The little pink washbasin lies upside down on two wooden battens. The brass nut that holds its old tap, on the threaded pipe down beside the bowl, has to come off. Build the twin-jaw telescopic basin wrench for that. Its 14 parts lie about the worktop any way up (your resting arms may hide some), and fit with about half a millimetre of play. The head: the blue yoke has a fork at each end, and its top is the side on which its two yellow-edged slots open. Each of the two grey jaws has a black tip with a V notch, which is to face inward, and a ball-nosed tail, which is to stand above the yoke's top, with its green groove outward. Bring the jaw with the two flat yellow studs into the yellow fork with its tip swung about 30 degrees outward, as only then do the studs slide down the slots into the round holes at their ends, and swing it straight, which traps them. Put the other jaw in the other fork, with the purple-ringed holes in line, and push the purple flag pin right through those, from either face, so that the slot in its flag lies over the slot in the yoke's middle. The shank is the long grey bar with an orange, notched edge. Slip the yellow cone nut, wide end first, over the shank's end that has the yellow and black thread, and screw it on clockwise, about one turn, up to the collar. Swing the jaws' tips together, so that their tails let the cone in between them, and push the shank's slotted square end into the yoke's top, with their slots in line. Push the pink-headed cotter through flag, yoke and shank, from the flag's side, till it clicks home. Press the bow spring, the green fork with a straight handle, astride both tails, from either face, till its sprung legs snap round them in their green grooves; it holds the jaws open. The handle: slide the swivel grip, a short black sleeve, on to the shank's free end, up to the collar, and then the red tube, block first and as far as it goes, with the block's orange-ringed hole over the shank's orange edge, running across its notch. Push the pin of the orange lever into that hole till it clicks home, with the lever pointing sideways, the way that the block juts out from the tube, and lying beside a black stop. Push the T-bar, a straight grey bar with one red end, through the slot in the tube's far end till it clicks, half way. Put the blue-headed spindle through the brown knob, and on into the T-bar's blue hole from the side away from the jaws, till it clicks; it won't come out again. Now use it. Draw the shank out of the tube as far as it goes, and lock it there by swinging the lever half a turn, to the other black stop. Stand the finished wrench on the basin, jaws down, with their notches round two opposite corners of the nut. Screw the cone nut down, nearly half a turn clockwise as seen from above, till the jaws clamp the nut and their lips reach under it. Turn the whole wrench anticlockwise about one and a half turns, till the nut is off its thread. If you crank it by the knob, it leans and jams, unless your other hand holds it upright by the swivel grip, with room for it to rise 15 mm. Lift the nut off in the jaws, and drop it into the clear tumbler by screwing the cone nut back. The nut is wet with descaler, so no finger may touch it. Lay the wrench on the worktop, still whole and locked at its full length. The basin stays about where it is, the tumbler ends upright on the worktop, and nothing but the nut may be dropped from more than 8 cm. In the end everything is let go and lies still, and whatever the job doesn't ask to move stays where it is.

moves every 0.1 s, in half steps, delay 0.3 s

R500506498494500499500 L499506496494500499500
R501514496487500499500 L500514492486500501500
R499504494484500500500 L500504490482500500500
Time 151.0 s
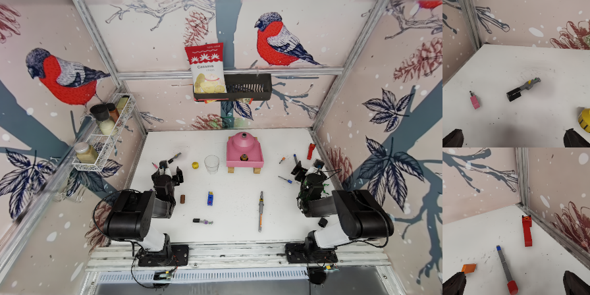C550 R608686374539517591591510459087 L431693375478528593598505522087

R497488497484498500500 L503488493482500500500
R491474504482496502500 L506474501481502498500
R486470511480492503500 L510472506477504497500
R478484513472488504500 L512480507470504495500
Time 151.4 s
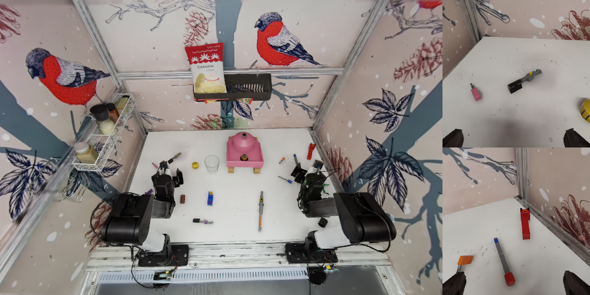C550 R608689373539523589591507459087 L431695374478534591597507521087

R472496513466486506500 L514488507466506494500
R466500514462484505500 L518490506461506491500
R464496514460484505500 L520490506457508492500
R462492513460482505500 L522484505457508492500
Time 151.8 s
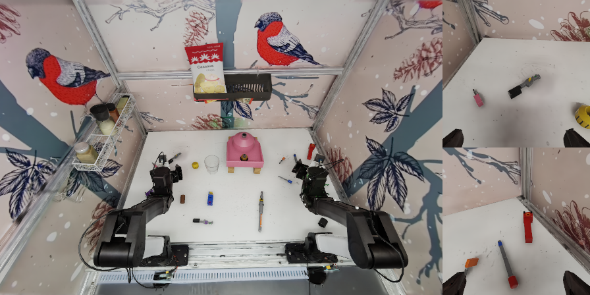C550 R607682375536529589592505461087 L431687376479541589598507520087

R463488511459482508500 L523482503457508492500
R461488509457482508500 L525488500453508491500
R459490510452482507500 L527492500448508489500
R457496508450480506500 L527490500448508489500
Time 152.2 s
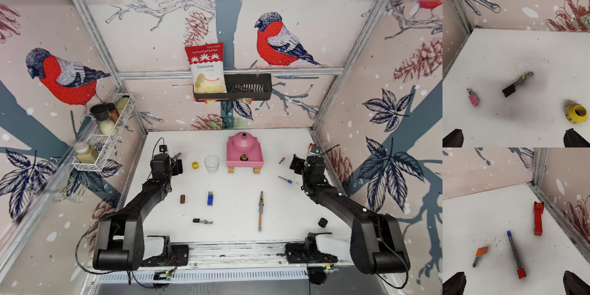C550 R603680379528545585595501468087 L433682380483555582599507515087

R456498504446480506500 L526484498449508491500
R458496504448480506500 L524484498453508492500
R458490504450478506500 L524482496455508492500
R462490503452480505500 L521484495457508494500
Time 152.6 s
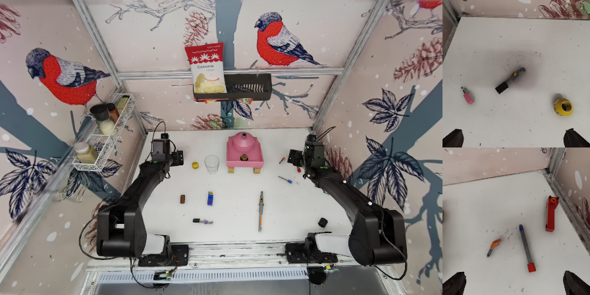C550 R597675383519561577597499477087 L436676384489570571599505510087

R464488502456480504500 L522484497459506493500
R466488502460480503500 L519486495464506494500
R467488499462480503500 L519488494468506495500
R469490499466482502500 L517490492470506495500
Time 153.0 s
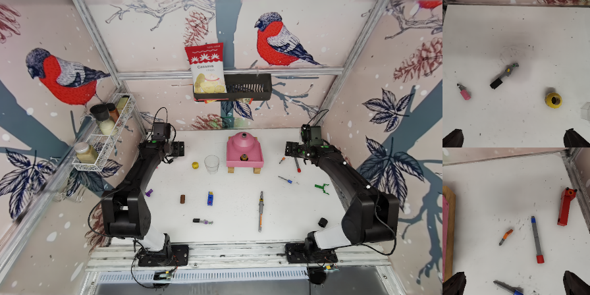C550 R592671388511576564599499485087 L438670389493581558600504507087

R471490499467484501500 L515488494474506496500
R474492496471486501500 L513490495477506497500
R477492497474486502500 L513492493479506497500
R482494494478488501500 L509494496484504500500
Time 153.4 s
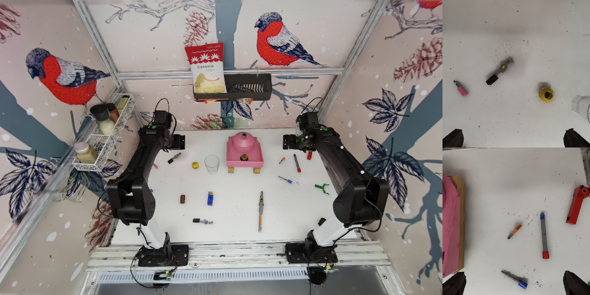C550 R588667392505585552600499492087 L440666392497588548600501504087

R484496493482490500500 L508496500490504500500
R486498491484490500500 L506498501494504499500
R488500491487492499500 L506498499
R489498496492492500500 L506498499
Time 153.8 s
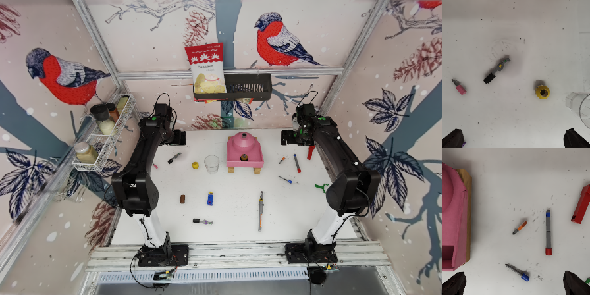C550 R585665394502590544600500496087 L441664394498590543600500503087

R490496502496494499500 L506498499
R490492511 L505500497
R490492511500496500500 L503500497
R491494504 L503500497
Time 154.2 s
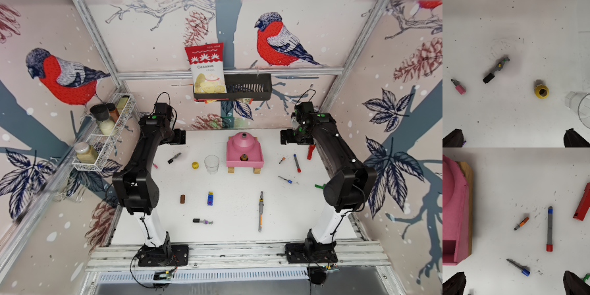C550 R585665394501592540600500498087 L442663394499591542600500503087

R494496499 L504500499
R494496499 L504502499
R494496499 L503502497
R494496499
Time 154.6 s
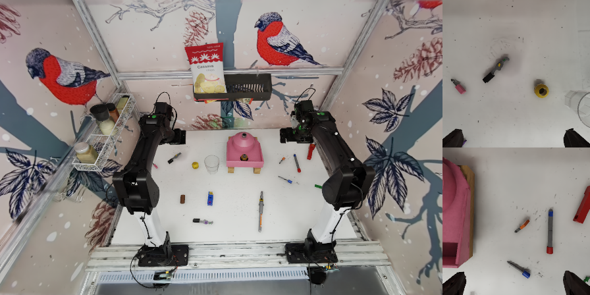C550 R584664396501591540600500498087 L442663394499591541600500502087

R494498499
R494500499
R498502499
hold
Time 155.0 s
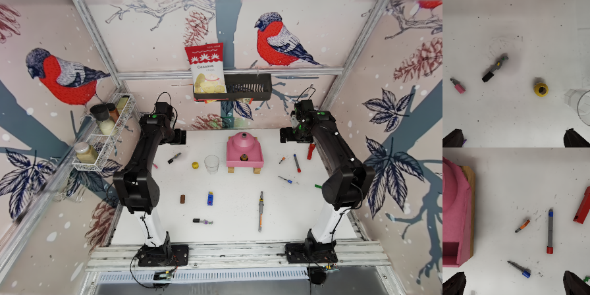C550 R584664396500591541600500499087 L442663394499591541600500502087

hold
hold
hold
R501498494 L501498494502498500500
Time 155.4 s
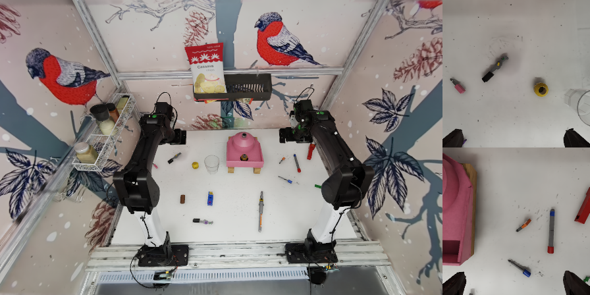C550 R583664395500592540600500500087 L442663394499591541600500502087

R501496485504500499500 L501496485504498501500
R502496456 L500496457
R501496426 L498486431506498501500
R501482434506502501500 L497472441510498500500
R502472436511502502500 L497466441512498499500
R503480434509504502500 L498478439508496500500
R504498413 L498496420
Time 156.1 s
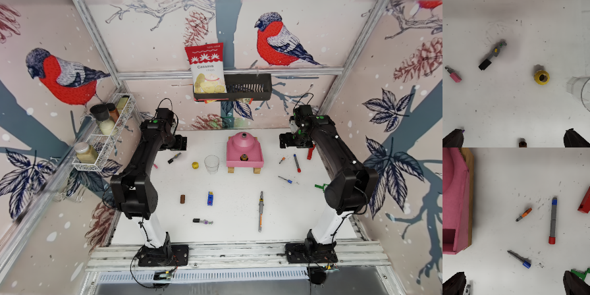C550 R583667388500593536600500501087 L443667386500593537600500501087

R501496434 L499492441
R501492434504504501500 L496488439504496501500
R504496429 L495490433504494501500
R504504413500506500500 L495500415
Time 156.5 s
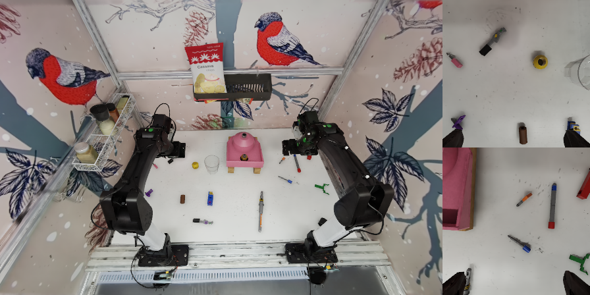C550 R583665377499593538600500502087 L443665375500592538600500500087

R506500404 L493496407500494500500
R508500402500506498500 L492494405500494500500
R511504413498506499500 L494498419498494500500
R512508419497508497500 L494504419498494500500
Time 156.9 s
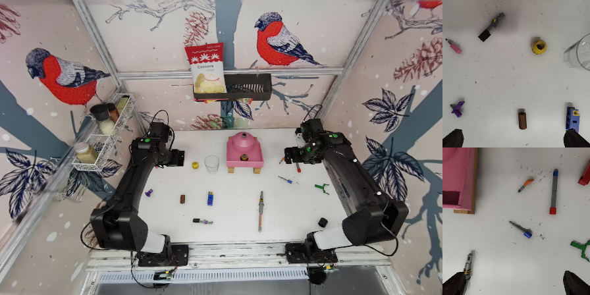C550 R583664366499592539600501502087 L444664364501592539600500499087

R511512425495508497500 L495506425497494503500
R510512428495508497500 L494506430497492503500
R511510448498508499500 L493504452499492502500
R510510455497508497500 L490506459499492502500
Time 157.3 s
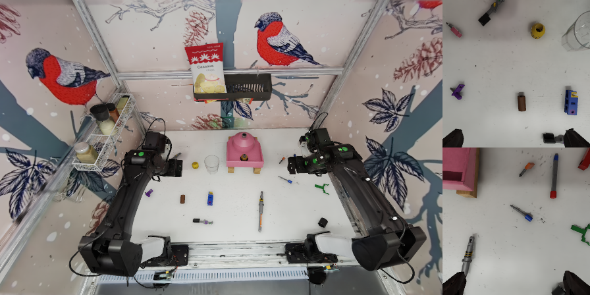C550 R583663354498592539600501503087 L444663352501592540600499499087

R511512458497508497500 L489508463497492503500
R511512458497506497500 L491506463499494502500
R512510462500506498500 L492502465498494500500
R511508467500506498500 L492504467498494500500
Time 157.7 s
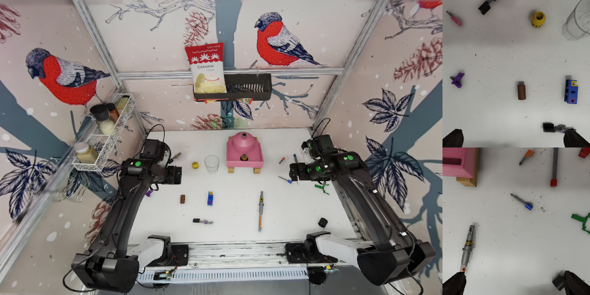C550 R583663346498592539600501502087 L444663344501592539600499500087

R509510469500506498500 L493504471498494500500
R511512475497506497500 L493506477498494500500
R509510475500506498500 L495504479500494502500
R507508476501504498500 L497502478502496501500
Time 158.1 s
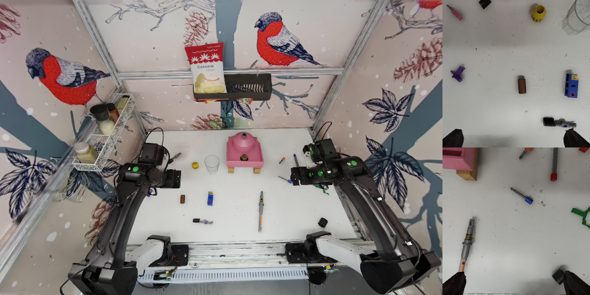C550 R583663342498592539600501502087 L444663340501592539600499500087

R507508476 L495502479
R508508482 L492502483
R509510486501506498500 L491504490500494502500
R510512489500506498500 L492506492
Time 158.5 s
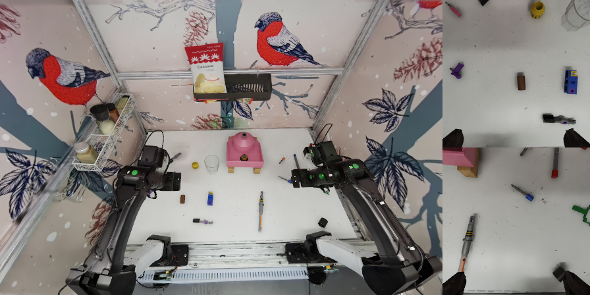C550 R583663340498592539600501503087 L444663338501592540600499499087

R510510489500506498500 L492506492
R508508492501506498500 L494504493
R508508492501506498500 L495502495
R509506494501506498500 L498500499
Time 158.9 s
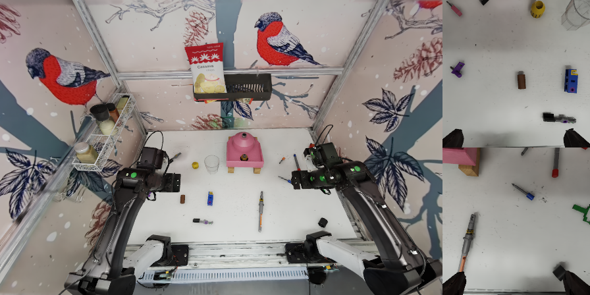C550 R583663339498592540600501503087 L444663337501592540600500500087

R506504499
hold
hold
hold
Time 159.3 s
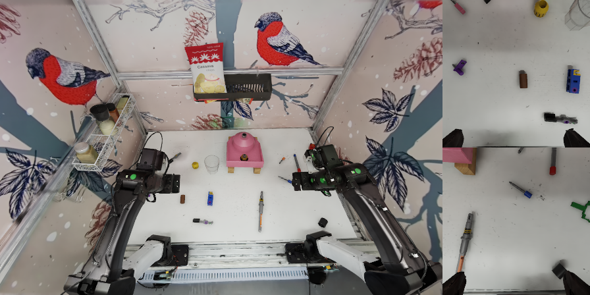C550 R584664338499592540600500501087 L443663336499591541600500502087

hold
hold
R495496524503510497462 L503508503502514500500
R494494545507520494462 L505514505504526499500
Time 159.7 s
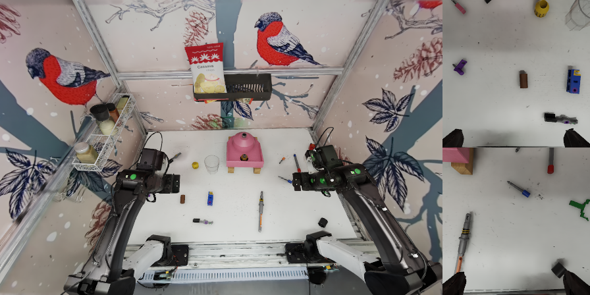C550 R584664338500592540600500500087 L443663336499591541600500502087

R467500578510526489480 L500532500502534500500
R446498603515530486500 L493540497504536501500
R409504614519526485500 L489546496504536501500
R393510613524526486500 L489546496504536501500
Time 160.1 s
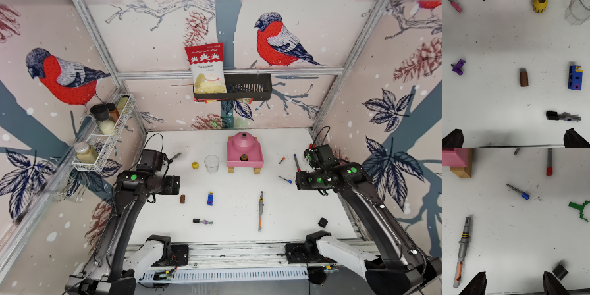C550 R583665340503591540600498497050 L443666336500592539600501497087

R376514595530524489500 L487536499504524499500
R368516584535522492500 L489528498503514497500
R363524563537520493500 L495512505505508497500
R360530551538518495500 L502502508505508497500
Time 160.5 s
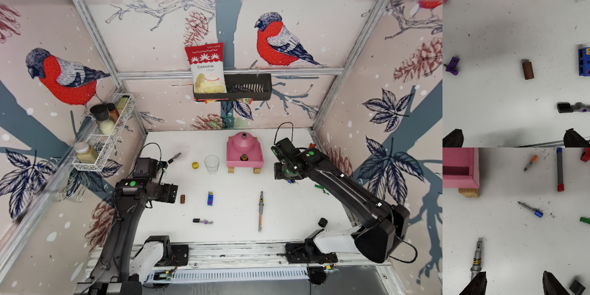C550 R566671355515590541599487492049 L440675332504593536599501485087

R357534531540516497500 L505494511507508496500
R357538521541514501500 L505494511505506497500
R363542503542512503500 L503494512505504497500
R369542492540510505500 L503494512506504499500
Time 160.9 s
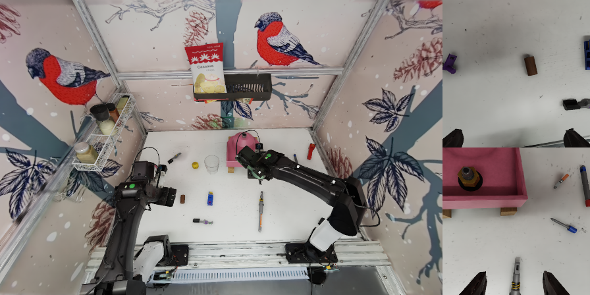C550 R541678362521582553598483488049 L438678331505594534598501483087

R380544481539506507500 L502496510506504499500
R387544473539504507500 L502496508
R400542468537502508500 L501498504
R405540465535502508500
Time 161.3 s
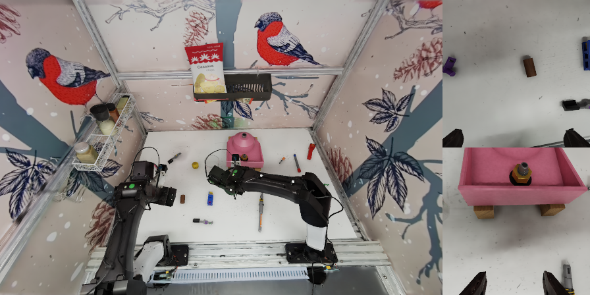C550 R517689359521573565598485486049 L438677332506593536598501481087

R420538463531502509500
R427536461529500510500
R439536461527500508500
R446534461526498506500
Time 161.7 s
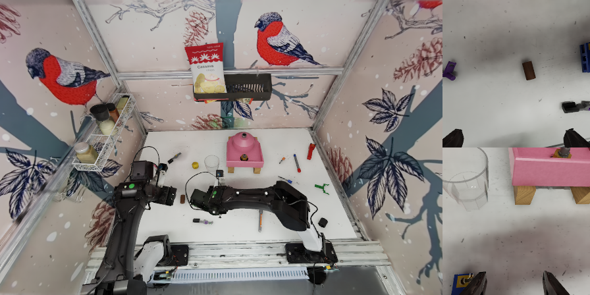C550 R500698350516564576599491487049 L439677333507593537598500480087

R454532463524498505500
R461530466521498503500
R472522476516498500500
R480518484512498497500
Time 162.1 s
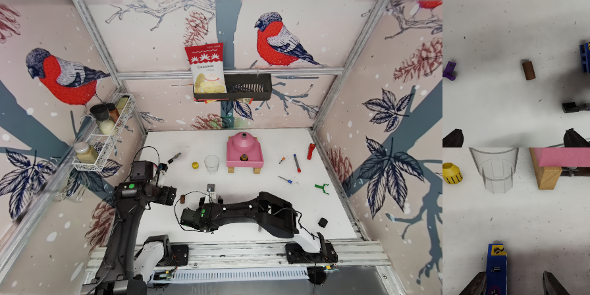C550 R489705341510556582599497490049 L439677333507593537598500480087

R491510496509500496500
R497504505509502496500
R501502506507502494500
R501502506506500492500
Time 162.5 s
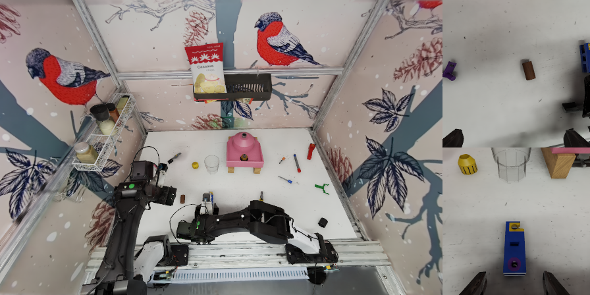C550 R484710336506553585600500493049 L439677333507593537598500480087

R501504506506500492500
R501504506506500492500
R503504505504500493500
R505502503504500493500
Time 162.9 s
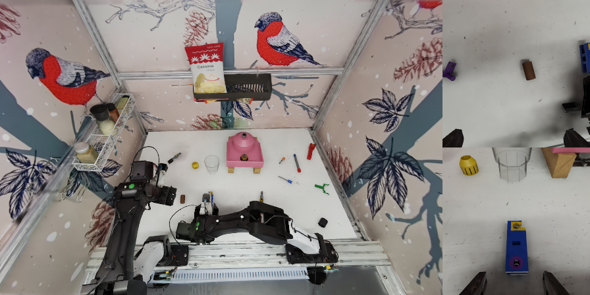C550 R484710336506552585600502492049 L439677333507593537598501480087

R505500503503500493500
R504498501
hold
hold
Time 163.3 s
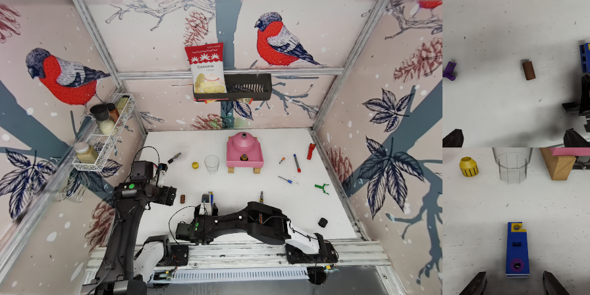C550 R484710336507550587600500492049 L439677333507593537598500480087

hold
hold
hold
R492504510501498504494
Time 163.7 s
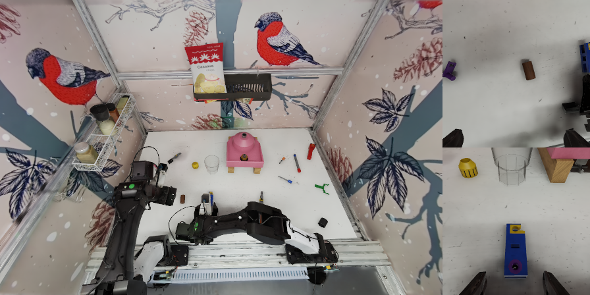C550 R484710336508549587600498492049 L439677333507593537598500480087

R484506518502496508494
R487514534503496505500
R498522544
R506526552
R508526553
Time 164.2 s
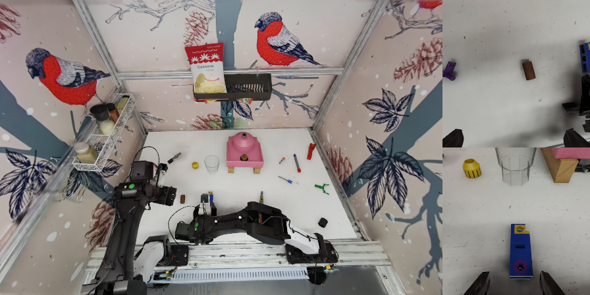C550 R482710337505549587600500494044 L439677333507593537598500480087

R504524544502500501500
R504522534
R504520526500500500500
R510520518
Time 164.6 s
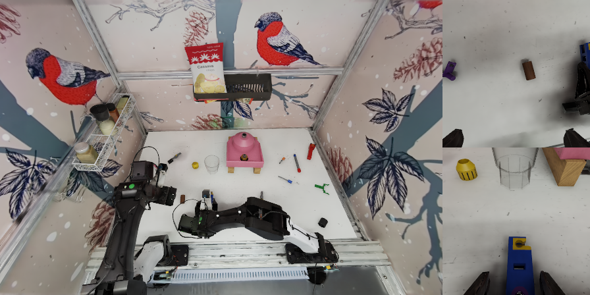C550 R484713344506548588600499494044 L439677333507593537598501480087

R507518511
R506514507
R505512505
R505512505
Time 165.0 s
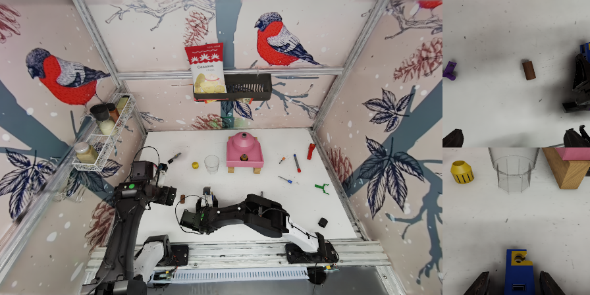C550 R484715348506547588600499493044 L439677333507593537598501480087

R507512504
R507512504
R505510505
R500506502
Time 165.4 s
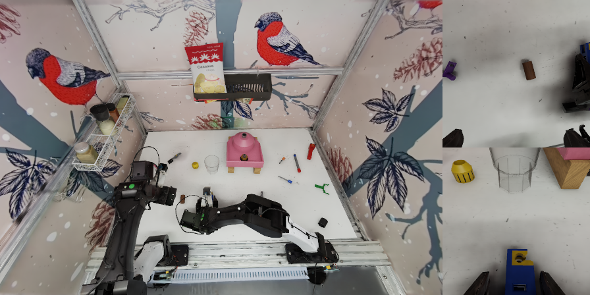C550 R484715348506547588600499494044 L439677333507593537598501480087

hold
R500504498
R500504498
R500504498
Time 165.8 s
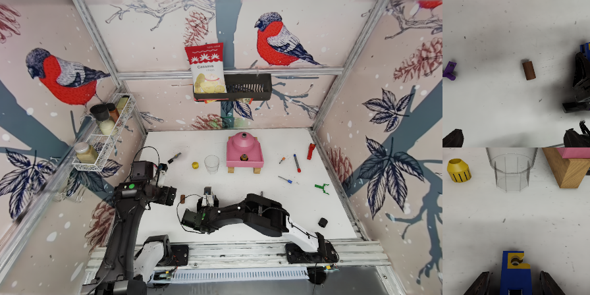C550 R485716348506547588600499493044 L439677333507593537598501480087

hold
hold
R500502498498500499468
R500500498500500498468
R500500500500500500483
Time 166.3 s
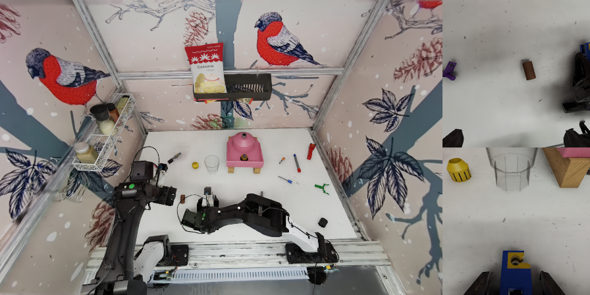C550 R485716348506547588600499493044 L439677333507593537598501480087

R500500500500500500488
R500500500500502500488
R500500500500500500488
hold
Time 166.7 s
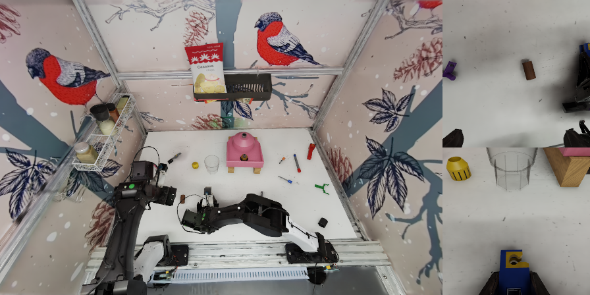C550 R485717348506547588600499493024 L439677333507593537598501480087

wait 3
R506490499499500494490
R512478497497500488490
R532464497486490464490
R550450494474480442490
R581436495459472421490
R606422498448466407490
R627414497439462405490
R639416490435458404490
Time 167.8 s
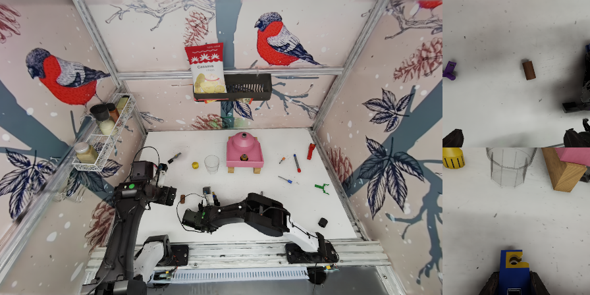C550 R490716348512552585598480499024 L439677333507593537598501480087

R650432482427454406490
R653444477423450409490
R653458477420448420490
R649466478418448429490
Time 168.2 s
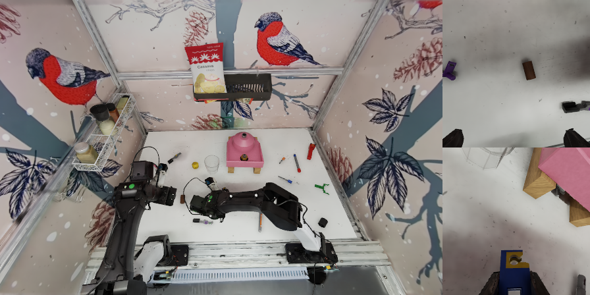C550 R507705349526566570579443524024 L439677333507593537598501480087

R639474478419450443490
R628484476419450451490
R617494475422450463490
R609500473423450471490
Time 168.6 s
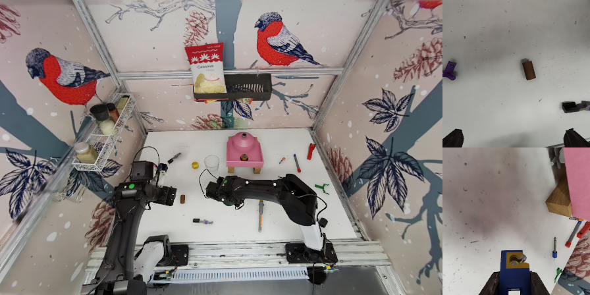C550 R530701349543576550545435561024 L439677333507593537598501480087

R598504473428452482490
R590508473432454489490
R580512473439458496490
R568516476445460501490
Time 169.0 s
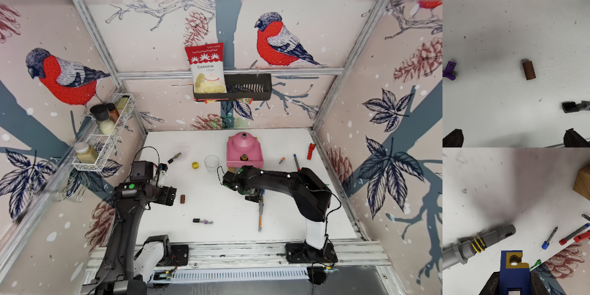C550 R549702348551581528519457588024 L439677333507593537598501480087

R553520481456468506490
R541524484465474510490
R528524487480484511490
R519526492490490511490
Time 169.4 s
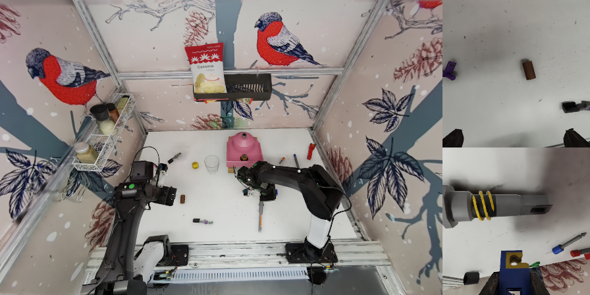C550 R564706345554584510503486599024 L439677333507593537598501480087

R507522494496494509490
R501520494497496507490
R498512492497496505490
R503510487494498501490
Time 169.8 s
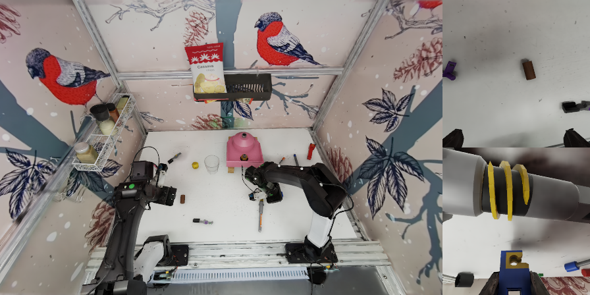C550 R570712343552585503498498600024 L439677333507593537598501480087

R505506486494498501490
R505504486494498501490
R505502486494498501490
R505502486494498501490
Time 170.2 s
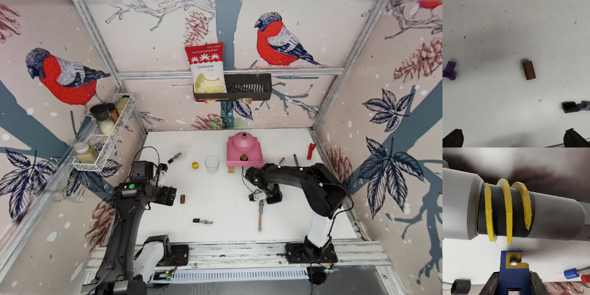C550 R570714344551586504497498600024 L439677333507593537598501480087

R505502486
R505502486
R505502486
R505502486
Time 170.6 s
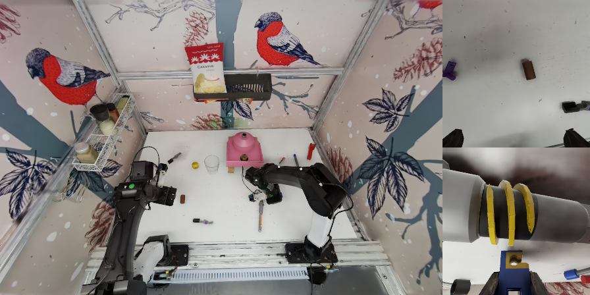C550 R570714344551586504496498600024 L439677333507593537598501480087

R506502488
R502502491
R500502492
R501502494
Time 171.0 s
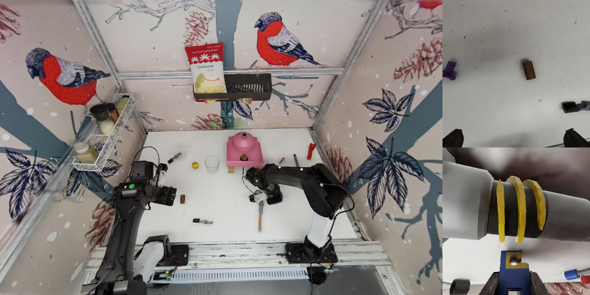C550 R570714343551586504495498600024 L439677333507593537598501480087

R501502494
R501502494
R501502494
R501502494
R501502494
R501502494
R501502494
R501502494
R501502494496502501516 L497502521503506503460
R501502494496502501516 L494502543505514505460
R499500496498502500512 L485514575500522510471
R496494507 L477522604497528513491
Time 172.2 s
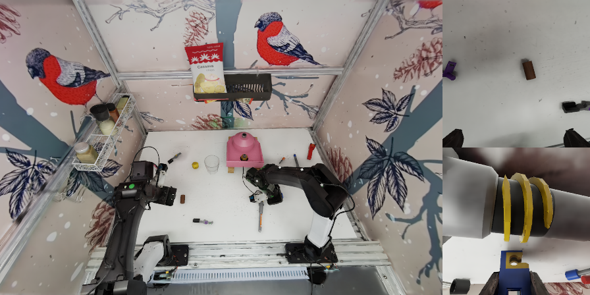C550 R570714343551586504495499600026 L439677333507593537598501480077

R492482502501502496500 L471528624495534514495
R488474493498504492500 L468526635497536513500
R461460484500524500510 L466524635495536514500
R436454474502540508510 L466526635493538514500
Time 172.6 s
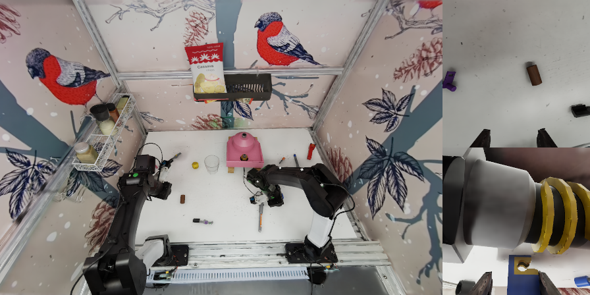C550 R571715341550587499497503600039 L437683341507596529596501471039

R417448470505568521505 L464532629491538514500
R412448465505588530500 L465538621487536513500
R419442459501606531500 L467536614486534511500
R424436456497616531500 L469536606484532510500
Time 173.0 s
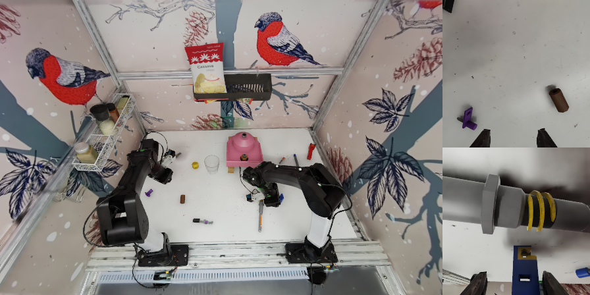C550 R564710339547588494507503600049 L432690360507598518590502456039

R426424458490622529500 L473532586483528508500
R427412461488626527500 L478532571483524508500
R431404477486628526500 L480528554485522506500
R435402484483626524500 L484526545485518506500
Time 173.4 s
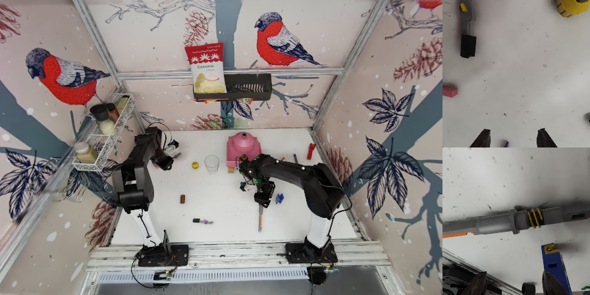C550 R552703334527593476551507586049 L427696382504599513581504442039

R448412498480624519500 L486524538484516504500
R457420508479622515500 L487524534486514503500
R475436524480622511500 L491524525486512503500
R488446536481620508500 L492524518486512501500
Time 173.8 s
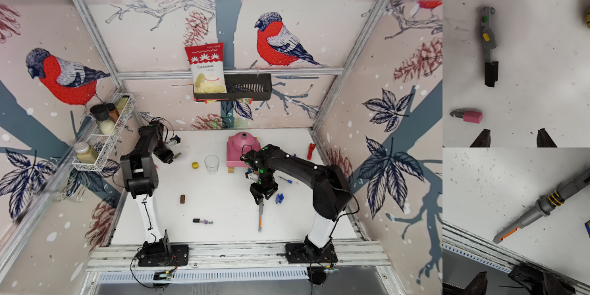C550 R544692331497592462589519541049 L424700394501600508576505435039

R509466547485616506500 L493520514488510501500
R522486552484610502500 L494520512490508500500
R537508553485604499500 L496518507492506500500
R546520557489598496500 L498516509494504501500
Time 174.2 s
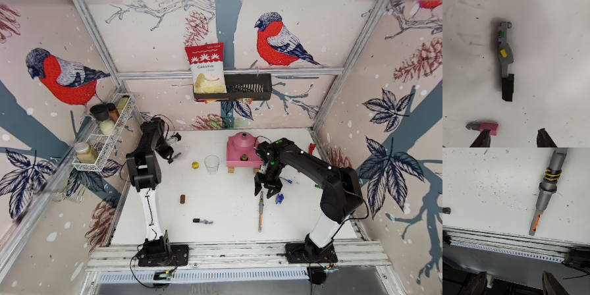C550 R543684334471587461595523480049 L422702401500600506572504431039

R553528551493592496500 L497516505494504501500
R559530552497586495500 L500516498494502499500
R559532544499580494500 L501516496494502499500
R559534540499574494500 L501514494494502499500
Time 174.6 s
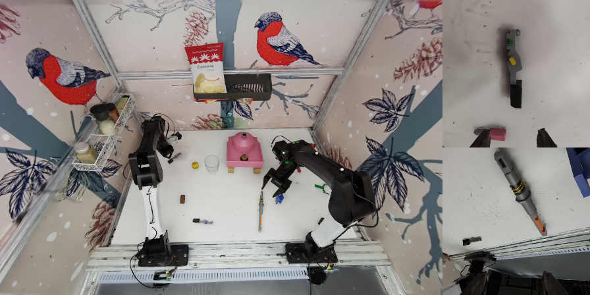C550 R552687339457585470572513432049 L422702403499600506571505429039

R553532533499568494500 L501514496494502499500
R550528531501562494500 L501514496494502499500
R545524526501556494500 L501514496
R542522523503550495500 L501510496
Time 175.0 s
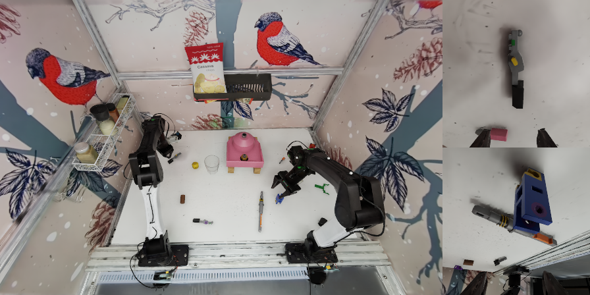C550 R563695341451585482540503408049 L421702404499600505570505429039

R535514517503538495500
R526508513505526495500
R514500517507514496500
R510498516509508496500
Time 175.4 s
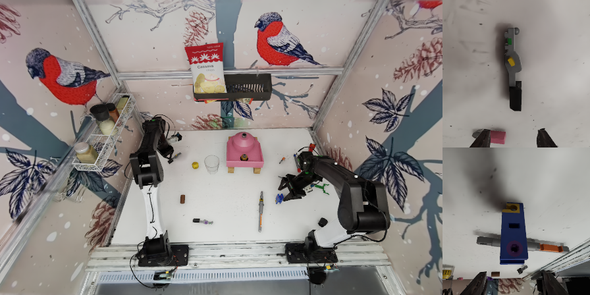C550 R570700341449585490513496401049 L421704403499600503570503429039

R506496517511506495500
R506496515509504496500
R506494515509504496500
R506494517509504496500
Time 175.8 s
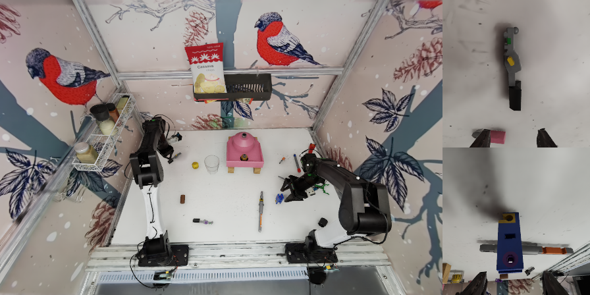C550 R572701341449586492506494400049 L421704403499600503570503428039

R506494515509504496500
R505496511507502496500
R504500507
hold
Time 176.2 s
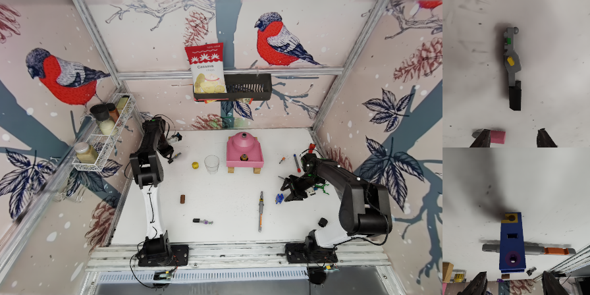C550 R572701342449586494505496400049 L421704403499600503570503428039

hold
hold
hold
R496510509504502499495
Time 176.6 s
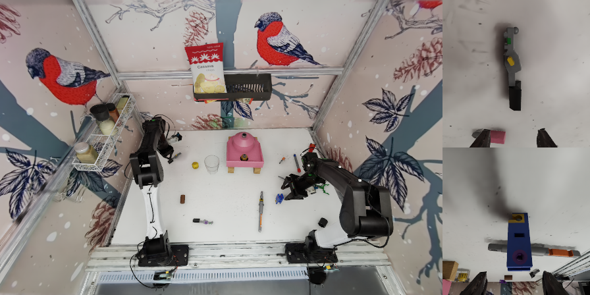C550 R573700343450587497504499400049 L421704403499600503570503428039

R492518518508506498495
R483532514506506499500
R475540506506504499500
R469542501
R471540501502500500500
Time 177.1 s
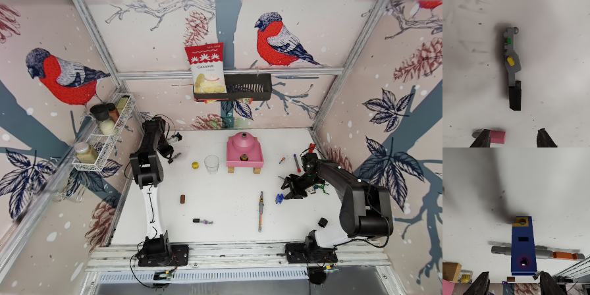C550 R573702344451587500502501400044 L421704403499600503570503428039

R476534504
R480532503500498500500
R485528495
R488524491494498499500
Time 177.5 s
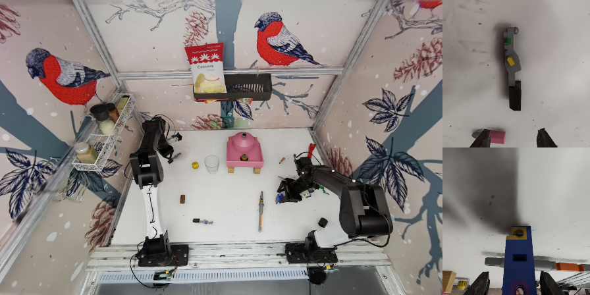C550 R569708343451587500502502400044 L421704403499600503570503428039

R492516492
R495512495
R497510495
R497510495
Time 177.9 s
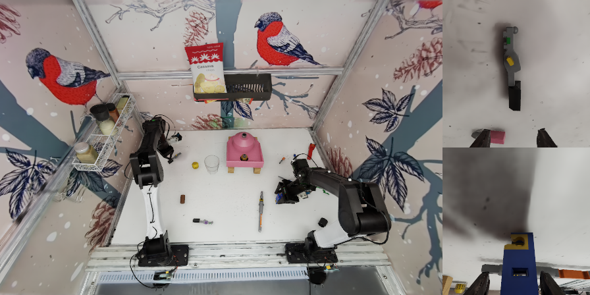C550 R567711342452587500502502400044 L421704403499600503570503428039

R497510495
R497510495
R497508495
R497504497
hold
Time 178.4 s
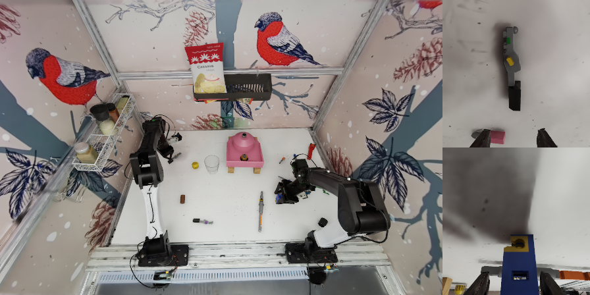C550 R567712342452588499502501400044 L421704403499600503570503428039

hold
hold
R500500498500500500467
R500500500500500500467
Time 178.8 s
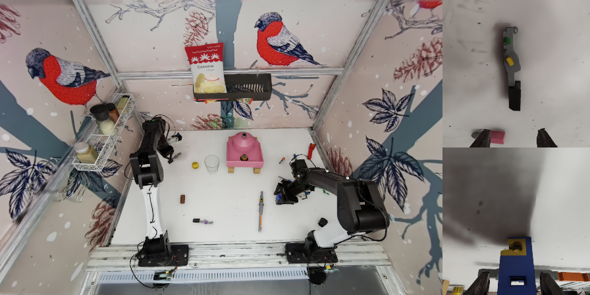C550 R566712342452588498503500400044 L421704403499600503570503428039

R500500500500500500483
R500498500500500500488
R500498500500500500488
R500500500500500500488
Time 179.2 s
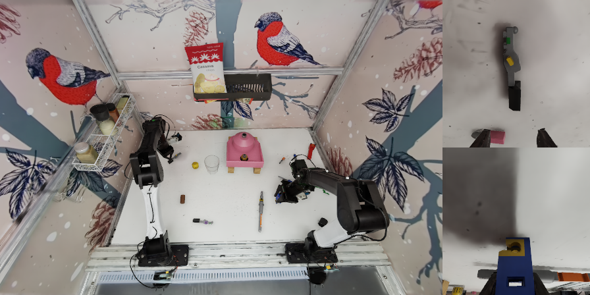C550 R566713342452588498503500400024 L421704403499600503570503428039

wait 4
L499508504500500500493
L496518507500498500493
L496536507
L495548505498496500500
L495550505
L494548508
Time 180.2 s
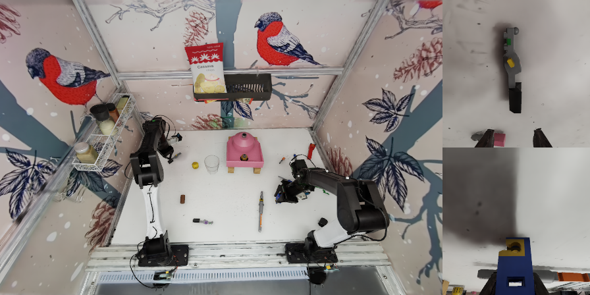C550 R566713342452588498503500400024 L421706403499600503570502428033

L496540507500496500500
L495534505
L497524503500496500500
L497516497498498500500
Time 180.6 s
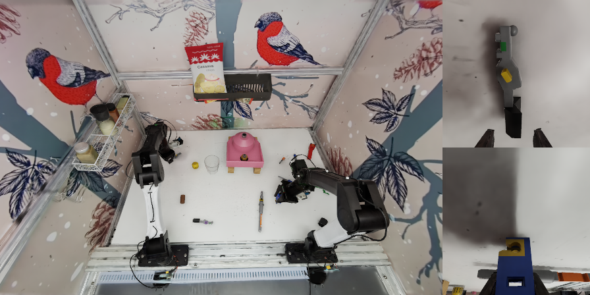C550 R566713342452588498503500400024 L421714403499600500570501428033

L498508499
L498504499
L498504499
L498502499
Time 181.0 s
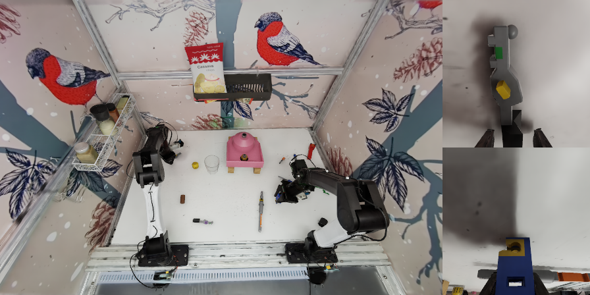C550 R566713342452588498503500400024 L421718403499600499570500428033

L498502499
hold
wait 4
L498500499500498500467
L498500499500498500467
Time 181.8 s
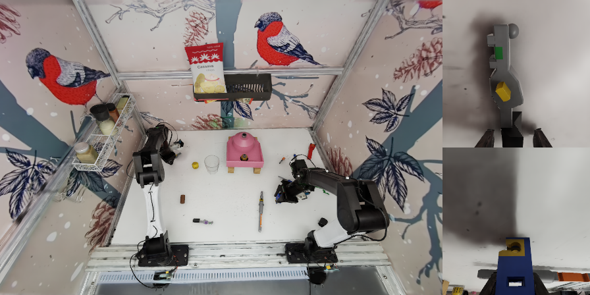C550 R566713342452588498503500400024 L421718403499600499570500429033

L498500499500500500487
L500498498500500498487
L500498498500500498487
hold
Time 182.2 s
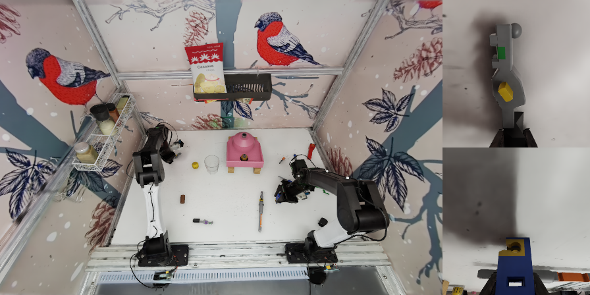C550 R566713342452588498503500400024 L421719403499600499571500429014

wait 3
R502488489496500501490 L502486489496500499490
R501478477490498500490 L503474479491500498490
R479444499511490514490 L516456498505502495490
R457408528535482527490 L527436527522504491490
R428368560572470543490 L553424535536506486490
R409344577595462556490 L575408532545510481490
R401340570604456560490 L596398523552512476490
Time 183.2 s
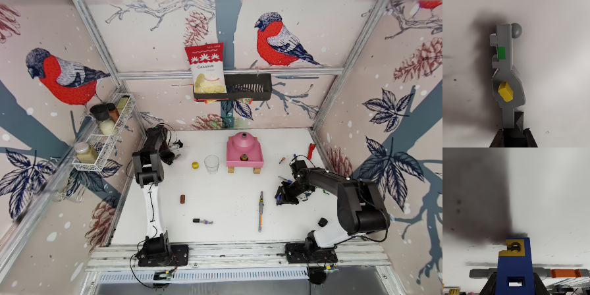C550 R566711339450587496504498400024 L421718400501600496571496430014

R401344560606454559490 L617394524557514470490
R410362544597456553490 L635394522562514465490
R418368536592458550490 L642394520565514462490
R430376533585464546490 L654388516570514457490
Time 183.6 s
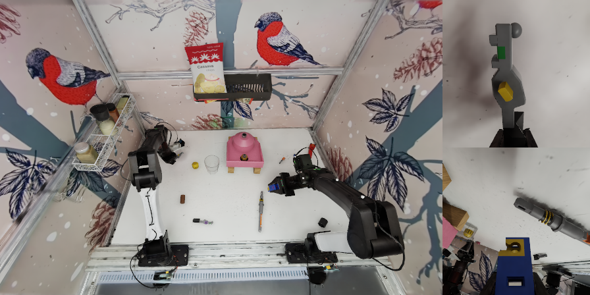C550 R554692348431570519515539409024 L429712398510599507569498428014

R437380527579466541490 L659376514573514454490
R443388521572470537490 L662370509575516454490
R451394518565472534490 L664364507575516454490
R458410514559476531490 L657366502573516454490
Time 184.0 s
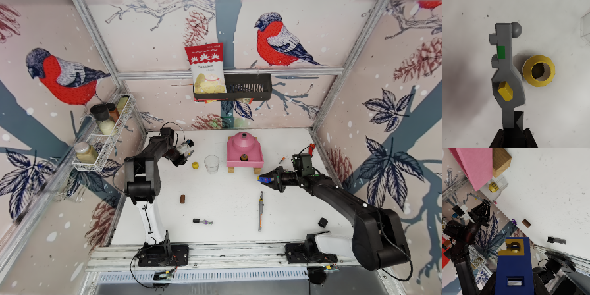C550 R542679352415545526517571431024 L448703392526593526565502424014

R462422513552478529490 L651368498570514455490
R465430510547480526490 L638374494566514456490
R469430507547482524490 L632376492562514457490
R474432504544484521490 L619378493558512460490
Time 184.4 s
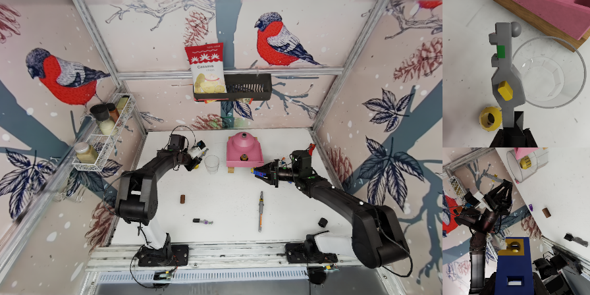C550 R535669355407526524512587452024 L471692386545577545560511421014

R476436504541484519490 L613380492556512460490
R482452502532488515490 L603382490555510463490
R486466503523490511490 L592386491553508465490
R492468500520492508490 L584388491550506466490
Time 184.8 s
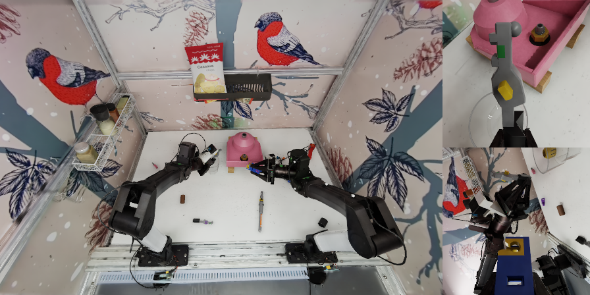C550 R531664356403515520507593464024 L489685380559560554557517419014

R496470499518494506490 L578390490548506468490
R496468499518496506490 L571394489544504469490
R496468501518496506490 L565400489541504472490
R498470500518496506490 L559414488535502473490
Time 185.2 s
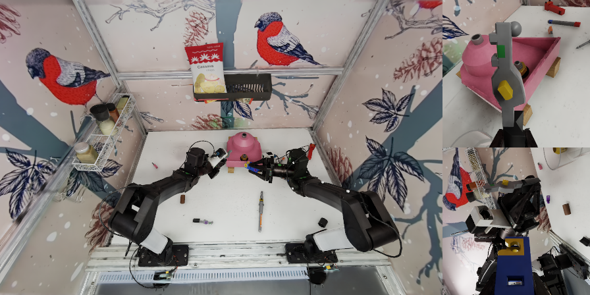C550 R529663357402511518505595468024 L503680376569544558554522419014

R498470500517496504490 L552428486531502476490
R498474500515498505490 L547446483525500482490
R499480502511498504490 L543462480519500485490
R499482502511500502490 L537466481516502488490
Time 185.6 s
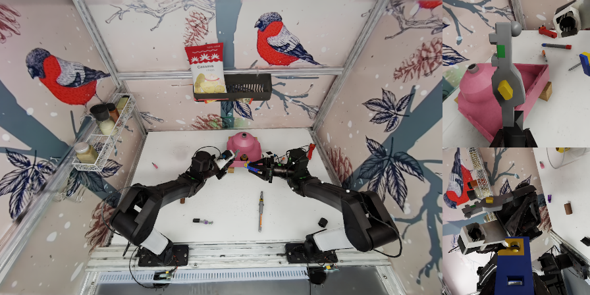C550 R529662356402510517504595470024 L512674373574532560553527420014

R500488502506500501490 L529468483514502489490
R500492502 L521462491514502489490
R500494502 L518460496514500489490
R500496502 L516458498513500487490
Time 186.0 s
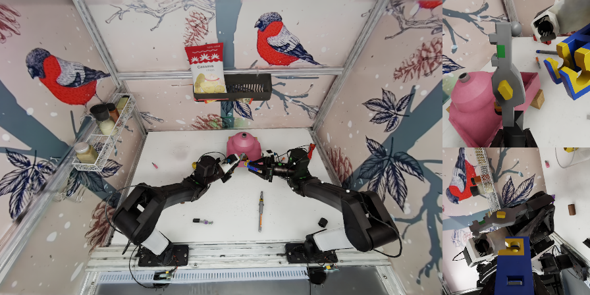C550 R529661356402508517503597474024 L517674370575529559552529420014

L514458499512500489490
L514458497512502489490
L514458497512502489490
L512460499512502489490
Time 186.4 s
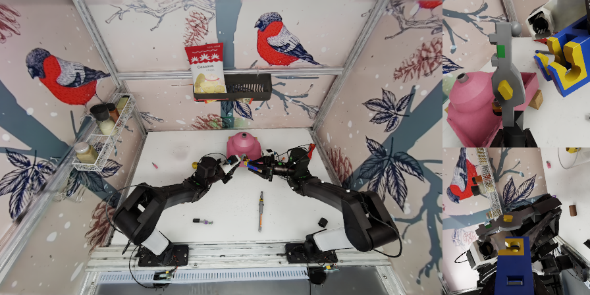C550 R528660357402507517503597476024 L518674369575529559552529420014

L508464500510500489490
L504472501508500492490
L502482501505500497490
L500488500
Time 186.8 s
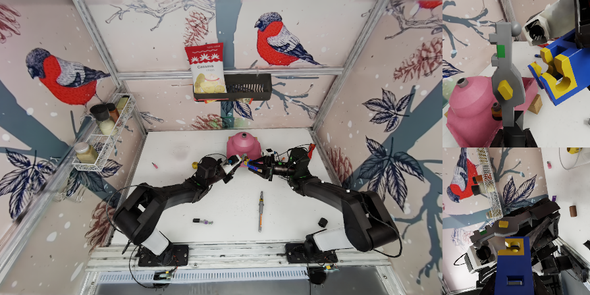C550 R528660357402507517503597476024 L519672369576525559552529420014

L500492500
L500494500
L500494500
L500496500
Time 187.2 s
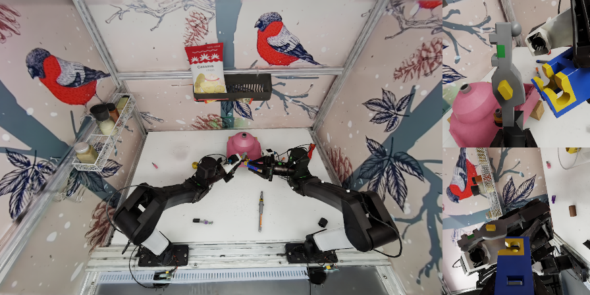C550 R528660357402508517503597476024 L519670369577522560553530421014

hold
hold
hold
hold
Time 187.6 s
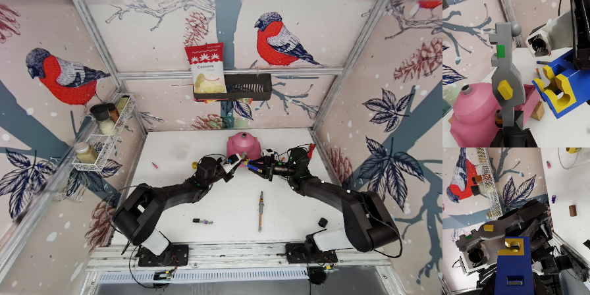C550 R528660357402508517503597476024 L519669369577522560553530421014

L499504502499496502490
L497506503499494504490
L496506501499492504490
L496506501497490505490
L500502498499494504490
L501502496
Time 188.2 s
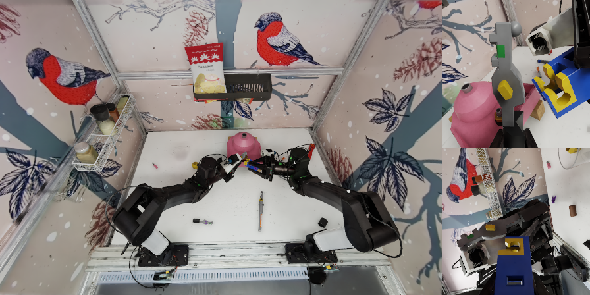C550 R528660357402508517503597476024 L519670369576523561554530422014

hold
hold
hold
hold
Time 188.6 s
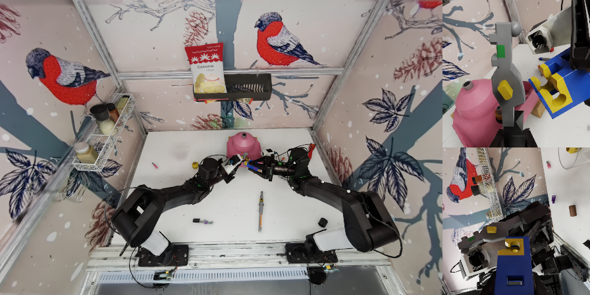C550 R528660357402508517503597476024 L520670368574524563555531423014

hold
hold
hold
L500496502501500498490
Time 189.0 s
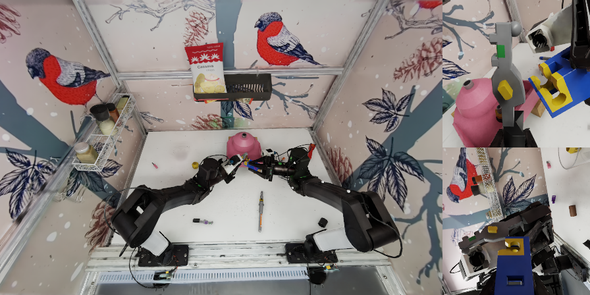C550 R528660357402508517503597476024 L519670368573525563556531423014

L500494502503498497490
L502496500
L503498497
L503498495
L503500495
L501502498
L501502496
L501504496
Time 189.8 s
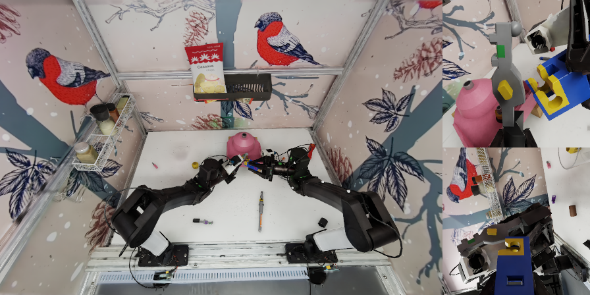C550 R528660357402508517503597476024 L520670368573524564556532423014

L503506495
L503506495
L501506498
L502508500500496498490
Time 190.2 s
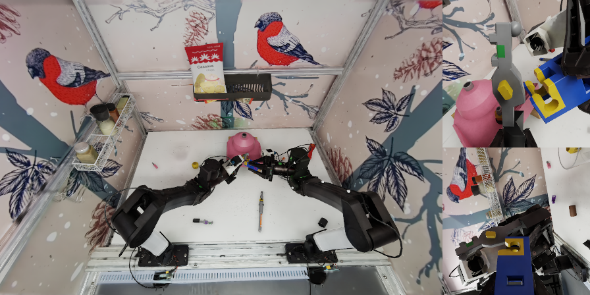C550 R528660357402508517503597476024 L521670367573524564556532424014

L500508502
L503508503501496498490
L503510505
L503510505501494498490
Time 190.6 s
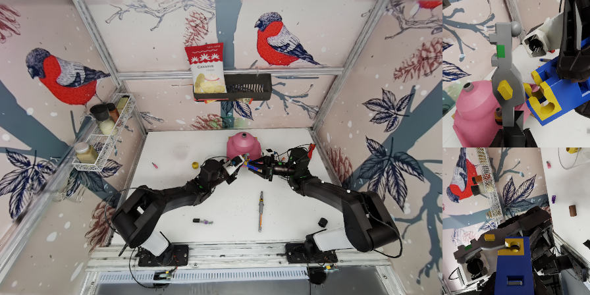C550 R528660357402508517503597476024 L521669367573524564557532424014

L501512506501492498490
L501516506500490498490
L499518506500490498490
L499522504498490499490
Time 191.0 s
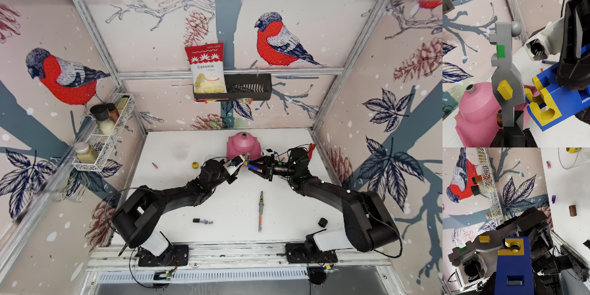C550 R528660357402508517503597476024 L521668367572522566558533426014

L499524502498490499490
L499526502498490499490
L496528501498490499490
L496532501496490499490
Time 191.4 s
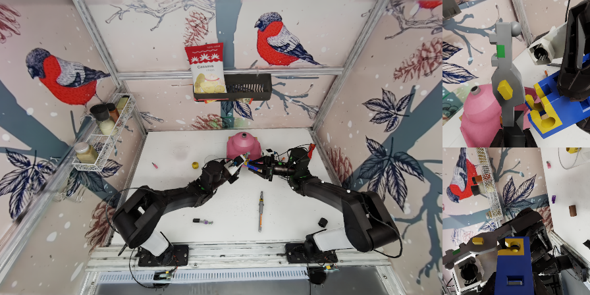C550 R528660357402508517503597476024 L522667368570519569561535429014

L494534499496490499490
L496536499496490501490
L494536499496490501490
L494536499496490501490
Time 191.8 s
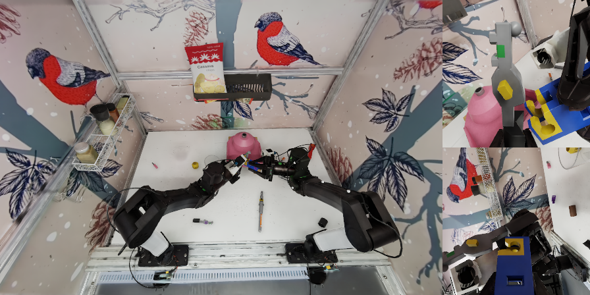C550 R528660357402508517503597476024 L522666368567517572564535432014

L494536499496490501490
L494536499496490501490
L496536499496490499490
L494536499496490499490
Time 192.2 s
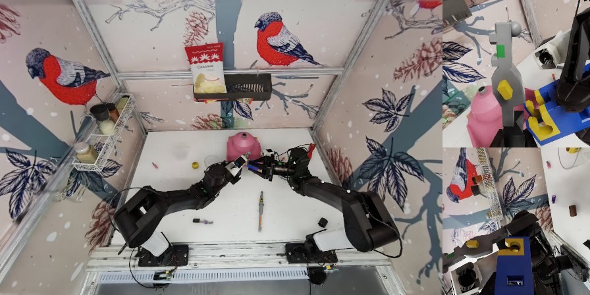C550 R528660357402508517503597476024 L522666367564516575567536435014

L493536497496490499490
L495536497496494501490
L497538495494496501490
L497538497494498501490
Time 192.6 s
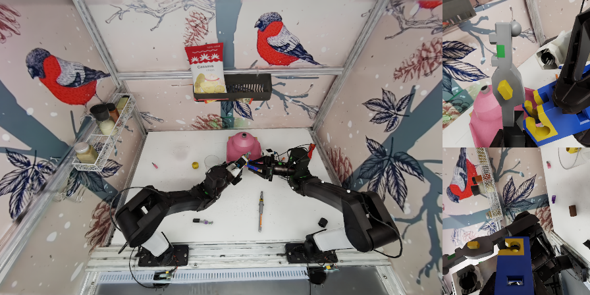C550 R528660357402508517503597476024 L522666367562515577569536438014

L497538497494498501490
L497538497494498501490
L497538497494498501490
L497538497492500502490
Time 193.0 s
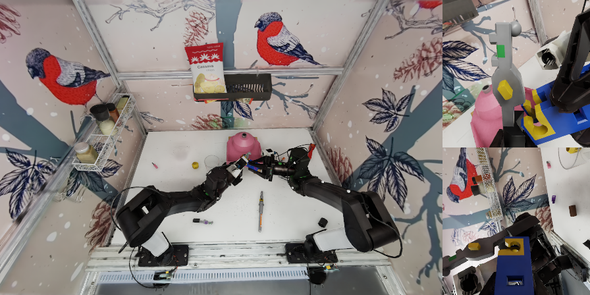C550 R528660357402508517503597476024 L522666367561514578570536439013

L497538497492500502490
L498532499495500503490
L500516498
L498514499
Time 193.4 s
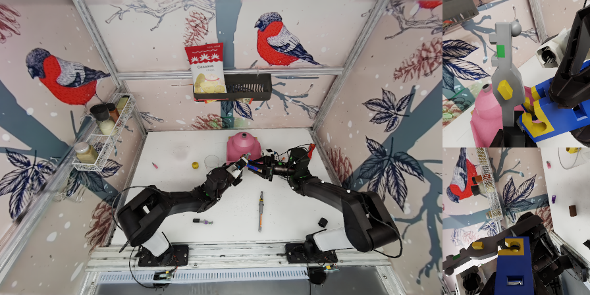C550 R528660357402508517503597476024 L522668367560515579571536439013

L498512499
L498514499
L498512500
L498512500
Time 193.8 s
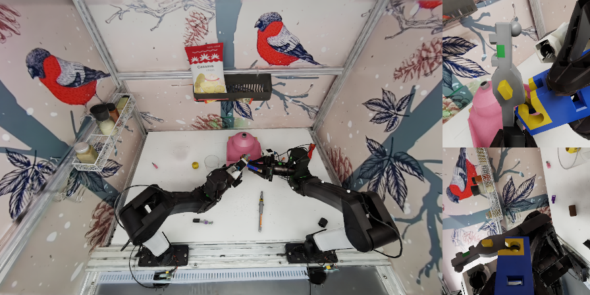C550 R528660357402508517504597475024 L522669367560514579571535439013

L500512500
L500512500
L500512500
L498510500
L498510499
L498510500
L498510500
L498508500
L500508498
L500508498
L498508500
L498508500
L500508500
L500508498
L498508499
L498508500497502503490
L494504501
L495500503
L493496504
L491494506
L487490507
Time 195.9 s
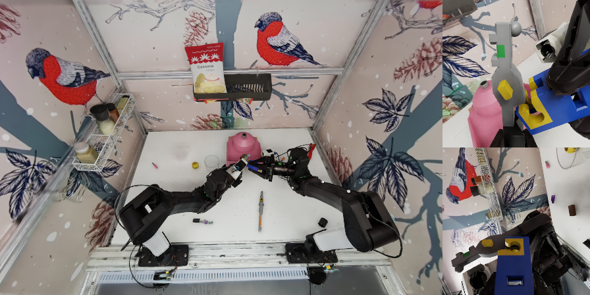C550 R528660357402508517504597475024 L522669367560515579571535439013

L486488509
L484486512
L483482514
L483480516502494500490
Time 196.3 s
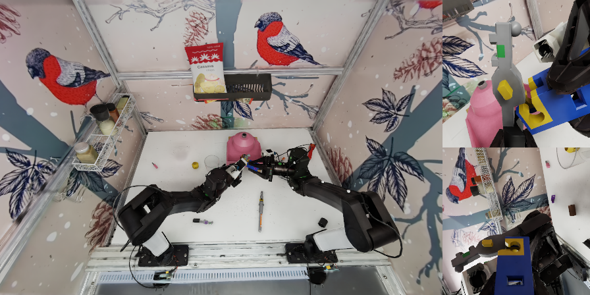C550 R528660356402508516504597475024 L522670366562516577569535437013

L485476516505496497490
R500506498 L493460514512496489490
R500514498491500498490 L499446515517498484490
R500514498489500496490 L503442514519498483490
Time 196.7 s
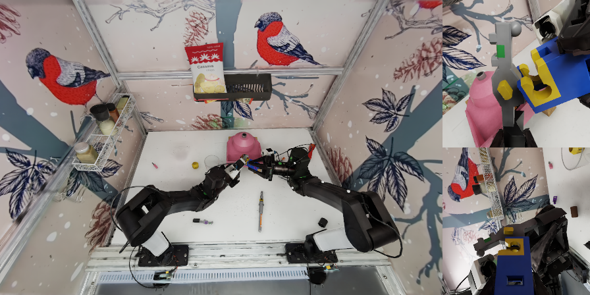C550 R528658357402506517503598479024 L519674367560524576568535436013

R501514498489500498490 L503442514517498484490
R501512498491500498490 L503442514519498483490
R500510498494500499490 L503438514518500481490
R500508498494500499490 L503436514518500481490
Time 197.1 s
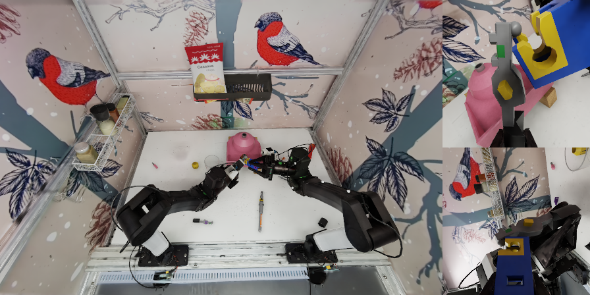C550 R528658357402506517502598479024 L518677367559527576568535435013

R500506498 L503434514518498481490
R502506500 L505432513520498481490
R502506500 L505432513520498481490
R500506498 L507434513518500481490
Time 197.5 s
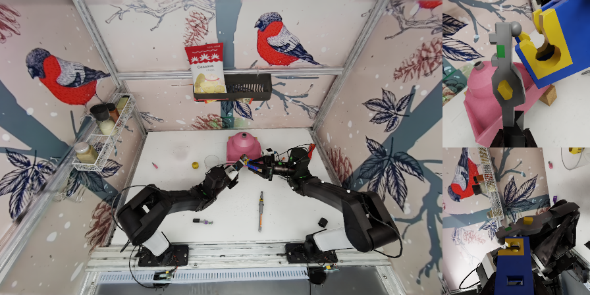C550 R528659357402507517503597477024 L518677367559528576567535435013

R500506498 L507436511518500481490
R500506498 L507442511517500484490
R502504500 L508448506515500486490
R500504498 L505458505512500489490
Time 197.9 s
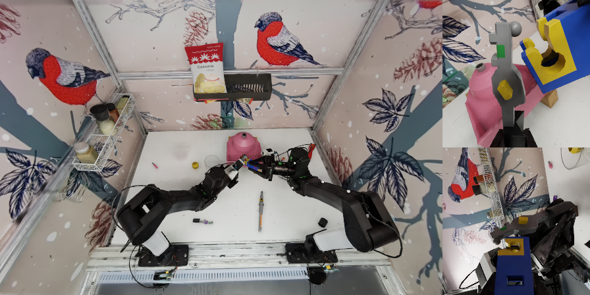C550 R528659357402507517503597476024 L518676368559526577568536436013

R500504500 L505468503508500492490
L503478503505500495490
L502484501
L500490500
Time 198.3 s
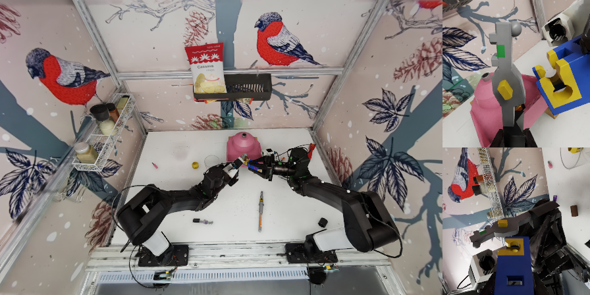C550 R528659357402507517503597476024 L519672369560519578570535438013

hold
hold
hold
L500506500
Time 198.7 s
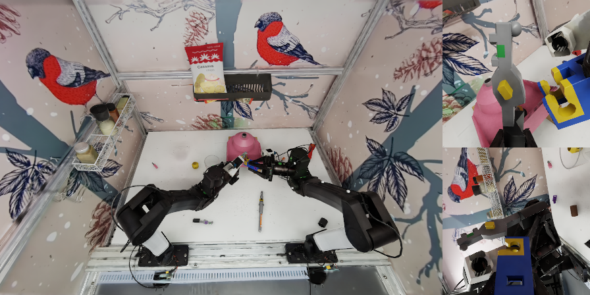C550 R528659356402507517503597476024 L519669369560516578571535439013

L500506500
L500506500
L500506500
L500506500
L500506500
L500506500
L500504500
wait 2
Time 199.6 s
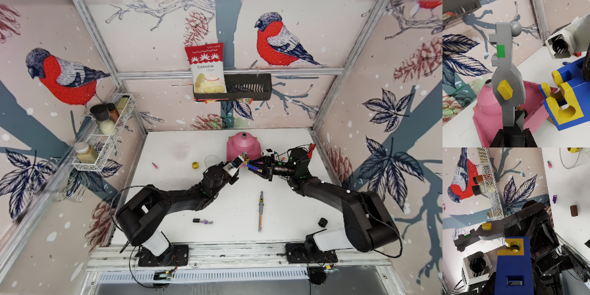C550 R528659356402507517503597476024 L519669369560516578571535439013

hold
hold
hold
L503504497498504500490
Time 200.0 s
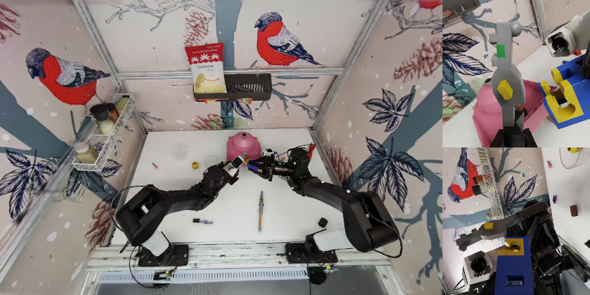C550 R528659356402507517503597476024 L519669369560517578570535438013

L506508492497508503490
L506508492495512503490
L504506493495514503490
L503502495495514503490
L503498493497514503490
L504494491497514503490
L504496491497514503490
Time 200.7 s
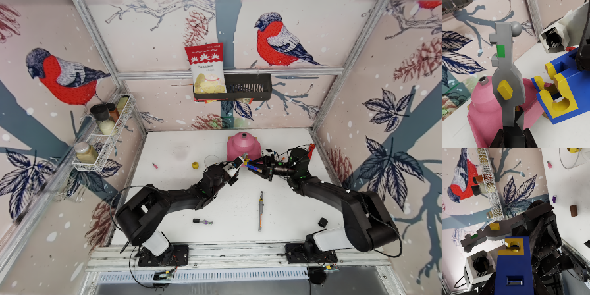C550 R528659357402507517503597476024 L519671369563520575567535434013

L504498491497516503490
L502498491497516503490
L502500491497516503490
L504498491497516503490
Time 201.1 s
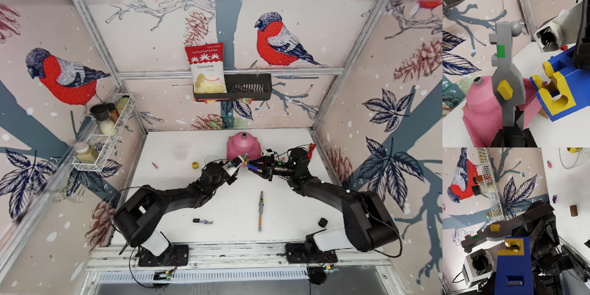C550 R528659357402507517503597476024 L519671368567522571563534430013

L503492495498510500490
L500490498500506500490
L500490498
L500490498
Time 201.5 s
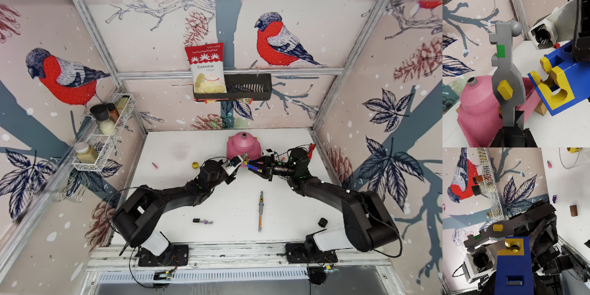C550 R528659357402507517503597476024 L519671368571525566558533426013

L500492498
L500492498
L500492498
L500492498
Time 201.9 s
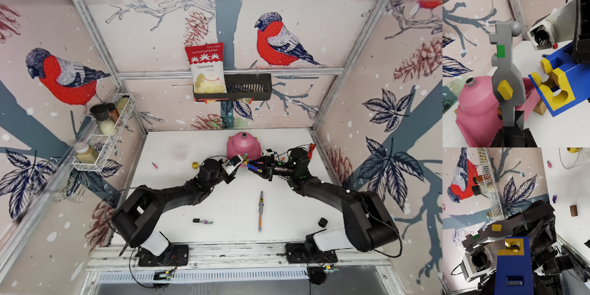C550 R528659357402507517503597476024 L519671368571525565557532425013

L500492498
L500496500
L500498500
hold
hold
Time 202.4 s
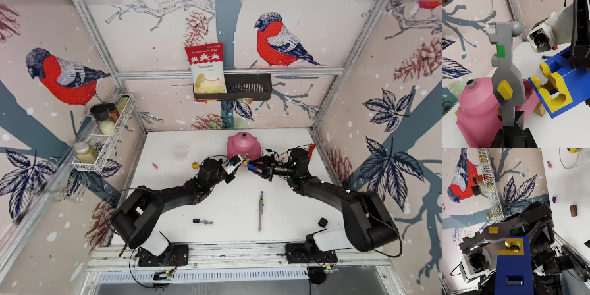C550 R528659357402507517503597476024 L519670368572525565557533425013

L500502500
L498502500498498500490
L500500500
L503500497
L503498497
L505500497
L503500497
L505500497
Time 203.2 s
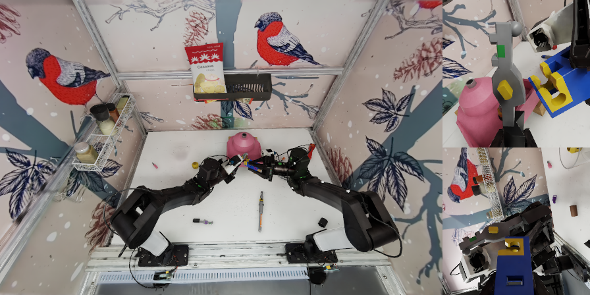C550 R528659357402507517503597476024 L519670368572525565557533424013

L507502494
L507502494
L509502494501498498490
L507502496
L508502498501496498490
L508504500
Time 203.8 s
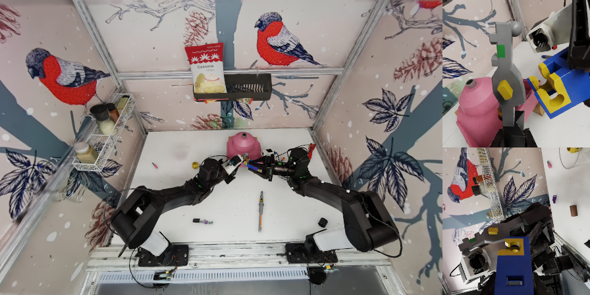C550 R528659357402507517503597476024 L519670368572525565557533425013

L510504500501494498490
L511506502501494498490
L509506504501492498490
L508506506501492498490
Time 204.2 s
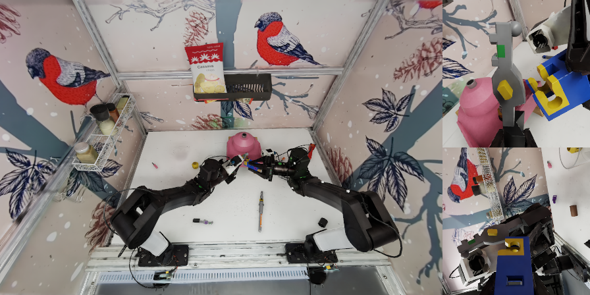C550 R528659357402507517503597476024 L520670368571525566557533425013

L507508504501490498490
L507510503501490496490
L507510503501490496490
L506514501501490496490
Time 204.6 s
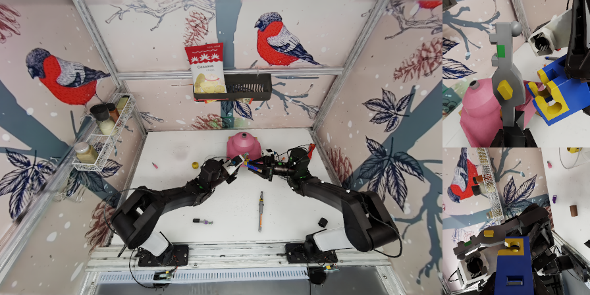C550 R528659357402507517503597476024 L520669368570524568559535427013

L504518499500490498490
L503520497500490498490
L501522498500490498490
L501526498498488499490
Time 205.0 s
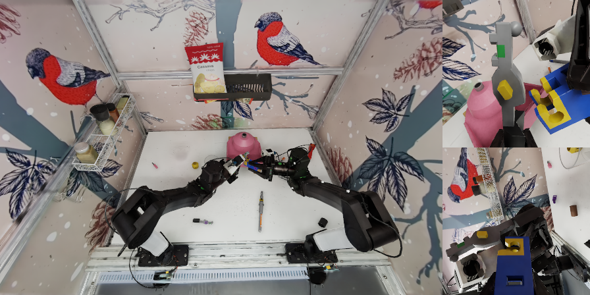C550 R528659357402507517503597476024 L520668368567521571562536430013

L501530496498488499490
L501534494496488499490
L499532494496490499490
L497534495496490499490
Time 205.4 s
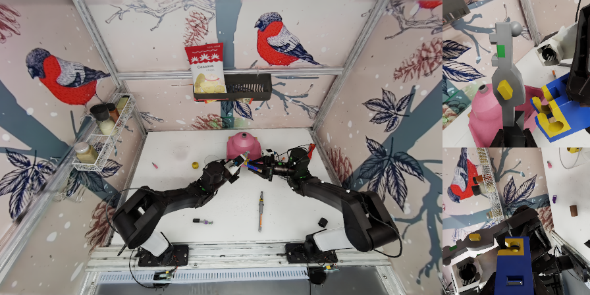C550 R528659357402507517503597476024 L521666368565518574565537433013

L497534495496488499490
L499536494496488499490
L499536494496490501490
L497536495498490500490
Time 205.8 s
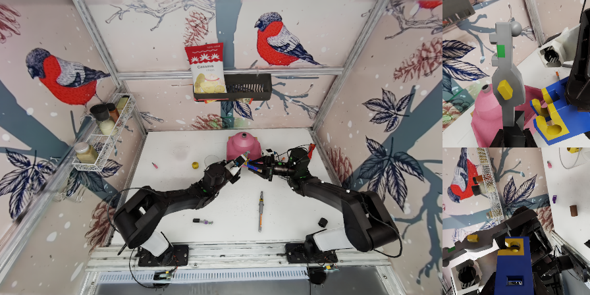C550 R528659357402507517503597476024 L521666368562517576568537436013

L498536492496492501490
L502538489494494501490
L502536489494496501490
L500536492494498501490
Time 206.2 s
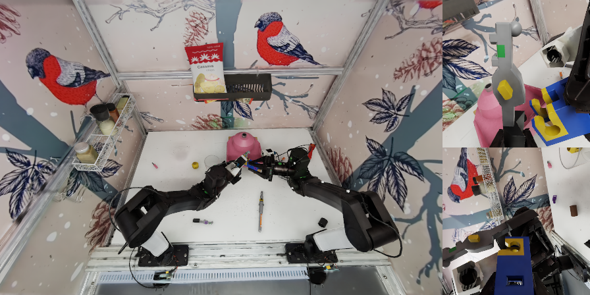C550 R528659357402507517503597476024 L521666368560516579570538439013

L499536494494498501490
L499536494494498501490
L501536494494498501490
L499538494494498501490
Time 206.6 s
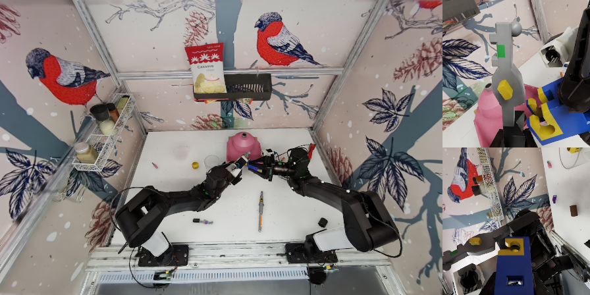C550 R528659357402507517503597476024 L521666368559515579571538440013

L501532494494498501490
L501516496
hold
hold
hold
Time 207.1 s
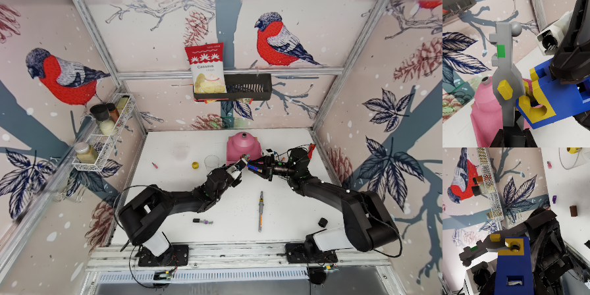C550 R528660357402507517503597476024 L521671367558518579571537440013

hold
hold
hold
hold
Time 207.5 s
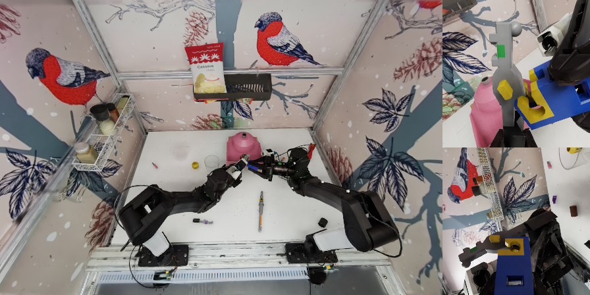C550 R528660357402507517503597476024 L521671367558517580571536440013

L501502498
L503502495
L505504495
L505504495
L503502495
L503502495
L503500495
L505500495
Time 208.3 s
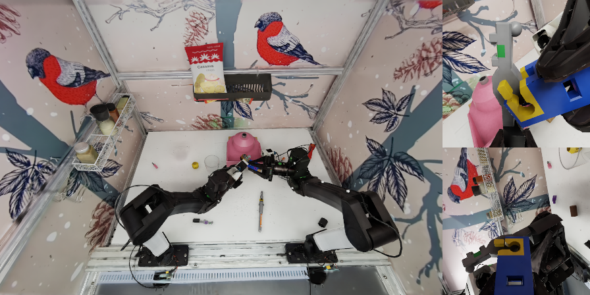C550 R528660357402507517503597476024 L522671366558518579571537440013

L505500497
L505500497
L503502497
L502502500
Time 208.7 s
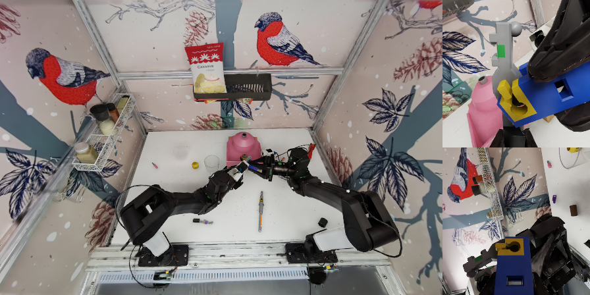C550 R528660356402507517503597476024 L523672365558518579571537440013

L501504498
L501506498
L501508498
L501506498
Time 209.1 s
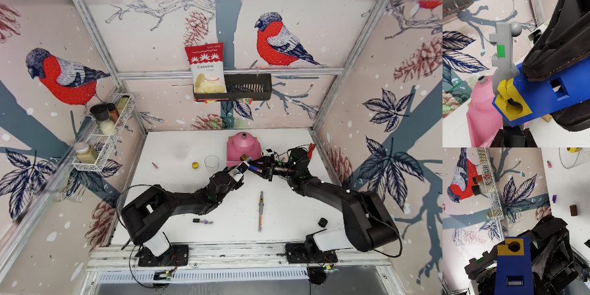C550 R528660356402507517503597476024 L523672365558518580571537440013

L500506498
L500506498
L502504500
L502504500
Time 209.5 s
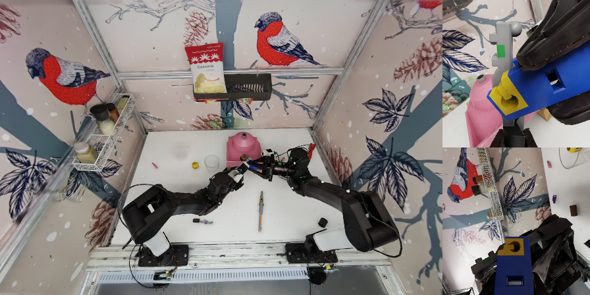C550 R528660356402507517503597476024 L523673365558518580571537440013

L500506498
L500506498
L500504498
L500504500
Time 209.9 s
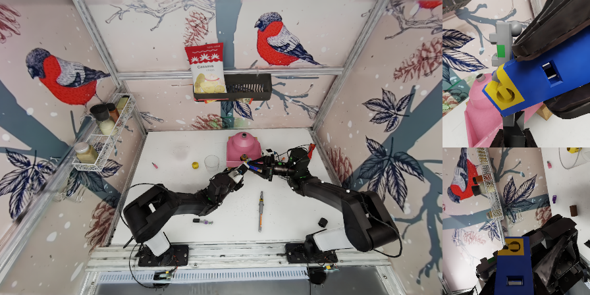C550 R528660357402507517503597476025 L523674364558518580571537440013

L500504500
L500504500
L500504500
L500504500
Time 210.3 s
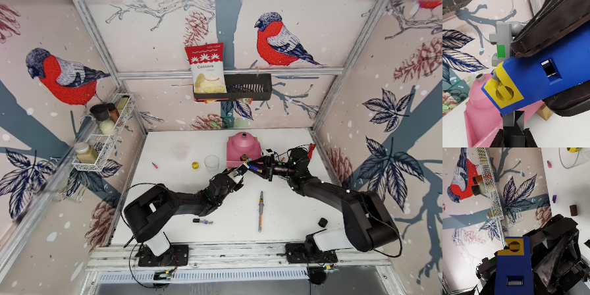C550 R528660356402507517503597476025 L523674364558517580571537440013

L500504500
L500504500
L500504500
L500504498
L500504498
L500504498
L500504500
L500504498495498497490
L500506498492498494490
L501506498489496490490
L503506497489496488490
L503506497487496489490
L503504497487496489490
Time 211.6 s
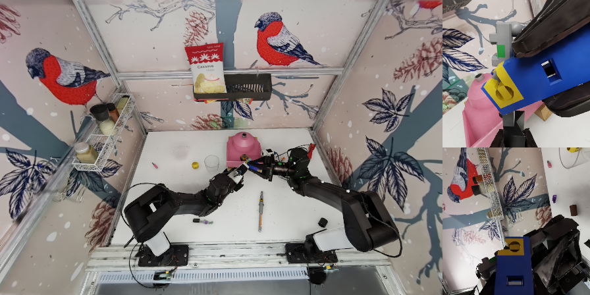C550 R528660356402507516503597476025 L523675364558517579572534440013

L503504497487496489490
L503504497487494489490
L503504497487494489490
L504504499487494489490
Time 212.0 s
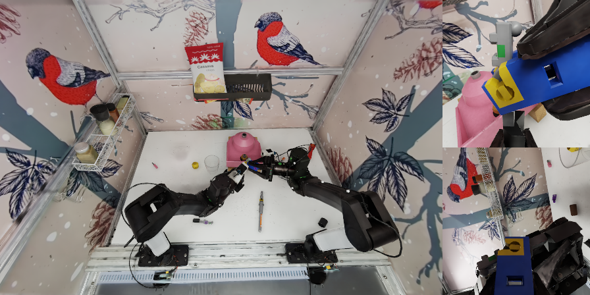C550 R528660356402507516503597475025 L524675363559517579574526439013

L504504499487494489490
L504504499487494489490
L506502499485494489490
L506502501485494489490
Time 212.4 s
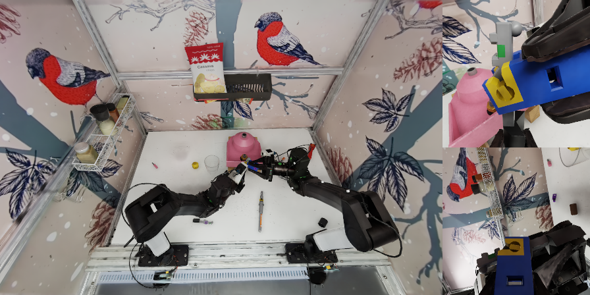C550 R528660356401507516503597475025 L525675362559517579577518439013

L506502501485494489490
L506500501487494489490
L506500501487494489490
L506500501487494489490
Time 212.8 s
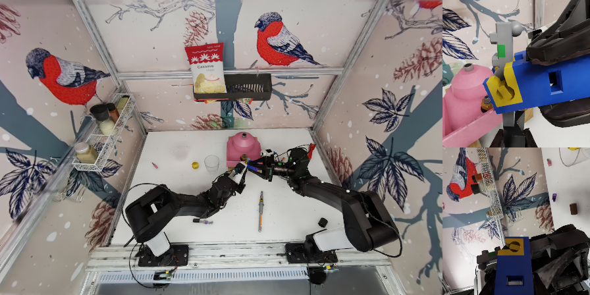C550 R528660356401507516503597475025 L526675361559518579579510439013

L506500501485494489490
L506498501485494489490
L506498501485494489490
L508498500487496489490
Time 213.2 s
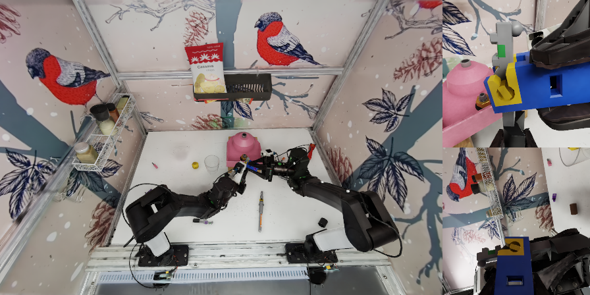C550 R528660356401507516503597475025 L527675361559518579580501440013

L506498501487496489490
L506498501487494489490
L506496501489496490490
L506496501492496494490
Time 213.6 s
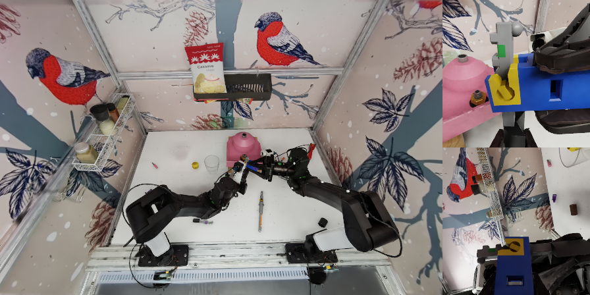C550 R528660356402507516503597475025 L528675360559519578581493441013

L505496503495498497490
L505496503
L505496503
L505496503
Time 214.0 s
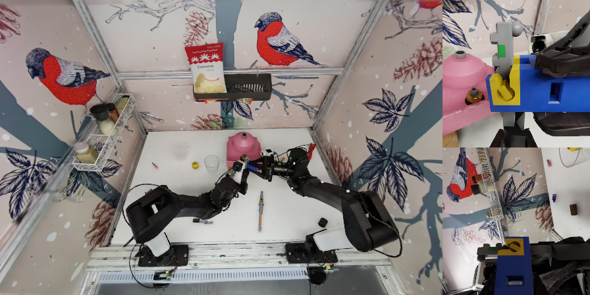C550 R528660356402507516503597475025 L528675360559519578581487442013

L503496503
L503496503
L502498501
R499500496
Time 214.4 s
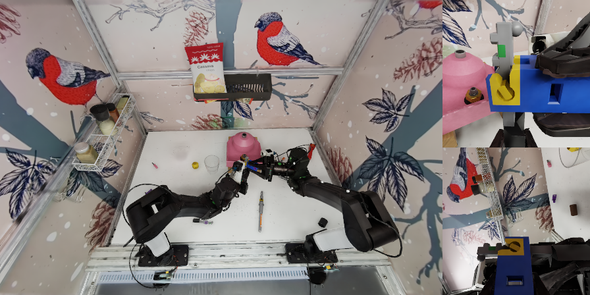C550 R528660356402507516503597475025 L528675360559519578581486443013

R499500496
hold
hold
hold
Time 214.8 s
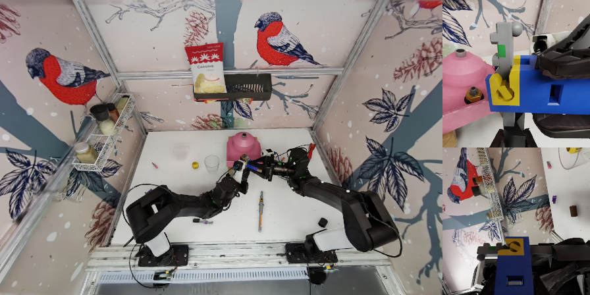C550 R528660357402507517503597475025 L529675360558520579581486443013

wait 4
L500498500500500500516
L500498500500500500516
L500498500500500500514
L500492502
L500492502
L500490502
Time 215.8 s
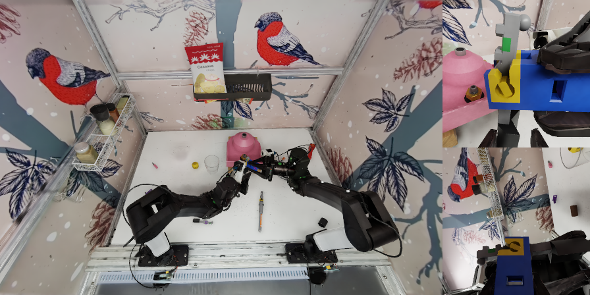C550 R528659356402507516503597476025 L529676360558521578581486443028

L500492502
L500492502
L495494497
L490494492
L479494480500498500500
L470492468
L462494460
L459498458
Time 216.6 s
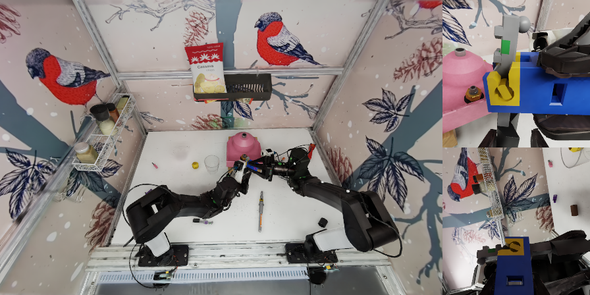C550 R528659356402507516503597476025 L529675360558521578581486443028

L465504465
L471506472499498502500
L478510485
L482516492
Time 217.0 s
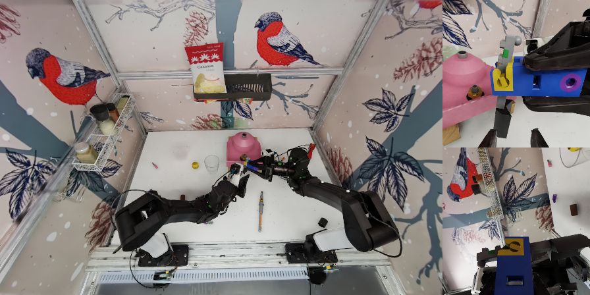C550 R528660356402507516503597476025 L525671354559519578580486442028

L486516495
L486516495
L486516495
L486516495
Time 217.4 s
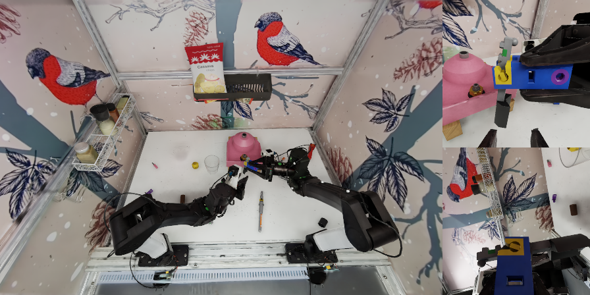C550 R528660356402507516503597476025 L524670352560518578580486442028

L489510496
L493502497
hold
hold
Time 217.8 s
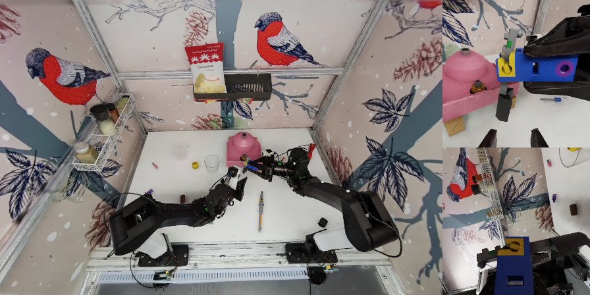C550 R528660356402507516503597476025 L523672351559520578581486443028

hold
hold
hold
hold
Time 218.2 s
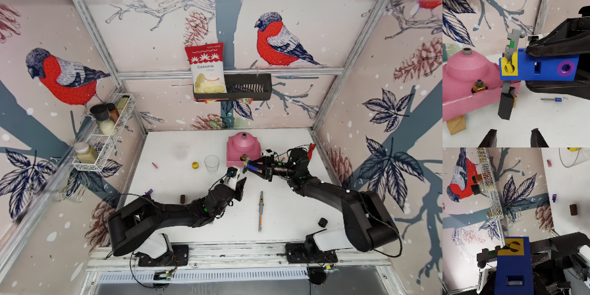C550 R528660356402507516503597476025 L522672351558520579581486443028

hold
R500516500512500491490 L498522490495508514517
R498534500525500482490 L493540479490516527517
R494554501544500467490 L480556466487524540509
R492566502558502460490 L467562456485532549500
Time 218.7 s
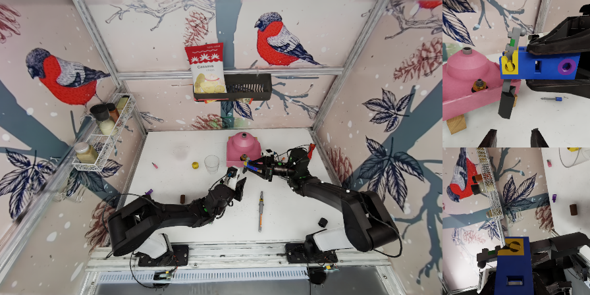C550 R528660356402507516503597476025 L522672351558521579581486443032

R486570501571500453490 L454566451484536555500
R484568502580498448490 L445568451483536559500
R484568504584498446490 L441570448482538562500
R485570506584500446490 L438572445482540564500
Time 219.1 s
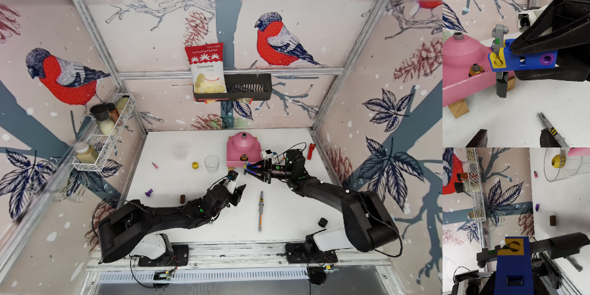C550 R528668356404518519517598494025 L519677346562534571576494436045

R485570508584502446490 L436568445482542564500
R488568511584502446490 L436556445482542562500
R487562513583504450490 L439544449483542559500
R486554518583504452490 L441534450484540555500
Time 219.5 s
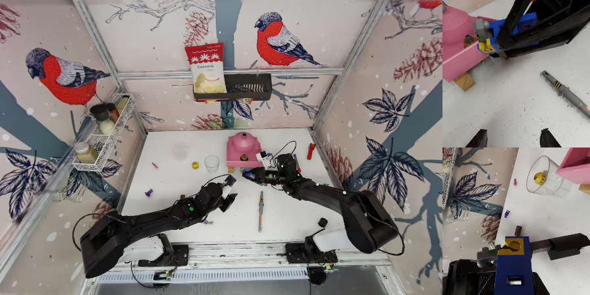C550 R524679355410534526541586530025 L510685339560555558565508425045

R484552518578504455490 L439534451484540555500
R484548518574504458490 L437536451484540555500
R484540518569504463490 L436534453484540555500
R483534514566504468490 L436532453484540555500
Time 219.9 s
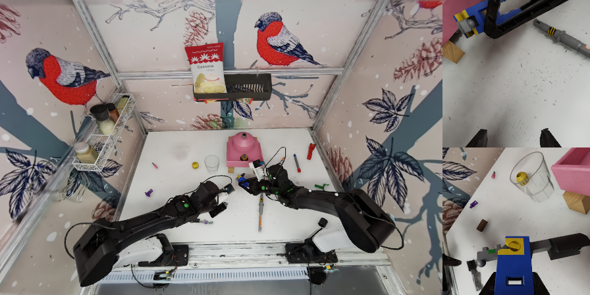C550 R521691352419545538559556558025 L500692332550575543548518414045

R484528512558504474490 L436532455484538555500
R484522512552502478490 L437534457484536555500
R484518510541502484490 L441532460483534551500
R483516508533500490490 L444528464485532549500
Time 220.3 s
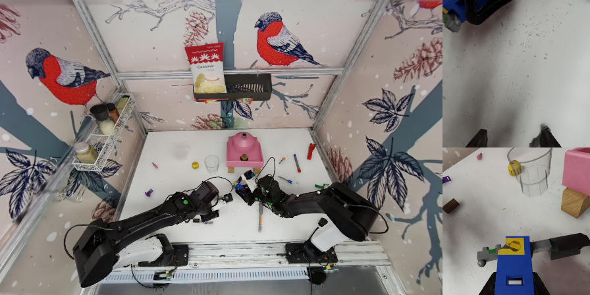C550 R519702350428549549565524572025 L492697325535589530526521406045

R486518503522500497490 L453524466486530544500
R488520503515500501490 L458520469487528540500
R491518504509502504490 L472514478490522529500
R491516504507502504490 L484508483492516520500
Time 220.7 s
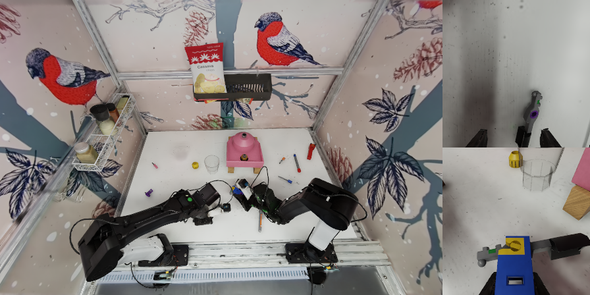C550 R517709349432549555564504576024 L483702319516597519508518402045

R493512504505502505490 L494500491494510512500
R495512503 L497498497496506507500
R496510501503500503490 L498496499497504505500
R496510501 L500496500497504505500
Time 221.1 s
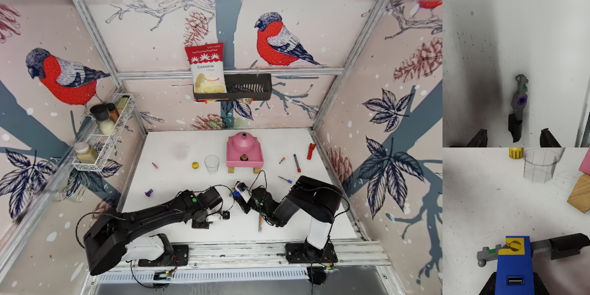C550 R517715349433549556564500576024 L479705316505599515496515401045

R496502501 L500496500497504505500
R496500501 L500496498497504505500
R496498501 L500496498497504503500
R496498501
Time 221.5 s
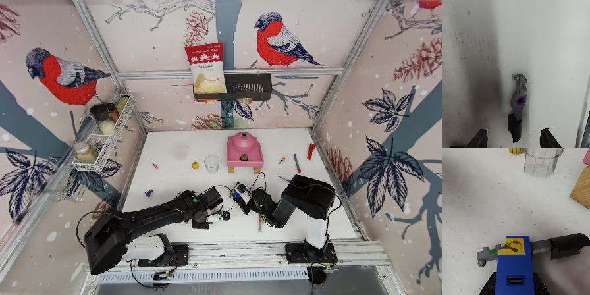C550 R517717349433549556564500577024 L479705316504599514495515401045

R496500501
hold
hold
hold
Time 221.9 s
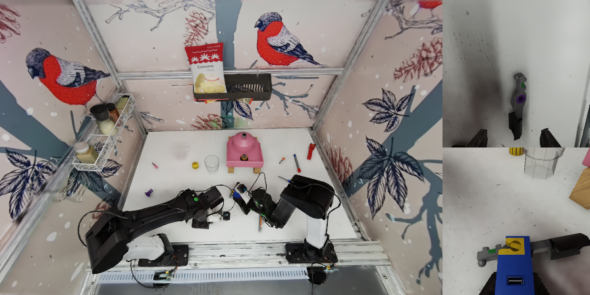C550 R517717349433548556564500577024 L479705316503599514493514401045

hold
hold
hold
hold
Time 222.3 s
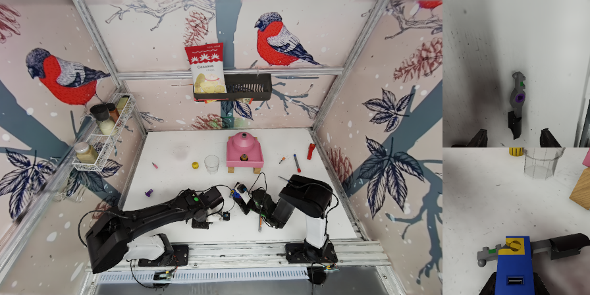C550 R517717349433548557564500577024 L479705316503599513493513401045

hold
R500502500498502499516
R500502500498502499516
R500502500498502499512
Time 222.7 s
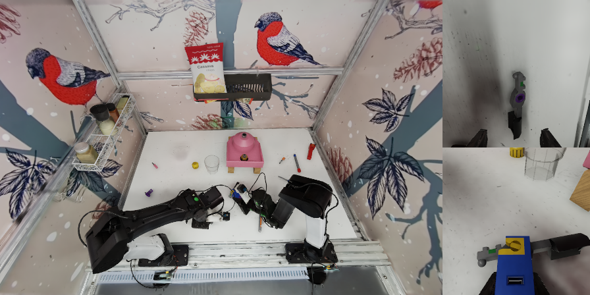C550 R516717349433547557564500577024 L479705316503599513493513401045

hold
hold
hold
hold
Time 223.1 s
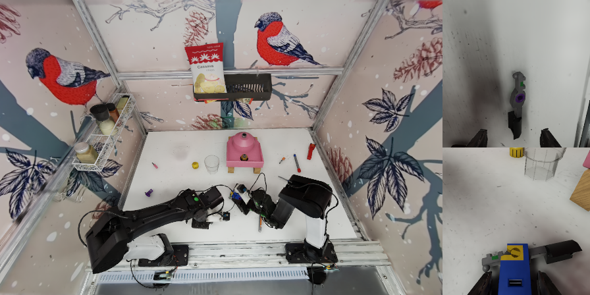C550 R516717349433547557565500576039 L479705316503599513493513401045

R499496502
R501492498500498500500
R509492494500498498500
R517486486497498497500
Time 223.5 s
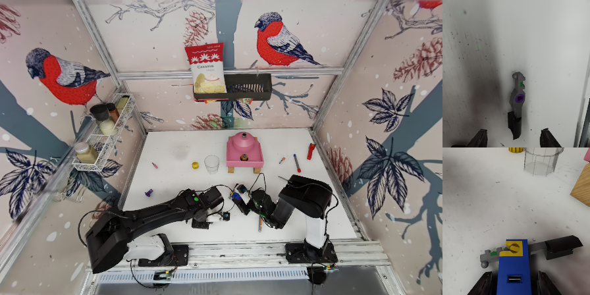C550 R517718349434549557565500576039 L479705316503599513493513401045

R528482477497498495500
R536480469494498493500
R537480467494498493500
R536484469494498493500
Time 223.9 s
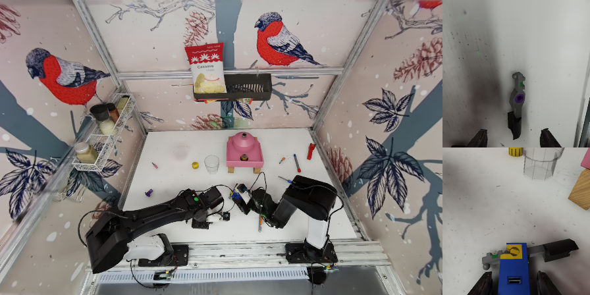C550 R517715348434549557565500576039 L479705316503599513493513401045

R536490469494498493500
R532496472494498493500
R531498472494498493500
R522494480497498497500
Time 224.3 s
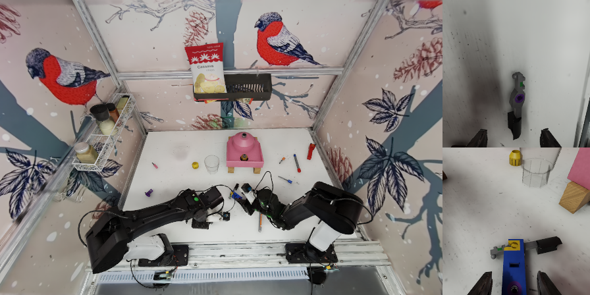C550 R521708345433548557565500576039 L479705316503599513493513401045

R517492486500500500500
R512502489
R510510491
R508514492
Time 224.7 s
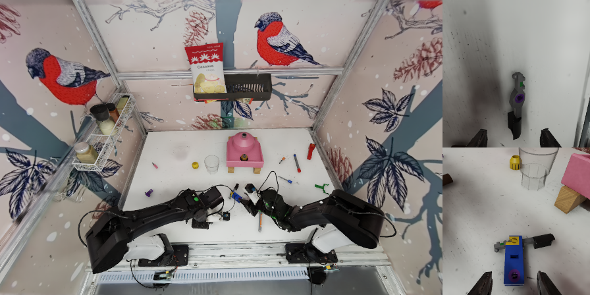C550 R524703343433547557565500576039 L479705316503599513493513401045

R508512492
R508512492
R508512492
R507508494
hold
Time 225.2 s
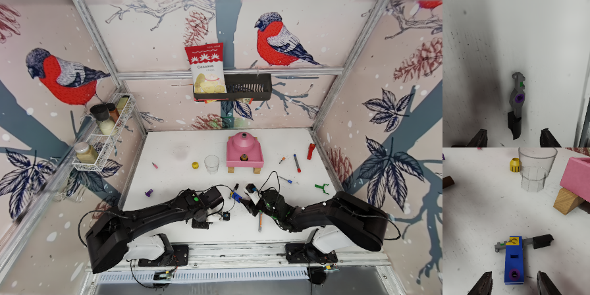C550 R524703342433547557565500576039 L479705316503599513493513401045

hold
hold
hold
hold
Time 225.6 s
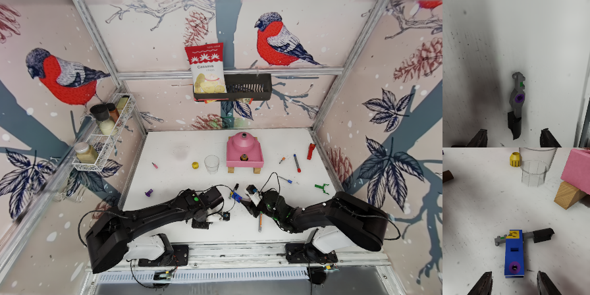C550 R525704341433548557565500576039 L479705316503599513493513401045

hold
R499496502
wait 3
L507508504500500498494
L517518510499502496494
L515536511498502499500
L512548509496502501500
L504554507
L497556505495500503500
L492550502
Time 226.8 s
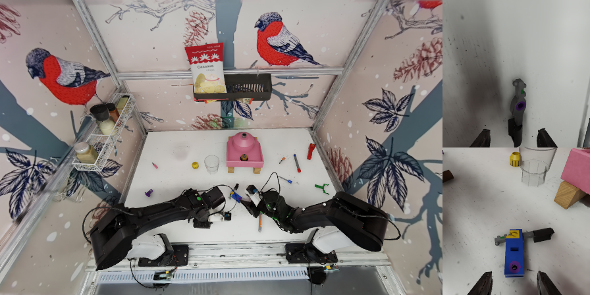C550 R525704341433548557565500576039 L481707317503599512492512401039

L494544501
L488534494497502503500
L486528491495500503500
L488520493
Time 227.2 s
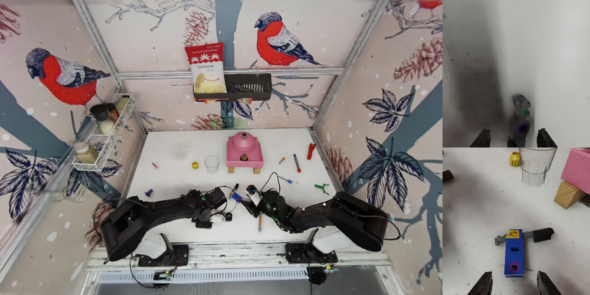C550 R525704341433548557565500576039 L481715318501600509492509401039

L486516493
L488512493
L488512493
L488512491
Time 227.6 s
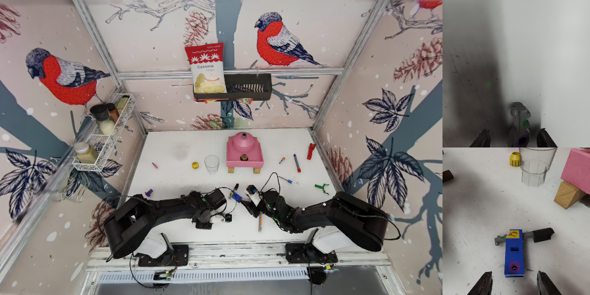C550 R525704341433548557565500576039 L481717317501600509492509401039

L486512491
L488510493
L493506497
hold
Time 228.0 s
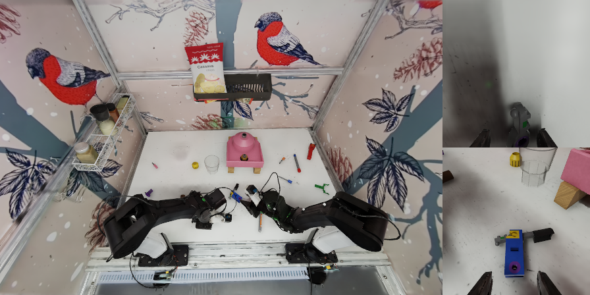C550 R525704341433548557565500576039 L481718317500600508492508401039

hold
hold
hold
L500500498500500502469
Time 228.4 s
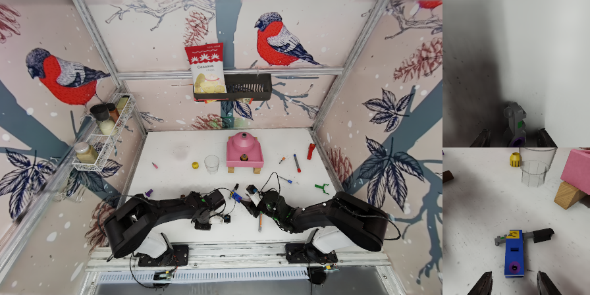C550 R525704341433548557565500576039 L479719317499600507492507401039

L500500498500500502469
L500500500500500500485
L500500500502500500489
L500500500502500500489
L500500500502500500489
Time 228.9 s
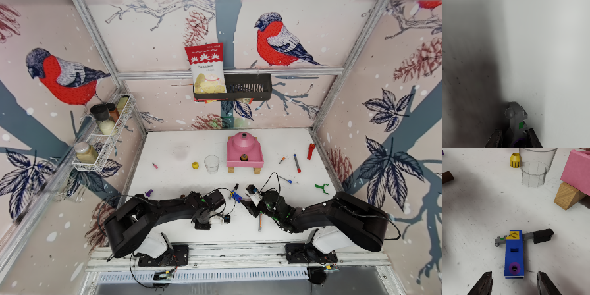C550 R525704341433548557565500576039 L479719317499600507492507401020

hold
hold
hold
hold
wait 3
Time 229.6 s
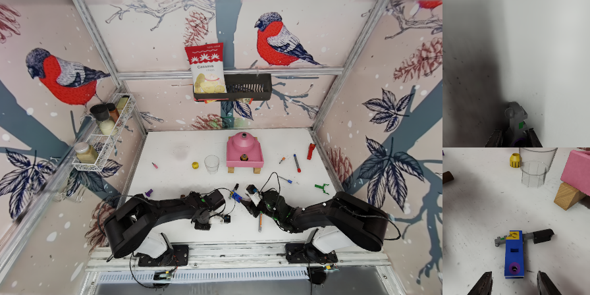C550 R525704341433548557565500576039 L479719317500600507492507401020

R494494491494492508506 L490490492495500505490
R488488484487484513506 L480482484492500510490
R487472487483482524500 L511460493489488488490
R492464492478482530500 L543438506488478466490
R494460493477482532500 L579416539490456432490
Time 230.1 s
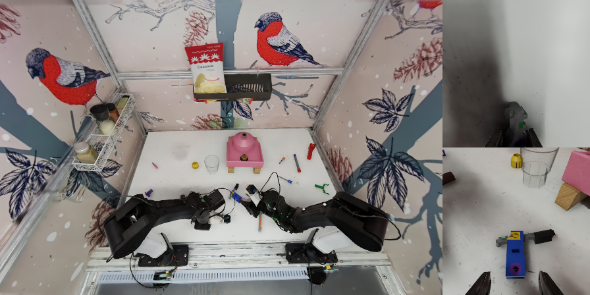C550 R525703341432547556564501577043 L479719316499600507492507401020

R497456495477482534500 L597406566490440414490
R496458493479482534500 L595404583490428404490
R497458495479482534500 L599400592490424397490
R495456495481484531500 L590400596493426399490
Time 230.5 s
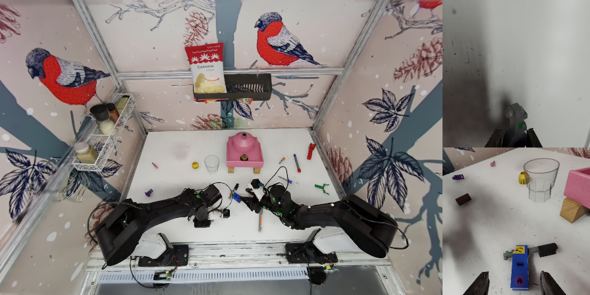C550 R525696343422539550559515580045 L482712318513599504507503400020

R495452497483484531500 L579404591494430403490
R495454497484486530500 L566412581494438411490
R498458499486486528500 L559412579497442417490
R500474500488490519500 L554410574500448422490
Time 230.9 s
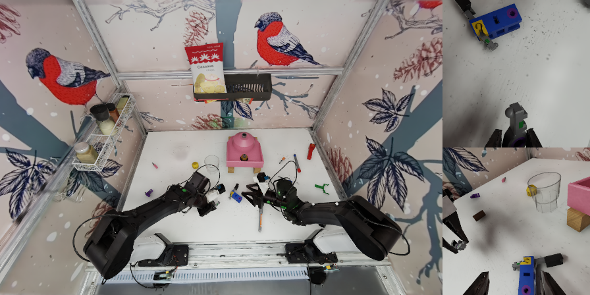C550 R525690345415530543551531580045 L491702331551585514545488412020

R501490504490494511500 L550406573503452425490
R500504500491496504500 L545404570506454429490
R500512498492498502500 L541402569508456430490
R499512496492498500500 L536408566509458434490
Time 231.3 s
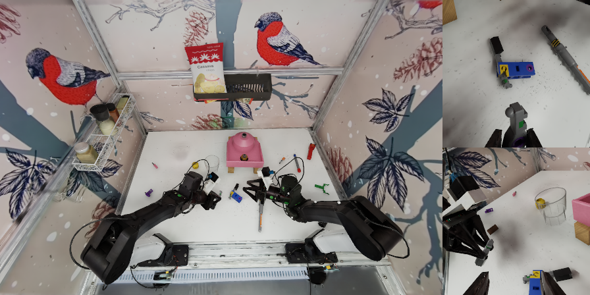C550 R526683346410520539544540580045 L496697339569566529563465431020

R500512498494498499500 L533412564508458437490
R499514496494498499500 L532418558508458439490
R499514496494498499500 L529416555509460440490
R500512498 L525416554509460440490
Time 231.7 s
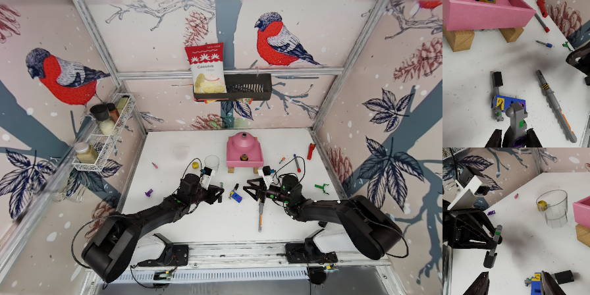C550 R526682346410519539543542580045 L500691346576548545565446447020

R500508498 L523414554509460442490
R501506498 L521418553507458443490
L518422549507458443490
L515428548506460445490
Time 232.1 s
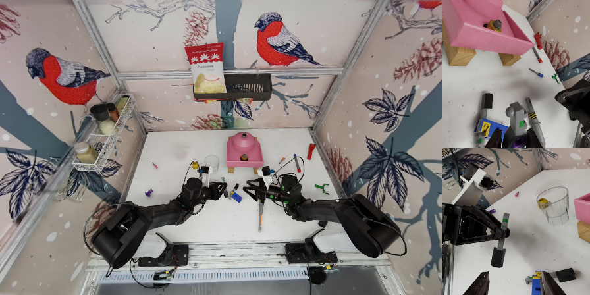C550 R526683346410520538543543580045 L504688351575533558560431461020

L514432544507462449490
L518442533507474461490
L526450523510486471490
L521448520511492479490
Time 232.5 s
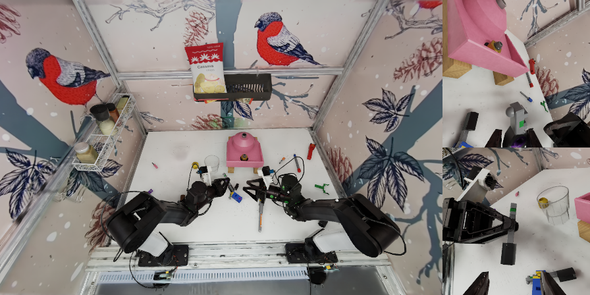C550 R526683346409520537542544579045 L507685355568522570552419474020

L519450518512496483490
R502504500 L514450517513498485490
L514452515513498487490
L513454513513500487490
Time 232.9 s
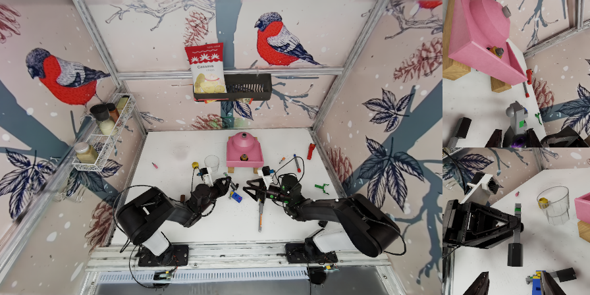C550 R526683346409520537542544580045 L508685357564518575548415480020

L513456513511500487490
L513462511510500489490
L508476506507500494490
L504490501
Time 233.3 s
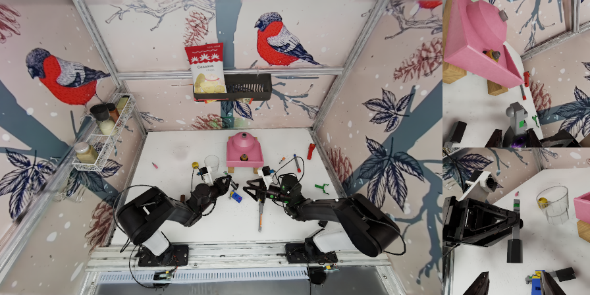C550 R526683346409520538542544579045 L509683358564515575546414478020

hold
hold
hold
hold
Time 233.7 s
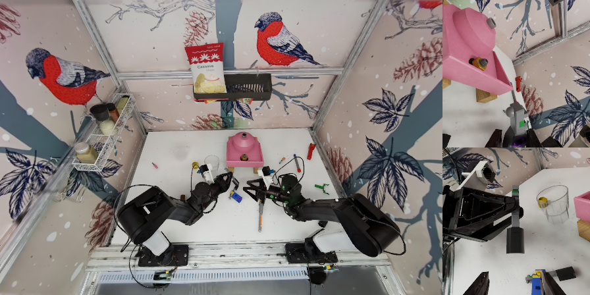C550 R526684346409520537542544579045 L510679359564509576542413475020

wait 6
R492496508500504500495
R486494518502506501495
R473494525502506501500
R460490530503506503500
R450480534507504504500
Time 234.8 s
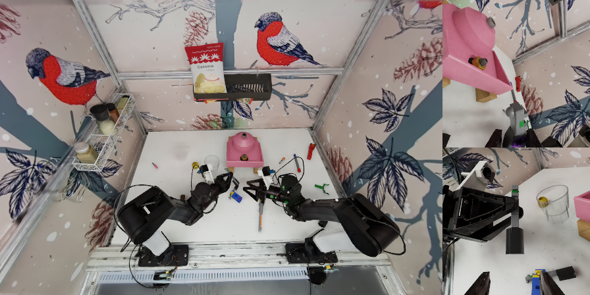C550 R526684346410520538543544579042 L510679359565509576542413475020

R452476534510504506500
R458478532508504506500
R463482527507504504500
R470482521507502504500
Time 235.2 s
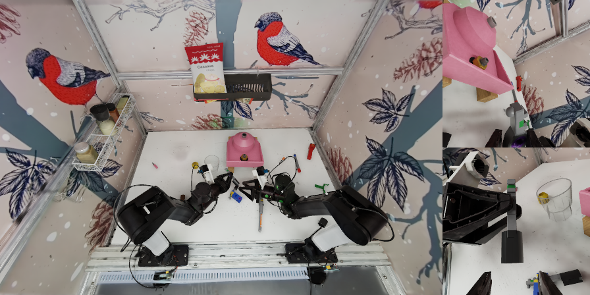C550 R521687348410523537543546578040 L510679359564510576543413475020

R475480518507502504500
R483478514507502504500
R487478513505502505500
R489478513505502505500
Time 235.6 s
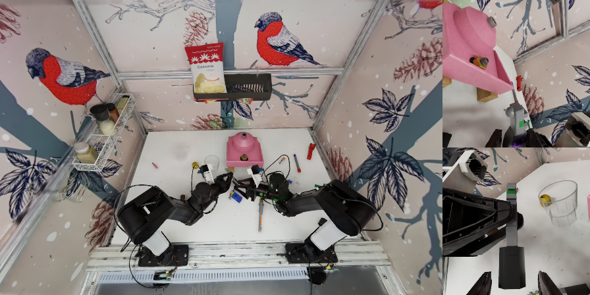C550 R516688350410522536543545578040 L510679359564510576543413475020

R489478513505502503500
R489480513507502503500
R491480512507502503500
R494486510
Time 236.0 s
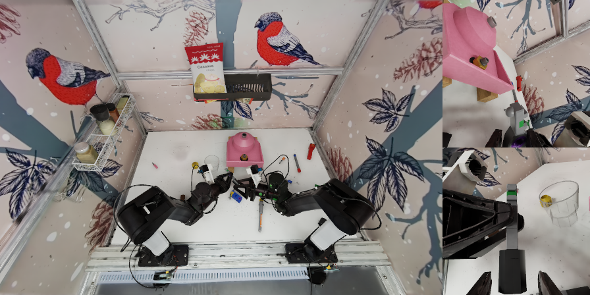C550 R516688350410522536543546578040 L510679359564510576543413475020

R497492505
R499496502
hold
hold
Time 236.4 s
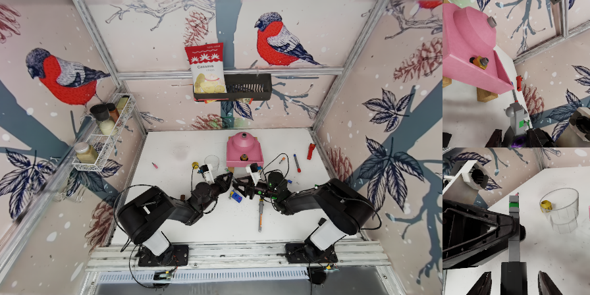C550 R515686352410520537543544579040 L510679359564510576543413475020

R500498500500500500469
R500498500500500500469
R500500500500500500484
R500500500500500500489
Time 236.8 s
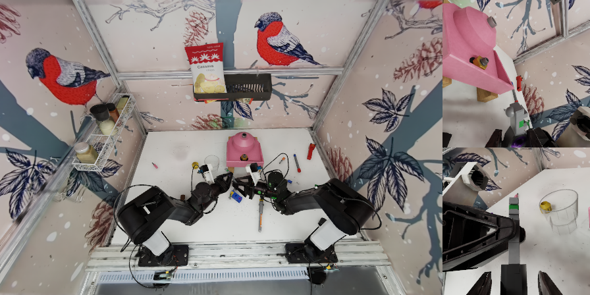C550 R514685352410520538543544579033 L510679359564510576543413475020

R500500500500500500489
R500500500500500500489
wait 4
L500500500500500498516
L500500500500500498516
L500500500500500498512
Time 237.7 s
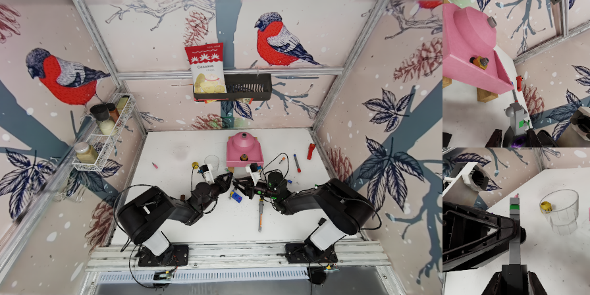C550 R514685352410520538543544579021 L510679359564510576543413475020

hold
hold
hold
hold
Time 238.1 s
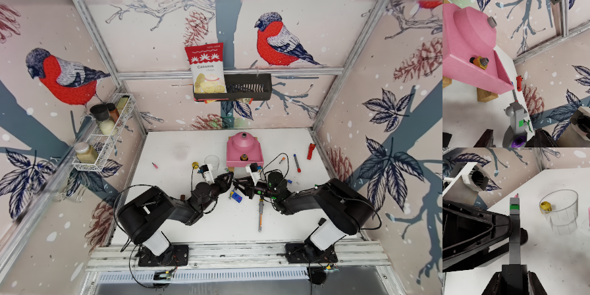C550 R514685352410520538543544579021 L510679359564510576543413475034

hold
L495504495
L489506488
L478506476497500503500
L468508466
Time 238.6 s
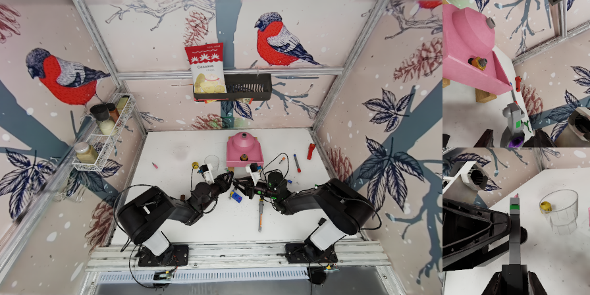C550 R514685352410520538543544579021 L510678359564509576542413475034

L464502459
L466506459
L471512466495500505500
L478512474495498505500
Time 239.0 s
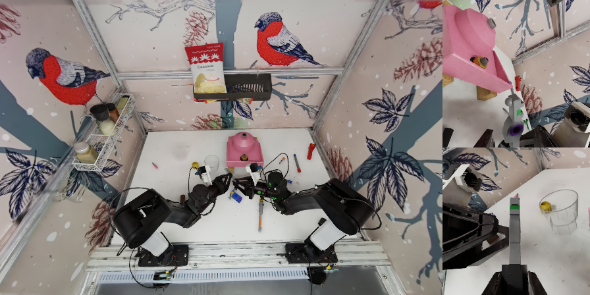C550 R514685352410520538543544579021 L507678356565508576541413474034

L484514485495498505500
L489520490495498505500
L490524494494498508500
L490524494494498508500
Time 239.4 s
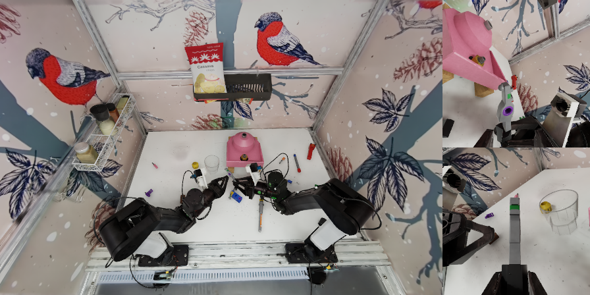C550 R514685352410520538543544579021 L504675351565506576540412473034

L490522494495500505500
L490520494495500505500
L493516496
L496508499
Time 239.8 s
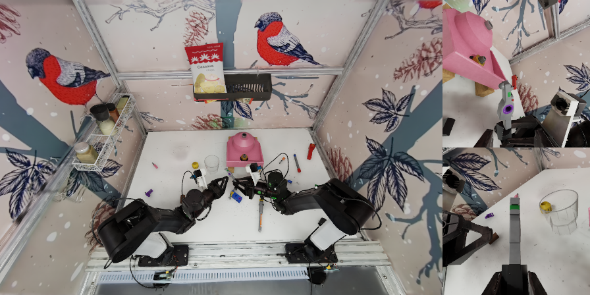C550 R514685352410520538543544579021 L504676351565507576540412473034

hold
hold
hold
hold
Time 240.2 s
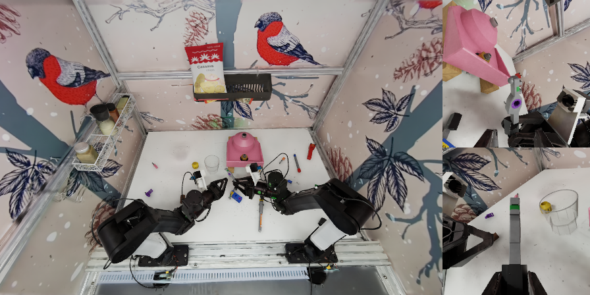C550 R514685352410520538543544579021 L503678350565509576542413475034

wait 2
R511504493495496497490 L498516499502502518515
R519508485488494493490 L496534499505504538515
R541492482488492493490 L488540503512508559508
R559474480488490493490 L483542506515510573500
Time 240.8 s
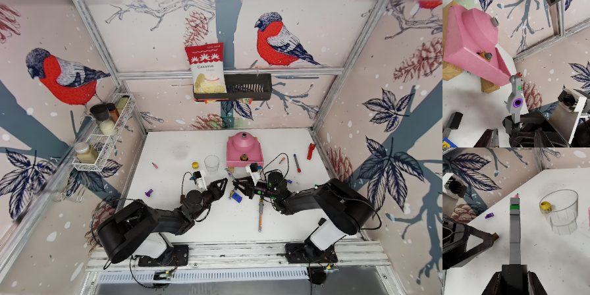C550 R514686352410520538543544579021 L503678350565510576543413475038

R574458481491490496490 L476528512521514579500
R575456476491490496490 L476516510523518583500
R571458477491490496490 L470512505524522585500
R567456478493490496490 L467514498522526587500
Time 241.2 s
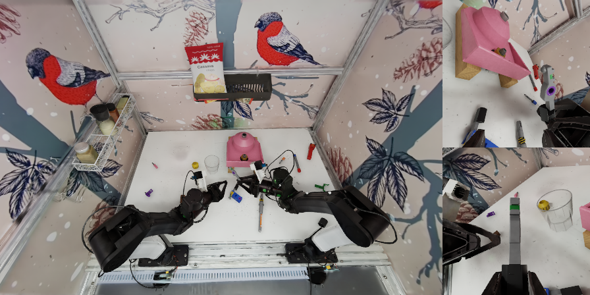C550 R521681352410522537543546578021 L500683350563523575562427470049

R561458480493490497490 L466518494518530588500
R559460480493490497490 L467518489517536591500
R553464479494490499490 L474518487515544591500
R549466480496490499490 L480518484511552592500
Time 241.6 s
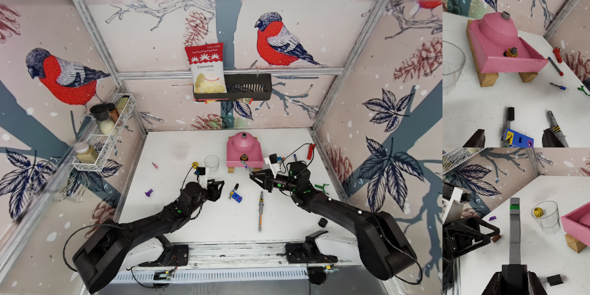C550 R533670352410521538543546578021 L495682351558535573580459456049

R543468482496490499490 L490518482507562593500
R539468483498490500490 L497520480505572593500
R530470489500494500490 L508526482501580590500
R523474495502498501490 L516530482495584585500
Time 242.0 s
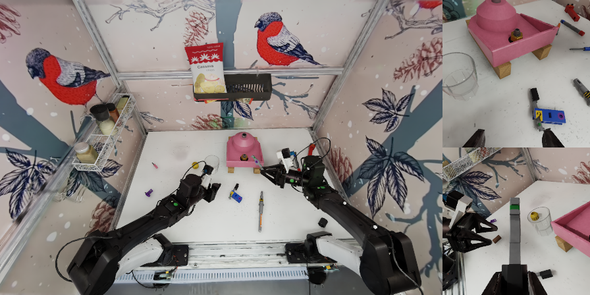C550 R543661353410521539544546577021 L492682350553553566579497439049

R511484493 L526532488491588576500
R506490492 L535534490489590568500
R502494491 L539540489485590559500
R502494491 L540544487481588552500
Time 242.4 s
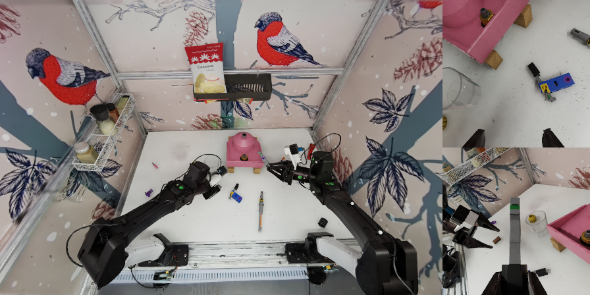C550 R548656353410520539544545578021 L495683350547574548547525415049

R500494492 L543546480479584544500
R501494494 L540546478478582538500
R501494494 L535546473477576532500
R501496496 L531544474475572526500
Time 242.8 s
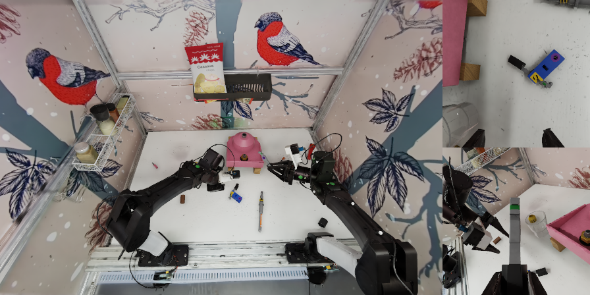C550 R549656353410520539544546577021 L501688353538589525502527404049

L528542471474566522500
L526542469475562518500
L521540468475556516500
L517538469475550514500
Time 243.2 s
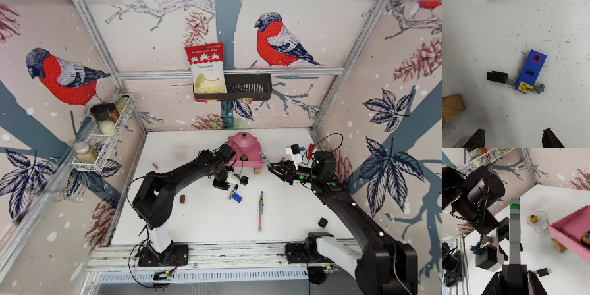C550 R549656352410520538543545578021 L508695353529596506465516408049

L515530478479536509500
L514524482483524506500
L510516481486514503500
L508510482488508503500
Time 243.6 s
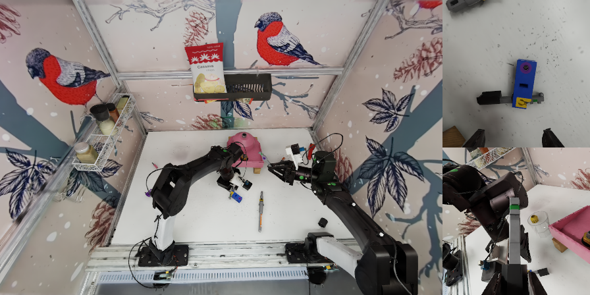C550 R549656352410520538543545579021 L513700353522597493443507418049

L504508481488506503500
L504508481488506503500
L504508483488504503500
L504508483488504503500
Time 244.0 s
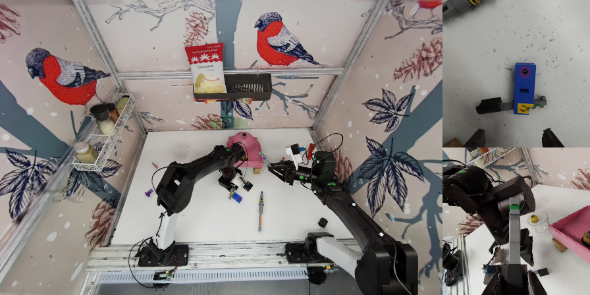C550 R549656352410520538543545579021 L514702353521597490438505422049

L502508483491504504500
L499506486495502503500
L498502492
hold
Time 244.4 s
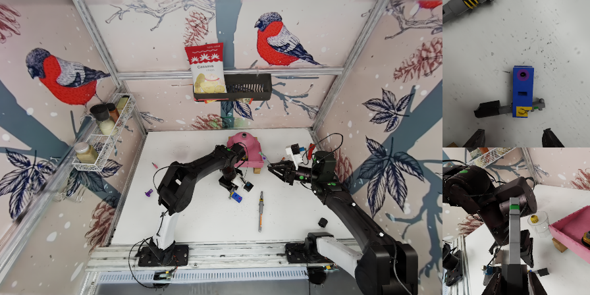C550 R549656352410520538543545579021 L514702352520597487437503423049

hold
hold
L505508505501500498494
L514518509505500495494
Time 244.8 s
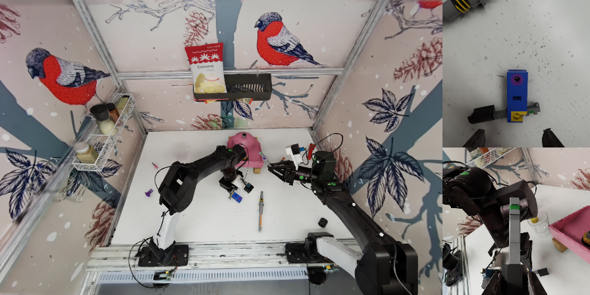C550 R549656352410520538543545579021 L514703350519597485436501423049

L517534504505500495500
L516550498
L512560491500500498500
L512560491
L511550493500498498500
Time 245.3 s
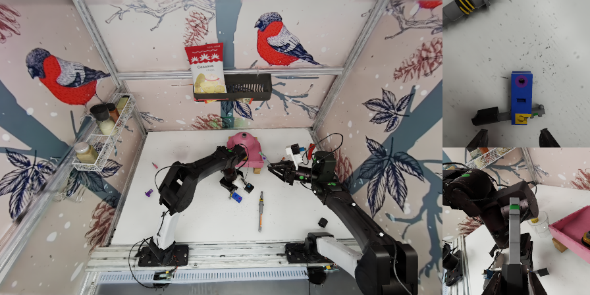C550 R549656352410520538543545579021 L515704351521597486436503423043

L511544495
L507532496500496500500
L505528495
L501520496
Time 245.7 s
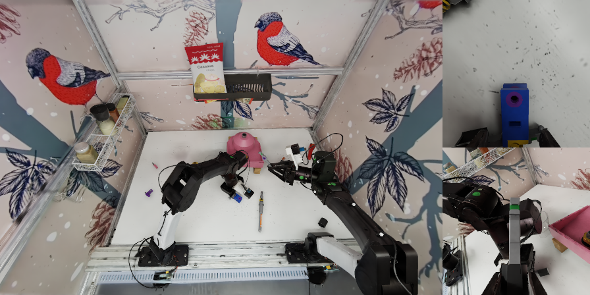C550 R549656352410520538543545579021 L516712348520597484434501425043

L500516498
L500512500
L500512500
L500512500
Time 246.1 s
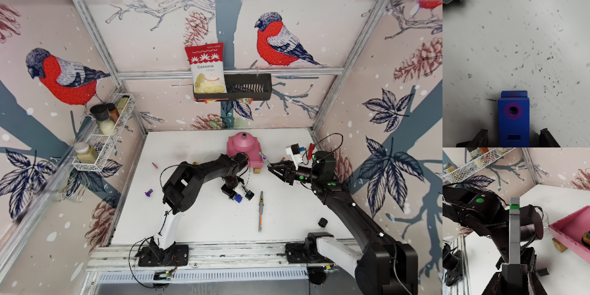C550 R549656352410520538543545579021 L517715348520597484434501425043

L500512500
L500510498
L500506500
L500504500
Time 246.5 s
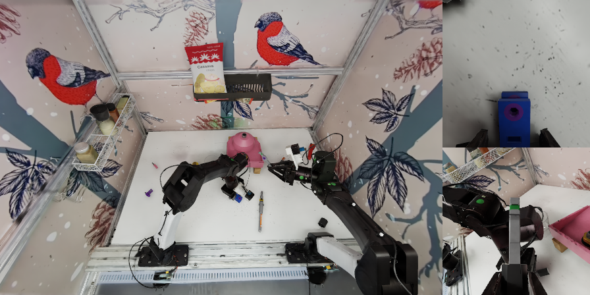C550 R549656352410520538543545579021 L517715348520597484435501424043

hold
hold
hold
hold
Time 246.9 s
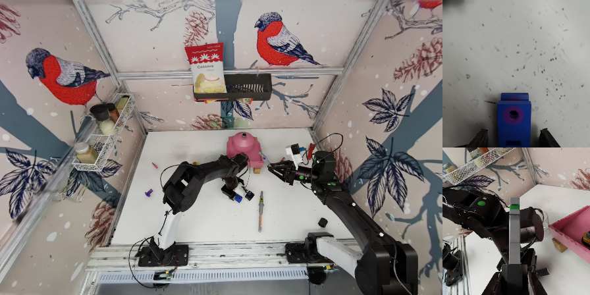C550 R549656352410520538543545579021 L517716348520597484436501423043

L498500500499502502468
L498500500499502502468
L500500500498502500483
L500498500500502500487
L500498500500500500487
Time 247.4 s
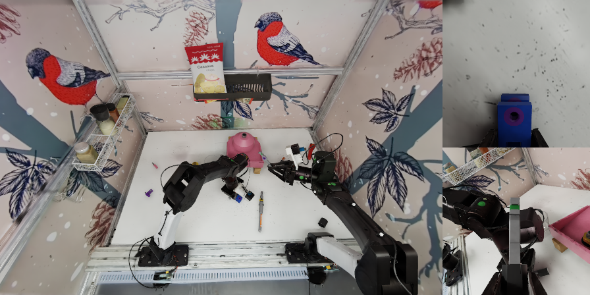C550 R549656352410520538543545578021 L517716348520597484436501423026

L500498500500500500487
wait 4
R496506507524490490490 L492488494497500503490
R493512512549482480490 L487478487493500506490
R481532525577470470490 L479460490499498502490
R470546530597458465490 L477448499505496495490
R454560533609450464490 L449444493508490492490
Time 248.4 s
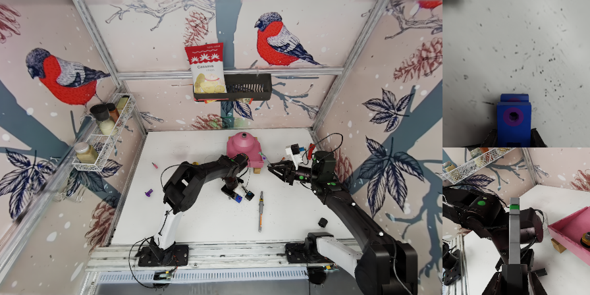C550 R549656353410520538543541581021 L516716347519597483436499423025

R442566532617444466490 L422438483510488491490
R423566522621440474490 L396446477508484492490
R413566516623440480490 L389456474509482494490
R397564499619440489490 L390468470507484494490
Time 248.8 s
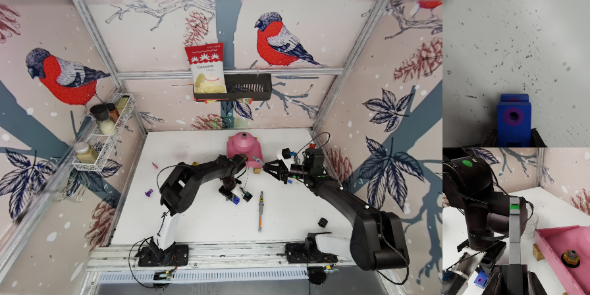C550 R545666359407523530531502595021 L511713343517597481437496422025

R389562489616440494490 L396474469507486494490
R383558472603442501490 L403476473509488494490
R380554462594446507490 L407478472507488494490
R388548450580450510490 L416480472507490496490
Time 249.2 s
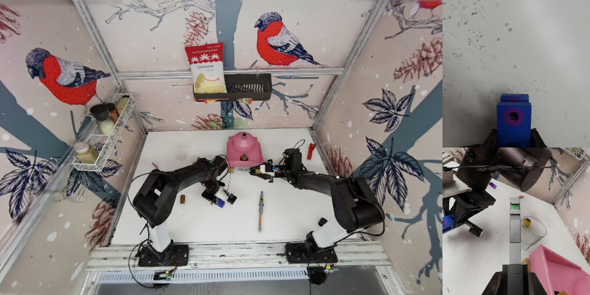C550 R531680362404523513500452588021 L492707337519597482446495416025

R394546443571456512490 L419482470505492497490
R406538440563460514490 L437486476505492497490
R415538436557464515490 L451488483505492497490
R426538437549470515490 L473492490506496499490
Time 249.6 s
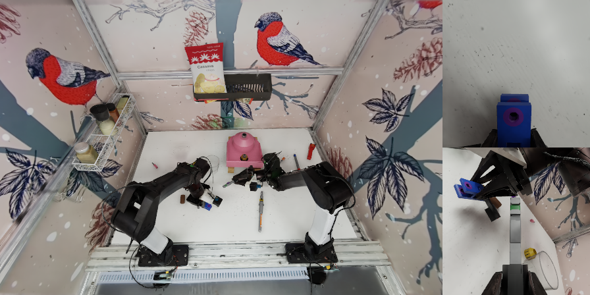C550 R512691356402520494480420557021 L477705332521597486453497412025

R434538437542472515490 L484496493
R443538439536476512490 L491496496
R449536442531478511490 L493496496
R456536451522484507490 L493496496
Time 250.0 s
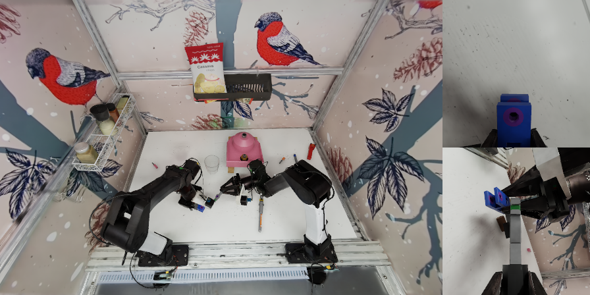C550 R498696346404517479478407530021 L471704330522597487457498410025

R460538460515486505490 L493496496
R464534476508490500490 L494496499
R466530485502494500490 L494498501
R473522492 L497500503
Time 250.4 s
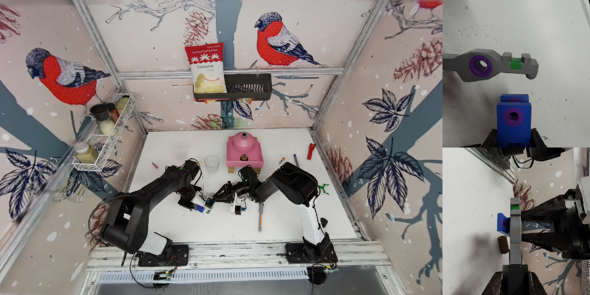C550 R489701338406515471481403513021 L470704330522597488456499410025

R482520492499498496490
R492520492497498495490
R498522490495498495490
R501524487494498493490
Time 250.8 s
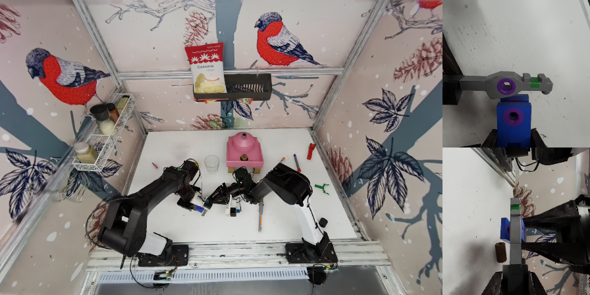C550 R484702337406514469483402508021 L470703329523597489456500410025

R501526487494498493490
R501526487494498493490
R501526487494498493490
R501524487494498493490
R502518489495498495490
R503510493
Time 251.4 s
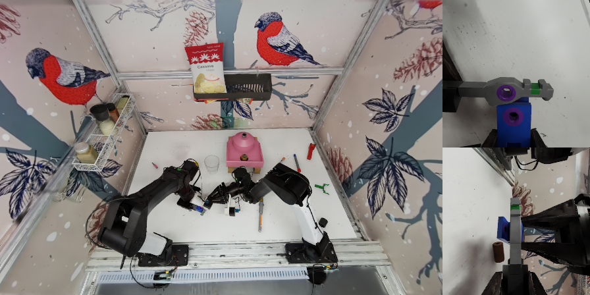C550 R483702337406514469483402507021 L469703330522597489456500410025

R503506497
R501504498
R501502498
hold
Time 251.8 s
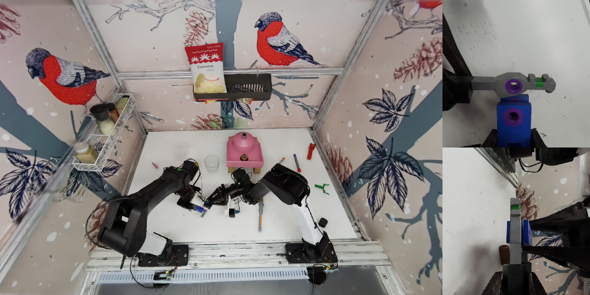C550 R483704336407515468481402509021 L469703330522597489456500410025

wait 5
R503498497500498502490
R503494497501498504490
R506498499
R506500499499498502490
R504500501
R504498501
R502494501
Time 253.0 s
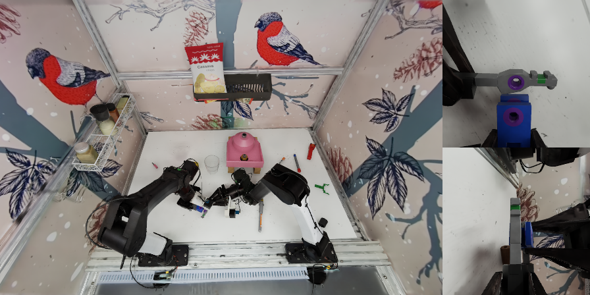C550 R483705335407515467481402509021 L470703330522597489456500410025

R503494503
R503494503
R503494503
R502494501
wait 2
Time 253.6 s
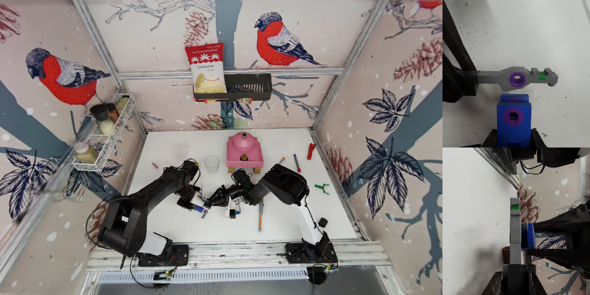C550 R483705335407515467481402510021 L470703330522597489456500410025

hold
hold
hold
R499500502500500502490
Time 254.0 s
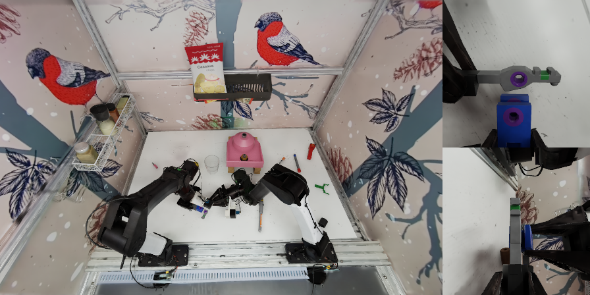C550 R483704335407514466482402510021 L470703330522597489456500410025

R499498504
R499500506
R500500508
R500498508
R499498506
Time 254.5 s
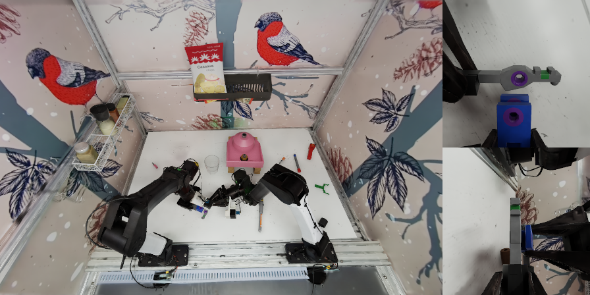C550 R483705335407514466482402510021 L470703330523597489456500410025

R497494507
R497494505
R497496505
R497494505
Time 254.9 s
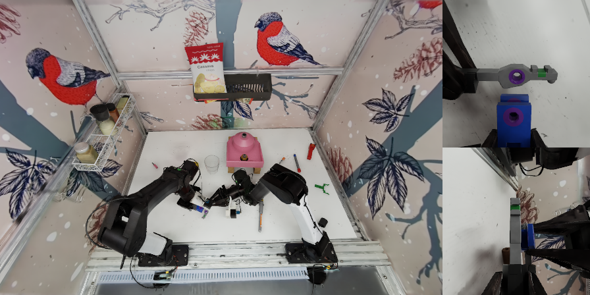C550 R484705335407514466482402510021 L470703330523597489456500410025

R497494505
R497496505
R497496505
R497496505
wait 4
R500502500500502500490
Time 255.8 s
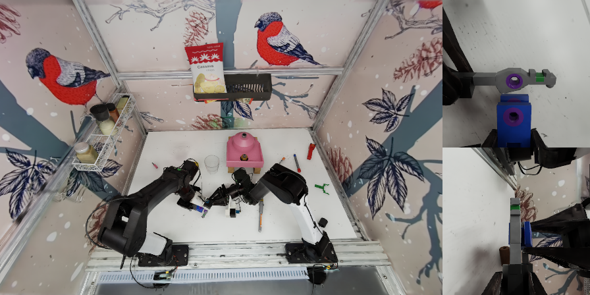C550 R483704336407513466483402509021 L470703330523597489456500410025

hold
R499502502
hold
R497502503
R495500503
R493500506
R492498508
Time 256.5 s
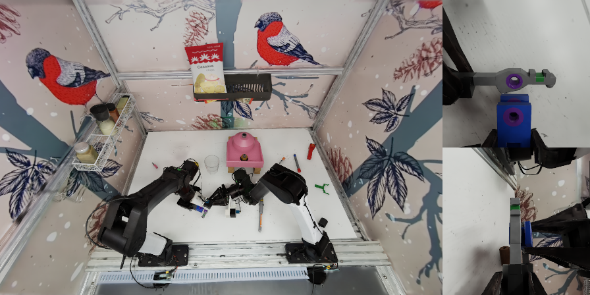C550 R483705336407513466483402510021 L470703330523597489456500410025

R492500508
R491500506
R491498506
R493496506500502500490
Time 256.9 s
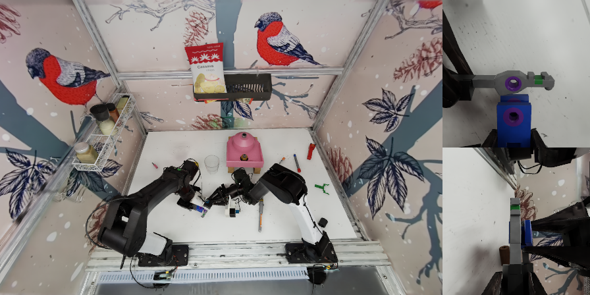C550 R483705336407513466483402509021 L470703330523597489456500410025

R493496506
R495496505500504502490
R495494505
R495494505
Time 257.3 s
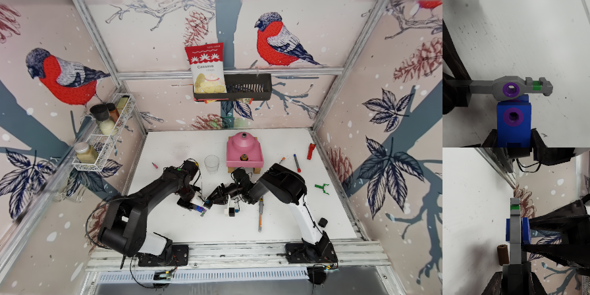C550 R482704337407512466484402509021 L470703330523597489456500410025

R495492503503502503490
R495492503503502505490
R495492503506502507490
R495492503506502509490
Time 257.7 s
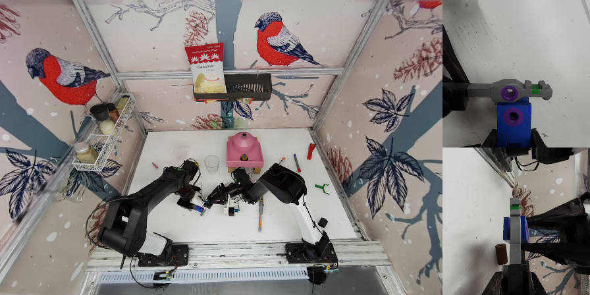C550 R482704337406512467484402509021 L470703330523597489456500410025

R495492503506502509490
R495492503504502509490
R495492503504500507490
R495492503506500507490
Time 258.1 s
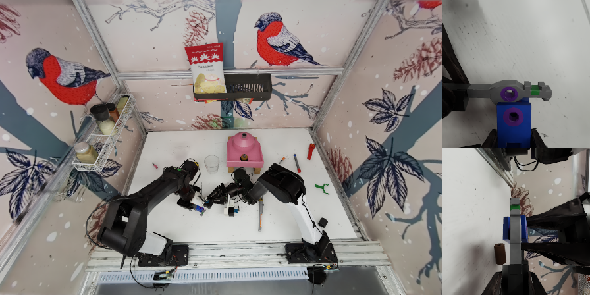C550 R482704338406510467487401508021 L470703330523597489456500410025

R496492501506500507490
R496492501506500507490
R496492501504500509490
R496492501504500507490
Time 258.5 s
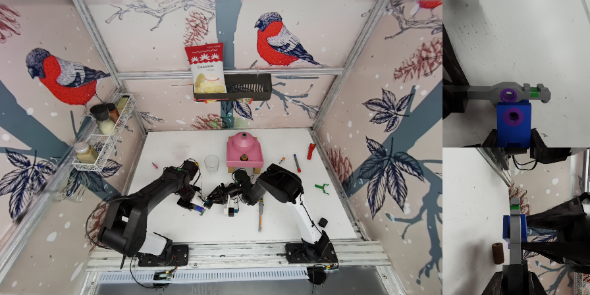C550 R481704338406508468489401507021 L470703330523597489456500410025

R496492501504500507490
R496494499504500507490
R496494499506500507490
R496494499506500509490
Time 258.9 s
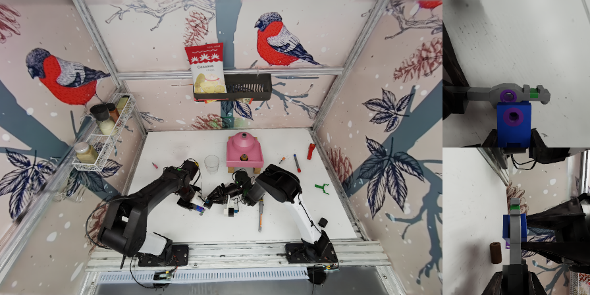C550 R481704338405506468492400506021 L470703330523597489456500410025

R496494499504500507490
R496494499504500507490
R496494499504500507490
R498496499504500507490
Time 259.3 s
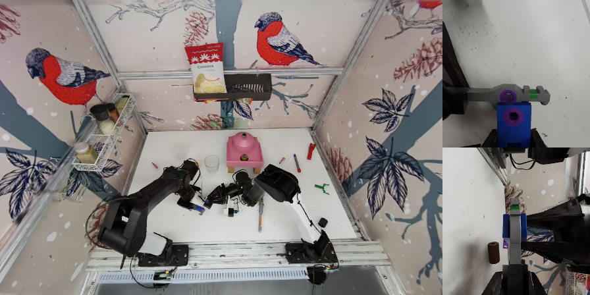C550 R481703338405504468495400504021 L470703330523597489456500410025

R498496499504500507490
R498496499504500507490
R498496499504500507490
R498496499504500507490
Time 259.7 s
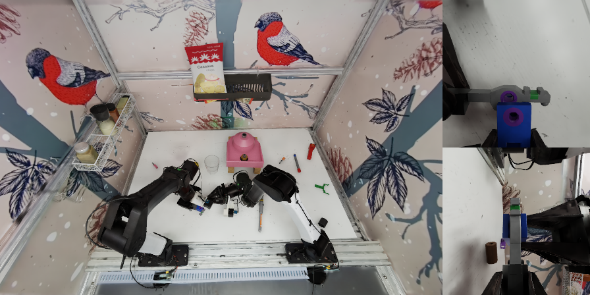C550 R481703338405501468498400503021 L470703330523597489456500410025

R498500500
R498502500
hold
hold
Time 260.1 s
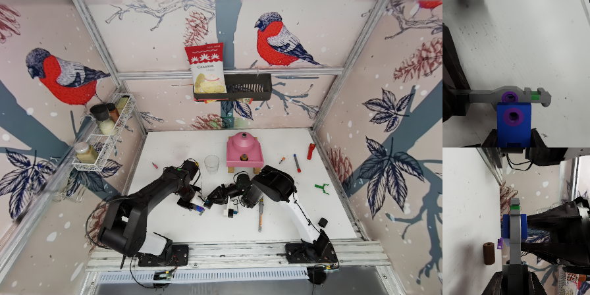C550 R481703338405499468501400501021 L470703330523597489456500410025

hold
hold
R500502502
R499504502500500498490
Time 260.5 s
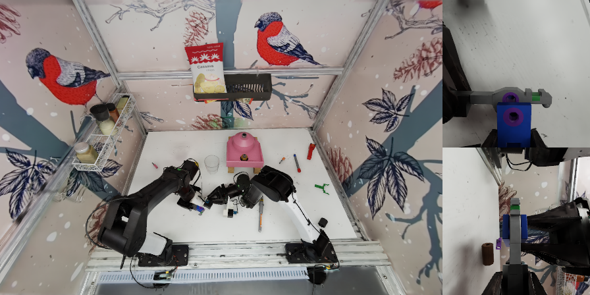C550 R480703338405498468502400501021 L470703330523597489456500410025

R495504503
R493504504
R491504504
R491504504
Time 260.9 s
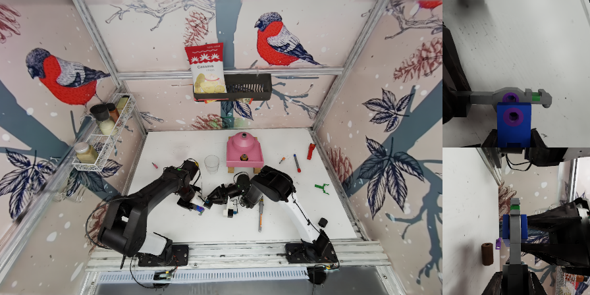C550 R480703338405498468502400500021 L470703330523597489456500410025

R491504504
R489504505
R491504504
R491504504
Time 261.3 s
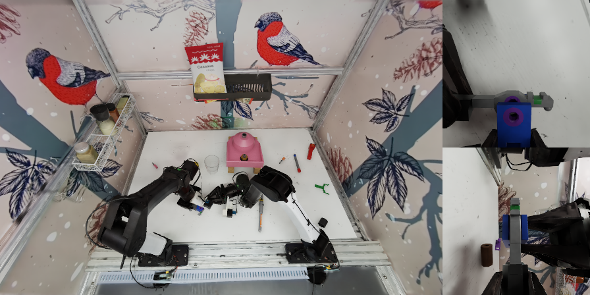C550 R479703338406498467503400500021 L470703330523597489456500410025

R493504506
R493504506
R495504505
R495504505
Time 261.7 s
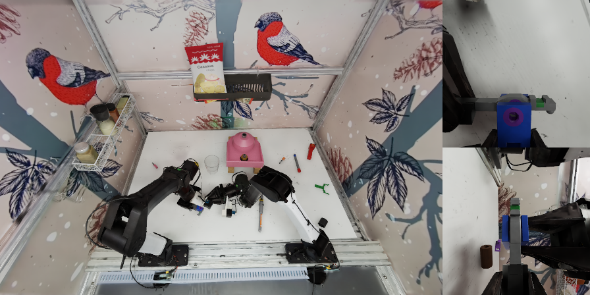C550 R478703338406498466502400500021 L470703330523597489456500410025

R497504505
R499504506
R501504504
R501502504
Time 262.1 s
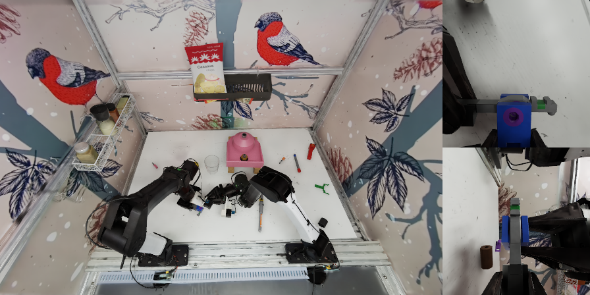C550 R478703338406498467502400501021 L470703330523597489456500410025

hold
hold
hold
hold
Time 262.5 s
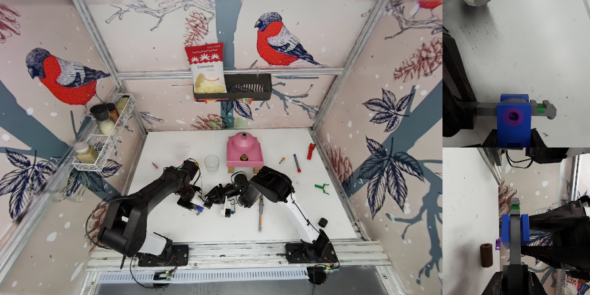C550 R477704339405498468502400500021 L470703330523597490456501410025

hold
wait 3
R503502497
R503502497
R504502499
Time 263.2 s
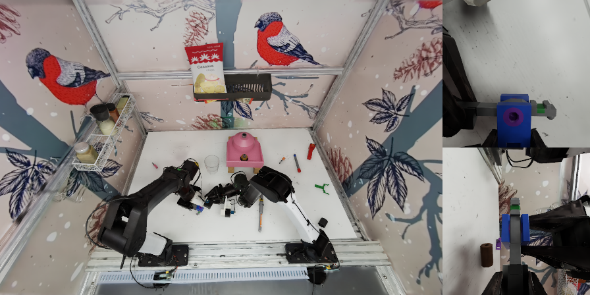C550 R477704339405498468502400501021 L470703330522597490456501410025

R504502499
R504502499
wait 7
R504502499
R502502501
R503502503
hold
hold
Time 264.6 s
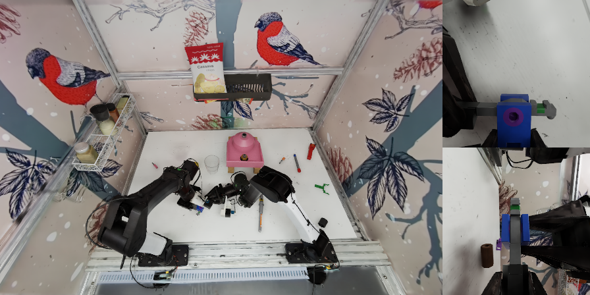C550 R477704338405498468501400501021 L470703330523597490456501410025

hold
hold
R500502502500500502515
R500502502500500500515
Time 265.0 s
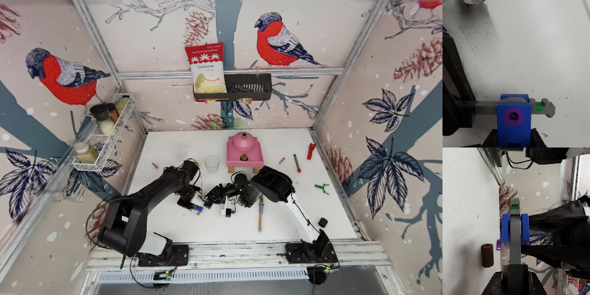C550 R478704339406498467501400501021 L470703330523597490456501410025

R499502502500500502512
hold
R495502505500500500500
R492506510498500499500
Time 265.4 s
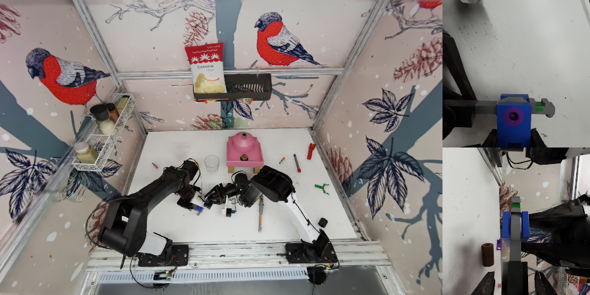C550 R478704339406499467501400501035 L470703330523597489456500410025

R487506526
R484506537
R482506547
R484506547
R486504538498500499500
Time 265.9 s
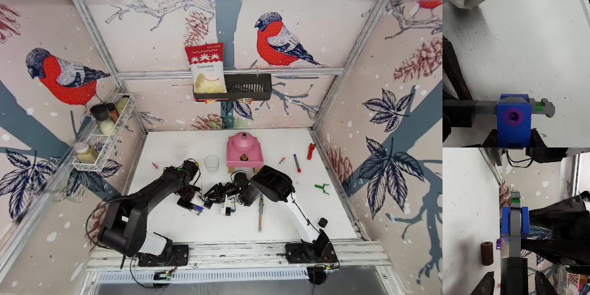C550 R477703341406498467501400501035 L470703330523597489456500410025

R488504529
R491506516
R494508508
R497508503
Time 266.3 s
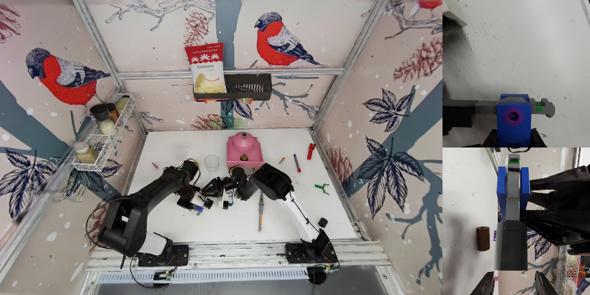C550 R475703348405498467502400499035 L470703330523597489456500410025

R497508503
R497506503
R497506503
R497504503
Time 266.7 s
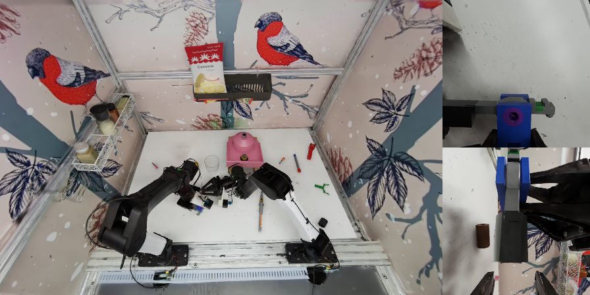C550 R474703349406498467502400500035 L470703330523597489456500410025

hold
hold
hold
hold
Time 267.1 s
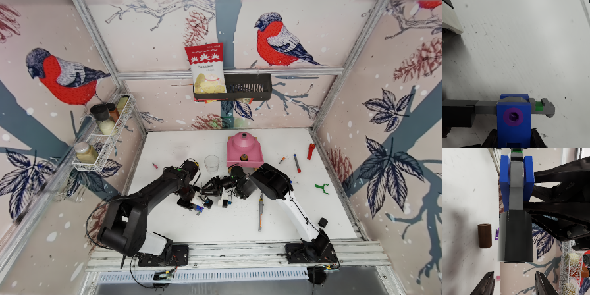C550 R474704349406499467501400501035 L470703330523597489456500410025

hold
R504502507479504489500
R508502515455506476500
R519482528427512461500
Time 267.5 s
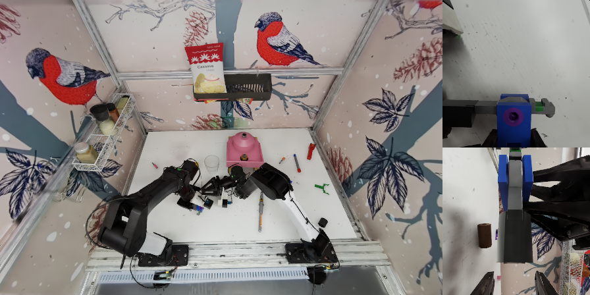C550 R474704349406499467501400501035 L470703330523597489456500410025

R531454538409518453500
R547424544398524452500 L506500509500478500490
R556406545396530452500 L515502519500456498490
R564412536395536453500 L522502526500440498490
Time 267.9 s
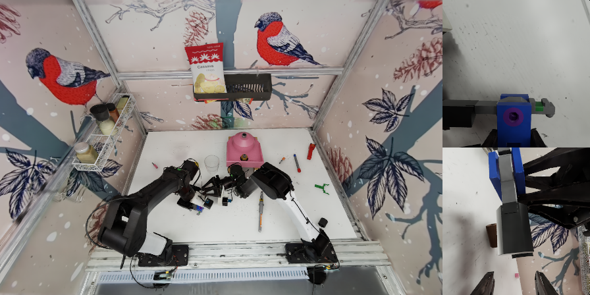C550 R475705351405503469489403523035 L470703330523597489456500410025

R570426529393540453500 L529502528500430498490
R578446525393548453500 L533502529500426498490
R585462521395554453500 L533502529500424498490
R595474519399564454500 L532502532501422498490
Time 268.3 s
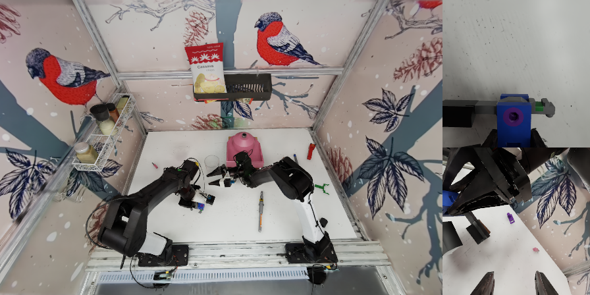C550 R484691360403512480477429567035 L471704332524597493474500403025

R602484515405570454500 L532502534502420500490
R615494508413576453500 L532500534502420500490
R625504506419580451500 L533500535504418499490
R643516495425586450500 L531502536504418499490
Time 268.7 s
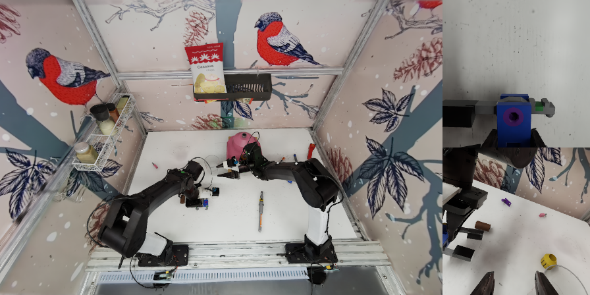C550 R496682365404528498490474596035 L475705334525597500508497400025

R655526488430590448500 L529504536504418499490
R668528471438592447500 L529506536502418500490
R673526460445590447500 L527506537502418500490
R670522446453584449500 L529504538504418499490
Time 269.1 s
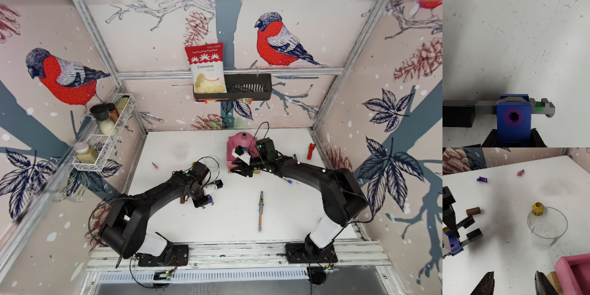C550 R514679369417552519528509596035 L480705337523597508543497410025

R666516439460578452500 L533496544506420499490
R656514431467570454500 L538492547508424498490
R647510427472564457500 L538490547510428498490
R633504426477558462500 L535492543510434498490
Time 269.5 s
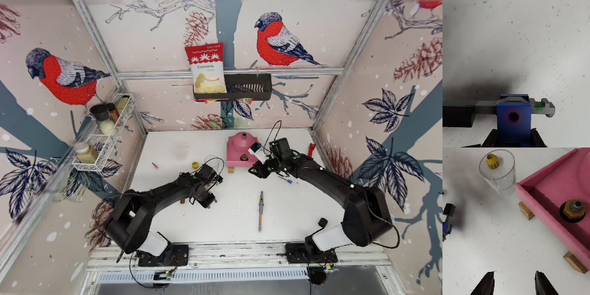C550 R538680365444576534569519570035 L483708338517598512573496431025

R622500424480552466500 L532494540510438498490
R610500427484546469500 L532498542512450497490
R603498429487540470500 L535504543513460495490
R574494448493528479500 L531512538513474495490
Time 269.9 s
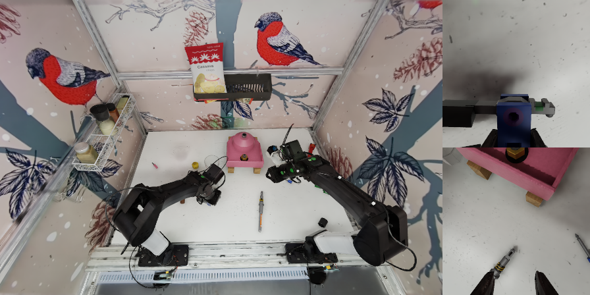C550 R558679357471589536590512543035 L488708341512598516590496457025

R551494463499518486500 L526518533512484497490
R530496479502508491500 L521518528512490499490
R517498486503504495500 L513520522510494500490
R514498489 L508516517509496502490
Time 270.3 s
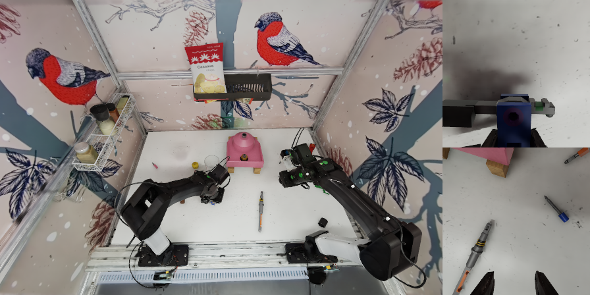C550 R570678349488593535597503525035 L491711344509598519596496474025

R510500491 L500516510505498503490
R510498491 L500512508505498505490
R510498491 L500510508505498505490
R509498494 L500508508505498505490
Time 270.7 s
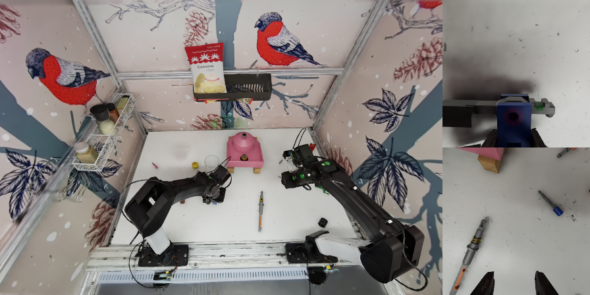C550 R572678348491593535597502522035 L493713345510597520597495476025

R505500497 L500506508505498503490
L500506508505498503490
L500506510507498503490
L500506508505498503490
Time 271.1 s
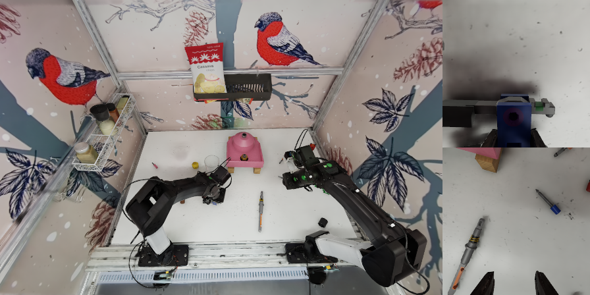C550 R573677347491593536598501521035 L492714345509598520597496476025

L499504506
hold
hold
hold
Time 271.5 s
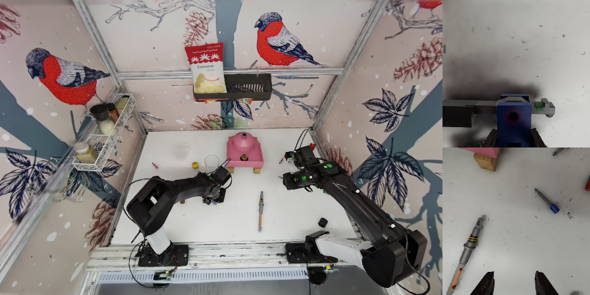C550 R573677346492593536598500521035 L492715346508597522597497476025

hold
hold
L502498500500500500515
L502498500500500500515
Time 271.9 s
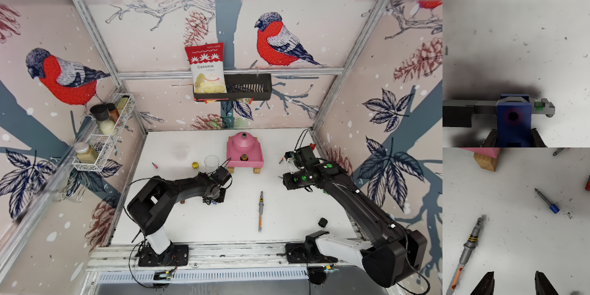C550 R573677346492593536598500521035 L492715346508597522597498477025

L502498500500500500512
hold
L491488490497500503500
L482480477492500508500
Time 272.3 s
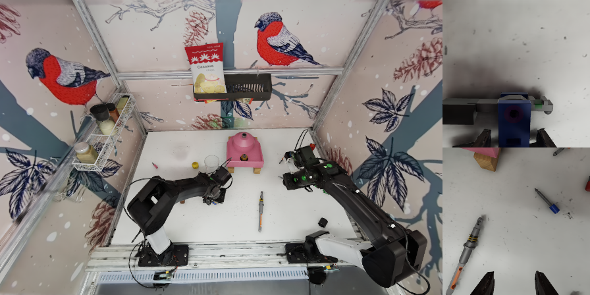C550 R573677346492593536598500522035 L492715346508597522597498477038

L473454492501494504500
L470426511512488497500
L446412550532474488500
L422414578543462484500
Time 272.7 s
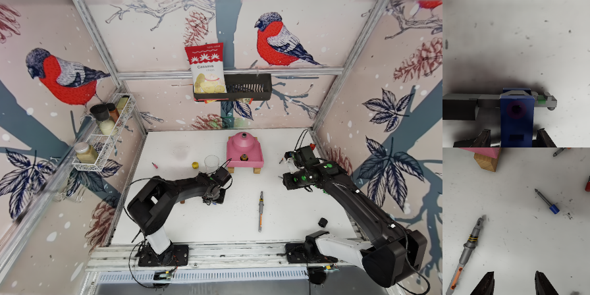C550 R573677347492593536598500522035 L491715345505598520597499477038

L374444583549448489500
L347472573548442493500
L336488555547438499500
L339488548550436503500
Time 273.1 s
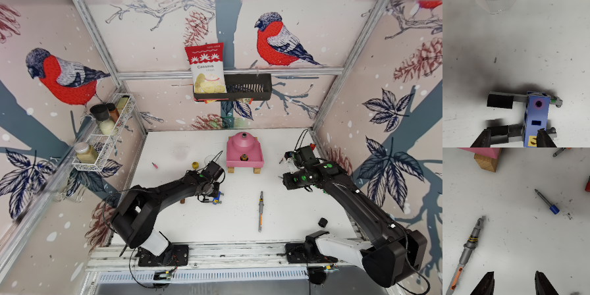C550 R573677347492593536598500522035 L483703351507593535599496489038

L350486535551438507500
L354486526550438511500
L361486512546440514500
L367486502543442517500
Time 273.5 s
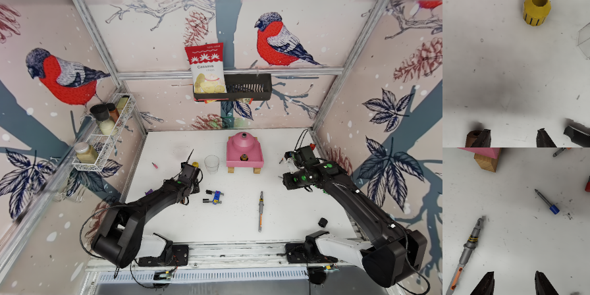C550 R573677347492593536598500522035 L456704357491585552598497522038

L378488489541444517500
L387488481539446520500
L401488472535450519500
L409486470533454519500
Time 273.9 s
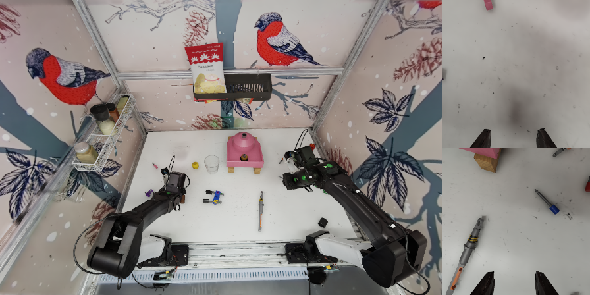C550 R573677347492593536598500522035 L435707355467574559587499549039

L420484467529458518500
L430484465527462518500
L450492469518472514500
L465500471510480508500
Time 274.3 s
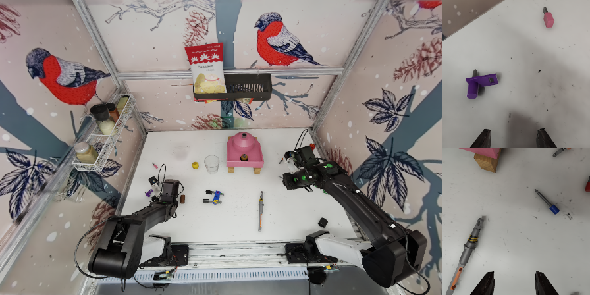C550 R573677347492593536598500522035 L420709349447563556573500568039

L476500483505488505500
L483498490505492503500
L488496493503494503500
L490498494503494503500
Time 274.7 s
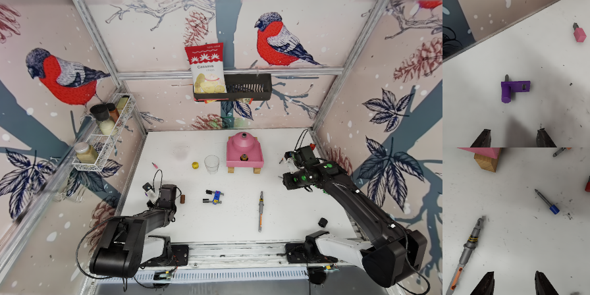C550 R573677347492593536598500522035 L414710344437557553564500576039

L490498494
L490498494
L493498496
L495498497
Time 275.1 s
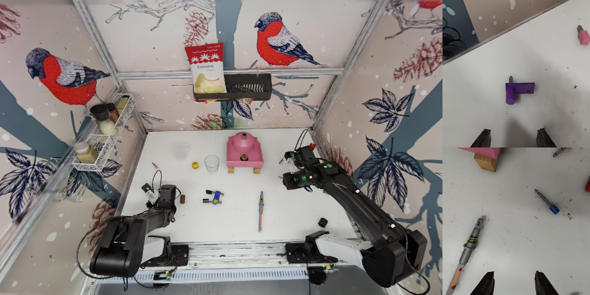C550 R573677347492593536598500522035 L413710344436556552563500578039

hold
hold
hold
hold
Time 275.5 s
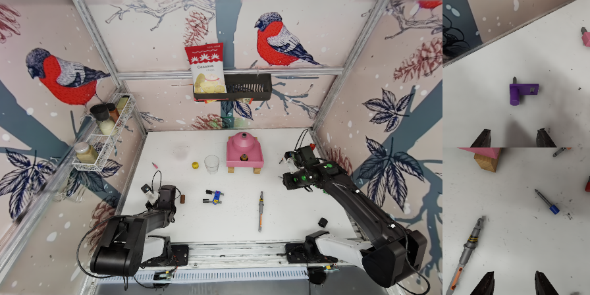C550 R573677347492593536598500522035 L412710343434555552562500579039

L498496511504502499490
L497492521510504500490
L492496527508504500494
L488506529504506501500
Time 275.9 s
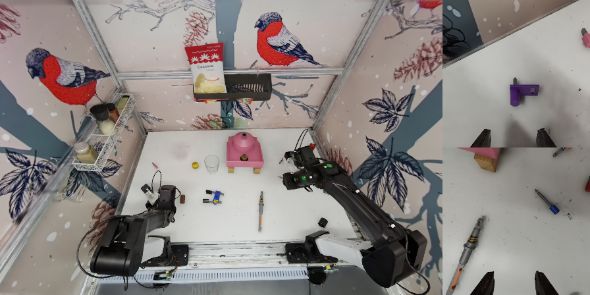C550 R573677347492593536598500522035 L412709343434555552561500579037

L486512530502506501500
L487514532502508501500
L487512534502508500500
L487512534502510500500
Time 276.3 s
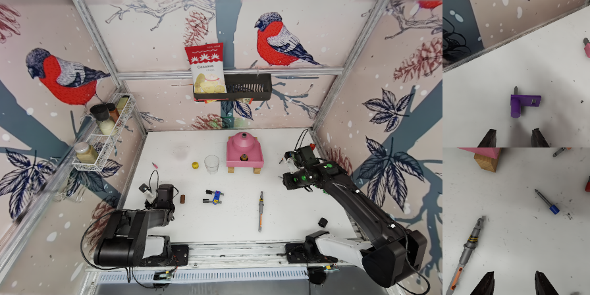C550 R573677347492593536598500522035 L409710345432552551559498581029

L489512533502510500500
L490510535502510500500
L492508535502510500500
L492504535504508499500
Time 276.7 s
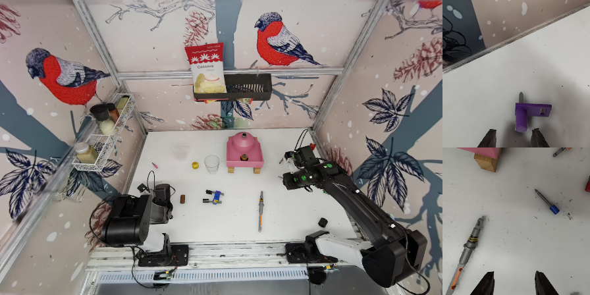C550 R573677347492593536598500522035 L405714346431553550558499581029

L497504530502508500500
L499504523500508500500
L503502520500508500500
L503500520500508498500
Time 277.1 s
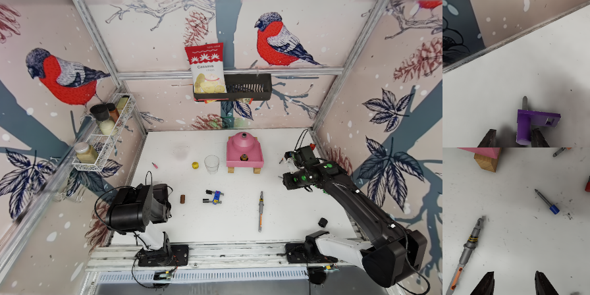C550 R573677347492593536598500522035 L403716348431553549558500582029

L505500519500508498500
L506500519500508498500
L506500517500508498500
L506500517500508500500
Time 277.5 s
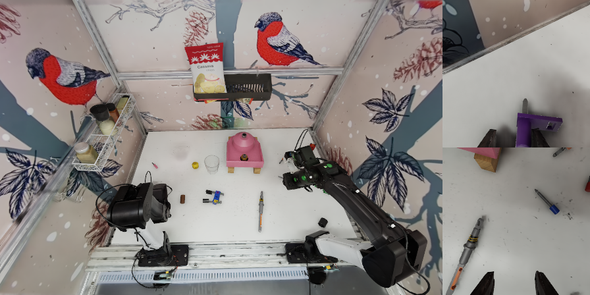C550 R573677347492593536598500522035 L402717348431553549558500582029

L506500515
L504502509
L503500505
L503500503
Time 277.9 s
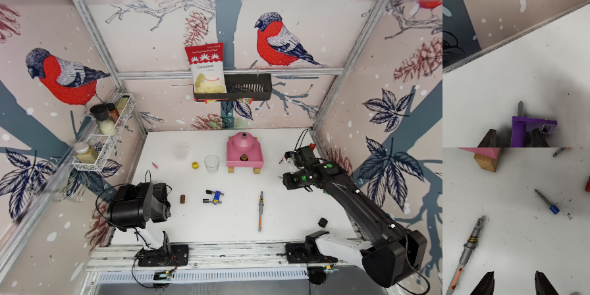C550 R573677347492593536598500522035 L402717350432553550559500580029

hold
hold
hold
hold
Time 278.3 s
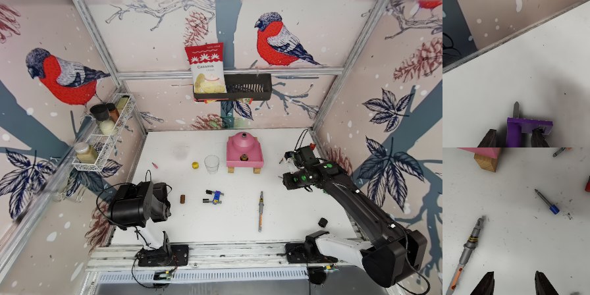C550 R573677347492593536598500522035 L403717350433554551561500580029

L500500498500498500471
L500500498500498500471
L500500498500498498490
L500500498500498500490
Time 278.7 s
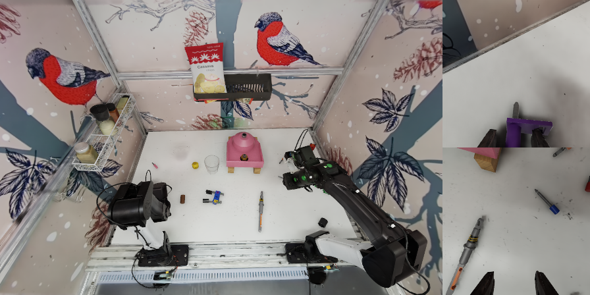C550 R573677347492593536598500522035 L403717350433553551561500580020

L500500498500498500490
hold
hold
hold
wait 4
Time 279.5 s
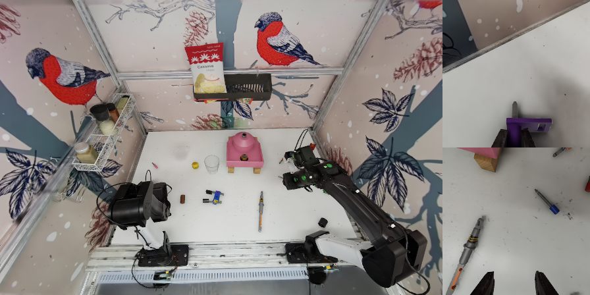C550 R573677347492593536598500522035 L402717350433553551560500580011

R499498494503500493500 L500502492494500499490
R495496489505500486500 L501504485487500497490
R480490474514492480500 L504496483479504499490
R471486462521486477500 L506490480475506500490
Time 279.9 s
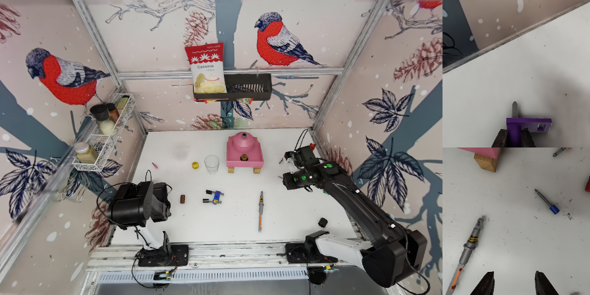C550 R573677347492593536598500522035 L402717350432553551560500580011

R463478449528478477500 L516482496457524510490
R463472445532478478500 L527482510437542521490
R466470444537476481500 L544480529420562529490
R471472445540476485500 L554480537411572533490
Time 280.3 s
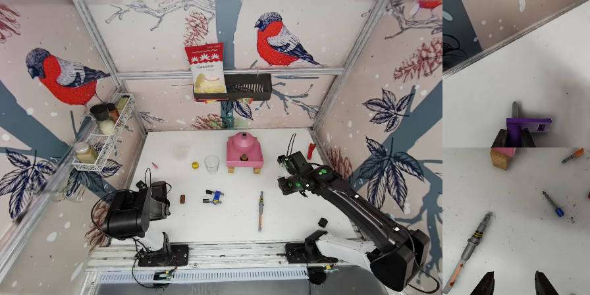C550 R567677342495591541594491532035 L403714349433556548560505580011

R474470449543478492500 L565478532406580536490
R469464454545476500500 L572476528403586535490
R443462458544474514500 L583478520405590534490
R419462459544472529500 L590480514405592532490
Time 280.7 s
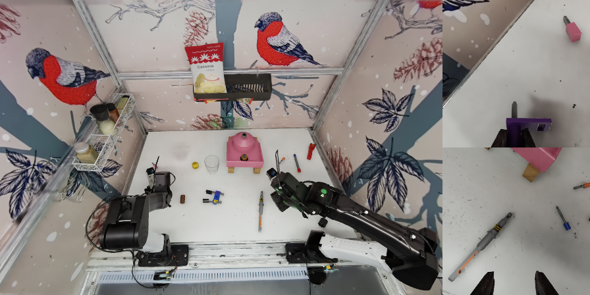C550 R556673331489583555583478551035 L409707358438562548576535555011

R389478456535470535500 L604488505406596528490
R370490452524468540500 L610494497407598526490
R367506467513474538500 L620500484410598521490
R368520481508480533500 L626504479414598518490
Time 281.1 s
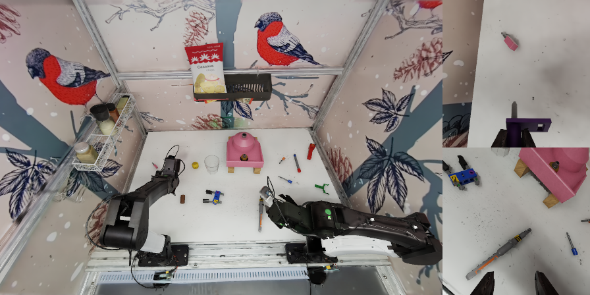C550 R545671320470571564570471565035 L423699367447570548580560501011

R377530502504484528500 L632510469419594515490
R381532511502486526500 L633514461423590512490
R392530521501486529500 L626520450430582508490
R397528526501486531500 L621520445433574505490
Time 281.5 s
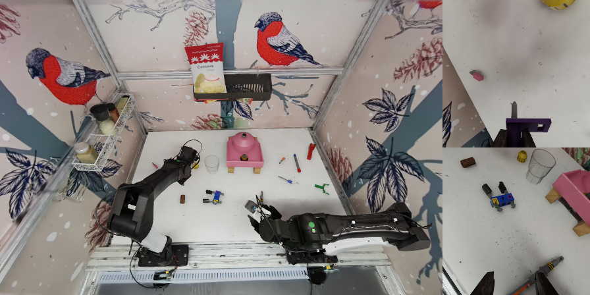C550 R527677314453563562562474574035 L444694370460581542559558444011

R408532530502486528500 L609524438437568504490
R417530530504484528500 L600522438441562503490
R429526531506486527500 L587522432446556504490
R437524531508486525500 L581520432448552506490
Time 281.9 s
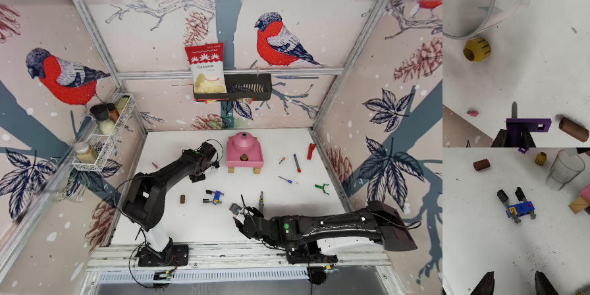C550 R514689317448562558559478577035 L466695367472591532526539412011

R448520531510486524500 L570518432454546505490
R455516529510486524500 L563516434456542504490
R465512527509488522500 L551520445464536502490
R469508526509488522500 L547524456469530501490
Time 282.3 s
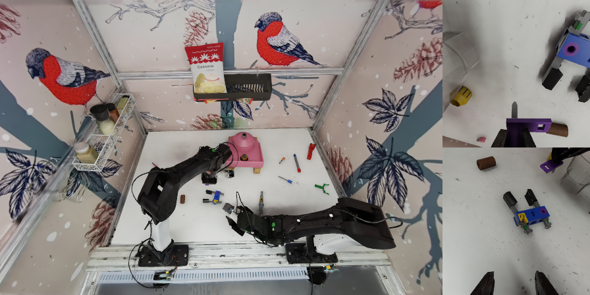C550 R507700322442560555556480580035 L482696361477595520498520402011

R474504522511490520500 L534534468478520501490
R480506521510490518500 L525540476482514500490
R489508515507494511500 L509536477484508502490
R497512515503498505500 L501532479486506501490
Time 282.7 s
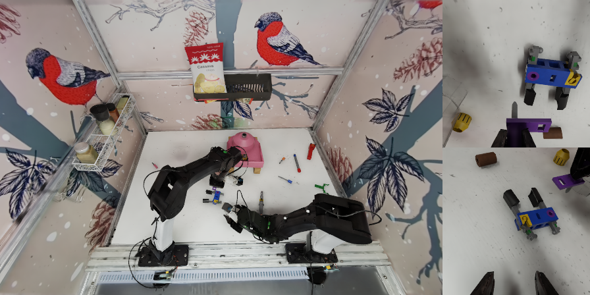C550 R505708326438557554554481582035 L491698356479597513481509402011

R498502509503498505500 L499526480486504501490
R495496505503498505500 L497524478486504501490
R495492503503498505500 L497524478486504501490
R493490504503500505500 L497524480486504501490
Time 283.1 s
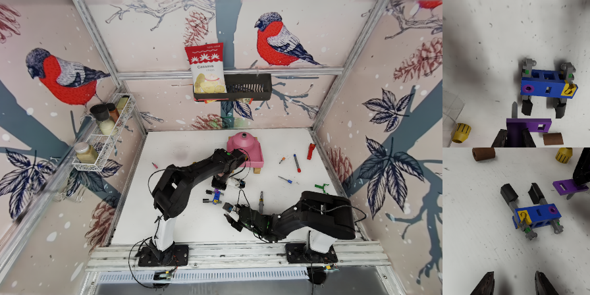C550 R506712328436555553552481583035 L493701355478597512478507403011

R493492504 L497522480486504501490
R495494503 L497522480486504501490
R495494503 L498520482488502501490
R497496503 L497512486492502502490
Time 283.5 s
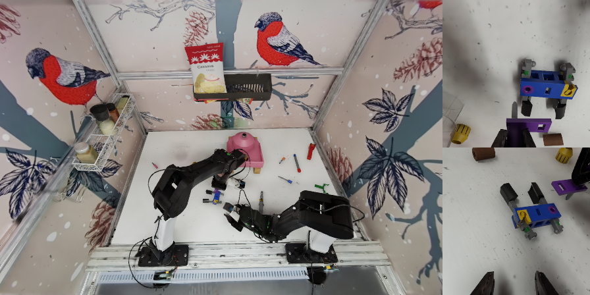C550 R506712328435555553552481583035 L493701355478597511478506403011

R499496502 L498504492
L497500497
hold
L497498497
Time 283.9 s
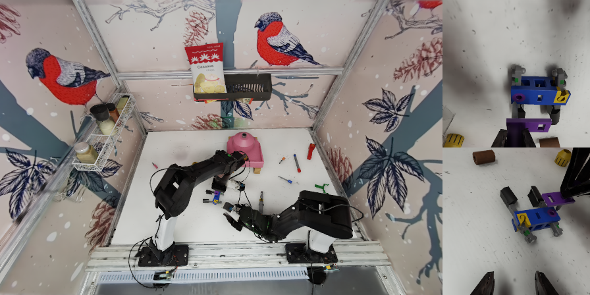C550 R505711329434553553552481583035 L493704353478597507477501403011

hold
hold
hold
hold
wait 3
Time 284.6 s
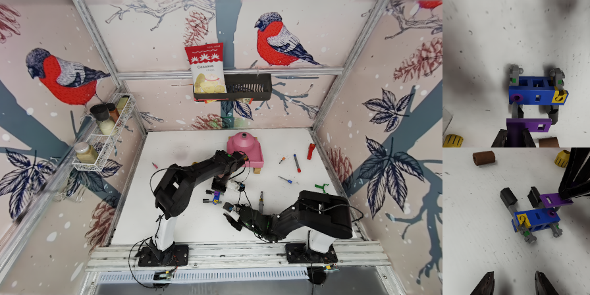C550 R505711329434553553552481583036 L493704353478597506476501403011

hold
L496498499501500504490
L493498497499500506490
L499500496499502506490
L506500499
L507502503
L506502507
L504498509
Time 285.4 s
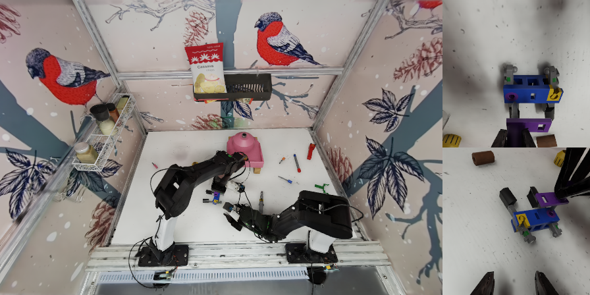C550 R505711329434553554552481583036 L493704351476597505475499403011

L505496511
L505496511
L504498509
L501500506
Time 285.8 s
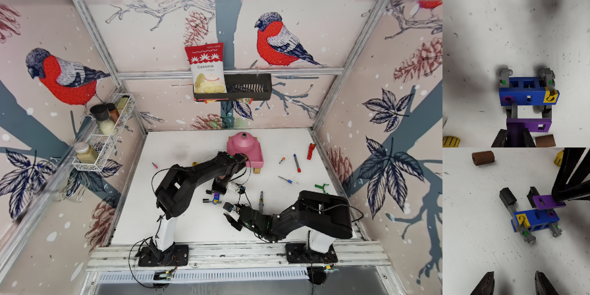C550 R505711329434553554552481583036 L493704351475597504474498403011

L501500504
hold
hold
hold
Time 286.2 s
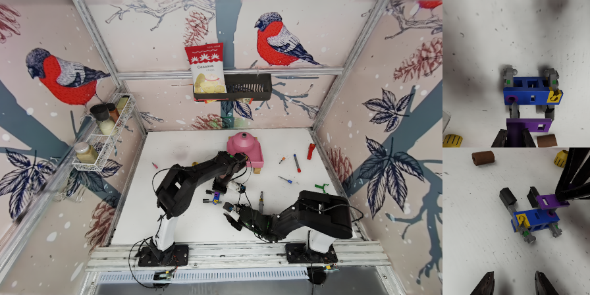C550 R505711329434553554552481583036 L493704351475597505475499403011

hold
L499500502
L499502504502500501490
L499500504
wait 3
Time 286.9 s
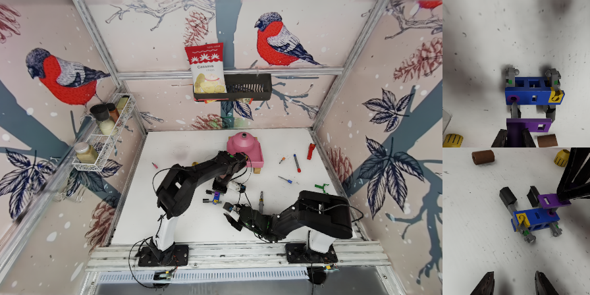C550 R505711329435553554552481583036 L493704352475597506475499403011

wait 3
L502504501
L503504503
L503506503
L503506503
L503508503
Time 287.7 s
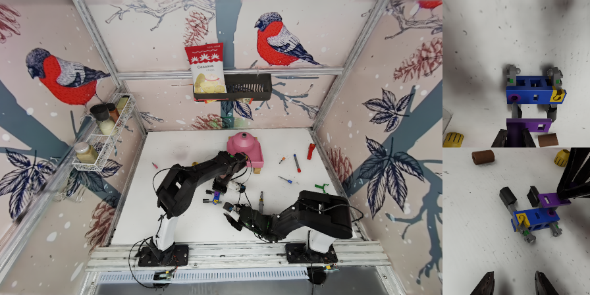C550 R505711329435553554552481583036 L493704352474596506475500403011

L503508503
L502510501
L502512500
L500512500
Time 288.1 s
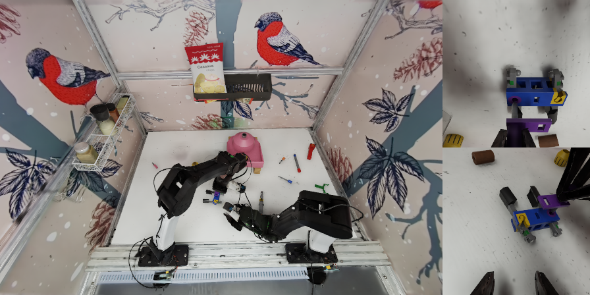C550 R505711329435553554552481583036 L493705352474596506475499403011

L500514498
L497516497
L497516497
L497518497
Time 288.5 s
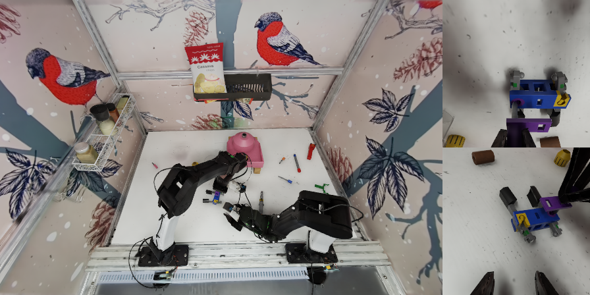C550 R505711329435553554552481583036 L494705353475596507475500403011

L497520497
L497522497
L497524497
L495526495
L495526495
L495526495
L494526493
L494526493
L494526493
L494526493
L494526493
L494526493
L492526494
L494526493
L494526493
L494526493
L494526493
L494526493
L492524492
L491522490497500503490
L491518490
L492514492
L492510492
L494506491
L494502491
L494498491
L492494492
L492490492
L494488493
L497486495
L499486496
L497492497
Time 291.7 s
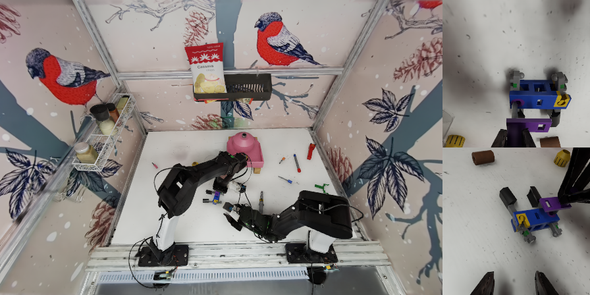C550 R505711329435553554552481583036 L494705353474596507475500403011

L497494495
L497496495
L497496495
L497496497
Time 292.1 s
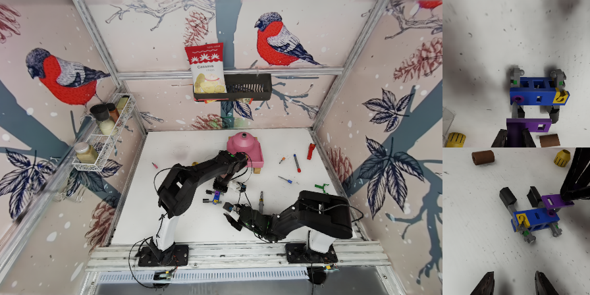C550 R505711329435553554552481583036 L494704353474596507475500403011

L497496497
L500496498
hold
hold
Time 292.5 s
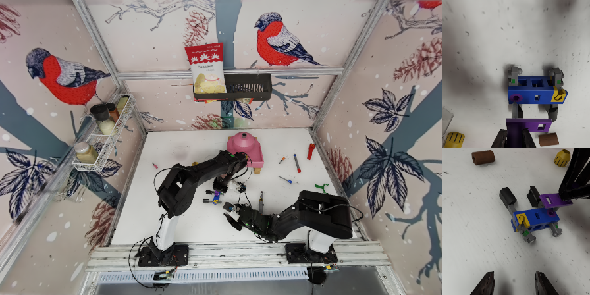C550 R505711329435553554552481583036 L494704352473596506475499403011

L502498500501500498490
L502500501
L502502501
L502504500
L502506500
L502508500
L502510500
L502510500
L502512500
L502512500
L500514500
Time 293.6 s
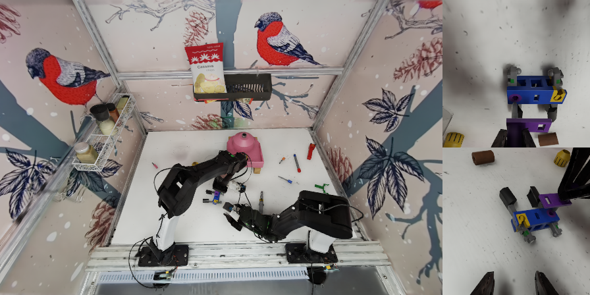C550 R505711329435553554552481583036 L493704352473596506475499403011

L502514500
L500516500
L500516500
L500518498
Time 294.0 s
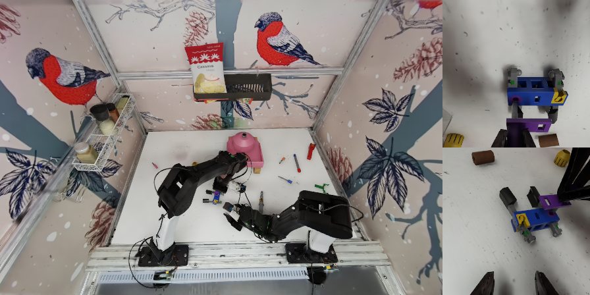C550 R505711329435553554552481583036 L493704352474596506475499403011

L500518500
L500518500
L502518500
L500518498
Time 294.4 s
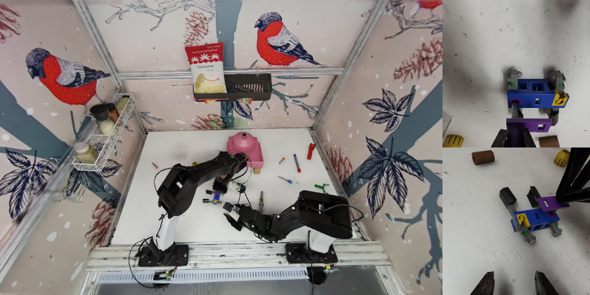C550 R505711329435553554552481583036 L493705352474596506475500403011

L500520498
L500520498
L500518498
L500518498
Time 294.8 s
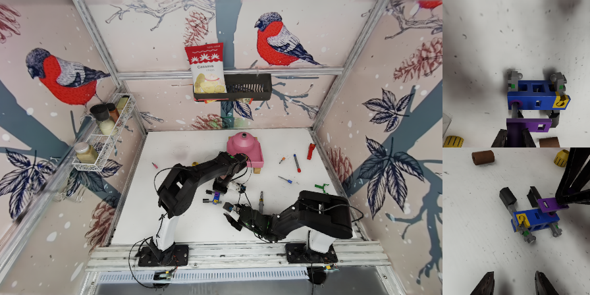C550 R505711329435553554552481583036 L493706352474596507475500403011

L500516498
L500514500
L500514498
L500514500
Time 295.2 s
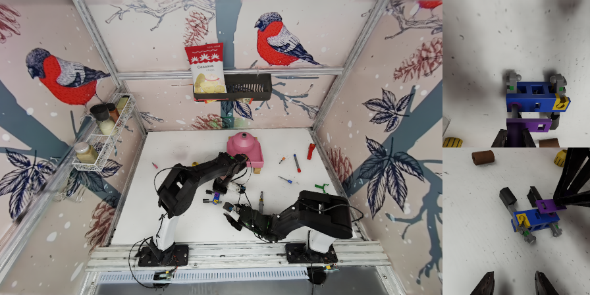C550 R505711329435553554552481583036 L493706352474596507475500403011

L500512500
L500508500
L500506500
L500504500
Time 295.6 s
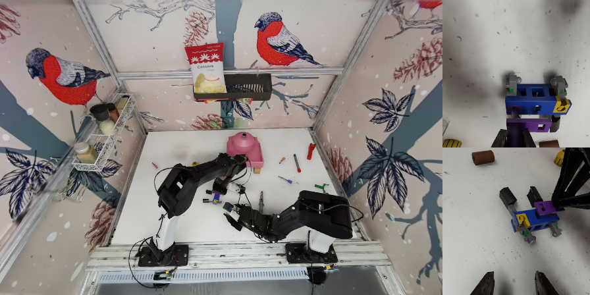C550 R505711329435553554552481583036 L493707352474596507475500403011

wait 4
L502506501
L503508503501500498490
L503510503
L502512501
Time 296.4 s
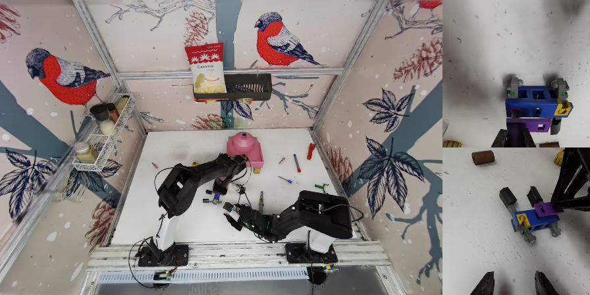C550 R505711329435553554552481583036 L493708352474596507475500403011

L502512501
L502514500
L500512500
L498510499499500502490
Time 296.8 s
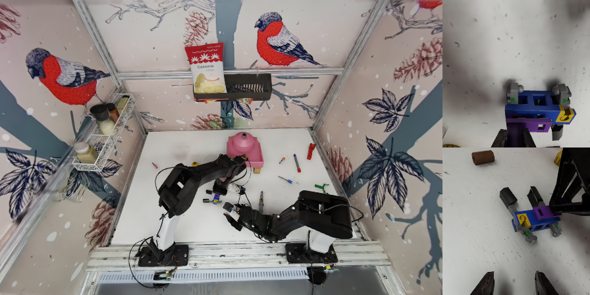C550 R505711329435553554552481583036 L494710352475596507475501403011

L498506499
L500506498
L497506497
L497504497
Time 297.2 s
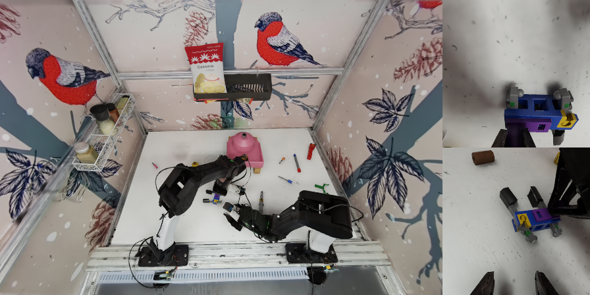C550 R505711329435553554552481583036 L494711352475597507475501403011

L497502497
L498500499
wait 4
R500500500500500500508 L500500498498500500514
R500500500500500500508 L500500498498500500514
R500500500500500500505 L500500498498500500512
L500494500
L496480491499500502500
L492468483495500505500
L487444489497486503538
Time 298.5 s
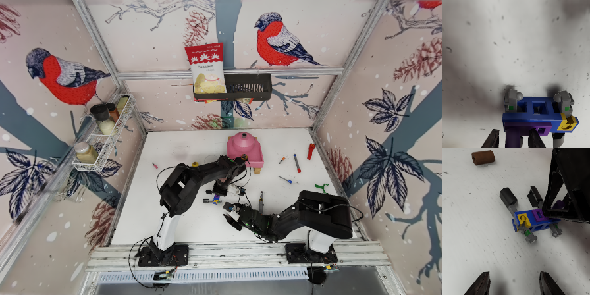C550 R505711329435553554552481583044 L493712352474596506475500403024

L487424497504474499538
L467416516514448491519
L444416532521428483500
L407420540526406480500
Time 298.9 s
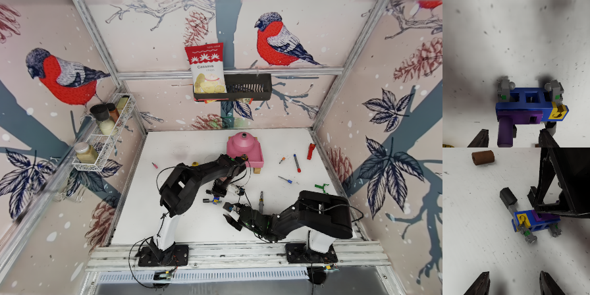C550 R505711329435553554552481583044 L492709351471596503478497403052

L386430539528394481500
L387448526525388484500
L400462519521386485500
L421472523521384485500
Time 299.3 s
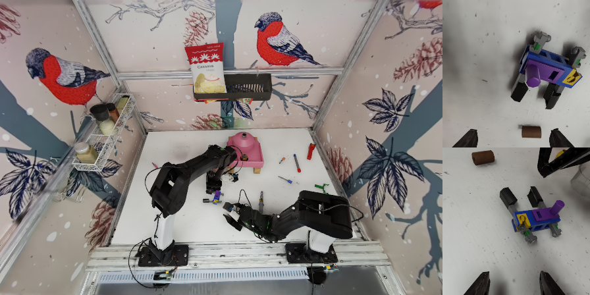C550 R505711329435553554552481583044 L482699356476597502514506401062

L432476526523382484500
L448478533524384486500
L461478542524384486500
L477480559525388486500
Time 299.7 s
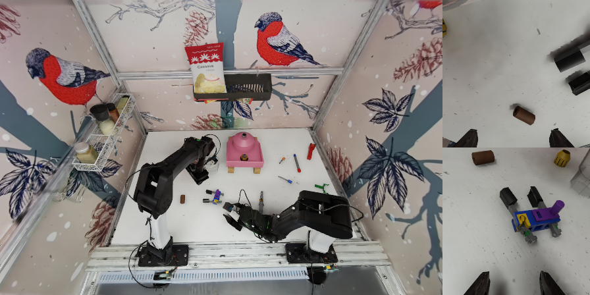C550 R505711329435553554552481583044 L465695361480598498567512427062

L488488571524390486500
L498506572518396488500
L505514573514400489500
L511518573512408489500
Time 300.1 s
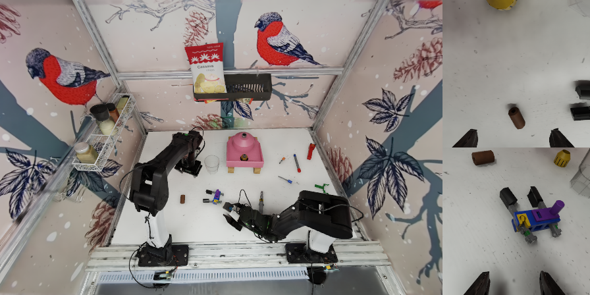C550 R505711329435553554552481583044 L458693367487599498596512476062

L513516573512412489500
L512516567510420489500
L510518561510424491500
L507518556508432492500
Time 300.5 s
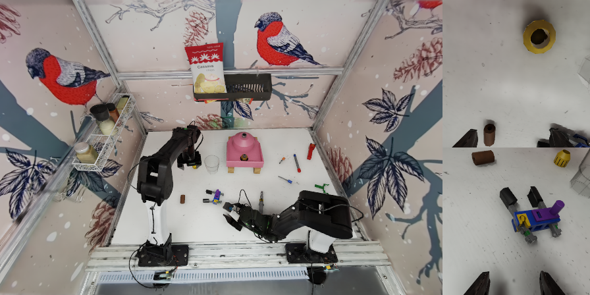C550 R505711329435553554552481583044 L458696378492600498597508523062

L506518552506436492500
L503516549506444492500
L502516543507448494500
R514514499490506494500 L499510533505464497500
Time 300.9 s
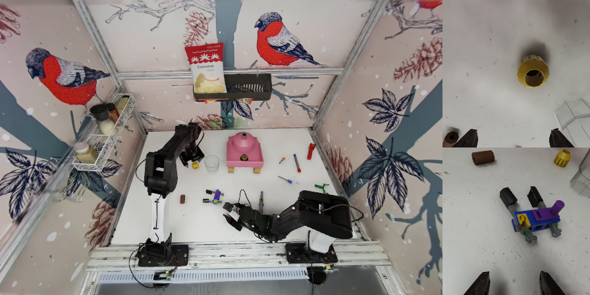C550 R505711329435553554552481583044 L461701387497600499583504555062

R527528500481514488500 L499506529506478499500
R544528504472524484500 L497500523506488499500
R555526508465534483500 L495496515504492499500
R568518511461542484500 L494494512504496499500
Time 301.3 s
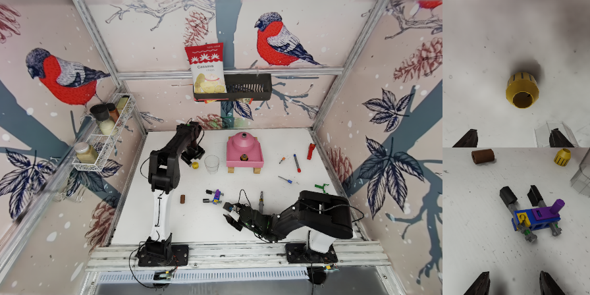C550 R506712329436555553553481583044 L462704392499600499569501572062

R576514509461548484500 L492494510
R584510507461550484500 L494496508
R589508502461552482500 L494496508
R594504499463556484500 L494496508
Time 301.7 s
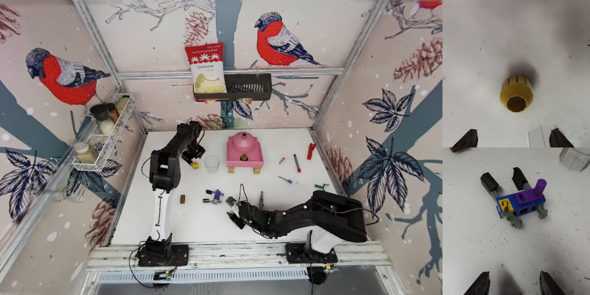C550 R511711331445564554564491576044 L462705394500600500567501575062

R595502494466556485500 L497496507
R596506490468558485500 L499496506
R596506488468560487500 L499498504
R591508483472562486500 L501498504
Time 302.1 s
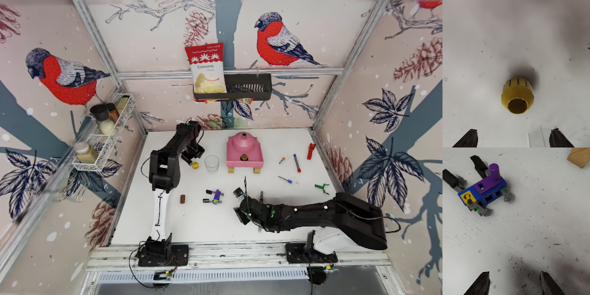C550 R520708332460574554580500560044 L461705394500600500566500575062

R588506482474564487500
R584506480478564487500
R582506481481564488500
R576506480487562489500
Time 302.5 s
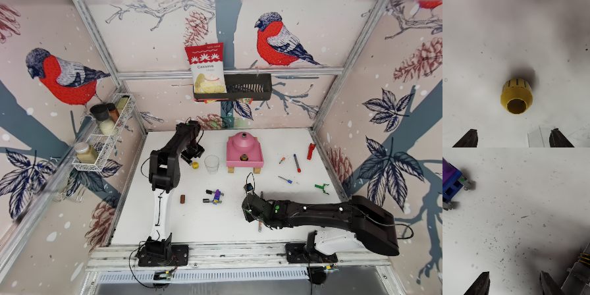C550 R531706331475582551593506536044 L461704395500600500566500575062

R572504481489562488500
R564504483493558487500
R556504483497552486500
R541510484498536484500
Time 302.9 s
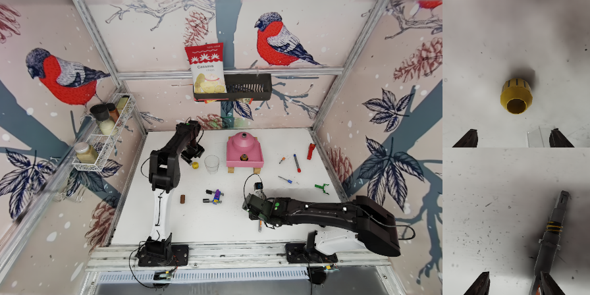C550 R539706329492587548600506507044 L461704395500600501566500575062

R530512489498522484500
R523510495501512485500
R520506497501506485500
R520506497501504485500
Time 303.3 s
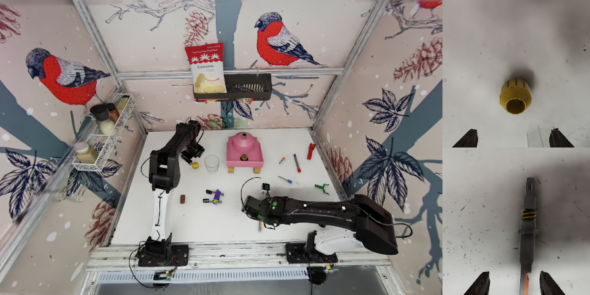C550 R544705327502589546599505485044 L461704395500600501566499575062

R518506498501502487500
R520506497501502487500
R520508497501502485500
R518508498501502487500
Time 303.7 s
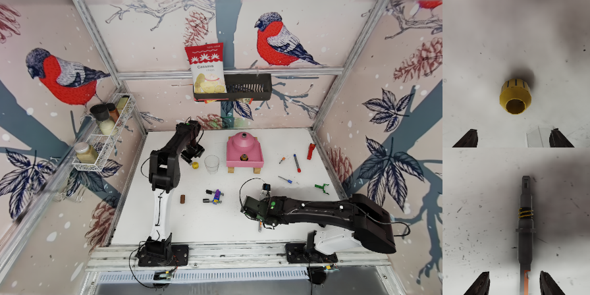C550 R544705327504589546598505482044 L461704395500600501566499575062

R512504499500500492500
R506500501
hold
hold
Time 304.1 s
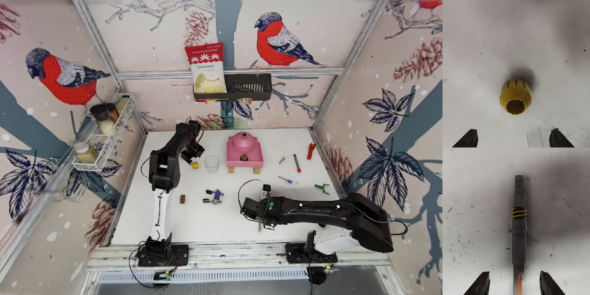C550 R545706327508588546598501481044 L461704395500600501566499575062

hold
R494504510504500501494
R488510519509500502494
R489526525508500498500
R494542528507500494500
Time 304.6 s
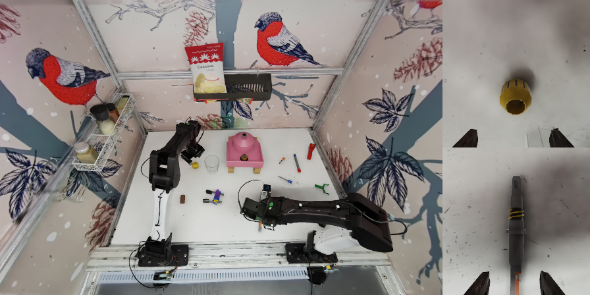C550 R546706327509588547598500481043 L461704395500600501566500575062

R502550524503498493500
R507550523501498496500
R510544518501498496500
R509538514
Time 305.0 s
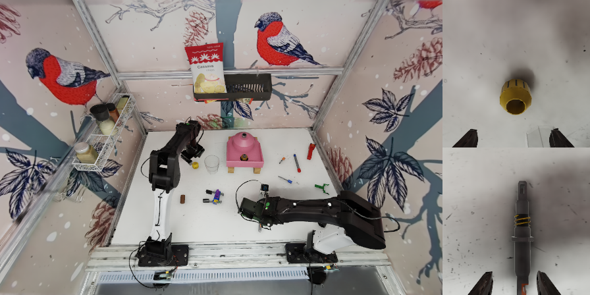C550 R545709330511586549598499481038 L461704395500600501566500575062

R511532510499498496500
R515526505499500494500
R513520501
R512516499
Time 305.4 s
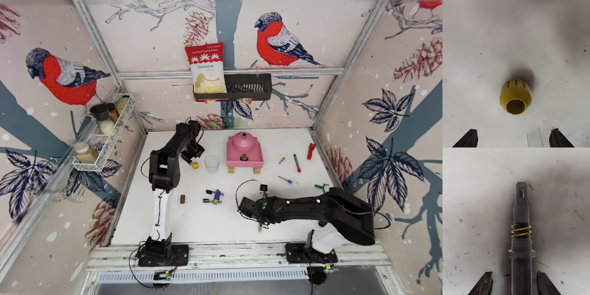C550 R546715332513586549598497480038 L461704395500600501566500575062

R512514497
R512514497
R512514497
R512514497
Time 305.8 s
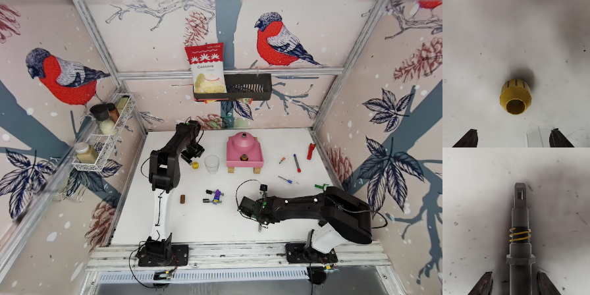C550 R546716333514586549598496480038 L461704395500600501566500575062

R510512498
R504508499
R500504500
R500500500
hold
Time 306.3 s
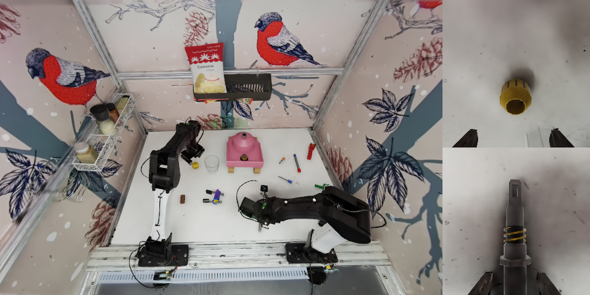C550 R548717333515586549598494480038 L461704395500600501566500575062

hold
R502500500498500500470
R502500500498500500470
R500500500500500500485
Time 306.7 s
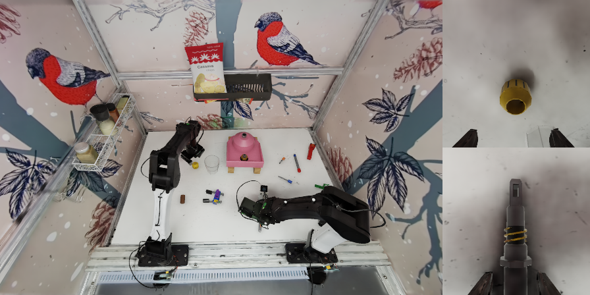C550 R547718333515586549598494480038 L461704395500600501566500575062

R498500499500500502490
R498500499500500502490
R500500498499500502490
hold
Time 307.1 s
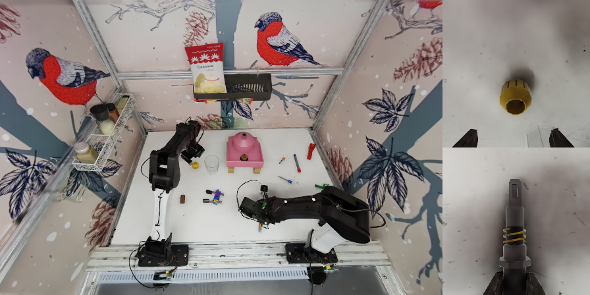C550 R548718333515586549598494480019 L461704395500600501566500575062

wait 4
L500510508504502499494
L502518518508504498494
L500536516506504499500
L497554507500506500500
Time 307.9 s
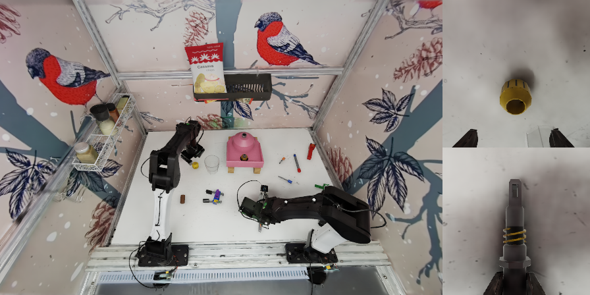C550 R548718333515586549598495480019 L461704395500600501566499575060

L496564499496504501500
L495564495496504501500
L494554493
L495544495498502500500
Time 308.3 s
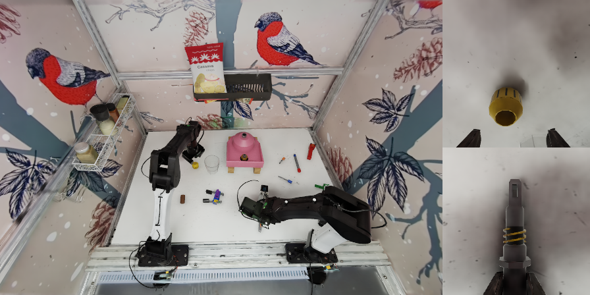C550 R548718333514586549598495480019 L462708398500600505567496574056

L495534495496502501500
L494528491
L493520489
L493514489
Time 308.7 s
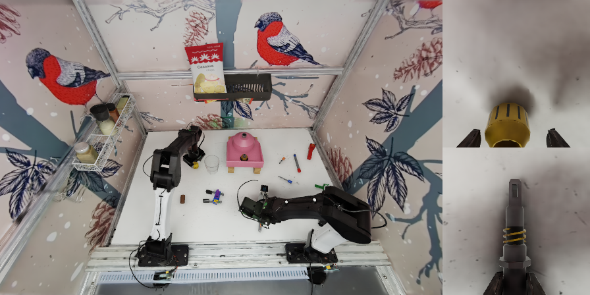C550 R548718333514586549598495480019 L462715397500600503567498574056

L494510491
L493510489
L493510489
L494508491
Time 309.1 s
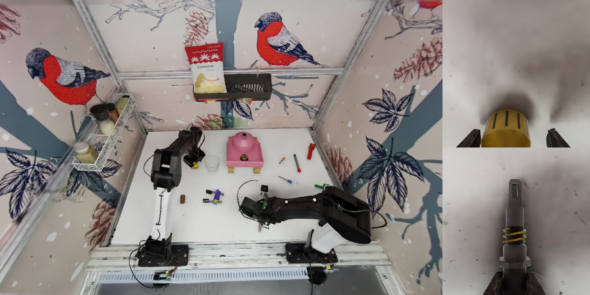C550 R548718333514586549598495480019 L462717397500600503567498574056

L495502497
L496500499
hold
hold
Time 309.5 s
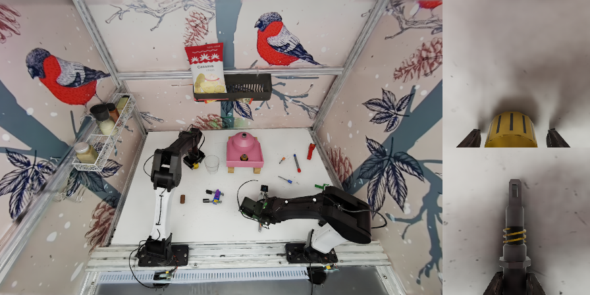C550 R548718333514586549598495480019 L461718396500600501568499574056

hold
hold
L500498500500500500468
L500498500500500500468
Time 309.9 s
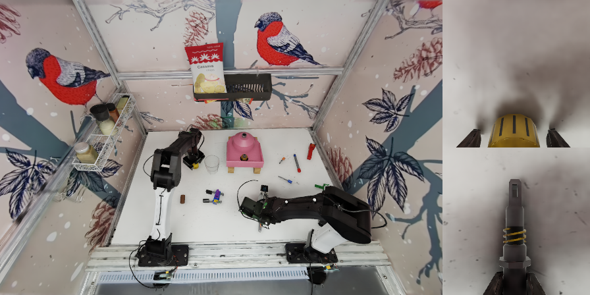C550 R548718333514586549598495480019 L461719396500600501568499574056

L500498500500500500483
L500498500500500500487
L500498500500500500487
L500498500500500500487
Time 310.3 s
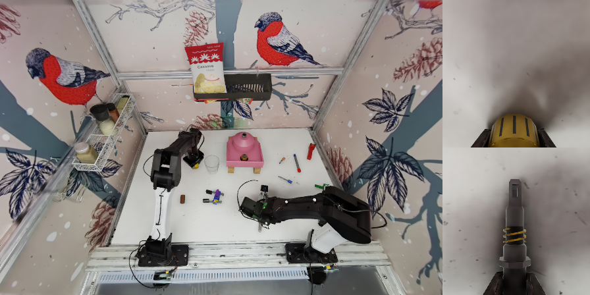C550 R548718333514586549598495480019 L461719396500600501568499574038

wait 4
R509490496499500494490 L500486490496500501490
R519482492495500489490 L498476482492500500490
R485458514507478496490 L513444476492490485490
R448432541523456503490 L531416476497482468490
R417418558538436514490 L544380467502468446490
R400416566547428518490 L552350457507458433490
R404428563549424517490 L552346434505456425490
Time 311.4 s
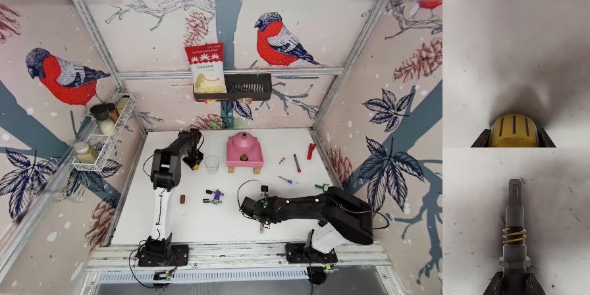C550 R548716332514587547599493485019 L461717393501600497567502574038

R414442555548424511490 L556356425503456423490
R417446548550422511490 L562378422499462424490
R410438548551422517490 L563392428499466424490
R402428545556416520490 L562402432498470429490
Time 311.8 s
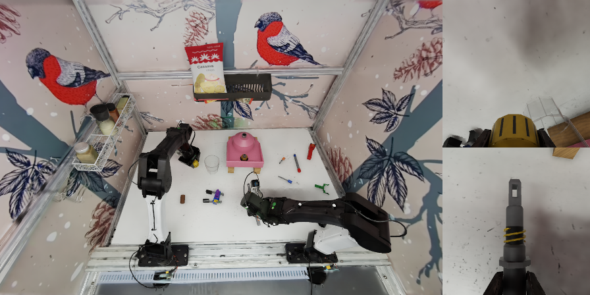C550 R535707338486579560598502520019 L464699385528596501551484585038

R397418544559412523490 L559408435499474433490
R403422541557412524490 L554416440500480438490
R410434537554414520490 L550424443501484442490
R421448531549420517490 L546436452502488448490
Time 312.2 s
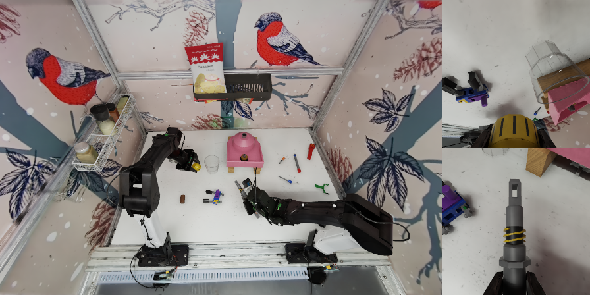C550 R526704343459568561583499556019 L470685370555583506528474592038

R426452527547424516490 L541446457502490454490
R428446527545430518490 L537460475504492464490
R425434532546434520490 L534474486504494474490
R430432533544438523490 L534482496506498480490
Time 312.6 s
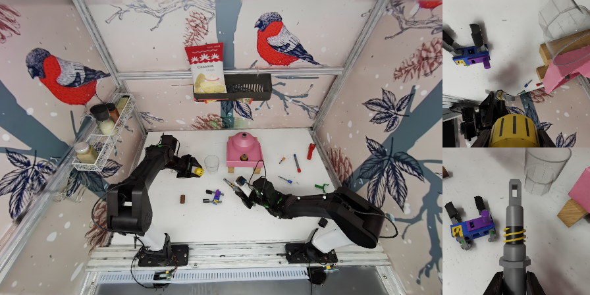C550 R518701349434557550556493583019 L475678360572569510514471595038

R435440531540440521490 L535488500505500485490
R443450528535446519490 L534486498503504487490
R448456522533448517490 L532484495503504487490
R457460526528464514490 L525482494504504489490
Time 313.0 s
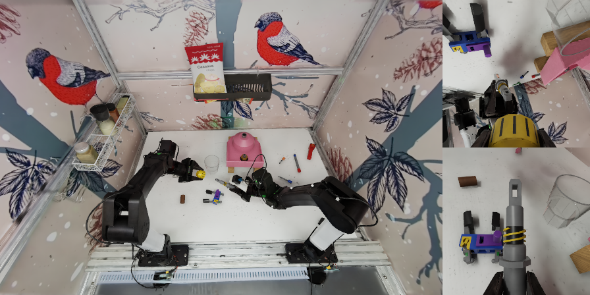C550 R510699353419548534530484594019 L478678357576563513508471595038

R468466532521478511490 L521482493502504489490
R481476523514490509490 L518478496504504489490
R487484515510494506490 L518478496504502489490
R492488510507496504490 L518478496504502489490
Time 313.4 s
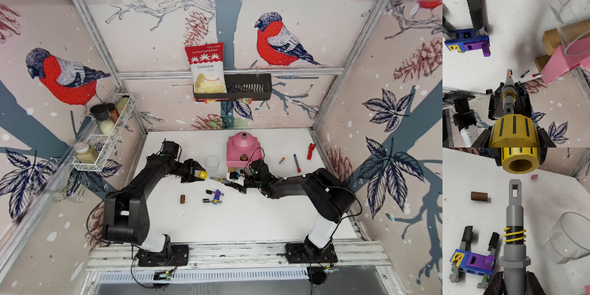C550 R503694358411540521511474596019 L480679357577563513508471595038

R492490510507498504490 L518478496504502489490
R493488512505498505490 L516480496502504491490
R491488512505500505490 L510486498503502493490
R493488512505500505490 L506492499
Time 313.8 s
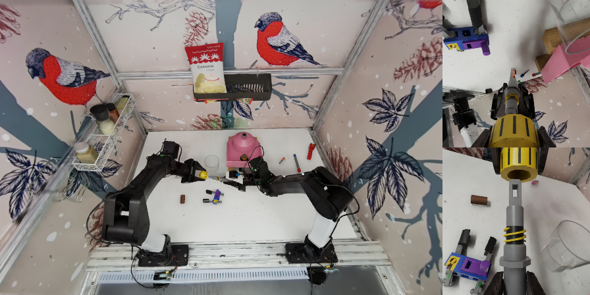C550 R502693359409538519508472596019 L481678357578562513508471595038

R494490510505500505490 L502496500
R497490505505500503490
R497492505
R499494502
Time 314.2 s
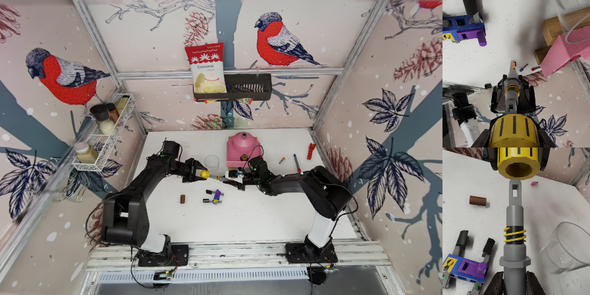C550 R502693360409537518508471595019 L482676356580559513507469595038

R499496502
hold
hold
hold
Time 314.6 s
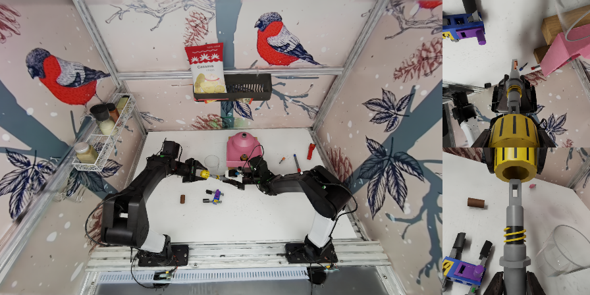C550 R501692360409536519508470595019 L482676356580558513507469595038

L500500502498500499490
L500500502495498497490
L503500505
L506504509498496499490
L511508510
L514512509
L514514507
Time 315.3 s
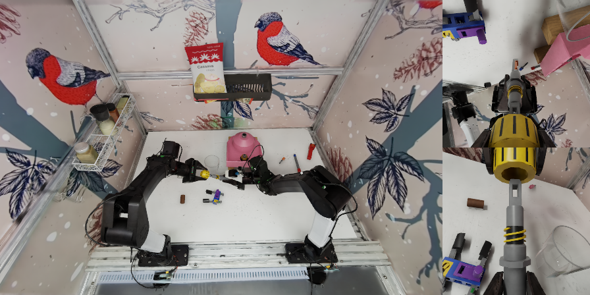C550 R501692360409536519508469595019 L482676356580558513507470595038

L512516509
L511516512
L513516511
L516518509
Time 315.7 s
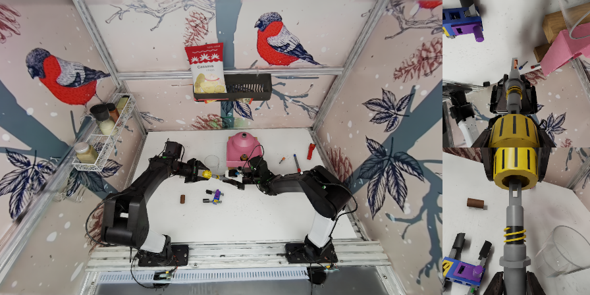C550 R501692360409536519508469595019 L485677356581557513506470595038

L518522506
L518522506
L518520508
L516520509
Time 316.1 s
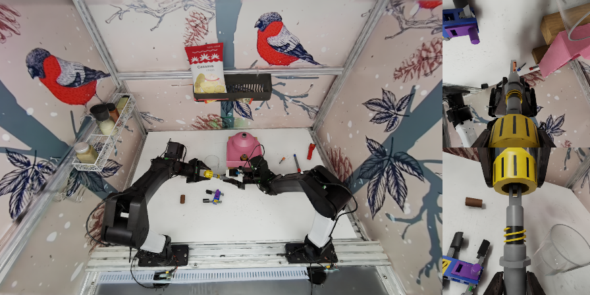C550 R502692361409536520508469595019 L486678357580558514506469595038

L518520508
L518518506
L515518505498502499490
L514516505
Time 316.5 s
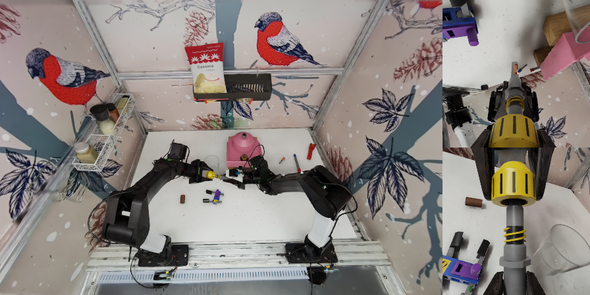C550 R502692361409536520508469595019 L489680357580558514506469595038

L513516503
L513516501
L511514504
L511512504
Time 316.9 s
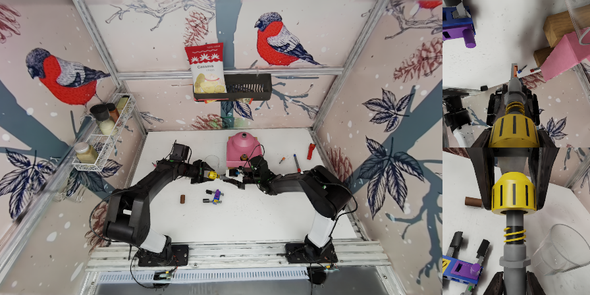C550 R502692361409536520508469595019 L490681358580558514506469595038

L511512504
L511512504
L511514504
L511514502
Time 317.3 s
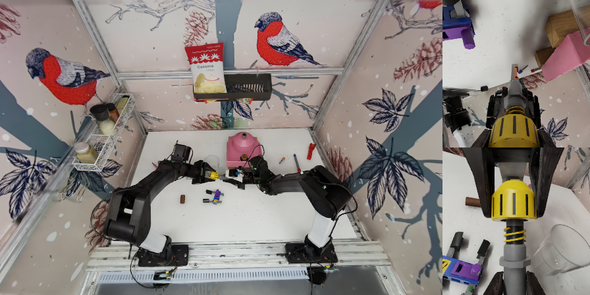C550 R502692361409536520508469595019 L492682358580558514506469595038

L511514502
L508512500
L506510501
L506510501
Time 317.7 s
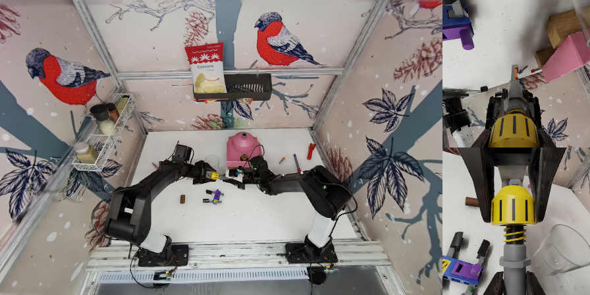C550 R502692361409536520508469595019 L492683358581558514506469595038

L506510501
L506510501
L504508501
L504504501
R500494500 L504502499
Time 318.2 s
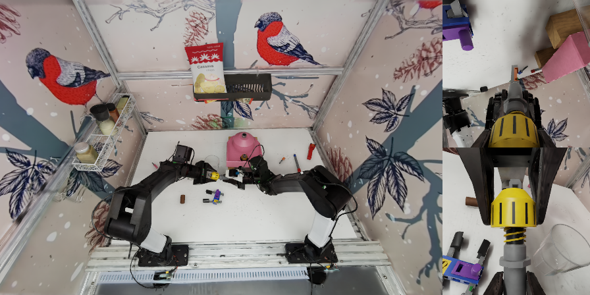C550 R502692361409536520508469595019 L493684358581558514506470595038

R498494500
R498494500
R500494500
R500494500
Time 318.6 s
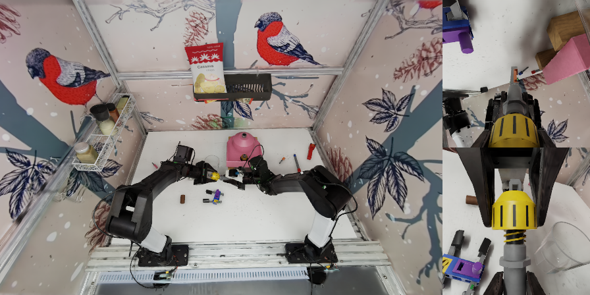C550 R502693361409537520509470595019 L493684358581558513506470595038

R498494500
R498494500 L499498496
R500494500 L497498495498502500490
R500496500 L494496493
L490492492
L486492493
L482490494
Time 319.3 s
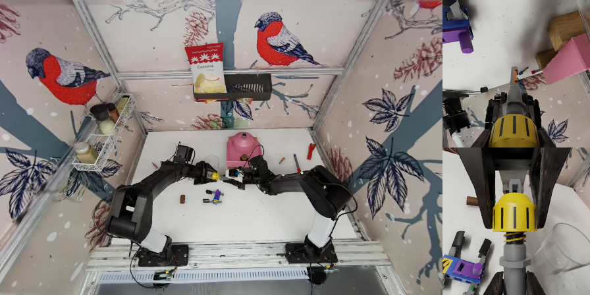C550 R502692361409536519508470595019 L493684358581558513506470595038

R503502503 L478486495
R503502505 L476484495
R503502505 L474482494
R503502505 L472478496
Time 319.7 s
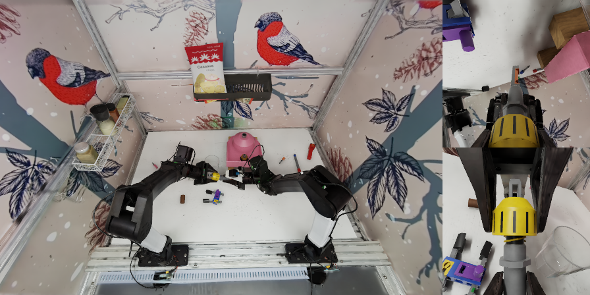C550 R501692360408535518507470595019 L493684358581557512507470595038

R503502503 L470476497
R505502505 L471476499
R505502503 L471476499
R505502503 L471478499
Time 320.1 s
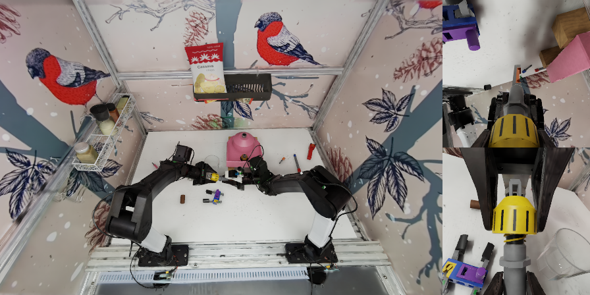C550 R501692359408535518506469595019 L492684357581557510508471595038

R502502501 L469478499
R502502501 L469476499
L469476499
L469476497
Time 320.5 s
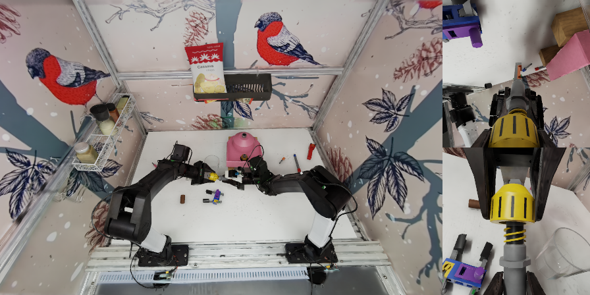C550 R501692360408535518507469595019 L491682356582557510508471595038

L470476497
L470476497
L469478497
L469476497
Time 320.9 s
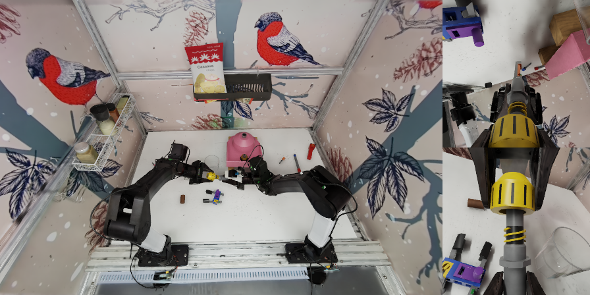C550 R501692360408536519507469595019 L489681356582557510508471595038

L469476497
L469476497
L470474497
L473474498
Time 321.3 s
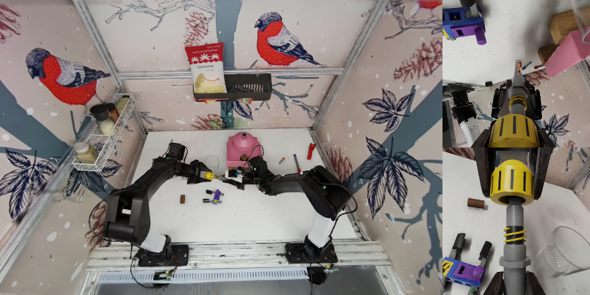C550 R501692360409536519507469595019 L487680356582557510508472596038

L473476500
L476476504504496501490
L478478503504496501490
L480478503504496501490
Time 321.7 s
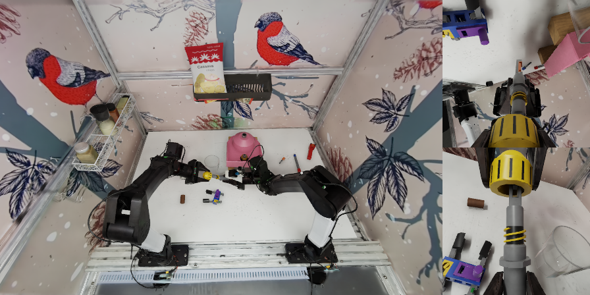C550 R501692360409536519508469595019 L485679356581557510508472596038

L482478504505496503490
L482478504505496503490
L483480506507496503490
L483480506507496503490
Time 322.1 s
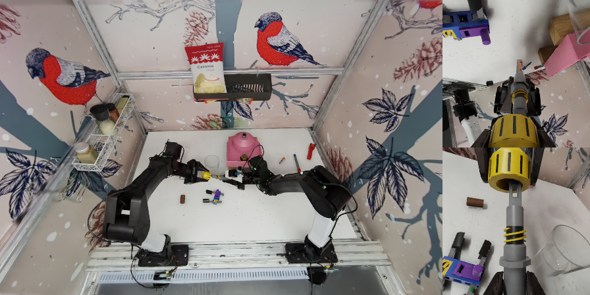C550 R501692361409536519508469595019 L484678355581557510508473596038

L485484506507498503490
L491488506
L495498503
L497502503
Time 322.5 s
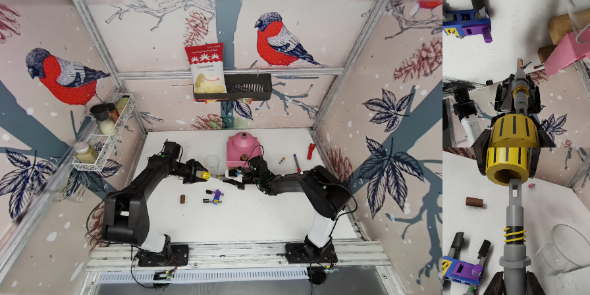C550 R501692361409536520508469595019 L483677355581558510507473596038

L497504503
L499504502
hold
hold
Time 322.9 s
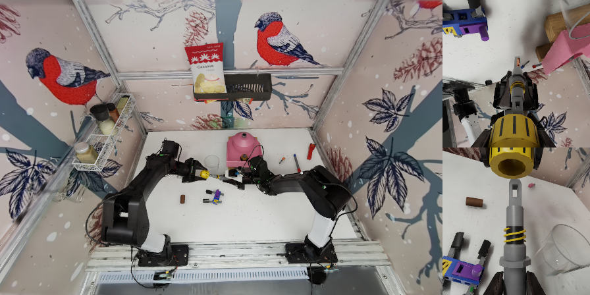C550 R501692361409536520508469595019 L482675355581558511507471595038

L499504506500498500490
L502504510501496498490
L502506510500496498490
L501510506
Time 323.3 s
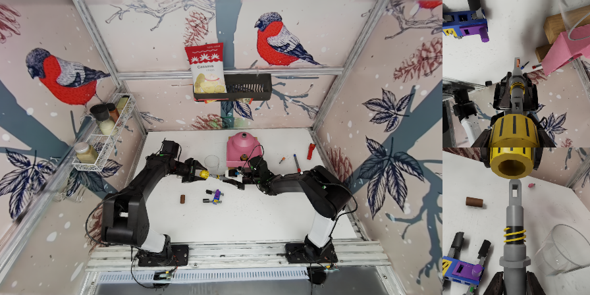C550 R501692361409536520508469595019 L482676356581558511507471595038

L502510501
L502512500
L501512498
L501512498494498499490
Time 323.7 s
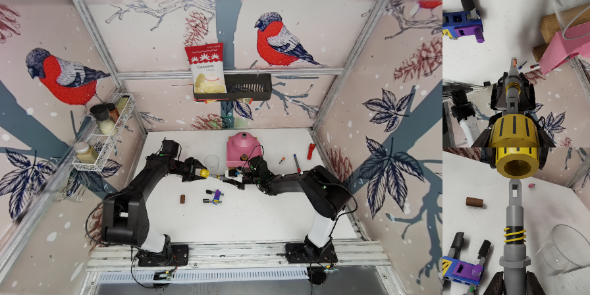C550 R501692361409536520508469595019 L482675357581558513507469595038

L501512498494500499490
L501512498
L501512498
L501510498
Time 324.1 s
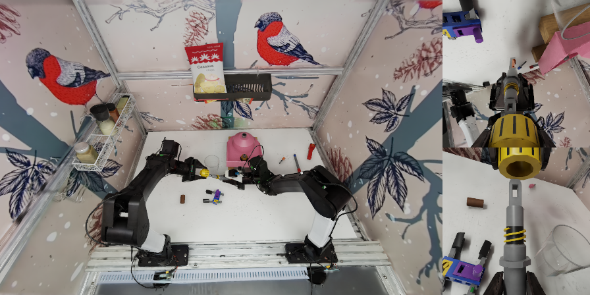C550 R501692361409536519508469595019 L482675357581557513506469595038

L501508498
hold
hold
hold
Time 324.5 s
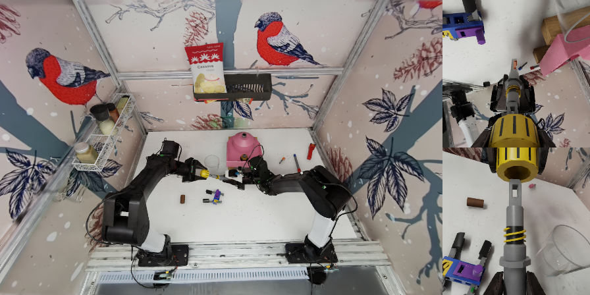C550 R501692361409536519508469595019 L482676357581558512506471595038

hold
L501500498500498500490
L501498496
L501496496
L500492500
L500490500
L500490500
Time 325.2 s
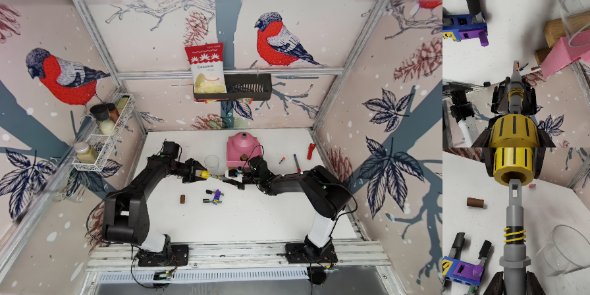C550 R501692361409536519508469595019 L482678356581558512506473596038

L500490500
L500490500
L500492500
L500496500
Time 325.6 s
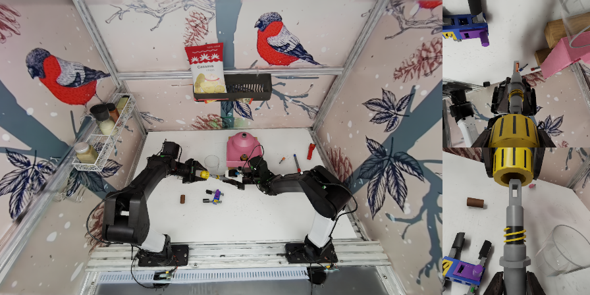C550 R501692361409536519508469595019 L482678356581558512505473596038

hold
hold
hold
hold
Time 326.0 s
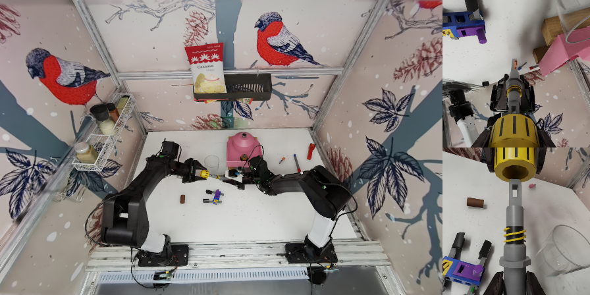C550 R501692361409536519508469595019 L482676356581558513505471596038

hold
L500500500500502500490
hold
L503502503
L506504507501500498490
L510506506
L514510507
L515512505
L514512507
L512512507
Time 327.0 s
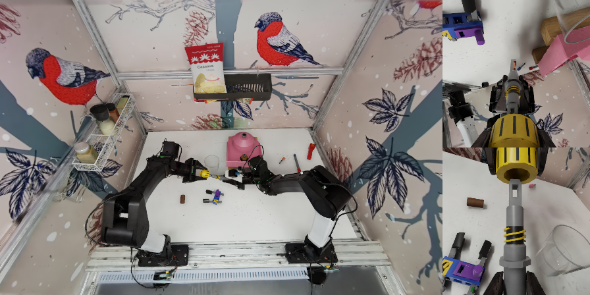C550 R501692361409536519508469595019 L482677357581557514505470595038

L512514509
L514516507
L514518507
L514518509
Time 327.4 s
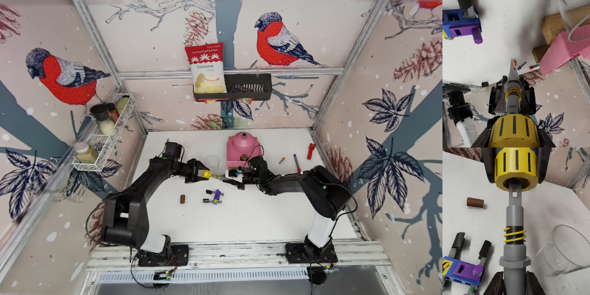C550 R501692361409536519508469595019 L485677357581557514505470595038

L514518509
L515518511
L514518509
L517518510
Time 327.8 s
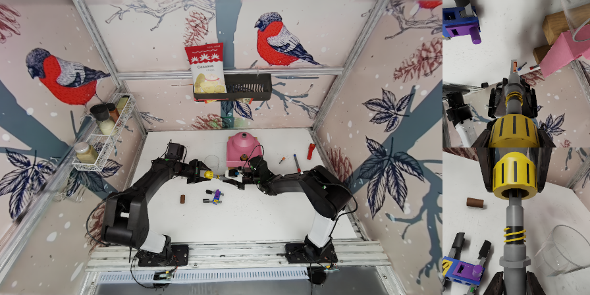C550 R501692361409536519508469595019 L487679357581557514505469595038

L516520509
L514518509
L514518507498500500490
L512516506
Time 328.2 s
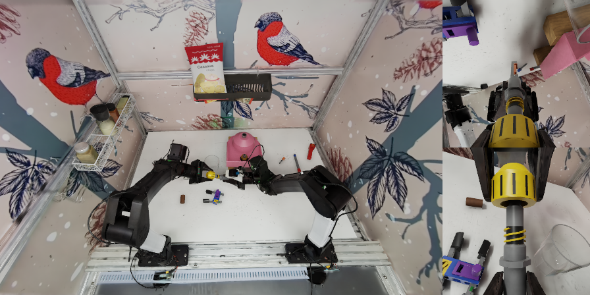C550 R502692361409536520508469595019 L489680357581557514505470595038

L512516506
L510514506
L509514504
L510514506
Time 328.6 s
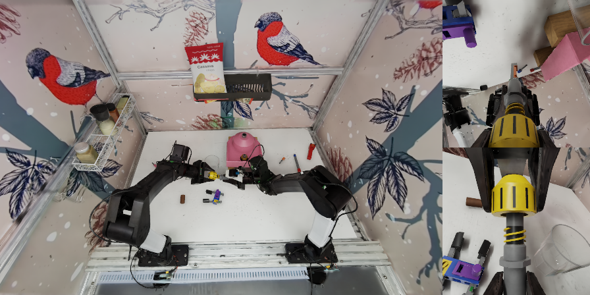C550 R502692361409536520508469595019 L491682358581557514505469595038

L510516506
L510516506
L509516504
L507514504
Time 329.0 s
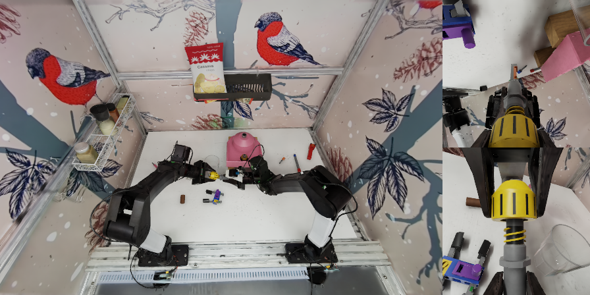C550 R502692361409536520508469595019 L492682358581558514505470595038

L507514503496502499490
L507512503
L505512503
L504510501
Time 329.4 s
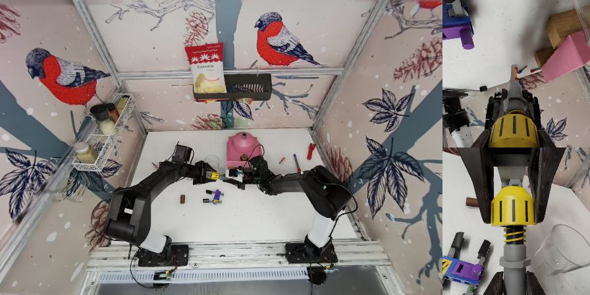C550 R502692361409536520508469595019 L492683358581557514505470595038

L504508501
L504508501
L504506501
L502504500
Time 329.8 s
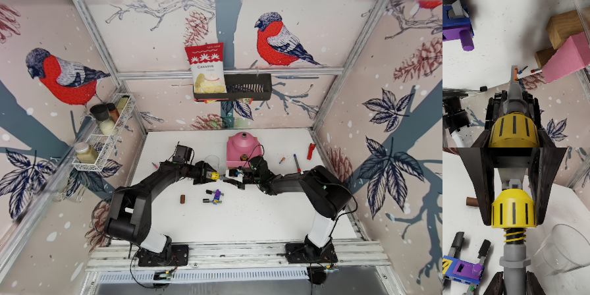C550 R502692361409536519508469595019 L493684358581558514505470595038

hold
hold
hold
L497498497
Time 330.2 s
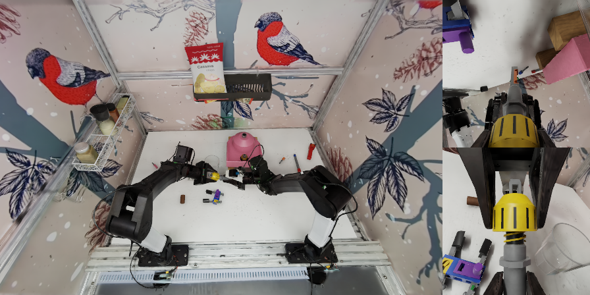C550 R502692361409537519508470595019 L493685358581557513506471595038

L497498495
L492496494
L488494494
L486490493
L486486493
L484486491
L480484492
L478482493
L476482493
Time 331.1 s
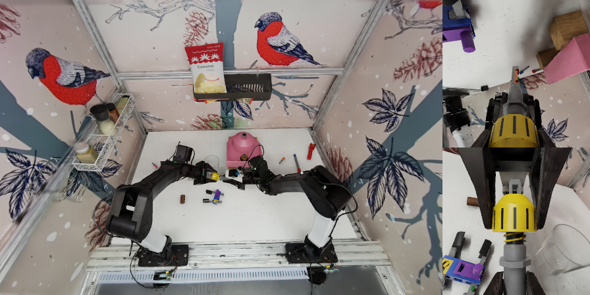C550 R501692361409536519508469595019 L493684358581557512506471596038

L476480495
L476480493
L476480493
R502502501 L478480493
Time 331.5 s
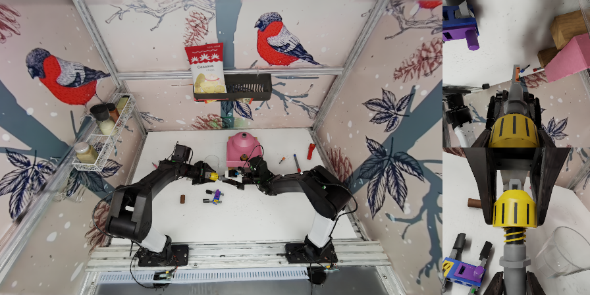C550 R501692360409536519507469595019 L491683357582557511506472596038

R502502501 L478480493
L478480493
L476480493
L476480493
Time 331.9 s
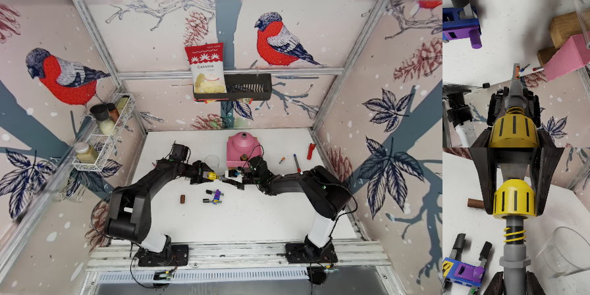C550 R501692360408536519507469595019 L489682357582557511506472596038

L478480493
L478480493
L478480493
L478480493
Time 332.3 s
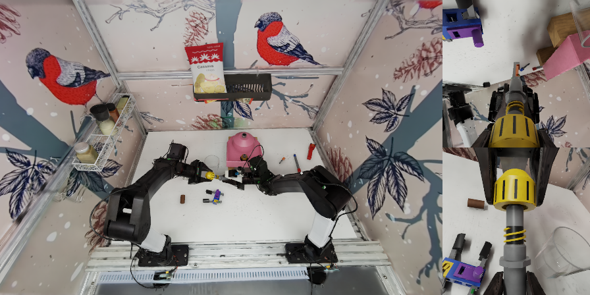C550 R501692360409536519507469595019 L487681357582557511506472596038

L478480493
L478478493
L478478493
L478478493
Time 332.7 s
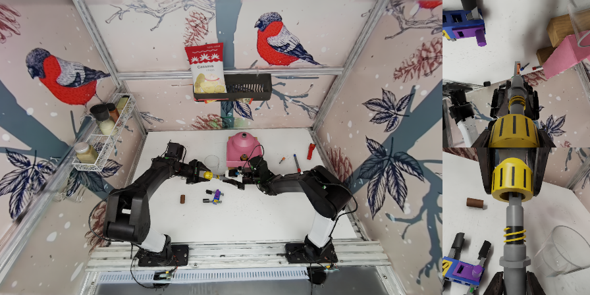C550 R501692361409536519508469595019 L486680356582557511506473596038

L481478496
L482478500506498501490
L486478501506500501490
L490480502508500500490
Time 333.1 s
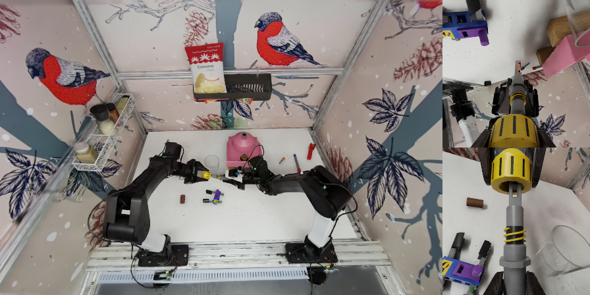C550 R501692361409536519508469595019 L483679356581557510506474596038

L493480504508500500490
L493484504508500500490
L493484504508500500490
L493484504508498500490
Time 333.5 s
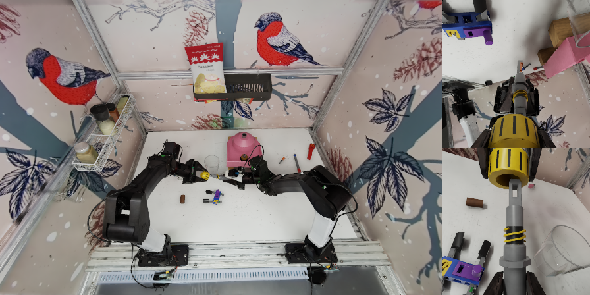C550 R501692361409536520508469595019 L482678355581558510506475597038

L497486503506498501490
L499492502
hold
hold
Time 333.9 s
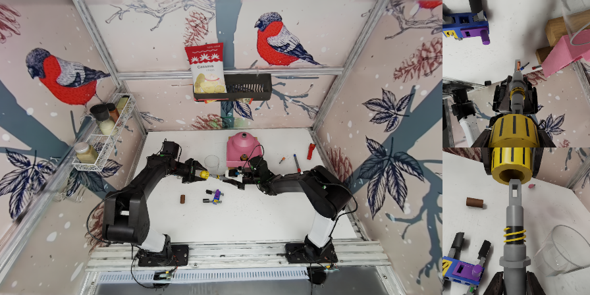C550 R501692361409536520508469595019 L482677356581558511506473596038

hold
L501502504
L502504508502498500490
L502504508
L503506505
L502506501
L502508500
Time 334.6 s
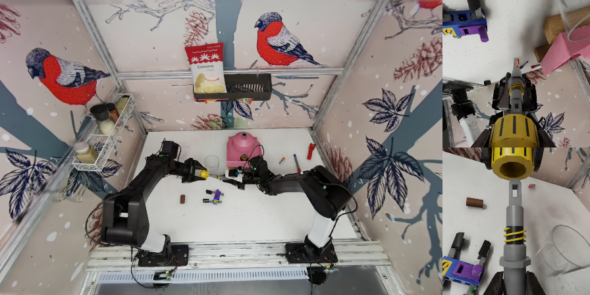C550 R501692361409536520508469595019 L482676356581557512506471596038

L501508498
L501508498
L501508496
L501508496
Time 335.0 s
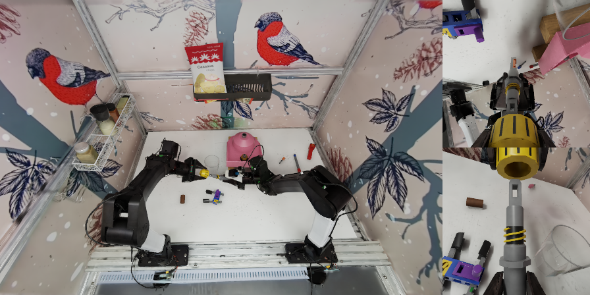C550 R501692361409536520508469595019 L482675357581557513506470595038

L501508496
L501504498
hold
hold
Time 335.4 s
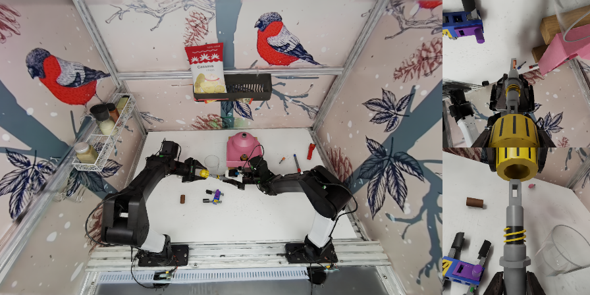C550 R501692361409536519508469595019 L482676357581557513505470595038

hold
L501498498498502500490
hold
L506500499
L509500502500500500490
L513502503
L515506505
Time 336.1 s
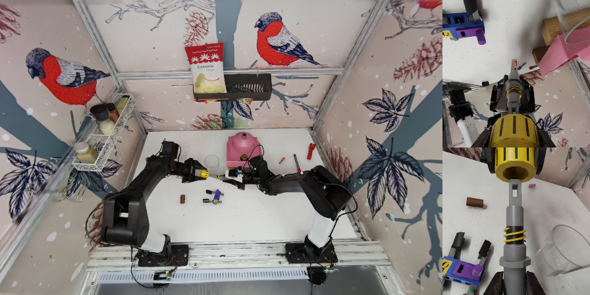C550 R501692361409536519508469595019 L482676357581557513505471596038

L515508505
L515512505
L515512505
L515514505
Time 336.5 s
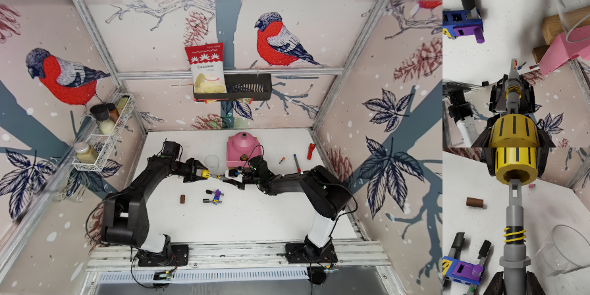C550 R501692361409536519508469595019 L483677357581557513505471596038

L516514507
L516514507
L518516506
L518516506
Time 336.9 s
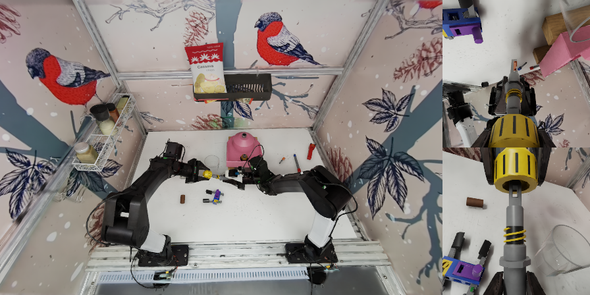C550 R501692361409536519508469595019 L485678357581557513505471595038

L518516508
L518516508
L520518508
L522520505
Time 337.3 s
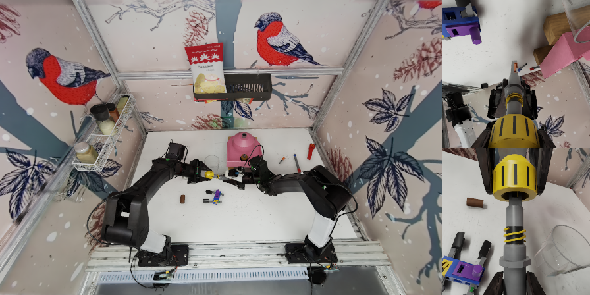C550 R501692361409536519508469595019 L487679357581558514505470595038

L519518504
L517518504
L515516503
L513516503
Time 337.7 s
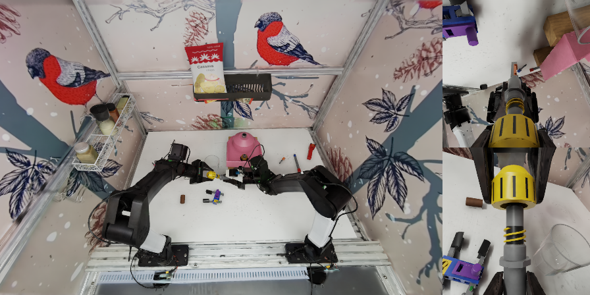C550 R502692361409536520508469595019 L489680357581558514505470595038

L513514503
L513514503
L513514503
L513514503
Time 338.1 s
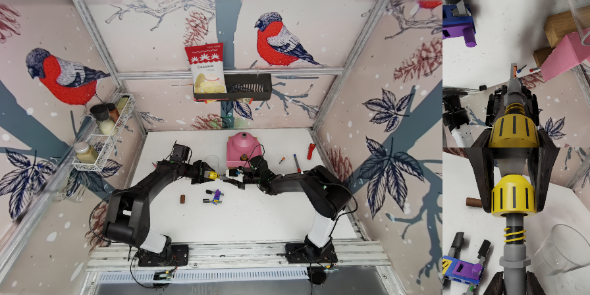C550 R502692361409536519508470595019 L491682358580558515504470595038

L513514503
L513514503
L513514501
L510514500498504499490
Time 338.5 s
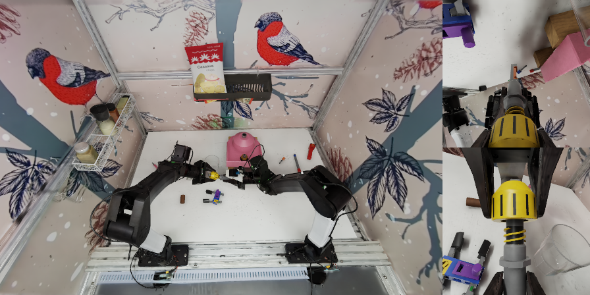C550 R502692361409536519508470595019 L492682358580558514504470595038

L510512500
L508512500
L508508500
L508508498
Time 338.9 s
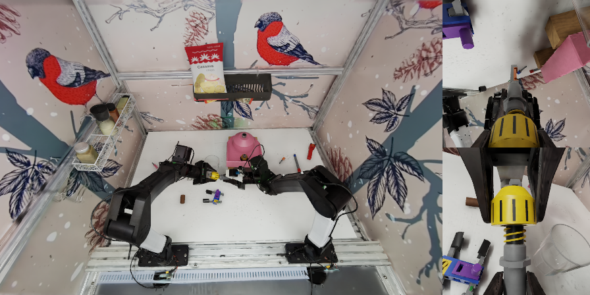C550 R502692361409536520508469595019 L492683358580558514504470595038

L508508498
L506506499
L503504497
L503500497
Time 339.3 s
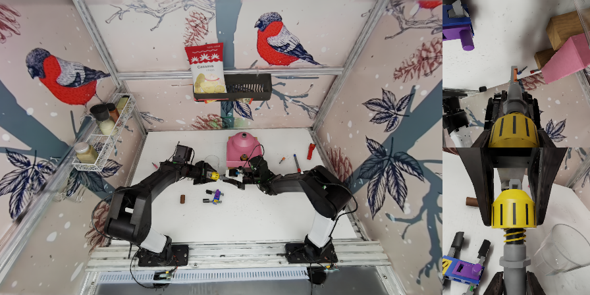C550 R502692361409536520508470595019 L493684358580558514505471595038

hold
hold
hold
hold
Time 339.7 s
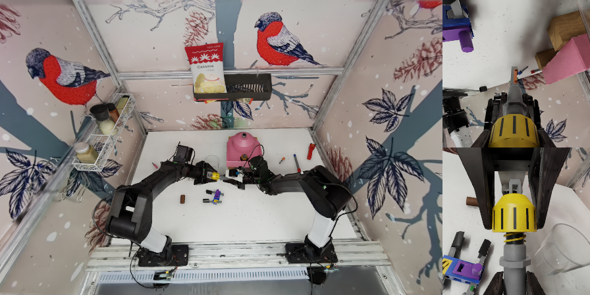C550 R502692361409536519508470595019 L493684358581557513505471596038

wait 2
L502500500
L504500501
L506502501
L506502501
L507502503
L507502503
L507502503
L507502503
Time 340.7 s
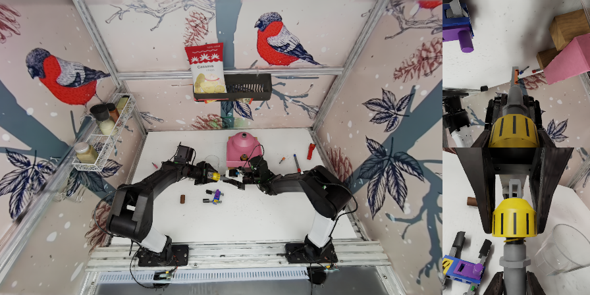C550 R502692361409536519508470595019 L494685358581557512506471596038

L507502503
L506504501
L504504499
L504504499
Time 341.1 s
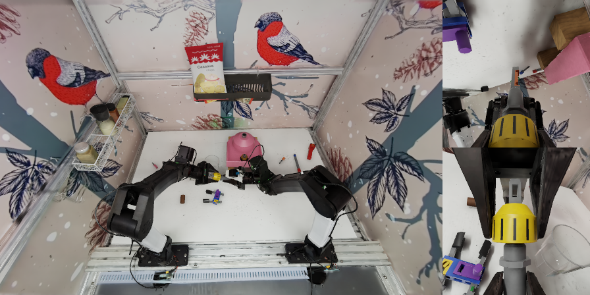C550 R502692361409536519508469595019 L495685358581557512507471595038

L504502499
L503504497
L503502497
L503502497
hold
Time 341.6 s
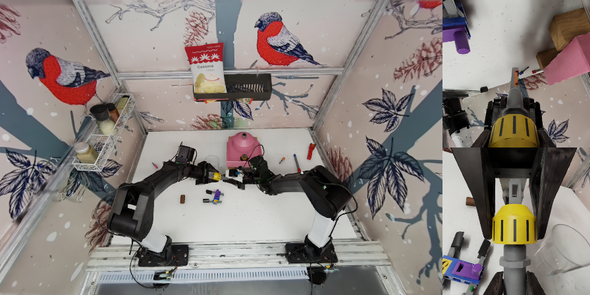C550 R502692361409536520508469595019 L495685359581557512506470595038

hold
hold
L500500498511508502490
L500500498524516505490
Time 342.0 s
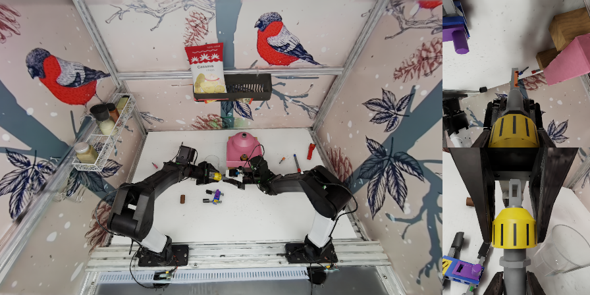C550 R502692361409536519508469595019 L496686359581557513506471595038

L500500498536526506490
L498500499545532508490
L498500499556540510490
L498502499564544510490
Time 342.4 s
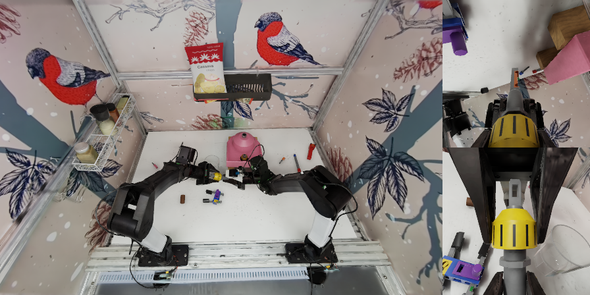C550 R502692361409536519508469595019 L496686358581557513509467594038

L498502499575552513490
L498502499585558513490
L498502499598568516490
L498502499607574518490
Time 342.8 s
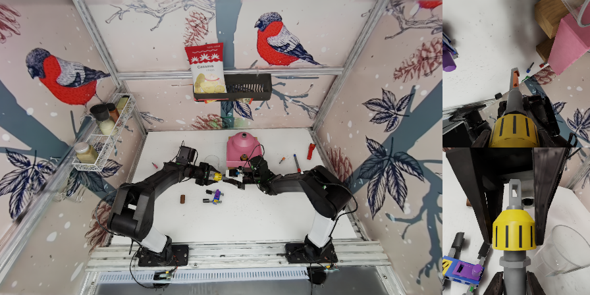C550 R502692361409536519508469595019 L496686358581557513526446580038

L498502499620584519490
L498502499628590521490
L498504499637596524490
L498504500641600525490
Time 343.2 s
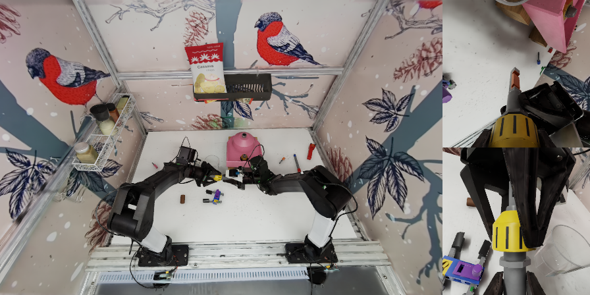C550 R502692361409536519508469595019 L496686358581557513549422538038

L498504500645602524490
L496504501645604524490
L499504502645602524490
L499504502643600522490
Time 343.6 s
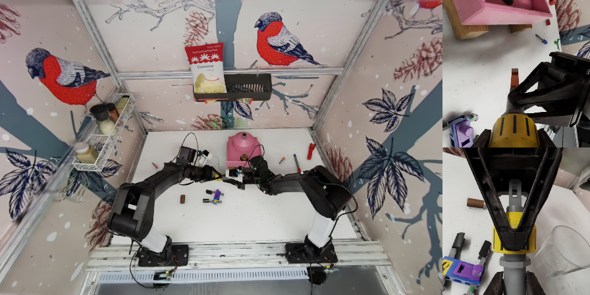C550 R501692361408536519508469595019 L496687358581558513558427464038

L499502504635596522490
L499502504630592521490
L499502504618584520490
L499500504609578518490
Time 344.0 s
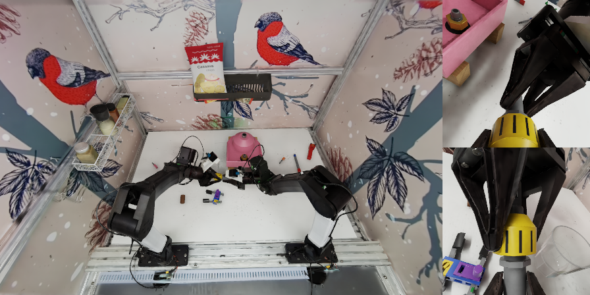C550 R501692360408536519507469595019 L496687358581558513531478408038

L501500504596570517490
L501500504588562514490
L501498504575554513490
L501498504566548511490
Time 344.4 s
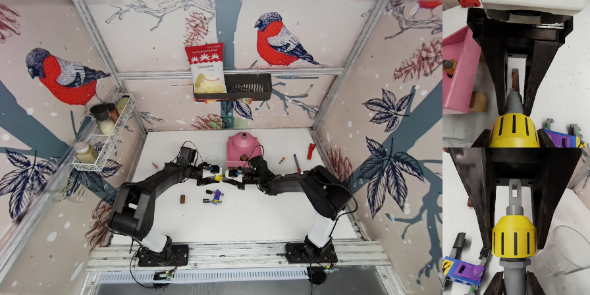C550 R501692360409536519507469595019 L496687359580558513492532406038

L501498504558542509490
L501498504553538508490
L501498504538528505490
L501498504524518505490
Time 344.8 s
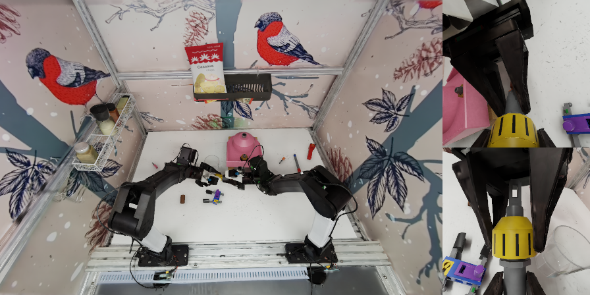C550 R501692360409536519507469595019 L496687359580558513468561427038

L501498504513510503490
L501498504509506502490
L501498504504504501490
L501498504
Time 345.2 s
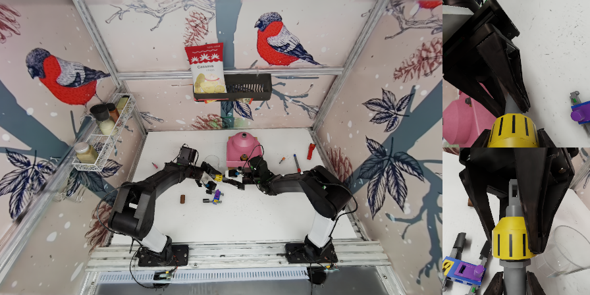C550 R501692360409536519507469595019 L496687359581558513458571443038

L501498504
L501496504
L500496502
hold
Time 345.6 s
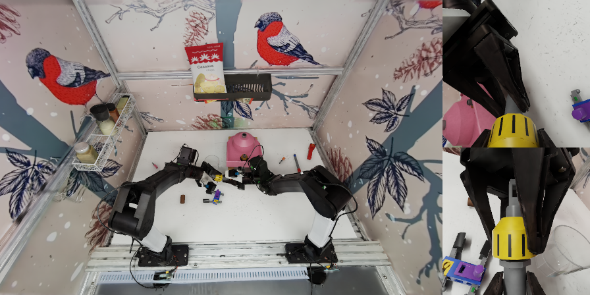C550 R501692360409536519508469595019 L496687359581558513457572446038

hold
hold
L500498500500500500517
L500498500500500500517
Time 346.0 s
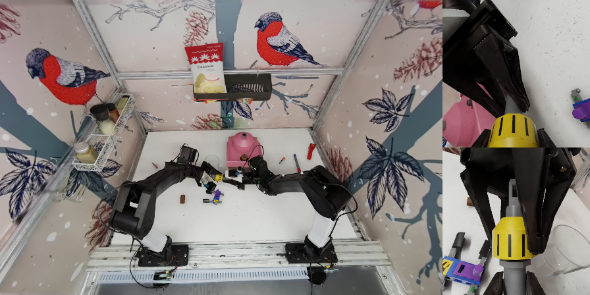C550 R501692360409536519508469595019 L496687359580558513456572446038

L499498502502500500513
L494498508
R499502496 L494498510493490497500
R499502496 L496498507483482496500
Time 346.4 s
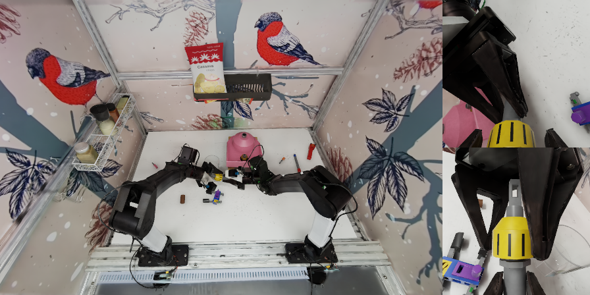C550 R501692361409536520508469595019 L497687358581558511456572446053

L497498507468474495500
L497498507457466494500
L496498507442454491500
L495498505430446490500
L495498505415436487500
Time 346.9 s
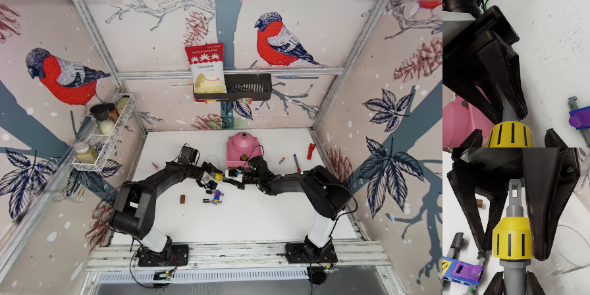C550 R501692361409536520508469595019 L497687358581558511460567437053

L497498505402428486500
L497500505392420484500
L497500503385416482500
L497500503385414482500
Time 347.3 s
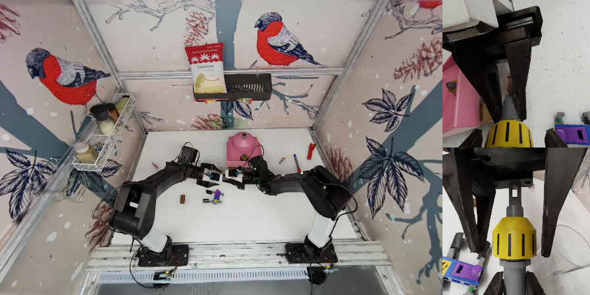C550 R501692361409536520508469595019 L497687358581558511481543412053

L497500503385414482500
L497500503394420484500
L497500503402426484500
L497500503417438487500
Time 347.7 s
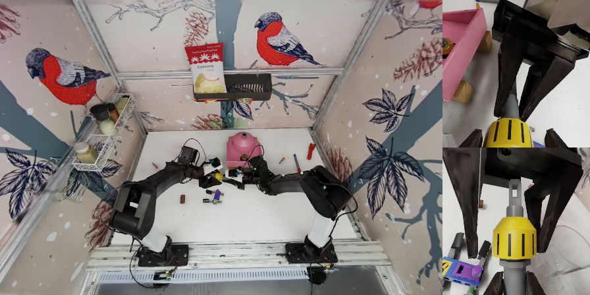C550 R501692361409536520508469595019 L497687358581558511520491402053

L497500503427446488500
L496500501442454491500
L496502501451460493500
L495502503468472495500
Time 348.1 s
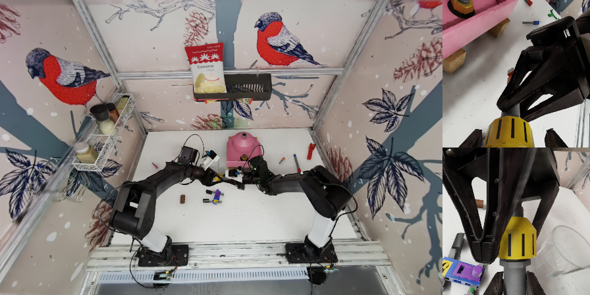C550 R501692361409536519508469595019 L497687358581558510547448429053

L493502504483482498500
L495502503494490499500
L495502503498492500500
L495502503
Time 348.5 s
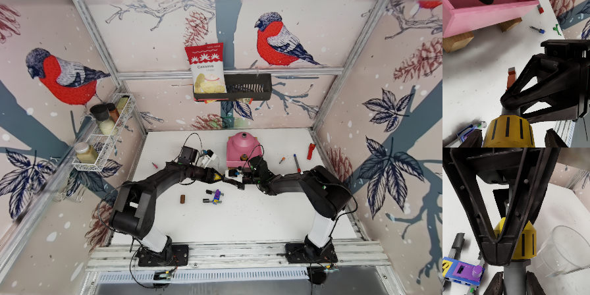C550 R501692361409536519508469595019 L497687358581558510555432451053

L493502504
L495502503
L497498503
L497496505
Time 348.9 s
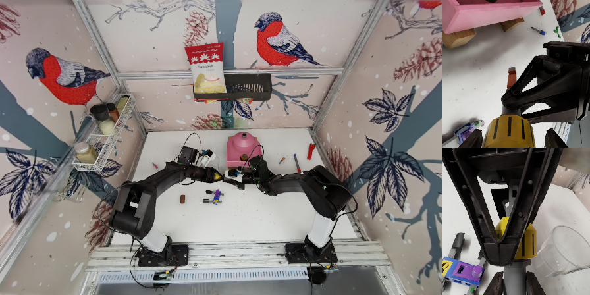C550 R501692361409536519508469595019 L497687357581558510556430455053

L497496505
L499500504
hold
hold
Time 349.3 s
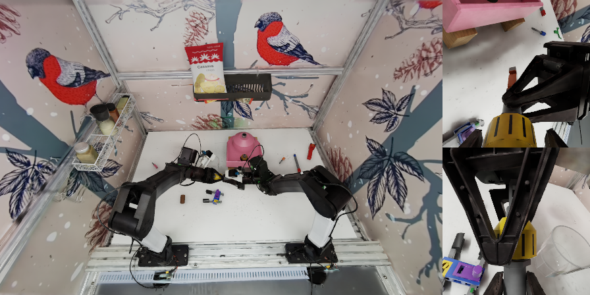C550 R501692361409536519508469595019 L497687357581558511556430455053

hold
L500502498500502500470
L500502498500502500470
L500502498500502500484
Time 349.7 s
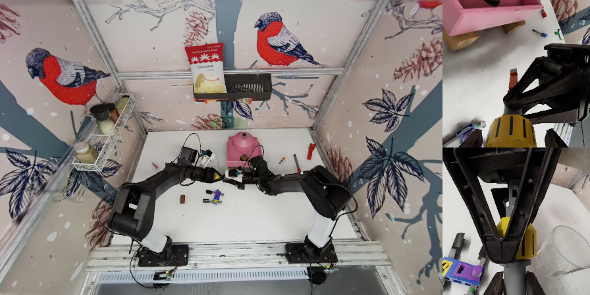C550 R501692361409536519508469595019 L497687358581558513557431455053

L501500498500502498487
L501500498500502498487
L501500498500502498487
hold
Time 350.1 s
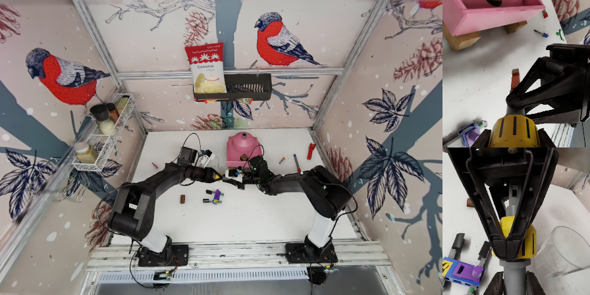C550 R501692361409536519508469595019 L497688358580558513557431455038

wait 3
L501500498510510500490
L501500498521518503490
L501500498538530505490
L501500498551538509490
L502500500570552510490
L502502500585564513490
L502502500600574516490
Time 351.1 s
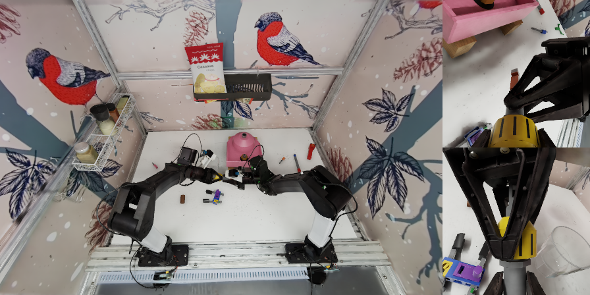C550 R501692360408536519508469595019 L497687358580558513554439442038

R502504501 L502502501611582517490
L502502501613582519490
L502500501611580519490
L503500503598572516490
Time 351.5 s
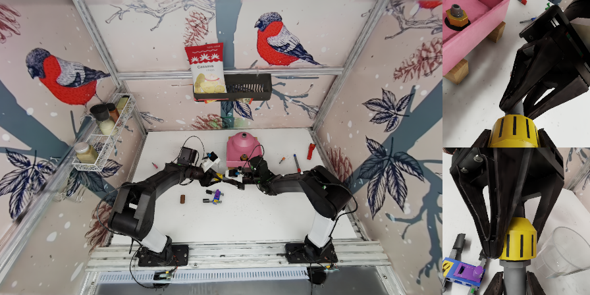C550 R501692360408535519507469595019 L497688358580558513534473410038

L503500503588564514490
L503498503571552512490
L505498503558542509490
L503498503536528506490
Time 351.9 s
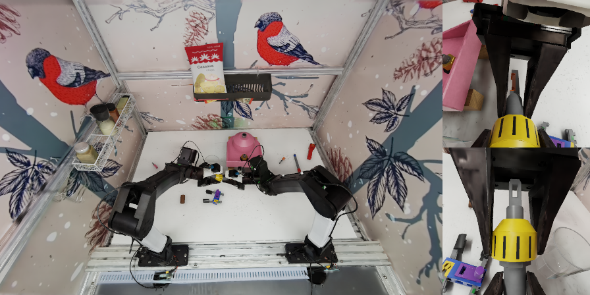C550 R501692360408535518507469595019 L497688358580558513498525403038

L503498503519516504490
L503498503509508502490
L503498503
hold
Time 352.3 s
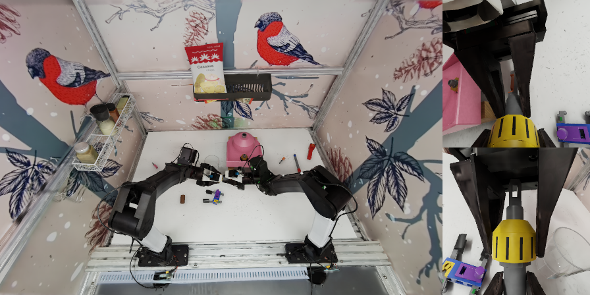C550 R501692360408535518507469595019 L497688359581558513478550416038

L503498503
L502498501
hold
hold
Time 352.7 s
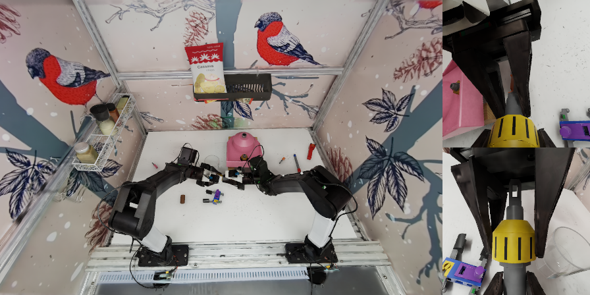C550 R501692360408536519507469595019 L497688359581558513475553419038

hold
hold
hold
L500498500506504501490
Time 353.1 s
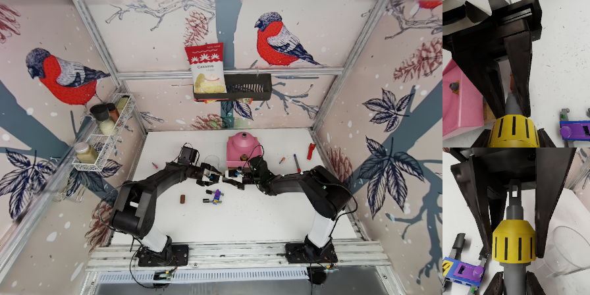C550 R501692360409536519508469595019 L497688359580558512475552418038

L500498502515510503490
L500498502528520504490
L500498502538526505490
L502498501540528505490
L502498501538526505490
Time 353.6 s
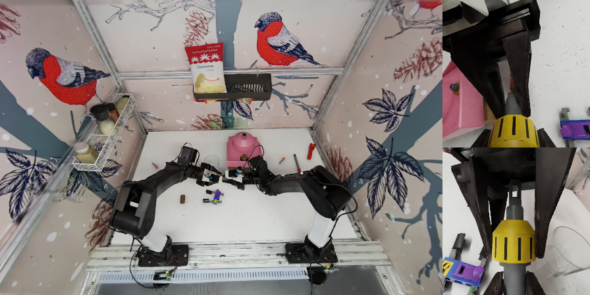C550 R501692360408536519508469595019 L497688359580558512473554420038

L500498502528518504490
L500498502517510502490
L500498502511506502490
L500498502508504500490
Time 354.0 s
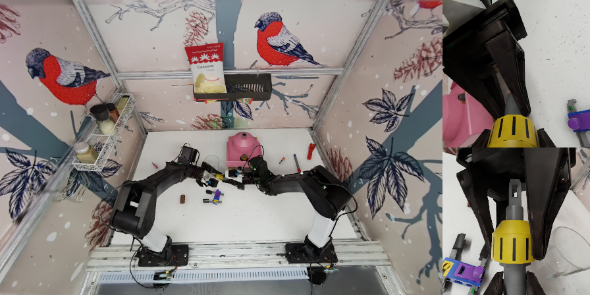C550 R501692360408535519507469595019 L497688359580558512463565434038

L500498502506502501490
L500498502504502501515
L500498502504502501515
L500498502504500499512
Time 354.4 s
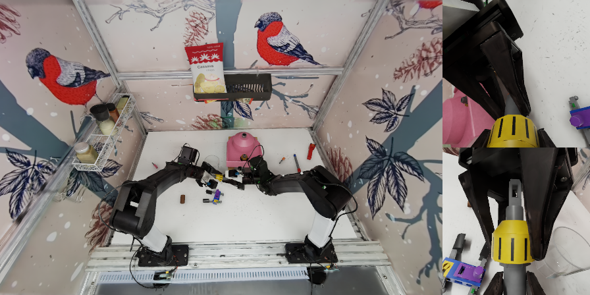C550 R501692360408535519507469595019 L497688359580558512461567437038

R495494497
R492492494503496503490 L493500489496500501500
R493492496 L489498480494502501500
R495492497 L478486468492502502500
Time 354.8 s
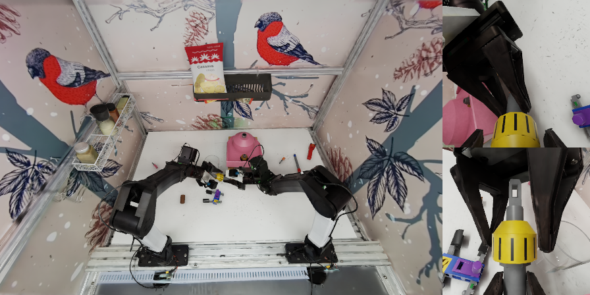C550 R502693361409537520509470595019 L497687359581558512460569440052

R496492499 L472472457492502502500
R496492499 L466460459494500501500
R496492499 L462458460
R498494499 L463462464494500501500
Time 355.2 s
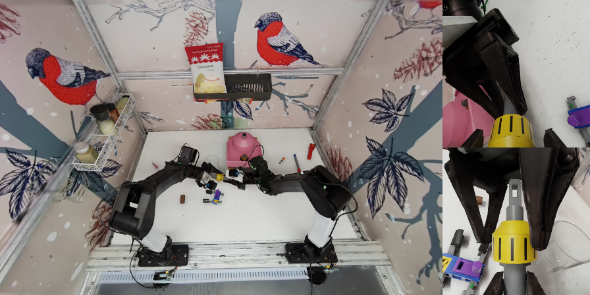C550 R502693361409537520509470595019 L496686357581558510459568439052

R498496499 L466464467
L475468479498498500500
L481474488500496500500
L488484493
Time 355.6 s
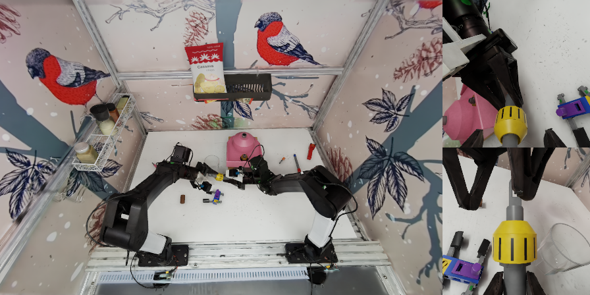C550 R502692361409536520509469595019 L491679353581558511459568440052

L491490496
L493494497
L493494497
L494494499
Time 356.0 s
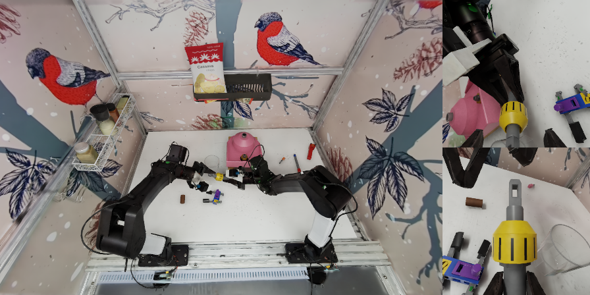C550 R502692361409536520508469595019 L489676351581558512459569440052

L494494499
L496494499
L498496499
hold
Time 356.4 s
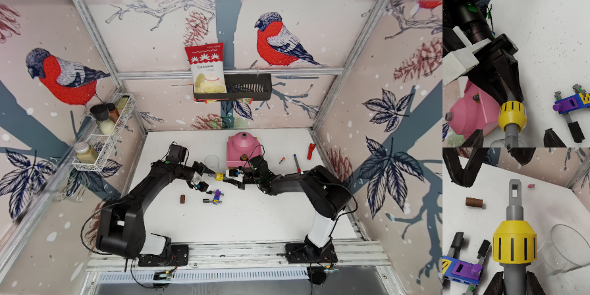C550 R502692361409536520508469595019 L489676351580558512459569440052

hold
hold
R512498489500498502490 L494506501482486500532
R524496480502496501490 L488510503462472503532
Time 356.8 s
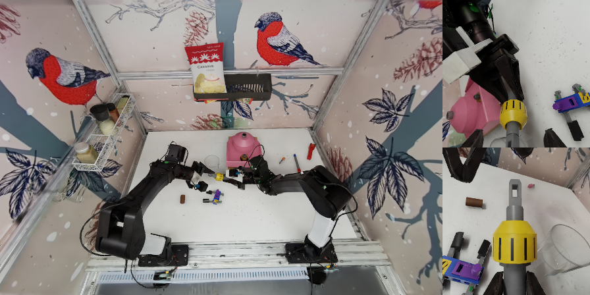C550 R502692361409536520508469595019 L488675351580558512460569440052

R549498462 L478516511439452504517
R564490450 L469522517422438508500
R572476448505498505490 L460532524410424509500
R569470451507498504490 L456540525402418511500
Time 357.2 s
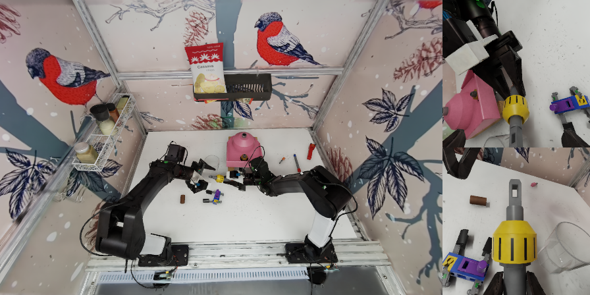C550 R503694358409537518507471595019 L488675351580559512464563431083

R555472463507498504490 L454540521400412511500
R543480474505500503490 L452538522400408511500
R525488484 L449538518402406511500
R514496489 L448538516404404512500
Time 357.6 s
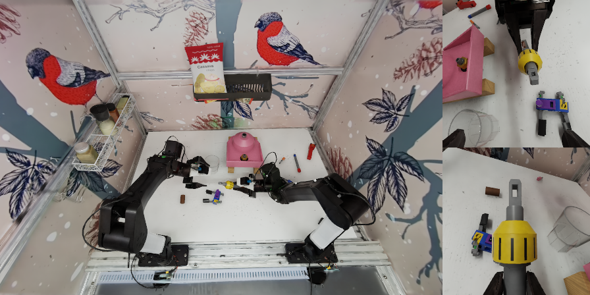C550 R515694351409537518507471595019 L483676355575565514492531405084

R508496490 L448540514406402512500
R506496492 L447538512409402513500
R506496492 L445538511411398513500
R506496492 L445536509412398512500
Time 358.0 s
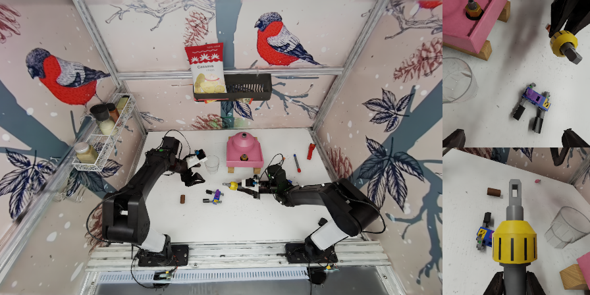C550 R518692349409536519508469595019 L476678358567573514534487407084

R506496492 L448538508414396512500
R505498495 L455538508416394511500
L468542505418392509500
L479546505420392508500
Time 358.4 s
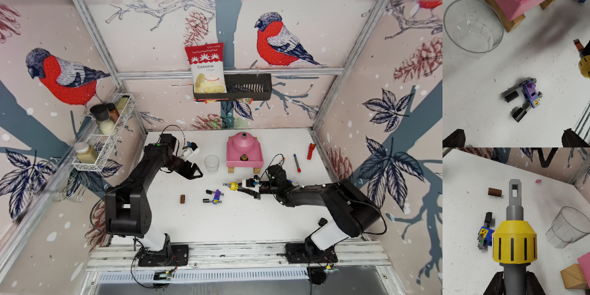C550 R518692349409536519508470595019 L469680361558580512571457444084

L494550499423394506500
L508554498425398505500
L521556493432404506500
L536562486433410505500
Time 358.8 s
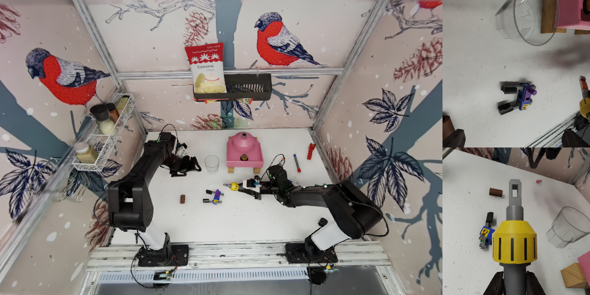C550 R519692348409536519508470595019 L465683363552585509585447504084

L543570480438418506500
L544574475438422506500
L545576473442428507500
L546574469447432508500
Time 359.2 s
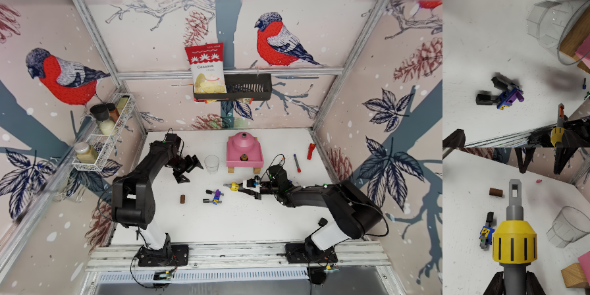C550 R519692348409536519508470595019 L470687361551586504571456555084

L547570462451440509500
L544566461453444509500
L538562462459450510500
L536562459461456509500
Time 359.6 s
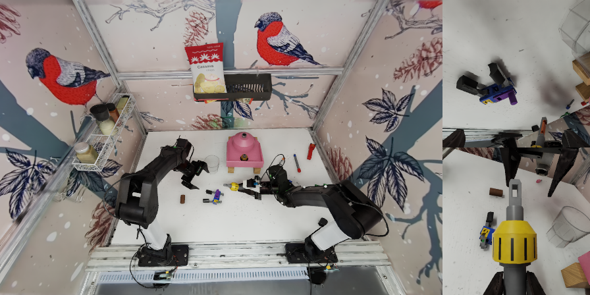C550 R519692348409536519508470595019 L478694357551586498548474584084

L524556462469472509500
L516548463478484509500
L506540474484492510500
L499536480488496509500
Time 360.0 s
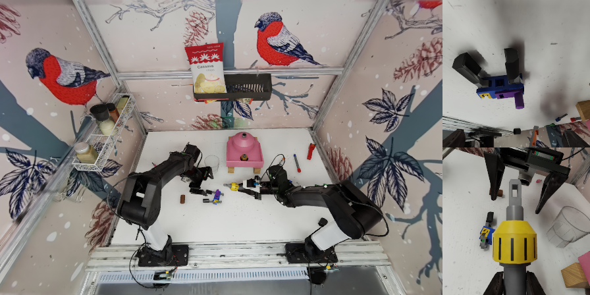C550 R519692348409536519508470595019 L485699351551586493529491595084

L496532484490498509500
L494532485492498508500
L494532485492500508500
L496530484492500508500
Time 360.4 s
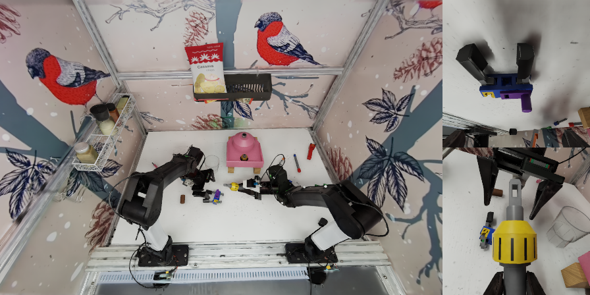C550 R519692348409536519508470595019 L487701350551585491525495597084

L494526485492500508500
L495518489496500507500
L495508495
L496504499
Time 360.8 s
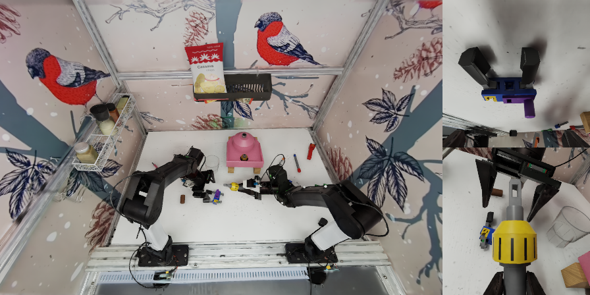C550 R519692348409536519508470595019 L487703349550586489524498597084

hold
hold
hold
hold
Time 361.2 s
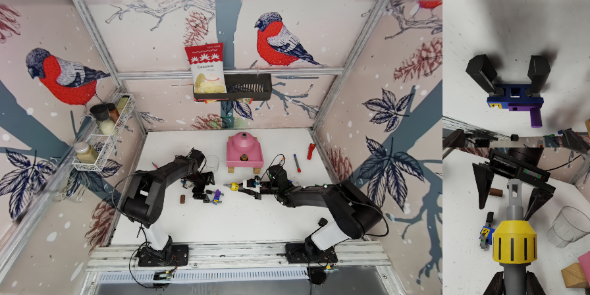C550 R519692348409536519508470595019 L487705348548587488524500597084

L508506508503498497500
L516514517507496496500
L525528511507498496500
L530540503505498497500
L528544498
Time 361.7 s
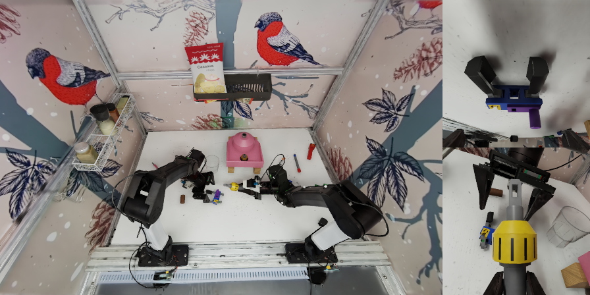C550 R519692348409536519508470595019 L487705348548587489524499597084

L524540498502498500500
L521532503
L519528504502500500500
L513522501
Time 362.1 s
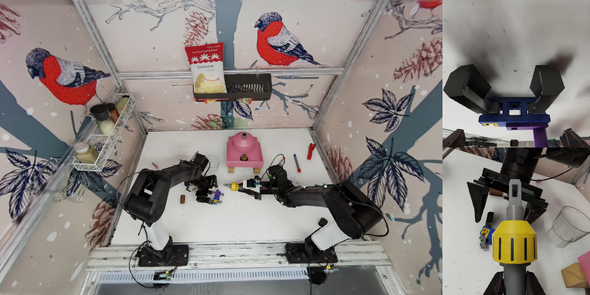C550 R519692348409536519508470595019 L491712346548587489524499597084

L508518498498500500500
L503510497
L502506500
hold
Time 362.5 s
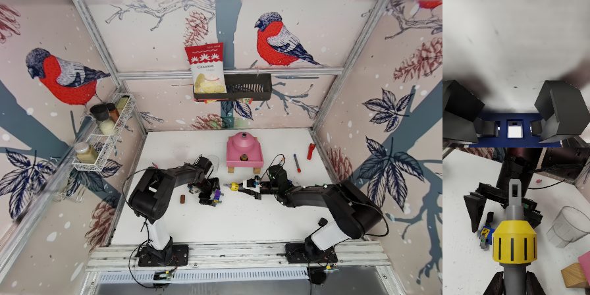C550 R519692348409536519508470595019 L493716346548587489524499597084

hold
hold
hold
hold
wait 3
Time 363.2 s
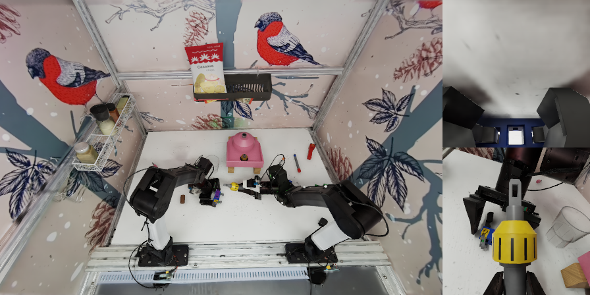C550 R519692348409536519508470595019 L493717346548587489524499597084

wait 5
L500500500500500500468
L500500500500500500468
L500500500500500500483
L500500500500500500487
L500498500500500500487
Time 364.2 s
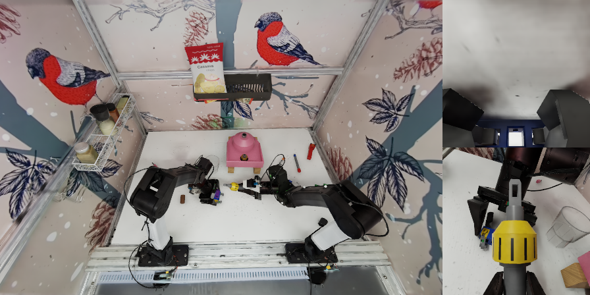C550 R519692348409536519508470595019 L493717346548587489524499597067

L500500500500500500487
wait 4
R504524501491510488490 L496490491496500501490
R510548500480518476490 L492480481491500504490
R513568495470526460490 L486464485492504502490
R512578489462530449490 L483448490496506501490
R505570485461532446490 L477450507505506497490
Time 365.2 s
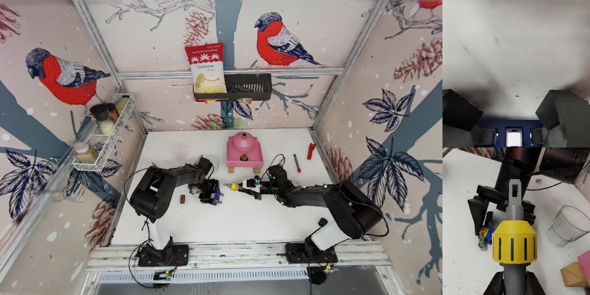C550 R519693348410538520509470595019 L493717346548587489524499597065

R502560489463532445490 L474454529512506491490
R501556487465532447490 L471474535512502491490
R503560485463532447490 L477488532508498492490
R504566483463530447490 L496492517505498495490
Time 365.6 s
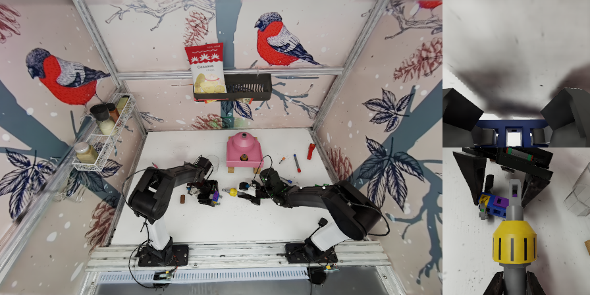C550 R519703345422560520513483598019 L491715343546587484525504597065

R506566480465528449490 L508494508503498495490
R497544488475518463490 L515494503503502495490
R488526494486510476490 L516494500
R492512500492506485490 L514496499
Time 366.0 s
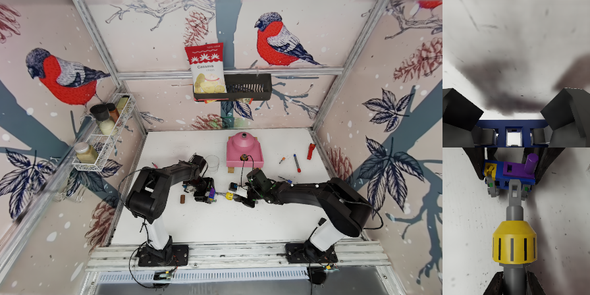C550 R516710343440578517521494598019 L487714347547587488523501597065

R496506501496506491490 L510496500
R500504500496504493490 L506496501
R500504502496504493490 L506496501
R500504502499504494490 L504494501
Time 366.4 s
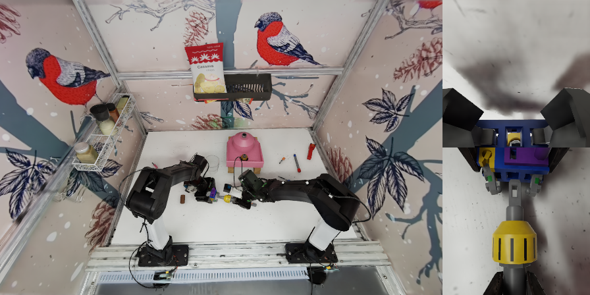C550 R515714342449585514524498597019 L488714347547587488524500597065

R500504502499504494490 L504494499
R500502500 L504496499
L504496499
L502496500
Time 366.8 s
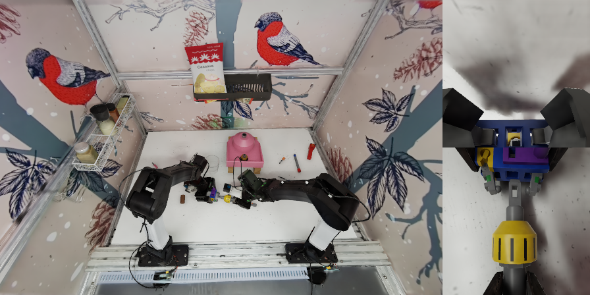C550 R515714342450586514525499597019 L489714347548587488524500597065

hold
hold
hold
hold
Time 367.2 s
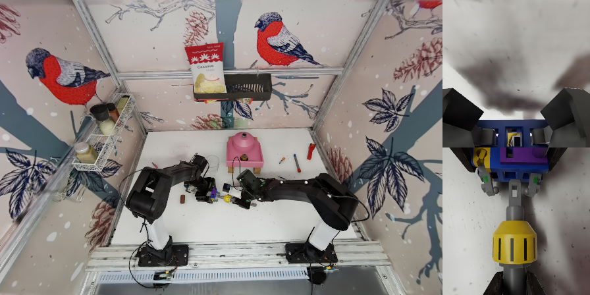C550 R515714342452586514526498597019 L489714347549587488524500597065

hold
L501498506
L502498510504500501490
L504498509
L504496509
L502496508
L502496508
L500496508
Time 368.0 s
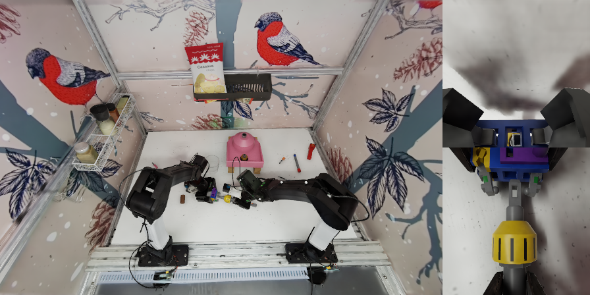C550 R515714342452587514526498597019 L489714346549587488524500597065

L500498508
L500498508
L500496508
L500496508
L499496506
L501496506
L501496504
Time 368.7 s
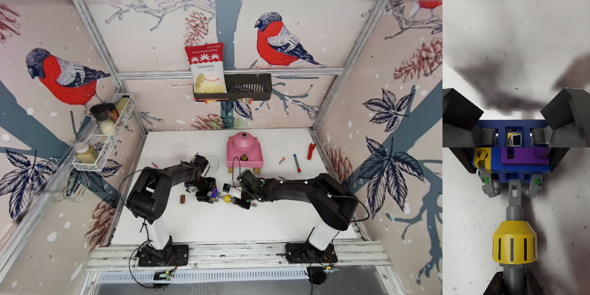C550 R515714342452587514526498597019 L490714347548587488524500597065

L501496504
hold
hold
hold
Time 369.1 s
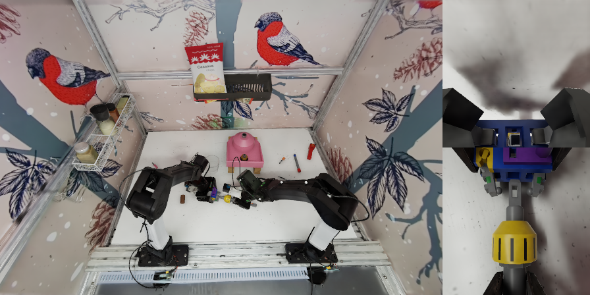C550 R515714342452587514526498597019 L490714347548587489524499597065

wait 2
L500500500
L502500500501500498490
L503502497
L503502495
L504504493
L504508491
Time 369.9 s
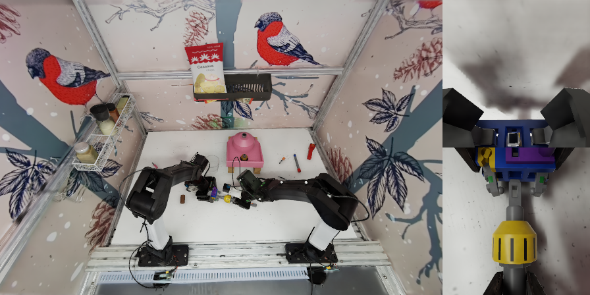C550 R515714342452587514526498597019 L490713348548587490524498597065

L506510488
L505510486
L505510486
L505510486
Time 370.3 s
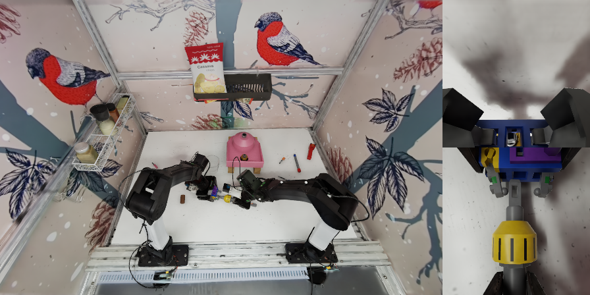C550 R515714342452587514526498597019 L490713349549587491524496597065

L505510486
L507510486
L509510486
L511510485
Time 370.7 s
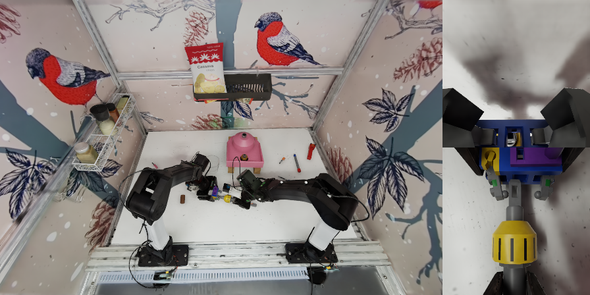C550 R515714342452587514526498597019 L491713348549587492524496597065

L511508485494500499490
L510508483493502497490
L509508484493502497490
L509506488495502497490
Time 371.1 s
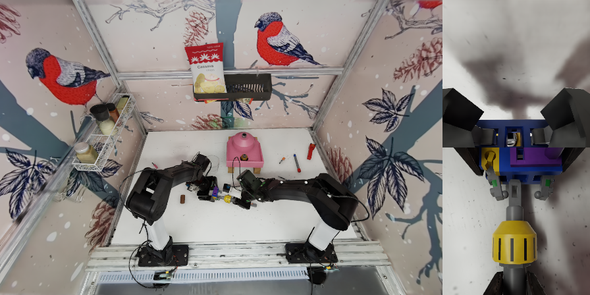C550 R515715341452587514526499597019 L491713348548587492523497597065

L509506488495502497490
L509506488495502495490
L509506488495502495490
L509506488495502495490
L509506488495502497490
R497498503 L507506488495502497490
R495498503 L508504490495502497490
R495498505 L506504490495502497490
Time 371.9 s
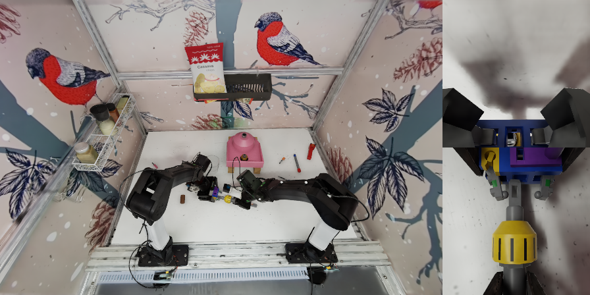C550 R515715341453587514526499597019 L491713348547588492523497597065

R495496505 L506502490
R493496506 L504502493
R493496506 L504500493
R493494506 L504500493
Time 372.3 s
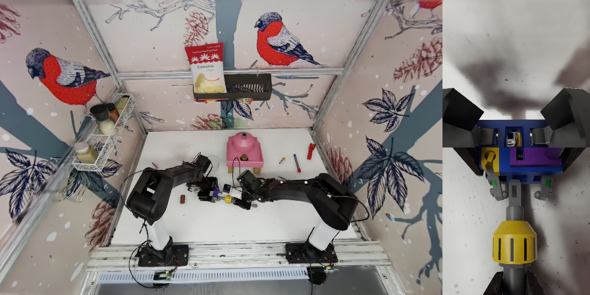C550 R516715341453588513526499597019 L492714348547588492523497597065

R493494506 L503498493
R493494506 L503498493
R493494506 L503498495
R493494506 L503498495
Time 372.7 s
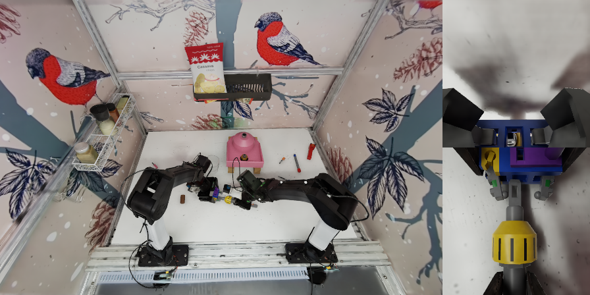C550 R516715341454588513526499597019 L492714347548587491523497597065

R493494506 L503498495
R494494508 L503498495
R493494506 L503498495
R493494506 L503498495
R493494506 L503498495
R493494506 L501498496
R493494506 L499498494
R493494506 L495498495
R494494508 L491498498
R494492508 L487496499
R494492508 L484496502
R496494507 L482498500
R496494507 L478500501
R497496505 L478500501
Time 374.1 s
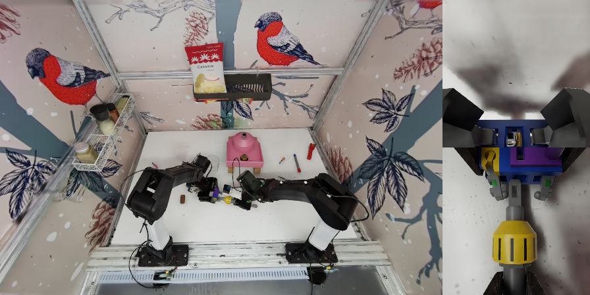C550 R515715341453587513525499597019 L492714347549587490523498597065

R499496504 L478500501
L480502501
L482502502
L482502502
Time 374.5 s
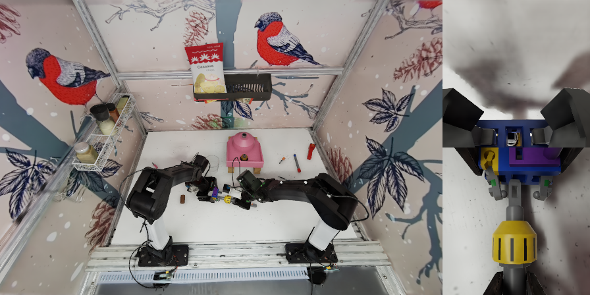C550 R515715341452587514525499597019 L491714347551586490523498597065

L482502502
L482502502
L482502504
R505502497 L485502508503498505490
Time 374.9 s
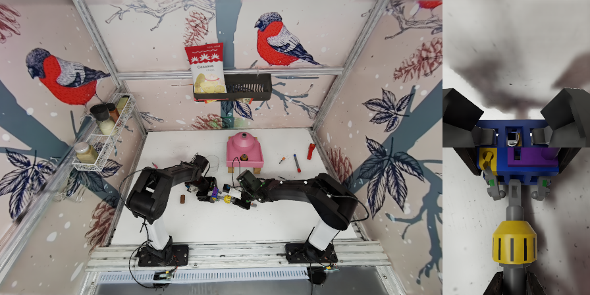C550 R515715341452587514526499597019 L491713347551585489524498597065

R509504496497500495490 L485504508504498507490
R509506496497500495490 L485506508504498507490
R509506496497500495490 L485506508504498507490
R509506494497500495490 L485506506504498507490
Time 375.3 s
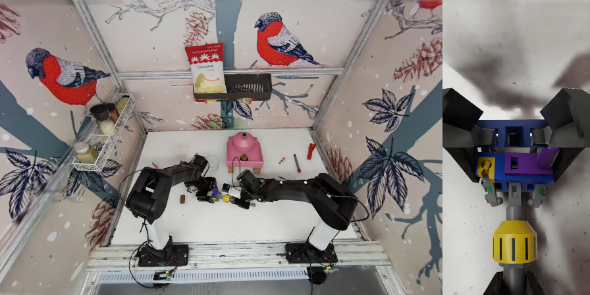C550 R513714342450585514525498597019 L491713347552585488525499597065

R509506494 L487506505502498508490
R507506494 L489506505502498508490
R507506496 L489504505502498508490
R507506496 L491504504501498506490
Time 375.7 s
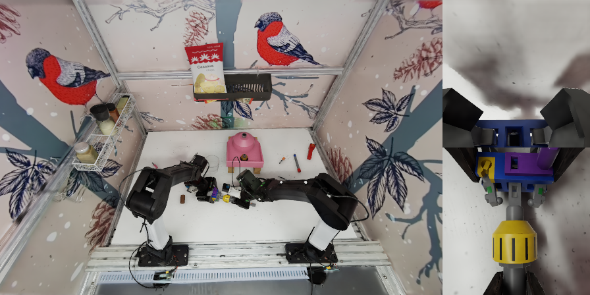C550 R513714342450586514525498597019 L491713347552585488525498597065

R507506494 L495502503
R508510492 L501498506
R509512488495500495490 L506496509
R509512488495500495490 L506496509
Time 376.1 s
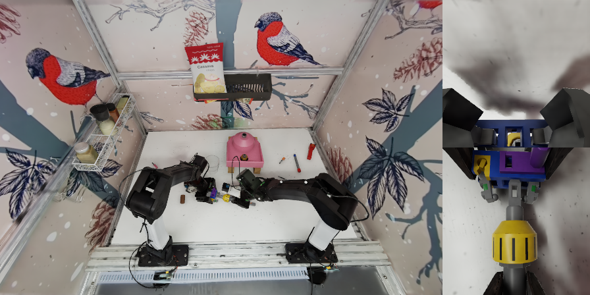C550 R513713342451586515525498597019 L489714346548587488525500597065

R509512488495500495490 L506496509
R512512489495500495490 L506496509
R512512491 L506496509
R510512489 L506496507
R508510490 L503496505
R506508492 L503496503
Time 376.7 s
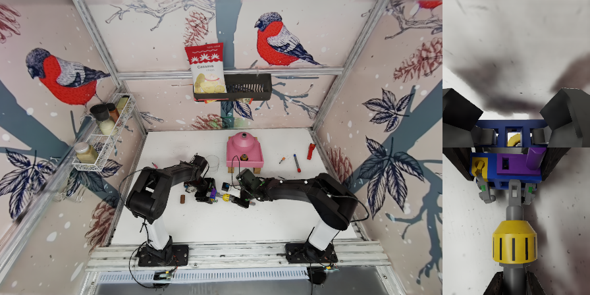C550 R513713343451586515526498597019 L489714346548587488525500597065

R505508495
R505506495
R503506495
R503504497
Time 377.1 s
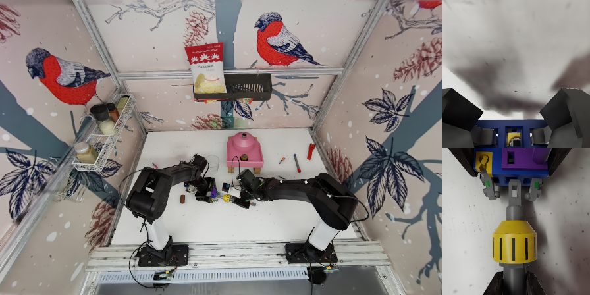C550 R514714342452586514525498597019 L489714347549587489525499597065

hold
hold
hold
L502498501
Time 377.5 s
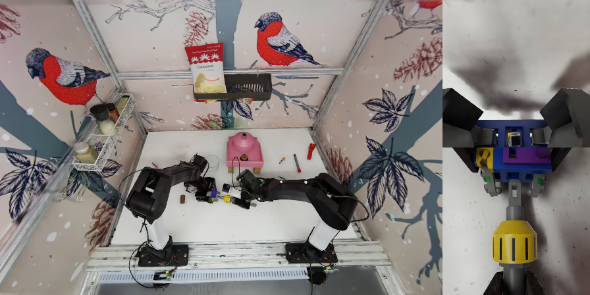C550 R514714341452587514525499597019 L489714347549586489524499597065

L503498503502496500490
L503498503
L504498501
L506498499
L505500495
L504504493
L504504493
L506504492
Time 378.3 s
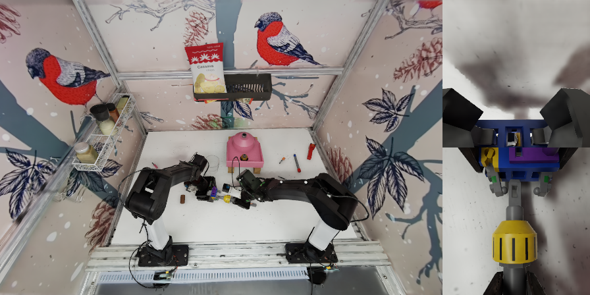C550 R514714341452587514525499597019 L490713348550586491522497597065

L508504490
L508504490
L508504490
L508504492
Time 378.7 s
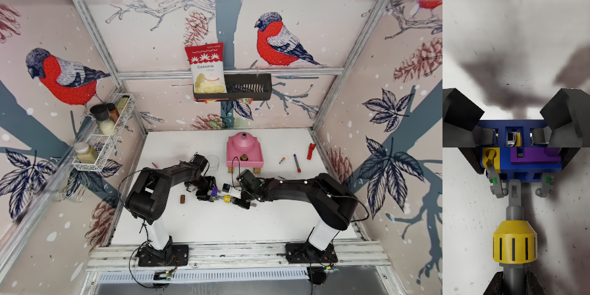C550 R514714341452587514525499597019 L490713348550586491521498598065

L508504492
L508504492
L508504490
L508504490
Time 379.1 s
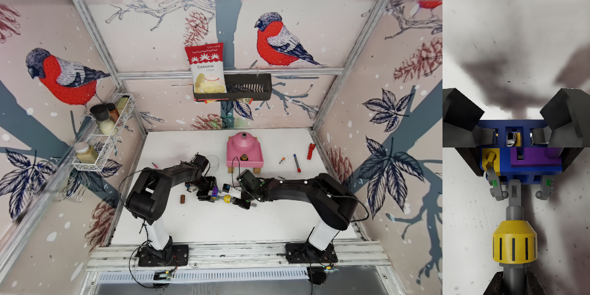C550 R515714341453587513525499597019 L491713348550586491521498598065

L508504490
R496498501 L508504490
R496498501 L506504490
R497498503 L506502490
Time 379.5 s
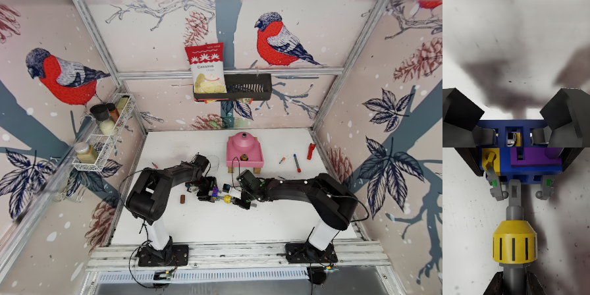C550 R515715341453587513525499597019 L491713348549587491521498598065

R495496505 L504500493
R495496505 L505500495
R493496504 L505498495
R493496506 L505498495
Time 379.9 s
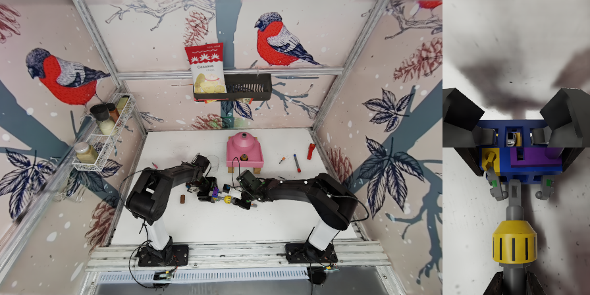C550 R515715341453587513525500597019 L491714347549587491521498598065

R493496506 L503498497
R496494507 L503498497
R493494506 L503498497
R495494505 L503498497
R495494505 L503498497
R496494507 L503498497
R495494505 L503498497
R495494505 L503498497
R495494505 L501498498498502499490
R495494505 L499498496
R495494505 L495498497
R495496505 L491498498
R495496505 L487498499
R495496505 L484498500
R495496503 L482498500
R497496503 L480500501
L480502501
L480502503
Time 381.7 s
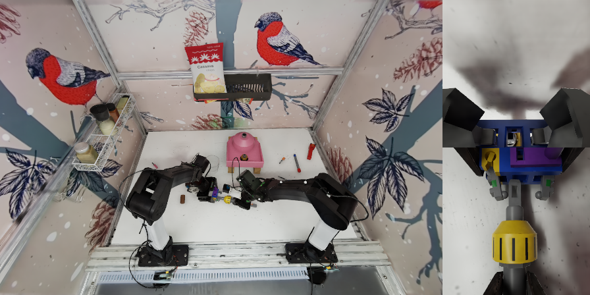C550 R515715341453587513525499597019 L491714347550586491522497597065

L480502503
R507504494 L482504504
R509506496 L481504506
R509506496 L481506506
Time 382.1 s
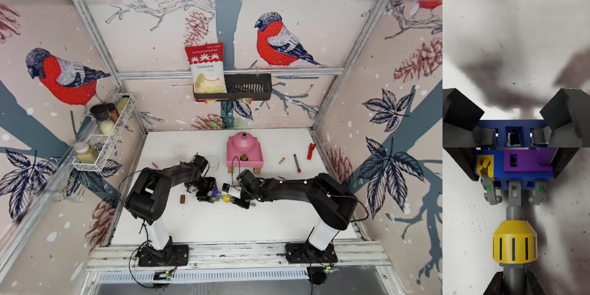C550 R514714342451586514525498597019 L490713347551585490523498597065

R509506494 L481506506
R509506494 L482504504
R509506496 L484506504499498506490
R511508495 L484506504499498506490
R511508493 L486508503499498506490
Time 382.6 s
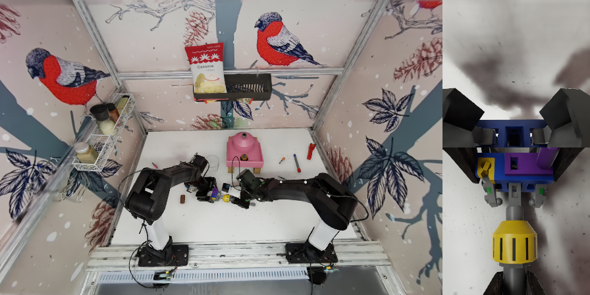C550 R513714342450586514525498597019 L490713347552585489524498597065

R509508494 L491508504501498506490
R507506494 L496506507
R505504495 L498506509
R503504495 L500504508
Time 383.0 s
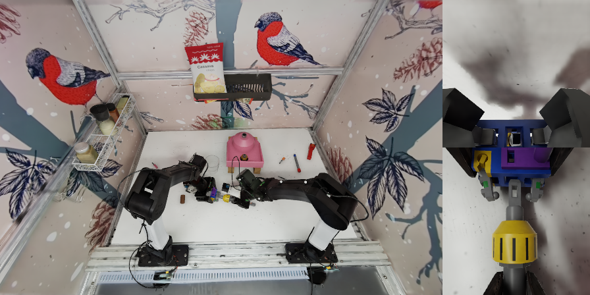C550 R514714342451586514525498597019 L489713346551585488524499597065

R503502497 L502502508
R501502498 L501502506
R501502498 L503502505
hold
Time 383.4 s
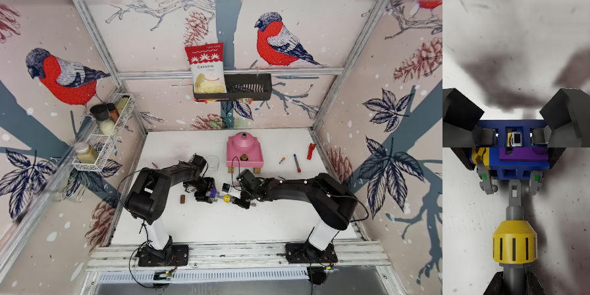C550 R514714342452587514525498597019 L488713347549586489523499597065

hold
hold
hold
L499502496
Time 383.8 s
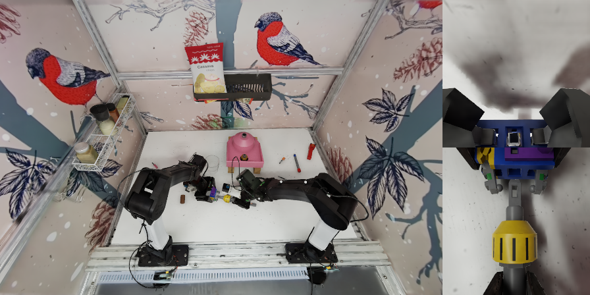C550 R514714342452587514525499597019 L489713348549586490523498597065

L499502496
L499502496
L499502496
L499502496
L501502498
L502502500500498502490
L503502497
L505502497
L505502497
L507500496
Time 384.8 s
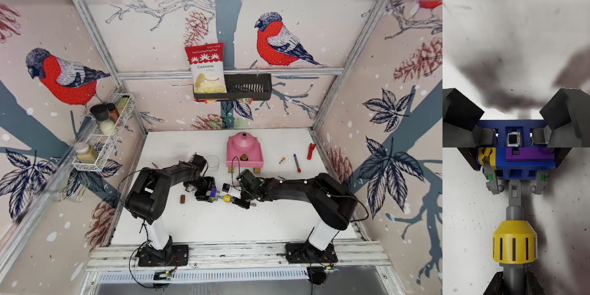C550 R514714342452587514525499597019 L489714348549586490522498597065

L508498498
L510498498
L509498496
L510498498
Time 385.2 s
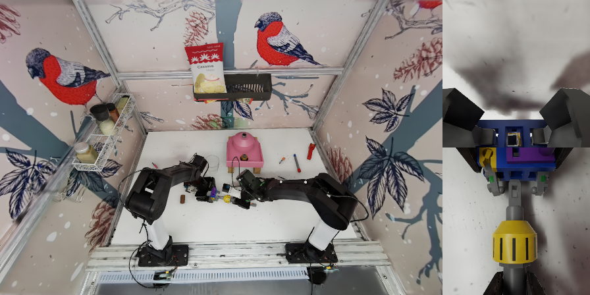C550 R514714341452587514525499597019 L489714348549587491521498598065

L508498498
L508498498
L508498498
L510498498
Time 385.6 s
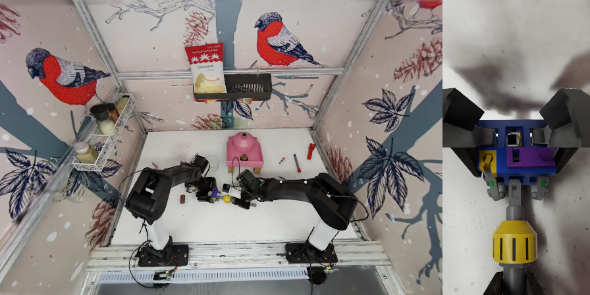C550 R514714341452587513525499597019 L490714347549587491521498598065

L508498498502502500490
L510498498
L508498498
L508496498
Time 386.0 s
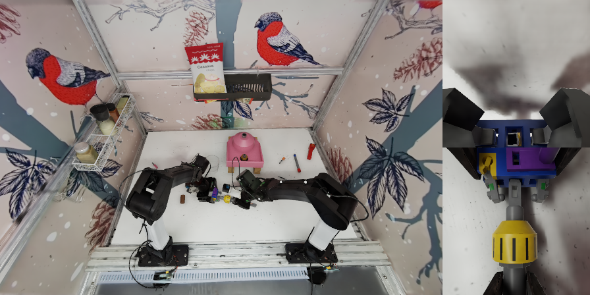C550 R514715341452587513525499597019 L491714347549587491521499598065

L506498499
L506498499
L504496499
L502496501
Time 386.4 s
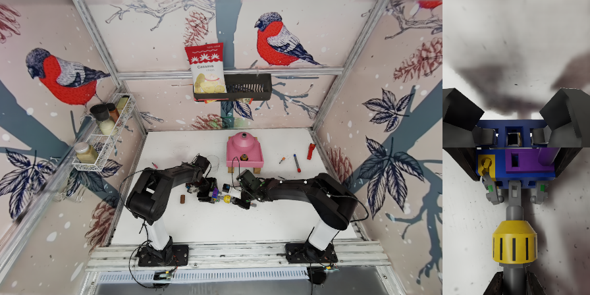C550 R515715341452587513525499597019 L491714347549587490521499598065

L502496501
L502496501
L502496501
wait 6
L502496501
L504496501
L508496500
L513496501
L516496498
L518496498
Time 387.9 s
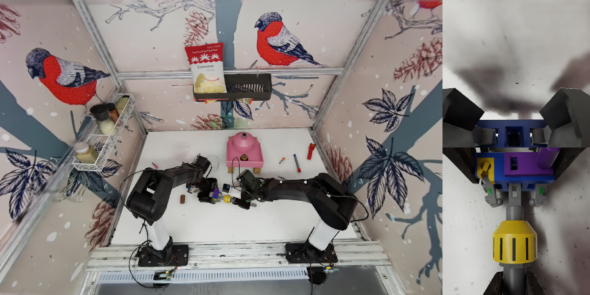C550 R515715341452587513525499597019 L492714346548587490522499598065

R497498503 L522494497
R497496503 L524494496
R495496505 L526492496501502494490
R495496505 L530492495500502492490
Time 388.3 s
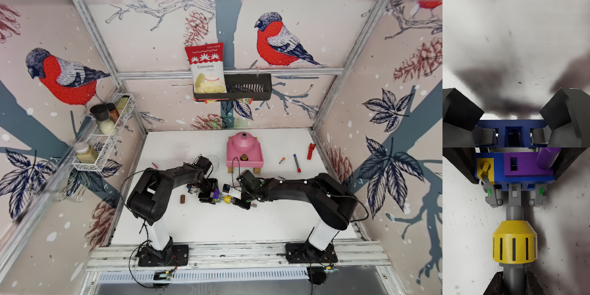C550 R515715341453587513525500597019 L492715346547588491521499598065

R493496506 L530492495500504492490
R493494506 L529490493500506490490
R491494506 L529490491500506490490
R491494506 L529490493499508488490
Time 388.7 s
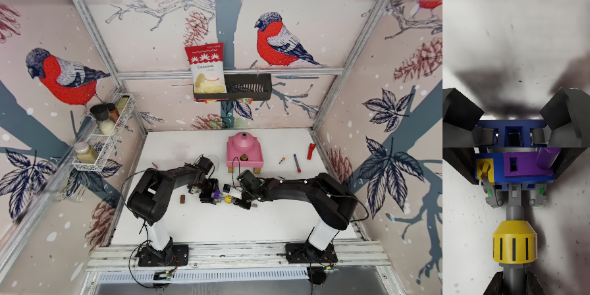C550 R516715341454588512526500597019 L493715346545589492520499598065

R491494506503500505490 L527490492499508488490
R491494504503500505490 L525490492497508488490
R491494504 L523490493497508488490
R491494504 L521490493497506488490
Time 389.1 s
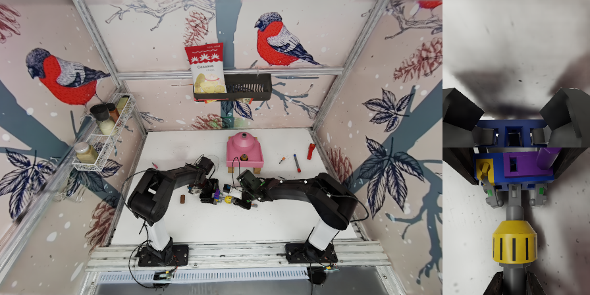C550 R516715341454588512526500597019 L493715346544589492519499598065

R493494504 L521490493497506488490
R493494504 L521490493497506488490
R493494504 L521490493497506488490
R493492504 L521488493497506488490
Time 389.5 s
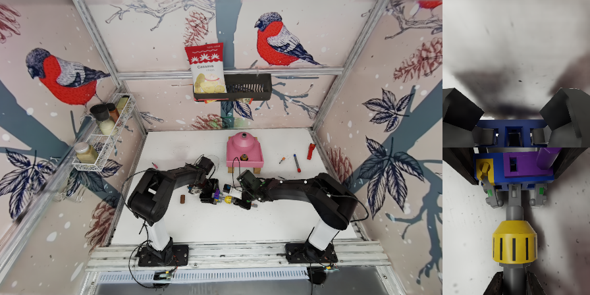C550 R516715341454588513526500597019 L493715346544589492519499598065

R493492504 L521488493497506488490
R493492504 L521490493497506488490
R493494504 L521490493497506488490
R493494504 L521490493497506488490
R493494504 L519490494497506488490
R493494504 L519490494497506488490
R493492504 L521490493497506488490
R493494504 L521490493497506488490
R493494504 L519490494497506488490
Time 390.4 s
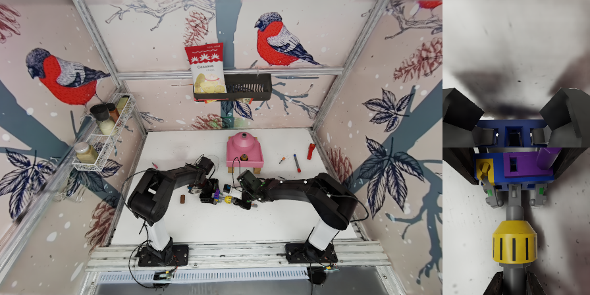C550 R516716341454588513526500597019 L493715346544589492520498598065

R493494504 L521490495497504488490
R493494504 L525490494497504488490
R493494504 L529490493497504488490
R493494504 L531490493497504488490
R493494504 L533490492497504488490
R493494504 L535490490497504488490
R493494504 L535490490497504488490
R493492504 L535488490497504488490
R493492504 L531488491497506486490
R493492506 L524488490497508486490
R493492506 L521488493497506486490
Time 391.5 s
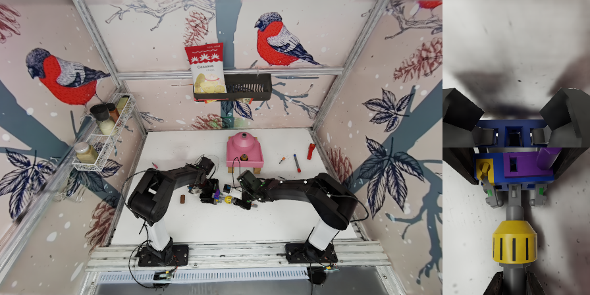C550 R516716341454588513526500597019 L493715346543590493520498598065

R493492504 L519488495497504486490
R493492506 L519488495497504486490
R493492504 L519488495497504486490
R493492504 L519488495497504486490
R493492506 L519488495497504486490
R493492504 L519488495497504486490
R493492504 L519488494497504486490
R493492506 L519488495497504486490
R493492506 L519488494497504486490
R493492504 L519488495497504486490
R493492504 L519488495497504486490
R493492506 L519488494497504486490
R493492506 L519488494497504486490
R493492504 L519488494497504486490
R493492506 L521488495497504486490
R493492506 L523488495497504486490
R493492506 L525488494497504486490
R493492504 L529488493497504486490
R493492506 L531488493497504486490
R493492506 L535488492497504486490
R493492504 L537488491497504486490
R493492506 L541488490497504486490
R493492506 L541488490497504486490
R491492506 L543488490497506486490
R491492504 L543488490497506486490
R491492506 L543488490497506486490
R491492506 L539488489496508484490
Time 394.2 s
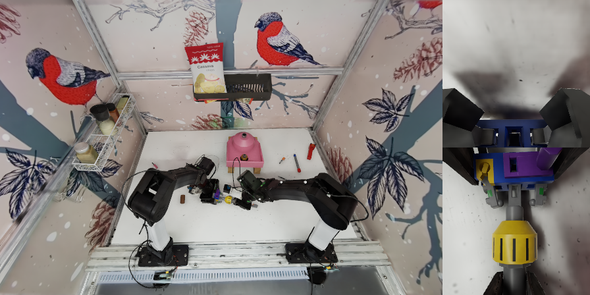C550 R516716341454588513526500597019 L493716346543590493519499598065

R491492506 L535488490496510484490
R491492506 L528488489496510484490
R491492504 L523488493496510484490
R491492504 L519488494496508484490
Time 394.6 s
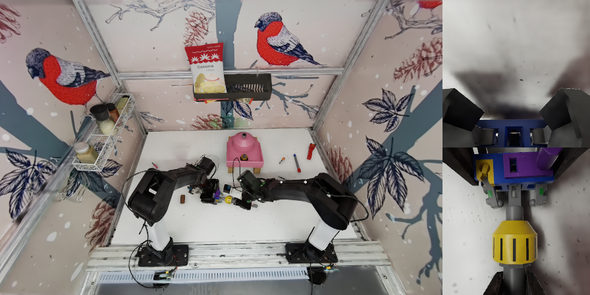C550 R516716341454588513526500597019 L493716346543590493519499598065

R491492506 L518488496496506484490
R491492506 L518488496496506484490
R491492504 L519488494497506486490
R493492504 L519488494497506486490
R493492504 L519488494497506486490
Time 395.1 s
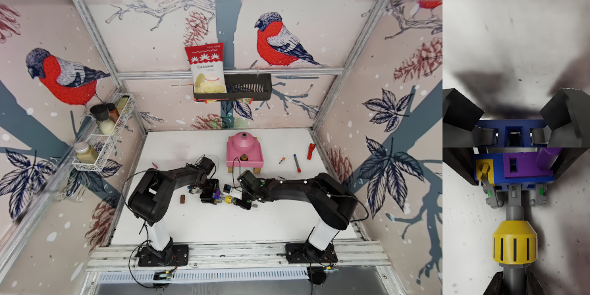C550 R516716341454588513526500597019 L493716346543590493520498598065

R493492504 L519488494497506486490
R493492504 L519488494497506486490
R493492504 L519488494497506486490
R493492504 L519488494497506486490
R493492504 L519488494497506486490
R493492504 L519488494497506486490
R493492504 L519488494497506486490
R493492504 L519488494497506486490
R493492504 L519488494497506486490
R493492504 L517488494497506486490
R493492504 L515488494497506486490
R493490504 L515488494497506486490
R493488504 L513488495497506486490
R493488504 L511488495497506486490
R493486504 L509490496497506486490
R495486503 L509490494495506489490
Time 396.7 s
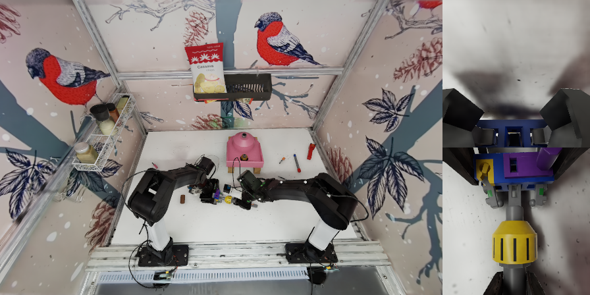C550 R516716341454588513526500597019 L493715346543590493520498598065

R494484501 L507490494495504489490
R494484501 L507490494495504489490
R495482503 L505490497496504491490
R495484503 L505492495496504491490
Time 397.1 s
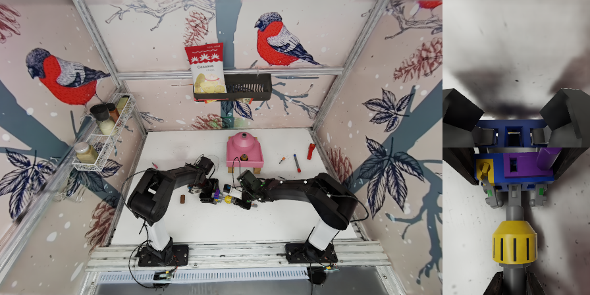C550 R516716341453587513526499597019 L493715346544589493521498598065

R494484501 L507492494496504493490
R494484501 L507492494496504493490
R494484501 L507492494496502493490
R494484501 L507492496496502493490
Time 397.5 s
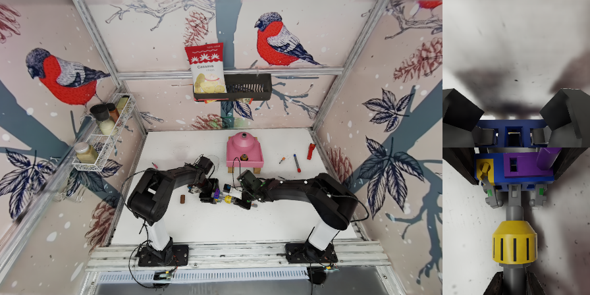C550 R516715341453587513526499597019 L493715346545589492521498598065

R494486501 L507494496496502493490
R494486501 L507494496496502493490
R494486501 L507494496497502495490
R494486501 L507494494497502495490
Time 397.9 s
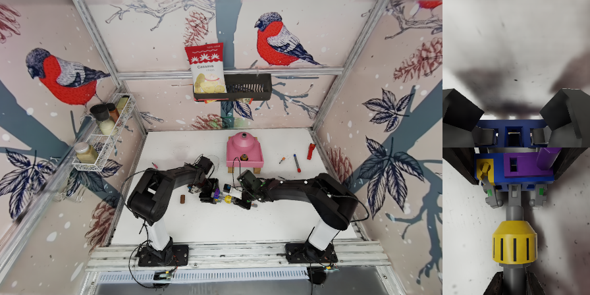C550 R516715341453587513526499597019 L493715346546589492521498598065

R494486501 L505494495497502495490
R494486501 L507494494497502495490
R495486503 L507494494497502495490
R494486501 L505494495497502495490
R495486505504500501490 L507494494497502495490
R494486508506500501490 L507494494497502495490
R494486508508500500490 L505494497497502495490
R494486508510500500490 L505494495497502495490
R496486507512500499490 L507494494497502495490
R496488507514500499490 L507494494497502495490
R495488505512500499490 L505494497497500495490
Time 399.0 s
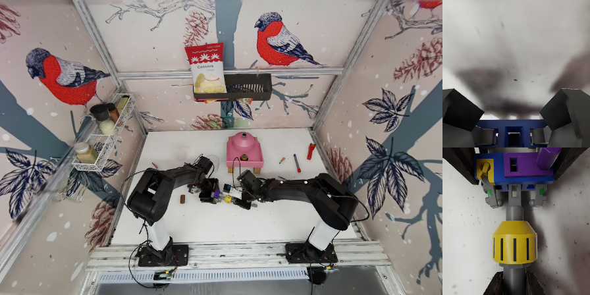C550 R516715341453587514526499597019 L493715346546588492522498598065

R499492502510500500490 L501496498
R508498498 L491504504501498506490
R510498498 L489506505501498506490
R510498498 L489506505501498506490
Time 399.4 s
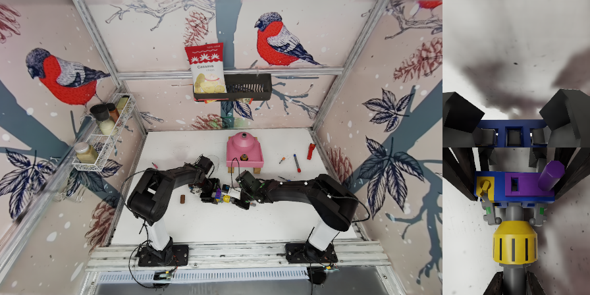C550 R514714342452586517525495597019 L495713345551585490523498597065

R510498498 L489506505501498506490
R510498498 L491506504501498506490
R510498498 L491504504501498506490
R510498498 L491506504501496506490
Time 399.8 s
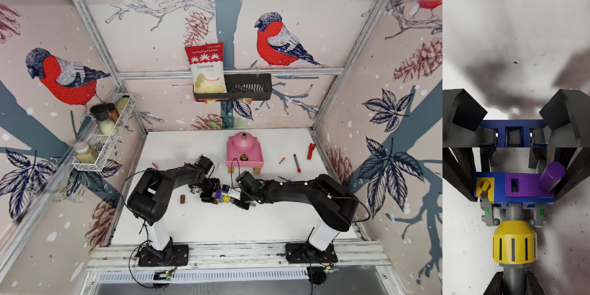C550 R514714342452586518525494597019 L495713345551585490523498597065

R508498498 L490506502499496506490
R507500496 L488508501499496506490
R505500497 L488508501499496506490
R505500497 L488508501499496506490
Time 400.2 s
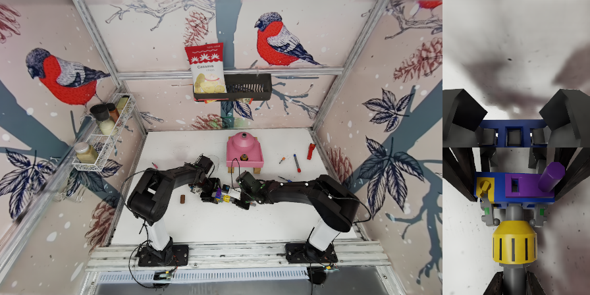C550 R514714342453586520526492596019 L496713346551585490524497597065

R505502497 L488508501499496506490
R505502497 L490508500499496506490
R505502497 L489508498499496506490
R505502497 L491508498499498506490
R505502497 L491508498499498504490
R503504497 L491508498
R503504497 L491508498
R503504497 L491508498
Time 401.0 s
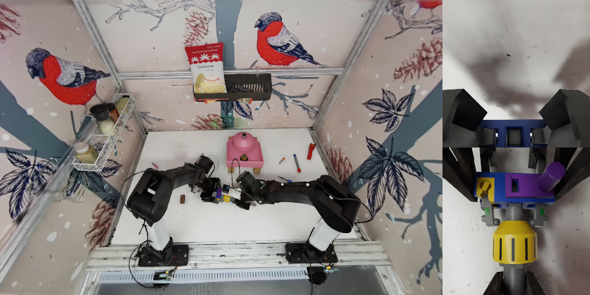C550 R514713342453586520526492596019 L496713346551585490524497597066

R503504497 L493508497
R501504498 L495508497499498504490
R501504498 L497508497
R502504500 L500506498
R502504500 L501504498
R500504500 L503504497
R500504500 L506502499
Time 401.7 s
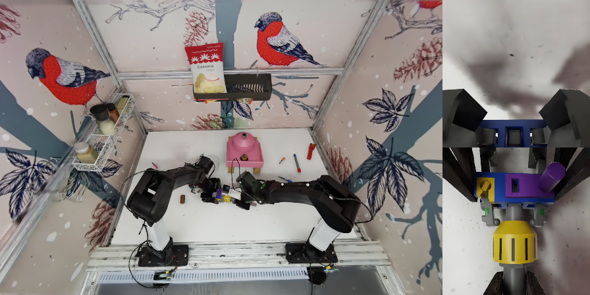C550 R515713342453586520525492596019 L496713346551585490523497597066

R500506500 L508502498
R500506500 L508502498
R500504500 L508500498
L508500500
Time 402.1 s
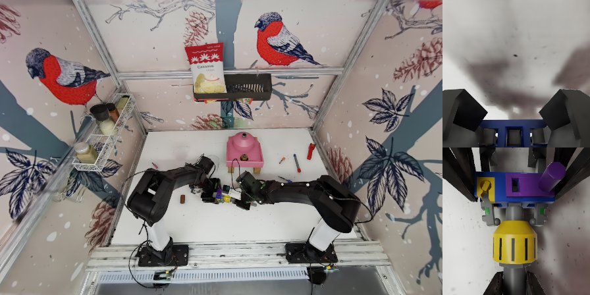C550 R515714342454586520525492596019 L496713345550586491522498598066

L508498500
L506498501
L506498501
L506498501
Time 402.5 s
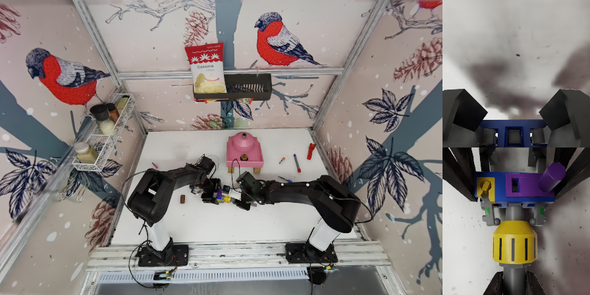C550 R515714341454587519525492596019 L496713345549587491522498598066

L506498501
L506498501
L506498501
L506498501
L506498501
L506498501
L506498501
L504498501
R497500503 L506498501
R495498503 L506498501
R493498504500500502490 L506496501
R491496504 L508496500499502496490
R489494505501500504490 L508496500
R487492507 L510494500499502494490
R487492507 L510494500499502494490
R487492507 L510494500499502494490
R489494505 L510496500
R493496504 L508496500499502496490
R495498503500500502490 L506496501
R499500502500500500490 L502496501500502498490
L502496500
L502496500
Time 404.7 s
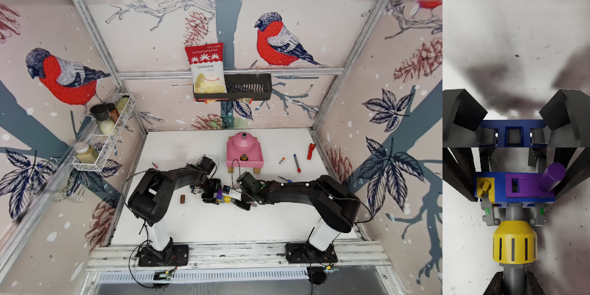C550 R515714341454587519526492596019 L497714345549587491522498598066

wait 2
L502496500
L502496500
L502496500
L502496500
L502496500
L502496500
L502496500
L502496500
L502496501
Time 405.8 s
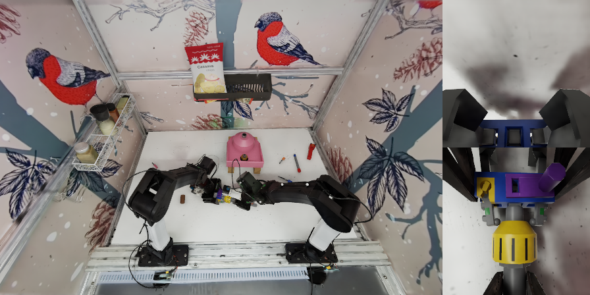C550 R515714341454587519526492596019 L497714345548587491522498597066

R497496503 L504496499
R495494505504500501490 L506494499
R491492506507500503490 L507494496501500496490
R490490509509500504490 L509494496
R488488509511500504490 L511494495501502494490
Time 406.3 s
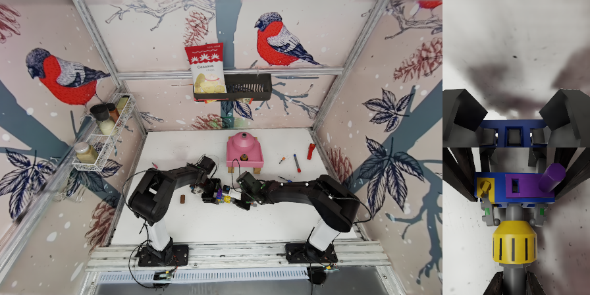C550 R515714342454586519526492596019 L496714345548587491522498597066

R486486509514500505490 L513492495501502494490
R485486508514500505490 L513492495501502494490
R483484506512498507490 L515492492500502492490
R484486502508498506490 L515492492500502492490
R483486498504496507490 L515492492498502492490
R484486500500496508490 L514492491499502494490
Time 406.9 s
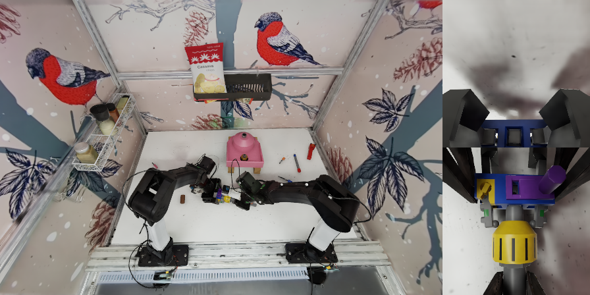C550 R515714342454586520526491596019 L496714346548587491523498597066

R484486500498496509490 L514492491499502494490
R488488503500498508490 L510494491
R492490508501500506490 L506496492499500496490
R497494505502500501490 L503498493500500498490
R500498502502500500490 L499500494498498500490
R502498500 L499500494
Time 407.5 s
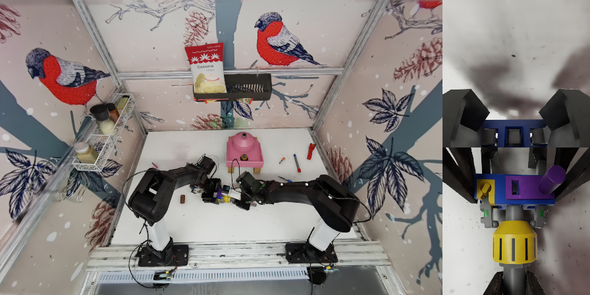C550 R515714342453586519526492596019 L497714345549587491523498597066

R502500500 L499500494
L499500494
L499500494
L499500494
L499500494
L499500494
L501498498
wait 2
L502500500
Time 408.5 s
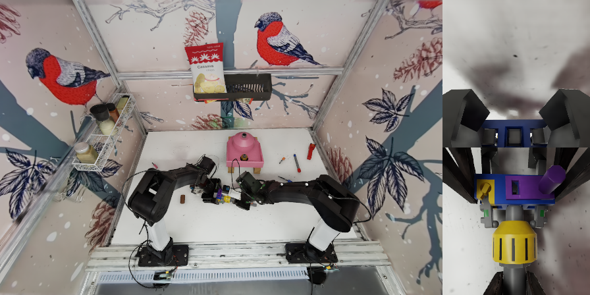C550 R515714342453586519525492596019 L497714345549587491522498598066

R500500502
R500502502 L502502501
R500504502 L502504501
R500506502 L502506501
R500508502 L502508501
R500508502 L500508502
R502510501 L500510500
R503508503 L500510500
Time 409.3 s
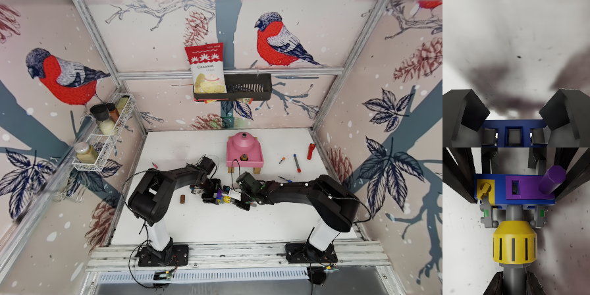C550 R515714341453586519525492597019 L497714345549587491522498598066

R503508503 L500508500
R501508504 L500508500
R501506504 L500508500
R501506504 L500508500
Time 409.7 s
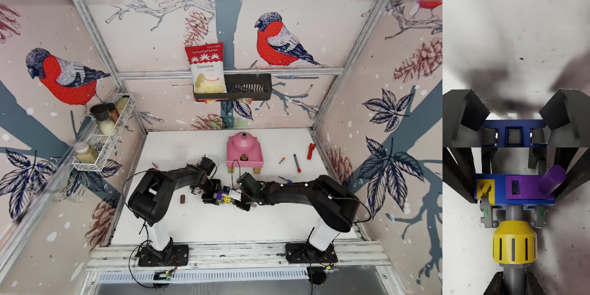C550 R515715341453586520525492597019 L497714345549587491522498598066

R500506502 L500506498
R500506502 L500506498
R500506502 L500506498
R500506502 L498506499
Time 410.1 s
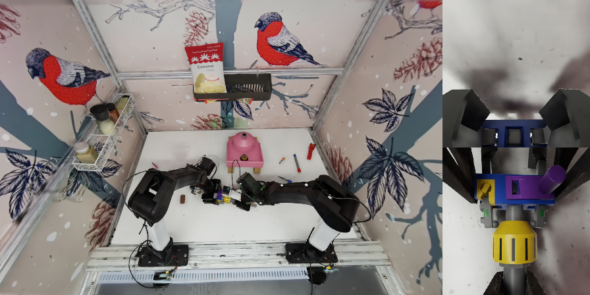C550 R515715341453586520525491596019 L497714345549587491522498598066

L498502499
L500500500
hold
hold
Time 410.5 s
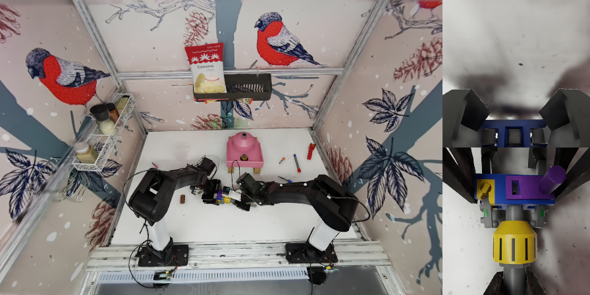C550 R515716341453586520525492596019 L497715345549587491522498598066

R500500502500500500516
R500500500500500500516
R502500500500500498512
R508506490495500495500 L495500505
R518500481492498492500 L495500505
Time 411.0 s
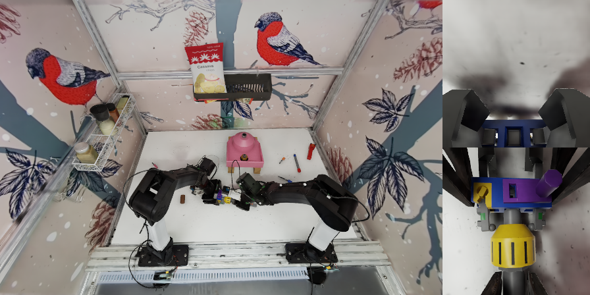C550 R514715342453585521526490596028 L497715345549586490522498597066

R529496475489498488500 L495500505
R540478470489498488500 L495500505
R551460463489498488500 L496502507
R547450471492498494500 L492502508505500505490
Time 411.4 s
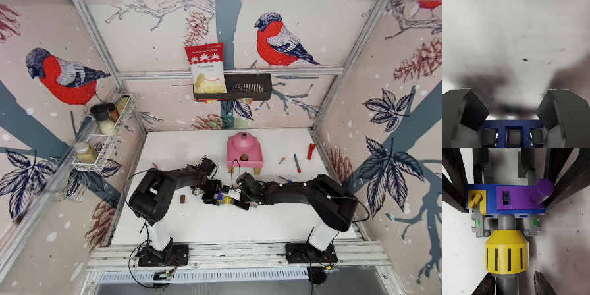C550 R514715343452585522526490596034 L497715344550586490522499597066

R540458476494498493500 L490504511505500505490
R537488475489498490500 L490504511505500505490
R537510473487496487500 L490504511505498505490
R534516471486496485500 L492504508503498505490
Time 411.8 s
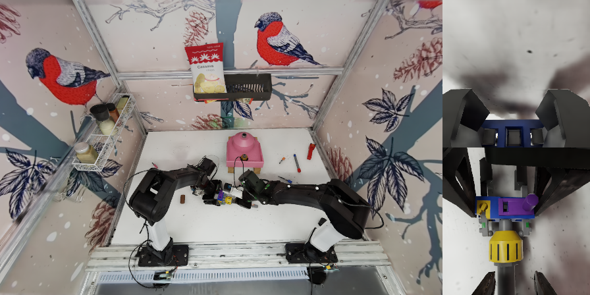C550 R515706342449582525527488596034 L498715344551585489523499597066

R532516472486496485500 L494502508
R532516470486496485500 L497500505
R532514472486496485500
R529512475489496486500
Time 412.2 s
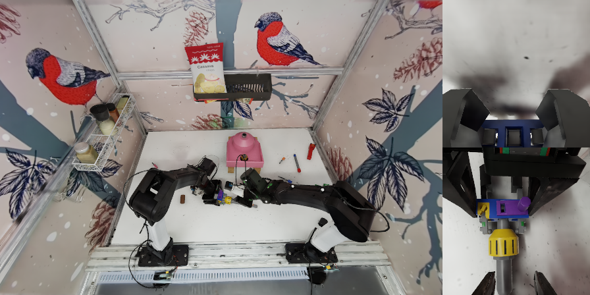C550 R515704343449582526527487595034 L497715344550586490523499597066

R524510478491496490500
R519510483492498492500
R515512486494498493500
R510510491494500493500
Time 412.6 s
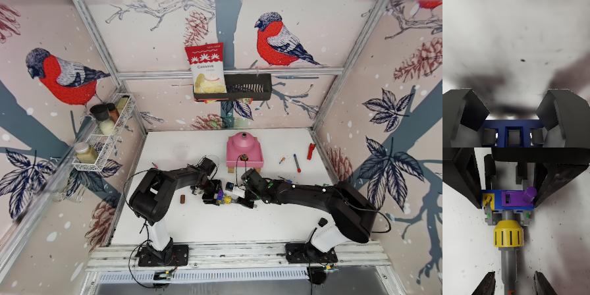C550 R517705341451584523526489596034 L497715345549587490522498597066

R505506495
R501504498
hold
hold
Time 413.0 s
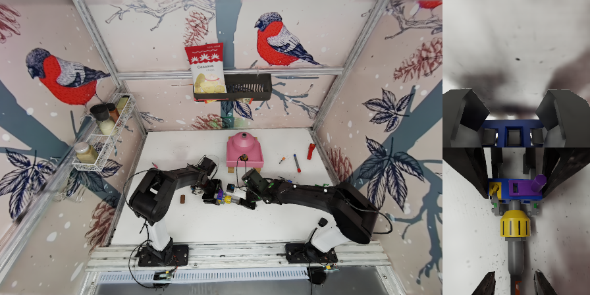C550 R519706339453586520525491596034 L497715345549587491522498597066

hold
hold
L500500498500500500515
L500500498500500500515
L500500498500500500512
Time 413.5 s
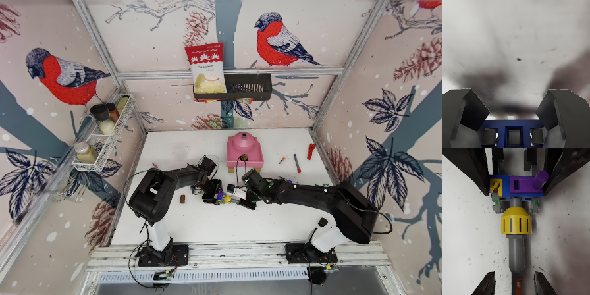C550 R520706339454587519525492597034 L497715345549587491522498597066

hold
L489494490496502501500
L479486482493504504500
L465460475489506505500
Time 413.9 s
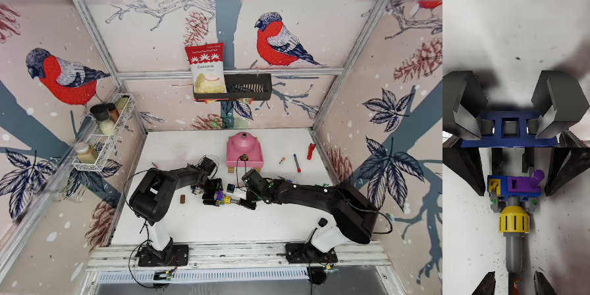C550 R520706339454586520525492596034 L497715345549587491522498597079

L452434478489506507500
L418428511510512524500
L389438536528520543500
L362466559541524560500
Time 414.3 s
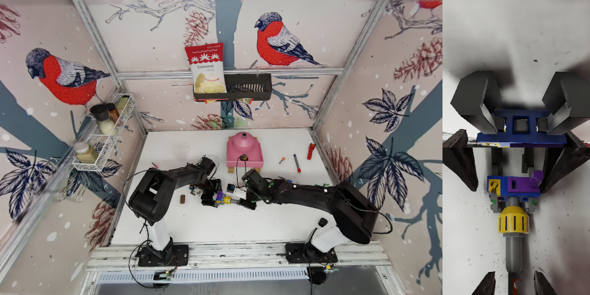C550 R520706339454586520525491596034 L495713343547587486524502597079

L347488573543524572500
L338500581545526580460
L336502590549526585460
L335500596553528588476
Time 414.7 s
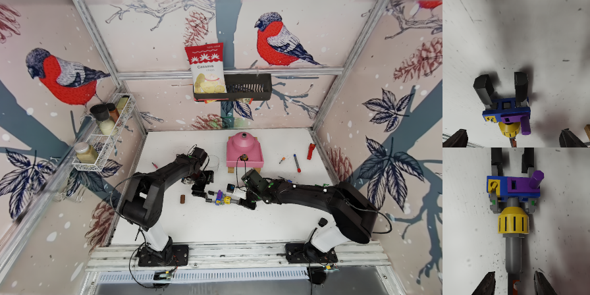C550 R519706339454586520525491596034 L482703352533594497530492595079

L336494606556526590500
L340496599553524586500
L349492593552522582500
L364490579546518573500
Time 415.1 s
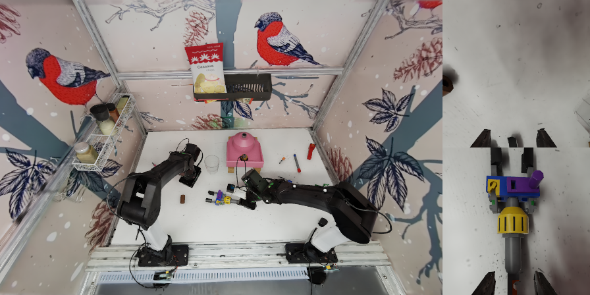C550 R519706339454586520525491596034 L460704364498599517545486588038

L379486569543516568500
L396482563538512559500
L406482555533510554500
L419484548529508547500
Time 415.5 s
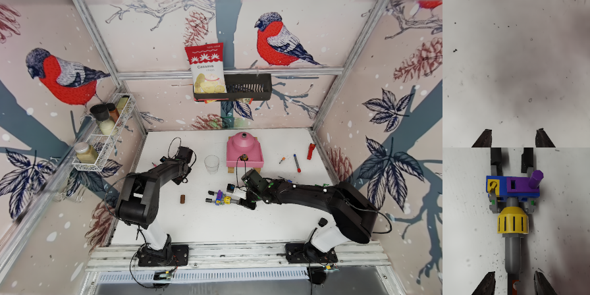C550 R520706339454586520525491596034 L440707374469587538560487579037

L425490540525506544500
L434490532524504540500
L439490529521502536500
L444488523520502532500
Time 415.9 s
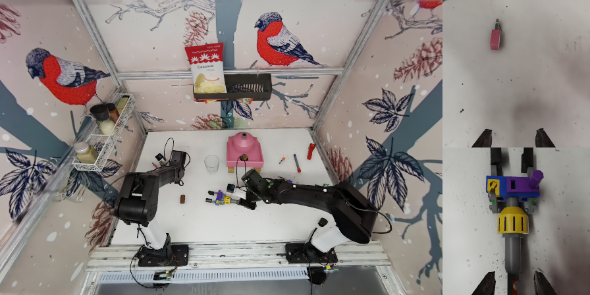C550 R520706339454586520525491596034 L428708380455574551567490573037

L446486523519500530500
L450488516517500527500
L456488514516498525500
L459488510513498522500
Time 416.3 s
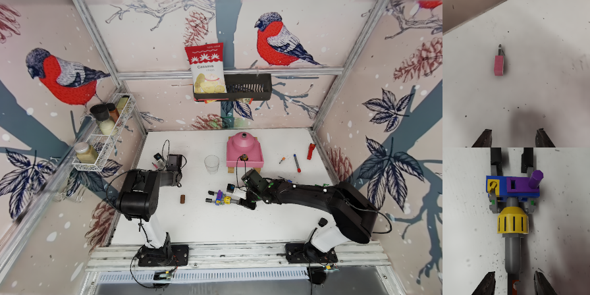C550 R520706339454586520525491596034 L421709384449564557571495570037

L461490507513498520500
L467496499510496516500
L472502492505494513500
L479500490504494509500
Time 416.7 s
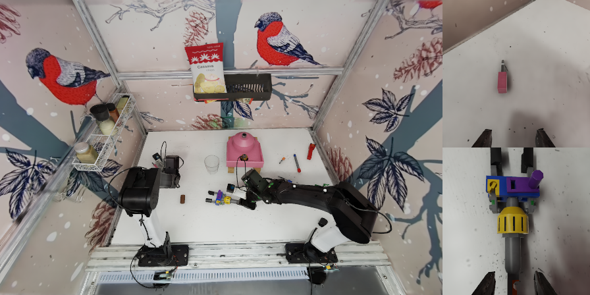C550 R520706339454586520525491596034 L416709386445557561573497568037

L482496492504494509500
L482496492504492509500
L481496490504492507500
L483498490504492507500
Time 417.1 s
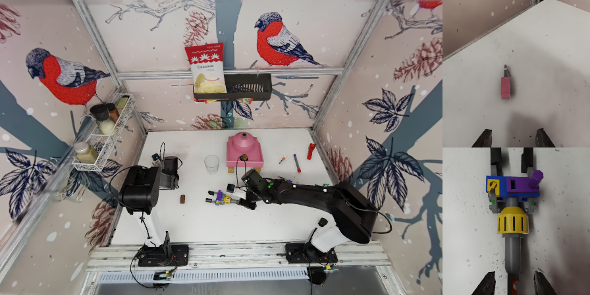C550 R520706339454586520525491596034 L414710387444555562574499568037

L484496491504492507500
L486496491503494505500
L488498494503496503500
L493498497
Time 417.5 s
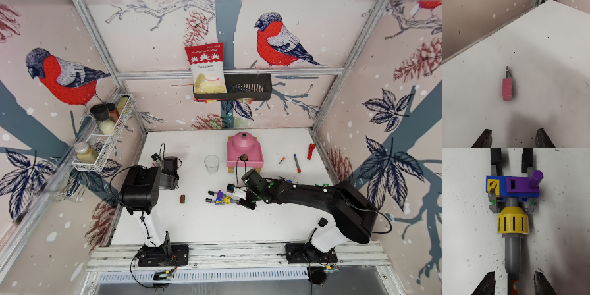C550 R520706339454586520525491596034 L414710386443554562573500568037

hold
hold
hold
hold
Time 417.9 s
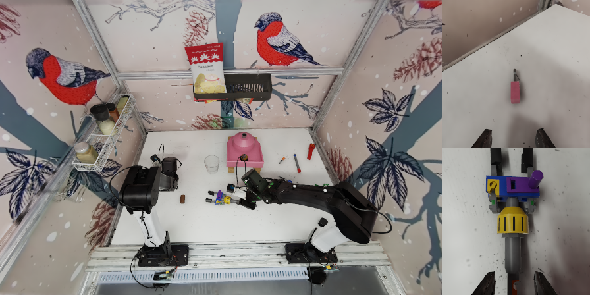C550 R520706339454586520525491596034 L412710385440552561571500570037

hold
L498506509500500500493
L491508516500500500493
L480514527
L469510542504498499500
L469506550506498499500
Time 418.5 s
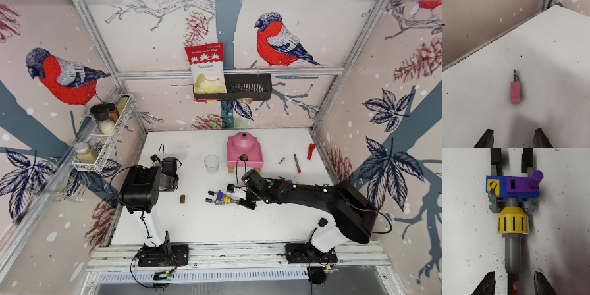C550 R520706339454586520525491596034 L412711385440552561571501570032

L473506551507500496500
L481506543505502497500
L484506537505504497500
L488504529503504497500
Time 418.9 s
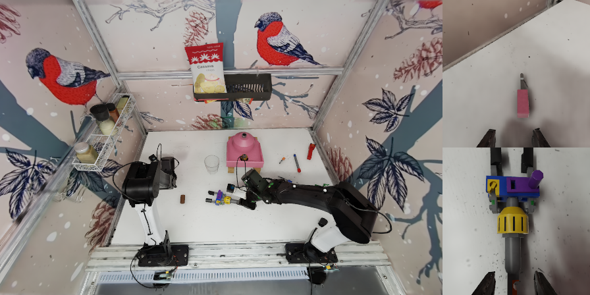C550 R520706339454586520525491596034 L406715389437553558569503573030

L492500527
L497494523506504499500
L503494520506504499500
L504494518
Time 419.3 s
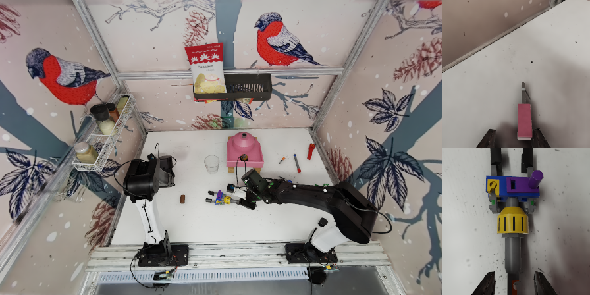C550 R520706339454586520525491596034 L403718392437553557568502573030

L504494516
L504494516
L504494516
L503494514
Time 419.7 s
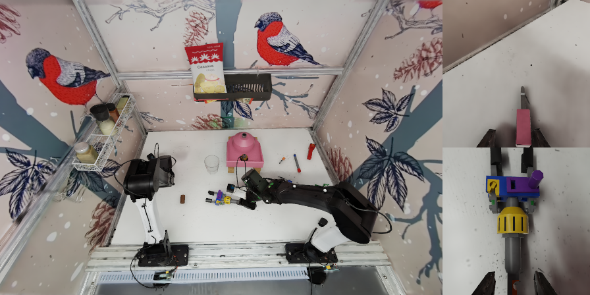C550 R520706339454586520525491596034 L402718393437552558568502573030

L502494510
L501496504
hold
hold
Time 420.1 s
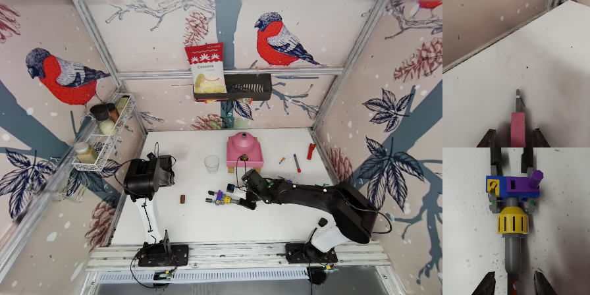C550 R520706339454586520525491596034 L402717394438552559569501572030

hold
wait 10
L500498500500498500470
L500498500500498500470
L500498500500498500489
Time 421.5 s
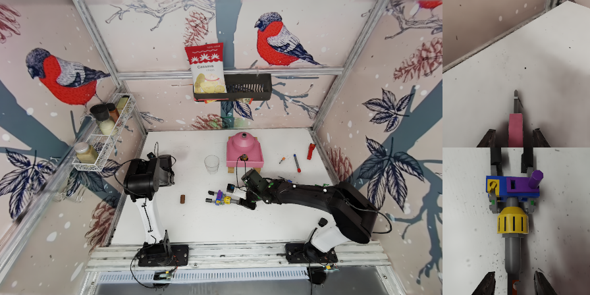C550 R520706339454586520525491596034 L403717394439552559570500572030

L500498500500500500489
L500500500500500500489
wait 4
R504504491482504500500 L503496493494500499490
R510508481463508500500 L503492487489500498490
R509504496449516502500 L524484488494498481490
R509498510443522501500 L547474491498496466490
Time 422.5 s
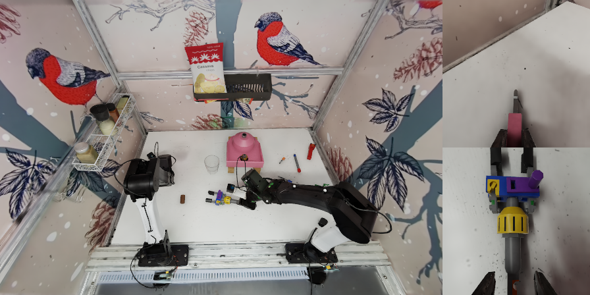C550 R519706339454587520525492596034 L403717395439552559570500572011

R506494519443524503500 L588468498506496445490
R506492517443524503500 L621470499508494430490
R505496513458516504500 L651478485504492419490
R502498516472512502500 L661484469496490413490
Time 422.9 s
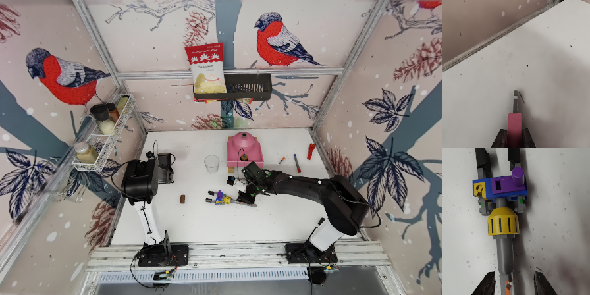C550 R520706344454589508535510593034 L405714393442558557568496573011

R502502501482504502500 L662480446488484412490
R502502491486502501500 L658474430482480412490
R500502484490498500500 L652468413472476416490
R500502484490498502500 L645466400467472419490
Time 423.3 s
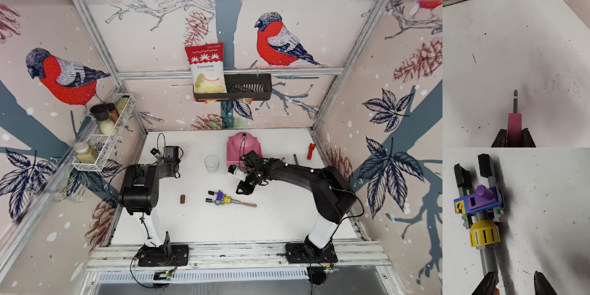C550 R520704351453588499545525586034 L426707395464571561560468573011

R499500486492498502500 L636466388460474427490
R499500488492498502500 L630468379457476432490
R502502489494498501500 L619474376453482439490
R500502492 L613478377450486444490
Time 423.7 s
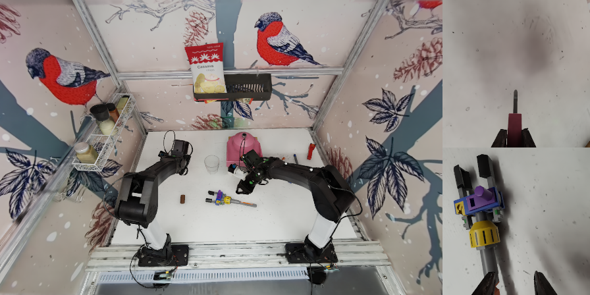C550 R520705351453588497545527585034 L449698387490584554538453580011

R501502496 L605484379447492451490
L600486382448496455490
L591490386449502458490
L586492392450506460490
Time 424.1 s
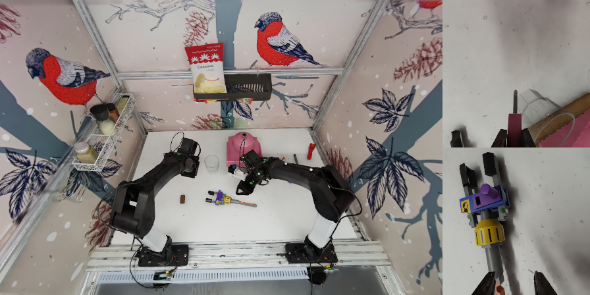C550 R520704349452587495544529585034 L467692373512591539520459589011

L580494401453510464490
L577494408455512465490
L571500418458514469490
L564506423460516470490
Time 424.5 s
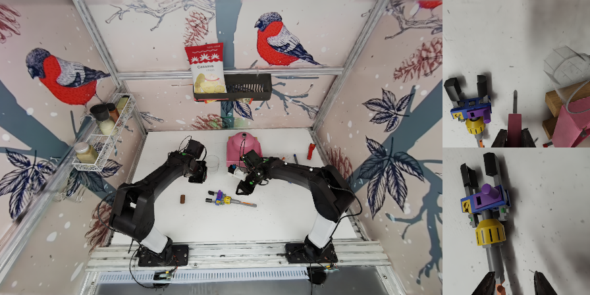C550 R520704349452587494544530585034 L481691360530593520515475596011

L553518438464514478490
L545526448469512481490
L531536458474510487490
L522540464480506492490
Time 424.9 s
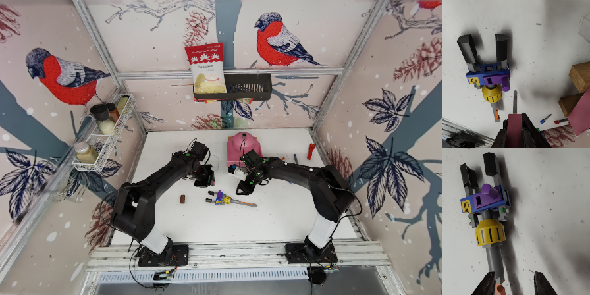C550 R520704349452587494544530585034 L490690352545589505519485597011

L512542462481504496490
L505540460480504501490
L504530464482502500490
L503524469484502500490
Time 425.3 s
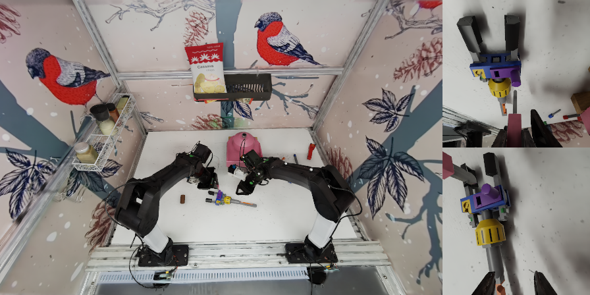C550 R520704349452587494544530585034 L494693349549587498522490597011

L503520469484502500490
L503520469484502500490
L503520469484502500490
L503520469484502500490
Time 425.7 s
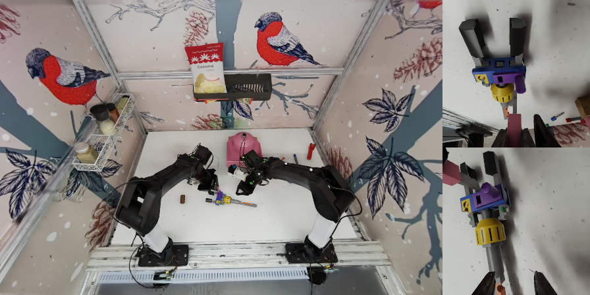C550 R520705349452587494544530585034 L494695348549587496522491597011

L503516470485502499490
L502508481489500498490
L502502489
L498500492
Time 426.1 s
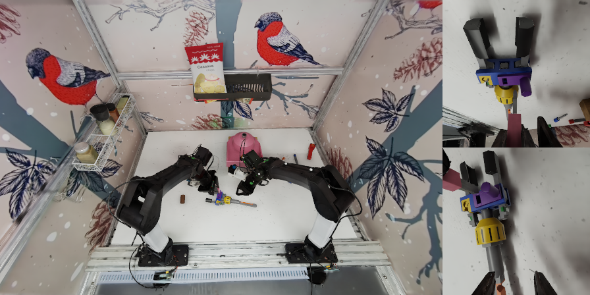C550 R520705349452587494544530585034 L495697347549587493523494597011

L497502495
L497502497
hold
hold
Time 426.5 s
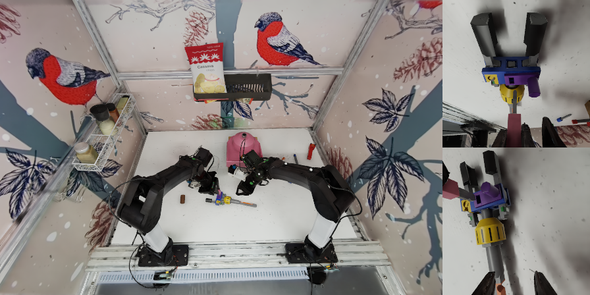C550 R520705349452587494544530585034 L495698345550586491523497597011

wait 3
L498502500
L498504500500502502490
L496506501
L497508503499502502490
L497506505
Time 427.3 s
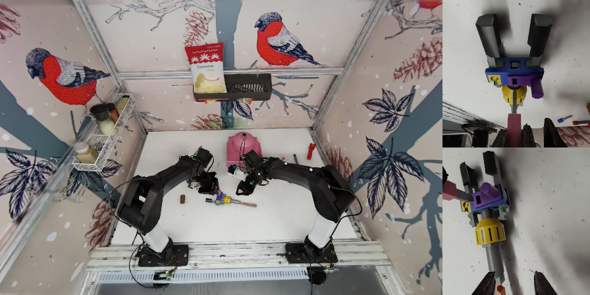C550 R520705349452587494544530585034 L495698344550586490523498597011

L497504505
L499498506
L499496506
L499496506
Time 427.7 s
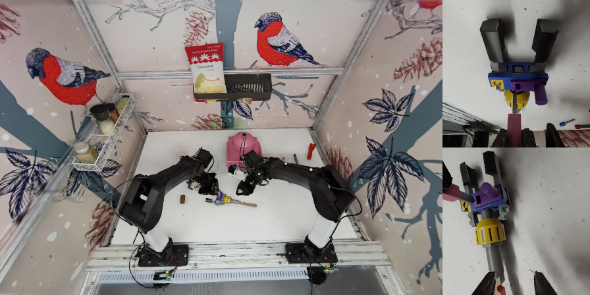C550 R520705349452587494544530585034 L495700344549586488523501597011

L499496506
L499496506
L501496506
L501496506
L501496506
L501496506
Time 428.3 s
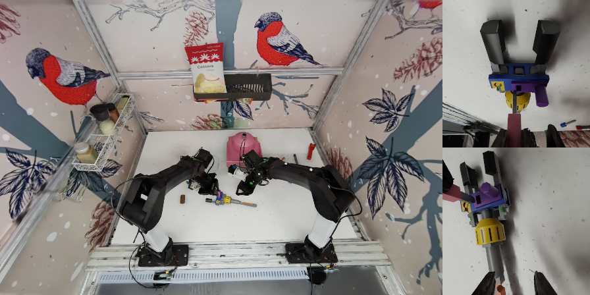C550 R520705349452587494544530585034 L495700344549586487524501597011

L501496504
L501498504
hold
hold
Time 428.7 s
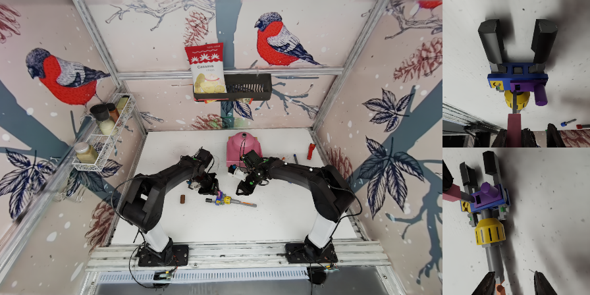C550 R520705349452587494544530585034 L495700344549586488524500597011

hold
hold
hold
L498498500500498502490
L499498502
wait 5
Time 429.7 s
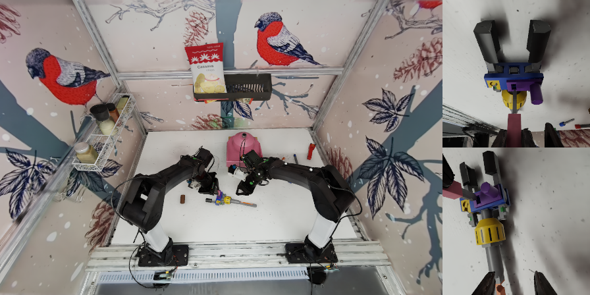C550 R520705349452587494544530585034 L495699345548587489524499597011

L498500499
L498500500499496502490
L500502500
L502502500500498502490
L502504500
L500506500
L502506500
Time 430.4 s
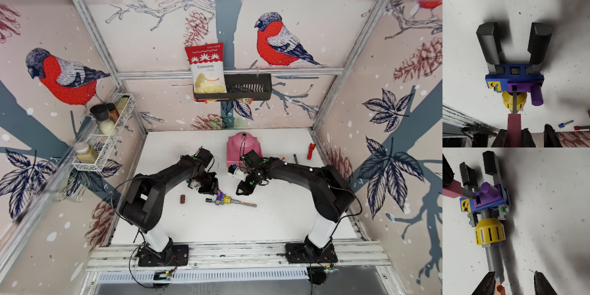C550 R520705349452587494544530585034 L494699345548587489523500597011

L502508500
L502510500
L502512500
L502514500
L501518498
L501520496
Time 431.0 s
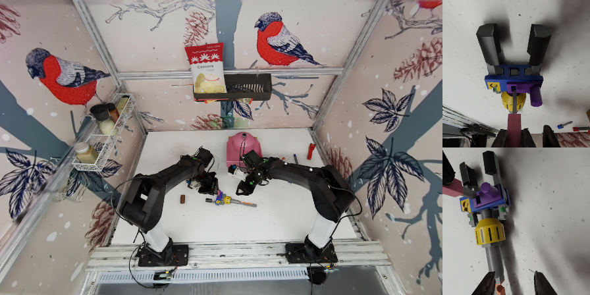C550 R520705349452587494544530585034 L494699345547588490522500597011

L501522494
L501522494
L501522494
L500522492
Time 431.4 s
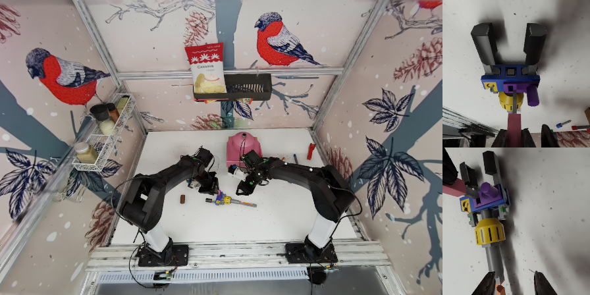C550 R520705349452587494544530585034 L495700346548587491522498597011

L500522490
L500520492
L500518492
L500518492
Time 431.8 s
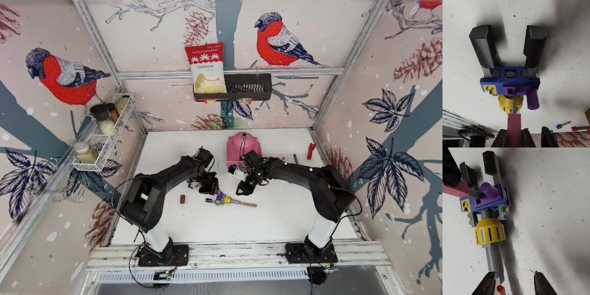C550 R520705349452587494544530585034 L495701346548587491522498598011

L500518492
L500518492
L500518490
L497518488
L497518488
L497518488
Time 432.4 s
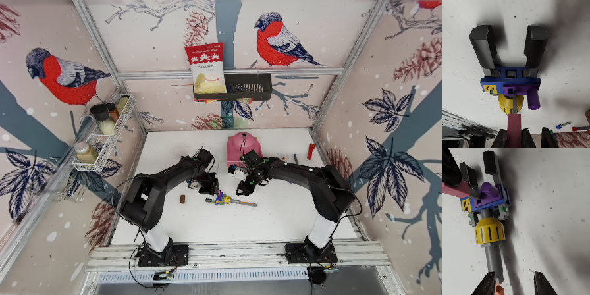C550 R520705349452587494544530585034 L495701346548587491522498598011

L497518488
L497518488
L497518488
L497518488
L497516486495502503490
L494514485493502504490
L494508485495502503490
L495504489
L495500489
L495496489
L495490489
L495486489
L496484491
L497482495
L500482500
L503482503
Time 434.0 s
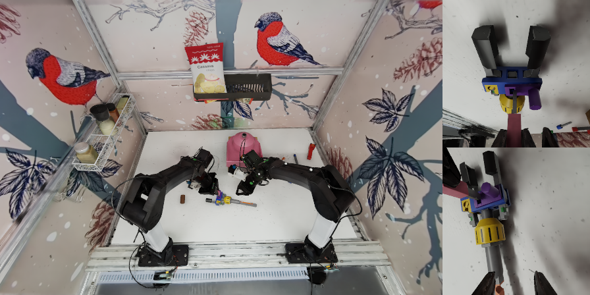C550 R520705349452587494544530585034 L494701345548587490522499598011

L503484503
L503484503
L503486503
L503486503
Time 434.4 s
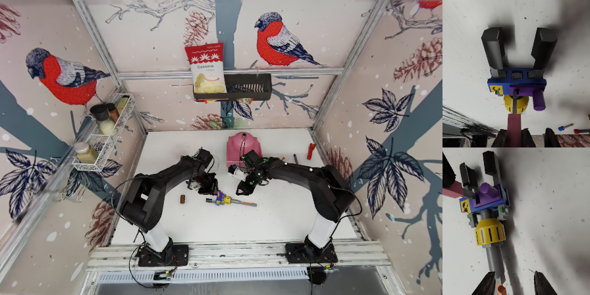C550 R520705349452587494544530585034 L494700344547588488522501598011

L503488503
L502492501
L500494500
L500496498
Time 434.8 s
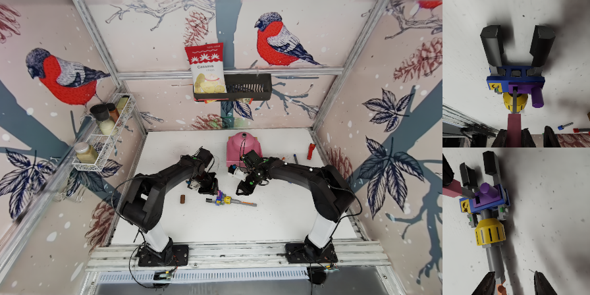C550 R520705349452587494544530585034 L494699345547588489522501598011

hold
L500496500
hold
hold
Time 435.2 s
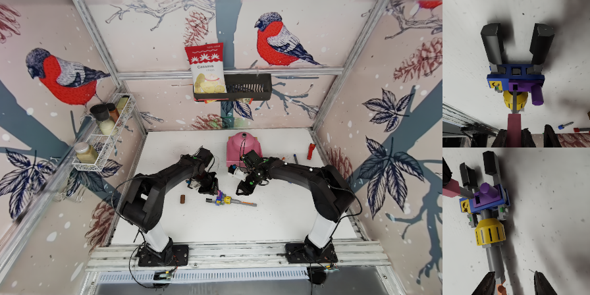C550 R520705349452587494544530585034 L494699345547588488522501597011

hold
hold
hold
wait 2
L500502502500498500490
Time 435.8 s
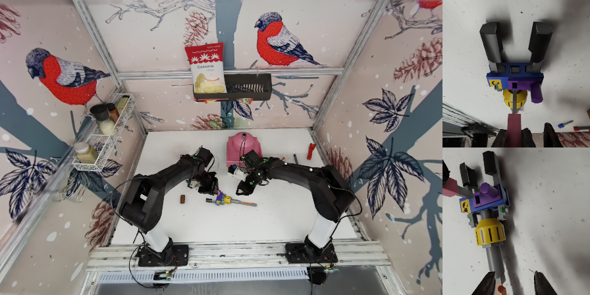C550 R520705349452587494544530585034 L494698345547588489523500597011

L503504503502496501490
L504504501
L505504497500498502490
L501506498
L500506498
L498506499
L500506498
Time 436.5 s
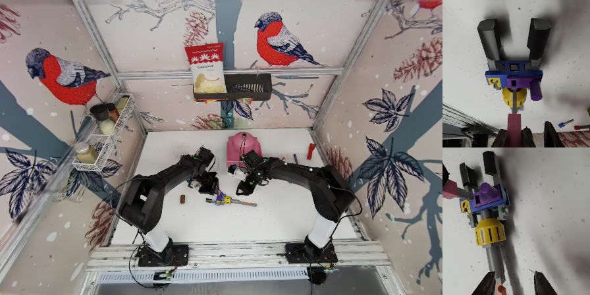C550 R520705349452587494544530585034 L495698345547588490523499597011

L500506498
L500506500
L498506500
L498506500
L500506498
L500506500
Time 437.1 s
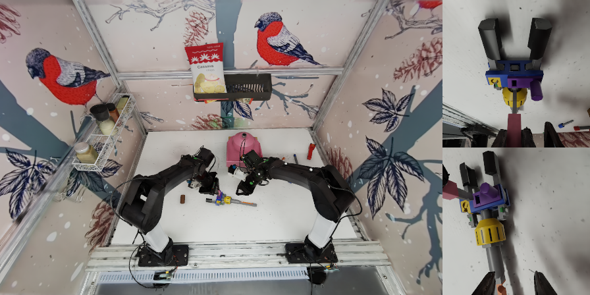C550 R520705349452587494544530585034 L495698345546588490523499597011

hold
hold
hold
hold
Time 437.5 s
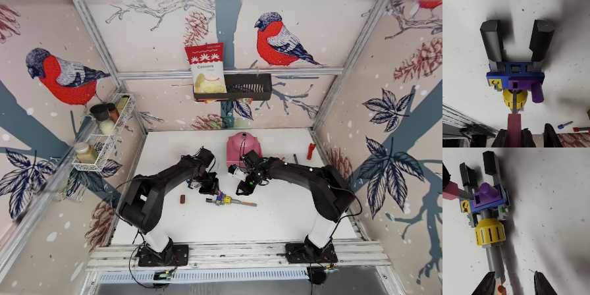C550 R520705349452587494544530585034 L495699344546588490522500598011

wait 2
L500504500
L498506500
L498510499
L498512499
L500512498
L500510500
L500510502
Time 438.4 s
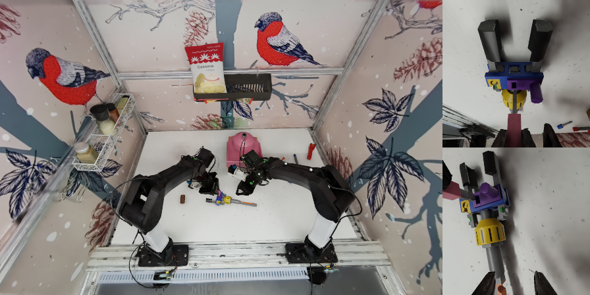C550 R520705349452587494544530585034 L495699345546588490522499598011

L500512500
L500512500
L500512500
L500512500
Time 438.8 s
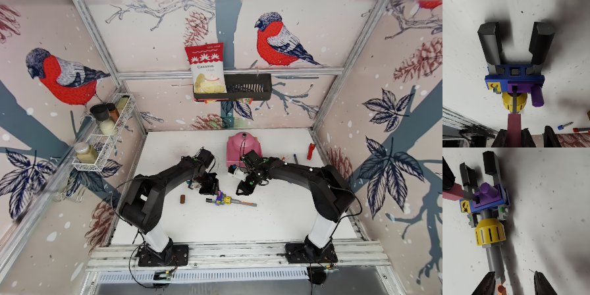C550 R520705349452587494544530585034 L495700345547588490522499598011

L500512500
L500512498
L500512498
L500512500
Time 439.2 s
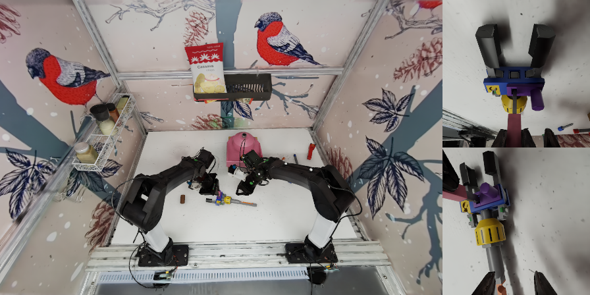C550 R520705349452587494544530585034 L495701345547588490522499598011

L500512500
L500510498
L499508496
L500506498
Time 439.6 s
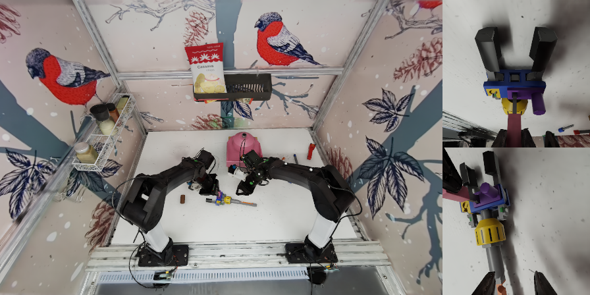C550 R520705349452587494544530585034 L495702345547588490522499598011

L500504498
L500504498
L500504498
L500504498
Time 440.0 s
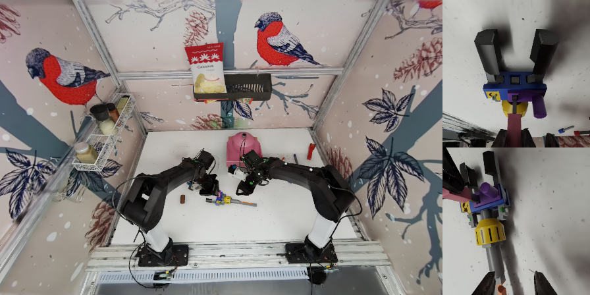C550 R520705349452587494544530585034 L495703344547588490522499598011

L500504498
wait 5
L502502501
L503504503501500498490
L503508503
L503510503
L503510503
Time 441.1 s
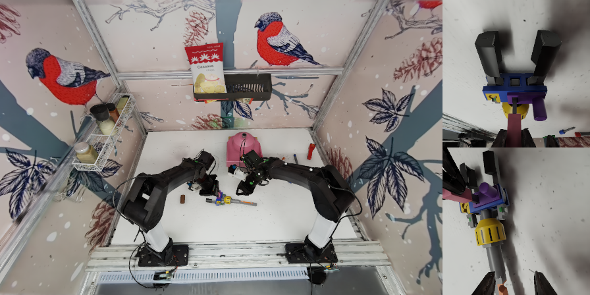C550 R520705349452587494544530585034 L495703344546588490522500598011

L503510505
L503512505
L503512503
L503512503
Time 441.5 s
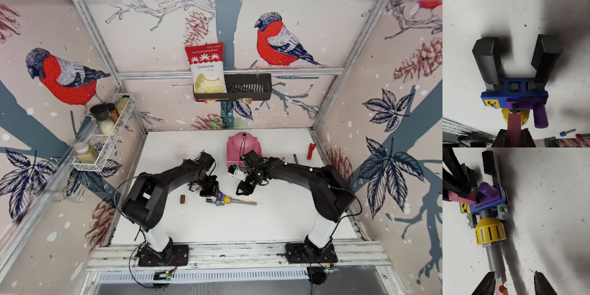C550 R520705349452587494544530585034 L495705344546588490522500598011

L502516501
L502516501
L502518500
L501522498
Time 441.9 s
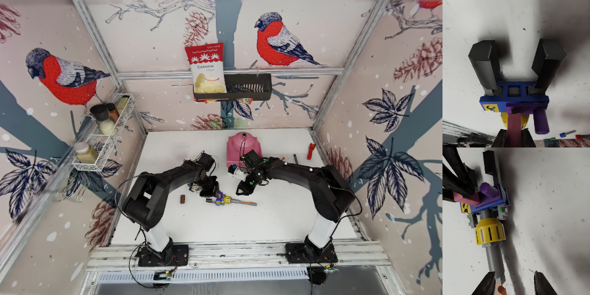C550 R520705349452587494544530585034 L495707344547588490522499598011

L500524498
L500526498
L500526498
L498528499
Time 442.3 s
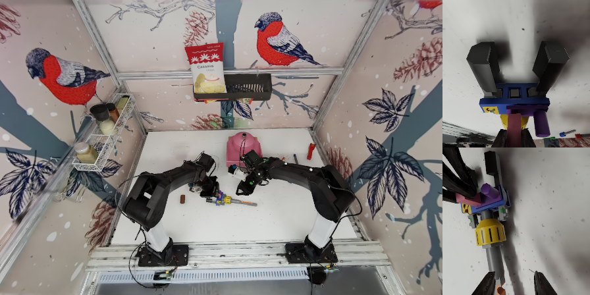C550 R520705349452587494544530585034 L495707344548587491522498598011

L497530497
L495532495
L494534493495500505490
L492534494495500505490
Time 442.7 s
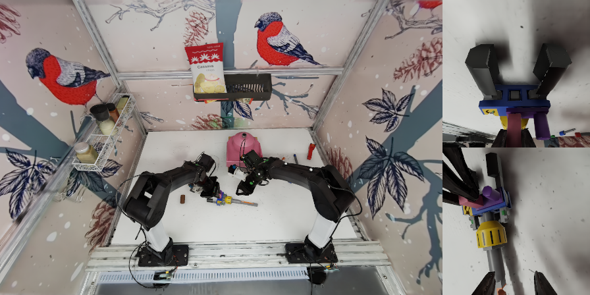C550 R520705349452587494544530585034 L496708345549587491522498598011

L492534494496500507490
L488532491494500508490
L485528487492500510490
L485520487492500510490
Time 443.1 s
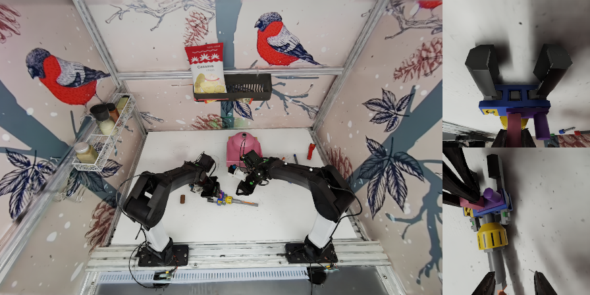C550 R520705349452587494544530585034 L497708345550586491522498598011

L485512487492500510490
L488506493496500507490
L489502496497500507490
L489502496497500507490
L489502496497498507490
L489502496497500507490
L489502496497500507490
L489502496497500507490
L489502496497500507490
L489502496497500507490
L491504496497500505490
L493502497
L494502499
L496502501
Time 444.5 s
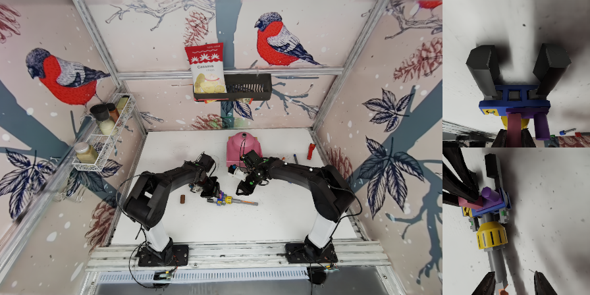C550 R520705349452587494544530585034 L496708344549587490522499598011

hold
hold
hold
hold
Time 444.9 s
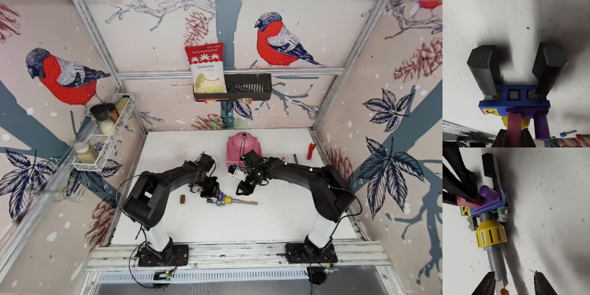C550 R520705349452587494544530585034 L496708344548587489522500598011

L500502500500500502514
L500502500500500502509
L500502500500500500507
L507492504503500493500
L512488506504500491500
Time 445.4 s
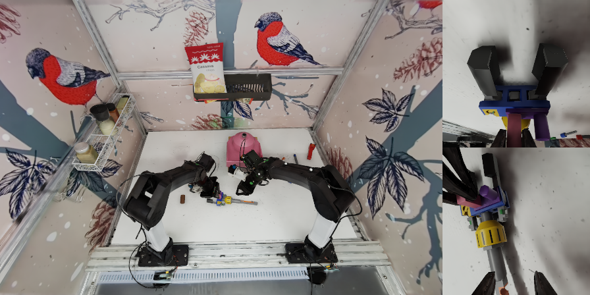C550 R520705349452587494544530585034 L495708344546588489522501598017

L514488505504500491500
L514488505504500491500
L509490504504500493500
L507492503
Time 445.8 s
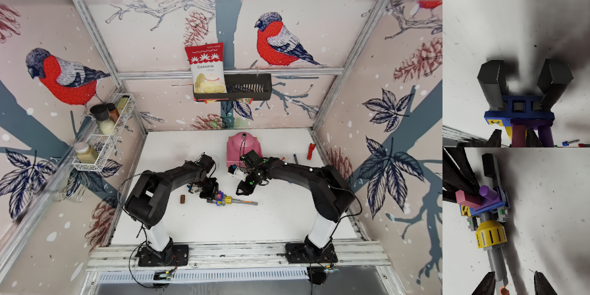C550 R520705349452587494544530585034 L494709343544589488522502598020

L504492501
L502492501
L500496502
hold
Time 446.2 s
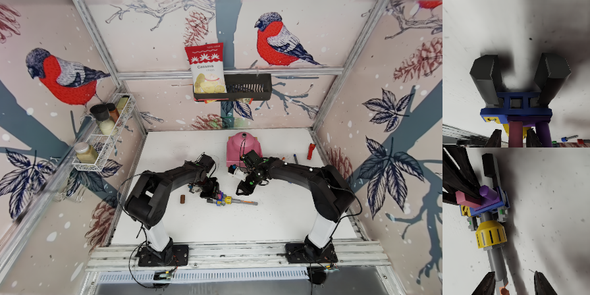C550 R520705349452587494544530585034 L495709344546588489522501598020

hold
hold
L500502498498500500480
L498502500498500500480
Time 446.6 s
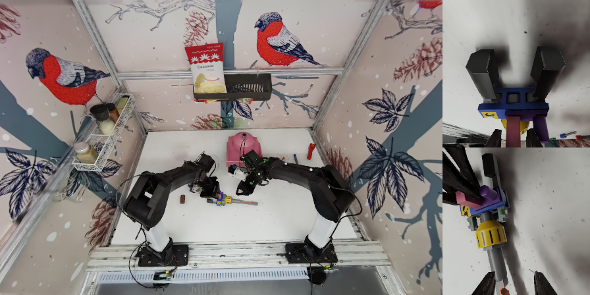C550 R520705349452587494544530585034 L495708344547587490522499598020

L498502499498500500489
L500502498498500500489
L500500498498500500489
hold
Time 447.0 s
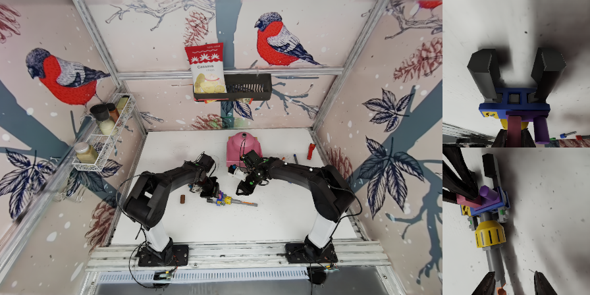C550 R520705349452587494544530585034 L495708344548587490522499598011

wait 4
L502502501
L503504503
L503508503
L503510503
L503514503
L503518503
L503520505
L503524503
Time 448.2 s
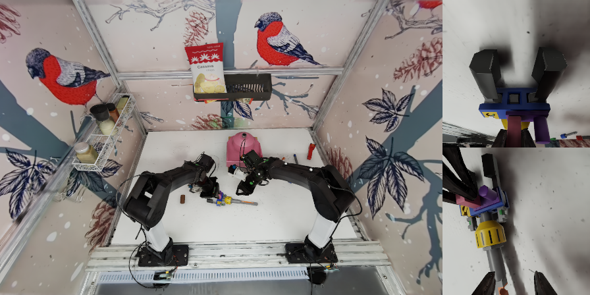C550 R520705349452587494544530585034 L495708344547587490522500598011

L501526504
L501530504
L500534502
L498536500
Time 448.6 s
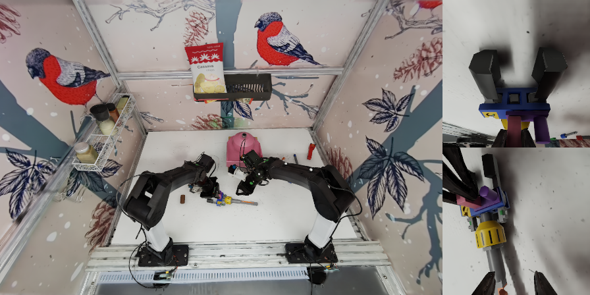C550 R520705349452587494544530585034 L496708344548587489522500598011

L496538499
L493542497499498506490
L493542497499498506490
L491542498499498506490
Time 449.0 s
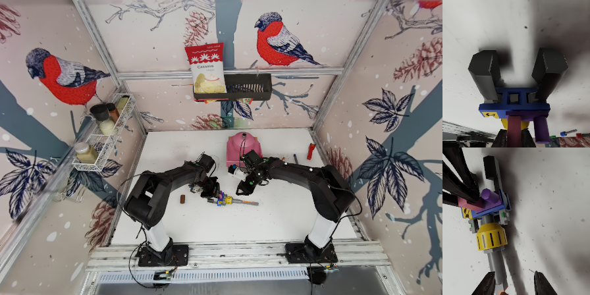C550 R520705349452587494544530585034 L496708344549586489522499598011

L490538494498500509490
L488534491496500509490
L488528491496500509490
L488520491496500509490
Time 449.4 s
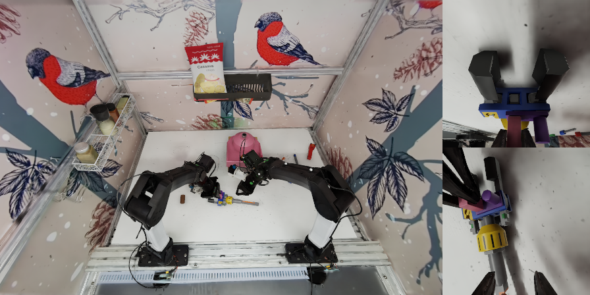C550 R520705349452587494544530585034 L497708344550586489522499598011

L488514494498500509490
L486506495498500509490
L487502497500500508490
L490500500502500508490
L490500500502500508490
L490500502502500508490
L490500502501500506490
L490500502501500506490
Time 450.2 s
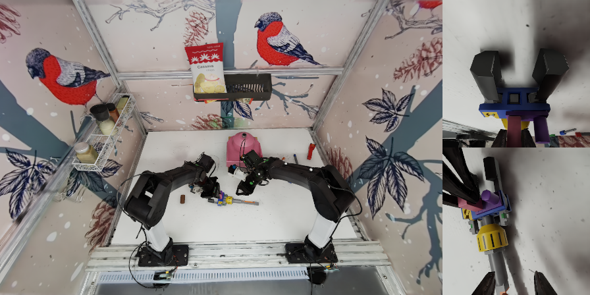C550 R520705349452587494544530585034 L497708344550586489522500598011

L492500502501500506490
L492500502501500506490
L492500502501500506490
L495500503
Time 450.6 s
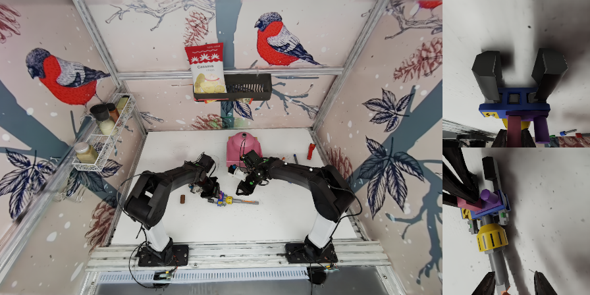C550 R520705349452587494544530585034 L496708344550586489522500598011

L497500503
hold
hold
hold
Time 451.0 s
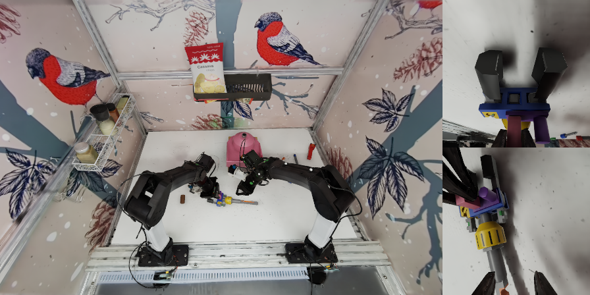C550 R520705349452587494544530585034 L496708344548587488521501598011

hold
L501500504502500500514
L500500502502500500509
L500498502502500500507
L504496501
L501492494497502497500
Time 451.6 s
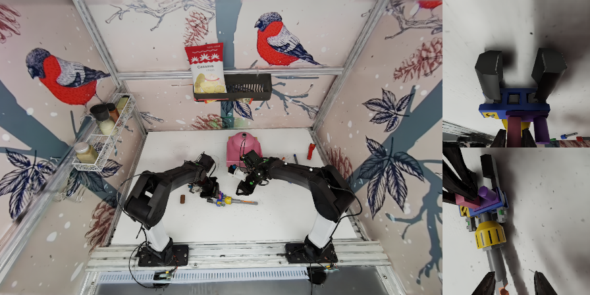C550 R520705349452587494544530585034 L495708344547588489521501598017

L493486489496502499500
L487474489
L484460491496502499500
L482450500
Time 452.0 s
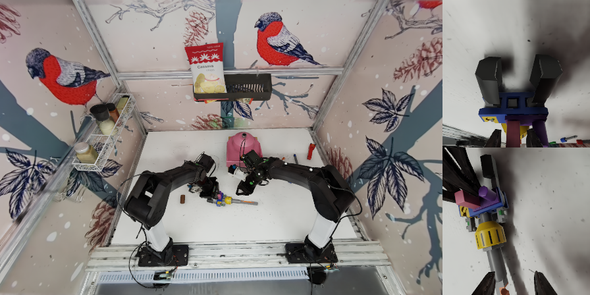C550 R520705349452587494544530585034 L494709344545588489522501598021

L480450503
L485458506499500496500
L489468507501498494500
L495480505501498494500
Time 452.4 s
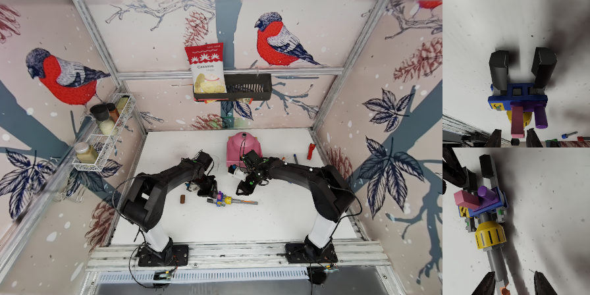C550 R520705349452587494544530585034 L492703344545589488523501597021

L500486502
L504490501
L504490501
L504490501
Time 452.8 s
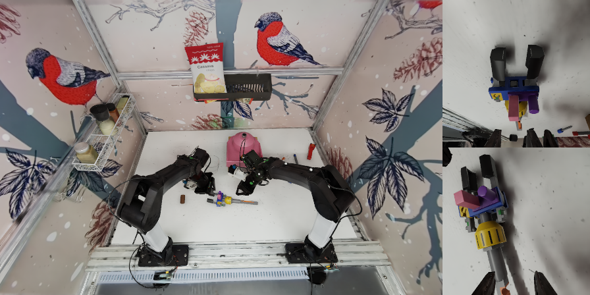C550 R520705349452587494544530585034 L490700345545589490522500598021

L504490501
L504490501
L504492501
L502496501
hold
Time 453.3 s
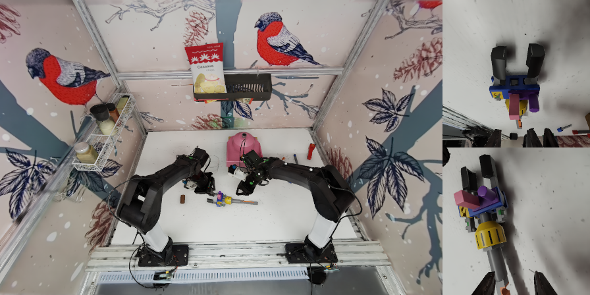C550 R520705349452587494544530585034 L490699345546588489522501598021

hold
hold
hold
R500500500500500500540 L488490482495502503500
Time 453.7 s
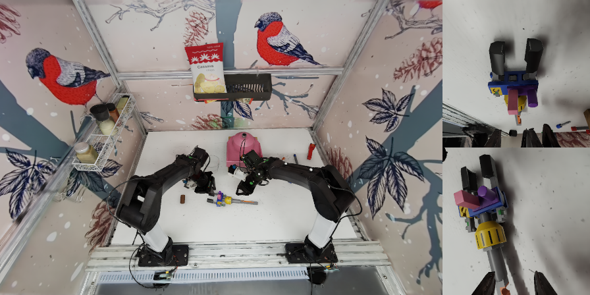C550 R520705349452587494544530585034 L490698345547587489522500598021

R500500500500500500540 L476478467491504504500
R500500500500500500523 L462454453489504505500
L453434447491504504500
R487502507514494497500 L449420448493504504500
R476506514527486494500 L448418446494504501500
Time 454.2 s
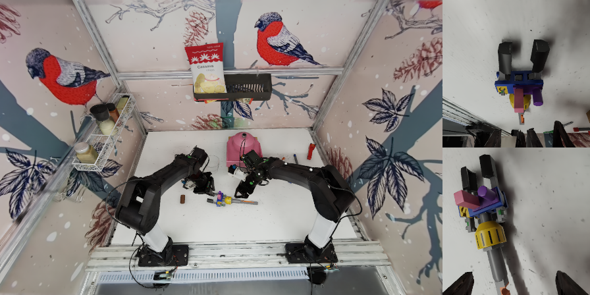C550 R520705349452587494544530585074 L488696343546588487522502597021

R458514506539474491500 L450426446492504502500
R440520489543464490500 L453432447490504502500
R436528480541462490500 L456438451490506502500
R438534480537466489500 L461442456492506502500
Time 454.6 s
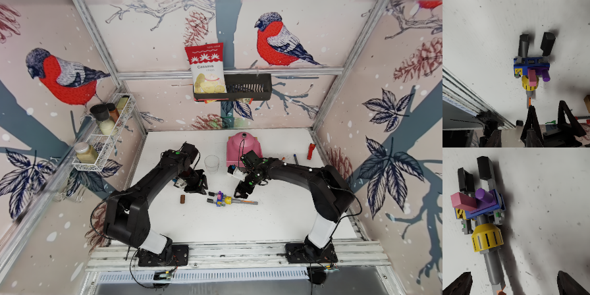C550 R519705350453588498542524588076 L481683338547588489522501598021

R450538487527476492500 L470456470496502501500
R455540490519484495500 L480468484500500500500
R467540498512490499500 L490486492
R476540502508496498500 L497496495
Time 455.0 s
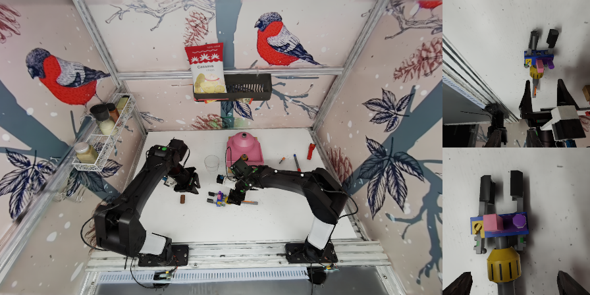C550 R508708345456590505524506597076 L474671334547588489522500597021

R486536501503498497500 L499502494
R492532500 L499502496
R496520499
R496514499
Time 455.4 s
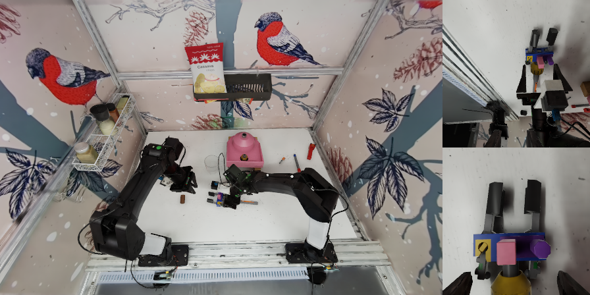C550 R504713344457590507519502598076 L473668333547588490522499598021

R496514499
R496514499
R498514499
R498514499
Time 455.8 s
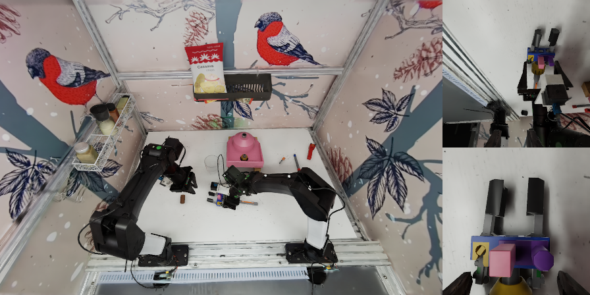C550 R503715344458590507519501598076 L473668332547588490522500597021

R500514498
R500510498
R502504500
R500496500
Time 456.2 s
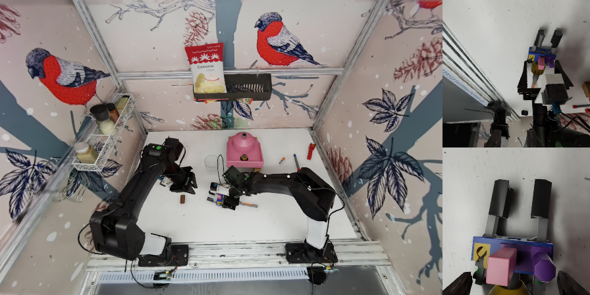C550 R503716344457590507518501598076 L473668332547588489522500597021

R498494500
R500494500
R500494500
R500494500
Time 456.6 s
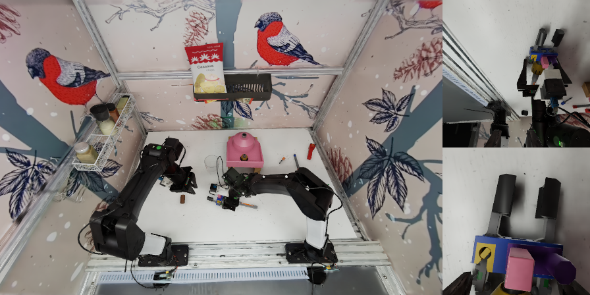C550 R503717344459591508518500598076 L473668332547588489522500597021

R500496500
R500496500
R500496500
R500496500
R500496500500498500479
R500496500498498500479
R500496500498498500489
R498496500
R498496499
R498496499
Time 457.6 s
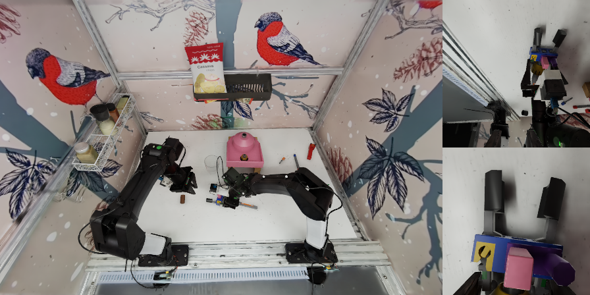C550 R503717344459591508518500598057 L473668332547588489522500597021

R498496499
R498496500
R496496501
R497496503
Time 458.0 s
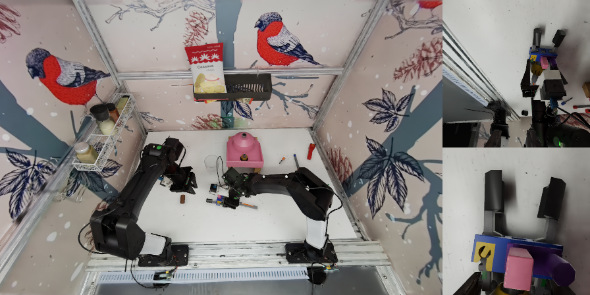C550 R503717343459591507518501598057 L473668332547588489522500597021

R495496503
R495496505
R495496503
R495496505
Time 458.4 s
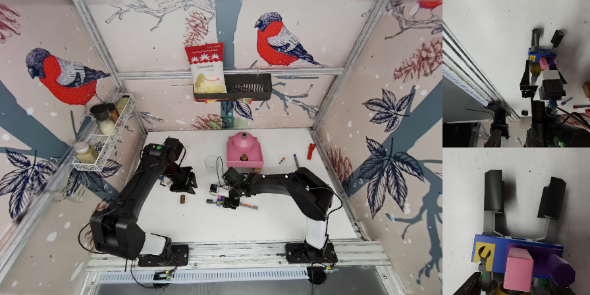C550 R503717343459591506517502599057 L473668332547588489522500597021

R495496505
R495496505
R495496503
R495496503
R497498503
R497498505502502501517
R497498503502502501517
R499500502502502500510
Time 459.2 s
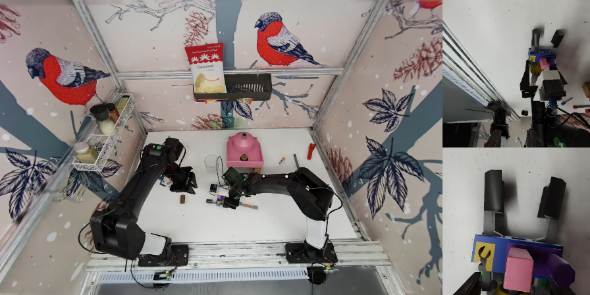C550 R503717343459591506517502599057 L473668332547588489522500597020

R506504499
R519498492497502495500
R529490483494500491500
R552466478493500487500
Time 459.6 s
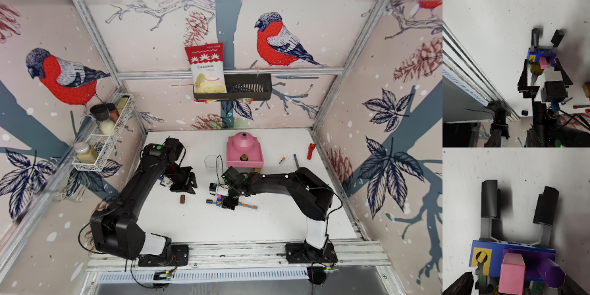C550 R502716344457590507517500599073 L473668332547588489522500597020

R569444472492498483500
R594432490498500484500
R614438506502500481500
R645466513500504475500
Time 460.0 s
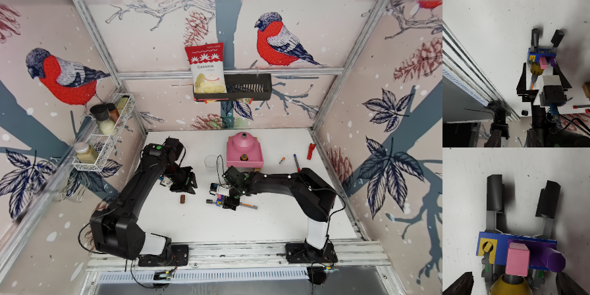C550 R504713343459591506517501599074 L473668332547588489522500597020

R669492510497508468500
R686514496491508463463
R691522484489506460463
R690522478486504458481
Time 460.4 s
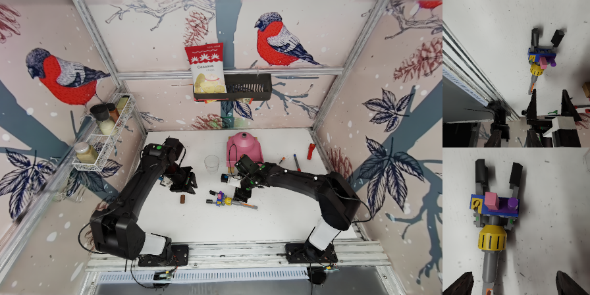C550 R519700348461591512522497598074 L473668332547588489522500597020

R688520477486502458500
R684520480486500456500
R681522482484498457500
R674520488482496457500
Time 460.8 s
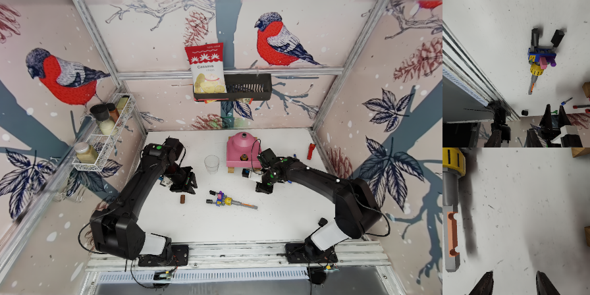C550 R547699352475596514530494595037 L473668332547588489522500597020

R665518492480496457500
R652516501479494462500
R640516510477492464500
R631520508474492467500
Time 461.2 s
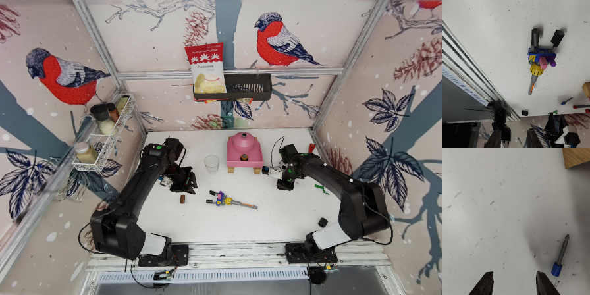C550 R574699356493599513536490593037 L473668332547588489522500597020

R623520506472490469500
R611522501471490474500
R604522496472492478500
R593522486471492480500
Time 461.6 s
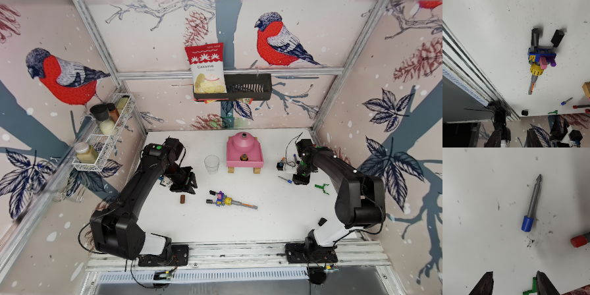C550 R596700362508599509537489592037 L473668332547588489522500597020

R586522482471492482500
R577524478472494486500
R570524475473494488500
R553522473473496492500
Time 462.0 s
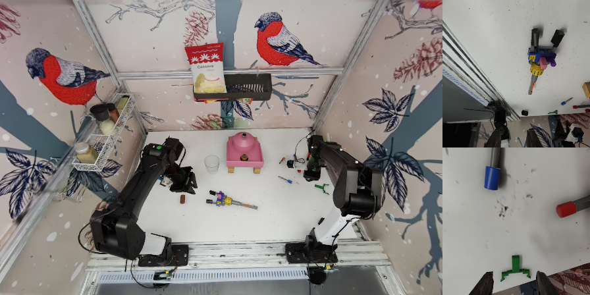C550 R612701367517598504536490593037 L473668332547588489522500597020

R537522473476498495500
R518518471479498499500
R505518468479498499500
R501516469482496500500
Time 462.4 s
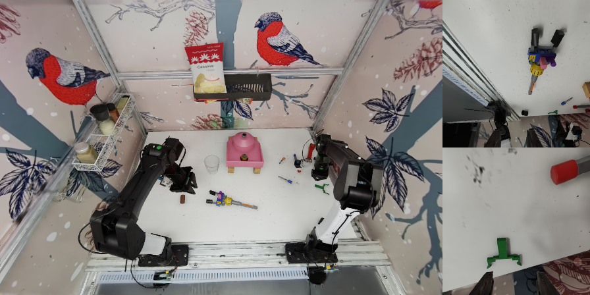C550 R623703368522597499536492593037 L473668332547588489522500597020

R499516469482496500500
R499516469482498500500
R499516469482498500500
R500514473484498500500
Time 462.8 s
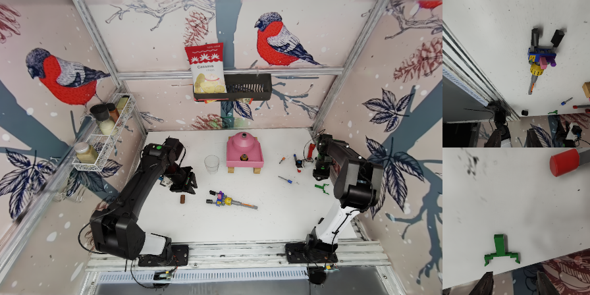C550 R625703368523597499536493593037 L473668332547588489522500597020

R500510482487498499500
R501504487494500499500
R501500494
hold
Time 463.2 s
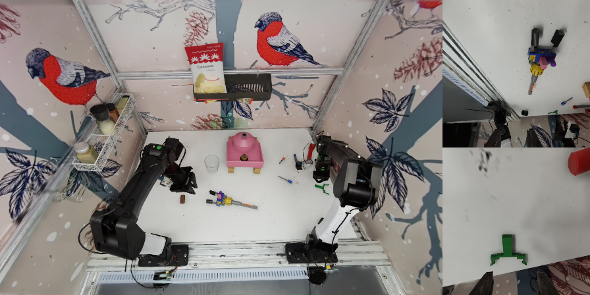C550 R625705365523597493535499594037 L473668332547588489522500597020

hold
hold
hold
R506508507504500499494
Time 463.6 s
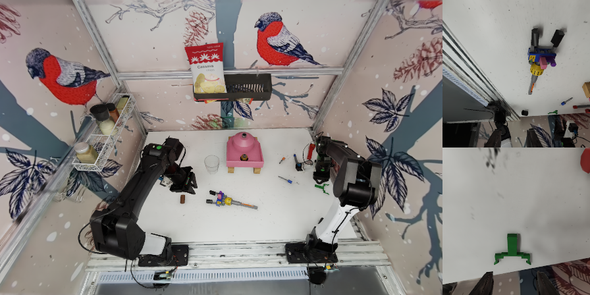C550 R625705364523597491535501594037 L473668332547588489522500597020

R511518512508500498494
R514534509507500496500
R516550500
R515556494501500498500
R515556494500500500500
R512548497
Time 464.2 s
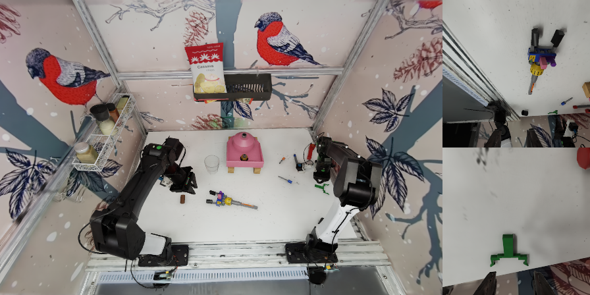C550 R626707365524597493535499594032 L473668332547588489522500597020

R510542498
R505532497500500500500
R501526496
R499520496
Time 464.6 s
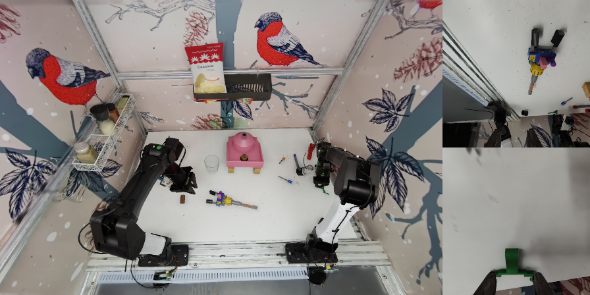C550 R628714363524597491536500593032 L473668332547588489522500597020

R499516496
R500512498
R500510498
R499510496
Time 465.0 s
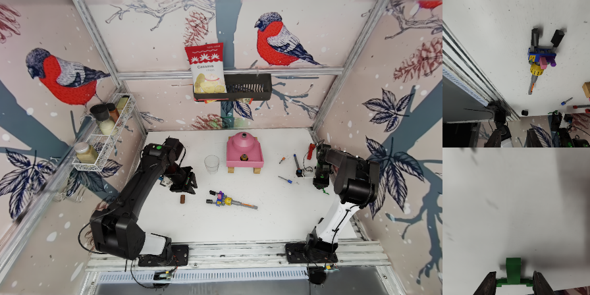C550 R628717362524597491536500593032 L473668332547588489522500597020

R499510496
R500510498
R500506500
R500504500
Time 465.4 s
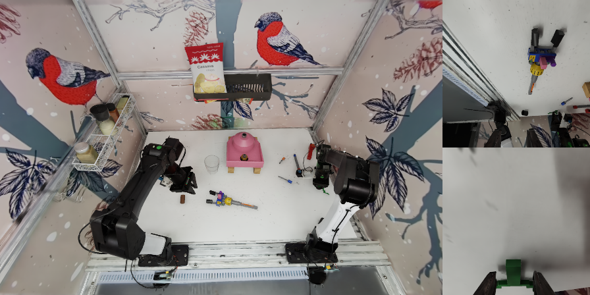C550 R628717362524597491536500593032 L473668332547588489522500597020

hold
hold
hold
R500500500498500500469
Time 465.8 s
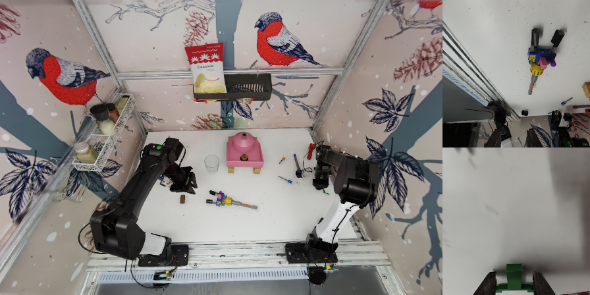C550 R628718362524597491536500593032 L473668332547588489522500597020

R500500500498500500469
R500500500498500500488
R500500500498500500490
R500500500498500500490
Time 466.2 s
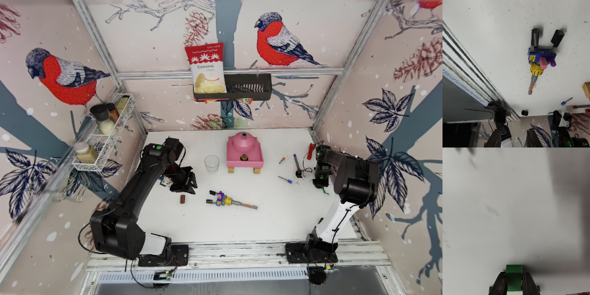C550 R628718362524597491536500593012 L473668332547588489522500597020

R500500500498500500490
hold
hold
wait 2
R496488491497502503490 L498512511514512509500
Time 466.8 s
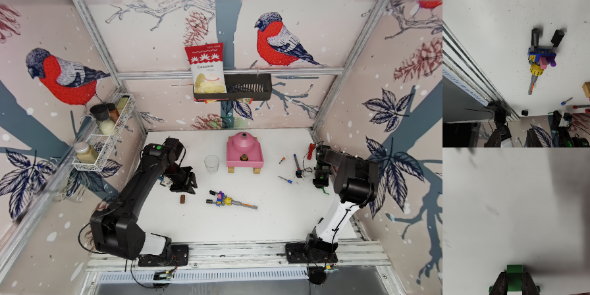C550 R628718362524597491536500593012 L473668332547588489522500597020

R490476482493502504490 L496522519528526516500
R466458514515512511490 L504538524547548526500
R444440552541524515490 L509552521557566532500
R404426580564532526490 L517558512564576536500
R368414594578532535490 L520558514570580537500
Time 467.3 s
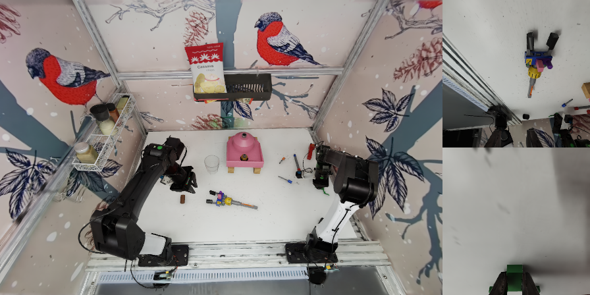C550 R628718360522597487536504593012 L472670334543590492528495596020

R338416581577530548490 L522554513570580537500
R326422565571528559490 L523552517570578535500
R321422550563524567490 L523546519567574534500
R318414540560520572490 L525544521565570530500
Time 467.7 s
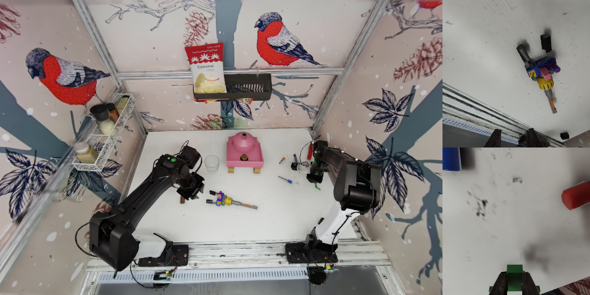C550 R615710368513599508546487588012 L477679332527596502565481574020

R319404526553514578490 L525538519560566527500
R319396516550508583490 L525532519557562524500
R320392505544502584490 L523528517554556522500
R321390497540494585490 L523526517552552519500
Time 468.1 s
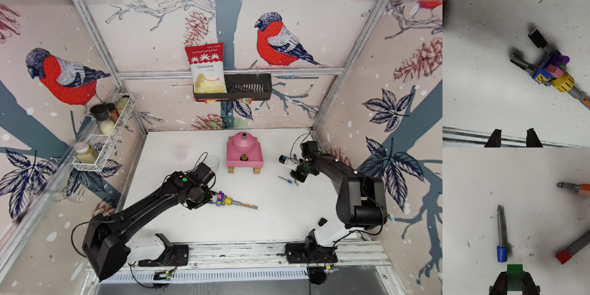C550 R589702371488594532558481579012 L480689329515597519591479536020

R321392490538486584490 L516522507538540514500
R322394484538480582490 L510520498525528511500
R327406479535476572490 L507508503517516504500
R333412477534472566490 L504500507513508501500
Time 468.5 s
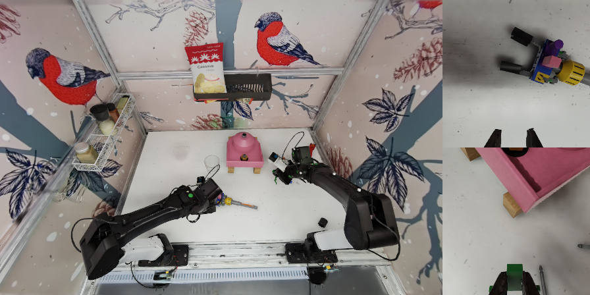C550 R563693368458579545563490577012 L483696327511594533599487503020

R349424478534474556490 L503496512512504499500
R362438479532476550490 L502496510512502497500
R376458478526478543490 L502496510510502498500
R386466479526480539490 L502496508510502498500
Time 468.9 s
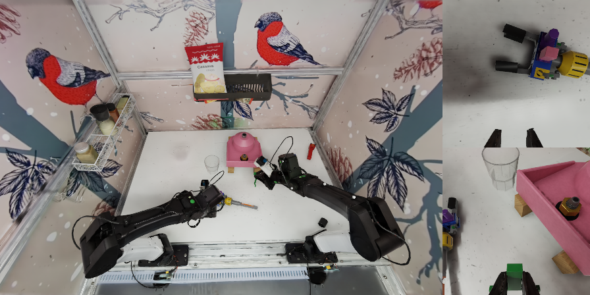C550 R538688362433560544555500584012 L484699326511593536599491494020

R398464478525484535490 L501496506508502498500
R408462474525486535490 L501498504
R417460472524488533490
R427462470522488532490
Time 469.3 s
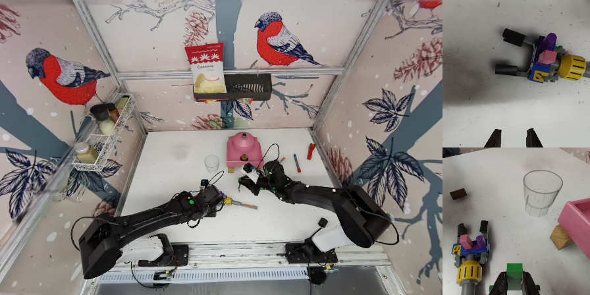C550 R519692356421549537543502590012 L484698327512591539599490493020

R437462469519490530490
R444462470517490531490
R457468475515492527490
R466472479514494524490
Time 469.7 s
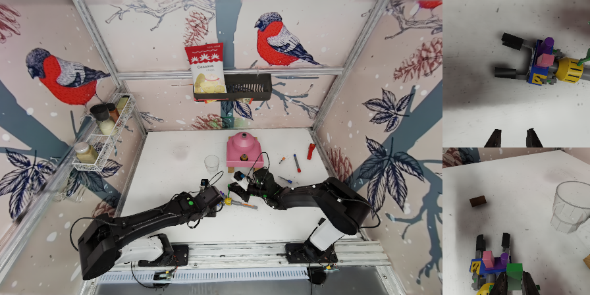C550 R507695350415542531535501594012 L484698327512590541599490493020

R478476487511496522490
R486480493511498520490
R491482496508498517490
R495482495507500513490
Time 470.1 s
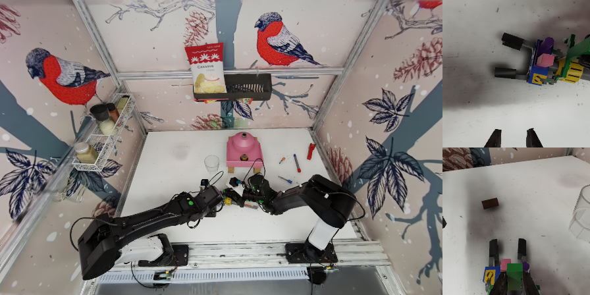C550 R502699345412538528531501595012 L484698327512590541599490493020

R495476495507498513490
R496476493505498511490
R494476493505498511490
R496476493505498511490
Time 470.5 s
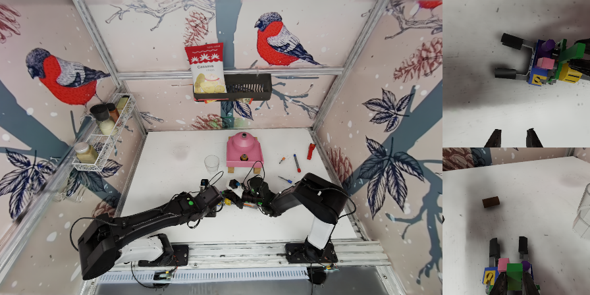C550 R501701345411537528531501595012 L484698327512590541599490493020

R496476493505498511490
R496476493504498509490
R495476495504498509490
R493476496504498509490
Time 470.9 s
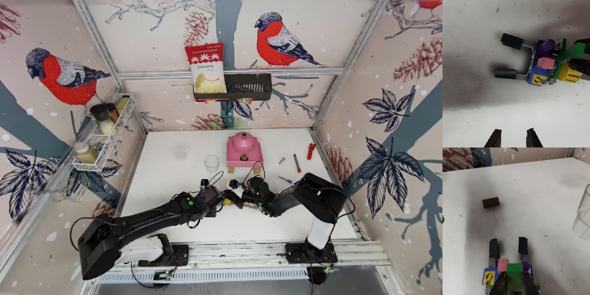C550 R501701345411536528531501595012 L484698327512590541599490493020

R495478497504498507490
R496482499503498505490
R496486501
R498488500
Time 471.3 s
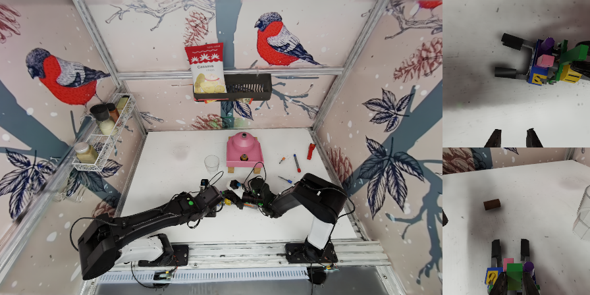C550 R501701344410534528531501595012 L484698327512590541599490493020

R498488500
R499490502
R499492502
hold
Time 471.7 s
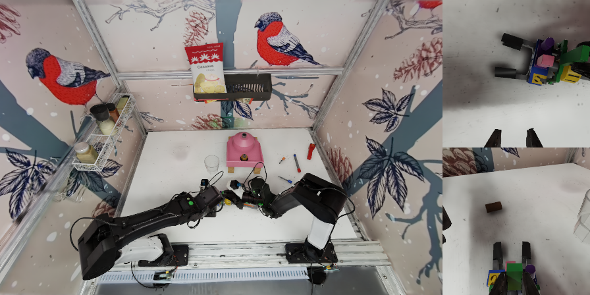C550 R501700344410533528530501595012 L484698327512590541599490493020

hold
hold
R500502500
R500502500503500497490
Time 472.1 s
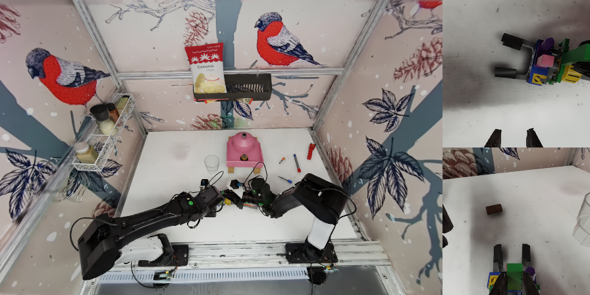C550 R501699344409532528530501596012 L484698327512591541599490493020

R499504496
R499506494505500495490
R501506494505500495490
R501506496505500495490
R504510499503502495490
R504512501501502494490
R506514501501502494490
R506514501501502494490
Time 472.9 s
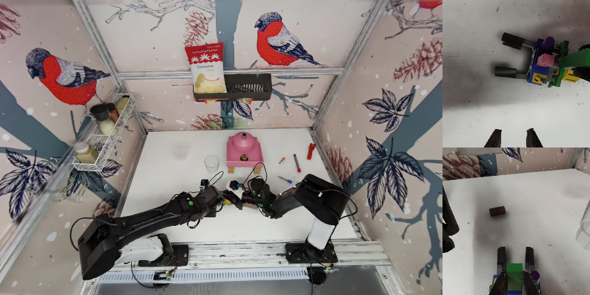C550 R500698343409531527528500596012 L484698327512591540599490492020

R505512503
R504510501
R504508501
R504506499
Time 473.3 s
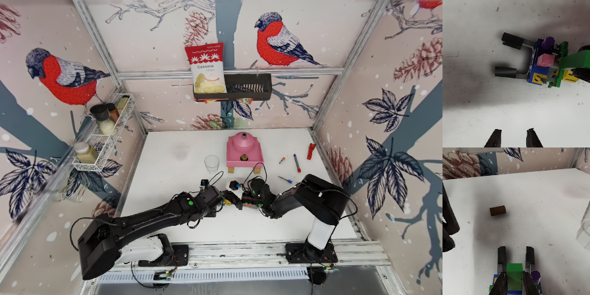C550 R500698343409532527528499596012 L484698327512591540599490492020

hold
hold
hold
hold
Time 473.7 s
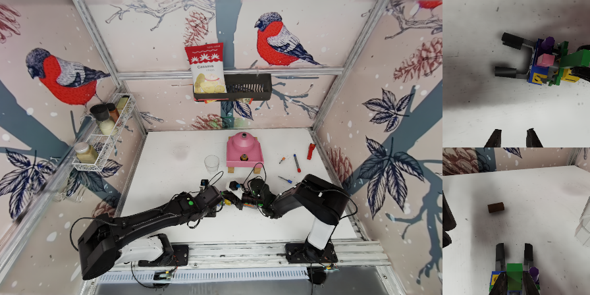C550 R500699343410533527529498596012 L484698327512591540599490492020

hold
R500498500500500502490
R500496502
R500498502
R500498502
R500502502
R501502504
R499502504
R499506504
R499508504
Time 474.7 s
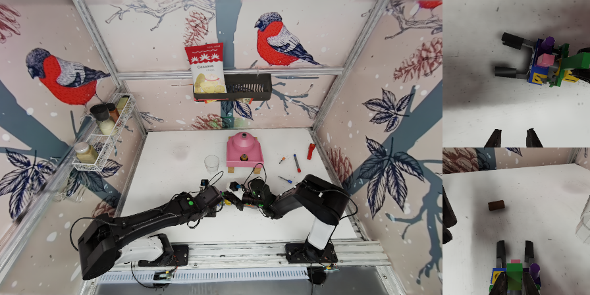C550 R501700343410534527529498596012 L484698327512591540599490492020

R501512504
R501516504
R501520504
R501520504
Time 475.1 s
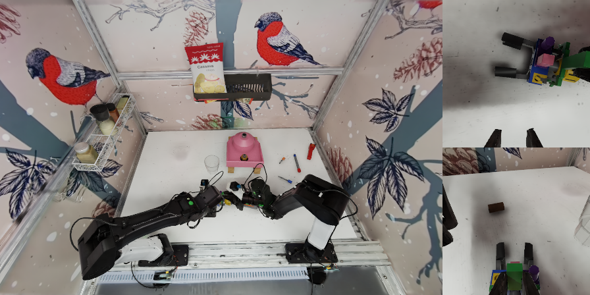C550 R501699343410533528529498596012 L484698327512591540599490492020

R501520504
R501520504
R501520504
R502520501
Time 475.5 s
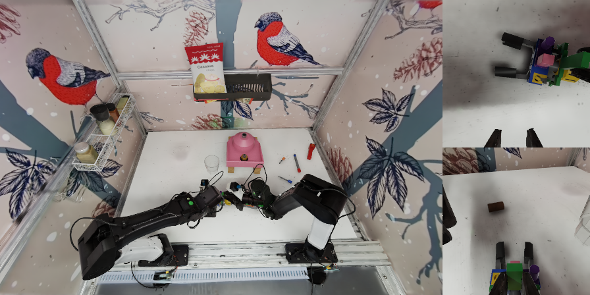C550 R501700343410533528529498596012 L484698327512591540599490492020

R502518501
R503516503
R501514504
R501514504
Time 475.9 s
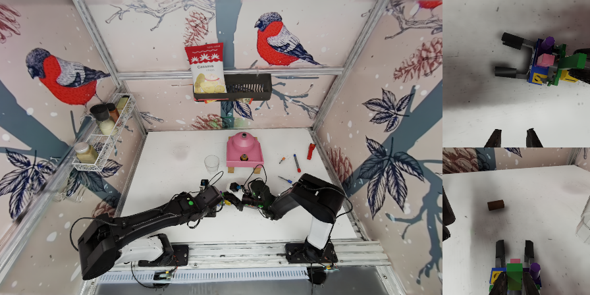C550 R501701343410533528529498596012 L484698327512591540599490492020

R501514504
R501514504
R501512504
R500508502
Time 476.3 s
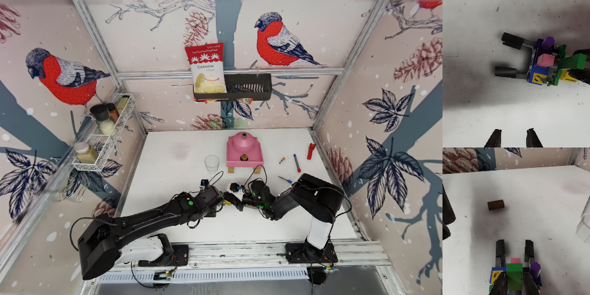C550 R501701343410532528529498596012 L484698327512591540599490492020

R500506500
R500506498
R501506498
R501506498
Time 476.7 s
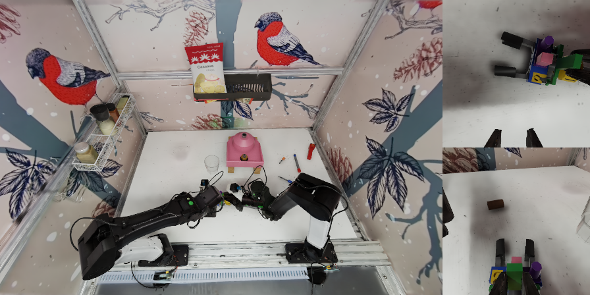C550 R501702343409532528529497596012 L484698327512591540599490492020

R502506500
R500506498
R500506498
R500506498
R502506500
R500506500
R500508500
R500514500
R500518500499500496490
R500520500
R500520500
R502524501
R504526501
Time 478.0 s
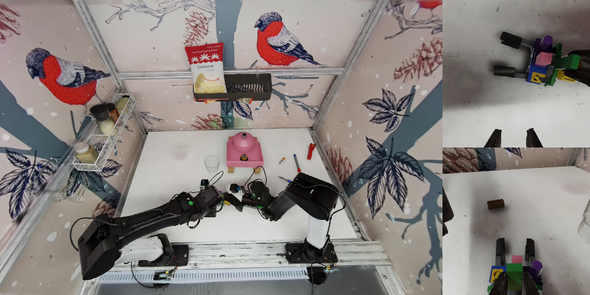C550 R501703343409531528528497596012 L484698327512591540599490492020

R502514501
R500508502
R502512501
R503514503
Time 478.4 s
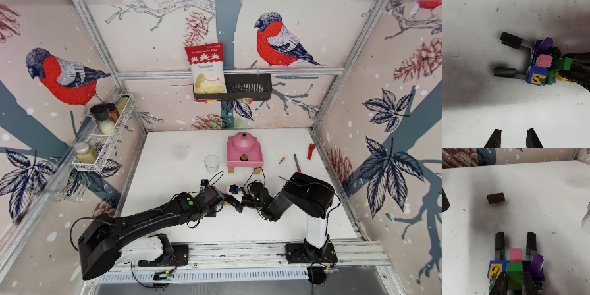C550 R501706342410533527528498596012 L484698327512591540599490492020

R505518503
R506522501497502495490
R506522501497502495490
R508522498496502493490
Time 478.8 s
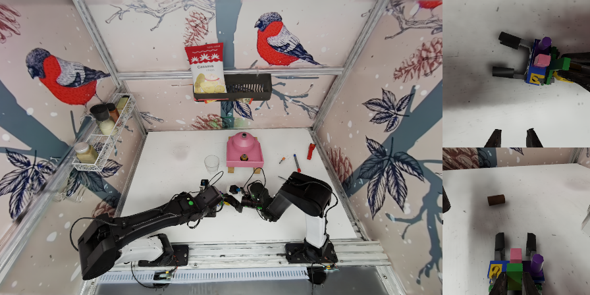C550 R500706343409531527528497596012 L484698327512591540599490492020

R508524498494504491490
R510524498493504489490
R510518498493504489490
R510512500493504489490
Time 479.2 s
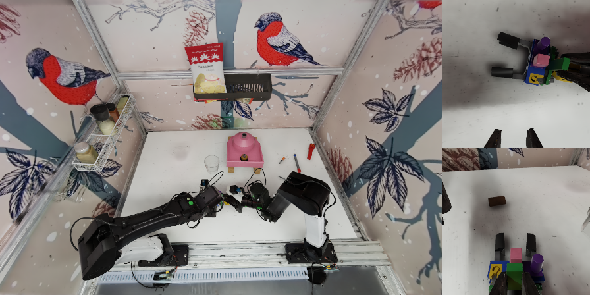C550 R500706343408530527527497596012 L484698327512591540599490492020

R508504500494504491490
R509498502496504493490
R507498503499504494490
R507498503499504496490
R507498503
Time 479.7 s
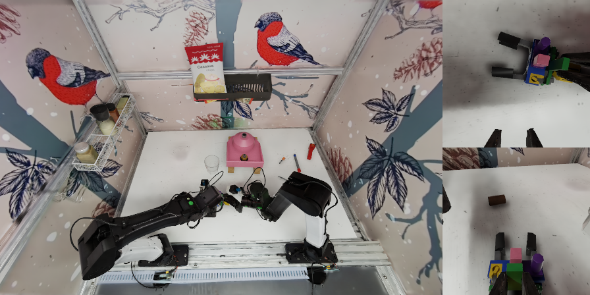C550 R500706343409532526527498596012 L484698327512591540599490492020

R505496503
R505498503
R507498503
R505498503
R505498503
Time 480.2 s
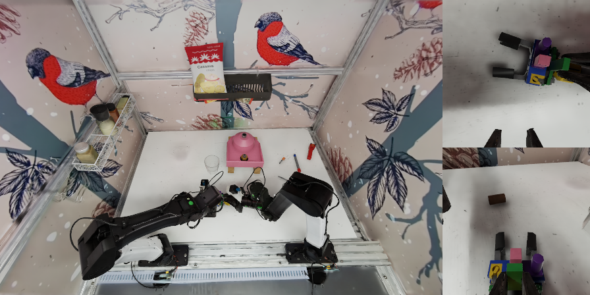C550 R500706342409533526527498596012 L484698327512591540599490492020

R503498503
R502498501
hold
hold
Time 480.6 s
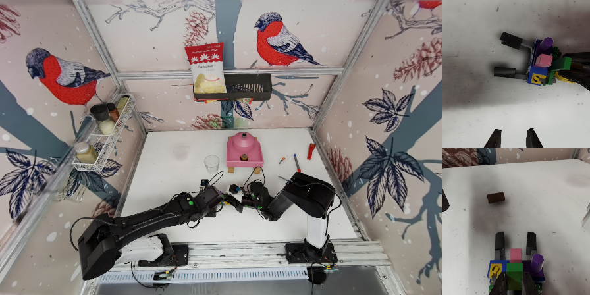C550 R501706343410534527528499596012 L484698327512591540599490492020

hold
hold
hold
R500498500500500500516 L501508485490524509540
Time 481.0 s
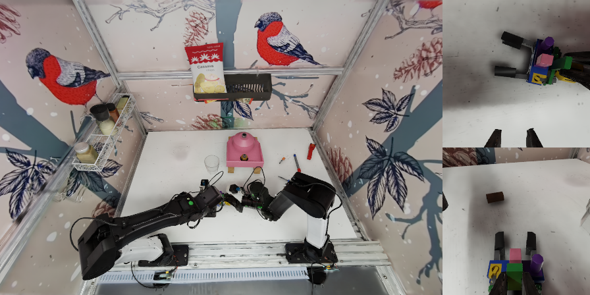C550 R501706343410534527529498596012 L484698327512591540599490492020

R500498500500500500516 L499516471477550516540
R500496500500500500513 L497518462463580519540
R492484502503498505500 L498516457453600517524
R501478496504494507500 L505500462451614499515
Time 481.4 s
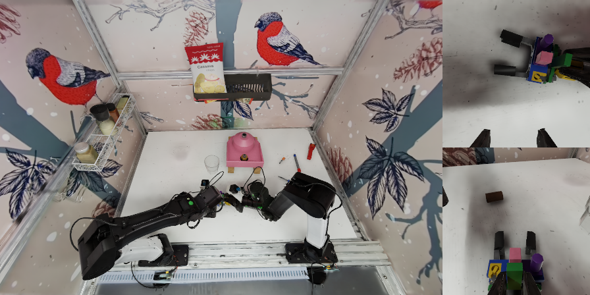C550 R502707343411536528530499595020 L484698326513592538599491488049

R510474489504492507500 L511490460449622485500
R540478489498496500528 L517474469456622463500
R564482493491500496528 L525464476462620443500
R589484520483516490514 L532456497477610427500
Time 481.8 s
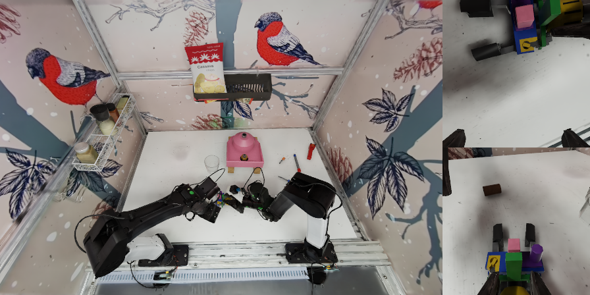C550 R503708342412538528530499595026 L482701322516598511587491451083

R602490542478526485500 L536452512490600414500
R610486559474534486500 L537456528507586408500
R613486564472538486500 L537462543519574405500
R618484557468540487500 L533474552530562409500
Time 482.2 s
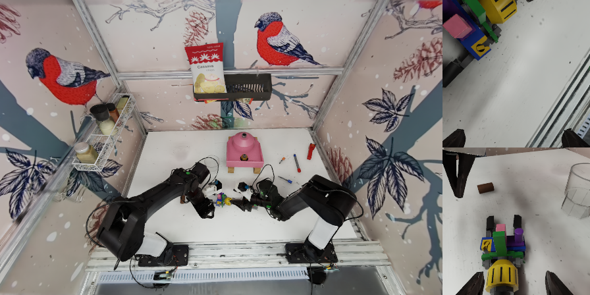C550 R514703345415540534537500593054 L483698324535592481548465420084

R619478552469542489500 L531482561535552414500
R627476542467546491500 L525496564541542421500
R634482530463550490500 L522506569546534424500
R640498512455554492500 L517518566548526431500
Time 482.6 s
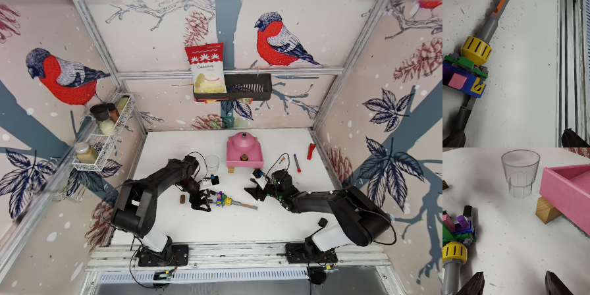C550 R534698357428548549559505581054 L485697331559575470505460409084

R646506499449558493500 L515524562549522437500
R647520480443562495500 L513530555546516444500
R646528466439566496500 L511534549542514451500
R642534446436568497500 L508528533526506463500
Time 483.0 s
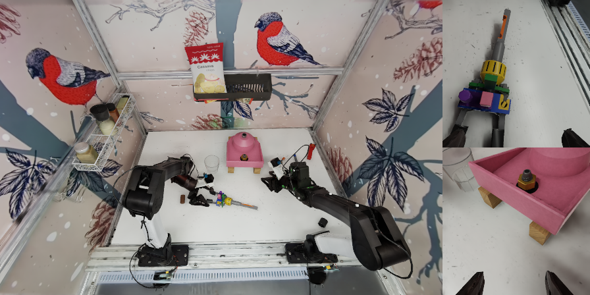C550 R557694364447559561580511559054 L486702340575559471480478404084

R637536435432568499500 L504522518511502475500
R623536422431568502500 L505506511504498481500
R613536414431566504500 L504498507499498486500
R594540402430562506500 L503494505497496486500
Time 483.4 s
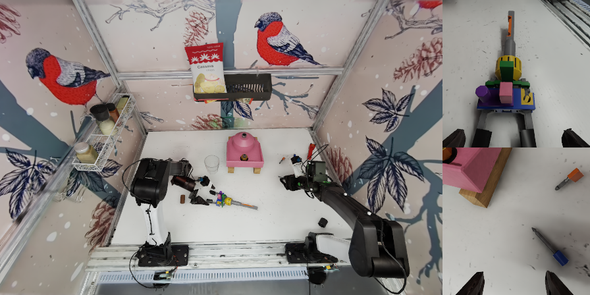C550 R582697361471577557595519523054 L487710345582551474471498404084

R584538394428560509500 L503492505495496489500
R567526392430556510500 L503492505495496489500
R557516394435554511500 L503492505495496489500
R543504395439548512500 L503494503496496491500
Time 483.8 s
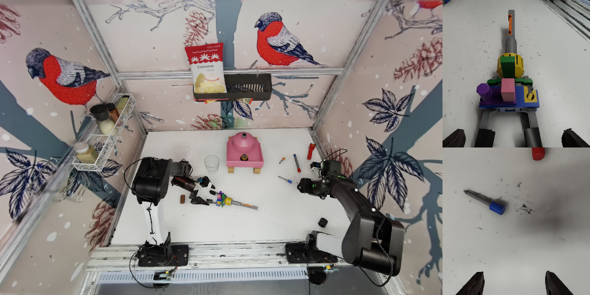C550 R602703349488592536597519483054 L487711345583549474470501405084

R536498397442546514500 L502494501496498493500
R525492404446542515500 L502494501
R517488408448538514500
R509484416454534515500
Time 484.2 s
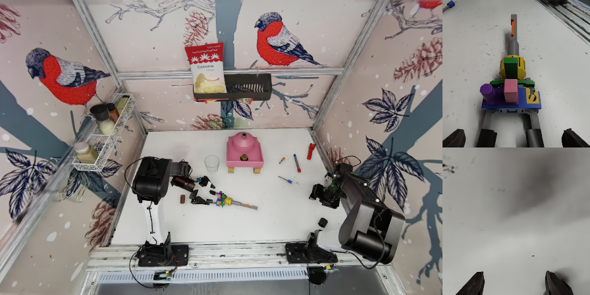C550 R612706334491599510587513452054 L487710346585546475471501404084

R507480422458532514500 L497500497
R505484443468526514500 L497500497
R504486464478520511500
R499490480485512508500
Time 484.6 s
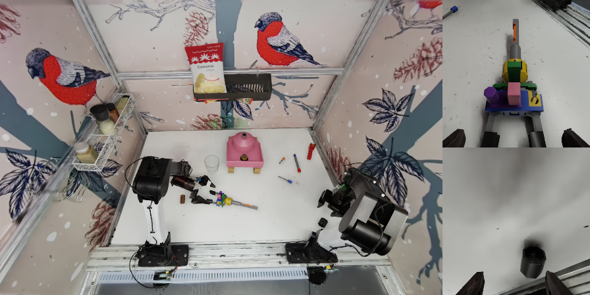C550 R617705322486599491576505435054 L487710346586544475472502404084

R495490489489508507500
R494492491491506506500
R494492493493504506500
R494492493493504506500
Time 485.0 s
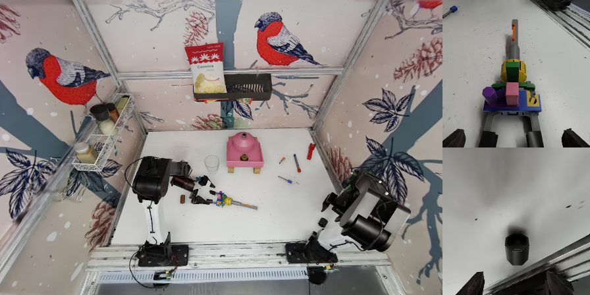C550 R619704318483597484570501429054 L487710346586544475472501404084

R494492493493504506500
R494494493493504506500
R495496495495504503500
R497498495
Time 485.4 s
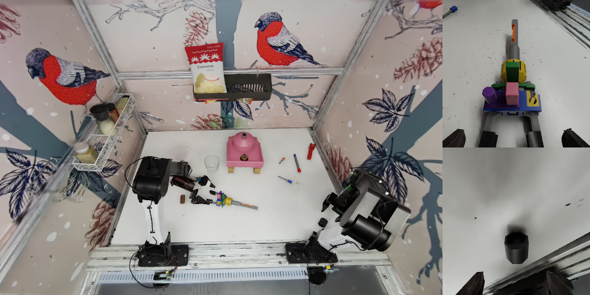C550 R618704318482597483570501428054 L487710346586544475472501404084

hold
hold
hold
hold
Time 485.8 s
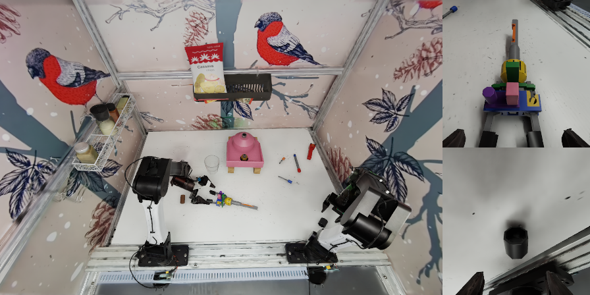C550 R618703317480596481568500427054 L487710346586544475472501404084

L508506506502498500500
L518510514504494499500
L531516511503494497500
L540520503503496497500
L547520491
L547516489499498494500
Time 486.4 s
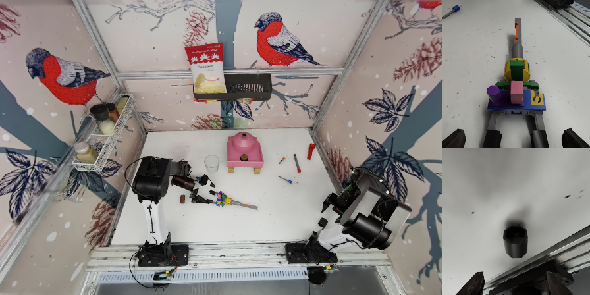C550 R618703317480596481568500427054 L488710347586545477473502404084

L541512490499498494500
L539506493499498494500
L533504492499498494500
L530504489499498494500
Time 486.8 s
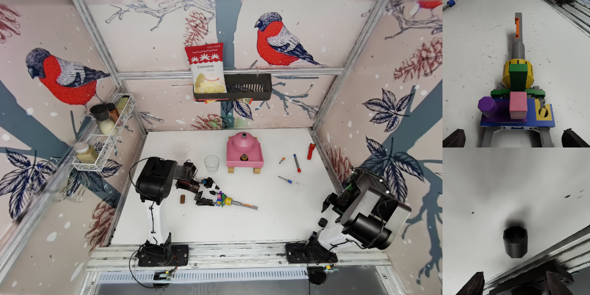C550 R618703317480596481568500427054 L493714346586546476473502404084

L524500488499500494500
L520498487498500492500
L515494492500500492500
L510494491499500494500
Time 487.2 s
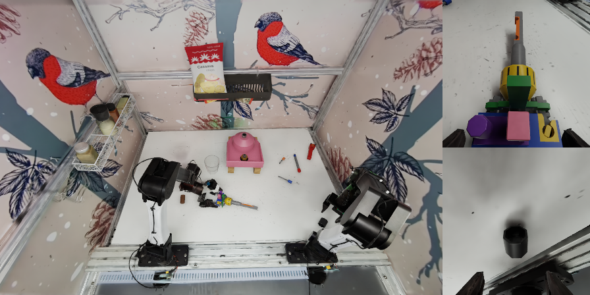C550 R618703317480596481568500427054 L497716344586546476473501404084

L511494493499502494500
L511492493499502494500
L511492493499502494500
L511492493499502494500
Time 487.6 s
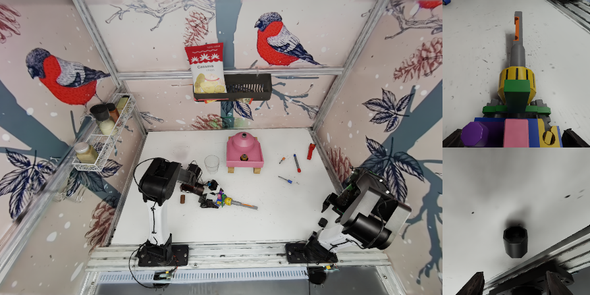C550 R618703317480596481568500427054 L498717344586545476473501404084

L509494494
L505496497
hold
hold
hold
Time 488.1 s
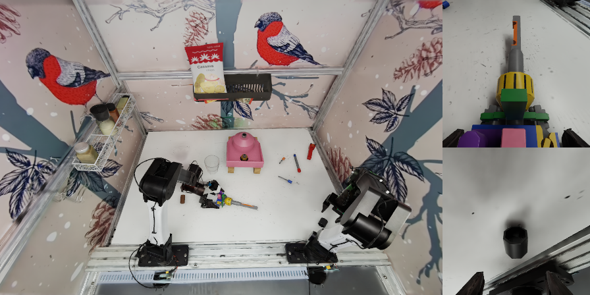C550 R618703317480596481568500427054 L499716343586544475472501404084

hold
hold
hold
hold
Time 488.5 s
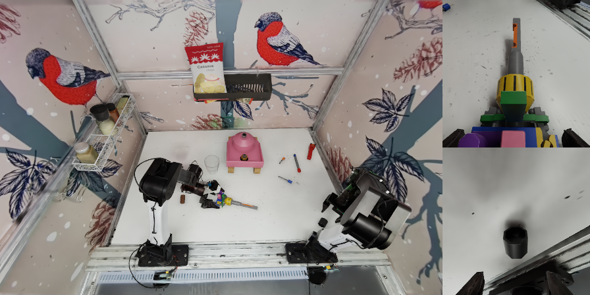C550 R618703317480596481568500427054 L499716343587543475472501404084

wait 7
L500500500500500500468
L500500500500500500468
L500500500500500500483
L500500500500500500487
L500500500500500500487
L500500500500500500487
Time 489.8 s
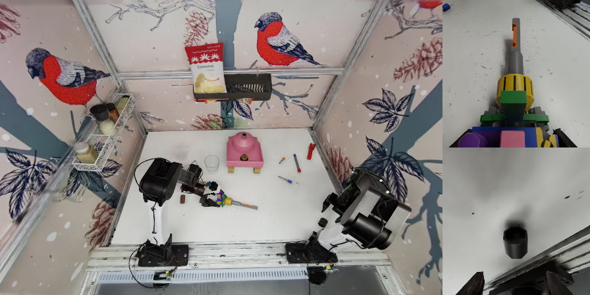C550 R618703317480596481568500427054 L499716343587543475472501404066

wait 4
R505510505503496497494
R509522510507494494494
R503540505507492496500
R494554493504490499500
R486560485500490502500
R484556485499492502500
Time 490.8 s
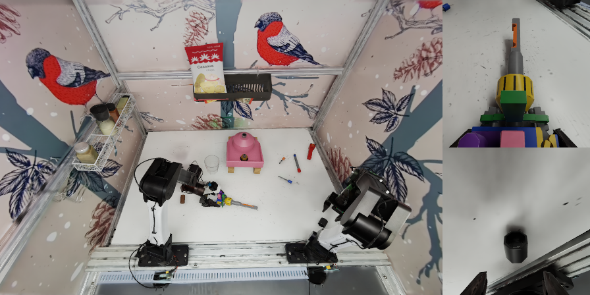C550 R619704318482597483568500427048 L499716343587543475472501404066

R487550487499494502500
R487544487497496503500
R486534485497496505500
R484526483495496505500
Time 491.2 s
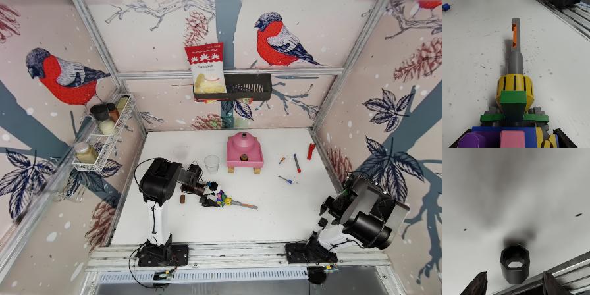C550 R618711316483597484570501429048 L499716343587543475472501404065

R484520485495496505500
R484516485495496505500
R487512487495496505500
R487512487495496505500
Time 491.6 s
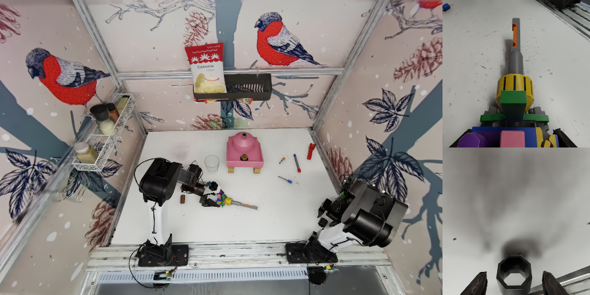C550 R617715315482597483570501429048 L499716343587543475472501404065

R487510487495496505500
R487510487495498505500
R489508488495498505500
R494506493
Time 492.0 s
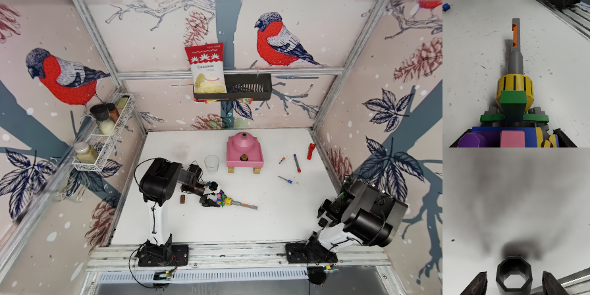C550 R617715315482597483570501429048 L499716343587543475472501404065

R497502497
hold
hold
hold
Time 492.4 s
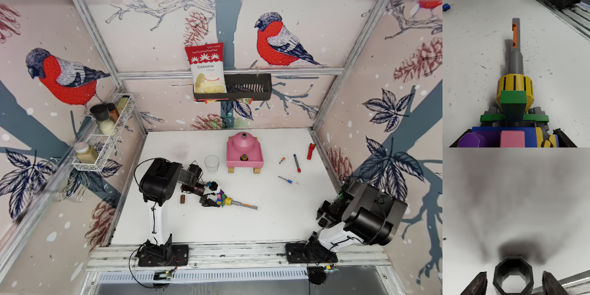C550 R616717314480596481571501430048 L499716343587543475472501404065

R500500500500500500468
R500500500500500500468
R498500500500500500483
R500500500500500500488
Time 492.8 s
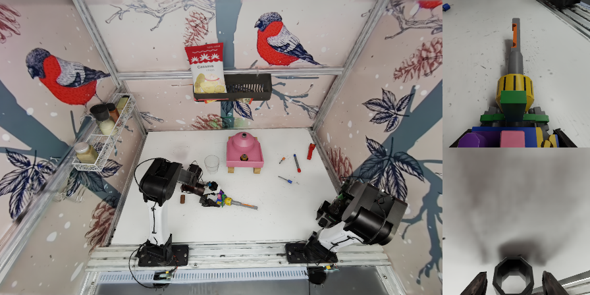C550 R615717314480596481571501430041 L499716343587543475472501404065

R500500500500500500488
R500500500500500500488
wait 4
L499486494496500501490
L497474486490500502490
L505460495487488513490
L514448505485478524490
R492486492497500503490 L533440502488466527490
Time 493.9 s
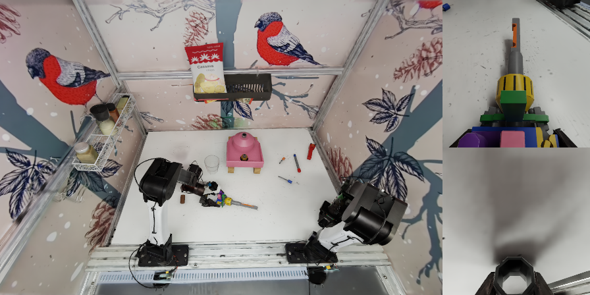C550 R615717313480596481571501430029 L499716343587543475472500404065

R483472481492500508490 L548440501491456525490
R476458512499514504490 L551452488490450519490
R474448549508528498490 L553460490492444510490
R457448598517532492490 L550460503498442499490
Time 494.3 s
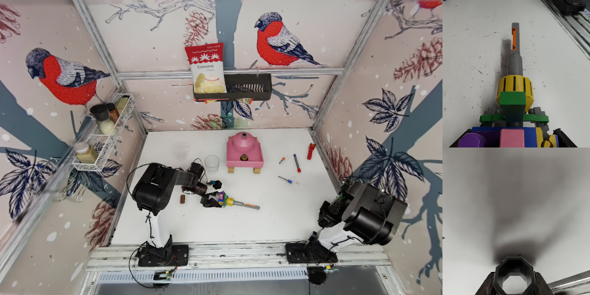C550 R615716313479596480571501430029 L501710339583551478481490402065

R439454625519536494490 L551456515506442490490
R412464625516534498490 L550450531514444480490
R403470619513538501490 L550444540520446473490
R398480608507538503490 L546444549528452469490
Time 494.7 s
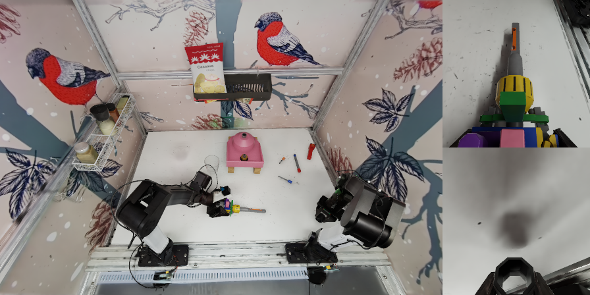C550 R610711320481597483568500427029 L507709329580559489502479402065

R398486602504538501490 L543444554531456466490
R403490595504538499490 L538446559537460467490
R405494588503538497490 L534454560540464468490
R412496580503538497490 L526462558541468472490
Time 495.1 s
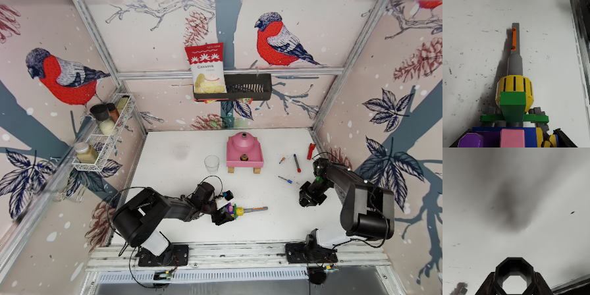C550 R594708336481597488563502422029 L511710325581558505521478405065

R414500573503536497490 L522462561543472474490
R421502566505534497490 L520458561543474474490
R424504561505530495490 L516460558542474476490
R432504551505526497490 L510464551538474479490
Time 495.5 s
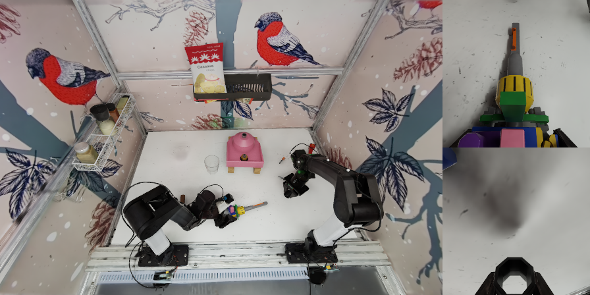C550 R579708346483598488554500416029 L513714326582554519532484407065

R436504544505522497490 L504468544535474482490
R447502529506516499490 L498480535524478488490
R453500519506512499490 L494492526515482494490
R464498514506508499490 L492492527512484497490
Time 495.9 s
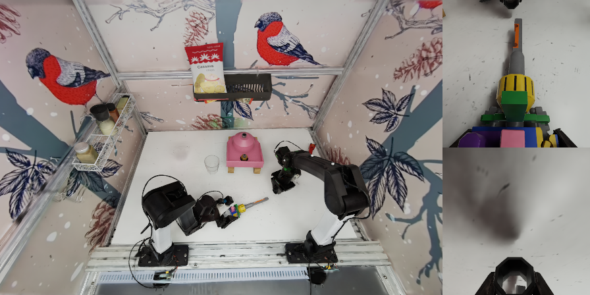C550 R567710352484598489546498411029 L514715328583547529536493407065

R474498512506504499490 L492490527510486498490
R485498514504504499490 L492490527510486498490
R491498516504504499490 L492490527510486498490
R496496517504504499490 L492490527510486498490
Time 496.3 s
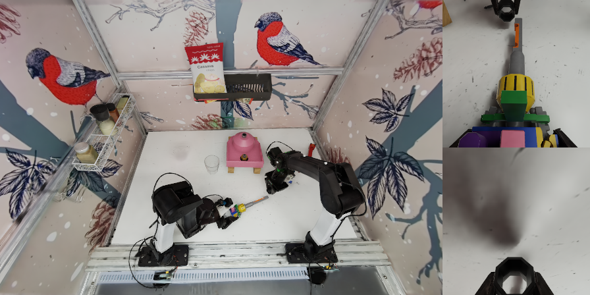C550 R560711352484598490544498410029 L515716329583544533538496408065

R496496517506504499490 L492490527508486498490
R494496518506504499490 L495490522508488498490
R494496518506504499490 L498490517506492499490
R495494515 L500492510505496497490
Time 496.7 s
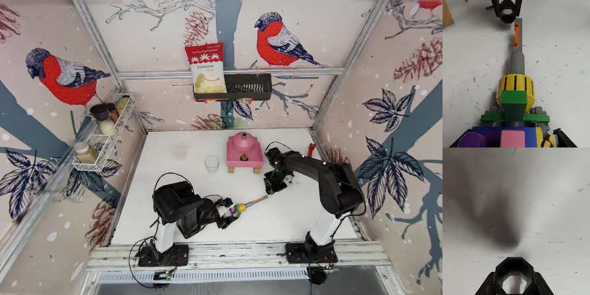C550 R560711352484598489544497410029 L514716329583544534540497408065

R497496513 L501492506
R497498507 L505492503
L504492501
L504492501
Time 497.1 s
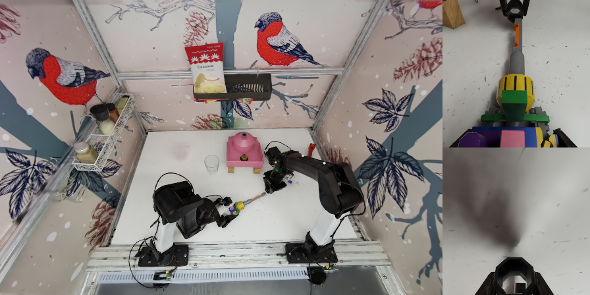C550 R559711353485598491543499410029 L513716331581544539544499410065

L504492501
L504492501
L504492501
L502494501
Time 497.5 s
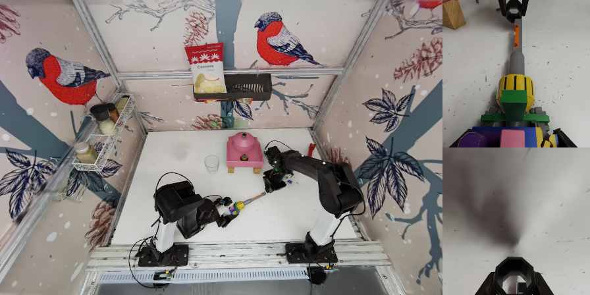C550 R559711354485599492542499409029 L513716331581543539544499410065

L502494501
L502494501
L504496499
L504496499
L504496499
L504496499
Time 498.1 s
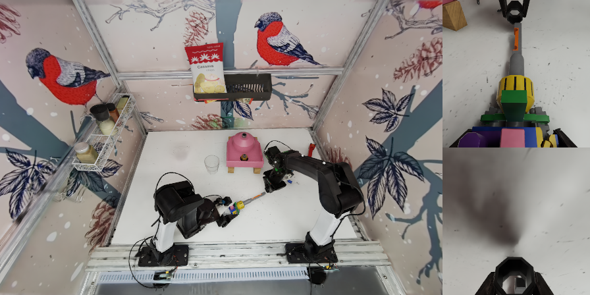C550 R559711354485599492542499409029 L513715332581543540544499410065

L504496499
L502496500
L502496500
L502496501
R498502499499500502490 L502496501
R498504499499500504490 L502496501
R497506497497502507490 L502496501
R496508493498502509490 L502496501
R499512488496504509490 L502496501
R500516484494504510490 L502496501
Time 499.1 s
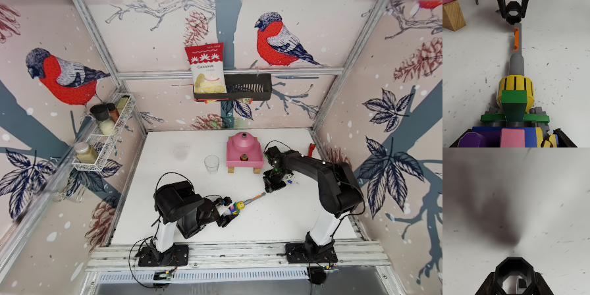C550 R559711354485599492542499409029 L513715332582543539544499410065

R505518478491502506490
R508516480493504504490
R508514482493502504490
R506512482494502501490
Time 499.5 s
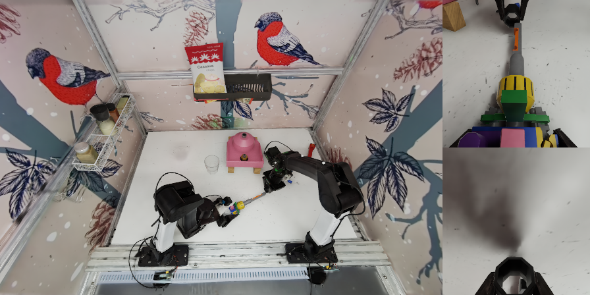C550 R558712354482598492542501409029 L514715332582543539544499410065

R507510484494502501490
R505510485
R505510485494502501490
R505508486
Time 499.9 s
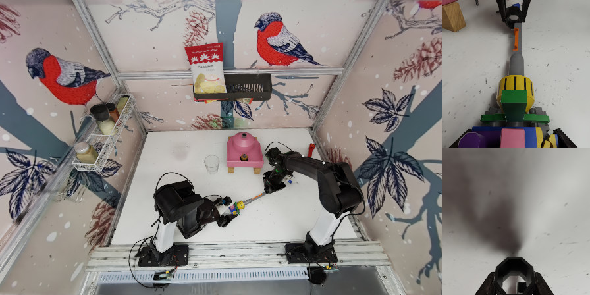C550 R558712354481598492541500409029 L514715332582543539544499410065

R502504491
hold
hold
hold
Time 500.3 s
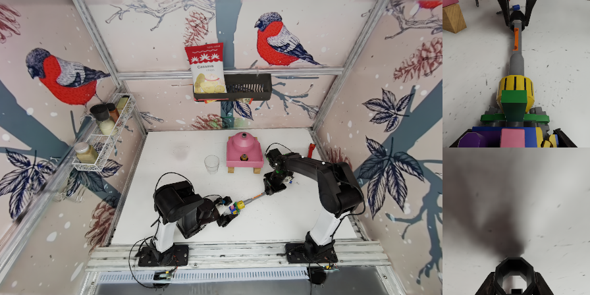C550 R559714352481598490541498409029 L514715332582542539544499410065

hold
R502496500
R504494499
R504492499
R504490501502500500490
R502490500
R502490500
R502490500
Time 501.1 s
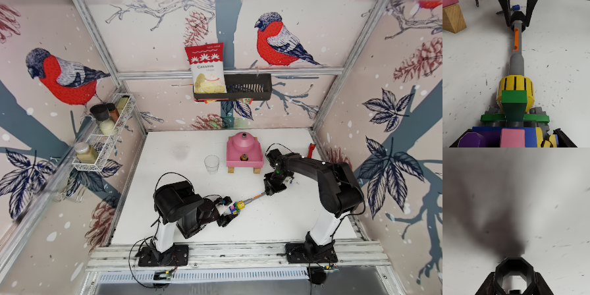C550 R559714352481598489540498409029 L514715332582542539544499410065

R502490500
R502490500
R502490500
R502490500
R500492500
R500494500
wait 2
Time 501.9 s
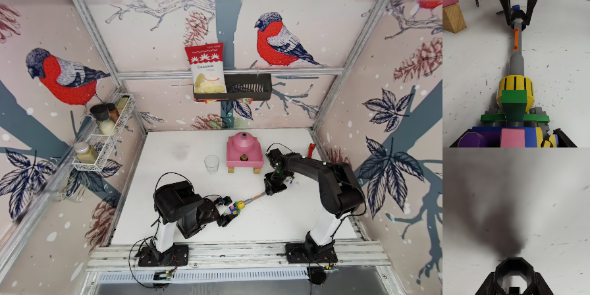C550 R559713352481598490540498409029 L514715332582542539544499410065

hold
hold
R499500504
R499500504
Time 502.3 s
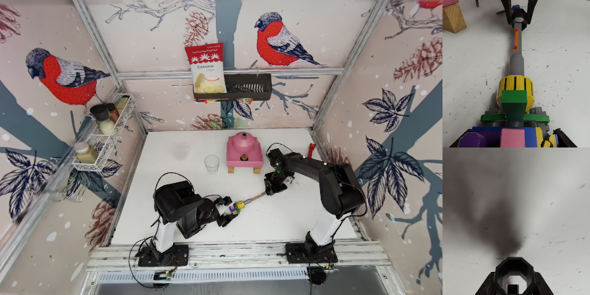C550 R559713351481598489541498409029 L514715332582542539544499410065

R497498505
R495498503
R495498503
R493500504
R493500504
R492500502
R490500502
R488500501
R488500501
R488500501
R488500501
R488500501
R490500500
R490500500
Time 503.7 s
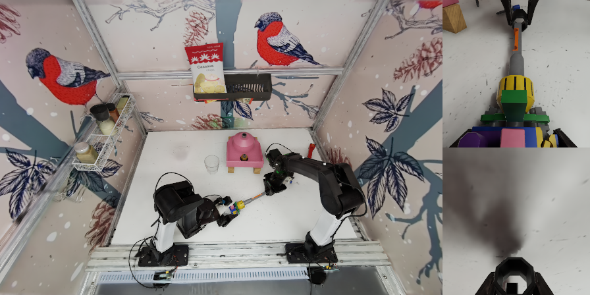C550 R558713351481598489541498409029 L514715332582542539544499410065

R492500502
R492500502
R493500504
R493500504
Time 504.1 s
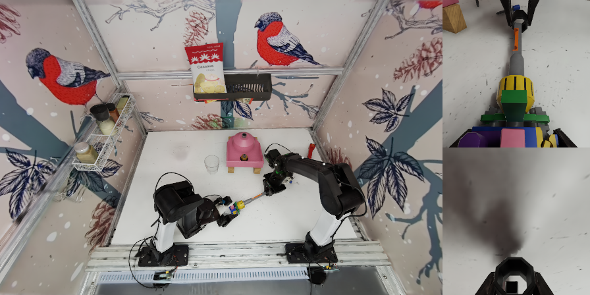C550 R558713350481598489541498409029 L514715332582542539544499410065

R495500503
R497500503
hold
hold
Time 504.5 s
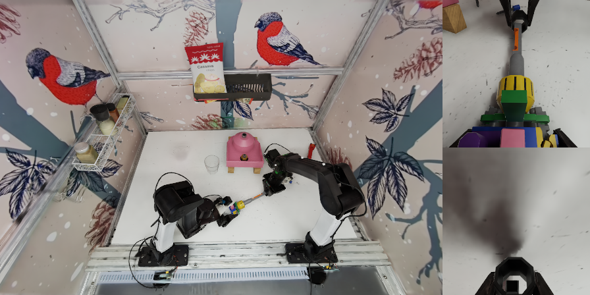C550 R557713350481598489541498409029 L514715332582542539544499410065

hold
hold
hold
R495502497502502500490
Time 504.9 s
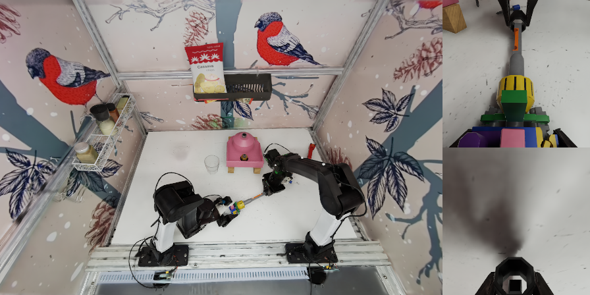C550 R557712351481598490540499408029 L514715332582542539544499410065

R491502498
R484502493
R483506490
R480506486
R480508484
R480506486
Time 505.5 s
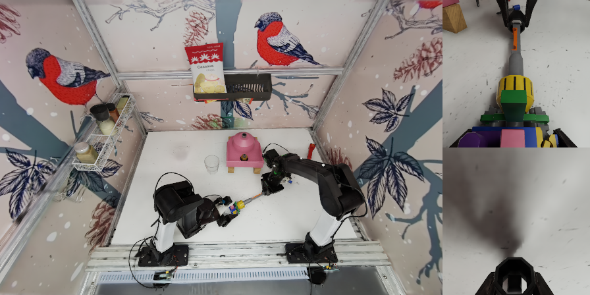C550 R554712351480598491540500408029 L514715332582542539544499410065

R480506486
R480506486
R480508486
R482508486
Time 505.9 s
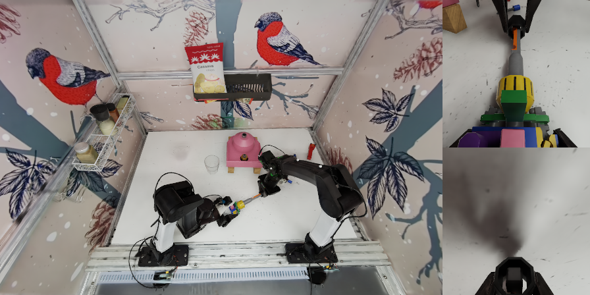C550 R550712349480598491540500409029 L514715332582542539544499410065

R483508488
R481508488
R481508488
R481508488
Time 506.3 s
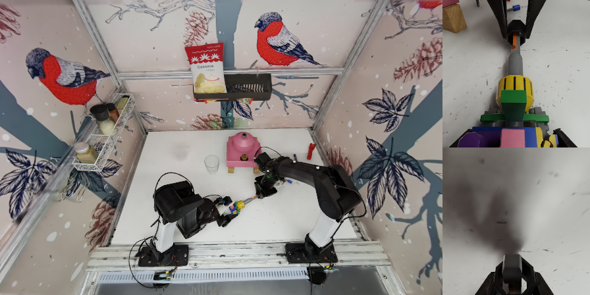C550 R546713347480598491540500409029 L514715332582542539544499410065

R481510488
R481510488
R481510488
R481512488
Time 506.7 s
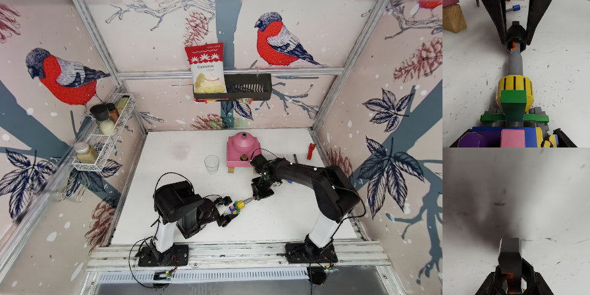C550 R542713345480598492540500409029 L514715332582542539544499410065

R481512490
R479512489498504499490
R479514489
R477514489
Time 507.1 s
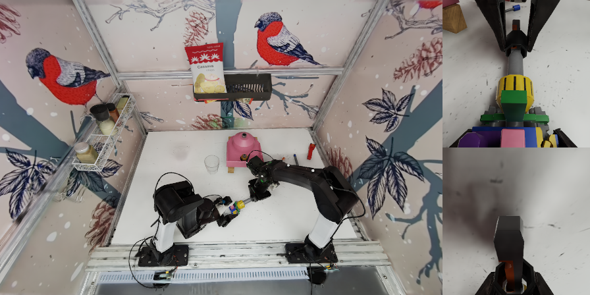C550 R538712343480598492540501408029 L514715332582542539544499410065

R474514487
R473514488
R471516488
R473514490496500499490 L498504500
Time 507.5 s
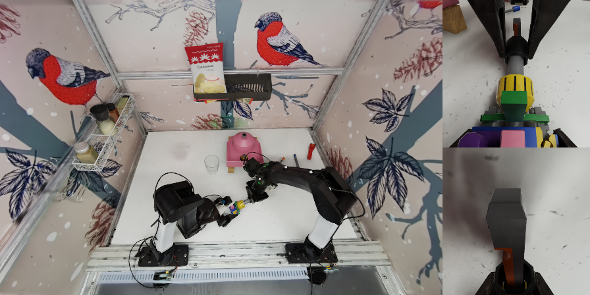C550 R535713341481598493539502408029 L514714332582542539544499410065

R478514493 L498504500
R485512497496498499490 L498504500
R489512498 L498504500
R492510500 L498504500
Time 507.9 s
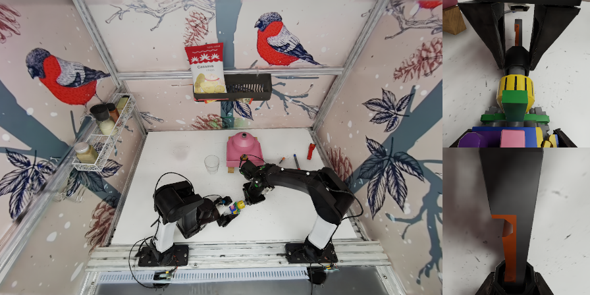C550 R532713339481598493540502408029 L514714332582542539543499410065

R492510500 L498504500
R494510501 L498504500
R496510501
R498508500
R502504500
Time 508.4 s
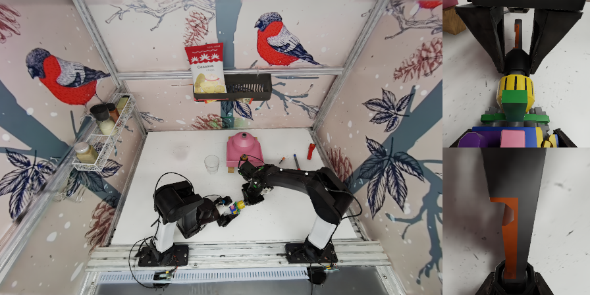C550 R530713339481598493540501408029 L514714332582542539543499410065

hold
hold
hold
hold
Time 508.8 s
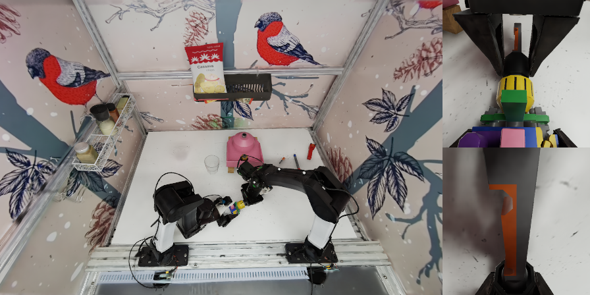C550 R530714339481598492540500408029 L514715332582542539544499410065

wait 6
R502500500500500500516
R502500500500500500516
R500500500500500500512
L500496500
R509490494497498497500 L500496500
R518480488494498493500 L502496500
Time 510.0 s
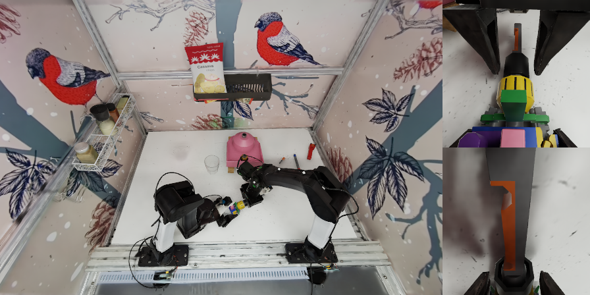C550 R530714339481598491540499408044 L514715332582543539544499410065

R522460491495498495500 L502496500
R523444495 L500496500
R514438507502500501500 L500496502
R502438516508500506500
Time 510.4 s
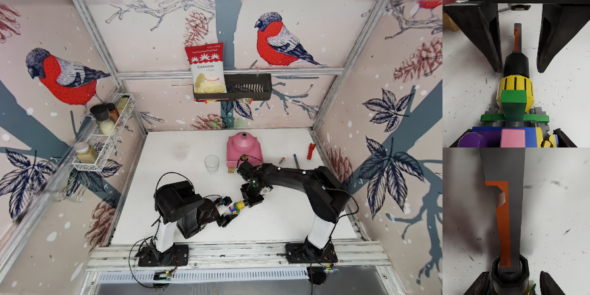C550 R531713338483598489541497409044 L514715332581543539544499410065

R498458511508500506500
R501474504505500503500
R504484499
R502486500
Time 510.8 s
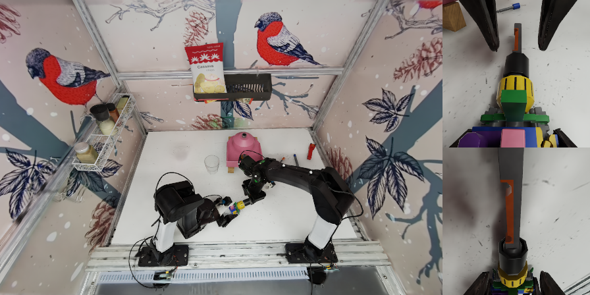C550 R532706340482598489541498409044 L514715332581543539544499410065

R500486502
R500486502
R500486502
R500490502
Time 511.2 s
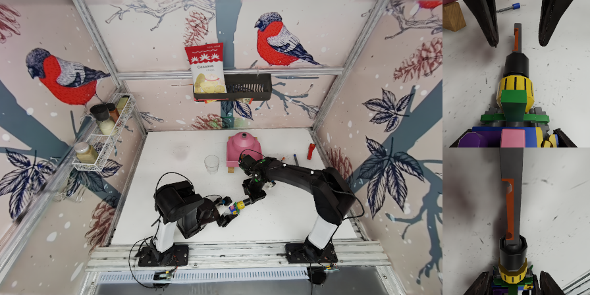C550 R532706339483598489541497409044 L514715332581543539544499410065

hold
hold
hold
hold
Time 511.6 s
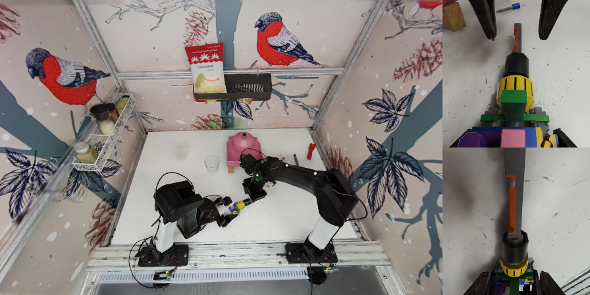C550 R532704340481598491541499409044 L514715332581543539544499410065

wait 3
R520498506500498498500
R537496510499496496500
R574488526500496492500
R599480537502494489500
R620472550506494488500 L495506495494500508490
R631468558507490488500 L489514490489500513490
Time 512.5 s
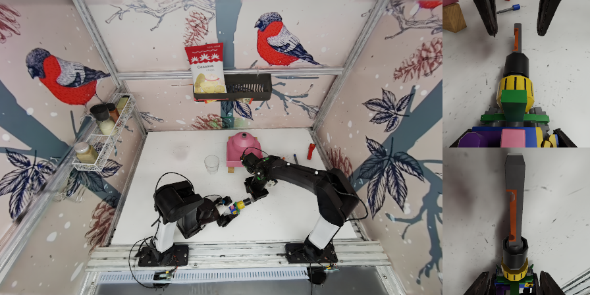C550 R535703341482598490541499409044 L514715332582542539544499410065

R633466568512484489500 L489500490489500513490
R632468572514478489500 L488492491491500512490
R626470584515472486500 L490482492492500510490
R620476591515466486500 L492476494494500508490
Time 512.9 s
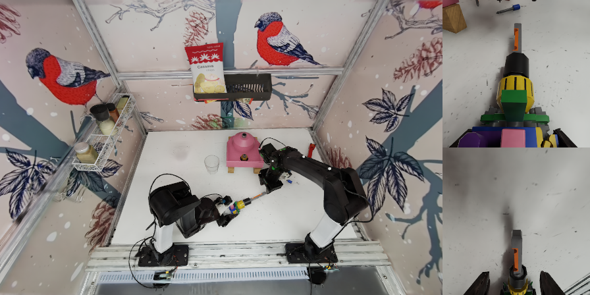C550 R554699351484598493538499408044 L513713332581544539544499410065

R612492603514460482500 L495478495494500508490
R610504610514458482500 L497480497494500508490
R603514616514454480500 L502474501497498503490
R600516620516452480500 L508468506501500498490
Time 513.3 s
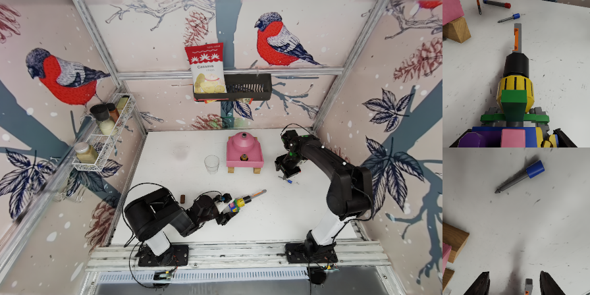C550 R574692367487599503545509411044 L513706331581544539544499410065

R596522619515452478500 L507482504
R594526614513452476500 L507494504
R594532603513454474500 L505500503
R594536595511458475500 L505500503
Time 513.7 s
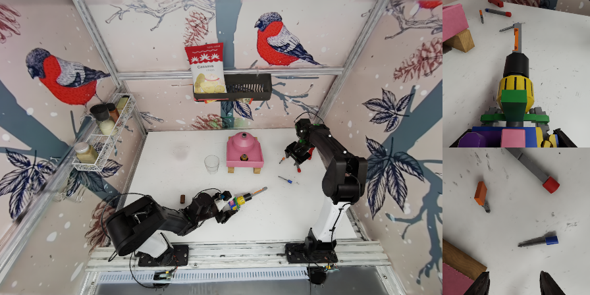C550 R591691386493599511560513421044 L513700332582542540544500410065

R593538583509462475500 L505498505
R593538581509464475500 L507496504
R588540570507466478500 L507496504
R584542562507468478500 L505498503
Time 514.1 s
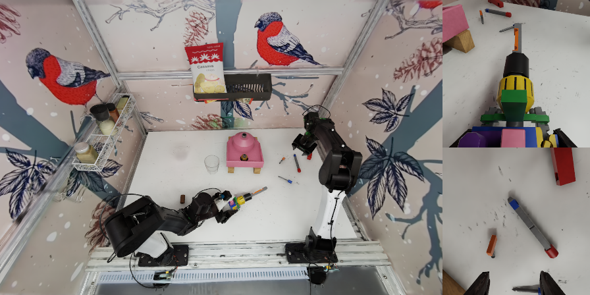C550 R606694402499598518576512436044 L513700332581542540544500410065

R578542552505472478500
R575542548503474479500 L500506498
R569540548504478481500 L500506498
R563540543504480483500 L500504498
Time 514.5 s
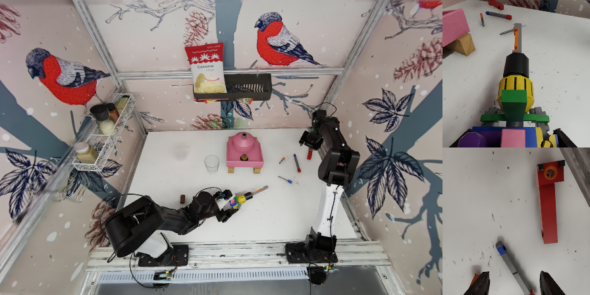C550 R620698412505597523585508448044 L514699332582542540544500410065

R550540527501488487500 L500504498
R538536520500494492500 L500504498
R523528517501498494500 L500504498
R511526514
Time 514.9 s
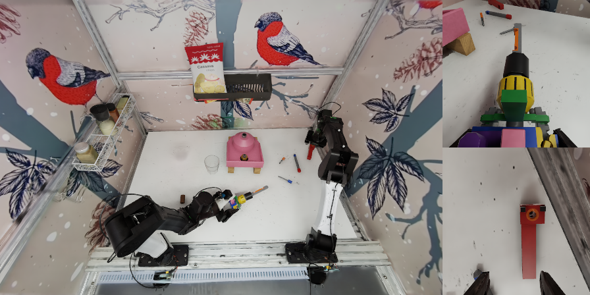C550 R631701418510596527590503457044 L514699332582542540544500410065

R504526509
R504526509
R504526509
R504526509
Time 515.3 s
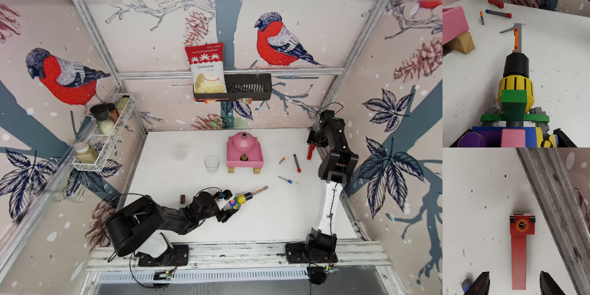C550 R634701419512595528591501458044 L514700332581542540544500410065

R502524510
R502516510
R504502509
R504494507
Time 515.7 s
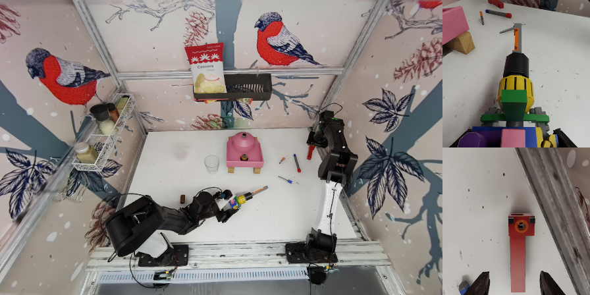C550 R634704419512596526591500458044 L514700332581542540544499410065

R501494506
hold
hold
hold
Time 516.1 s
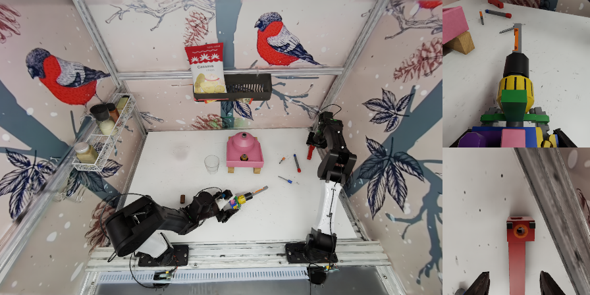C550 R635705420513596527591500458044 L514700332581542540544499410065

hold
R501506506502498500494
R505512511504498501494
R505530513
R505548511
R501564506
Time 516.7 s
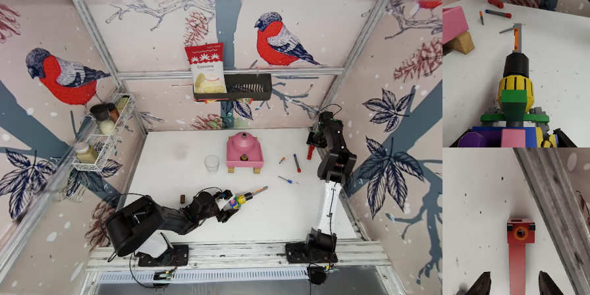C550 R635705421513595528591500458040 L514700332581542540544499410065

R502570501493498506500
R502564500493498506500
R502554501495498505500
R501532504
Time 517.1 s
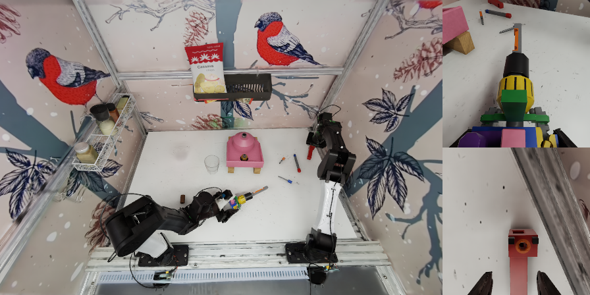C550 R636709423514594530591500459039 L514700332581542540544499410065

R499518504
R499510504
R496510501
R495512497
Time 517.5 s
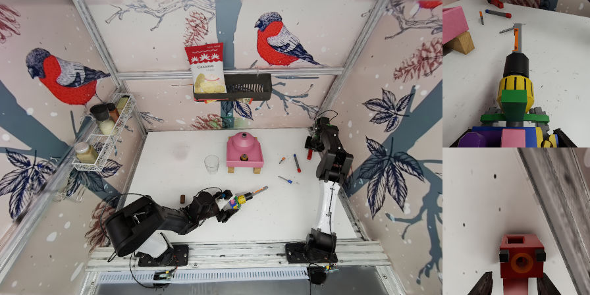C550 R637716423513595527591499459039 L514700332581542540544499410065

R495514495
R495512495
R495514495
R497510495
R499508494
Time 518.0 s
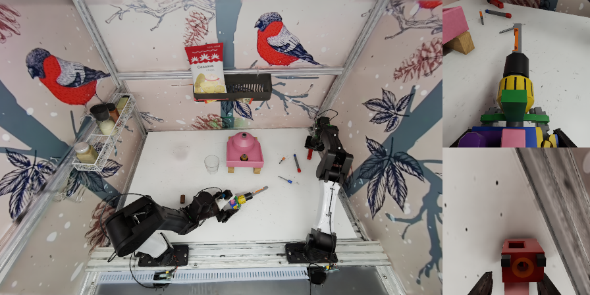C550 R637716424513595529591500459039 L514700332581542540544499410065

R499508496
R499506496
hold
hold
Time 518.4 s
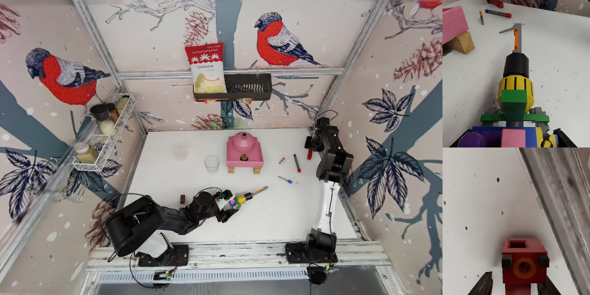C550 R637717423512595528591501459039 L514700332581542539544499410065

hold
R500500500498500500470
R500500500498500500470
R500498500500500500485
R500498500500500500490
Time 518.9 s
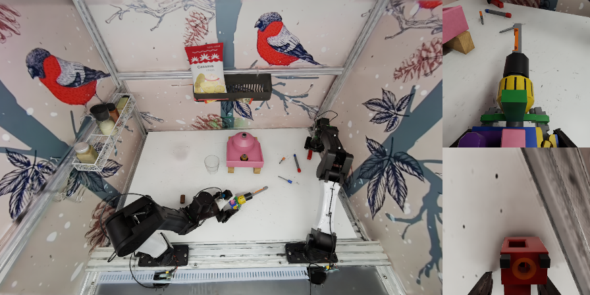C550 R637718423512595528591501459031 L513700332581543539544499410065

R500498498500500500490
R500498498500500500490
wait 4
R495492489494500501490 L508496490505514497490
R493486479490500502490 L516494480508528492490
R479462482492486500490 L510510473509538494490
R465440490495470497490 L504528472510544498490
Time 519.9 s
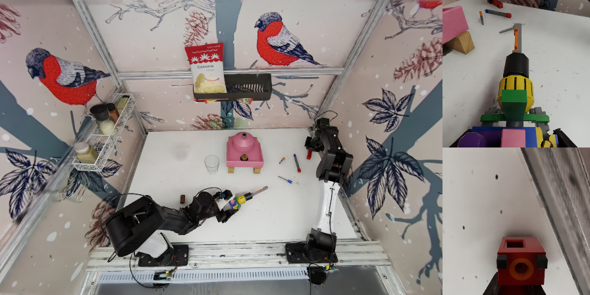C550 R637718423512595528591501459019 L514700332582542539543499410065

R436420490498450492490 L494542475508544500490
R409402488502434491490 L492548473508544500490
R379394473502422491490 L489546472506544501490
R366390463506414492490 L491542471506544501490
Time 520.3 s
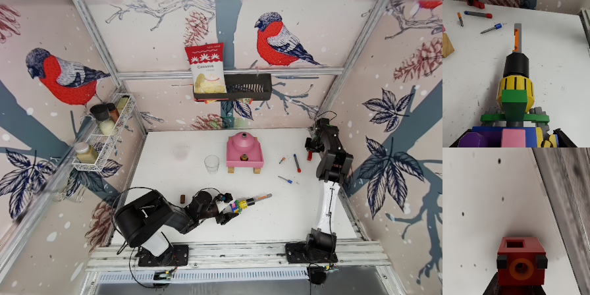C550 R635717420510597523594499465019 L515704328587541526529499404065

R371404448506414492490 L492532485504532499490
R381420437509414494490 L498524500502518500490
R388436425509414494490 L499512506501510498490
R392446416509414496490 L501504506501508498490
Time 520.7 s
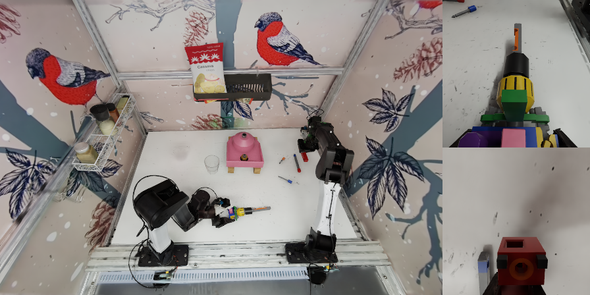C550 R617709412503598519600497502019 L512713325589544510512498401065

R396452407510414498490
R399458402510416500490
R410468394511418502490
R416476388511420502490
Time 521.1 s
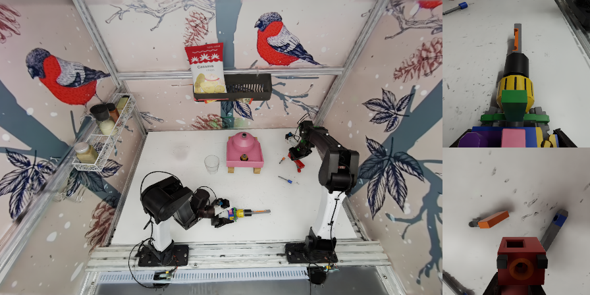C550 R599704395496599514590498544019 L512715325590543506507499400065

R429486387511424504490 L498504500
R435492390511428504490 L497506497
R445498398510434506490 L497506495
R452504400510438506490 L497506495
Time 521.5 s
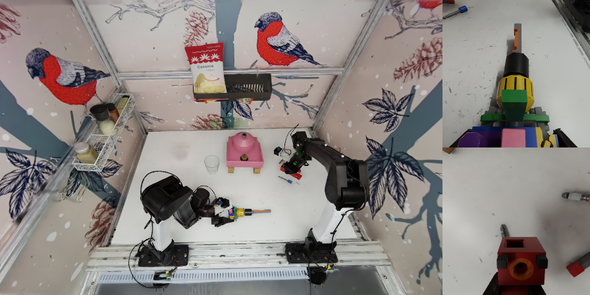C550 R585703373490599509565499576020 L512714326590542505506500400065

R460506409508442506490 L500504498
R465510410508446506490 L500502500
R469510419508450506490
R472512422508454508490
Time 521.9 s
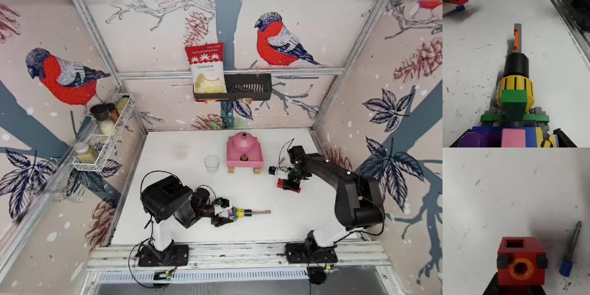C550 R578706353486599505538500593020 L512715325590543504505499400065

R476512434506460509490
R478512439506466507490
R473508455504476507490
R469506464504486507490
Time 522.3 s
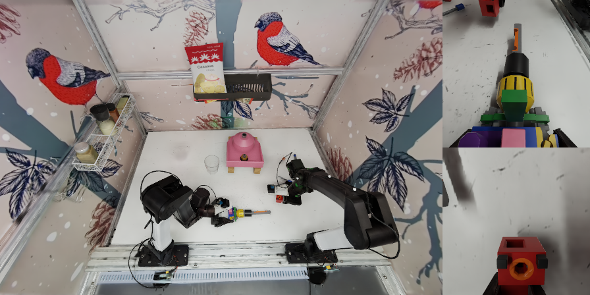C550 R575711338484599502514500599020 L512715325590543504505499400065

R465500481504492507490
R463496490503496505490
R467490498501498506490
R473490500501498506490
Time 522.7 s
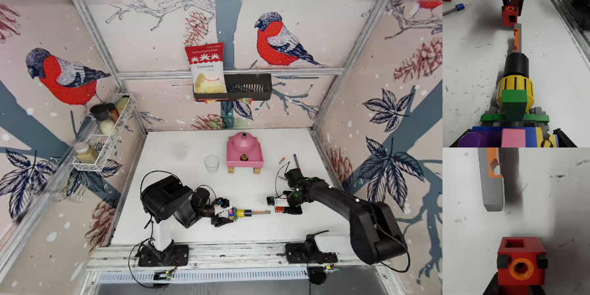C550 R572714329483599500501500600020 L512715325590543504505499400065

R484490500
R486490501
R488490501
R488490501
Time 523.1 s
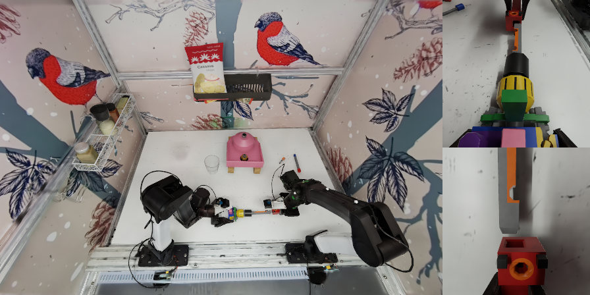C550 R569715328482598500497499600020 L512715325590543504505499400065

R490490500
R490490500
R490490502
R492490502
R495492503
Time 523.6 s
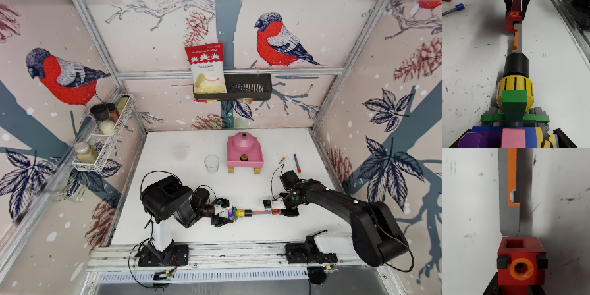C550 R568715328482598500497499600020 L512715325590543504505499400065

R497492505
R499494504
R499496504
hold
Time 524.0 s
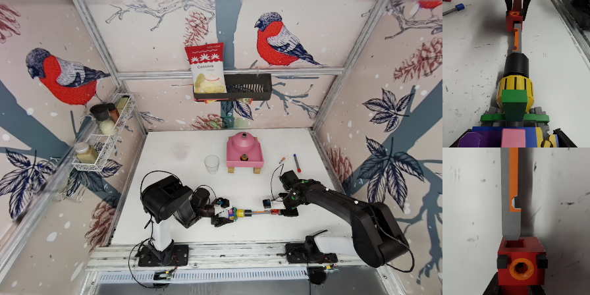C550 R567714327480598500498500600020 L512715325590543504505499400065

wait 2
R501500498
R503502495500498498490
R504504493
R504506493
R504506493
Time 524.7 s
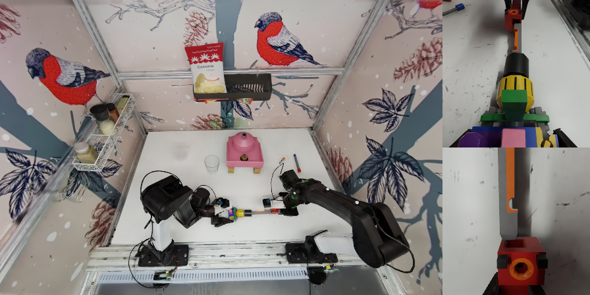C550 R567713328480598500498499600020 L512715325590543504505499400065

R504506493
R504508493
R504508493
R504508493
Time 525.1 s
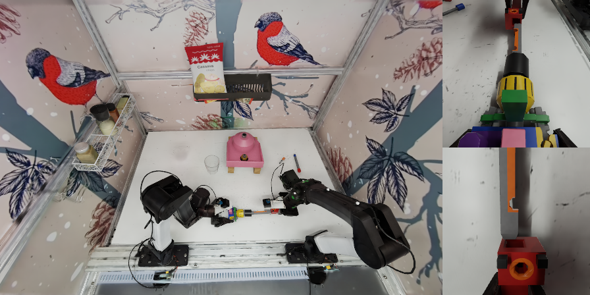C550 R567713328480598500498499600020 L512715325590543504505499400065

R504508493
R504508493
R504506493
R503504497
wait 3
R500500502500500500490
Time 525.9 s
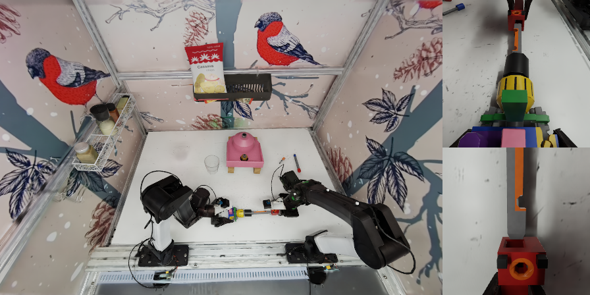C550 R568714327480598499498500600020 L512715325590543504505499400065

hold
R497500503498502500490
R497502503
R495502503
R493502504
R490502502
R490500502
R491500504
R491500504
R491500504
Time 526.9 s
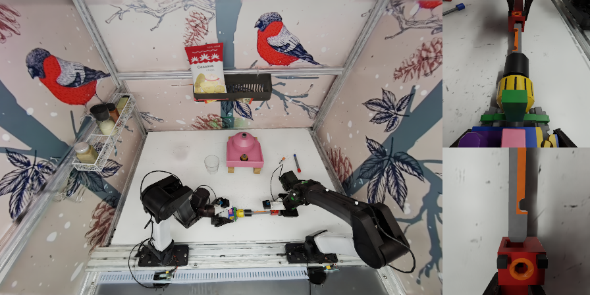C550 R567714327481598499496500600020 L512715325590543504505499400065

R491500504
R489500505
R489500505
R491500504
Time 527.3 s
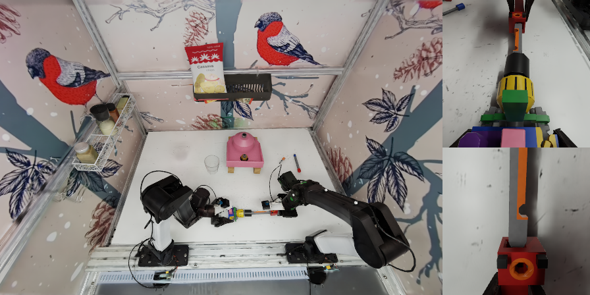C550 R566714326481598499496500600020 L512715325590543504505499400065

R492498502
R492498502
R492498502
R494498501
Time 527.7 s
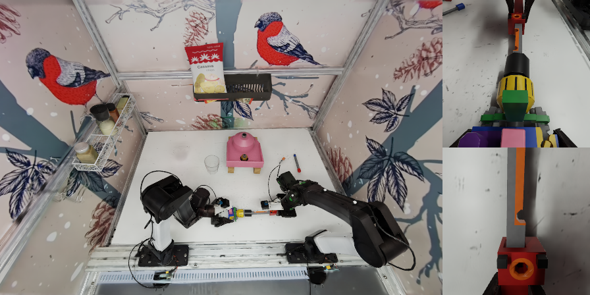C550 R565715327481598500497500600020 L512715325590543504505499400065

R493498504
R495498503
R495496503
R494498501
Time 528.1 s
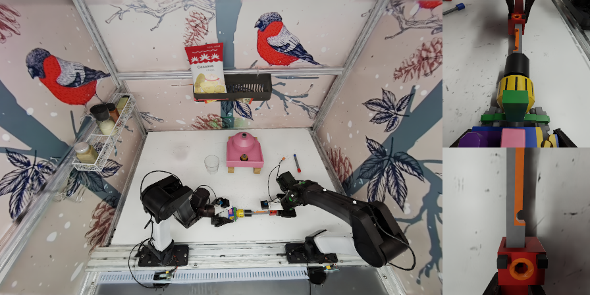C550 R565715327481598500497500600020 L512715325590543504505499400065

R495498503
R495498503
R497498503
hold
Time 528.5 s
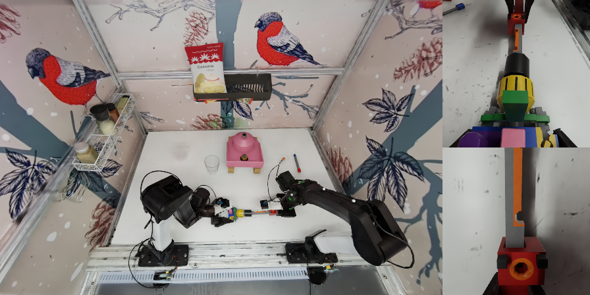C550 R565715327481598499498501600020 L512715325590543504505499400065

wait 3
R497498503
R493498504500502500490
R486500503
R482502502
R480502501
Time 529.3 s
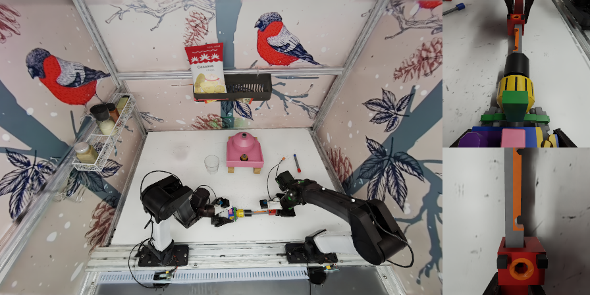C550 R564714327480598498498501600020 L512715325590543504505499400065

R478502503
R478502503
R480502503
R480502503
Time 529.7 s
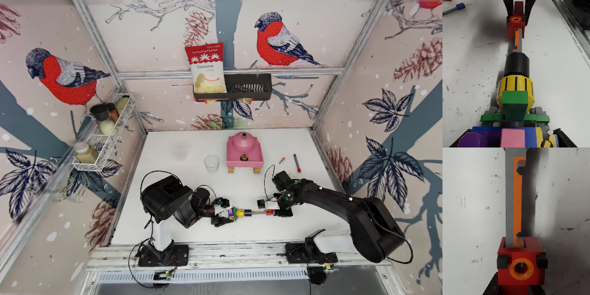C550 R561714327480598498498502600020 L512715326590543504505499400065

R480502503
R480502503
R480502503
R480502503
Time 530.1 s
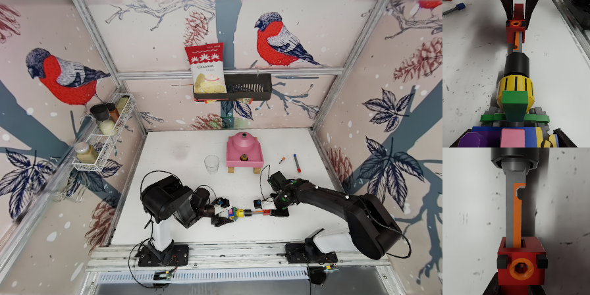C550 R557715327480598498498502600020 L512715326590543504505499400065

R478502503
R478502503
R478502503
R478502503
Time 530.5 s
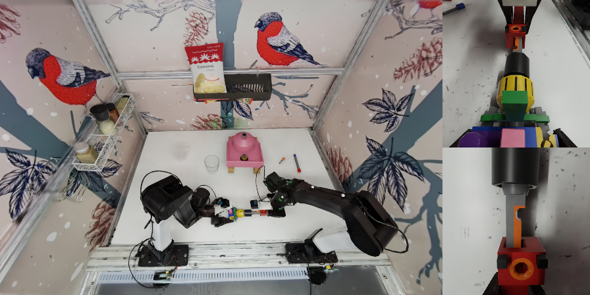C550 R554715326481598498498502600020 L512715325590543504505499400065

R478502503
R479502505
R479502505
R481502505
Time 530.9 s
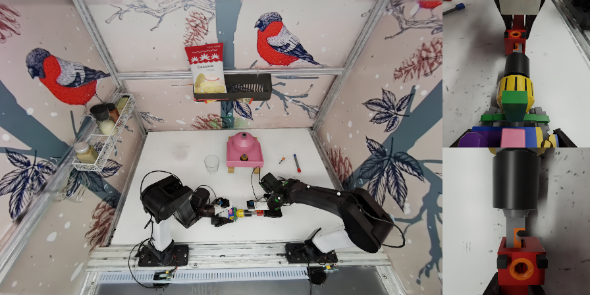C550 R550715326481598497498502600020 L512715325590543504505499400065

R482502504502500500490
R484502504
R486502503
R490502502
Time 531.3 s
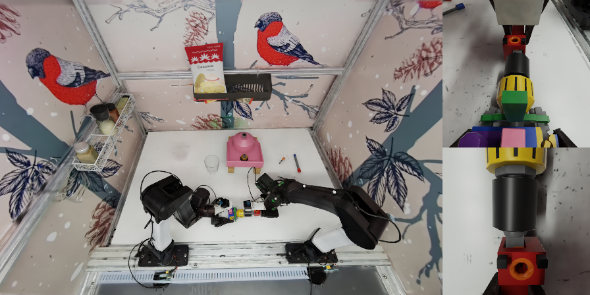C550 R546715326481598497498502600020 L512715325590543504505499400065

R490502502
R490500502
R490500502
R495500503
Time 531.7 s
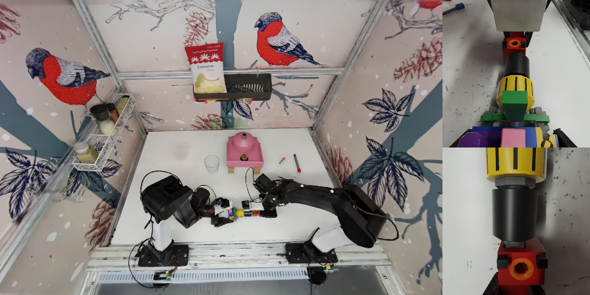C550 R545715326482598498498502600020 L512715325590543504505499400065

R497502503502496501490
R499502502502498501490
R501500504
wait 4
R497502505501498506490 L495508497497498507490
R491502506503496512490 L492516494494498512490
R491504504503496514490 L491514496495498515490
R492508500502496516490 L493512496496498517490
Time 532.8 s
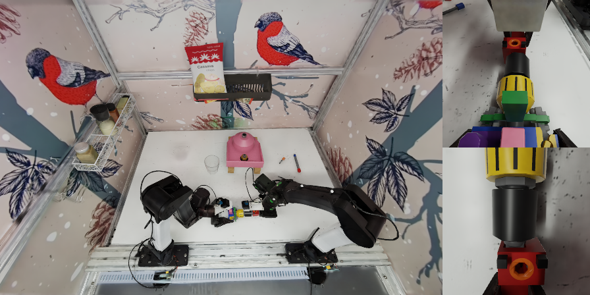C550 R545715326482598498498502600020 L512715325590543504505499400065

R495508497501498514490 L497510495496500517490
R499508494499498515490 L499506496497500515490
R503506493498500511490 L501502498500502510490
R504506491497500507490 L504496499503502505490
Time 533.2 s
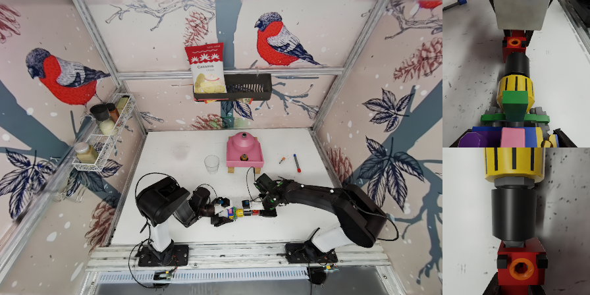C550 R545716327478598499497501600020 L511715326588547505507498400066

R504504491 L504498499
R504502491
R504502491
R504502491
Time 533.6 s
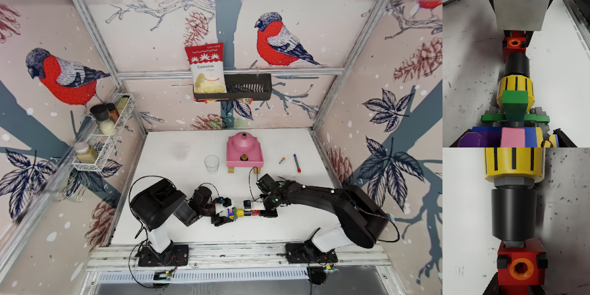C550 R545717327474597499497501600020 L512715326587550505507498400066

R504502491
R504502491
R502502491
R501502494
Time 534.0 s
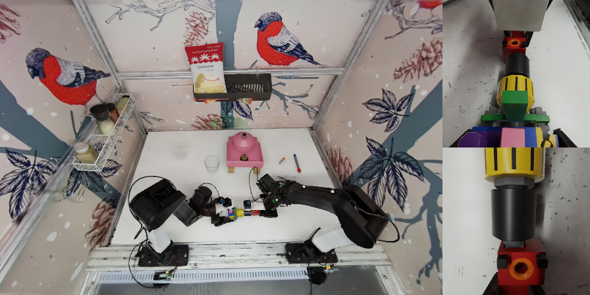C550 R545717327474597499497501600020 L512715326586550505507499400066

R501502496
R501500496
R501500496
R501500496
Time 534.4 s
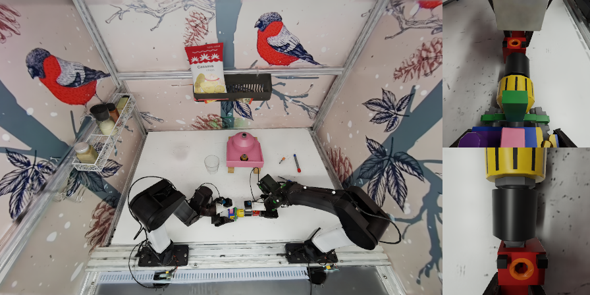C550 R545717327473596499498501600020 L512715326586551505506499400066

hold
R501500498500500500515 L500500500498500500515
R501500498500500500515 L498500500498500500515
R502502500500500500512 L498500500498500500512
R504502501 L495508495
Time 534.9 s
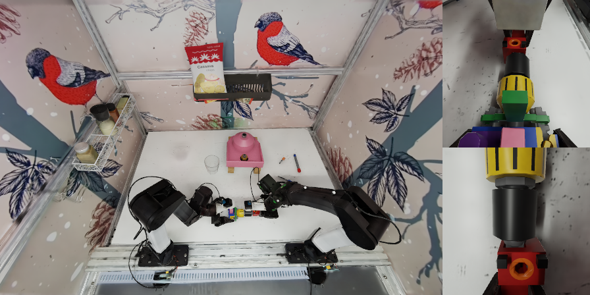C550 R545717327473596498498501600021 L512714326586551505506500400067

R513496493496500493500 L486512485493502506500
R523488484493498489500 L479514480490504509500
R532464488489508488500 L467504475488504509500
R535440500489518486500 L458496469486506509500
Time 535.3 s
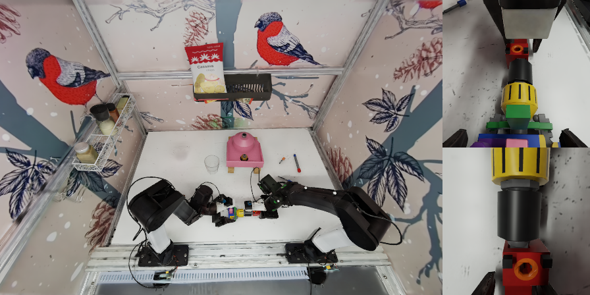C550 R545717326471596498497502600034 L513713327587550506506501400079

R529416545489548486500 L451484474477502507500
R526406576491574486500 L447482473469500507500
R532414610488598482500 L452480487456492506500
R541430622481612480500 L461474501446484506500
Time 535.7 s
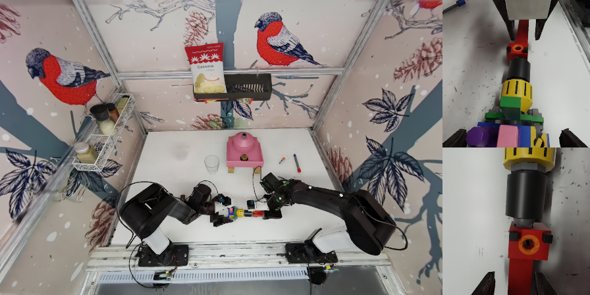C550 R548712325475597494502507600034 L510710326586551505505500400079

R555450629479620478500 L475474508436478509500
R561458631479624478500 L481478505429472512500
R569466628483624479500 L488492484423470520480
R573474627485626481500 L491500471420470525480
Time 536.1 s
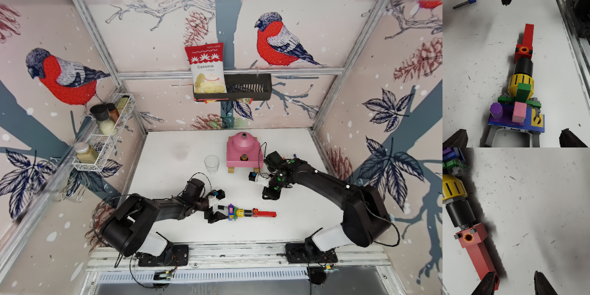C550 R551697344476597502545509589034 L504704329585552503512487401079

R579490619488622482500 L496508458422470528489
R582500614490620484500 L498512449428472533500
R582514604494612485500 L497516443434474536500
R580522598496608484500 L496514446439474539500
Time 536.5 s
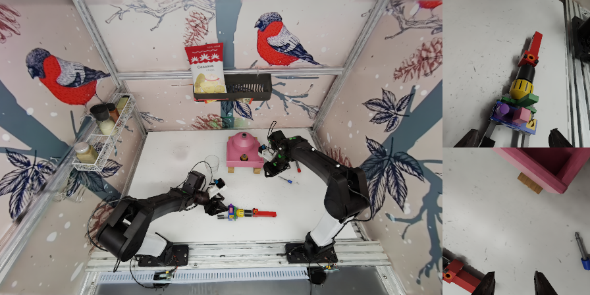C550 R559690367485599507588510546034 L504699330582557498526460412060

R577528591499600486500 L500508457457482528500
R574532588501596485500 L505500468475490518500
R572536578503588487500 L502502481486494511500
R570538572503584487500 L498500490492496508500
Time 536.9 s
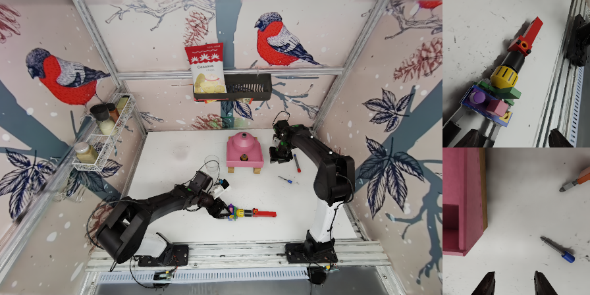C550 R570692384493599509600507494034 L506699323574566488540443428060

R566540563503576487500 L497502497493496506500
R565538559503570487500 L495502497495496505500
R561538549503564487500 L497502497495498505500
R558536546505558486500 L497502497495498505500
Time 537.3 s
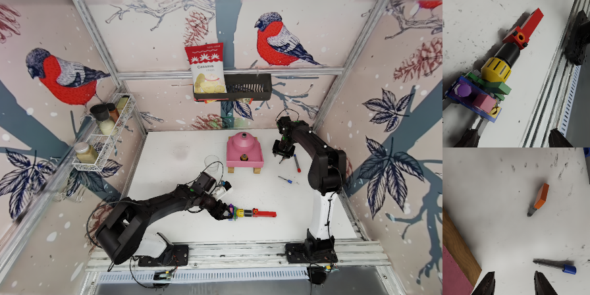C550 R578697395500599510589505455034 L507699320571569485544440433060

R549530536503542487500 L497502497
R540526530501528487500 L498502499
R530516522501518487500 L498504499
R524512515501512487500
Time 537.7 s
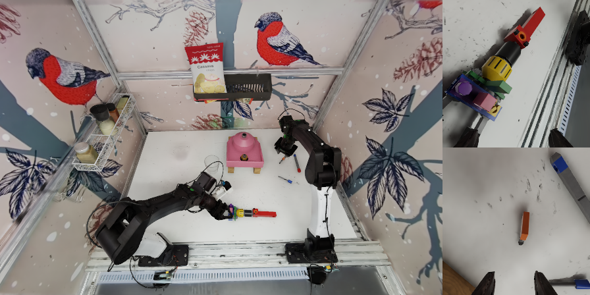C550 R585702402505599510573504432034 L506699320570569485545440434060

R521510510501510487500
R521510510499508488500
R520510508500506490500
R520510508500506490500
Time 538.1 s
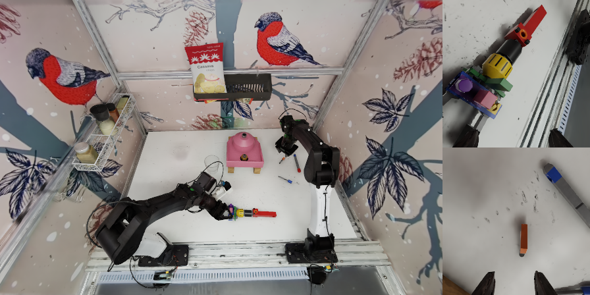C550 R587703404506599511568504427034 L506699319570570484546440435060

R515510505500506490500
R514508505500504492500
R509504504
R503500503
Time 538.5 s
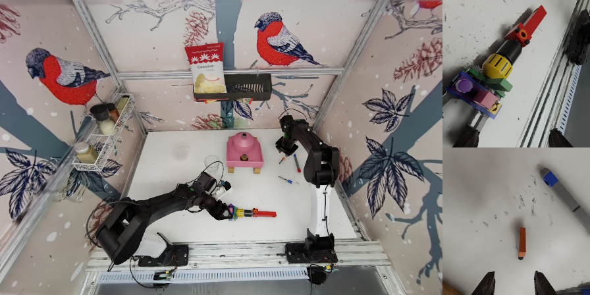C550 R588704405509599511567502426034 L506699320570570485546440435060

hold
hold
hold
R500506510504500501491
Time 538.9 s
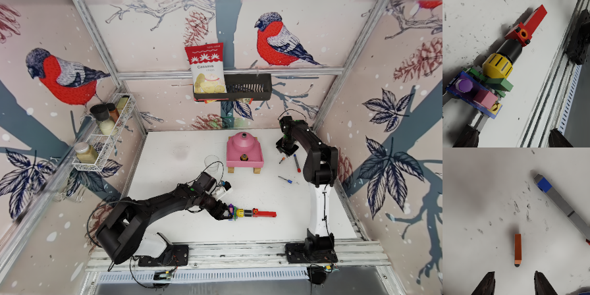C550 R590705405512599510566500425034 L506699319570570484546440435060

R502514518507500503491
R508532519507502503495
R511548512
R511562502
R507566496496500501500
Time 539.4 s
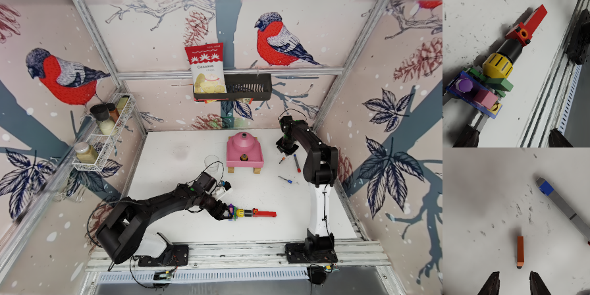C550 R590705406512598512566502425026 L506699319569570484546440435060

R504558499
R502548500
R501538496496498501500
R502532491
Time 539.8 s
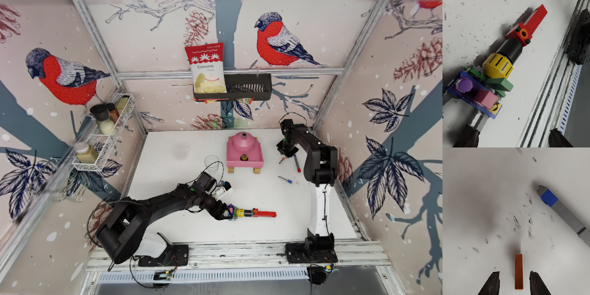C550 R592712407512598513564502423026 L506699319569570484546440435060

R500524492
R500518492
R500516490
R500516490
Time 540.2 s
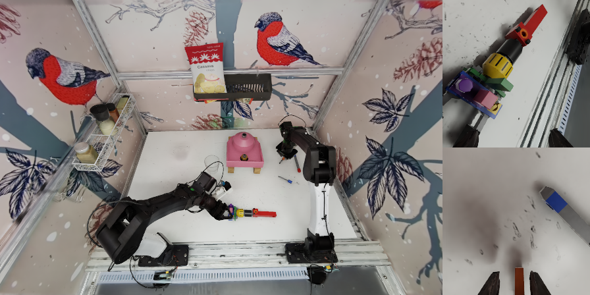C550 R592716407512598512564501423026 L506699319569570484546440435060

R500516490
R498510492
R497506497
R497504497
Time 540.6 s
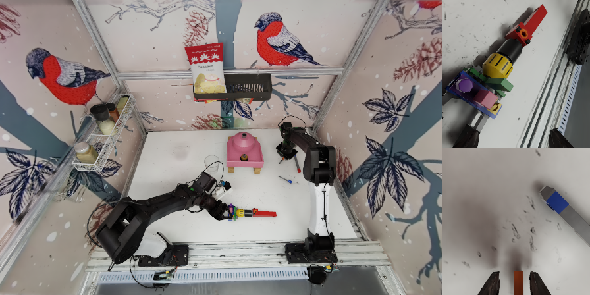C550 R593717407512599512564501423026 L506699319569570484546440435060

hold
hold
hold
hold
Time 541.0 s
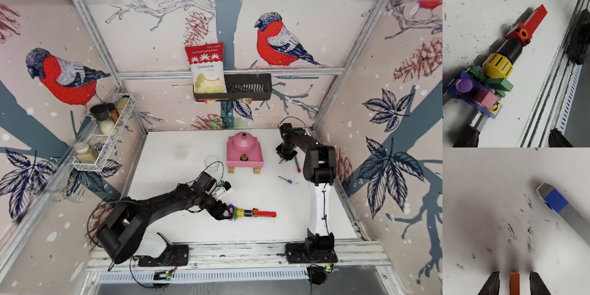C550 R593718406512599511564500423026 L506699319569570484546440435060

hold
hold
R498498500500500500475
R500498500500500500475
R500498500500500500491
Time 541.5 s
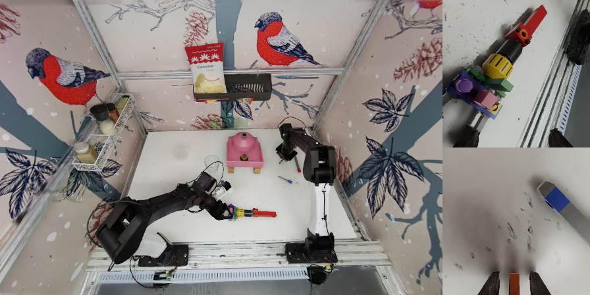C550 R593719406512599511565500424026 L506699320570570484546440435060

R499500502500502500494
R499500502500502500494
R500500502500502500494
hold
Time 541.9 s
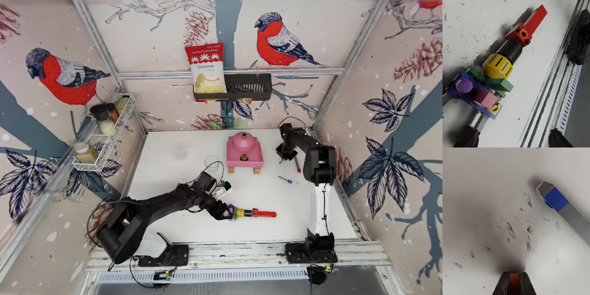C550 R593718406512599511565500424007 L506699320570570484546440435060

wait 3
R500488492496500499494
R500476482490498500494
R482452477492470500494
R464434476494444501494
R437420457495412503494
R413398442499390504494
R399390421501376506494
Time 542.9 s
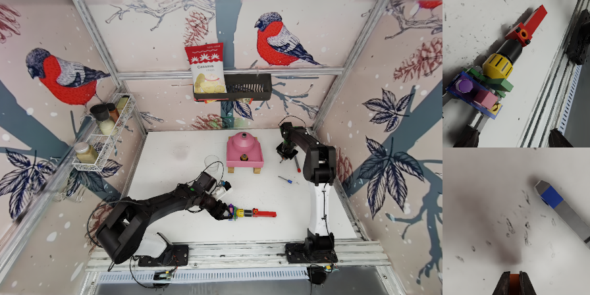C550 R592716405511599508568498427007 L506699320570570484546440435060

R399396411501370506494
R410418404501368504494
R418438402501368504494
R430458403502366501494
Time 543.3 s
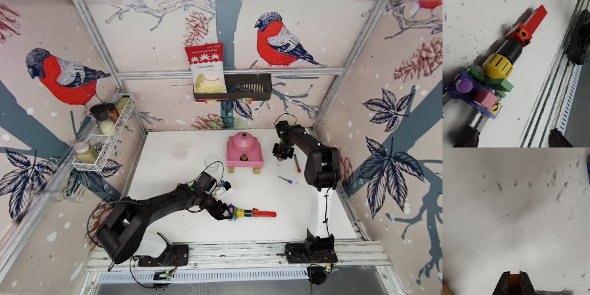C550 R580706396505599509595498468007 L506699320570570484546440435060

R437466408505366503494
R448478418507370504494
R454488427510372506494
R463500439512380507494
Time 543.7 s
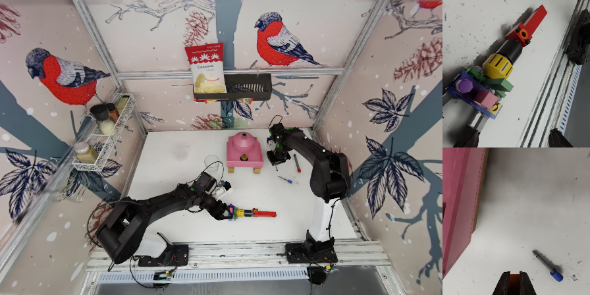C550 R568698382498600507595500530007 L506699320570570484546440435060

R467508448512384507494
R472512457512392507494
R475516465512396509494
R480518468512404509494
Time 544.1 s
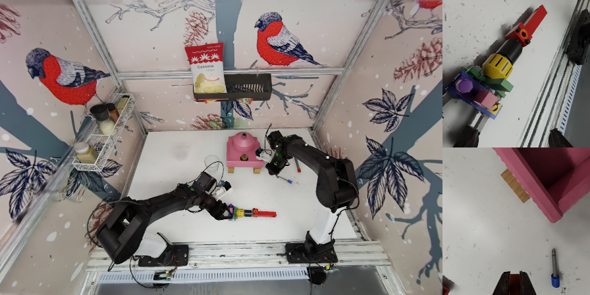C550 R563699370493600503563502578007 L506699320570570484546440435060

R483520469511410510494
R484518475511420510494
R484520477511426512494
R485522481509436512494
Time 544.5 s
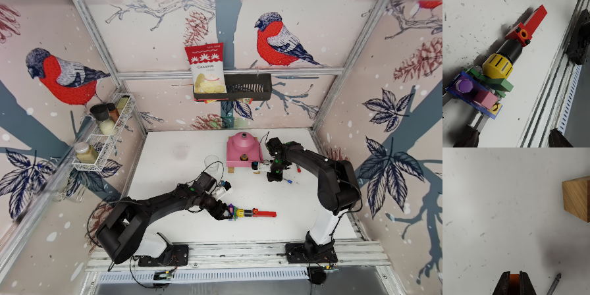C550 R561705364490600500522502598007 L506699320570570484546440435060

R488526482509444510494
R489528488508462508494
R491534488504476507494
R492536485501486506494
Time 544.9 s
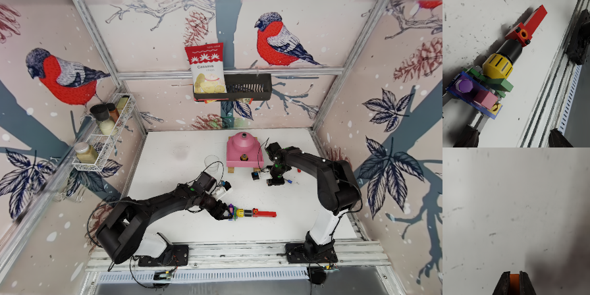C550 R561710361488599498489501599007 L506699320570570484546440435060

R492536485497490507494
R495530481495492505494
R495522481495494505494
R495512481495494505494
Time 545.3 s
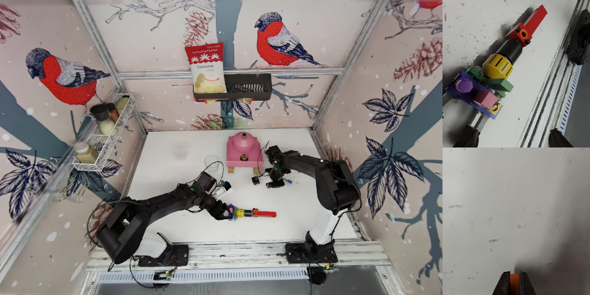C550 R561715361487599499479498598007 L506699320570570484546440435060

R495508481495494505494
R496506482495494505494
R495506481495496505494
R495506481495496505494
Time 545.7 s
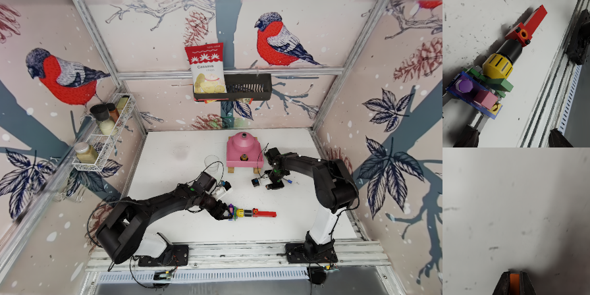C550 R561718360487599499478499598007 L506699320570570484546440435060

R495506481495496503494
R496502484497496503494
R496500491
R498500492
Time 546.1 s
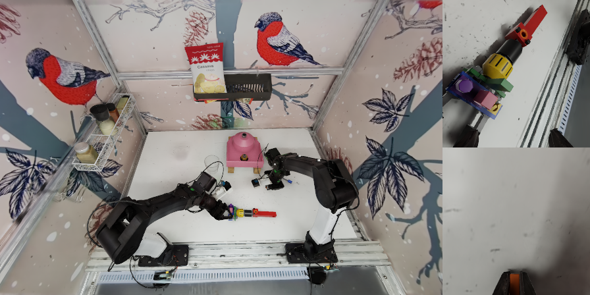C550 R560718360486599498477499597007 L506699320570570484546440435060

R498500492
R498500492
R498500492
R498500492
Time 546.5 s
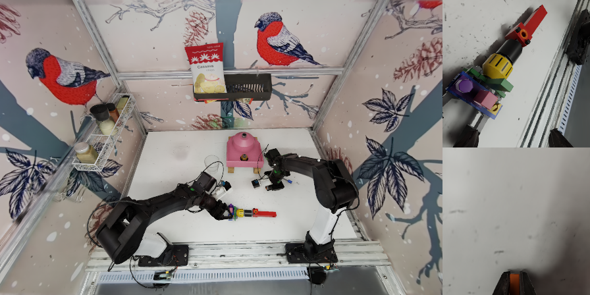C550 R560719359486599497476499597007 L506699320570570484546440435060

R498500492
R499500494
R499500496
R499500496
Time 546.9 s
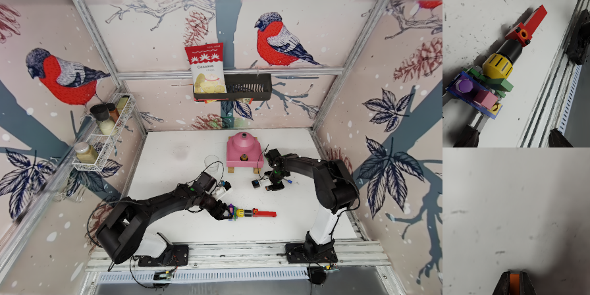C550 R560718359485599498476499597007 L506699320570570484546440435060

R499500496
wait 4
R501500496498500500519
R501500498498500500519
R502500500500500500514
R501498514
R509492512504502491500
R518486506502504483500
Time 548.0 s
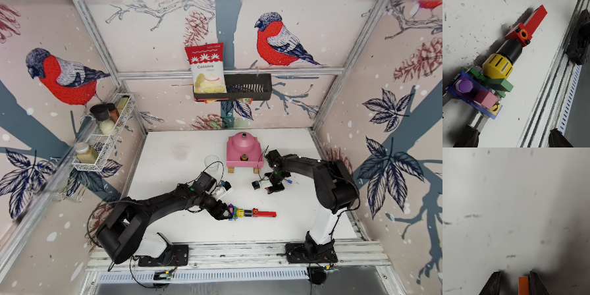C550 R560719356484599494476502597025 L506699320570570484546440435060

R525474511509506467500
R528464522516510455500
R522458526522508446500
R520456526524508443500
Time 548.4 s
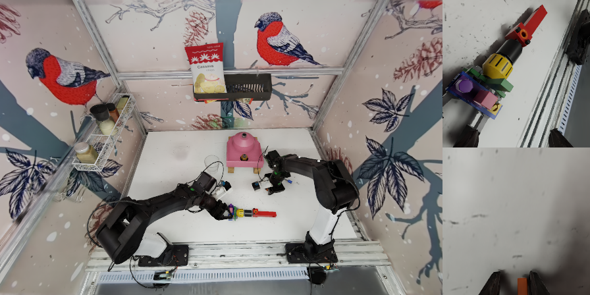C550 R561719355488599492476505597025 L506699320570570484546440435060

R518456523523506441500
R519460520523506441500
R519466518522506444500
R520472514520506444500
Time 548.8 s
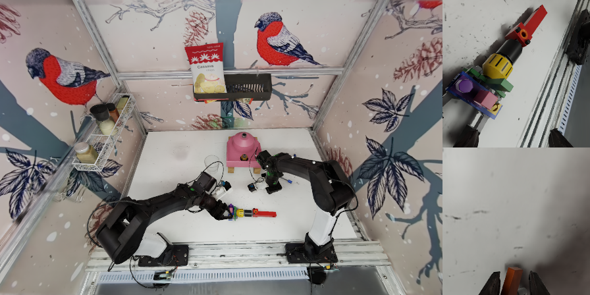C550 R560715355510599498476504597025 L506699320570570484546440435060

R518472514518506446500
R516470517519506450500
R514470517518504455500
R514470517519502457500
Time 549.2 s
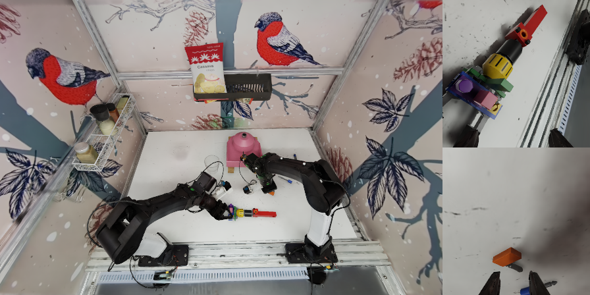C550 R559711355534594505476503597025 L506699320570570484546440435060

R506478519515500468500
R499484521513498478500
R503488520511498487500
R505488519510500489500
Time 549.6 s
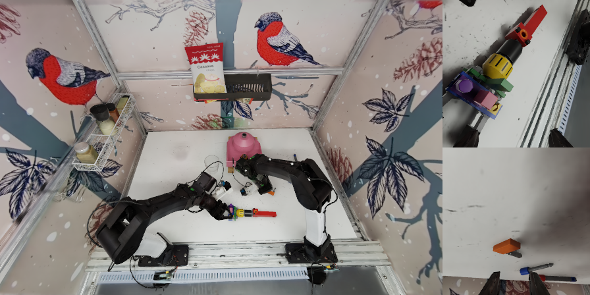C550 R558709355551586509476503597025 L506699320570570484546440435060

R506488519508500492500
R506488519508498492500
R506490519508498492500
R506490519508498492500
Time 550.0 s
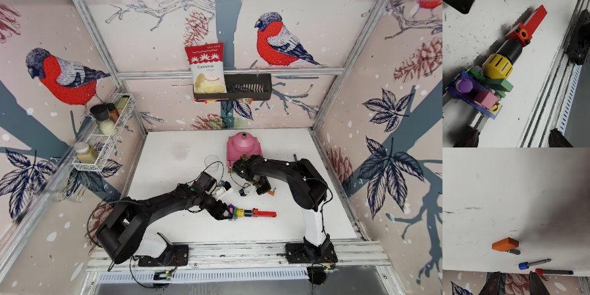C550 R558709356554583511476503597025 L506699320570570484546440435060

R506492515507500494500
R504494509
R503496505
hold
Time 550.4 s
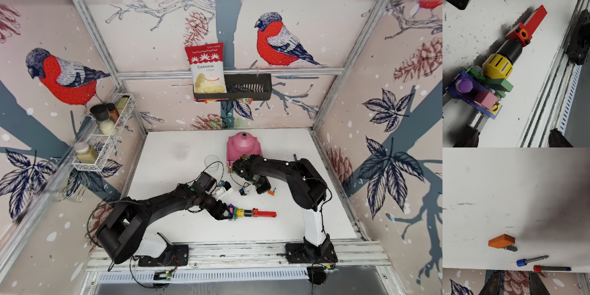C550 R558708357556582513476501597025 L506699320570570484546440435060

hold
hold
hold
R506494490503516505531
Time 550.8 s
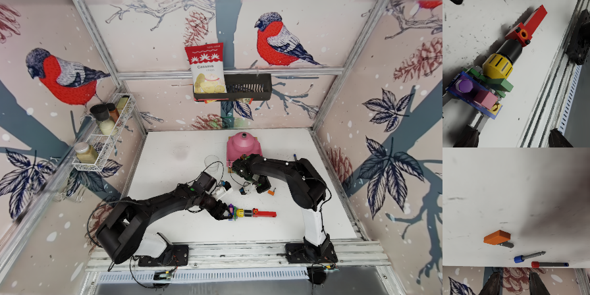C550 R558707358557581515476500597025 L506699320570570484546440435060

R512488481507534511531
R525472467515560519517
R536454459520580526500
R541438456528596532500
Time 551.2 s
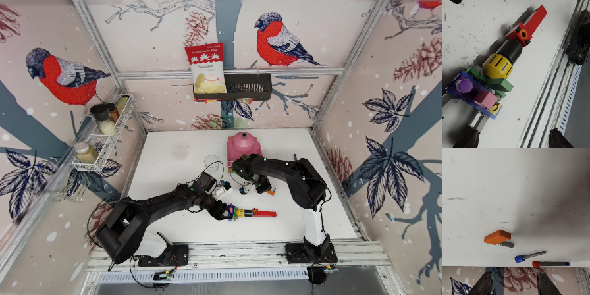C550 R558707358557581514478499598047 L506699320570570484546440435060

R542430449533604535500
R535444447532608534500
R527458449531612534500
R515474458530612532500
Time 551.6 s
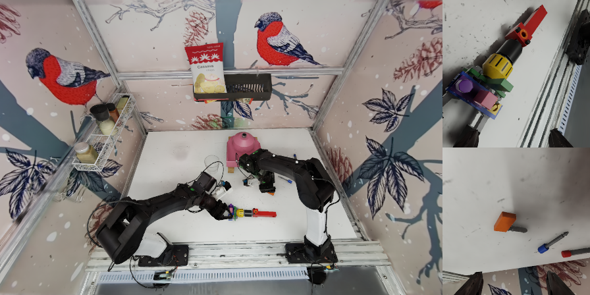C550 R564701355552586503516487598056 L506699320570570484546440435060

R506484466530610532500
R495494479530606530500
R487502489532604530500
R478510503532598530500
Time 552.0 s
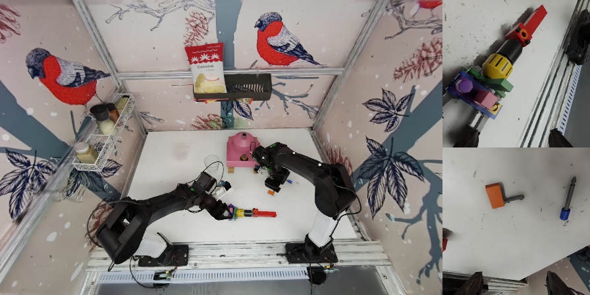C550 R570694350538592494566477571056 L506699320570570484546440435060

R474516510532594530500
R470518519530588530500
R467520526529584528500
R464522531527578529500
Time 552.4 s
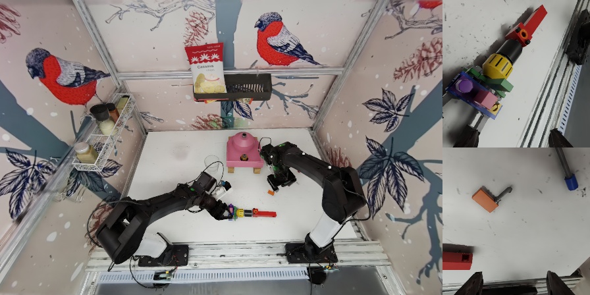C550 R571695347526596490593478528056 L506699320570570484546440435060

R465522533527572527500
R466522532524566525500
R466522532522560524500
R470520532518554523500
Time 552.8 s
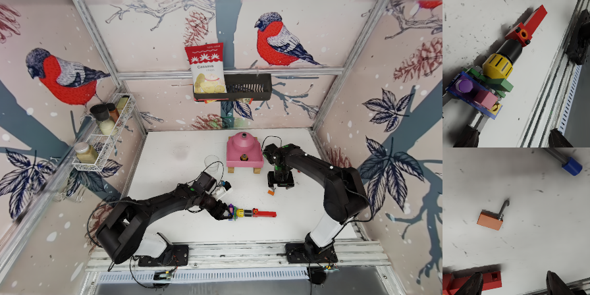C550 R569699349515599492598484487056 L506699320570570484546440435060

R472520529515548521500
R480518519512534516500
R486518509507522513500
R489514507504512509500
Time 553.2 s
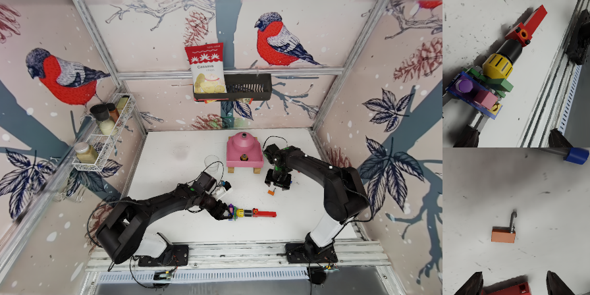C550 R566702352506600496591493459056 L506699320570570484546440435060

R489508507504506507500
R489506507506504507500
R489506507506502507500
R491506506506502507500
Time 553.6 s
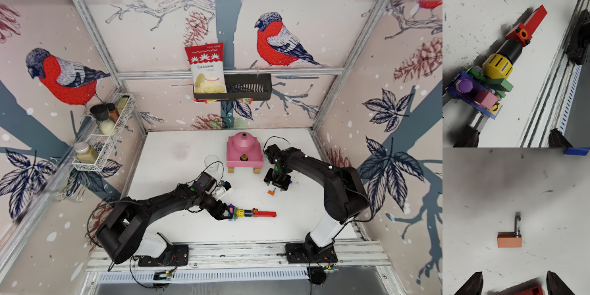C550 R565704353503600497586496449056 L506699320570570484546440435060

R493504506503500505500
R493500506
R497498503
hold
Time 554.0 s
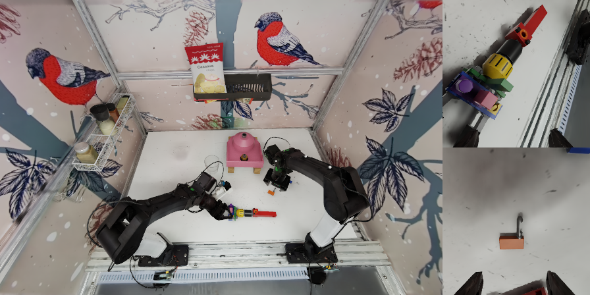C550 R565705353502600498585498448056 L506699320570570484546440435060

hold
hold
hold
hold
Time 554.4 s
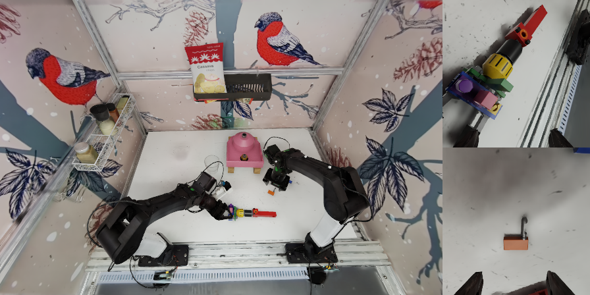C550 R564705354500600499585499448056 L506699320570570484546440435060

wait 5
R498506509504500501494
R496516517509500502494
R496532519507502503500
R498544517507502503500
R499550513502502501500
R500556508
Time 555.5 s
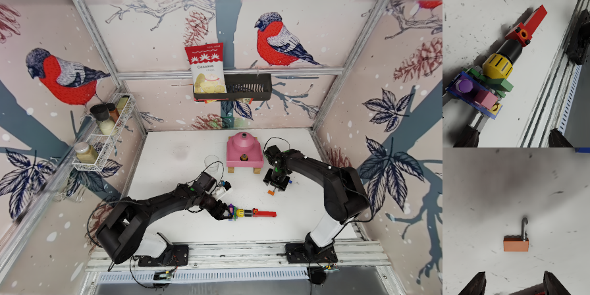C550 R564706354500600500585500448051 L506699320570570484546440435060

R497554507498500499500
R497550505
R499540502498500499500
R500532498495500497500
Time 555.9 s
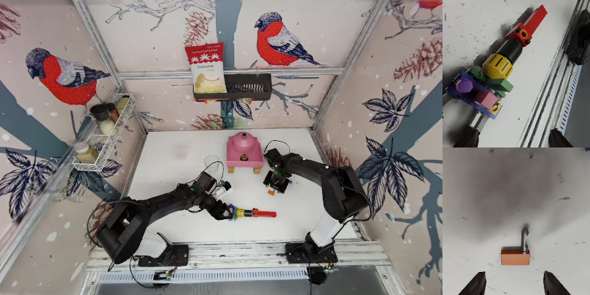C550 R564712354499600501585501447051 L506699320570570484546440435060

R500524500
R500520500
R500518500
R499516502
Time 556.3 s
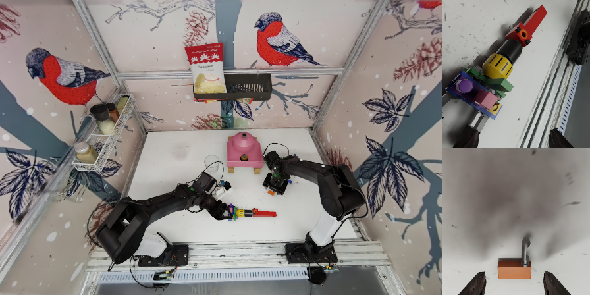C550 R564716354499600501585501447051 L506699320570570484546440435060

R498516500
R500516500
R500514502
R501506504
R499502504
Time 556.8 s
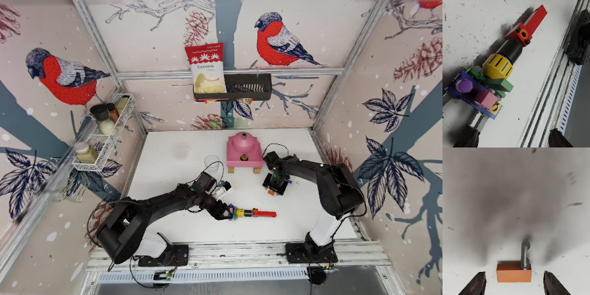C550 R565717354500600500585500447051 L506699320570570484546440435060

hold
hold
R501498504502500500468
R500498502502500500468
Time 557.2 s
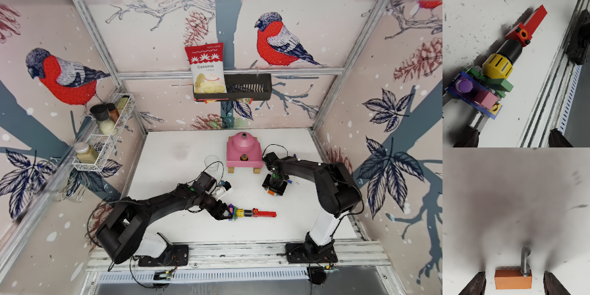C550 R565718354500600498585499447051 L506699320570570484546440435060

R500498502502500500483
R500498502500500500487
R500498502500500500487
R500498500500500500487
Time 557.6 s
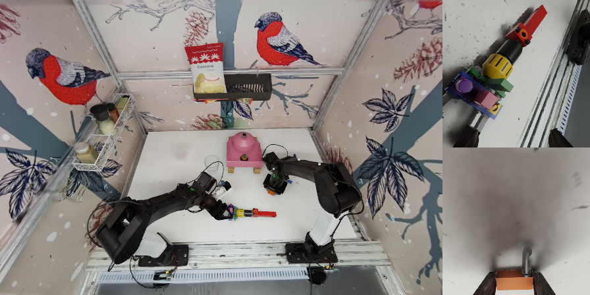C550 R565718354500600499585499447032 L506699320570570484546440435060

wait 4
R504486491496500499490 L508486517507490496500
R506474480491500498490 L516472535515482494500
R480440492501510520490 L530438559532472486500
R452408507514520542490 L538410573547466481500
R427364523531536571490 L546384582558462474500
R414334535544546590490 L547370586561460471500
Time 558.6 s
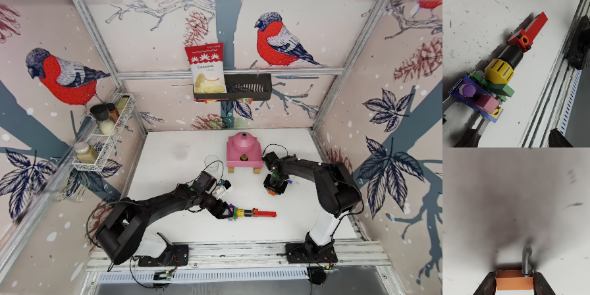C550 R565717353501600497585498447032 L507698322571570489548441435060

R417322532550552599490 L544368584559460470471
R422324526548552602490 L542364585559460470471
R431340520545546596490 L539366579554462469485
R439346520544542590490 L538368573552464469500
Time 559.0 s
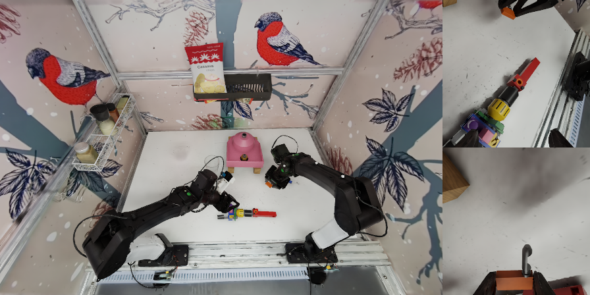C550 R557697357473595517570532436032 L514684330578561515551452429053

R448364516539536581490 L532372566550466470500
R454370515540532573490 L531374563549468470500
R456380512536526566490 L526384558543470474500
R461388511535524562490 L525394554539472474500
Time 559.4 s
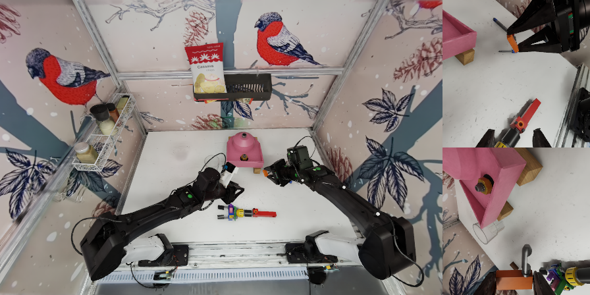C550 R550675359446569548531569435032 L520670338580546538556463426032

R470396513533522554490 L522406548536474477500
R476404510532520550490 L518412543534476480500
R476426502527512537490 L516430531527482483500
R478450493520504526490 L513444522520488487500
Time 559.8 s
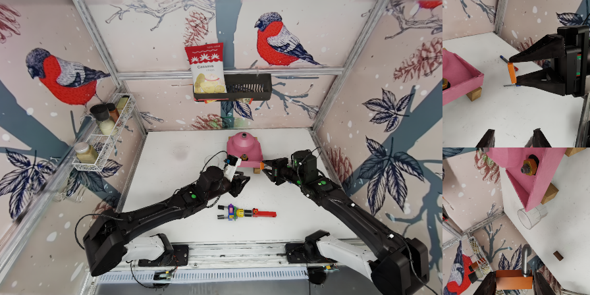C550 R544661359438545564501582443032 L525657344579530553561470426032

R486464493516500517490 L508456515514492491500
R493470496513500511490 L505464511513494493500
R495472497512500509490 L502466510511494493500
R495474497512498509490 L502468508511494493500
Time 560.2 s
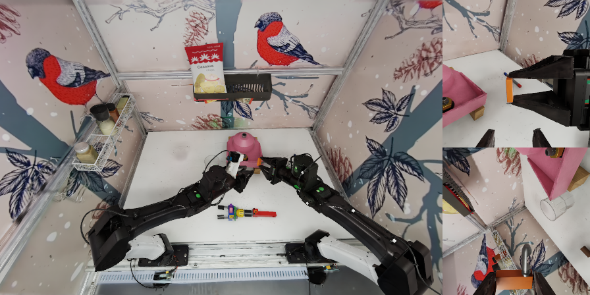C550 R540655359436531571486585450032 L528652347577522560564473428032

R495474497512498507490 L502470508511494495500
R495474495512498507490 L502470508511494495500
R495478495510498506490 L500474508509496496500
R497484497507498504490 L499482506505498497500
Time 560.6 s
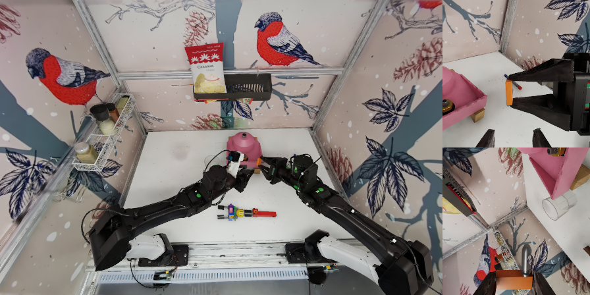C550 R540655359437530571484585450032 L528651348577521560564473428032

R498492500 L499494502
hold
hold
hold
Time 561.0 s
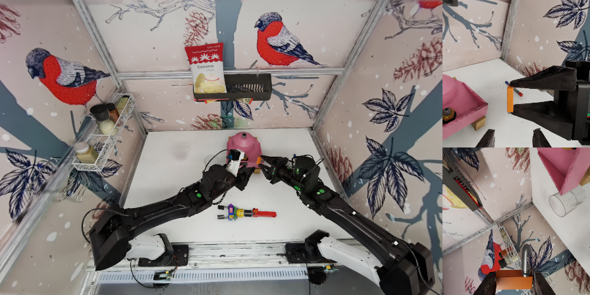C550 R539652359435525572482587454032 L528647349576517562565475428032

R500504500
R500504500
R500504500
R500504500
R500504500
R500504500
R500504500
R500504500 L507500504500502500493
R500504500 L517498510501502498493
R500504500 L528498522
R500504500 L536494533501502498500
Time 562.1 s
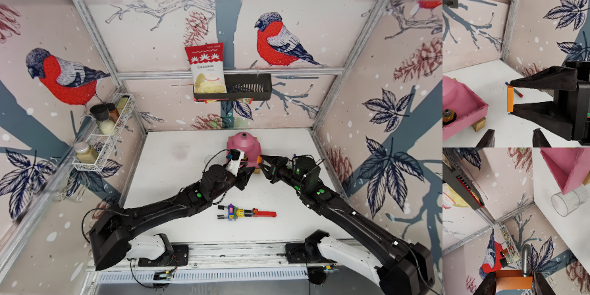C550 R539651359435524572482587455032 L528647349576516563565475428030

L535488537
L531486538
L526490533
L525492527
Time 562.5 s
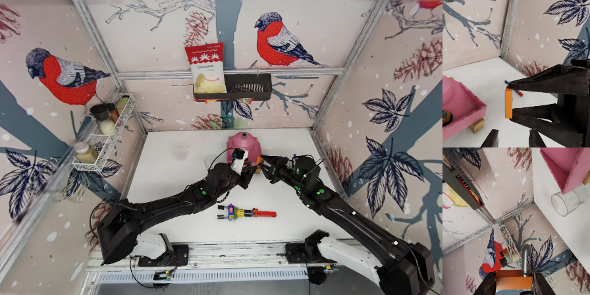C550 R539651359435524572482587455032 L533649352577518562564475428025

L519492520
L516490515
L509488510
L504486509
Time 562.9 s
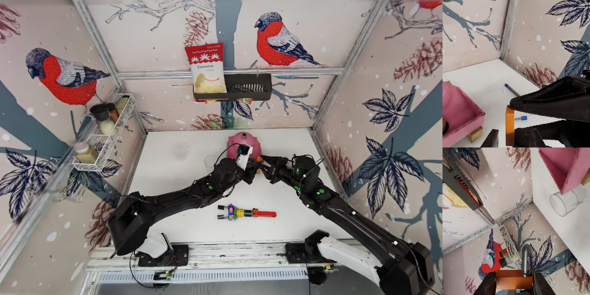C550 R539652359435525572482587454032 L537650356577518562564475428025

L502488508
L502488508
L502488508
L502490508
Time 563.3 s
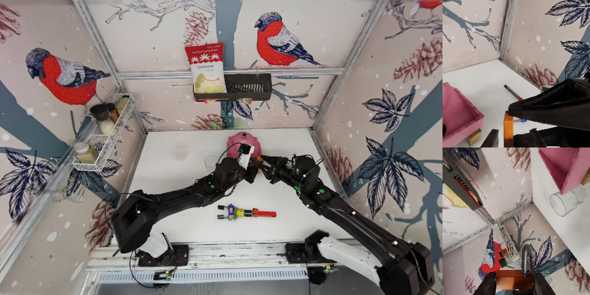C550 R539652359435525572482587454032 L538650357577518562564475427025

L501492506
L500496502
hold
hold
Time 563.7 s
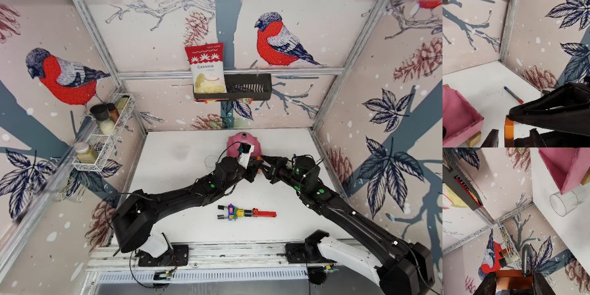C550 R539652359435525572482587454032 L538649358577517562564475427025

hold
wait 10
L500500500500500502475
L500500500500500502475
L505498495500502500492
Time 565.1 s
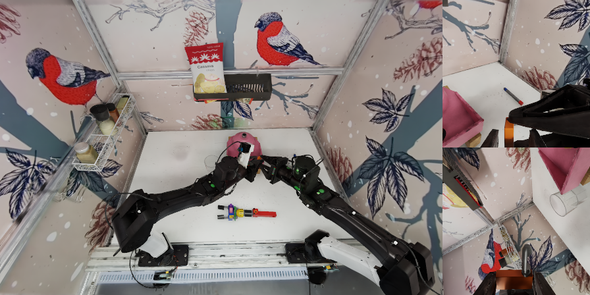C550 R539652359435525572482587454032 L538649358577516562564475427025

L505498495500502500494
L503498497500502500494
L501498498500500500494
hold
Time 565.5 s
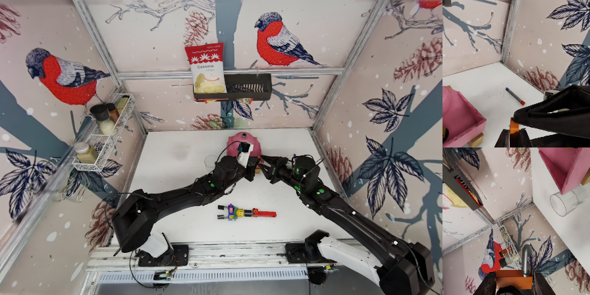C550 R539652359435525572482587454032 L538649359576516563565475428007

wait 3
R500500498500500500515
R500500498500500500515
R500500500500500500512
L500504500
R504504493498500499500 L498506500
R507508486495498497500 L498506500
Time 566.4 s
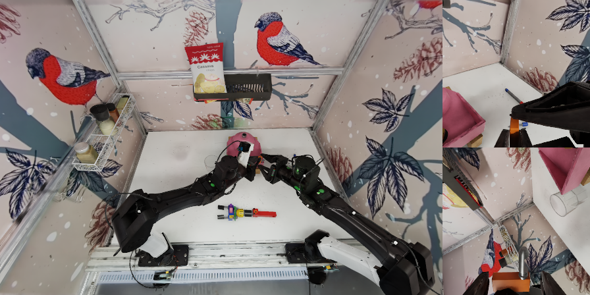C550 R539652359435525572482587454045 L538648358577516562564475427007

R516506474495498497500 L498506500
R524502464 L498506500
R530498460 L498506500
R532502460 L498506500
R526500471496500499500 L498506500
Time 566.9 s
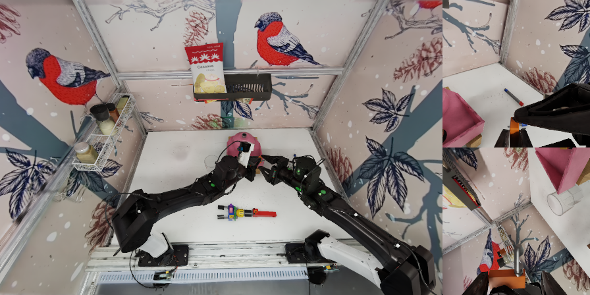C550 R540652357435526571483587453046 L538648358577516562564475427007

R520500479498500500500 L498506500
R511504487 L498506500
R504506493 L498506500
R501510496 L498506500
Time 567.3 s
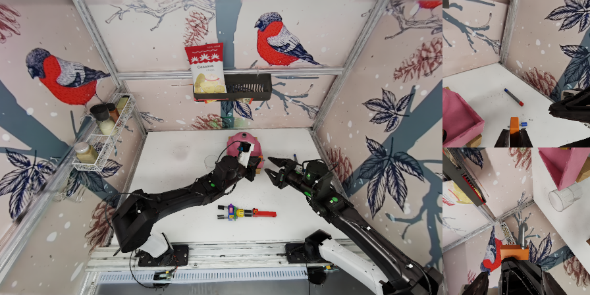C550 R545648352435524572482588455046 L538648358577516562564475427007

R501510498 L498506500
R501508498 L498506500
R501508498 L498504500
R501506498
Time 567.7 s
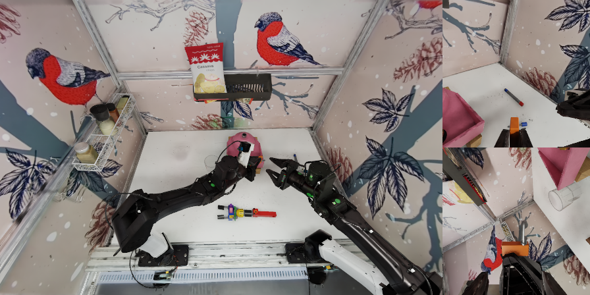C550 R546648351435524572482587455046 L538648358577516562564475427007

R501504498
hold
hold
hold
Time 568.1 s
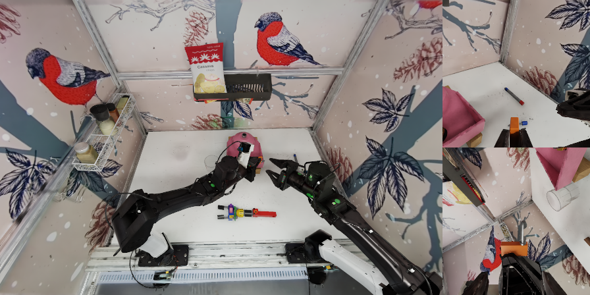C550 R546649350435524572482587454046 L538649358577516562564475427007

hold
R504524489505494478500
R505548478508488455500
R514572462514482427500
R520588452517478408500
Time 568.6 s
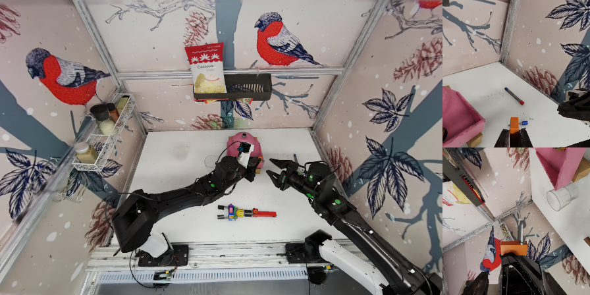C550 R546649350435525572483587454046 L538649358577516562564475427007

R526590445523474394500 L500518502495506514493
R534586445527476387500 L500538502491512525493
R535578447527476389500 L495552514481514535493
R535566449528478393500 L490552527472510539493
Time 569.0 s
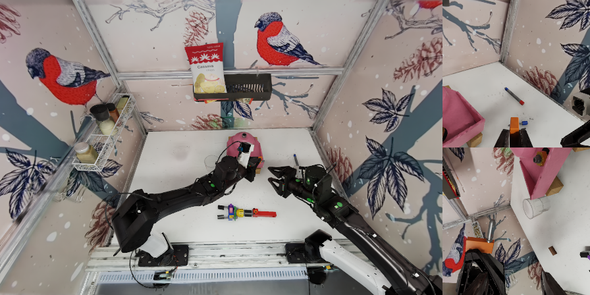C550 R547659344438540567516590460046 L538649358577517562564475427007

R537558454530480399500 L487554532460502538493
R538552458531482404500 L487564524449496537493
R538550462530484407500 L487582505436486535493
R536552463530486407500 L486596491428478535493
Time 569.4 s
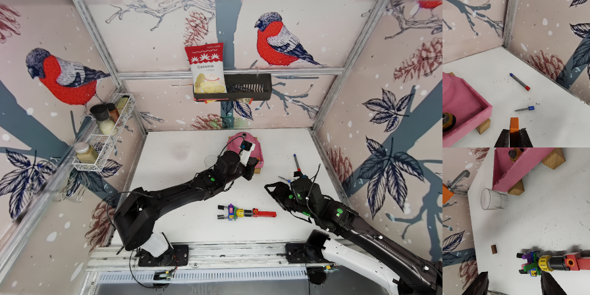C550 R547671332450561562565574480046 L537655362575532558566478428007

R534550461530484409500 L483602473426468536493
R532544460531482413500 L482600459429460537493
R524536462533480420500 L483594444435456540493
R516530461532478427500 L487586433442456540493
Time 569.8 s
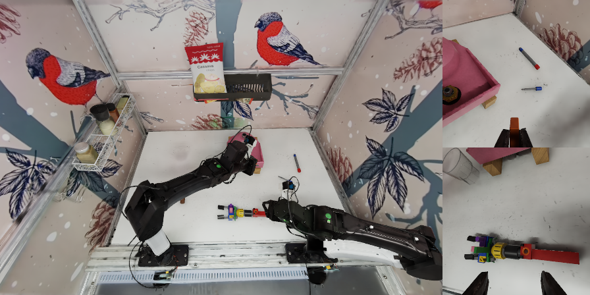C550 R548682321468573561593537504046 L537664365565557551574472438007

R513524466530480434500 L481578428448456541493
R509520469529480440500 L476572425454456541493
R507512476527482449500 L474564424462458542493
R505510478526482451500 L474558422469460542493
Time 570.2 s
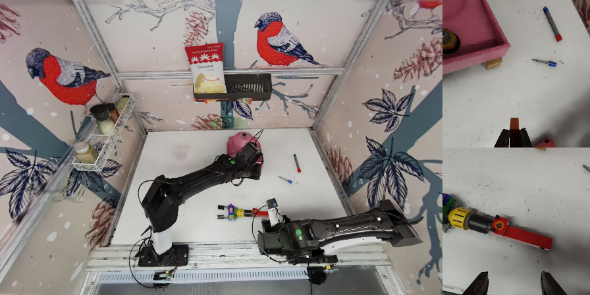C550 R549694311492576564596489525046 L538676358545580540587470461007

R504508481524484455500 L476550422475464541493
R504506481525484457500 L476544423479468540493
R503500487521486468500 L477540427482472537493
R502494491519490475500 L478536431485474534493
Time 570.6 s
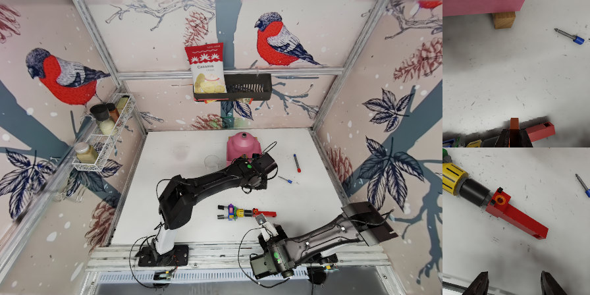C550 R549701304505571570584459535046 L540685347525592531596480480007

R502486500515494486500 L484534442490480527493
R503482503514496491500 L491534453495486522493
R504480507513498493500 L491534469498490517493
R504480509511498493500 L491534479499494515493
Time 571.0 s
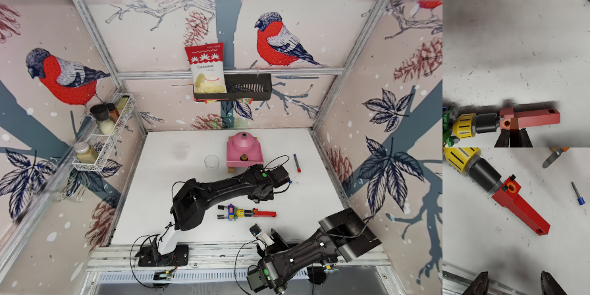C550 R549704301510565575574445538046 L542691336511596525599491491007

R504480509511498493500 L483530488499494515493
R504480509511498493500 L475528489499496515493
R504480509511498493500 L473524490497496515493
R506484507509498494500 L475520491497496515493
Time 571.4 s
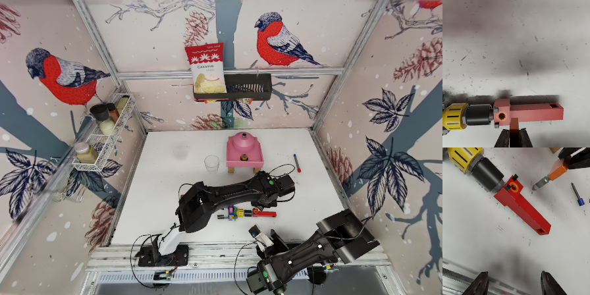C550 R549704300510565575573444539046 L543696331506597524600495494007

R503490505507500496500 L480512492499496513493
R503494503 L480512492499496513493
L482512494499498513493
L482512494499498513493
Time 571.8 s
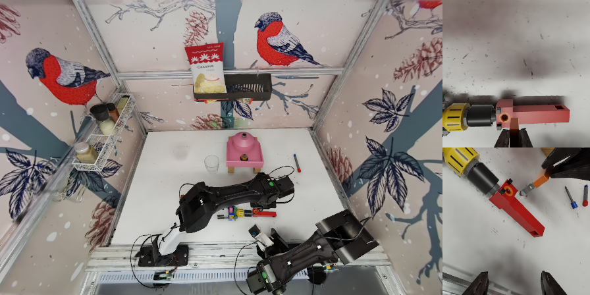C550 R549702301511562578572441537046 L542697331505597523600497494007

L484510493500498510493
L486502495499498506493
L491496498
L494496499
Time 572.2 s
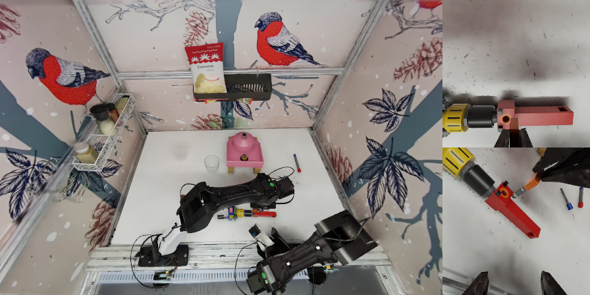C550 R549702302512560579571439535046 L542699331502597523600499495007

L496496501
L498496500
L500496502
L500496502
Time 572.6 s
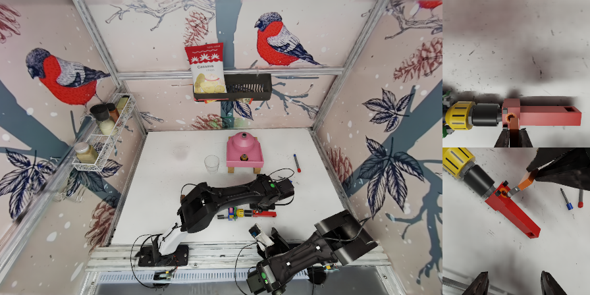C550 R549702302512560579571439535046 L540699330500597523600501495007

L500496502
L500496502
L500496502
L500496502
L500496500
hold
L501494506504502499493
L502494510508502498493
L498494509508502498493
L495494505506502499493
L495494503
L500490502
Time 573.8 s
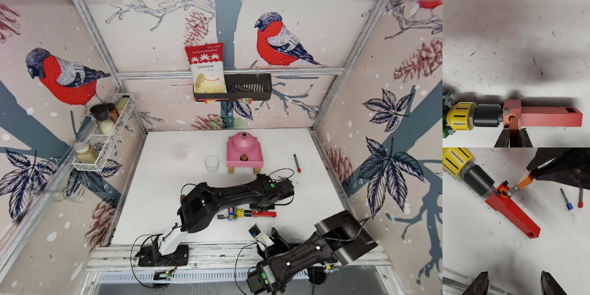C550 R549702302512560579571439535046 L540699331499597524600502496007

L503490503
L503490503
L503490503
L503490503
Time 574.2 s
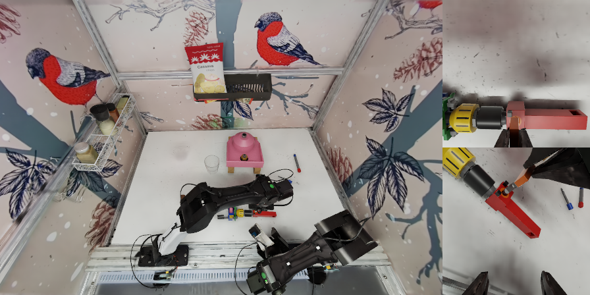C550 R549702302512560579571440536046 L539700331499597525600503496007

L500492502
L500496502
hold
hold
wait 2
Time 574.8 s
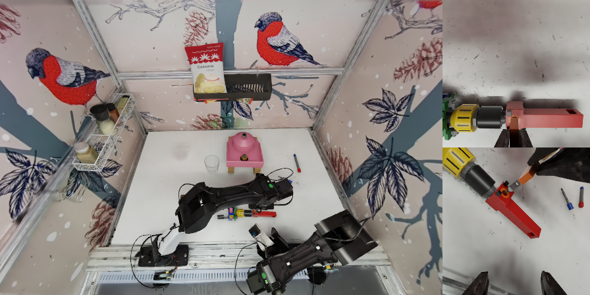C550 R549702302512560579571440536046 L539699331500597526600501495007

hold
L500504498
L500506500
L500508500
L502508500
L502508500
L500510500
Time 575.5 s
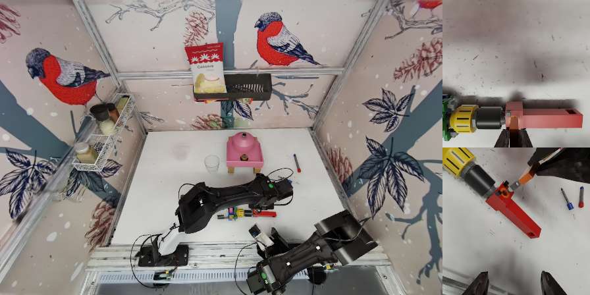C550 R549702302512561579571440536046 L539699331500597526600501495007

L500512500
L500514500
L500512500
L500514500
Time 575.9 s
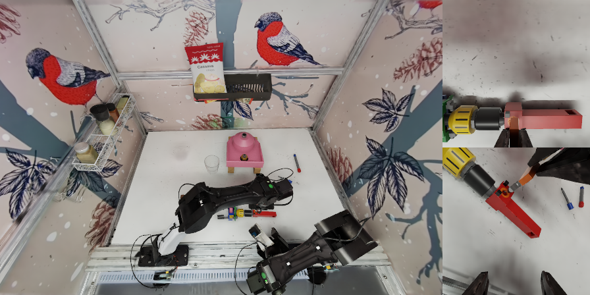C550 R549702302512561579571440536046 L540699331501596526600501495007

L500514500
L500512500
L502512500
L500512498
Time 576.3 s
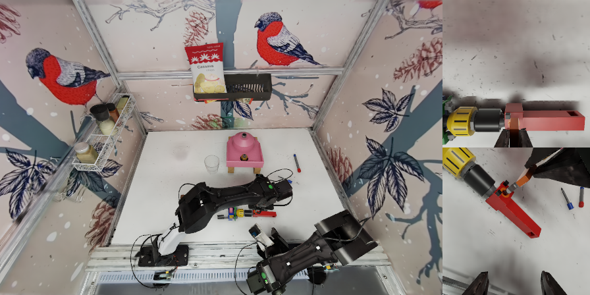C550 R549702302512561579571440536046 L539700331501596526600501495007

L500512498
L498512499
L500510500
L500508500
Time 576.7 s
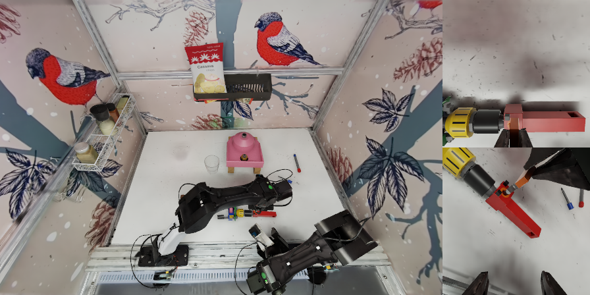C550 R549702302512561579571440536046 L539701331501596526600501495007

L500506500
L500506500
L500506500
L500506500
L500506500
L500506500
L500506500
L500506500
L500506500
L500506500
L500506500
L498506500
L498506500
L498508500
L498510499
L498514499
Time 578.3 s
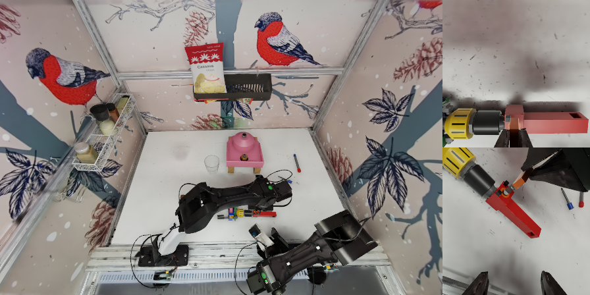C550 R549702302512561579571440536046 L539702331501597526600501495007

L498514499
L498516500
L498516499
L498516499
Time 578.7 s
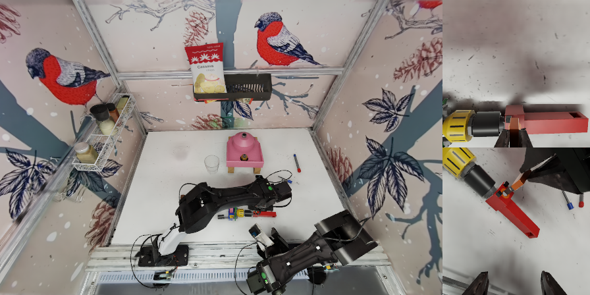C550 R549702302512561579571440536046 L539703331501596526600501495007

L498516499
L498518500
L498518499
L500516498
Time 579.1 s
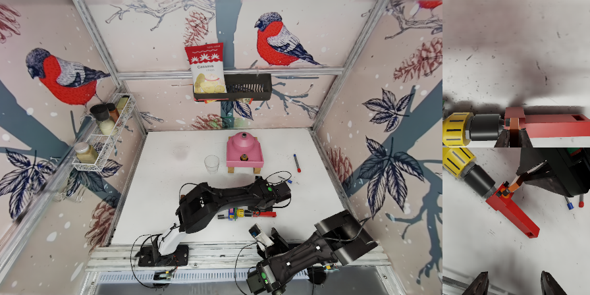C550 R549702302512561579571440536046 L539704331501596526600501495007

L500514498
L498514499
L496518499
L496518499
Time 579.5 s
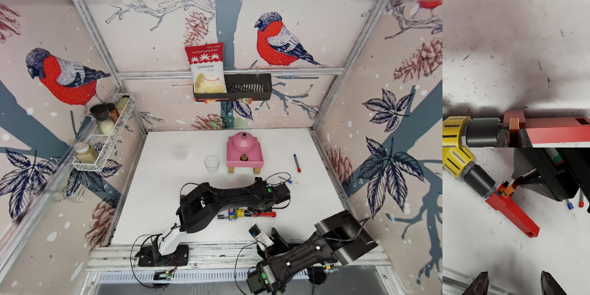C550 R549702302512561579571440536046 L539707331501596526600501495007

L495520497
L495524497
L495528497
L495532497
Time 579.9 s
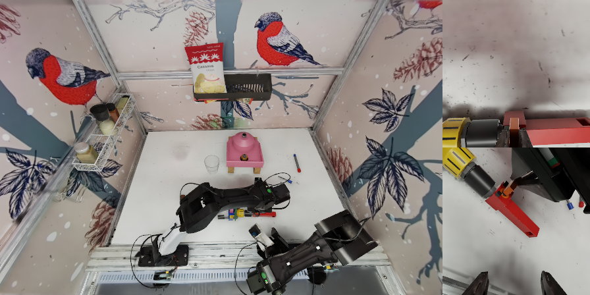C550 R549702302512561579571440536046 L539707331501596527600501495007

L495532495
L493534496
L493534496
L493534496
L492532492495502505494
L488528491494502508494
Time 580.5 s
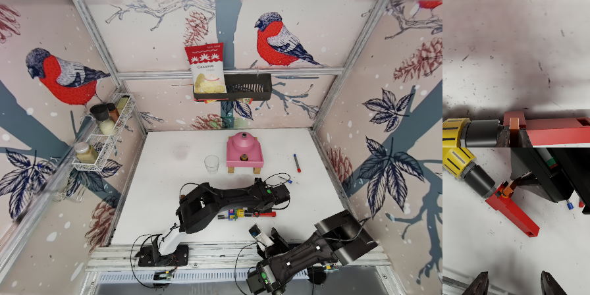C550 R549702302512561579571440536046 L539707331501596527600500494007

L488522491494502508494
L488514493494500508494
L492510494495500505494
L497506495
L497506495
L497506495
L497506495
L497506495
L497506495
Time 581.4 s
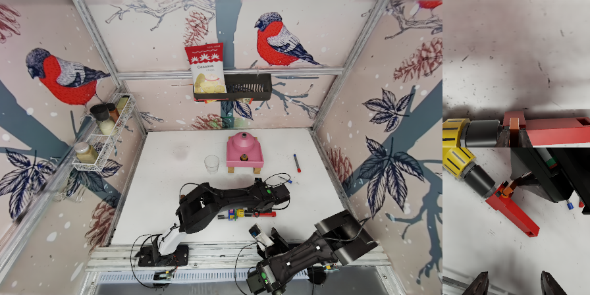C550 R549702302512561579571440536046 L539707331501596527600500494007

L497506495
L497506495
L497506495
L497506495
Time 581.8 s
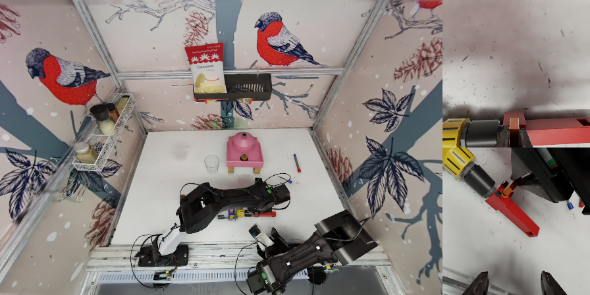C550 R549702302512561579571440536046 L539707331501596527600501494007

L497502497
hold
hold
hold
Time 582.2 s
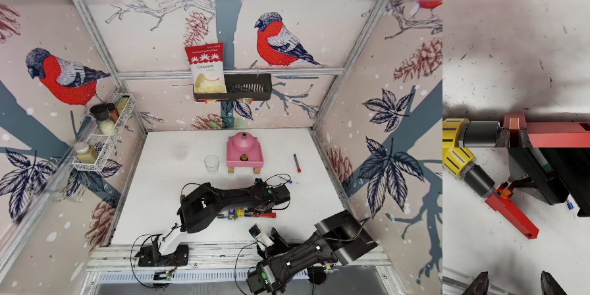C550 R549702302512561579571440536046 L539708331500596526600502494007

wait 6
L498498499500500500514
L498498499500500500514
L498498500500500500512
L503494505
L499484502504500499500
L491474498502498501500
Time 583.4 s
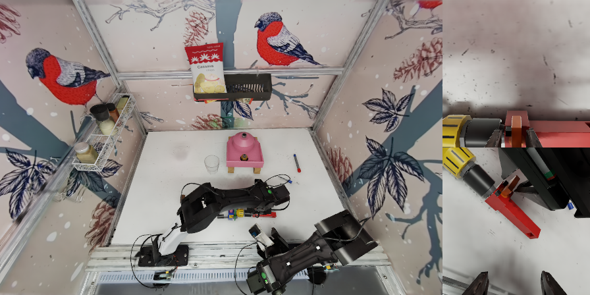C550 R549702302512561579571440536046 L538709329498597524600503494020

L490452492
L493432487
L506422490505500495500
L519416495507500488500
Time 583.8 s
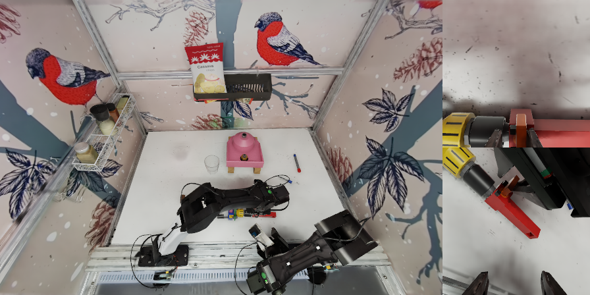C550 R549702302512561579571440536046 L537709329497597523600505494020

L522430499507500486500
L519446502507500488500
L513458501508500490500
L515462503508498490500
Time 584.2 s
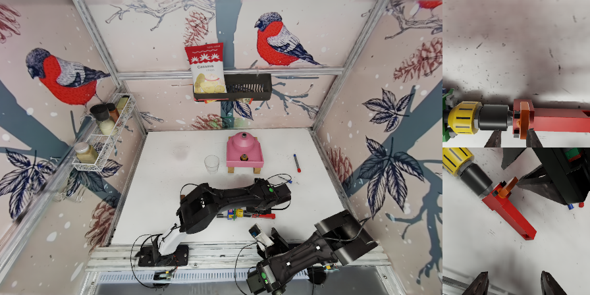C550 R549702302512561579571440536046 L537704328495597523600506494020

L515462503507498488500
L515460505507498488500
L515464505508500490500
L514472505506500492500
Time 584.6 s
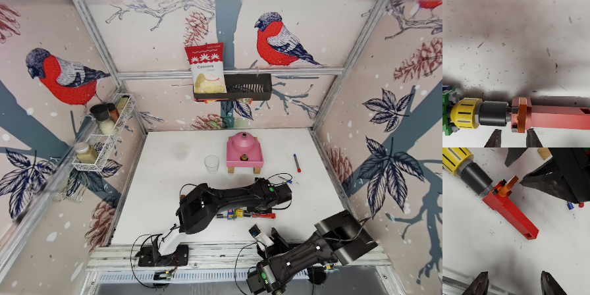C550 R549702302512561579571440536046 L537702327495597523600506494020

L507488504
hold
L497506503
L498506500
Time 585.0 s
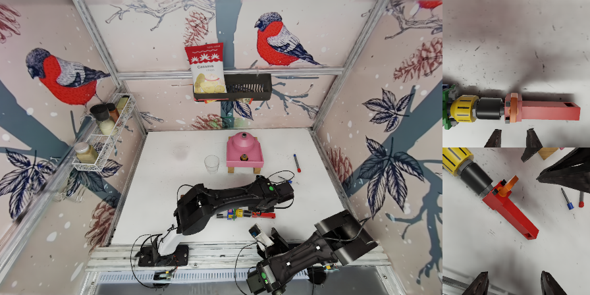C550 R549702302512561579571440536046 L539697328500597525600501494020

L498506500
L498506500
L498506500
L498506500
L498506500
L498506500
L498504500
L491502504502502500500
L486498509503506497500
L455486517505510497500
L434468524506514492500
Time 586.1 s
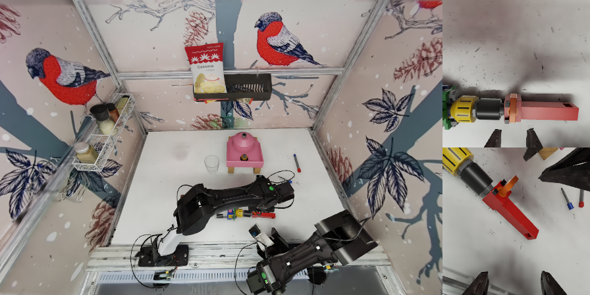C550 R549702302512561579571440536046 L539697328500597526600501494020

L399452534508514492500
L384446539508514492500
L371452536509516494500
L368458535507520496500
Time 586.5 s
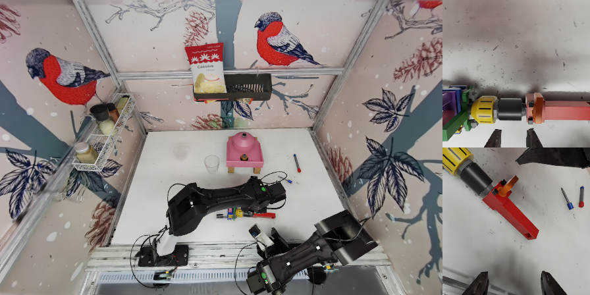C550 R549702302512561579571440536046 L529697328499597526600504491020

L370464530506522499500
L373466528505522497500
L382470523503522497500
L388474520503524497500
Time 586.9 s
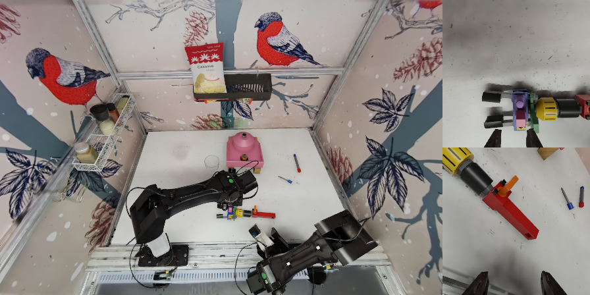C550 R549702302512561579571440536046 L505690334501596529599503488020

L399476517503524495500
L402480513501524498500
L414480512501522496500
L422482510501520496500
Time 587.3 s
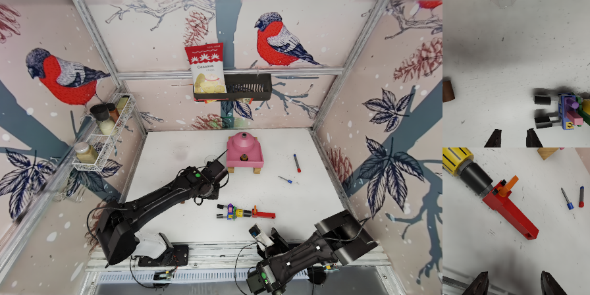C550 R549702302512561579571440536046 L482684339503594533599502485020

L434486509501520496500
L442488507501518498500
L459490508501512496500
L467494508501506496500
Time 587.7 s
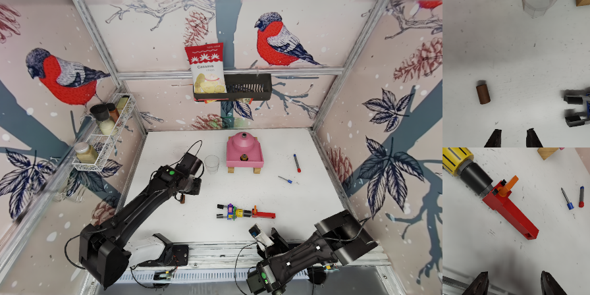C550 R549702302512561579571440536046 L465679342505593535599501483020

L487496505501506496500
L500496502503506495500
L511496502503508495500
L511496502503506495500
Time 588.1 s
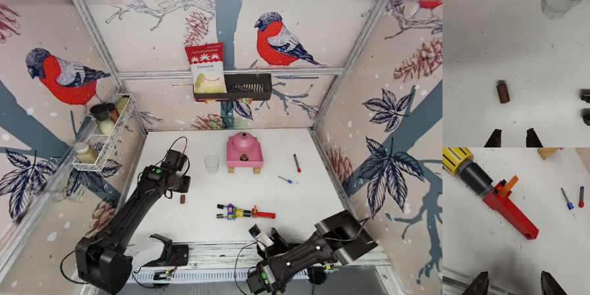C550 R549702302512561579571440536046 L456678344504593536599502484020

L511498502501506496500
L511500502501506494500
L509498502501504496500
L507498503
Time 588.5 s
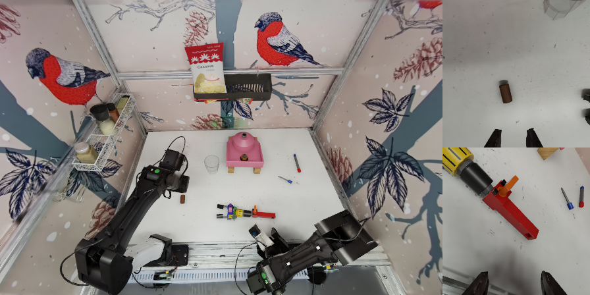C550 R549702302512561579571440536046 L455678344504593536599502483020

L503498503
L501498504
L501498504
L501498504
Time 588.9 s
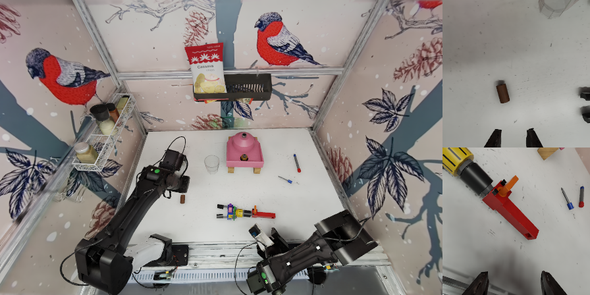C550 R549702302512561579571440536046 L456678343506593535598500481020

L499500504
hold
hold
hold
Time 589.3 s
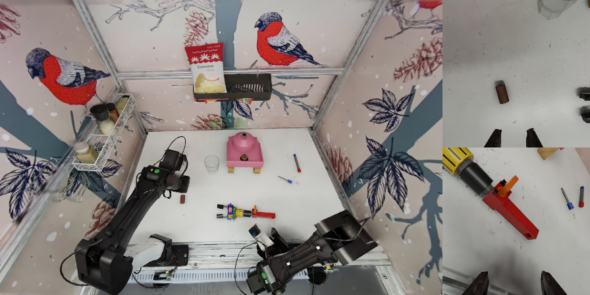C550 R549702302512561579571440536046 L456677344507593536598500481020

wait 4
R500504500489506507494
R500508498481514515494
R493506504464530531500
R488506511453540544500
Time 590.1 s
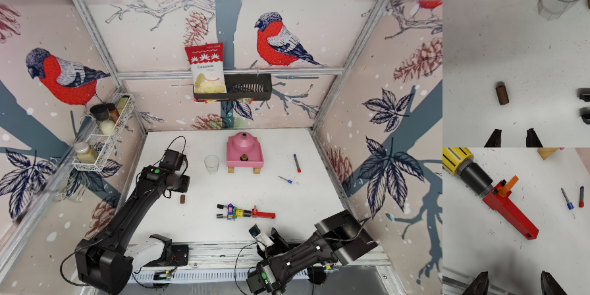C550 R549702301512561578572440536045 L456677344507593536598500481020

R475502524446546558500
R464498531446544566500
R456496547454536566500
R448494559462528564500
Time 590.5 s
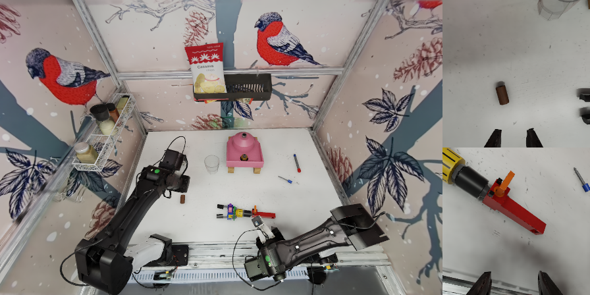C550 R548701304511575565587461531041 L456677344507593536598500481020

R444494579473518562500
R441490592483512559500
R447488609496502554500
R451484624506498552500
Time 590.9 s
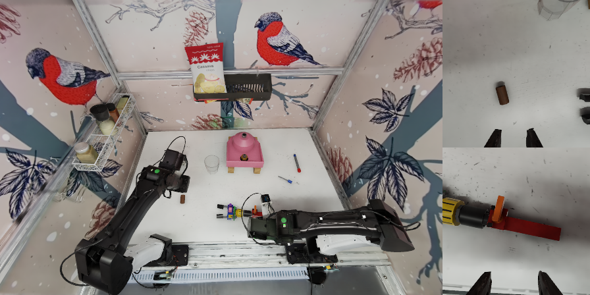C550 R545698314497589545600498509041 L456677344507593536598500481020

R469484641519492545500
R483482654528490539500
R506486659537488528500
R526488662544488521500
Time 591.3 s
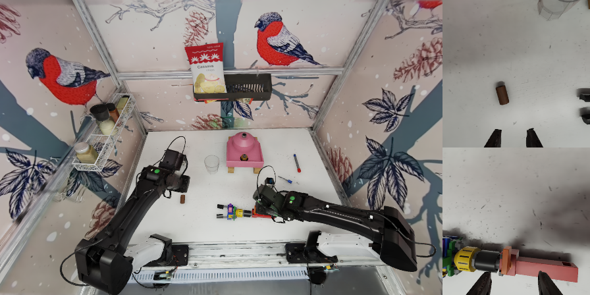C550 R544697331482589542598522496041 L456677344507593536598500481020

R550488653550488513500
R565484647555488506500
R577484630557488497500
R587484617555488491500
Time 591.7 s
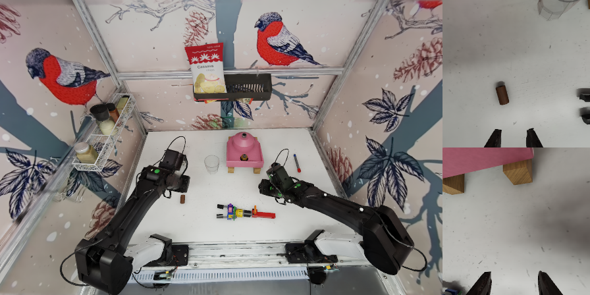C550 R552699354476582553594532494041 L456677344507593536598500481020

R593488598554490483500
R596488584553492479500
R594490566547492475500
R593490556545494473500
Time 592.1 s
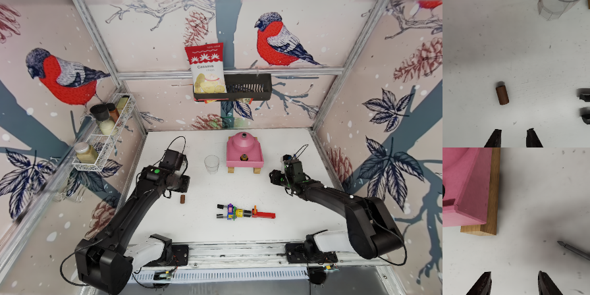C550 R570702371480572566595530496041 L456677344507593536598500481020

R588490543541494472500
R581490532538494471500
R573490522534494471500
R568488519532494472500
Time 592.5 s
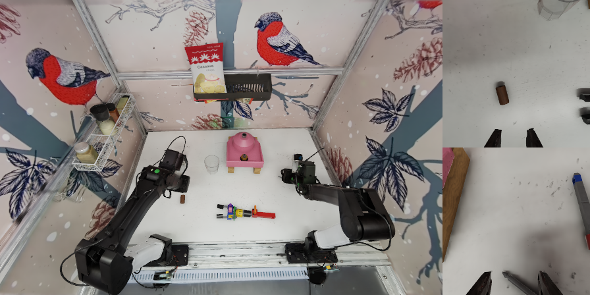C550 R587706378490565576598518497041 L456677344507593536598500481020

R561486515529496475500
R556484510528496477500
R540488505521498485500
R531494501514498491500
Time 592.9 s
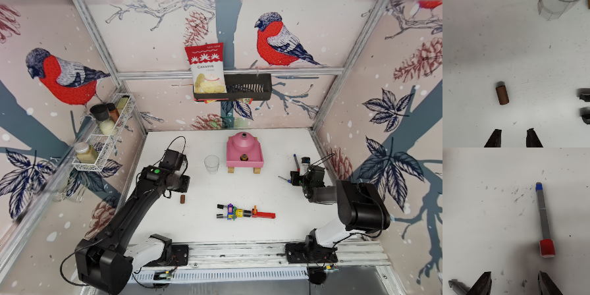C550 R601710378499560580600506496041 L456677344507593536598500481020

R514490505513496495500
R506488507512496497500
R498488509512494497500
R498488509512496497500
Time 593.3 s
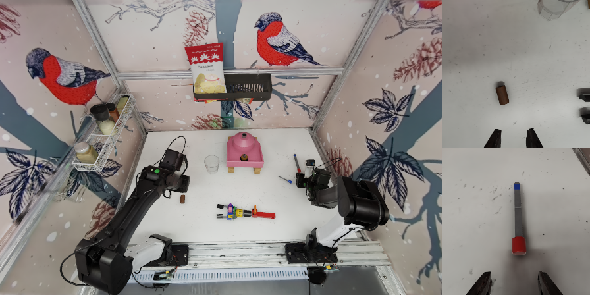C550 R608711377505557582600500494041 L456677344507593536598500481020

R498488509512496497500
R497488507512496499500
R497488507510496500500
R500484508510498498500
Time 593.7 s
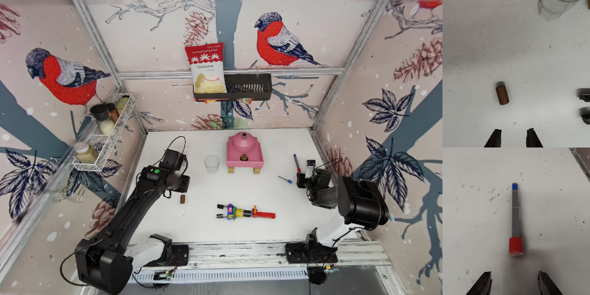C550 R609711377505556582600499494041 L456677344507593536598500481020

R502484510508498498500
R501492506
R500496502
hold
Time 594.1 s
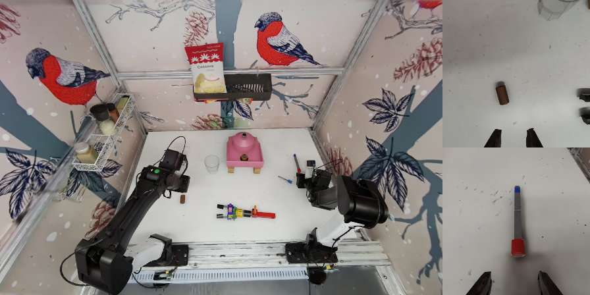C550 R608710378504554584600499496041 L456677344507593536598500481020

hold
hold
R505498511504502499494
R507492523510502500494
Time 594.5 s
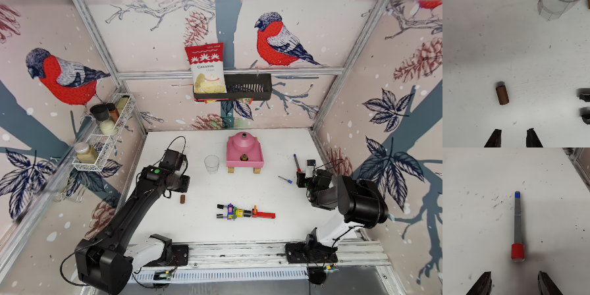C550 R608709378504552585600498497041 L456677344507593536598500481020

R508502535510502500500
R510508545511504502500
R510510551509504502500
R509512549507504503500
R510508545506504501500
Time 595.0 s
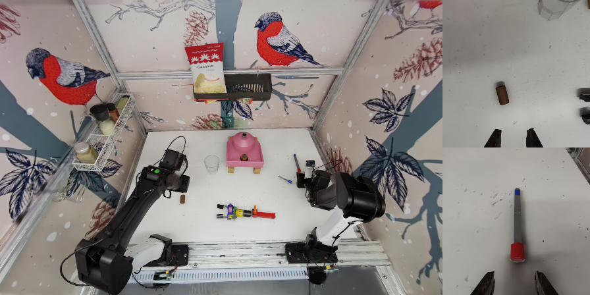C550 R608712379504552585600499497035 L456677344507593536598500481020

R508506541506504501500
R504502534504504501500
R501498529
R501496520
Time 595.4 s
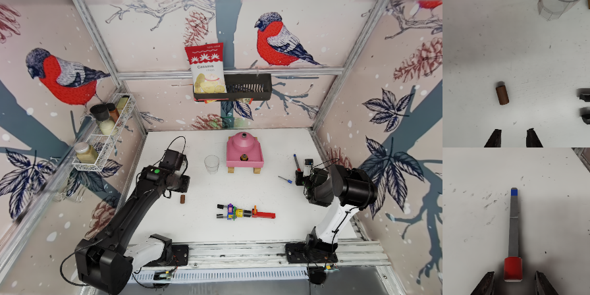C550 R610717385504552585600499496035 L456677344507593536598500481020

R501498514
R503498512
R502496510
R502496510
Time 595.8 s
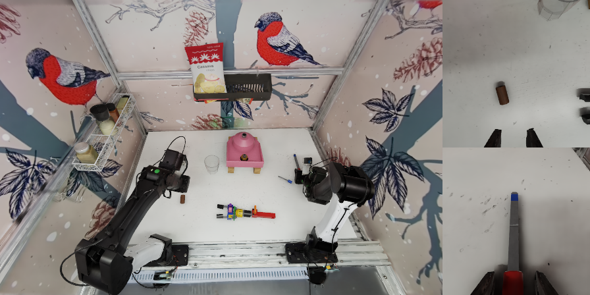C550 R610718388503551586600499497035 L456677344507593536598500481020

R502498510
R500498508
R499500506
hold
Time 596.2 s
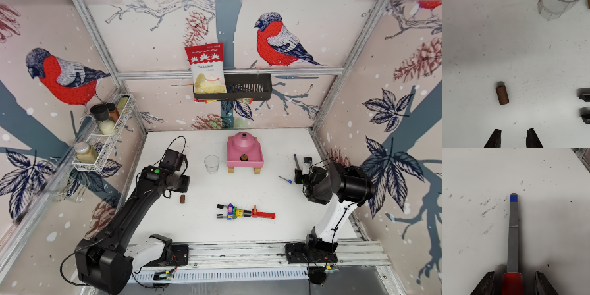C550 R610717388504550586600499496035 L456677344507593536598500481020

hold
hold
hold
hold
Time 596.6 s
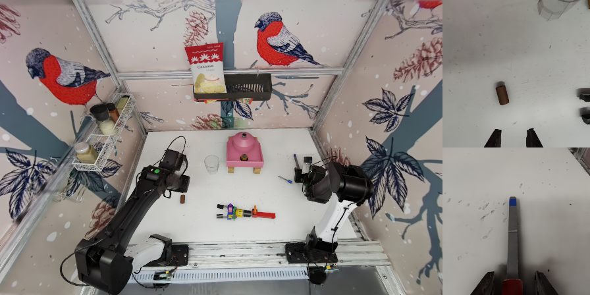C550 R610717389505550586600500495035 L456677344507593536598500481020

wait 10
R500500498500498500471
R500500498500498500471
R500500500500498500487
R502500500500500500491
R500500500500500500491
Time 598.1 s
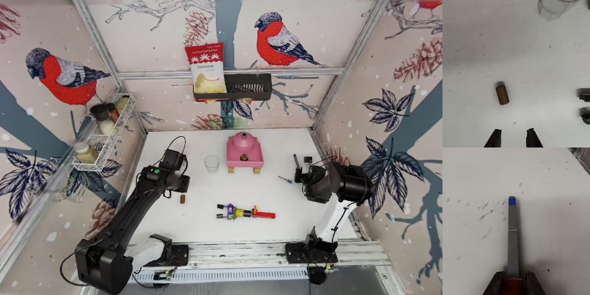C550 R610717389505550586600500495018 L456677344507593536598500481020

R500500500500500500491
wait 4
L521500501500512500523
L540502505500522498523
L583506503498542499512
L620508503498558499500
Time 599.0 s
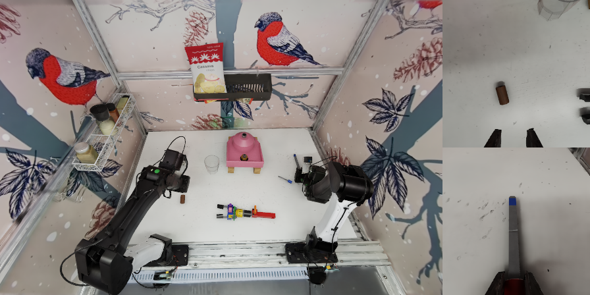C550 R610717389505550586600500495016 L456677344507593536598500481026

L651506496498572499500
L663500493500576498500
L667500486501578498500
L668504479502578500500
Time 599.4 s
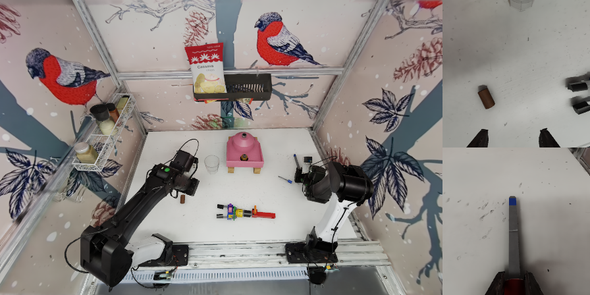C550 R610717389505550586600500495016 L468681342513595529592500460043

L662510474500574500500
L658514471500572500500
L649520471500566500500
L643522469500562500500
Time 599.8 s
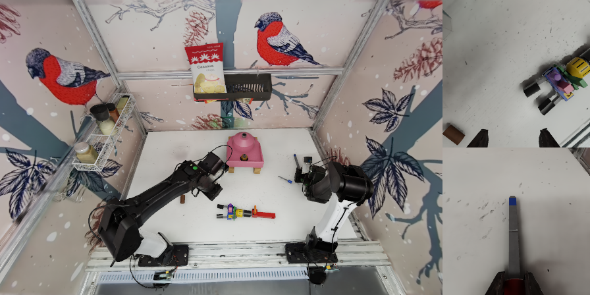C550 R610717389505550586600500495016 L493684338521596518568499426043

L630526470500556500500
L622530469500554500500
L610534470500548500500
L604536470500546500500
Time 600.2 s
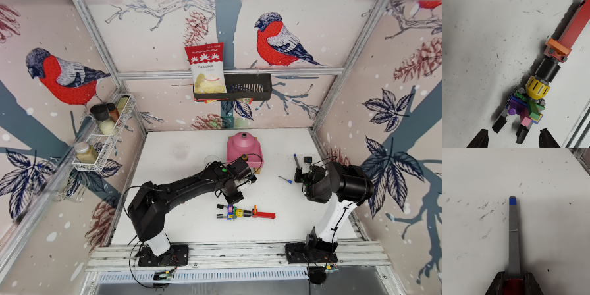C550 R610717389505550586600500495016 L516690334522597508539499408043

L594536472500540500500
L586536474500536500500
L576536474500532498500
L568534474500530498500
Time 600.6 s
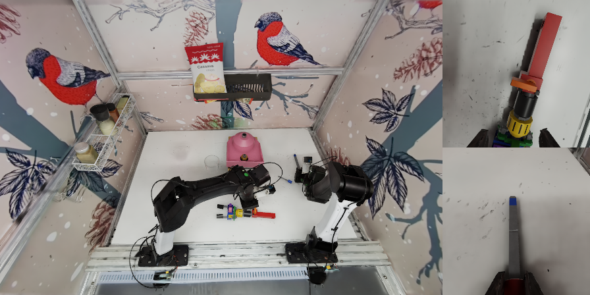C550 R610717389505550586600500495016 L532696329521598502516499401043

L554528477500522498500
L547520481500516498500
L534510486500510498500
L524502490498506499500
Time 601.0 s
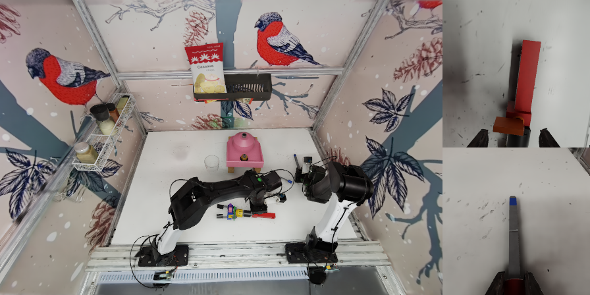C550 R610717389505550586600500495016 L542703327520598499501499400043

L517500492
L514500491
L510504489
L507506488
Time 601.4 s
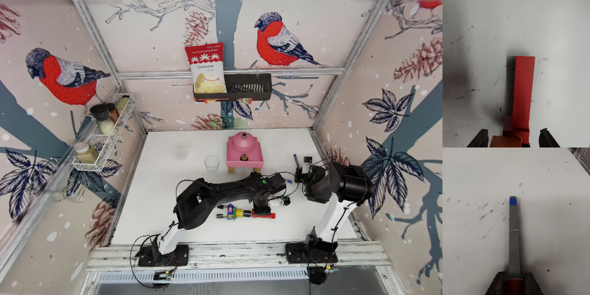C550 R610717389505550586600500495016 L546705326520598499497500400043

L506504488
L504502489
L503500493
hold
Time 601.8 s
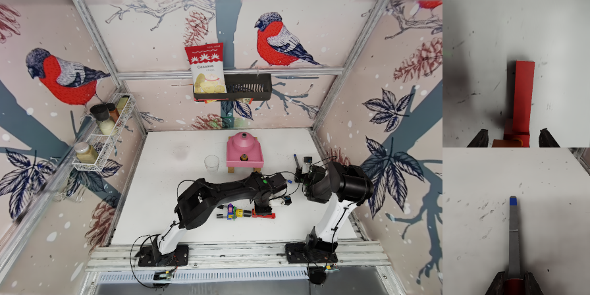C550 R610717389505550586600500495016 L547705326521598498496499400043

hold
hold
hold
L511506504503502493495
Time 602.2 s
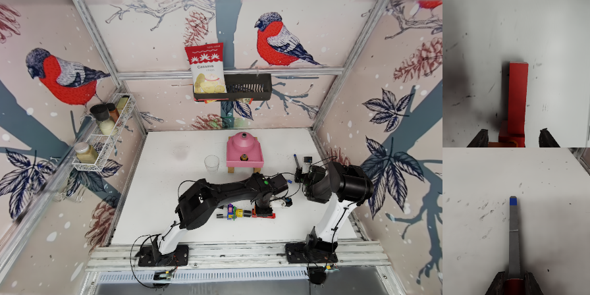C550 R610717389505550586600500495016 L547705325520598497495498400043

L522512505503504487495
L521530501503506487500
L514548497502506491500
L506554492501504496500
L504554493
L505548495500502498500
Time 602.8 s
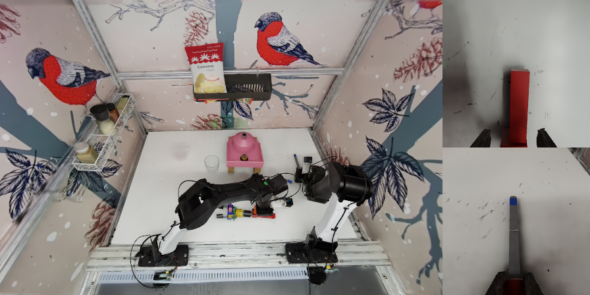C550 R610717389505550586600500495016 L549707325524597498494499400039

L505542497
L506532499
L501528496500502500500
L499520496
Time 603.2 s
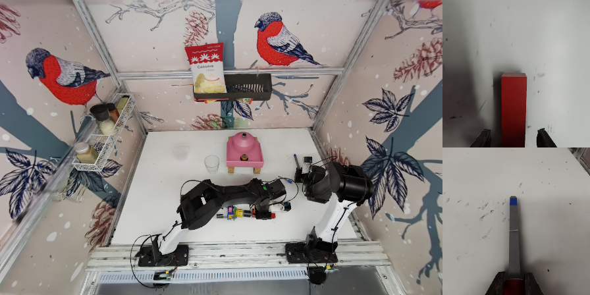C550 R610717389505550586600500495016 L549714324524597497492499400039

L499514496
L500510498
L500508498
L500508498
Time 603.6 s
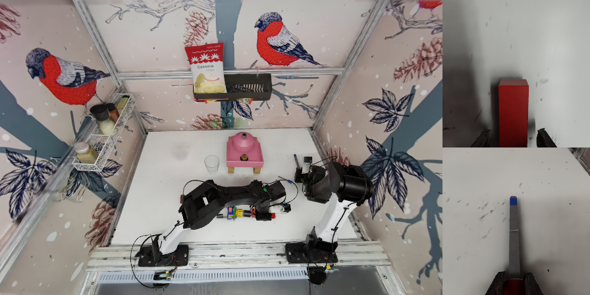C550 R610717389505550586600500495016 L550717323524597496492498400039

L500508498
L498508499
L497508497
L498506499
hold
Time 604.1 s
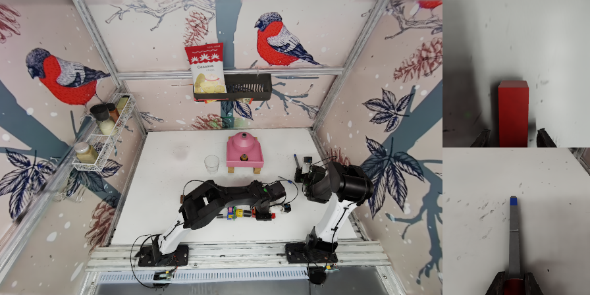C550 R610717389505550586600500495016 L550717323524597497491499400039

hold
hold
hold
hold
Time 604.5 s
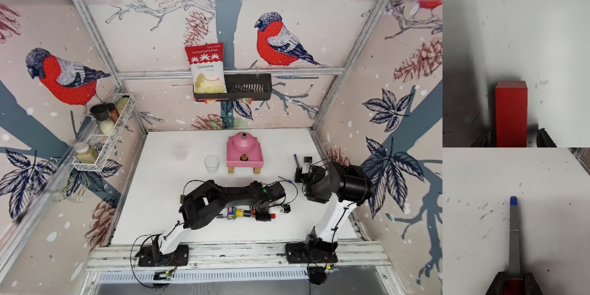C550 R610717389505550586600500495016 L550718323524597497491499400039

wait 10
L498500500500500500469
L498500500500500500469
L500498500500500500485
L500498500500498500489
L500498500500498500489
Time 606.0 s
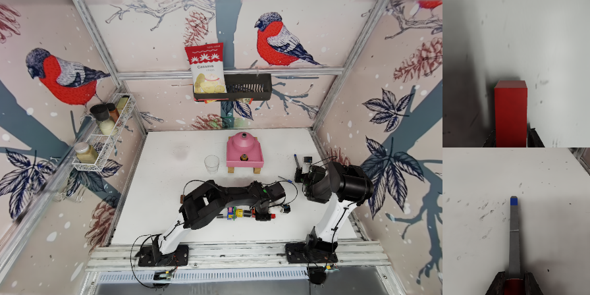C550 R610717389505550586600500495016 L550718323524597496491499400021

L500498500500498500489
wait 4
R499502494494500501490 L491488496499500504490
R497502488490500502490 L482480492496500509490
R490482482488496503490 L471460509498482509490
R480460476488494501490 L466442529500464508490
R455430467495486497490 L446438560503438505490
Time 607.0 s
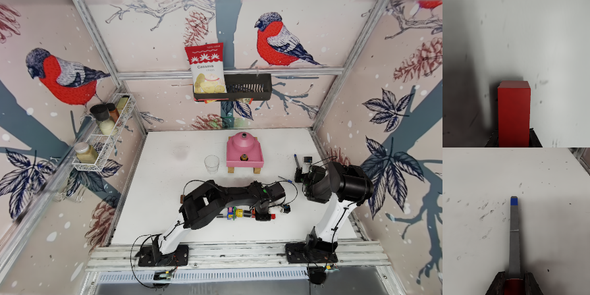C550 R610717389505550586600500495016 L549718323524597496491498400020

R431410461503476495490 L434432587508420500490
R399412446507466496490 L410442605512410499490
R382422433508460498490 L395458607513408501490
R365442423509452502490 L395476596510416500490
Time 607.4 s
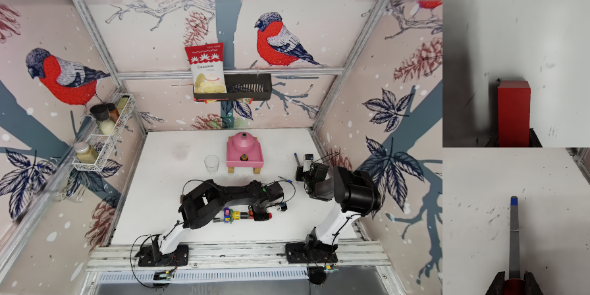C550 R607709387503552585600499497016 L544718324518598496507495400020

R360456418507448504490 L404484588512422497490
R358470412506446507490 L415484585513430493490
R357476408506444507490 L425480585516436490490
R360484401506440509490 L433482581516444488490
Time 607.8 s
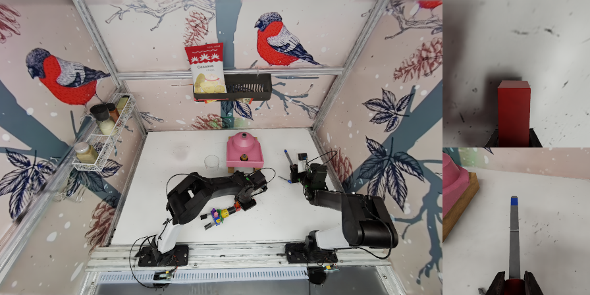C550 R589694378485545588598498518016 L526717338512599504548498412020

R365490398507438511490 L434486579515450486490
R374500398509438510490 L440490559512462491490
R378502401511438510490 L442496542508472498490
R394512416512444506490 L459496526505484503490
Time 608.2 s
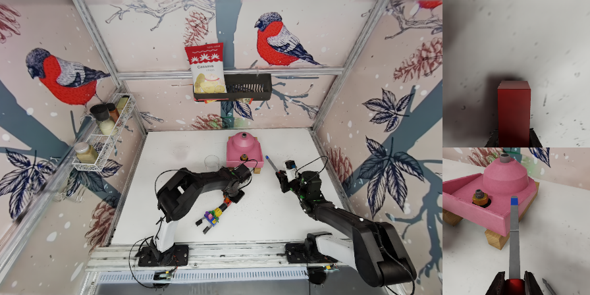C550 R566689365458540581589500546016 L514719348513599511573498431020

R409512435514450505490 L473496517505492505490
R435526458509464502490 L476496514505494505490
R452540472504474499490 L478496513505496505490
R470538484506482499490 L478496513505496505490
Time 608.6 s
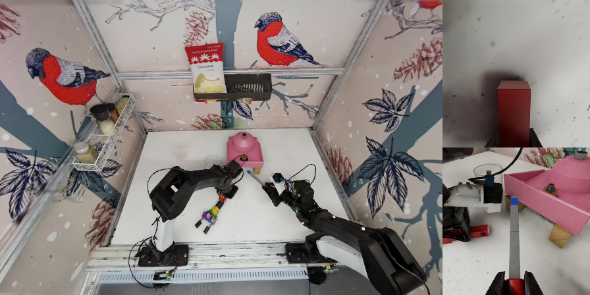C550 R548693350434539564571503571016 L508719353514598514581496441020

R478532493506486499490 L478496513505496505490
R485522499508490500490 L480496513505496505490
R485518499509492502490 L484496510505498505490
R485516499509492502490 L489496507
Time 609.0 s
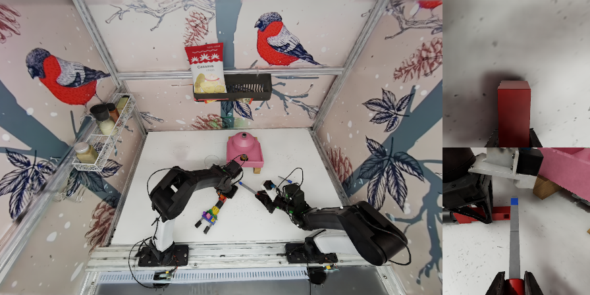C550 R542705345428546553562506579016 L507719353514598514581496442020

R487518497506492501490 L495496505
R485512499506494501490 L499496504
R484512504504496501490 L500496502
R478504509504496501490 L502496501
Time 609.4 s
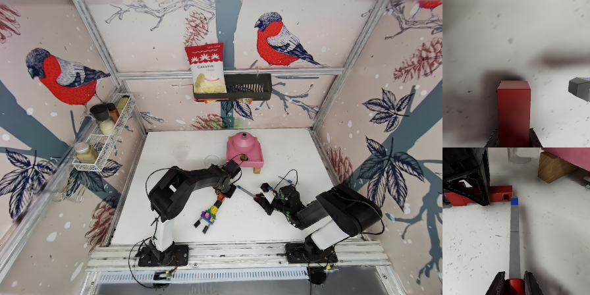C550 R541713345429550550560507579016 L505719354512598516582499443020

R475498518504498501490 L502496501
R475494516 L504496501
R478494511504498501490 L504496501
R485494506 L504496501
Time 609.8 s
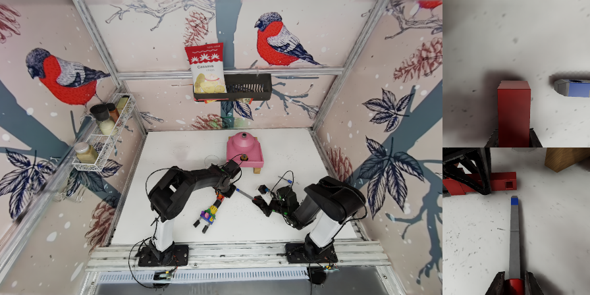C550 R539717344429552547559507581016 L505719354511598516582500443020

R491494504 L504496501
R495494503 L504496501
R497494503 L504498501
R496494501 L504496501
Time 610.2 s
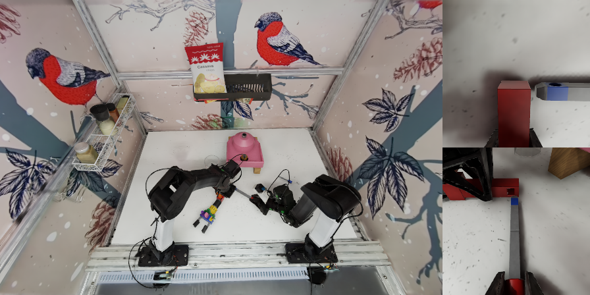C550 R536717346428552547558506582017 L505719354511598516582500443020

R494494501 L504496501
R497494503 L504498501
R497494503 L504498501
R499494504 L504498501
R499496502 L504498501
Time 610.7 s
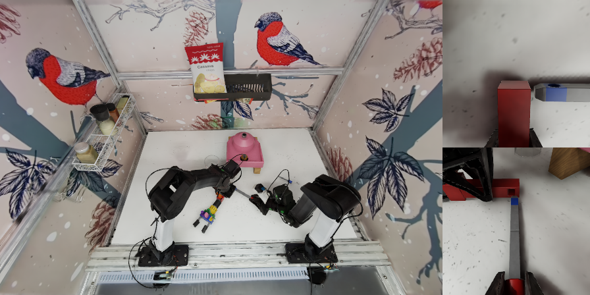C550 R536717346428552547557506582017 L505719354511598516582500443020

R499496502 L504498501
R500496502 L504498501
L504498499
L504498501
L502498501
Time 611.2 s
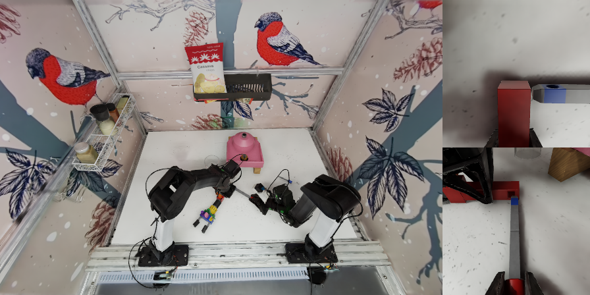C550 R536716346428551547558506582017 L505719354511598516582500443020

R503504497498500499490 L502498501
R505508495497502495490 L502498501
R504506493497502495490 L504498499
R504504491496500493490 L502498500
R500496492499500494490
R498490492501498498490
R498496492
R501502494
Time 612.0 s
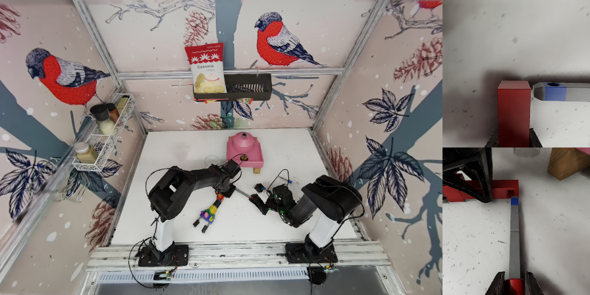C550 R536716346429552548558505581017 L505719354511598516582500443020

R503504493
R503504493
R503504493
R503504493
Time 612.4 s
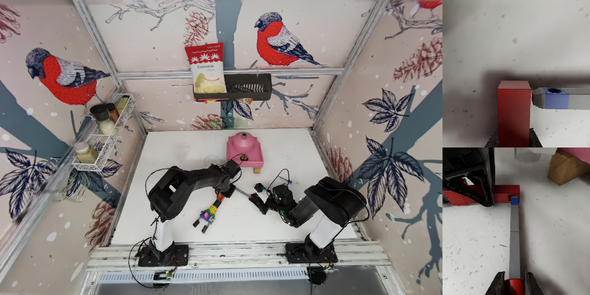C550 R535715346429551548558504581017 L505719354512598516582500443020

R501504494
R501504494
R501504496
R501502498
hold
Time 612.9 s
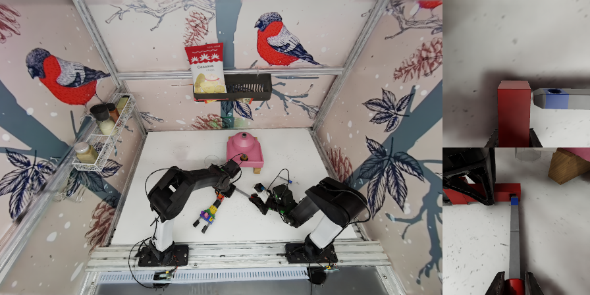C550 R536715346429552548558505581017 L505718354512598516582500443020

hold
hold
R501504496498498499490
R500506492494498499490
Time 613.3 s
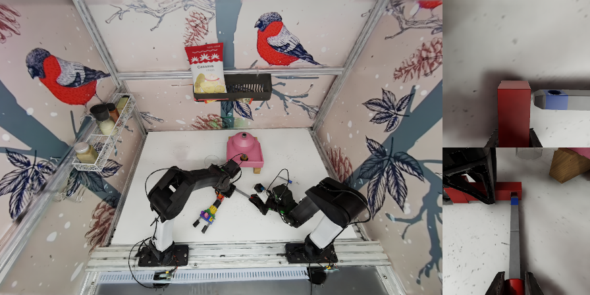C550 R536715346429552547558505582017 L505718354512598516582500443020

R501504494492498500490
R499502496490498502490
R498500499491496504490
R494498501489496507490
R491492506494498508490
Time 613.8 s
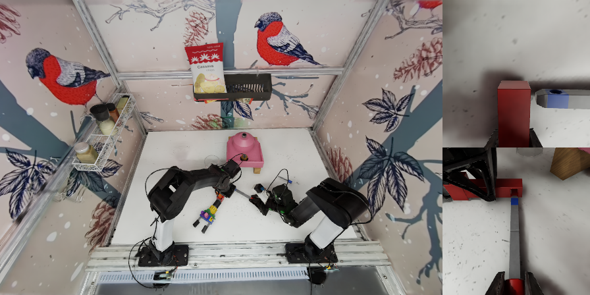C550 R536716345429554546558505582017 L505718354512598517582500443020

R493488512496500507490
R491488512497500507490
R491488514497500507490
R489490513
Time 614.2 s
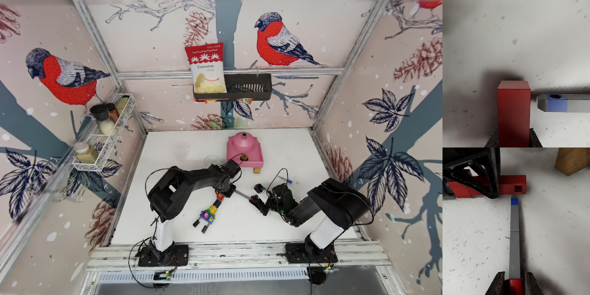C550 R536716344429555544556508582017 L505718354512598517582500443020

R489492513
R488494511
R488494511
R490498511
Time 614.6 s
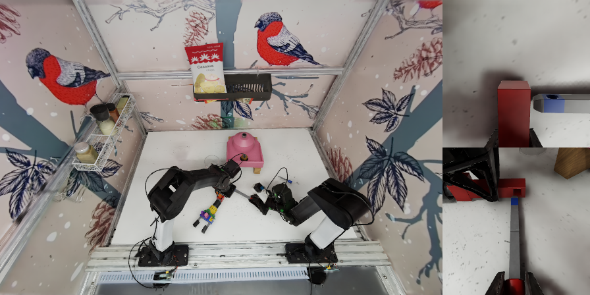C550 R535715345428554544556508582017 L505718354512598517582500443020

R490500511
R490500511
R490502509
R489502507
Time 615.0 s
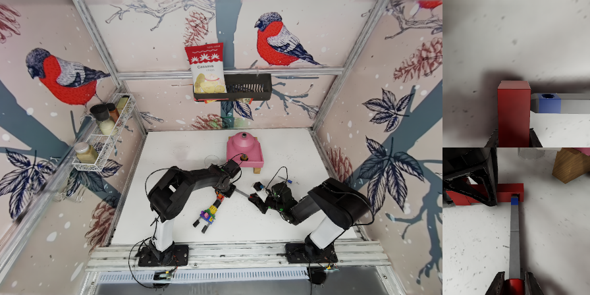C550 R535714346428553544556508582017 L505718354512598517582500443020

R489502507
R491502506
R491502506
R491502506
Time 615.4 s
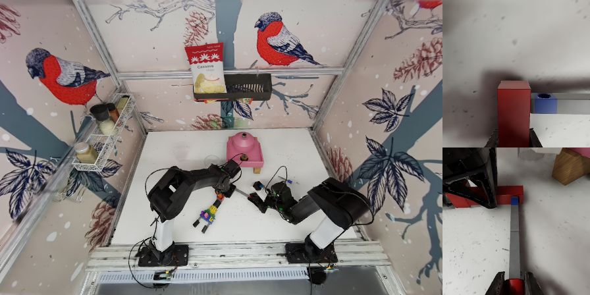C550 R534714347428553544556508582017 L505718354512598517582500443020

R491502506
R493502506
R497502503
R498502500
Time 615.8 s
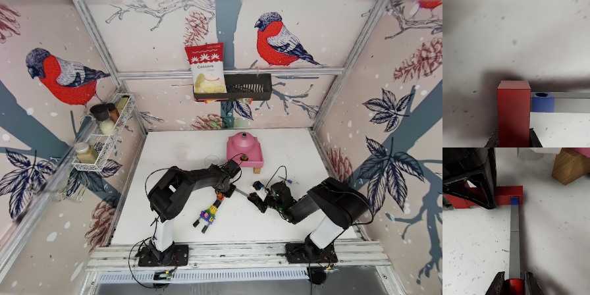C550 R534714347428553544557509582017 L505718354512598517582500443020

hold
hold
hold
R500500502501500498508
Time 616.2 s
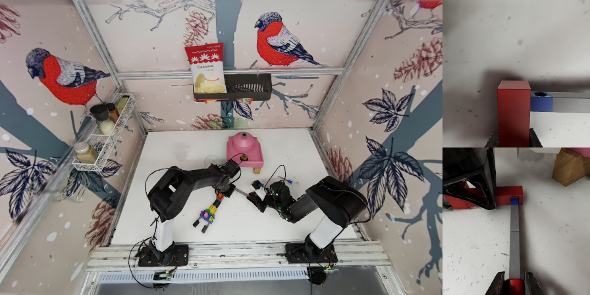C550 R533715348427553544557509582017 L504718355511598517583501444020

R503500503505502497500
R500500502505502495500
R499500502507502494500
R499500502507500494500
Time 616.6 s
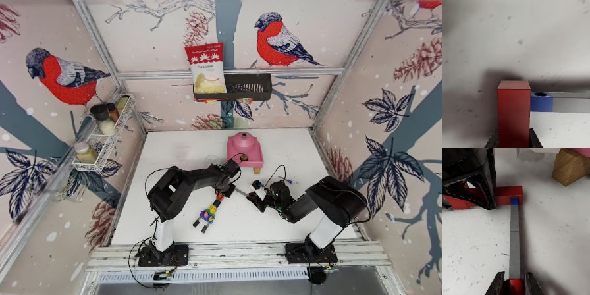C550 R533715348427553544557510582017 L504718355511598517583501444020

R497500503505500497500
R495500505
R491500506
R490500509 L504500499
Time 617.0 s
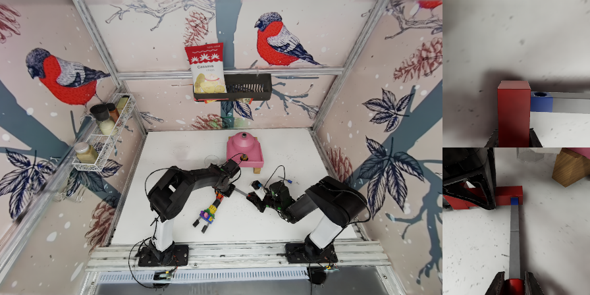C550 R533715348428553545557509582017 L504718355511598517583501444020

R488500511 L506498499
R488498511 L510498498
R487498513 L512498497
R487496513 L514498497
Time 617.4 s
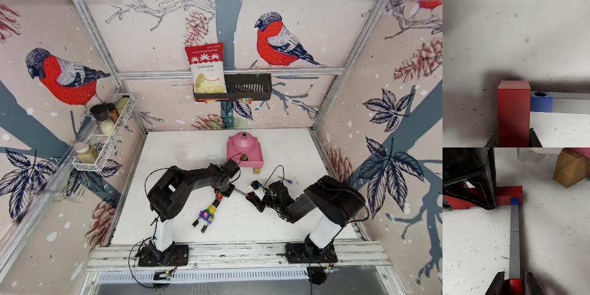C550 R532715348428553545557509582017 L503719355510598517583501444020

R487496513 L516498496499502494490
R491494512 L516498496499502494490
R491492512 L516498496499502494490
R493490512506500499500 L516498496499502494490
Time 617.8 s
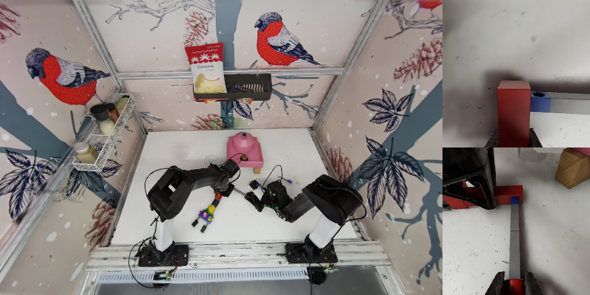C550 R530715348428554544557508582017 L502719356508598518583503445020

R493490512506500499500 L516498496499502494490
R493488512508500500500 L514498497499502494490
R493486512508500500500 L514498497
R493486512508500500500 L514498497
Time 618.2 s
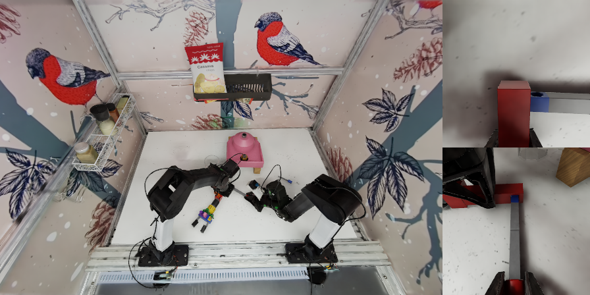C550 R530716348429555544557509582017 L502719355509598518583503445020

R493486512509500502500 L514498497
R494486512509500502500 L512498497
R494484510509500502500 L512498497
R494484510507500503500 L510498498
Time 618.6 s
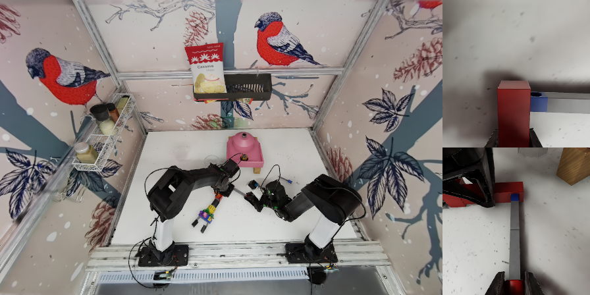C550 R530716349429556544557508582017 L502719355509598518583502445020

R494486510507498503500 L510498498
R494486510507498503500 L508498498
R494486508507498503500 L508498498
R496486507505500505500 L508498498
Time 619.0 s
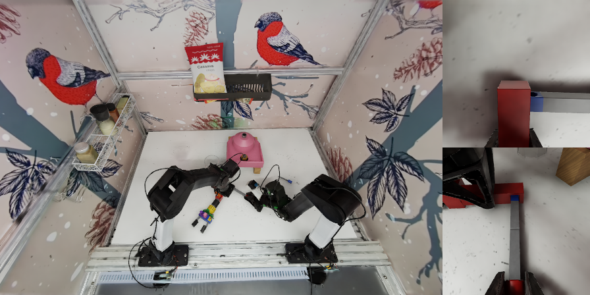C550 R530716349430556544557508582017 L503719355510598517583501445020

R496486507505500505500 L506500499
R495486505505500505500 L504500499
R495486505505498505500
R495488505505498503500
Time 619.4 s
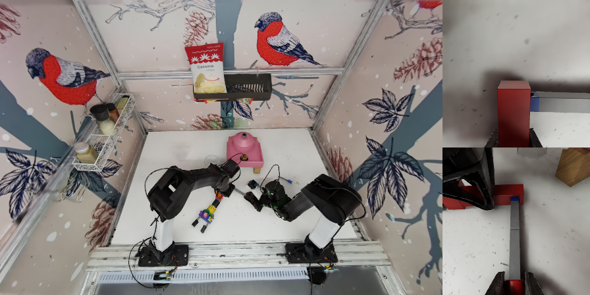C550 R530716349430556544557507582017 L503718355510598517583501444020

R495488505505498503500
R495488505
R495488505
R495488505
R495488503
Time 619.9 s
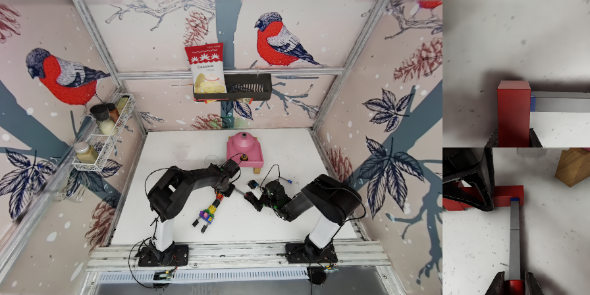C550 R530716349430556545557507582017 L504718355511598517583500444020

R495490503 L496500501
R496490501 L496500501
R496490501 L494500501
R496492501 L494500501
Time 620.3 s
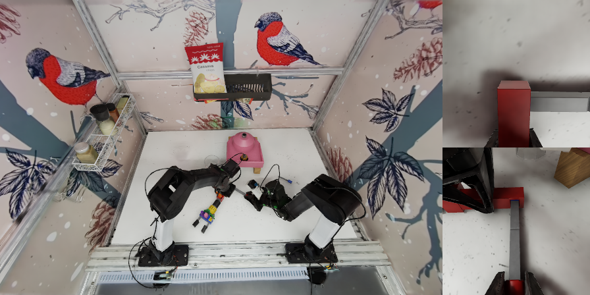C550 R530716350430555545557506582017 L504718355512598517583499444020

R496492501 L494502501
R496492501 L494500501
R498494499 L494502499
R498494499 L494502499
R498496499 L494502499
L492502502
L492502502
L492502502
L492502500
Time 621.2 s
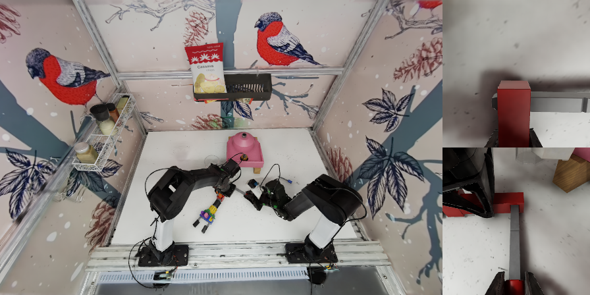C550 R530715350430554546557506582017 L505718355513598517583499444020

L492502502
R498500499 L492502500
R496502501 L492502500
R493502504 L494502499
R489502507498500500500 L494502499
R484502512 L494502499
R481502515 L494502499
R477502518 L496502499
R474502518 L497502497
R472502519 L501502494
R470502519 L504502493
R470502521 L508502490
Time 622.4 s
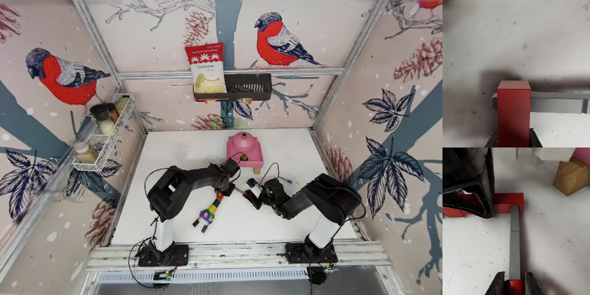C550 R528715351429555545557505582017 L504718356512598518584500445020

R469500524 L514502489498506499490
R469498524501506504500 L518500488497506497490
R469496524501506504500 L523500484497508495490
R471492525501506504500 L527500485496508493490
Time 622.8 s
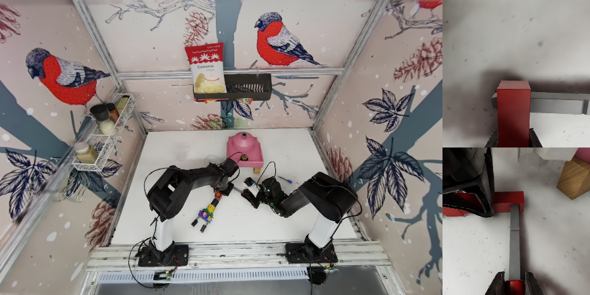C550 R526716353429555544555506583017 L501718357508598519585503447020

R473490525503506505500 L531500484495510489490
R475488524503506505500 L533500484495510489490
R477486524505506505500 L535500484495510487490
R479486523505506505500 L537500483495510487490
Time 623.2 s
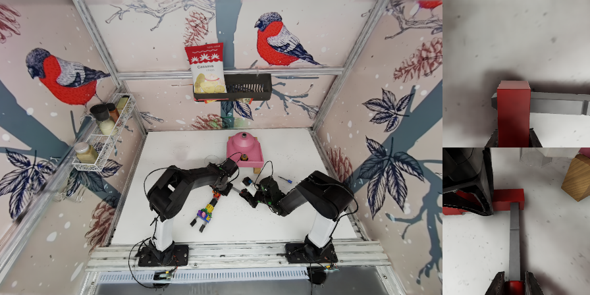C550 R524717353429556543555506583017 L499718357505598520585506448020

R478486521505506505500 L537500483495510487490
R480486521505506505500 L537500483493510487490
R478486521505506505500 L537500483495510487490
R480486521505506505500 L537500483495510487490
R480486521505506505500 L537500483495510487490
R480486521505506505500 L537500483495510487490
R480486521505506505500 L539500483495510487490
R480486521505506505500 L537500483495510487490
R480486521505506505500 L537500483493510487490
R480486521505506505500 L537500483495510487490
R482484519505504505500 L539500483495510487490
R485484516506504507500 L537500483495510487490
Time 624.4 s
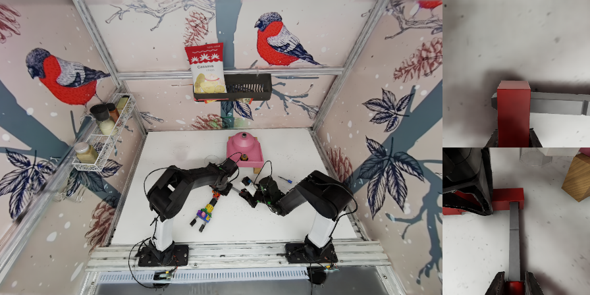C550 R524717353430557543555506583017 L499718357504598520585507448020

R493484512506504507500 L539500483495510487490
R499484506506504507500 L537500483495510487490
R506484501506502507500 L539500483495510487490
R513486495505502505500 L539500483495510487490
R515486494505502505500 L537500483493510487490
R515488494 L533500484493510487490
R510488500 L525500486493508489490
R507490503503500503500 L522502487494506491490
R505490505 L516502490496506493490
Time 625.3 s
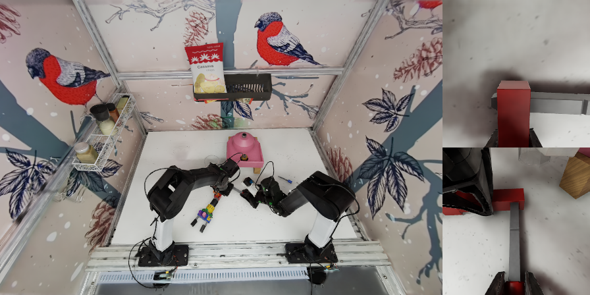C550 R525716353429556543556507583017 L501718357506598520584505447020

R509500502
R506502501 L496502499
R504502499 L493504497
R504502499 L493504497
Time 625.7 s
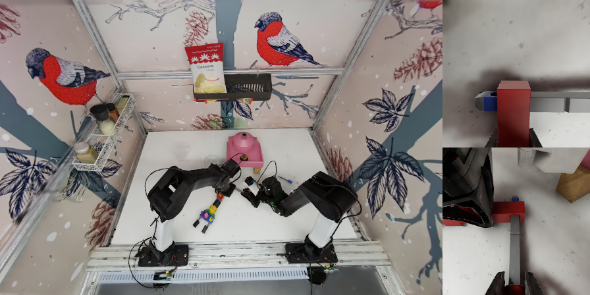C550 R526715353428554543555507583017 L504718355512598518583500444020

R504502499 L493504497
R504502499 L492504500
R504504499 L492504500
R504504499 L492504500
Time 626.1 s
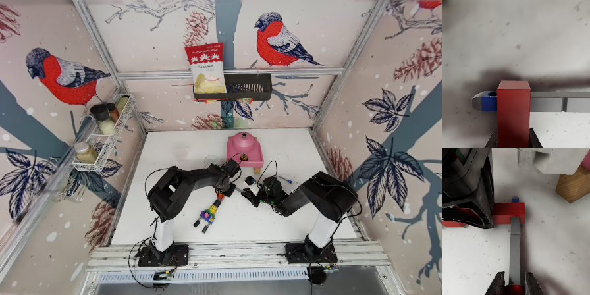C550 R526715353428554543555507583017 L505718355513598517583499444020

R504504499 L492504500
R504504499 L492504500
R504504499 L494504499
R504504499 L493504497
R504504499 L493504497
R504504499 L493504497
R502504501 L493504497
R502504501 L495504497
R499504504 L497502497
R497504507 L497502497
R494504510 L499502496498500500490
R491504512 L501502496
R487502513 L501502494
R483502516 L501502494
R482502519 L503502493
R480500519 L503500495
R478500520 L505500495
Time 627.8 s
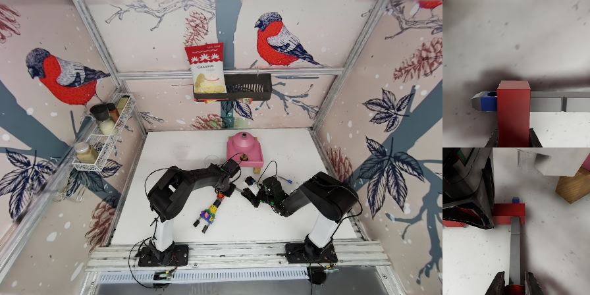C550 R526714353428554544555506583017 L505718355513598517582499443020

R478500521 L507500494
R478500521 L507500494
R480500521 L509500494
R480500521 L511500493
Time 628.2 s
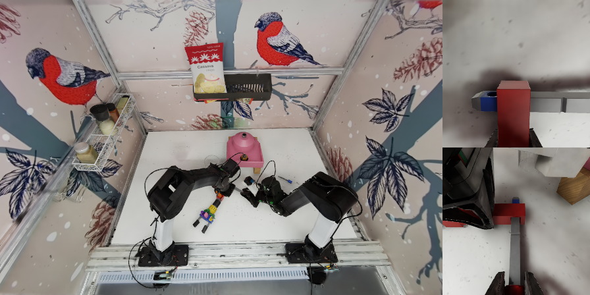C550 R525715353428555543555506583017 L504718355512598517583499444020

R482500521 L511500493
R482498521 L511500493
R482498521 L513500493
R482498519 L513500493
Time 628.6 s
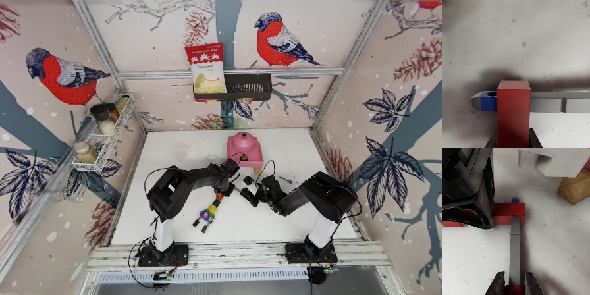C550 R525715354428555543555506583017 L504718356512598517583500444020

R484498518 L513500493
R484498518 L512500491
R482498521 L512500491
R482498519 L513500493
R484498520 L513500493
R484498520 L513500493
R484498518 L512500491
R484498518 L513500493
R482496519501500506500 L513500493
R480492519500498508500 L513500493
R480492521500498510500 L513500493
R481494523501496512500 L513500493
R487500524500500508500 L513500493
R493504524500502502500 L512500491
R493500524501506498500 L514500491
R493496524505510495500 L514500491
R487490522506508499500 L513500493
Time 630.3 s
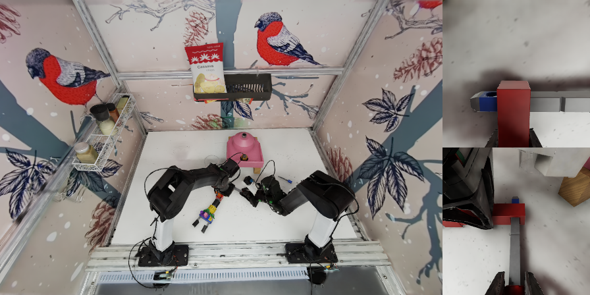C550 R524715354427554543554507584017 L503718356511598517583500444020

R482486519509506502500 L513500493
R487494513503502503500 L513500493
R490502509499498504500 L511500493
R493498514 L509500496
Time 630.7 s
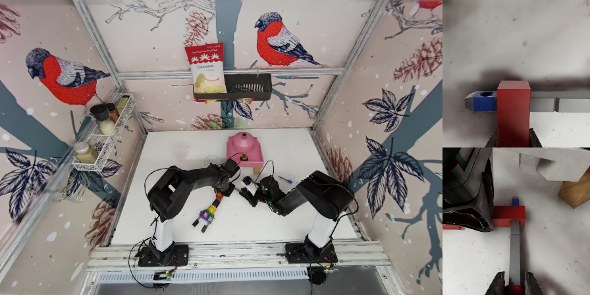C550 R524715354428554544555505583017 L504718355511598517583500444020

R494496518499500504500 L507500496
R494498518 L507500496
R494498518 L507500496
R494498518 L505500497
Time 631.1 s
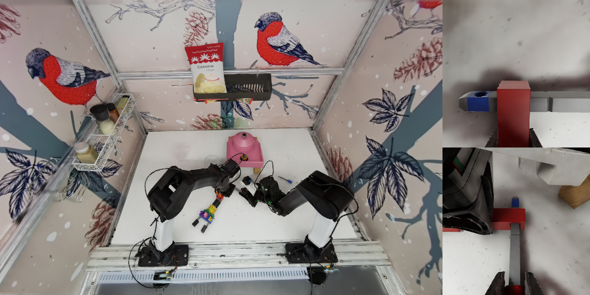C550 R524715354428554544555505583017 L504718355512598517582500443020

R491498516 L505500497
R491498516 L505500497
R494498518 L505500497
R493498516 L505500497
R491496516 L505500497
R491498516 L505500497
R493498516 L507500496
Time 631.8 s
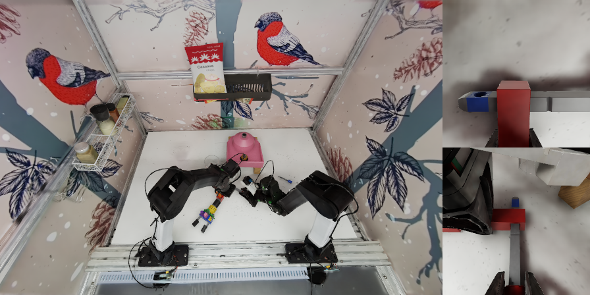C550 R524715354428554544555506583017 L504718355512598517582500443020

R495496514 L507500496
R495496514 L507500496
R495496514 L507500496
R495496514 L507500496
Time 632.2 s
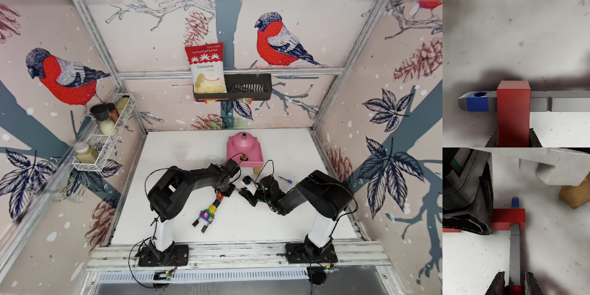C550 R524715355427554543554506584017 L504718355511598517583500444020

R495496514 L507500496
R495496514 L507500496
R495496514 L507500496
R495496514 L507500496
R495498514 L507500496
R493494516501502504500 L507500496
R492494518499504506500 L507500496
R490496517499502506500 L509500496
R489498515499500506500 L509500496
R496502517500504500500 L509500494
R503504522501510494500 L511500493
R497500515503506493500 L511500493497502497490
R492496508504502493500 L511500493497502497490
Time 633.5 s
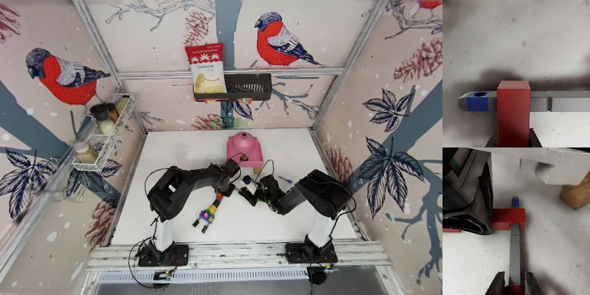C550 R523715355427553542554507584017 L504718355511598518583501444020

R488488511506500501500 L513500493497504495490
R487480515508500508500 L513500493497504495490
R495490514501504506500 L511500493497504497490
R503502512499506502500 L509500494
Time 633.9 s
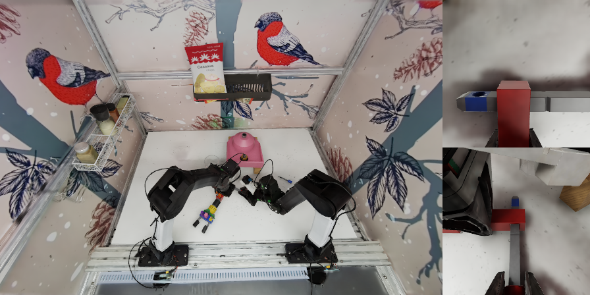C550 R523715355427554543554506584017 L504718355511598518583501445020

R500500510499506502500 L507500496
R500496510501506504500 L507500496
R501496512501506504500 L507500496
R501496512501504504500 L507500496
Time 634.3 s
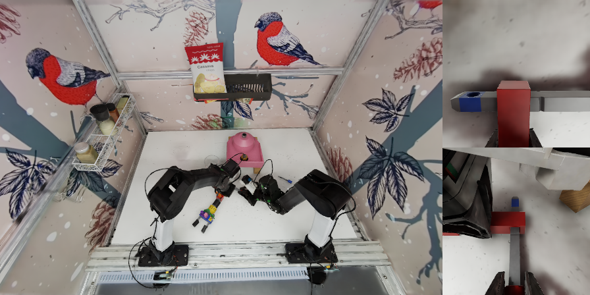C550 R522715355427553543554506584017 L504718355511598518583501444020

R501496512 L507500496
R500496510 L507500496
R498496511 L507500496
R498496511 L507500496
R500496510 L507500496
R500496510 L507500496
R500496510 L507500496
R500496510 L507500496
R500496510 L507500496
R500496510 L507500496
R500496510 L507500496
R499496513501506504500 L507500496
R497494515499508506500 L507500496
R493496516499506506500 L507500496
R490496517501504506500 L507500496
R491500523500506502500 L507500496
R494504526501510498500 L509500496
R489500523501508498500 L509500494
R484498518501504498500 L511500493
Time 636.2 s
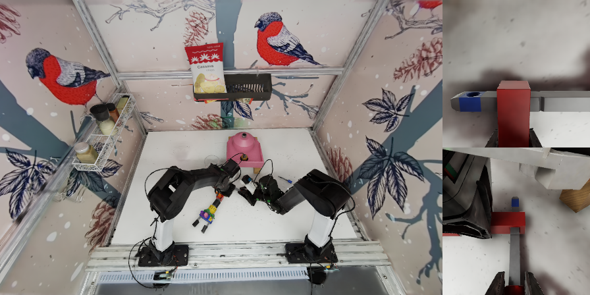C550 R522715356427553543554507584017 L504718355511598518583501444020

R480492521504504501500 L511500493
R479486525507504504500 L511500493
R483492524505506503500 L511500493
R489500523502508501500 L511500493
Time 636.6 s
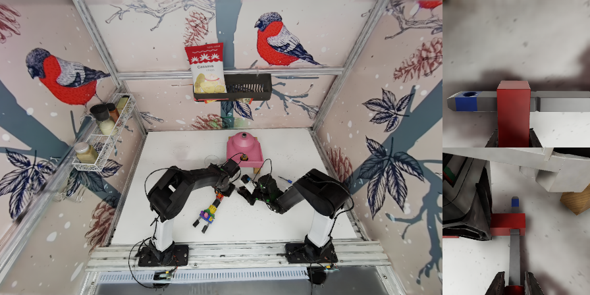C550 R521715356427553543554507584017 L504718356511598518583501445020

R490498521502508501500 L511500493
R491496516502508501500 L509500494
R493496516502508501500 L509500494
R493496516502506501500 L509500494
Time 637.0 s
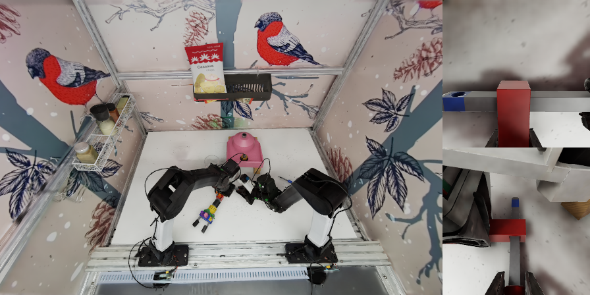C550 R520715357427553543554507584017 L504718355511598518583501444020

R495496515502506501500 L507500494
R495496515502506501500 L507500496
R495496515502506501500 L507500496
R495496515502506501500 L507500496
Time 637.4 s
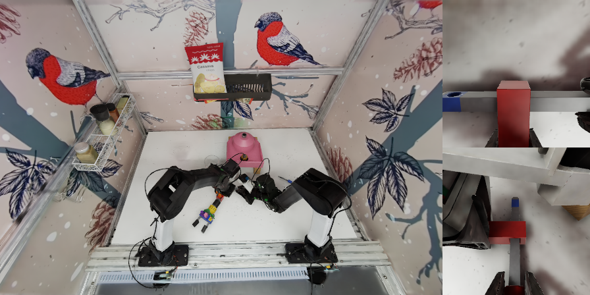C550 R520715357427553543554507584017 L504718355511598518583500444020

R495496515502506501500 L507500496
R495496515502506501500 L507500496
R495496515502506501500 L507500496
R497496515502506501500 L507500496
R495496515502506501500 L507500496
R495496515502506501500 L507500496
R495496515502506501500 L507500496
R496494517502506501500 L507500496
R494492518503508503500 L507500496
R494494518503506503500 L507500494
R493496516503502503500 L507500496
R498498519502506500500 L507500496
R503502520503510497500 L507500494
R500498516504506499500 L507500494
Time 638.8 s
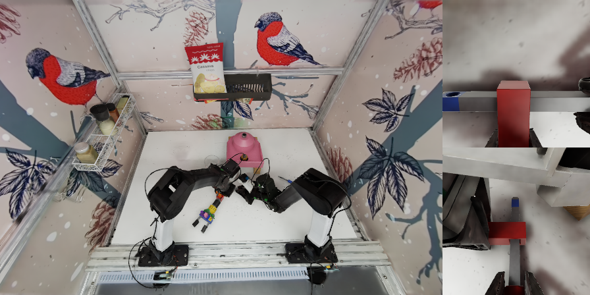C550 R519715357427553543554507584017 L504718355511598518583501444020

R494492512 L507500494
R496494511 L506500492
R498496511 L504500493
R500496510 L503500493
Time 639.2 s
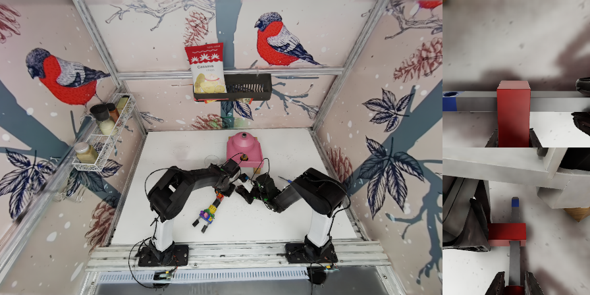C550 R519715358427553544555507583017 L504718356512598518583501444020

R500498510 L503500495
R500496510 L503500495
R500498510 L503500495
R500496510 L503500495
R500496510 L501500496
R500498510 L501500496
R500498510 L501500494
R500498508 L501502494
R501498506 L500502492
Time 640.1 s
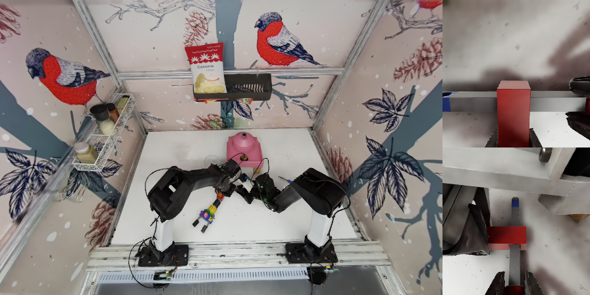C550 R519715358427553544555506583017 L505718356512598518582500443020

R501498504 L500502492
L498502492
L498502492494498501490
L496502493494498501490
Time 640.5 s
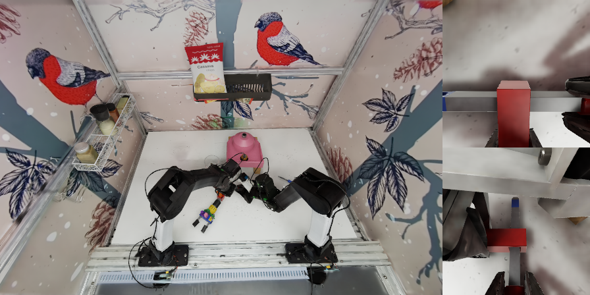C550 R519715359428552545556506583017 L505718356513597519582500443020

L494502491494498501490
L494502491494498501490
L492502494
L495502495
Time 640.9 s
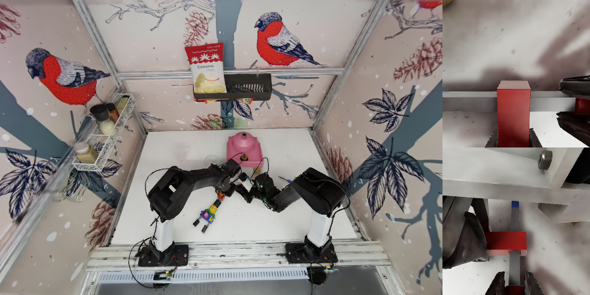C550 R519715359428552545556506583017 L506718356514597518582499442020

R502498500500500502500 L495502495
L495502497
R505502497 L495502497
R506506492498498499500 L495502497
R509502496500500500500 L495504495
R510498498502502500500 L495504495
R508500492500500500500 L493504497
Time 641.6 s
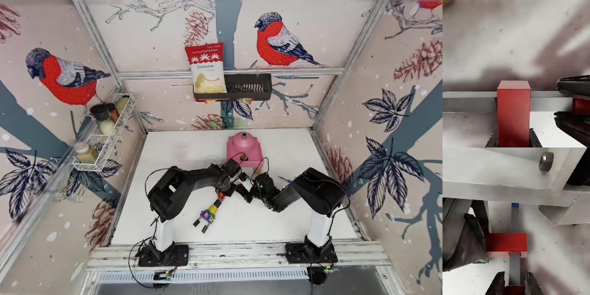C550 R519714359428552546556506583017 L506718356514597518582499442020

R507504488 L493504497
R508504490 L493504497
R508502492 L493504497
R510502491 L492504500
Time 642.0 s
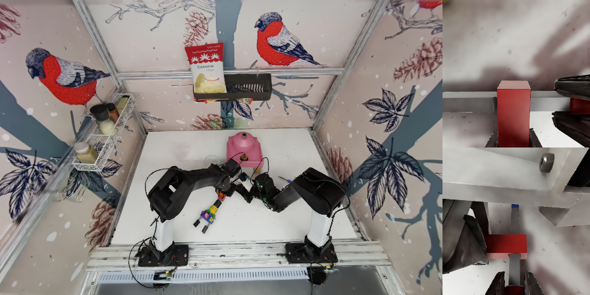C550 R519714359428552546556506583017 L506718355515597517582498442020

R510504491 L492504500
R510504491 L492504500
R508504490 L492504500
R508504490 L492502500
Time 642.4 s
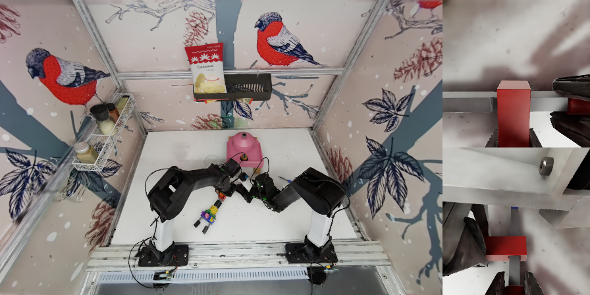C550 R519714359427551546556506583017 L507718355516597517582497443020

R506504492 L490502502
R506506492 L488502503501498506490
R504506493 L489502505503498505490
R505506495 L489502505503498505490
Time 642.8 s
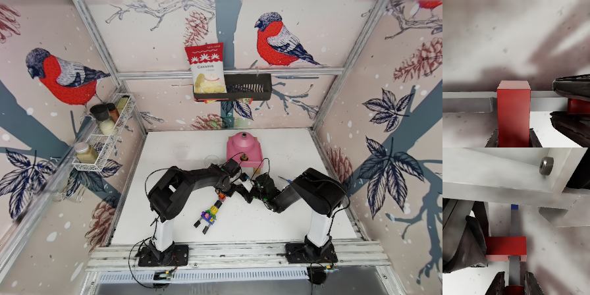C550 R519714359427551546556505583017 L507718355516597516582495443020

R503504495 L489502505504498507490
R503506495 L489502505504498507490
R503506495 L489502505503498505490
R503506495 L489502505503498505490
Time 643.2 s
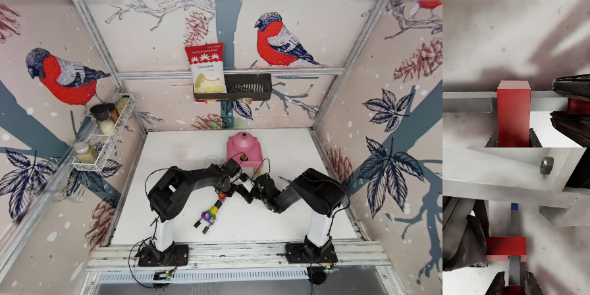C550 R519714359427550546556505583017 L507718354517597515582495443020

R503506495 L489502505503498505490
R503504495 L489502505
R503504497 L491502504
R503504497 L491502504
R501506498 L491502504
R501506498 L491502504
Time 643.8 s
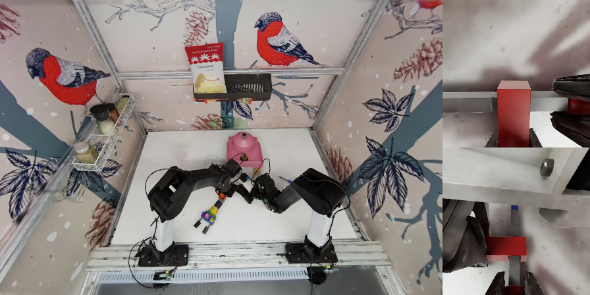C550 R519714358427551546556505583017 L507718354516597516582496442020

R501504498 L491502504
R501504498 L491502504
R501506498 L491502504
R501504498 L493502504
R501504498 L494502501
R501504498 L494502501
R501504498 L494502501
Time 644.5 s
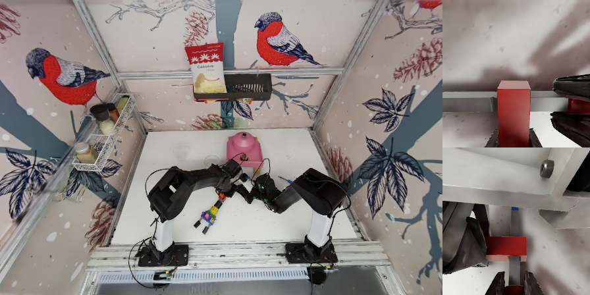C550 R519714358427551546556506583017 L507718354516597516581496442020

R501504498 L494502501
R501504498 L494502501
R501504498 L494502501
L494502501
R502504500 L496502501
L496502501
L496502501
L497500503
R502502500 L496500501
R503502497
R505502497 L498500500
R507502496
R511502493 L500500500
R513502493
R513502493
R513502495 L497502503
R511502495 L495500505
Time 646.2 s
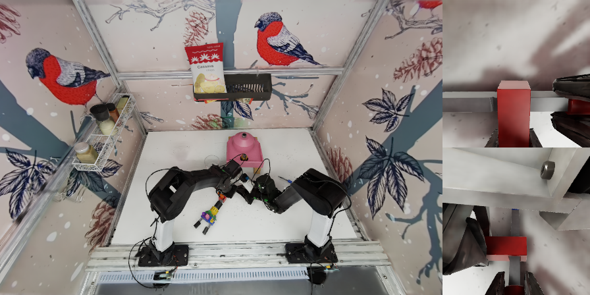C550 R520714358427551545556506583017 L508718353516597516581497441020

R512502497 L493500506
R512502497 L493500506
R510502498 L493500506
R510502498 L491502506
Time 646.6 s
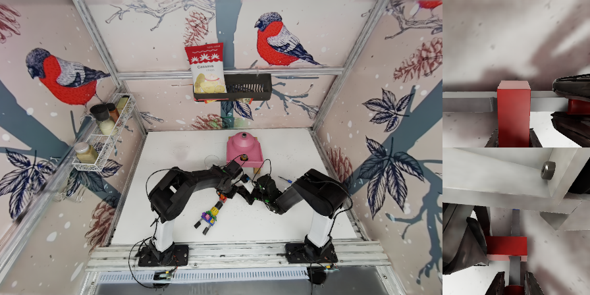C550 R520714357427551545556506583017 L508718353516597516581497441020

R510502498 L492502508
R510502498 L492500508
R510502500 L492502508
R510502500 L492502508
R510502500 L492500508
R510502500 L492502508
R508502500 L492502508
R508502500 L492502508
R508502500 L492502508
R510502500 L492500508
R510504498498502499500 L492500508
R510508498495504497500 L492502508
R507506496495500497500 L490502509
R505506495495498497500 L490502509
R504500501501500498500 L490502509
R504492509504504501500 L490502509
R507500503502502500500 L488502509
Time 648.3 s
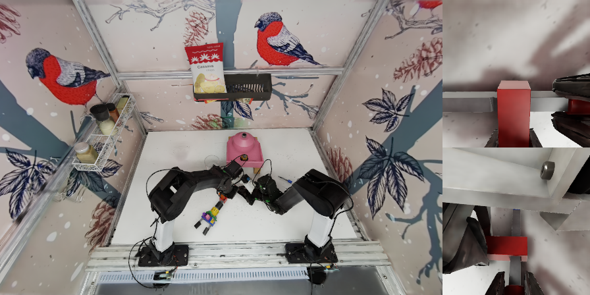C550 R521714357427552545555506583017 L509718353516597516580497440020

R507508494498500499500 L488502509
R506506499 L490502509
R506502501500500498500 L490502509
R506502501 L488502509
R506502501 L488502509
R506504501 L488502509
R506502501 L488502509
R506502501 L488502509
R506502501 L488502509
R506502501 L488502509
R506504501 L488502509
R506502501 L487502507
R506504501 L488502509
R506502501 L488502509
R506504501 L488502509
R506502501 L487502507
R506504501 L488502509
R506504501 L488502509
R508502498 L488502509
R508502498 L486502509
R508504498 L486502509
R510504498 L486502509
R510504498 L486502509
R511504495 L484502510500494502490
R511504495 L484502510500494502490
R511504495 L484502510499494502490
R509504496 L482502510499494502490
R510504498 L482502510499494504490
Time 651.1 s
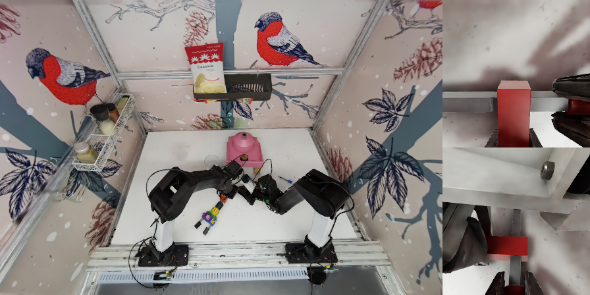C550 R521714356427552545555506583017 L509718353517597516580496440020

R508504498 L482502510501494504490
R508504498 L482502510501494504490
R508504498 L482502510501494504490
R508504498 L482502510499494504490
R508504498 L482502510499494504490
R508504498 L482502510501494504490
R508504498 L482502510501494504490
R508504498 L482502510501494504490
R508504498 L482502510499494504490
R510506498500504498500 L482502510501494504490
R510506500497506497500 L482502510501494504490
R510506498497506497500 L482502510499494504490
R510506498497508497500 L482502510499494504490
R507506496497508497500 L480502511501494504490
R507508496497508497500 L480502511501494504490
R505506495497508497500 L480502511501492504490
R503506495497506497500 L480502513501492504490
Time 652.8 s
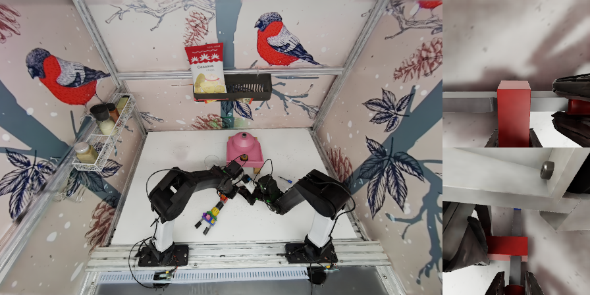C550 R521714356427552545556506583017 L510718352517597516580496440020

R503506495497506497500 L480502513501492504490
R503506495 L480502513501492504490
R503506495 L480502513501492504490
R503506495 L480502513501492504490
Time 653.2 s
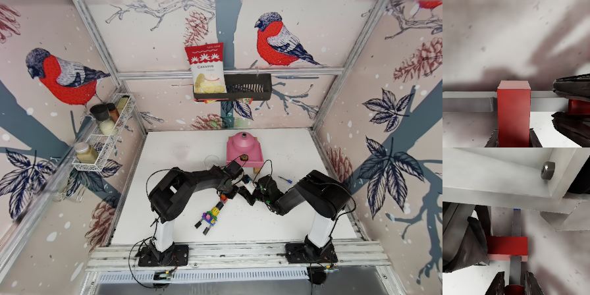C550 R521714356428552546557506582017 L510718352517597515579496439020

R503506495 L480502513501492504490
R501506498 L480502513501492504490
R501506498 L480502513501490504490
R503506497 L480502513501490504490
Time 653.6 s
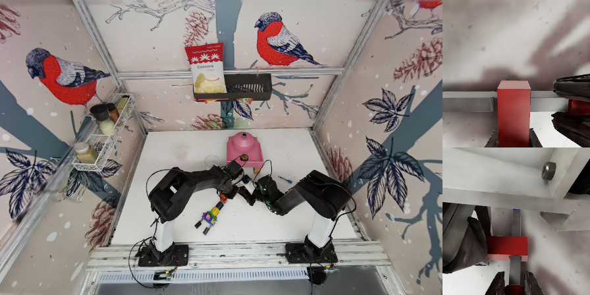C550 R522714356429552547557505582017 L510718352517597515579496439020

R501506498 L480502513501490504490
R503506497 L480500513501490504490
R501506498 L480500513501490504490
R501504498 L480502513501490504490
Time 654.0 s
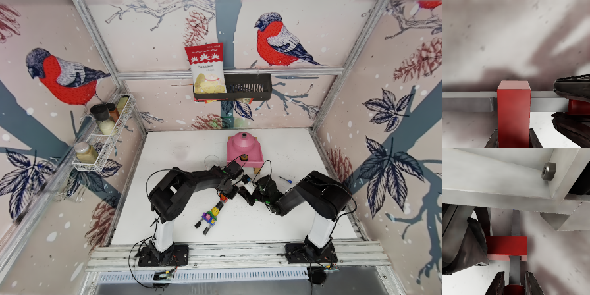C550 R521714356429553547558506581017 L510718352517597515579496439020

R501504498 L481500515501490504490
R503506497 L481500515501490504490
R503508497 L481500515501490504490
R505508497 L481500515501490504490
R505508497497500497500 L481500515501490504490
R505510497 L481500515501490504490
R505512497 L481500515501490504490
R507512494 L481500515501490504490
R507514494495500495500 L481500515501490504490
R507514494495500495500 L481500515501490504490
R507514494495500495500 L481500515501490504490
R507514494495500497500 L481500515501490504490
R507514494 L479500515501490504490
R507514494 L479500515501490504490
R505514495 L479502515501490504490
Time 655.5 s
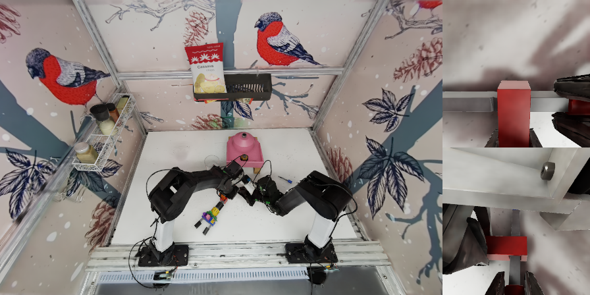C550 R522714355430553547558506581017 L510718352518597515579495439020

R505514495 L479500515501490504490
R507514494 L479500515501490504490
R507514494 L479500515501490504490
R507514494 L479500515501490504490
R505514495 L479500515501490504490
R505514495 L479500515501490504490
R507514494 L479500515501490504490
R503510493496498499500 L481500515501490504490
R500508492495494503500 L481500515501490504490
R501508498495496505500 L479500515501490504490
R505506505498500509500 L479500515501490504490
R510512506499504504500 L479500517501490504490
R514520509501510498500 L479500517503490505490
R513526501502510489500 L479500517503490505490
R513532493500508484500 L479500517503490505490
R507528488498500482500 L479500517503488505490
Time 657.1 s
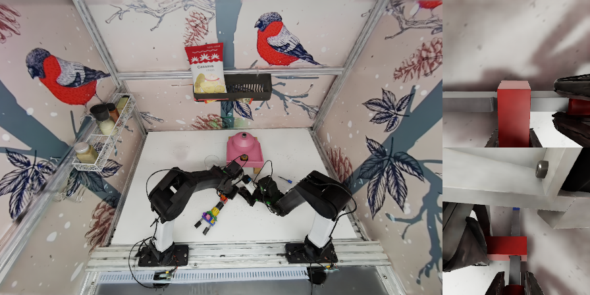C550 R522714355429552547558508581017 L510718352518597514579495438020

R507522486494494483500 L480500519503488503490
R505512495496494491500 L482498521503488503490
R501502504497496497500 L481498523505488503490
R501504506 L481498523505488505490
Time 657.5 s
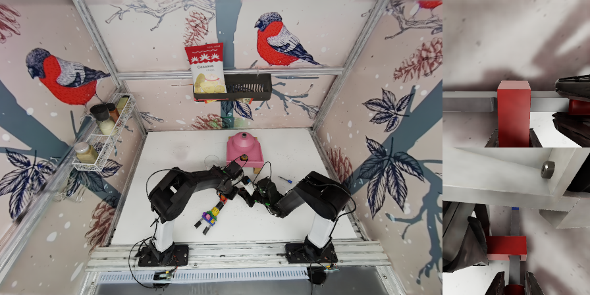C550 R522714355430553548560506580017 L509718351517598514578495438020

R504508507497498497500 L479498523505488505490
R504508507 L479498523505488505490
R504508507 L479498523505488505490
R503508505 L481498523505488505490
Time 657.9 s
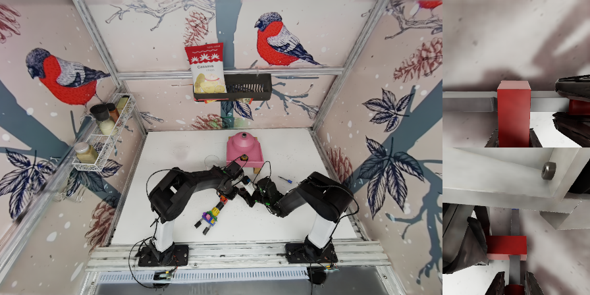C550 R522714354431554548560506580017 L510718351518598513578494438020

R503508505 L481498523505488505490
R503506505 L481498523505488505490
R503506503 L481498523505490505490
R505506503 L481498523505490505490
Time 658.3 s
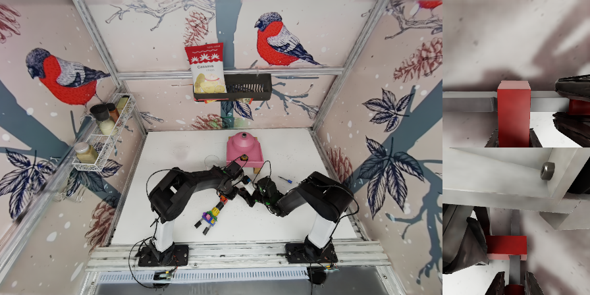C550 R522714354430554547559507580017 L510718351518598513578494438020

R505506503 L481498523505490503490
R505506503 L482498521505490503490
R504506501 L482498521505490503490
R504506501 L482498521505490503490
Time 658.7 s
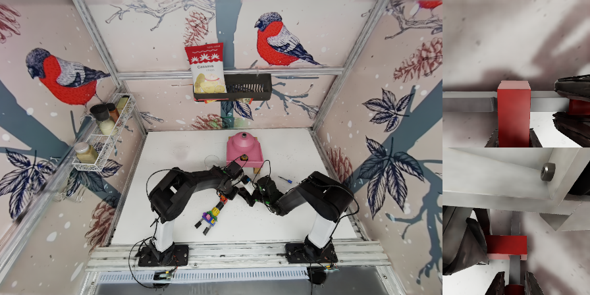C550 R522714355430555546558507581017 L509718351517598514579495439020

R504506501 L482498521505492503490
R504506501 L482498521505492503490
R504506501 L482498521505492503490
R504506501 L482498521505490503490
R504506501 L482498521505492503490
R504506501 L482498521505492503490
R504506501500502498514 L484498518503492503490
R504504501500500498512 L486498518503492503490
R500504498500500500506 L498496511
R495502495 L530492497499504488490
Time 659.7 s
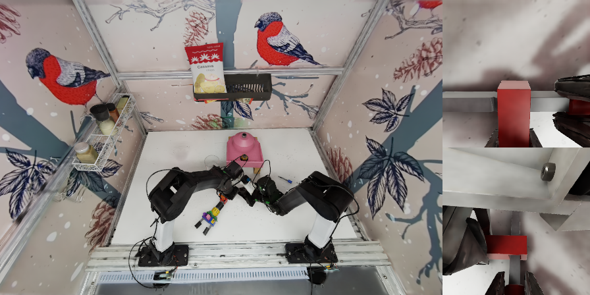C550 R522714355430555546558507581019 L509718351516598514580496440020

R486494491503494503500 L541492492498508484490
R486486493504494507500 L543492492498508484490
R486484493504494509500 L543492492498508484490
R486484491507494511500 L543492492498508484490
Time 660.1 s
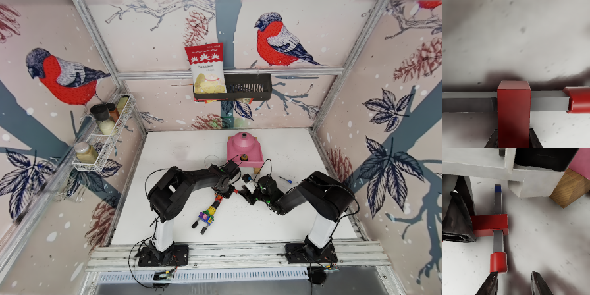C550 R524715357433556549561506579029 L503719353509598516583502444020

R487484489507494511500 L543492492498508484490
R489486486507494511500 L541492492498508484490
R492494483502494510500 L539492493498508484490
R494500483500492508500 L538492495498506484490
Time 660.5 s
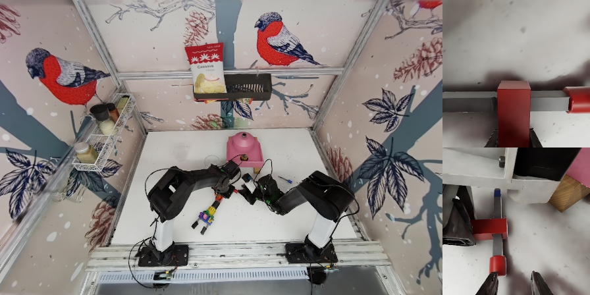C550 R523713357432553550561505579029 L503719353508598516583502444020

R495502481499492506500 L538492495498506484490
R495502477497492505500 L536492496499506486490
R495504477497492505500 L534494496499506486490
R493502479497492505500 L532494495499506486490
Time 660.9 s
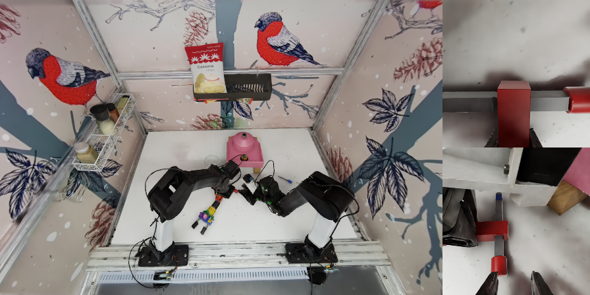C550 R524712357431551551561504579029 L503719353508598516583502444020

R492500481499492504500 L525494500499504488490
R490498484499492504500 L519494504500500492490
R490496484499492506500 L520494506500500492490
R490496484499492506500 L518494506500500492490
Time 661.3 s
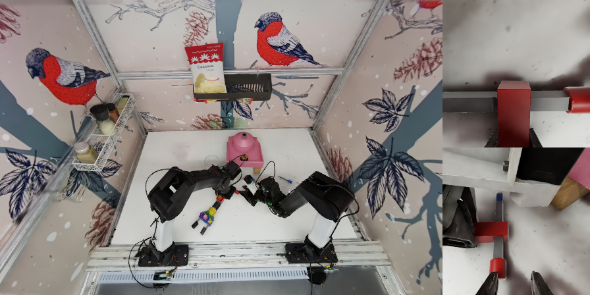C550 R525713356431551551561505579029 L504719352510598515582500442020

R490496484499492506500 L518494506500500492490
R489498488499492504500 L512494507503500493490
R492498492499496502500 L508494508
R495500495 L506494509
L506494509
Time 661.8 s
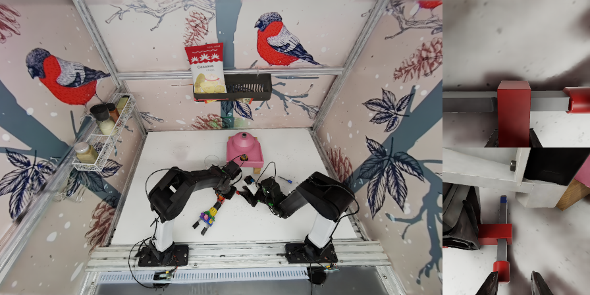C550 R524713355429550550560505580029 L506719352513598513581497442020

L506494509
L506496509
L504496507
L497496507
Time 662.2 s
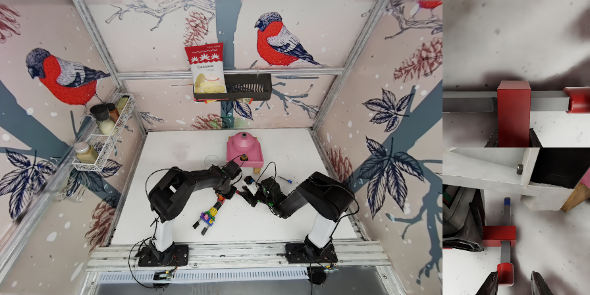C550 R524713355428550549559506580029 L506719352514598513581497441020

L491498506
L491498504
L491498504
L491498504
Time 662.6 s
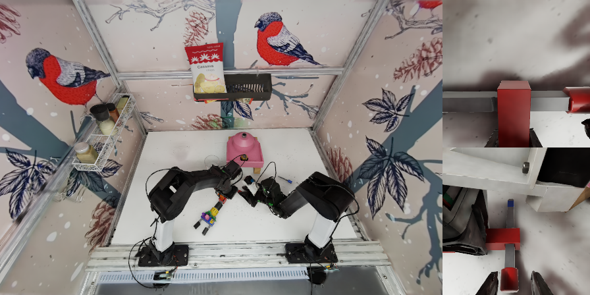C550 R524713355428550549559506580029 L508718352516598514581495441020

L493498504
L493498504
L493498504
L494498501
L496498501
L496498501
L496498501
hold
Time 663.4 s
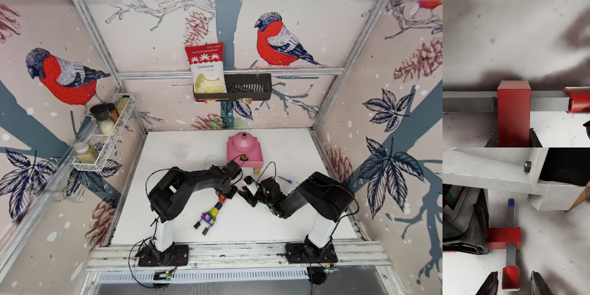C550 R524713354428550549559506580029 L508718352516598514581495441020

hold
R497494503505498503500
R493488506510498506500
R491492506510498508500
R491500504512498507500
R492512500509496504500
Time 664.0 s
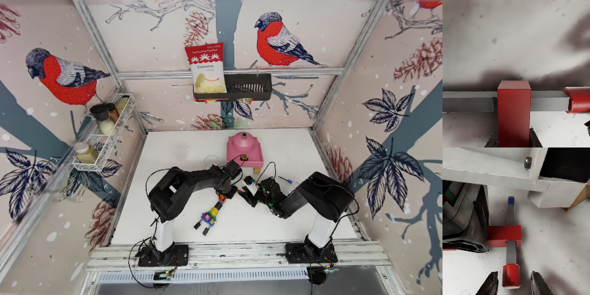C550 R524713354428550549559506580029 L507718352515598514581496442020

R493512497509496504500
R496510499507496504500
R497510497507496503500
R499512494
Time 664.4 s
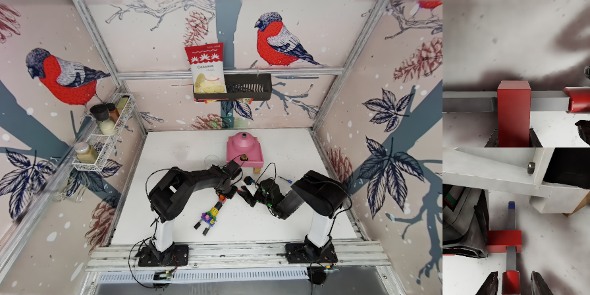C550 R522713355427546550559505581029 L507718352515598514581496442020

R500512492502496500500
R500512492
R500508492
R500508492
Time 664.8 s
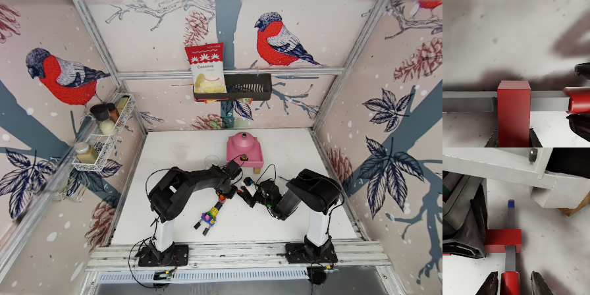C550 R522715356426545551559505581029 L507718352515598514581496442020

R500508492
R500508492
R501508494
R501506494
R501502496
hold
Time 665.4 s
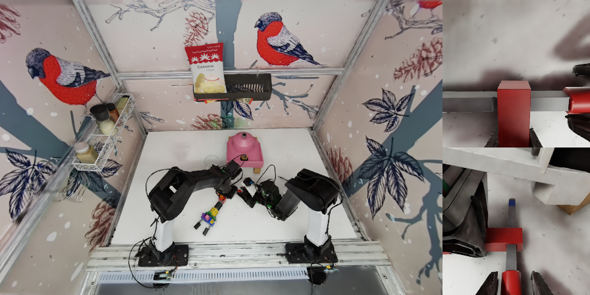C550 R522715355426545550558505581029 L507718352515598514581496442020

hold
hold
hold
R502502500500502500495
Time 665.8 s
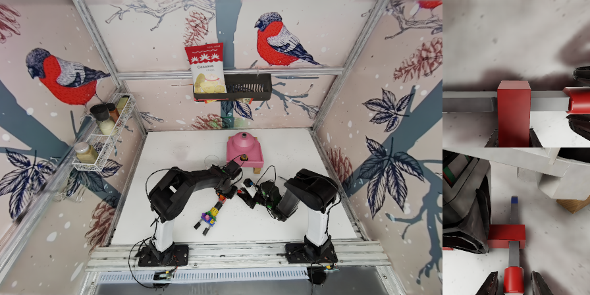C550 R522716354426545550557504582029 L507718352515598514581496442020

R502502501500502500495
R502502501500502500495
R500500502500502500495
R500498502500502500495
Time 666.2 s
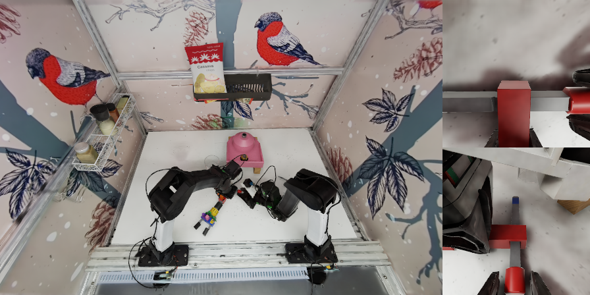C550 R522716354425545549557504582025 L507718352515598514581496442020

R500498502500502500495
R500498502500502500495
R500498502500500500495
R500498502500500500495
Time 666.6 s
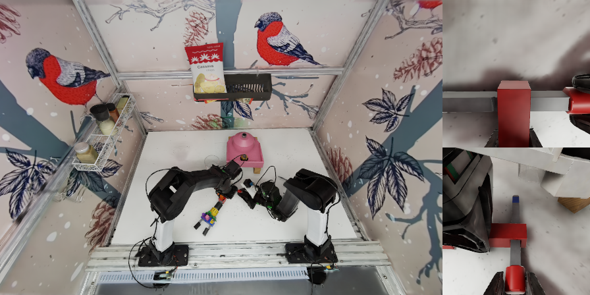C550 R522716354426545549557504582018 L507718352515598514581496442020

R500498502500500500495
R500498502500500500508
hold
hold
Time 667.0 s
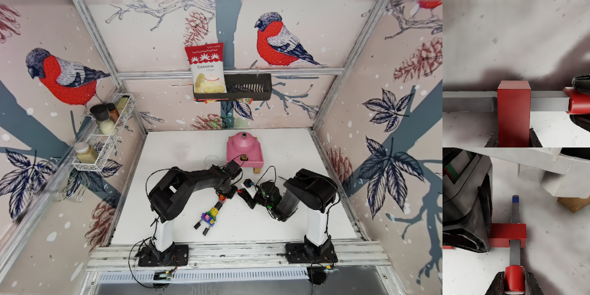C550 R522716354426545549557504582017 L507718352515598514581496442020

hold
R500498500
R501498498
R503498495
R507500494 L498500500
R510500491
R512500489
R509500488
R510500489 L497500503
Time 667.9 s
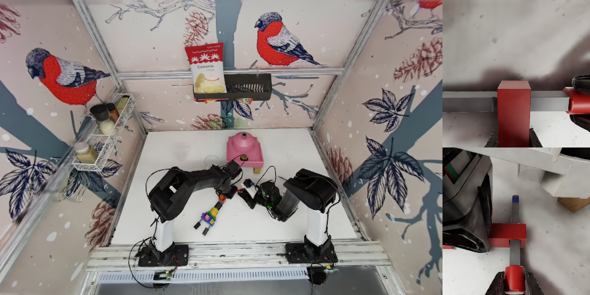C550 R522716354426545549557504582017 L507718352515598514581496441020

R510502489 L495500503
R508502490 L495502503
R508502490 L495502503
R506502490 L493502504
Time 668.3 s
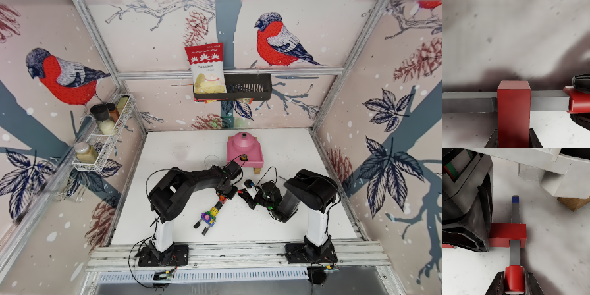C550 R523716353426545550557504582017 L508718352516598514580496440020

R506502490 L493502504
R506502492 L493502504
R504502493 L491502504501496506490
R503502493 L489502505503496505490
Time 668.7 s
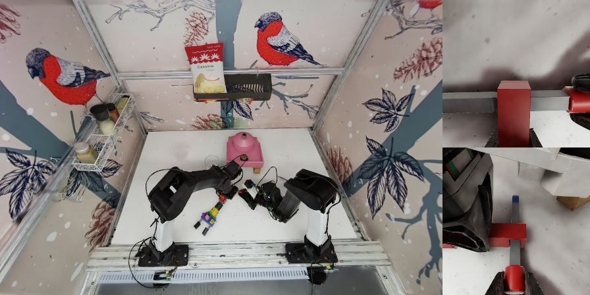C550 R523716353426544550557504582017 L508718352517598513580495440020

R501504494 L491502506503496505490
R499504494 L489502507503496505490
R499504494 L489502507503496505490
R499504494 L489502507503496505490
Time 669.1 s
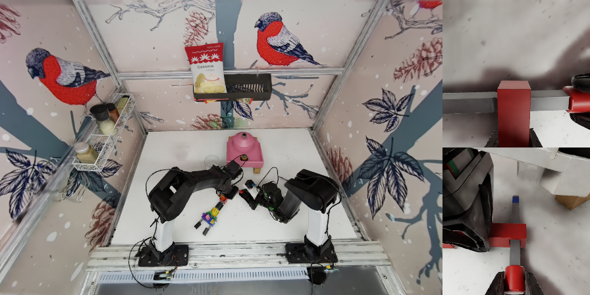C550 R524716353426544550557503582017 L509718351518598513580494440020

R499504494 L489502507503496505490
R499504494 L489502507503498505490
R499504494 L489502507503498505490
R499504494 L489502507503498505490
R501508494495498497500 L489502507503498505490
R502510491493498496500 L489502507503498505490
R502510491493498496500 L489502507503498505490
R503508493492496494500 L489502507501498506490
R501508494493496496500 L489502507501496506490
R501508496491498496500 L489502507501496506490
R501506498493500496500 L487504507501496506490
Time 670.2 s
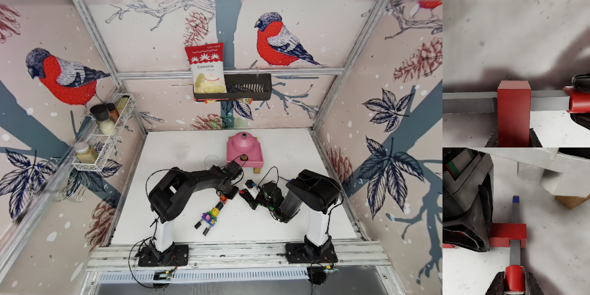C550 R524715353426545550557503582017 L509718351518597514580494440020

R502506500493500496500 L485504508501498506490
R500502500495500495500 L487504507501498506490
R496500501 L485504508501496506490
L485504508501498506490
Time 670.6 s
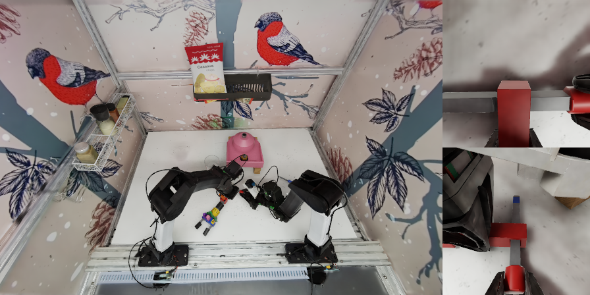C550 R525715353426547549557504582017 L510718351518597514580494440020

L485504508501498506490
L485504508501498506490
L485504508501498506490
L485504508501498506490
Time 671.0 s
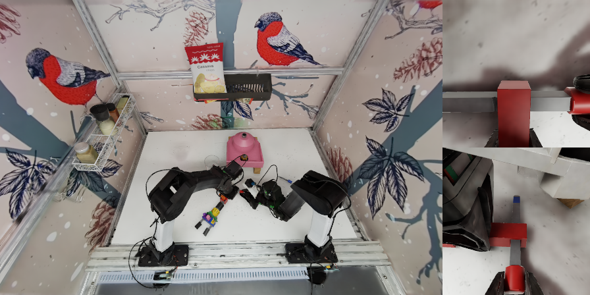C550 R525715353427548548557504582017 L510718351518597514580494440020

L485504508501498506490
L485504506501498506490
L485504508501498506490
L485504508501498506490
L485504508501498506490
L485504508501498506490
L485504508501498506490
L485504508501496506490
L483504508501496506490
R498502500 L483504508502496508490
R498504499 L481504508502496508490
R498506499 L480504511502496508490
R500506498 L478504511504496509490
R499508496496500499500 L476504512504496509490
R499508496 L476504512504496509490
R499508496 L476504512504496509490
R499508496 L476504512504496509490
R501508496 L478504511504496509490
R499508496 L478504511504496509490
R499508496 L476504512504496509490
R499508496 L476504512504496509490
R499508496 L476504512504496509490
R499508496 L476504512504496509490
R499508496 L476504512504496509490
R499508496 L476504512504496509490
R499508496 L476504512504496509490
R499508496 L476504512504496509490
R501508496 L476504512504496509490
R501510496 L476506512504494509490
R503510493 L474506512504494509490
R504510493495500497500 L475506514505494511490
R504512493495500497500 L473506515505494511490
R506512490493500497500 L473506515505494511490
R508514490493502497500 L471506515505494511490
R509514488493502496500 L469506516505494513490
R509514488493502496500 L469506516505494511490
R508516490493502496500 L469506516505494511490
R504514493493500497500 L473506515505494511490
R504514493493500497500 L473506515504494509490
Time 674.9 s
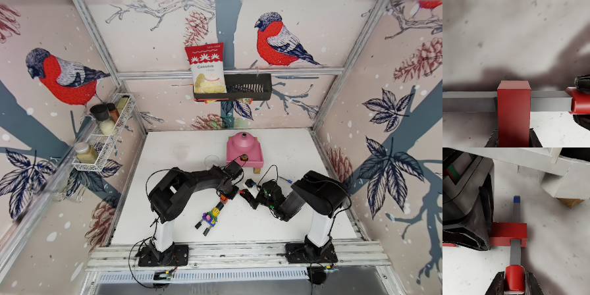C550 R525715353427548548557503582017 L509718351518597514580494440020

R504514493493500497500 L473506515504494509490
R504516493493502497500 L473506515504494509490
R504516493493502497500 L473506515504494509490
R504516493493502497500 L473506515504494509490
R504516493493502497500 L473506515504494509490
R504516493493502497500 L473506515504494509490
R504516493493502496500 L473506515504494509490
R503516493493502496500 L473506515504494509490
R503514493493502496500 L473506515504494509490
R505514495493502497500 L475506514504494509490
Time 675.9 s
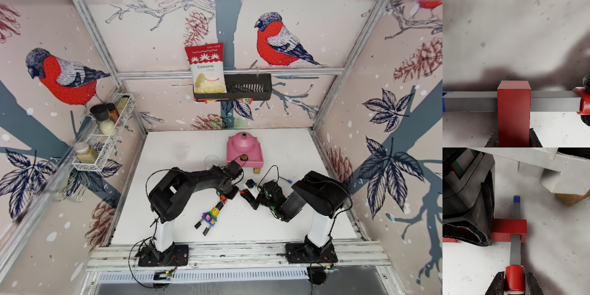C550 R526715352427548548557503582017 L509718352517597514580495440020

R505514497493502496500 L475506514504494509490
R505514495493502496500 L475506514504494509490
R504514493493500497500 L475506514504494509490
R504514493493500497500 L475506514504494509490
R504514493493500497500 L475506514504494509490
R506514492493500496500 L474506512504494509490
R508514490493500496500 L474506512504494509490
R508514490493500496500 L474506512504494509490
R506514490493502497500 L475506514504494509490
R506514490493502496500 L475506514504494509490
R506514492493502496500 L474506512502494510490
R506514492493502496500 L475506514504494509490
R506514492493502496500 L476506512504494509490
R506514492493500496500 L476506514504494509490
R506514492493500496500 L475506514504494509490
R506514492493500496500 L474506512504494509490
R506514492493502496500 L476506514504494509490
R506514492493502496500 L475506514504494509490
R506514492493502496500 L476506514504494509490
R506514492493502496500 L476506514504494509490
R506514492493500496500 L476506512502494510490
R506514490493500496500 L476506514504494509490
R508514490493500496500 L476506514504494509490
R510514489493502496500 L476506514504494509490
R510514489493502497500 L476506514504494509490
R510514489493502497500 L476506514504494509490
R508512492493500497500 L475506514504494509490
R506512492493500497500 L476506514504494509490
R506514492493500496500 L476506514504494509490
R506514492493502496500 L475506514504494509490
R506514492493502496500 L476506514504494509490
R506514492493502496500 L476506512504494509490
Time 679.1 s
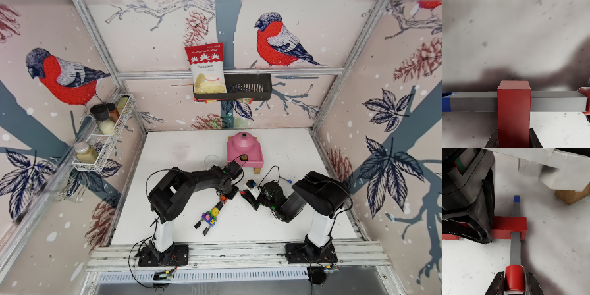C550 R526715352427548548557504582017 L509718352517597515580495440020

R506514492493502496500 L476506512502494510490
R506514492493502496500 L476506514504494509490
R506514492493500496500 L476506512504494509490
R506514492493502496500 L476506512502494510490
R506514492493502496500 L476506512502494510490
R506514492493502496500 L476504514504494509490
R508514490493500496500 L476506512504494509490
R508514490493500496500 L476506512502494510490
R510514489493502496500 L476506512502494510490
R510514489493502496500 L476506512502494510490
R510514489493502496500 L476504514504494509490
R508512492493502496500 L476506512502494510490
R508514492493502496500 L476506514504494509490
R508514492493500496500 L476504514504494509490
R508514492493500496500 L476506514504494509490
R508514492493502496500 L476506514504494509490
R508514492493502496500 L476506514504494509490
R508514492493502496500 L476506514504494509490
R506514492493502496500 L476506514504494509490
R506514492493502496500 L476504514504494509490
R506514492493502496500 L476504514504494509490
R506514492493502496500 L476504514504494509490
R505510495495500497500 L482504510501494506490
R505508495 L487504507501496504490
R501504498498500499500 L493502504
R500500500 L496500501500498500490
L498500499
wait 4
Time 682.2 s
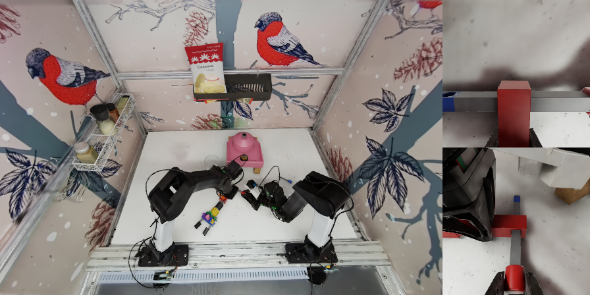C550 R526715351427548548556504582017 L509718352517597515580495440020

hold
R500502500498500500514 L498500499
R500502500498500500514
R499498504502502500508 L508498492
R493486516507504503500 L533498474491510488490
R492484518507504504500 L541496472490512484490
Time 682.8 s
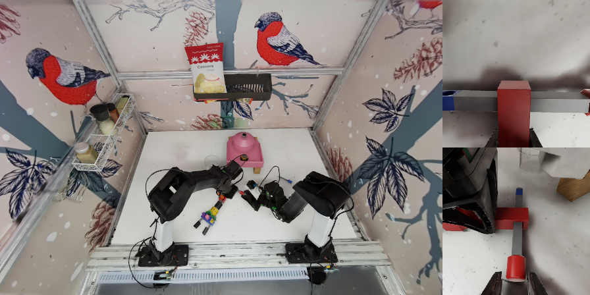C550 R527716350427550546556505583026 L506718354512598518582500442020

R494484520507504504500 L541496472490512484490
R494484520509504504500 L541496472490512484490
R495486515507504503500 L541496472490512484490
R496492509 L541496472490512484490
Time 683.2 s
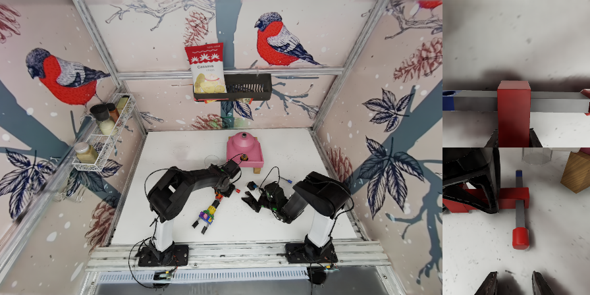C550 R527717349427551545556506583030 L503718355508598519584504445020

R499496506 L541496472490512484490
L537496475491510486490
L531496483491508488490
L521496491493504489490
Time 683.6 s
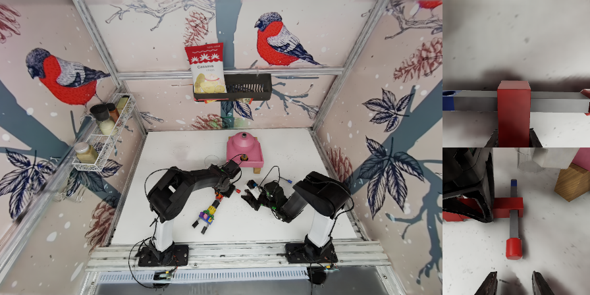C550 R527715351427549548557504582030 L503718355509598519583503444020

L512496497496502493490
L506496501
L503496503
L499496504
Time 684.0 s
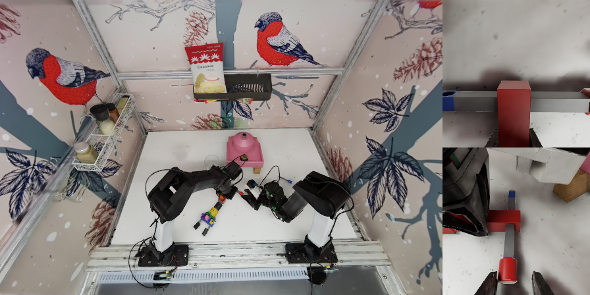C550 R527715352427549549557504582030 L507718352514598515581497442020

L499496504
L499496504
L501498504
L501498504
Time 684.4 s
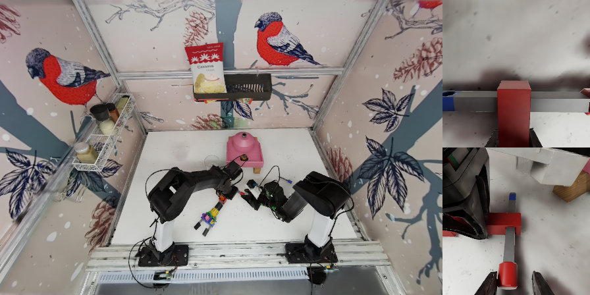C550 R527715352427549549557504582030 L508718351516598514581495441020

L501496504
L501496504
L501498504
L500498502
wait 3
R506500490498498499500 L498500500500500500515
R514502482495496497500 L498500500500500500515
R532502468492492494508 L500500500500500500512
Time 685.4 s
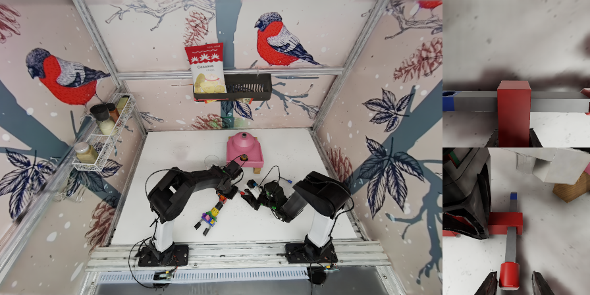C550 R527715352427549549557504582030 L508718352516598514581495441020

R548506452488490491508 L499506496
R564518458486486483505 L489500486495500505500
R571528471485480479500 L479492478492500508500
R584532509482482477500 L468460470490500511512
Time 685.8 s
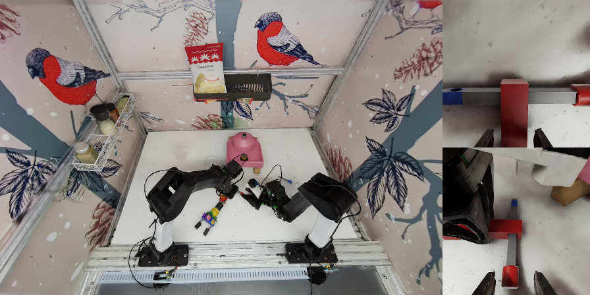C550 R529712351427548548557504582035 L509716352517597515581495441034

R591528536481484480500 L462430470492498510512
R595506554485488489500 L455408492506490501507
R600498549486488495500 L443404511517480494500
R605500527485486499500 L404432512521468493500
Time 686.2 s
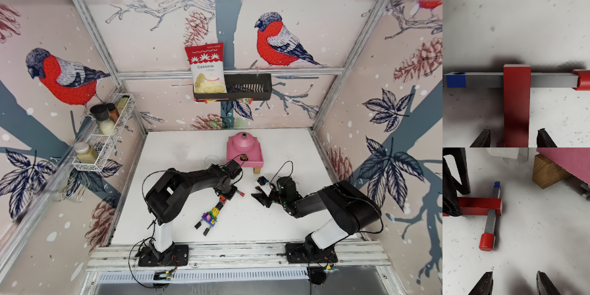C550 R542711354431555547558503582038 L506713349514598512581496441042

R606502514486486501500 L367468502518458498500
R600506495486486503500 L353506485515454501500
R593508484489486505500 L362516483515454501500
R582512473491484506500 L379522481516456498500
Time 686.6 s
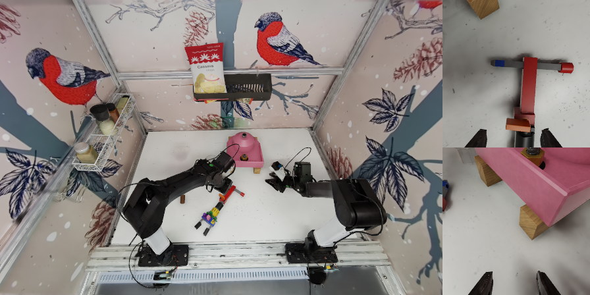C550 R563706370435557551562500579038 L497695351519595524585496448046

R574514466494484508500 L387522483518456498500
R562518457494482508500 L399528480518458498500
R551520453496482507500 L406532477518460498500
R537524448496482509500 L417536478516464498500
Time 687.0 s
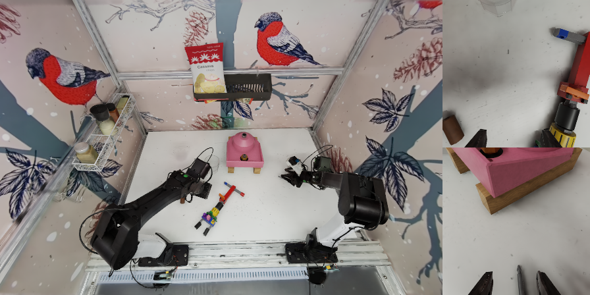C550 R583704374437558552563499578038 L475696346513593534595499468046

R529526446496482509500 L423538477514464499500
R518528444496482509500 L434538481512468499500
R511528448498482511500 L440538481510470500500
R503524458496486511500 L453536484508476500500
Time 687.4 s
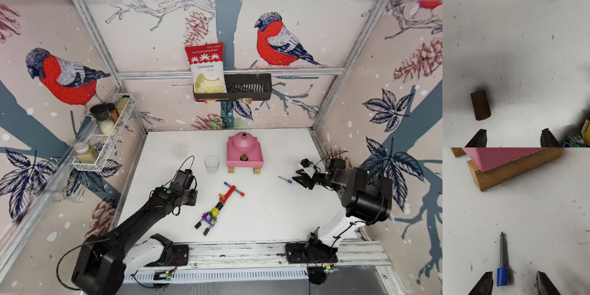C550 R596705371437558551561497579038 L460699340507590544599499486046

R499522467495492514500 L464532486504482501500
R489512478495494514500 L480524494502488501500
R486508483495496514500 L487518499500490502500
R482506486493496516500 L490516502500492502500
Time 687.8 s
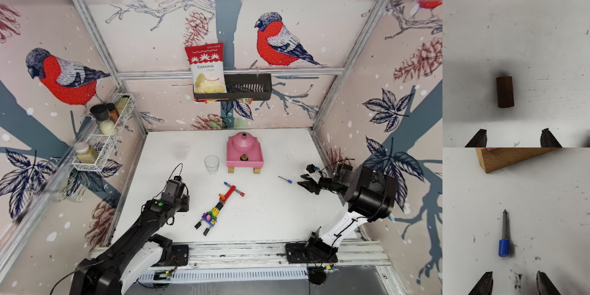C550 R602709366435559548557496582038 L451703336502587549600498498046

R482506486493496516500 L492516502500494502500
R482506486493496516500 L492516502
R482506486493498514500 L492516502
R485506487493498512500 L494512501
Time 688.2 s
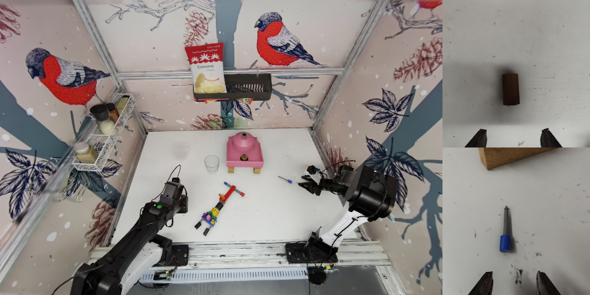C550 R602709366435559548557495582038 L450704335501587550600499500046

R489502490496498509500 L497506503
R492502494497500505500 L499502502
hold
hold
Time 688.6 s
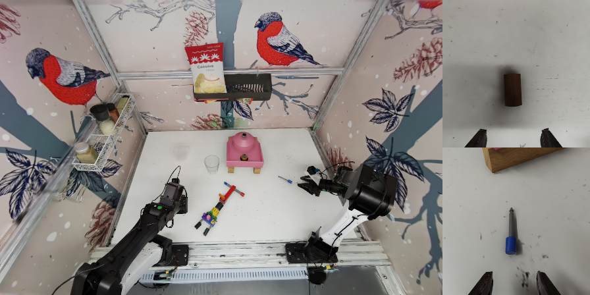C550 R601710364432557546556500583038 L450705335500586550600499502046

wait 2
L503502514505498497494
L507502529509498496494
L504512536509496496500
L505520540509494496500
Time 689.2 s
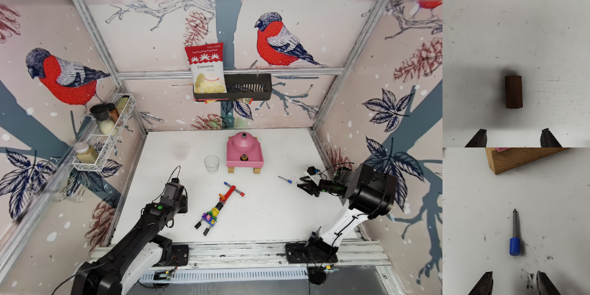C550 R600710364431556545556502583038 L449705336500586551600499503045

L504528536507496496500
L504530534505498497500
L503524530505498497500
L504518528506500499500
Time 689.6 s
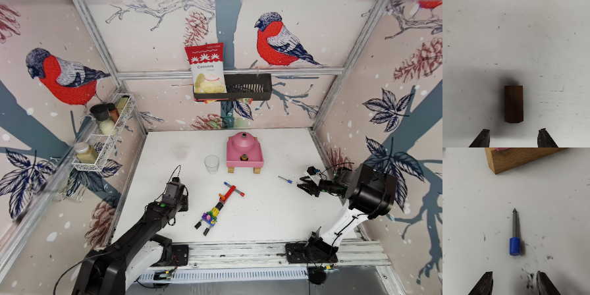C550 R600710364431556546556502583038 L449709339499586551600499505040

L505516523506502499500
L504516518
L502512510502502500500
L501508506500502500500
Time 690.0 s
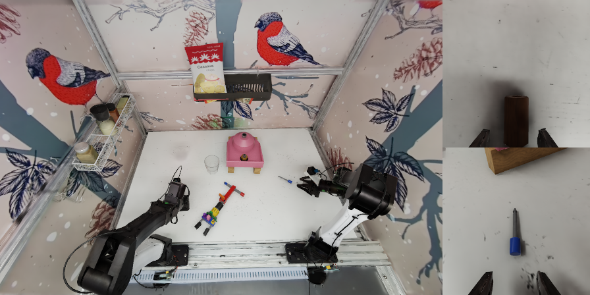C550 R600710364431556546556502583038 L449715342497587550600499508040

L501504506
hold
hold
hold
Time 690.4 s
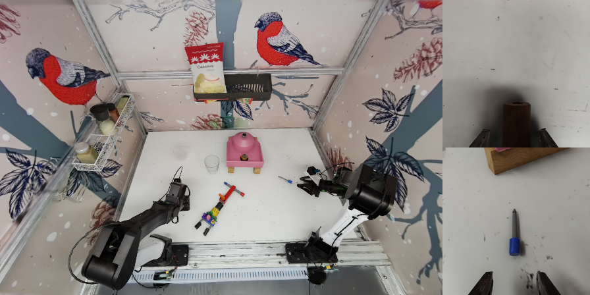C550 R600710364431556546556501583038 L449718342497587549600499508040

hold
hold
hold
hold
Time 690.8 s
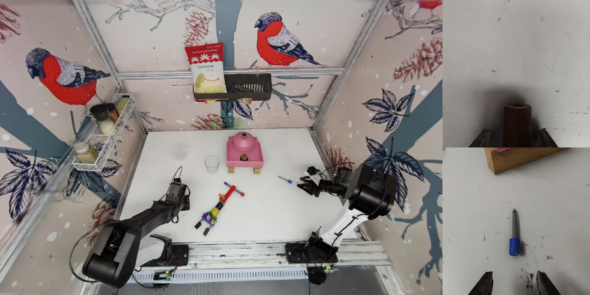C550 R600710364431556546556501583038 L448718343497587550600499509040

hold
hold
hold
hold
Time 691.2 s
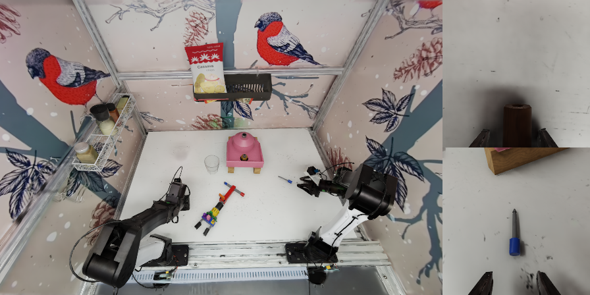C550 R600710364431556546556501583038 L448718343497587550600499508040

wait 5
L502500500500500498469
L500500500500500498469
L500500498500500500484
L500498498500500500488
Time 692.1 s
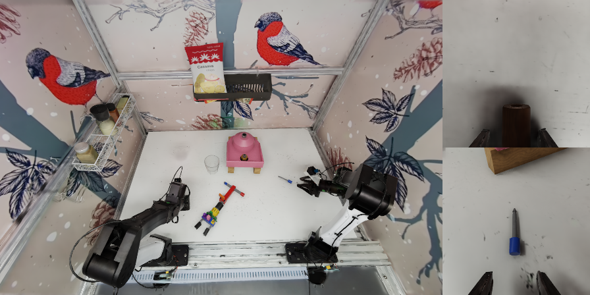C550 R600710364431556546556501583038 L449718343497587550600499507033

L500500498498500500488
L500500498498500500488
hold
hold
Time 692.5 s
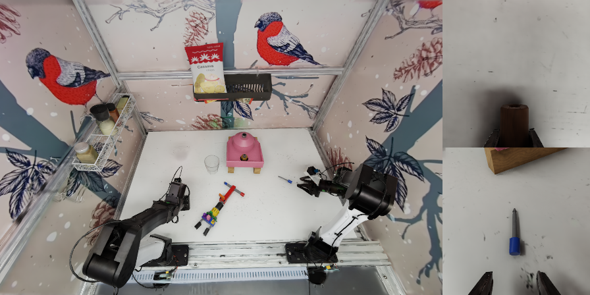C550 R600710364431556546556501583038 L449718343498587550600498507021

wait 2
R500504510504502499494
R501506520506504499494
R492514528506504499500
R483520533506502501500
R474524529
R473530525
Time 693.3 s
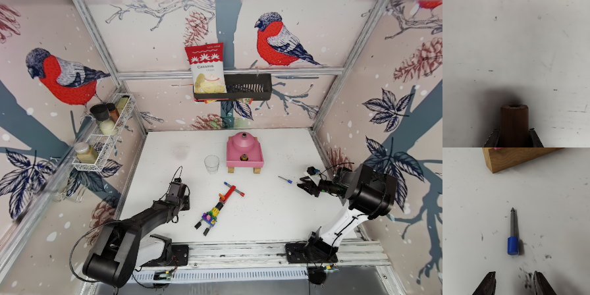C550 R600711365432556547557500582033 L449718343498587549600499507021

R474532522499502504500
R476532520497502505500
R479528517
R481526515
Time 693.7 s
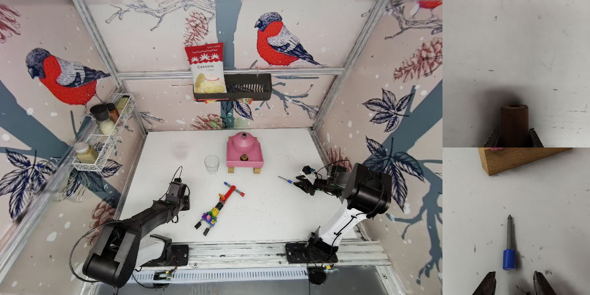C550 R596713368432555548557497582033 L449718343498587549600499507021

R484524510497500503500
R487522505
R492520502
R494518501
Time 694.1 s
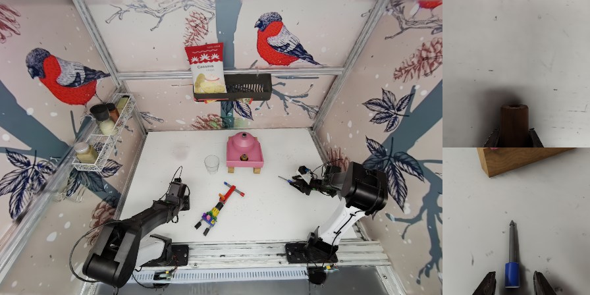C550 R593715369432555548557499582033 L449718343498587549600499507021

R494516501
R496516501
R496516501
R496516501
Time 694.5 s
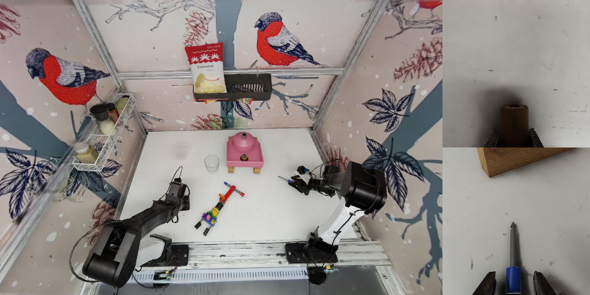C550 R592716370431555548557499582033 L449718343498587549600499507021

R496512501
R498506500
hold
hold
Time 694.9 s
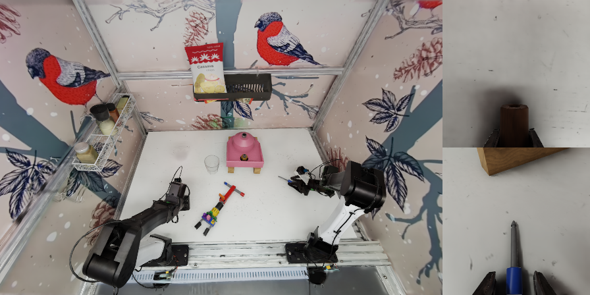C550 R592717370431555547557500582033 L449718343498587549600499507021

R500502500498500500468
R500500500498500500468
R500500500498500500488
R500500500498500500488
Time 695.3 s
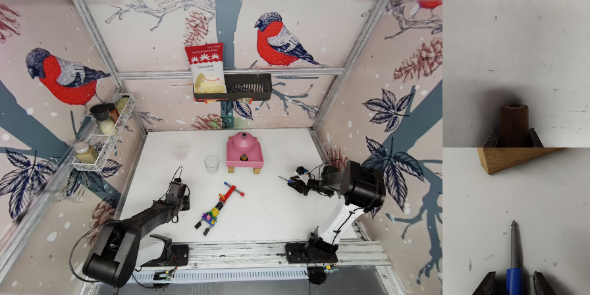C550 R591718370431555547557500582023 L449718343498587549600499507021

R500500502498500500488
hold
hold
hold
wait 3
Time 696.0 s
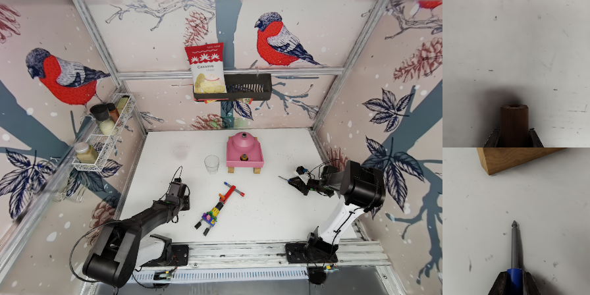C550 R591718370431555547557501582013 L449718343498587549600499507021

hold
R498492492496500501490 L498498490497500503490
R495482487493500504490 L494496481491500504490
R481464482497496503490 L506476492493512506490
R469446481504494501490 L518456508500524508490
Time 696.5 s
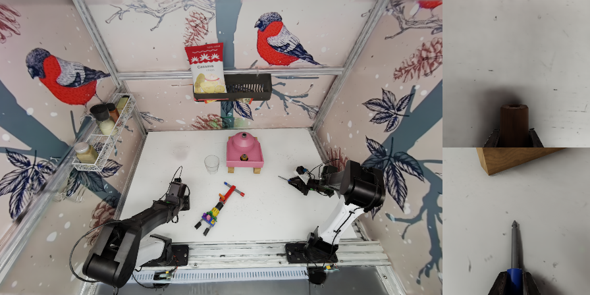C550 R591718370431555547557501582013 L449718343498587549600499507021

R441438467510488500490 L554430547517552510490
R416444450511486502490 L585416575530574514490
R400460431507484504490 L616420582533590519490
R397470428506484507490 L632428580534596523490
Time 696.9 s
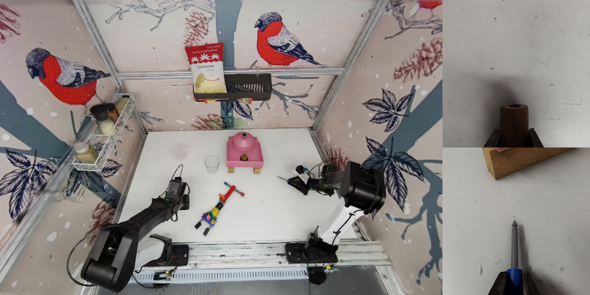C550 R589714368429555544555503584013 L450714343498588547600501502021

R405472436508484506490 L646434573538600524490
R411472443508486506490 L653434567542600523490
R419474451509488504490 L659438555550600521490
R421476453509490504490 L663440546554598520490
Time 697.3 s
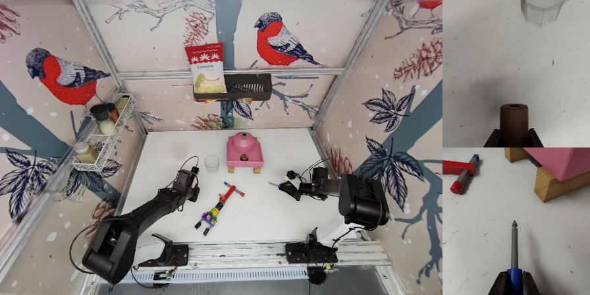C550 R572710356424554536545504589013 L466704354513582555591512461021

R429476459509492504490 L656450525556596518490
R434478464510492506490 L651456514557592517490
R445478474512494506490 L636468495557586514490
R447478477512496506490 L625478483556582512490
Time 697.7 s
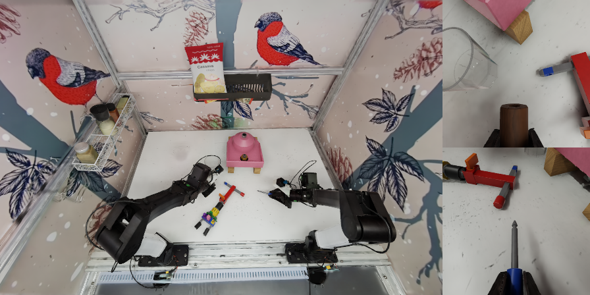C550 R557707345420553528535505593013 L489698360532575558559532426021

R457478490514498505490 L603488468556576510490
R461478499514500505490 L588498457553570508490
R469482509512502506490 L563516442547564509490
R474484510511502504490 L549522437543558508490
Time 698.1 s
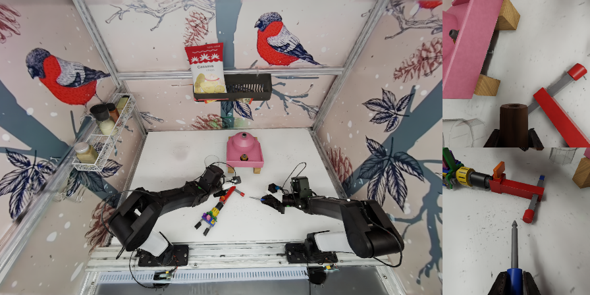C550 R547707338418552522529505596013 L508697358549567555520553417021

R481488508509500504490 L528526442528544506490
R486492503507498503490 L515528449515530505490
R491492504509500502490 L512514471510518500490
R493488506509500504490 L510504481507510496490
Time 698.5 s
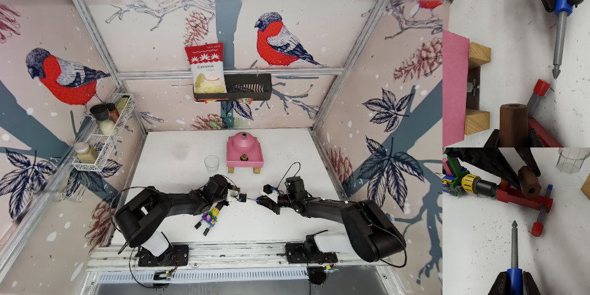C550 R542706337417552521527504596013 L515702349560563549491567426021

R496486507511500504490 L512496491505508495490
R497488507511500504490 L510496491505506495490
R499488506509500504490 L510496491505506495490
R499488506509500504490 L510496491503506495490
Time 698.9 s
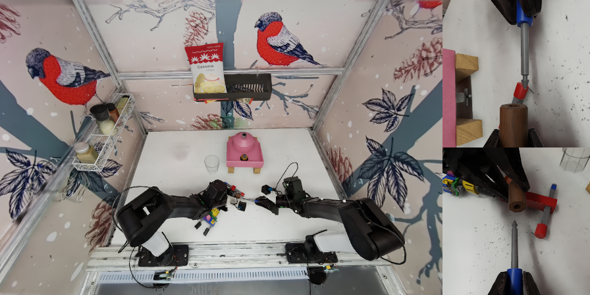C550 R540706337417552521527505596013 L515705345562563547483569430021

R499490502509500504490 L508498492503504495490
R500492500507500503490 L507498494
R500494500 L503500497
R499492502
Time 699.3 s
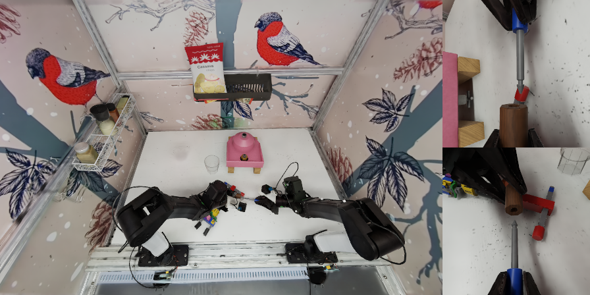C550 R540706338417551522527503596013 L516705345563561547482571431021

R499496502
R500498500
hold
hold
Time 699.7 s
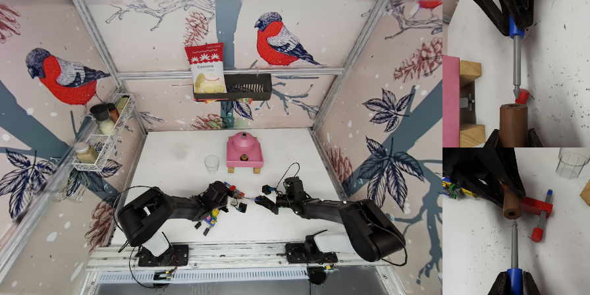C550 R540705338417550523527501596013 L517705344565560547483571432021

hold
hold
hold
R499498496499496502490
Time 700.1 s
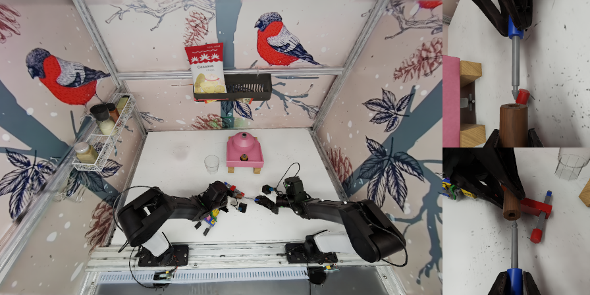C550 R540705338417550523527500596013 L517705344565560547483571432021

R498496492499496502490
R499492494
R499492496501496504490
R500494498
R498496499
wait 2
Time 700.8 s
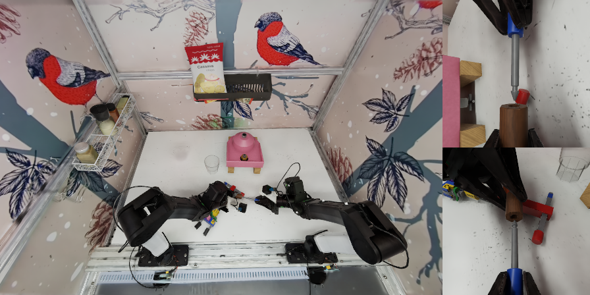C550 R540704337416549523526501596013 L517705344565560547483571432022

hold
R499498502500500500490
R497498505
R496498507
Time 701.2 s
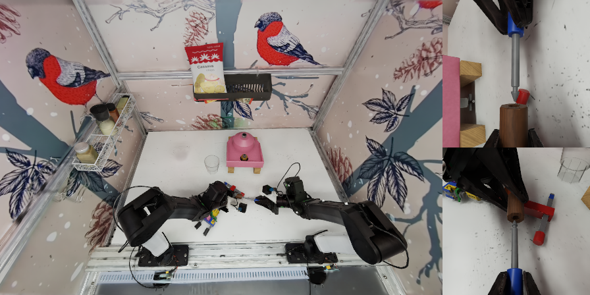C550 R540704337415549522526501597013 L517705344565560547483571432022

R494498510
R494498510
R493496512
R491494512
R489494513
R489494515
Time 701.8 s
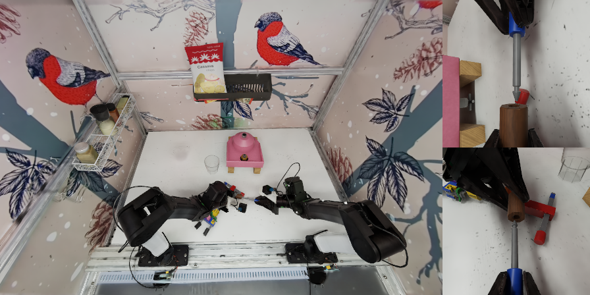C550 R540704337415549521526502597013 L517705344565560547483571432022

R490494517
R490496517
R490496517
R489494515
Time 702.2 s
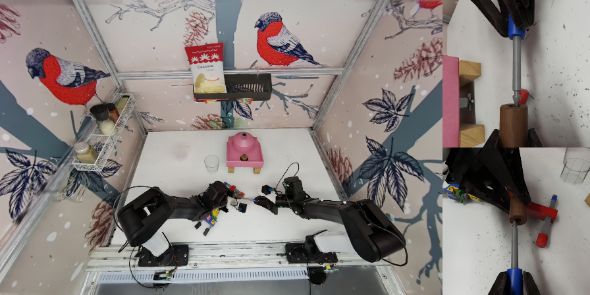C550 R538704337415548521525502597013 L517705344565560547482571432022

R491494514
R491494512
R493494512
R493496512
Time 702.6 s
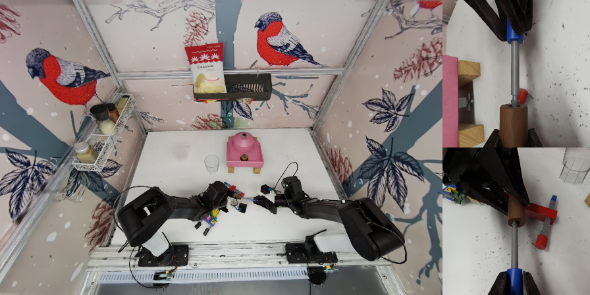C550 R538704337415549521525502597013 L517705344565561546482571432022

R493494512
R494494512
R496494509
R497496507
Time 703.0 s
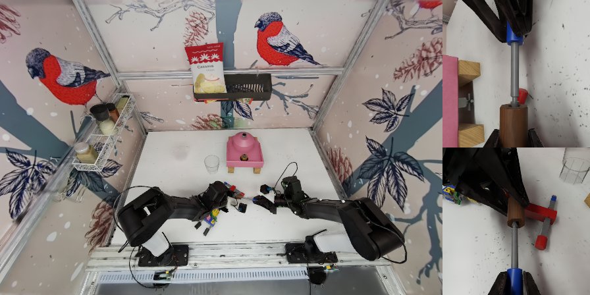C550 R537704337415549521525502597013 L517705344565561546482571432022

R497496507
R497496507
R499496506
R499496504
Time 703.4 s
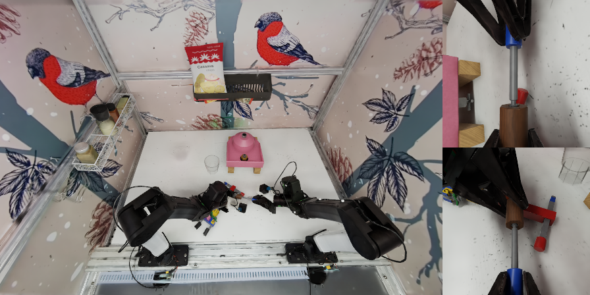C550 R537704338416549522526502597013 L517705344565561546482571432022

R501496504
hold
hold
R499498504
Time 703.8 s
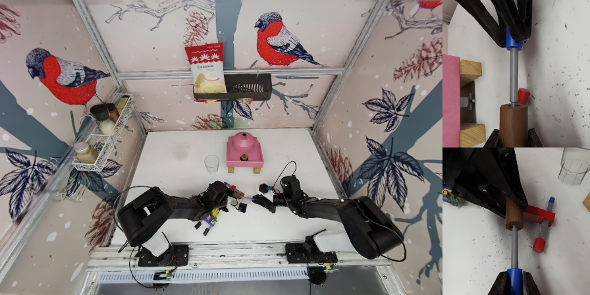C550 R537704338416549522526501597013 L517705344565560547483572432022

R496496507502502501490
R492496508
R488496509 L500504498
R486496509
R484496510
R484496510
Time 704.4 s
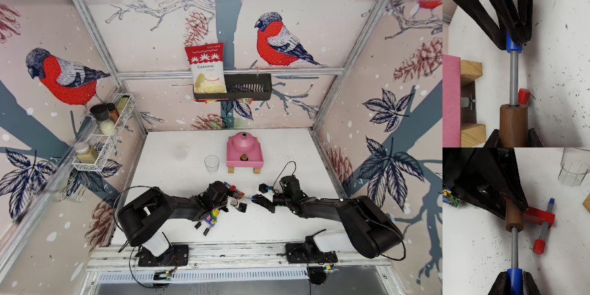C550 R536703339416549522526501597013 L517705344565560547483572432022

R484496510 L500502498
R487498507
R491498504500500500490
R495498503
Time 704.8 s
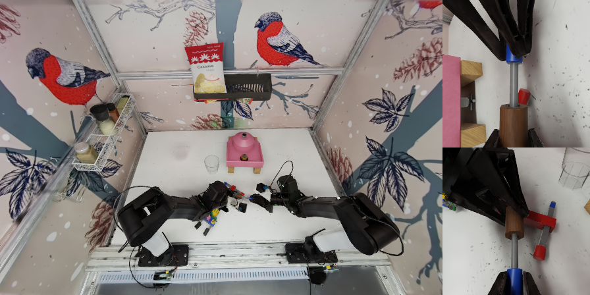C550 R533703339416549522526501597013 L517705344565560547483572432022

R497498503
hold
hold
hold
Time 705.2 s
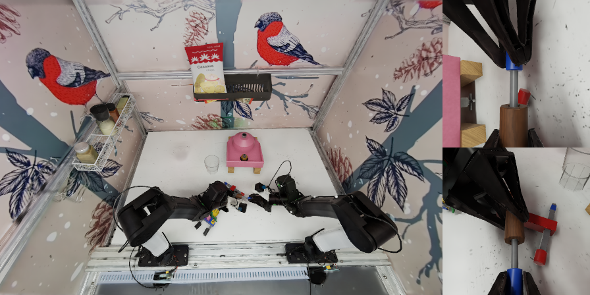C550 R532703340416549522526501597013 L517705344565560547483572432022

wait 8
R497498505502502501490
R494496510
R486496511
R480494513
R478494513
R478494513504504501490
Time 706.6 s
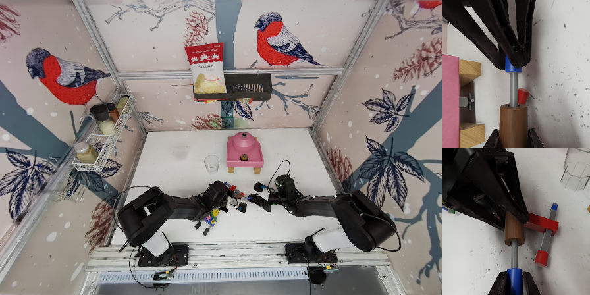C550 R531704340416549521526502597013 L517705344565560547483571432022

R478494513504504501490
R479494515504504501490
R484494510
R487494507504500501490
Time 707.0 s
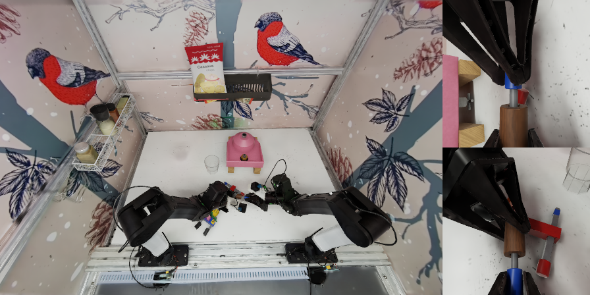C550 R528704340416550521526502597013 L517705344564561547483571432022

R493494506
R495494505
R497494505
R497496505
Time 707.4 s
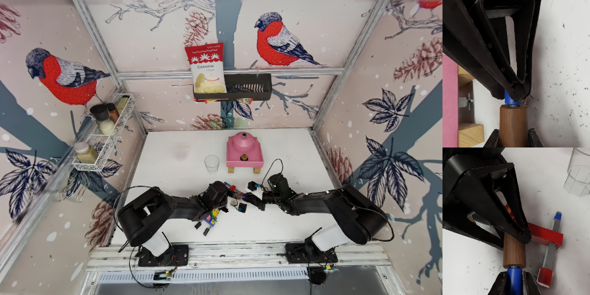C550 R525704341416550521526502597013 L517705344564561546482571432022

R497496505
R499496504
R499496504
R499496502
R499496502
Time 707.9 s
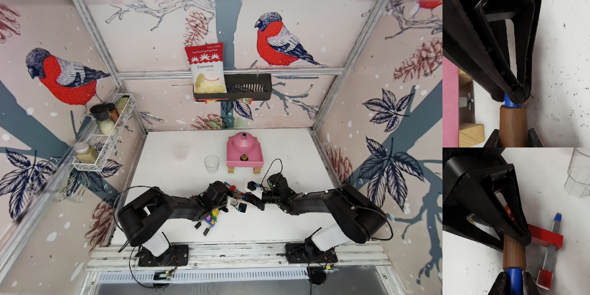C550 R525704341416550521526502597013 L517705344564561547483571432022

R499496502
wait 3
L501500498500502500515
L500500498500502500515
L501500498500502500512
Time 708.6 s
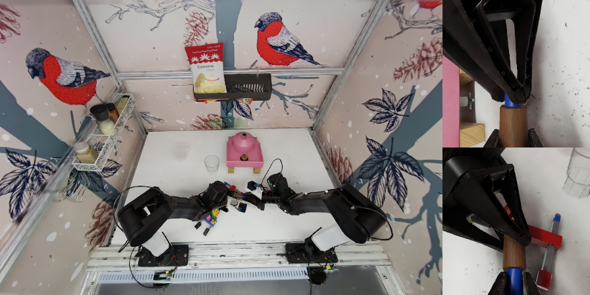C550 R525704342416550522526502597013 L517705344564560547483571432022

R503506493
R503508493 L492500494499500502500
R503508493 L485502489497500505500
R503506495 L473494480495500505500
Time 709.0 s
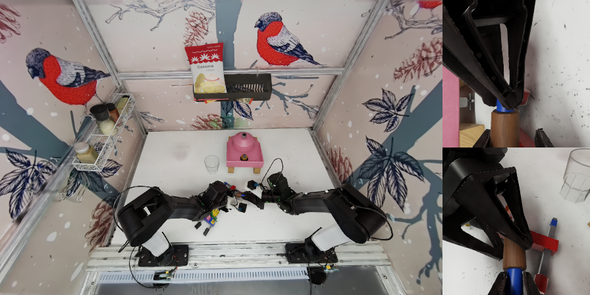C550 R524702343415548523526500597013 L517705344565560547483571432036

R505508495 L465488473495500505500
R505508497 L458482471497500505500
R505510497 L454484472497500505500
R505510495 L463484482500498502500
R505510495 L476478493504496499500
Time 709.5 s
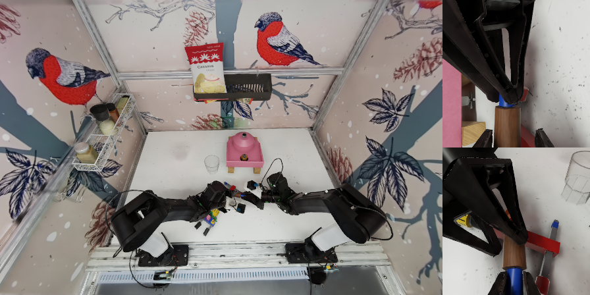C550 R524702342415548523525499597013 L515702342565561545482570431036

R504510493 L484482502506496499500
R504510493 L487490507504496501500
R504510493 L489494507504496501500
R504508493 L490496509504494501500
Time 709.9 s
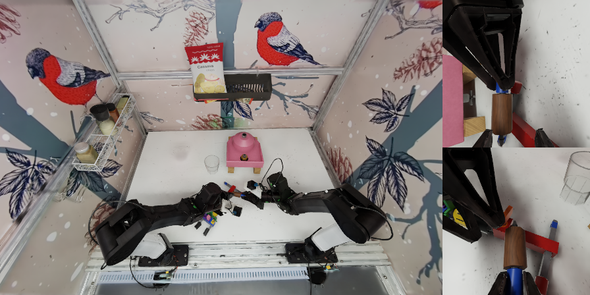C550 R524702342415548523526499597013 L512699338566561544481570431036

R503506493 L490494509504494499500
R501504496 L490492511506494499500
R501502498 L492492510506494499500
L492494510504494499500
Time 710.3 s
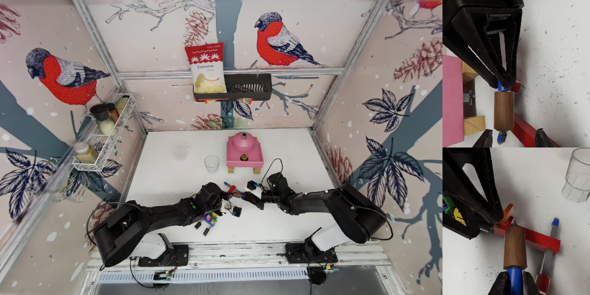C550 R524703342416549522526500597013 L511699337566562543480569431036

L496494509
L497496507
L501496504
hold
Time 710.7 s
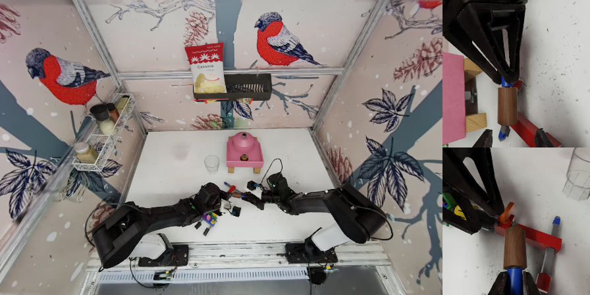C550 R524703342416549522526501597013 L510699338565561545481570431036

hold
hold
R511504485498496500490 L502498501502500500508
R522506470498494500490 L502498500500500500508
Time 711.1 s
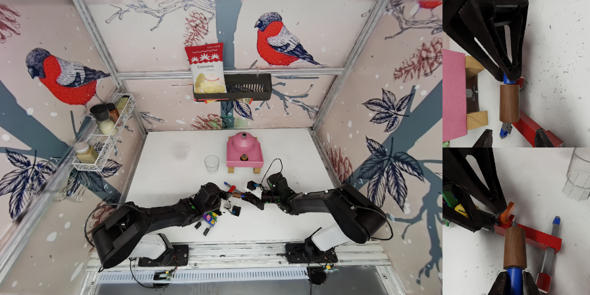C550 R524703342416549522526501597013 L510698338565561546482571431036

R542508453496494499490 L500500500500500500505
R555506444496492499490
R559504443496494499490 L494514499482488502500
R557508444494494499490 L488528501464476506500
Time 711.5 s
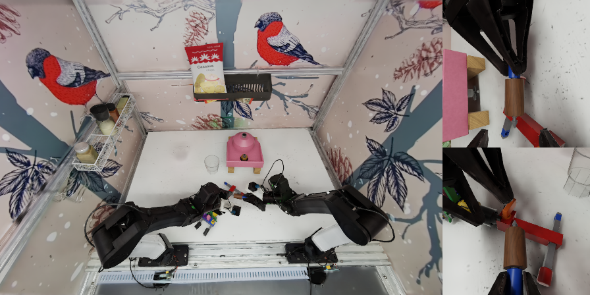C550 R527704340416550521525501597013 L510698339565561546482571432043

R549510445494494499490 L485530514445458509500
R542512451492494500490 L488526527430442510500
R531506466496496499490 L488518538425430511500
R520502481498498500490 L484518537423424512500
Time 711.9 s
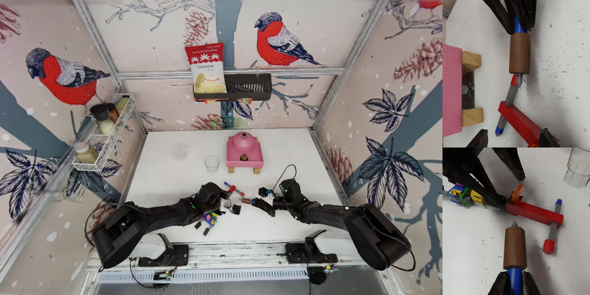C550 R536703334416549523526500597013 L509699339562564545486565426044

R509504486 L476520528426422515500
R503506487 L470522519426422517500
R501508487494498501490 L467524508431426520500
R502506489494498501490 L467524498433428522500
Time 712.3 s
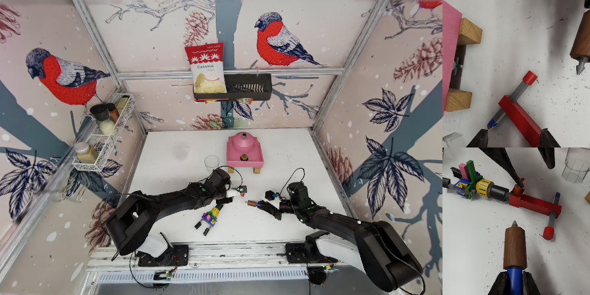C550 R542702331416549524527498596013 L512697348548578541512540409044

R500504492 L464528486438434525500
R500502492 L462530480440438526500
R498502492 L461532474445444527500
R499502494 L462530470447448529500
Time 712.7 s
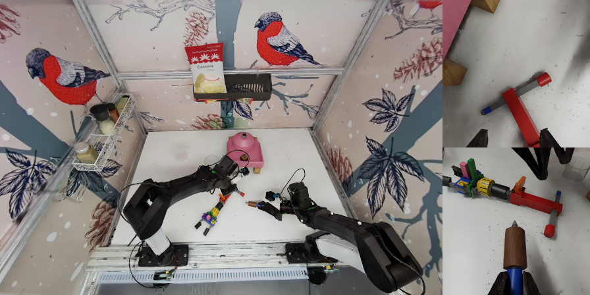C550 R542703330416549524527499596013 L511697353533590530543514411044

R499502496 L465530463451452530500
L468526460455458529500
L469526456457462526500
L471524455459468526500
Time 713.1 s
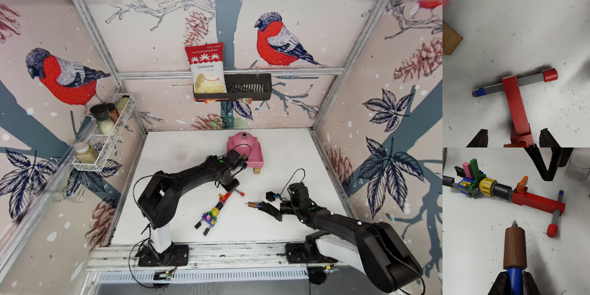C550 R542703329416549522526500597013 L510699354519597516565500424044

L480522466468478520500
L486520475477486516500
L487514478482492512500
L488510482486496511500
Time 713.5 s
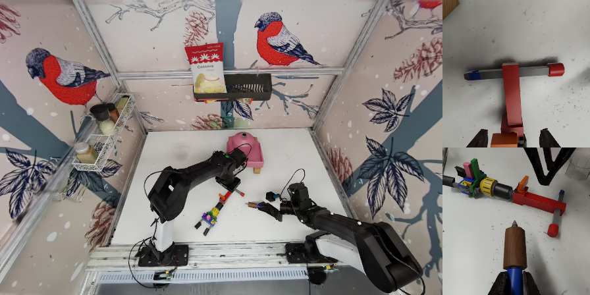C550 R542703329415549522526501597013 L508701352509599504577496437044

L490508484488498509500
L488510484488498509500
L488510482488498509500
L488510482488498509500
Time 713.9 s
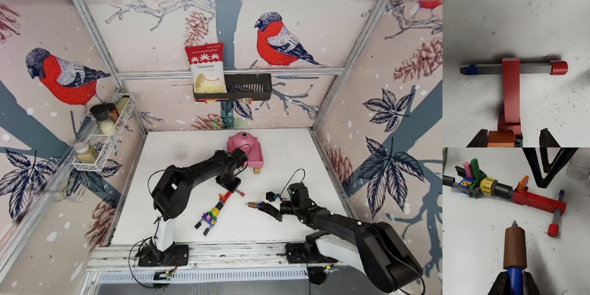C550 R542703329415549522526501597013 L508702351507600501580495440044

L491510486490500509500
L491506490493500506500
L494502493
L497498497
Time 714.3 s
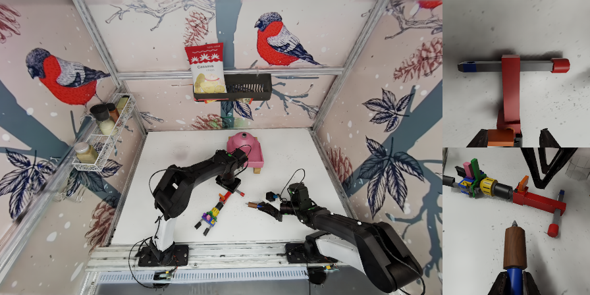C550 R542703329415549522526501597013 L507703350505600498580495441044

hold
hold
hold
hold
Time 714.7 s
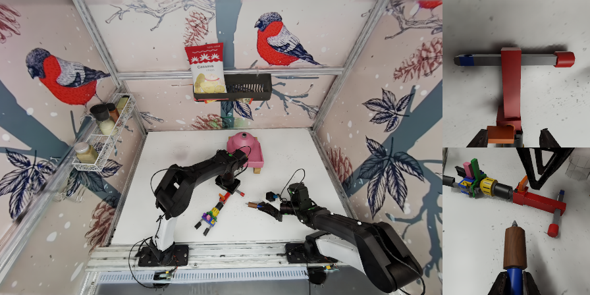C550 R542703329415549522526501597013 L507704349503600495580495441044

L503508505504500499494
L507518511506498501494
L504538509507498504500
L501556504504498507500
L496570499502500510500
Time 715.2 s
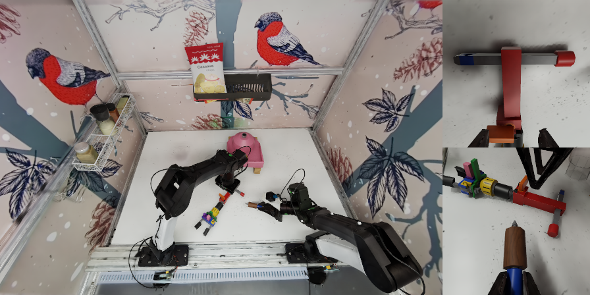C550 R542703329415549522526501597013 L507704349503600495581495441040

L497570495500500508500
L499560494501502506500
L499550496
L497540495501502504500
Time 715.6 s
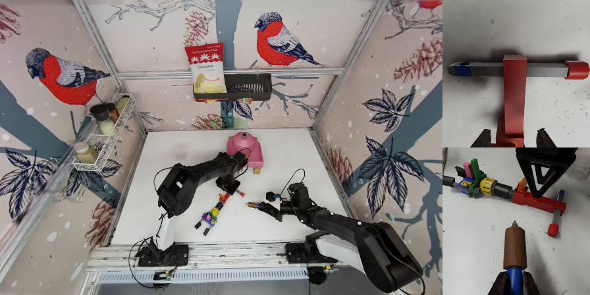C550 R542703329415549522526501597013 L507710349501600496582497442038

L494532493
L494526493
L494520493
L495516495
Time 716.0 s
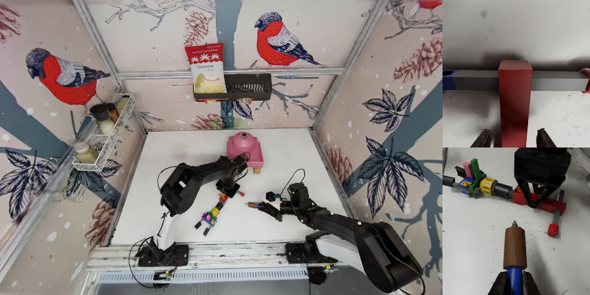C550 R542703329415549522526501597013 L506716349500600495582497442038

L497514495
L495516495
L495514495
L495512495
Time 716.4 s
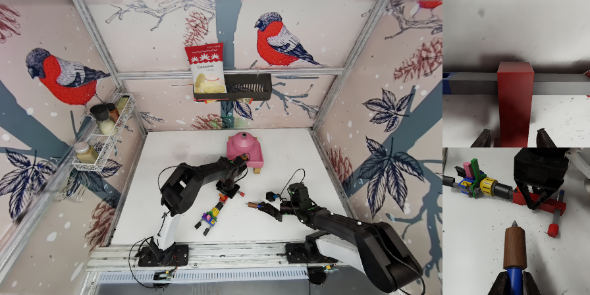C550 R542703329415549522526501597013 L506717349500600495582497442038

L497508497
L500506498
hold
hold
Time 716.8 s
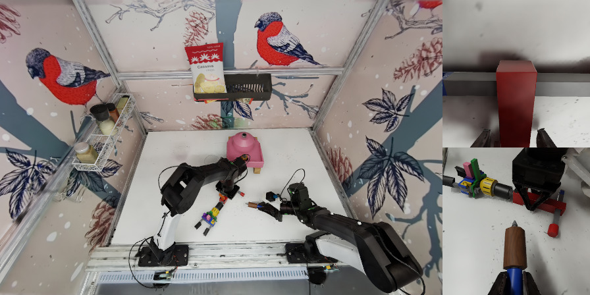C550 R542703329415549522526501597013 L506718348499600495581498442038

hold
hold
hold
L500500498499500502470
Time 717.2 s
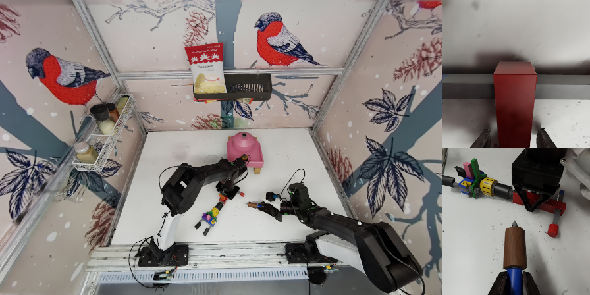C550 R542703329415549522526501597013 L506718348498600496581499441038

L500500498499500502470
L500498500499500502485
L500498500498500500489
L500498500498500500489
L500498500500500500489
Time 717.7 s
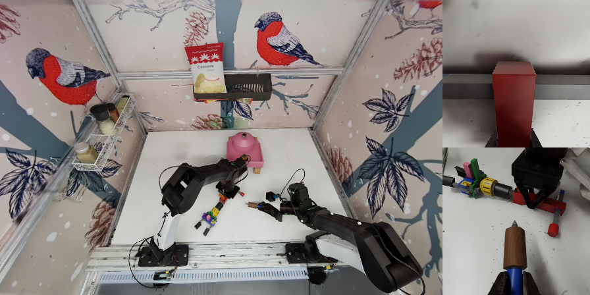C550 R542703329415549522526501597013 L506719348498600496581499441020

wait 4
R489492507492504508490 L494488493497500503490
R478482513484508518490 L487476487493500506490
R462484513469510526490 L477452483493512506490
R446482506458508532490 L471428480494524501490
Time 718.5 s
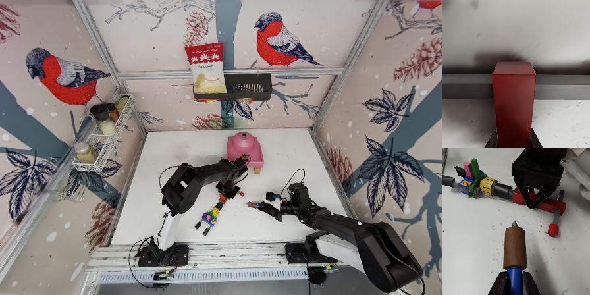C550 R542703329415549522526501597013 L506719348498600495581499441020

R440488498454504531490 L456408479499550494490
R441488495454502531490 L444390478504574483490
R446488496459502528490 L427398468508588480490
R448486498461502528490 L410422455507596484490
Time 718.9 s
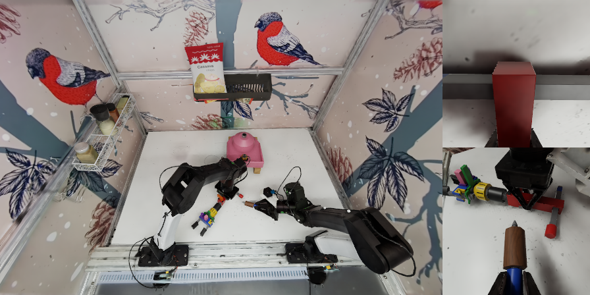C550 R537704330413545518530521593013 L503716346494599491578499437020

R452482499467502526490 L418460449506596490490
R457482500473502525490 L433482452504596493490
R461480501476500522490 L454498461506592492490
R463482500480500521490 L467504475510590491490
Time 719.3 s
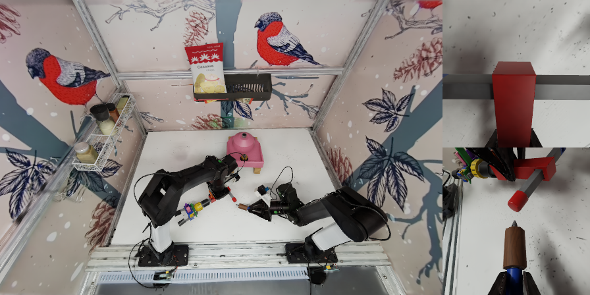C550 R530708328409540510530547583013 L493704341499600496548497412020

R466482502482500519490 L480508484514584491490
R466484504484500518490 L488508491514578491490
R465484510487500515490 L495510495514572491490
R462488513491500512490 L498510499515568492490
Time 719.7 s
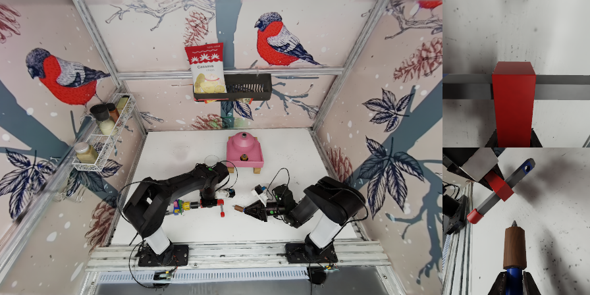C550 R526709326407535505528562573013 L484706332497600494507494400020

R460488515496500509490 L499506496513550493490
R460492515497498505490 L497502495511534495490
R467492516503500503490 L500494500511520495490
R471492515505498503490 L501488506511512495490
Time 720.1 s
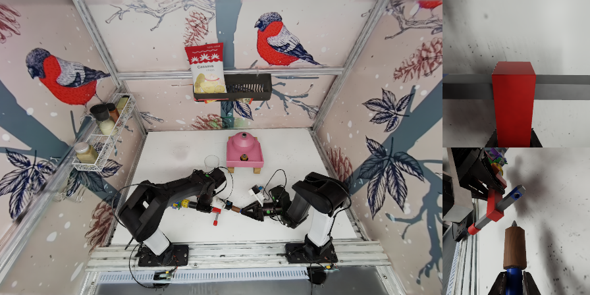C550 R522710326405532502526571566013 L481710329497600495475495403020

R482498510 L502486510511508493490
R488498509 L503484512511506493490
R492500508 L502484510511506493490
R491500506 L500484510511504493490
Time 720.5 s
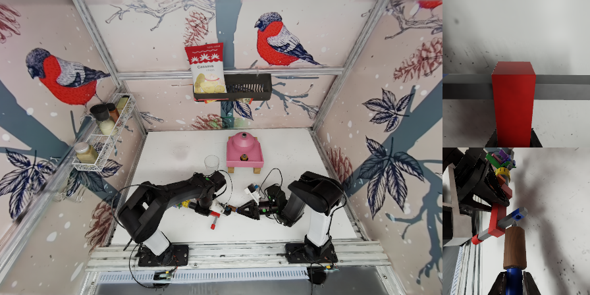C550 R517709327405530501523572566013 L481712327497600495467495406020

R491500506 L500488508509504496490
R491500506 L499494506
R494500508 L499500504
R497502505
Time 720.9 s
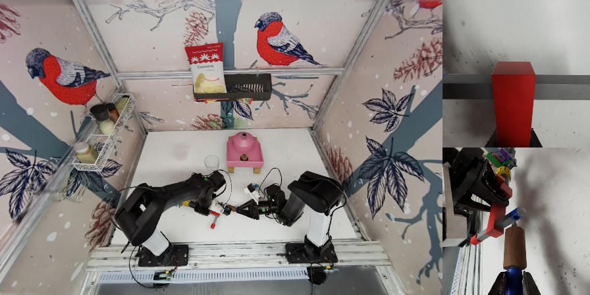C550 R517708327405530501523571566013 L481710328499600499465498406020

hold
hold
hold
hold
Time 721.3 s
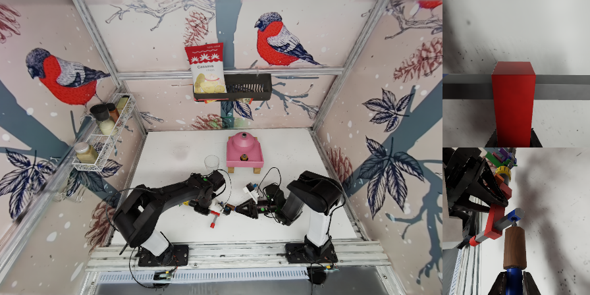C550 R516708328405530501523571567013 L481710328499600501464500407020

hold
R501504498500500498490
R503508497497500495490
R503506495497500495490
R501502498497500495490
R500494498501500496490
R498488500503500497490
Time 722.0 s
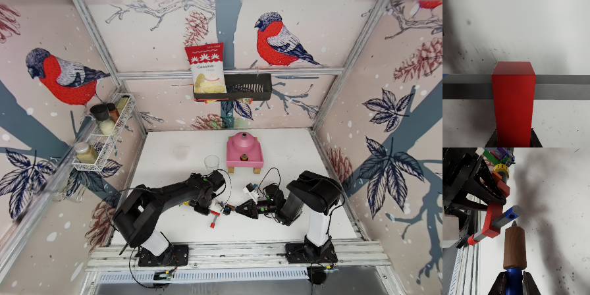C550 R516710328405531501524572565013 L481710328499600501464500407020

R497484503503500497490
R497486503
R497482503
R497480503506498501490
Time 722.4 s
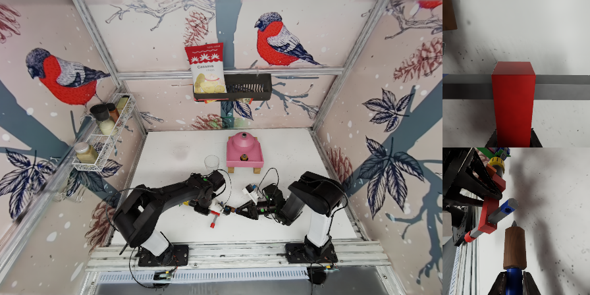C550 R516711327406535500527573563013 L481710328499600501464500407020

R497480505507498503490
R497484505507500503490
R497488503507500503490
R499488502507500503490
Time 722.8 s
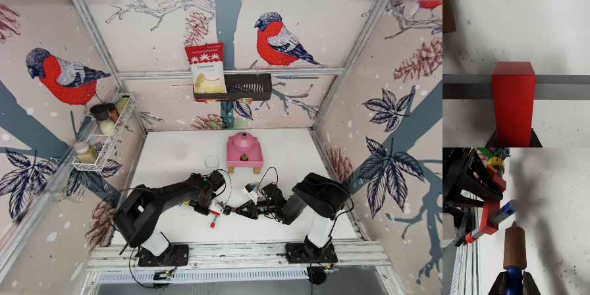C550 R516710327407536500528572563013 L481710328499600501464500407020

R499488502505500503490
R499488502
R499488502
R499490502
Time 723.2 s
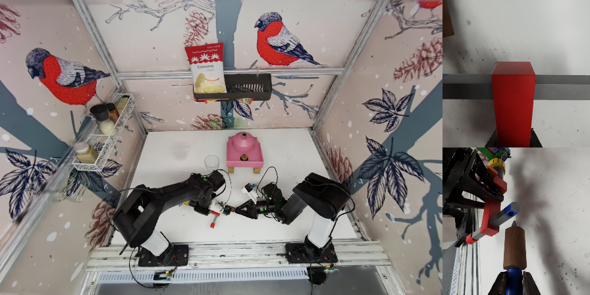C550 R516709327407536500528572564013 L481710328499600501464500407020

R500494502
hold
hold
hold
hold
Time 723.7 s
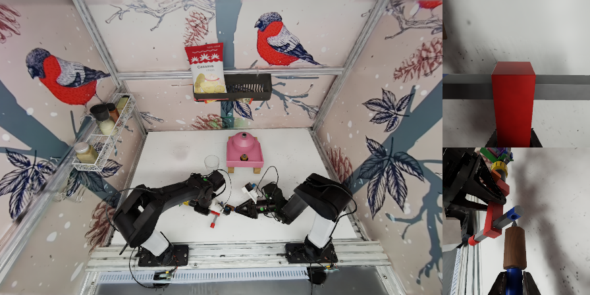C550 R516708327406535501527571565013 L481710328499600501464500407020

R502500500500500498490
R502498501
R500496502
hold
R500504500
R500504502
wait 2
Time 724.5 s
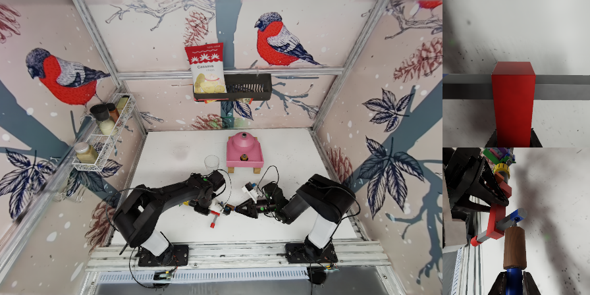C550 R516707327406535501527571566013 L481710328499600501464500407020

hold
hold
hold
hold
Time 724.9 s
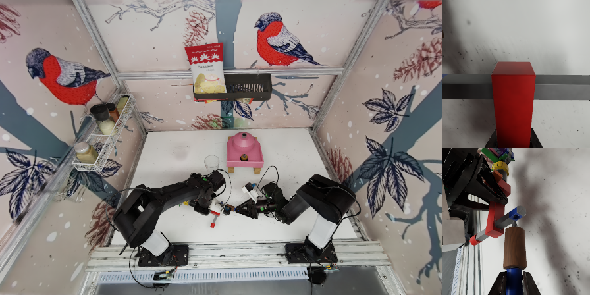C550 R516707327407536500527571565013 L481710328499600501464500407020

hold
hold
R498498500503500503490
hold
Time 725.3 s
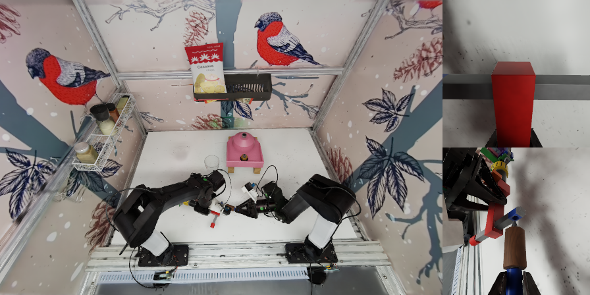C550 R516707327407536500527571565013 L481710328499600501464500407020

R497500503
R498506500
R496510501
R496510501
R495508503
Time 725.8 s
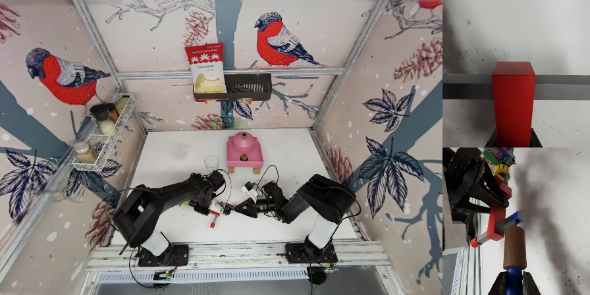C550 R515707328406534501526570566013 L481710328499600501464500407020

R493506504
R492506502
R492508500
R492508500
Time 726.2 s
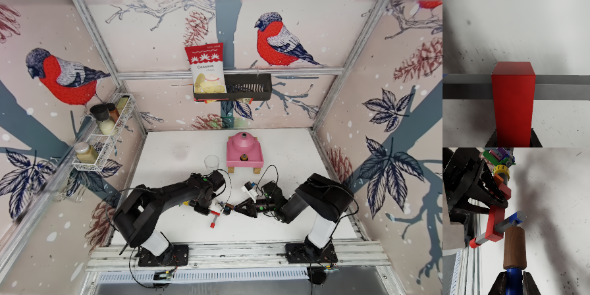C550 R515707328406534501526570566013 L481710328499600501464500407020

R490508500
R490506500
R490506500
R492506500 L504500499
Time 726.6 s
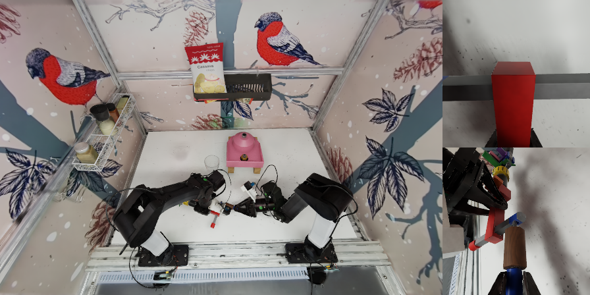C550 R514707329406534501526570567013 L481710329499600501464500407020

R492506500 L504500499
R494506499 L506500501
R494506501 L506500501
R494504501 L506500501
R497502503 L507498503
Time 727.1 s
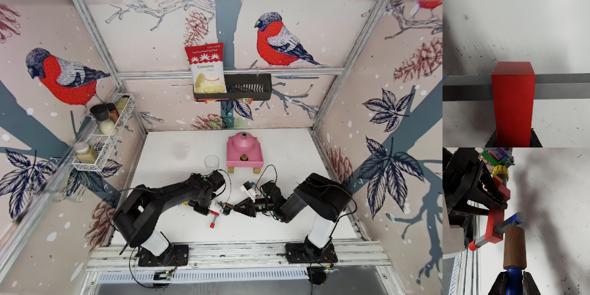C550 R514707329406534501526570567013 L480710328498600501464500407020

L509498502
L508498500
hold
L496498499
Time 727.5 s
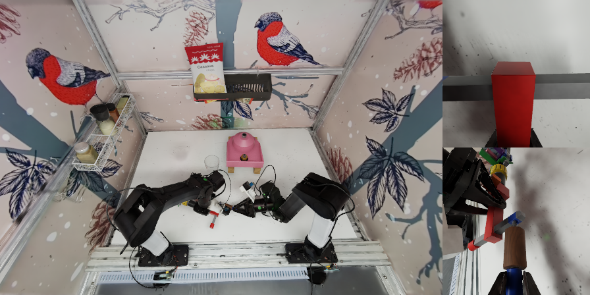C550 R513708329406535500527571565013 L480710328498600500464499407020

L494498499
L496498499
L496498499
L496498499
L496498499
L496498499
L496498499
L496498499
R500498498 L498498499
L500498498498500499490
R496496501 L501498498
R495496503 L506498499
R495494503502500501490 L506498499499500496490
R493494506 L508498498
R490492509 L510498498499500494490
R488492509 L512498499499500494490
R486490509505500503490 L514498499498500492490
R484488512 L516498498498500492490
R483486514505502505490 L518498498498502490490
R479486515505502505490 L520496497498502490490
R481486515505502505490 L520498499498502490490
R483486514507502504490 L518498500498502490490
R487486515507502504490 L518498500498500490490
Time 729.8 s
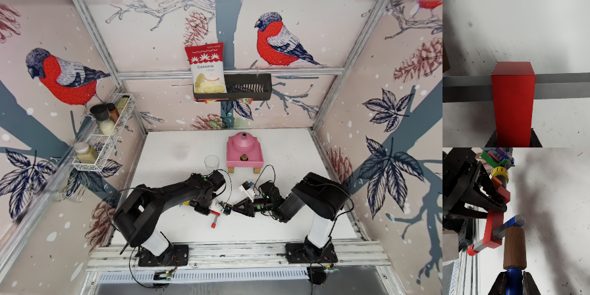C550 R512708329406534501527571566013 L482710328500600500464500407020

R487486515505502503490 L515498503500500492490
R487486515505502503490 L515498503500500492490
R487486515505502503490 L515498503500500492490
R487488515505502503490 L515498503500500492490
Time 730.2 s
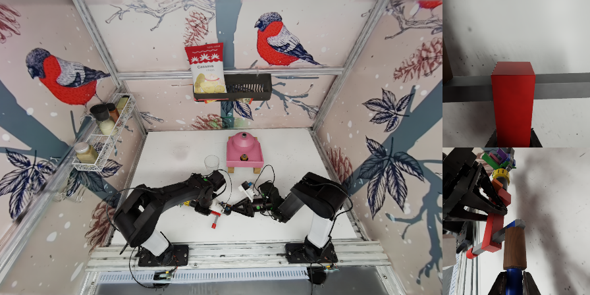C550 R512708329406534501526571566013 L482710328501600500464500407020

R489488515505502503490 L515498503500502492490
R491488512505502505490 L515498501498502492490
R492488510505502505490 L514498499499502494490
R492488508505502505490 L516498496499502494490
R494488508507502504490 L516498496499504494490
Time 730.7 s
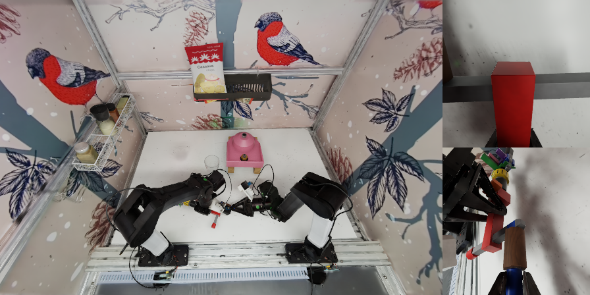C550 R511708330406534500526571566013 L482710328501600500465500407020

R494488510507502504490 L516498498499504494490
R496488509507500504490 L516498498498504492490
R496488509507500504490 L516498498498504492490
R496488509507500504490 L516498498498504492490
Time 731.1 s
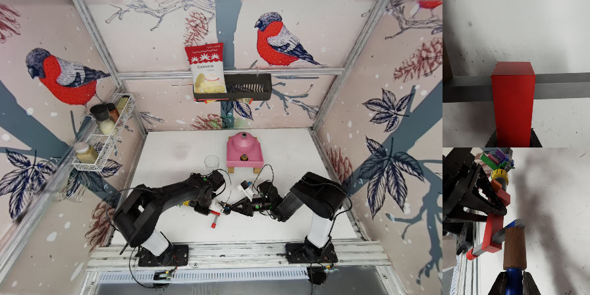C550 R511708330406534500526571565013 L481710328500600500465500406020

R496488509507500504490 L516498498499504494490
R496488509507500504490 L516498498498504492490
R496488509507502504490 L516498498498504492490
R494486510507502504490 L520498497498504492490
R494484512509502504490 L522498497498504490490
R493482514510502506490 L526496498497504488490
R491480514510502506490 L530496497497504486490
R491480514512502506490 L530496497499504486490
R491480514512502506490 L530496497499504486490
R493484512509502504490 L522496497498504490490
R494488510507500504490 L514498499499504494490
R497492505505500503490 L506498499500504498490
R500498500502500501490 L498500500500504502490
R501502498500498500490 L492500502501502506490
R505506495498498499490 L484500502502502508490
R506508492495498497490 L480502503502502510490
R510512489495498495490 L476502504503502512490
R510512489495498495490 L479502505503502512490
R510512489495498495490 L479502505503502512490
R510512489495498495490 L479502505503500512490
R510512489495498495490 L479502505503500512490
R510512489495498495490 L478502503502500510490
R510512489495498495490 L478502503502500510490
R510512489495498495490 L480502503502500510490
R510512489495500497490 L480502503502500510490
R510512489495500497490 L482502502502498510490
R508512490495498497490 L484502502500498508490
R508510490 L484502500500498508490
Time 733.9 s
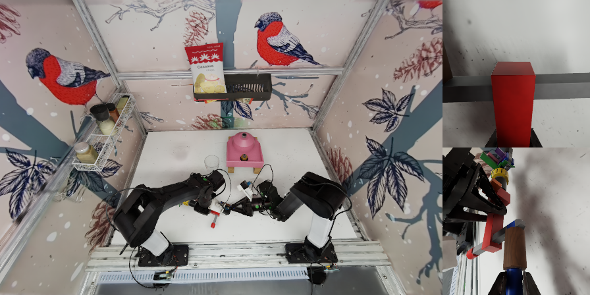C550 R510708330406534500526571565013 L481710329499600500464500407020

R507510488 L485502499499498506490
R507510488 L489502498
R506510488 L491502498
R506508488 L491502498
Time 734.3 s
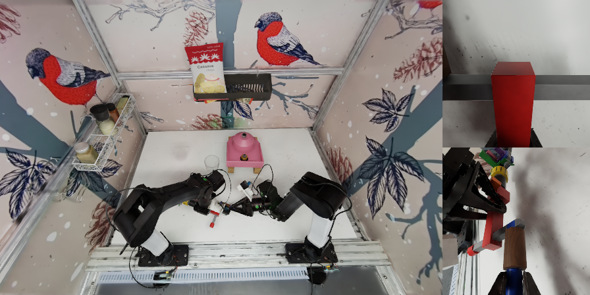C550 R511708330406535500526571565013 L480710329498600501464500407020

R506508488 L491502498
R504508491 L491502498
R504508491 L492502500
R504508493 L492502500
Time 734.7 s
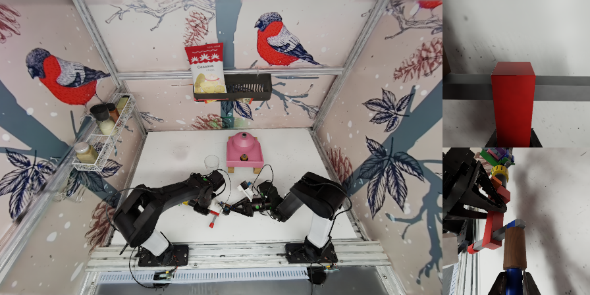C550 R511708329406535500526571565013 L481710329498600501463500407020

R504508493 L490502500
R503508493 L492502500
R503508493 L492502500
R503508493 L492502500
R503508493 L492502500
R503508493 L492502500
R503508495 L492502500
R503508495 L492502500
R503506495 L492502500
R503506493 L492502500
R501506496 L496502501
R501504498498500499490 L500500500500498500490
R500500500500502500490 L504500501
R497496505 L508498500501498496490
R497496505 L508498500
R497496507 L509498502
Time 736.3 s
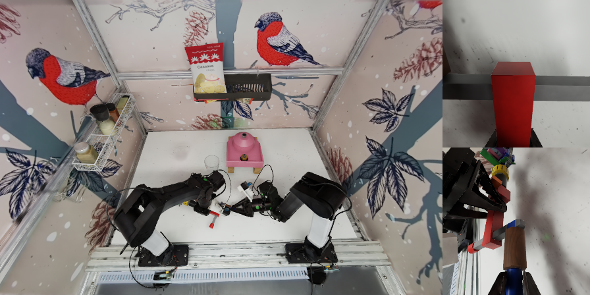C550 R511708329406535499526571565013 L481710328498600500462499407020

R497496507 L509498502
R497496507 L509498502
R497496507 L509498502
R497496507 L509498502
R497496507 L509498502
R497496507 L507498503
R497496507 L507498503
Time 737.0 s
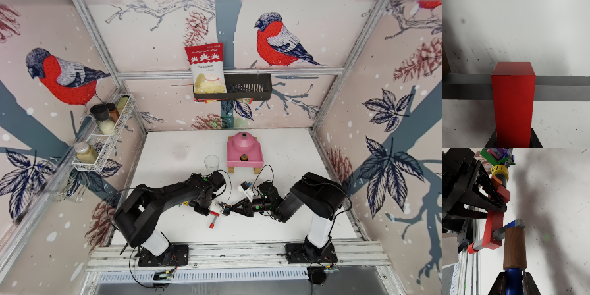C550 R511708329406535499526571565013 L481710328498600500463499407020

R497496507 L507498503
R497496507 L507498503
R497496507 L507498503
R497496507 L507498503
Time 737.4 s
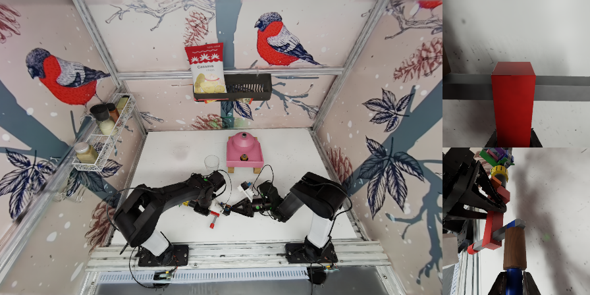C550 R511708329406535499526572565013 L481710328498600500464499407020

R497496507504502501516 L507498503
R499496506504500501516 L507498503
R499496506504500501514 L507498503
R496492507507500503500 L510500498497504495490
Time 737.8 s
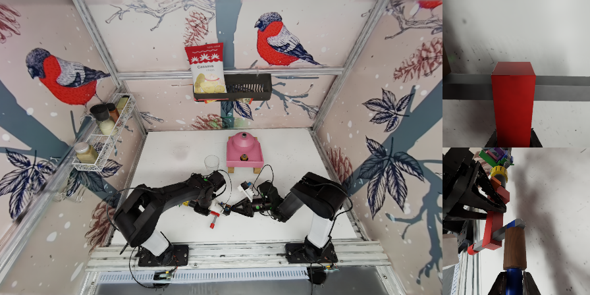C550 R511708329406535500527572564014 L481710328498600500464499407020

R502490501507498504500 L511500495496504493490
R512490497505494503500 L511498495496504493490
R530486495504494501500 L512500497497504495490
R541482490502494501500 L510498498499504494490
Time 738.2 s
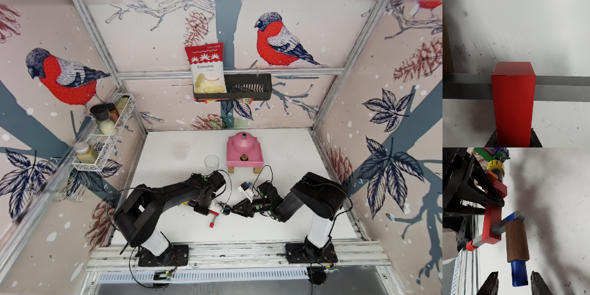C550 R512709328407537499528573563028 L480710329496600501465500406020

R546484487502494501500 L508498500
R544488486500494500500 L506500501
R535490490500494502500 L505498503
R523488495503496503500 L503498503
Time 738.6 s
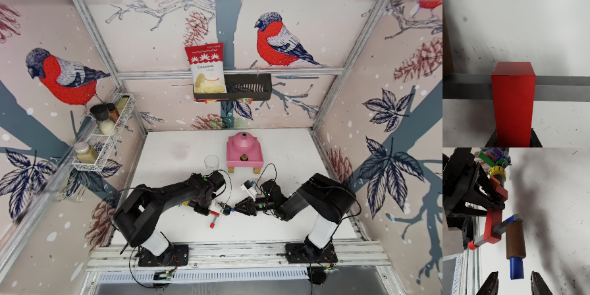C550 R516706330407536500528571564028 L481710328498600500464499407020

R512494491 L500500502
R506498488
R504498489
R504498489
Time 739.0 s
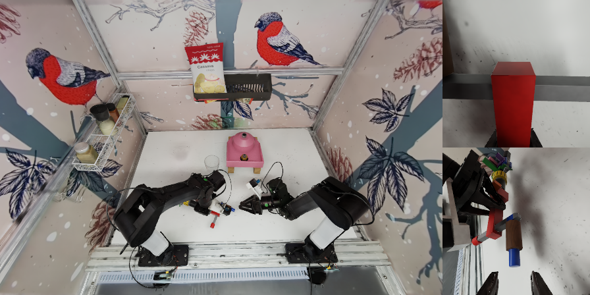C550 R520704331406535502528571565028 L481710328499600500463500407020

R502498491
R502498491
R503498493
R501498496
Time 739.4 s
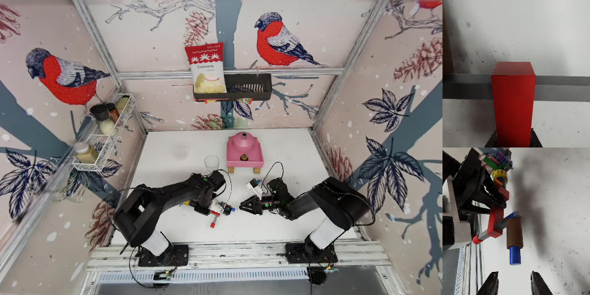C550 R521704330406535501528571565028 L482710328500600500463500407020

hold
hold
hold
hold
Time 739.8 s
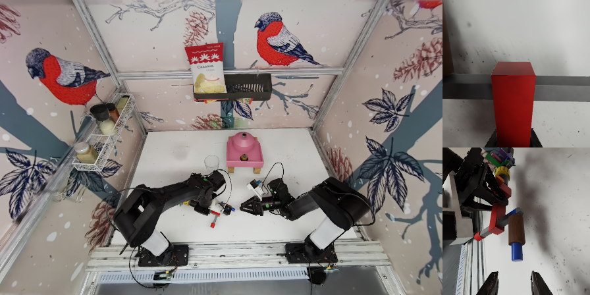C550 R521704329406535500526571565028 L482710328500600501463500407020

hold
R508508498496502493500
R517516494491504486500
R529518493489506478500
R539522493485510473500
R546518495487514470500 L507500503499476502490
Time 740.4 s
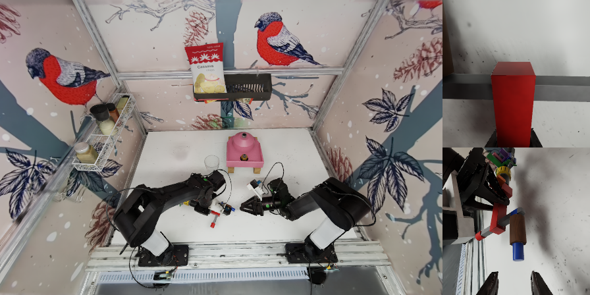C550 R521704329406535499526571566028 L482710328500600501463500407020

R549514499488514468500 L514498507499454502490
R554510502488516466500 L530498516499436504490
R557508505489516463500 L547500524499426504490
R561504504489516461500 L557504526499426506490
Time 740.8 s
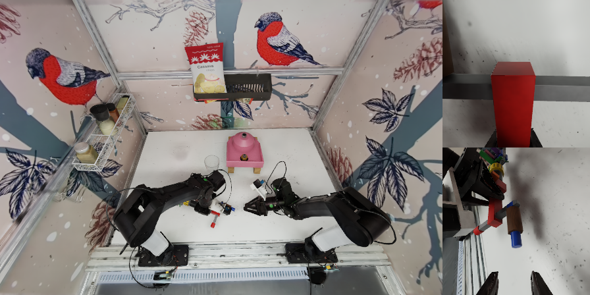C550 R527703328409542502534570563028 L482710328500600500467500406020

R566502501489518460500 L556506522499426506490
R572500500488518458500 L552508519497430507490
R580498500487520454500 L547510516498432509490
R586494500489522451500 L542514513498440509490
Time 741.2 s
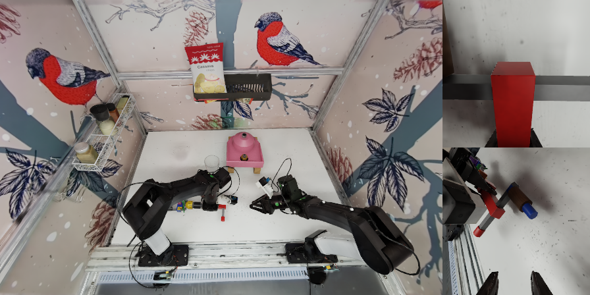C550 R534700330416553510548564560028 L489710332500600501499501400020

R593490501488524447500 L539516509498446509490
R603484501489526445500 L535522508499458506490
R611480501488528441500 L531526509501470504490
R617474501490530439500 L522532505501482504490
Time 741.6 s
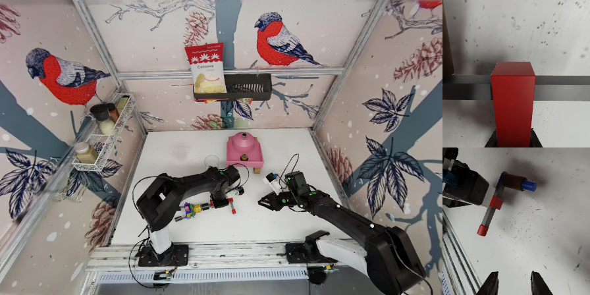C550 R545696333428567518564554554028 L497711336499600501528501404020

R622470502489532437500 L517534504501490504490
R622466504492532438500 L511530502499494506490
R620462505492532440500 L503528497497496507490
R614464504493530444500 L501520496497496507490
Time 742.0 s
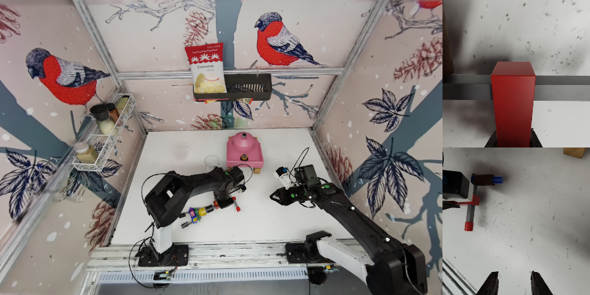C550 R559689336449581528582536544028 L500714337498600500541501409020

R608464504492530448500 L501516496497498507490
R579472504493522463500 L501514494497498507490
R555476506494516475500 L501514494497498507490
R531486503494510485500 L501514494497498507490
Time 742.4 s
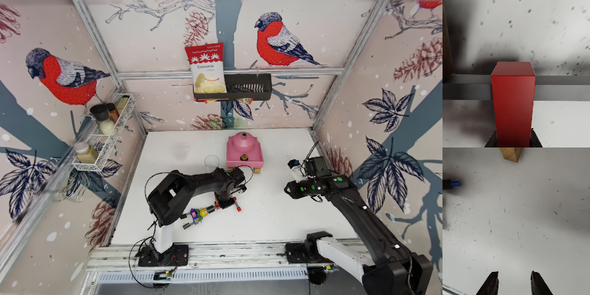C550 R575681340476590536594513530028 L501716338498600501543501410020

R520492499493506489500 L501514494497500507490
R514496497494504491500 L501512496
R512496497494504493500
R512496497497504495500
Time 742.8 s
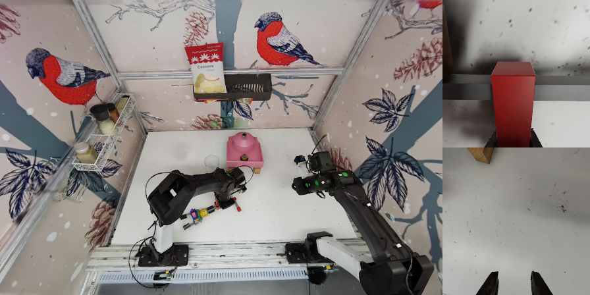C550 R581678342487592538597504524028 L501717337497600500543501410020

R510496500497504495500
R510496498497504495500
R506498499
R504500499
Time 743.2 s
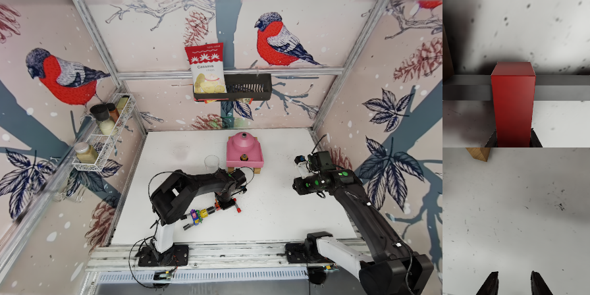C550 R582678342488592537597503523028 L501718337495600500543502410020

hold
hold
hold
hold
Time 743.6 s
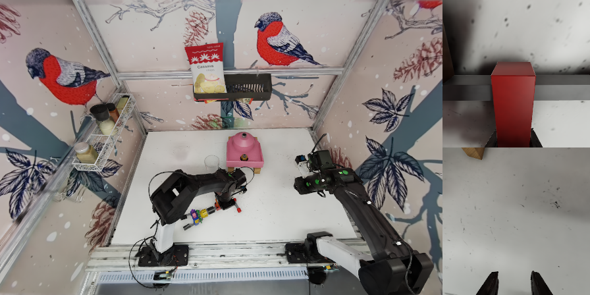C550 R583677341491593536598501522028 L501718337495600500543502410020

L500500498500500500509
hold
hold
hold
hold
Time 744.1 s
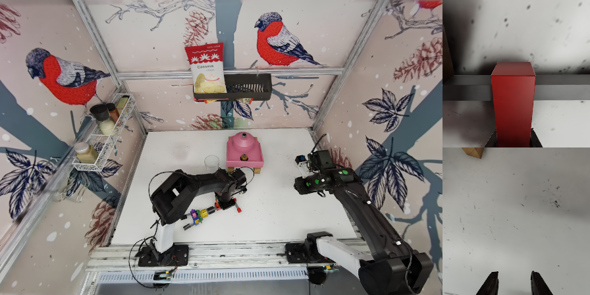C550 R583678341491593535598501522028 L501718337495600500543502410020

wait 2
L502498500
L504498501498498500500
L514498505
L521498510
L527500512
L527500512
L527500512
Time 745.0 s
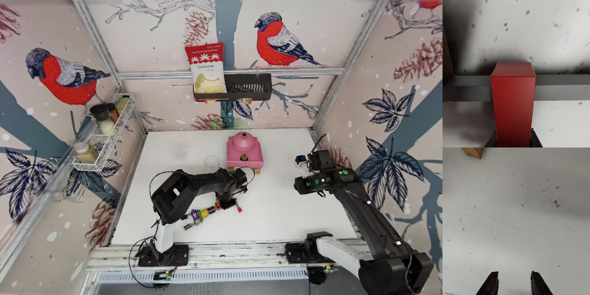C550 R583678341491593535598501522028 L502718337495600499544502410020

L527500512
L529500512
L529500512
L529500510
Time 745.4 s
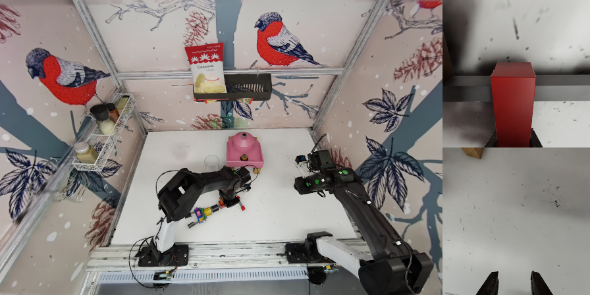C550 R583678341491593535598501522028 L506718340494600499544502410020

L527500510
L523500509
L518502508500500498500
L511502504
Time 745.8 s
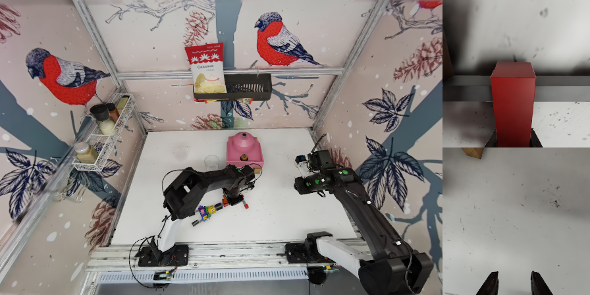C550 R583678341491593535598501522028 L511718342494600500544502410020

L506502501
L506502501
L506502501
L506502501
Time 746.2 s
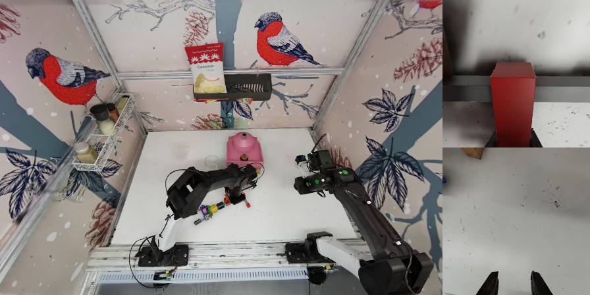C550 R583678342491593536598501522028 L513718343494600499543502410020

L506502501
L506502501
L505502503
L505502503
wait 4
L500502502
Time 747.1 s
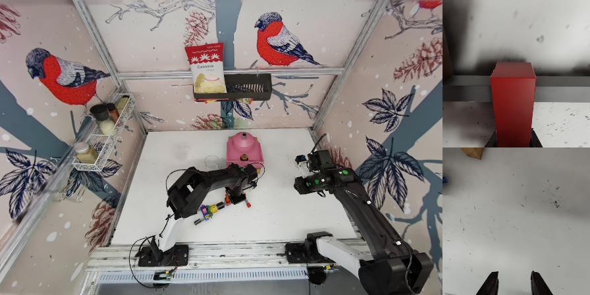C550 R583677342491593536598501522028 L513718343495600500543502410020

hold
L499500504
L497500507
L498500509
L499500513
L501500514
L501500514
L502498516
L502498518
L505498519
L505498519
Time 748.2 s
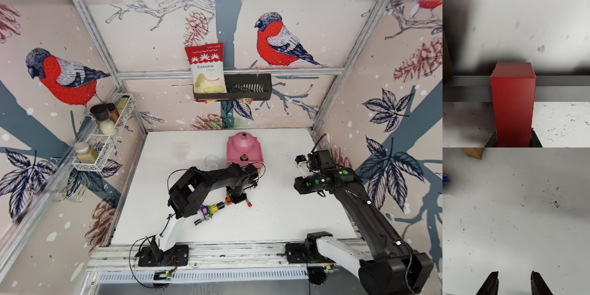C550 R583677342491593536598501522028 L515718344495600500543502410020

L505498519
L505498519
L500498516
L497498513
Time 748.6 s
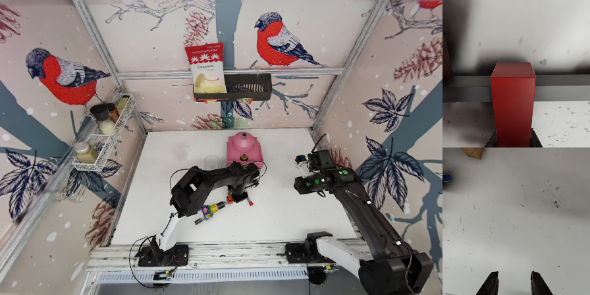C550 R583677342491593536598501522028 L516718345495600499544501410020

L494498512
L494498512
L494498512
L494496512
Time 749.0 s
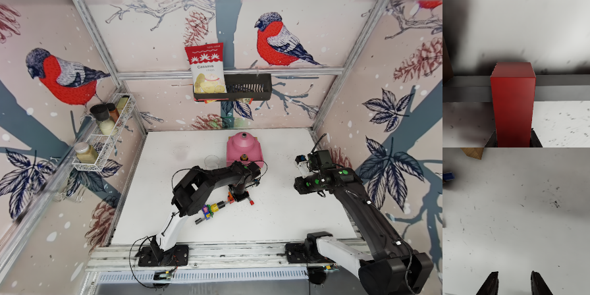C550 R583677342491593536598501522028 L517718346495600499544501410020

L494498510
L496498507
L495500503
L497500503
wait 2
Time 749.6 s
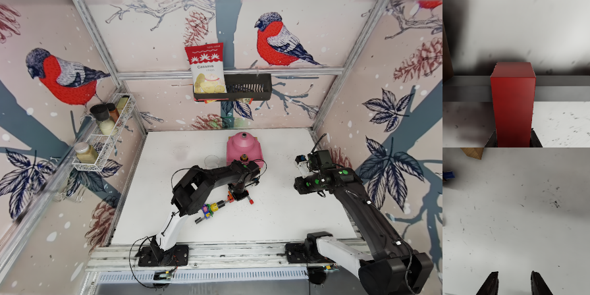C550 R583677342491593536598501522028 L517718347496600499544501410020

hold
hold
hold
L500500502
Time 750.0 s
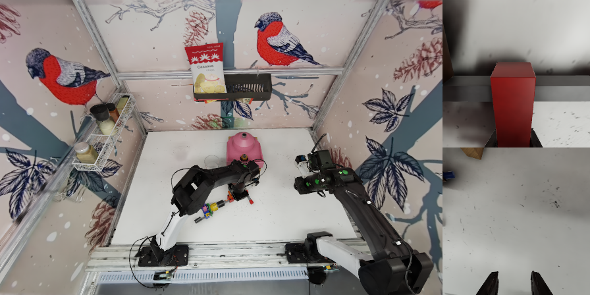C550 R583677342491593536598501522028 L517718347496600499543501410020

L500498502500500502500
L510498506
L516498509
L523500509
L524500507
L526500504
L526498504
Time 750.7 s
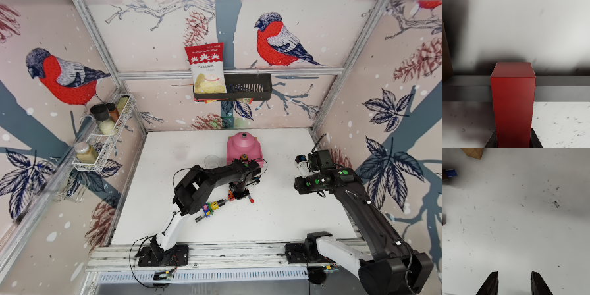C550 R583677342491593536598501522028 L518718349495600500543502410020

L527498502
L527498502
L525500500
L522500499
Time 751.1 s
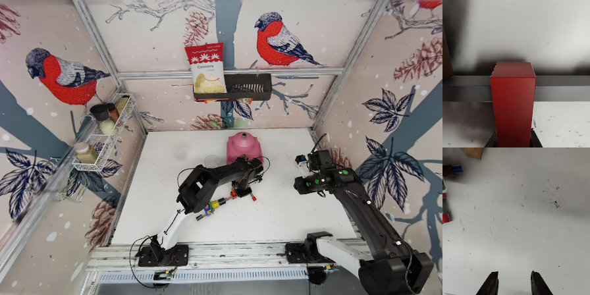C550 R583677342491593536598501522028 L521718352495600500543502410020

L517500492
L512500491
L507500488
L507500488
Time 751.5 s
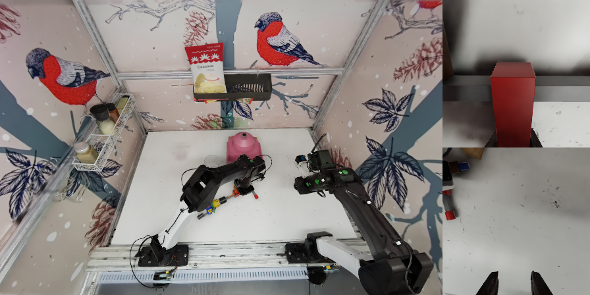C550 R583677342491593536598501522028 L524718354495600500543503410020

L507500488
L507500488
L507500488
L506500488
L506500490
L504500493
L503500495
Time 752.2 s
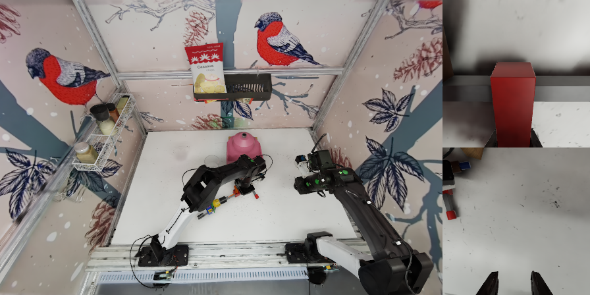C550 R583677342491593536598501522028 L525718354494600500543503410020

L501500496
hold
hold
hold
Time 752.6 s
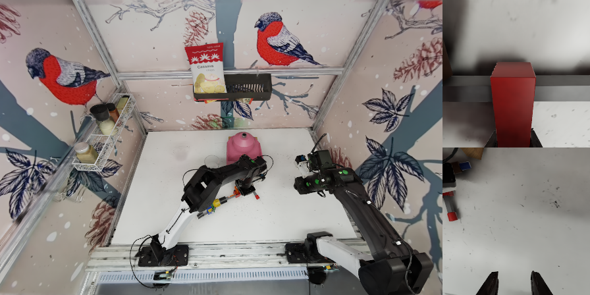C550 R583677342491593536598501522028 L525718353494600500543503410020

hold
L500500498500500498514
L500500498500500500514
L498500500500500500508
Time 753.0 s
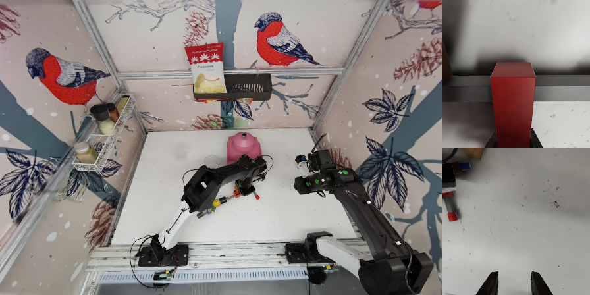C550 R583677342491593536598501522028 L525718353494600500543502410020

L498498500
hold
hold
hold
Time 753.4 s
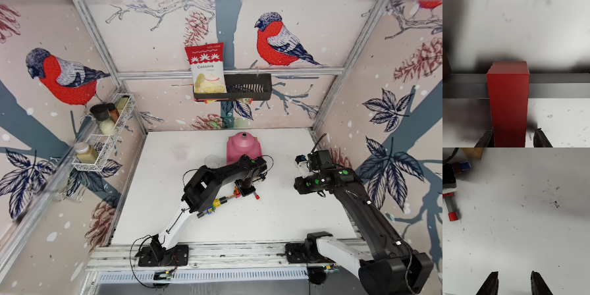C550 R583677342491593536598501522028 L526718353495600499543501410033

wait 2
L491488496499500504500
L483474490496500507500
L479446489496482509500
L478418493498462509500
L477402505505432505500
L477396518513410501500
L472402521514396499500
L467410526516390498500
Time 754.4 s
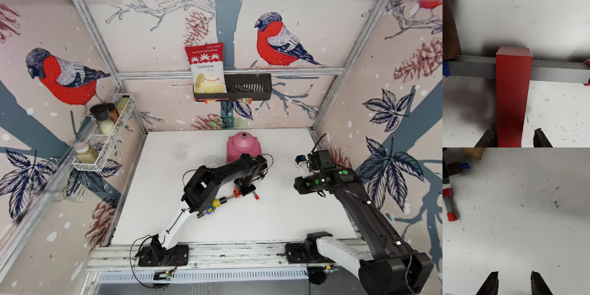C550 R583677342491593536598501522028 L524713352492600497552501415033

L462426523514392499500
L463438519512394499500
L472448513512402497500
L478454511512406497500
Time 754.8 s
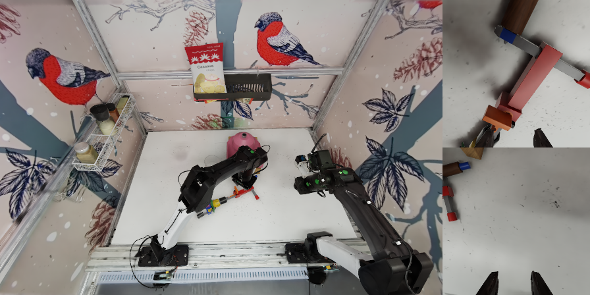C550 R583677342491593536598501522028 L523701354494600498584505447033

L483460508510414498500
L484468504510418498500
L488476501508426498500
L489480498507430496500
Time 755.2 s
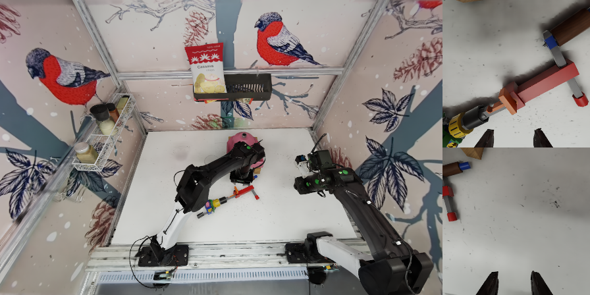C550 R583677342491593536598501522028 L520697354494600499599505490033

L492488494505438497500
L498494492505444497500
L501494494503462497500
L499494494504478499500
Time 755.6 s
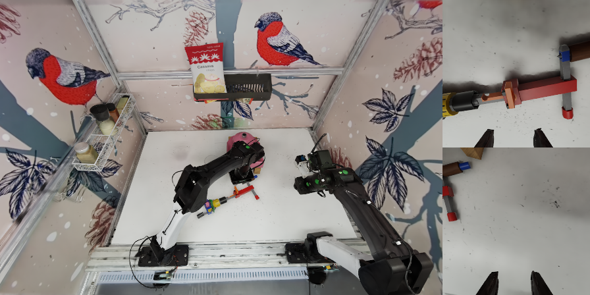C550 R583677342491593536598501522028 L519695354495600499597505525033

L499490494503490497500
L499488496503494497500
L500484500
L500482502
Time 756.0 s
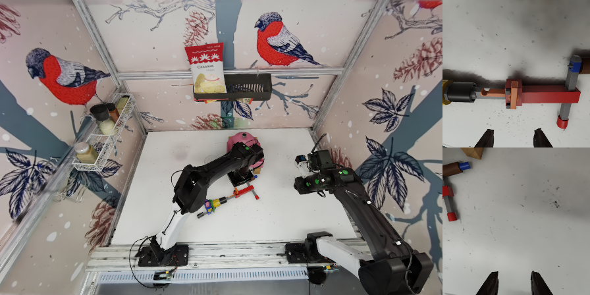C550 R583677342491593536598501522028 L518697353494600499590506542033

L500484500
L500484500
L500486500
L500492500
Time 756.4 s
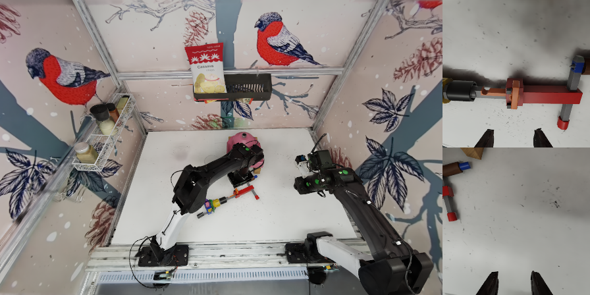C550 R583677342491593536598501522028 L518697352494600499590506544033

hold
hold
hold
L503512505500504500492
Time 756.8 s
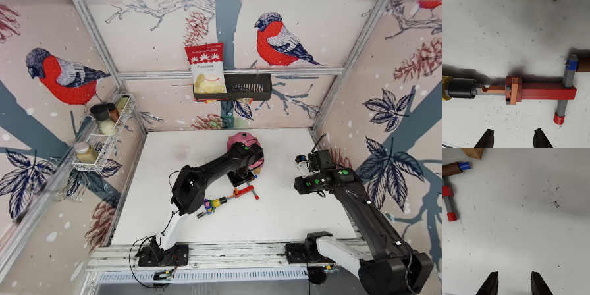C550 R583677342491593536598501522028 L519694352496600500589503545033

L509522510501508498492
L507540511501512498495
L502556510498512500500
L500560508499510502500
L500558510498508500500
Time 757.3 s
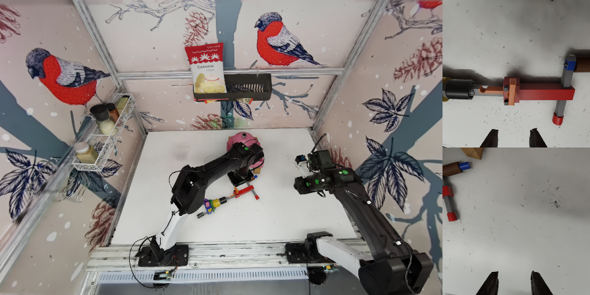C550 R583677342491593536598501522028 L519696353497600501590503544026

L498560509499506502500
L495558505497506503500
L495548503497504503500
L492542502495504505500
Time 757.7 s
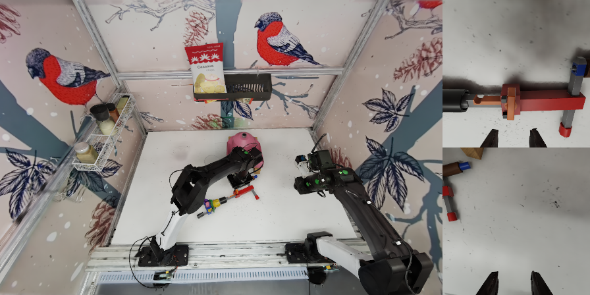C550 R583677342491593536598501522028 L519702352496600501591503541026

L492534502495504505500
L495528503495504505500
L492528502495504505500
L494528501495504505500
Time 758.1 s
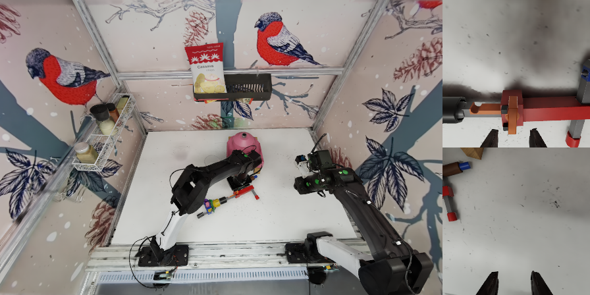C550 R583677342491593536598501522028 L518706352496600501592503540026

L494528501495504505500
L492528502495502505500
L494526501495502505500
L494518501
L497508503
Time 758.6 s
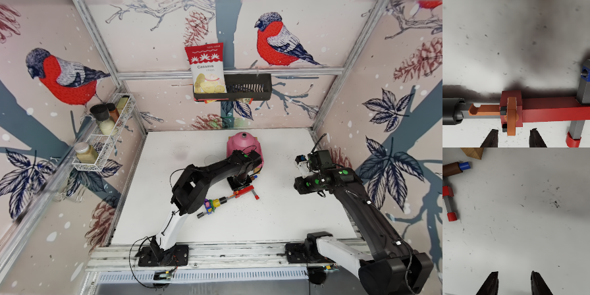C550 R583677342491593536598501522028 L519706352496600500592504539026

L497500503
hold
hold
hold
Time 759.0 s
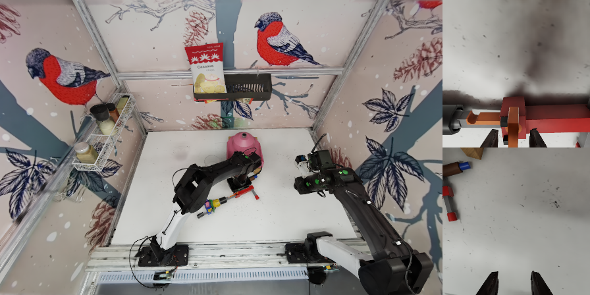C550 R583677342491593536598501522028 L518710352494600498592506538026

hold
L502498500500500500474
L502498500500500500474
L502498500500500500492
L502498500500500500494
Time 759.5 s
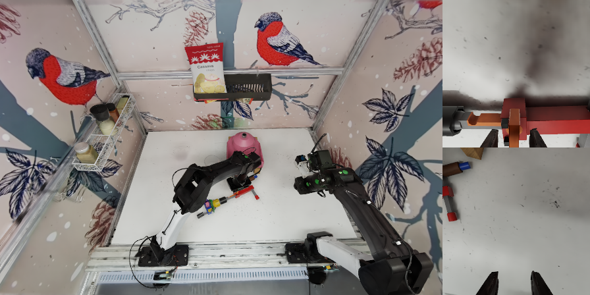C550 R583677342491593536598501522028 L518710352494600498592506538017

L500498500500500500494
L500498500500500500494
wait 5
L500498502
L501498504
L501498506
L504500507
L507498511
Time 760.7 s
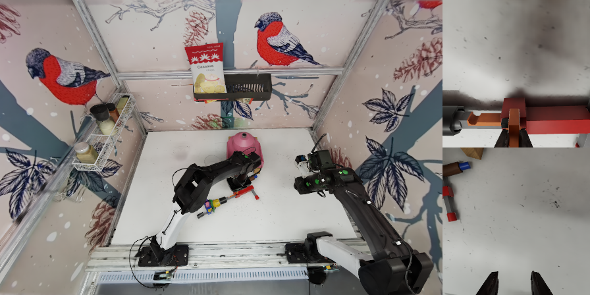C550 R583677342491593536598501522028 L518709352494600498592506538007

L509498510
L509498512
L509498512
L509498512
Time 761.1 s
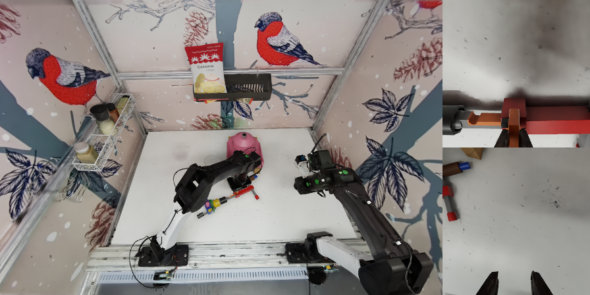C550 R583677342491593536598501522028 L518709353493600498592507539007

L509498510
L506498507
L503498505
L503498505
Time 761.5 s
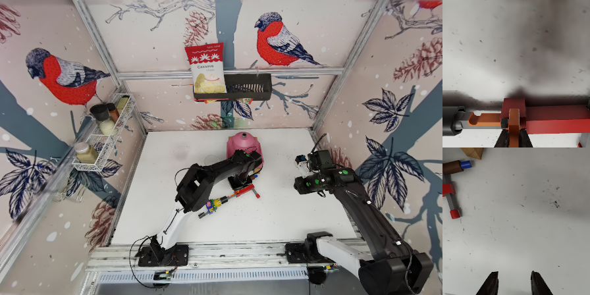C550 R583677342491593536598501522028 L519709354493600497592508539007

L503498505
L503500505
L503498505
L503498505
L503500505
L505500505
L505500503
L505500503
L504500501
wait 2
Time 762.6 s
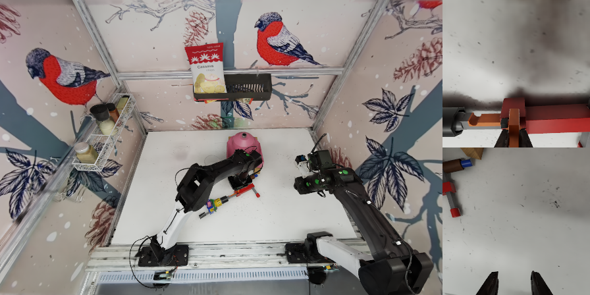C550 R583677342491593536598501522028 L519709354493600498592507538007

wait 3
L500500500500510500494
L500500500498520500494
L500500500498530500494
L502500500498538500493
L500500498496544501493
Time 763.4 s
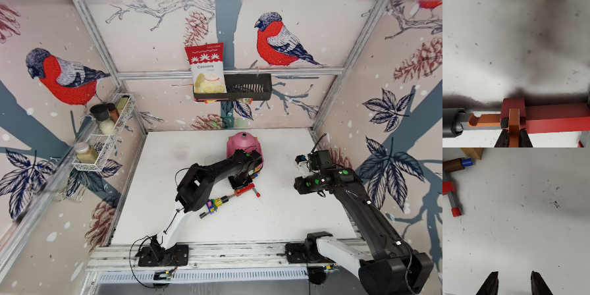C550 R583677342491593536598501522028 L519709354494600498593506537007

L500502498496550501493
L501502498496560501494
L501502496494566501493
L501502496494576501494
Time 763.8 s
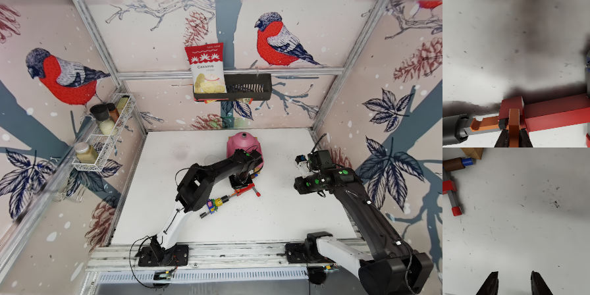C550 R583677342491593536598501522028 L520709355494600499598506520007

L501500496494582501493
L500500492492592502493
L500500492492600502493
L500500492492608502493
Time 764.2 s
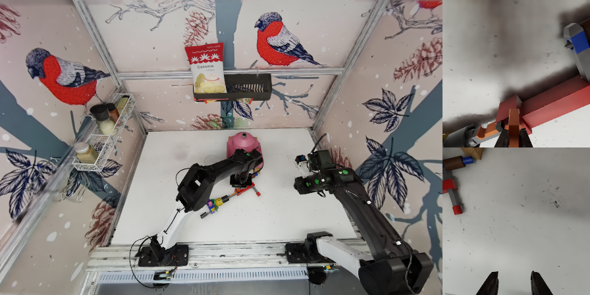C550 R583677342491593536598501522028 L520709355495600499599505490007

L502500489492614502493
L501500487492620502494
L503502487490626502493
L503502485490628502493
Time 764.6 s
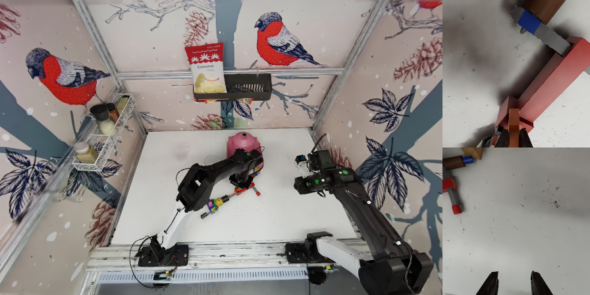C550 R583677342491593536598501522028 L521709356495600499584504446007

L503500485490630502494
L502500483492628502494
L500498484492628502494
L500498482492622502494
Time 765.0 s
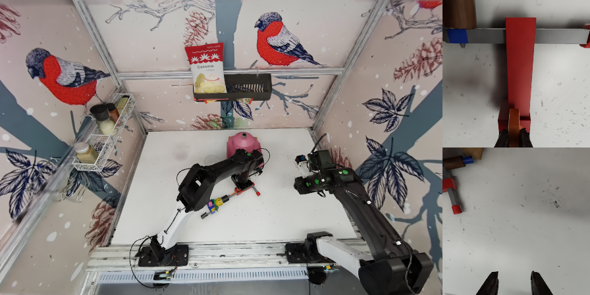C550 R583677342491593536598501522028 L521709355495600499541502409007

L498498482492618502494
L496500482492610502494
L494498483492604502494
L492498481492596502494
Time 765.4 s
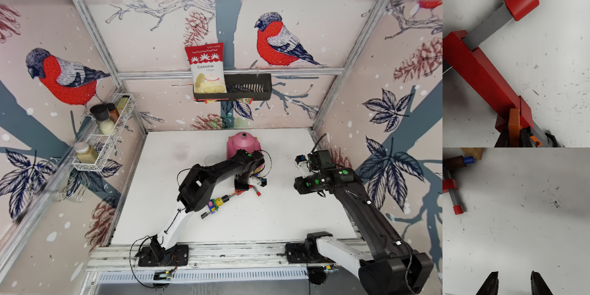C550 R583677342491593536598501522028 L522709355495600500483499401007

L492498481494588501494
L492498481494578501494
L492496483494570501494
L490496484494562501494
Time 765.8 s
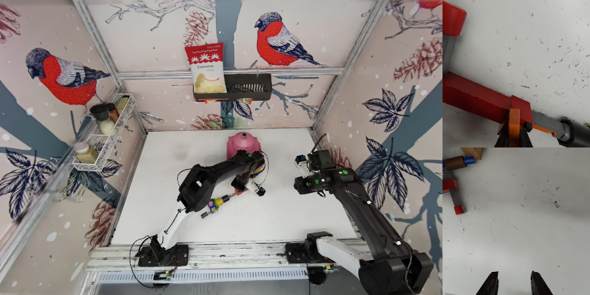C550 R583677342491593536598501522028 L522709354495600499440496420007

L490496484496556501494
L490496484496550501494
L490496484496546501494
L490496484497534503494
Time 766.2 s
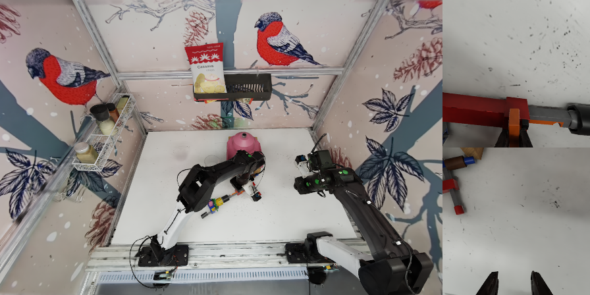C550 R583677342491593536598501522028 L522710354494600500418495444007

L490496484497522503494
L490496484499512502494
L490496484499508502494
L490496484499508502494
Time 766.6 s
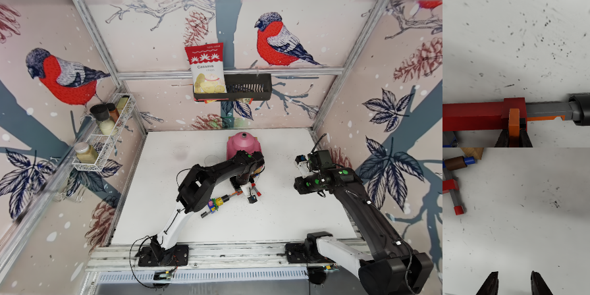C550 R583677342491593536598501522028 L522710354495600500409495460007

L492496483497506503494
L492496483497506503494
L491496488
L491496488
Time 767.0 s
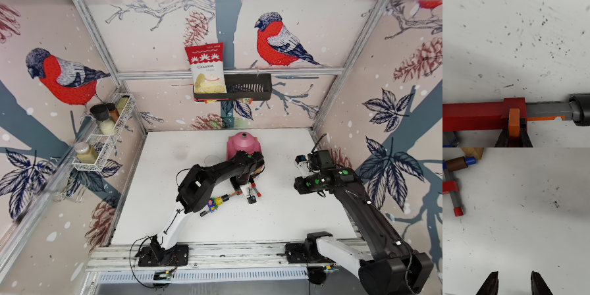C550 R583677342491593536598501522028 L522710354495600500407495463007

L492496492
L492496492
L492496494
L492496494
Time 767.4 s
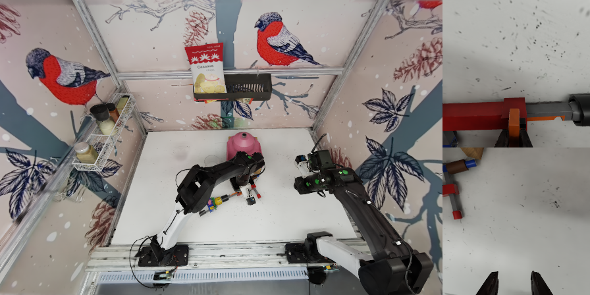C550 R583677342491593536598501522028 L521709353495600500406495465007

L495496495
L497496497
hold
hold
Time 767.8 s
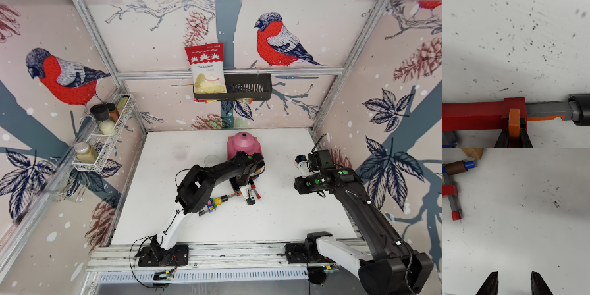C550 R583677342491593536598501522028 L521709352494600500406494465007

hold
hold
hold
L502498501
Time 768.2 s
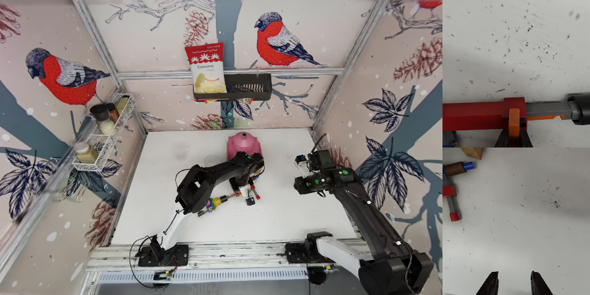C550 R583677342491593536598501522028 L520709352493600499407493465007

L504498501
L502498501
L502498501
R500500498500500500516 L502498501501498498516
R500500500500500500516 L502498501501498498516
R500500500500500500508 L503498503501498498513
L503504503
R491506506496524507500 L495498495497500503500
R484512512491550514500 L487486489494500508500
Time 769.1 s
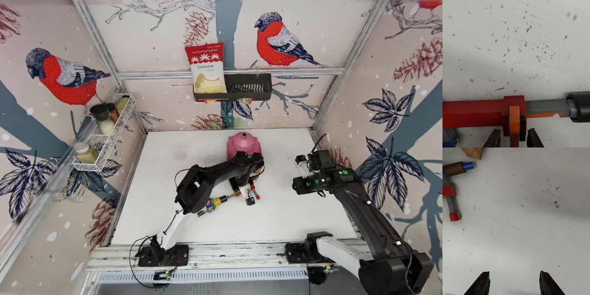C550 R583677342491593536598501522044 L520708352493600499407494465022

R452526522479574523500 L488462491495488503500
R425536530470588530500 L494438499499476496500
R399542536464590531500 L491428512507452484500
R391544536462594529500 L483424523513432474500
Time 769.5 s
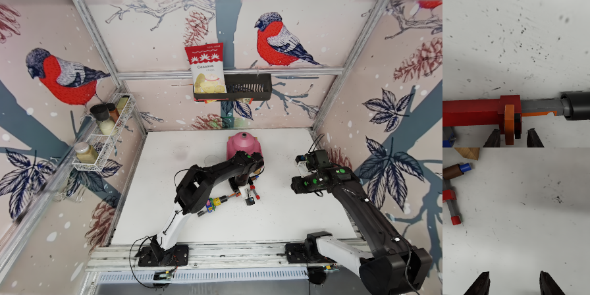C550 R581679342492594532599505510044 L519707350492600498407491464022

R391544534464590529500 L447436519510412473500
R392542531463588527500 L422454516508398473500
R398540530463584527500 L406468512505390476500
R402538529465578525500 L409468513506388474500
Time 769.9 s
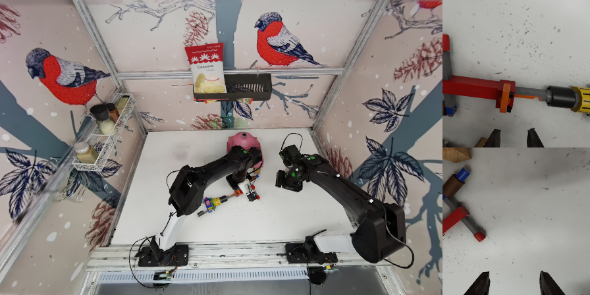C550 R566688346491599515595513471044 L516696350499600499417498445022

R409534525466572522500 L409468515506386474500
R415532522466566520500 L409466513508386473500
R420530519469560517500 L407466514508386473500
R426530517471556517500 L406468512508388473500
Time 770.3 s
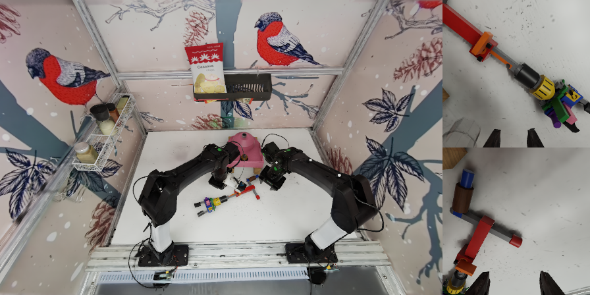C550 R551696351484599501575513435044 L497689348507600502457505410022

R435528511473548515500 L409468513507390476500
R441524512474544512500 L409470515507394476500
R456520506479530509500 L413472514507400478500
R469518501484518504500 L412474512507404478500
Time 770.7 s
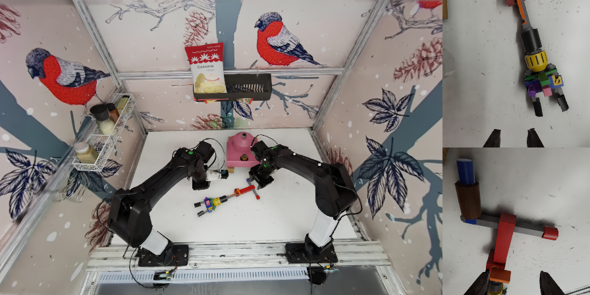C550 R539701355475597494552508415044 L478683346514598511515509401022

R483512496490510500500 L419474513506410480500
R490508494494504499500 L421476512506414480500
R494504493494502499500 L427480511504422483500
R496504493 L428482509505426485500
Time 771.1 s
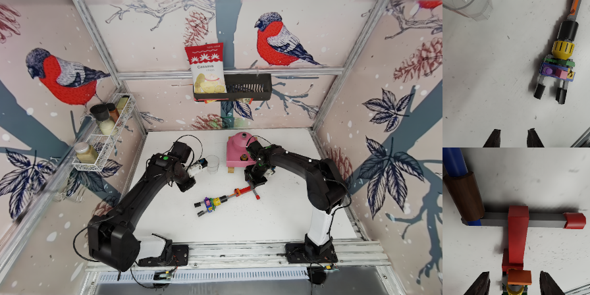C550 R533704358470595491539503408044 L463677345515596522563508423022

R496504493 L432482510505432486500
R496506493 L435484511503436487500
R498506490 L448488514504452491500
R500504490 L459490516505468495500
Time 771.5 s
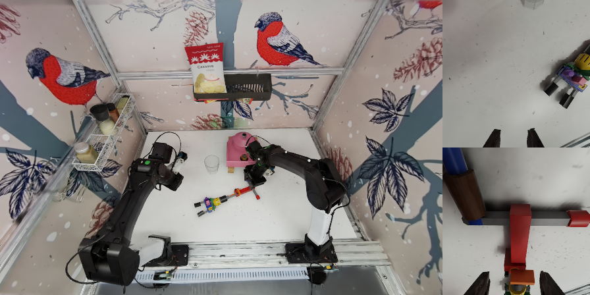C550 R532704358470595491538503408044 L450673345513594531589503455022

R502502491 L477490518506482499500
R501500496 L486490520506490501500
L492492520506496501500
L493492522509498502500
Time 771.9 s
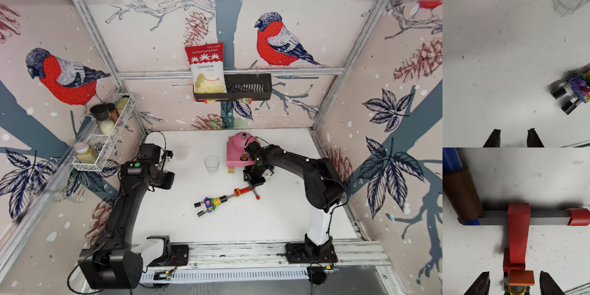C550 R532705357470595489538501407044 L442671344509594533597499478022

L493492522509498502500
L491492523509498502500
L493492522507498503500
L494494520507498503500
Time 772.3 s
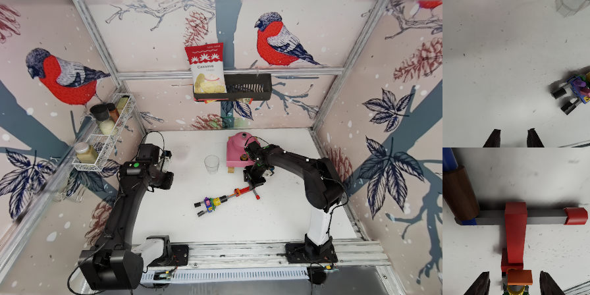C550 R532705357470595488538500407044 L442671343509594533598498479022

L496494517
L497496513
L498498509
L499498502
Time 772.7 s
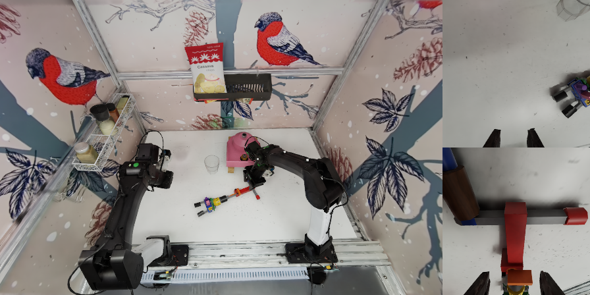C550 R532705357470595488538500407044 L442671345509593535598498480022

L498500500
hold
hold
hold
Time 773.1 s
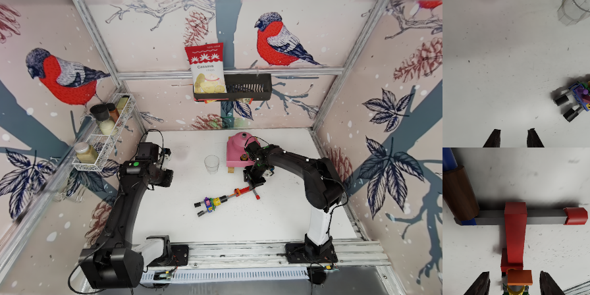C550 R532705357470595488538500407044 L441670346508593537598499481022

R496508507504502501494
R489516513506504501494
R484534510506504499500
R482550502505502497500
R486556495
R491558490501502496500
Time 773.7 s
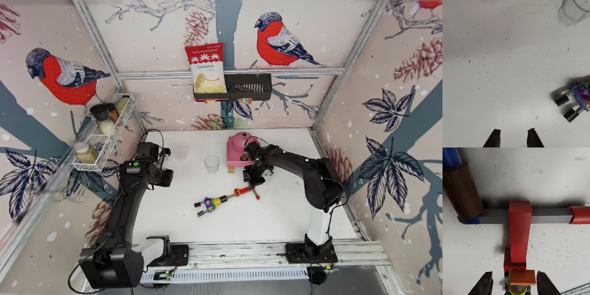C550 R531706358469595490537502407038 L441670347508593537598499481022

R496550493
R499544496501502496500
R503536495
R506528492499500494500
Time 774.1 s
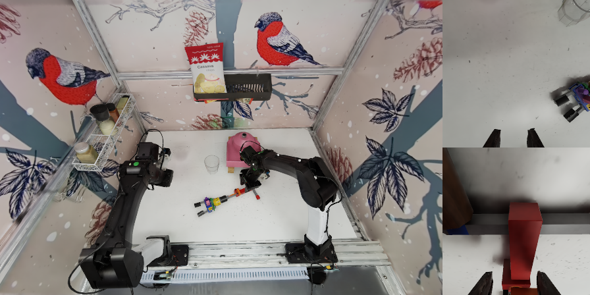C550 R527712356470595489538502407038 L441670347508593537598499481022

R510522491
R511518493
R511514493
R511512495
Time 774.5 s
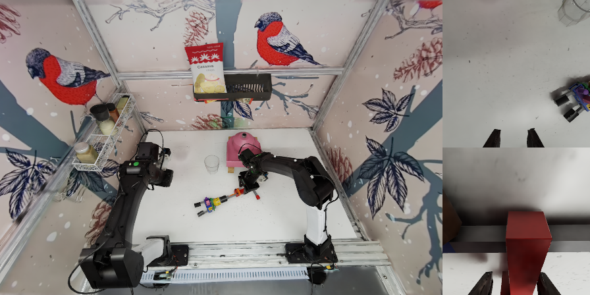C550 R526716356470595489538501407038 L441670347508593537598499481022

R511512495
R511512495
R509512494
R507508496
R504504499
hold
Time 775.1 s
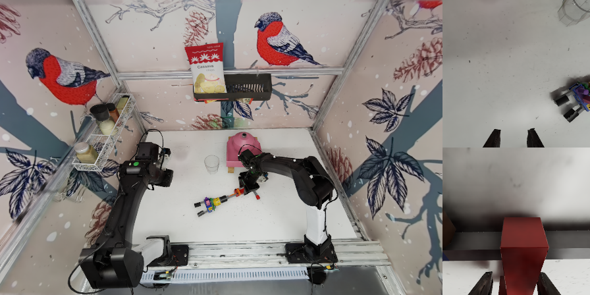C550 R527717355472595489538500407038 L441670347508593537598499481022

hold
hold
R500500500500500500470
R500500500500500500470
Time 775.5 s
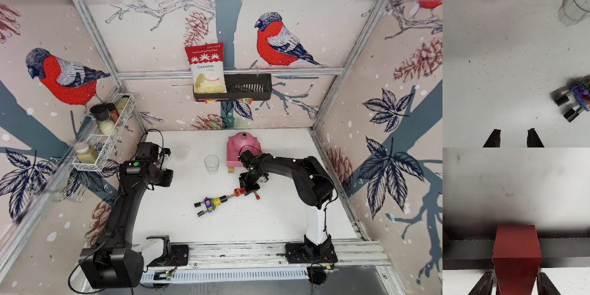C550 R528718355472595489538500407038 L441670346508593537598499481022

R500500500500500500485
R500500500500500500490
R500500500500500500490
R500500500500500500490
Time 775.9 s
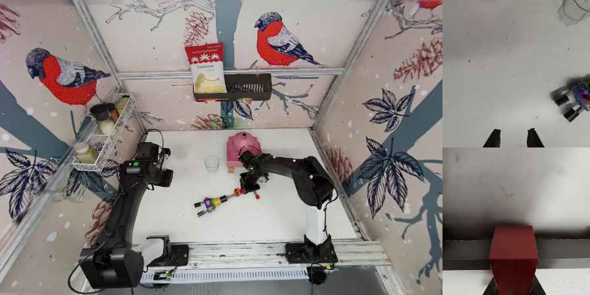C550 R528718355473595489538500407020 L441670346508593536598499481022

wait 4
R504490491498500499490 L502500500500500500536
R509480484495500497490 L500500500500500500536
R514456482498496492490 L500500500500500500519
R520430481502492489490
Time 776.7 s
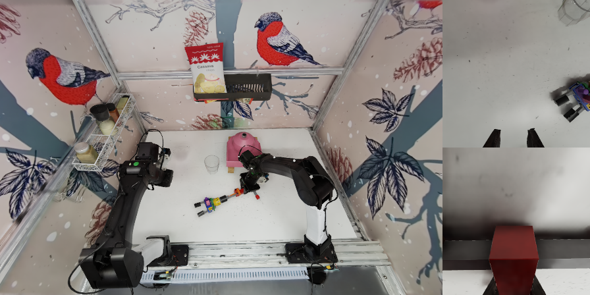C550 R528718355473595489538500407020 L441670346508593536598499481030

R520398499519480483490
R516372525537470483490
R502352545551460488490
R488340556556456493490
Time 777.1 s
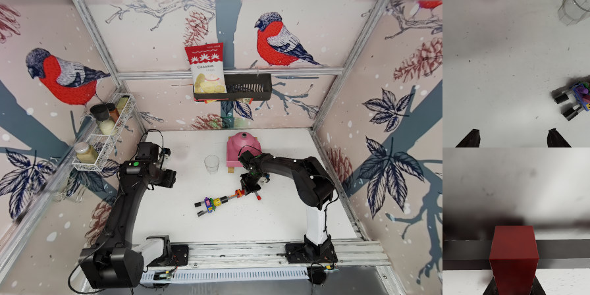C550 R530716353478597487538496408020 L441670346508593536598499481058

R482334556558454493490
R479336550559454490490
R478336538559454490490
R479334532559454490490
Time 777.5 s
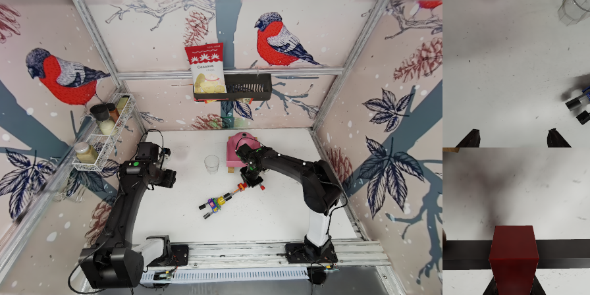C550 R531701358490599504554509416020 L441670346508593536598499481058

R478328530559454490490
R477322532562454492490
R477318534564454493490
R479314534566454493490
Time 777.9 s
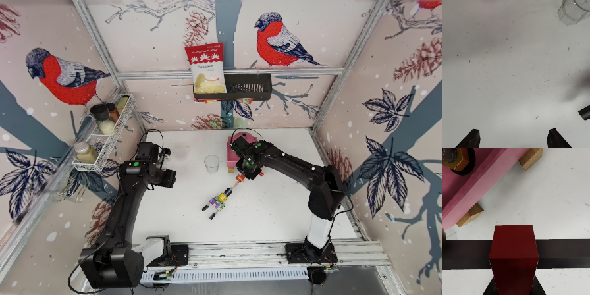C550 R527685363495597525573521435020 L441670346508593536598499481058

R480310536570454494490 L510498518508494498500
R478304538572452493490 L520494534518488496500
R478296538577452496490 L552496558531484493500
R475286541584450499490 L582500571541484490500
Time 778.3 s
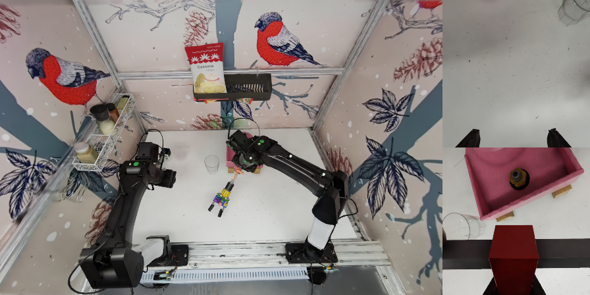C550 R523667367494589546588526461020 L441670346508593536598499481058

R478284536586450500490 L614502576548486487500
R481282531587450504490 L628496583556486485500
R486294530585452505490 L640494582558488482500
R490310529581454504490 L644496579555490481500
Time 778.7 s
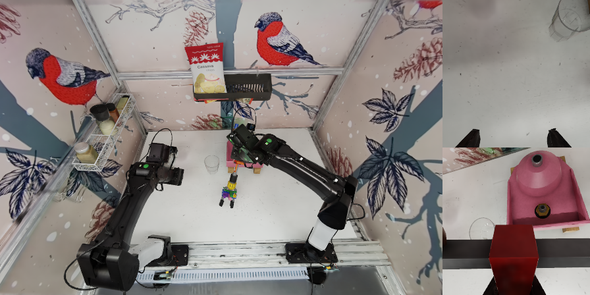C550 R519651370486576564597523493020 L451672352509589545598499482058

R496326536577454505490 L640502574551490480500
R498334544576454509490 L635504569549492480500
R513348556571460512490 L626500563547492481500
R518354561565464516490 L620498558545492481500
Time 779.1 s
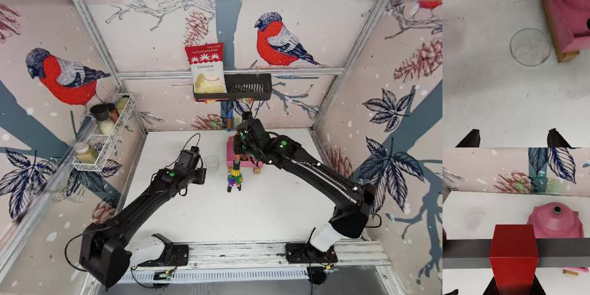C550 R517634373471557577596515525020 L474676360514577562598499479058

R524364568559472517490 L613496552541492482500
R527372570556478518490 L607498547537494483500
R524390568550482519490 L599494545535494484500
R520408569545486518490 L597484545535496484500
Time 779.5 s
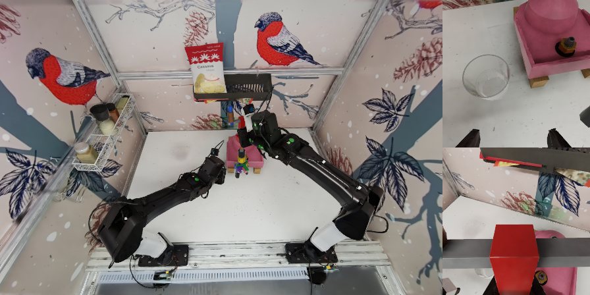C550 R521631384461547579591505542020 L495681367518566573597499477058

R512428561539490516490 L592474542535496482500
R508434552537492516490 L587474537533496482500
R504436534535494517490 L575478532529498485500
R503448522530494514490 L568482529526498488500
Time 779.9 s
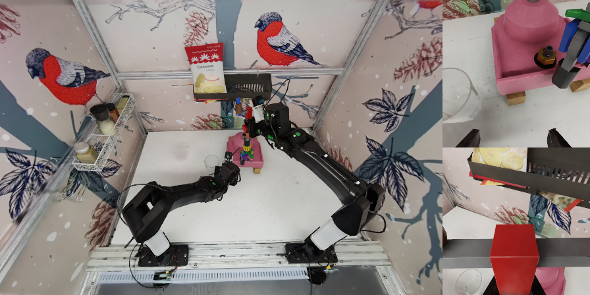C550 R528629395458539582589502545020 L510688371519558579597501476058

R499456515527494510490 L554486520519498492500
R497464507520494508490 L544490512515500494500
R499462504518496506490 L528486508511500495500
R500462500517496504490 L517486504509500496500
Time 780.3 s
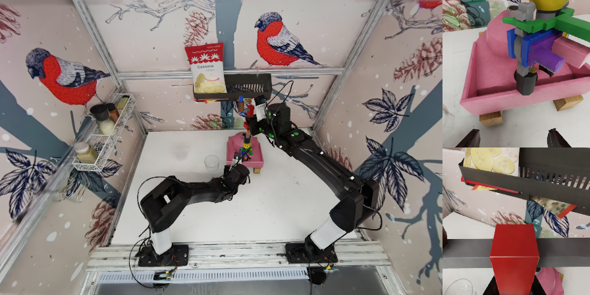C550 R530630401456534583589503546020 L520690375521549584597500476058

R500462500515496505490 L514484505507500496500
R500462500515496505490 L513484503507500496500
R500462500515496505490 L513484503507500496500
R500462500515496505490 L513486503507500496500
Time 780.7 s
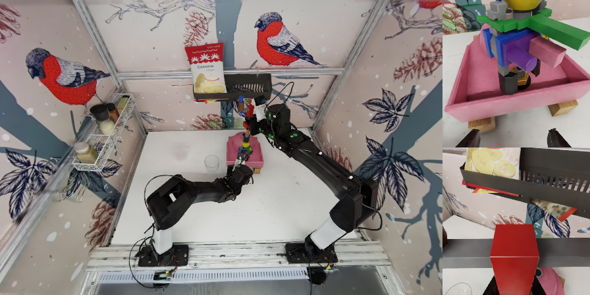C550 R530630401455532584589503546020 L523690376522547585597500476058

R500450500516496507490 L511488504507500496500
R500436502519498510490 L509492502
R500436502519498510490 L502496501
R498438500519500510490
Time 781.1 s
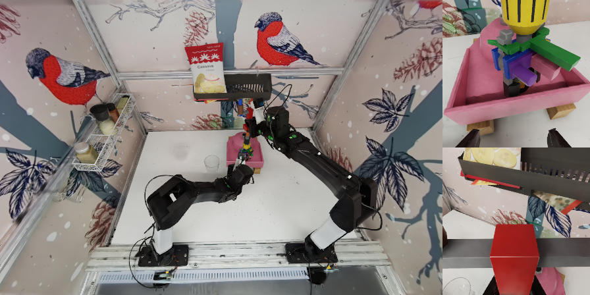C550 R530634401455534583588502547020 L524689376522545586597499476058

R500444500516500509490
R501452498512500507490
R503462495509500504490
R503472495505500503490
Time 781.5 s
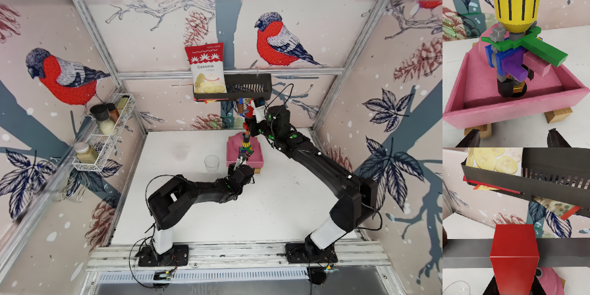C550 R529632402454531583588502548020 L525688377522543587597498476058

R503484495
R501496496
R501504498
R500508498
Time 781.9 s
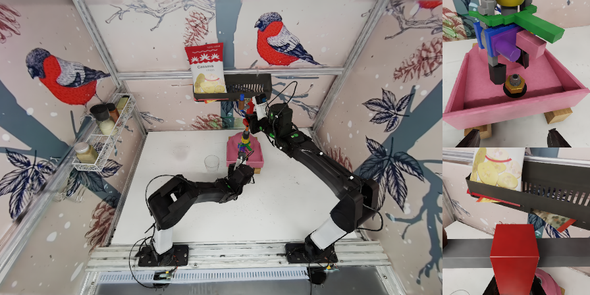C550 R529626402453526585588502548020 L525688377522543587597498476058

R500510500
R500510500
R502510500
R500510500
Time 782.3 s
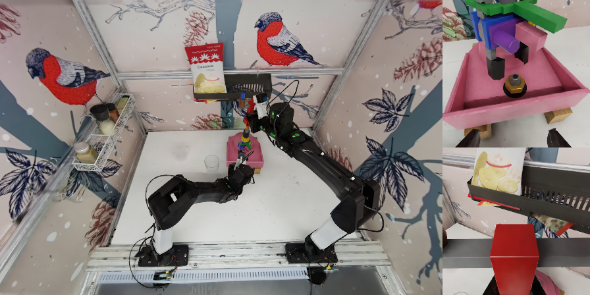C550 R529625402453525585588502548020 L525688377522543587597498476058

R500510500
R500508500
R500506500
R500506500
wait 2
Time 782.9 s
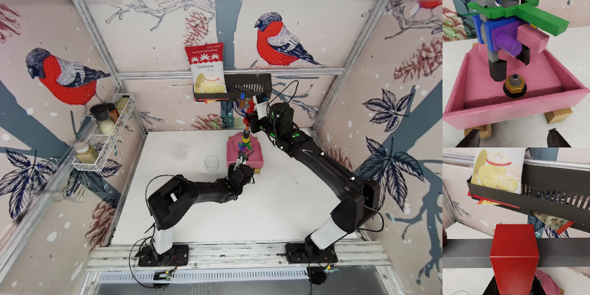C550 R529626402453525585588502548020 L525688377522543587597498476058

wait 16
R502502501502502500490
R503500503504504501490
R505502503504504501490
R507500504506506501490
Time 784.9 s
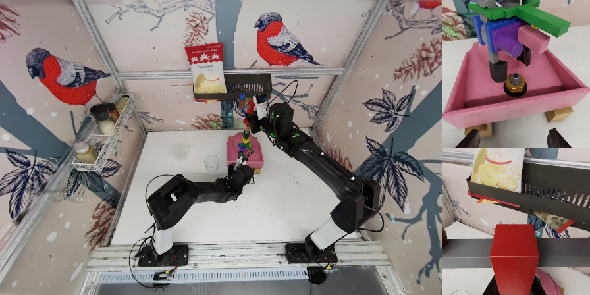C550 R529626402453526584588502548020 L525688377522544587597499476058

R509498504506506501490
R509496502506508501490
R508494500509508502490
R508492500509506502490
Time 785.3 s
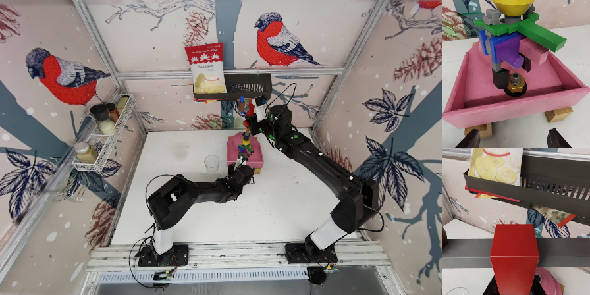C550 R530630402454527585588501547020 L525688377522544587597499476058

R506490499509506502490
R502488500507504503490
R501488498507504503490
R500488498507504503490
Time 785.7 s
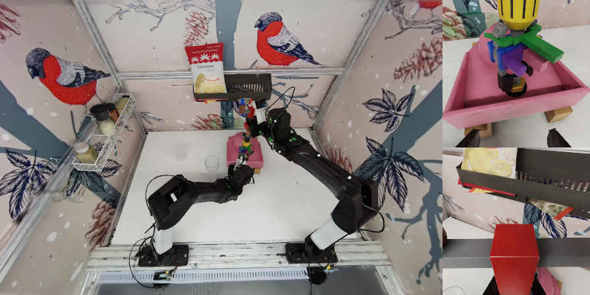C550 R531633402457528586589501545020 L525688377522544587597499476058

R499492496507502503490
R499492496507502503490
R499494496507502503490
R497492495507502503490
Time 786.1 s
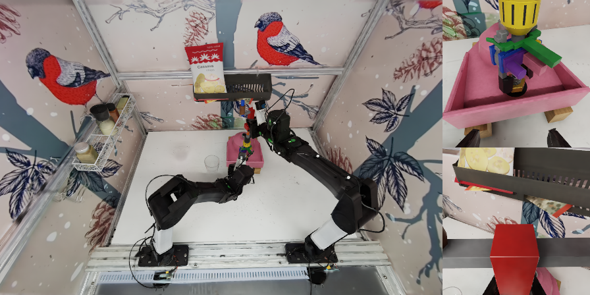C550 R531635402458528586590500544020 L525688377522544587597499476058

R497486495507502503490
R497480495507502503490
R499474496507502503490
R499476496507502503490
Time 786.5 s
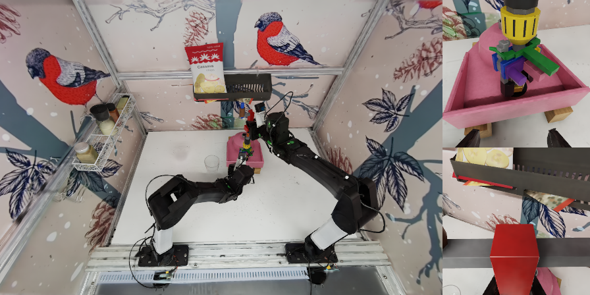C550 R531637402458528586590500543020 L525688377522544587597499476058

R500476498507502503490
R499476496507500503490
R500478498
R500482498
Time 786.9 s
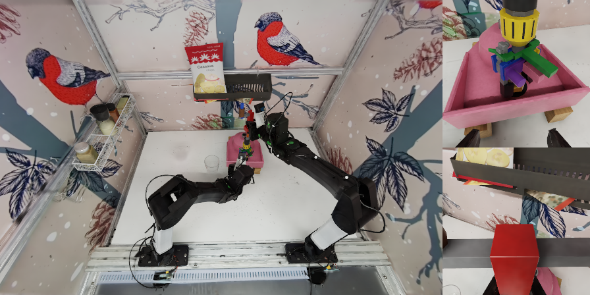C550 R531637402459528587590500543020 L525688377522544587597499476058

R500490500
R498496500
hold
hold
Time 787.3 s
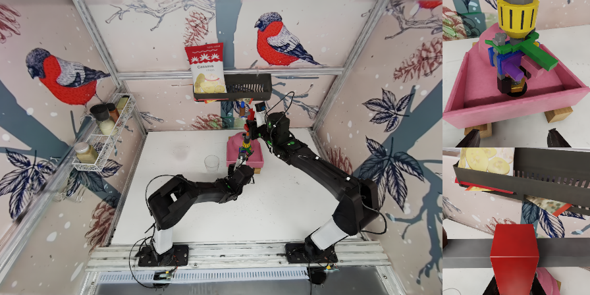C550 R531635402458525587590500543020 L525688377522544587597499476058

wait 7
R500504502
R500506502
R499510502
R500514502
R500520502
R500526502
R500532502
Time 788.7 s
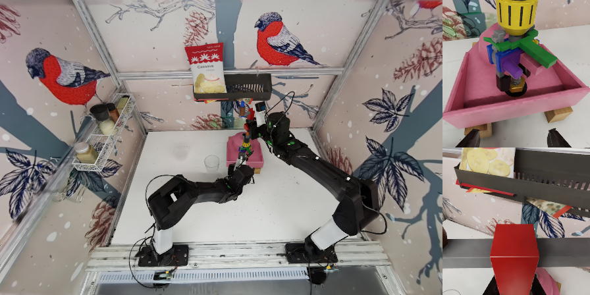C550 R531634402458524588590500543020 L525688377522544587597499476058

R500536500
R509536504496512499490
R520538508494522499490
R520534506494528499490
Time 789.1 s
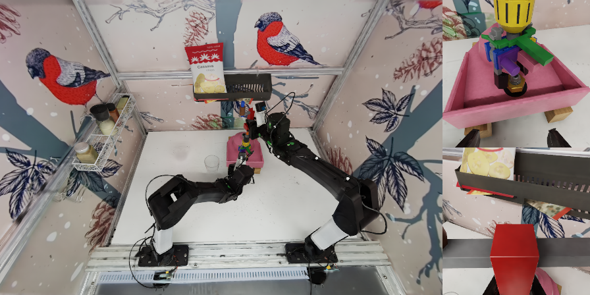C550 R531634402458523588590500543020 L525688377522544587597499476058

R517530504494532501490
R515530503494534501490
R515530505494534501490
R516532507492536502490
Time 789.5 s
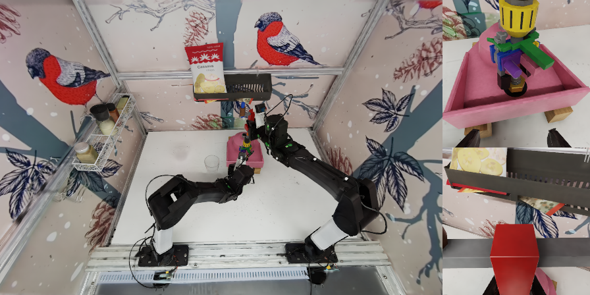C550 R532636402465523591593499536020 L525688377522544587597499476058

R516534509492536502490
R514536509492536500490
R513534511490536500490
R513530511492538500490
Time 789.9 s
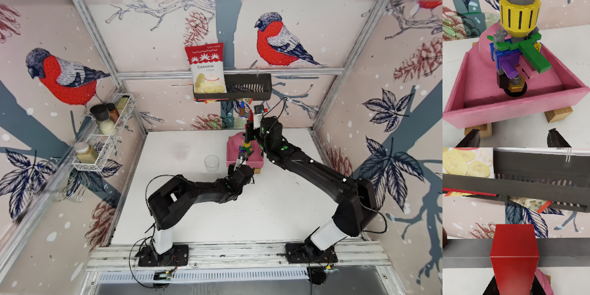C550 R532635401478522595597499523020 L525688377522544587597499476058

R514530509492538500490
R516534507489538498490
R515540505489538496490
R508538506489528496490
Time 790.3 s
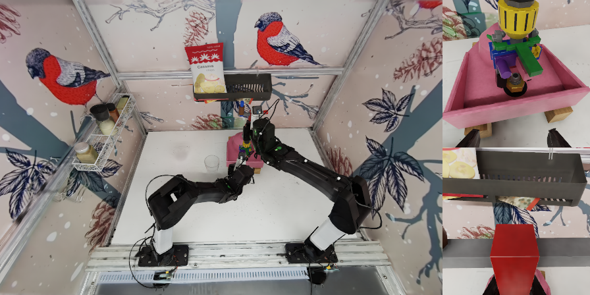C550 R532635401491522597600500509020 L525688377522544587597499476058

R497538507491518496490
R499538506490510494490
R501540506490508494490
R503538505490506494490
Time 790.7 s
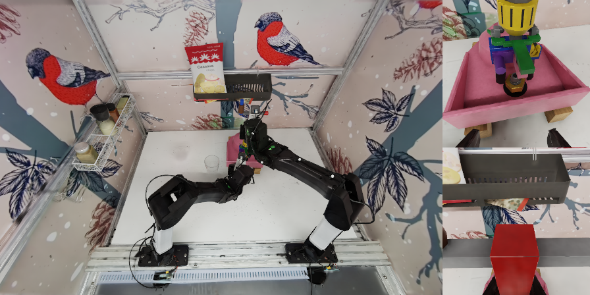C550 R532635401503521598600502496020 L525688377522544587597499476058

R503538505490506494490
R501538506488506494490
R501538506490506494490
R501536506490504494490
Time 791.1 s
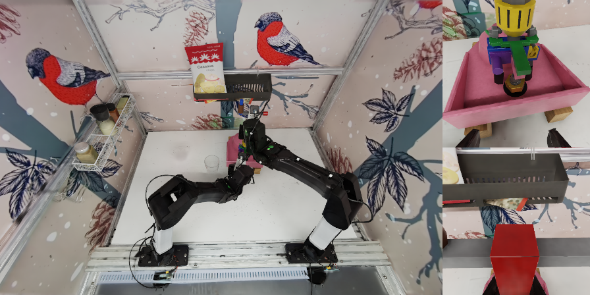C550 R532635401505521598600502495020 L525688377522544587597499476058

R502526501493504496490
R502514500
R504504499
hold
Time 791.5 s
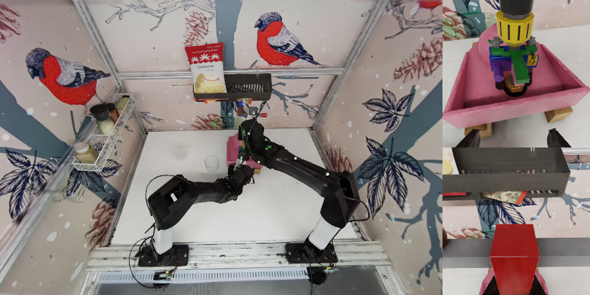C550 R532639402507524597600500493020 L525688377522544587597499476058

hold
hold
hold
hold
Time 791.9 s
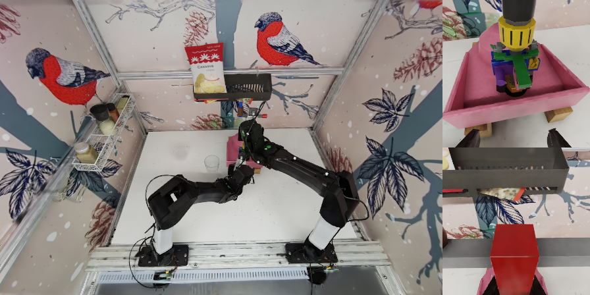C550 R532640402508525596600500492020 L525688377522544587597499476058

R500504500
R500506500
R500508500
R502510500
R502510500
R502510500
R502510500
R502510500
R502510500
R502510500
R502510500
R502508500
R502506500
R501506498
R500506498
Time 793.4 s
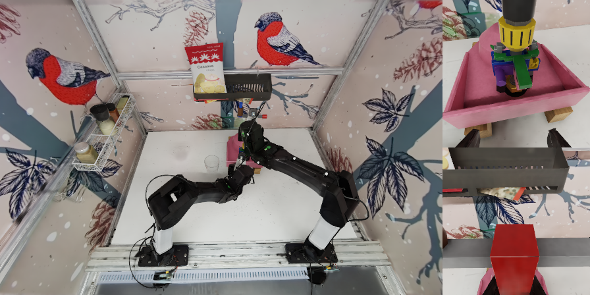C550 R532640402508525597600500492020 L525688377522544587597499476058

R500506498
R501504498
R501504498
R501504498
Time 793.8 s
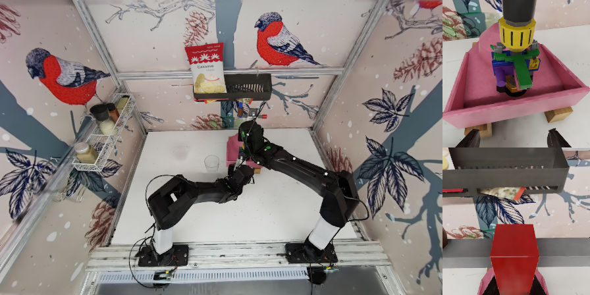C550 R532640402508524597600500492020 L525688377522544587597499476058

R501504498
R501504498
R501504498
R501504498 L499484504513498513500
R501504498 L498466511529494526500
R500504498 L511454510542490531500
R500504500 L522448507548488530500
L529450512545486518500
L531444517545484506500
R498504500 L525438529539480489500
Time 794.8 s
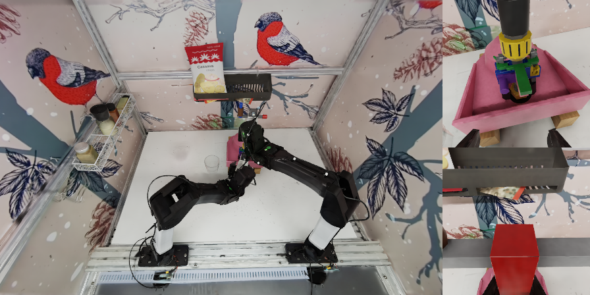C550 R532640401508525597600500492020 L525686377517536592597512477058

L520438532534480480500
L514444534531482472500
L510450535528484469500
L504458536524486470500
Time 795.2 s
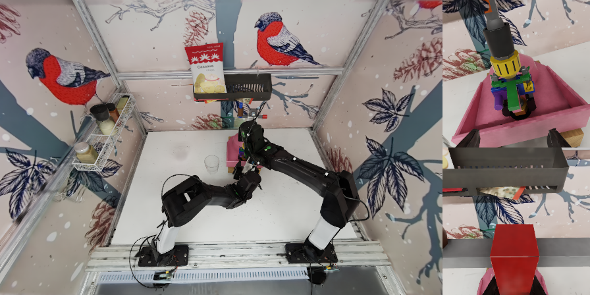C550 R532640401508525597600500492020 L530682379510520597597521485058

L500462535521486468500
L495472532515488476500
L493482530510490483500
L495488522506494490500
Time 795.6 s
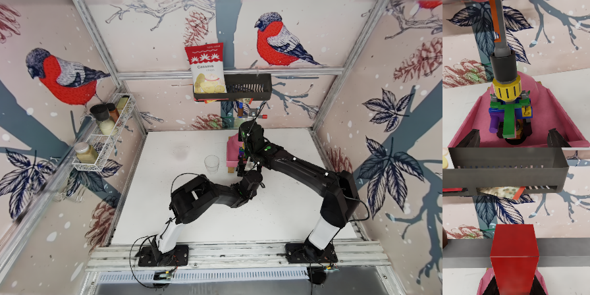C550 R532640401508525597600500492020 L532678382506508599599510493058

L497492515504496493500
L500494510505496495500
L500494510505496495500
L500494510503498495500
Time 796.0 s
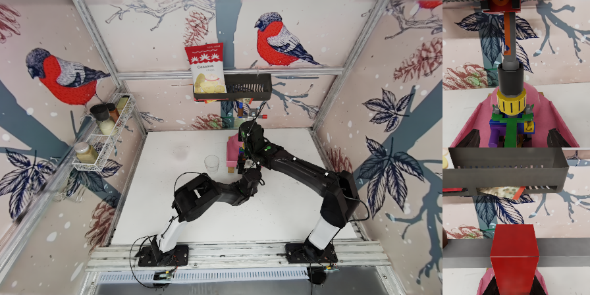C550 R532640401508525597600500492020 L531676385503504600600504497058

L500494510
L500494508
L499498506
hold
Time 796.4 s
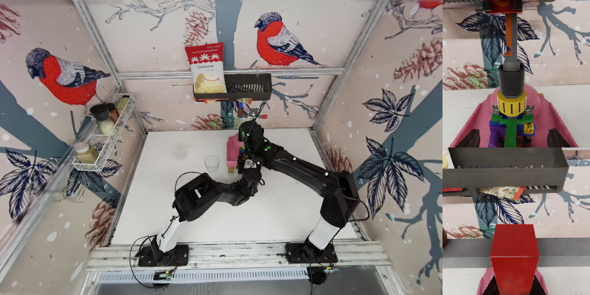C550 R532640401508525597600500492020 L531675386503503600600503497058

hold
hold
hold
hold
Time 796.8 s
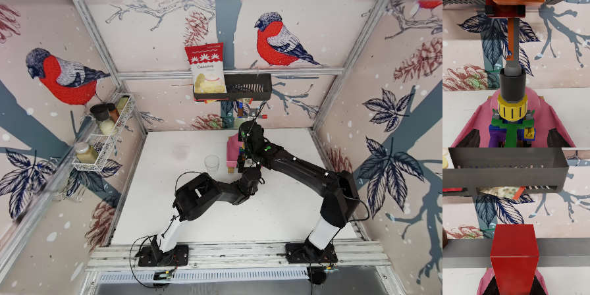C550 R532640401508525597600500492020 L531675387502502600600502498058

L504502509500502502500
L508504519499504502500
L506504536
L503504547499504504500
L501508549499504506500
L503514547497504507500
L507514537496504509500
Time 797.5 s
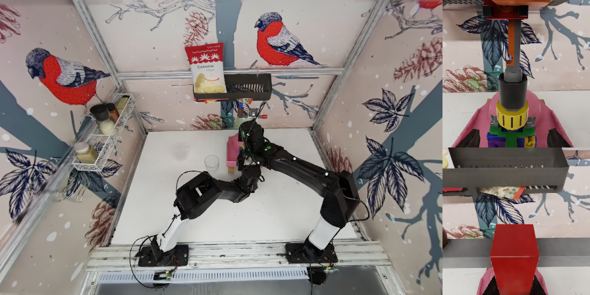C550 R532640401508525597600500492020 L531674390501501600600500499058

L510510533496504507500
L509508522497504507500
L506508517497502507500
L506512507496502507500
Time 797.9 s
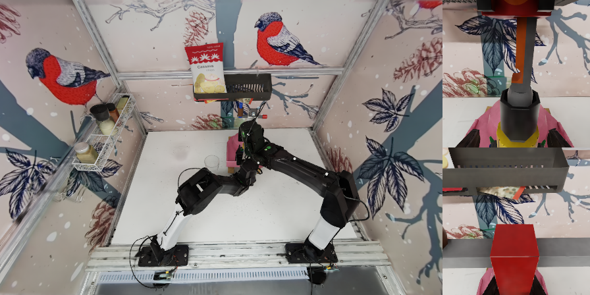C550 R532640401508525596600500492020 L530674398501500600600500499058

L505512503496504507500
L506510499496504507500
L506508499497504507500
L504508499497502507500
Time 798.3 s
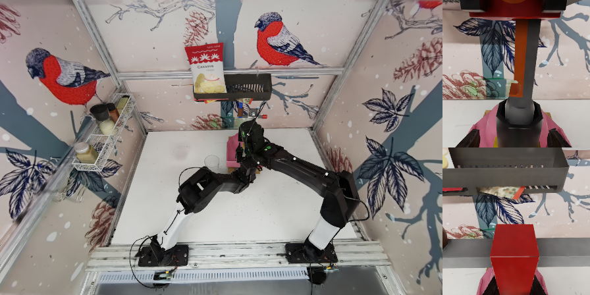C550 R532640401508525596600500492020 L530674401500500600600500500058

L504508499497502507500
L504508499497502505500
L502508500
L502504500
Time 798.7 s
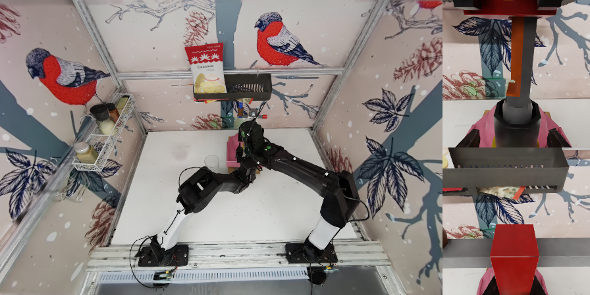C550 R532640401508525596600500492020 L531674401501500600600500499058

hold
hold
hold
L500500500500500500466
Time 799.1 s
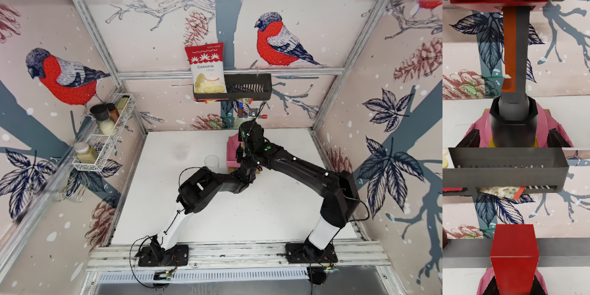C550 R532640401508525596600500492020 L531675401502501600600502498058

L500500500500500500466
L500500500500500500482
L500500500500500500487
L500500500500500500487
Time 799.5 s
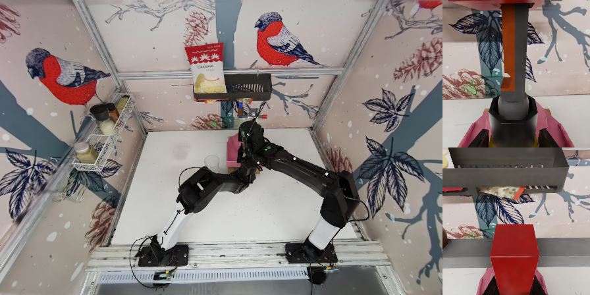C550 R532640401508525596600500492020 L531675401502502600600502498040

L500500500500500500487
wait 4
L508498498502508500490
L516494498501516498490
L518494498501528498490
L519494495503536497490
L522492491502548500490
L528492487502556500490
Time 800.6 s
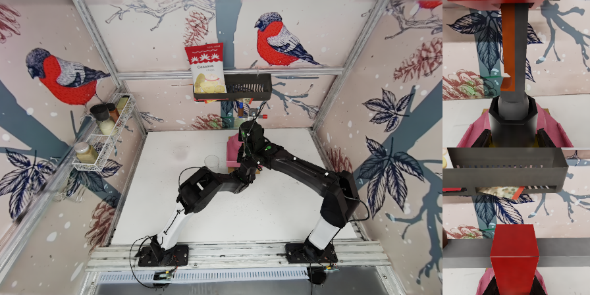C550 R533640402509525596600500491020 L532675401504501600600502496038

L533492482502568500490
L538492477502576500490
L538494471500586500490
L540496462499594502490
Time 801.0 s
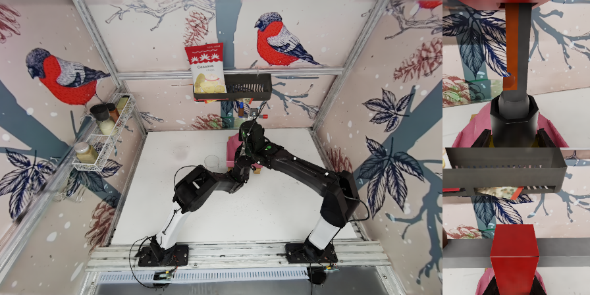C550 R533640402509525596600500491020 L532675402521500598598502479038

R496500499 L537500454497600503490
R496500499 L533504447497604503490
R495500497 L527508447495602503490
R495500497 L522510444493600504490
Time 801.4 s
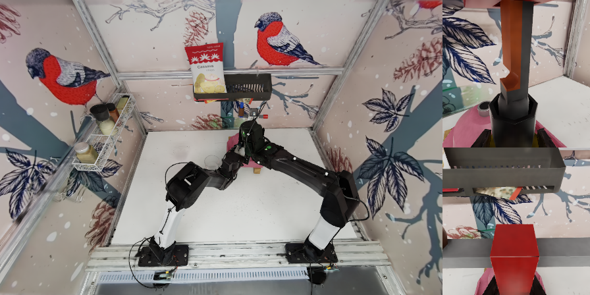C550 R533640402510525596600500490020 L533676402553501585585503447038

L519510450493594504490
R506500501 L516512455492590502490
R507500503 L513510460492582502490
R506500501 L508510465492572502490
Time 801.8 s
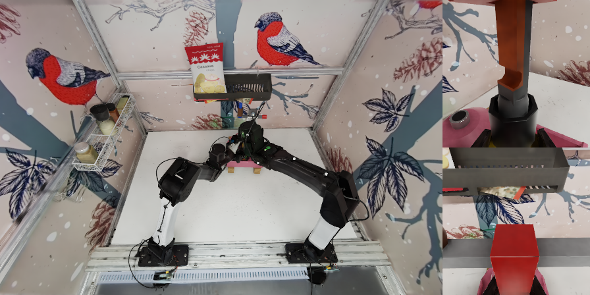C550 R532640401508525597600500492020 L532676401583503556555503417038

R506500501 L507510470494562501490
R506500501 L504508474494554501490
R504500501 L503508479494546501490
L502506481494540501490
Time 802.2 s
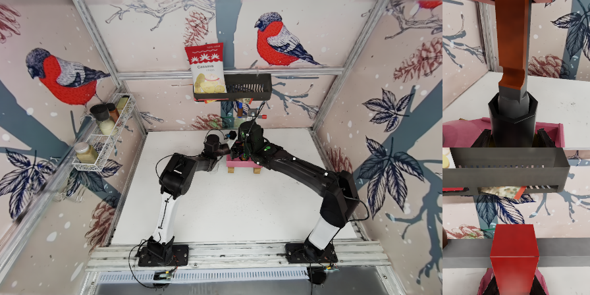C550 R532640401508525597600500492020 L533676400597503524524502403038

L502504489496528501490
L501500496498518500490
L501500496498510500490
L501500496498506500490
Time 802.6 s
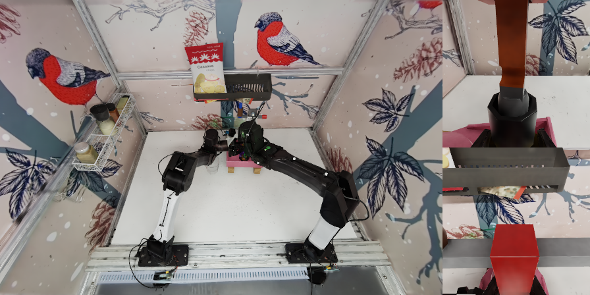C550 R532640401508525597600500492020 L533676400600503504504502400038

hold
hold
hold
L501500498500504500518
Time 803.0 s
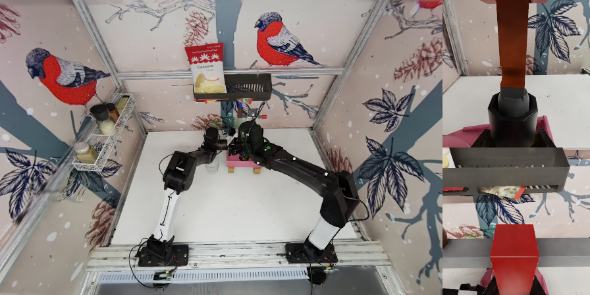C550 R532640401508525597600500492020 L533676400600503500500502400038

L500500498500504500518
L500496508501490498514
L499492523503476497500
L497490530505456495500
L495488530505444495500
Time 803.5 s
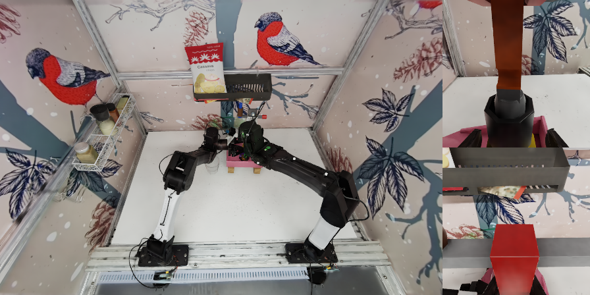C550 R532640401508525596600500492020 L533676399600503497497502400054

L487470534508424492500
L485440541514408491500
L473444543512388491500
L459446546510374491500
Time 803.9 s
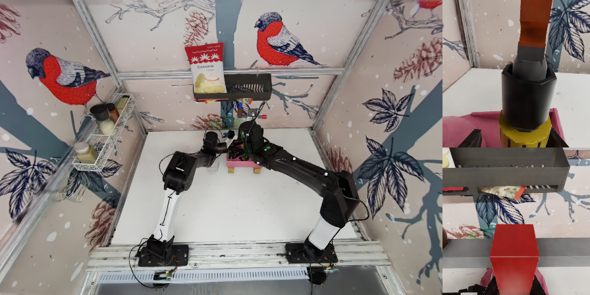C550 R532640401508525596600500492020 L531681402599504514514499401055

L446456539509364494500
L434466532505360495500
L435476519503366497500
L437488504501374498500
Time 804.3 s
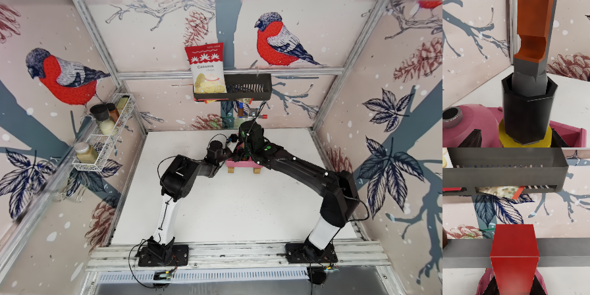C550 R533640402509525596600500491020 L532680403584505555555501416055

L446494496500390500500
L459496491500406500500
L467498498500424500500
L470504497500436500500
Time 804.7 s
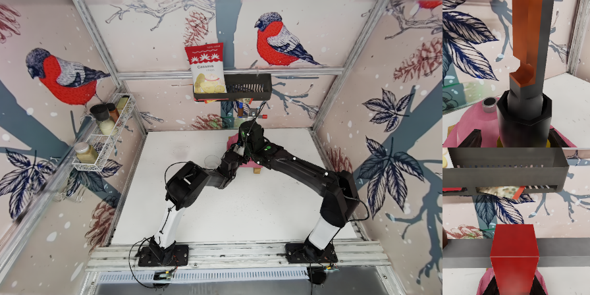C550 R533640402508525596600500492020 L531677403543503590590503457055

L481502496500454498500
L495498495501472496500
L496496493501482498469
L494496493500488498469
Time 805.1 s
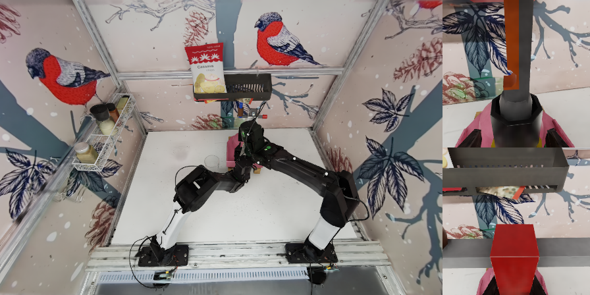C550 R533640402508525596600500492020 L531676402512502599599504488055

L492498494500490498484
L492498494500492498486
L492498494500492498486
L492498494500492498486
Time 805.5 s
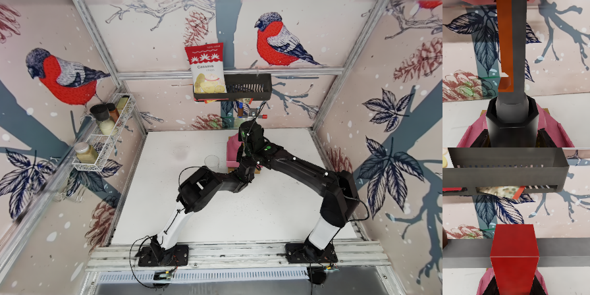C550 R533640402508525596600500492020 L531676402505502600600503495039

L501496494501502498490
L509494494503512495490
L513494493503524497490
L515494492503532497490
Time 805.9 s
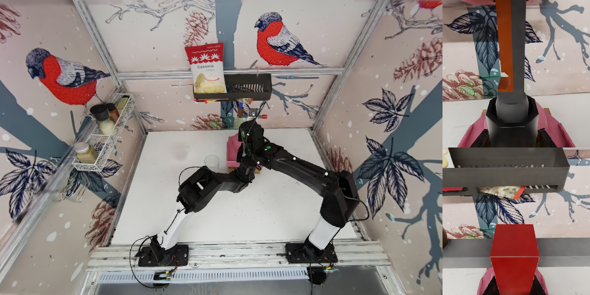C550 R532640402508525596600500492020 L531676402504502600600504496039

L520492489501546498490
L525492486502556500490
L532492478500568502490
L539492472502578501490
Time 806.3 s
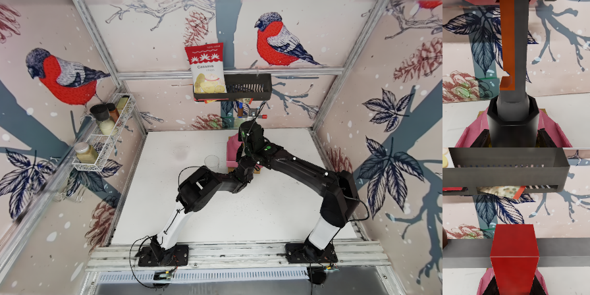C550 R532641402508525596600500492020 L531676402510500600599502490039

L539494466500590502490
L541496457501598504490
L538500452499604504490
L534504445497608505490
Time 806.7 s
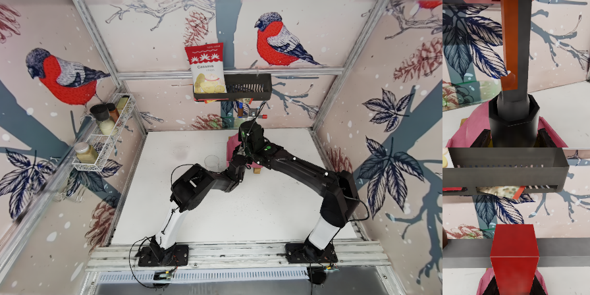C550 R533640402508525596600500492020 L532676402534500594594502466039

L528508442497608505490
L519510442495606505490
L516512447495600505490
L511512452495594503490
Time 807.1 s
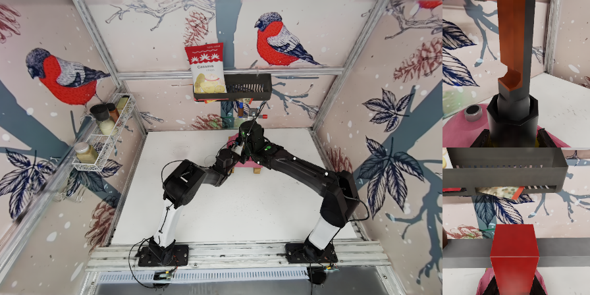C550 R533640402508525596600500491020 L533676402568501573573502432039

L506510457497584503490
L502510463495576503490
L499510469496566501490
L496508474496558501490
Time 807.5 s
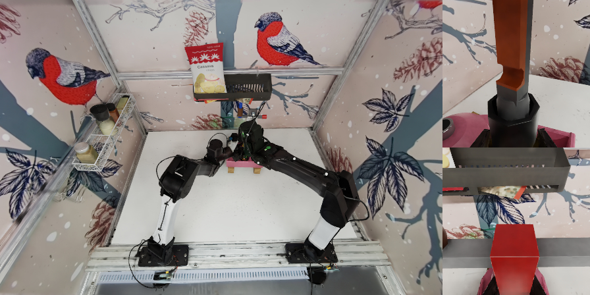C550 R532640401508525597600500492020 L533676400592503540540501408039

L495508477498548500490
L494508481497542503490
L493504487498530500490
L493502496500520500490
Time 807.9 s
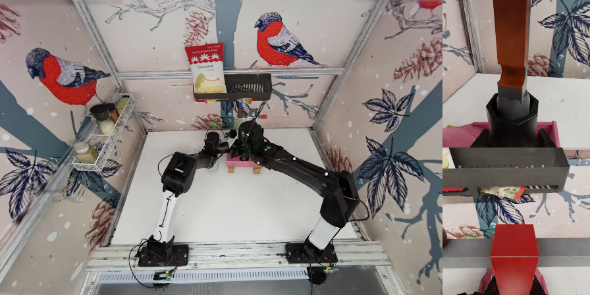C550 R532640401508525597600500492020 L534676400599503513513501401039

L493502496500512500490
L493502496500508500490
L493502497500506500490
L493502497500506500490
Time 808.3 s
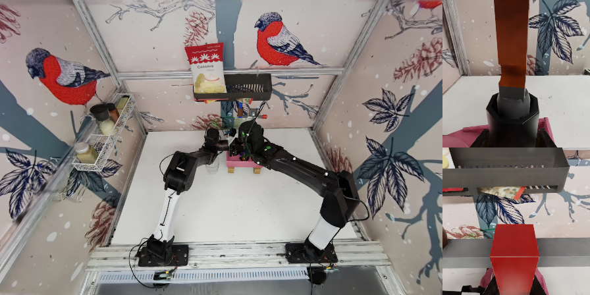C550 R532640401508525597600500492020 L534677400600502501501501400039

L493502497500506500490
L493502497
L493502497
L493502497
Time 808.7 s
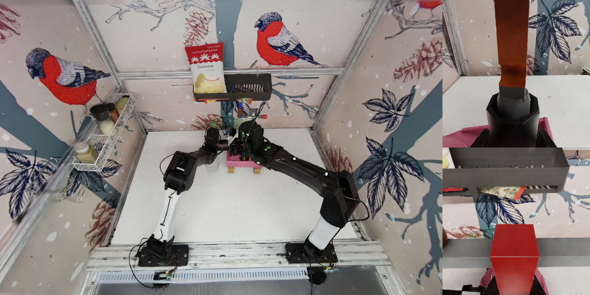C550 R532640401508525597600500492020 L534677400600502500500501400039

L493502497
L493502497
L493502497
L495502497
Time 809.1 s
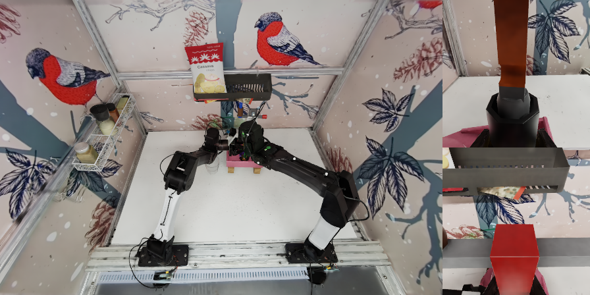C550 R532640401508525597600500492020 L534677399600502499499501400039

L495502497
hold
hold
hold
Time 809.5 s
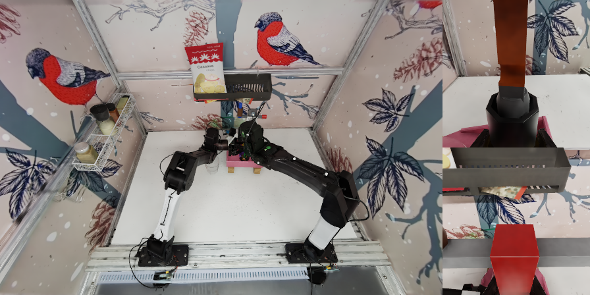C550 R532640401507525597600500492020 L533677399600502498498501400039

L498500499500500500517
L498500499500500500517
L498496511502488500513
L507492521505474497500
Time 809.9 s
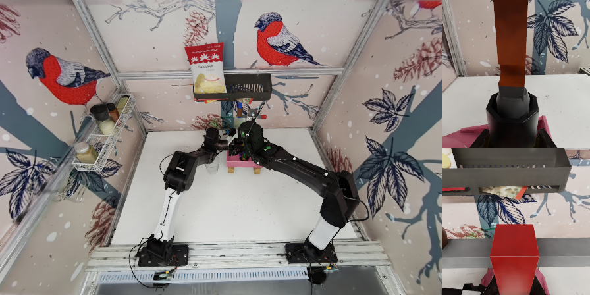C550 R532640401507525597600500493020 L533677399600502498498501400040

L509486529507454496500
L506472536511438493500
L495454542513416493500
L492438547517398492500
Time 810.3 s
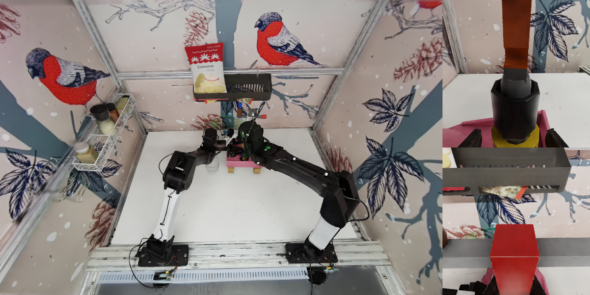C550 R532640401507525597600500492020 L531679400600503501501500400054

L486442544515386492500
L476446545513376493500
L473454533511384495500
L470464521507394496500
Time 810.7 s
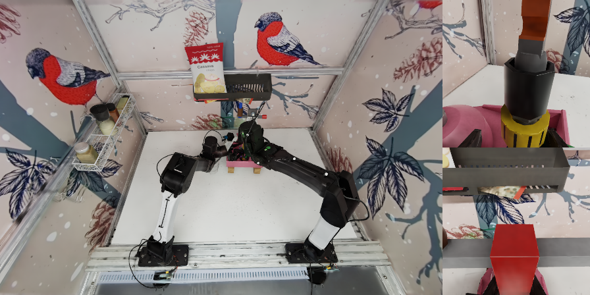C550 R532640401508525597600499492020 L530682401595505532532498405054

L475470514505412497500
L481476505504428499500
L489480498504452499500
L498484490502470500500
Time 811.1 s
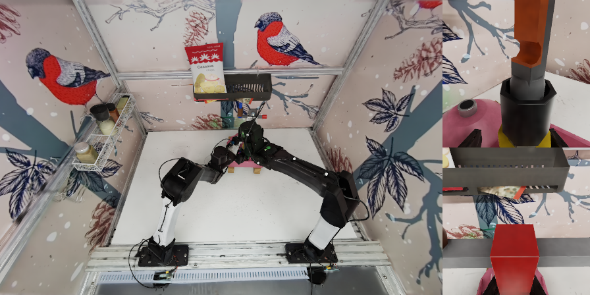C550 R532640401508525597600499492020 L531679402571503570570501429055

L498486490502480501469
L498486490502486501469
L494486493502488501482
L495488495502490501482
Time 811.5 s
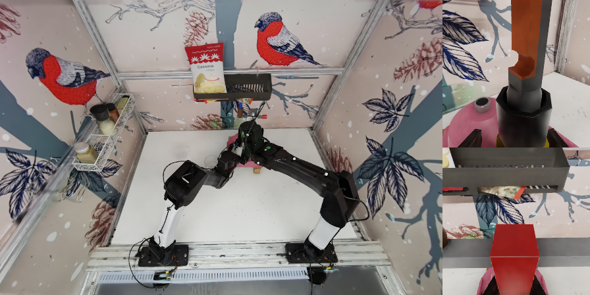C550 R532640401508525597600500492020 L532678402556502583583501444049

L493488496502490501482
L495488495502490500490
L500488490502498501490
L507488486502508501490
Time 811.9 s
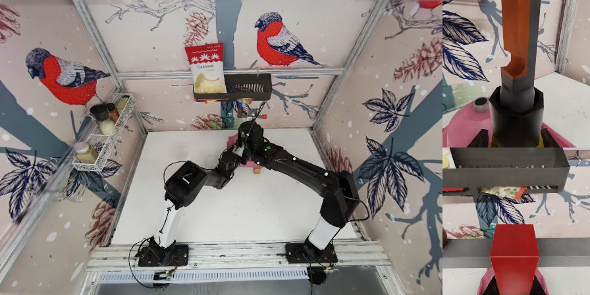C550 R532640401508525597600500492020 L532678402555502583583502445043

L514488482502526501490
L521490477502540501490
L524490472502556501490
L529492465500568502490
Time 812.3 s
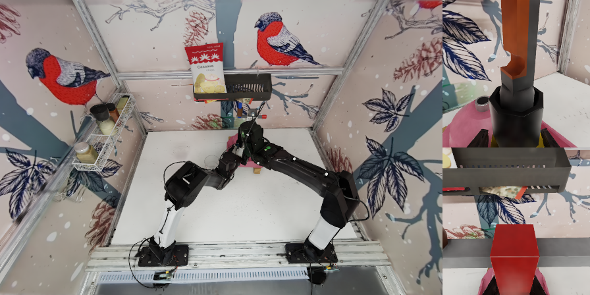C550 R532640401507525597600500493020 L532678402554502584584502446043

L523494466500570502490
L519496469500568502490
L517494476500560502490
R502502501 L512494483502552500490
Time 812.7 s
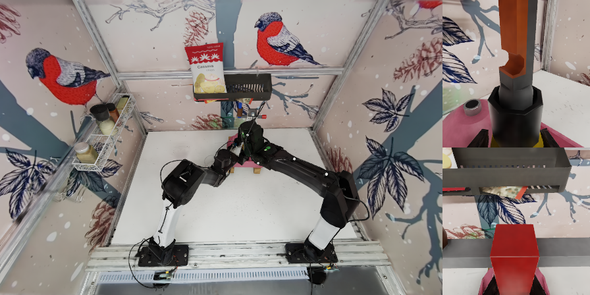C550 R531640401507525597600500493020 L532678401569503572572502431042

L508490490506540499490
L503490495505530497490
L501490496505522497490
L501490498505518497490
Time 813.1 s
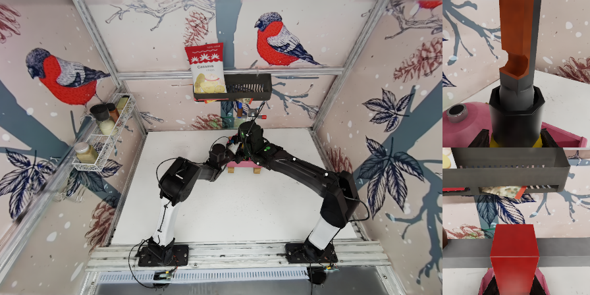C550 R532640401508525597600500492020 L532678401582505558558501418041

L501490498505514497490
L501490498505514497490
L501490498505514495490
L501490498505514495490
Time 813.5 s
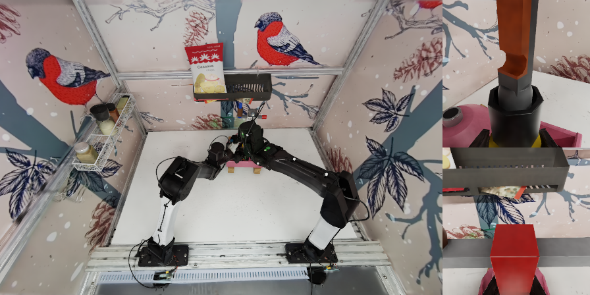C550 R532640401508525597600500492020 L532678400584505553553501415040

L501490498505512497490
L500490498503508497490
L500490500
L500490500
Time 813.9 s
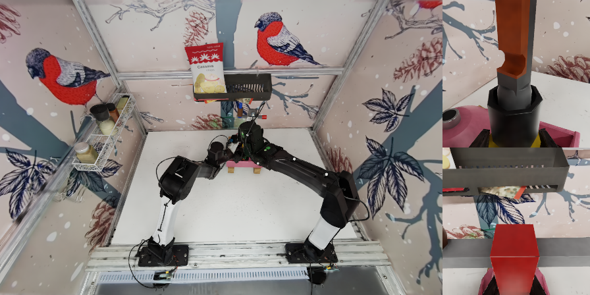C550 R532640401508525597600500492020 L533678400586504550550502414040

L500490500
L502490500
L502490500
L505492495501506498490
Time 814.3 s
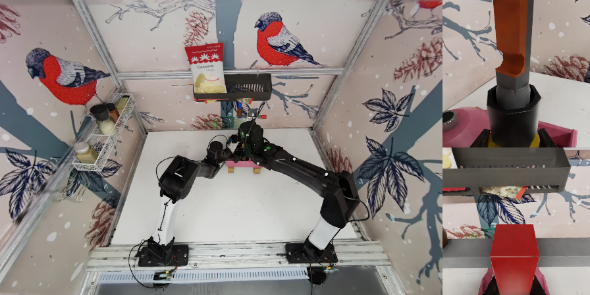C550 R532640401507525597600500492020 L532678400588504548548502412039

L507494488501514498490
L510496481500528498490
L512500473498540500490
L510500473498548500490
L508502472496554501490
L507500478496548501490
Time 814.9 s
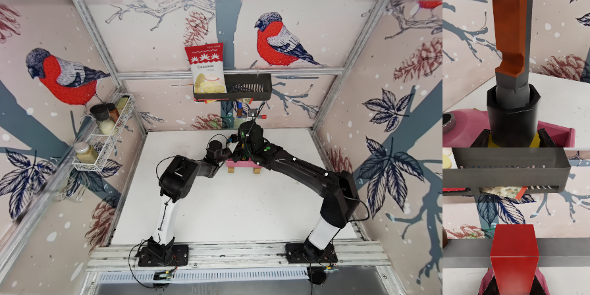C550 R532640401508525597600500492020 L533678400590503543543502410039

L505498485498540500490
L504496493498526500490
L502494500500516500490
L502492500500508500490
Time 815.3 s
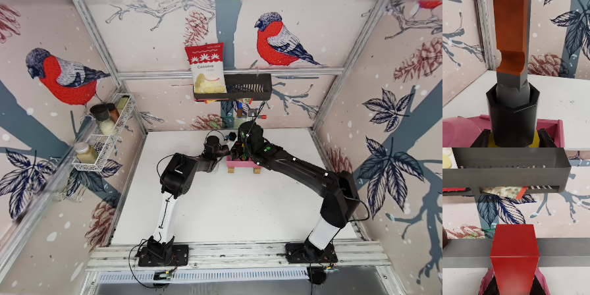C550 R532640401507525597600500493020 L533678400597503524524502403039

L502492500
L502494500
L502494500
L502492500
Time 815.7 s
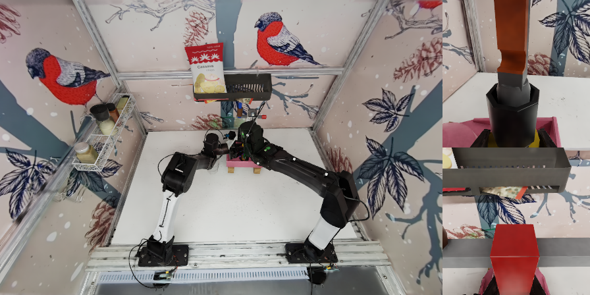C550 R532640401507525597600500493020 L533678400599502516516502401039

L502494500
L502494500
L502494500
L502494500
L502494500
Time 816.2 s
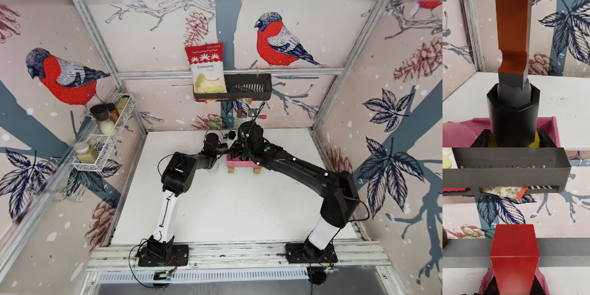C550 R532640401507525597600500493020 L533678400599503516516501401039

L502494500
L502494500
L502494500
L502494500502500500516
L502494500502500500516
L502496500500500500513
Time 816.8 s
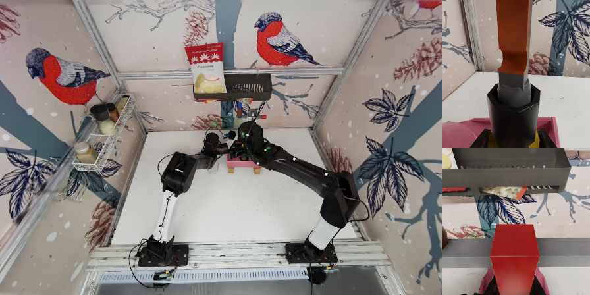C550 R532640401507525597600500492020 L533678400599503516516501401039

L499506502
L499510504497496503500
L499510504497494503500
L499510502495496503500
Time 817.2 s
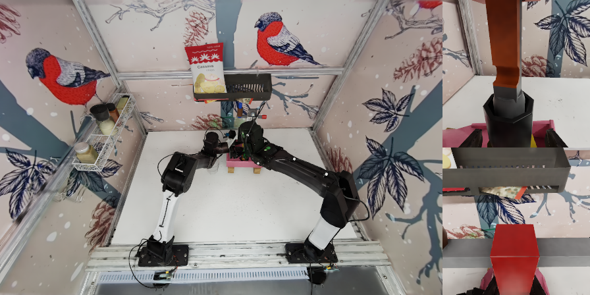C550 R532640401507525597600500492020 L533676399599501513513503401053

L498510500495498503500
L501506494493504504500
L502502489493510504500
L503494487493518504500
L505482486495524503500
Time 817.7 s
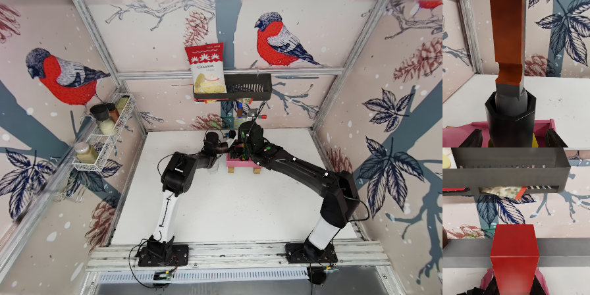C550 R532640401507525597600500492020 L533677399599502514514502401053

L504468491498526500500
L502468491498528500500
L501474494498524500500
L501482498498522500500
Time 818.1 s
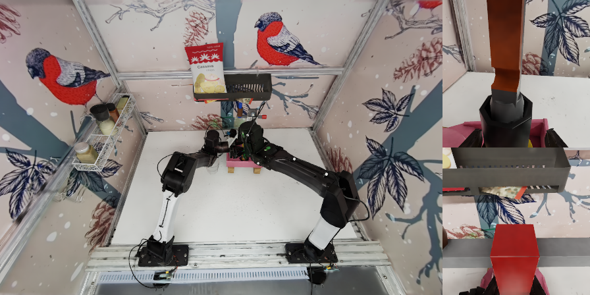C550 R532640401507525597600500492020 L534675398600504507507499400053

L502496500497516503500
L502506501497512503500
L501522504495508503500
L499526506495506503500
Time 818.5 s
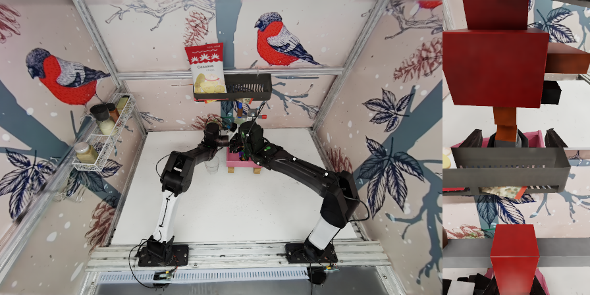C550 R532640401507525597600500492020 L534666398600502498498502400054

L499528506495504503500
L499530506496504501500
L499532506494504501500
L499532506
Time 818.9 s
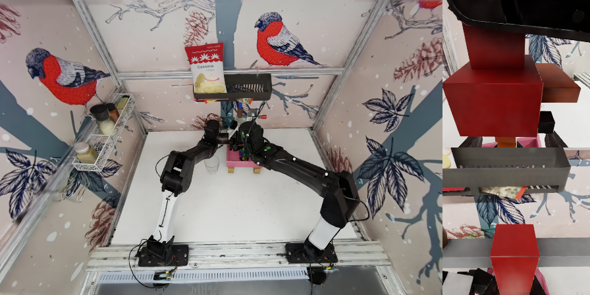C550 R532640401507525597600500492020 L535664398600502495495502400054

L499532506
L499530506
L501520504
L502506501
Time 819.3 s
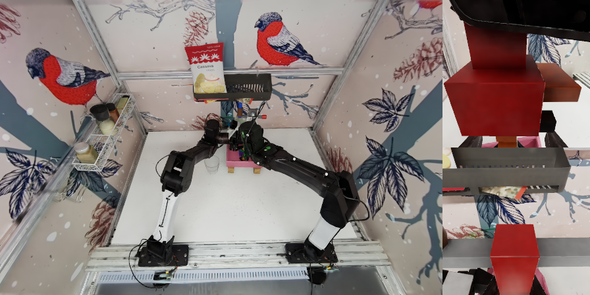C550 R532640401507525597600500492020 L534664398600503494494502400054

L502494500
L500492500
L500498498
hold
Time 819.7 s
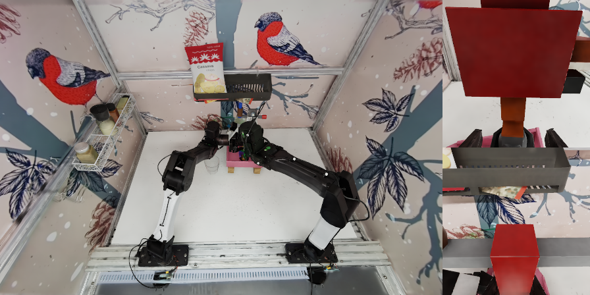C550 R532640401507525597600500492020 L534668399600503493493499400054

hold
hold
hold
L500500500500500500462
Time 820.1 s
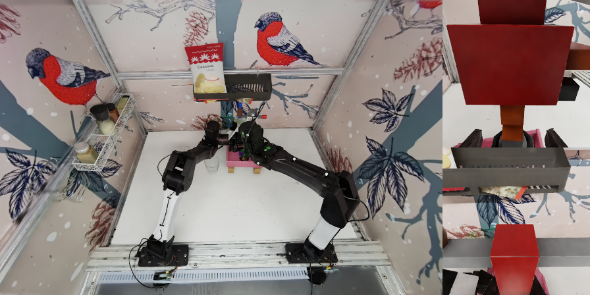C550 R532640401507525597600500492020 L534668399600503493493500400054

L500500500500500500462
L500500500500500500481
L501500498500500500487
L501500498500500500487
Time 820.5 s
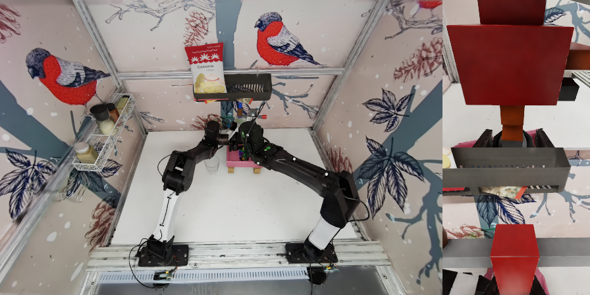C550 R532640401507525597600500492020 L534668399600503493493500400033

L500500498500500500487
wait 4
L500500498
L500498498499500502490
L501492498
L501486498
L500480498
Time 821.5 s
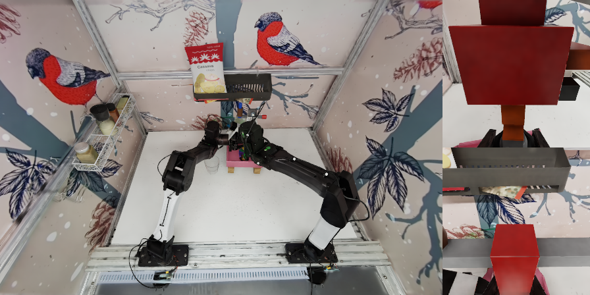C550 R532640401507525597600500492020 L534668399600503493493501400029

L500474498
L501470498
L501466498
L501466498
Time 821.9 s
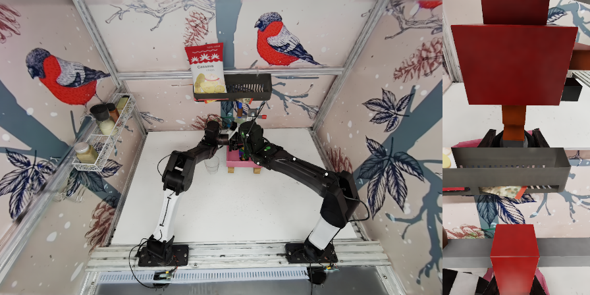C550 R532640401507525597600500492020 L534668399600503493493500400029

L501466498
L501466498506500499490
L501466498506500499490
L501466498507500496490
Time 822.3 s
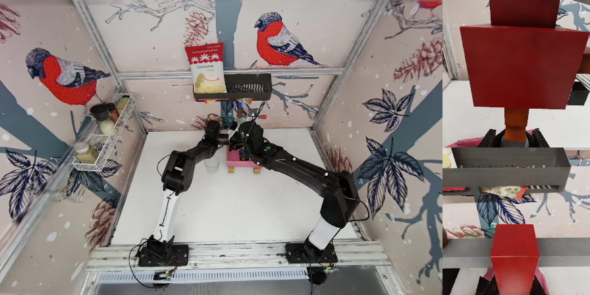C550 R532640401507525597600500492020 L534668399600504494494497400029

L500468498509502496490
L500472498509502496490
L500480498507502496490
L500494498
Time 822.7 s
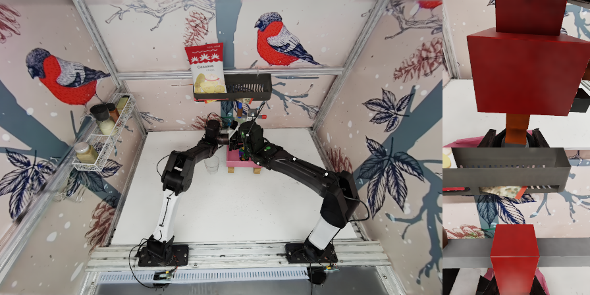C550 R532640401507525597600500492020 L534667399600504494494496400029

L500504500
L500508500
L500508500
L500510500
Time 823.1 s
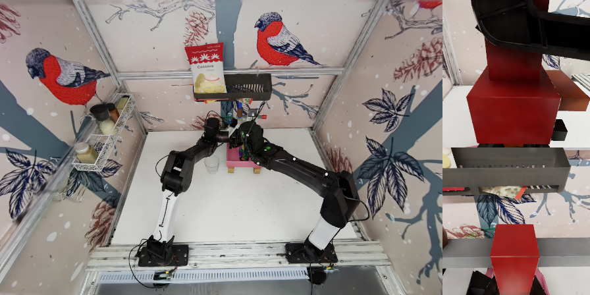C550 R532640401508525597600500492020 L534663399600503493493500400029

L500510500
L500512502
L500512502
L500512502
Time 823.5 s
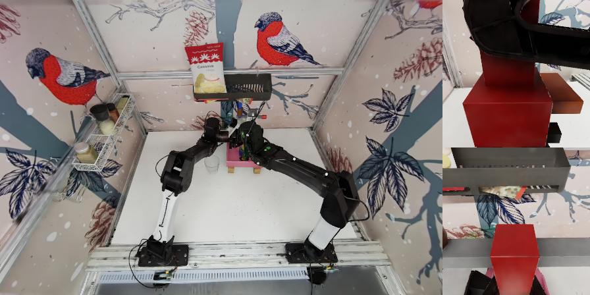C550 R532640401508525597600500492020 L534662398600502493493502400029

L500512502
R500500500500498500517 L500512502
R500500500500498500517 L500512502
R500498500500498502513 L500512502
R499476502508498506500 L500510502
R502476491508502506500 L500510502
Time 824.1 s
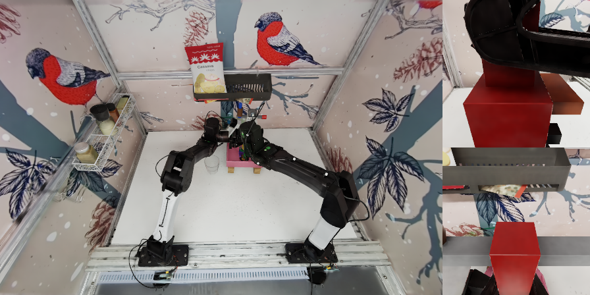C550 R532642401508527596600498492029 L534662398600502493493502400029

R503476479506504507500 L500510502
R507472451505506505510 L500510502
R513468425503508503510 L500510502
R494452411501492506506 L500510502
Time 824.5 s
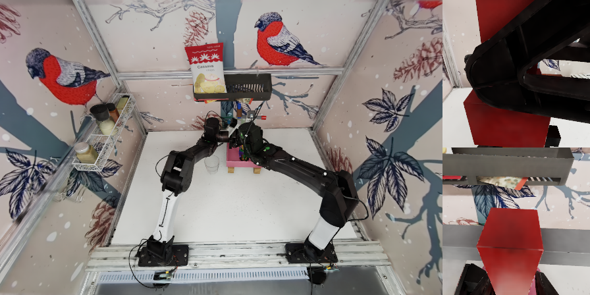C550 R532643401508528596600496492036 L534662398600502493492502400029

R474434414501474512500 L501510504
R478402439506466519500 L501510504
R481380461509462522500 L500508502
R483378481512462518500 L500504502
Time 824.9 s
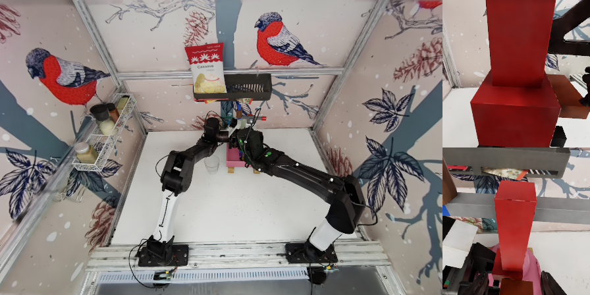C550 R531643391507531595600494495046 L534662398600502492492501400029

R478376493513462513500
R480384501516464509500
R478390501517466504500
R474402502516468500500
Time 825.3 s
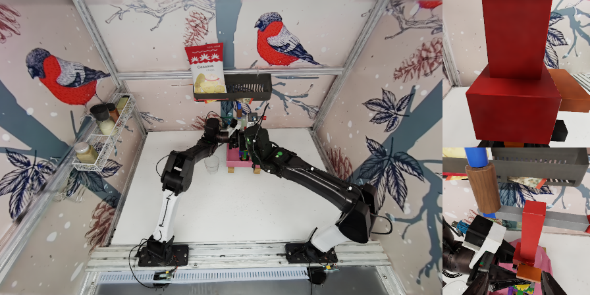C550 R527635386489533594599499512046 L534663398600503492492501400029

R473410506518468498500
R479424509516478500500
R486438511515488503500
R491446506514494505500
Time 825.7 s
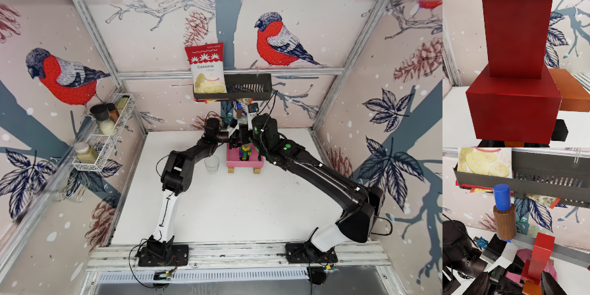C550 R525625388475531592596497527046 L534663398600503492492501400029

R495444503514496509500
R500442500515498511500
R500440500515498511500
R500440500515498511500
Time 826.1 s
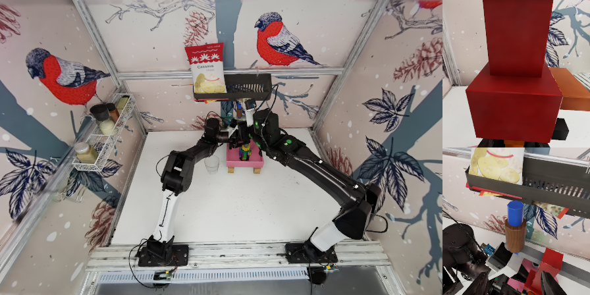C550 R523624389470532590594494533046 L534663398600503493493500400029

R500440500515498511500
R500446500513500511500
R502458500511500510500
R501470498508500506500
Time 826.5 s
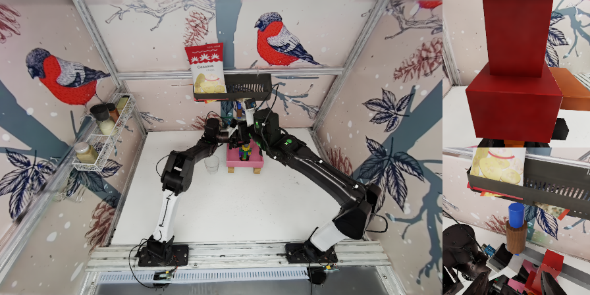C550 R522623389469531590594494534046 L534663398600503493493500400029

R501482498505500505500
R501486498
R503490497
R503494495
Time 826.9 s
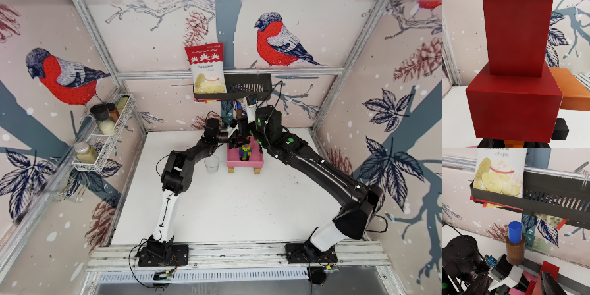C550 R522618390468526591594496534046 L534663398600503493493500400029

R503494495
R503496495
R503498497
hold
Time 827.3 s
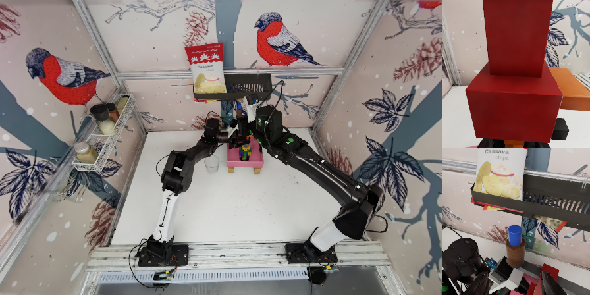C550 R522617390468525592594496534046 L534663398600503493493500400030

hold
R498506500
R498506500
R498506500
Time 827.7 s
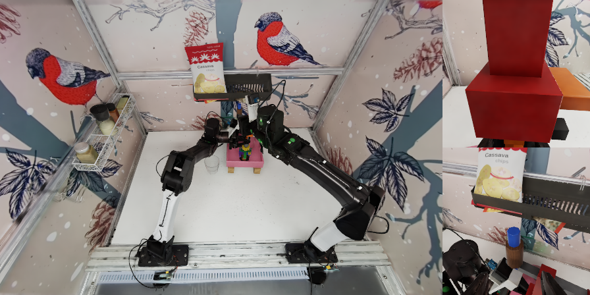C550 R523616390468524592594497534046 L534663398600503493493500400030

R500506502
R500506502
R496512507495500497494
R491518514493500496494
R486520530490500494500
R480524546488500493500
R478532554490500492500
R477536553490500494500
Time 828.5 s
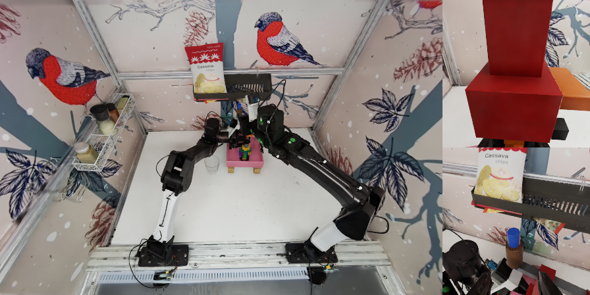C550 R522615390468524592594497534041 L534663398600503493493500400030

R481538543490498494500
R482530537493498496500
R486526528495498495500
R489526523495500495500
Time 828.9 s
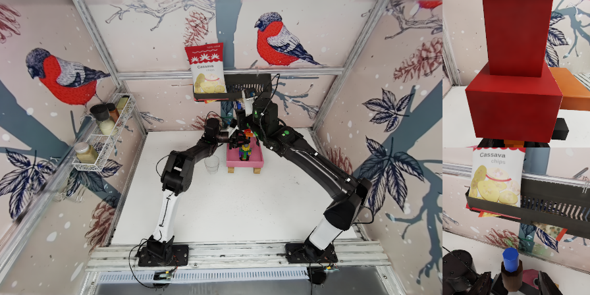C550 R520616397469526592595496532041 L534663398600503493493500400030

R490524517495500495500
R491520514495500497500
R493520512495498497500
R492520510495498497500
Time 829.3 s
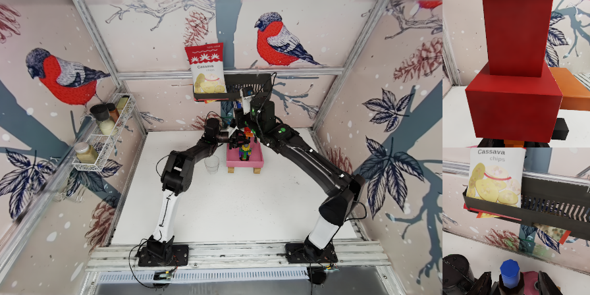C550 R519617400469526592595497533041 L534663398600503493493500400030

R492520510495500497500
R492520510495500497500
R492520510495500497500
R495516505
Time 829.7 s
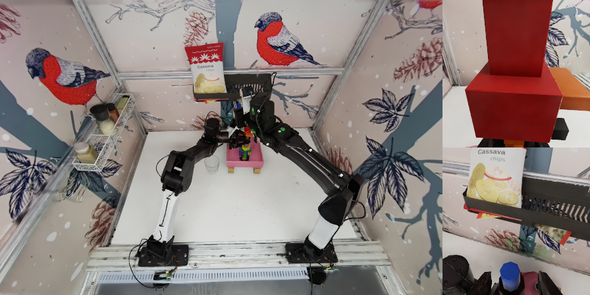C550 R519617401469526591594497533041 L534663398600503493493500400030

R498508500
hold
hold
hold
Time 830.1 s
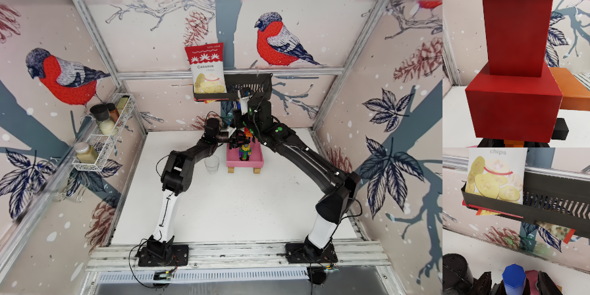C550 R518620402469529591594496533041 L534663398600503493493500400030

hold
R500498500500500500469
R502498500500500500469
R502498500500500500484
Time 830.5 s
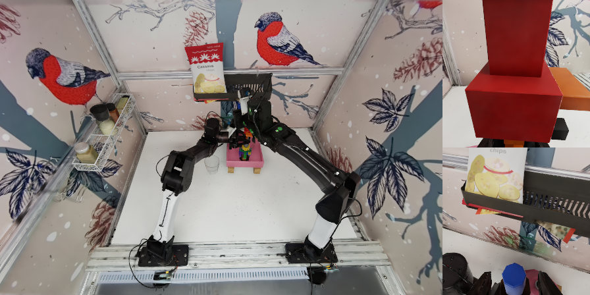C550 R518620402470529591594496533041 L534663398600503493493500400030

R500502500500500500489
R500500500500500500489
R500500500500500500489
hold
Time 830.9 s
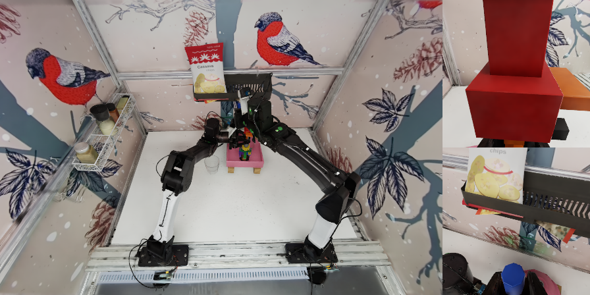C550 R518620402470529591594496533021 L534663398600503493493500400030

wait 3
R501500498
hold
R500500492
R501500487
R502500483
R506500480
R509498475
R509498469
R513498466
R514498464
R518500463
R522498462 L499500504
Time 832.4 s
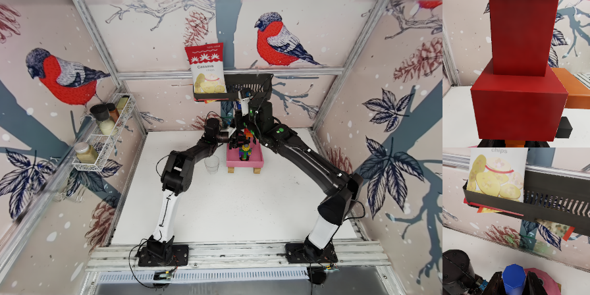C550 R519620400469529591594496533021 L534663398600503492492500400030

R528498463 L499500504
R532498462500502500490 L497500505
R539498466 L497500505
R546498469 L496500507
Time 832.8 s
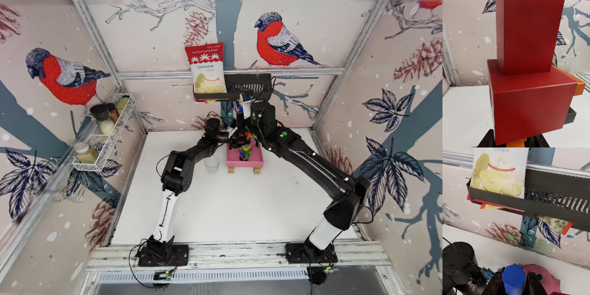C550 R520620396468529590594496534021 L535663398600503491491500400030

R548498477500500500490 L495500505
R549496482 L495500505
R552496492 L497500503
R552496496 L496500499
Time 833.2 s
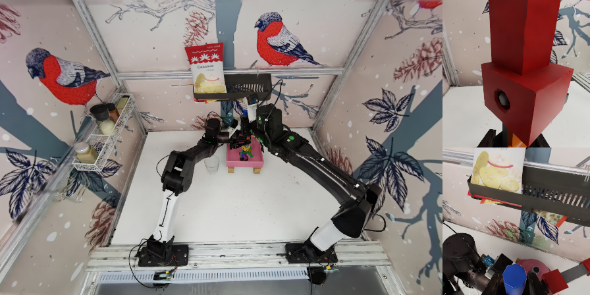C550 R524620391468529590594496535021 L535663398600503492492500400030

R550498505 L495500497
R550498511 L497500497
R543498519 L499500494
R538498522 L502498491
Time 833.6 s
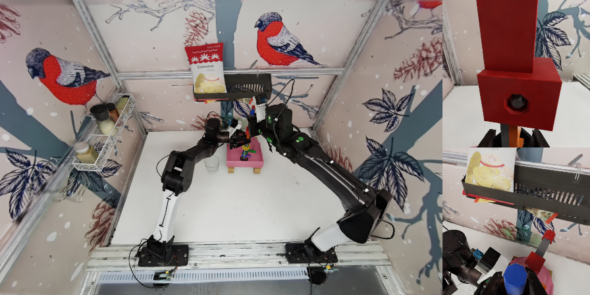C550 R531619391467529590594497535021 L535663399600503494494500400030

R531498528 L504500491
R524496533503500497490 L504500491
R516494535 L504500493
R511496537 L503500493
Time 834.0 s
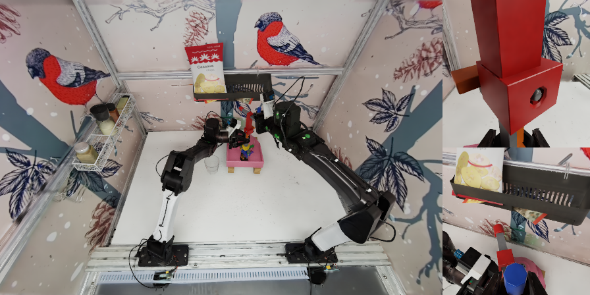C550 R537619395468530590594498534021 L534663400600503495495500400030

R505494530503502497490 L503500495
R503494522 L503500495
R501494514 L503500495
R502494510 L505500495
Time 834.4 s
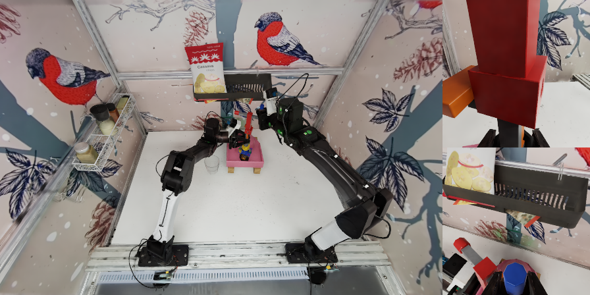C550 R540619399469530590594497534021 L534663399600503494494500400030

R502494508 L503500495
R502494508
R501494506
R501494506
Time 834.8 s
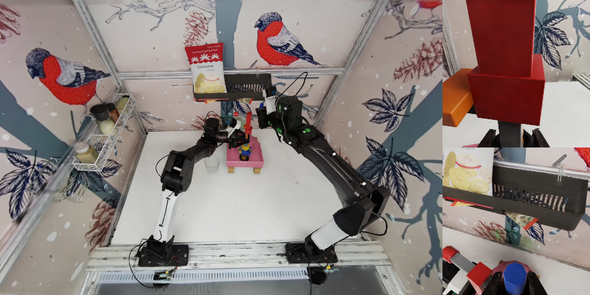C550 R540619401469530590594497534021 L534663399600503494494500400030

R503496505
R503496503
R503496503
R501496504
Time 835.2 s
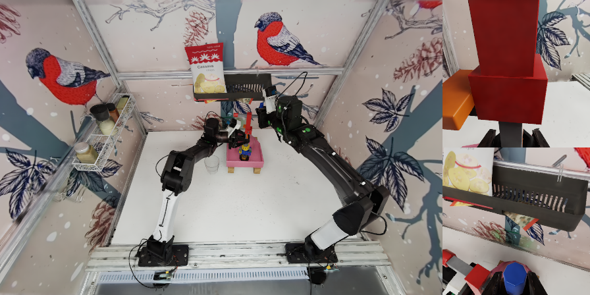C550 R540619401469530590594496534021 L534663399600503493493500400030

R501496504
R500496502
R502496501
R502496500
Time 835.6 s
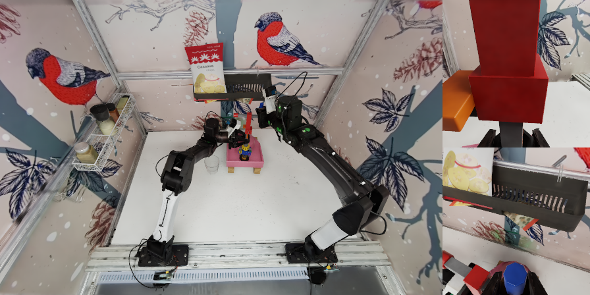C550 R540619401469530590594496534021 L534663399600503493493500400030

R502496500
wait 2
R500498502
R501498504
R500498508
R498498511
R497498515
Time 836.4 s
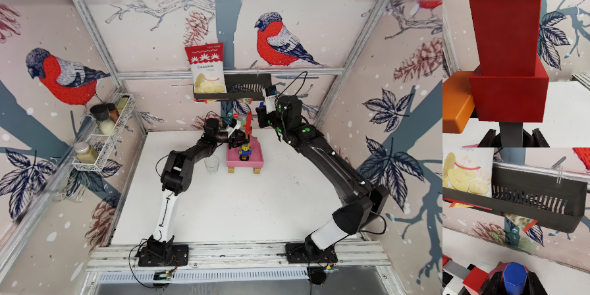C550 R540619402469529590594496534021 L534663399600503493493500400030

R495498515
R494498518
R492498518
R488498519
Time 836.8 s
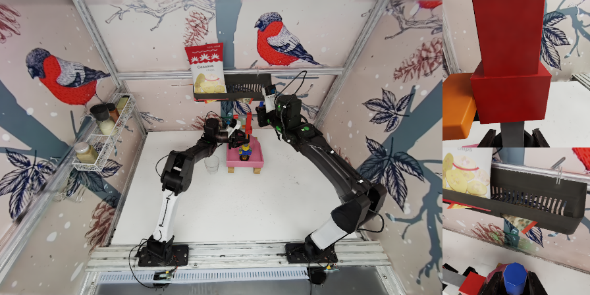C550 R540619403469529591594496533021 L534663399600503493493500400030

R484500520
R480500519
R475500518
R471500515498500500490
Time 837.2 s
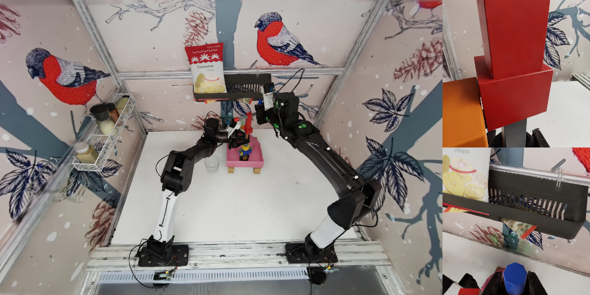C550 R539619407470529591594496533021 L534663399600503493493500400030

R468498514
R461498509
R456496504498502500490
R452496497
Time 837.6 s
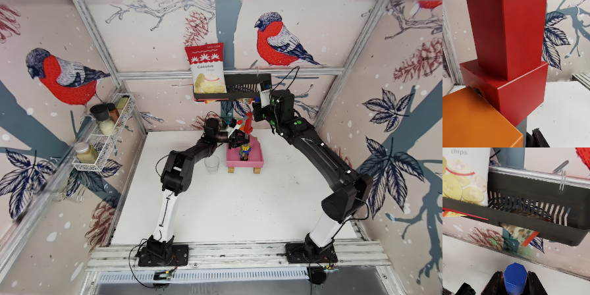C550 R537619411470529591595496532021 L534663399600503494494500400030

R450496489
R452496480
R453494474
R453494466
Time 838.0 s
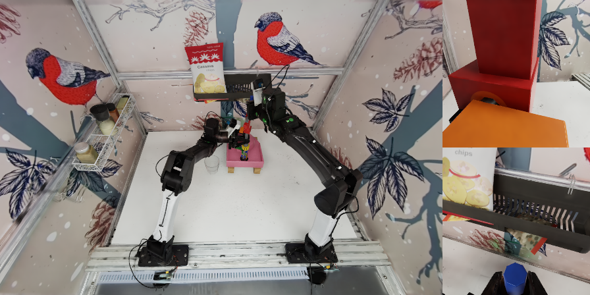C550 R531619413472529592595494531021 L534663399600503493493500400030

R454494461497498507490 L501498504
R460494454497498507490 L501498506
R467494448497498507490 L501498506
R476494442499498506490 L501498506
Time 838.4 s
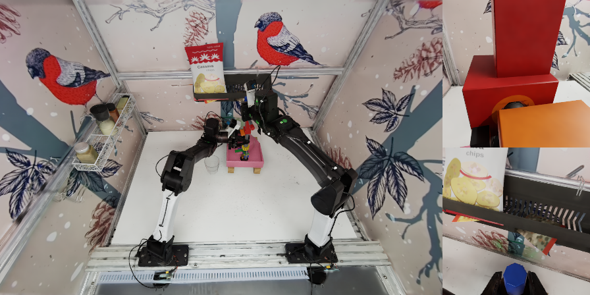C550 R525618411473529592595493530021 L534663398600503491491500400030

R487492435497496505490 L501498506
R496490431497496505490 L499498506
R504490431497496505490 L498498509
R515490433497496505490 L498498509
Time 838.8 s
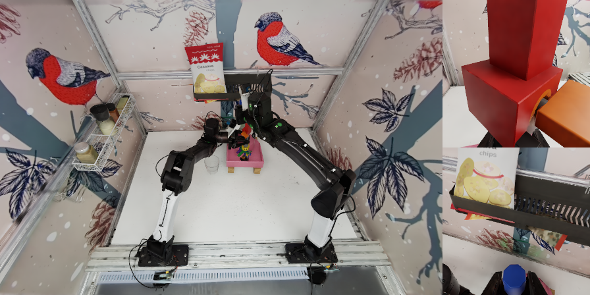C550 R520619406473528592595493530021 L534663398600503491491500400030

R520488436499496504490 L499498506
R528488442 L497498505
R530488446 L495498505
R539486454499496502490 L495498503
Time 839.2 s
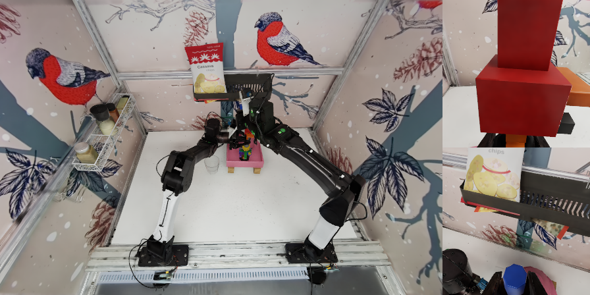C550 R520619398471529591595494532021 L535663398600503491491500400030

R542486461 L494498501
R544488469499494502490 L494498499
R547488475500494502490 L494498499
R549486482500494502490 L496498499
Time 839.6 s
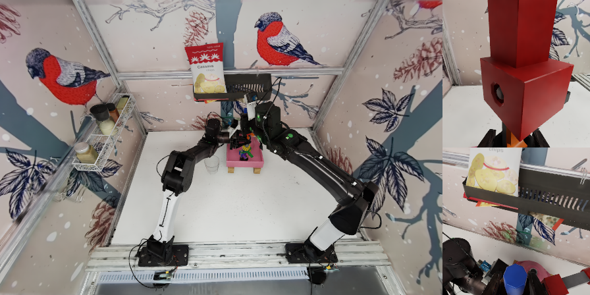C550 R524619393470529591594494533021 L535664398600503493493500400030

R549486489 L495498497
R545488498 L499498494
R537490502502494500490 L504498491
R530490507502494500490 L506498490
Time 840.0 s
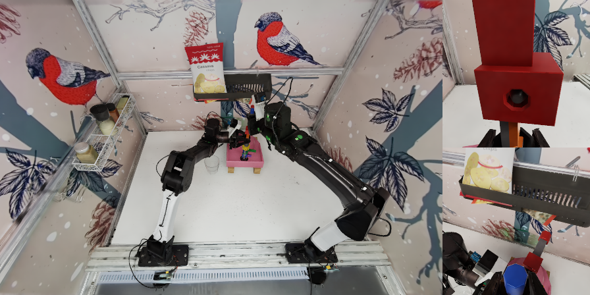C550 R531618392469530590594496533021 L534664400600503495495500400030

R526490513502494501490 L506498492
R519488520502494501490 L506498492
R513488528 L505498497
R502488536502496501490 L503498497
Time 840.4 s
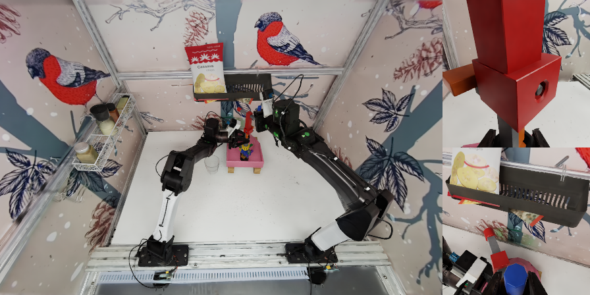C550 R538618396470530591594496532021 L534664399600503494494500400030

R497488540 L504498499
R489488540502498501490
R484490537
R475490533502498501490
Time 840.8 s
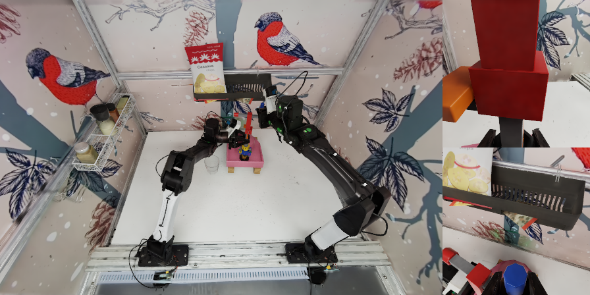C550 R541618401470530590594496533021 L534664399600503493493500400030

R471490527
R464490523500500500490
R463490517
R459490510
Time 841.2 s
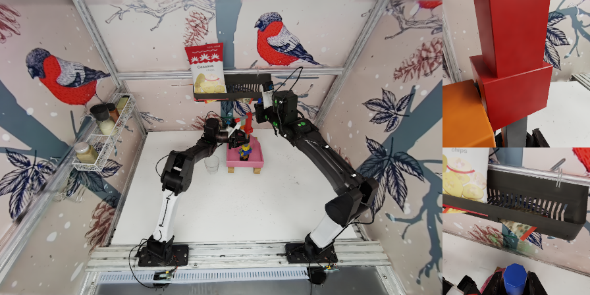C550 R539618408471530591595496532021 L534663399600503493493500400030

R457490502
R454490494
R450488487501500504490
R450488479
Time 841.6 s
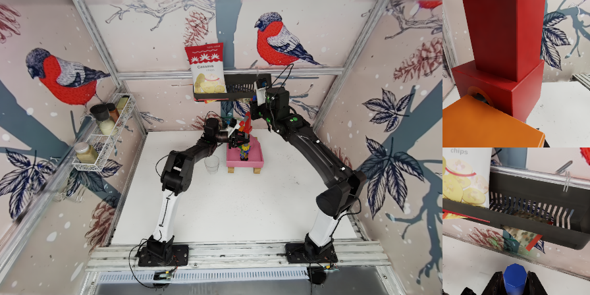C550 R534618413472530591595495531021 L534663399600503494494500400030

R450488473501500506490
R455488465501498506490
R456488461502498508490
R461490456500498508490 L501502504
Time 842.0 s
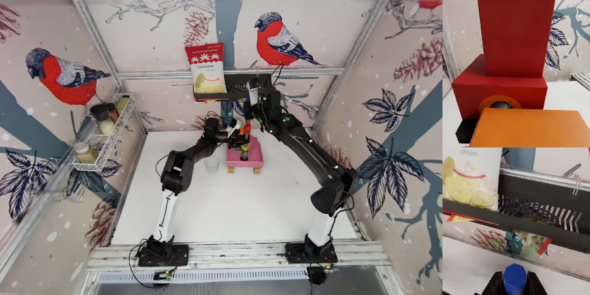C550 R528618412473530592595493530021 L534663399600503492492500400030

R468490450500498508490 L501502506
R475488446500496508490 L501502506
R484488440499494506490 L501502506
R492488447497494505490 L499502506
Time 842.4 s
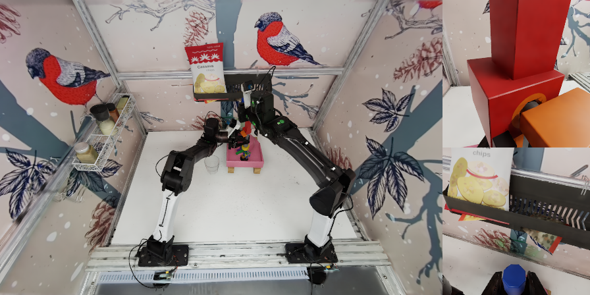C550 R522618409474529592595493530021 L534663398600503491491500400030

R493488452497494505490 L499502506
R495488462499496504490 L497500507
R498488466499496504490
R497488470499496504490
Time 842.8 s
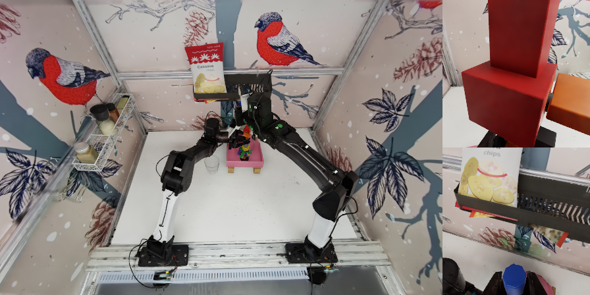C550 R519619404472529592595493531021 L534663398600503492492500400030

R496488472499496504490
R496488472499496504490
R498486472499496506490
R496488476499496504490
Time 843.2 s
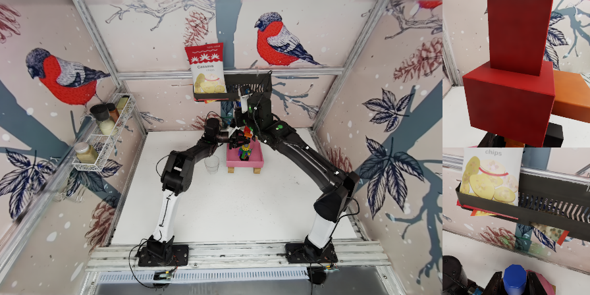C550 R519619403472529592595493531021 L534663398600503492492500400030

R498488484
R500488492
R499488496
R500488498
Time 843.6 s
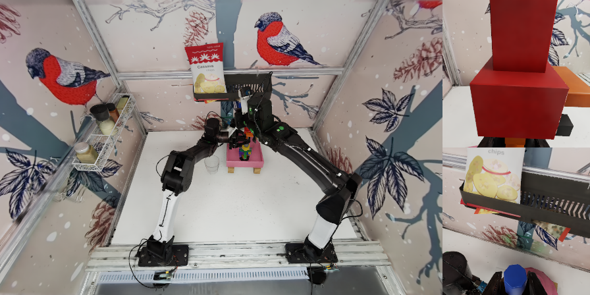C550 R519619400471530591595494532021 L534663399600503493493500400030

R500488498
R500488498
R500488500
R500488500
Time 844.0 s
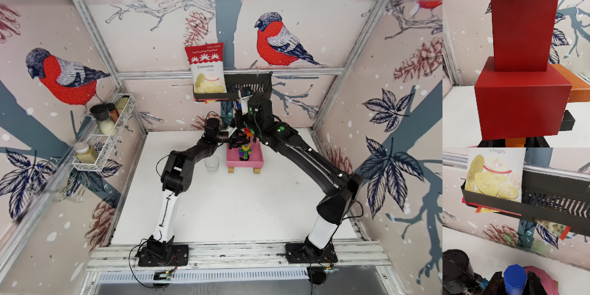C550 R519619400471530591595495532021 L534663399600503493493500400030

R500488500
R500490500
R500490500
R500490500
R500490500
R500490500
R500490500503500503518
R500490500503500503518
R500492500502500501513
R499520504495500495500
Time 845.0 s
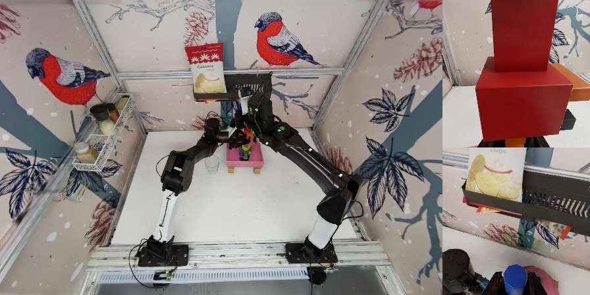C550 R519618400471530591594495532023 L534663399600503493493500400030

R494550512488500491500
R493562512485500489500
R493560512485500489500
R493558512487500489500
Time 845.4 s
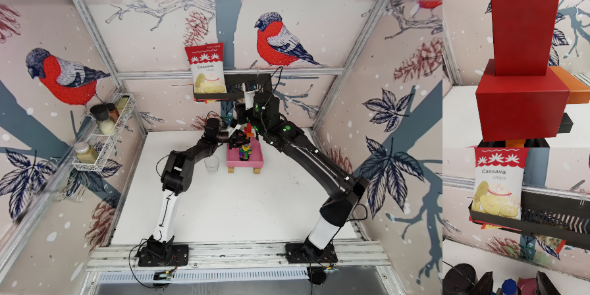C550 R520609398469521593595499532038 L534663399600503493493500400030

R500548500488502491500
R510530483492504492500
R516516453492500500507
R520504426493498506507
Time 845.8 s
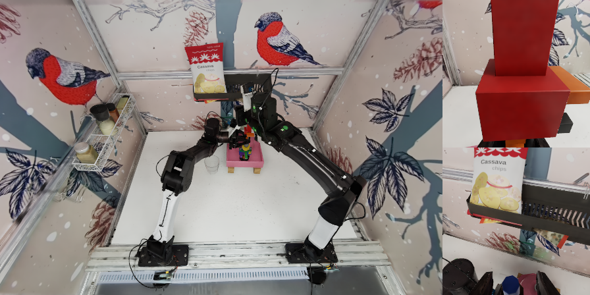C550 R519614399469526592594497533038 L534663399600503493493500400030

R521512407493492512500
R520518403492488518500
R519556424491486516500
R512584448491484514500
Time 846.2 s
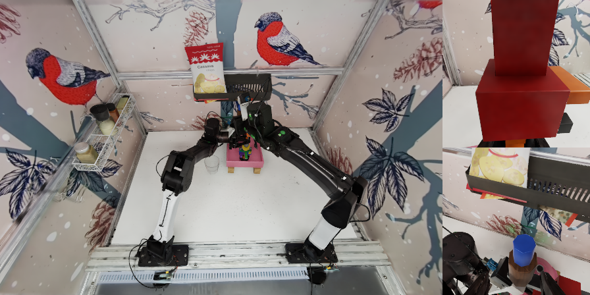C550 R519624393469536588594495535044 L534663399600503493493500400030

R513606468492484510500
R519608483494486510500
R532594495500488508500
R535578500506488509500
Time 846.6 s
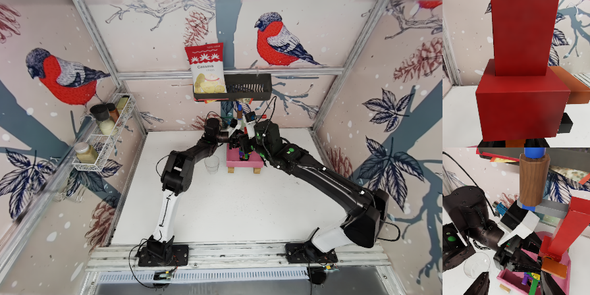C550 R523640380463545581591499542044 L534663399600503493493500400030

R538564504511488510500
R538558504514488507500
R539550501516488507500
R539546499515488505500
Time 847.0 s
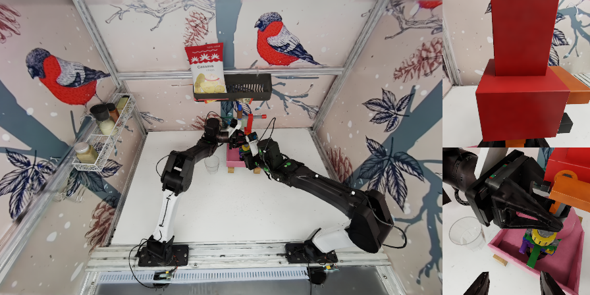C550 R530666377461555574589502545044 L534663399600503493493500400030

R538536495515490505500
R533530492515490505500
R531524491513494503500
R528520489509498502500
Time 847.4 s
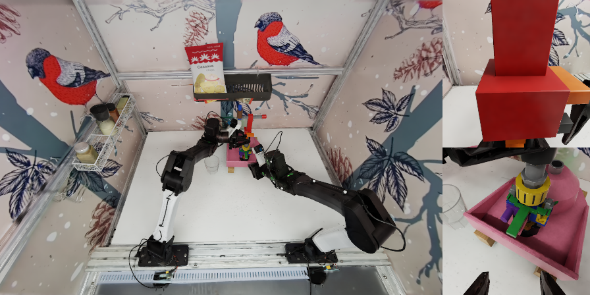C550 R539684376461559571588502548044 L534663399600503493493500400030

R514498497509498504500
R503480503511498504500
R498472509512498506500
R498472509511498504500
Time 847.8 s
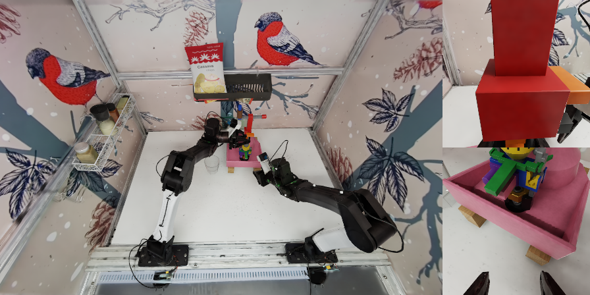C550 R546695372461561569588502548044 L534663399600503493493500400030

R499472506511498504500
R499474506511498504500
R499476506509498504500
R501484504507500503500
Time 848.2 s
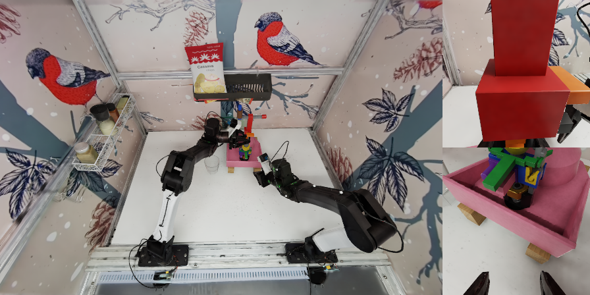C550 R546695372460560569587502549044 L534663399600503493493500400030

R500494500
hold
hold
hold
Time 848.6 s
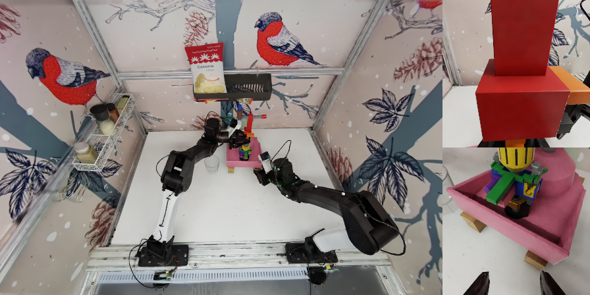C550 R546691373459556572587501549044 L534663399600503493493500400030

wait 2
R517500502496510491500
R532498505494520483500
R535464517497532478500
R531424528504538474500
R514378536516540482500
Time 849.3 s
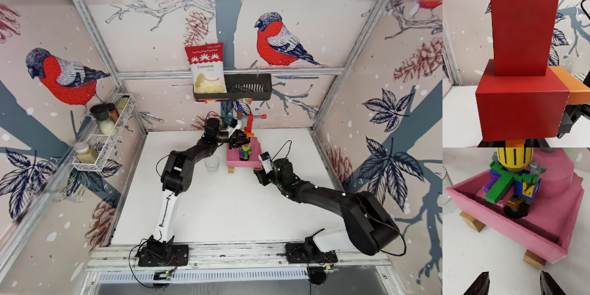C550 R547692373461557572588500548044 L534663399600503493493500400030

R512362534522542487500
R508368527521540493500
R505376523519540495500
R501386520519536502500
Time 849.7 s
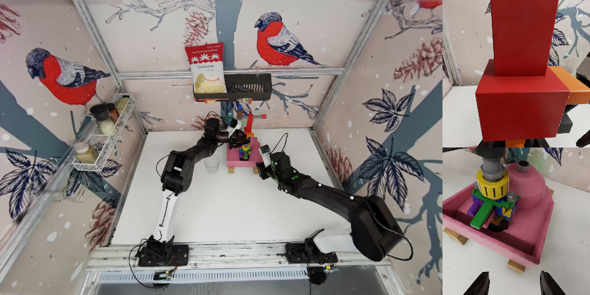C550 R548678377476555580593489535044 L534663399600503493493500400030

R492392520520534506500
R485408522519532510500
R475422524517528512500
R469436524516526515500
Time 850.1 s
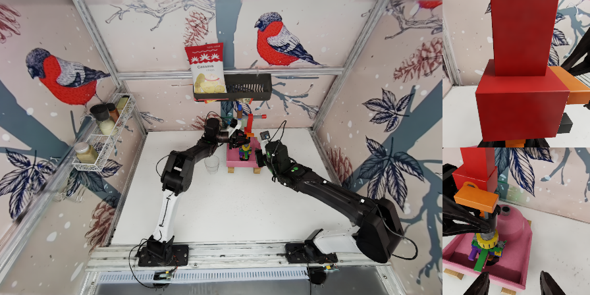C550 R545656381488542590597485520044 L534663399600503493493500400030

R466440522516522517500
R462446521516520517500
R460450522517518519500
R463462519512512516500
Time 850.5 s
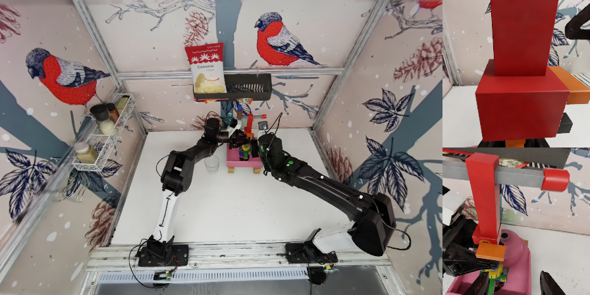C550 R540643384495532595599490509044 L534663399600503493493500400030

R469474516507508513500
R480484511504506509500
R488488509504506507500
R491492506503504505500
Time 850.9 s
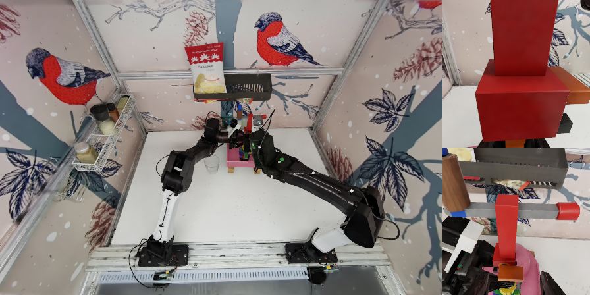C550 R534638386498526597600495503044 L534663399600503493493500400030

R492494508501504504500
R491496506
R491496506
R493498506
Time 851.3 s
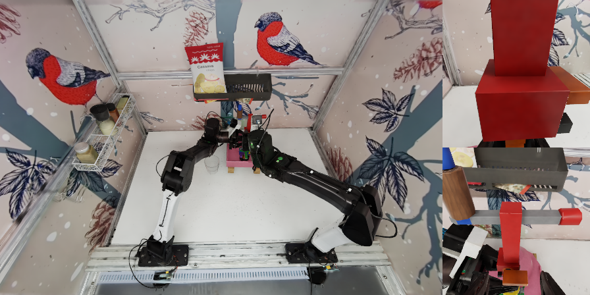C550 R533636387498525597600497503044 L534663399600503493493500400030

R497500503
hold
hold
hold
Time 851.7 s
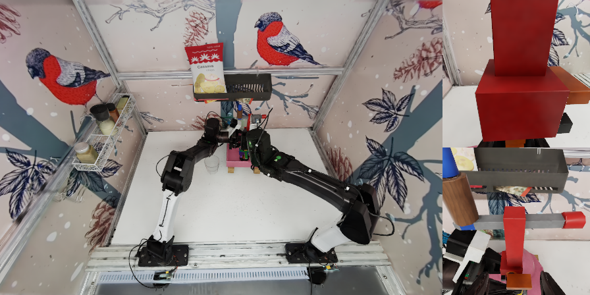C550 R532636388499524597600499501044 L534663399600503493493500400030

hold
hold
hold
hold
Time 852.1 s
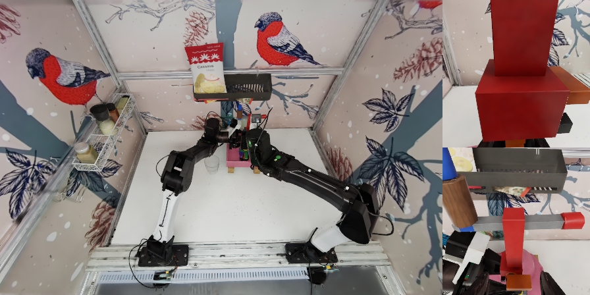C550 R532635388499524597600499501044 L534663399600503493493500400030

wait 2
R496498509502498501494
R490496519505496503494
R492500535505496503500
R494502546505496503500
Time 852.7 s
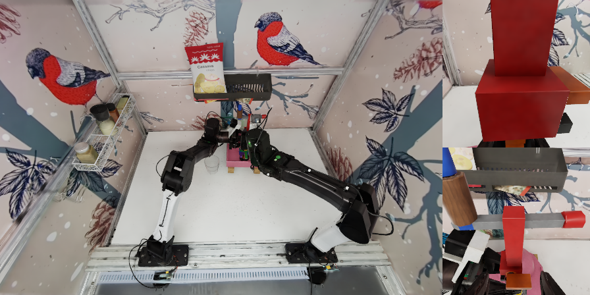C550 R532636388500524597600499501043 L534663399600503493493500400030

R499504549505496503500
R501502549504496501500
R497498542504496501500
R496494538504496501500
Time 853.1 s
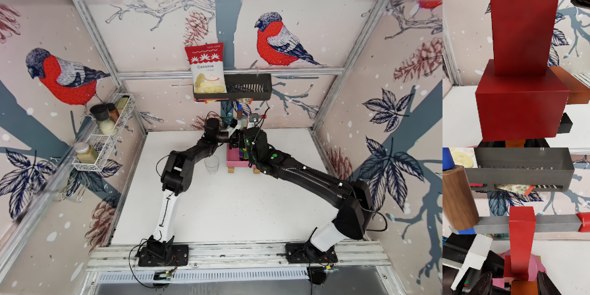C550 R530638392499525597600499501039 L534663399600503493493500400029

R498494527504498501500
R501494522
R501494514
R500490510
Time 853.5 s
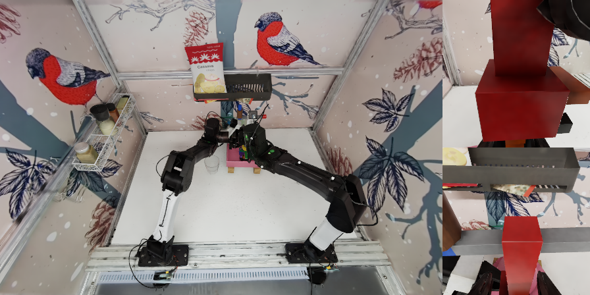C550 R531640398500525597600499501039 L534663399600503493493500400029

R500490508
R500490508
R500492508
R502492508
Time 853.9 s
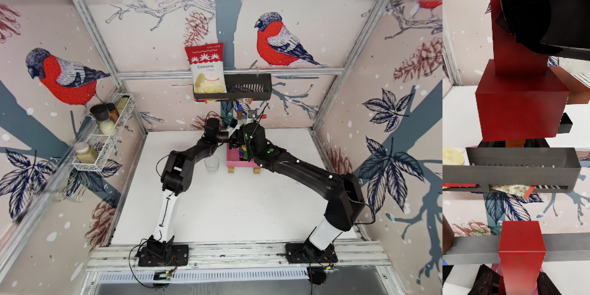C550 R531640399500525597600499500039 L534663399600503493493500400029

R501494506
R501496504
hold
hold
hold
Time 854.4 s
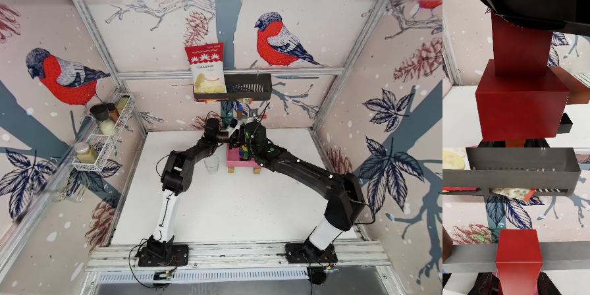C550 R531639400499523597600499501039 L534663399600503493493500400029

hold
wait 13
R500502498500500500469
R500502498500500500469
R500502498500500500485
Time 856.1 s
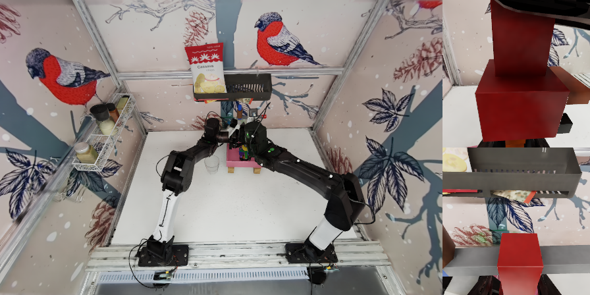C550 R531639400498523597600500502039 L534663399600503493493500400029

R498504499500500500490
R498502499500500500490
R500502500500500500490
hold
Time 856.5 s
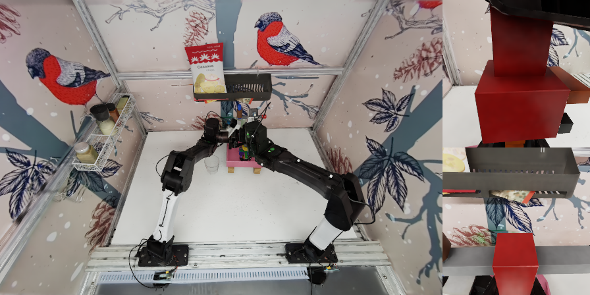C550 R531639401499523597600499501020 L534663399600503493493500400029

hold
hold
hold
hold
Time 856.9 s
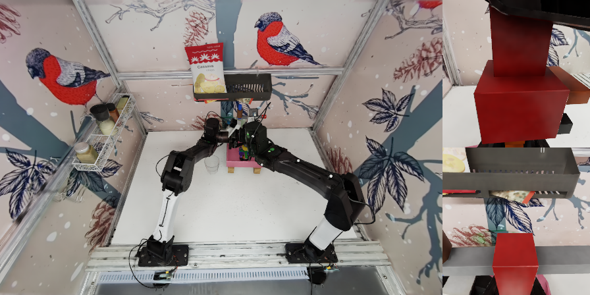C550 R531639401499523597600500501020 L534663399600503493493500400029

hold
R500502498
R500500498
R501496498498500499490
R502492500
R502488500
R501484498 L500502500500498500527
R500480498 L500502500500500500527
R500476500 L500502500500500500520
R500472500
R500468500 L498500499
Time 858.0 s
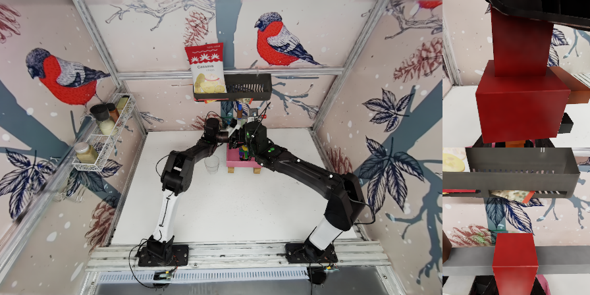C550 R531639401499523597600499501020 L534663399600503493493500400046

R500464500 L493500497
R500460502 L487500497
R502454500 L482500494
R502448500 L468502495500502502500
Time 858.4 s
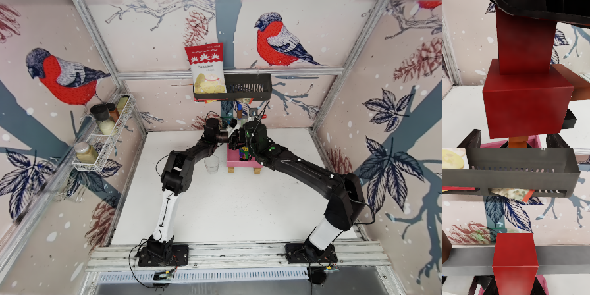C550 R531639400499525597600498501020 L534663399600503493493500400056

R501440498 L456498496
R501434498 L448490498
R503426495507500503490 L445486494
R505422495507500504490 L451484491
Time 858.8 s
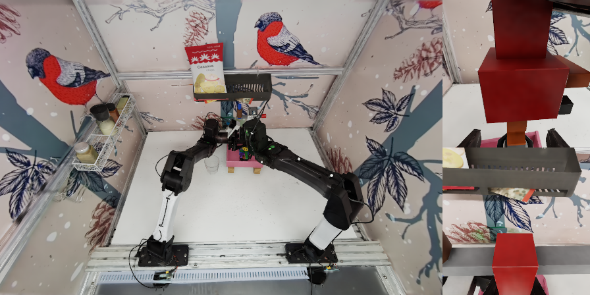C550 R531639401500526596600498501020 L532665399600503493493499400056

R504420493509500504490 L457486490
R505424495510500506490 L467488491502504500500
R503430495512500506490 L473488492
R503432495512500507490 L483490490
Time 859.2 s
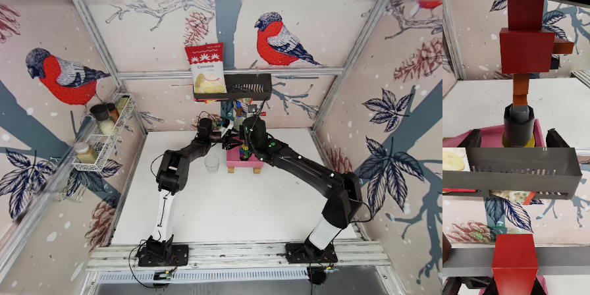C550 R531636401500528596600497501020 L525665400600503494494499400056

R501434496512500507490 L489488488
R501434496512500507490 L491488488
R501434496512500507490 L491488488
R501434496514500507490 L491488490
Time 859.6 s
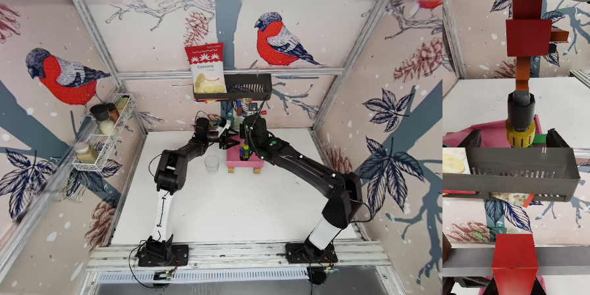C550 R531635401500529596600496501020 L522665401600503494494499400056

R501440496512500507490 L491486490
R501450496512500507490 L492486492
R501458498512502507490 L493490496
R501466498510502508490 L498496499
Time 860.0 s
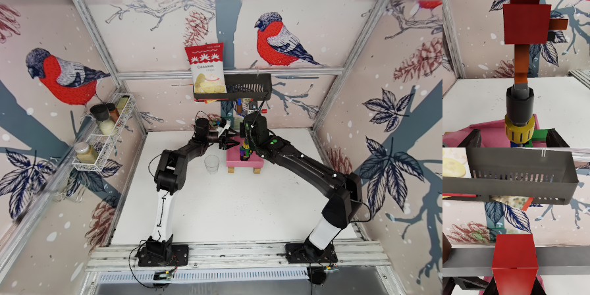C550 R531633401500528596600496502020 L522665400600503493493499400056

R503470497510502508490 L500504500
R506472499508502508490 L500506500
R506474499508502506490 L500506500
R506478499506502507490 L500504500
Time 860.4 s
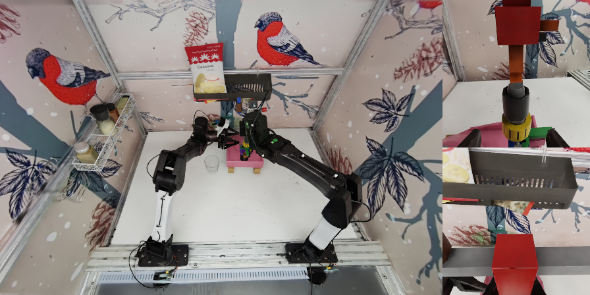C550 R531631401499527596600496502020 L521662399600503493493501400056

R504484499505502505490 L500504502
R504488499
R502494500
hold
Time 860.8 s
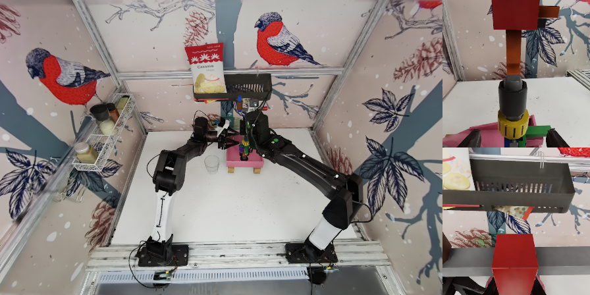C550 R531628401499525597600498502020 L521663399600503493493501400056

hold
hold
hold
hold
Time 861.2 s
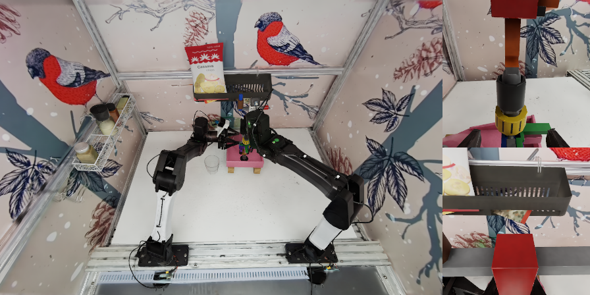C550 R531627401499523597600499501020 L521663399600503493493501400056

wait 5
R498502499498498499490 L496500499
R496502499 L489498498
R489496496497494497490 L477496497500496500500
R483490496495492497490 L466492496
R470486495495488497490 L455486490502492500500
R459492493495484495490 L450470487507490496500
R443506495494480493490 L444462478511488495500
R431522496491476490490 L437462478513486495500
R415530495489472488490 L428468474511482495500
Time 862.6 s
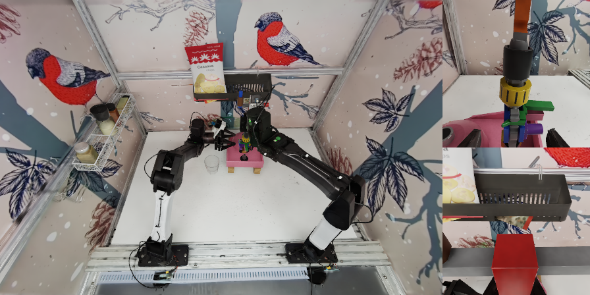C550 R530621400497521598600501503020 L515666400600504496496497400056

R403536498489468486490 L422474473509478496500
R392544496489464486490 L417478470507476496500
R386550496488462484490 L417480468507474496500
R384552494488462484490 L419484468505472497500
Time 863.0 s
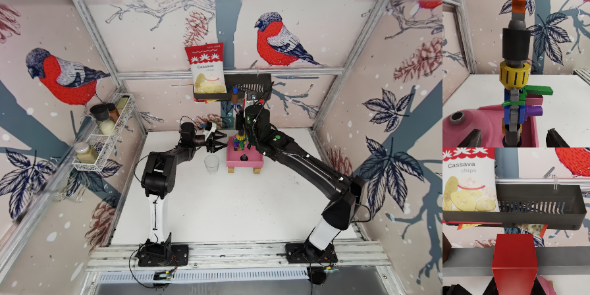C550 R522616397488519597599503512020 L504664396600503504504500400056

R383552492491462486490 L421488469505472497500
R390554493491464486490 L428490472505472497500
R395554492493466487490 L432492475503474497500
R404554496493470487490 L444494478503476497500
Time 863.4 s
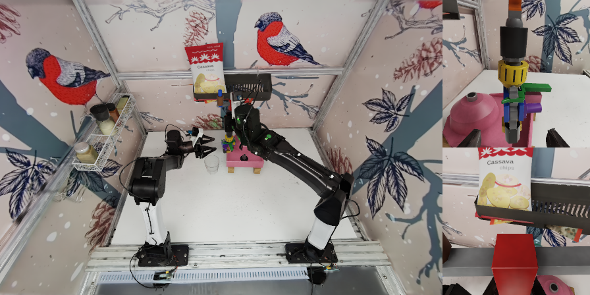C550 R507617395473520594596502528020 L490664391598502517517501402056

R413554496495472489490 L453496482503478497500
R426552499495478489490 L467498489501482498500
R436552498496480491490 L476498493501484496500
R445550503498484492490 L487498497501488498500
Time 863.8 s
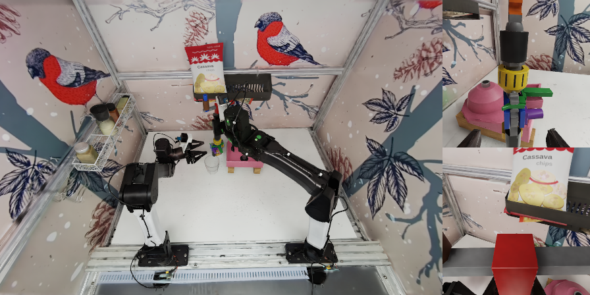C550 R494619393460522589591500541020 L479665387595501530530501405056

R451550503499486494490 L493498497501490498500
R460550505499488494490 L500498498500492498500
R464554506496490493490 L501498498500494498500
R469558507496492491490 L503496497
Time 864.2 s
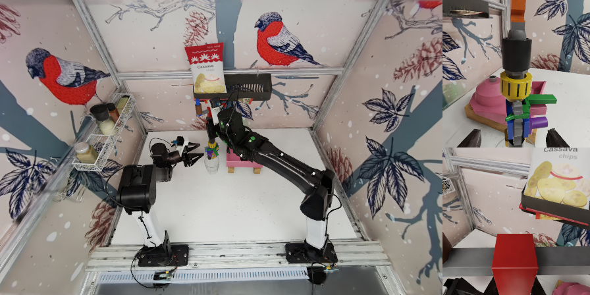C550 R488622392455524586588499547020 L475667386593501536536501407056

R471560507494492491490 L503494497
R471560507494494491490 L503494497
R471560507494494491490 L503494495
R471560507494494491490 L503494495
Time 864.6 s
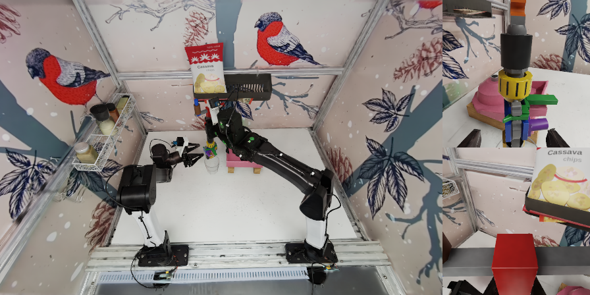C550 R487621392453522585588500548020 L475668386593501538538501407056

R473560508494494491490 L503494495
R477556507494494491490 L501492498
R484540504496496493490 L500494500
R494514499
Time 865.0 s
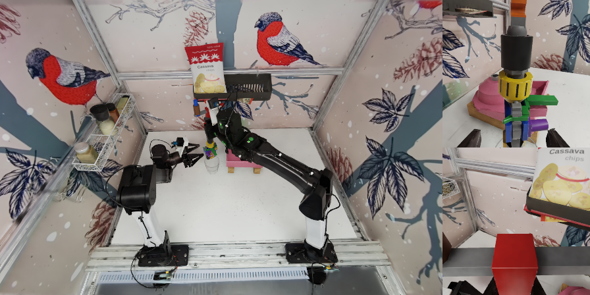C550 R486623392453523585587500549020 L475668386592501539539500408056

R500492498
R504484499
R504484499
R504486499
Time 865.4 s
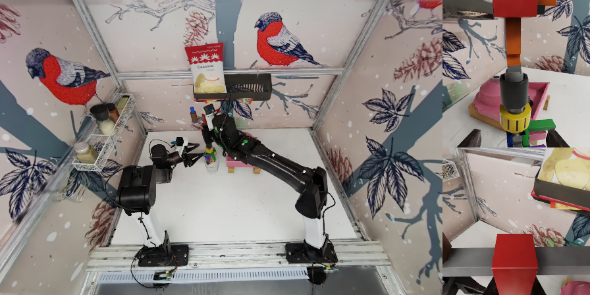C550 R483631393452528583586497551020 L475667386592500539539500408056

R504488499
R504488499
R504490499
R504490499
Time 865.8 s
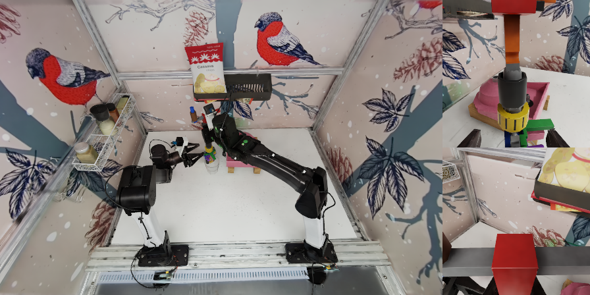C550 R483631393452527583586497551020 L475667386592500539539500408056

R504490499
R504490499
R506490499 L505502503
R508488498500500500490 L508502506498498500500
R510486498 L517502510
R514484499 L526500516
R518482498 L535498519
R520480497 L538496524
R518480496 L536498524
R518480496 L535502525498498500500
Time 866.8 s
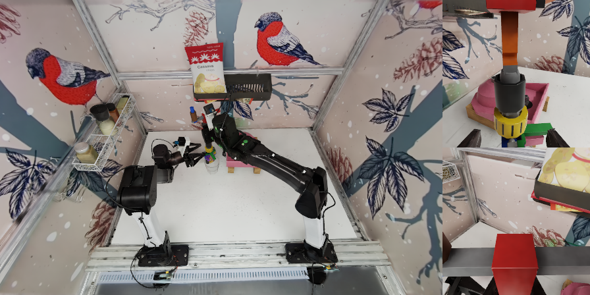C550 R483631393452527583586497551020 L478667386592500539539499408056

R516484496 L530508524
R514486497 L526512525
R514488497 L521516522496500501500
R514488497 L519520520
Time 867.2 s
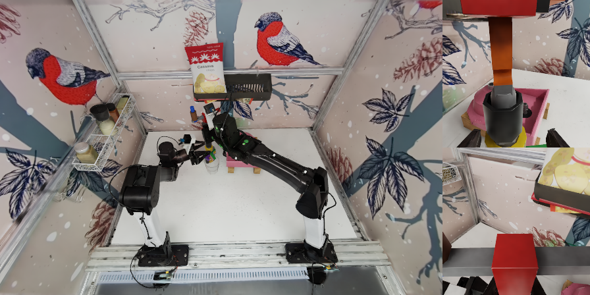C550 R483630392451527583586497551020 L484665388592499539539500408056

R514486497 L514518517
R510488498 L514518515
R504492499 L509516514
L505516513
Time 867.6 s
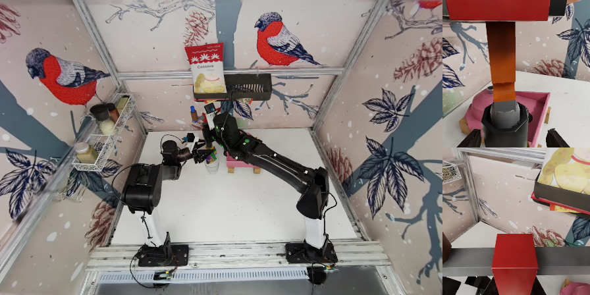C550 R484629392451527583586497552020 L487664389592499538538500408056

R498504500 L503518514
R498504500 L503518514
L503516512
L504514509
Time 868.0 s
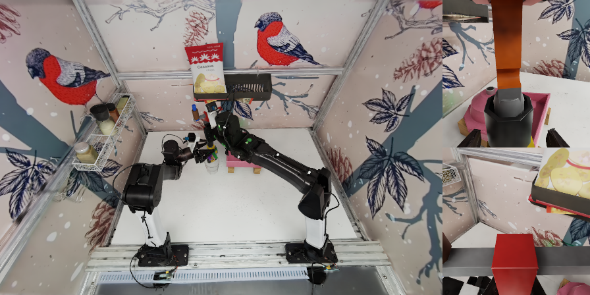C550 R485628392451527583586497551020 L488664389592499538538500408056

L503508503
L502504501
hold
hold
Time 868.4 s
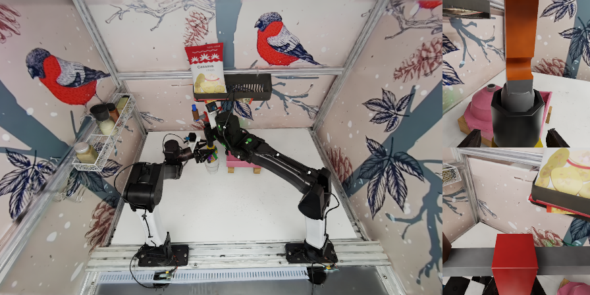C550 R485628392451527583586497552020 L488666391592500539539498408056

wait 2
L500498500500502500494
L500496500500502500494
L500494498500502500470
L499494496500502500473
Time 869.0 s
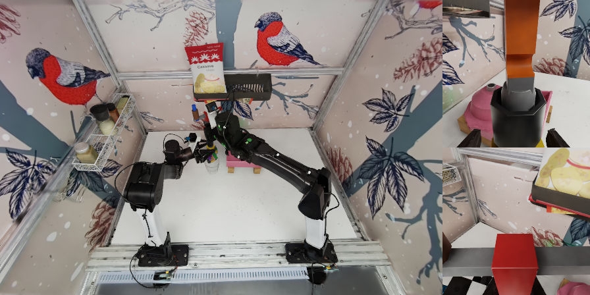C550 R485628392451527583586497552020 L488667391592501539539499408055

L499494496500500500486
L499496496500500500486
L499494496500500500486
L499496496
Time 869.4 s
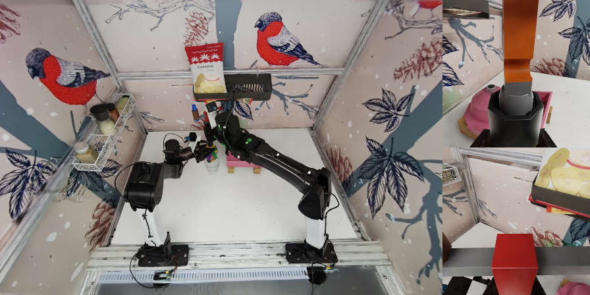C550 R485628392451527583586497552020 L489666391592500538538499408039

L499496496
L499496496
L499496496
L499496496
L499496496
L499496496
L499496496
L500496498
hold
R498504500
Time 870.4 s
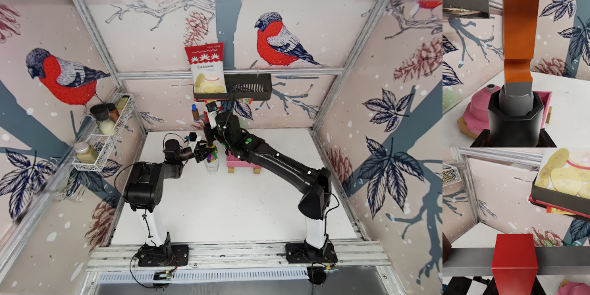C550 R485627392451527583586497552020 L489666391592501538538499408039

R500506500
R500504500
R500504502
R500504500
R500504500 L496498507502492500490
R498504500 L493496514502484500490
R500504500 L491496516502474500490
R500504500 L490494519504466499490
R500504502 L487494522504456499490
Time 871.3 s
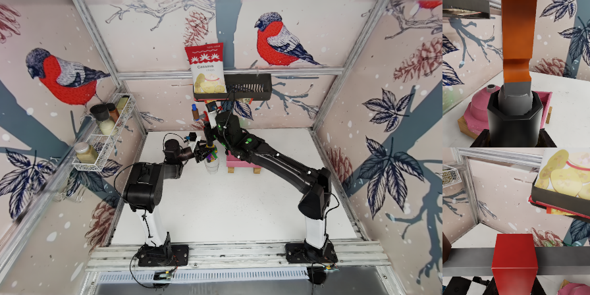C550 R485627392451526583586497552020 L488666391592501539539498408039

R500504502 L482492527503448497490
L474492531503436497490
L468492532503428497490
L460492532503416497490
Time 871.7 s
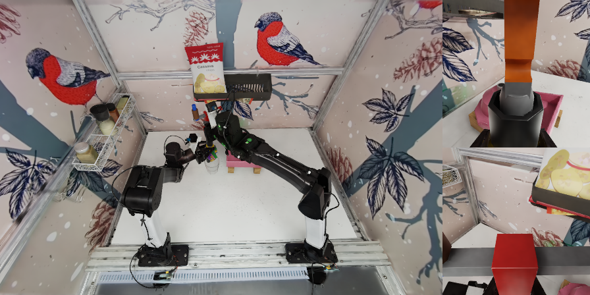C550 R485627392451526583586498552020 L488666391585501552552498415039

L452492532501408498490
L445494527501402498490
L439496522501398498490
L442498514500398498490
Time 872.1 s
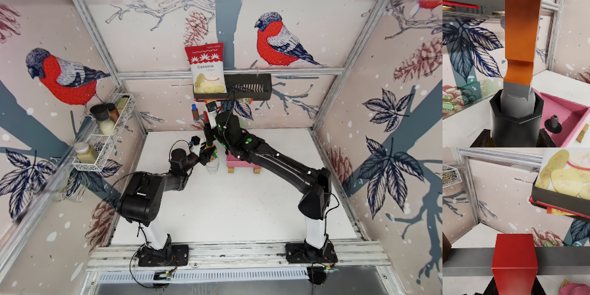C550 R485627392451526583586498552020 L487666392565501576576498435039

L440498508500398498490
L447500502498404499490
L453500501498410499490
R508498506502506500490 L462496505500416498490
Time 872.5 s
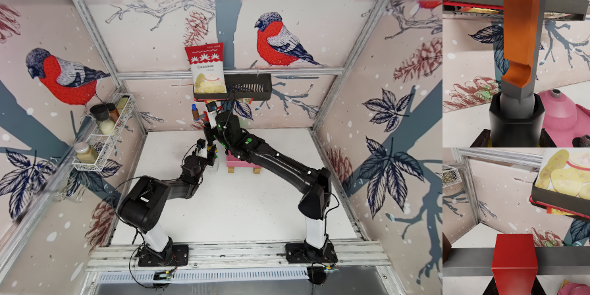C550 R485627392450527583585498552020 L486665392530501595595498470039

R511494510503508503490 L464492506501420498490
R505496505 L471494507501432498490
R503498503 L477496505503442495490
L482500504503452495490
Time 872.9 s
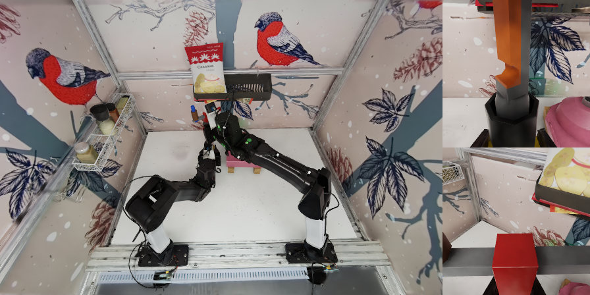C550 R484628391450528582585497553020 L486666391496503600600500504039

R500506500 L488502503501460496490
R500506500 L497502505501472496490
R500506500 L506500507503482495490
R500508500 L506502507503488495490
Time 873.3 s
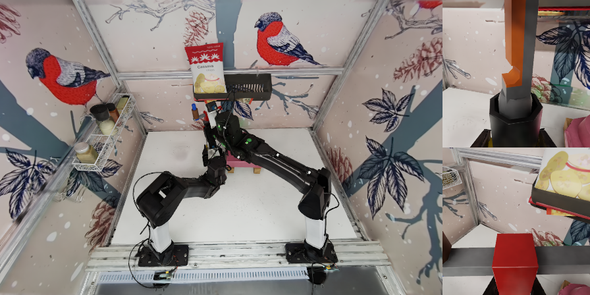C550 R485627392451526583586498551020 L484665392471502596596500529038

R500508498 L508502506503492495490
R500508498 L506502507503494495490
R500506498 L506502507503496495490
R500504498 L506498507503496495490
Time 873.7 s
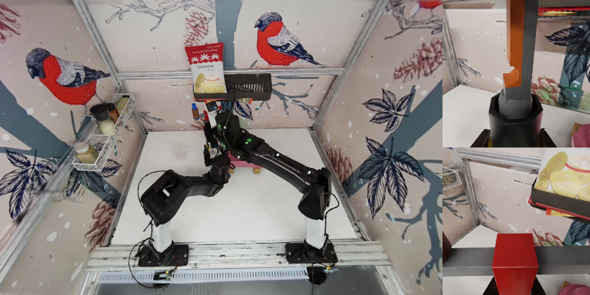C550 R485627392451525583586498551020 L484664392464502593593501536038

R500504498 L506498507503496495490
R500504498 L505498505503496495490
R497504497 L505498503
R497502495 L502498501
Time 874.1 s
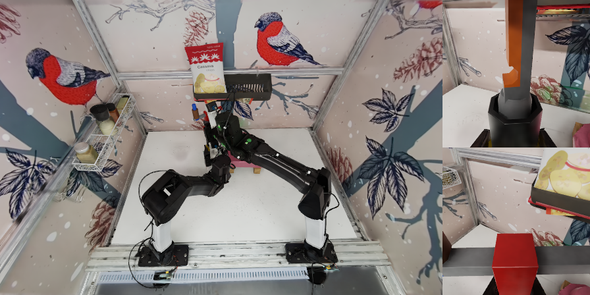C550 R485627392451526583586498551020 L484665392463502593593501537038

R497502495 L502496501
R497502495 L502496501
R497502495 L502496501
R497502495 L502496501
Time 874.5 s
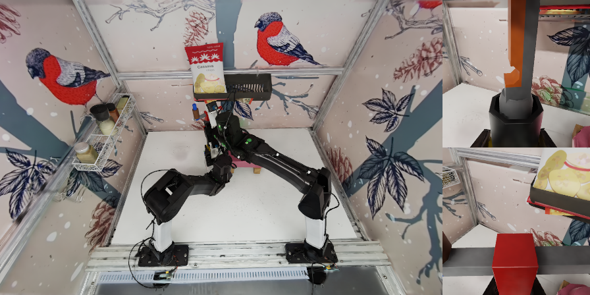C550 R485627393451526584586498551020 L484665392461502592592499539038

R497502495
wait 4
L502498500502502500517
L500498500502502500517
L511496504502514500514
R500486502 L520504506499526502500
R501476504506502507490 L526508504499542504500
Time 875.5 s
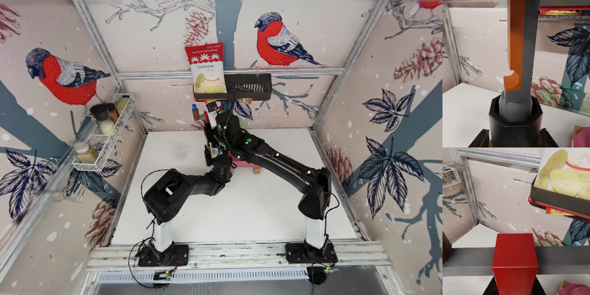C550 R485628392451527583586497551020 L485664393461501592592497539048

R499474504506502507490 L525508500499554506500
R499474502506502507490 L531508493500574508500
R499474504506502507490 L537504491500588510500
R501476504506502507490 L546506479500608510500
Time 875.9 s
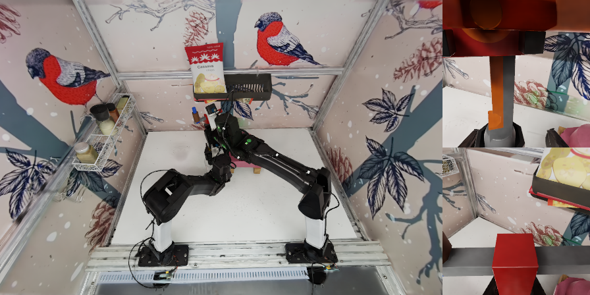C550 R485631392452530582585496552020 L489663393473499596596494527055

R501478504505502505490 L556512466501622512500
R500484502 L551520453501630512500
R500488500 L546528440499634515500
R500492500 L533534437497626513500
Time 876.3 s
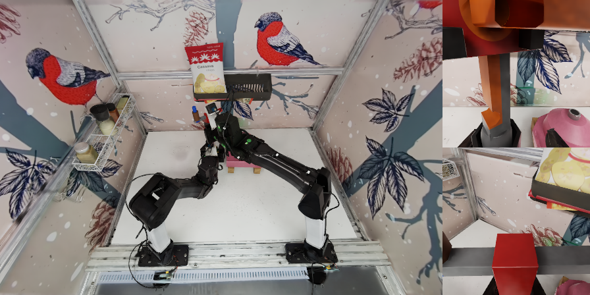C550 R485630392451528583586497551020 L491661394512497599599495488055

R500498498 L520534436494618512500
R500502498 L513534450494602510500
R500504498 L508534465494588508500
R500506498 L506534472491572506500
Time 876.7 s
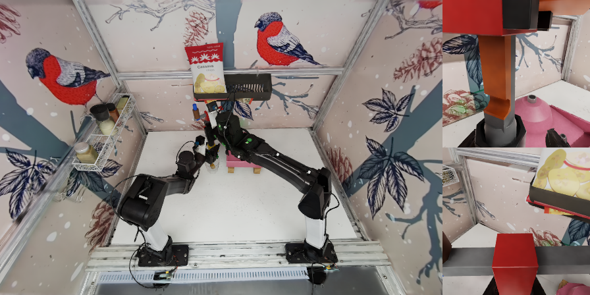C550 R486627393452526584586497551020 L491661392561497579579499439055

R500506498 L500532475491558506500
R500506498 L494528485491538504500
R500506498 L491528496488522503500
R500506498 L491532498486512503469
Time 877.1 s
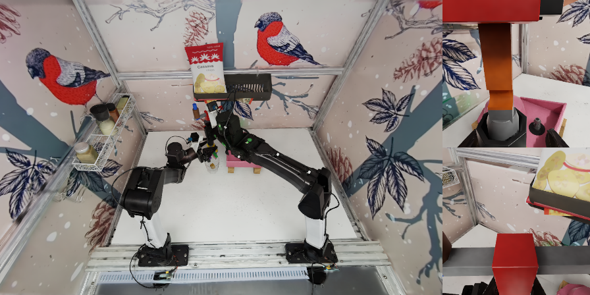C550 R486627393452526584586497551020 L490661391587497550550503413055

R500506498 L491532498486506501469
R500506498 L491534498484504502484
R500504500 L493534496484504502488
R500504500 L493534496486502501488
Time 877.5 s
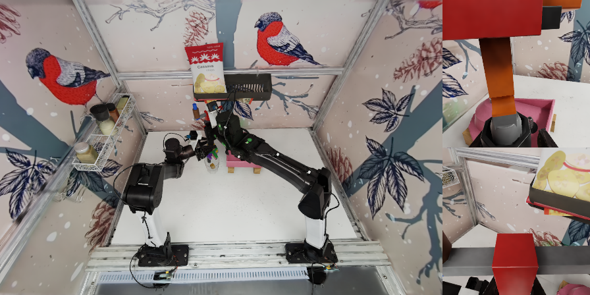C550 R486627393452526584586497551020 L490660391592497539539505408039

R500504500 L493534496486502501488
R500504500 L491532504486492501490
L487528513488484501490
L485526516487472499490
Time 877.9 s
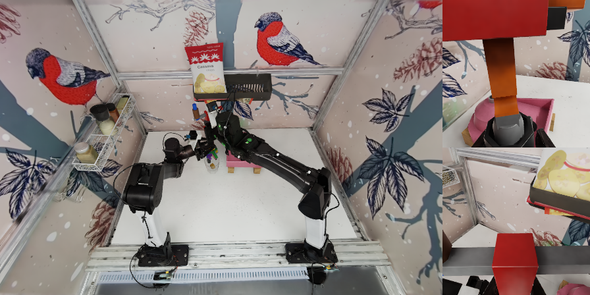C550 R485627393451526583586497551020 L490661391592497538538505408037

L485524516489464498490
L482522519489452498490
R501496504 L475518524489442498490
R501494504 L468516528489430498490
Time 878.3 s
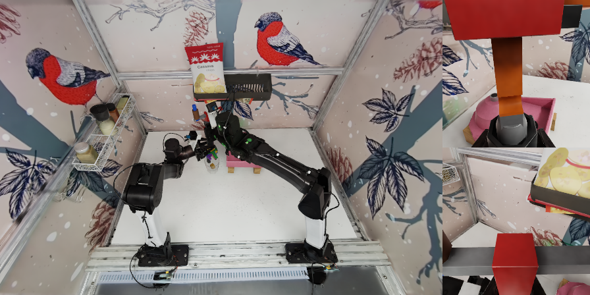C550 R485628392451527583586497551020 L490662391591497541541504409037

R501494504 L460516530491420498490
R501494504 L450516530491408498490
R501494504 L439518531491398498490
R501496504 L432520526489390498490
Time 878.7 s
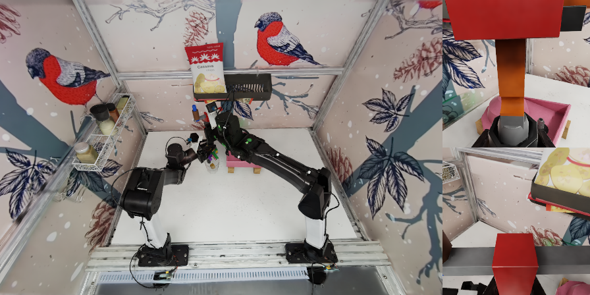C550 R485628392451528583586497551020 L489662392580497559559501420037

R500496502 L426522519489386498490
L424526509487388499490
L424528501486390501490
L429530494486396501490
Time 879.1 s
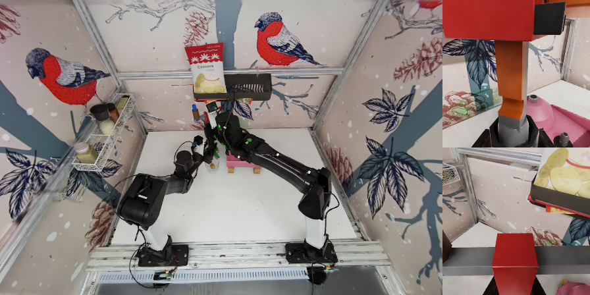C550 R485628392451527583586497551020 L489661393553495585585499447037

L439530492486402501490
L449530491486412501490
L457530492488420501490
L462530488488432501490
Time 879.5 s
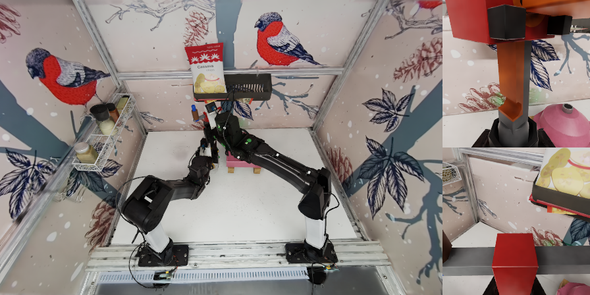C550 R485628392451527583585496552020 L487661393514496599599498486037

L469530489488440503490
L471528488488448503490
L474528487490454502490
L481526490492466502490
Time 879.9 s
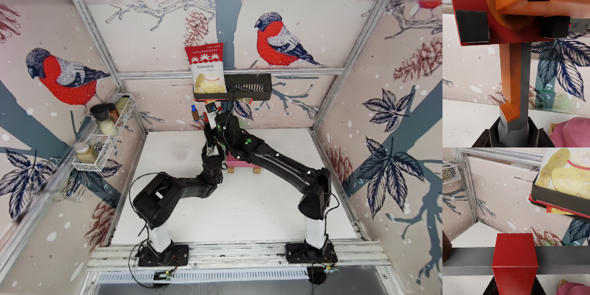C550 R485628392451527583586495552020 L487661393483498599599496517037

L490524492492478502490
L490524492492484502490
L490524492492488502490
L490524492494490501490
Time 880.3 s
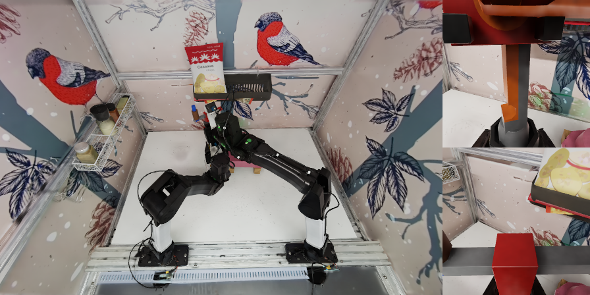C550 R485628392452527583586495551020 L486661393467499595595496532037

L490524492494492501490
L490524492494492501490
L490524492494492501490
L492524494496492501490
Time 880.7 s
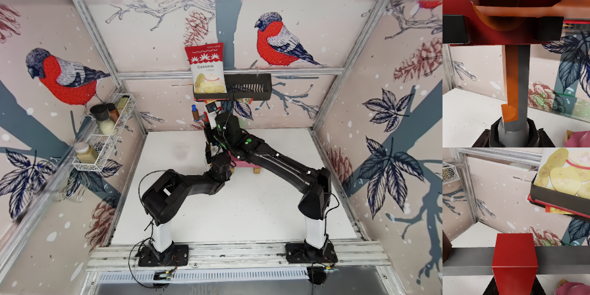C550 R485628392452527583586496551020 L486661393465500594594497535037

R500496500 L492520494496494501490
R502492500 L495516495
R502486500 L495510497
R504484499 L497508497
R504484499 L498508499
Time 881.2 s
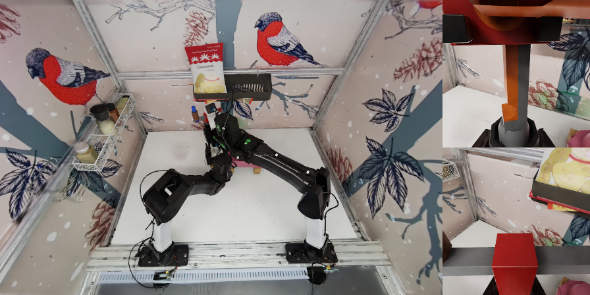C550 R485630392451528583586496552020 L485663393463501593593497537037

R504486501 L498508499
R504486501 L498508499
R504484501 L498508499
R502484500 L498506499
R502484500 L498506499
R502484500 L500504500
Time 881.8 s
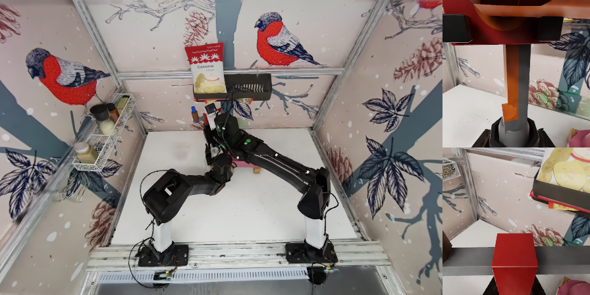C550 R485630392451529582585497552020 L485663393462501593593497538037

R502484501
R502484501
R502482501
R502484501
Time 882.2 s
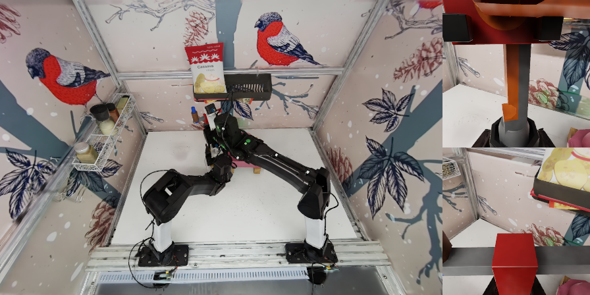C550 R485630392451529582585496552020 L485663392462501593593497538037

R502484501 L500502500499500502522
R502484500 L500502500498500500522
R502484500 L502502501500500500516
R501514494494496493490 L510474506509504494500
R499524494492496492490 L514472505509508494500
R498522492492496492490 L518472506511512493500
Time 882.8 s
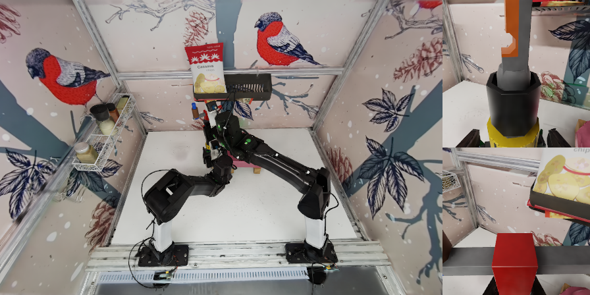C550 R485625393452523584587498550020 L484668391461504592592501539058

R499522494492496492490 L523472503511522493500
R499522494494496491490 L528472498511530493500
R497518495494496493490 L536468487511544493500
R497510497497496497490 L540460478511554495500
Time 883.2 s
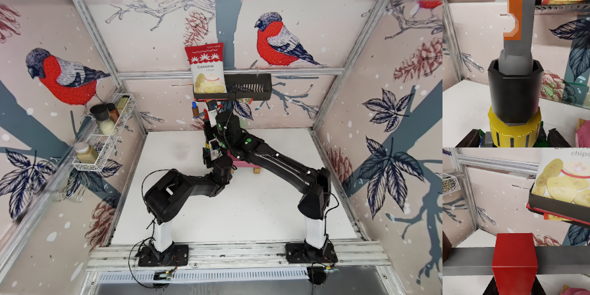C550 R485625393452523585587498550020 L484668391461504592592501539058

R498502499 L541452464511566495500
L544444453513574493500
R498498500500500500490 L538430442516584490500
R498504500 L534420435517590486500
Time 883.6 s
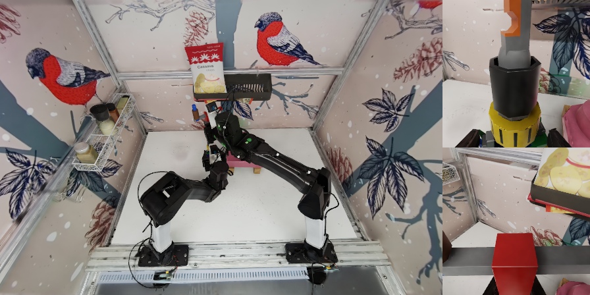C550 R485628392451527583586497551020 L486672388478506597597502522058

R498506500497500495490 L523424423517598486500
R500508500494500491490 L519430415516604488500
R500500500494500491490 L503430417516600490500
R499502502491500490490 L494426421518594490500
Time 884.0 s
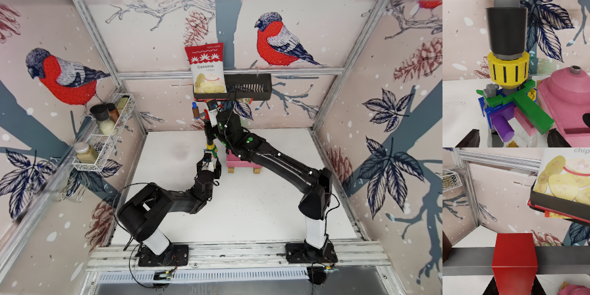C550 R485625392451525583586498551020 L486675378512512599599501488058

R495512505491500488490 L480420439523572493500
R490524509489500486490 L473422455526554496500
R480546513488500484490 L479426470529536499500
R475564518488500484490 L484428483529520501500
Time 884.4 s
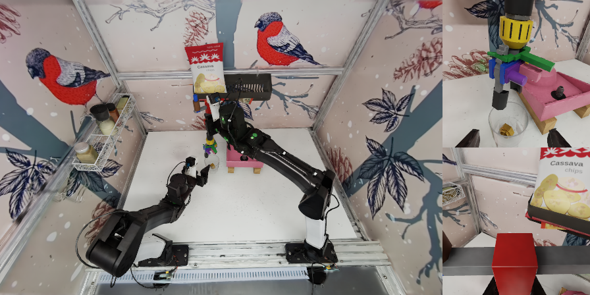C550 R487614391450521584586500551020 L476672369545512589589493456058

R474584520485500481490 L501432485530516503500
R474588520485500481490 L509432488530514503500
R476584520486500483490 L512432489530512503500
R477578518488500484490 L510432491530510503500
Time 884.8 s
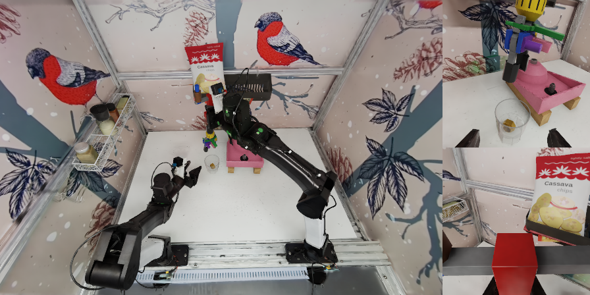C550 R488606390450517585586501551020 L469670367554511584584490447058

R479574517488500484490 L508432492531508503500
R477574516488500484490 L507432494531508503500
R481568515489500486490 L505436497530506503500
R488552511491500490490 L504448499523504503500
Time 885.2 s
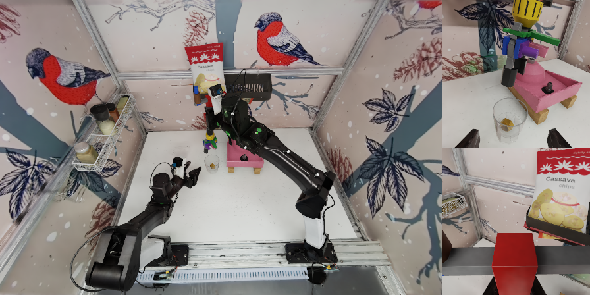C550 R488608391450519584586500551020 L470670366556511582583489445058

R497522505497500495490 L504462501517504502500
L501472504511502502500
R501494498 L499484504
R501494498 L499494502
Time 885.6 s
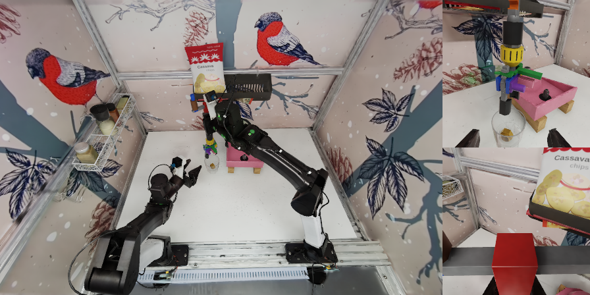C550 R485617393451527583586497551020 L470665365558504581581496442058

R501494498
R503494497
R504494499
R503490497
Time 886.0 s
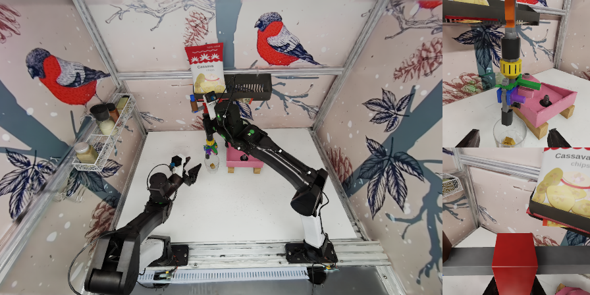C550 R485618393451527583586497551020 L470661365559500581581499441058

R503482497 L500504502
R503480497 L500504502
R503482497 L499506502
R503484497 L500506500
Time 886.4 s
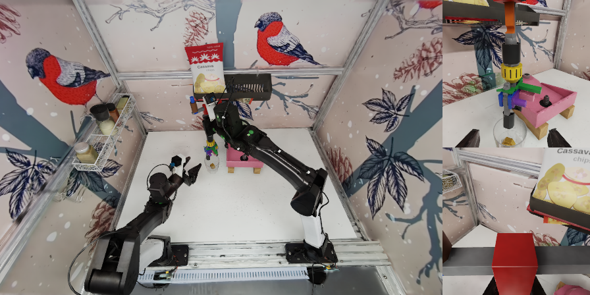C550 R485620393452528583586496551020 L470661365559500581581499441058

R503486497 L500506500
R505486497 L500506500
R505488497
R503490497
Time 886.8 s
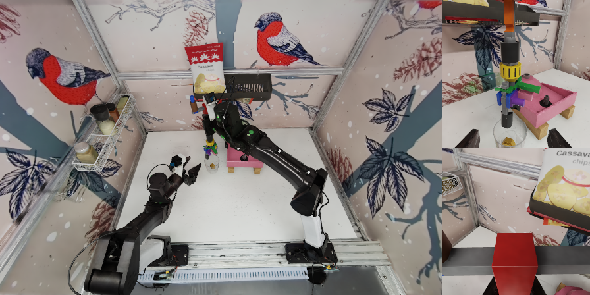C550 R485619393451527583586497551020 L470661365559500581581499441058

R501494498
hold
R498504500
R499504502
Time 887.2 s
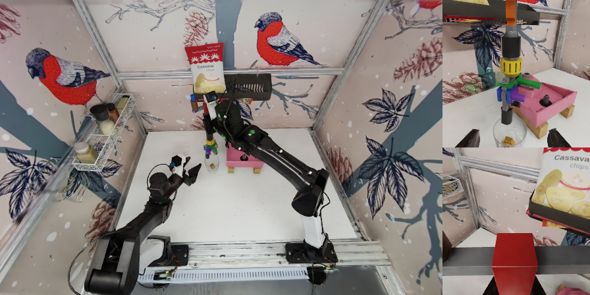C550 R485617392451526583586497551020 L470661365559501581581499441058

hold
hold
hold
R498504500
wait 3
R501506498497498497490
R504510493497498495490
R511514485494496491490
R517518477491494488490
R526526469490492482490
R531532464487490478490
R536544459484488475490
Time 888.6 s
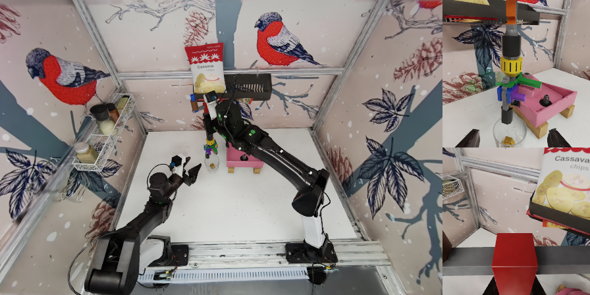C550 R485617392451527583585497552020 L470661365559501581581499441058

R537554456483486471490
R542570451477482464490
R547578448476480458490
R554590440470476451490
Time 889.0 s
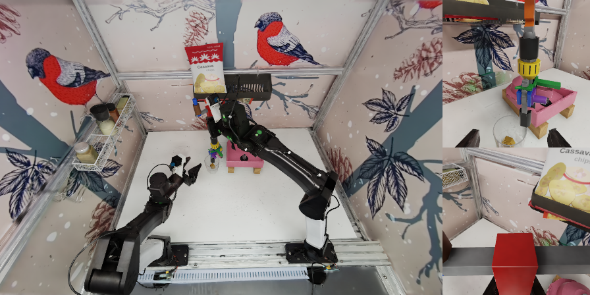C550 R489618387449533579582493556020 L470662365559501581581499441058

R560602433467474446490
R567614427464470441490
R572626422460468435490
R577636418458464428490
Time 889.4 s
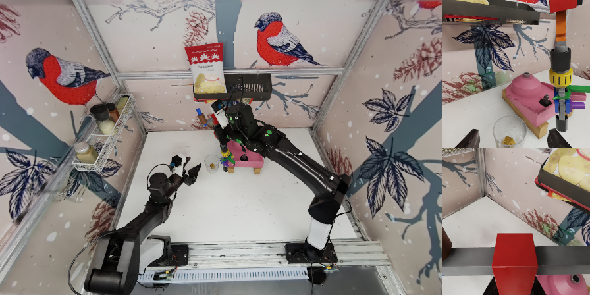C550 R496624380448547572575486564020 L470662365559501581581499441058

R581642415456462424490
R583646415453462421490
R585648416452462419490
R582654421452462419490
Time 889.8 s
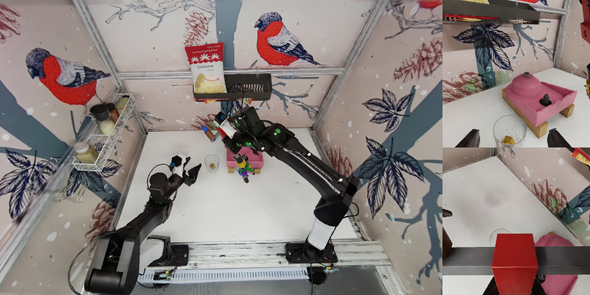C550 R505635372453567558561478576020 L470662365559501581581499441058

R578660428450462417490
R571672436449464415490
R572680438447466416490
R572676440450468417490
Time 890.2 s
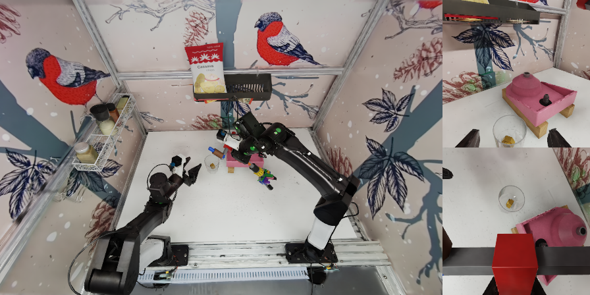C550 R514647364467585541541473587020 L470662365559501581581499441058

R575664442453472421490
R573652442456474426490
R572644440459476429490
R570634439460478433490
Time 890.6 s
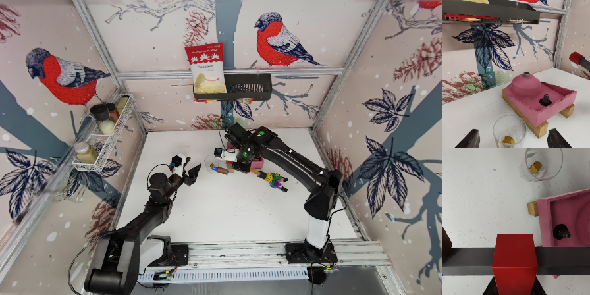C550 R518666360486596525520478595020 L470662365559501581581499441058

R569624443463480437490
R564612448468484444490
R560606451470488450490
R562596451473490455490
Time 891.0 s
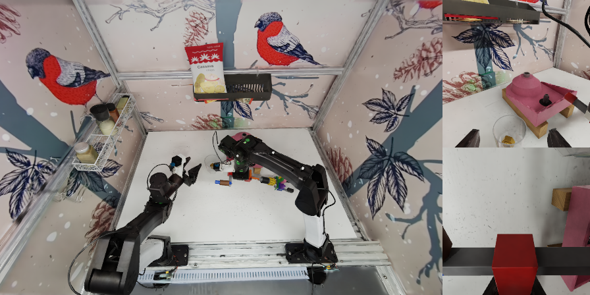C550 R520683357502599514508486599020 L470662365559501581581499441058

R563588452474492459490
R566582450476494458490
R566576450476496458490
R566576450476496460490
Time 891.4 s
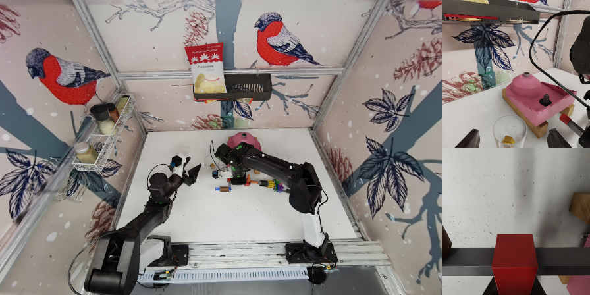C550 R520694357508599511503489599020 L470662365559501581581499441058

R566576450476496460490
R566576450474496461490
R566576450474496461490
R568574449474496459490
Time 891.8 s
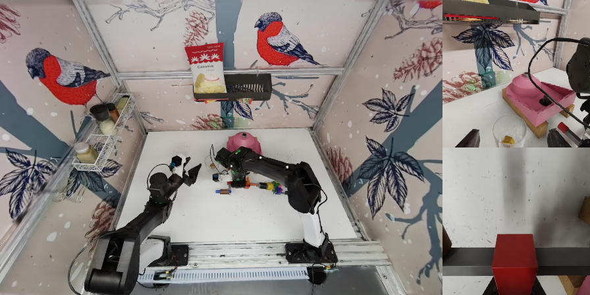C550 R520700357509599511502488599020 L470662365559501581581499441058

R571574444474496459490
R573570444474496459490
R575568443474496459490
R571564444474496461490
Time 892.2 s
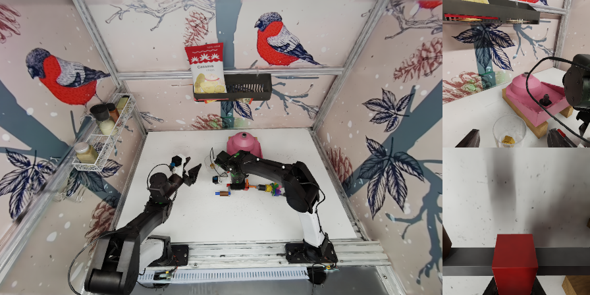C550 R519706357509599511502488599020 L470662365559501581581499441058

R569564443472496461490
R569562443472496461490
R567560443473496463490
R566558441473498463490
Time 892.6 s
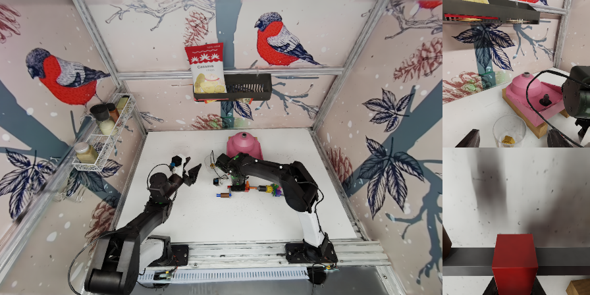C550 R521709357511599512501488599020 L470662365559501581581499441058

R564558442471498466490
R563556442471498466490
R562554440471498466490
R562552440471498466490
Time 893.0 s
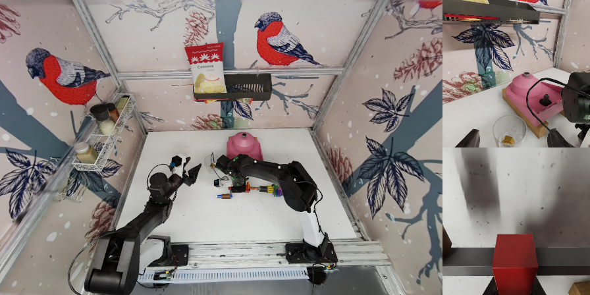C550 R522711357513598512501488599020 L470662365559501581581499441058

R560550441472498468490
R560550441472498468490
R560548441470498468490
R555540446473498471490
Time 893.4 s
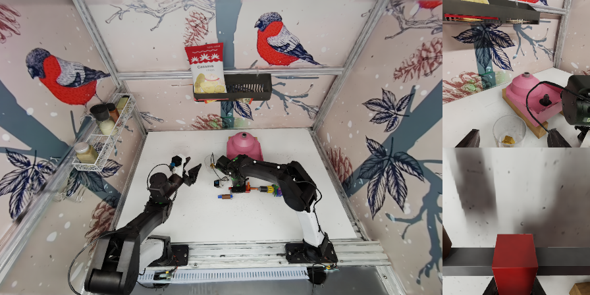C550 R522712357514598512501488599020 L470662365559501581581499441058

R546526452476500477490
R539518458477502483490
R531510464482504486490
R520502473486504493490
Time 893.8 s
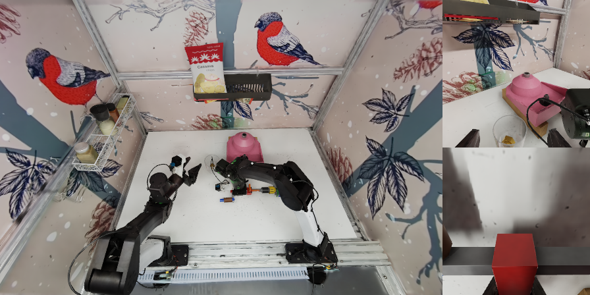C550 R525716354521597509497491600020 L470662365559501581581499441058

R513498478491504496490
R511498485493504496490
R508496490
R505496497
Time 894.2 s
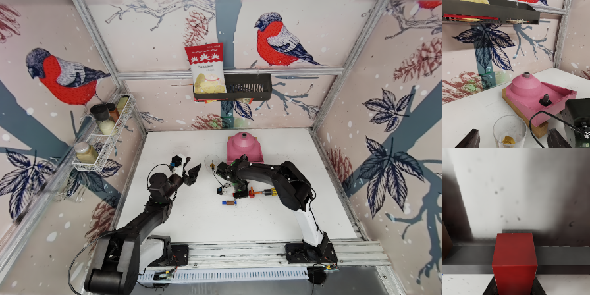C550 R528718351526597503497497600020 L470662365559501581581499441058

R502496501
R501496506
R499496506
R499496506
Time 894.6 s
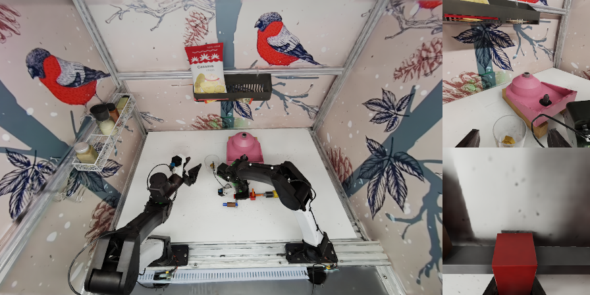C550 R529718349527596499499501600020 L470662365559501581581499441058

R499496506
R499496506
R499496506
R499496506
R499496506
R499496506502498500521
R499496504502498500521
R497496505502498501515
R494498508
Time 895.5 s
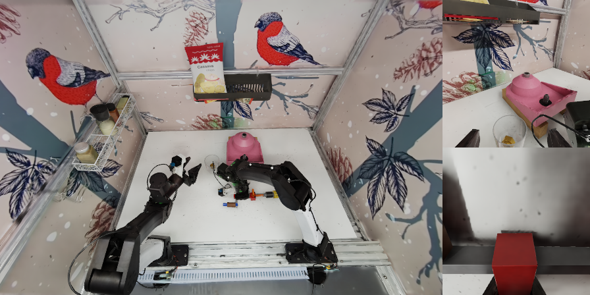C550 R529718348527596499499502600022 L470662365559501581581499441058

R494496508
R493492506
R493486504502500501500
R494478501500500500500
R495462497
R502456489497500497500
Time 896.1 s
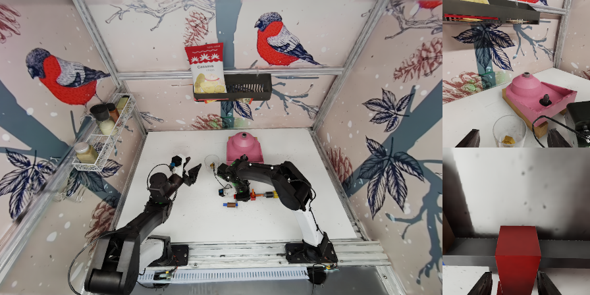C550 R530718348529596498499502600039 L470662365559501581581499441058

R509442484
R510426479
R514410472
R517394469500500500500
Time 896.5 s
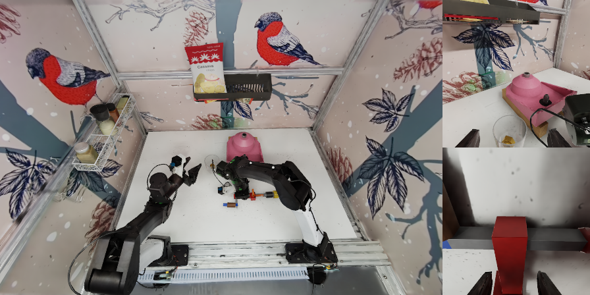C550 R529714349529596498499502600039 L470662365559501581581499441058

R517388469
R517392469
R516410472500500502500
R514422474500500502500
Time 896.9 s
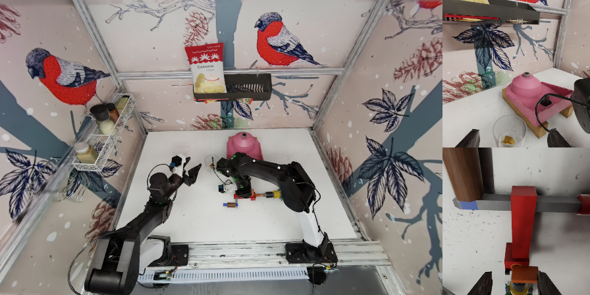C550 R531703347530595498499503600039 L470662365559501581581499441058

R508440482501500506500
R501454487504500507500
R499468488503500505500
R498474490503500505500
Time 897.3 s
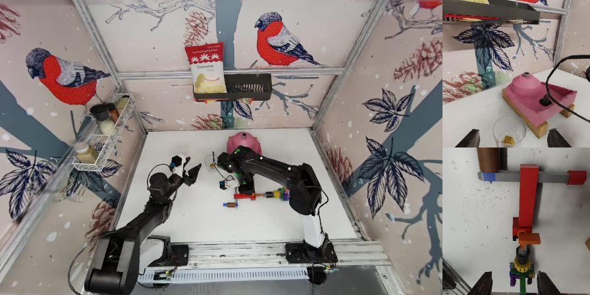C550 R532692345530595498499502600039 L470662365559501581581499441058

R498478490503498505500
R498478492503498505500
R498480492503500505500
R499480494503500505500
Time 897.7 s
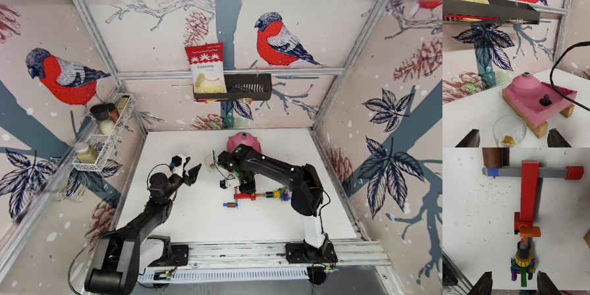C550 R532689344530595499499502600039 L470662365559501581581499441058

R499482494
R499488496
R499498496
hold
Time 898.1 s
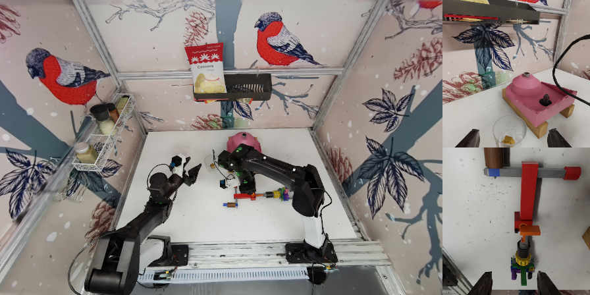C550 R532688344528596500499501600039 L470662365559501581581499441058

hold
hold
hold
hold
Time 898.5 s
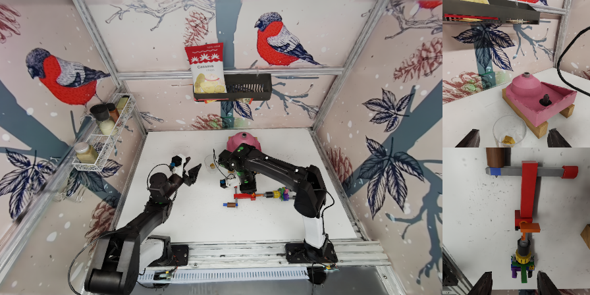C550 R532686343528596501499500600039 L470662365559501581581499441058

hold
hold
hold
hold
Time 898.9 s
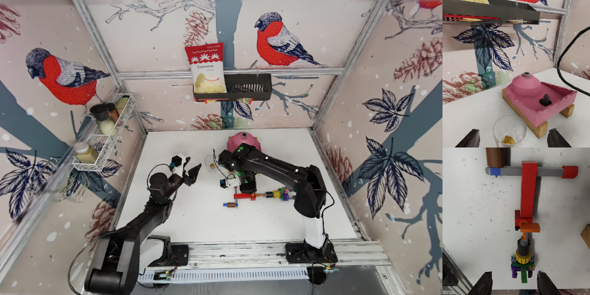C550 R532686343528596501499500600039 L470662365559501581581499441058

hold
hold
hold
hold
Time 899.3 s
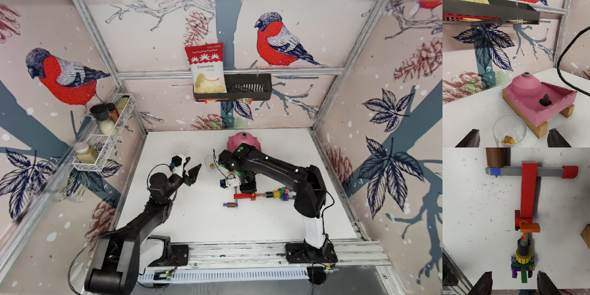C550 R532686343528596501499500600039 L470662365559501581581499441058

done
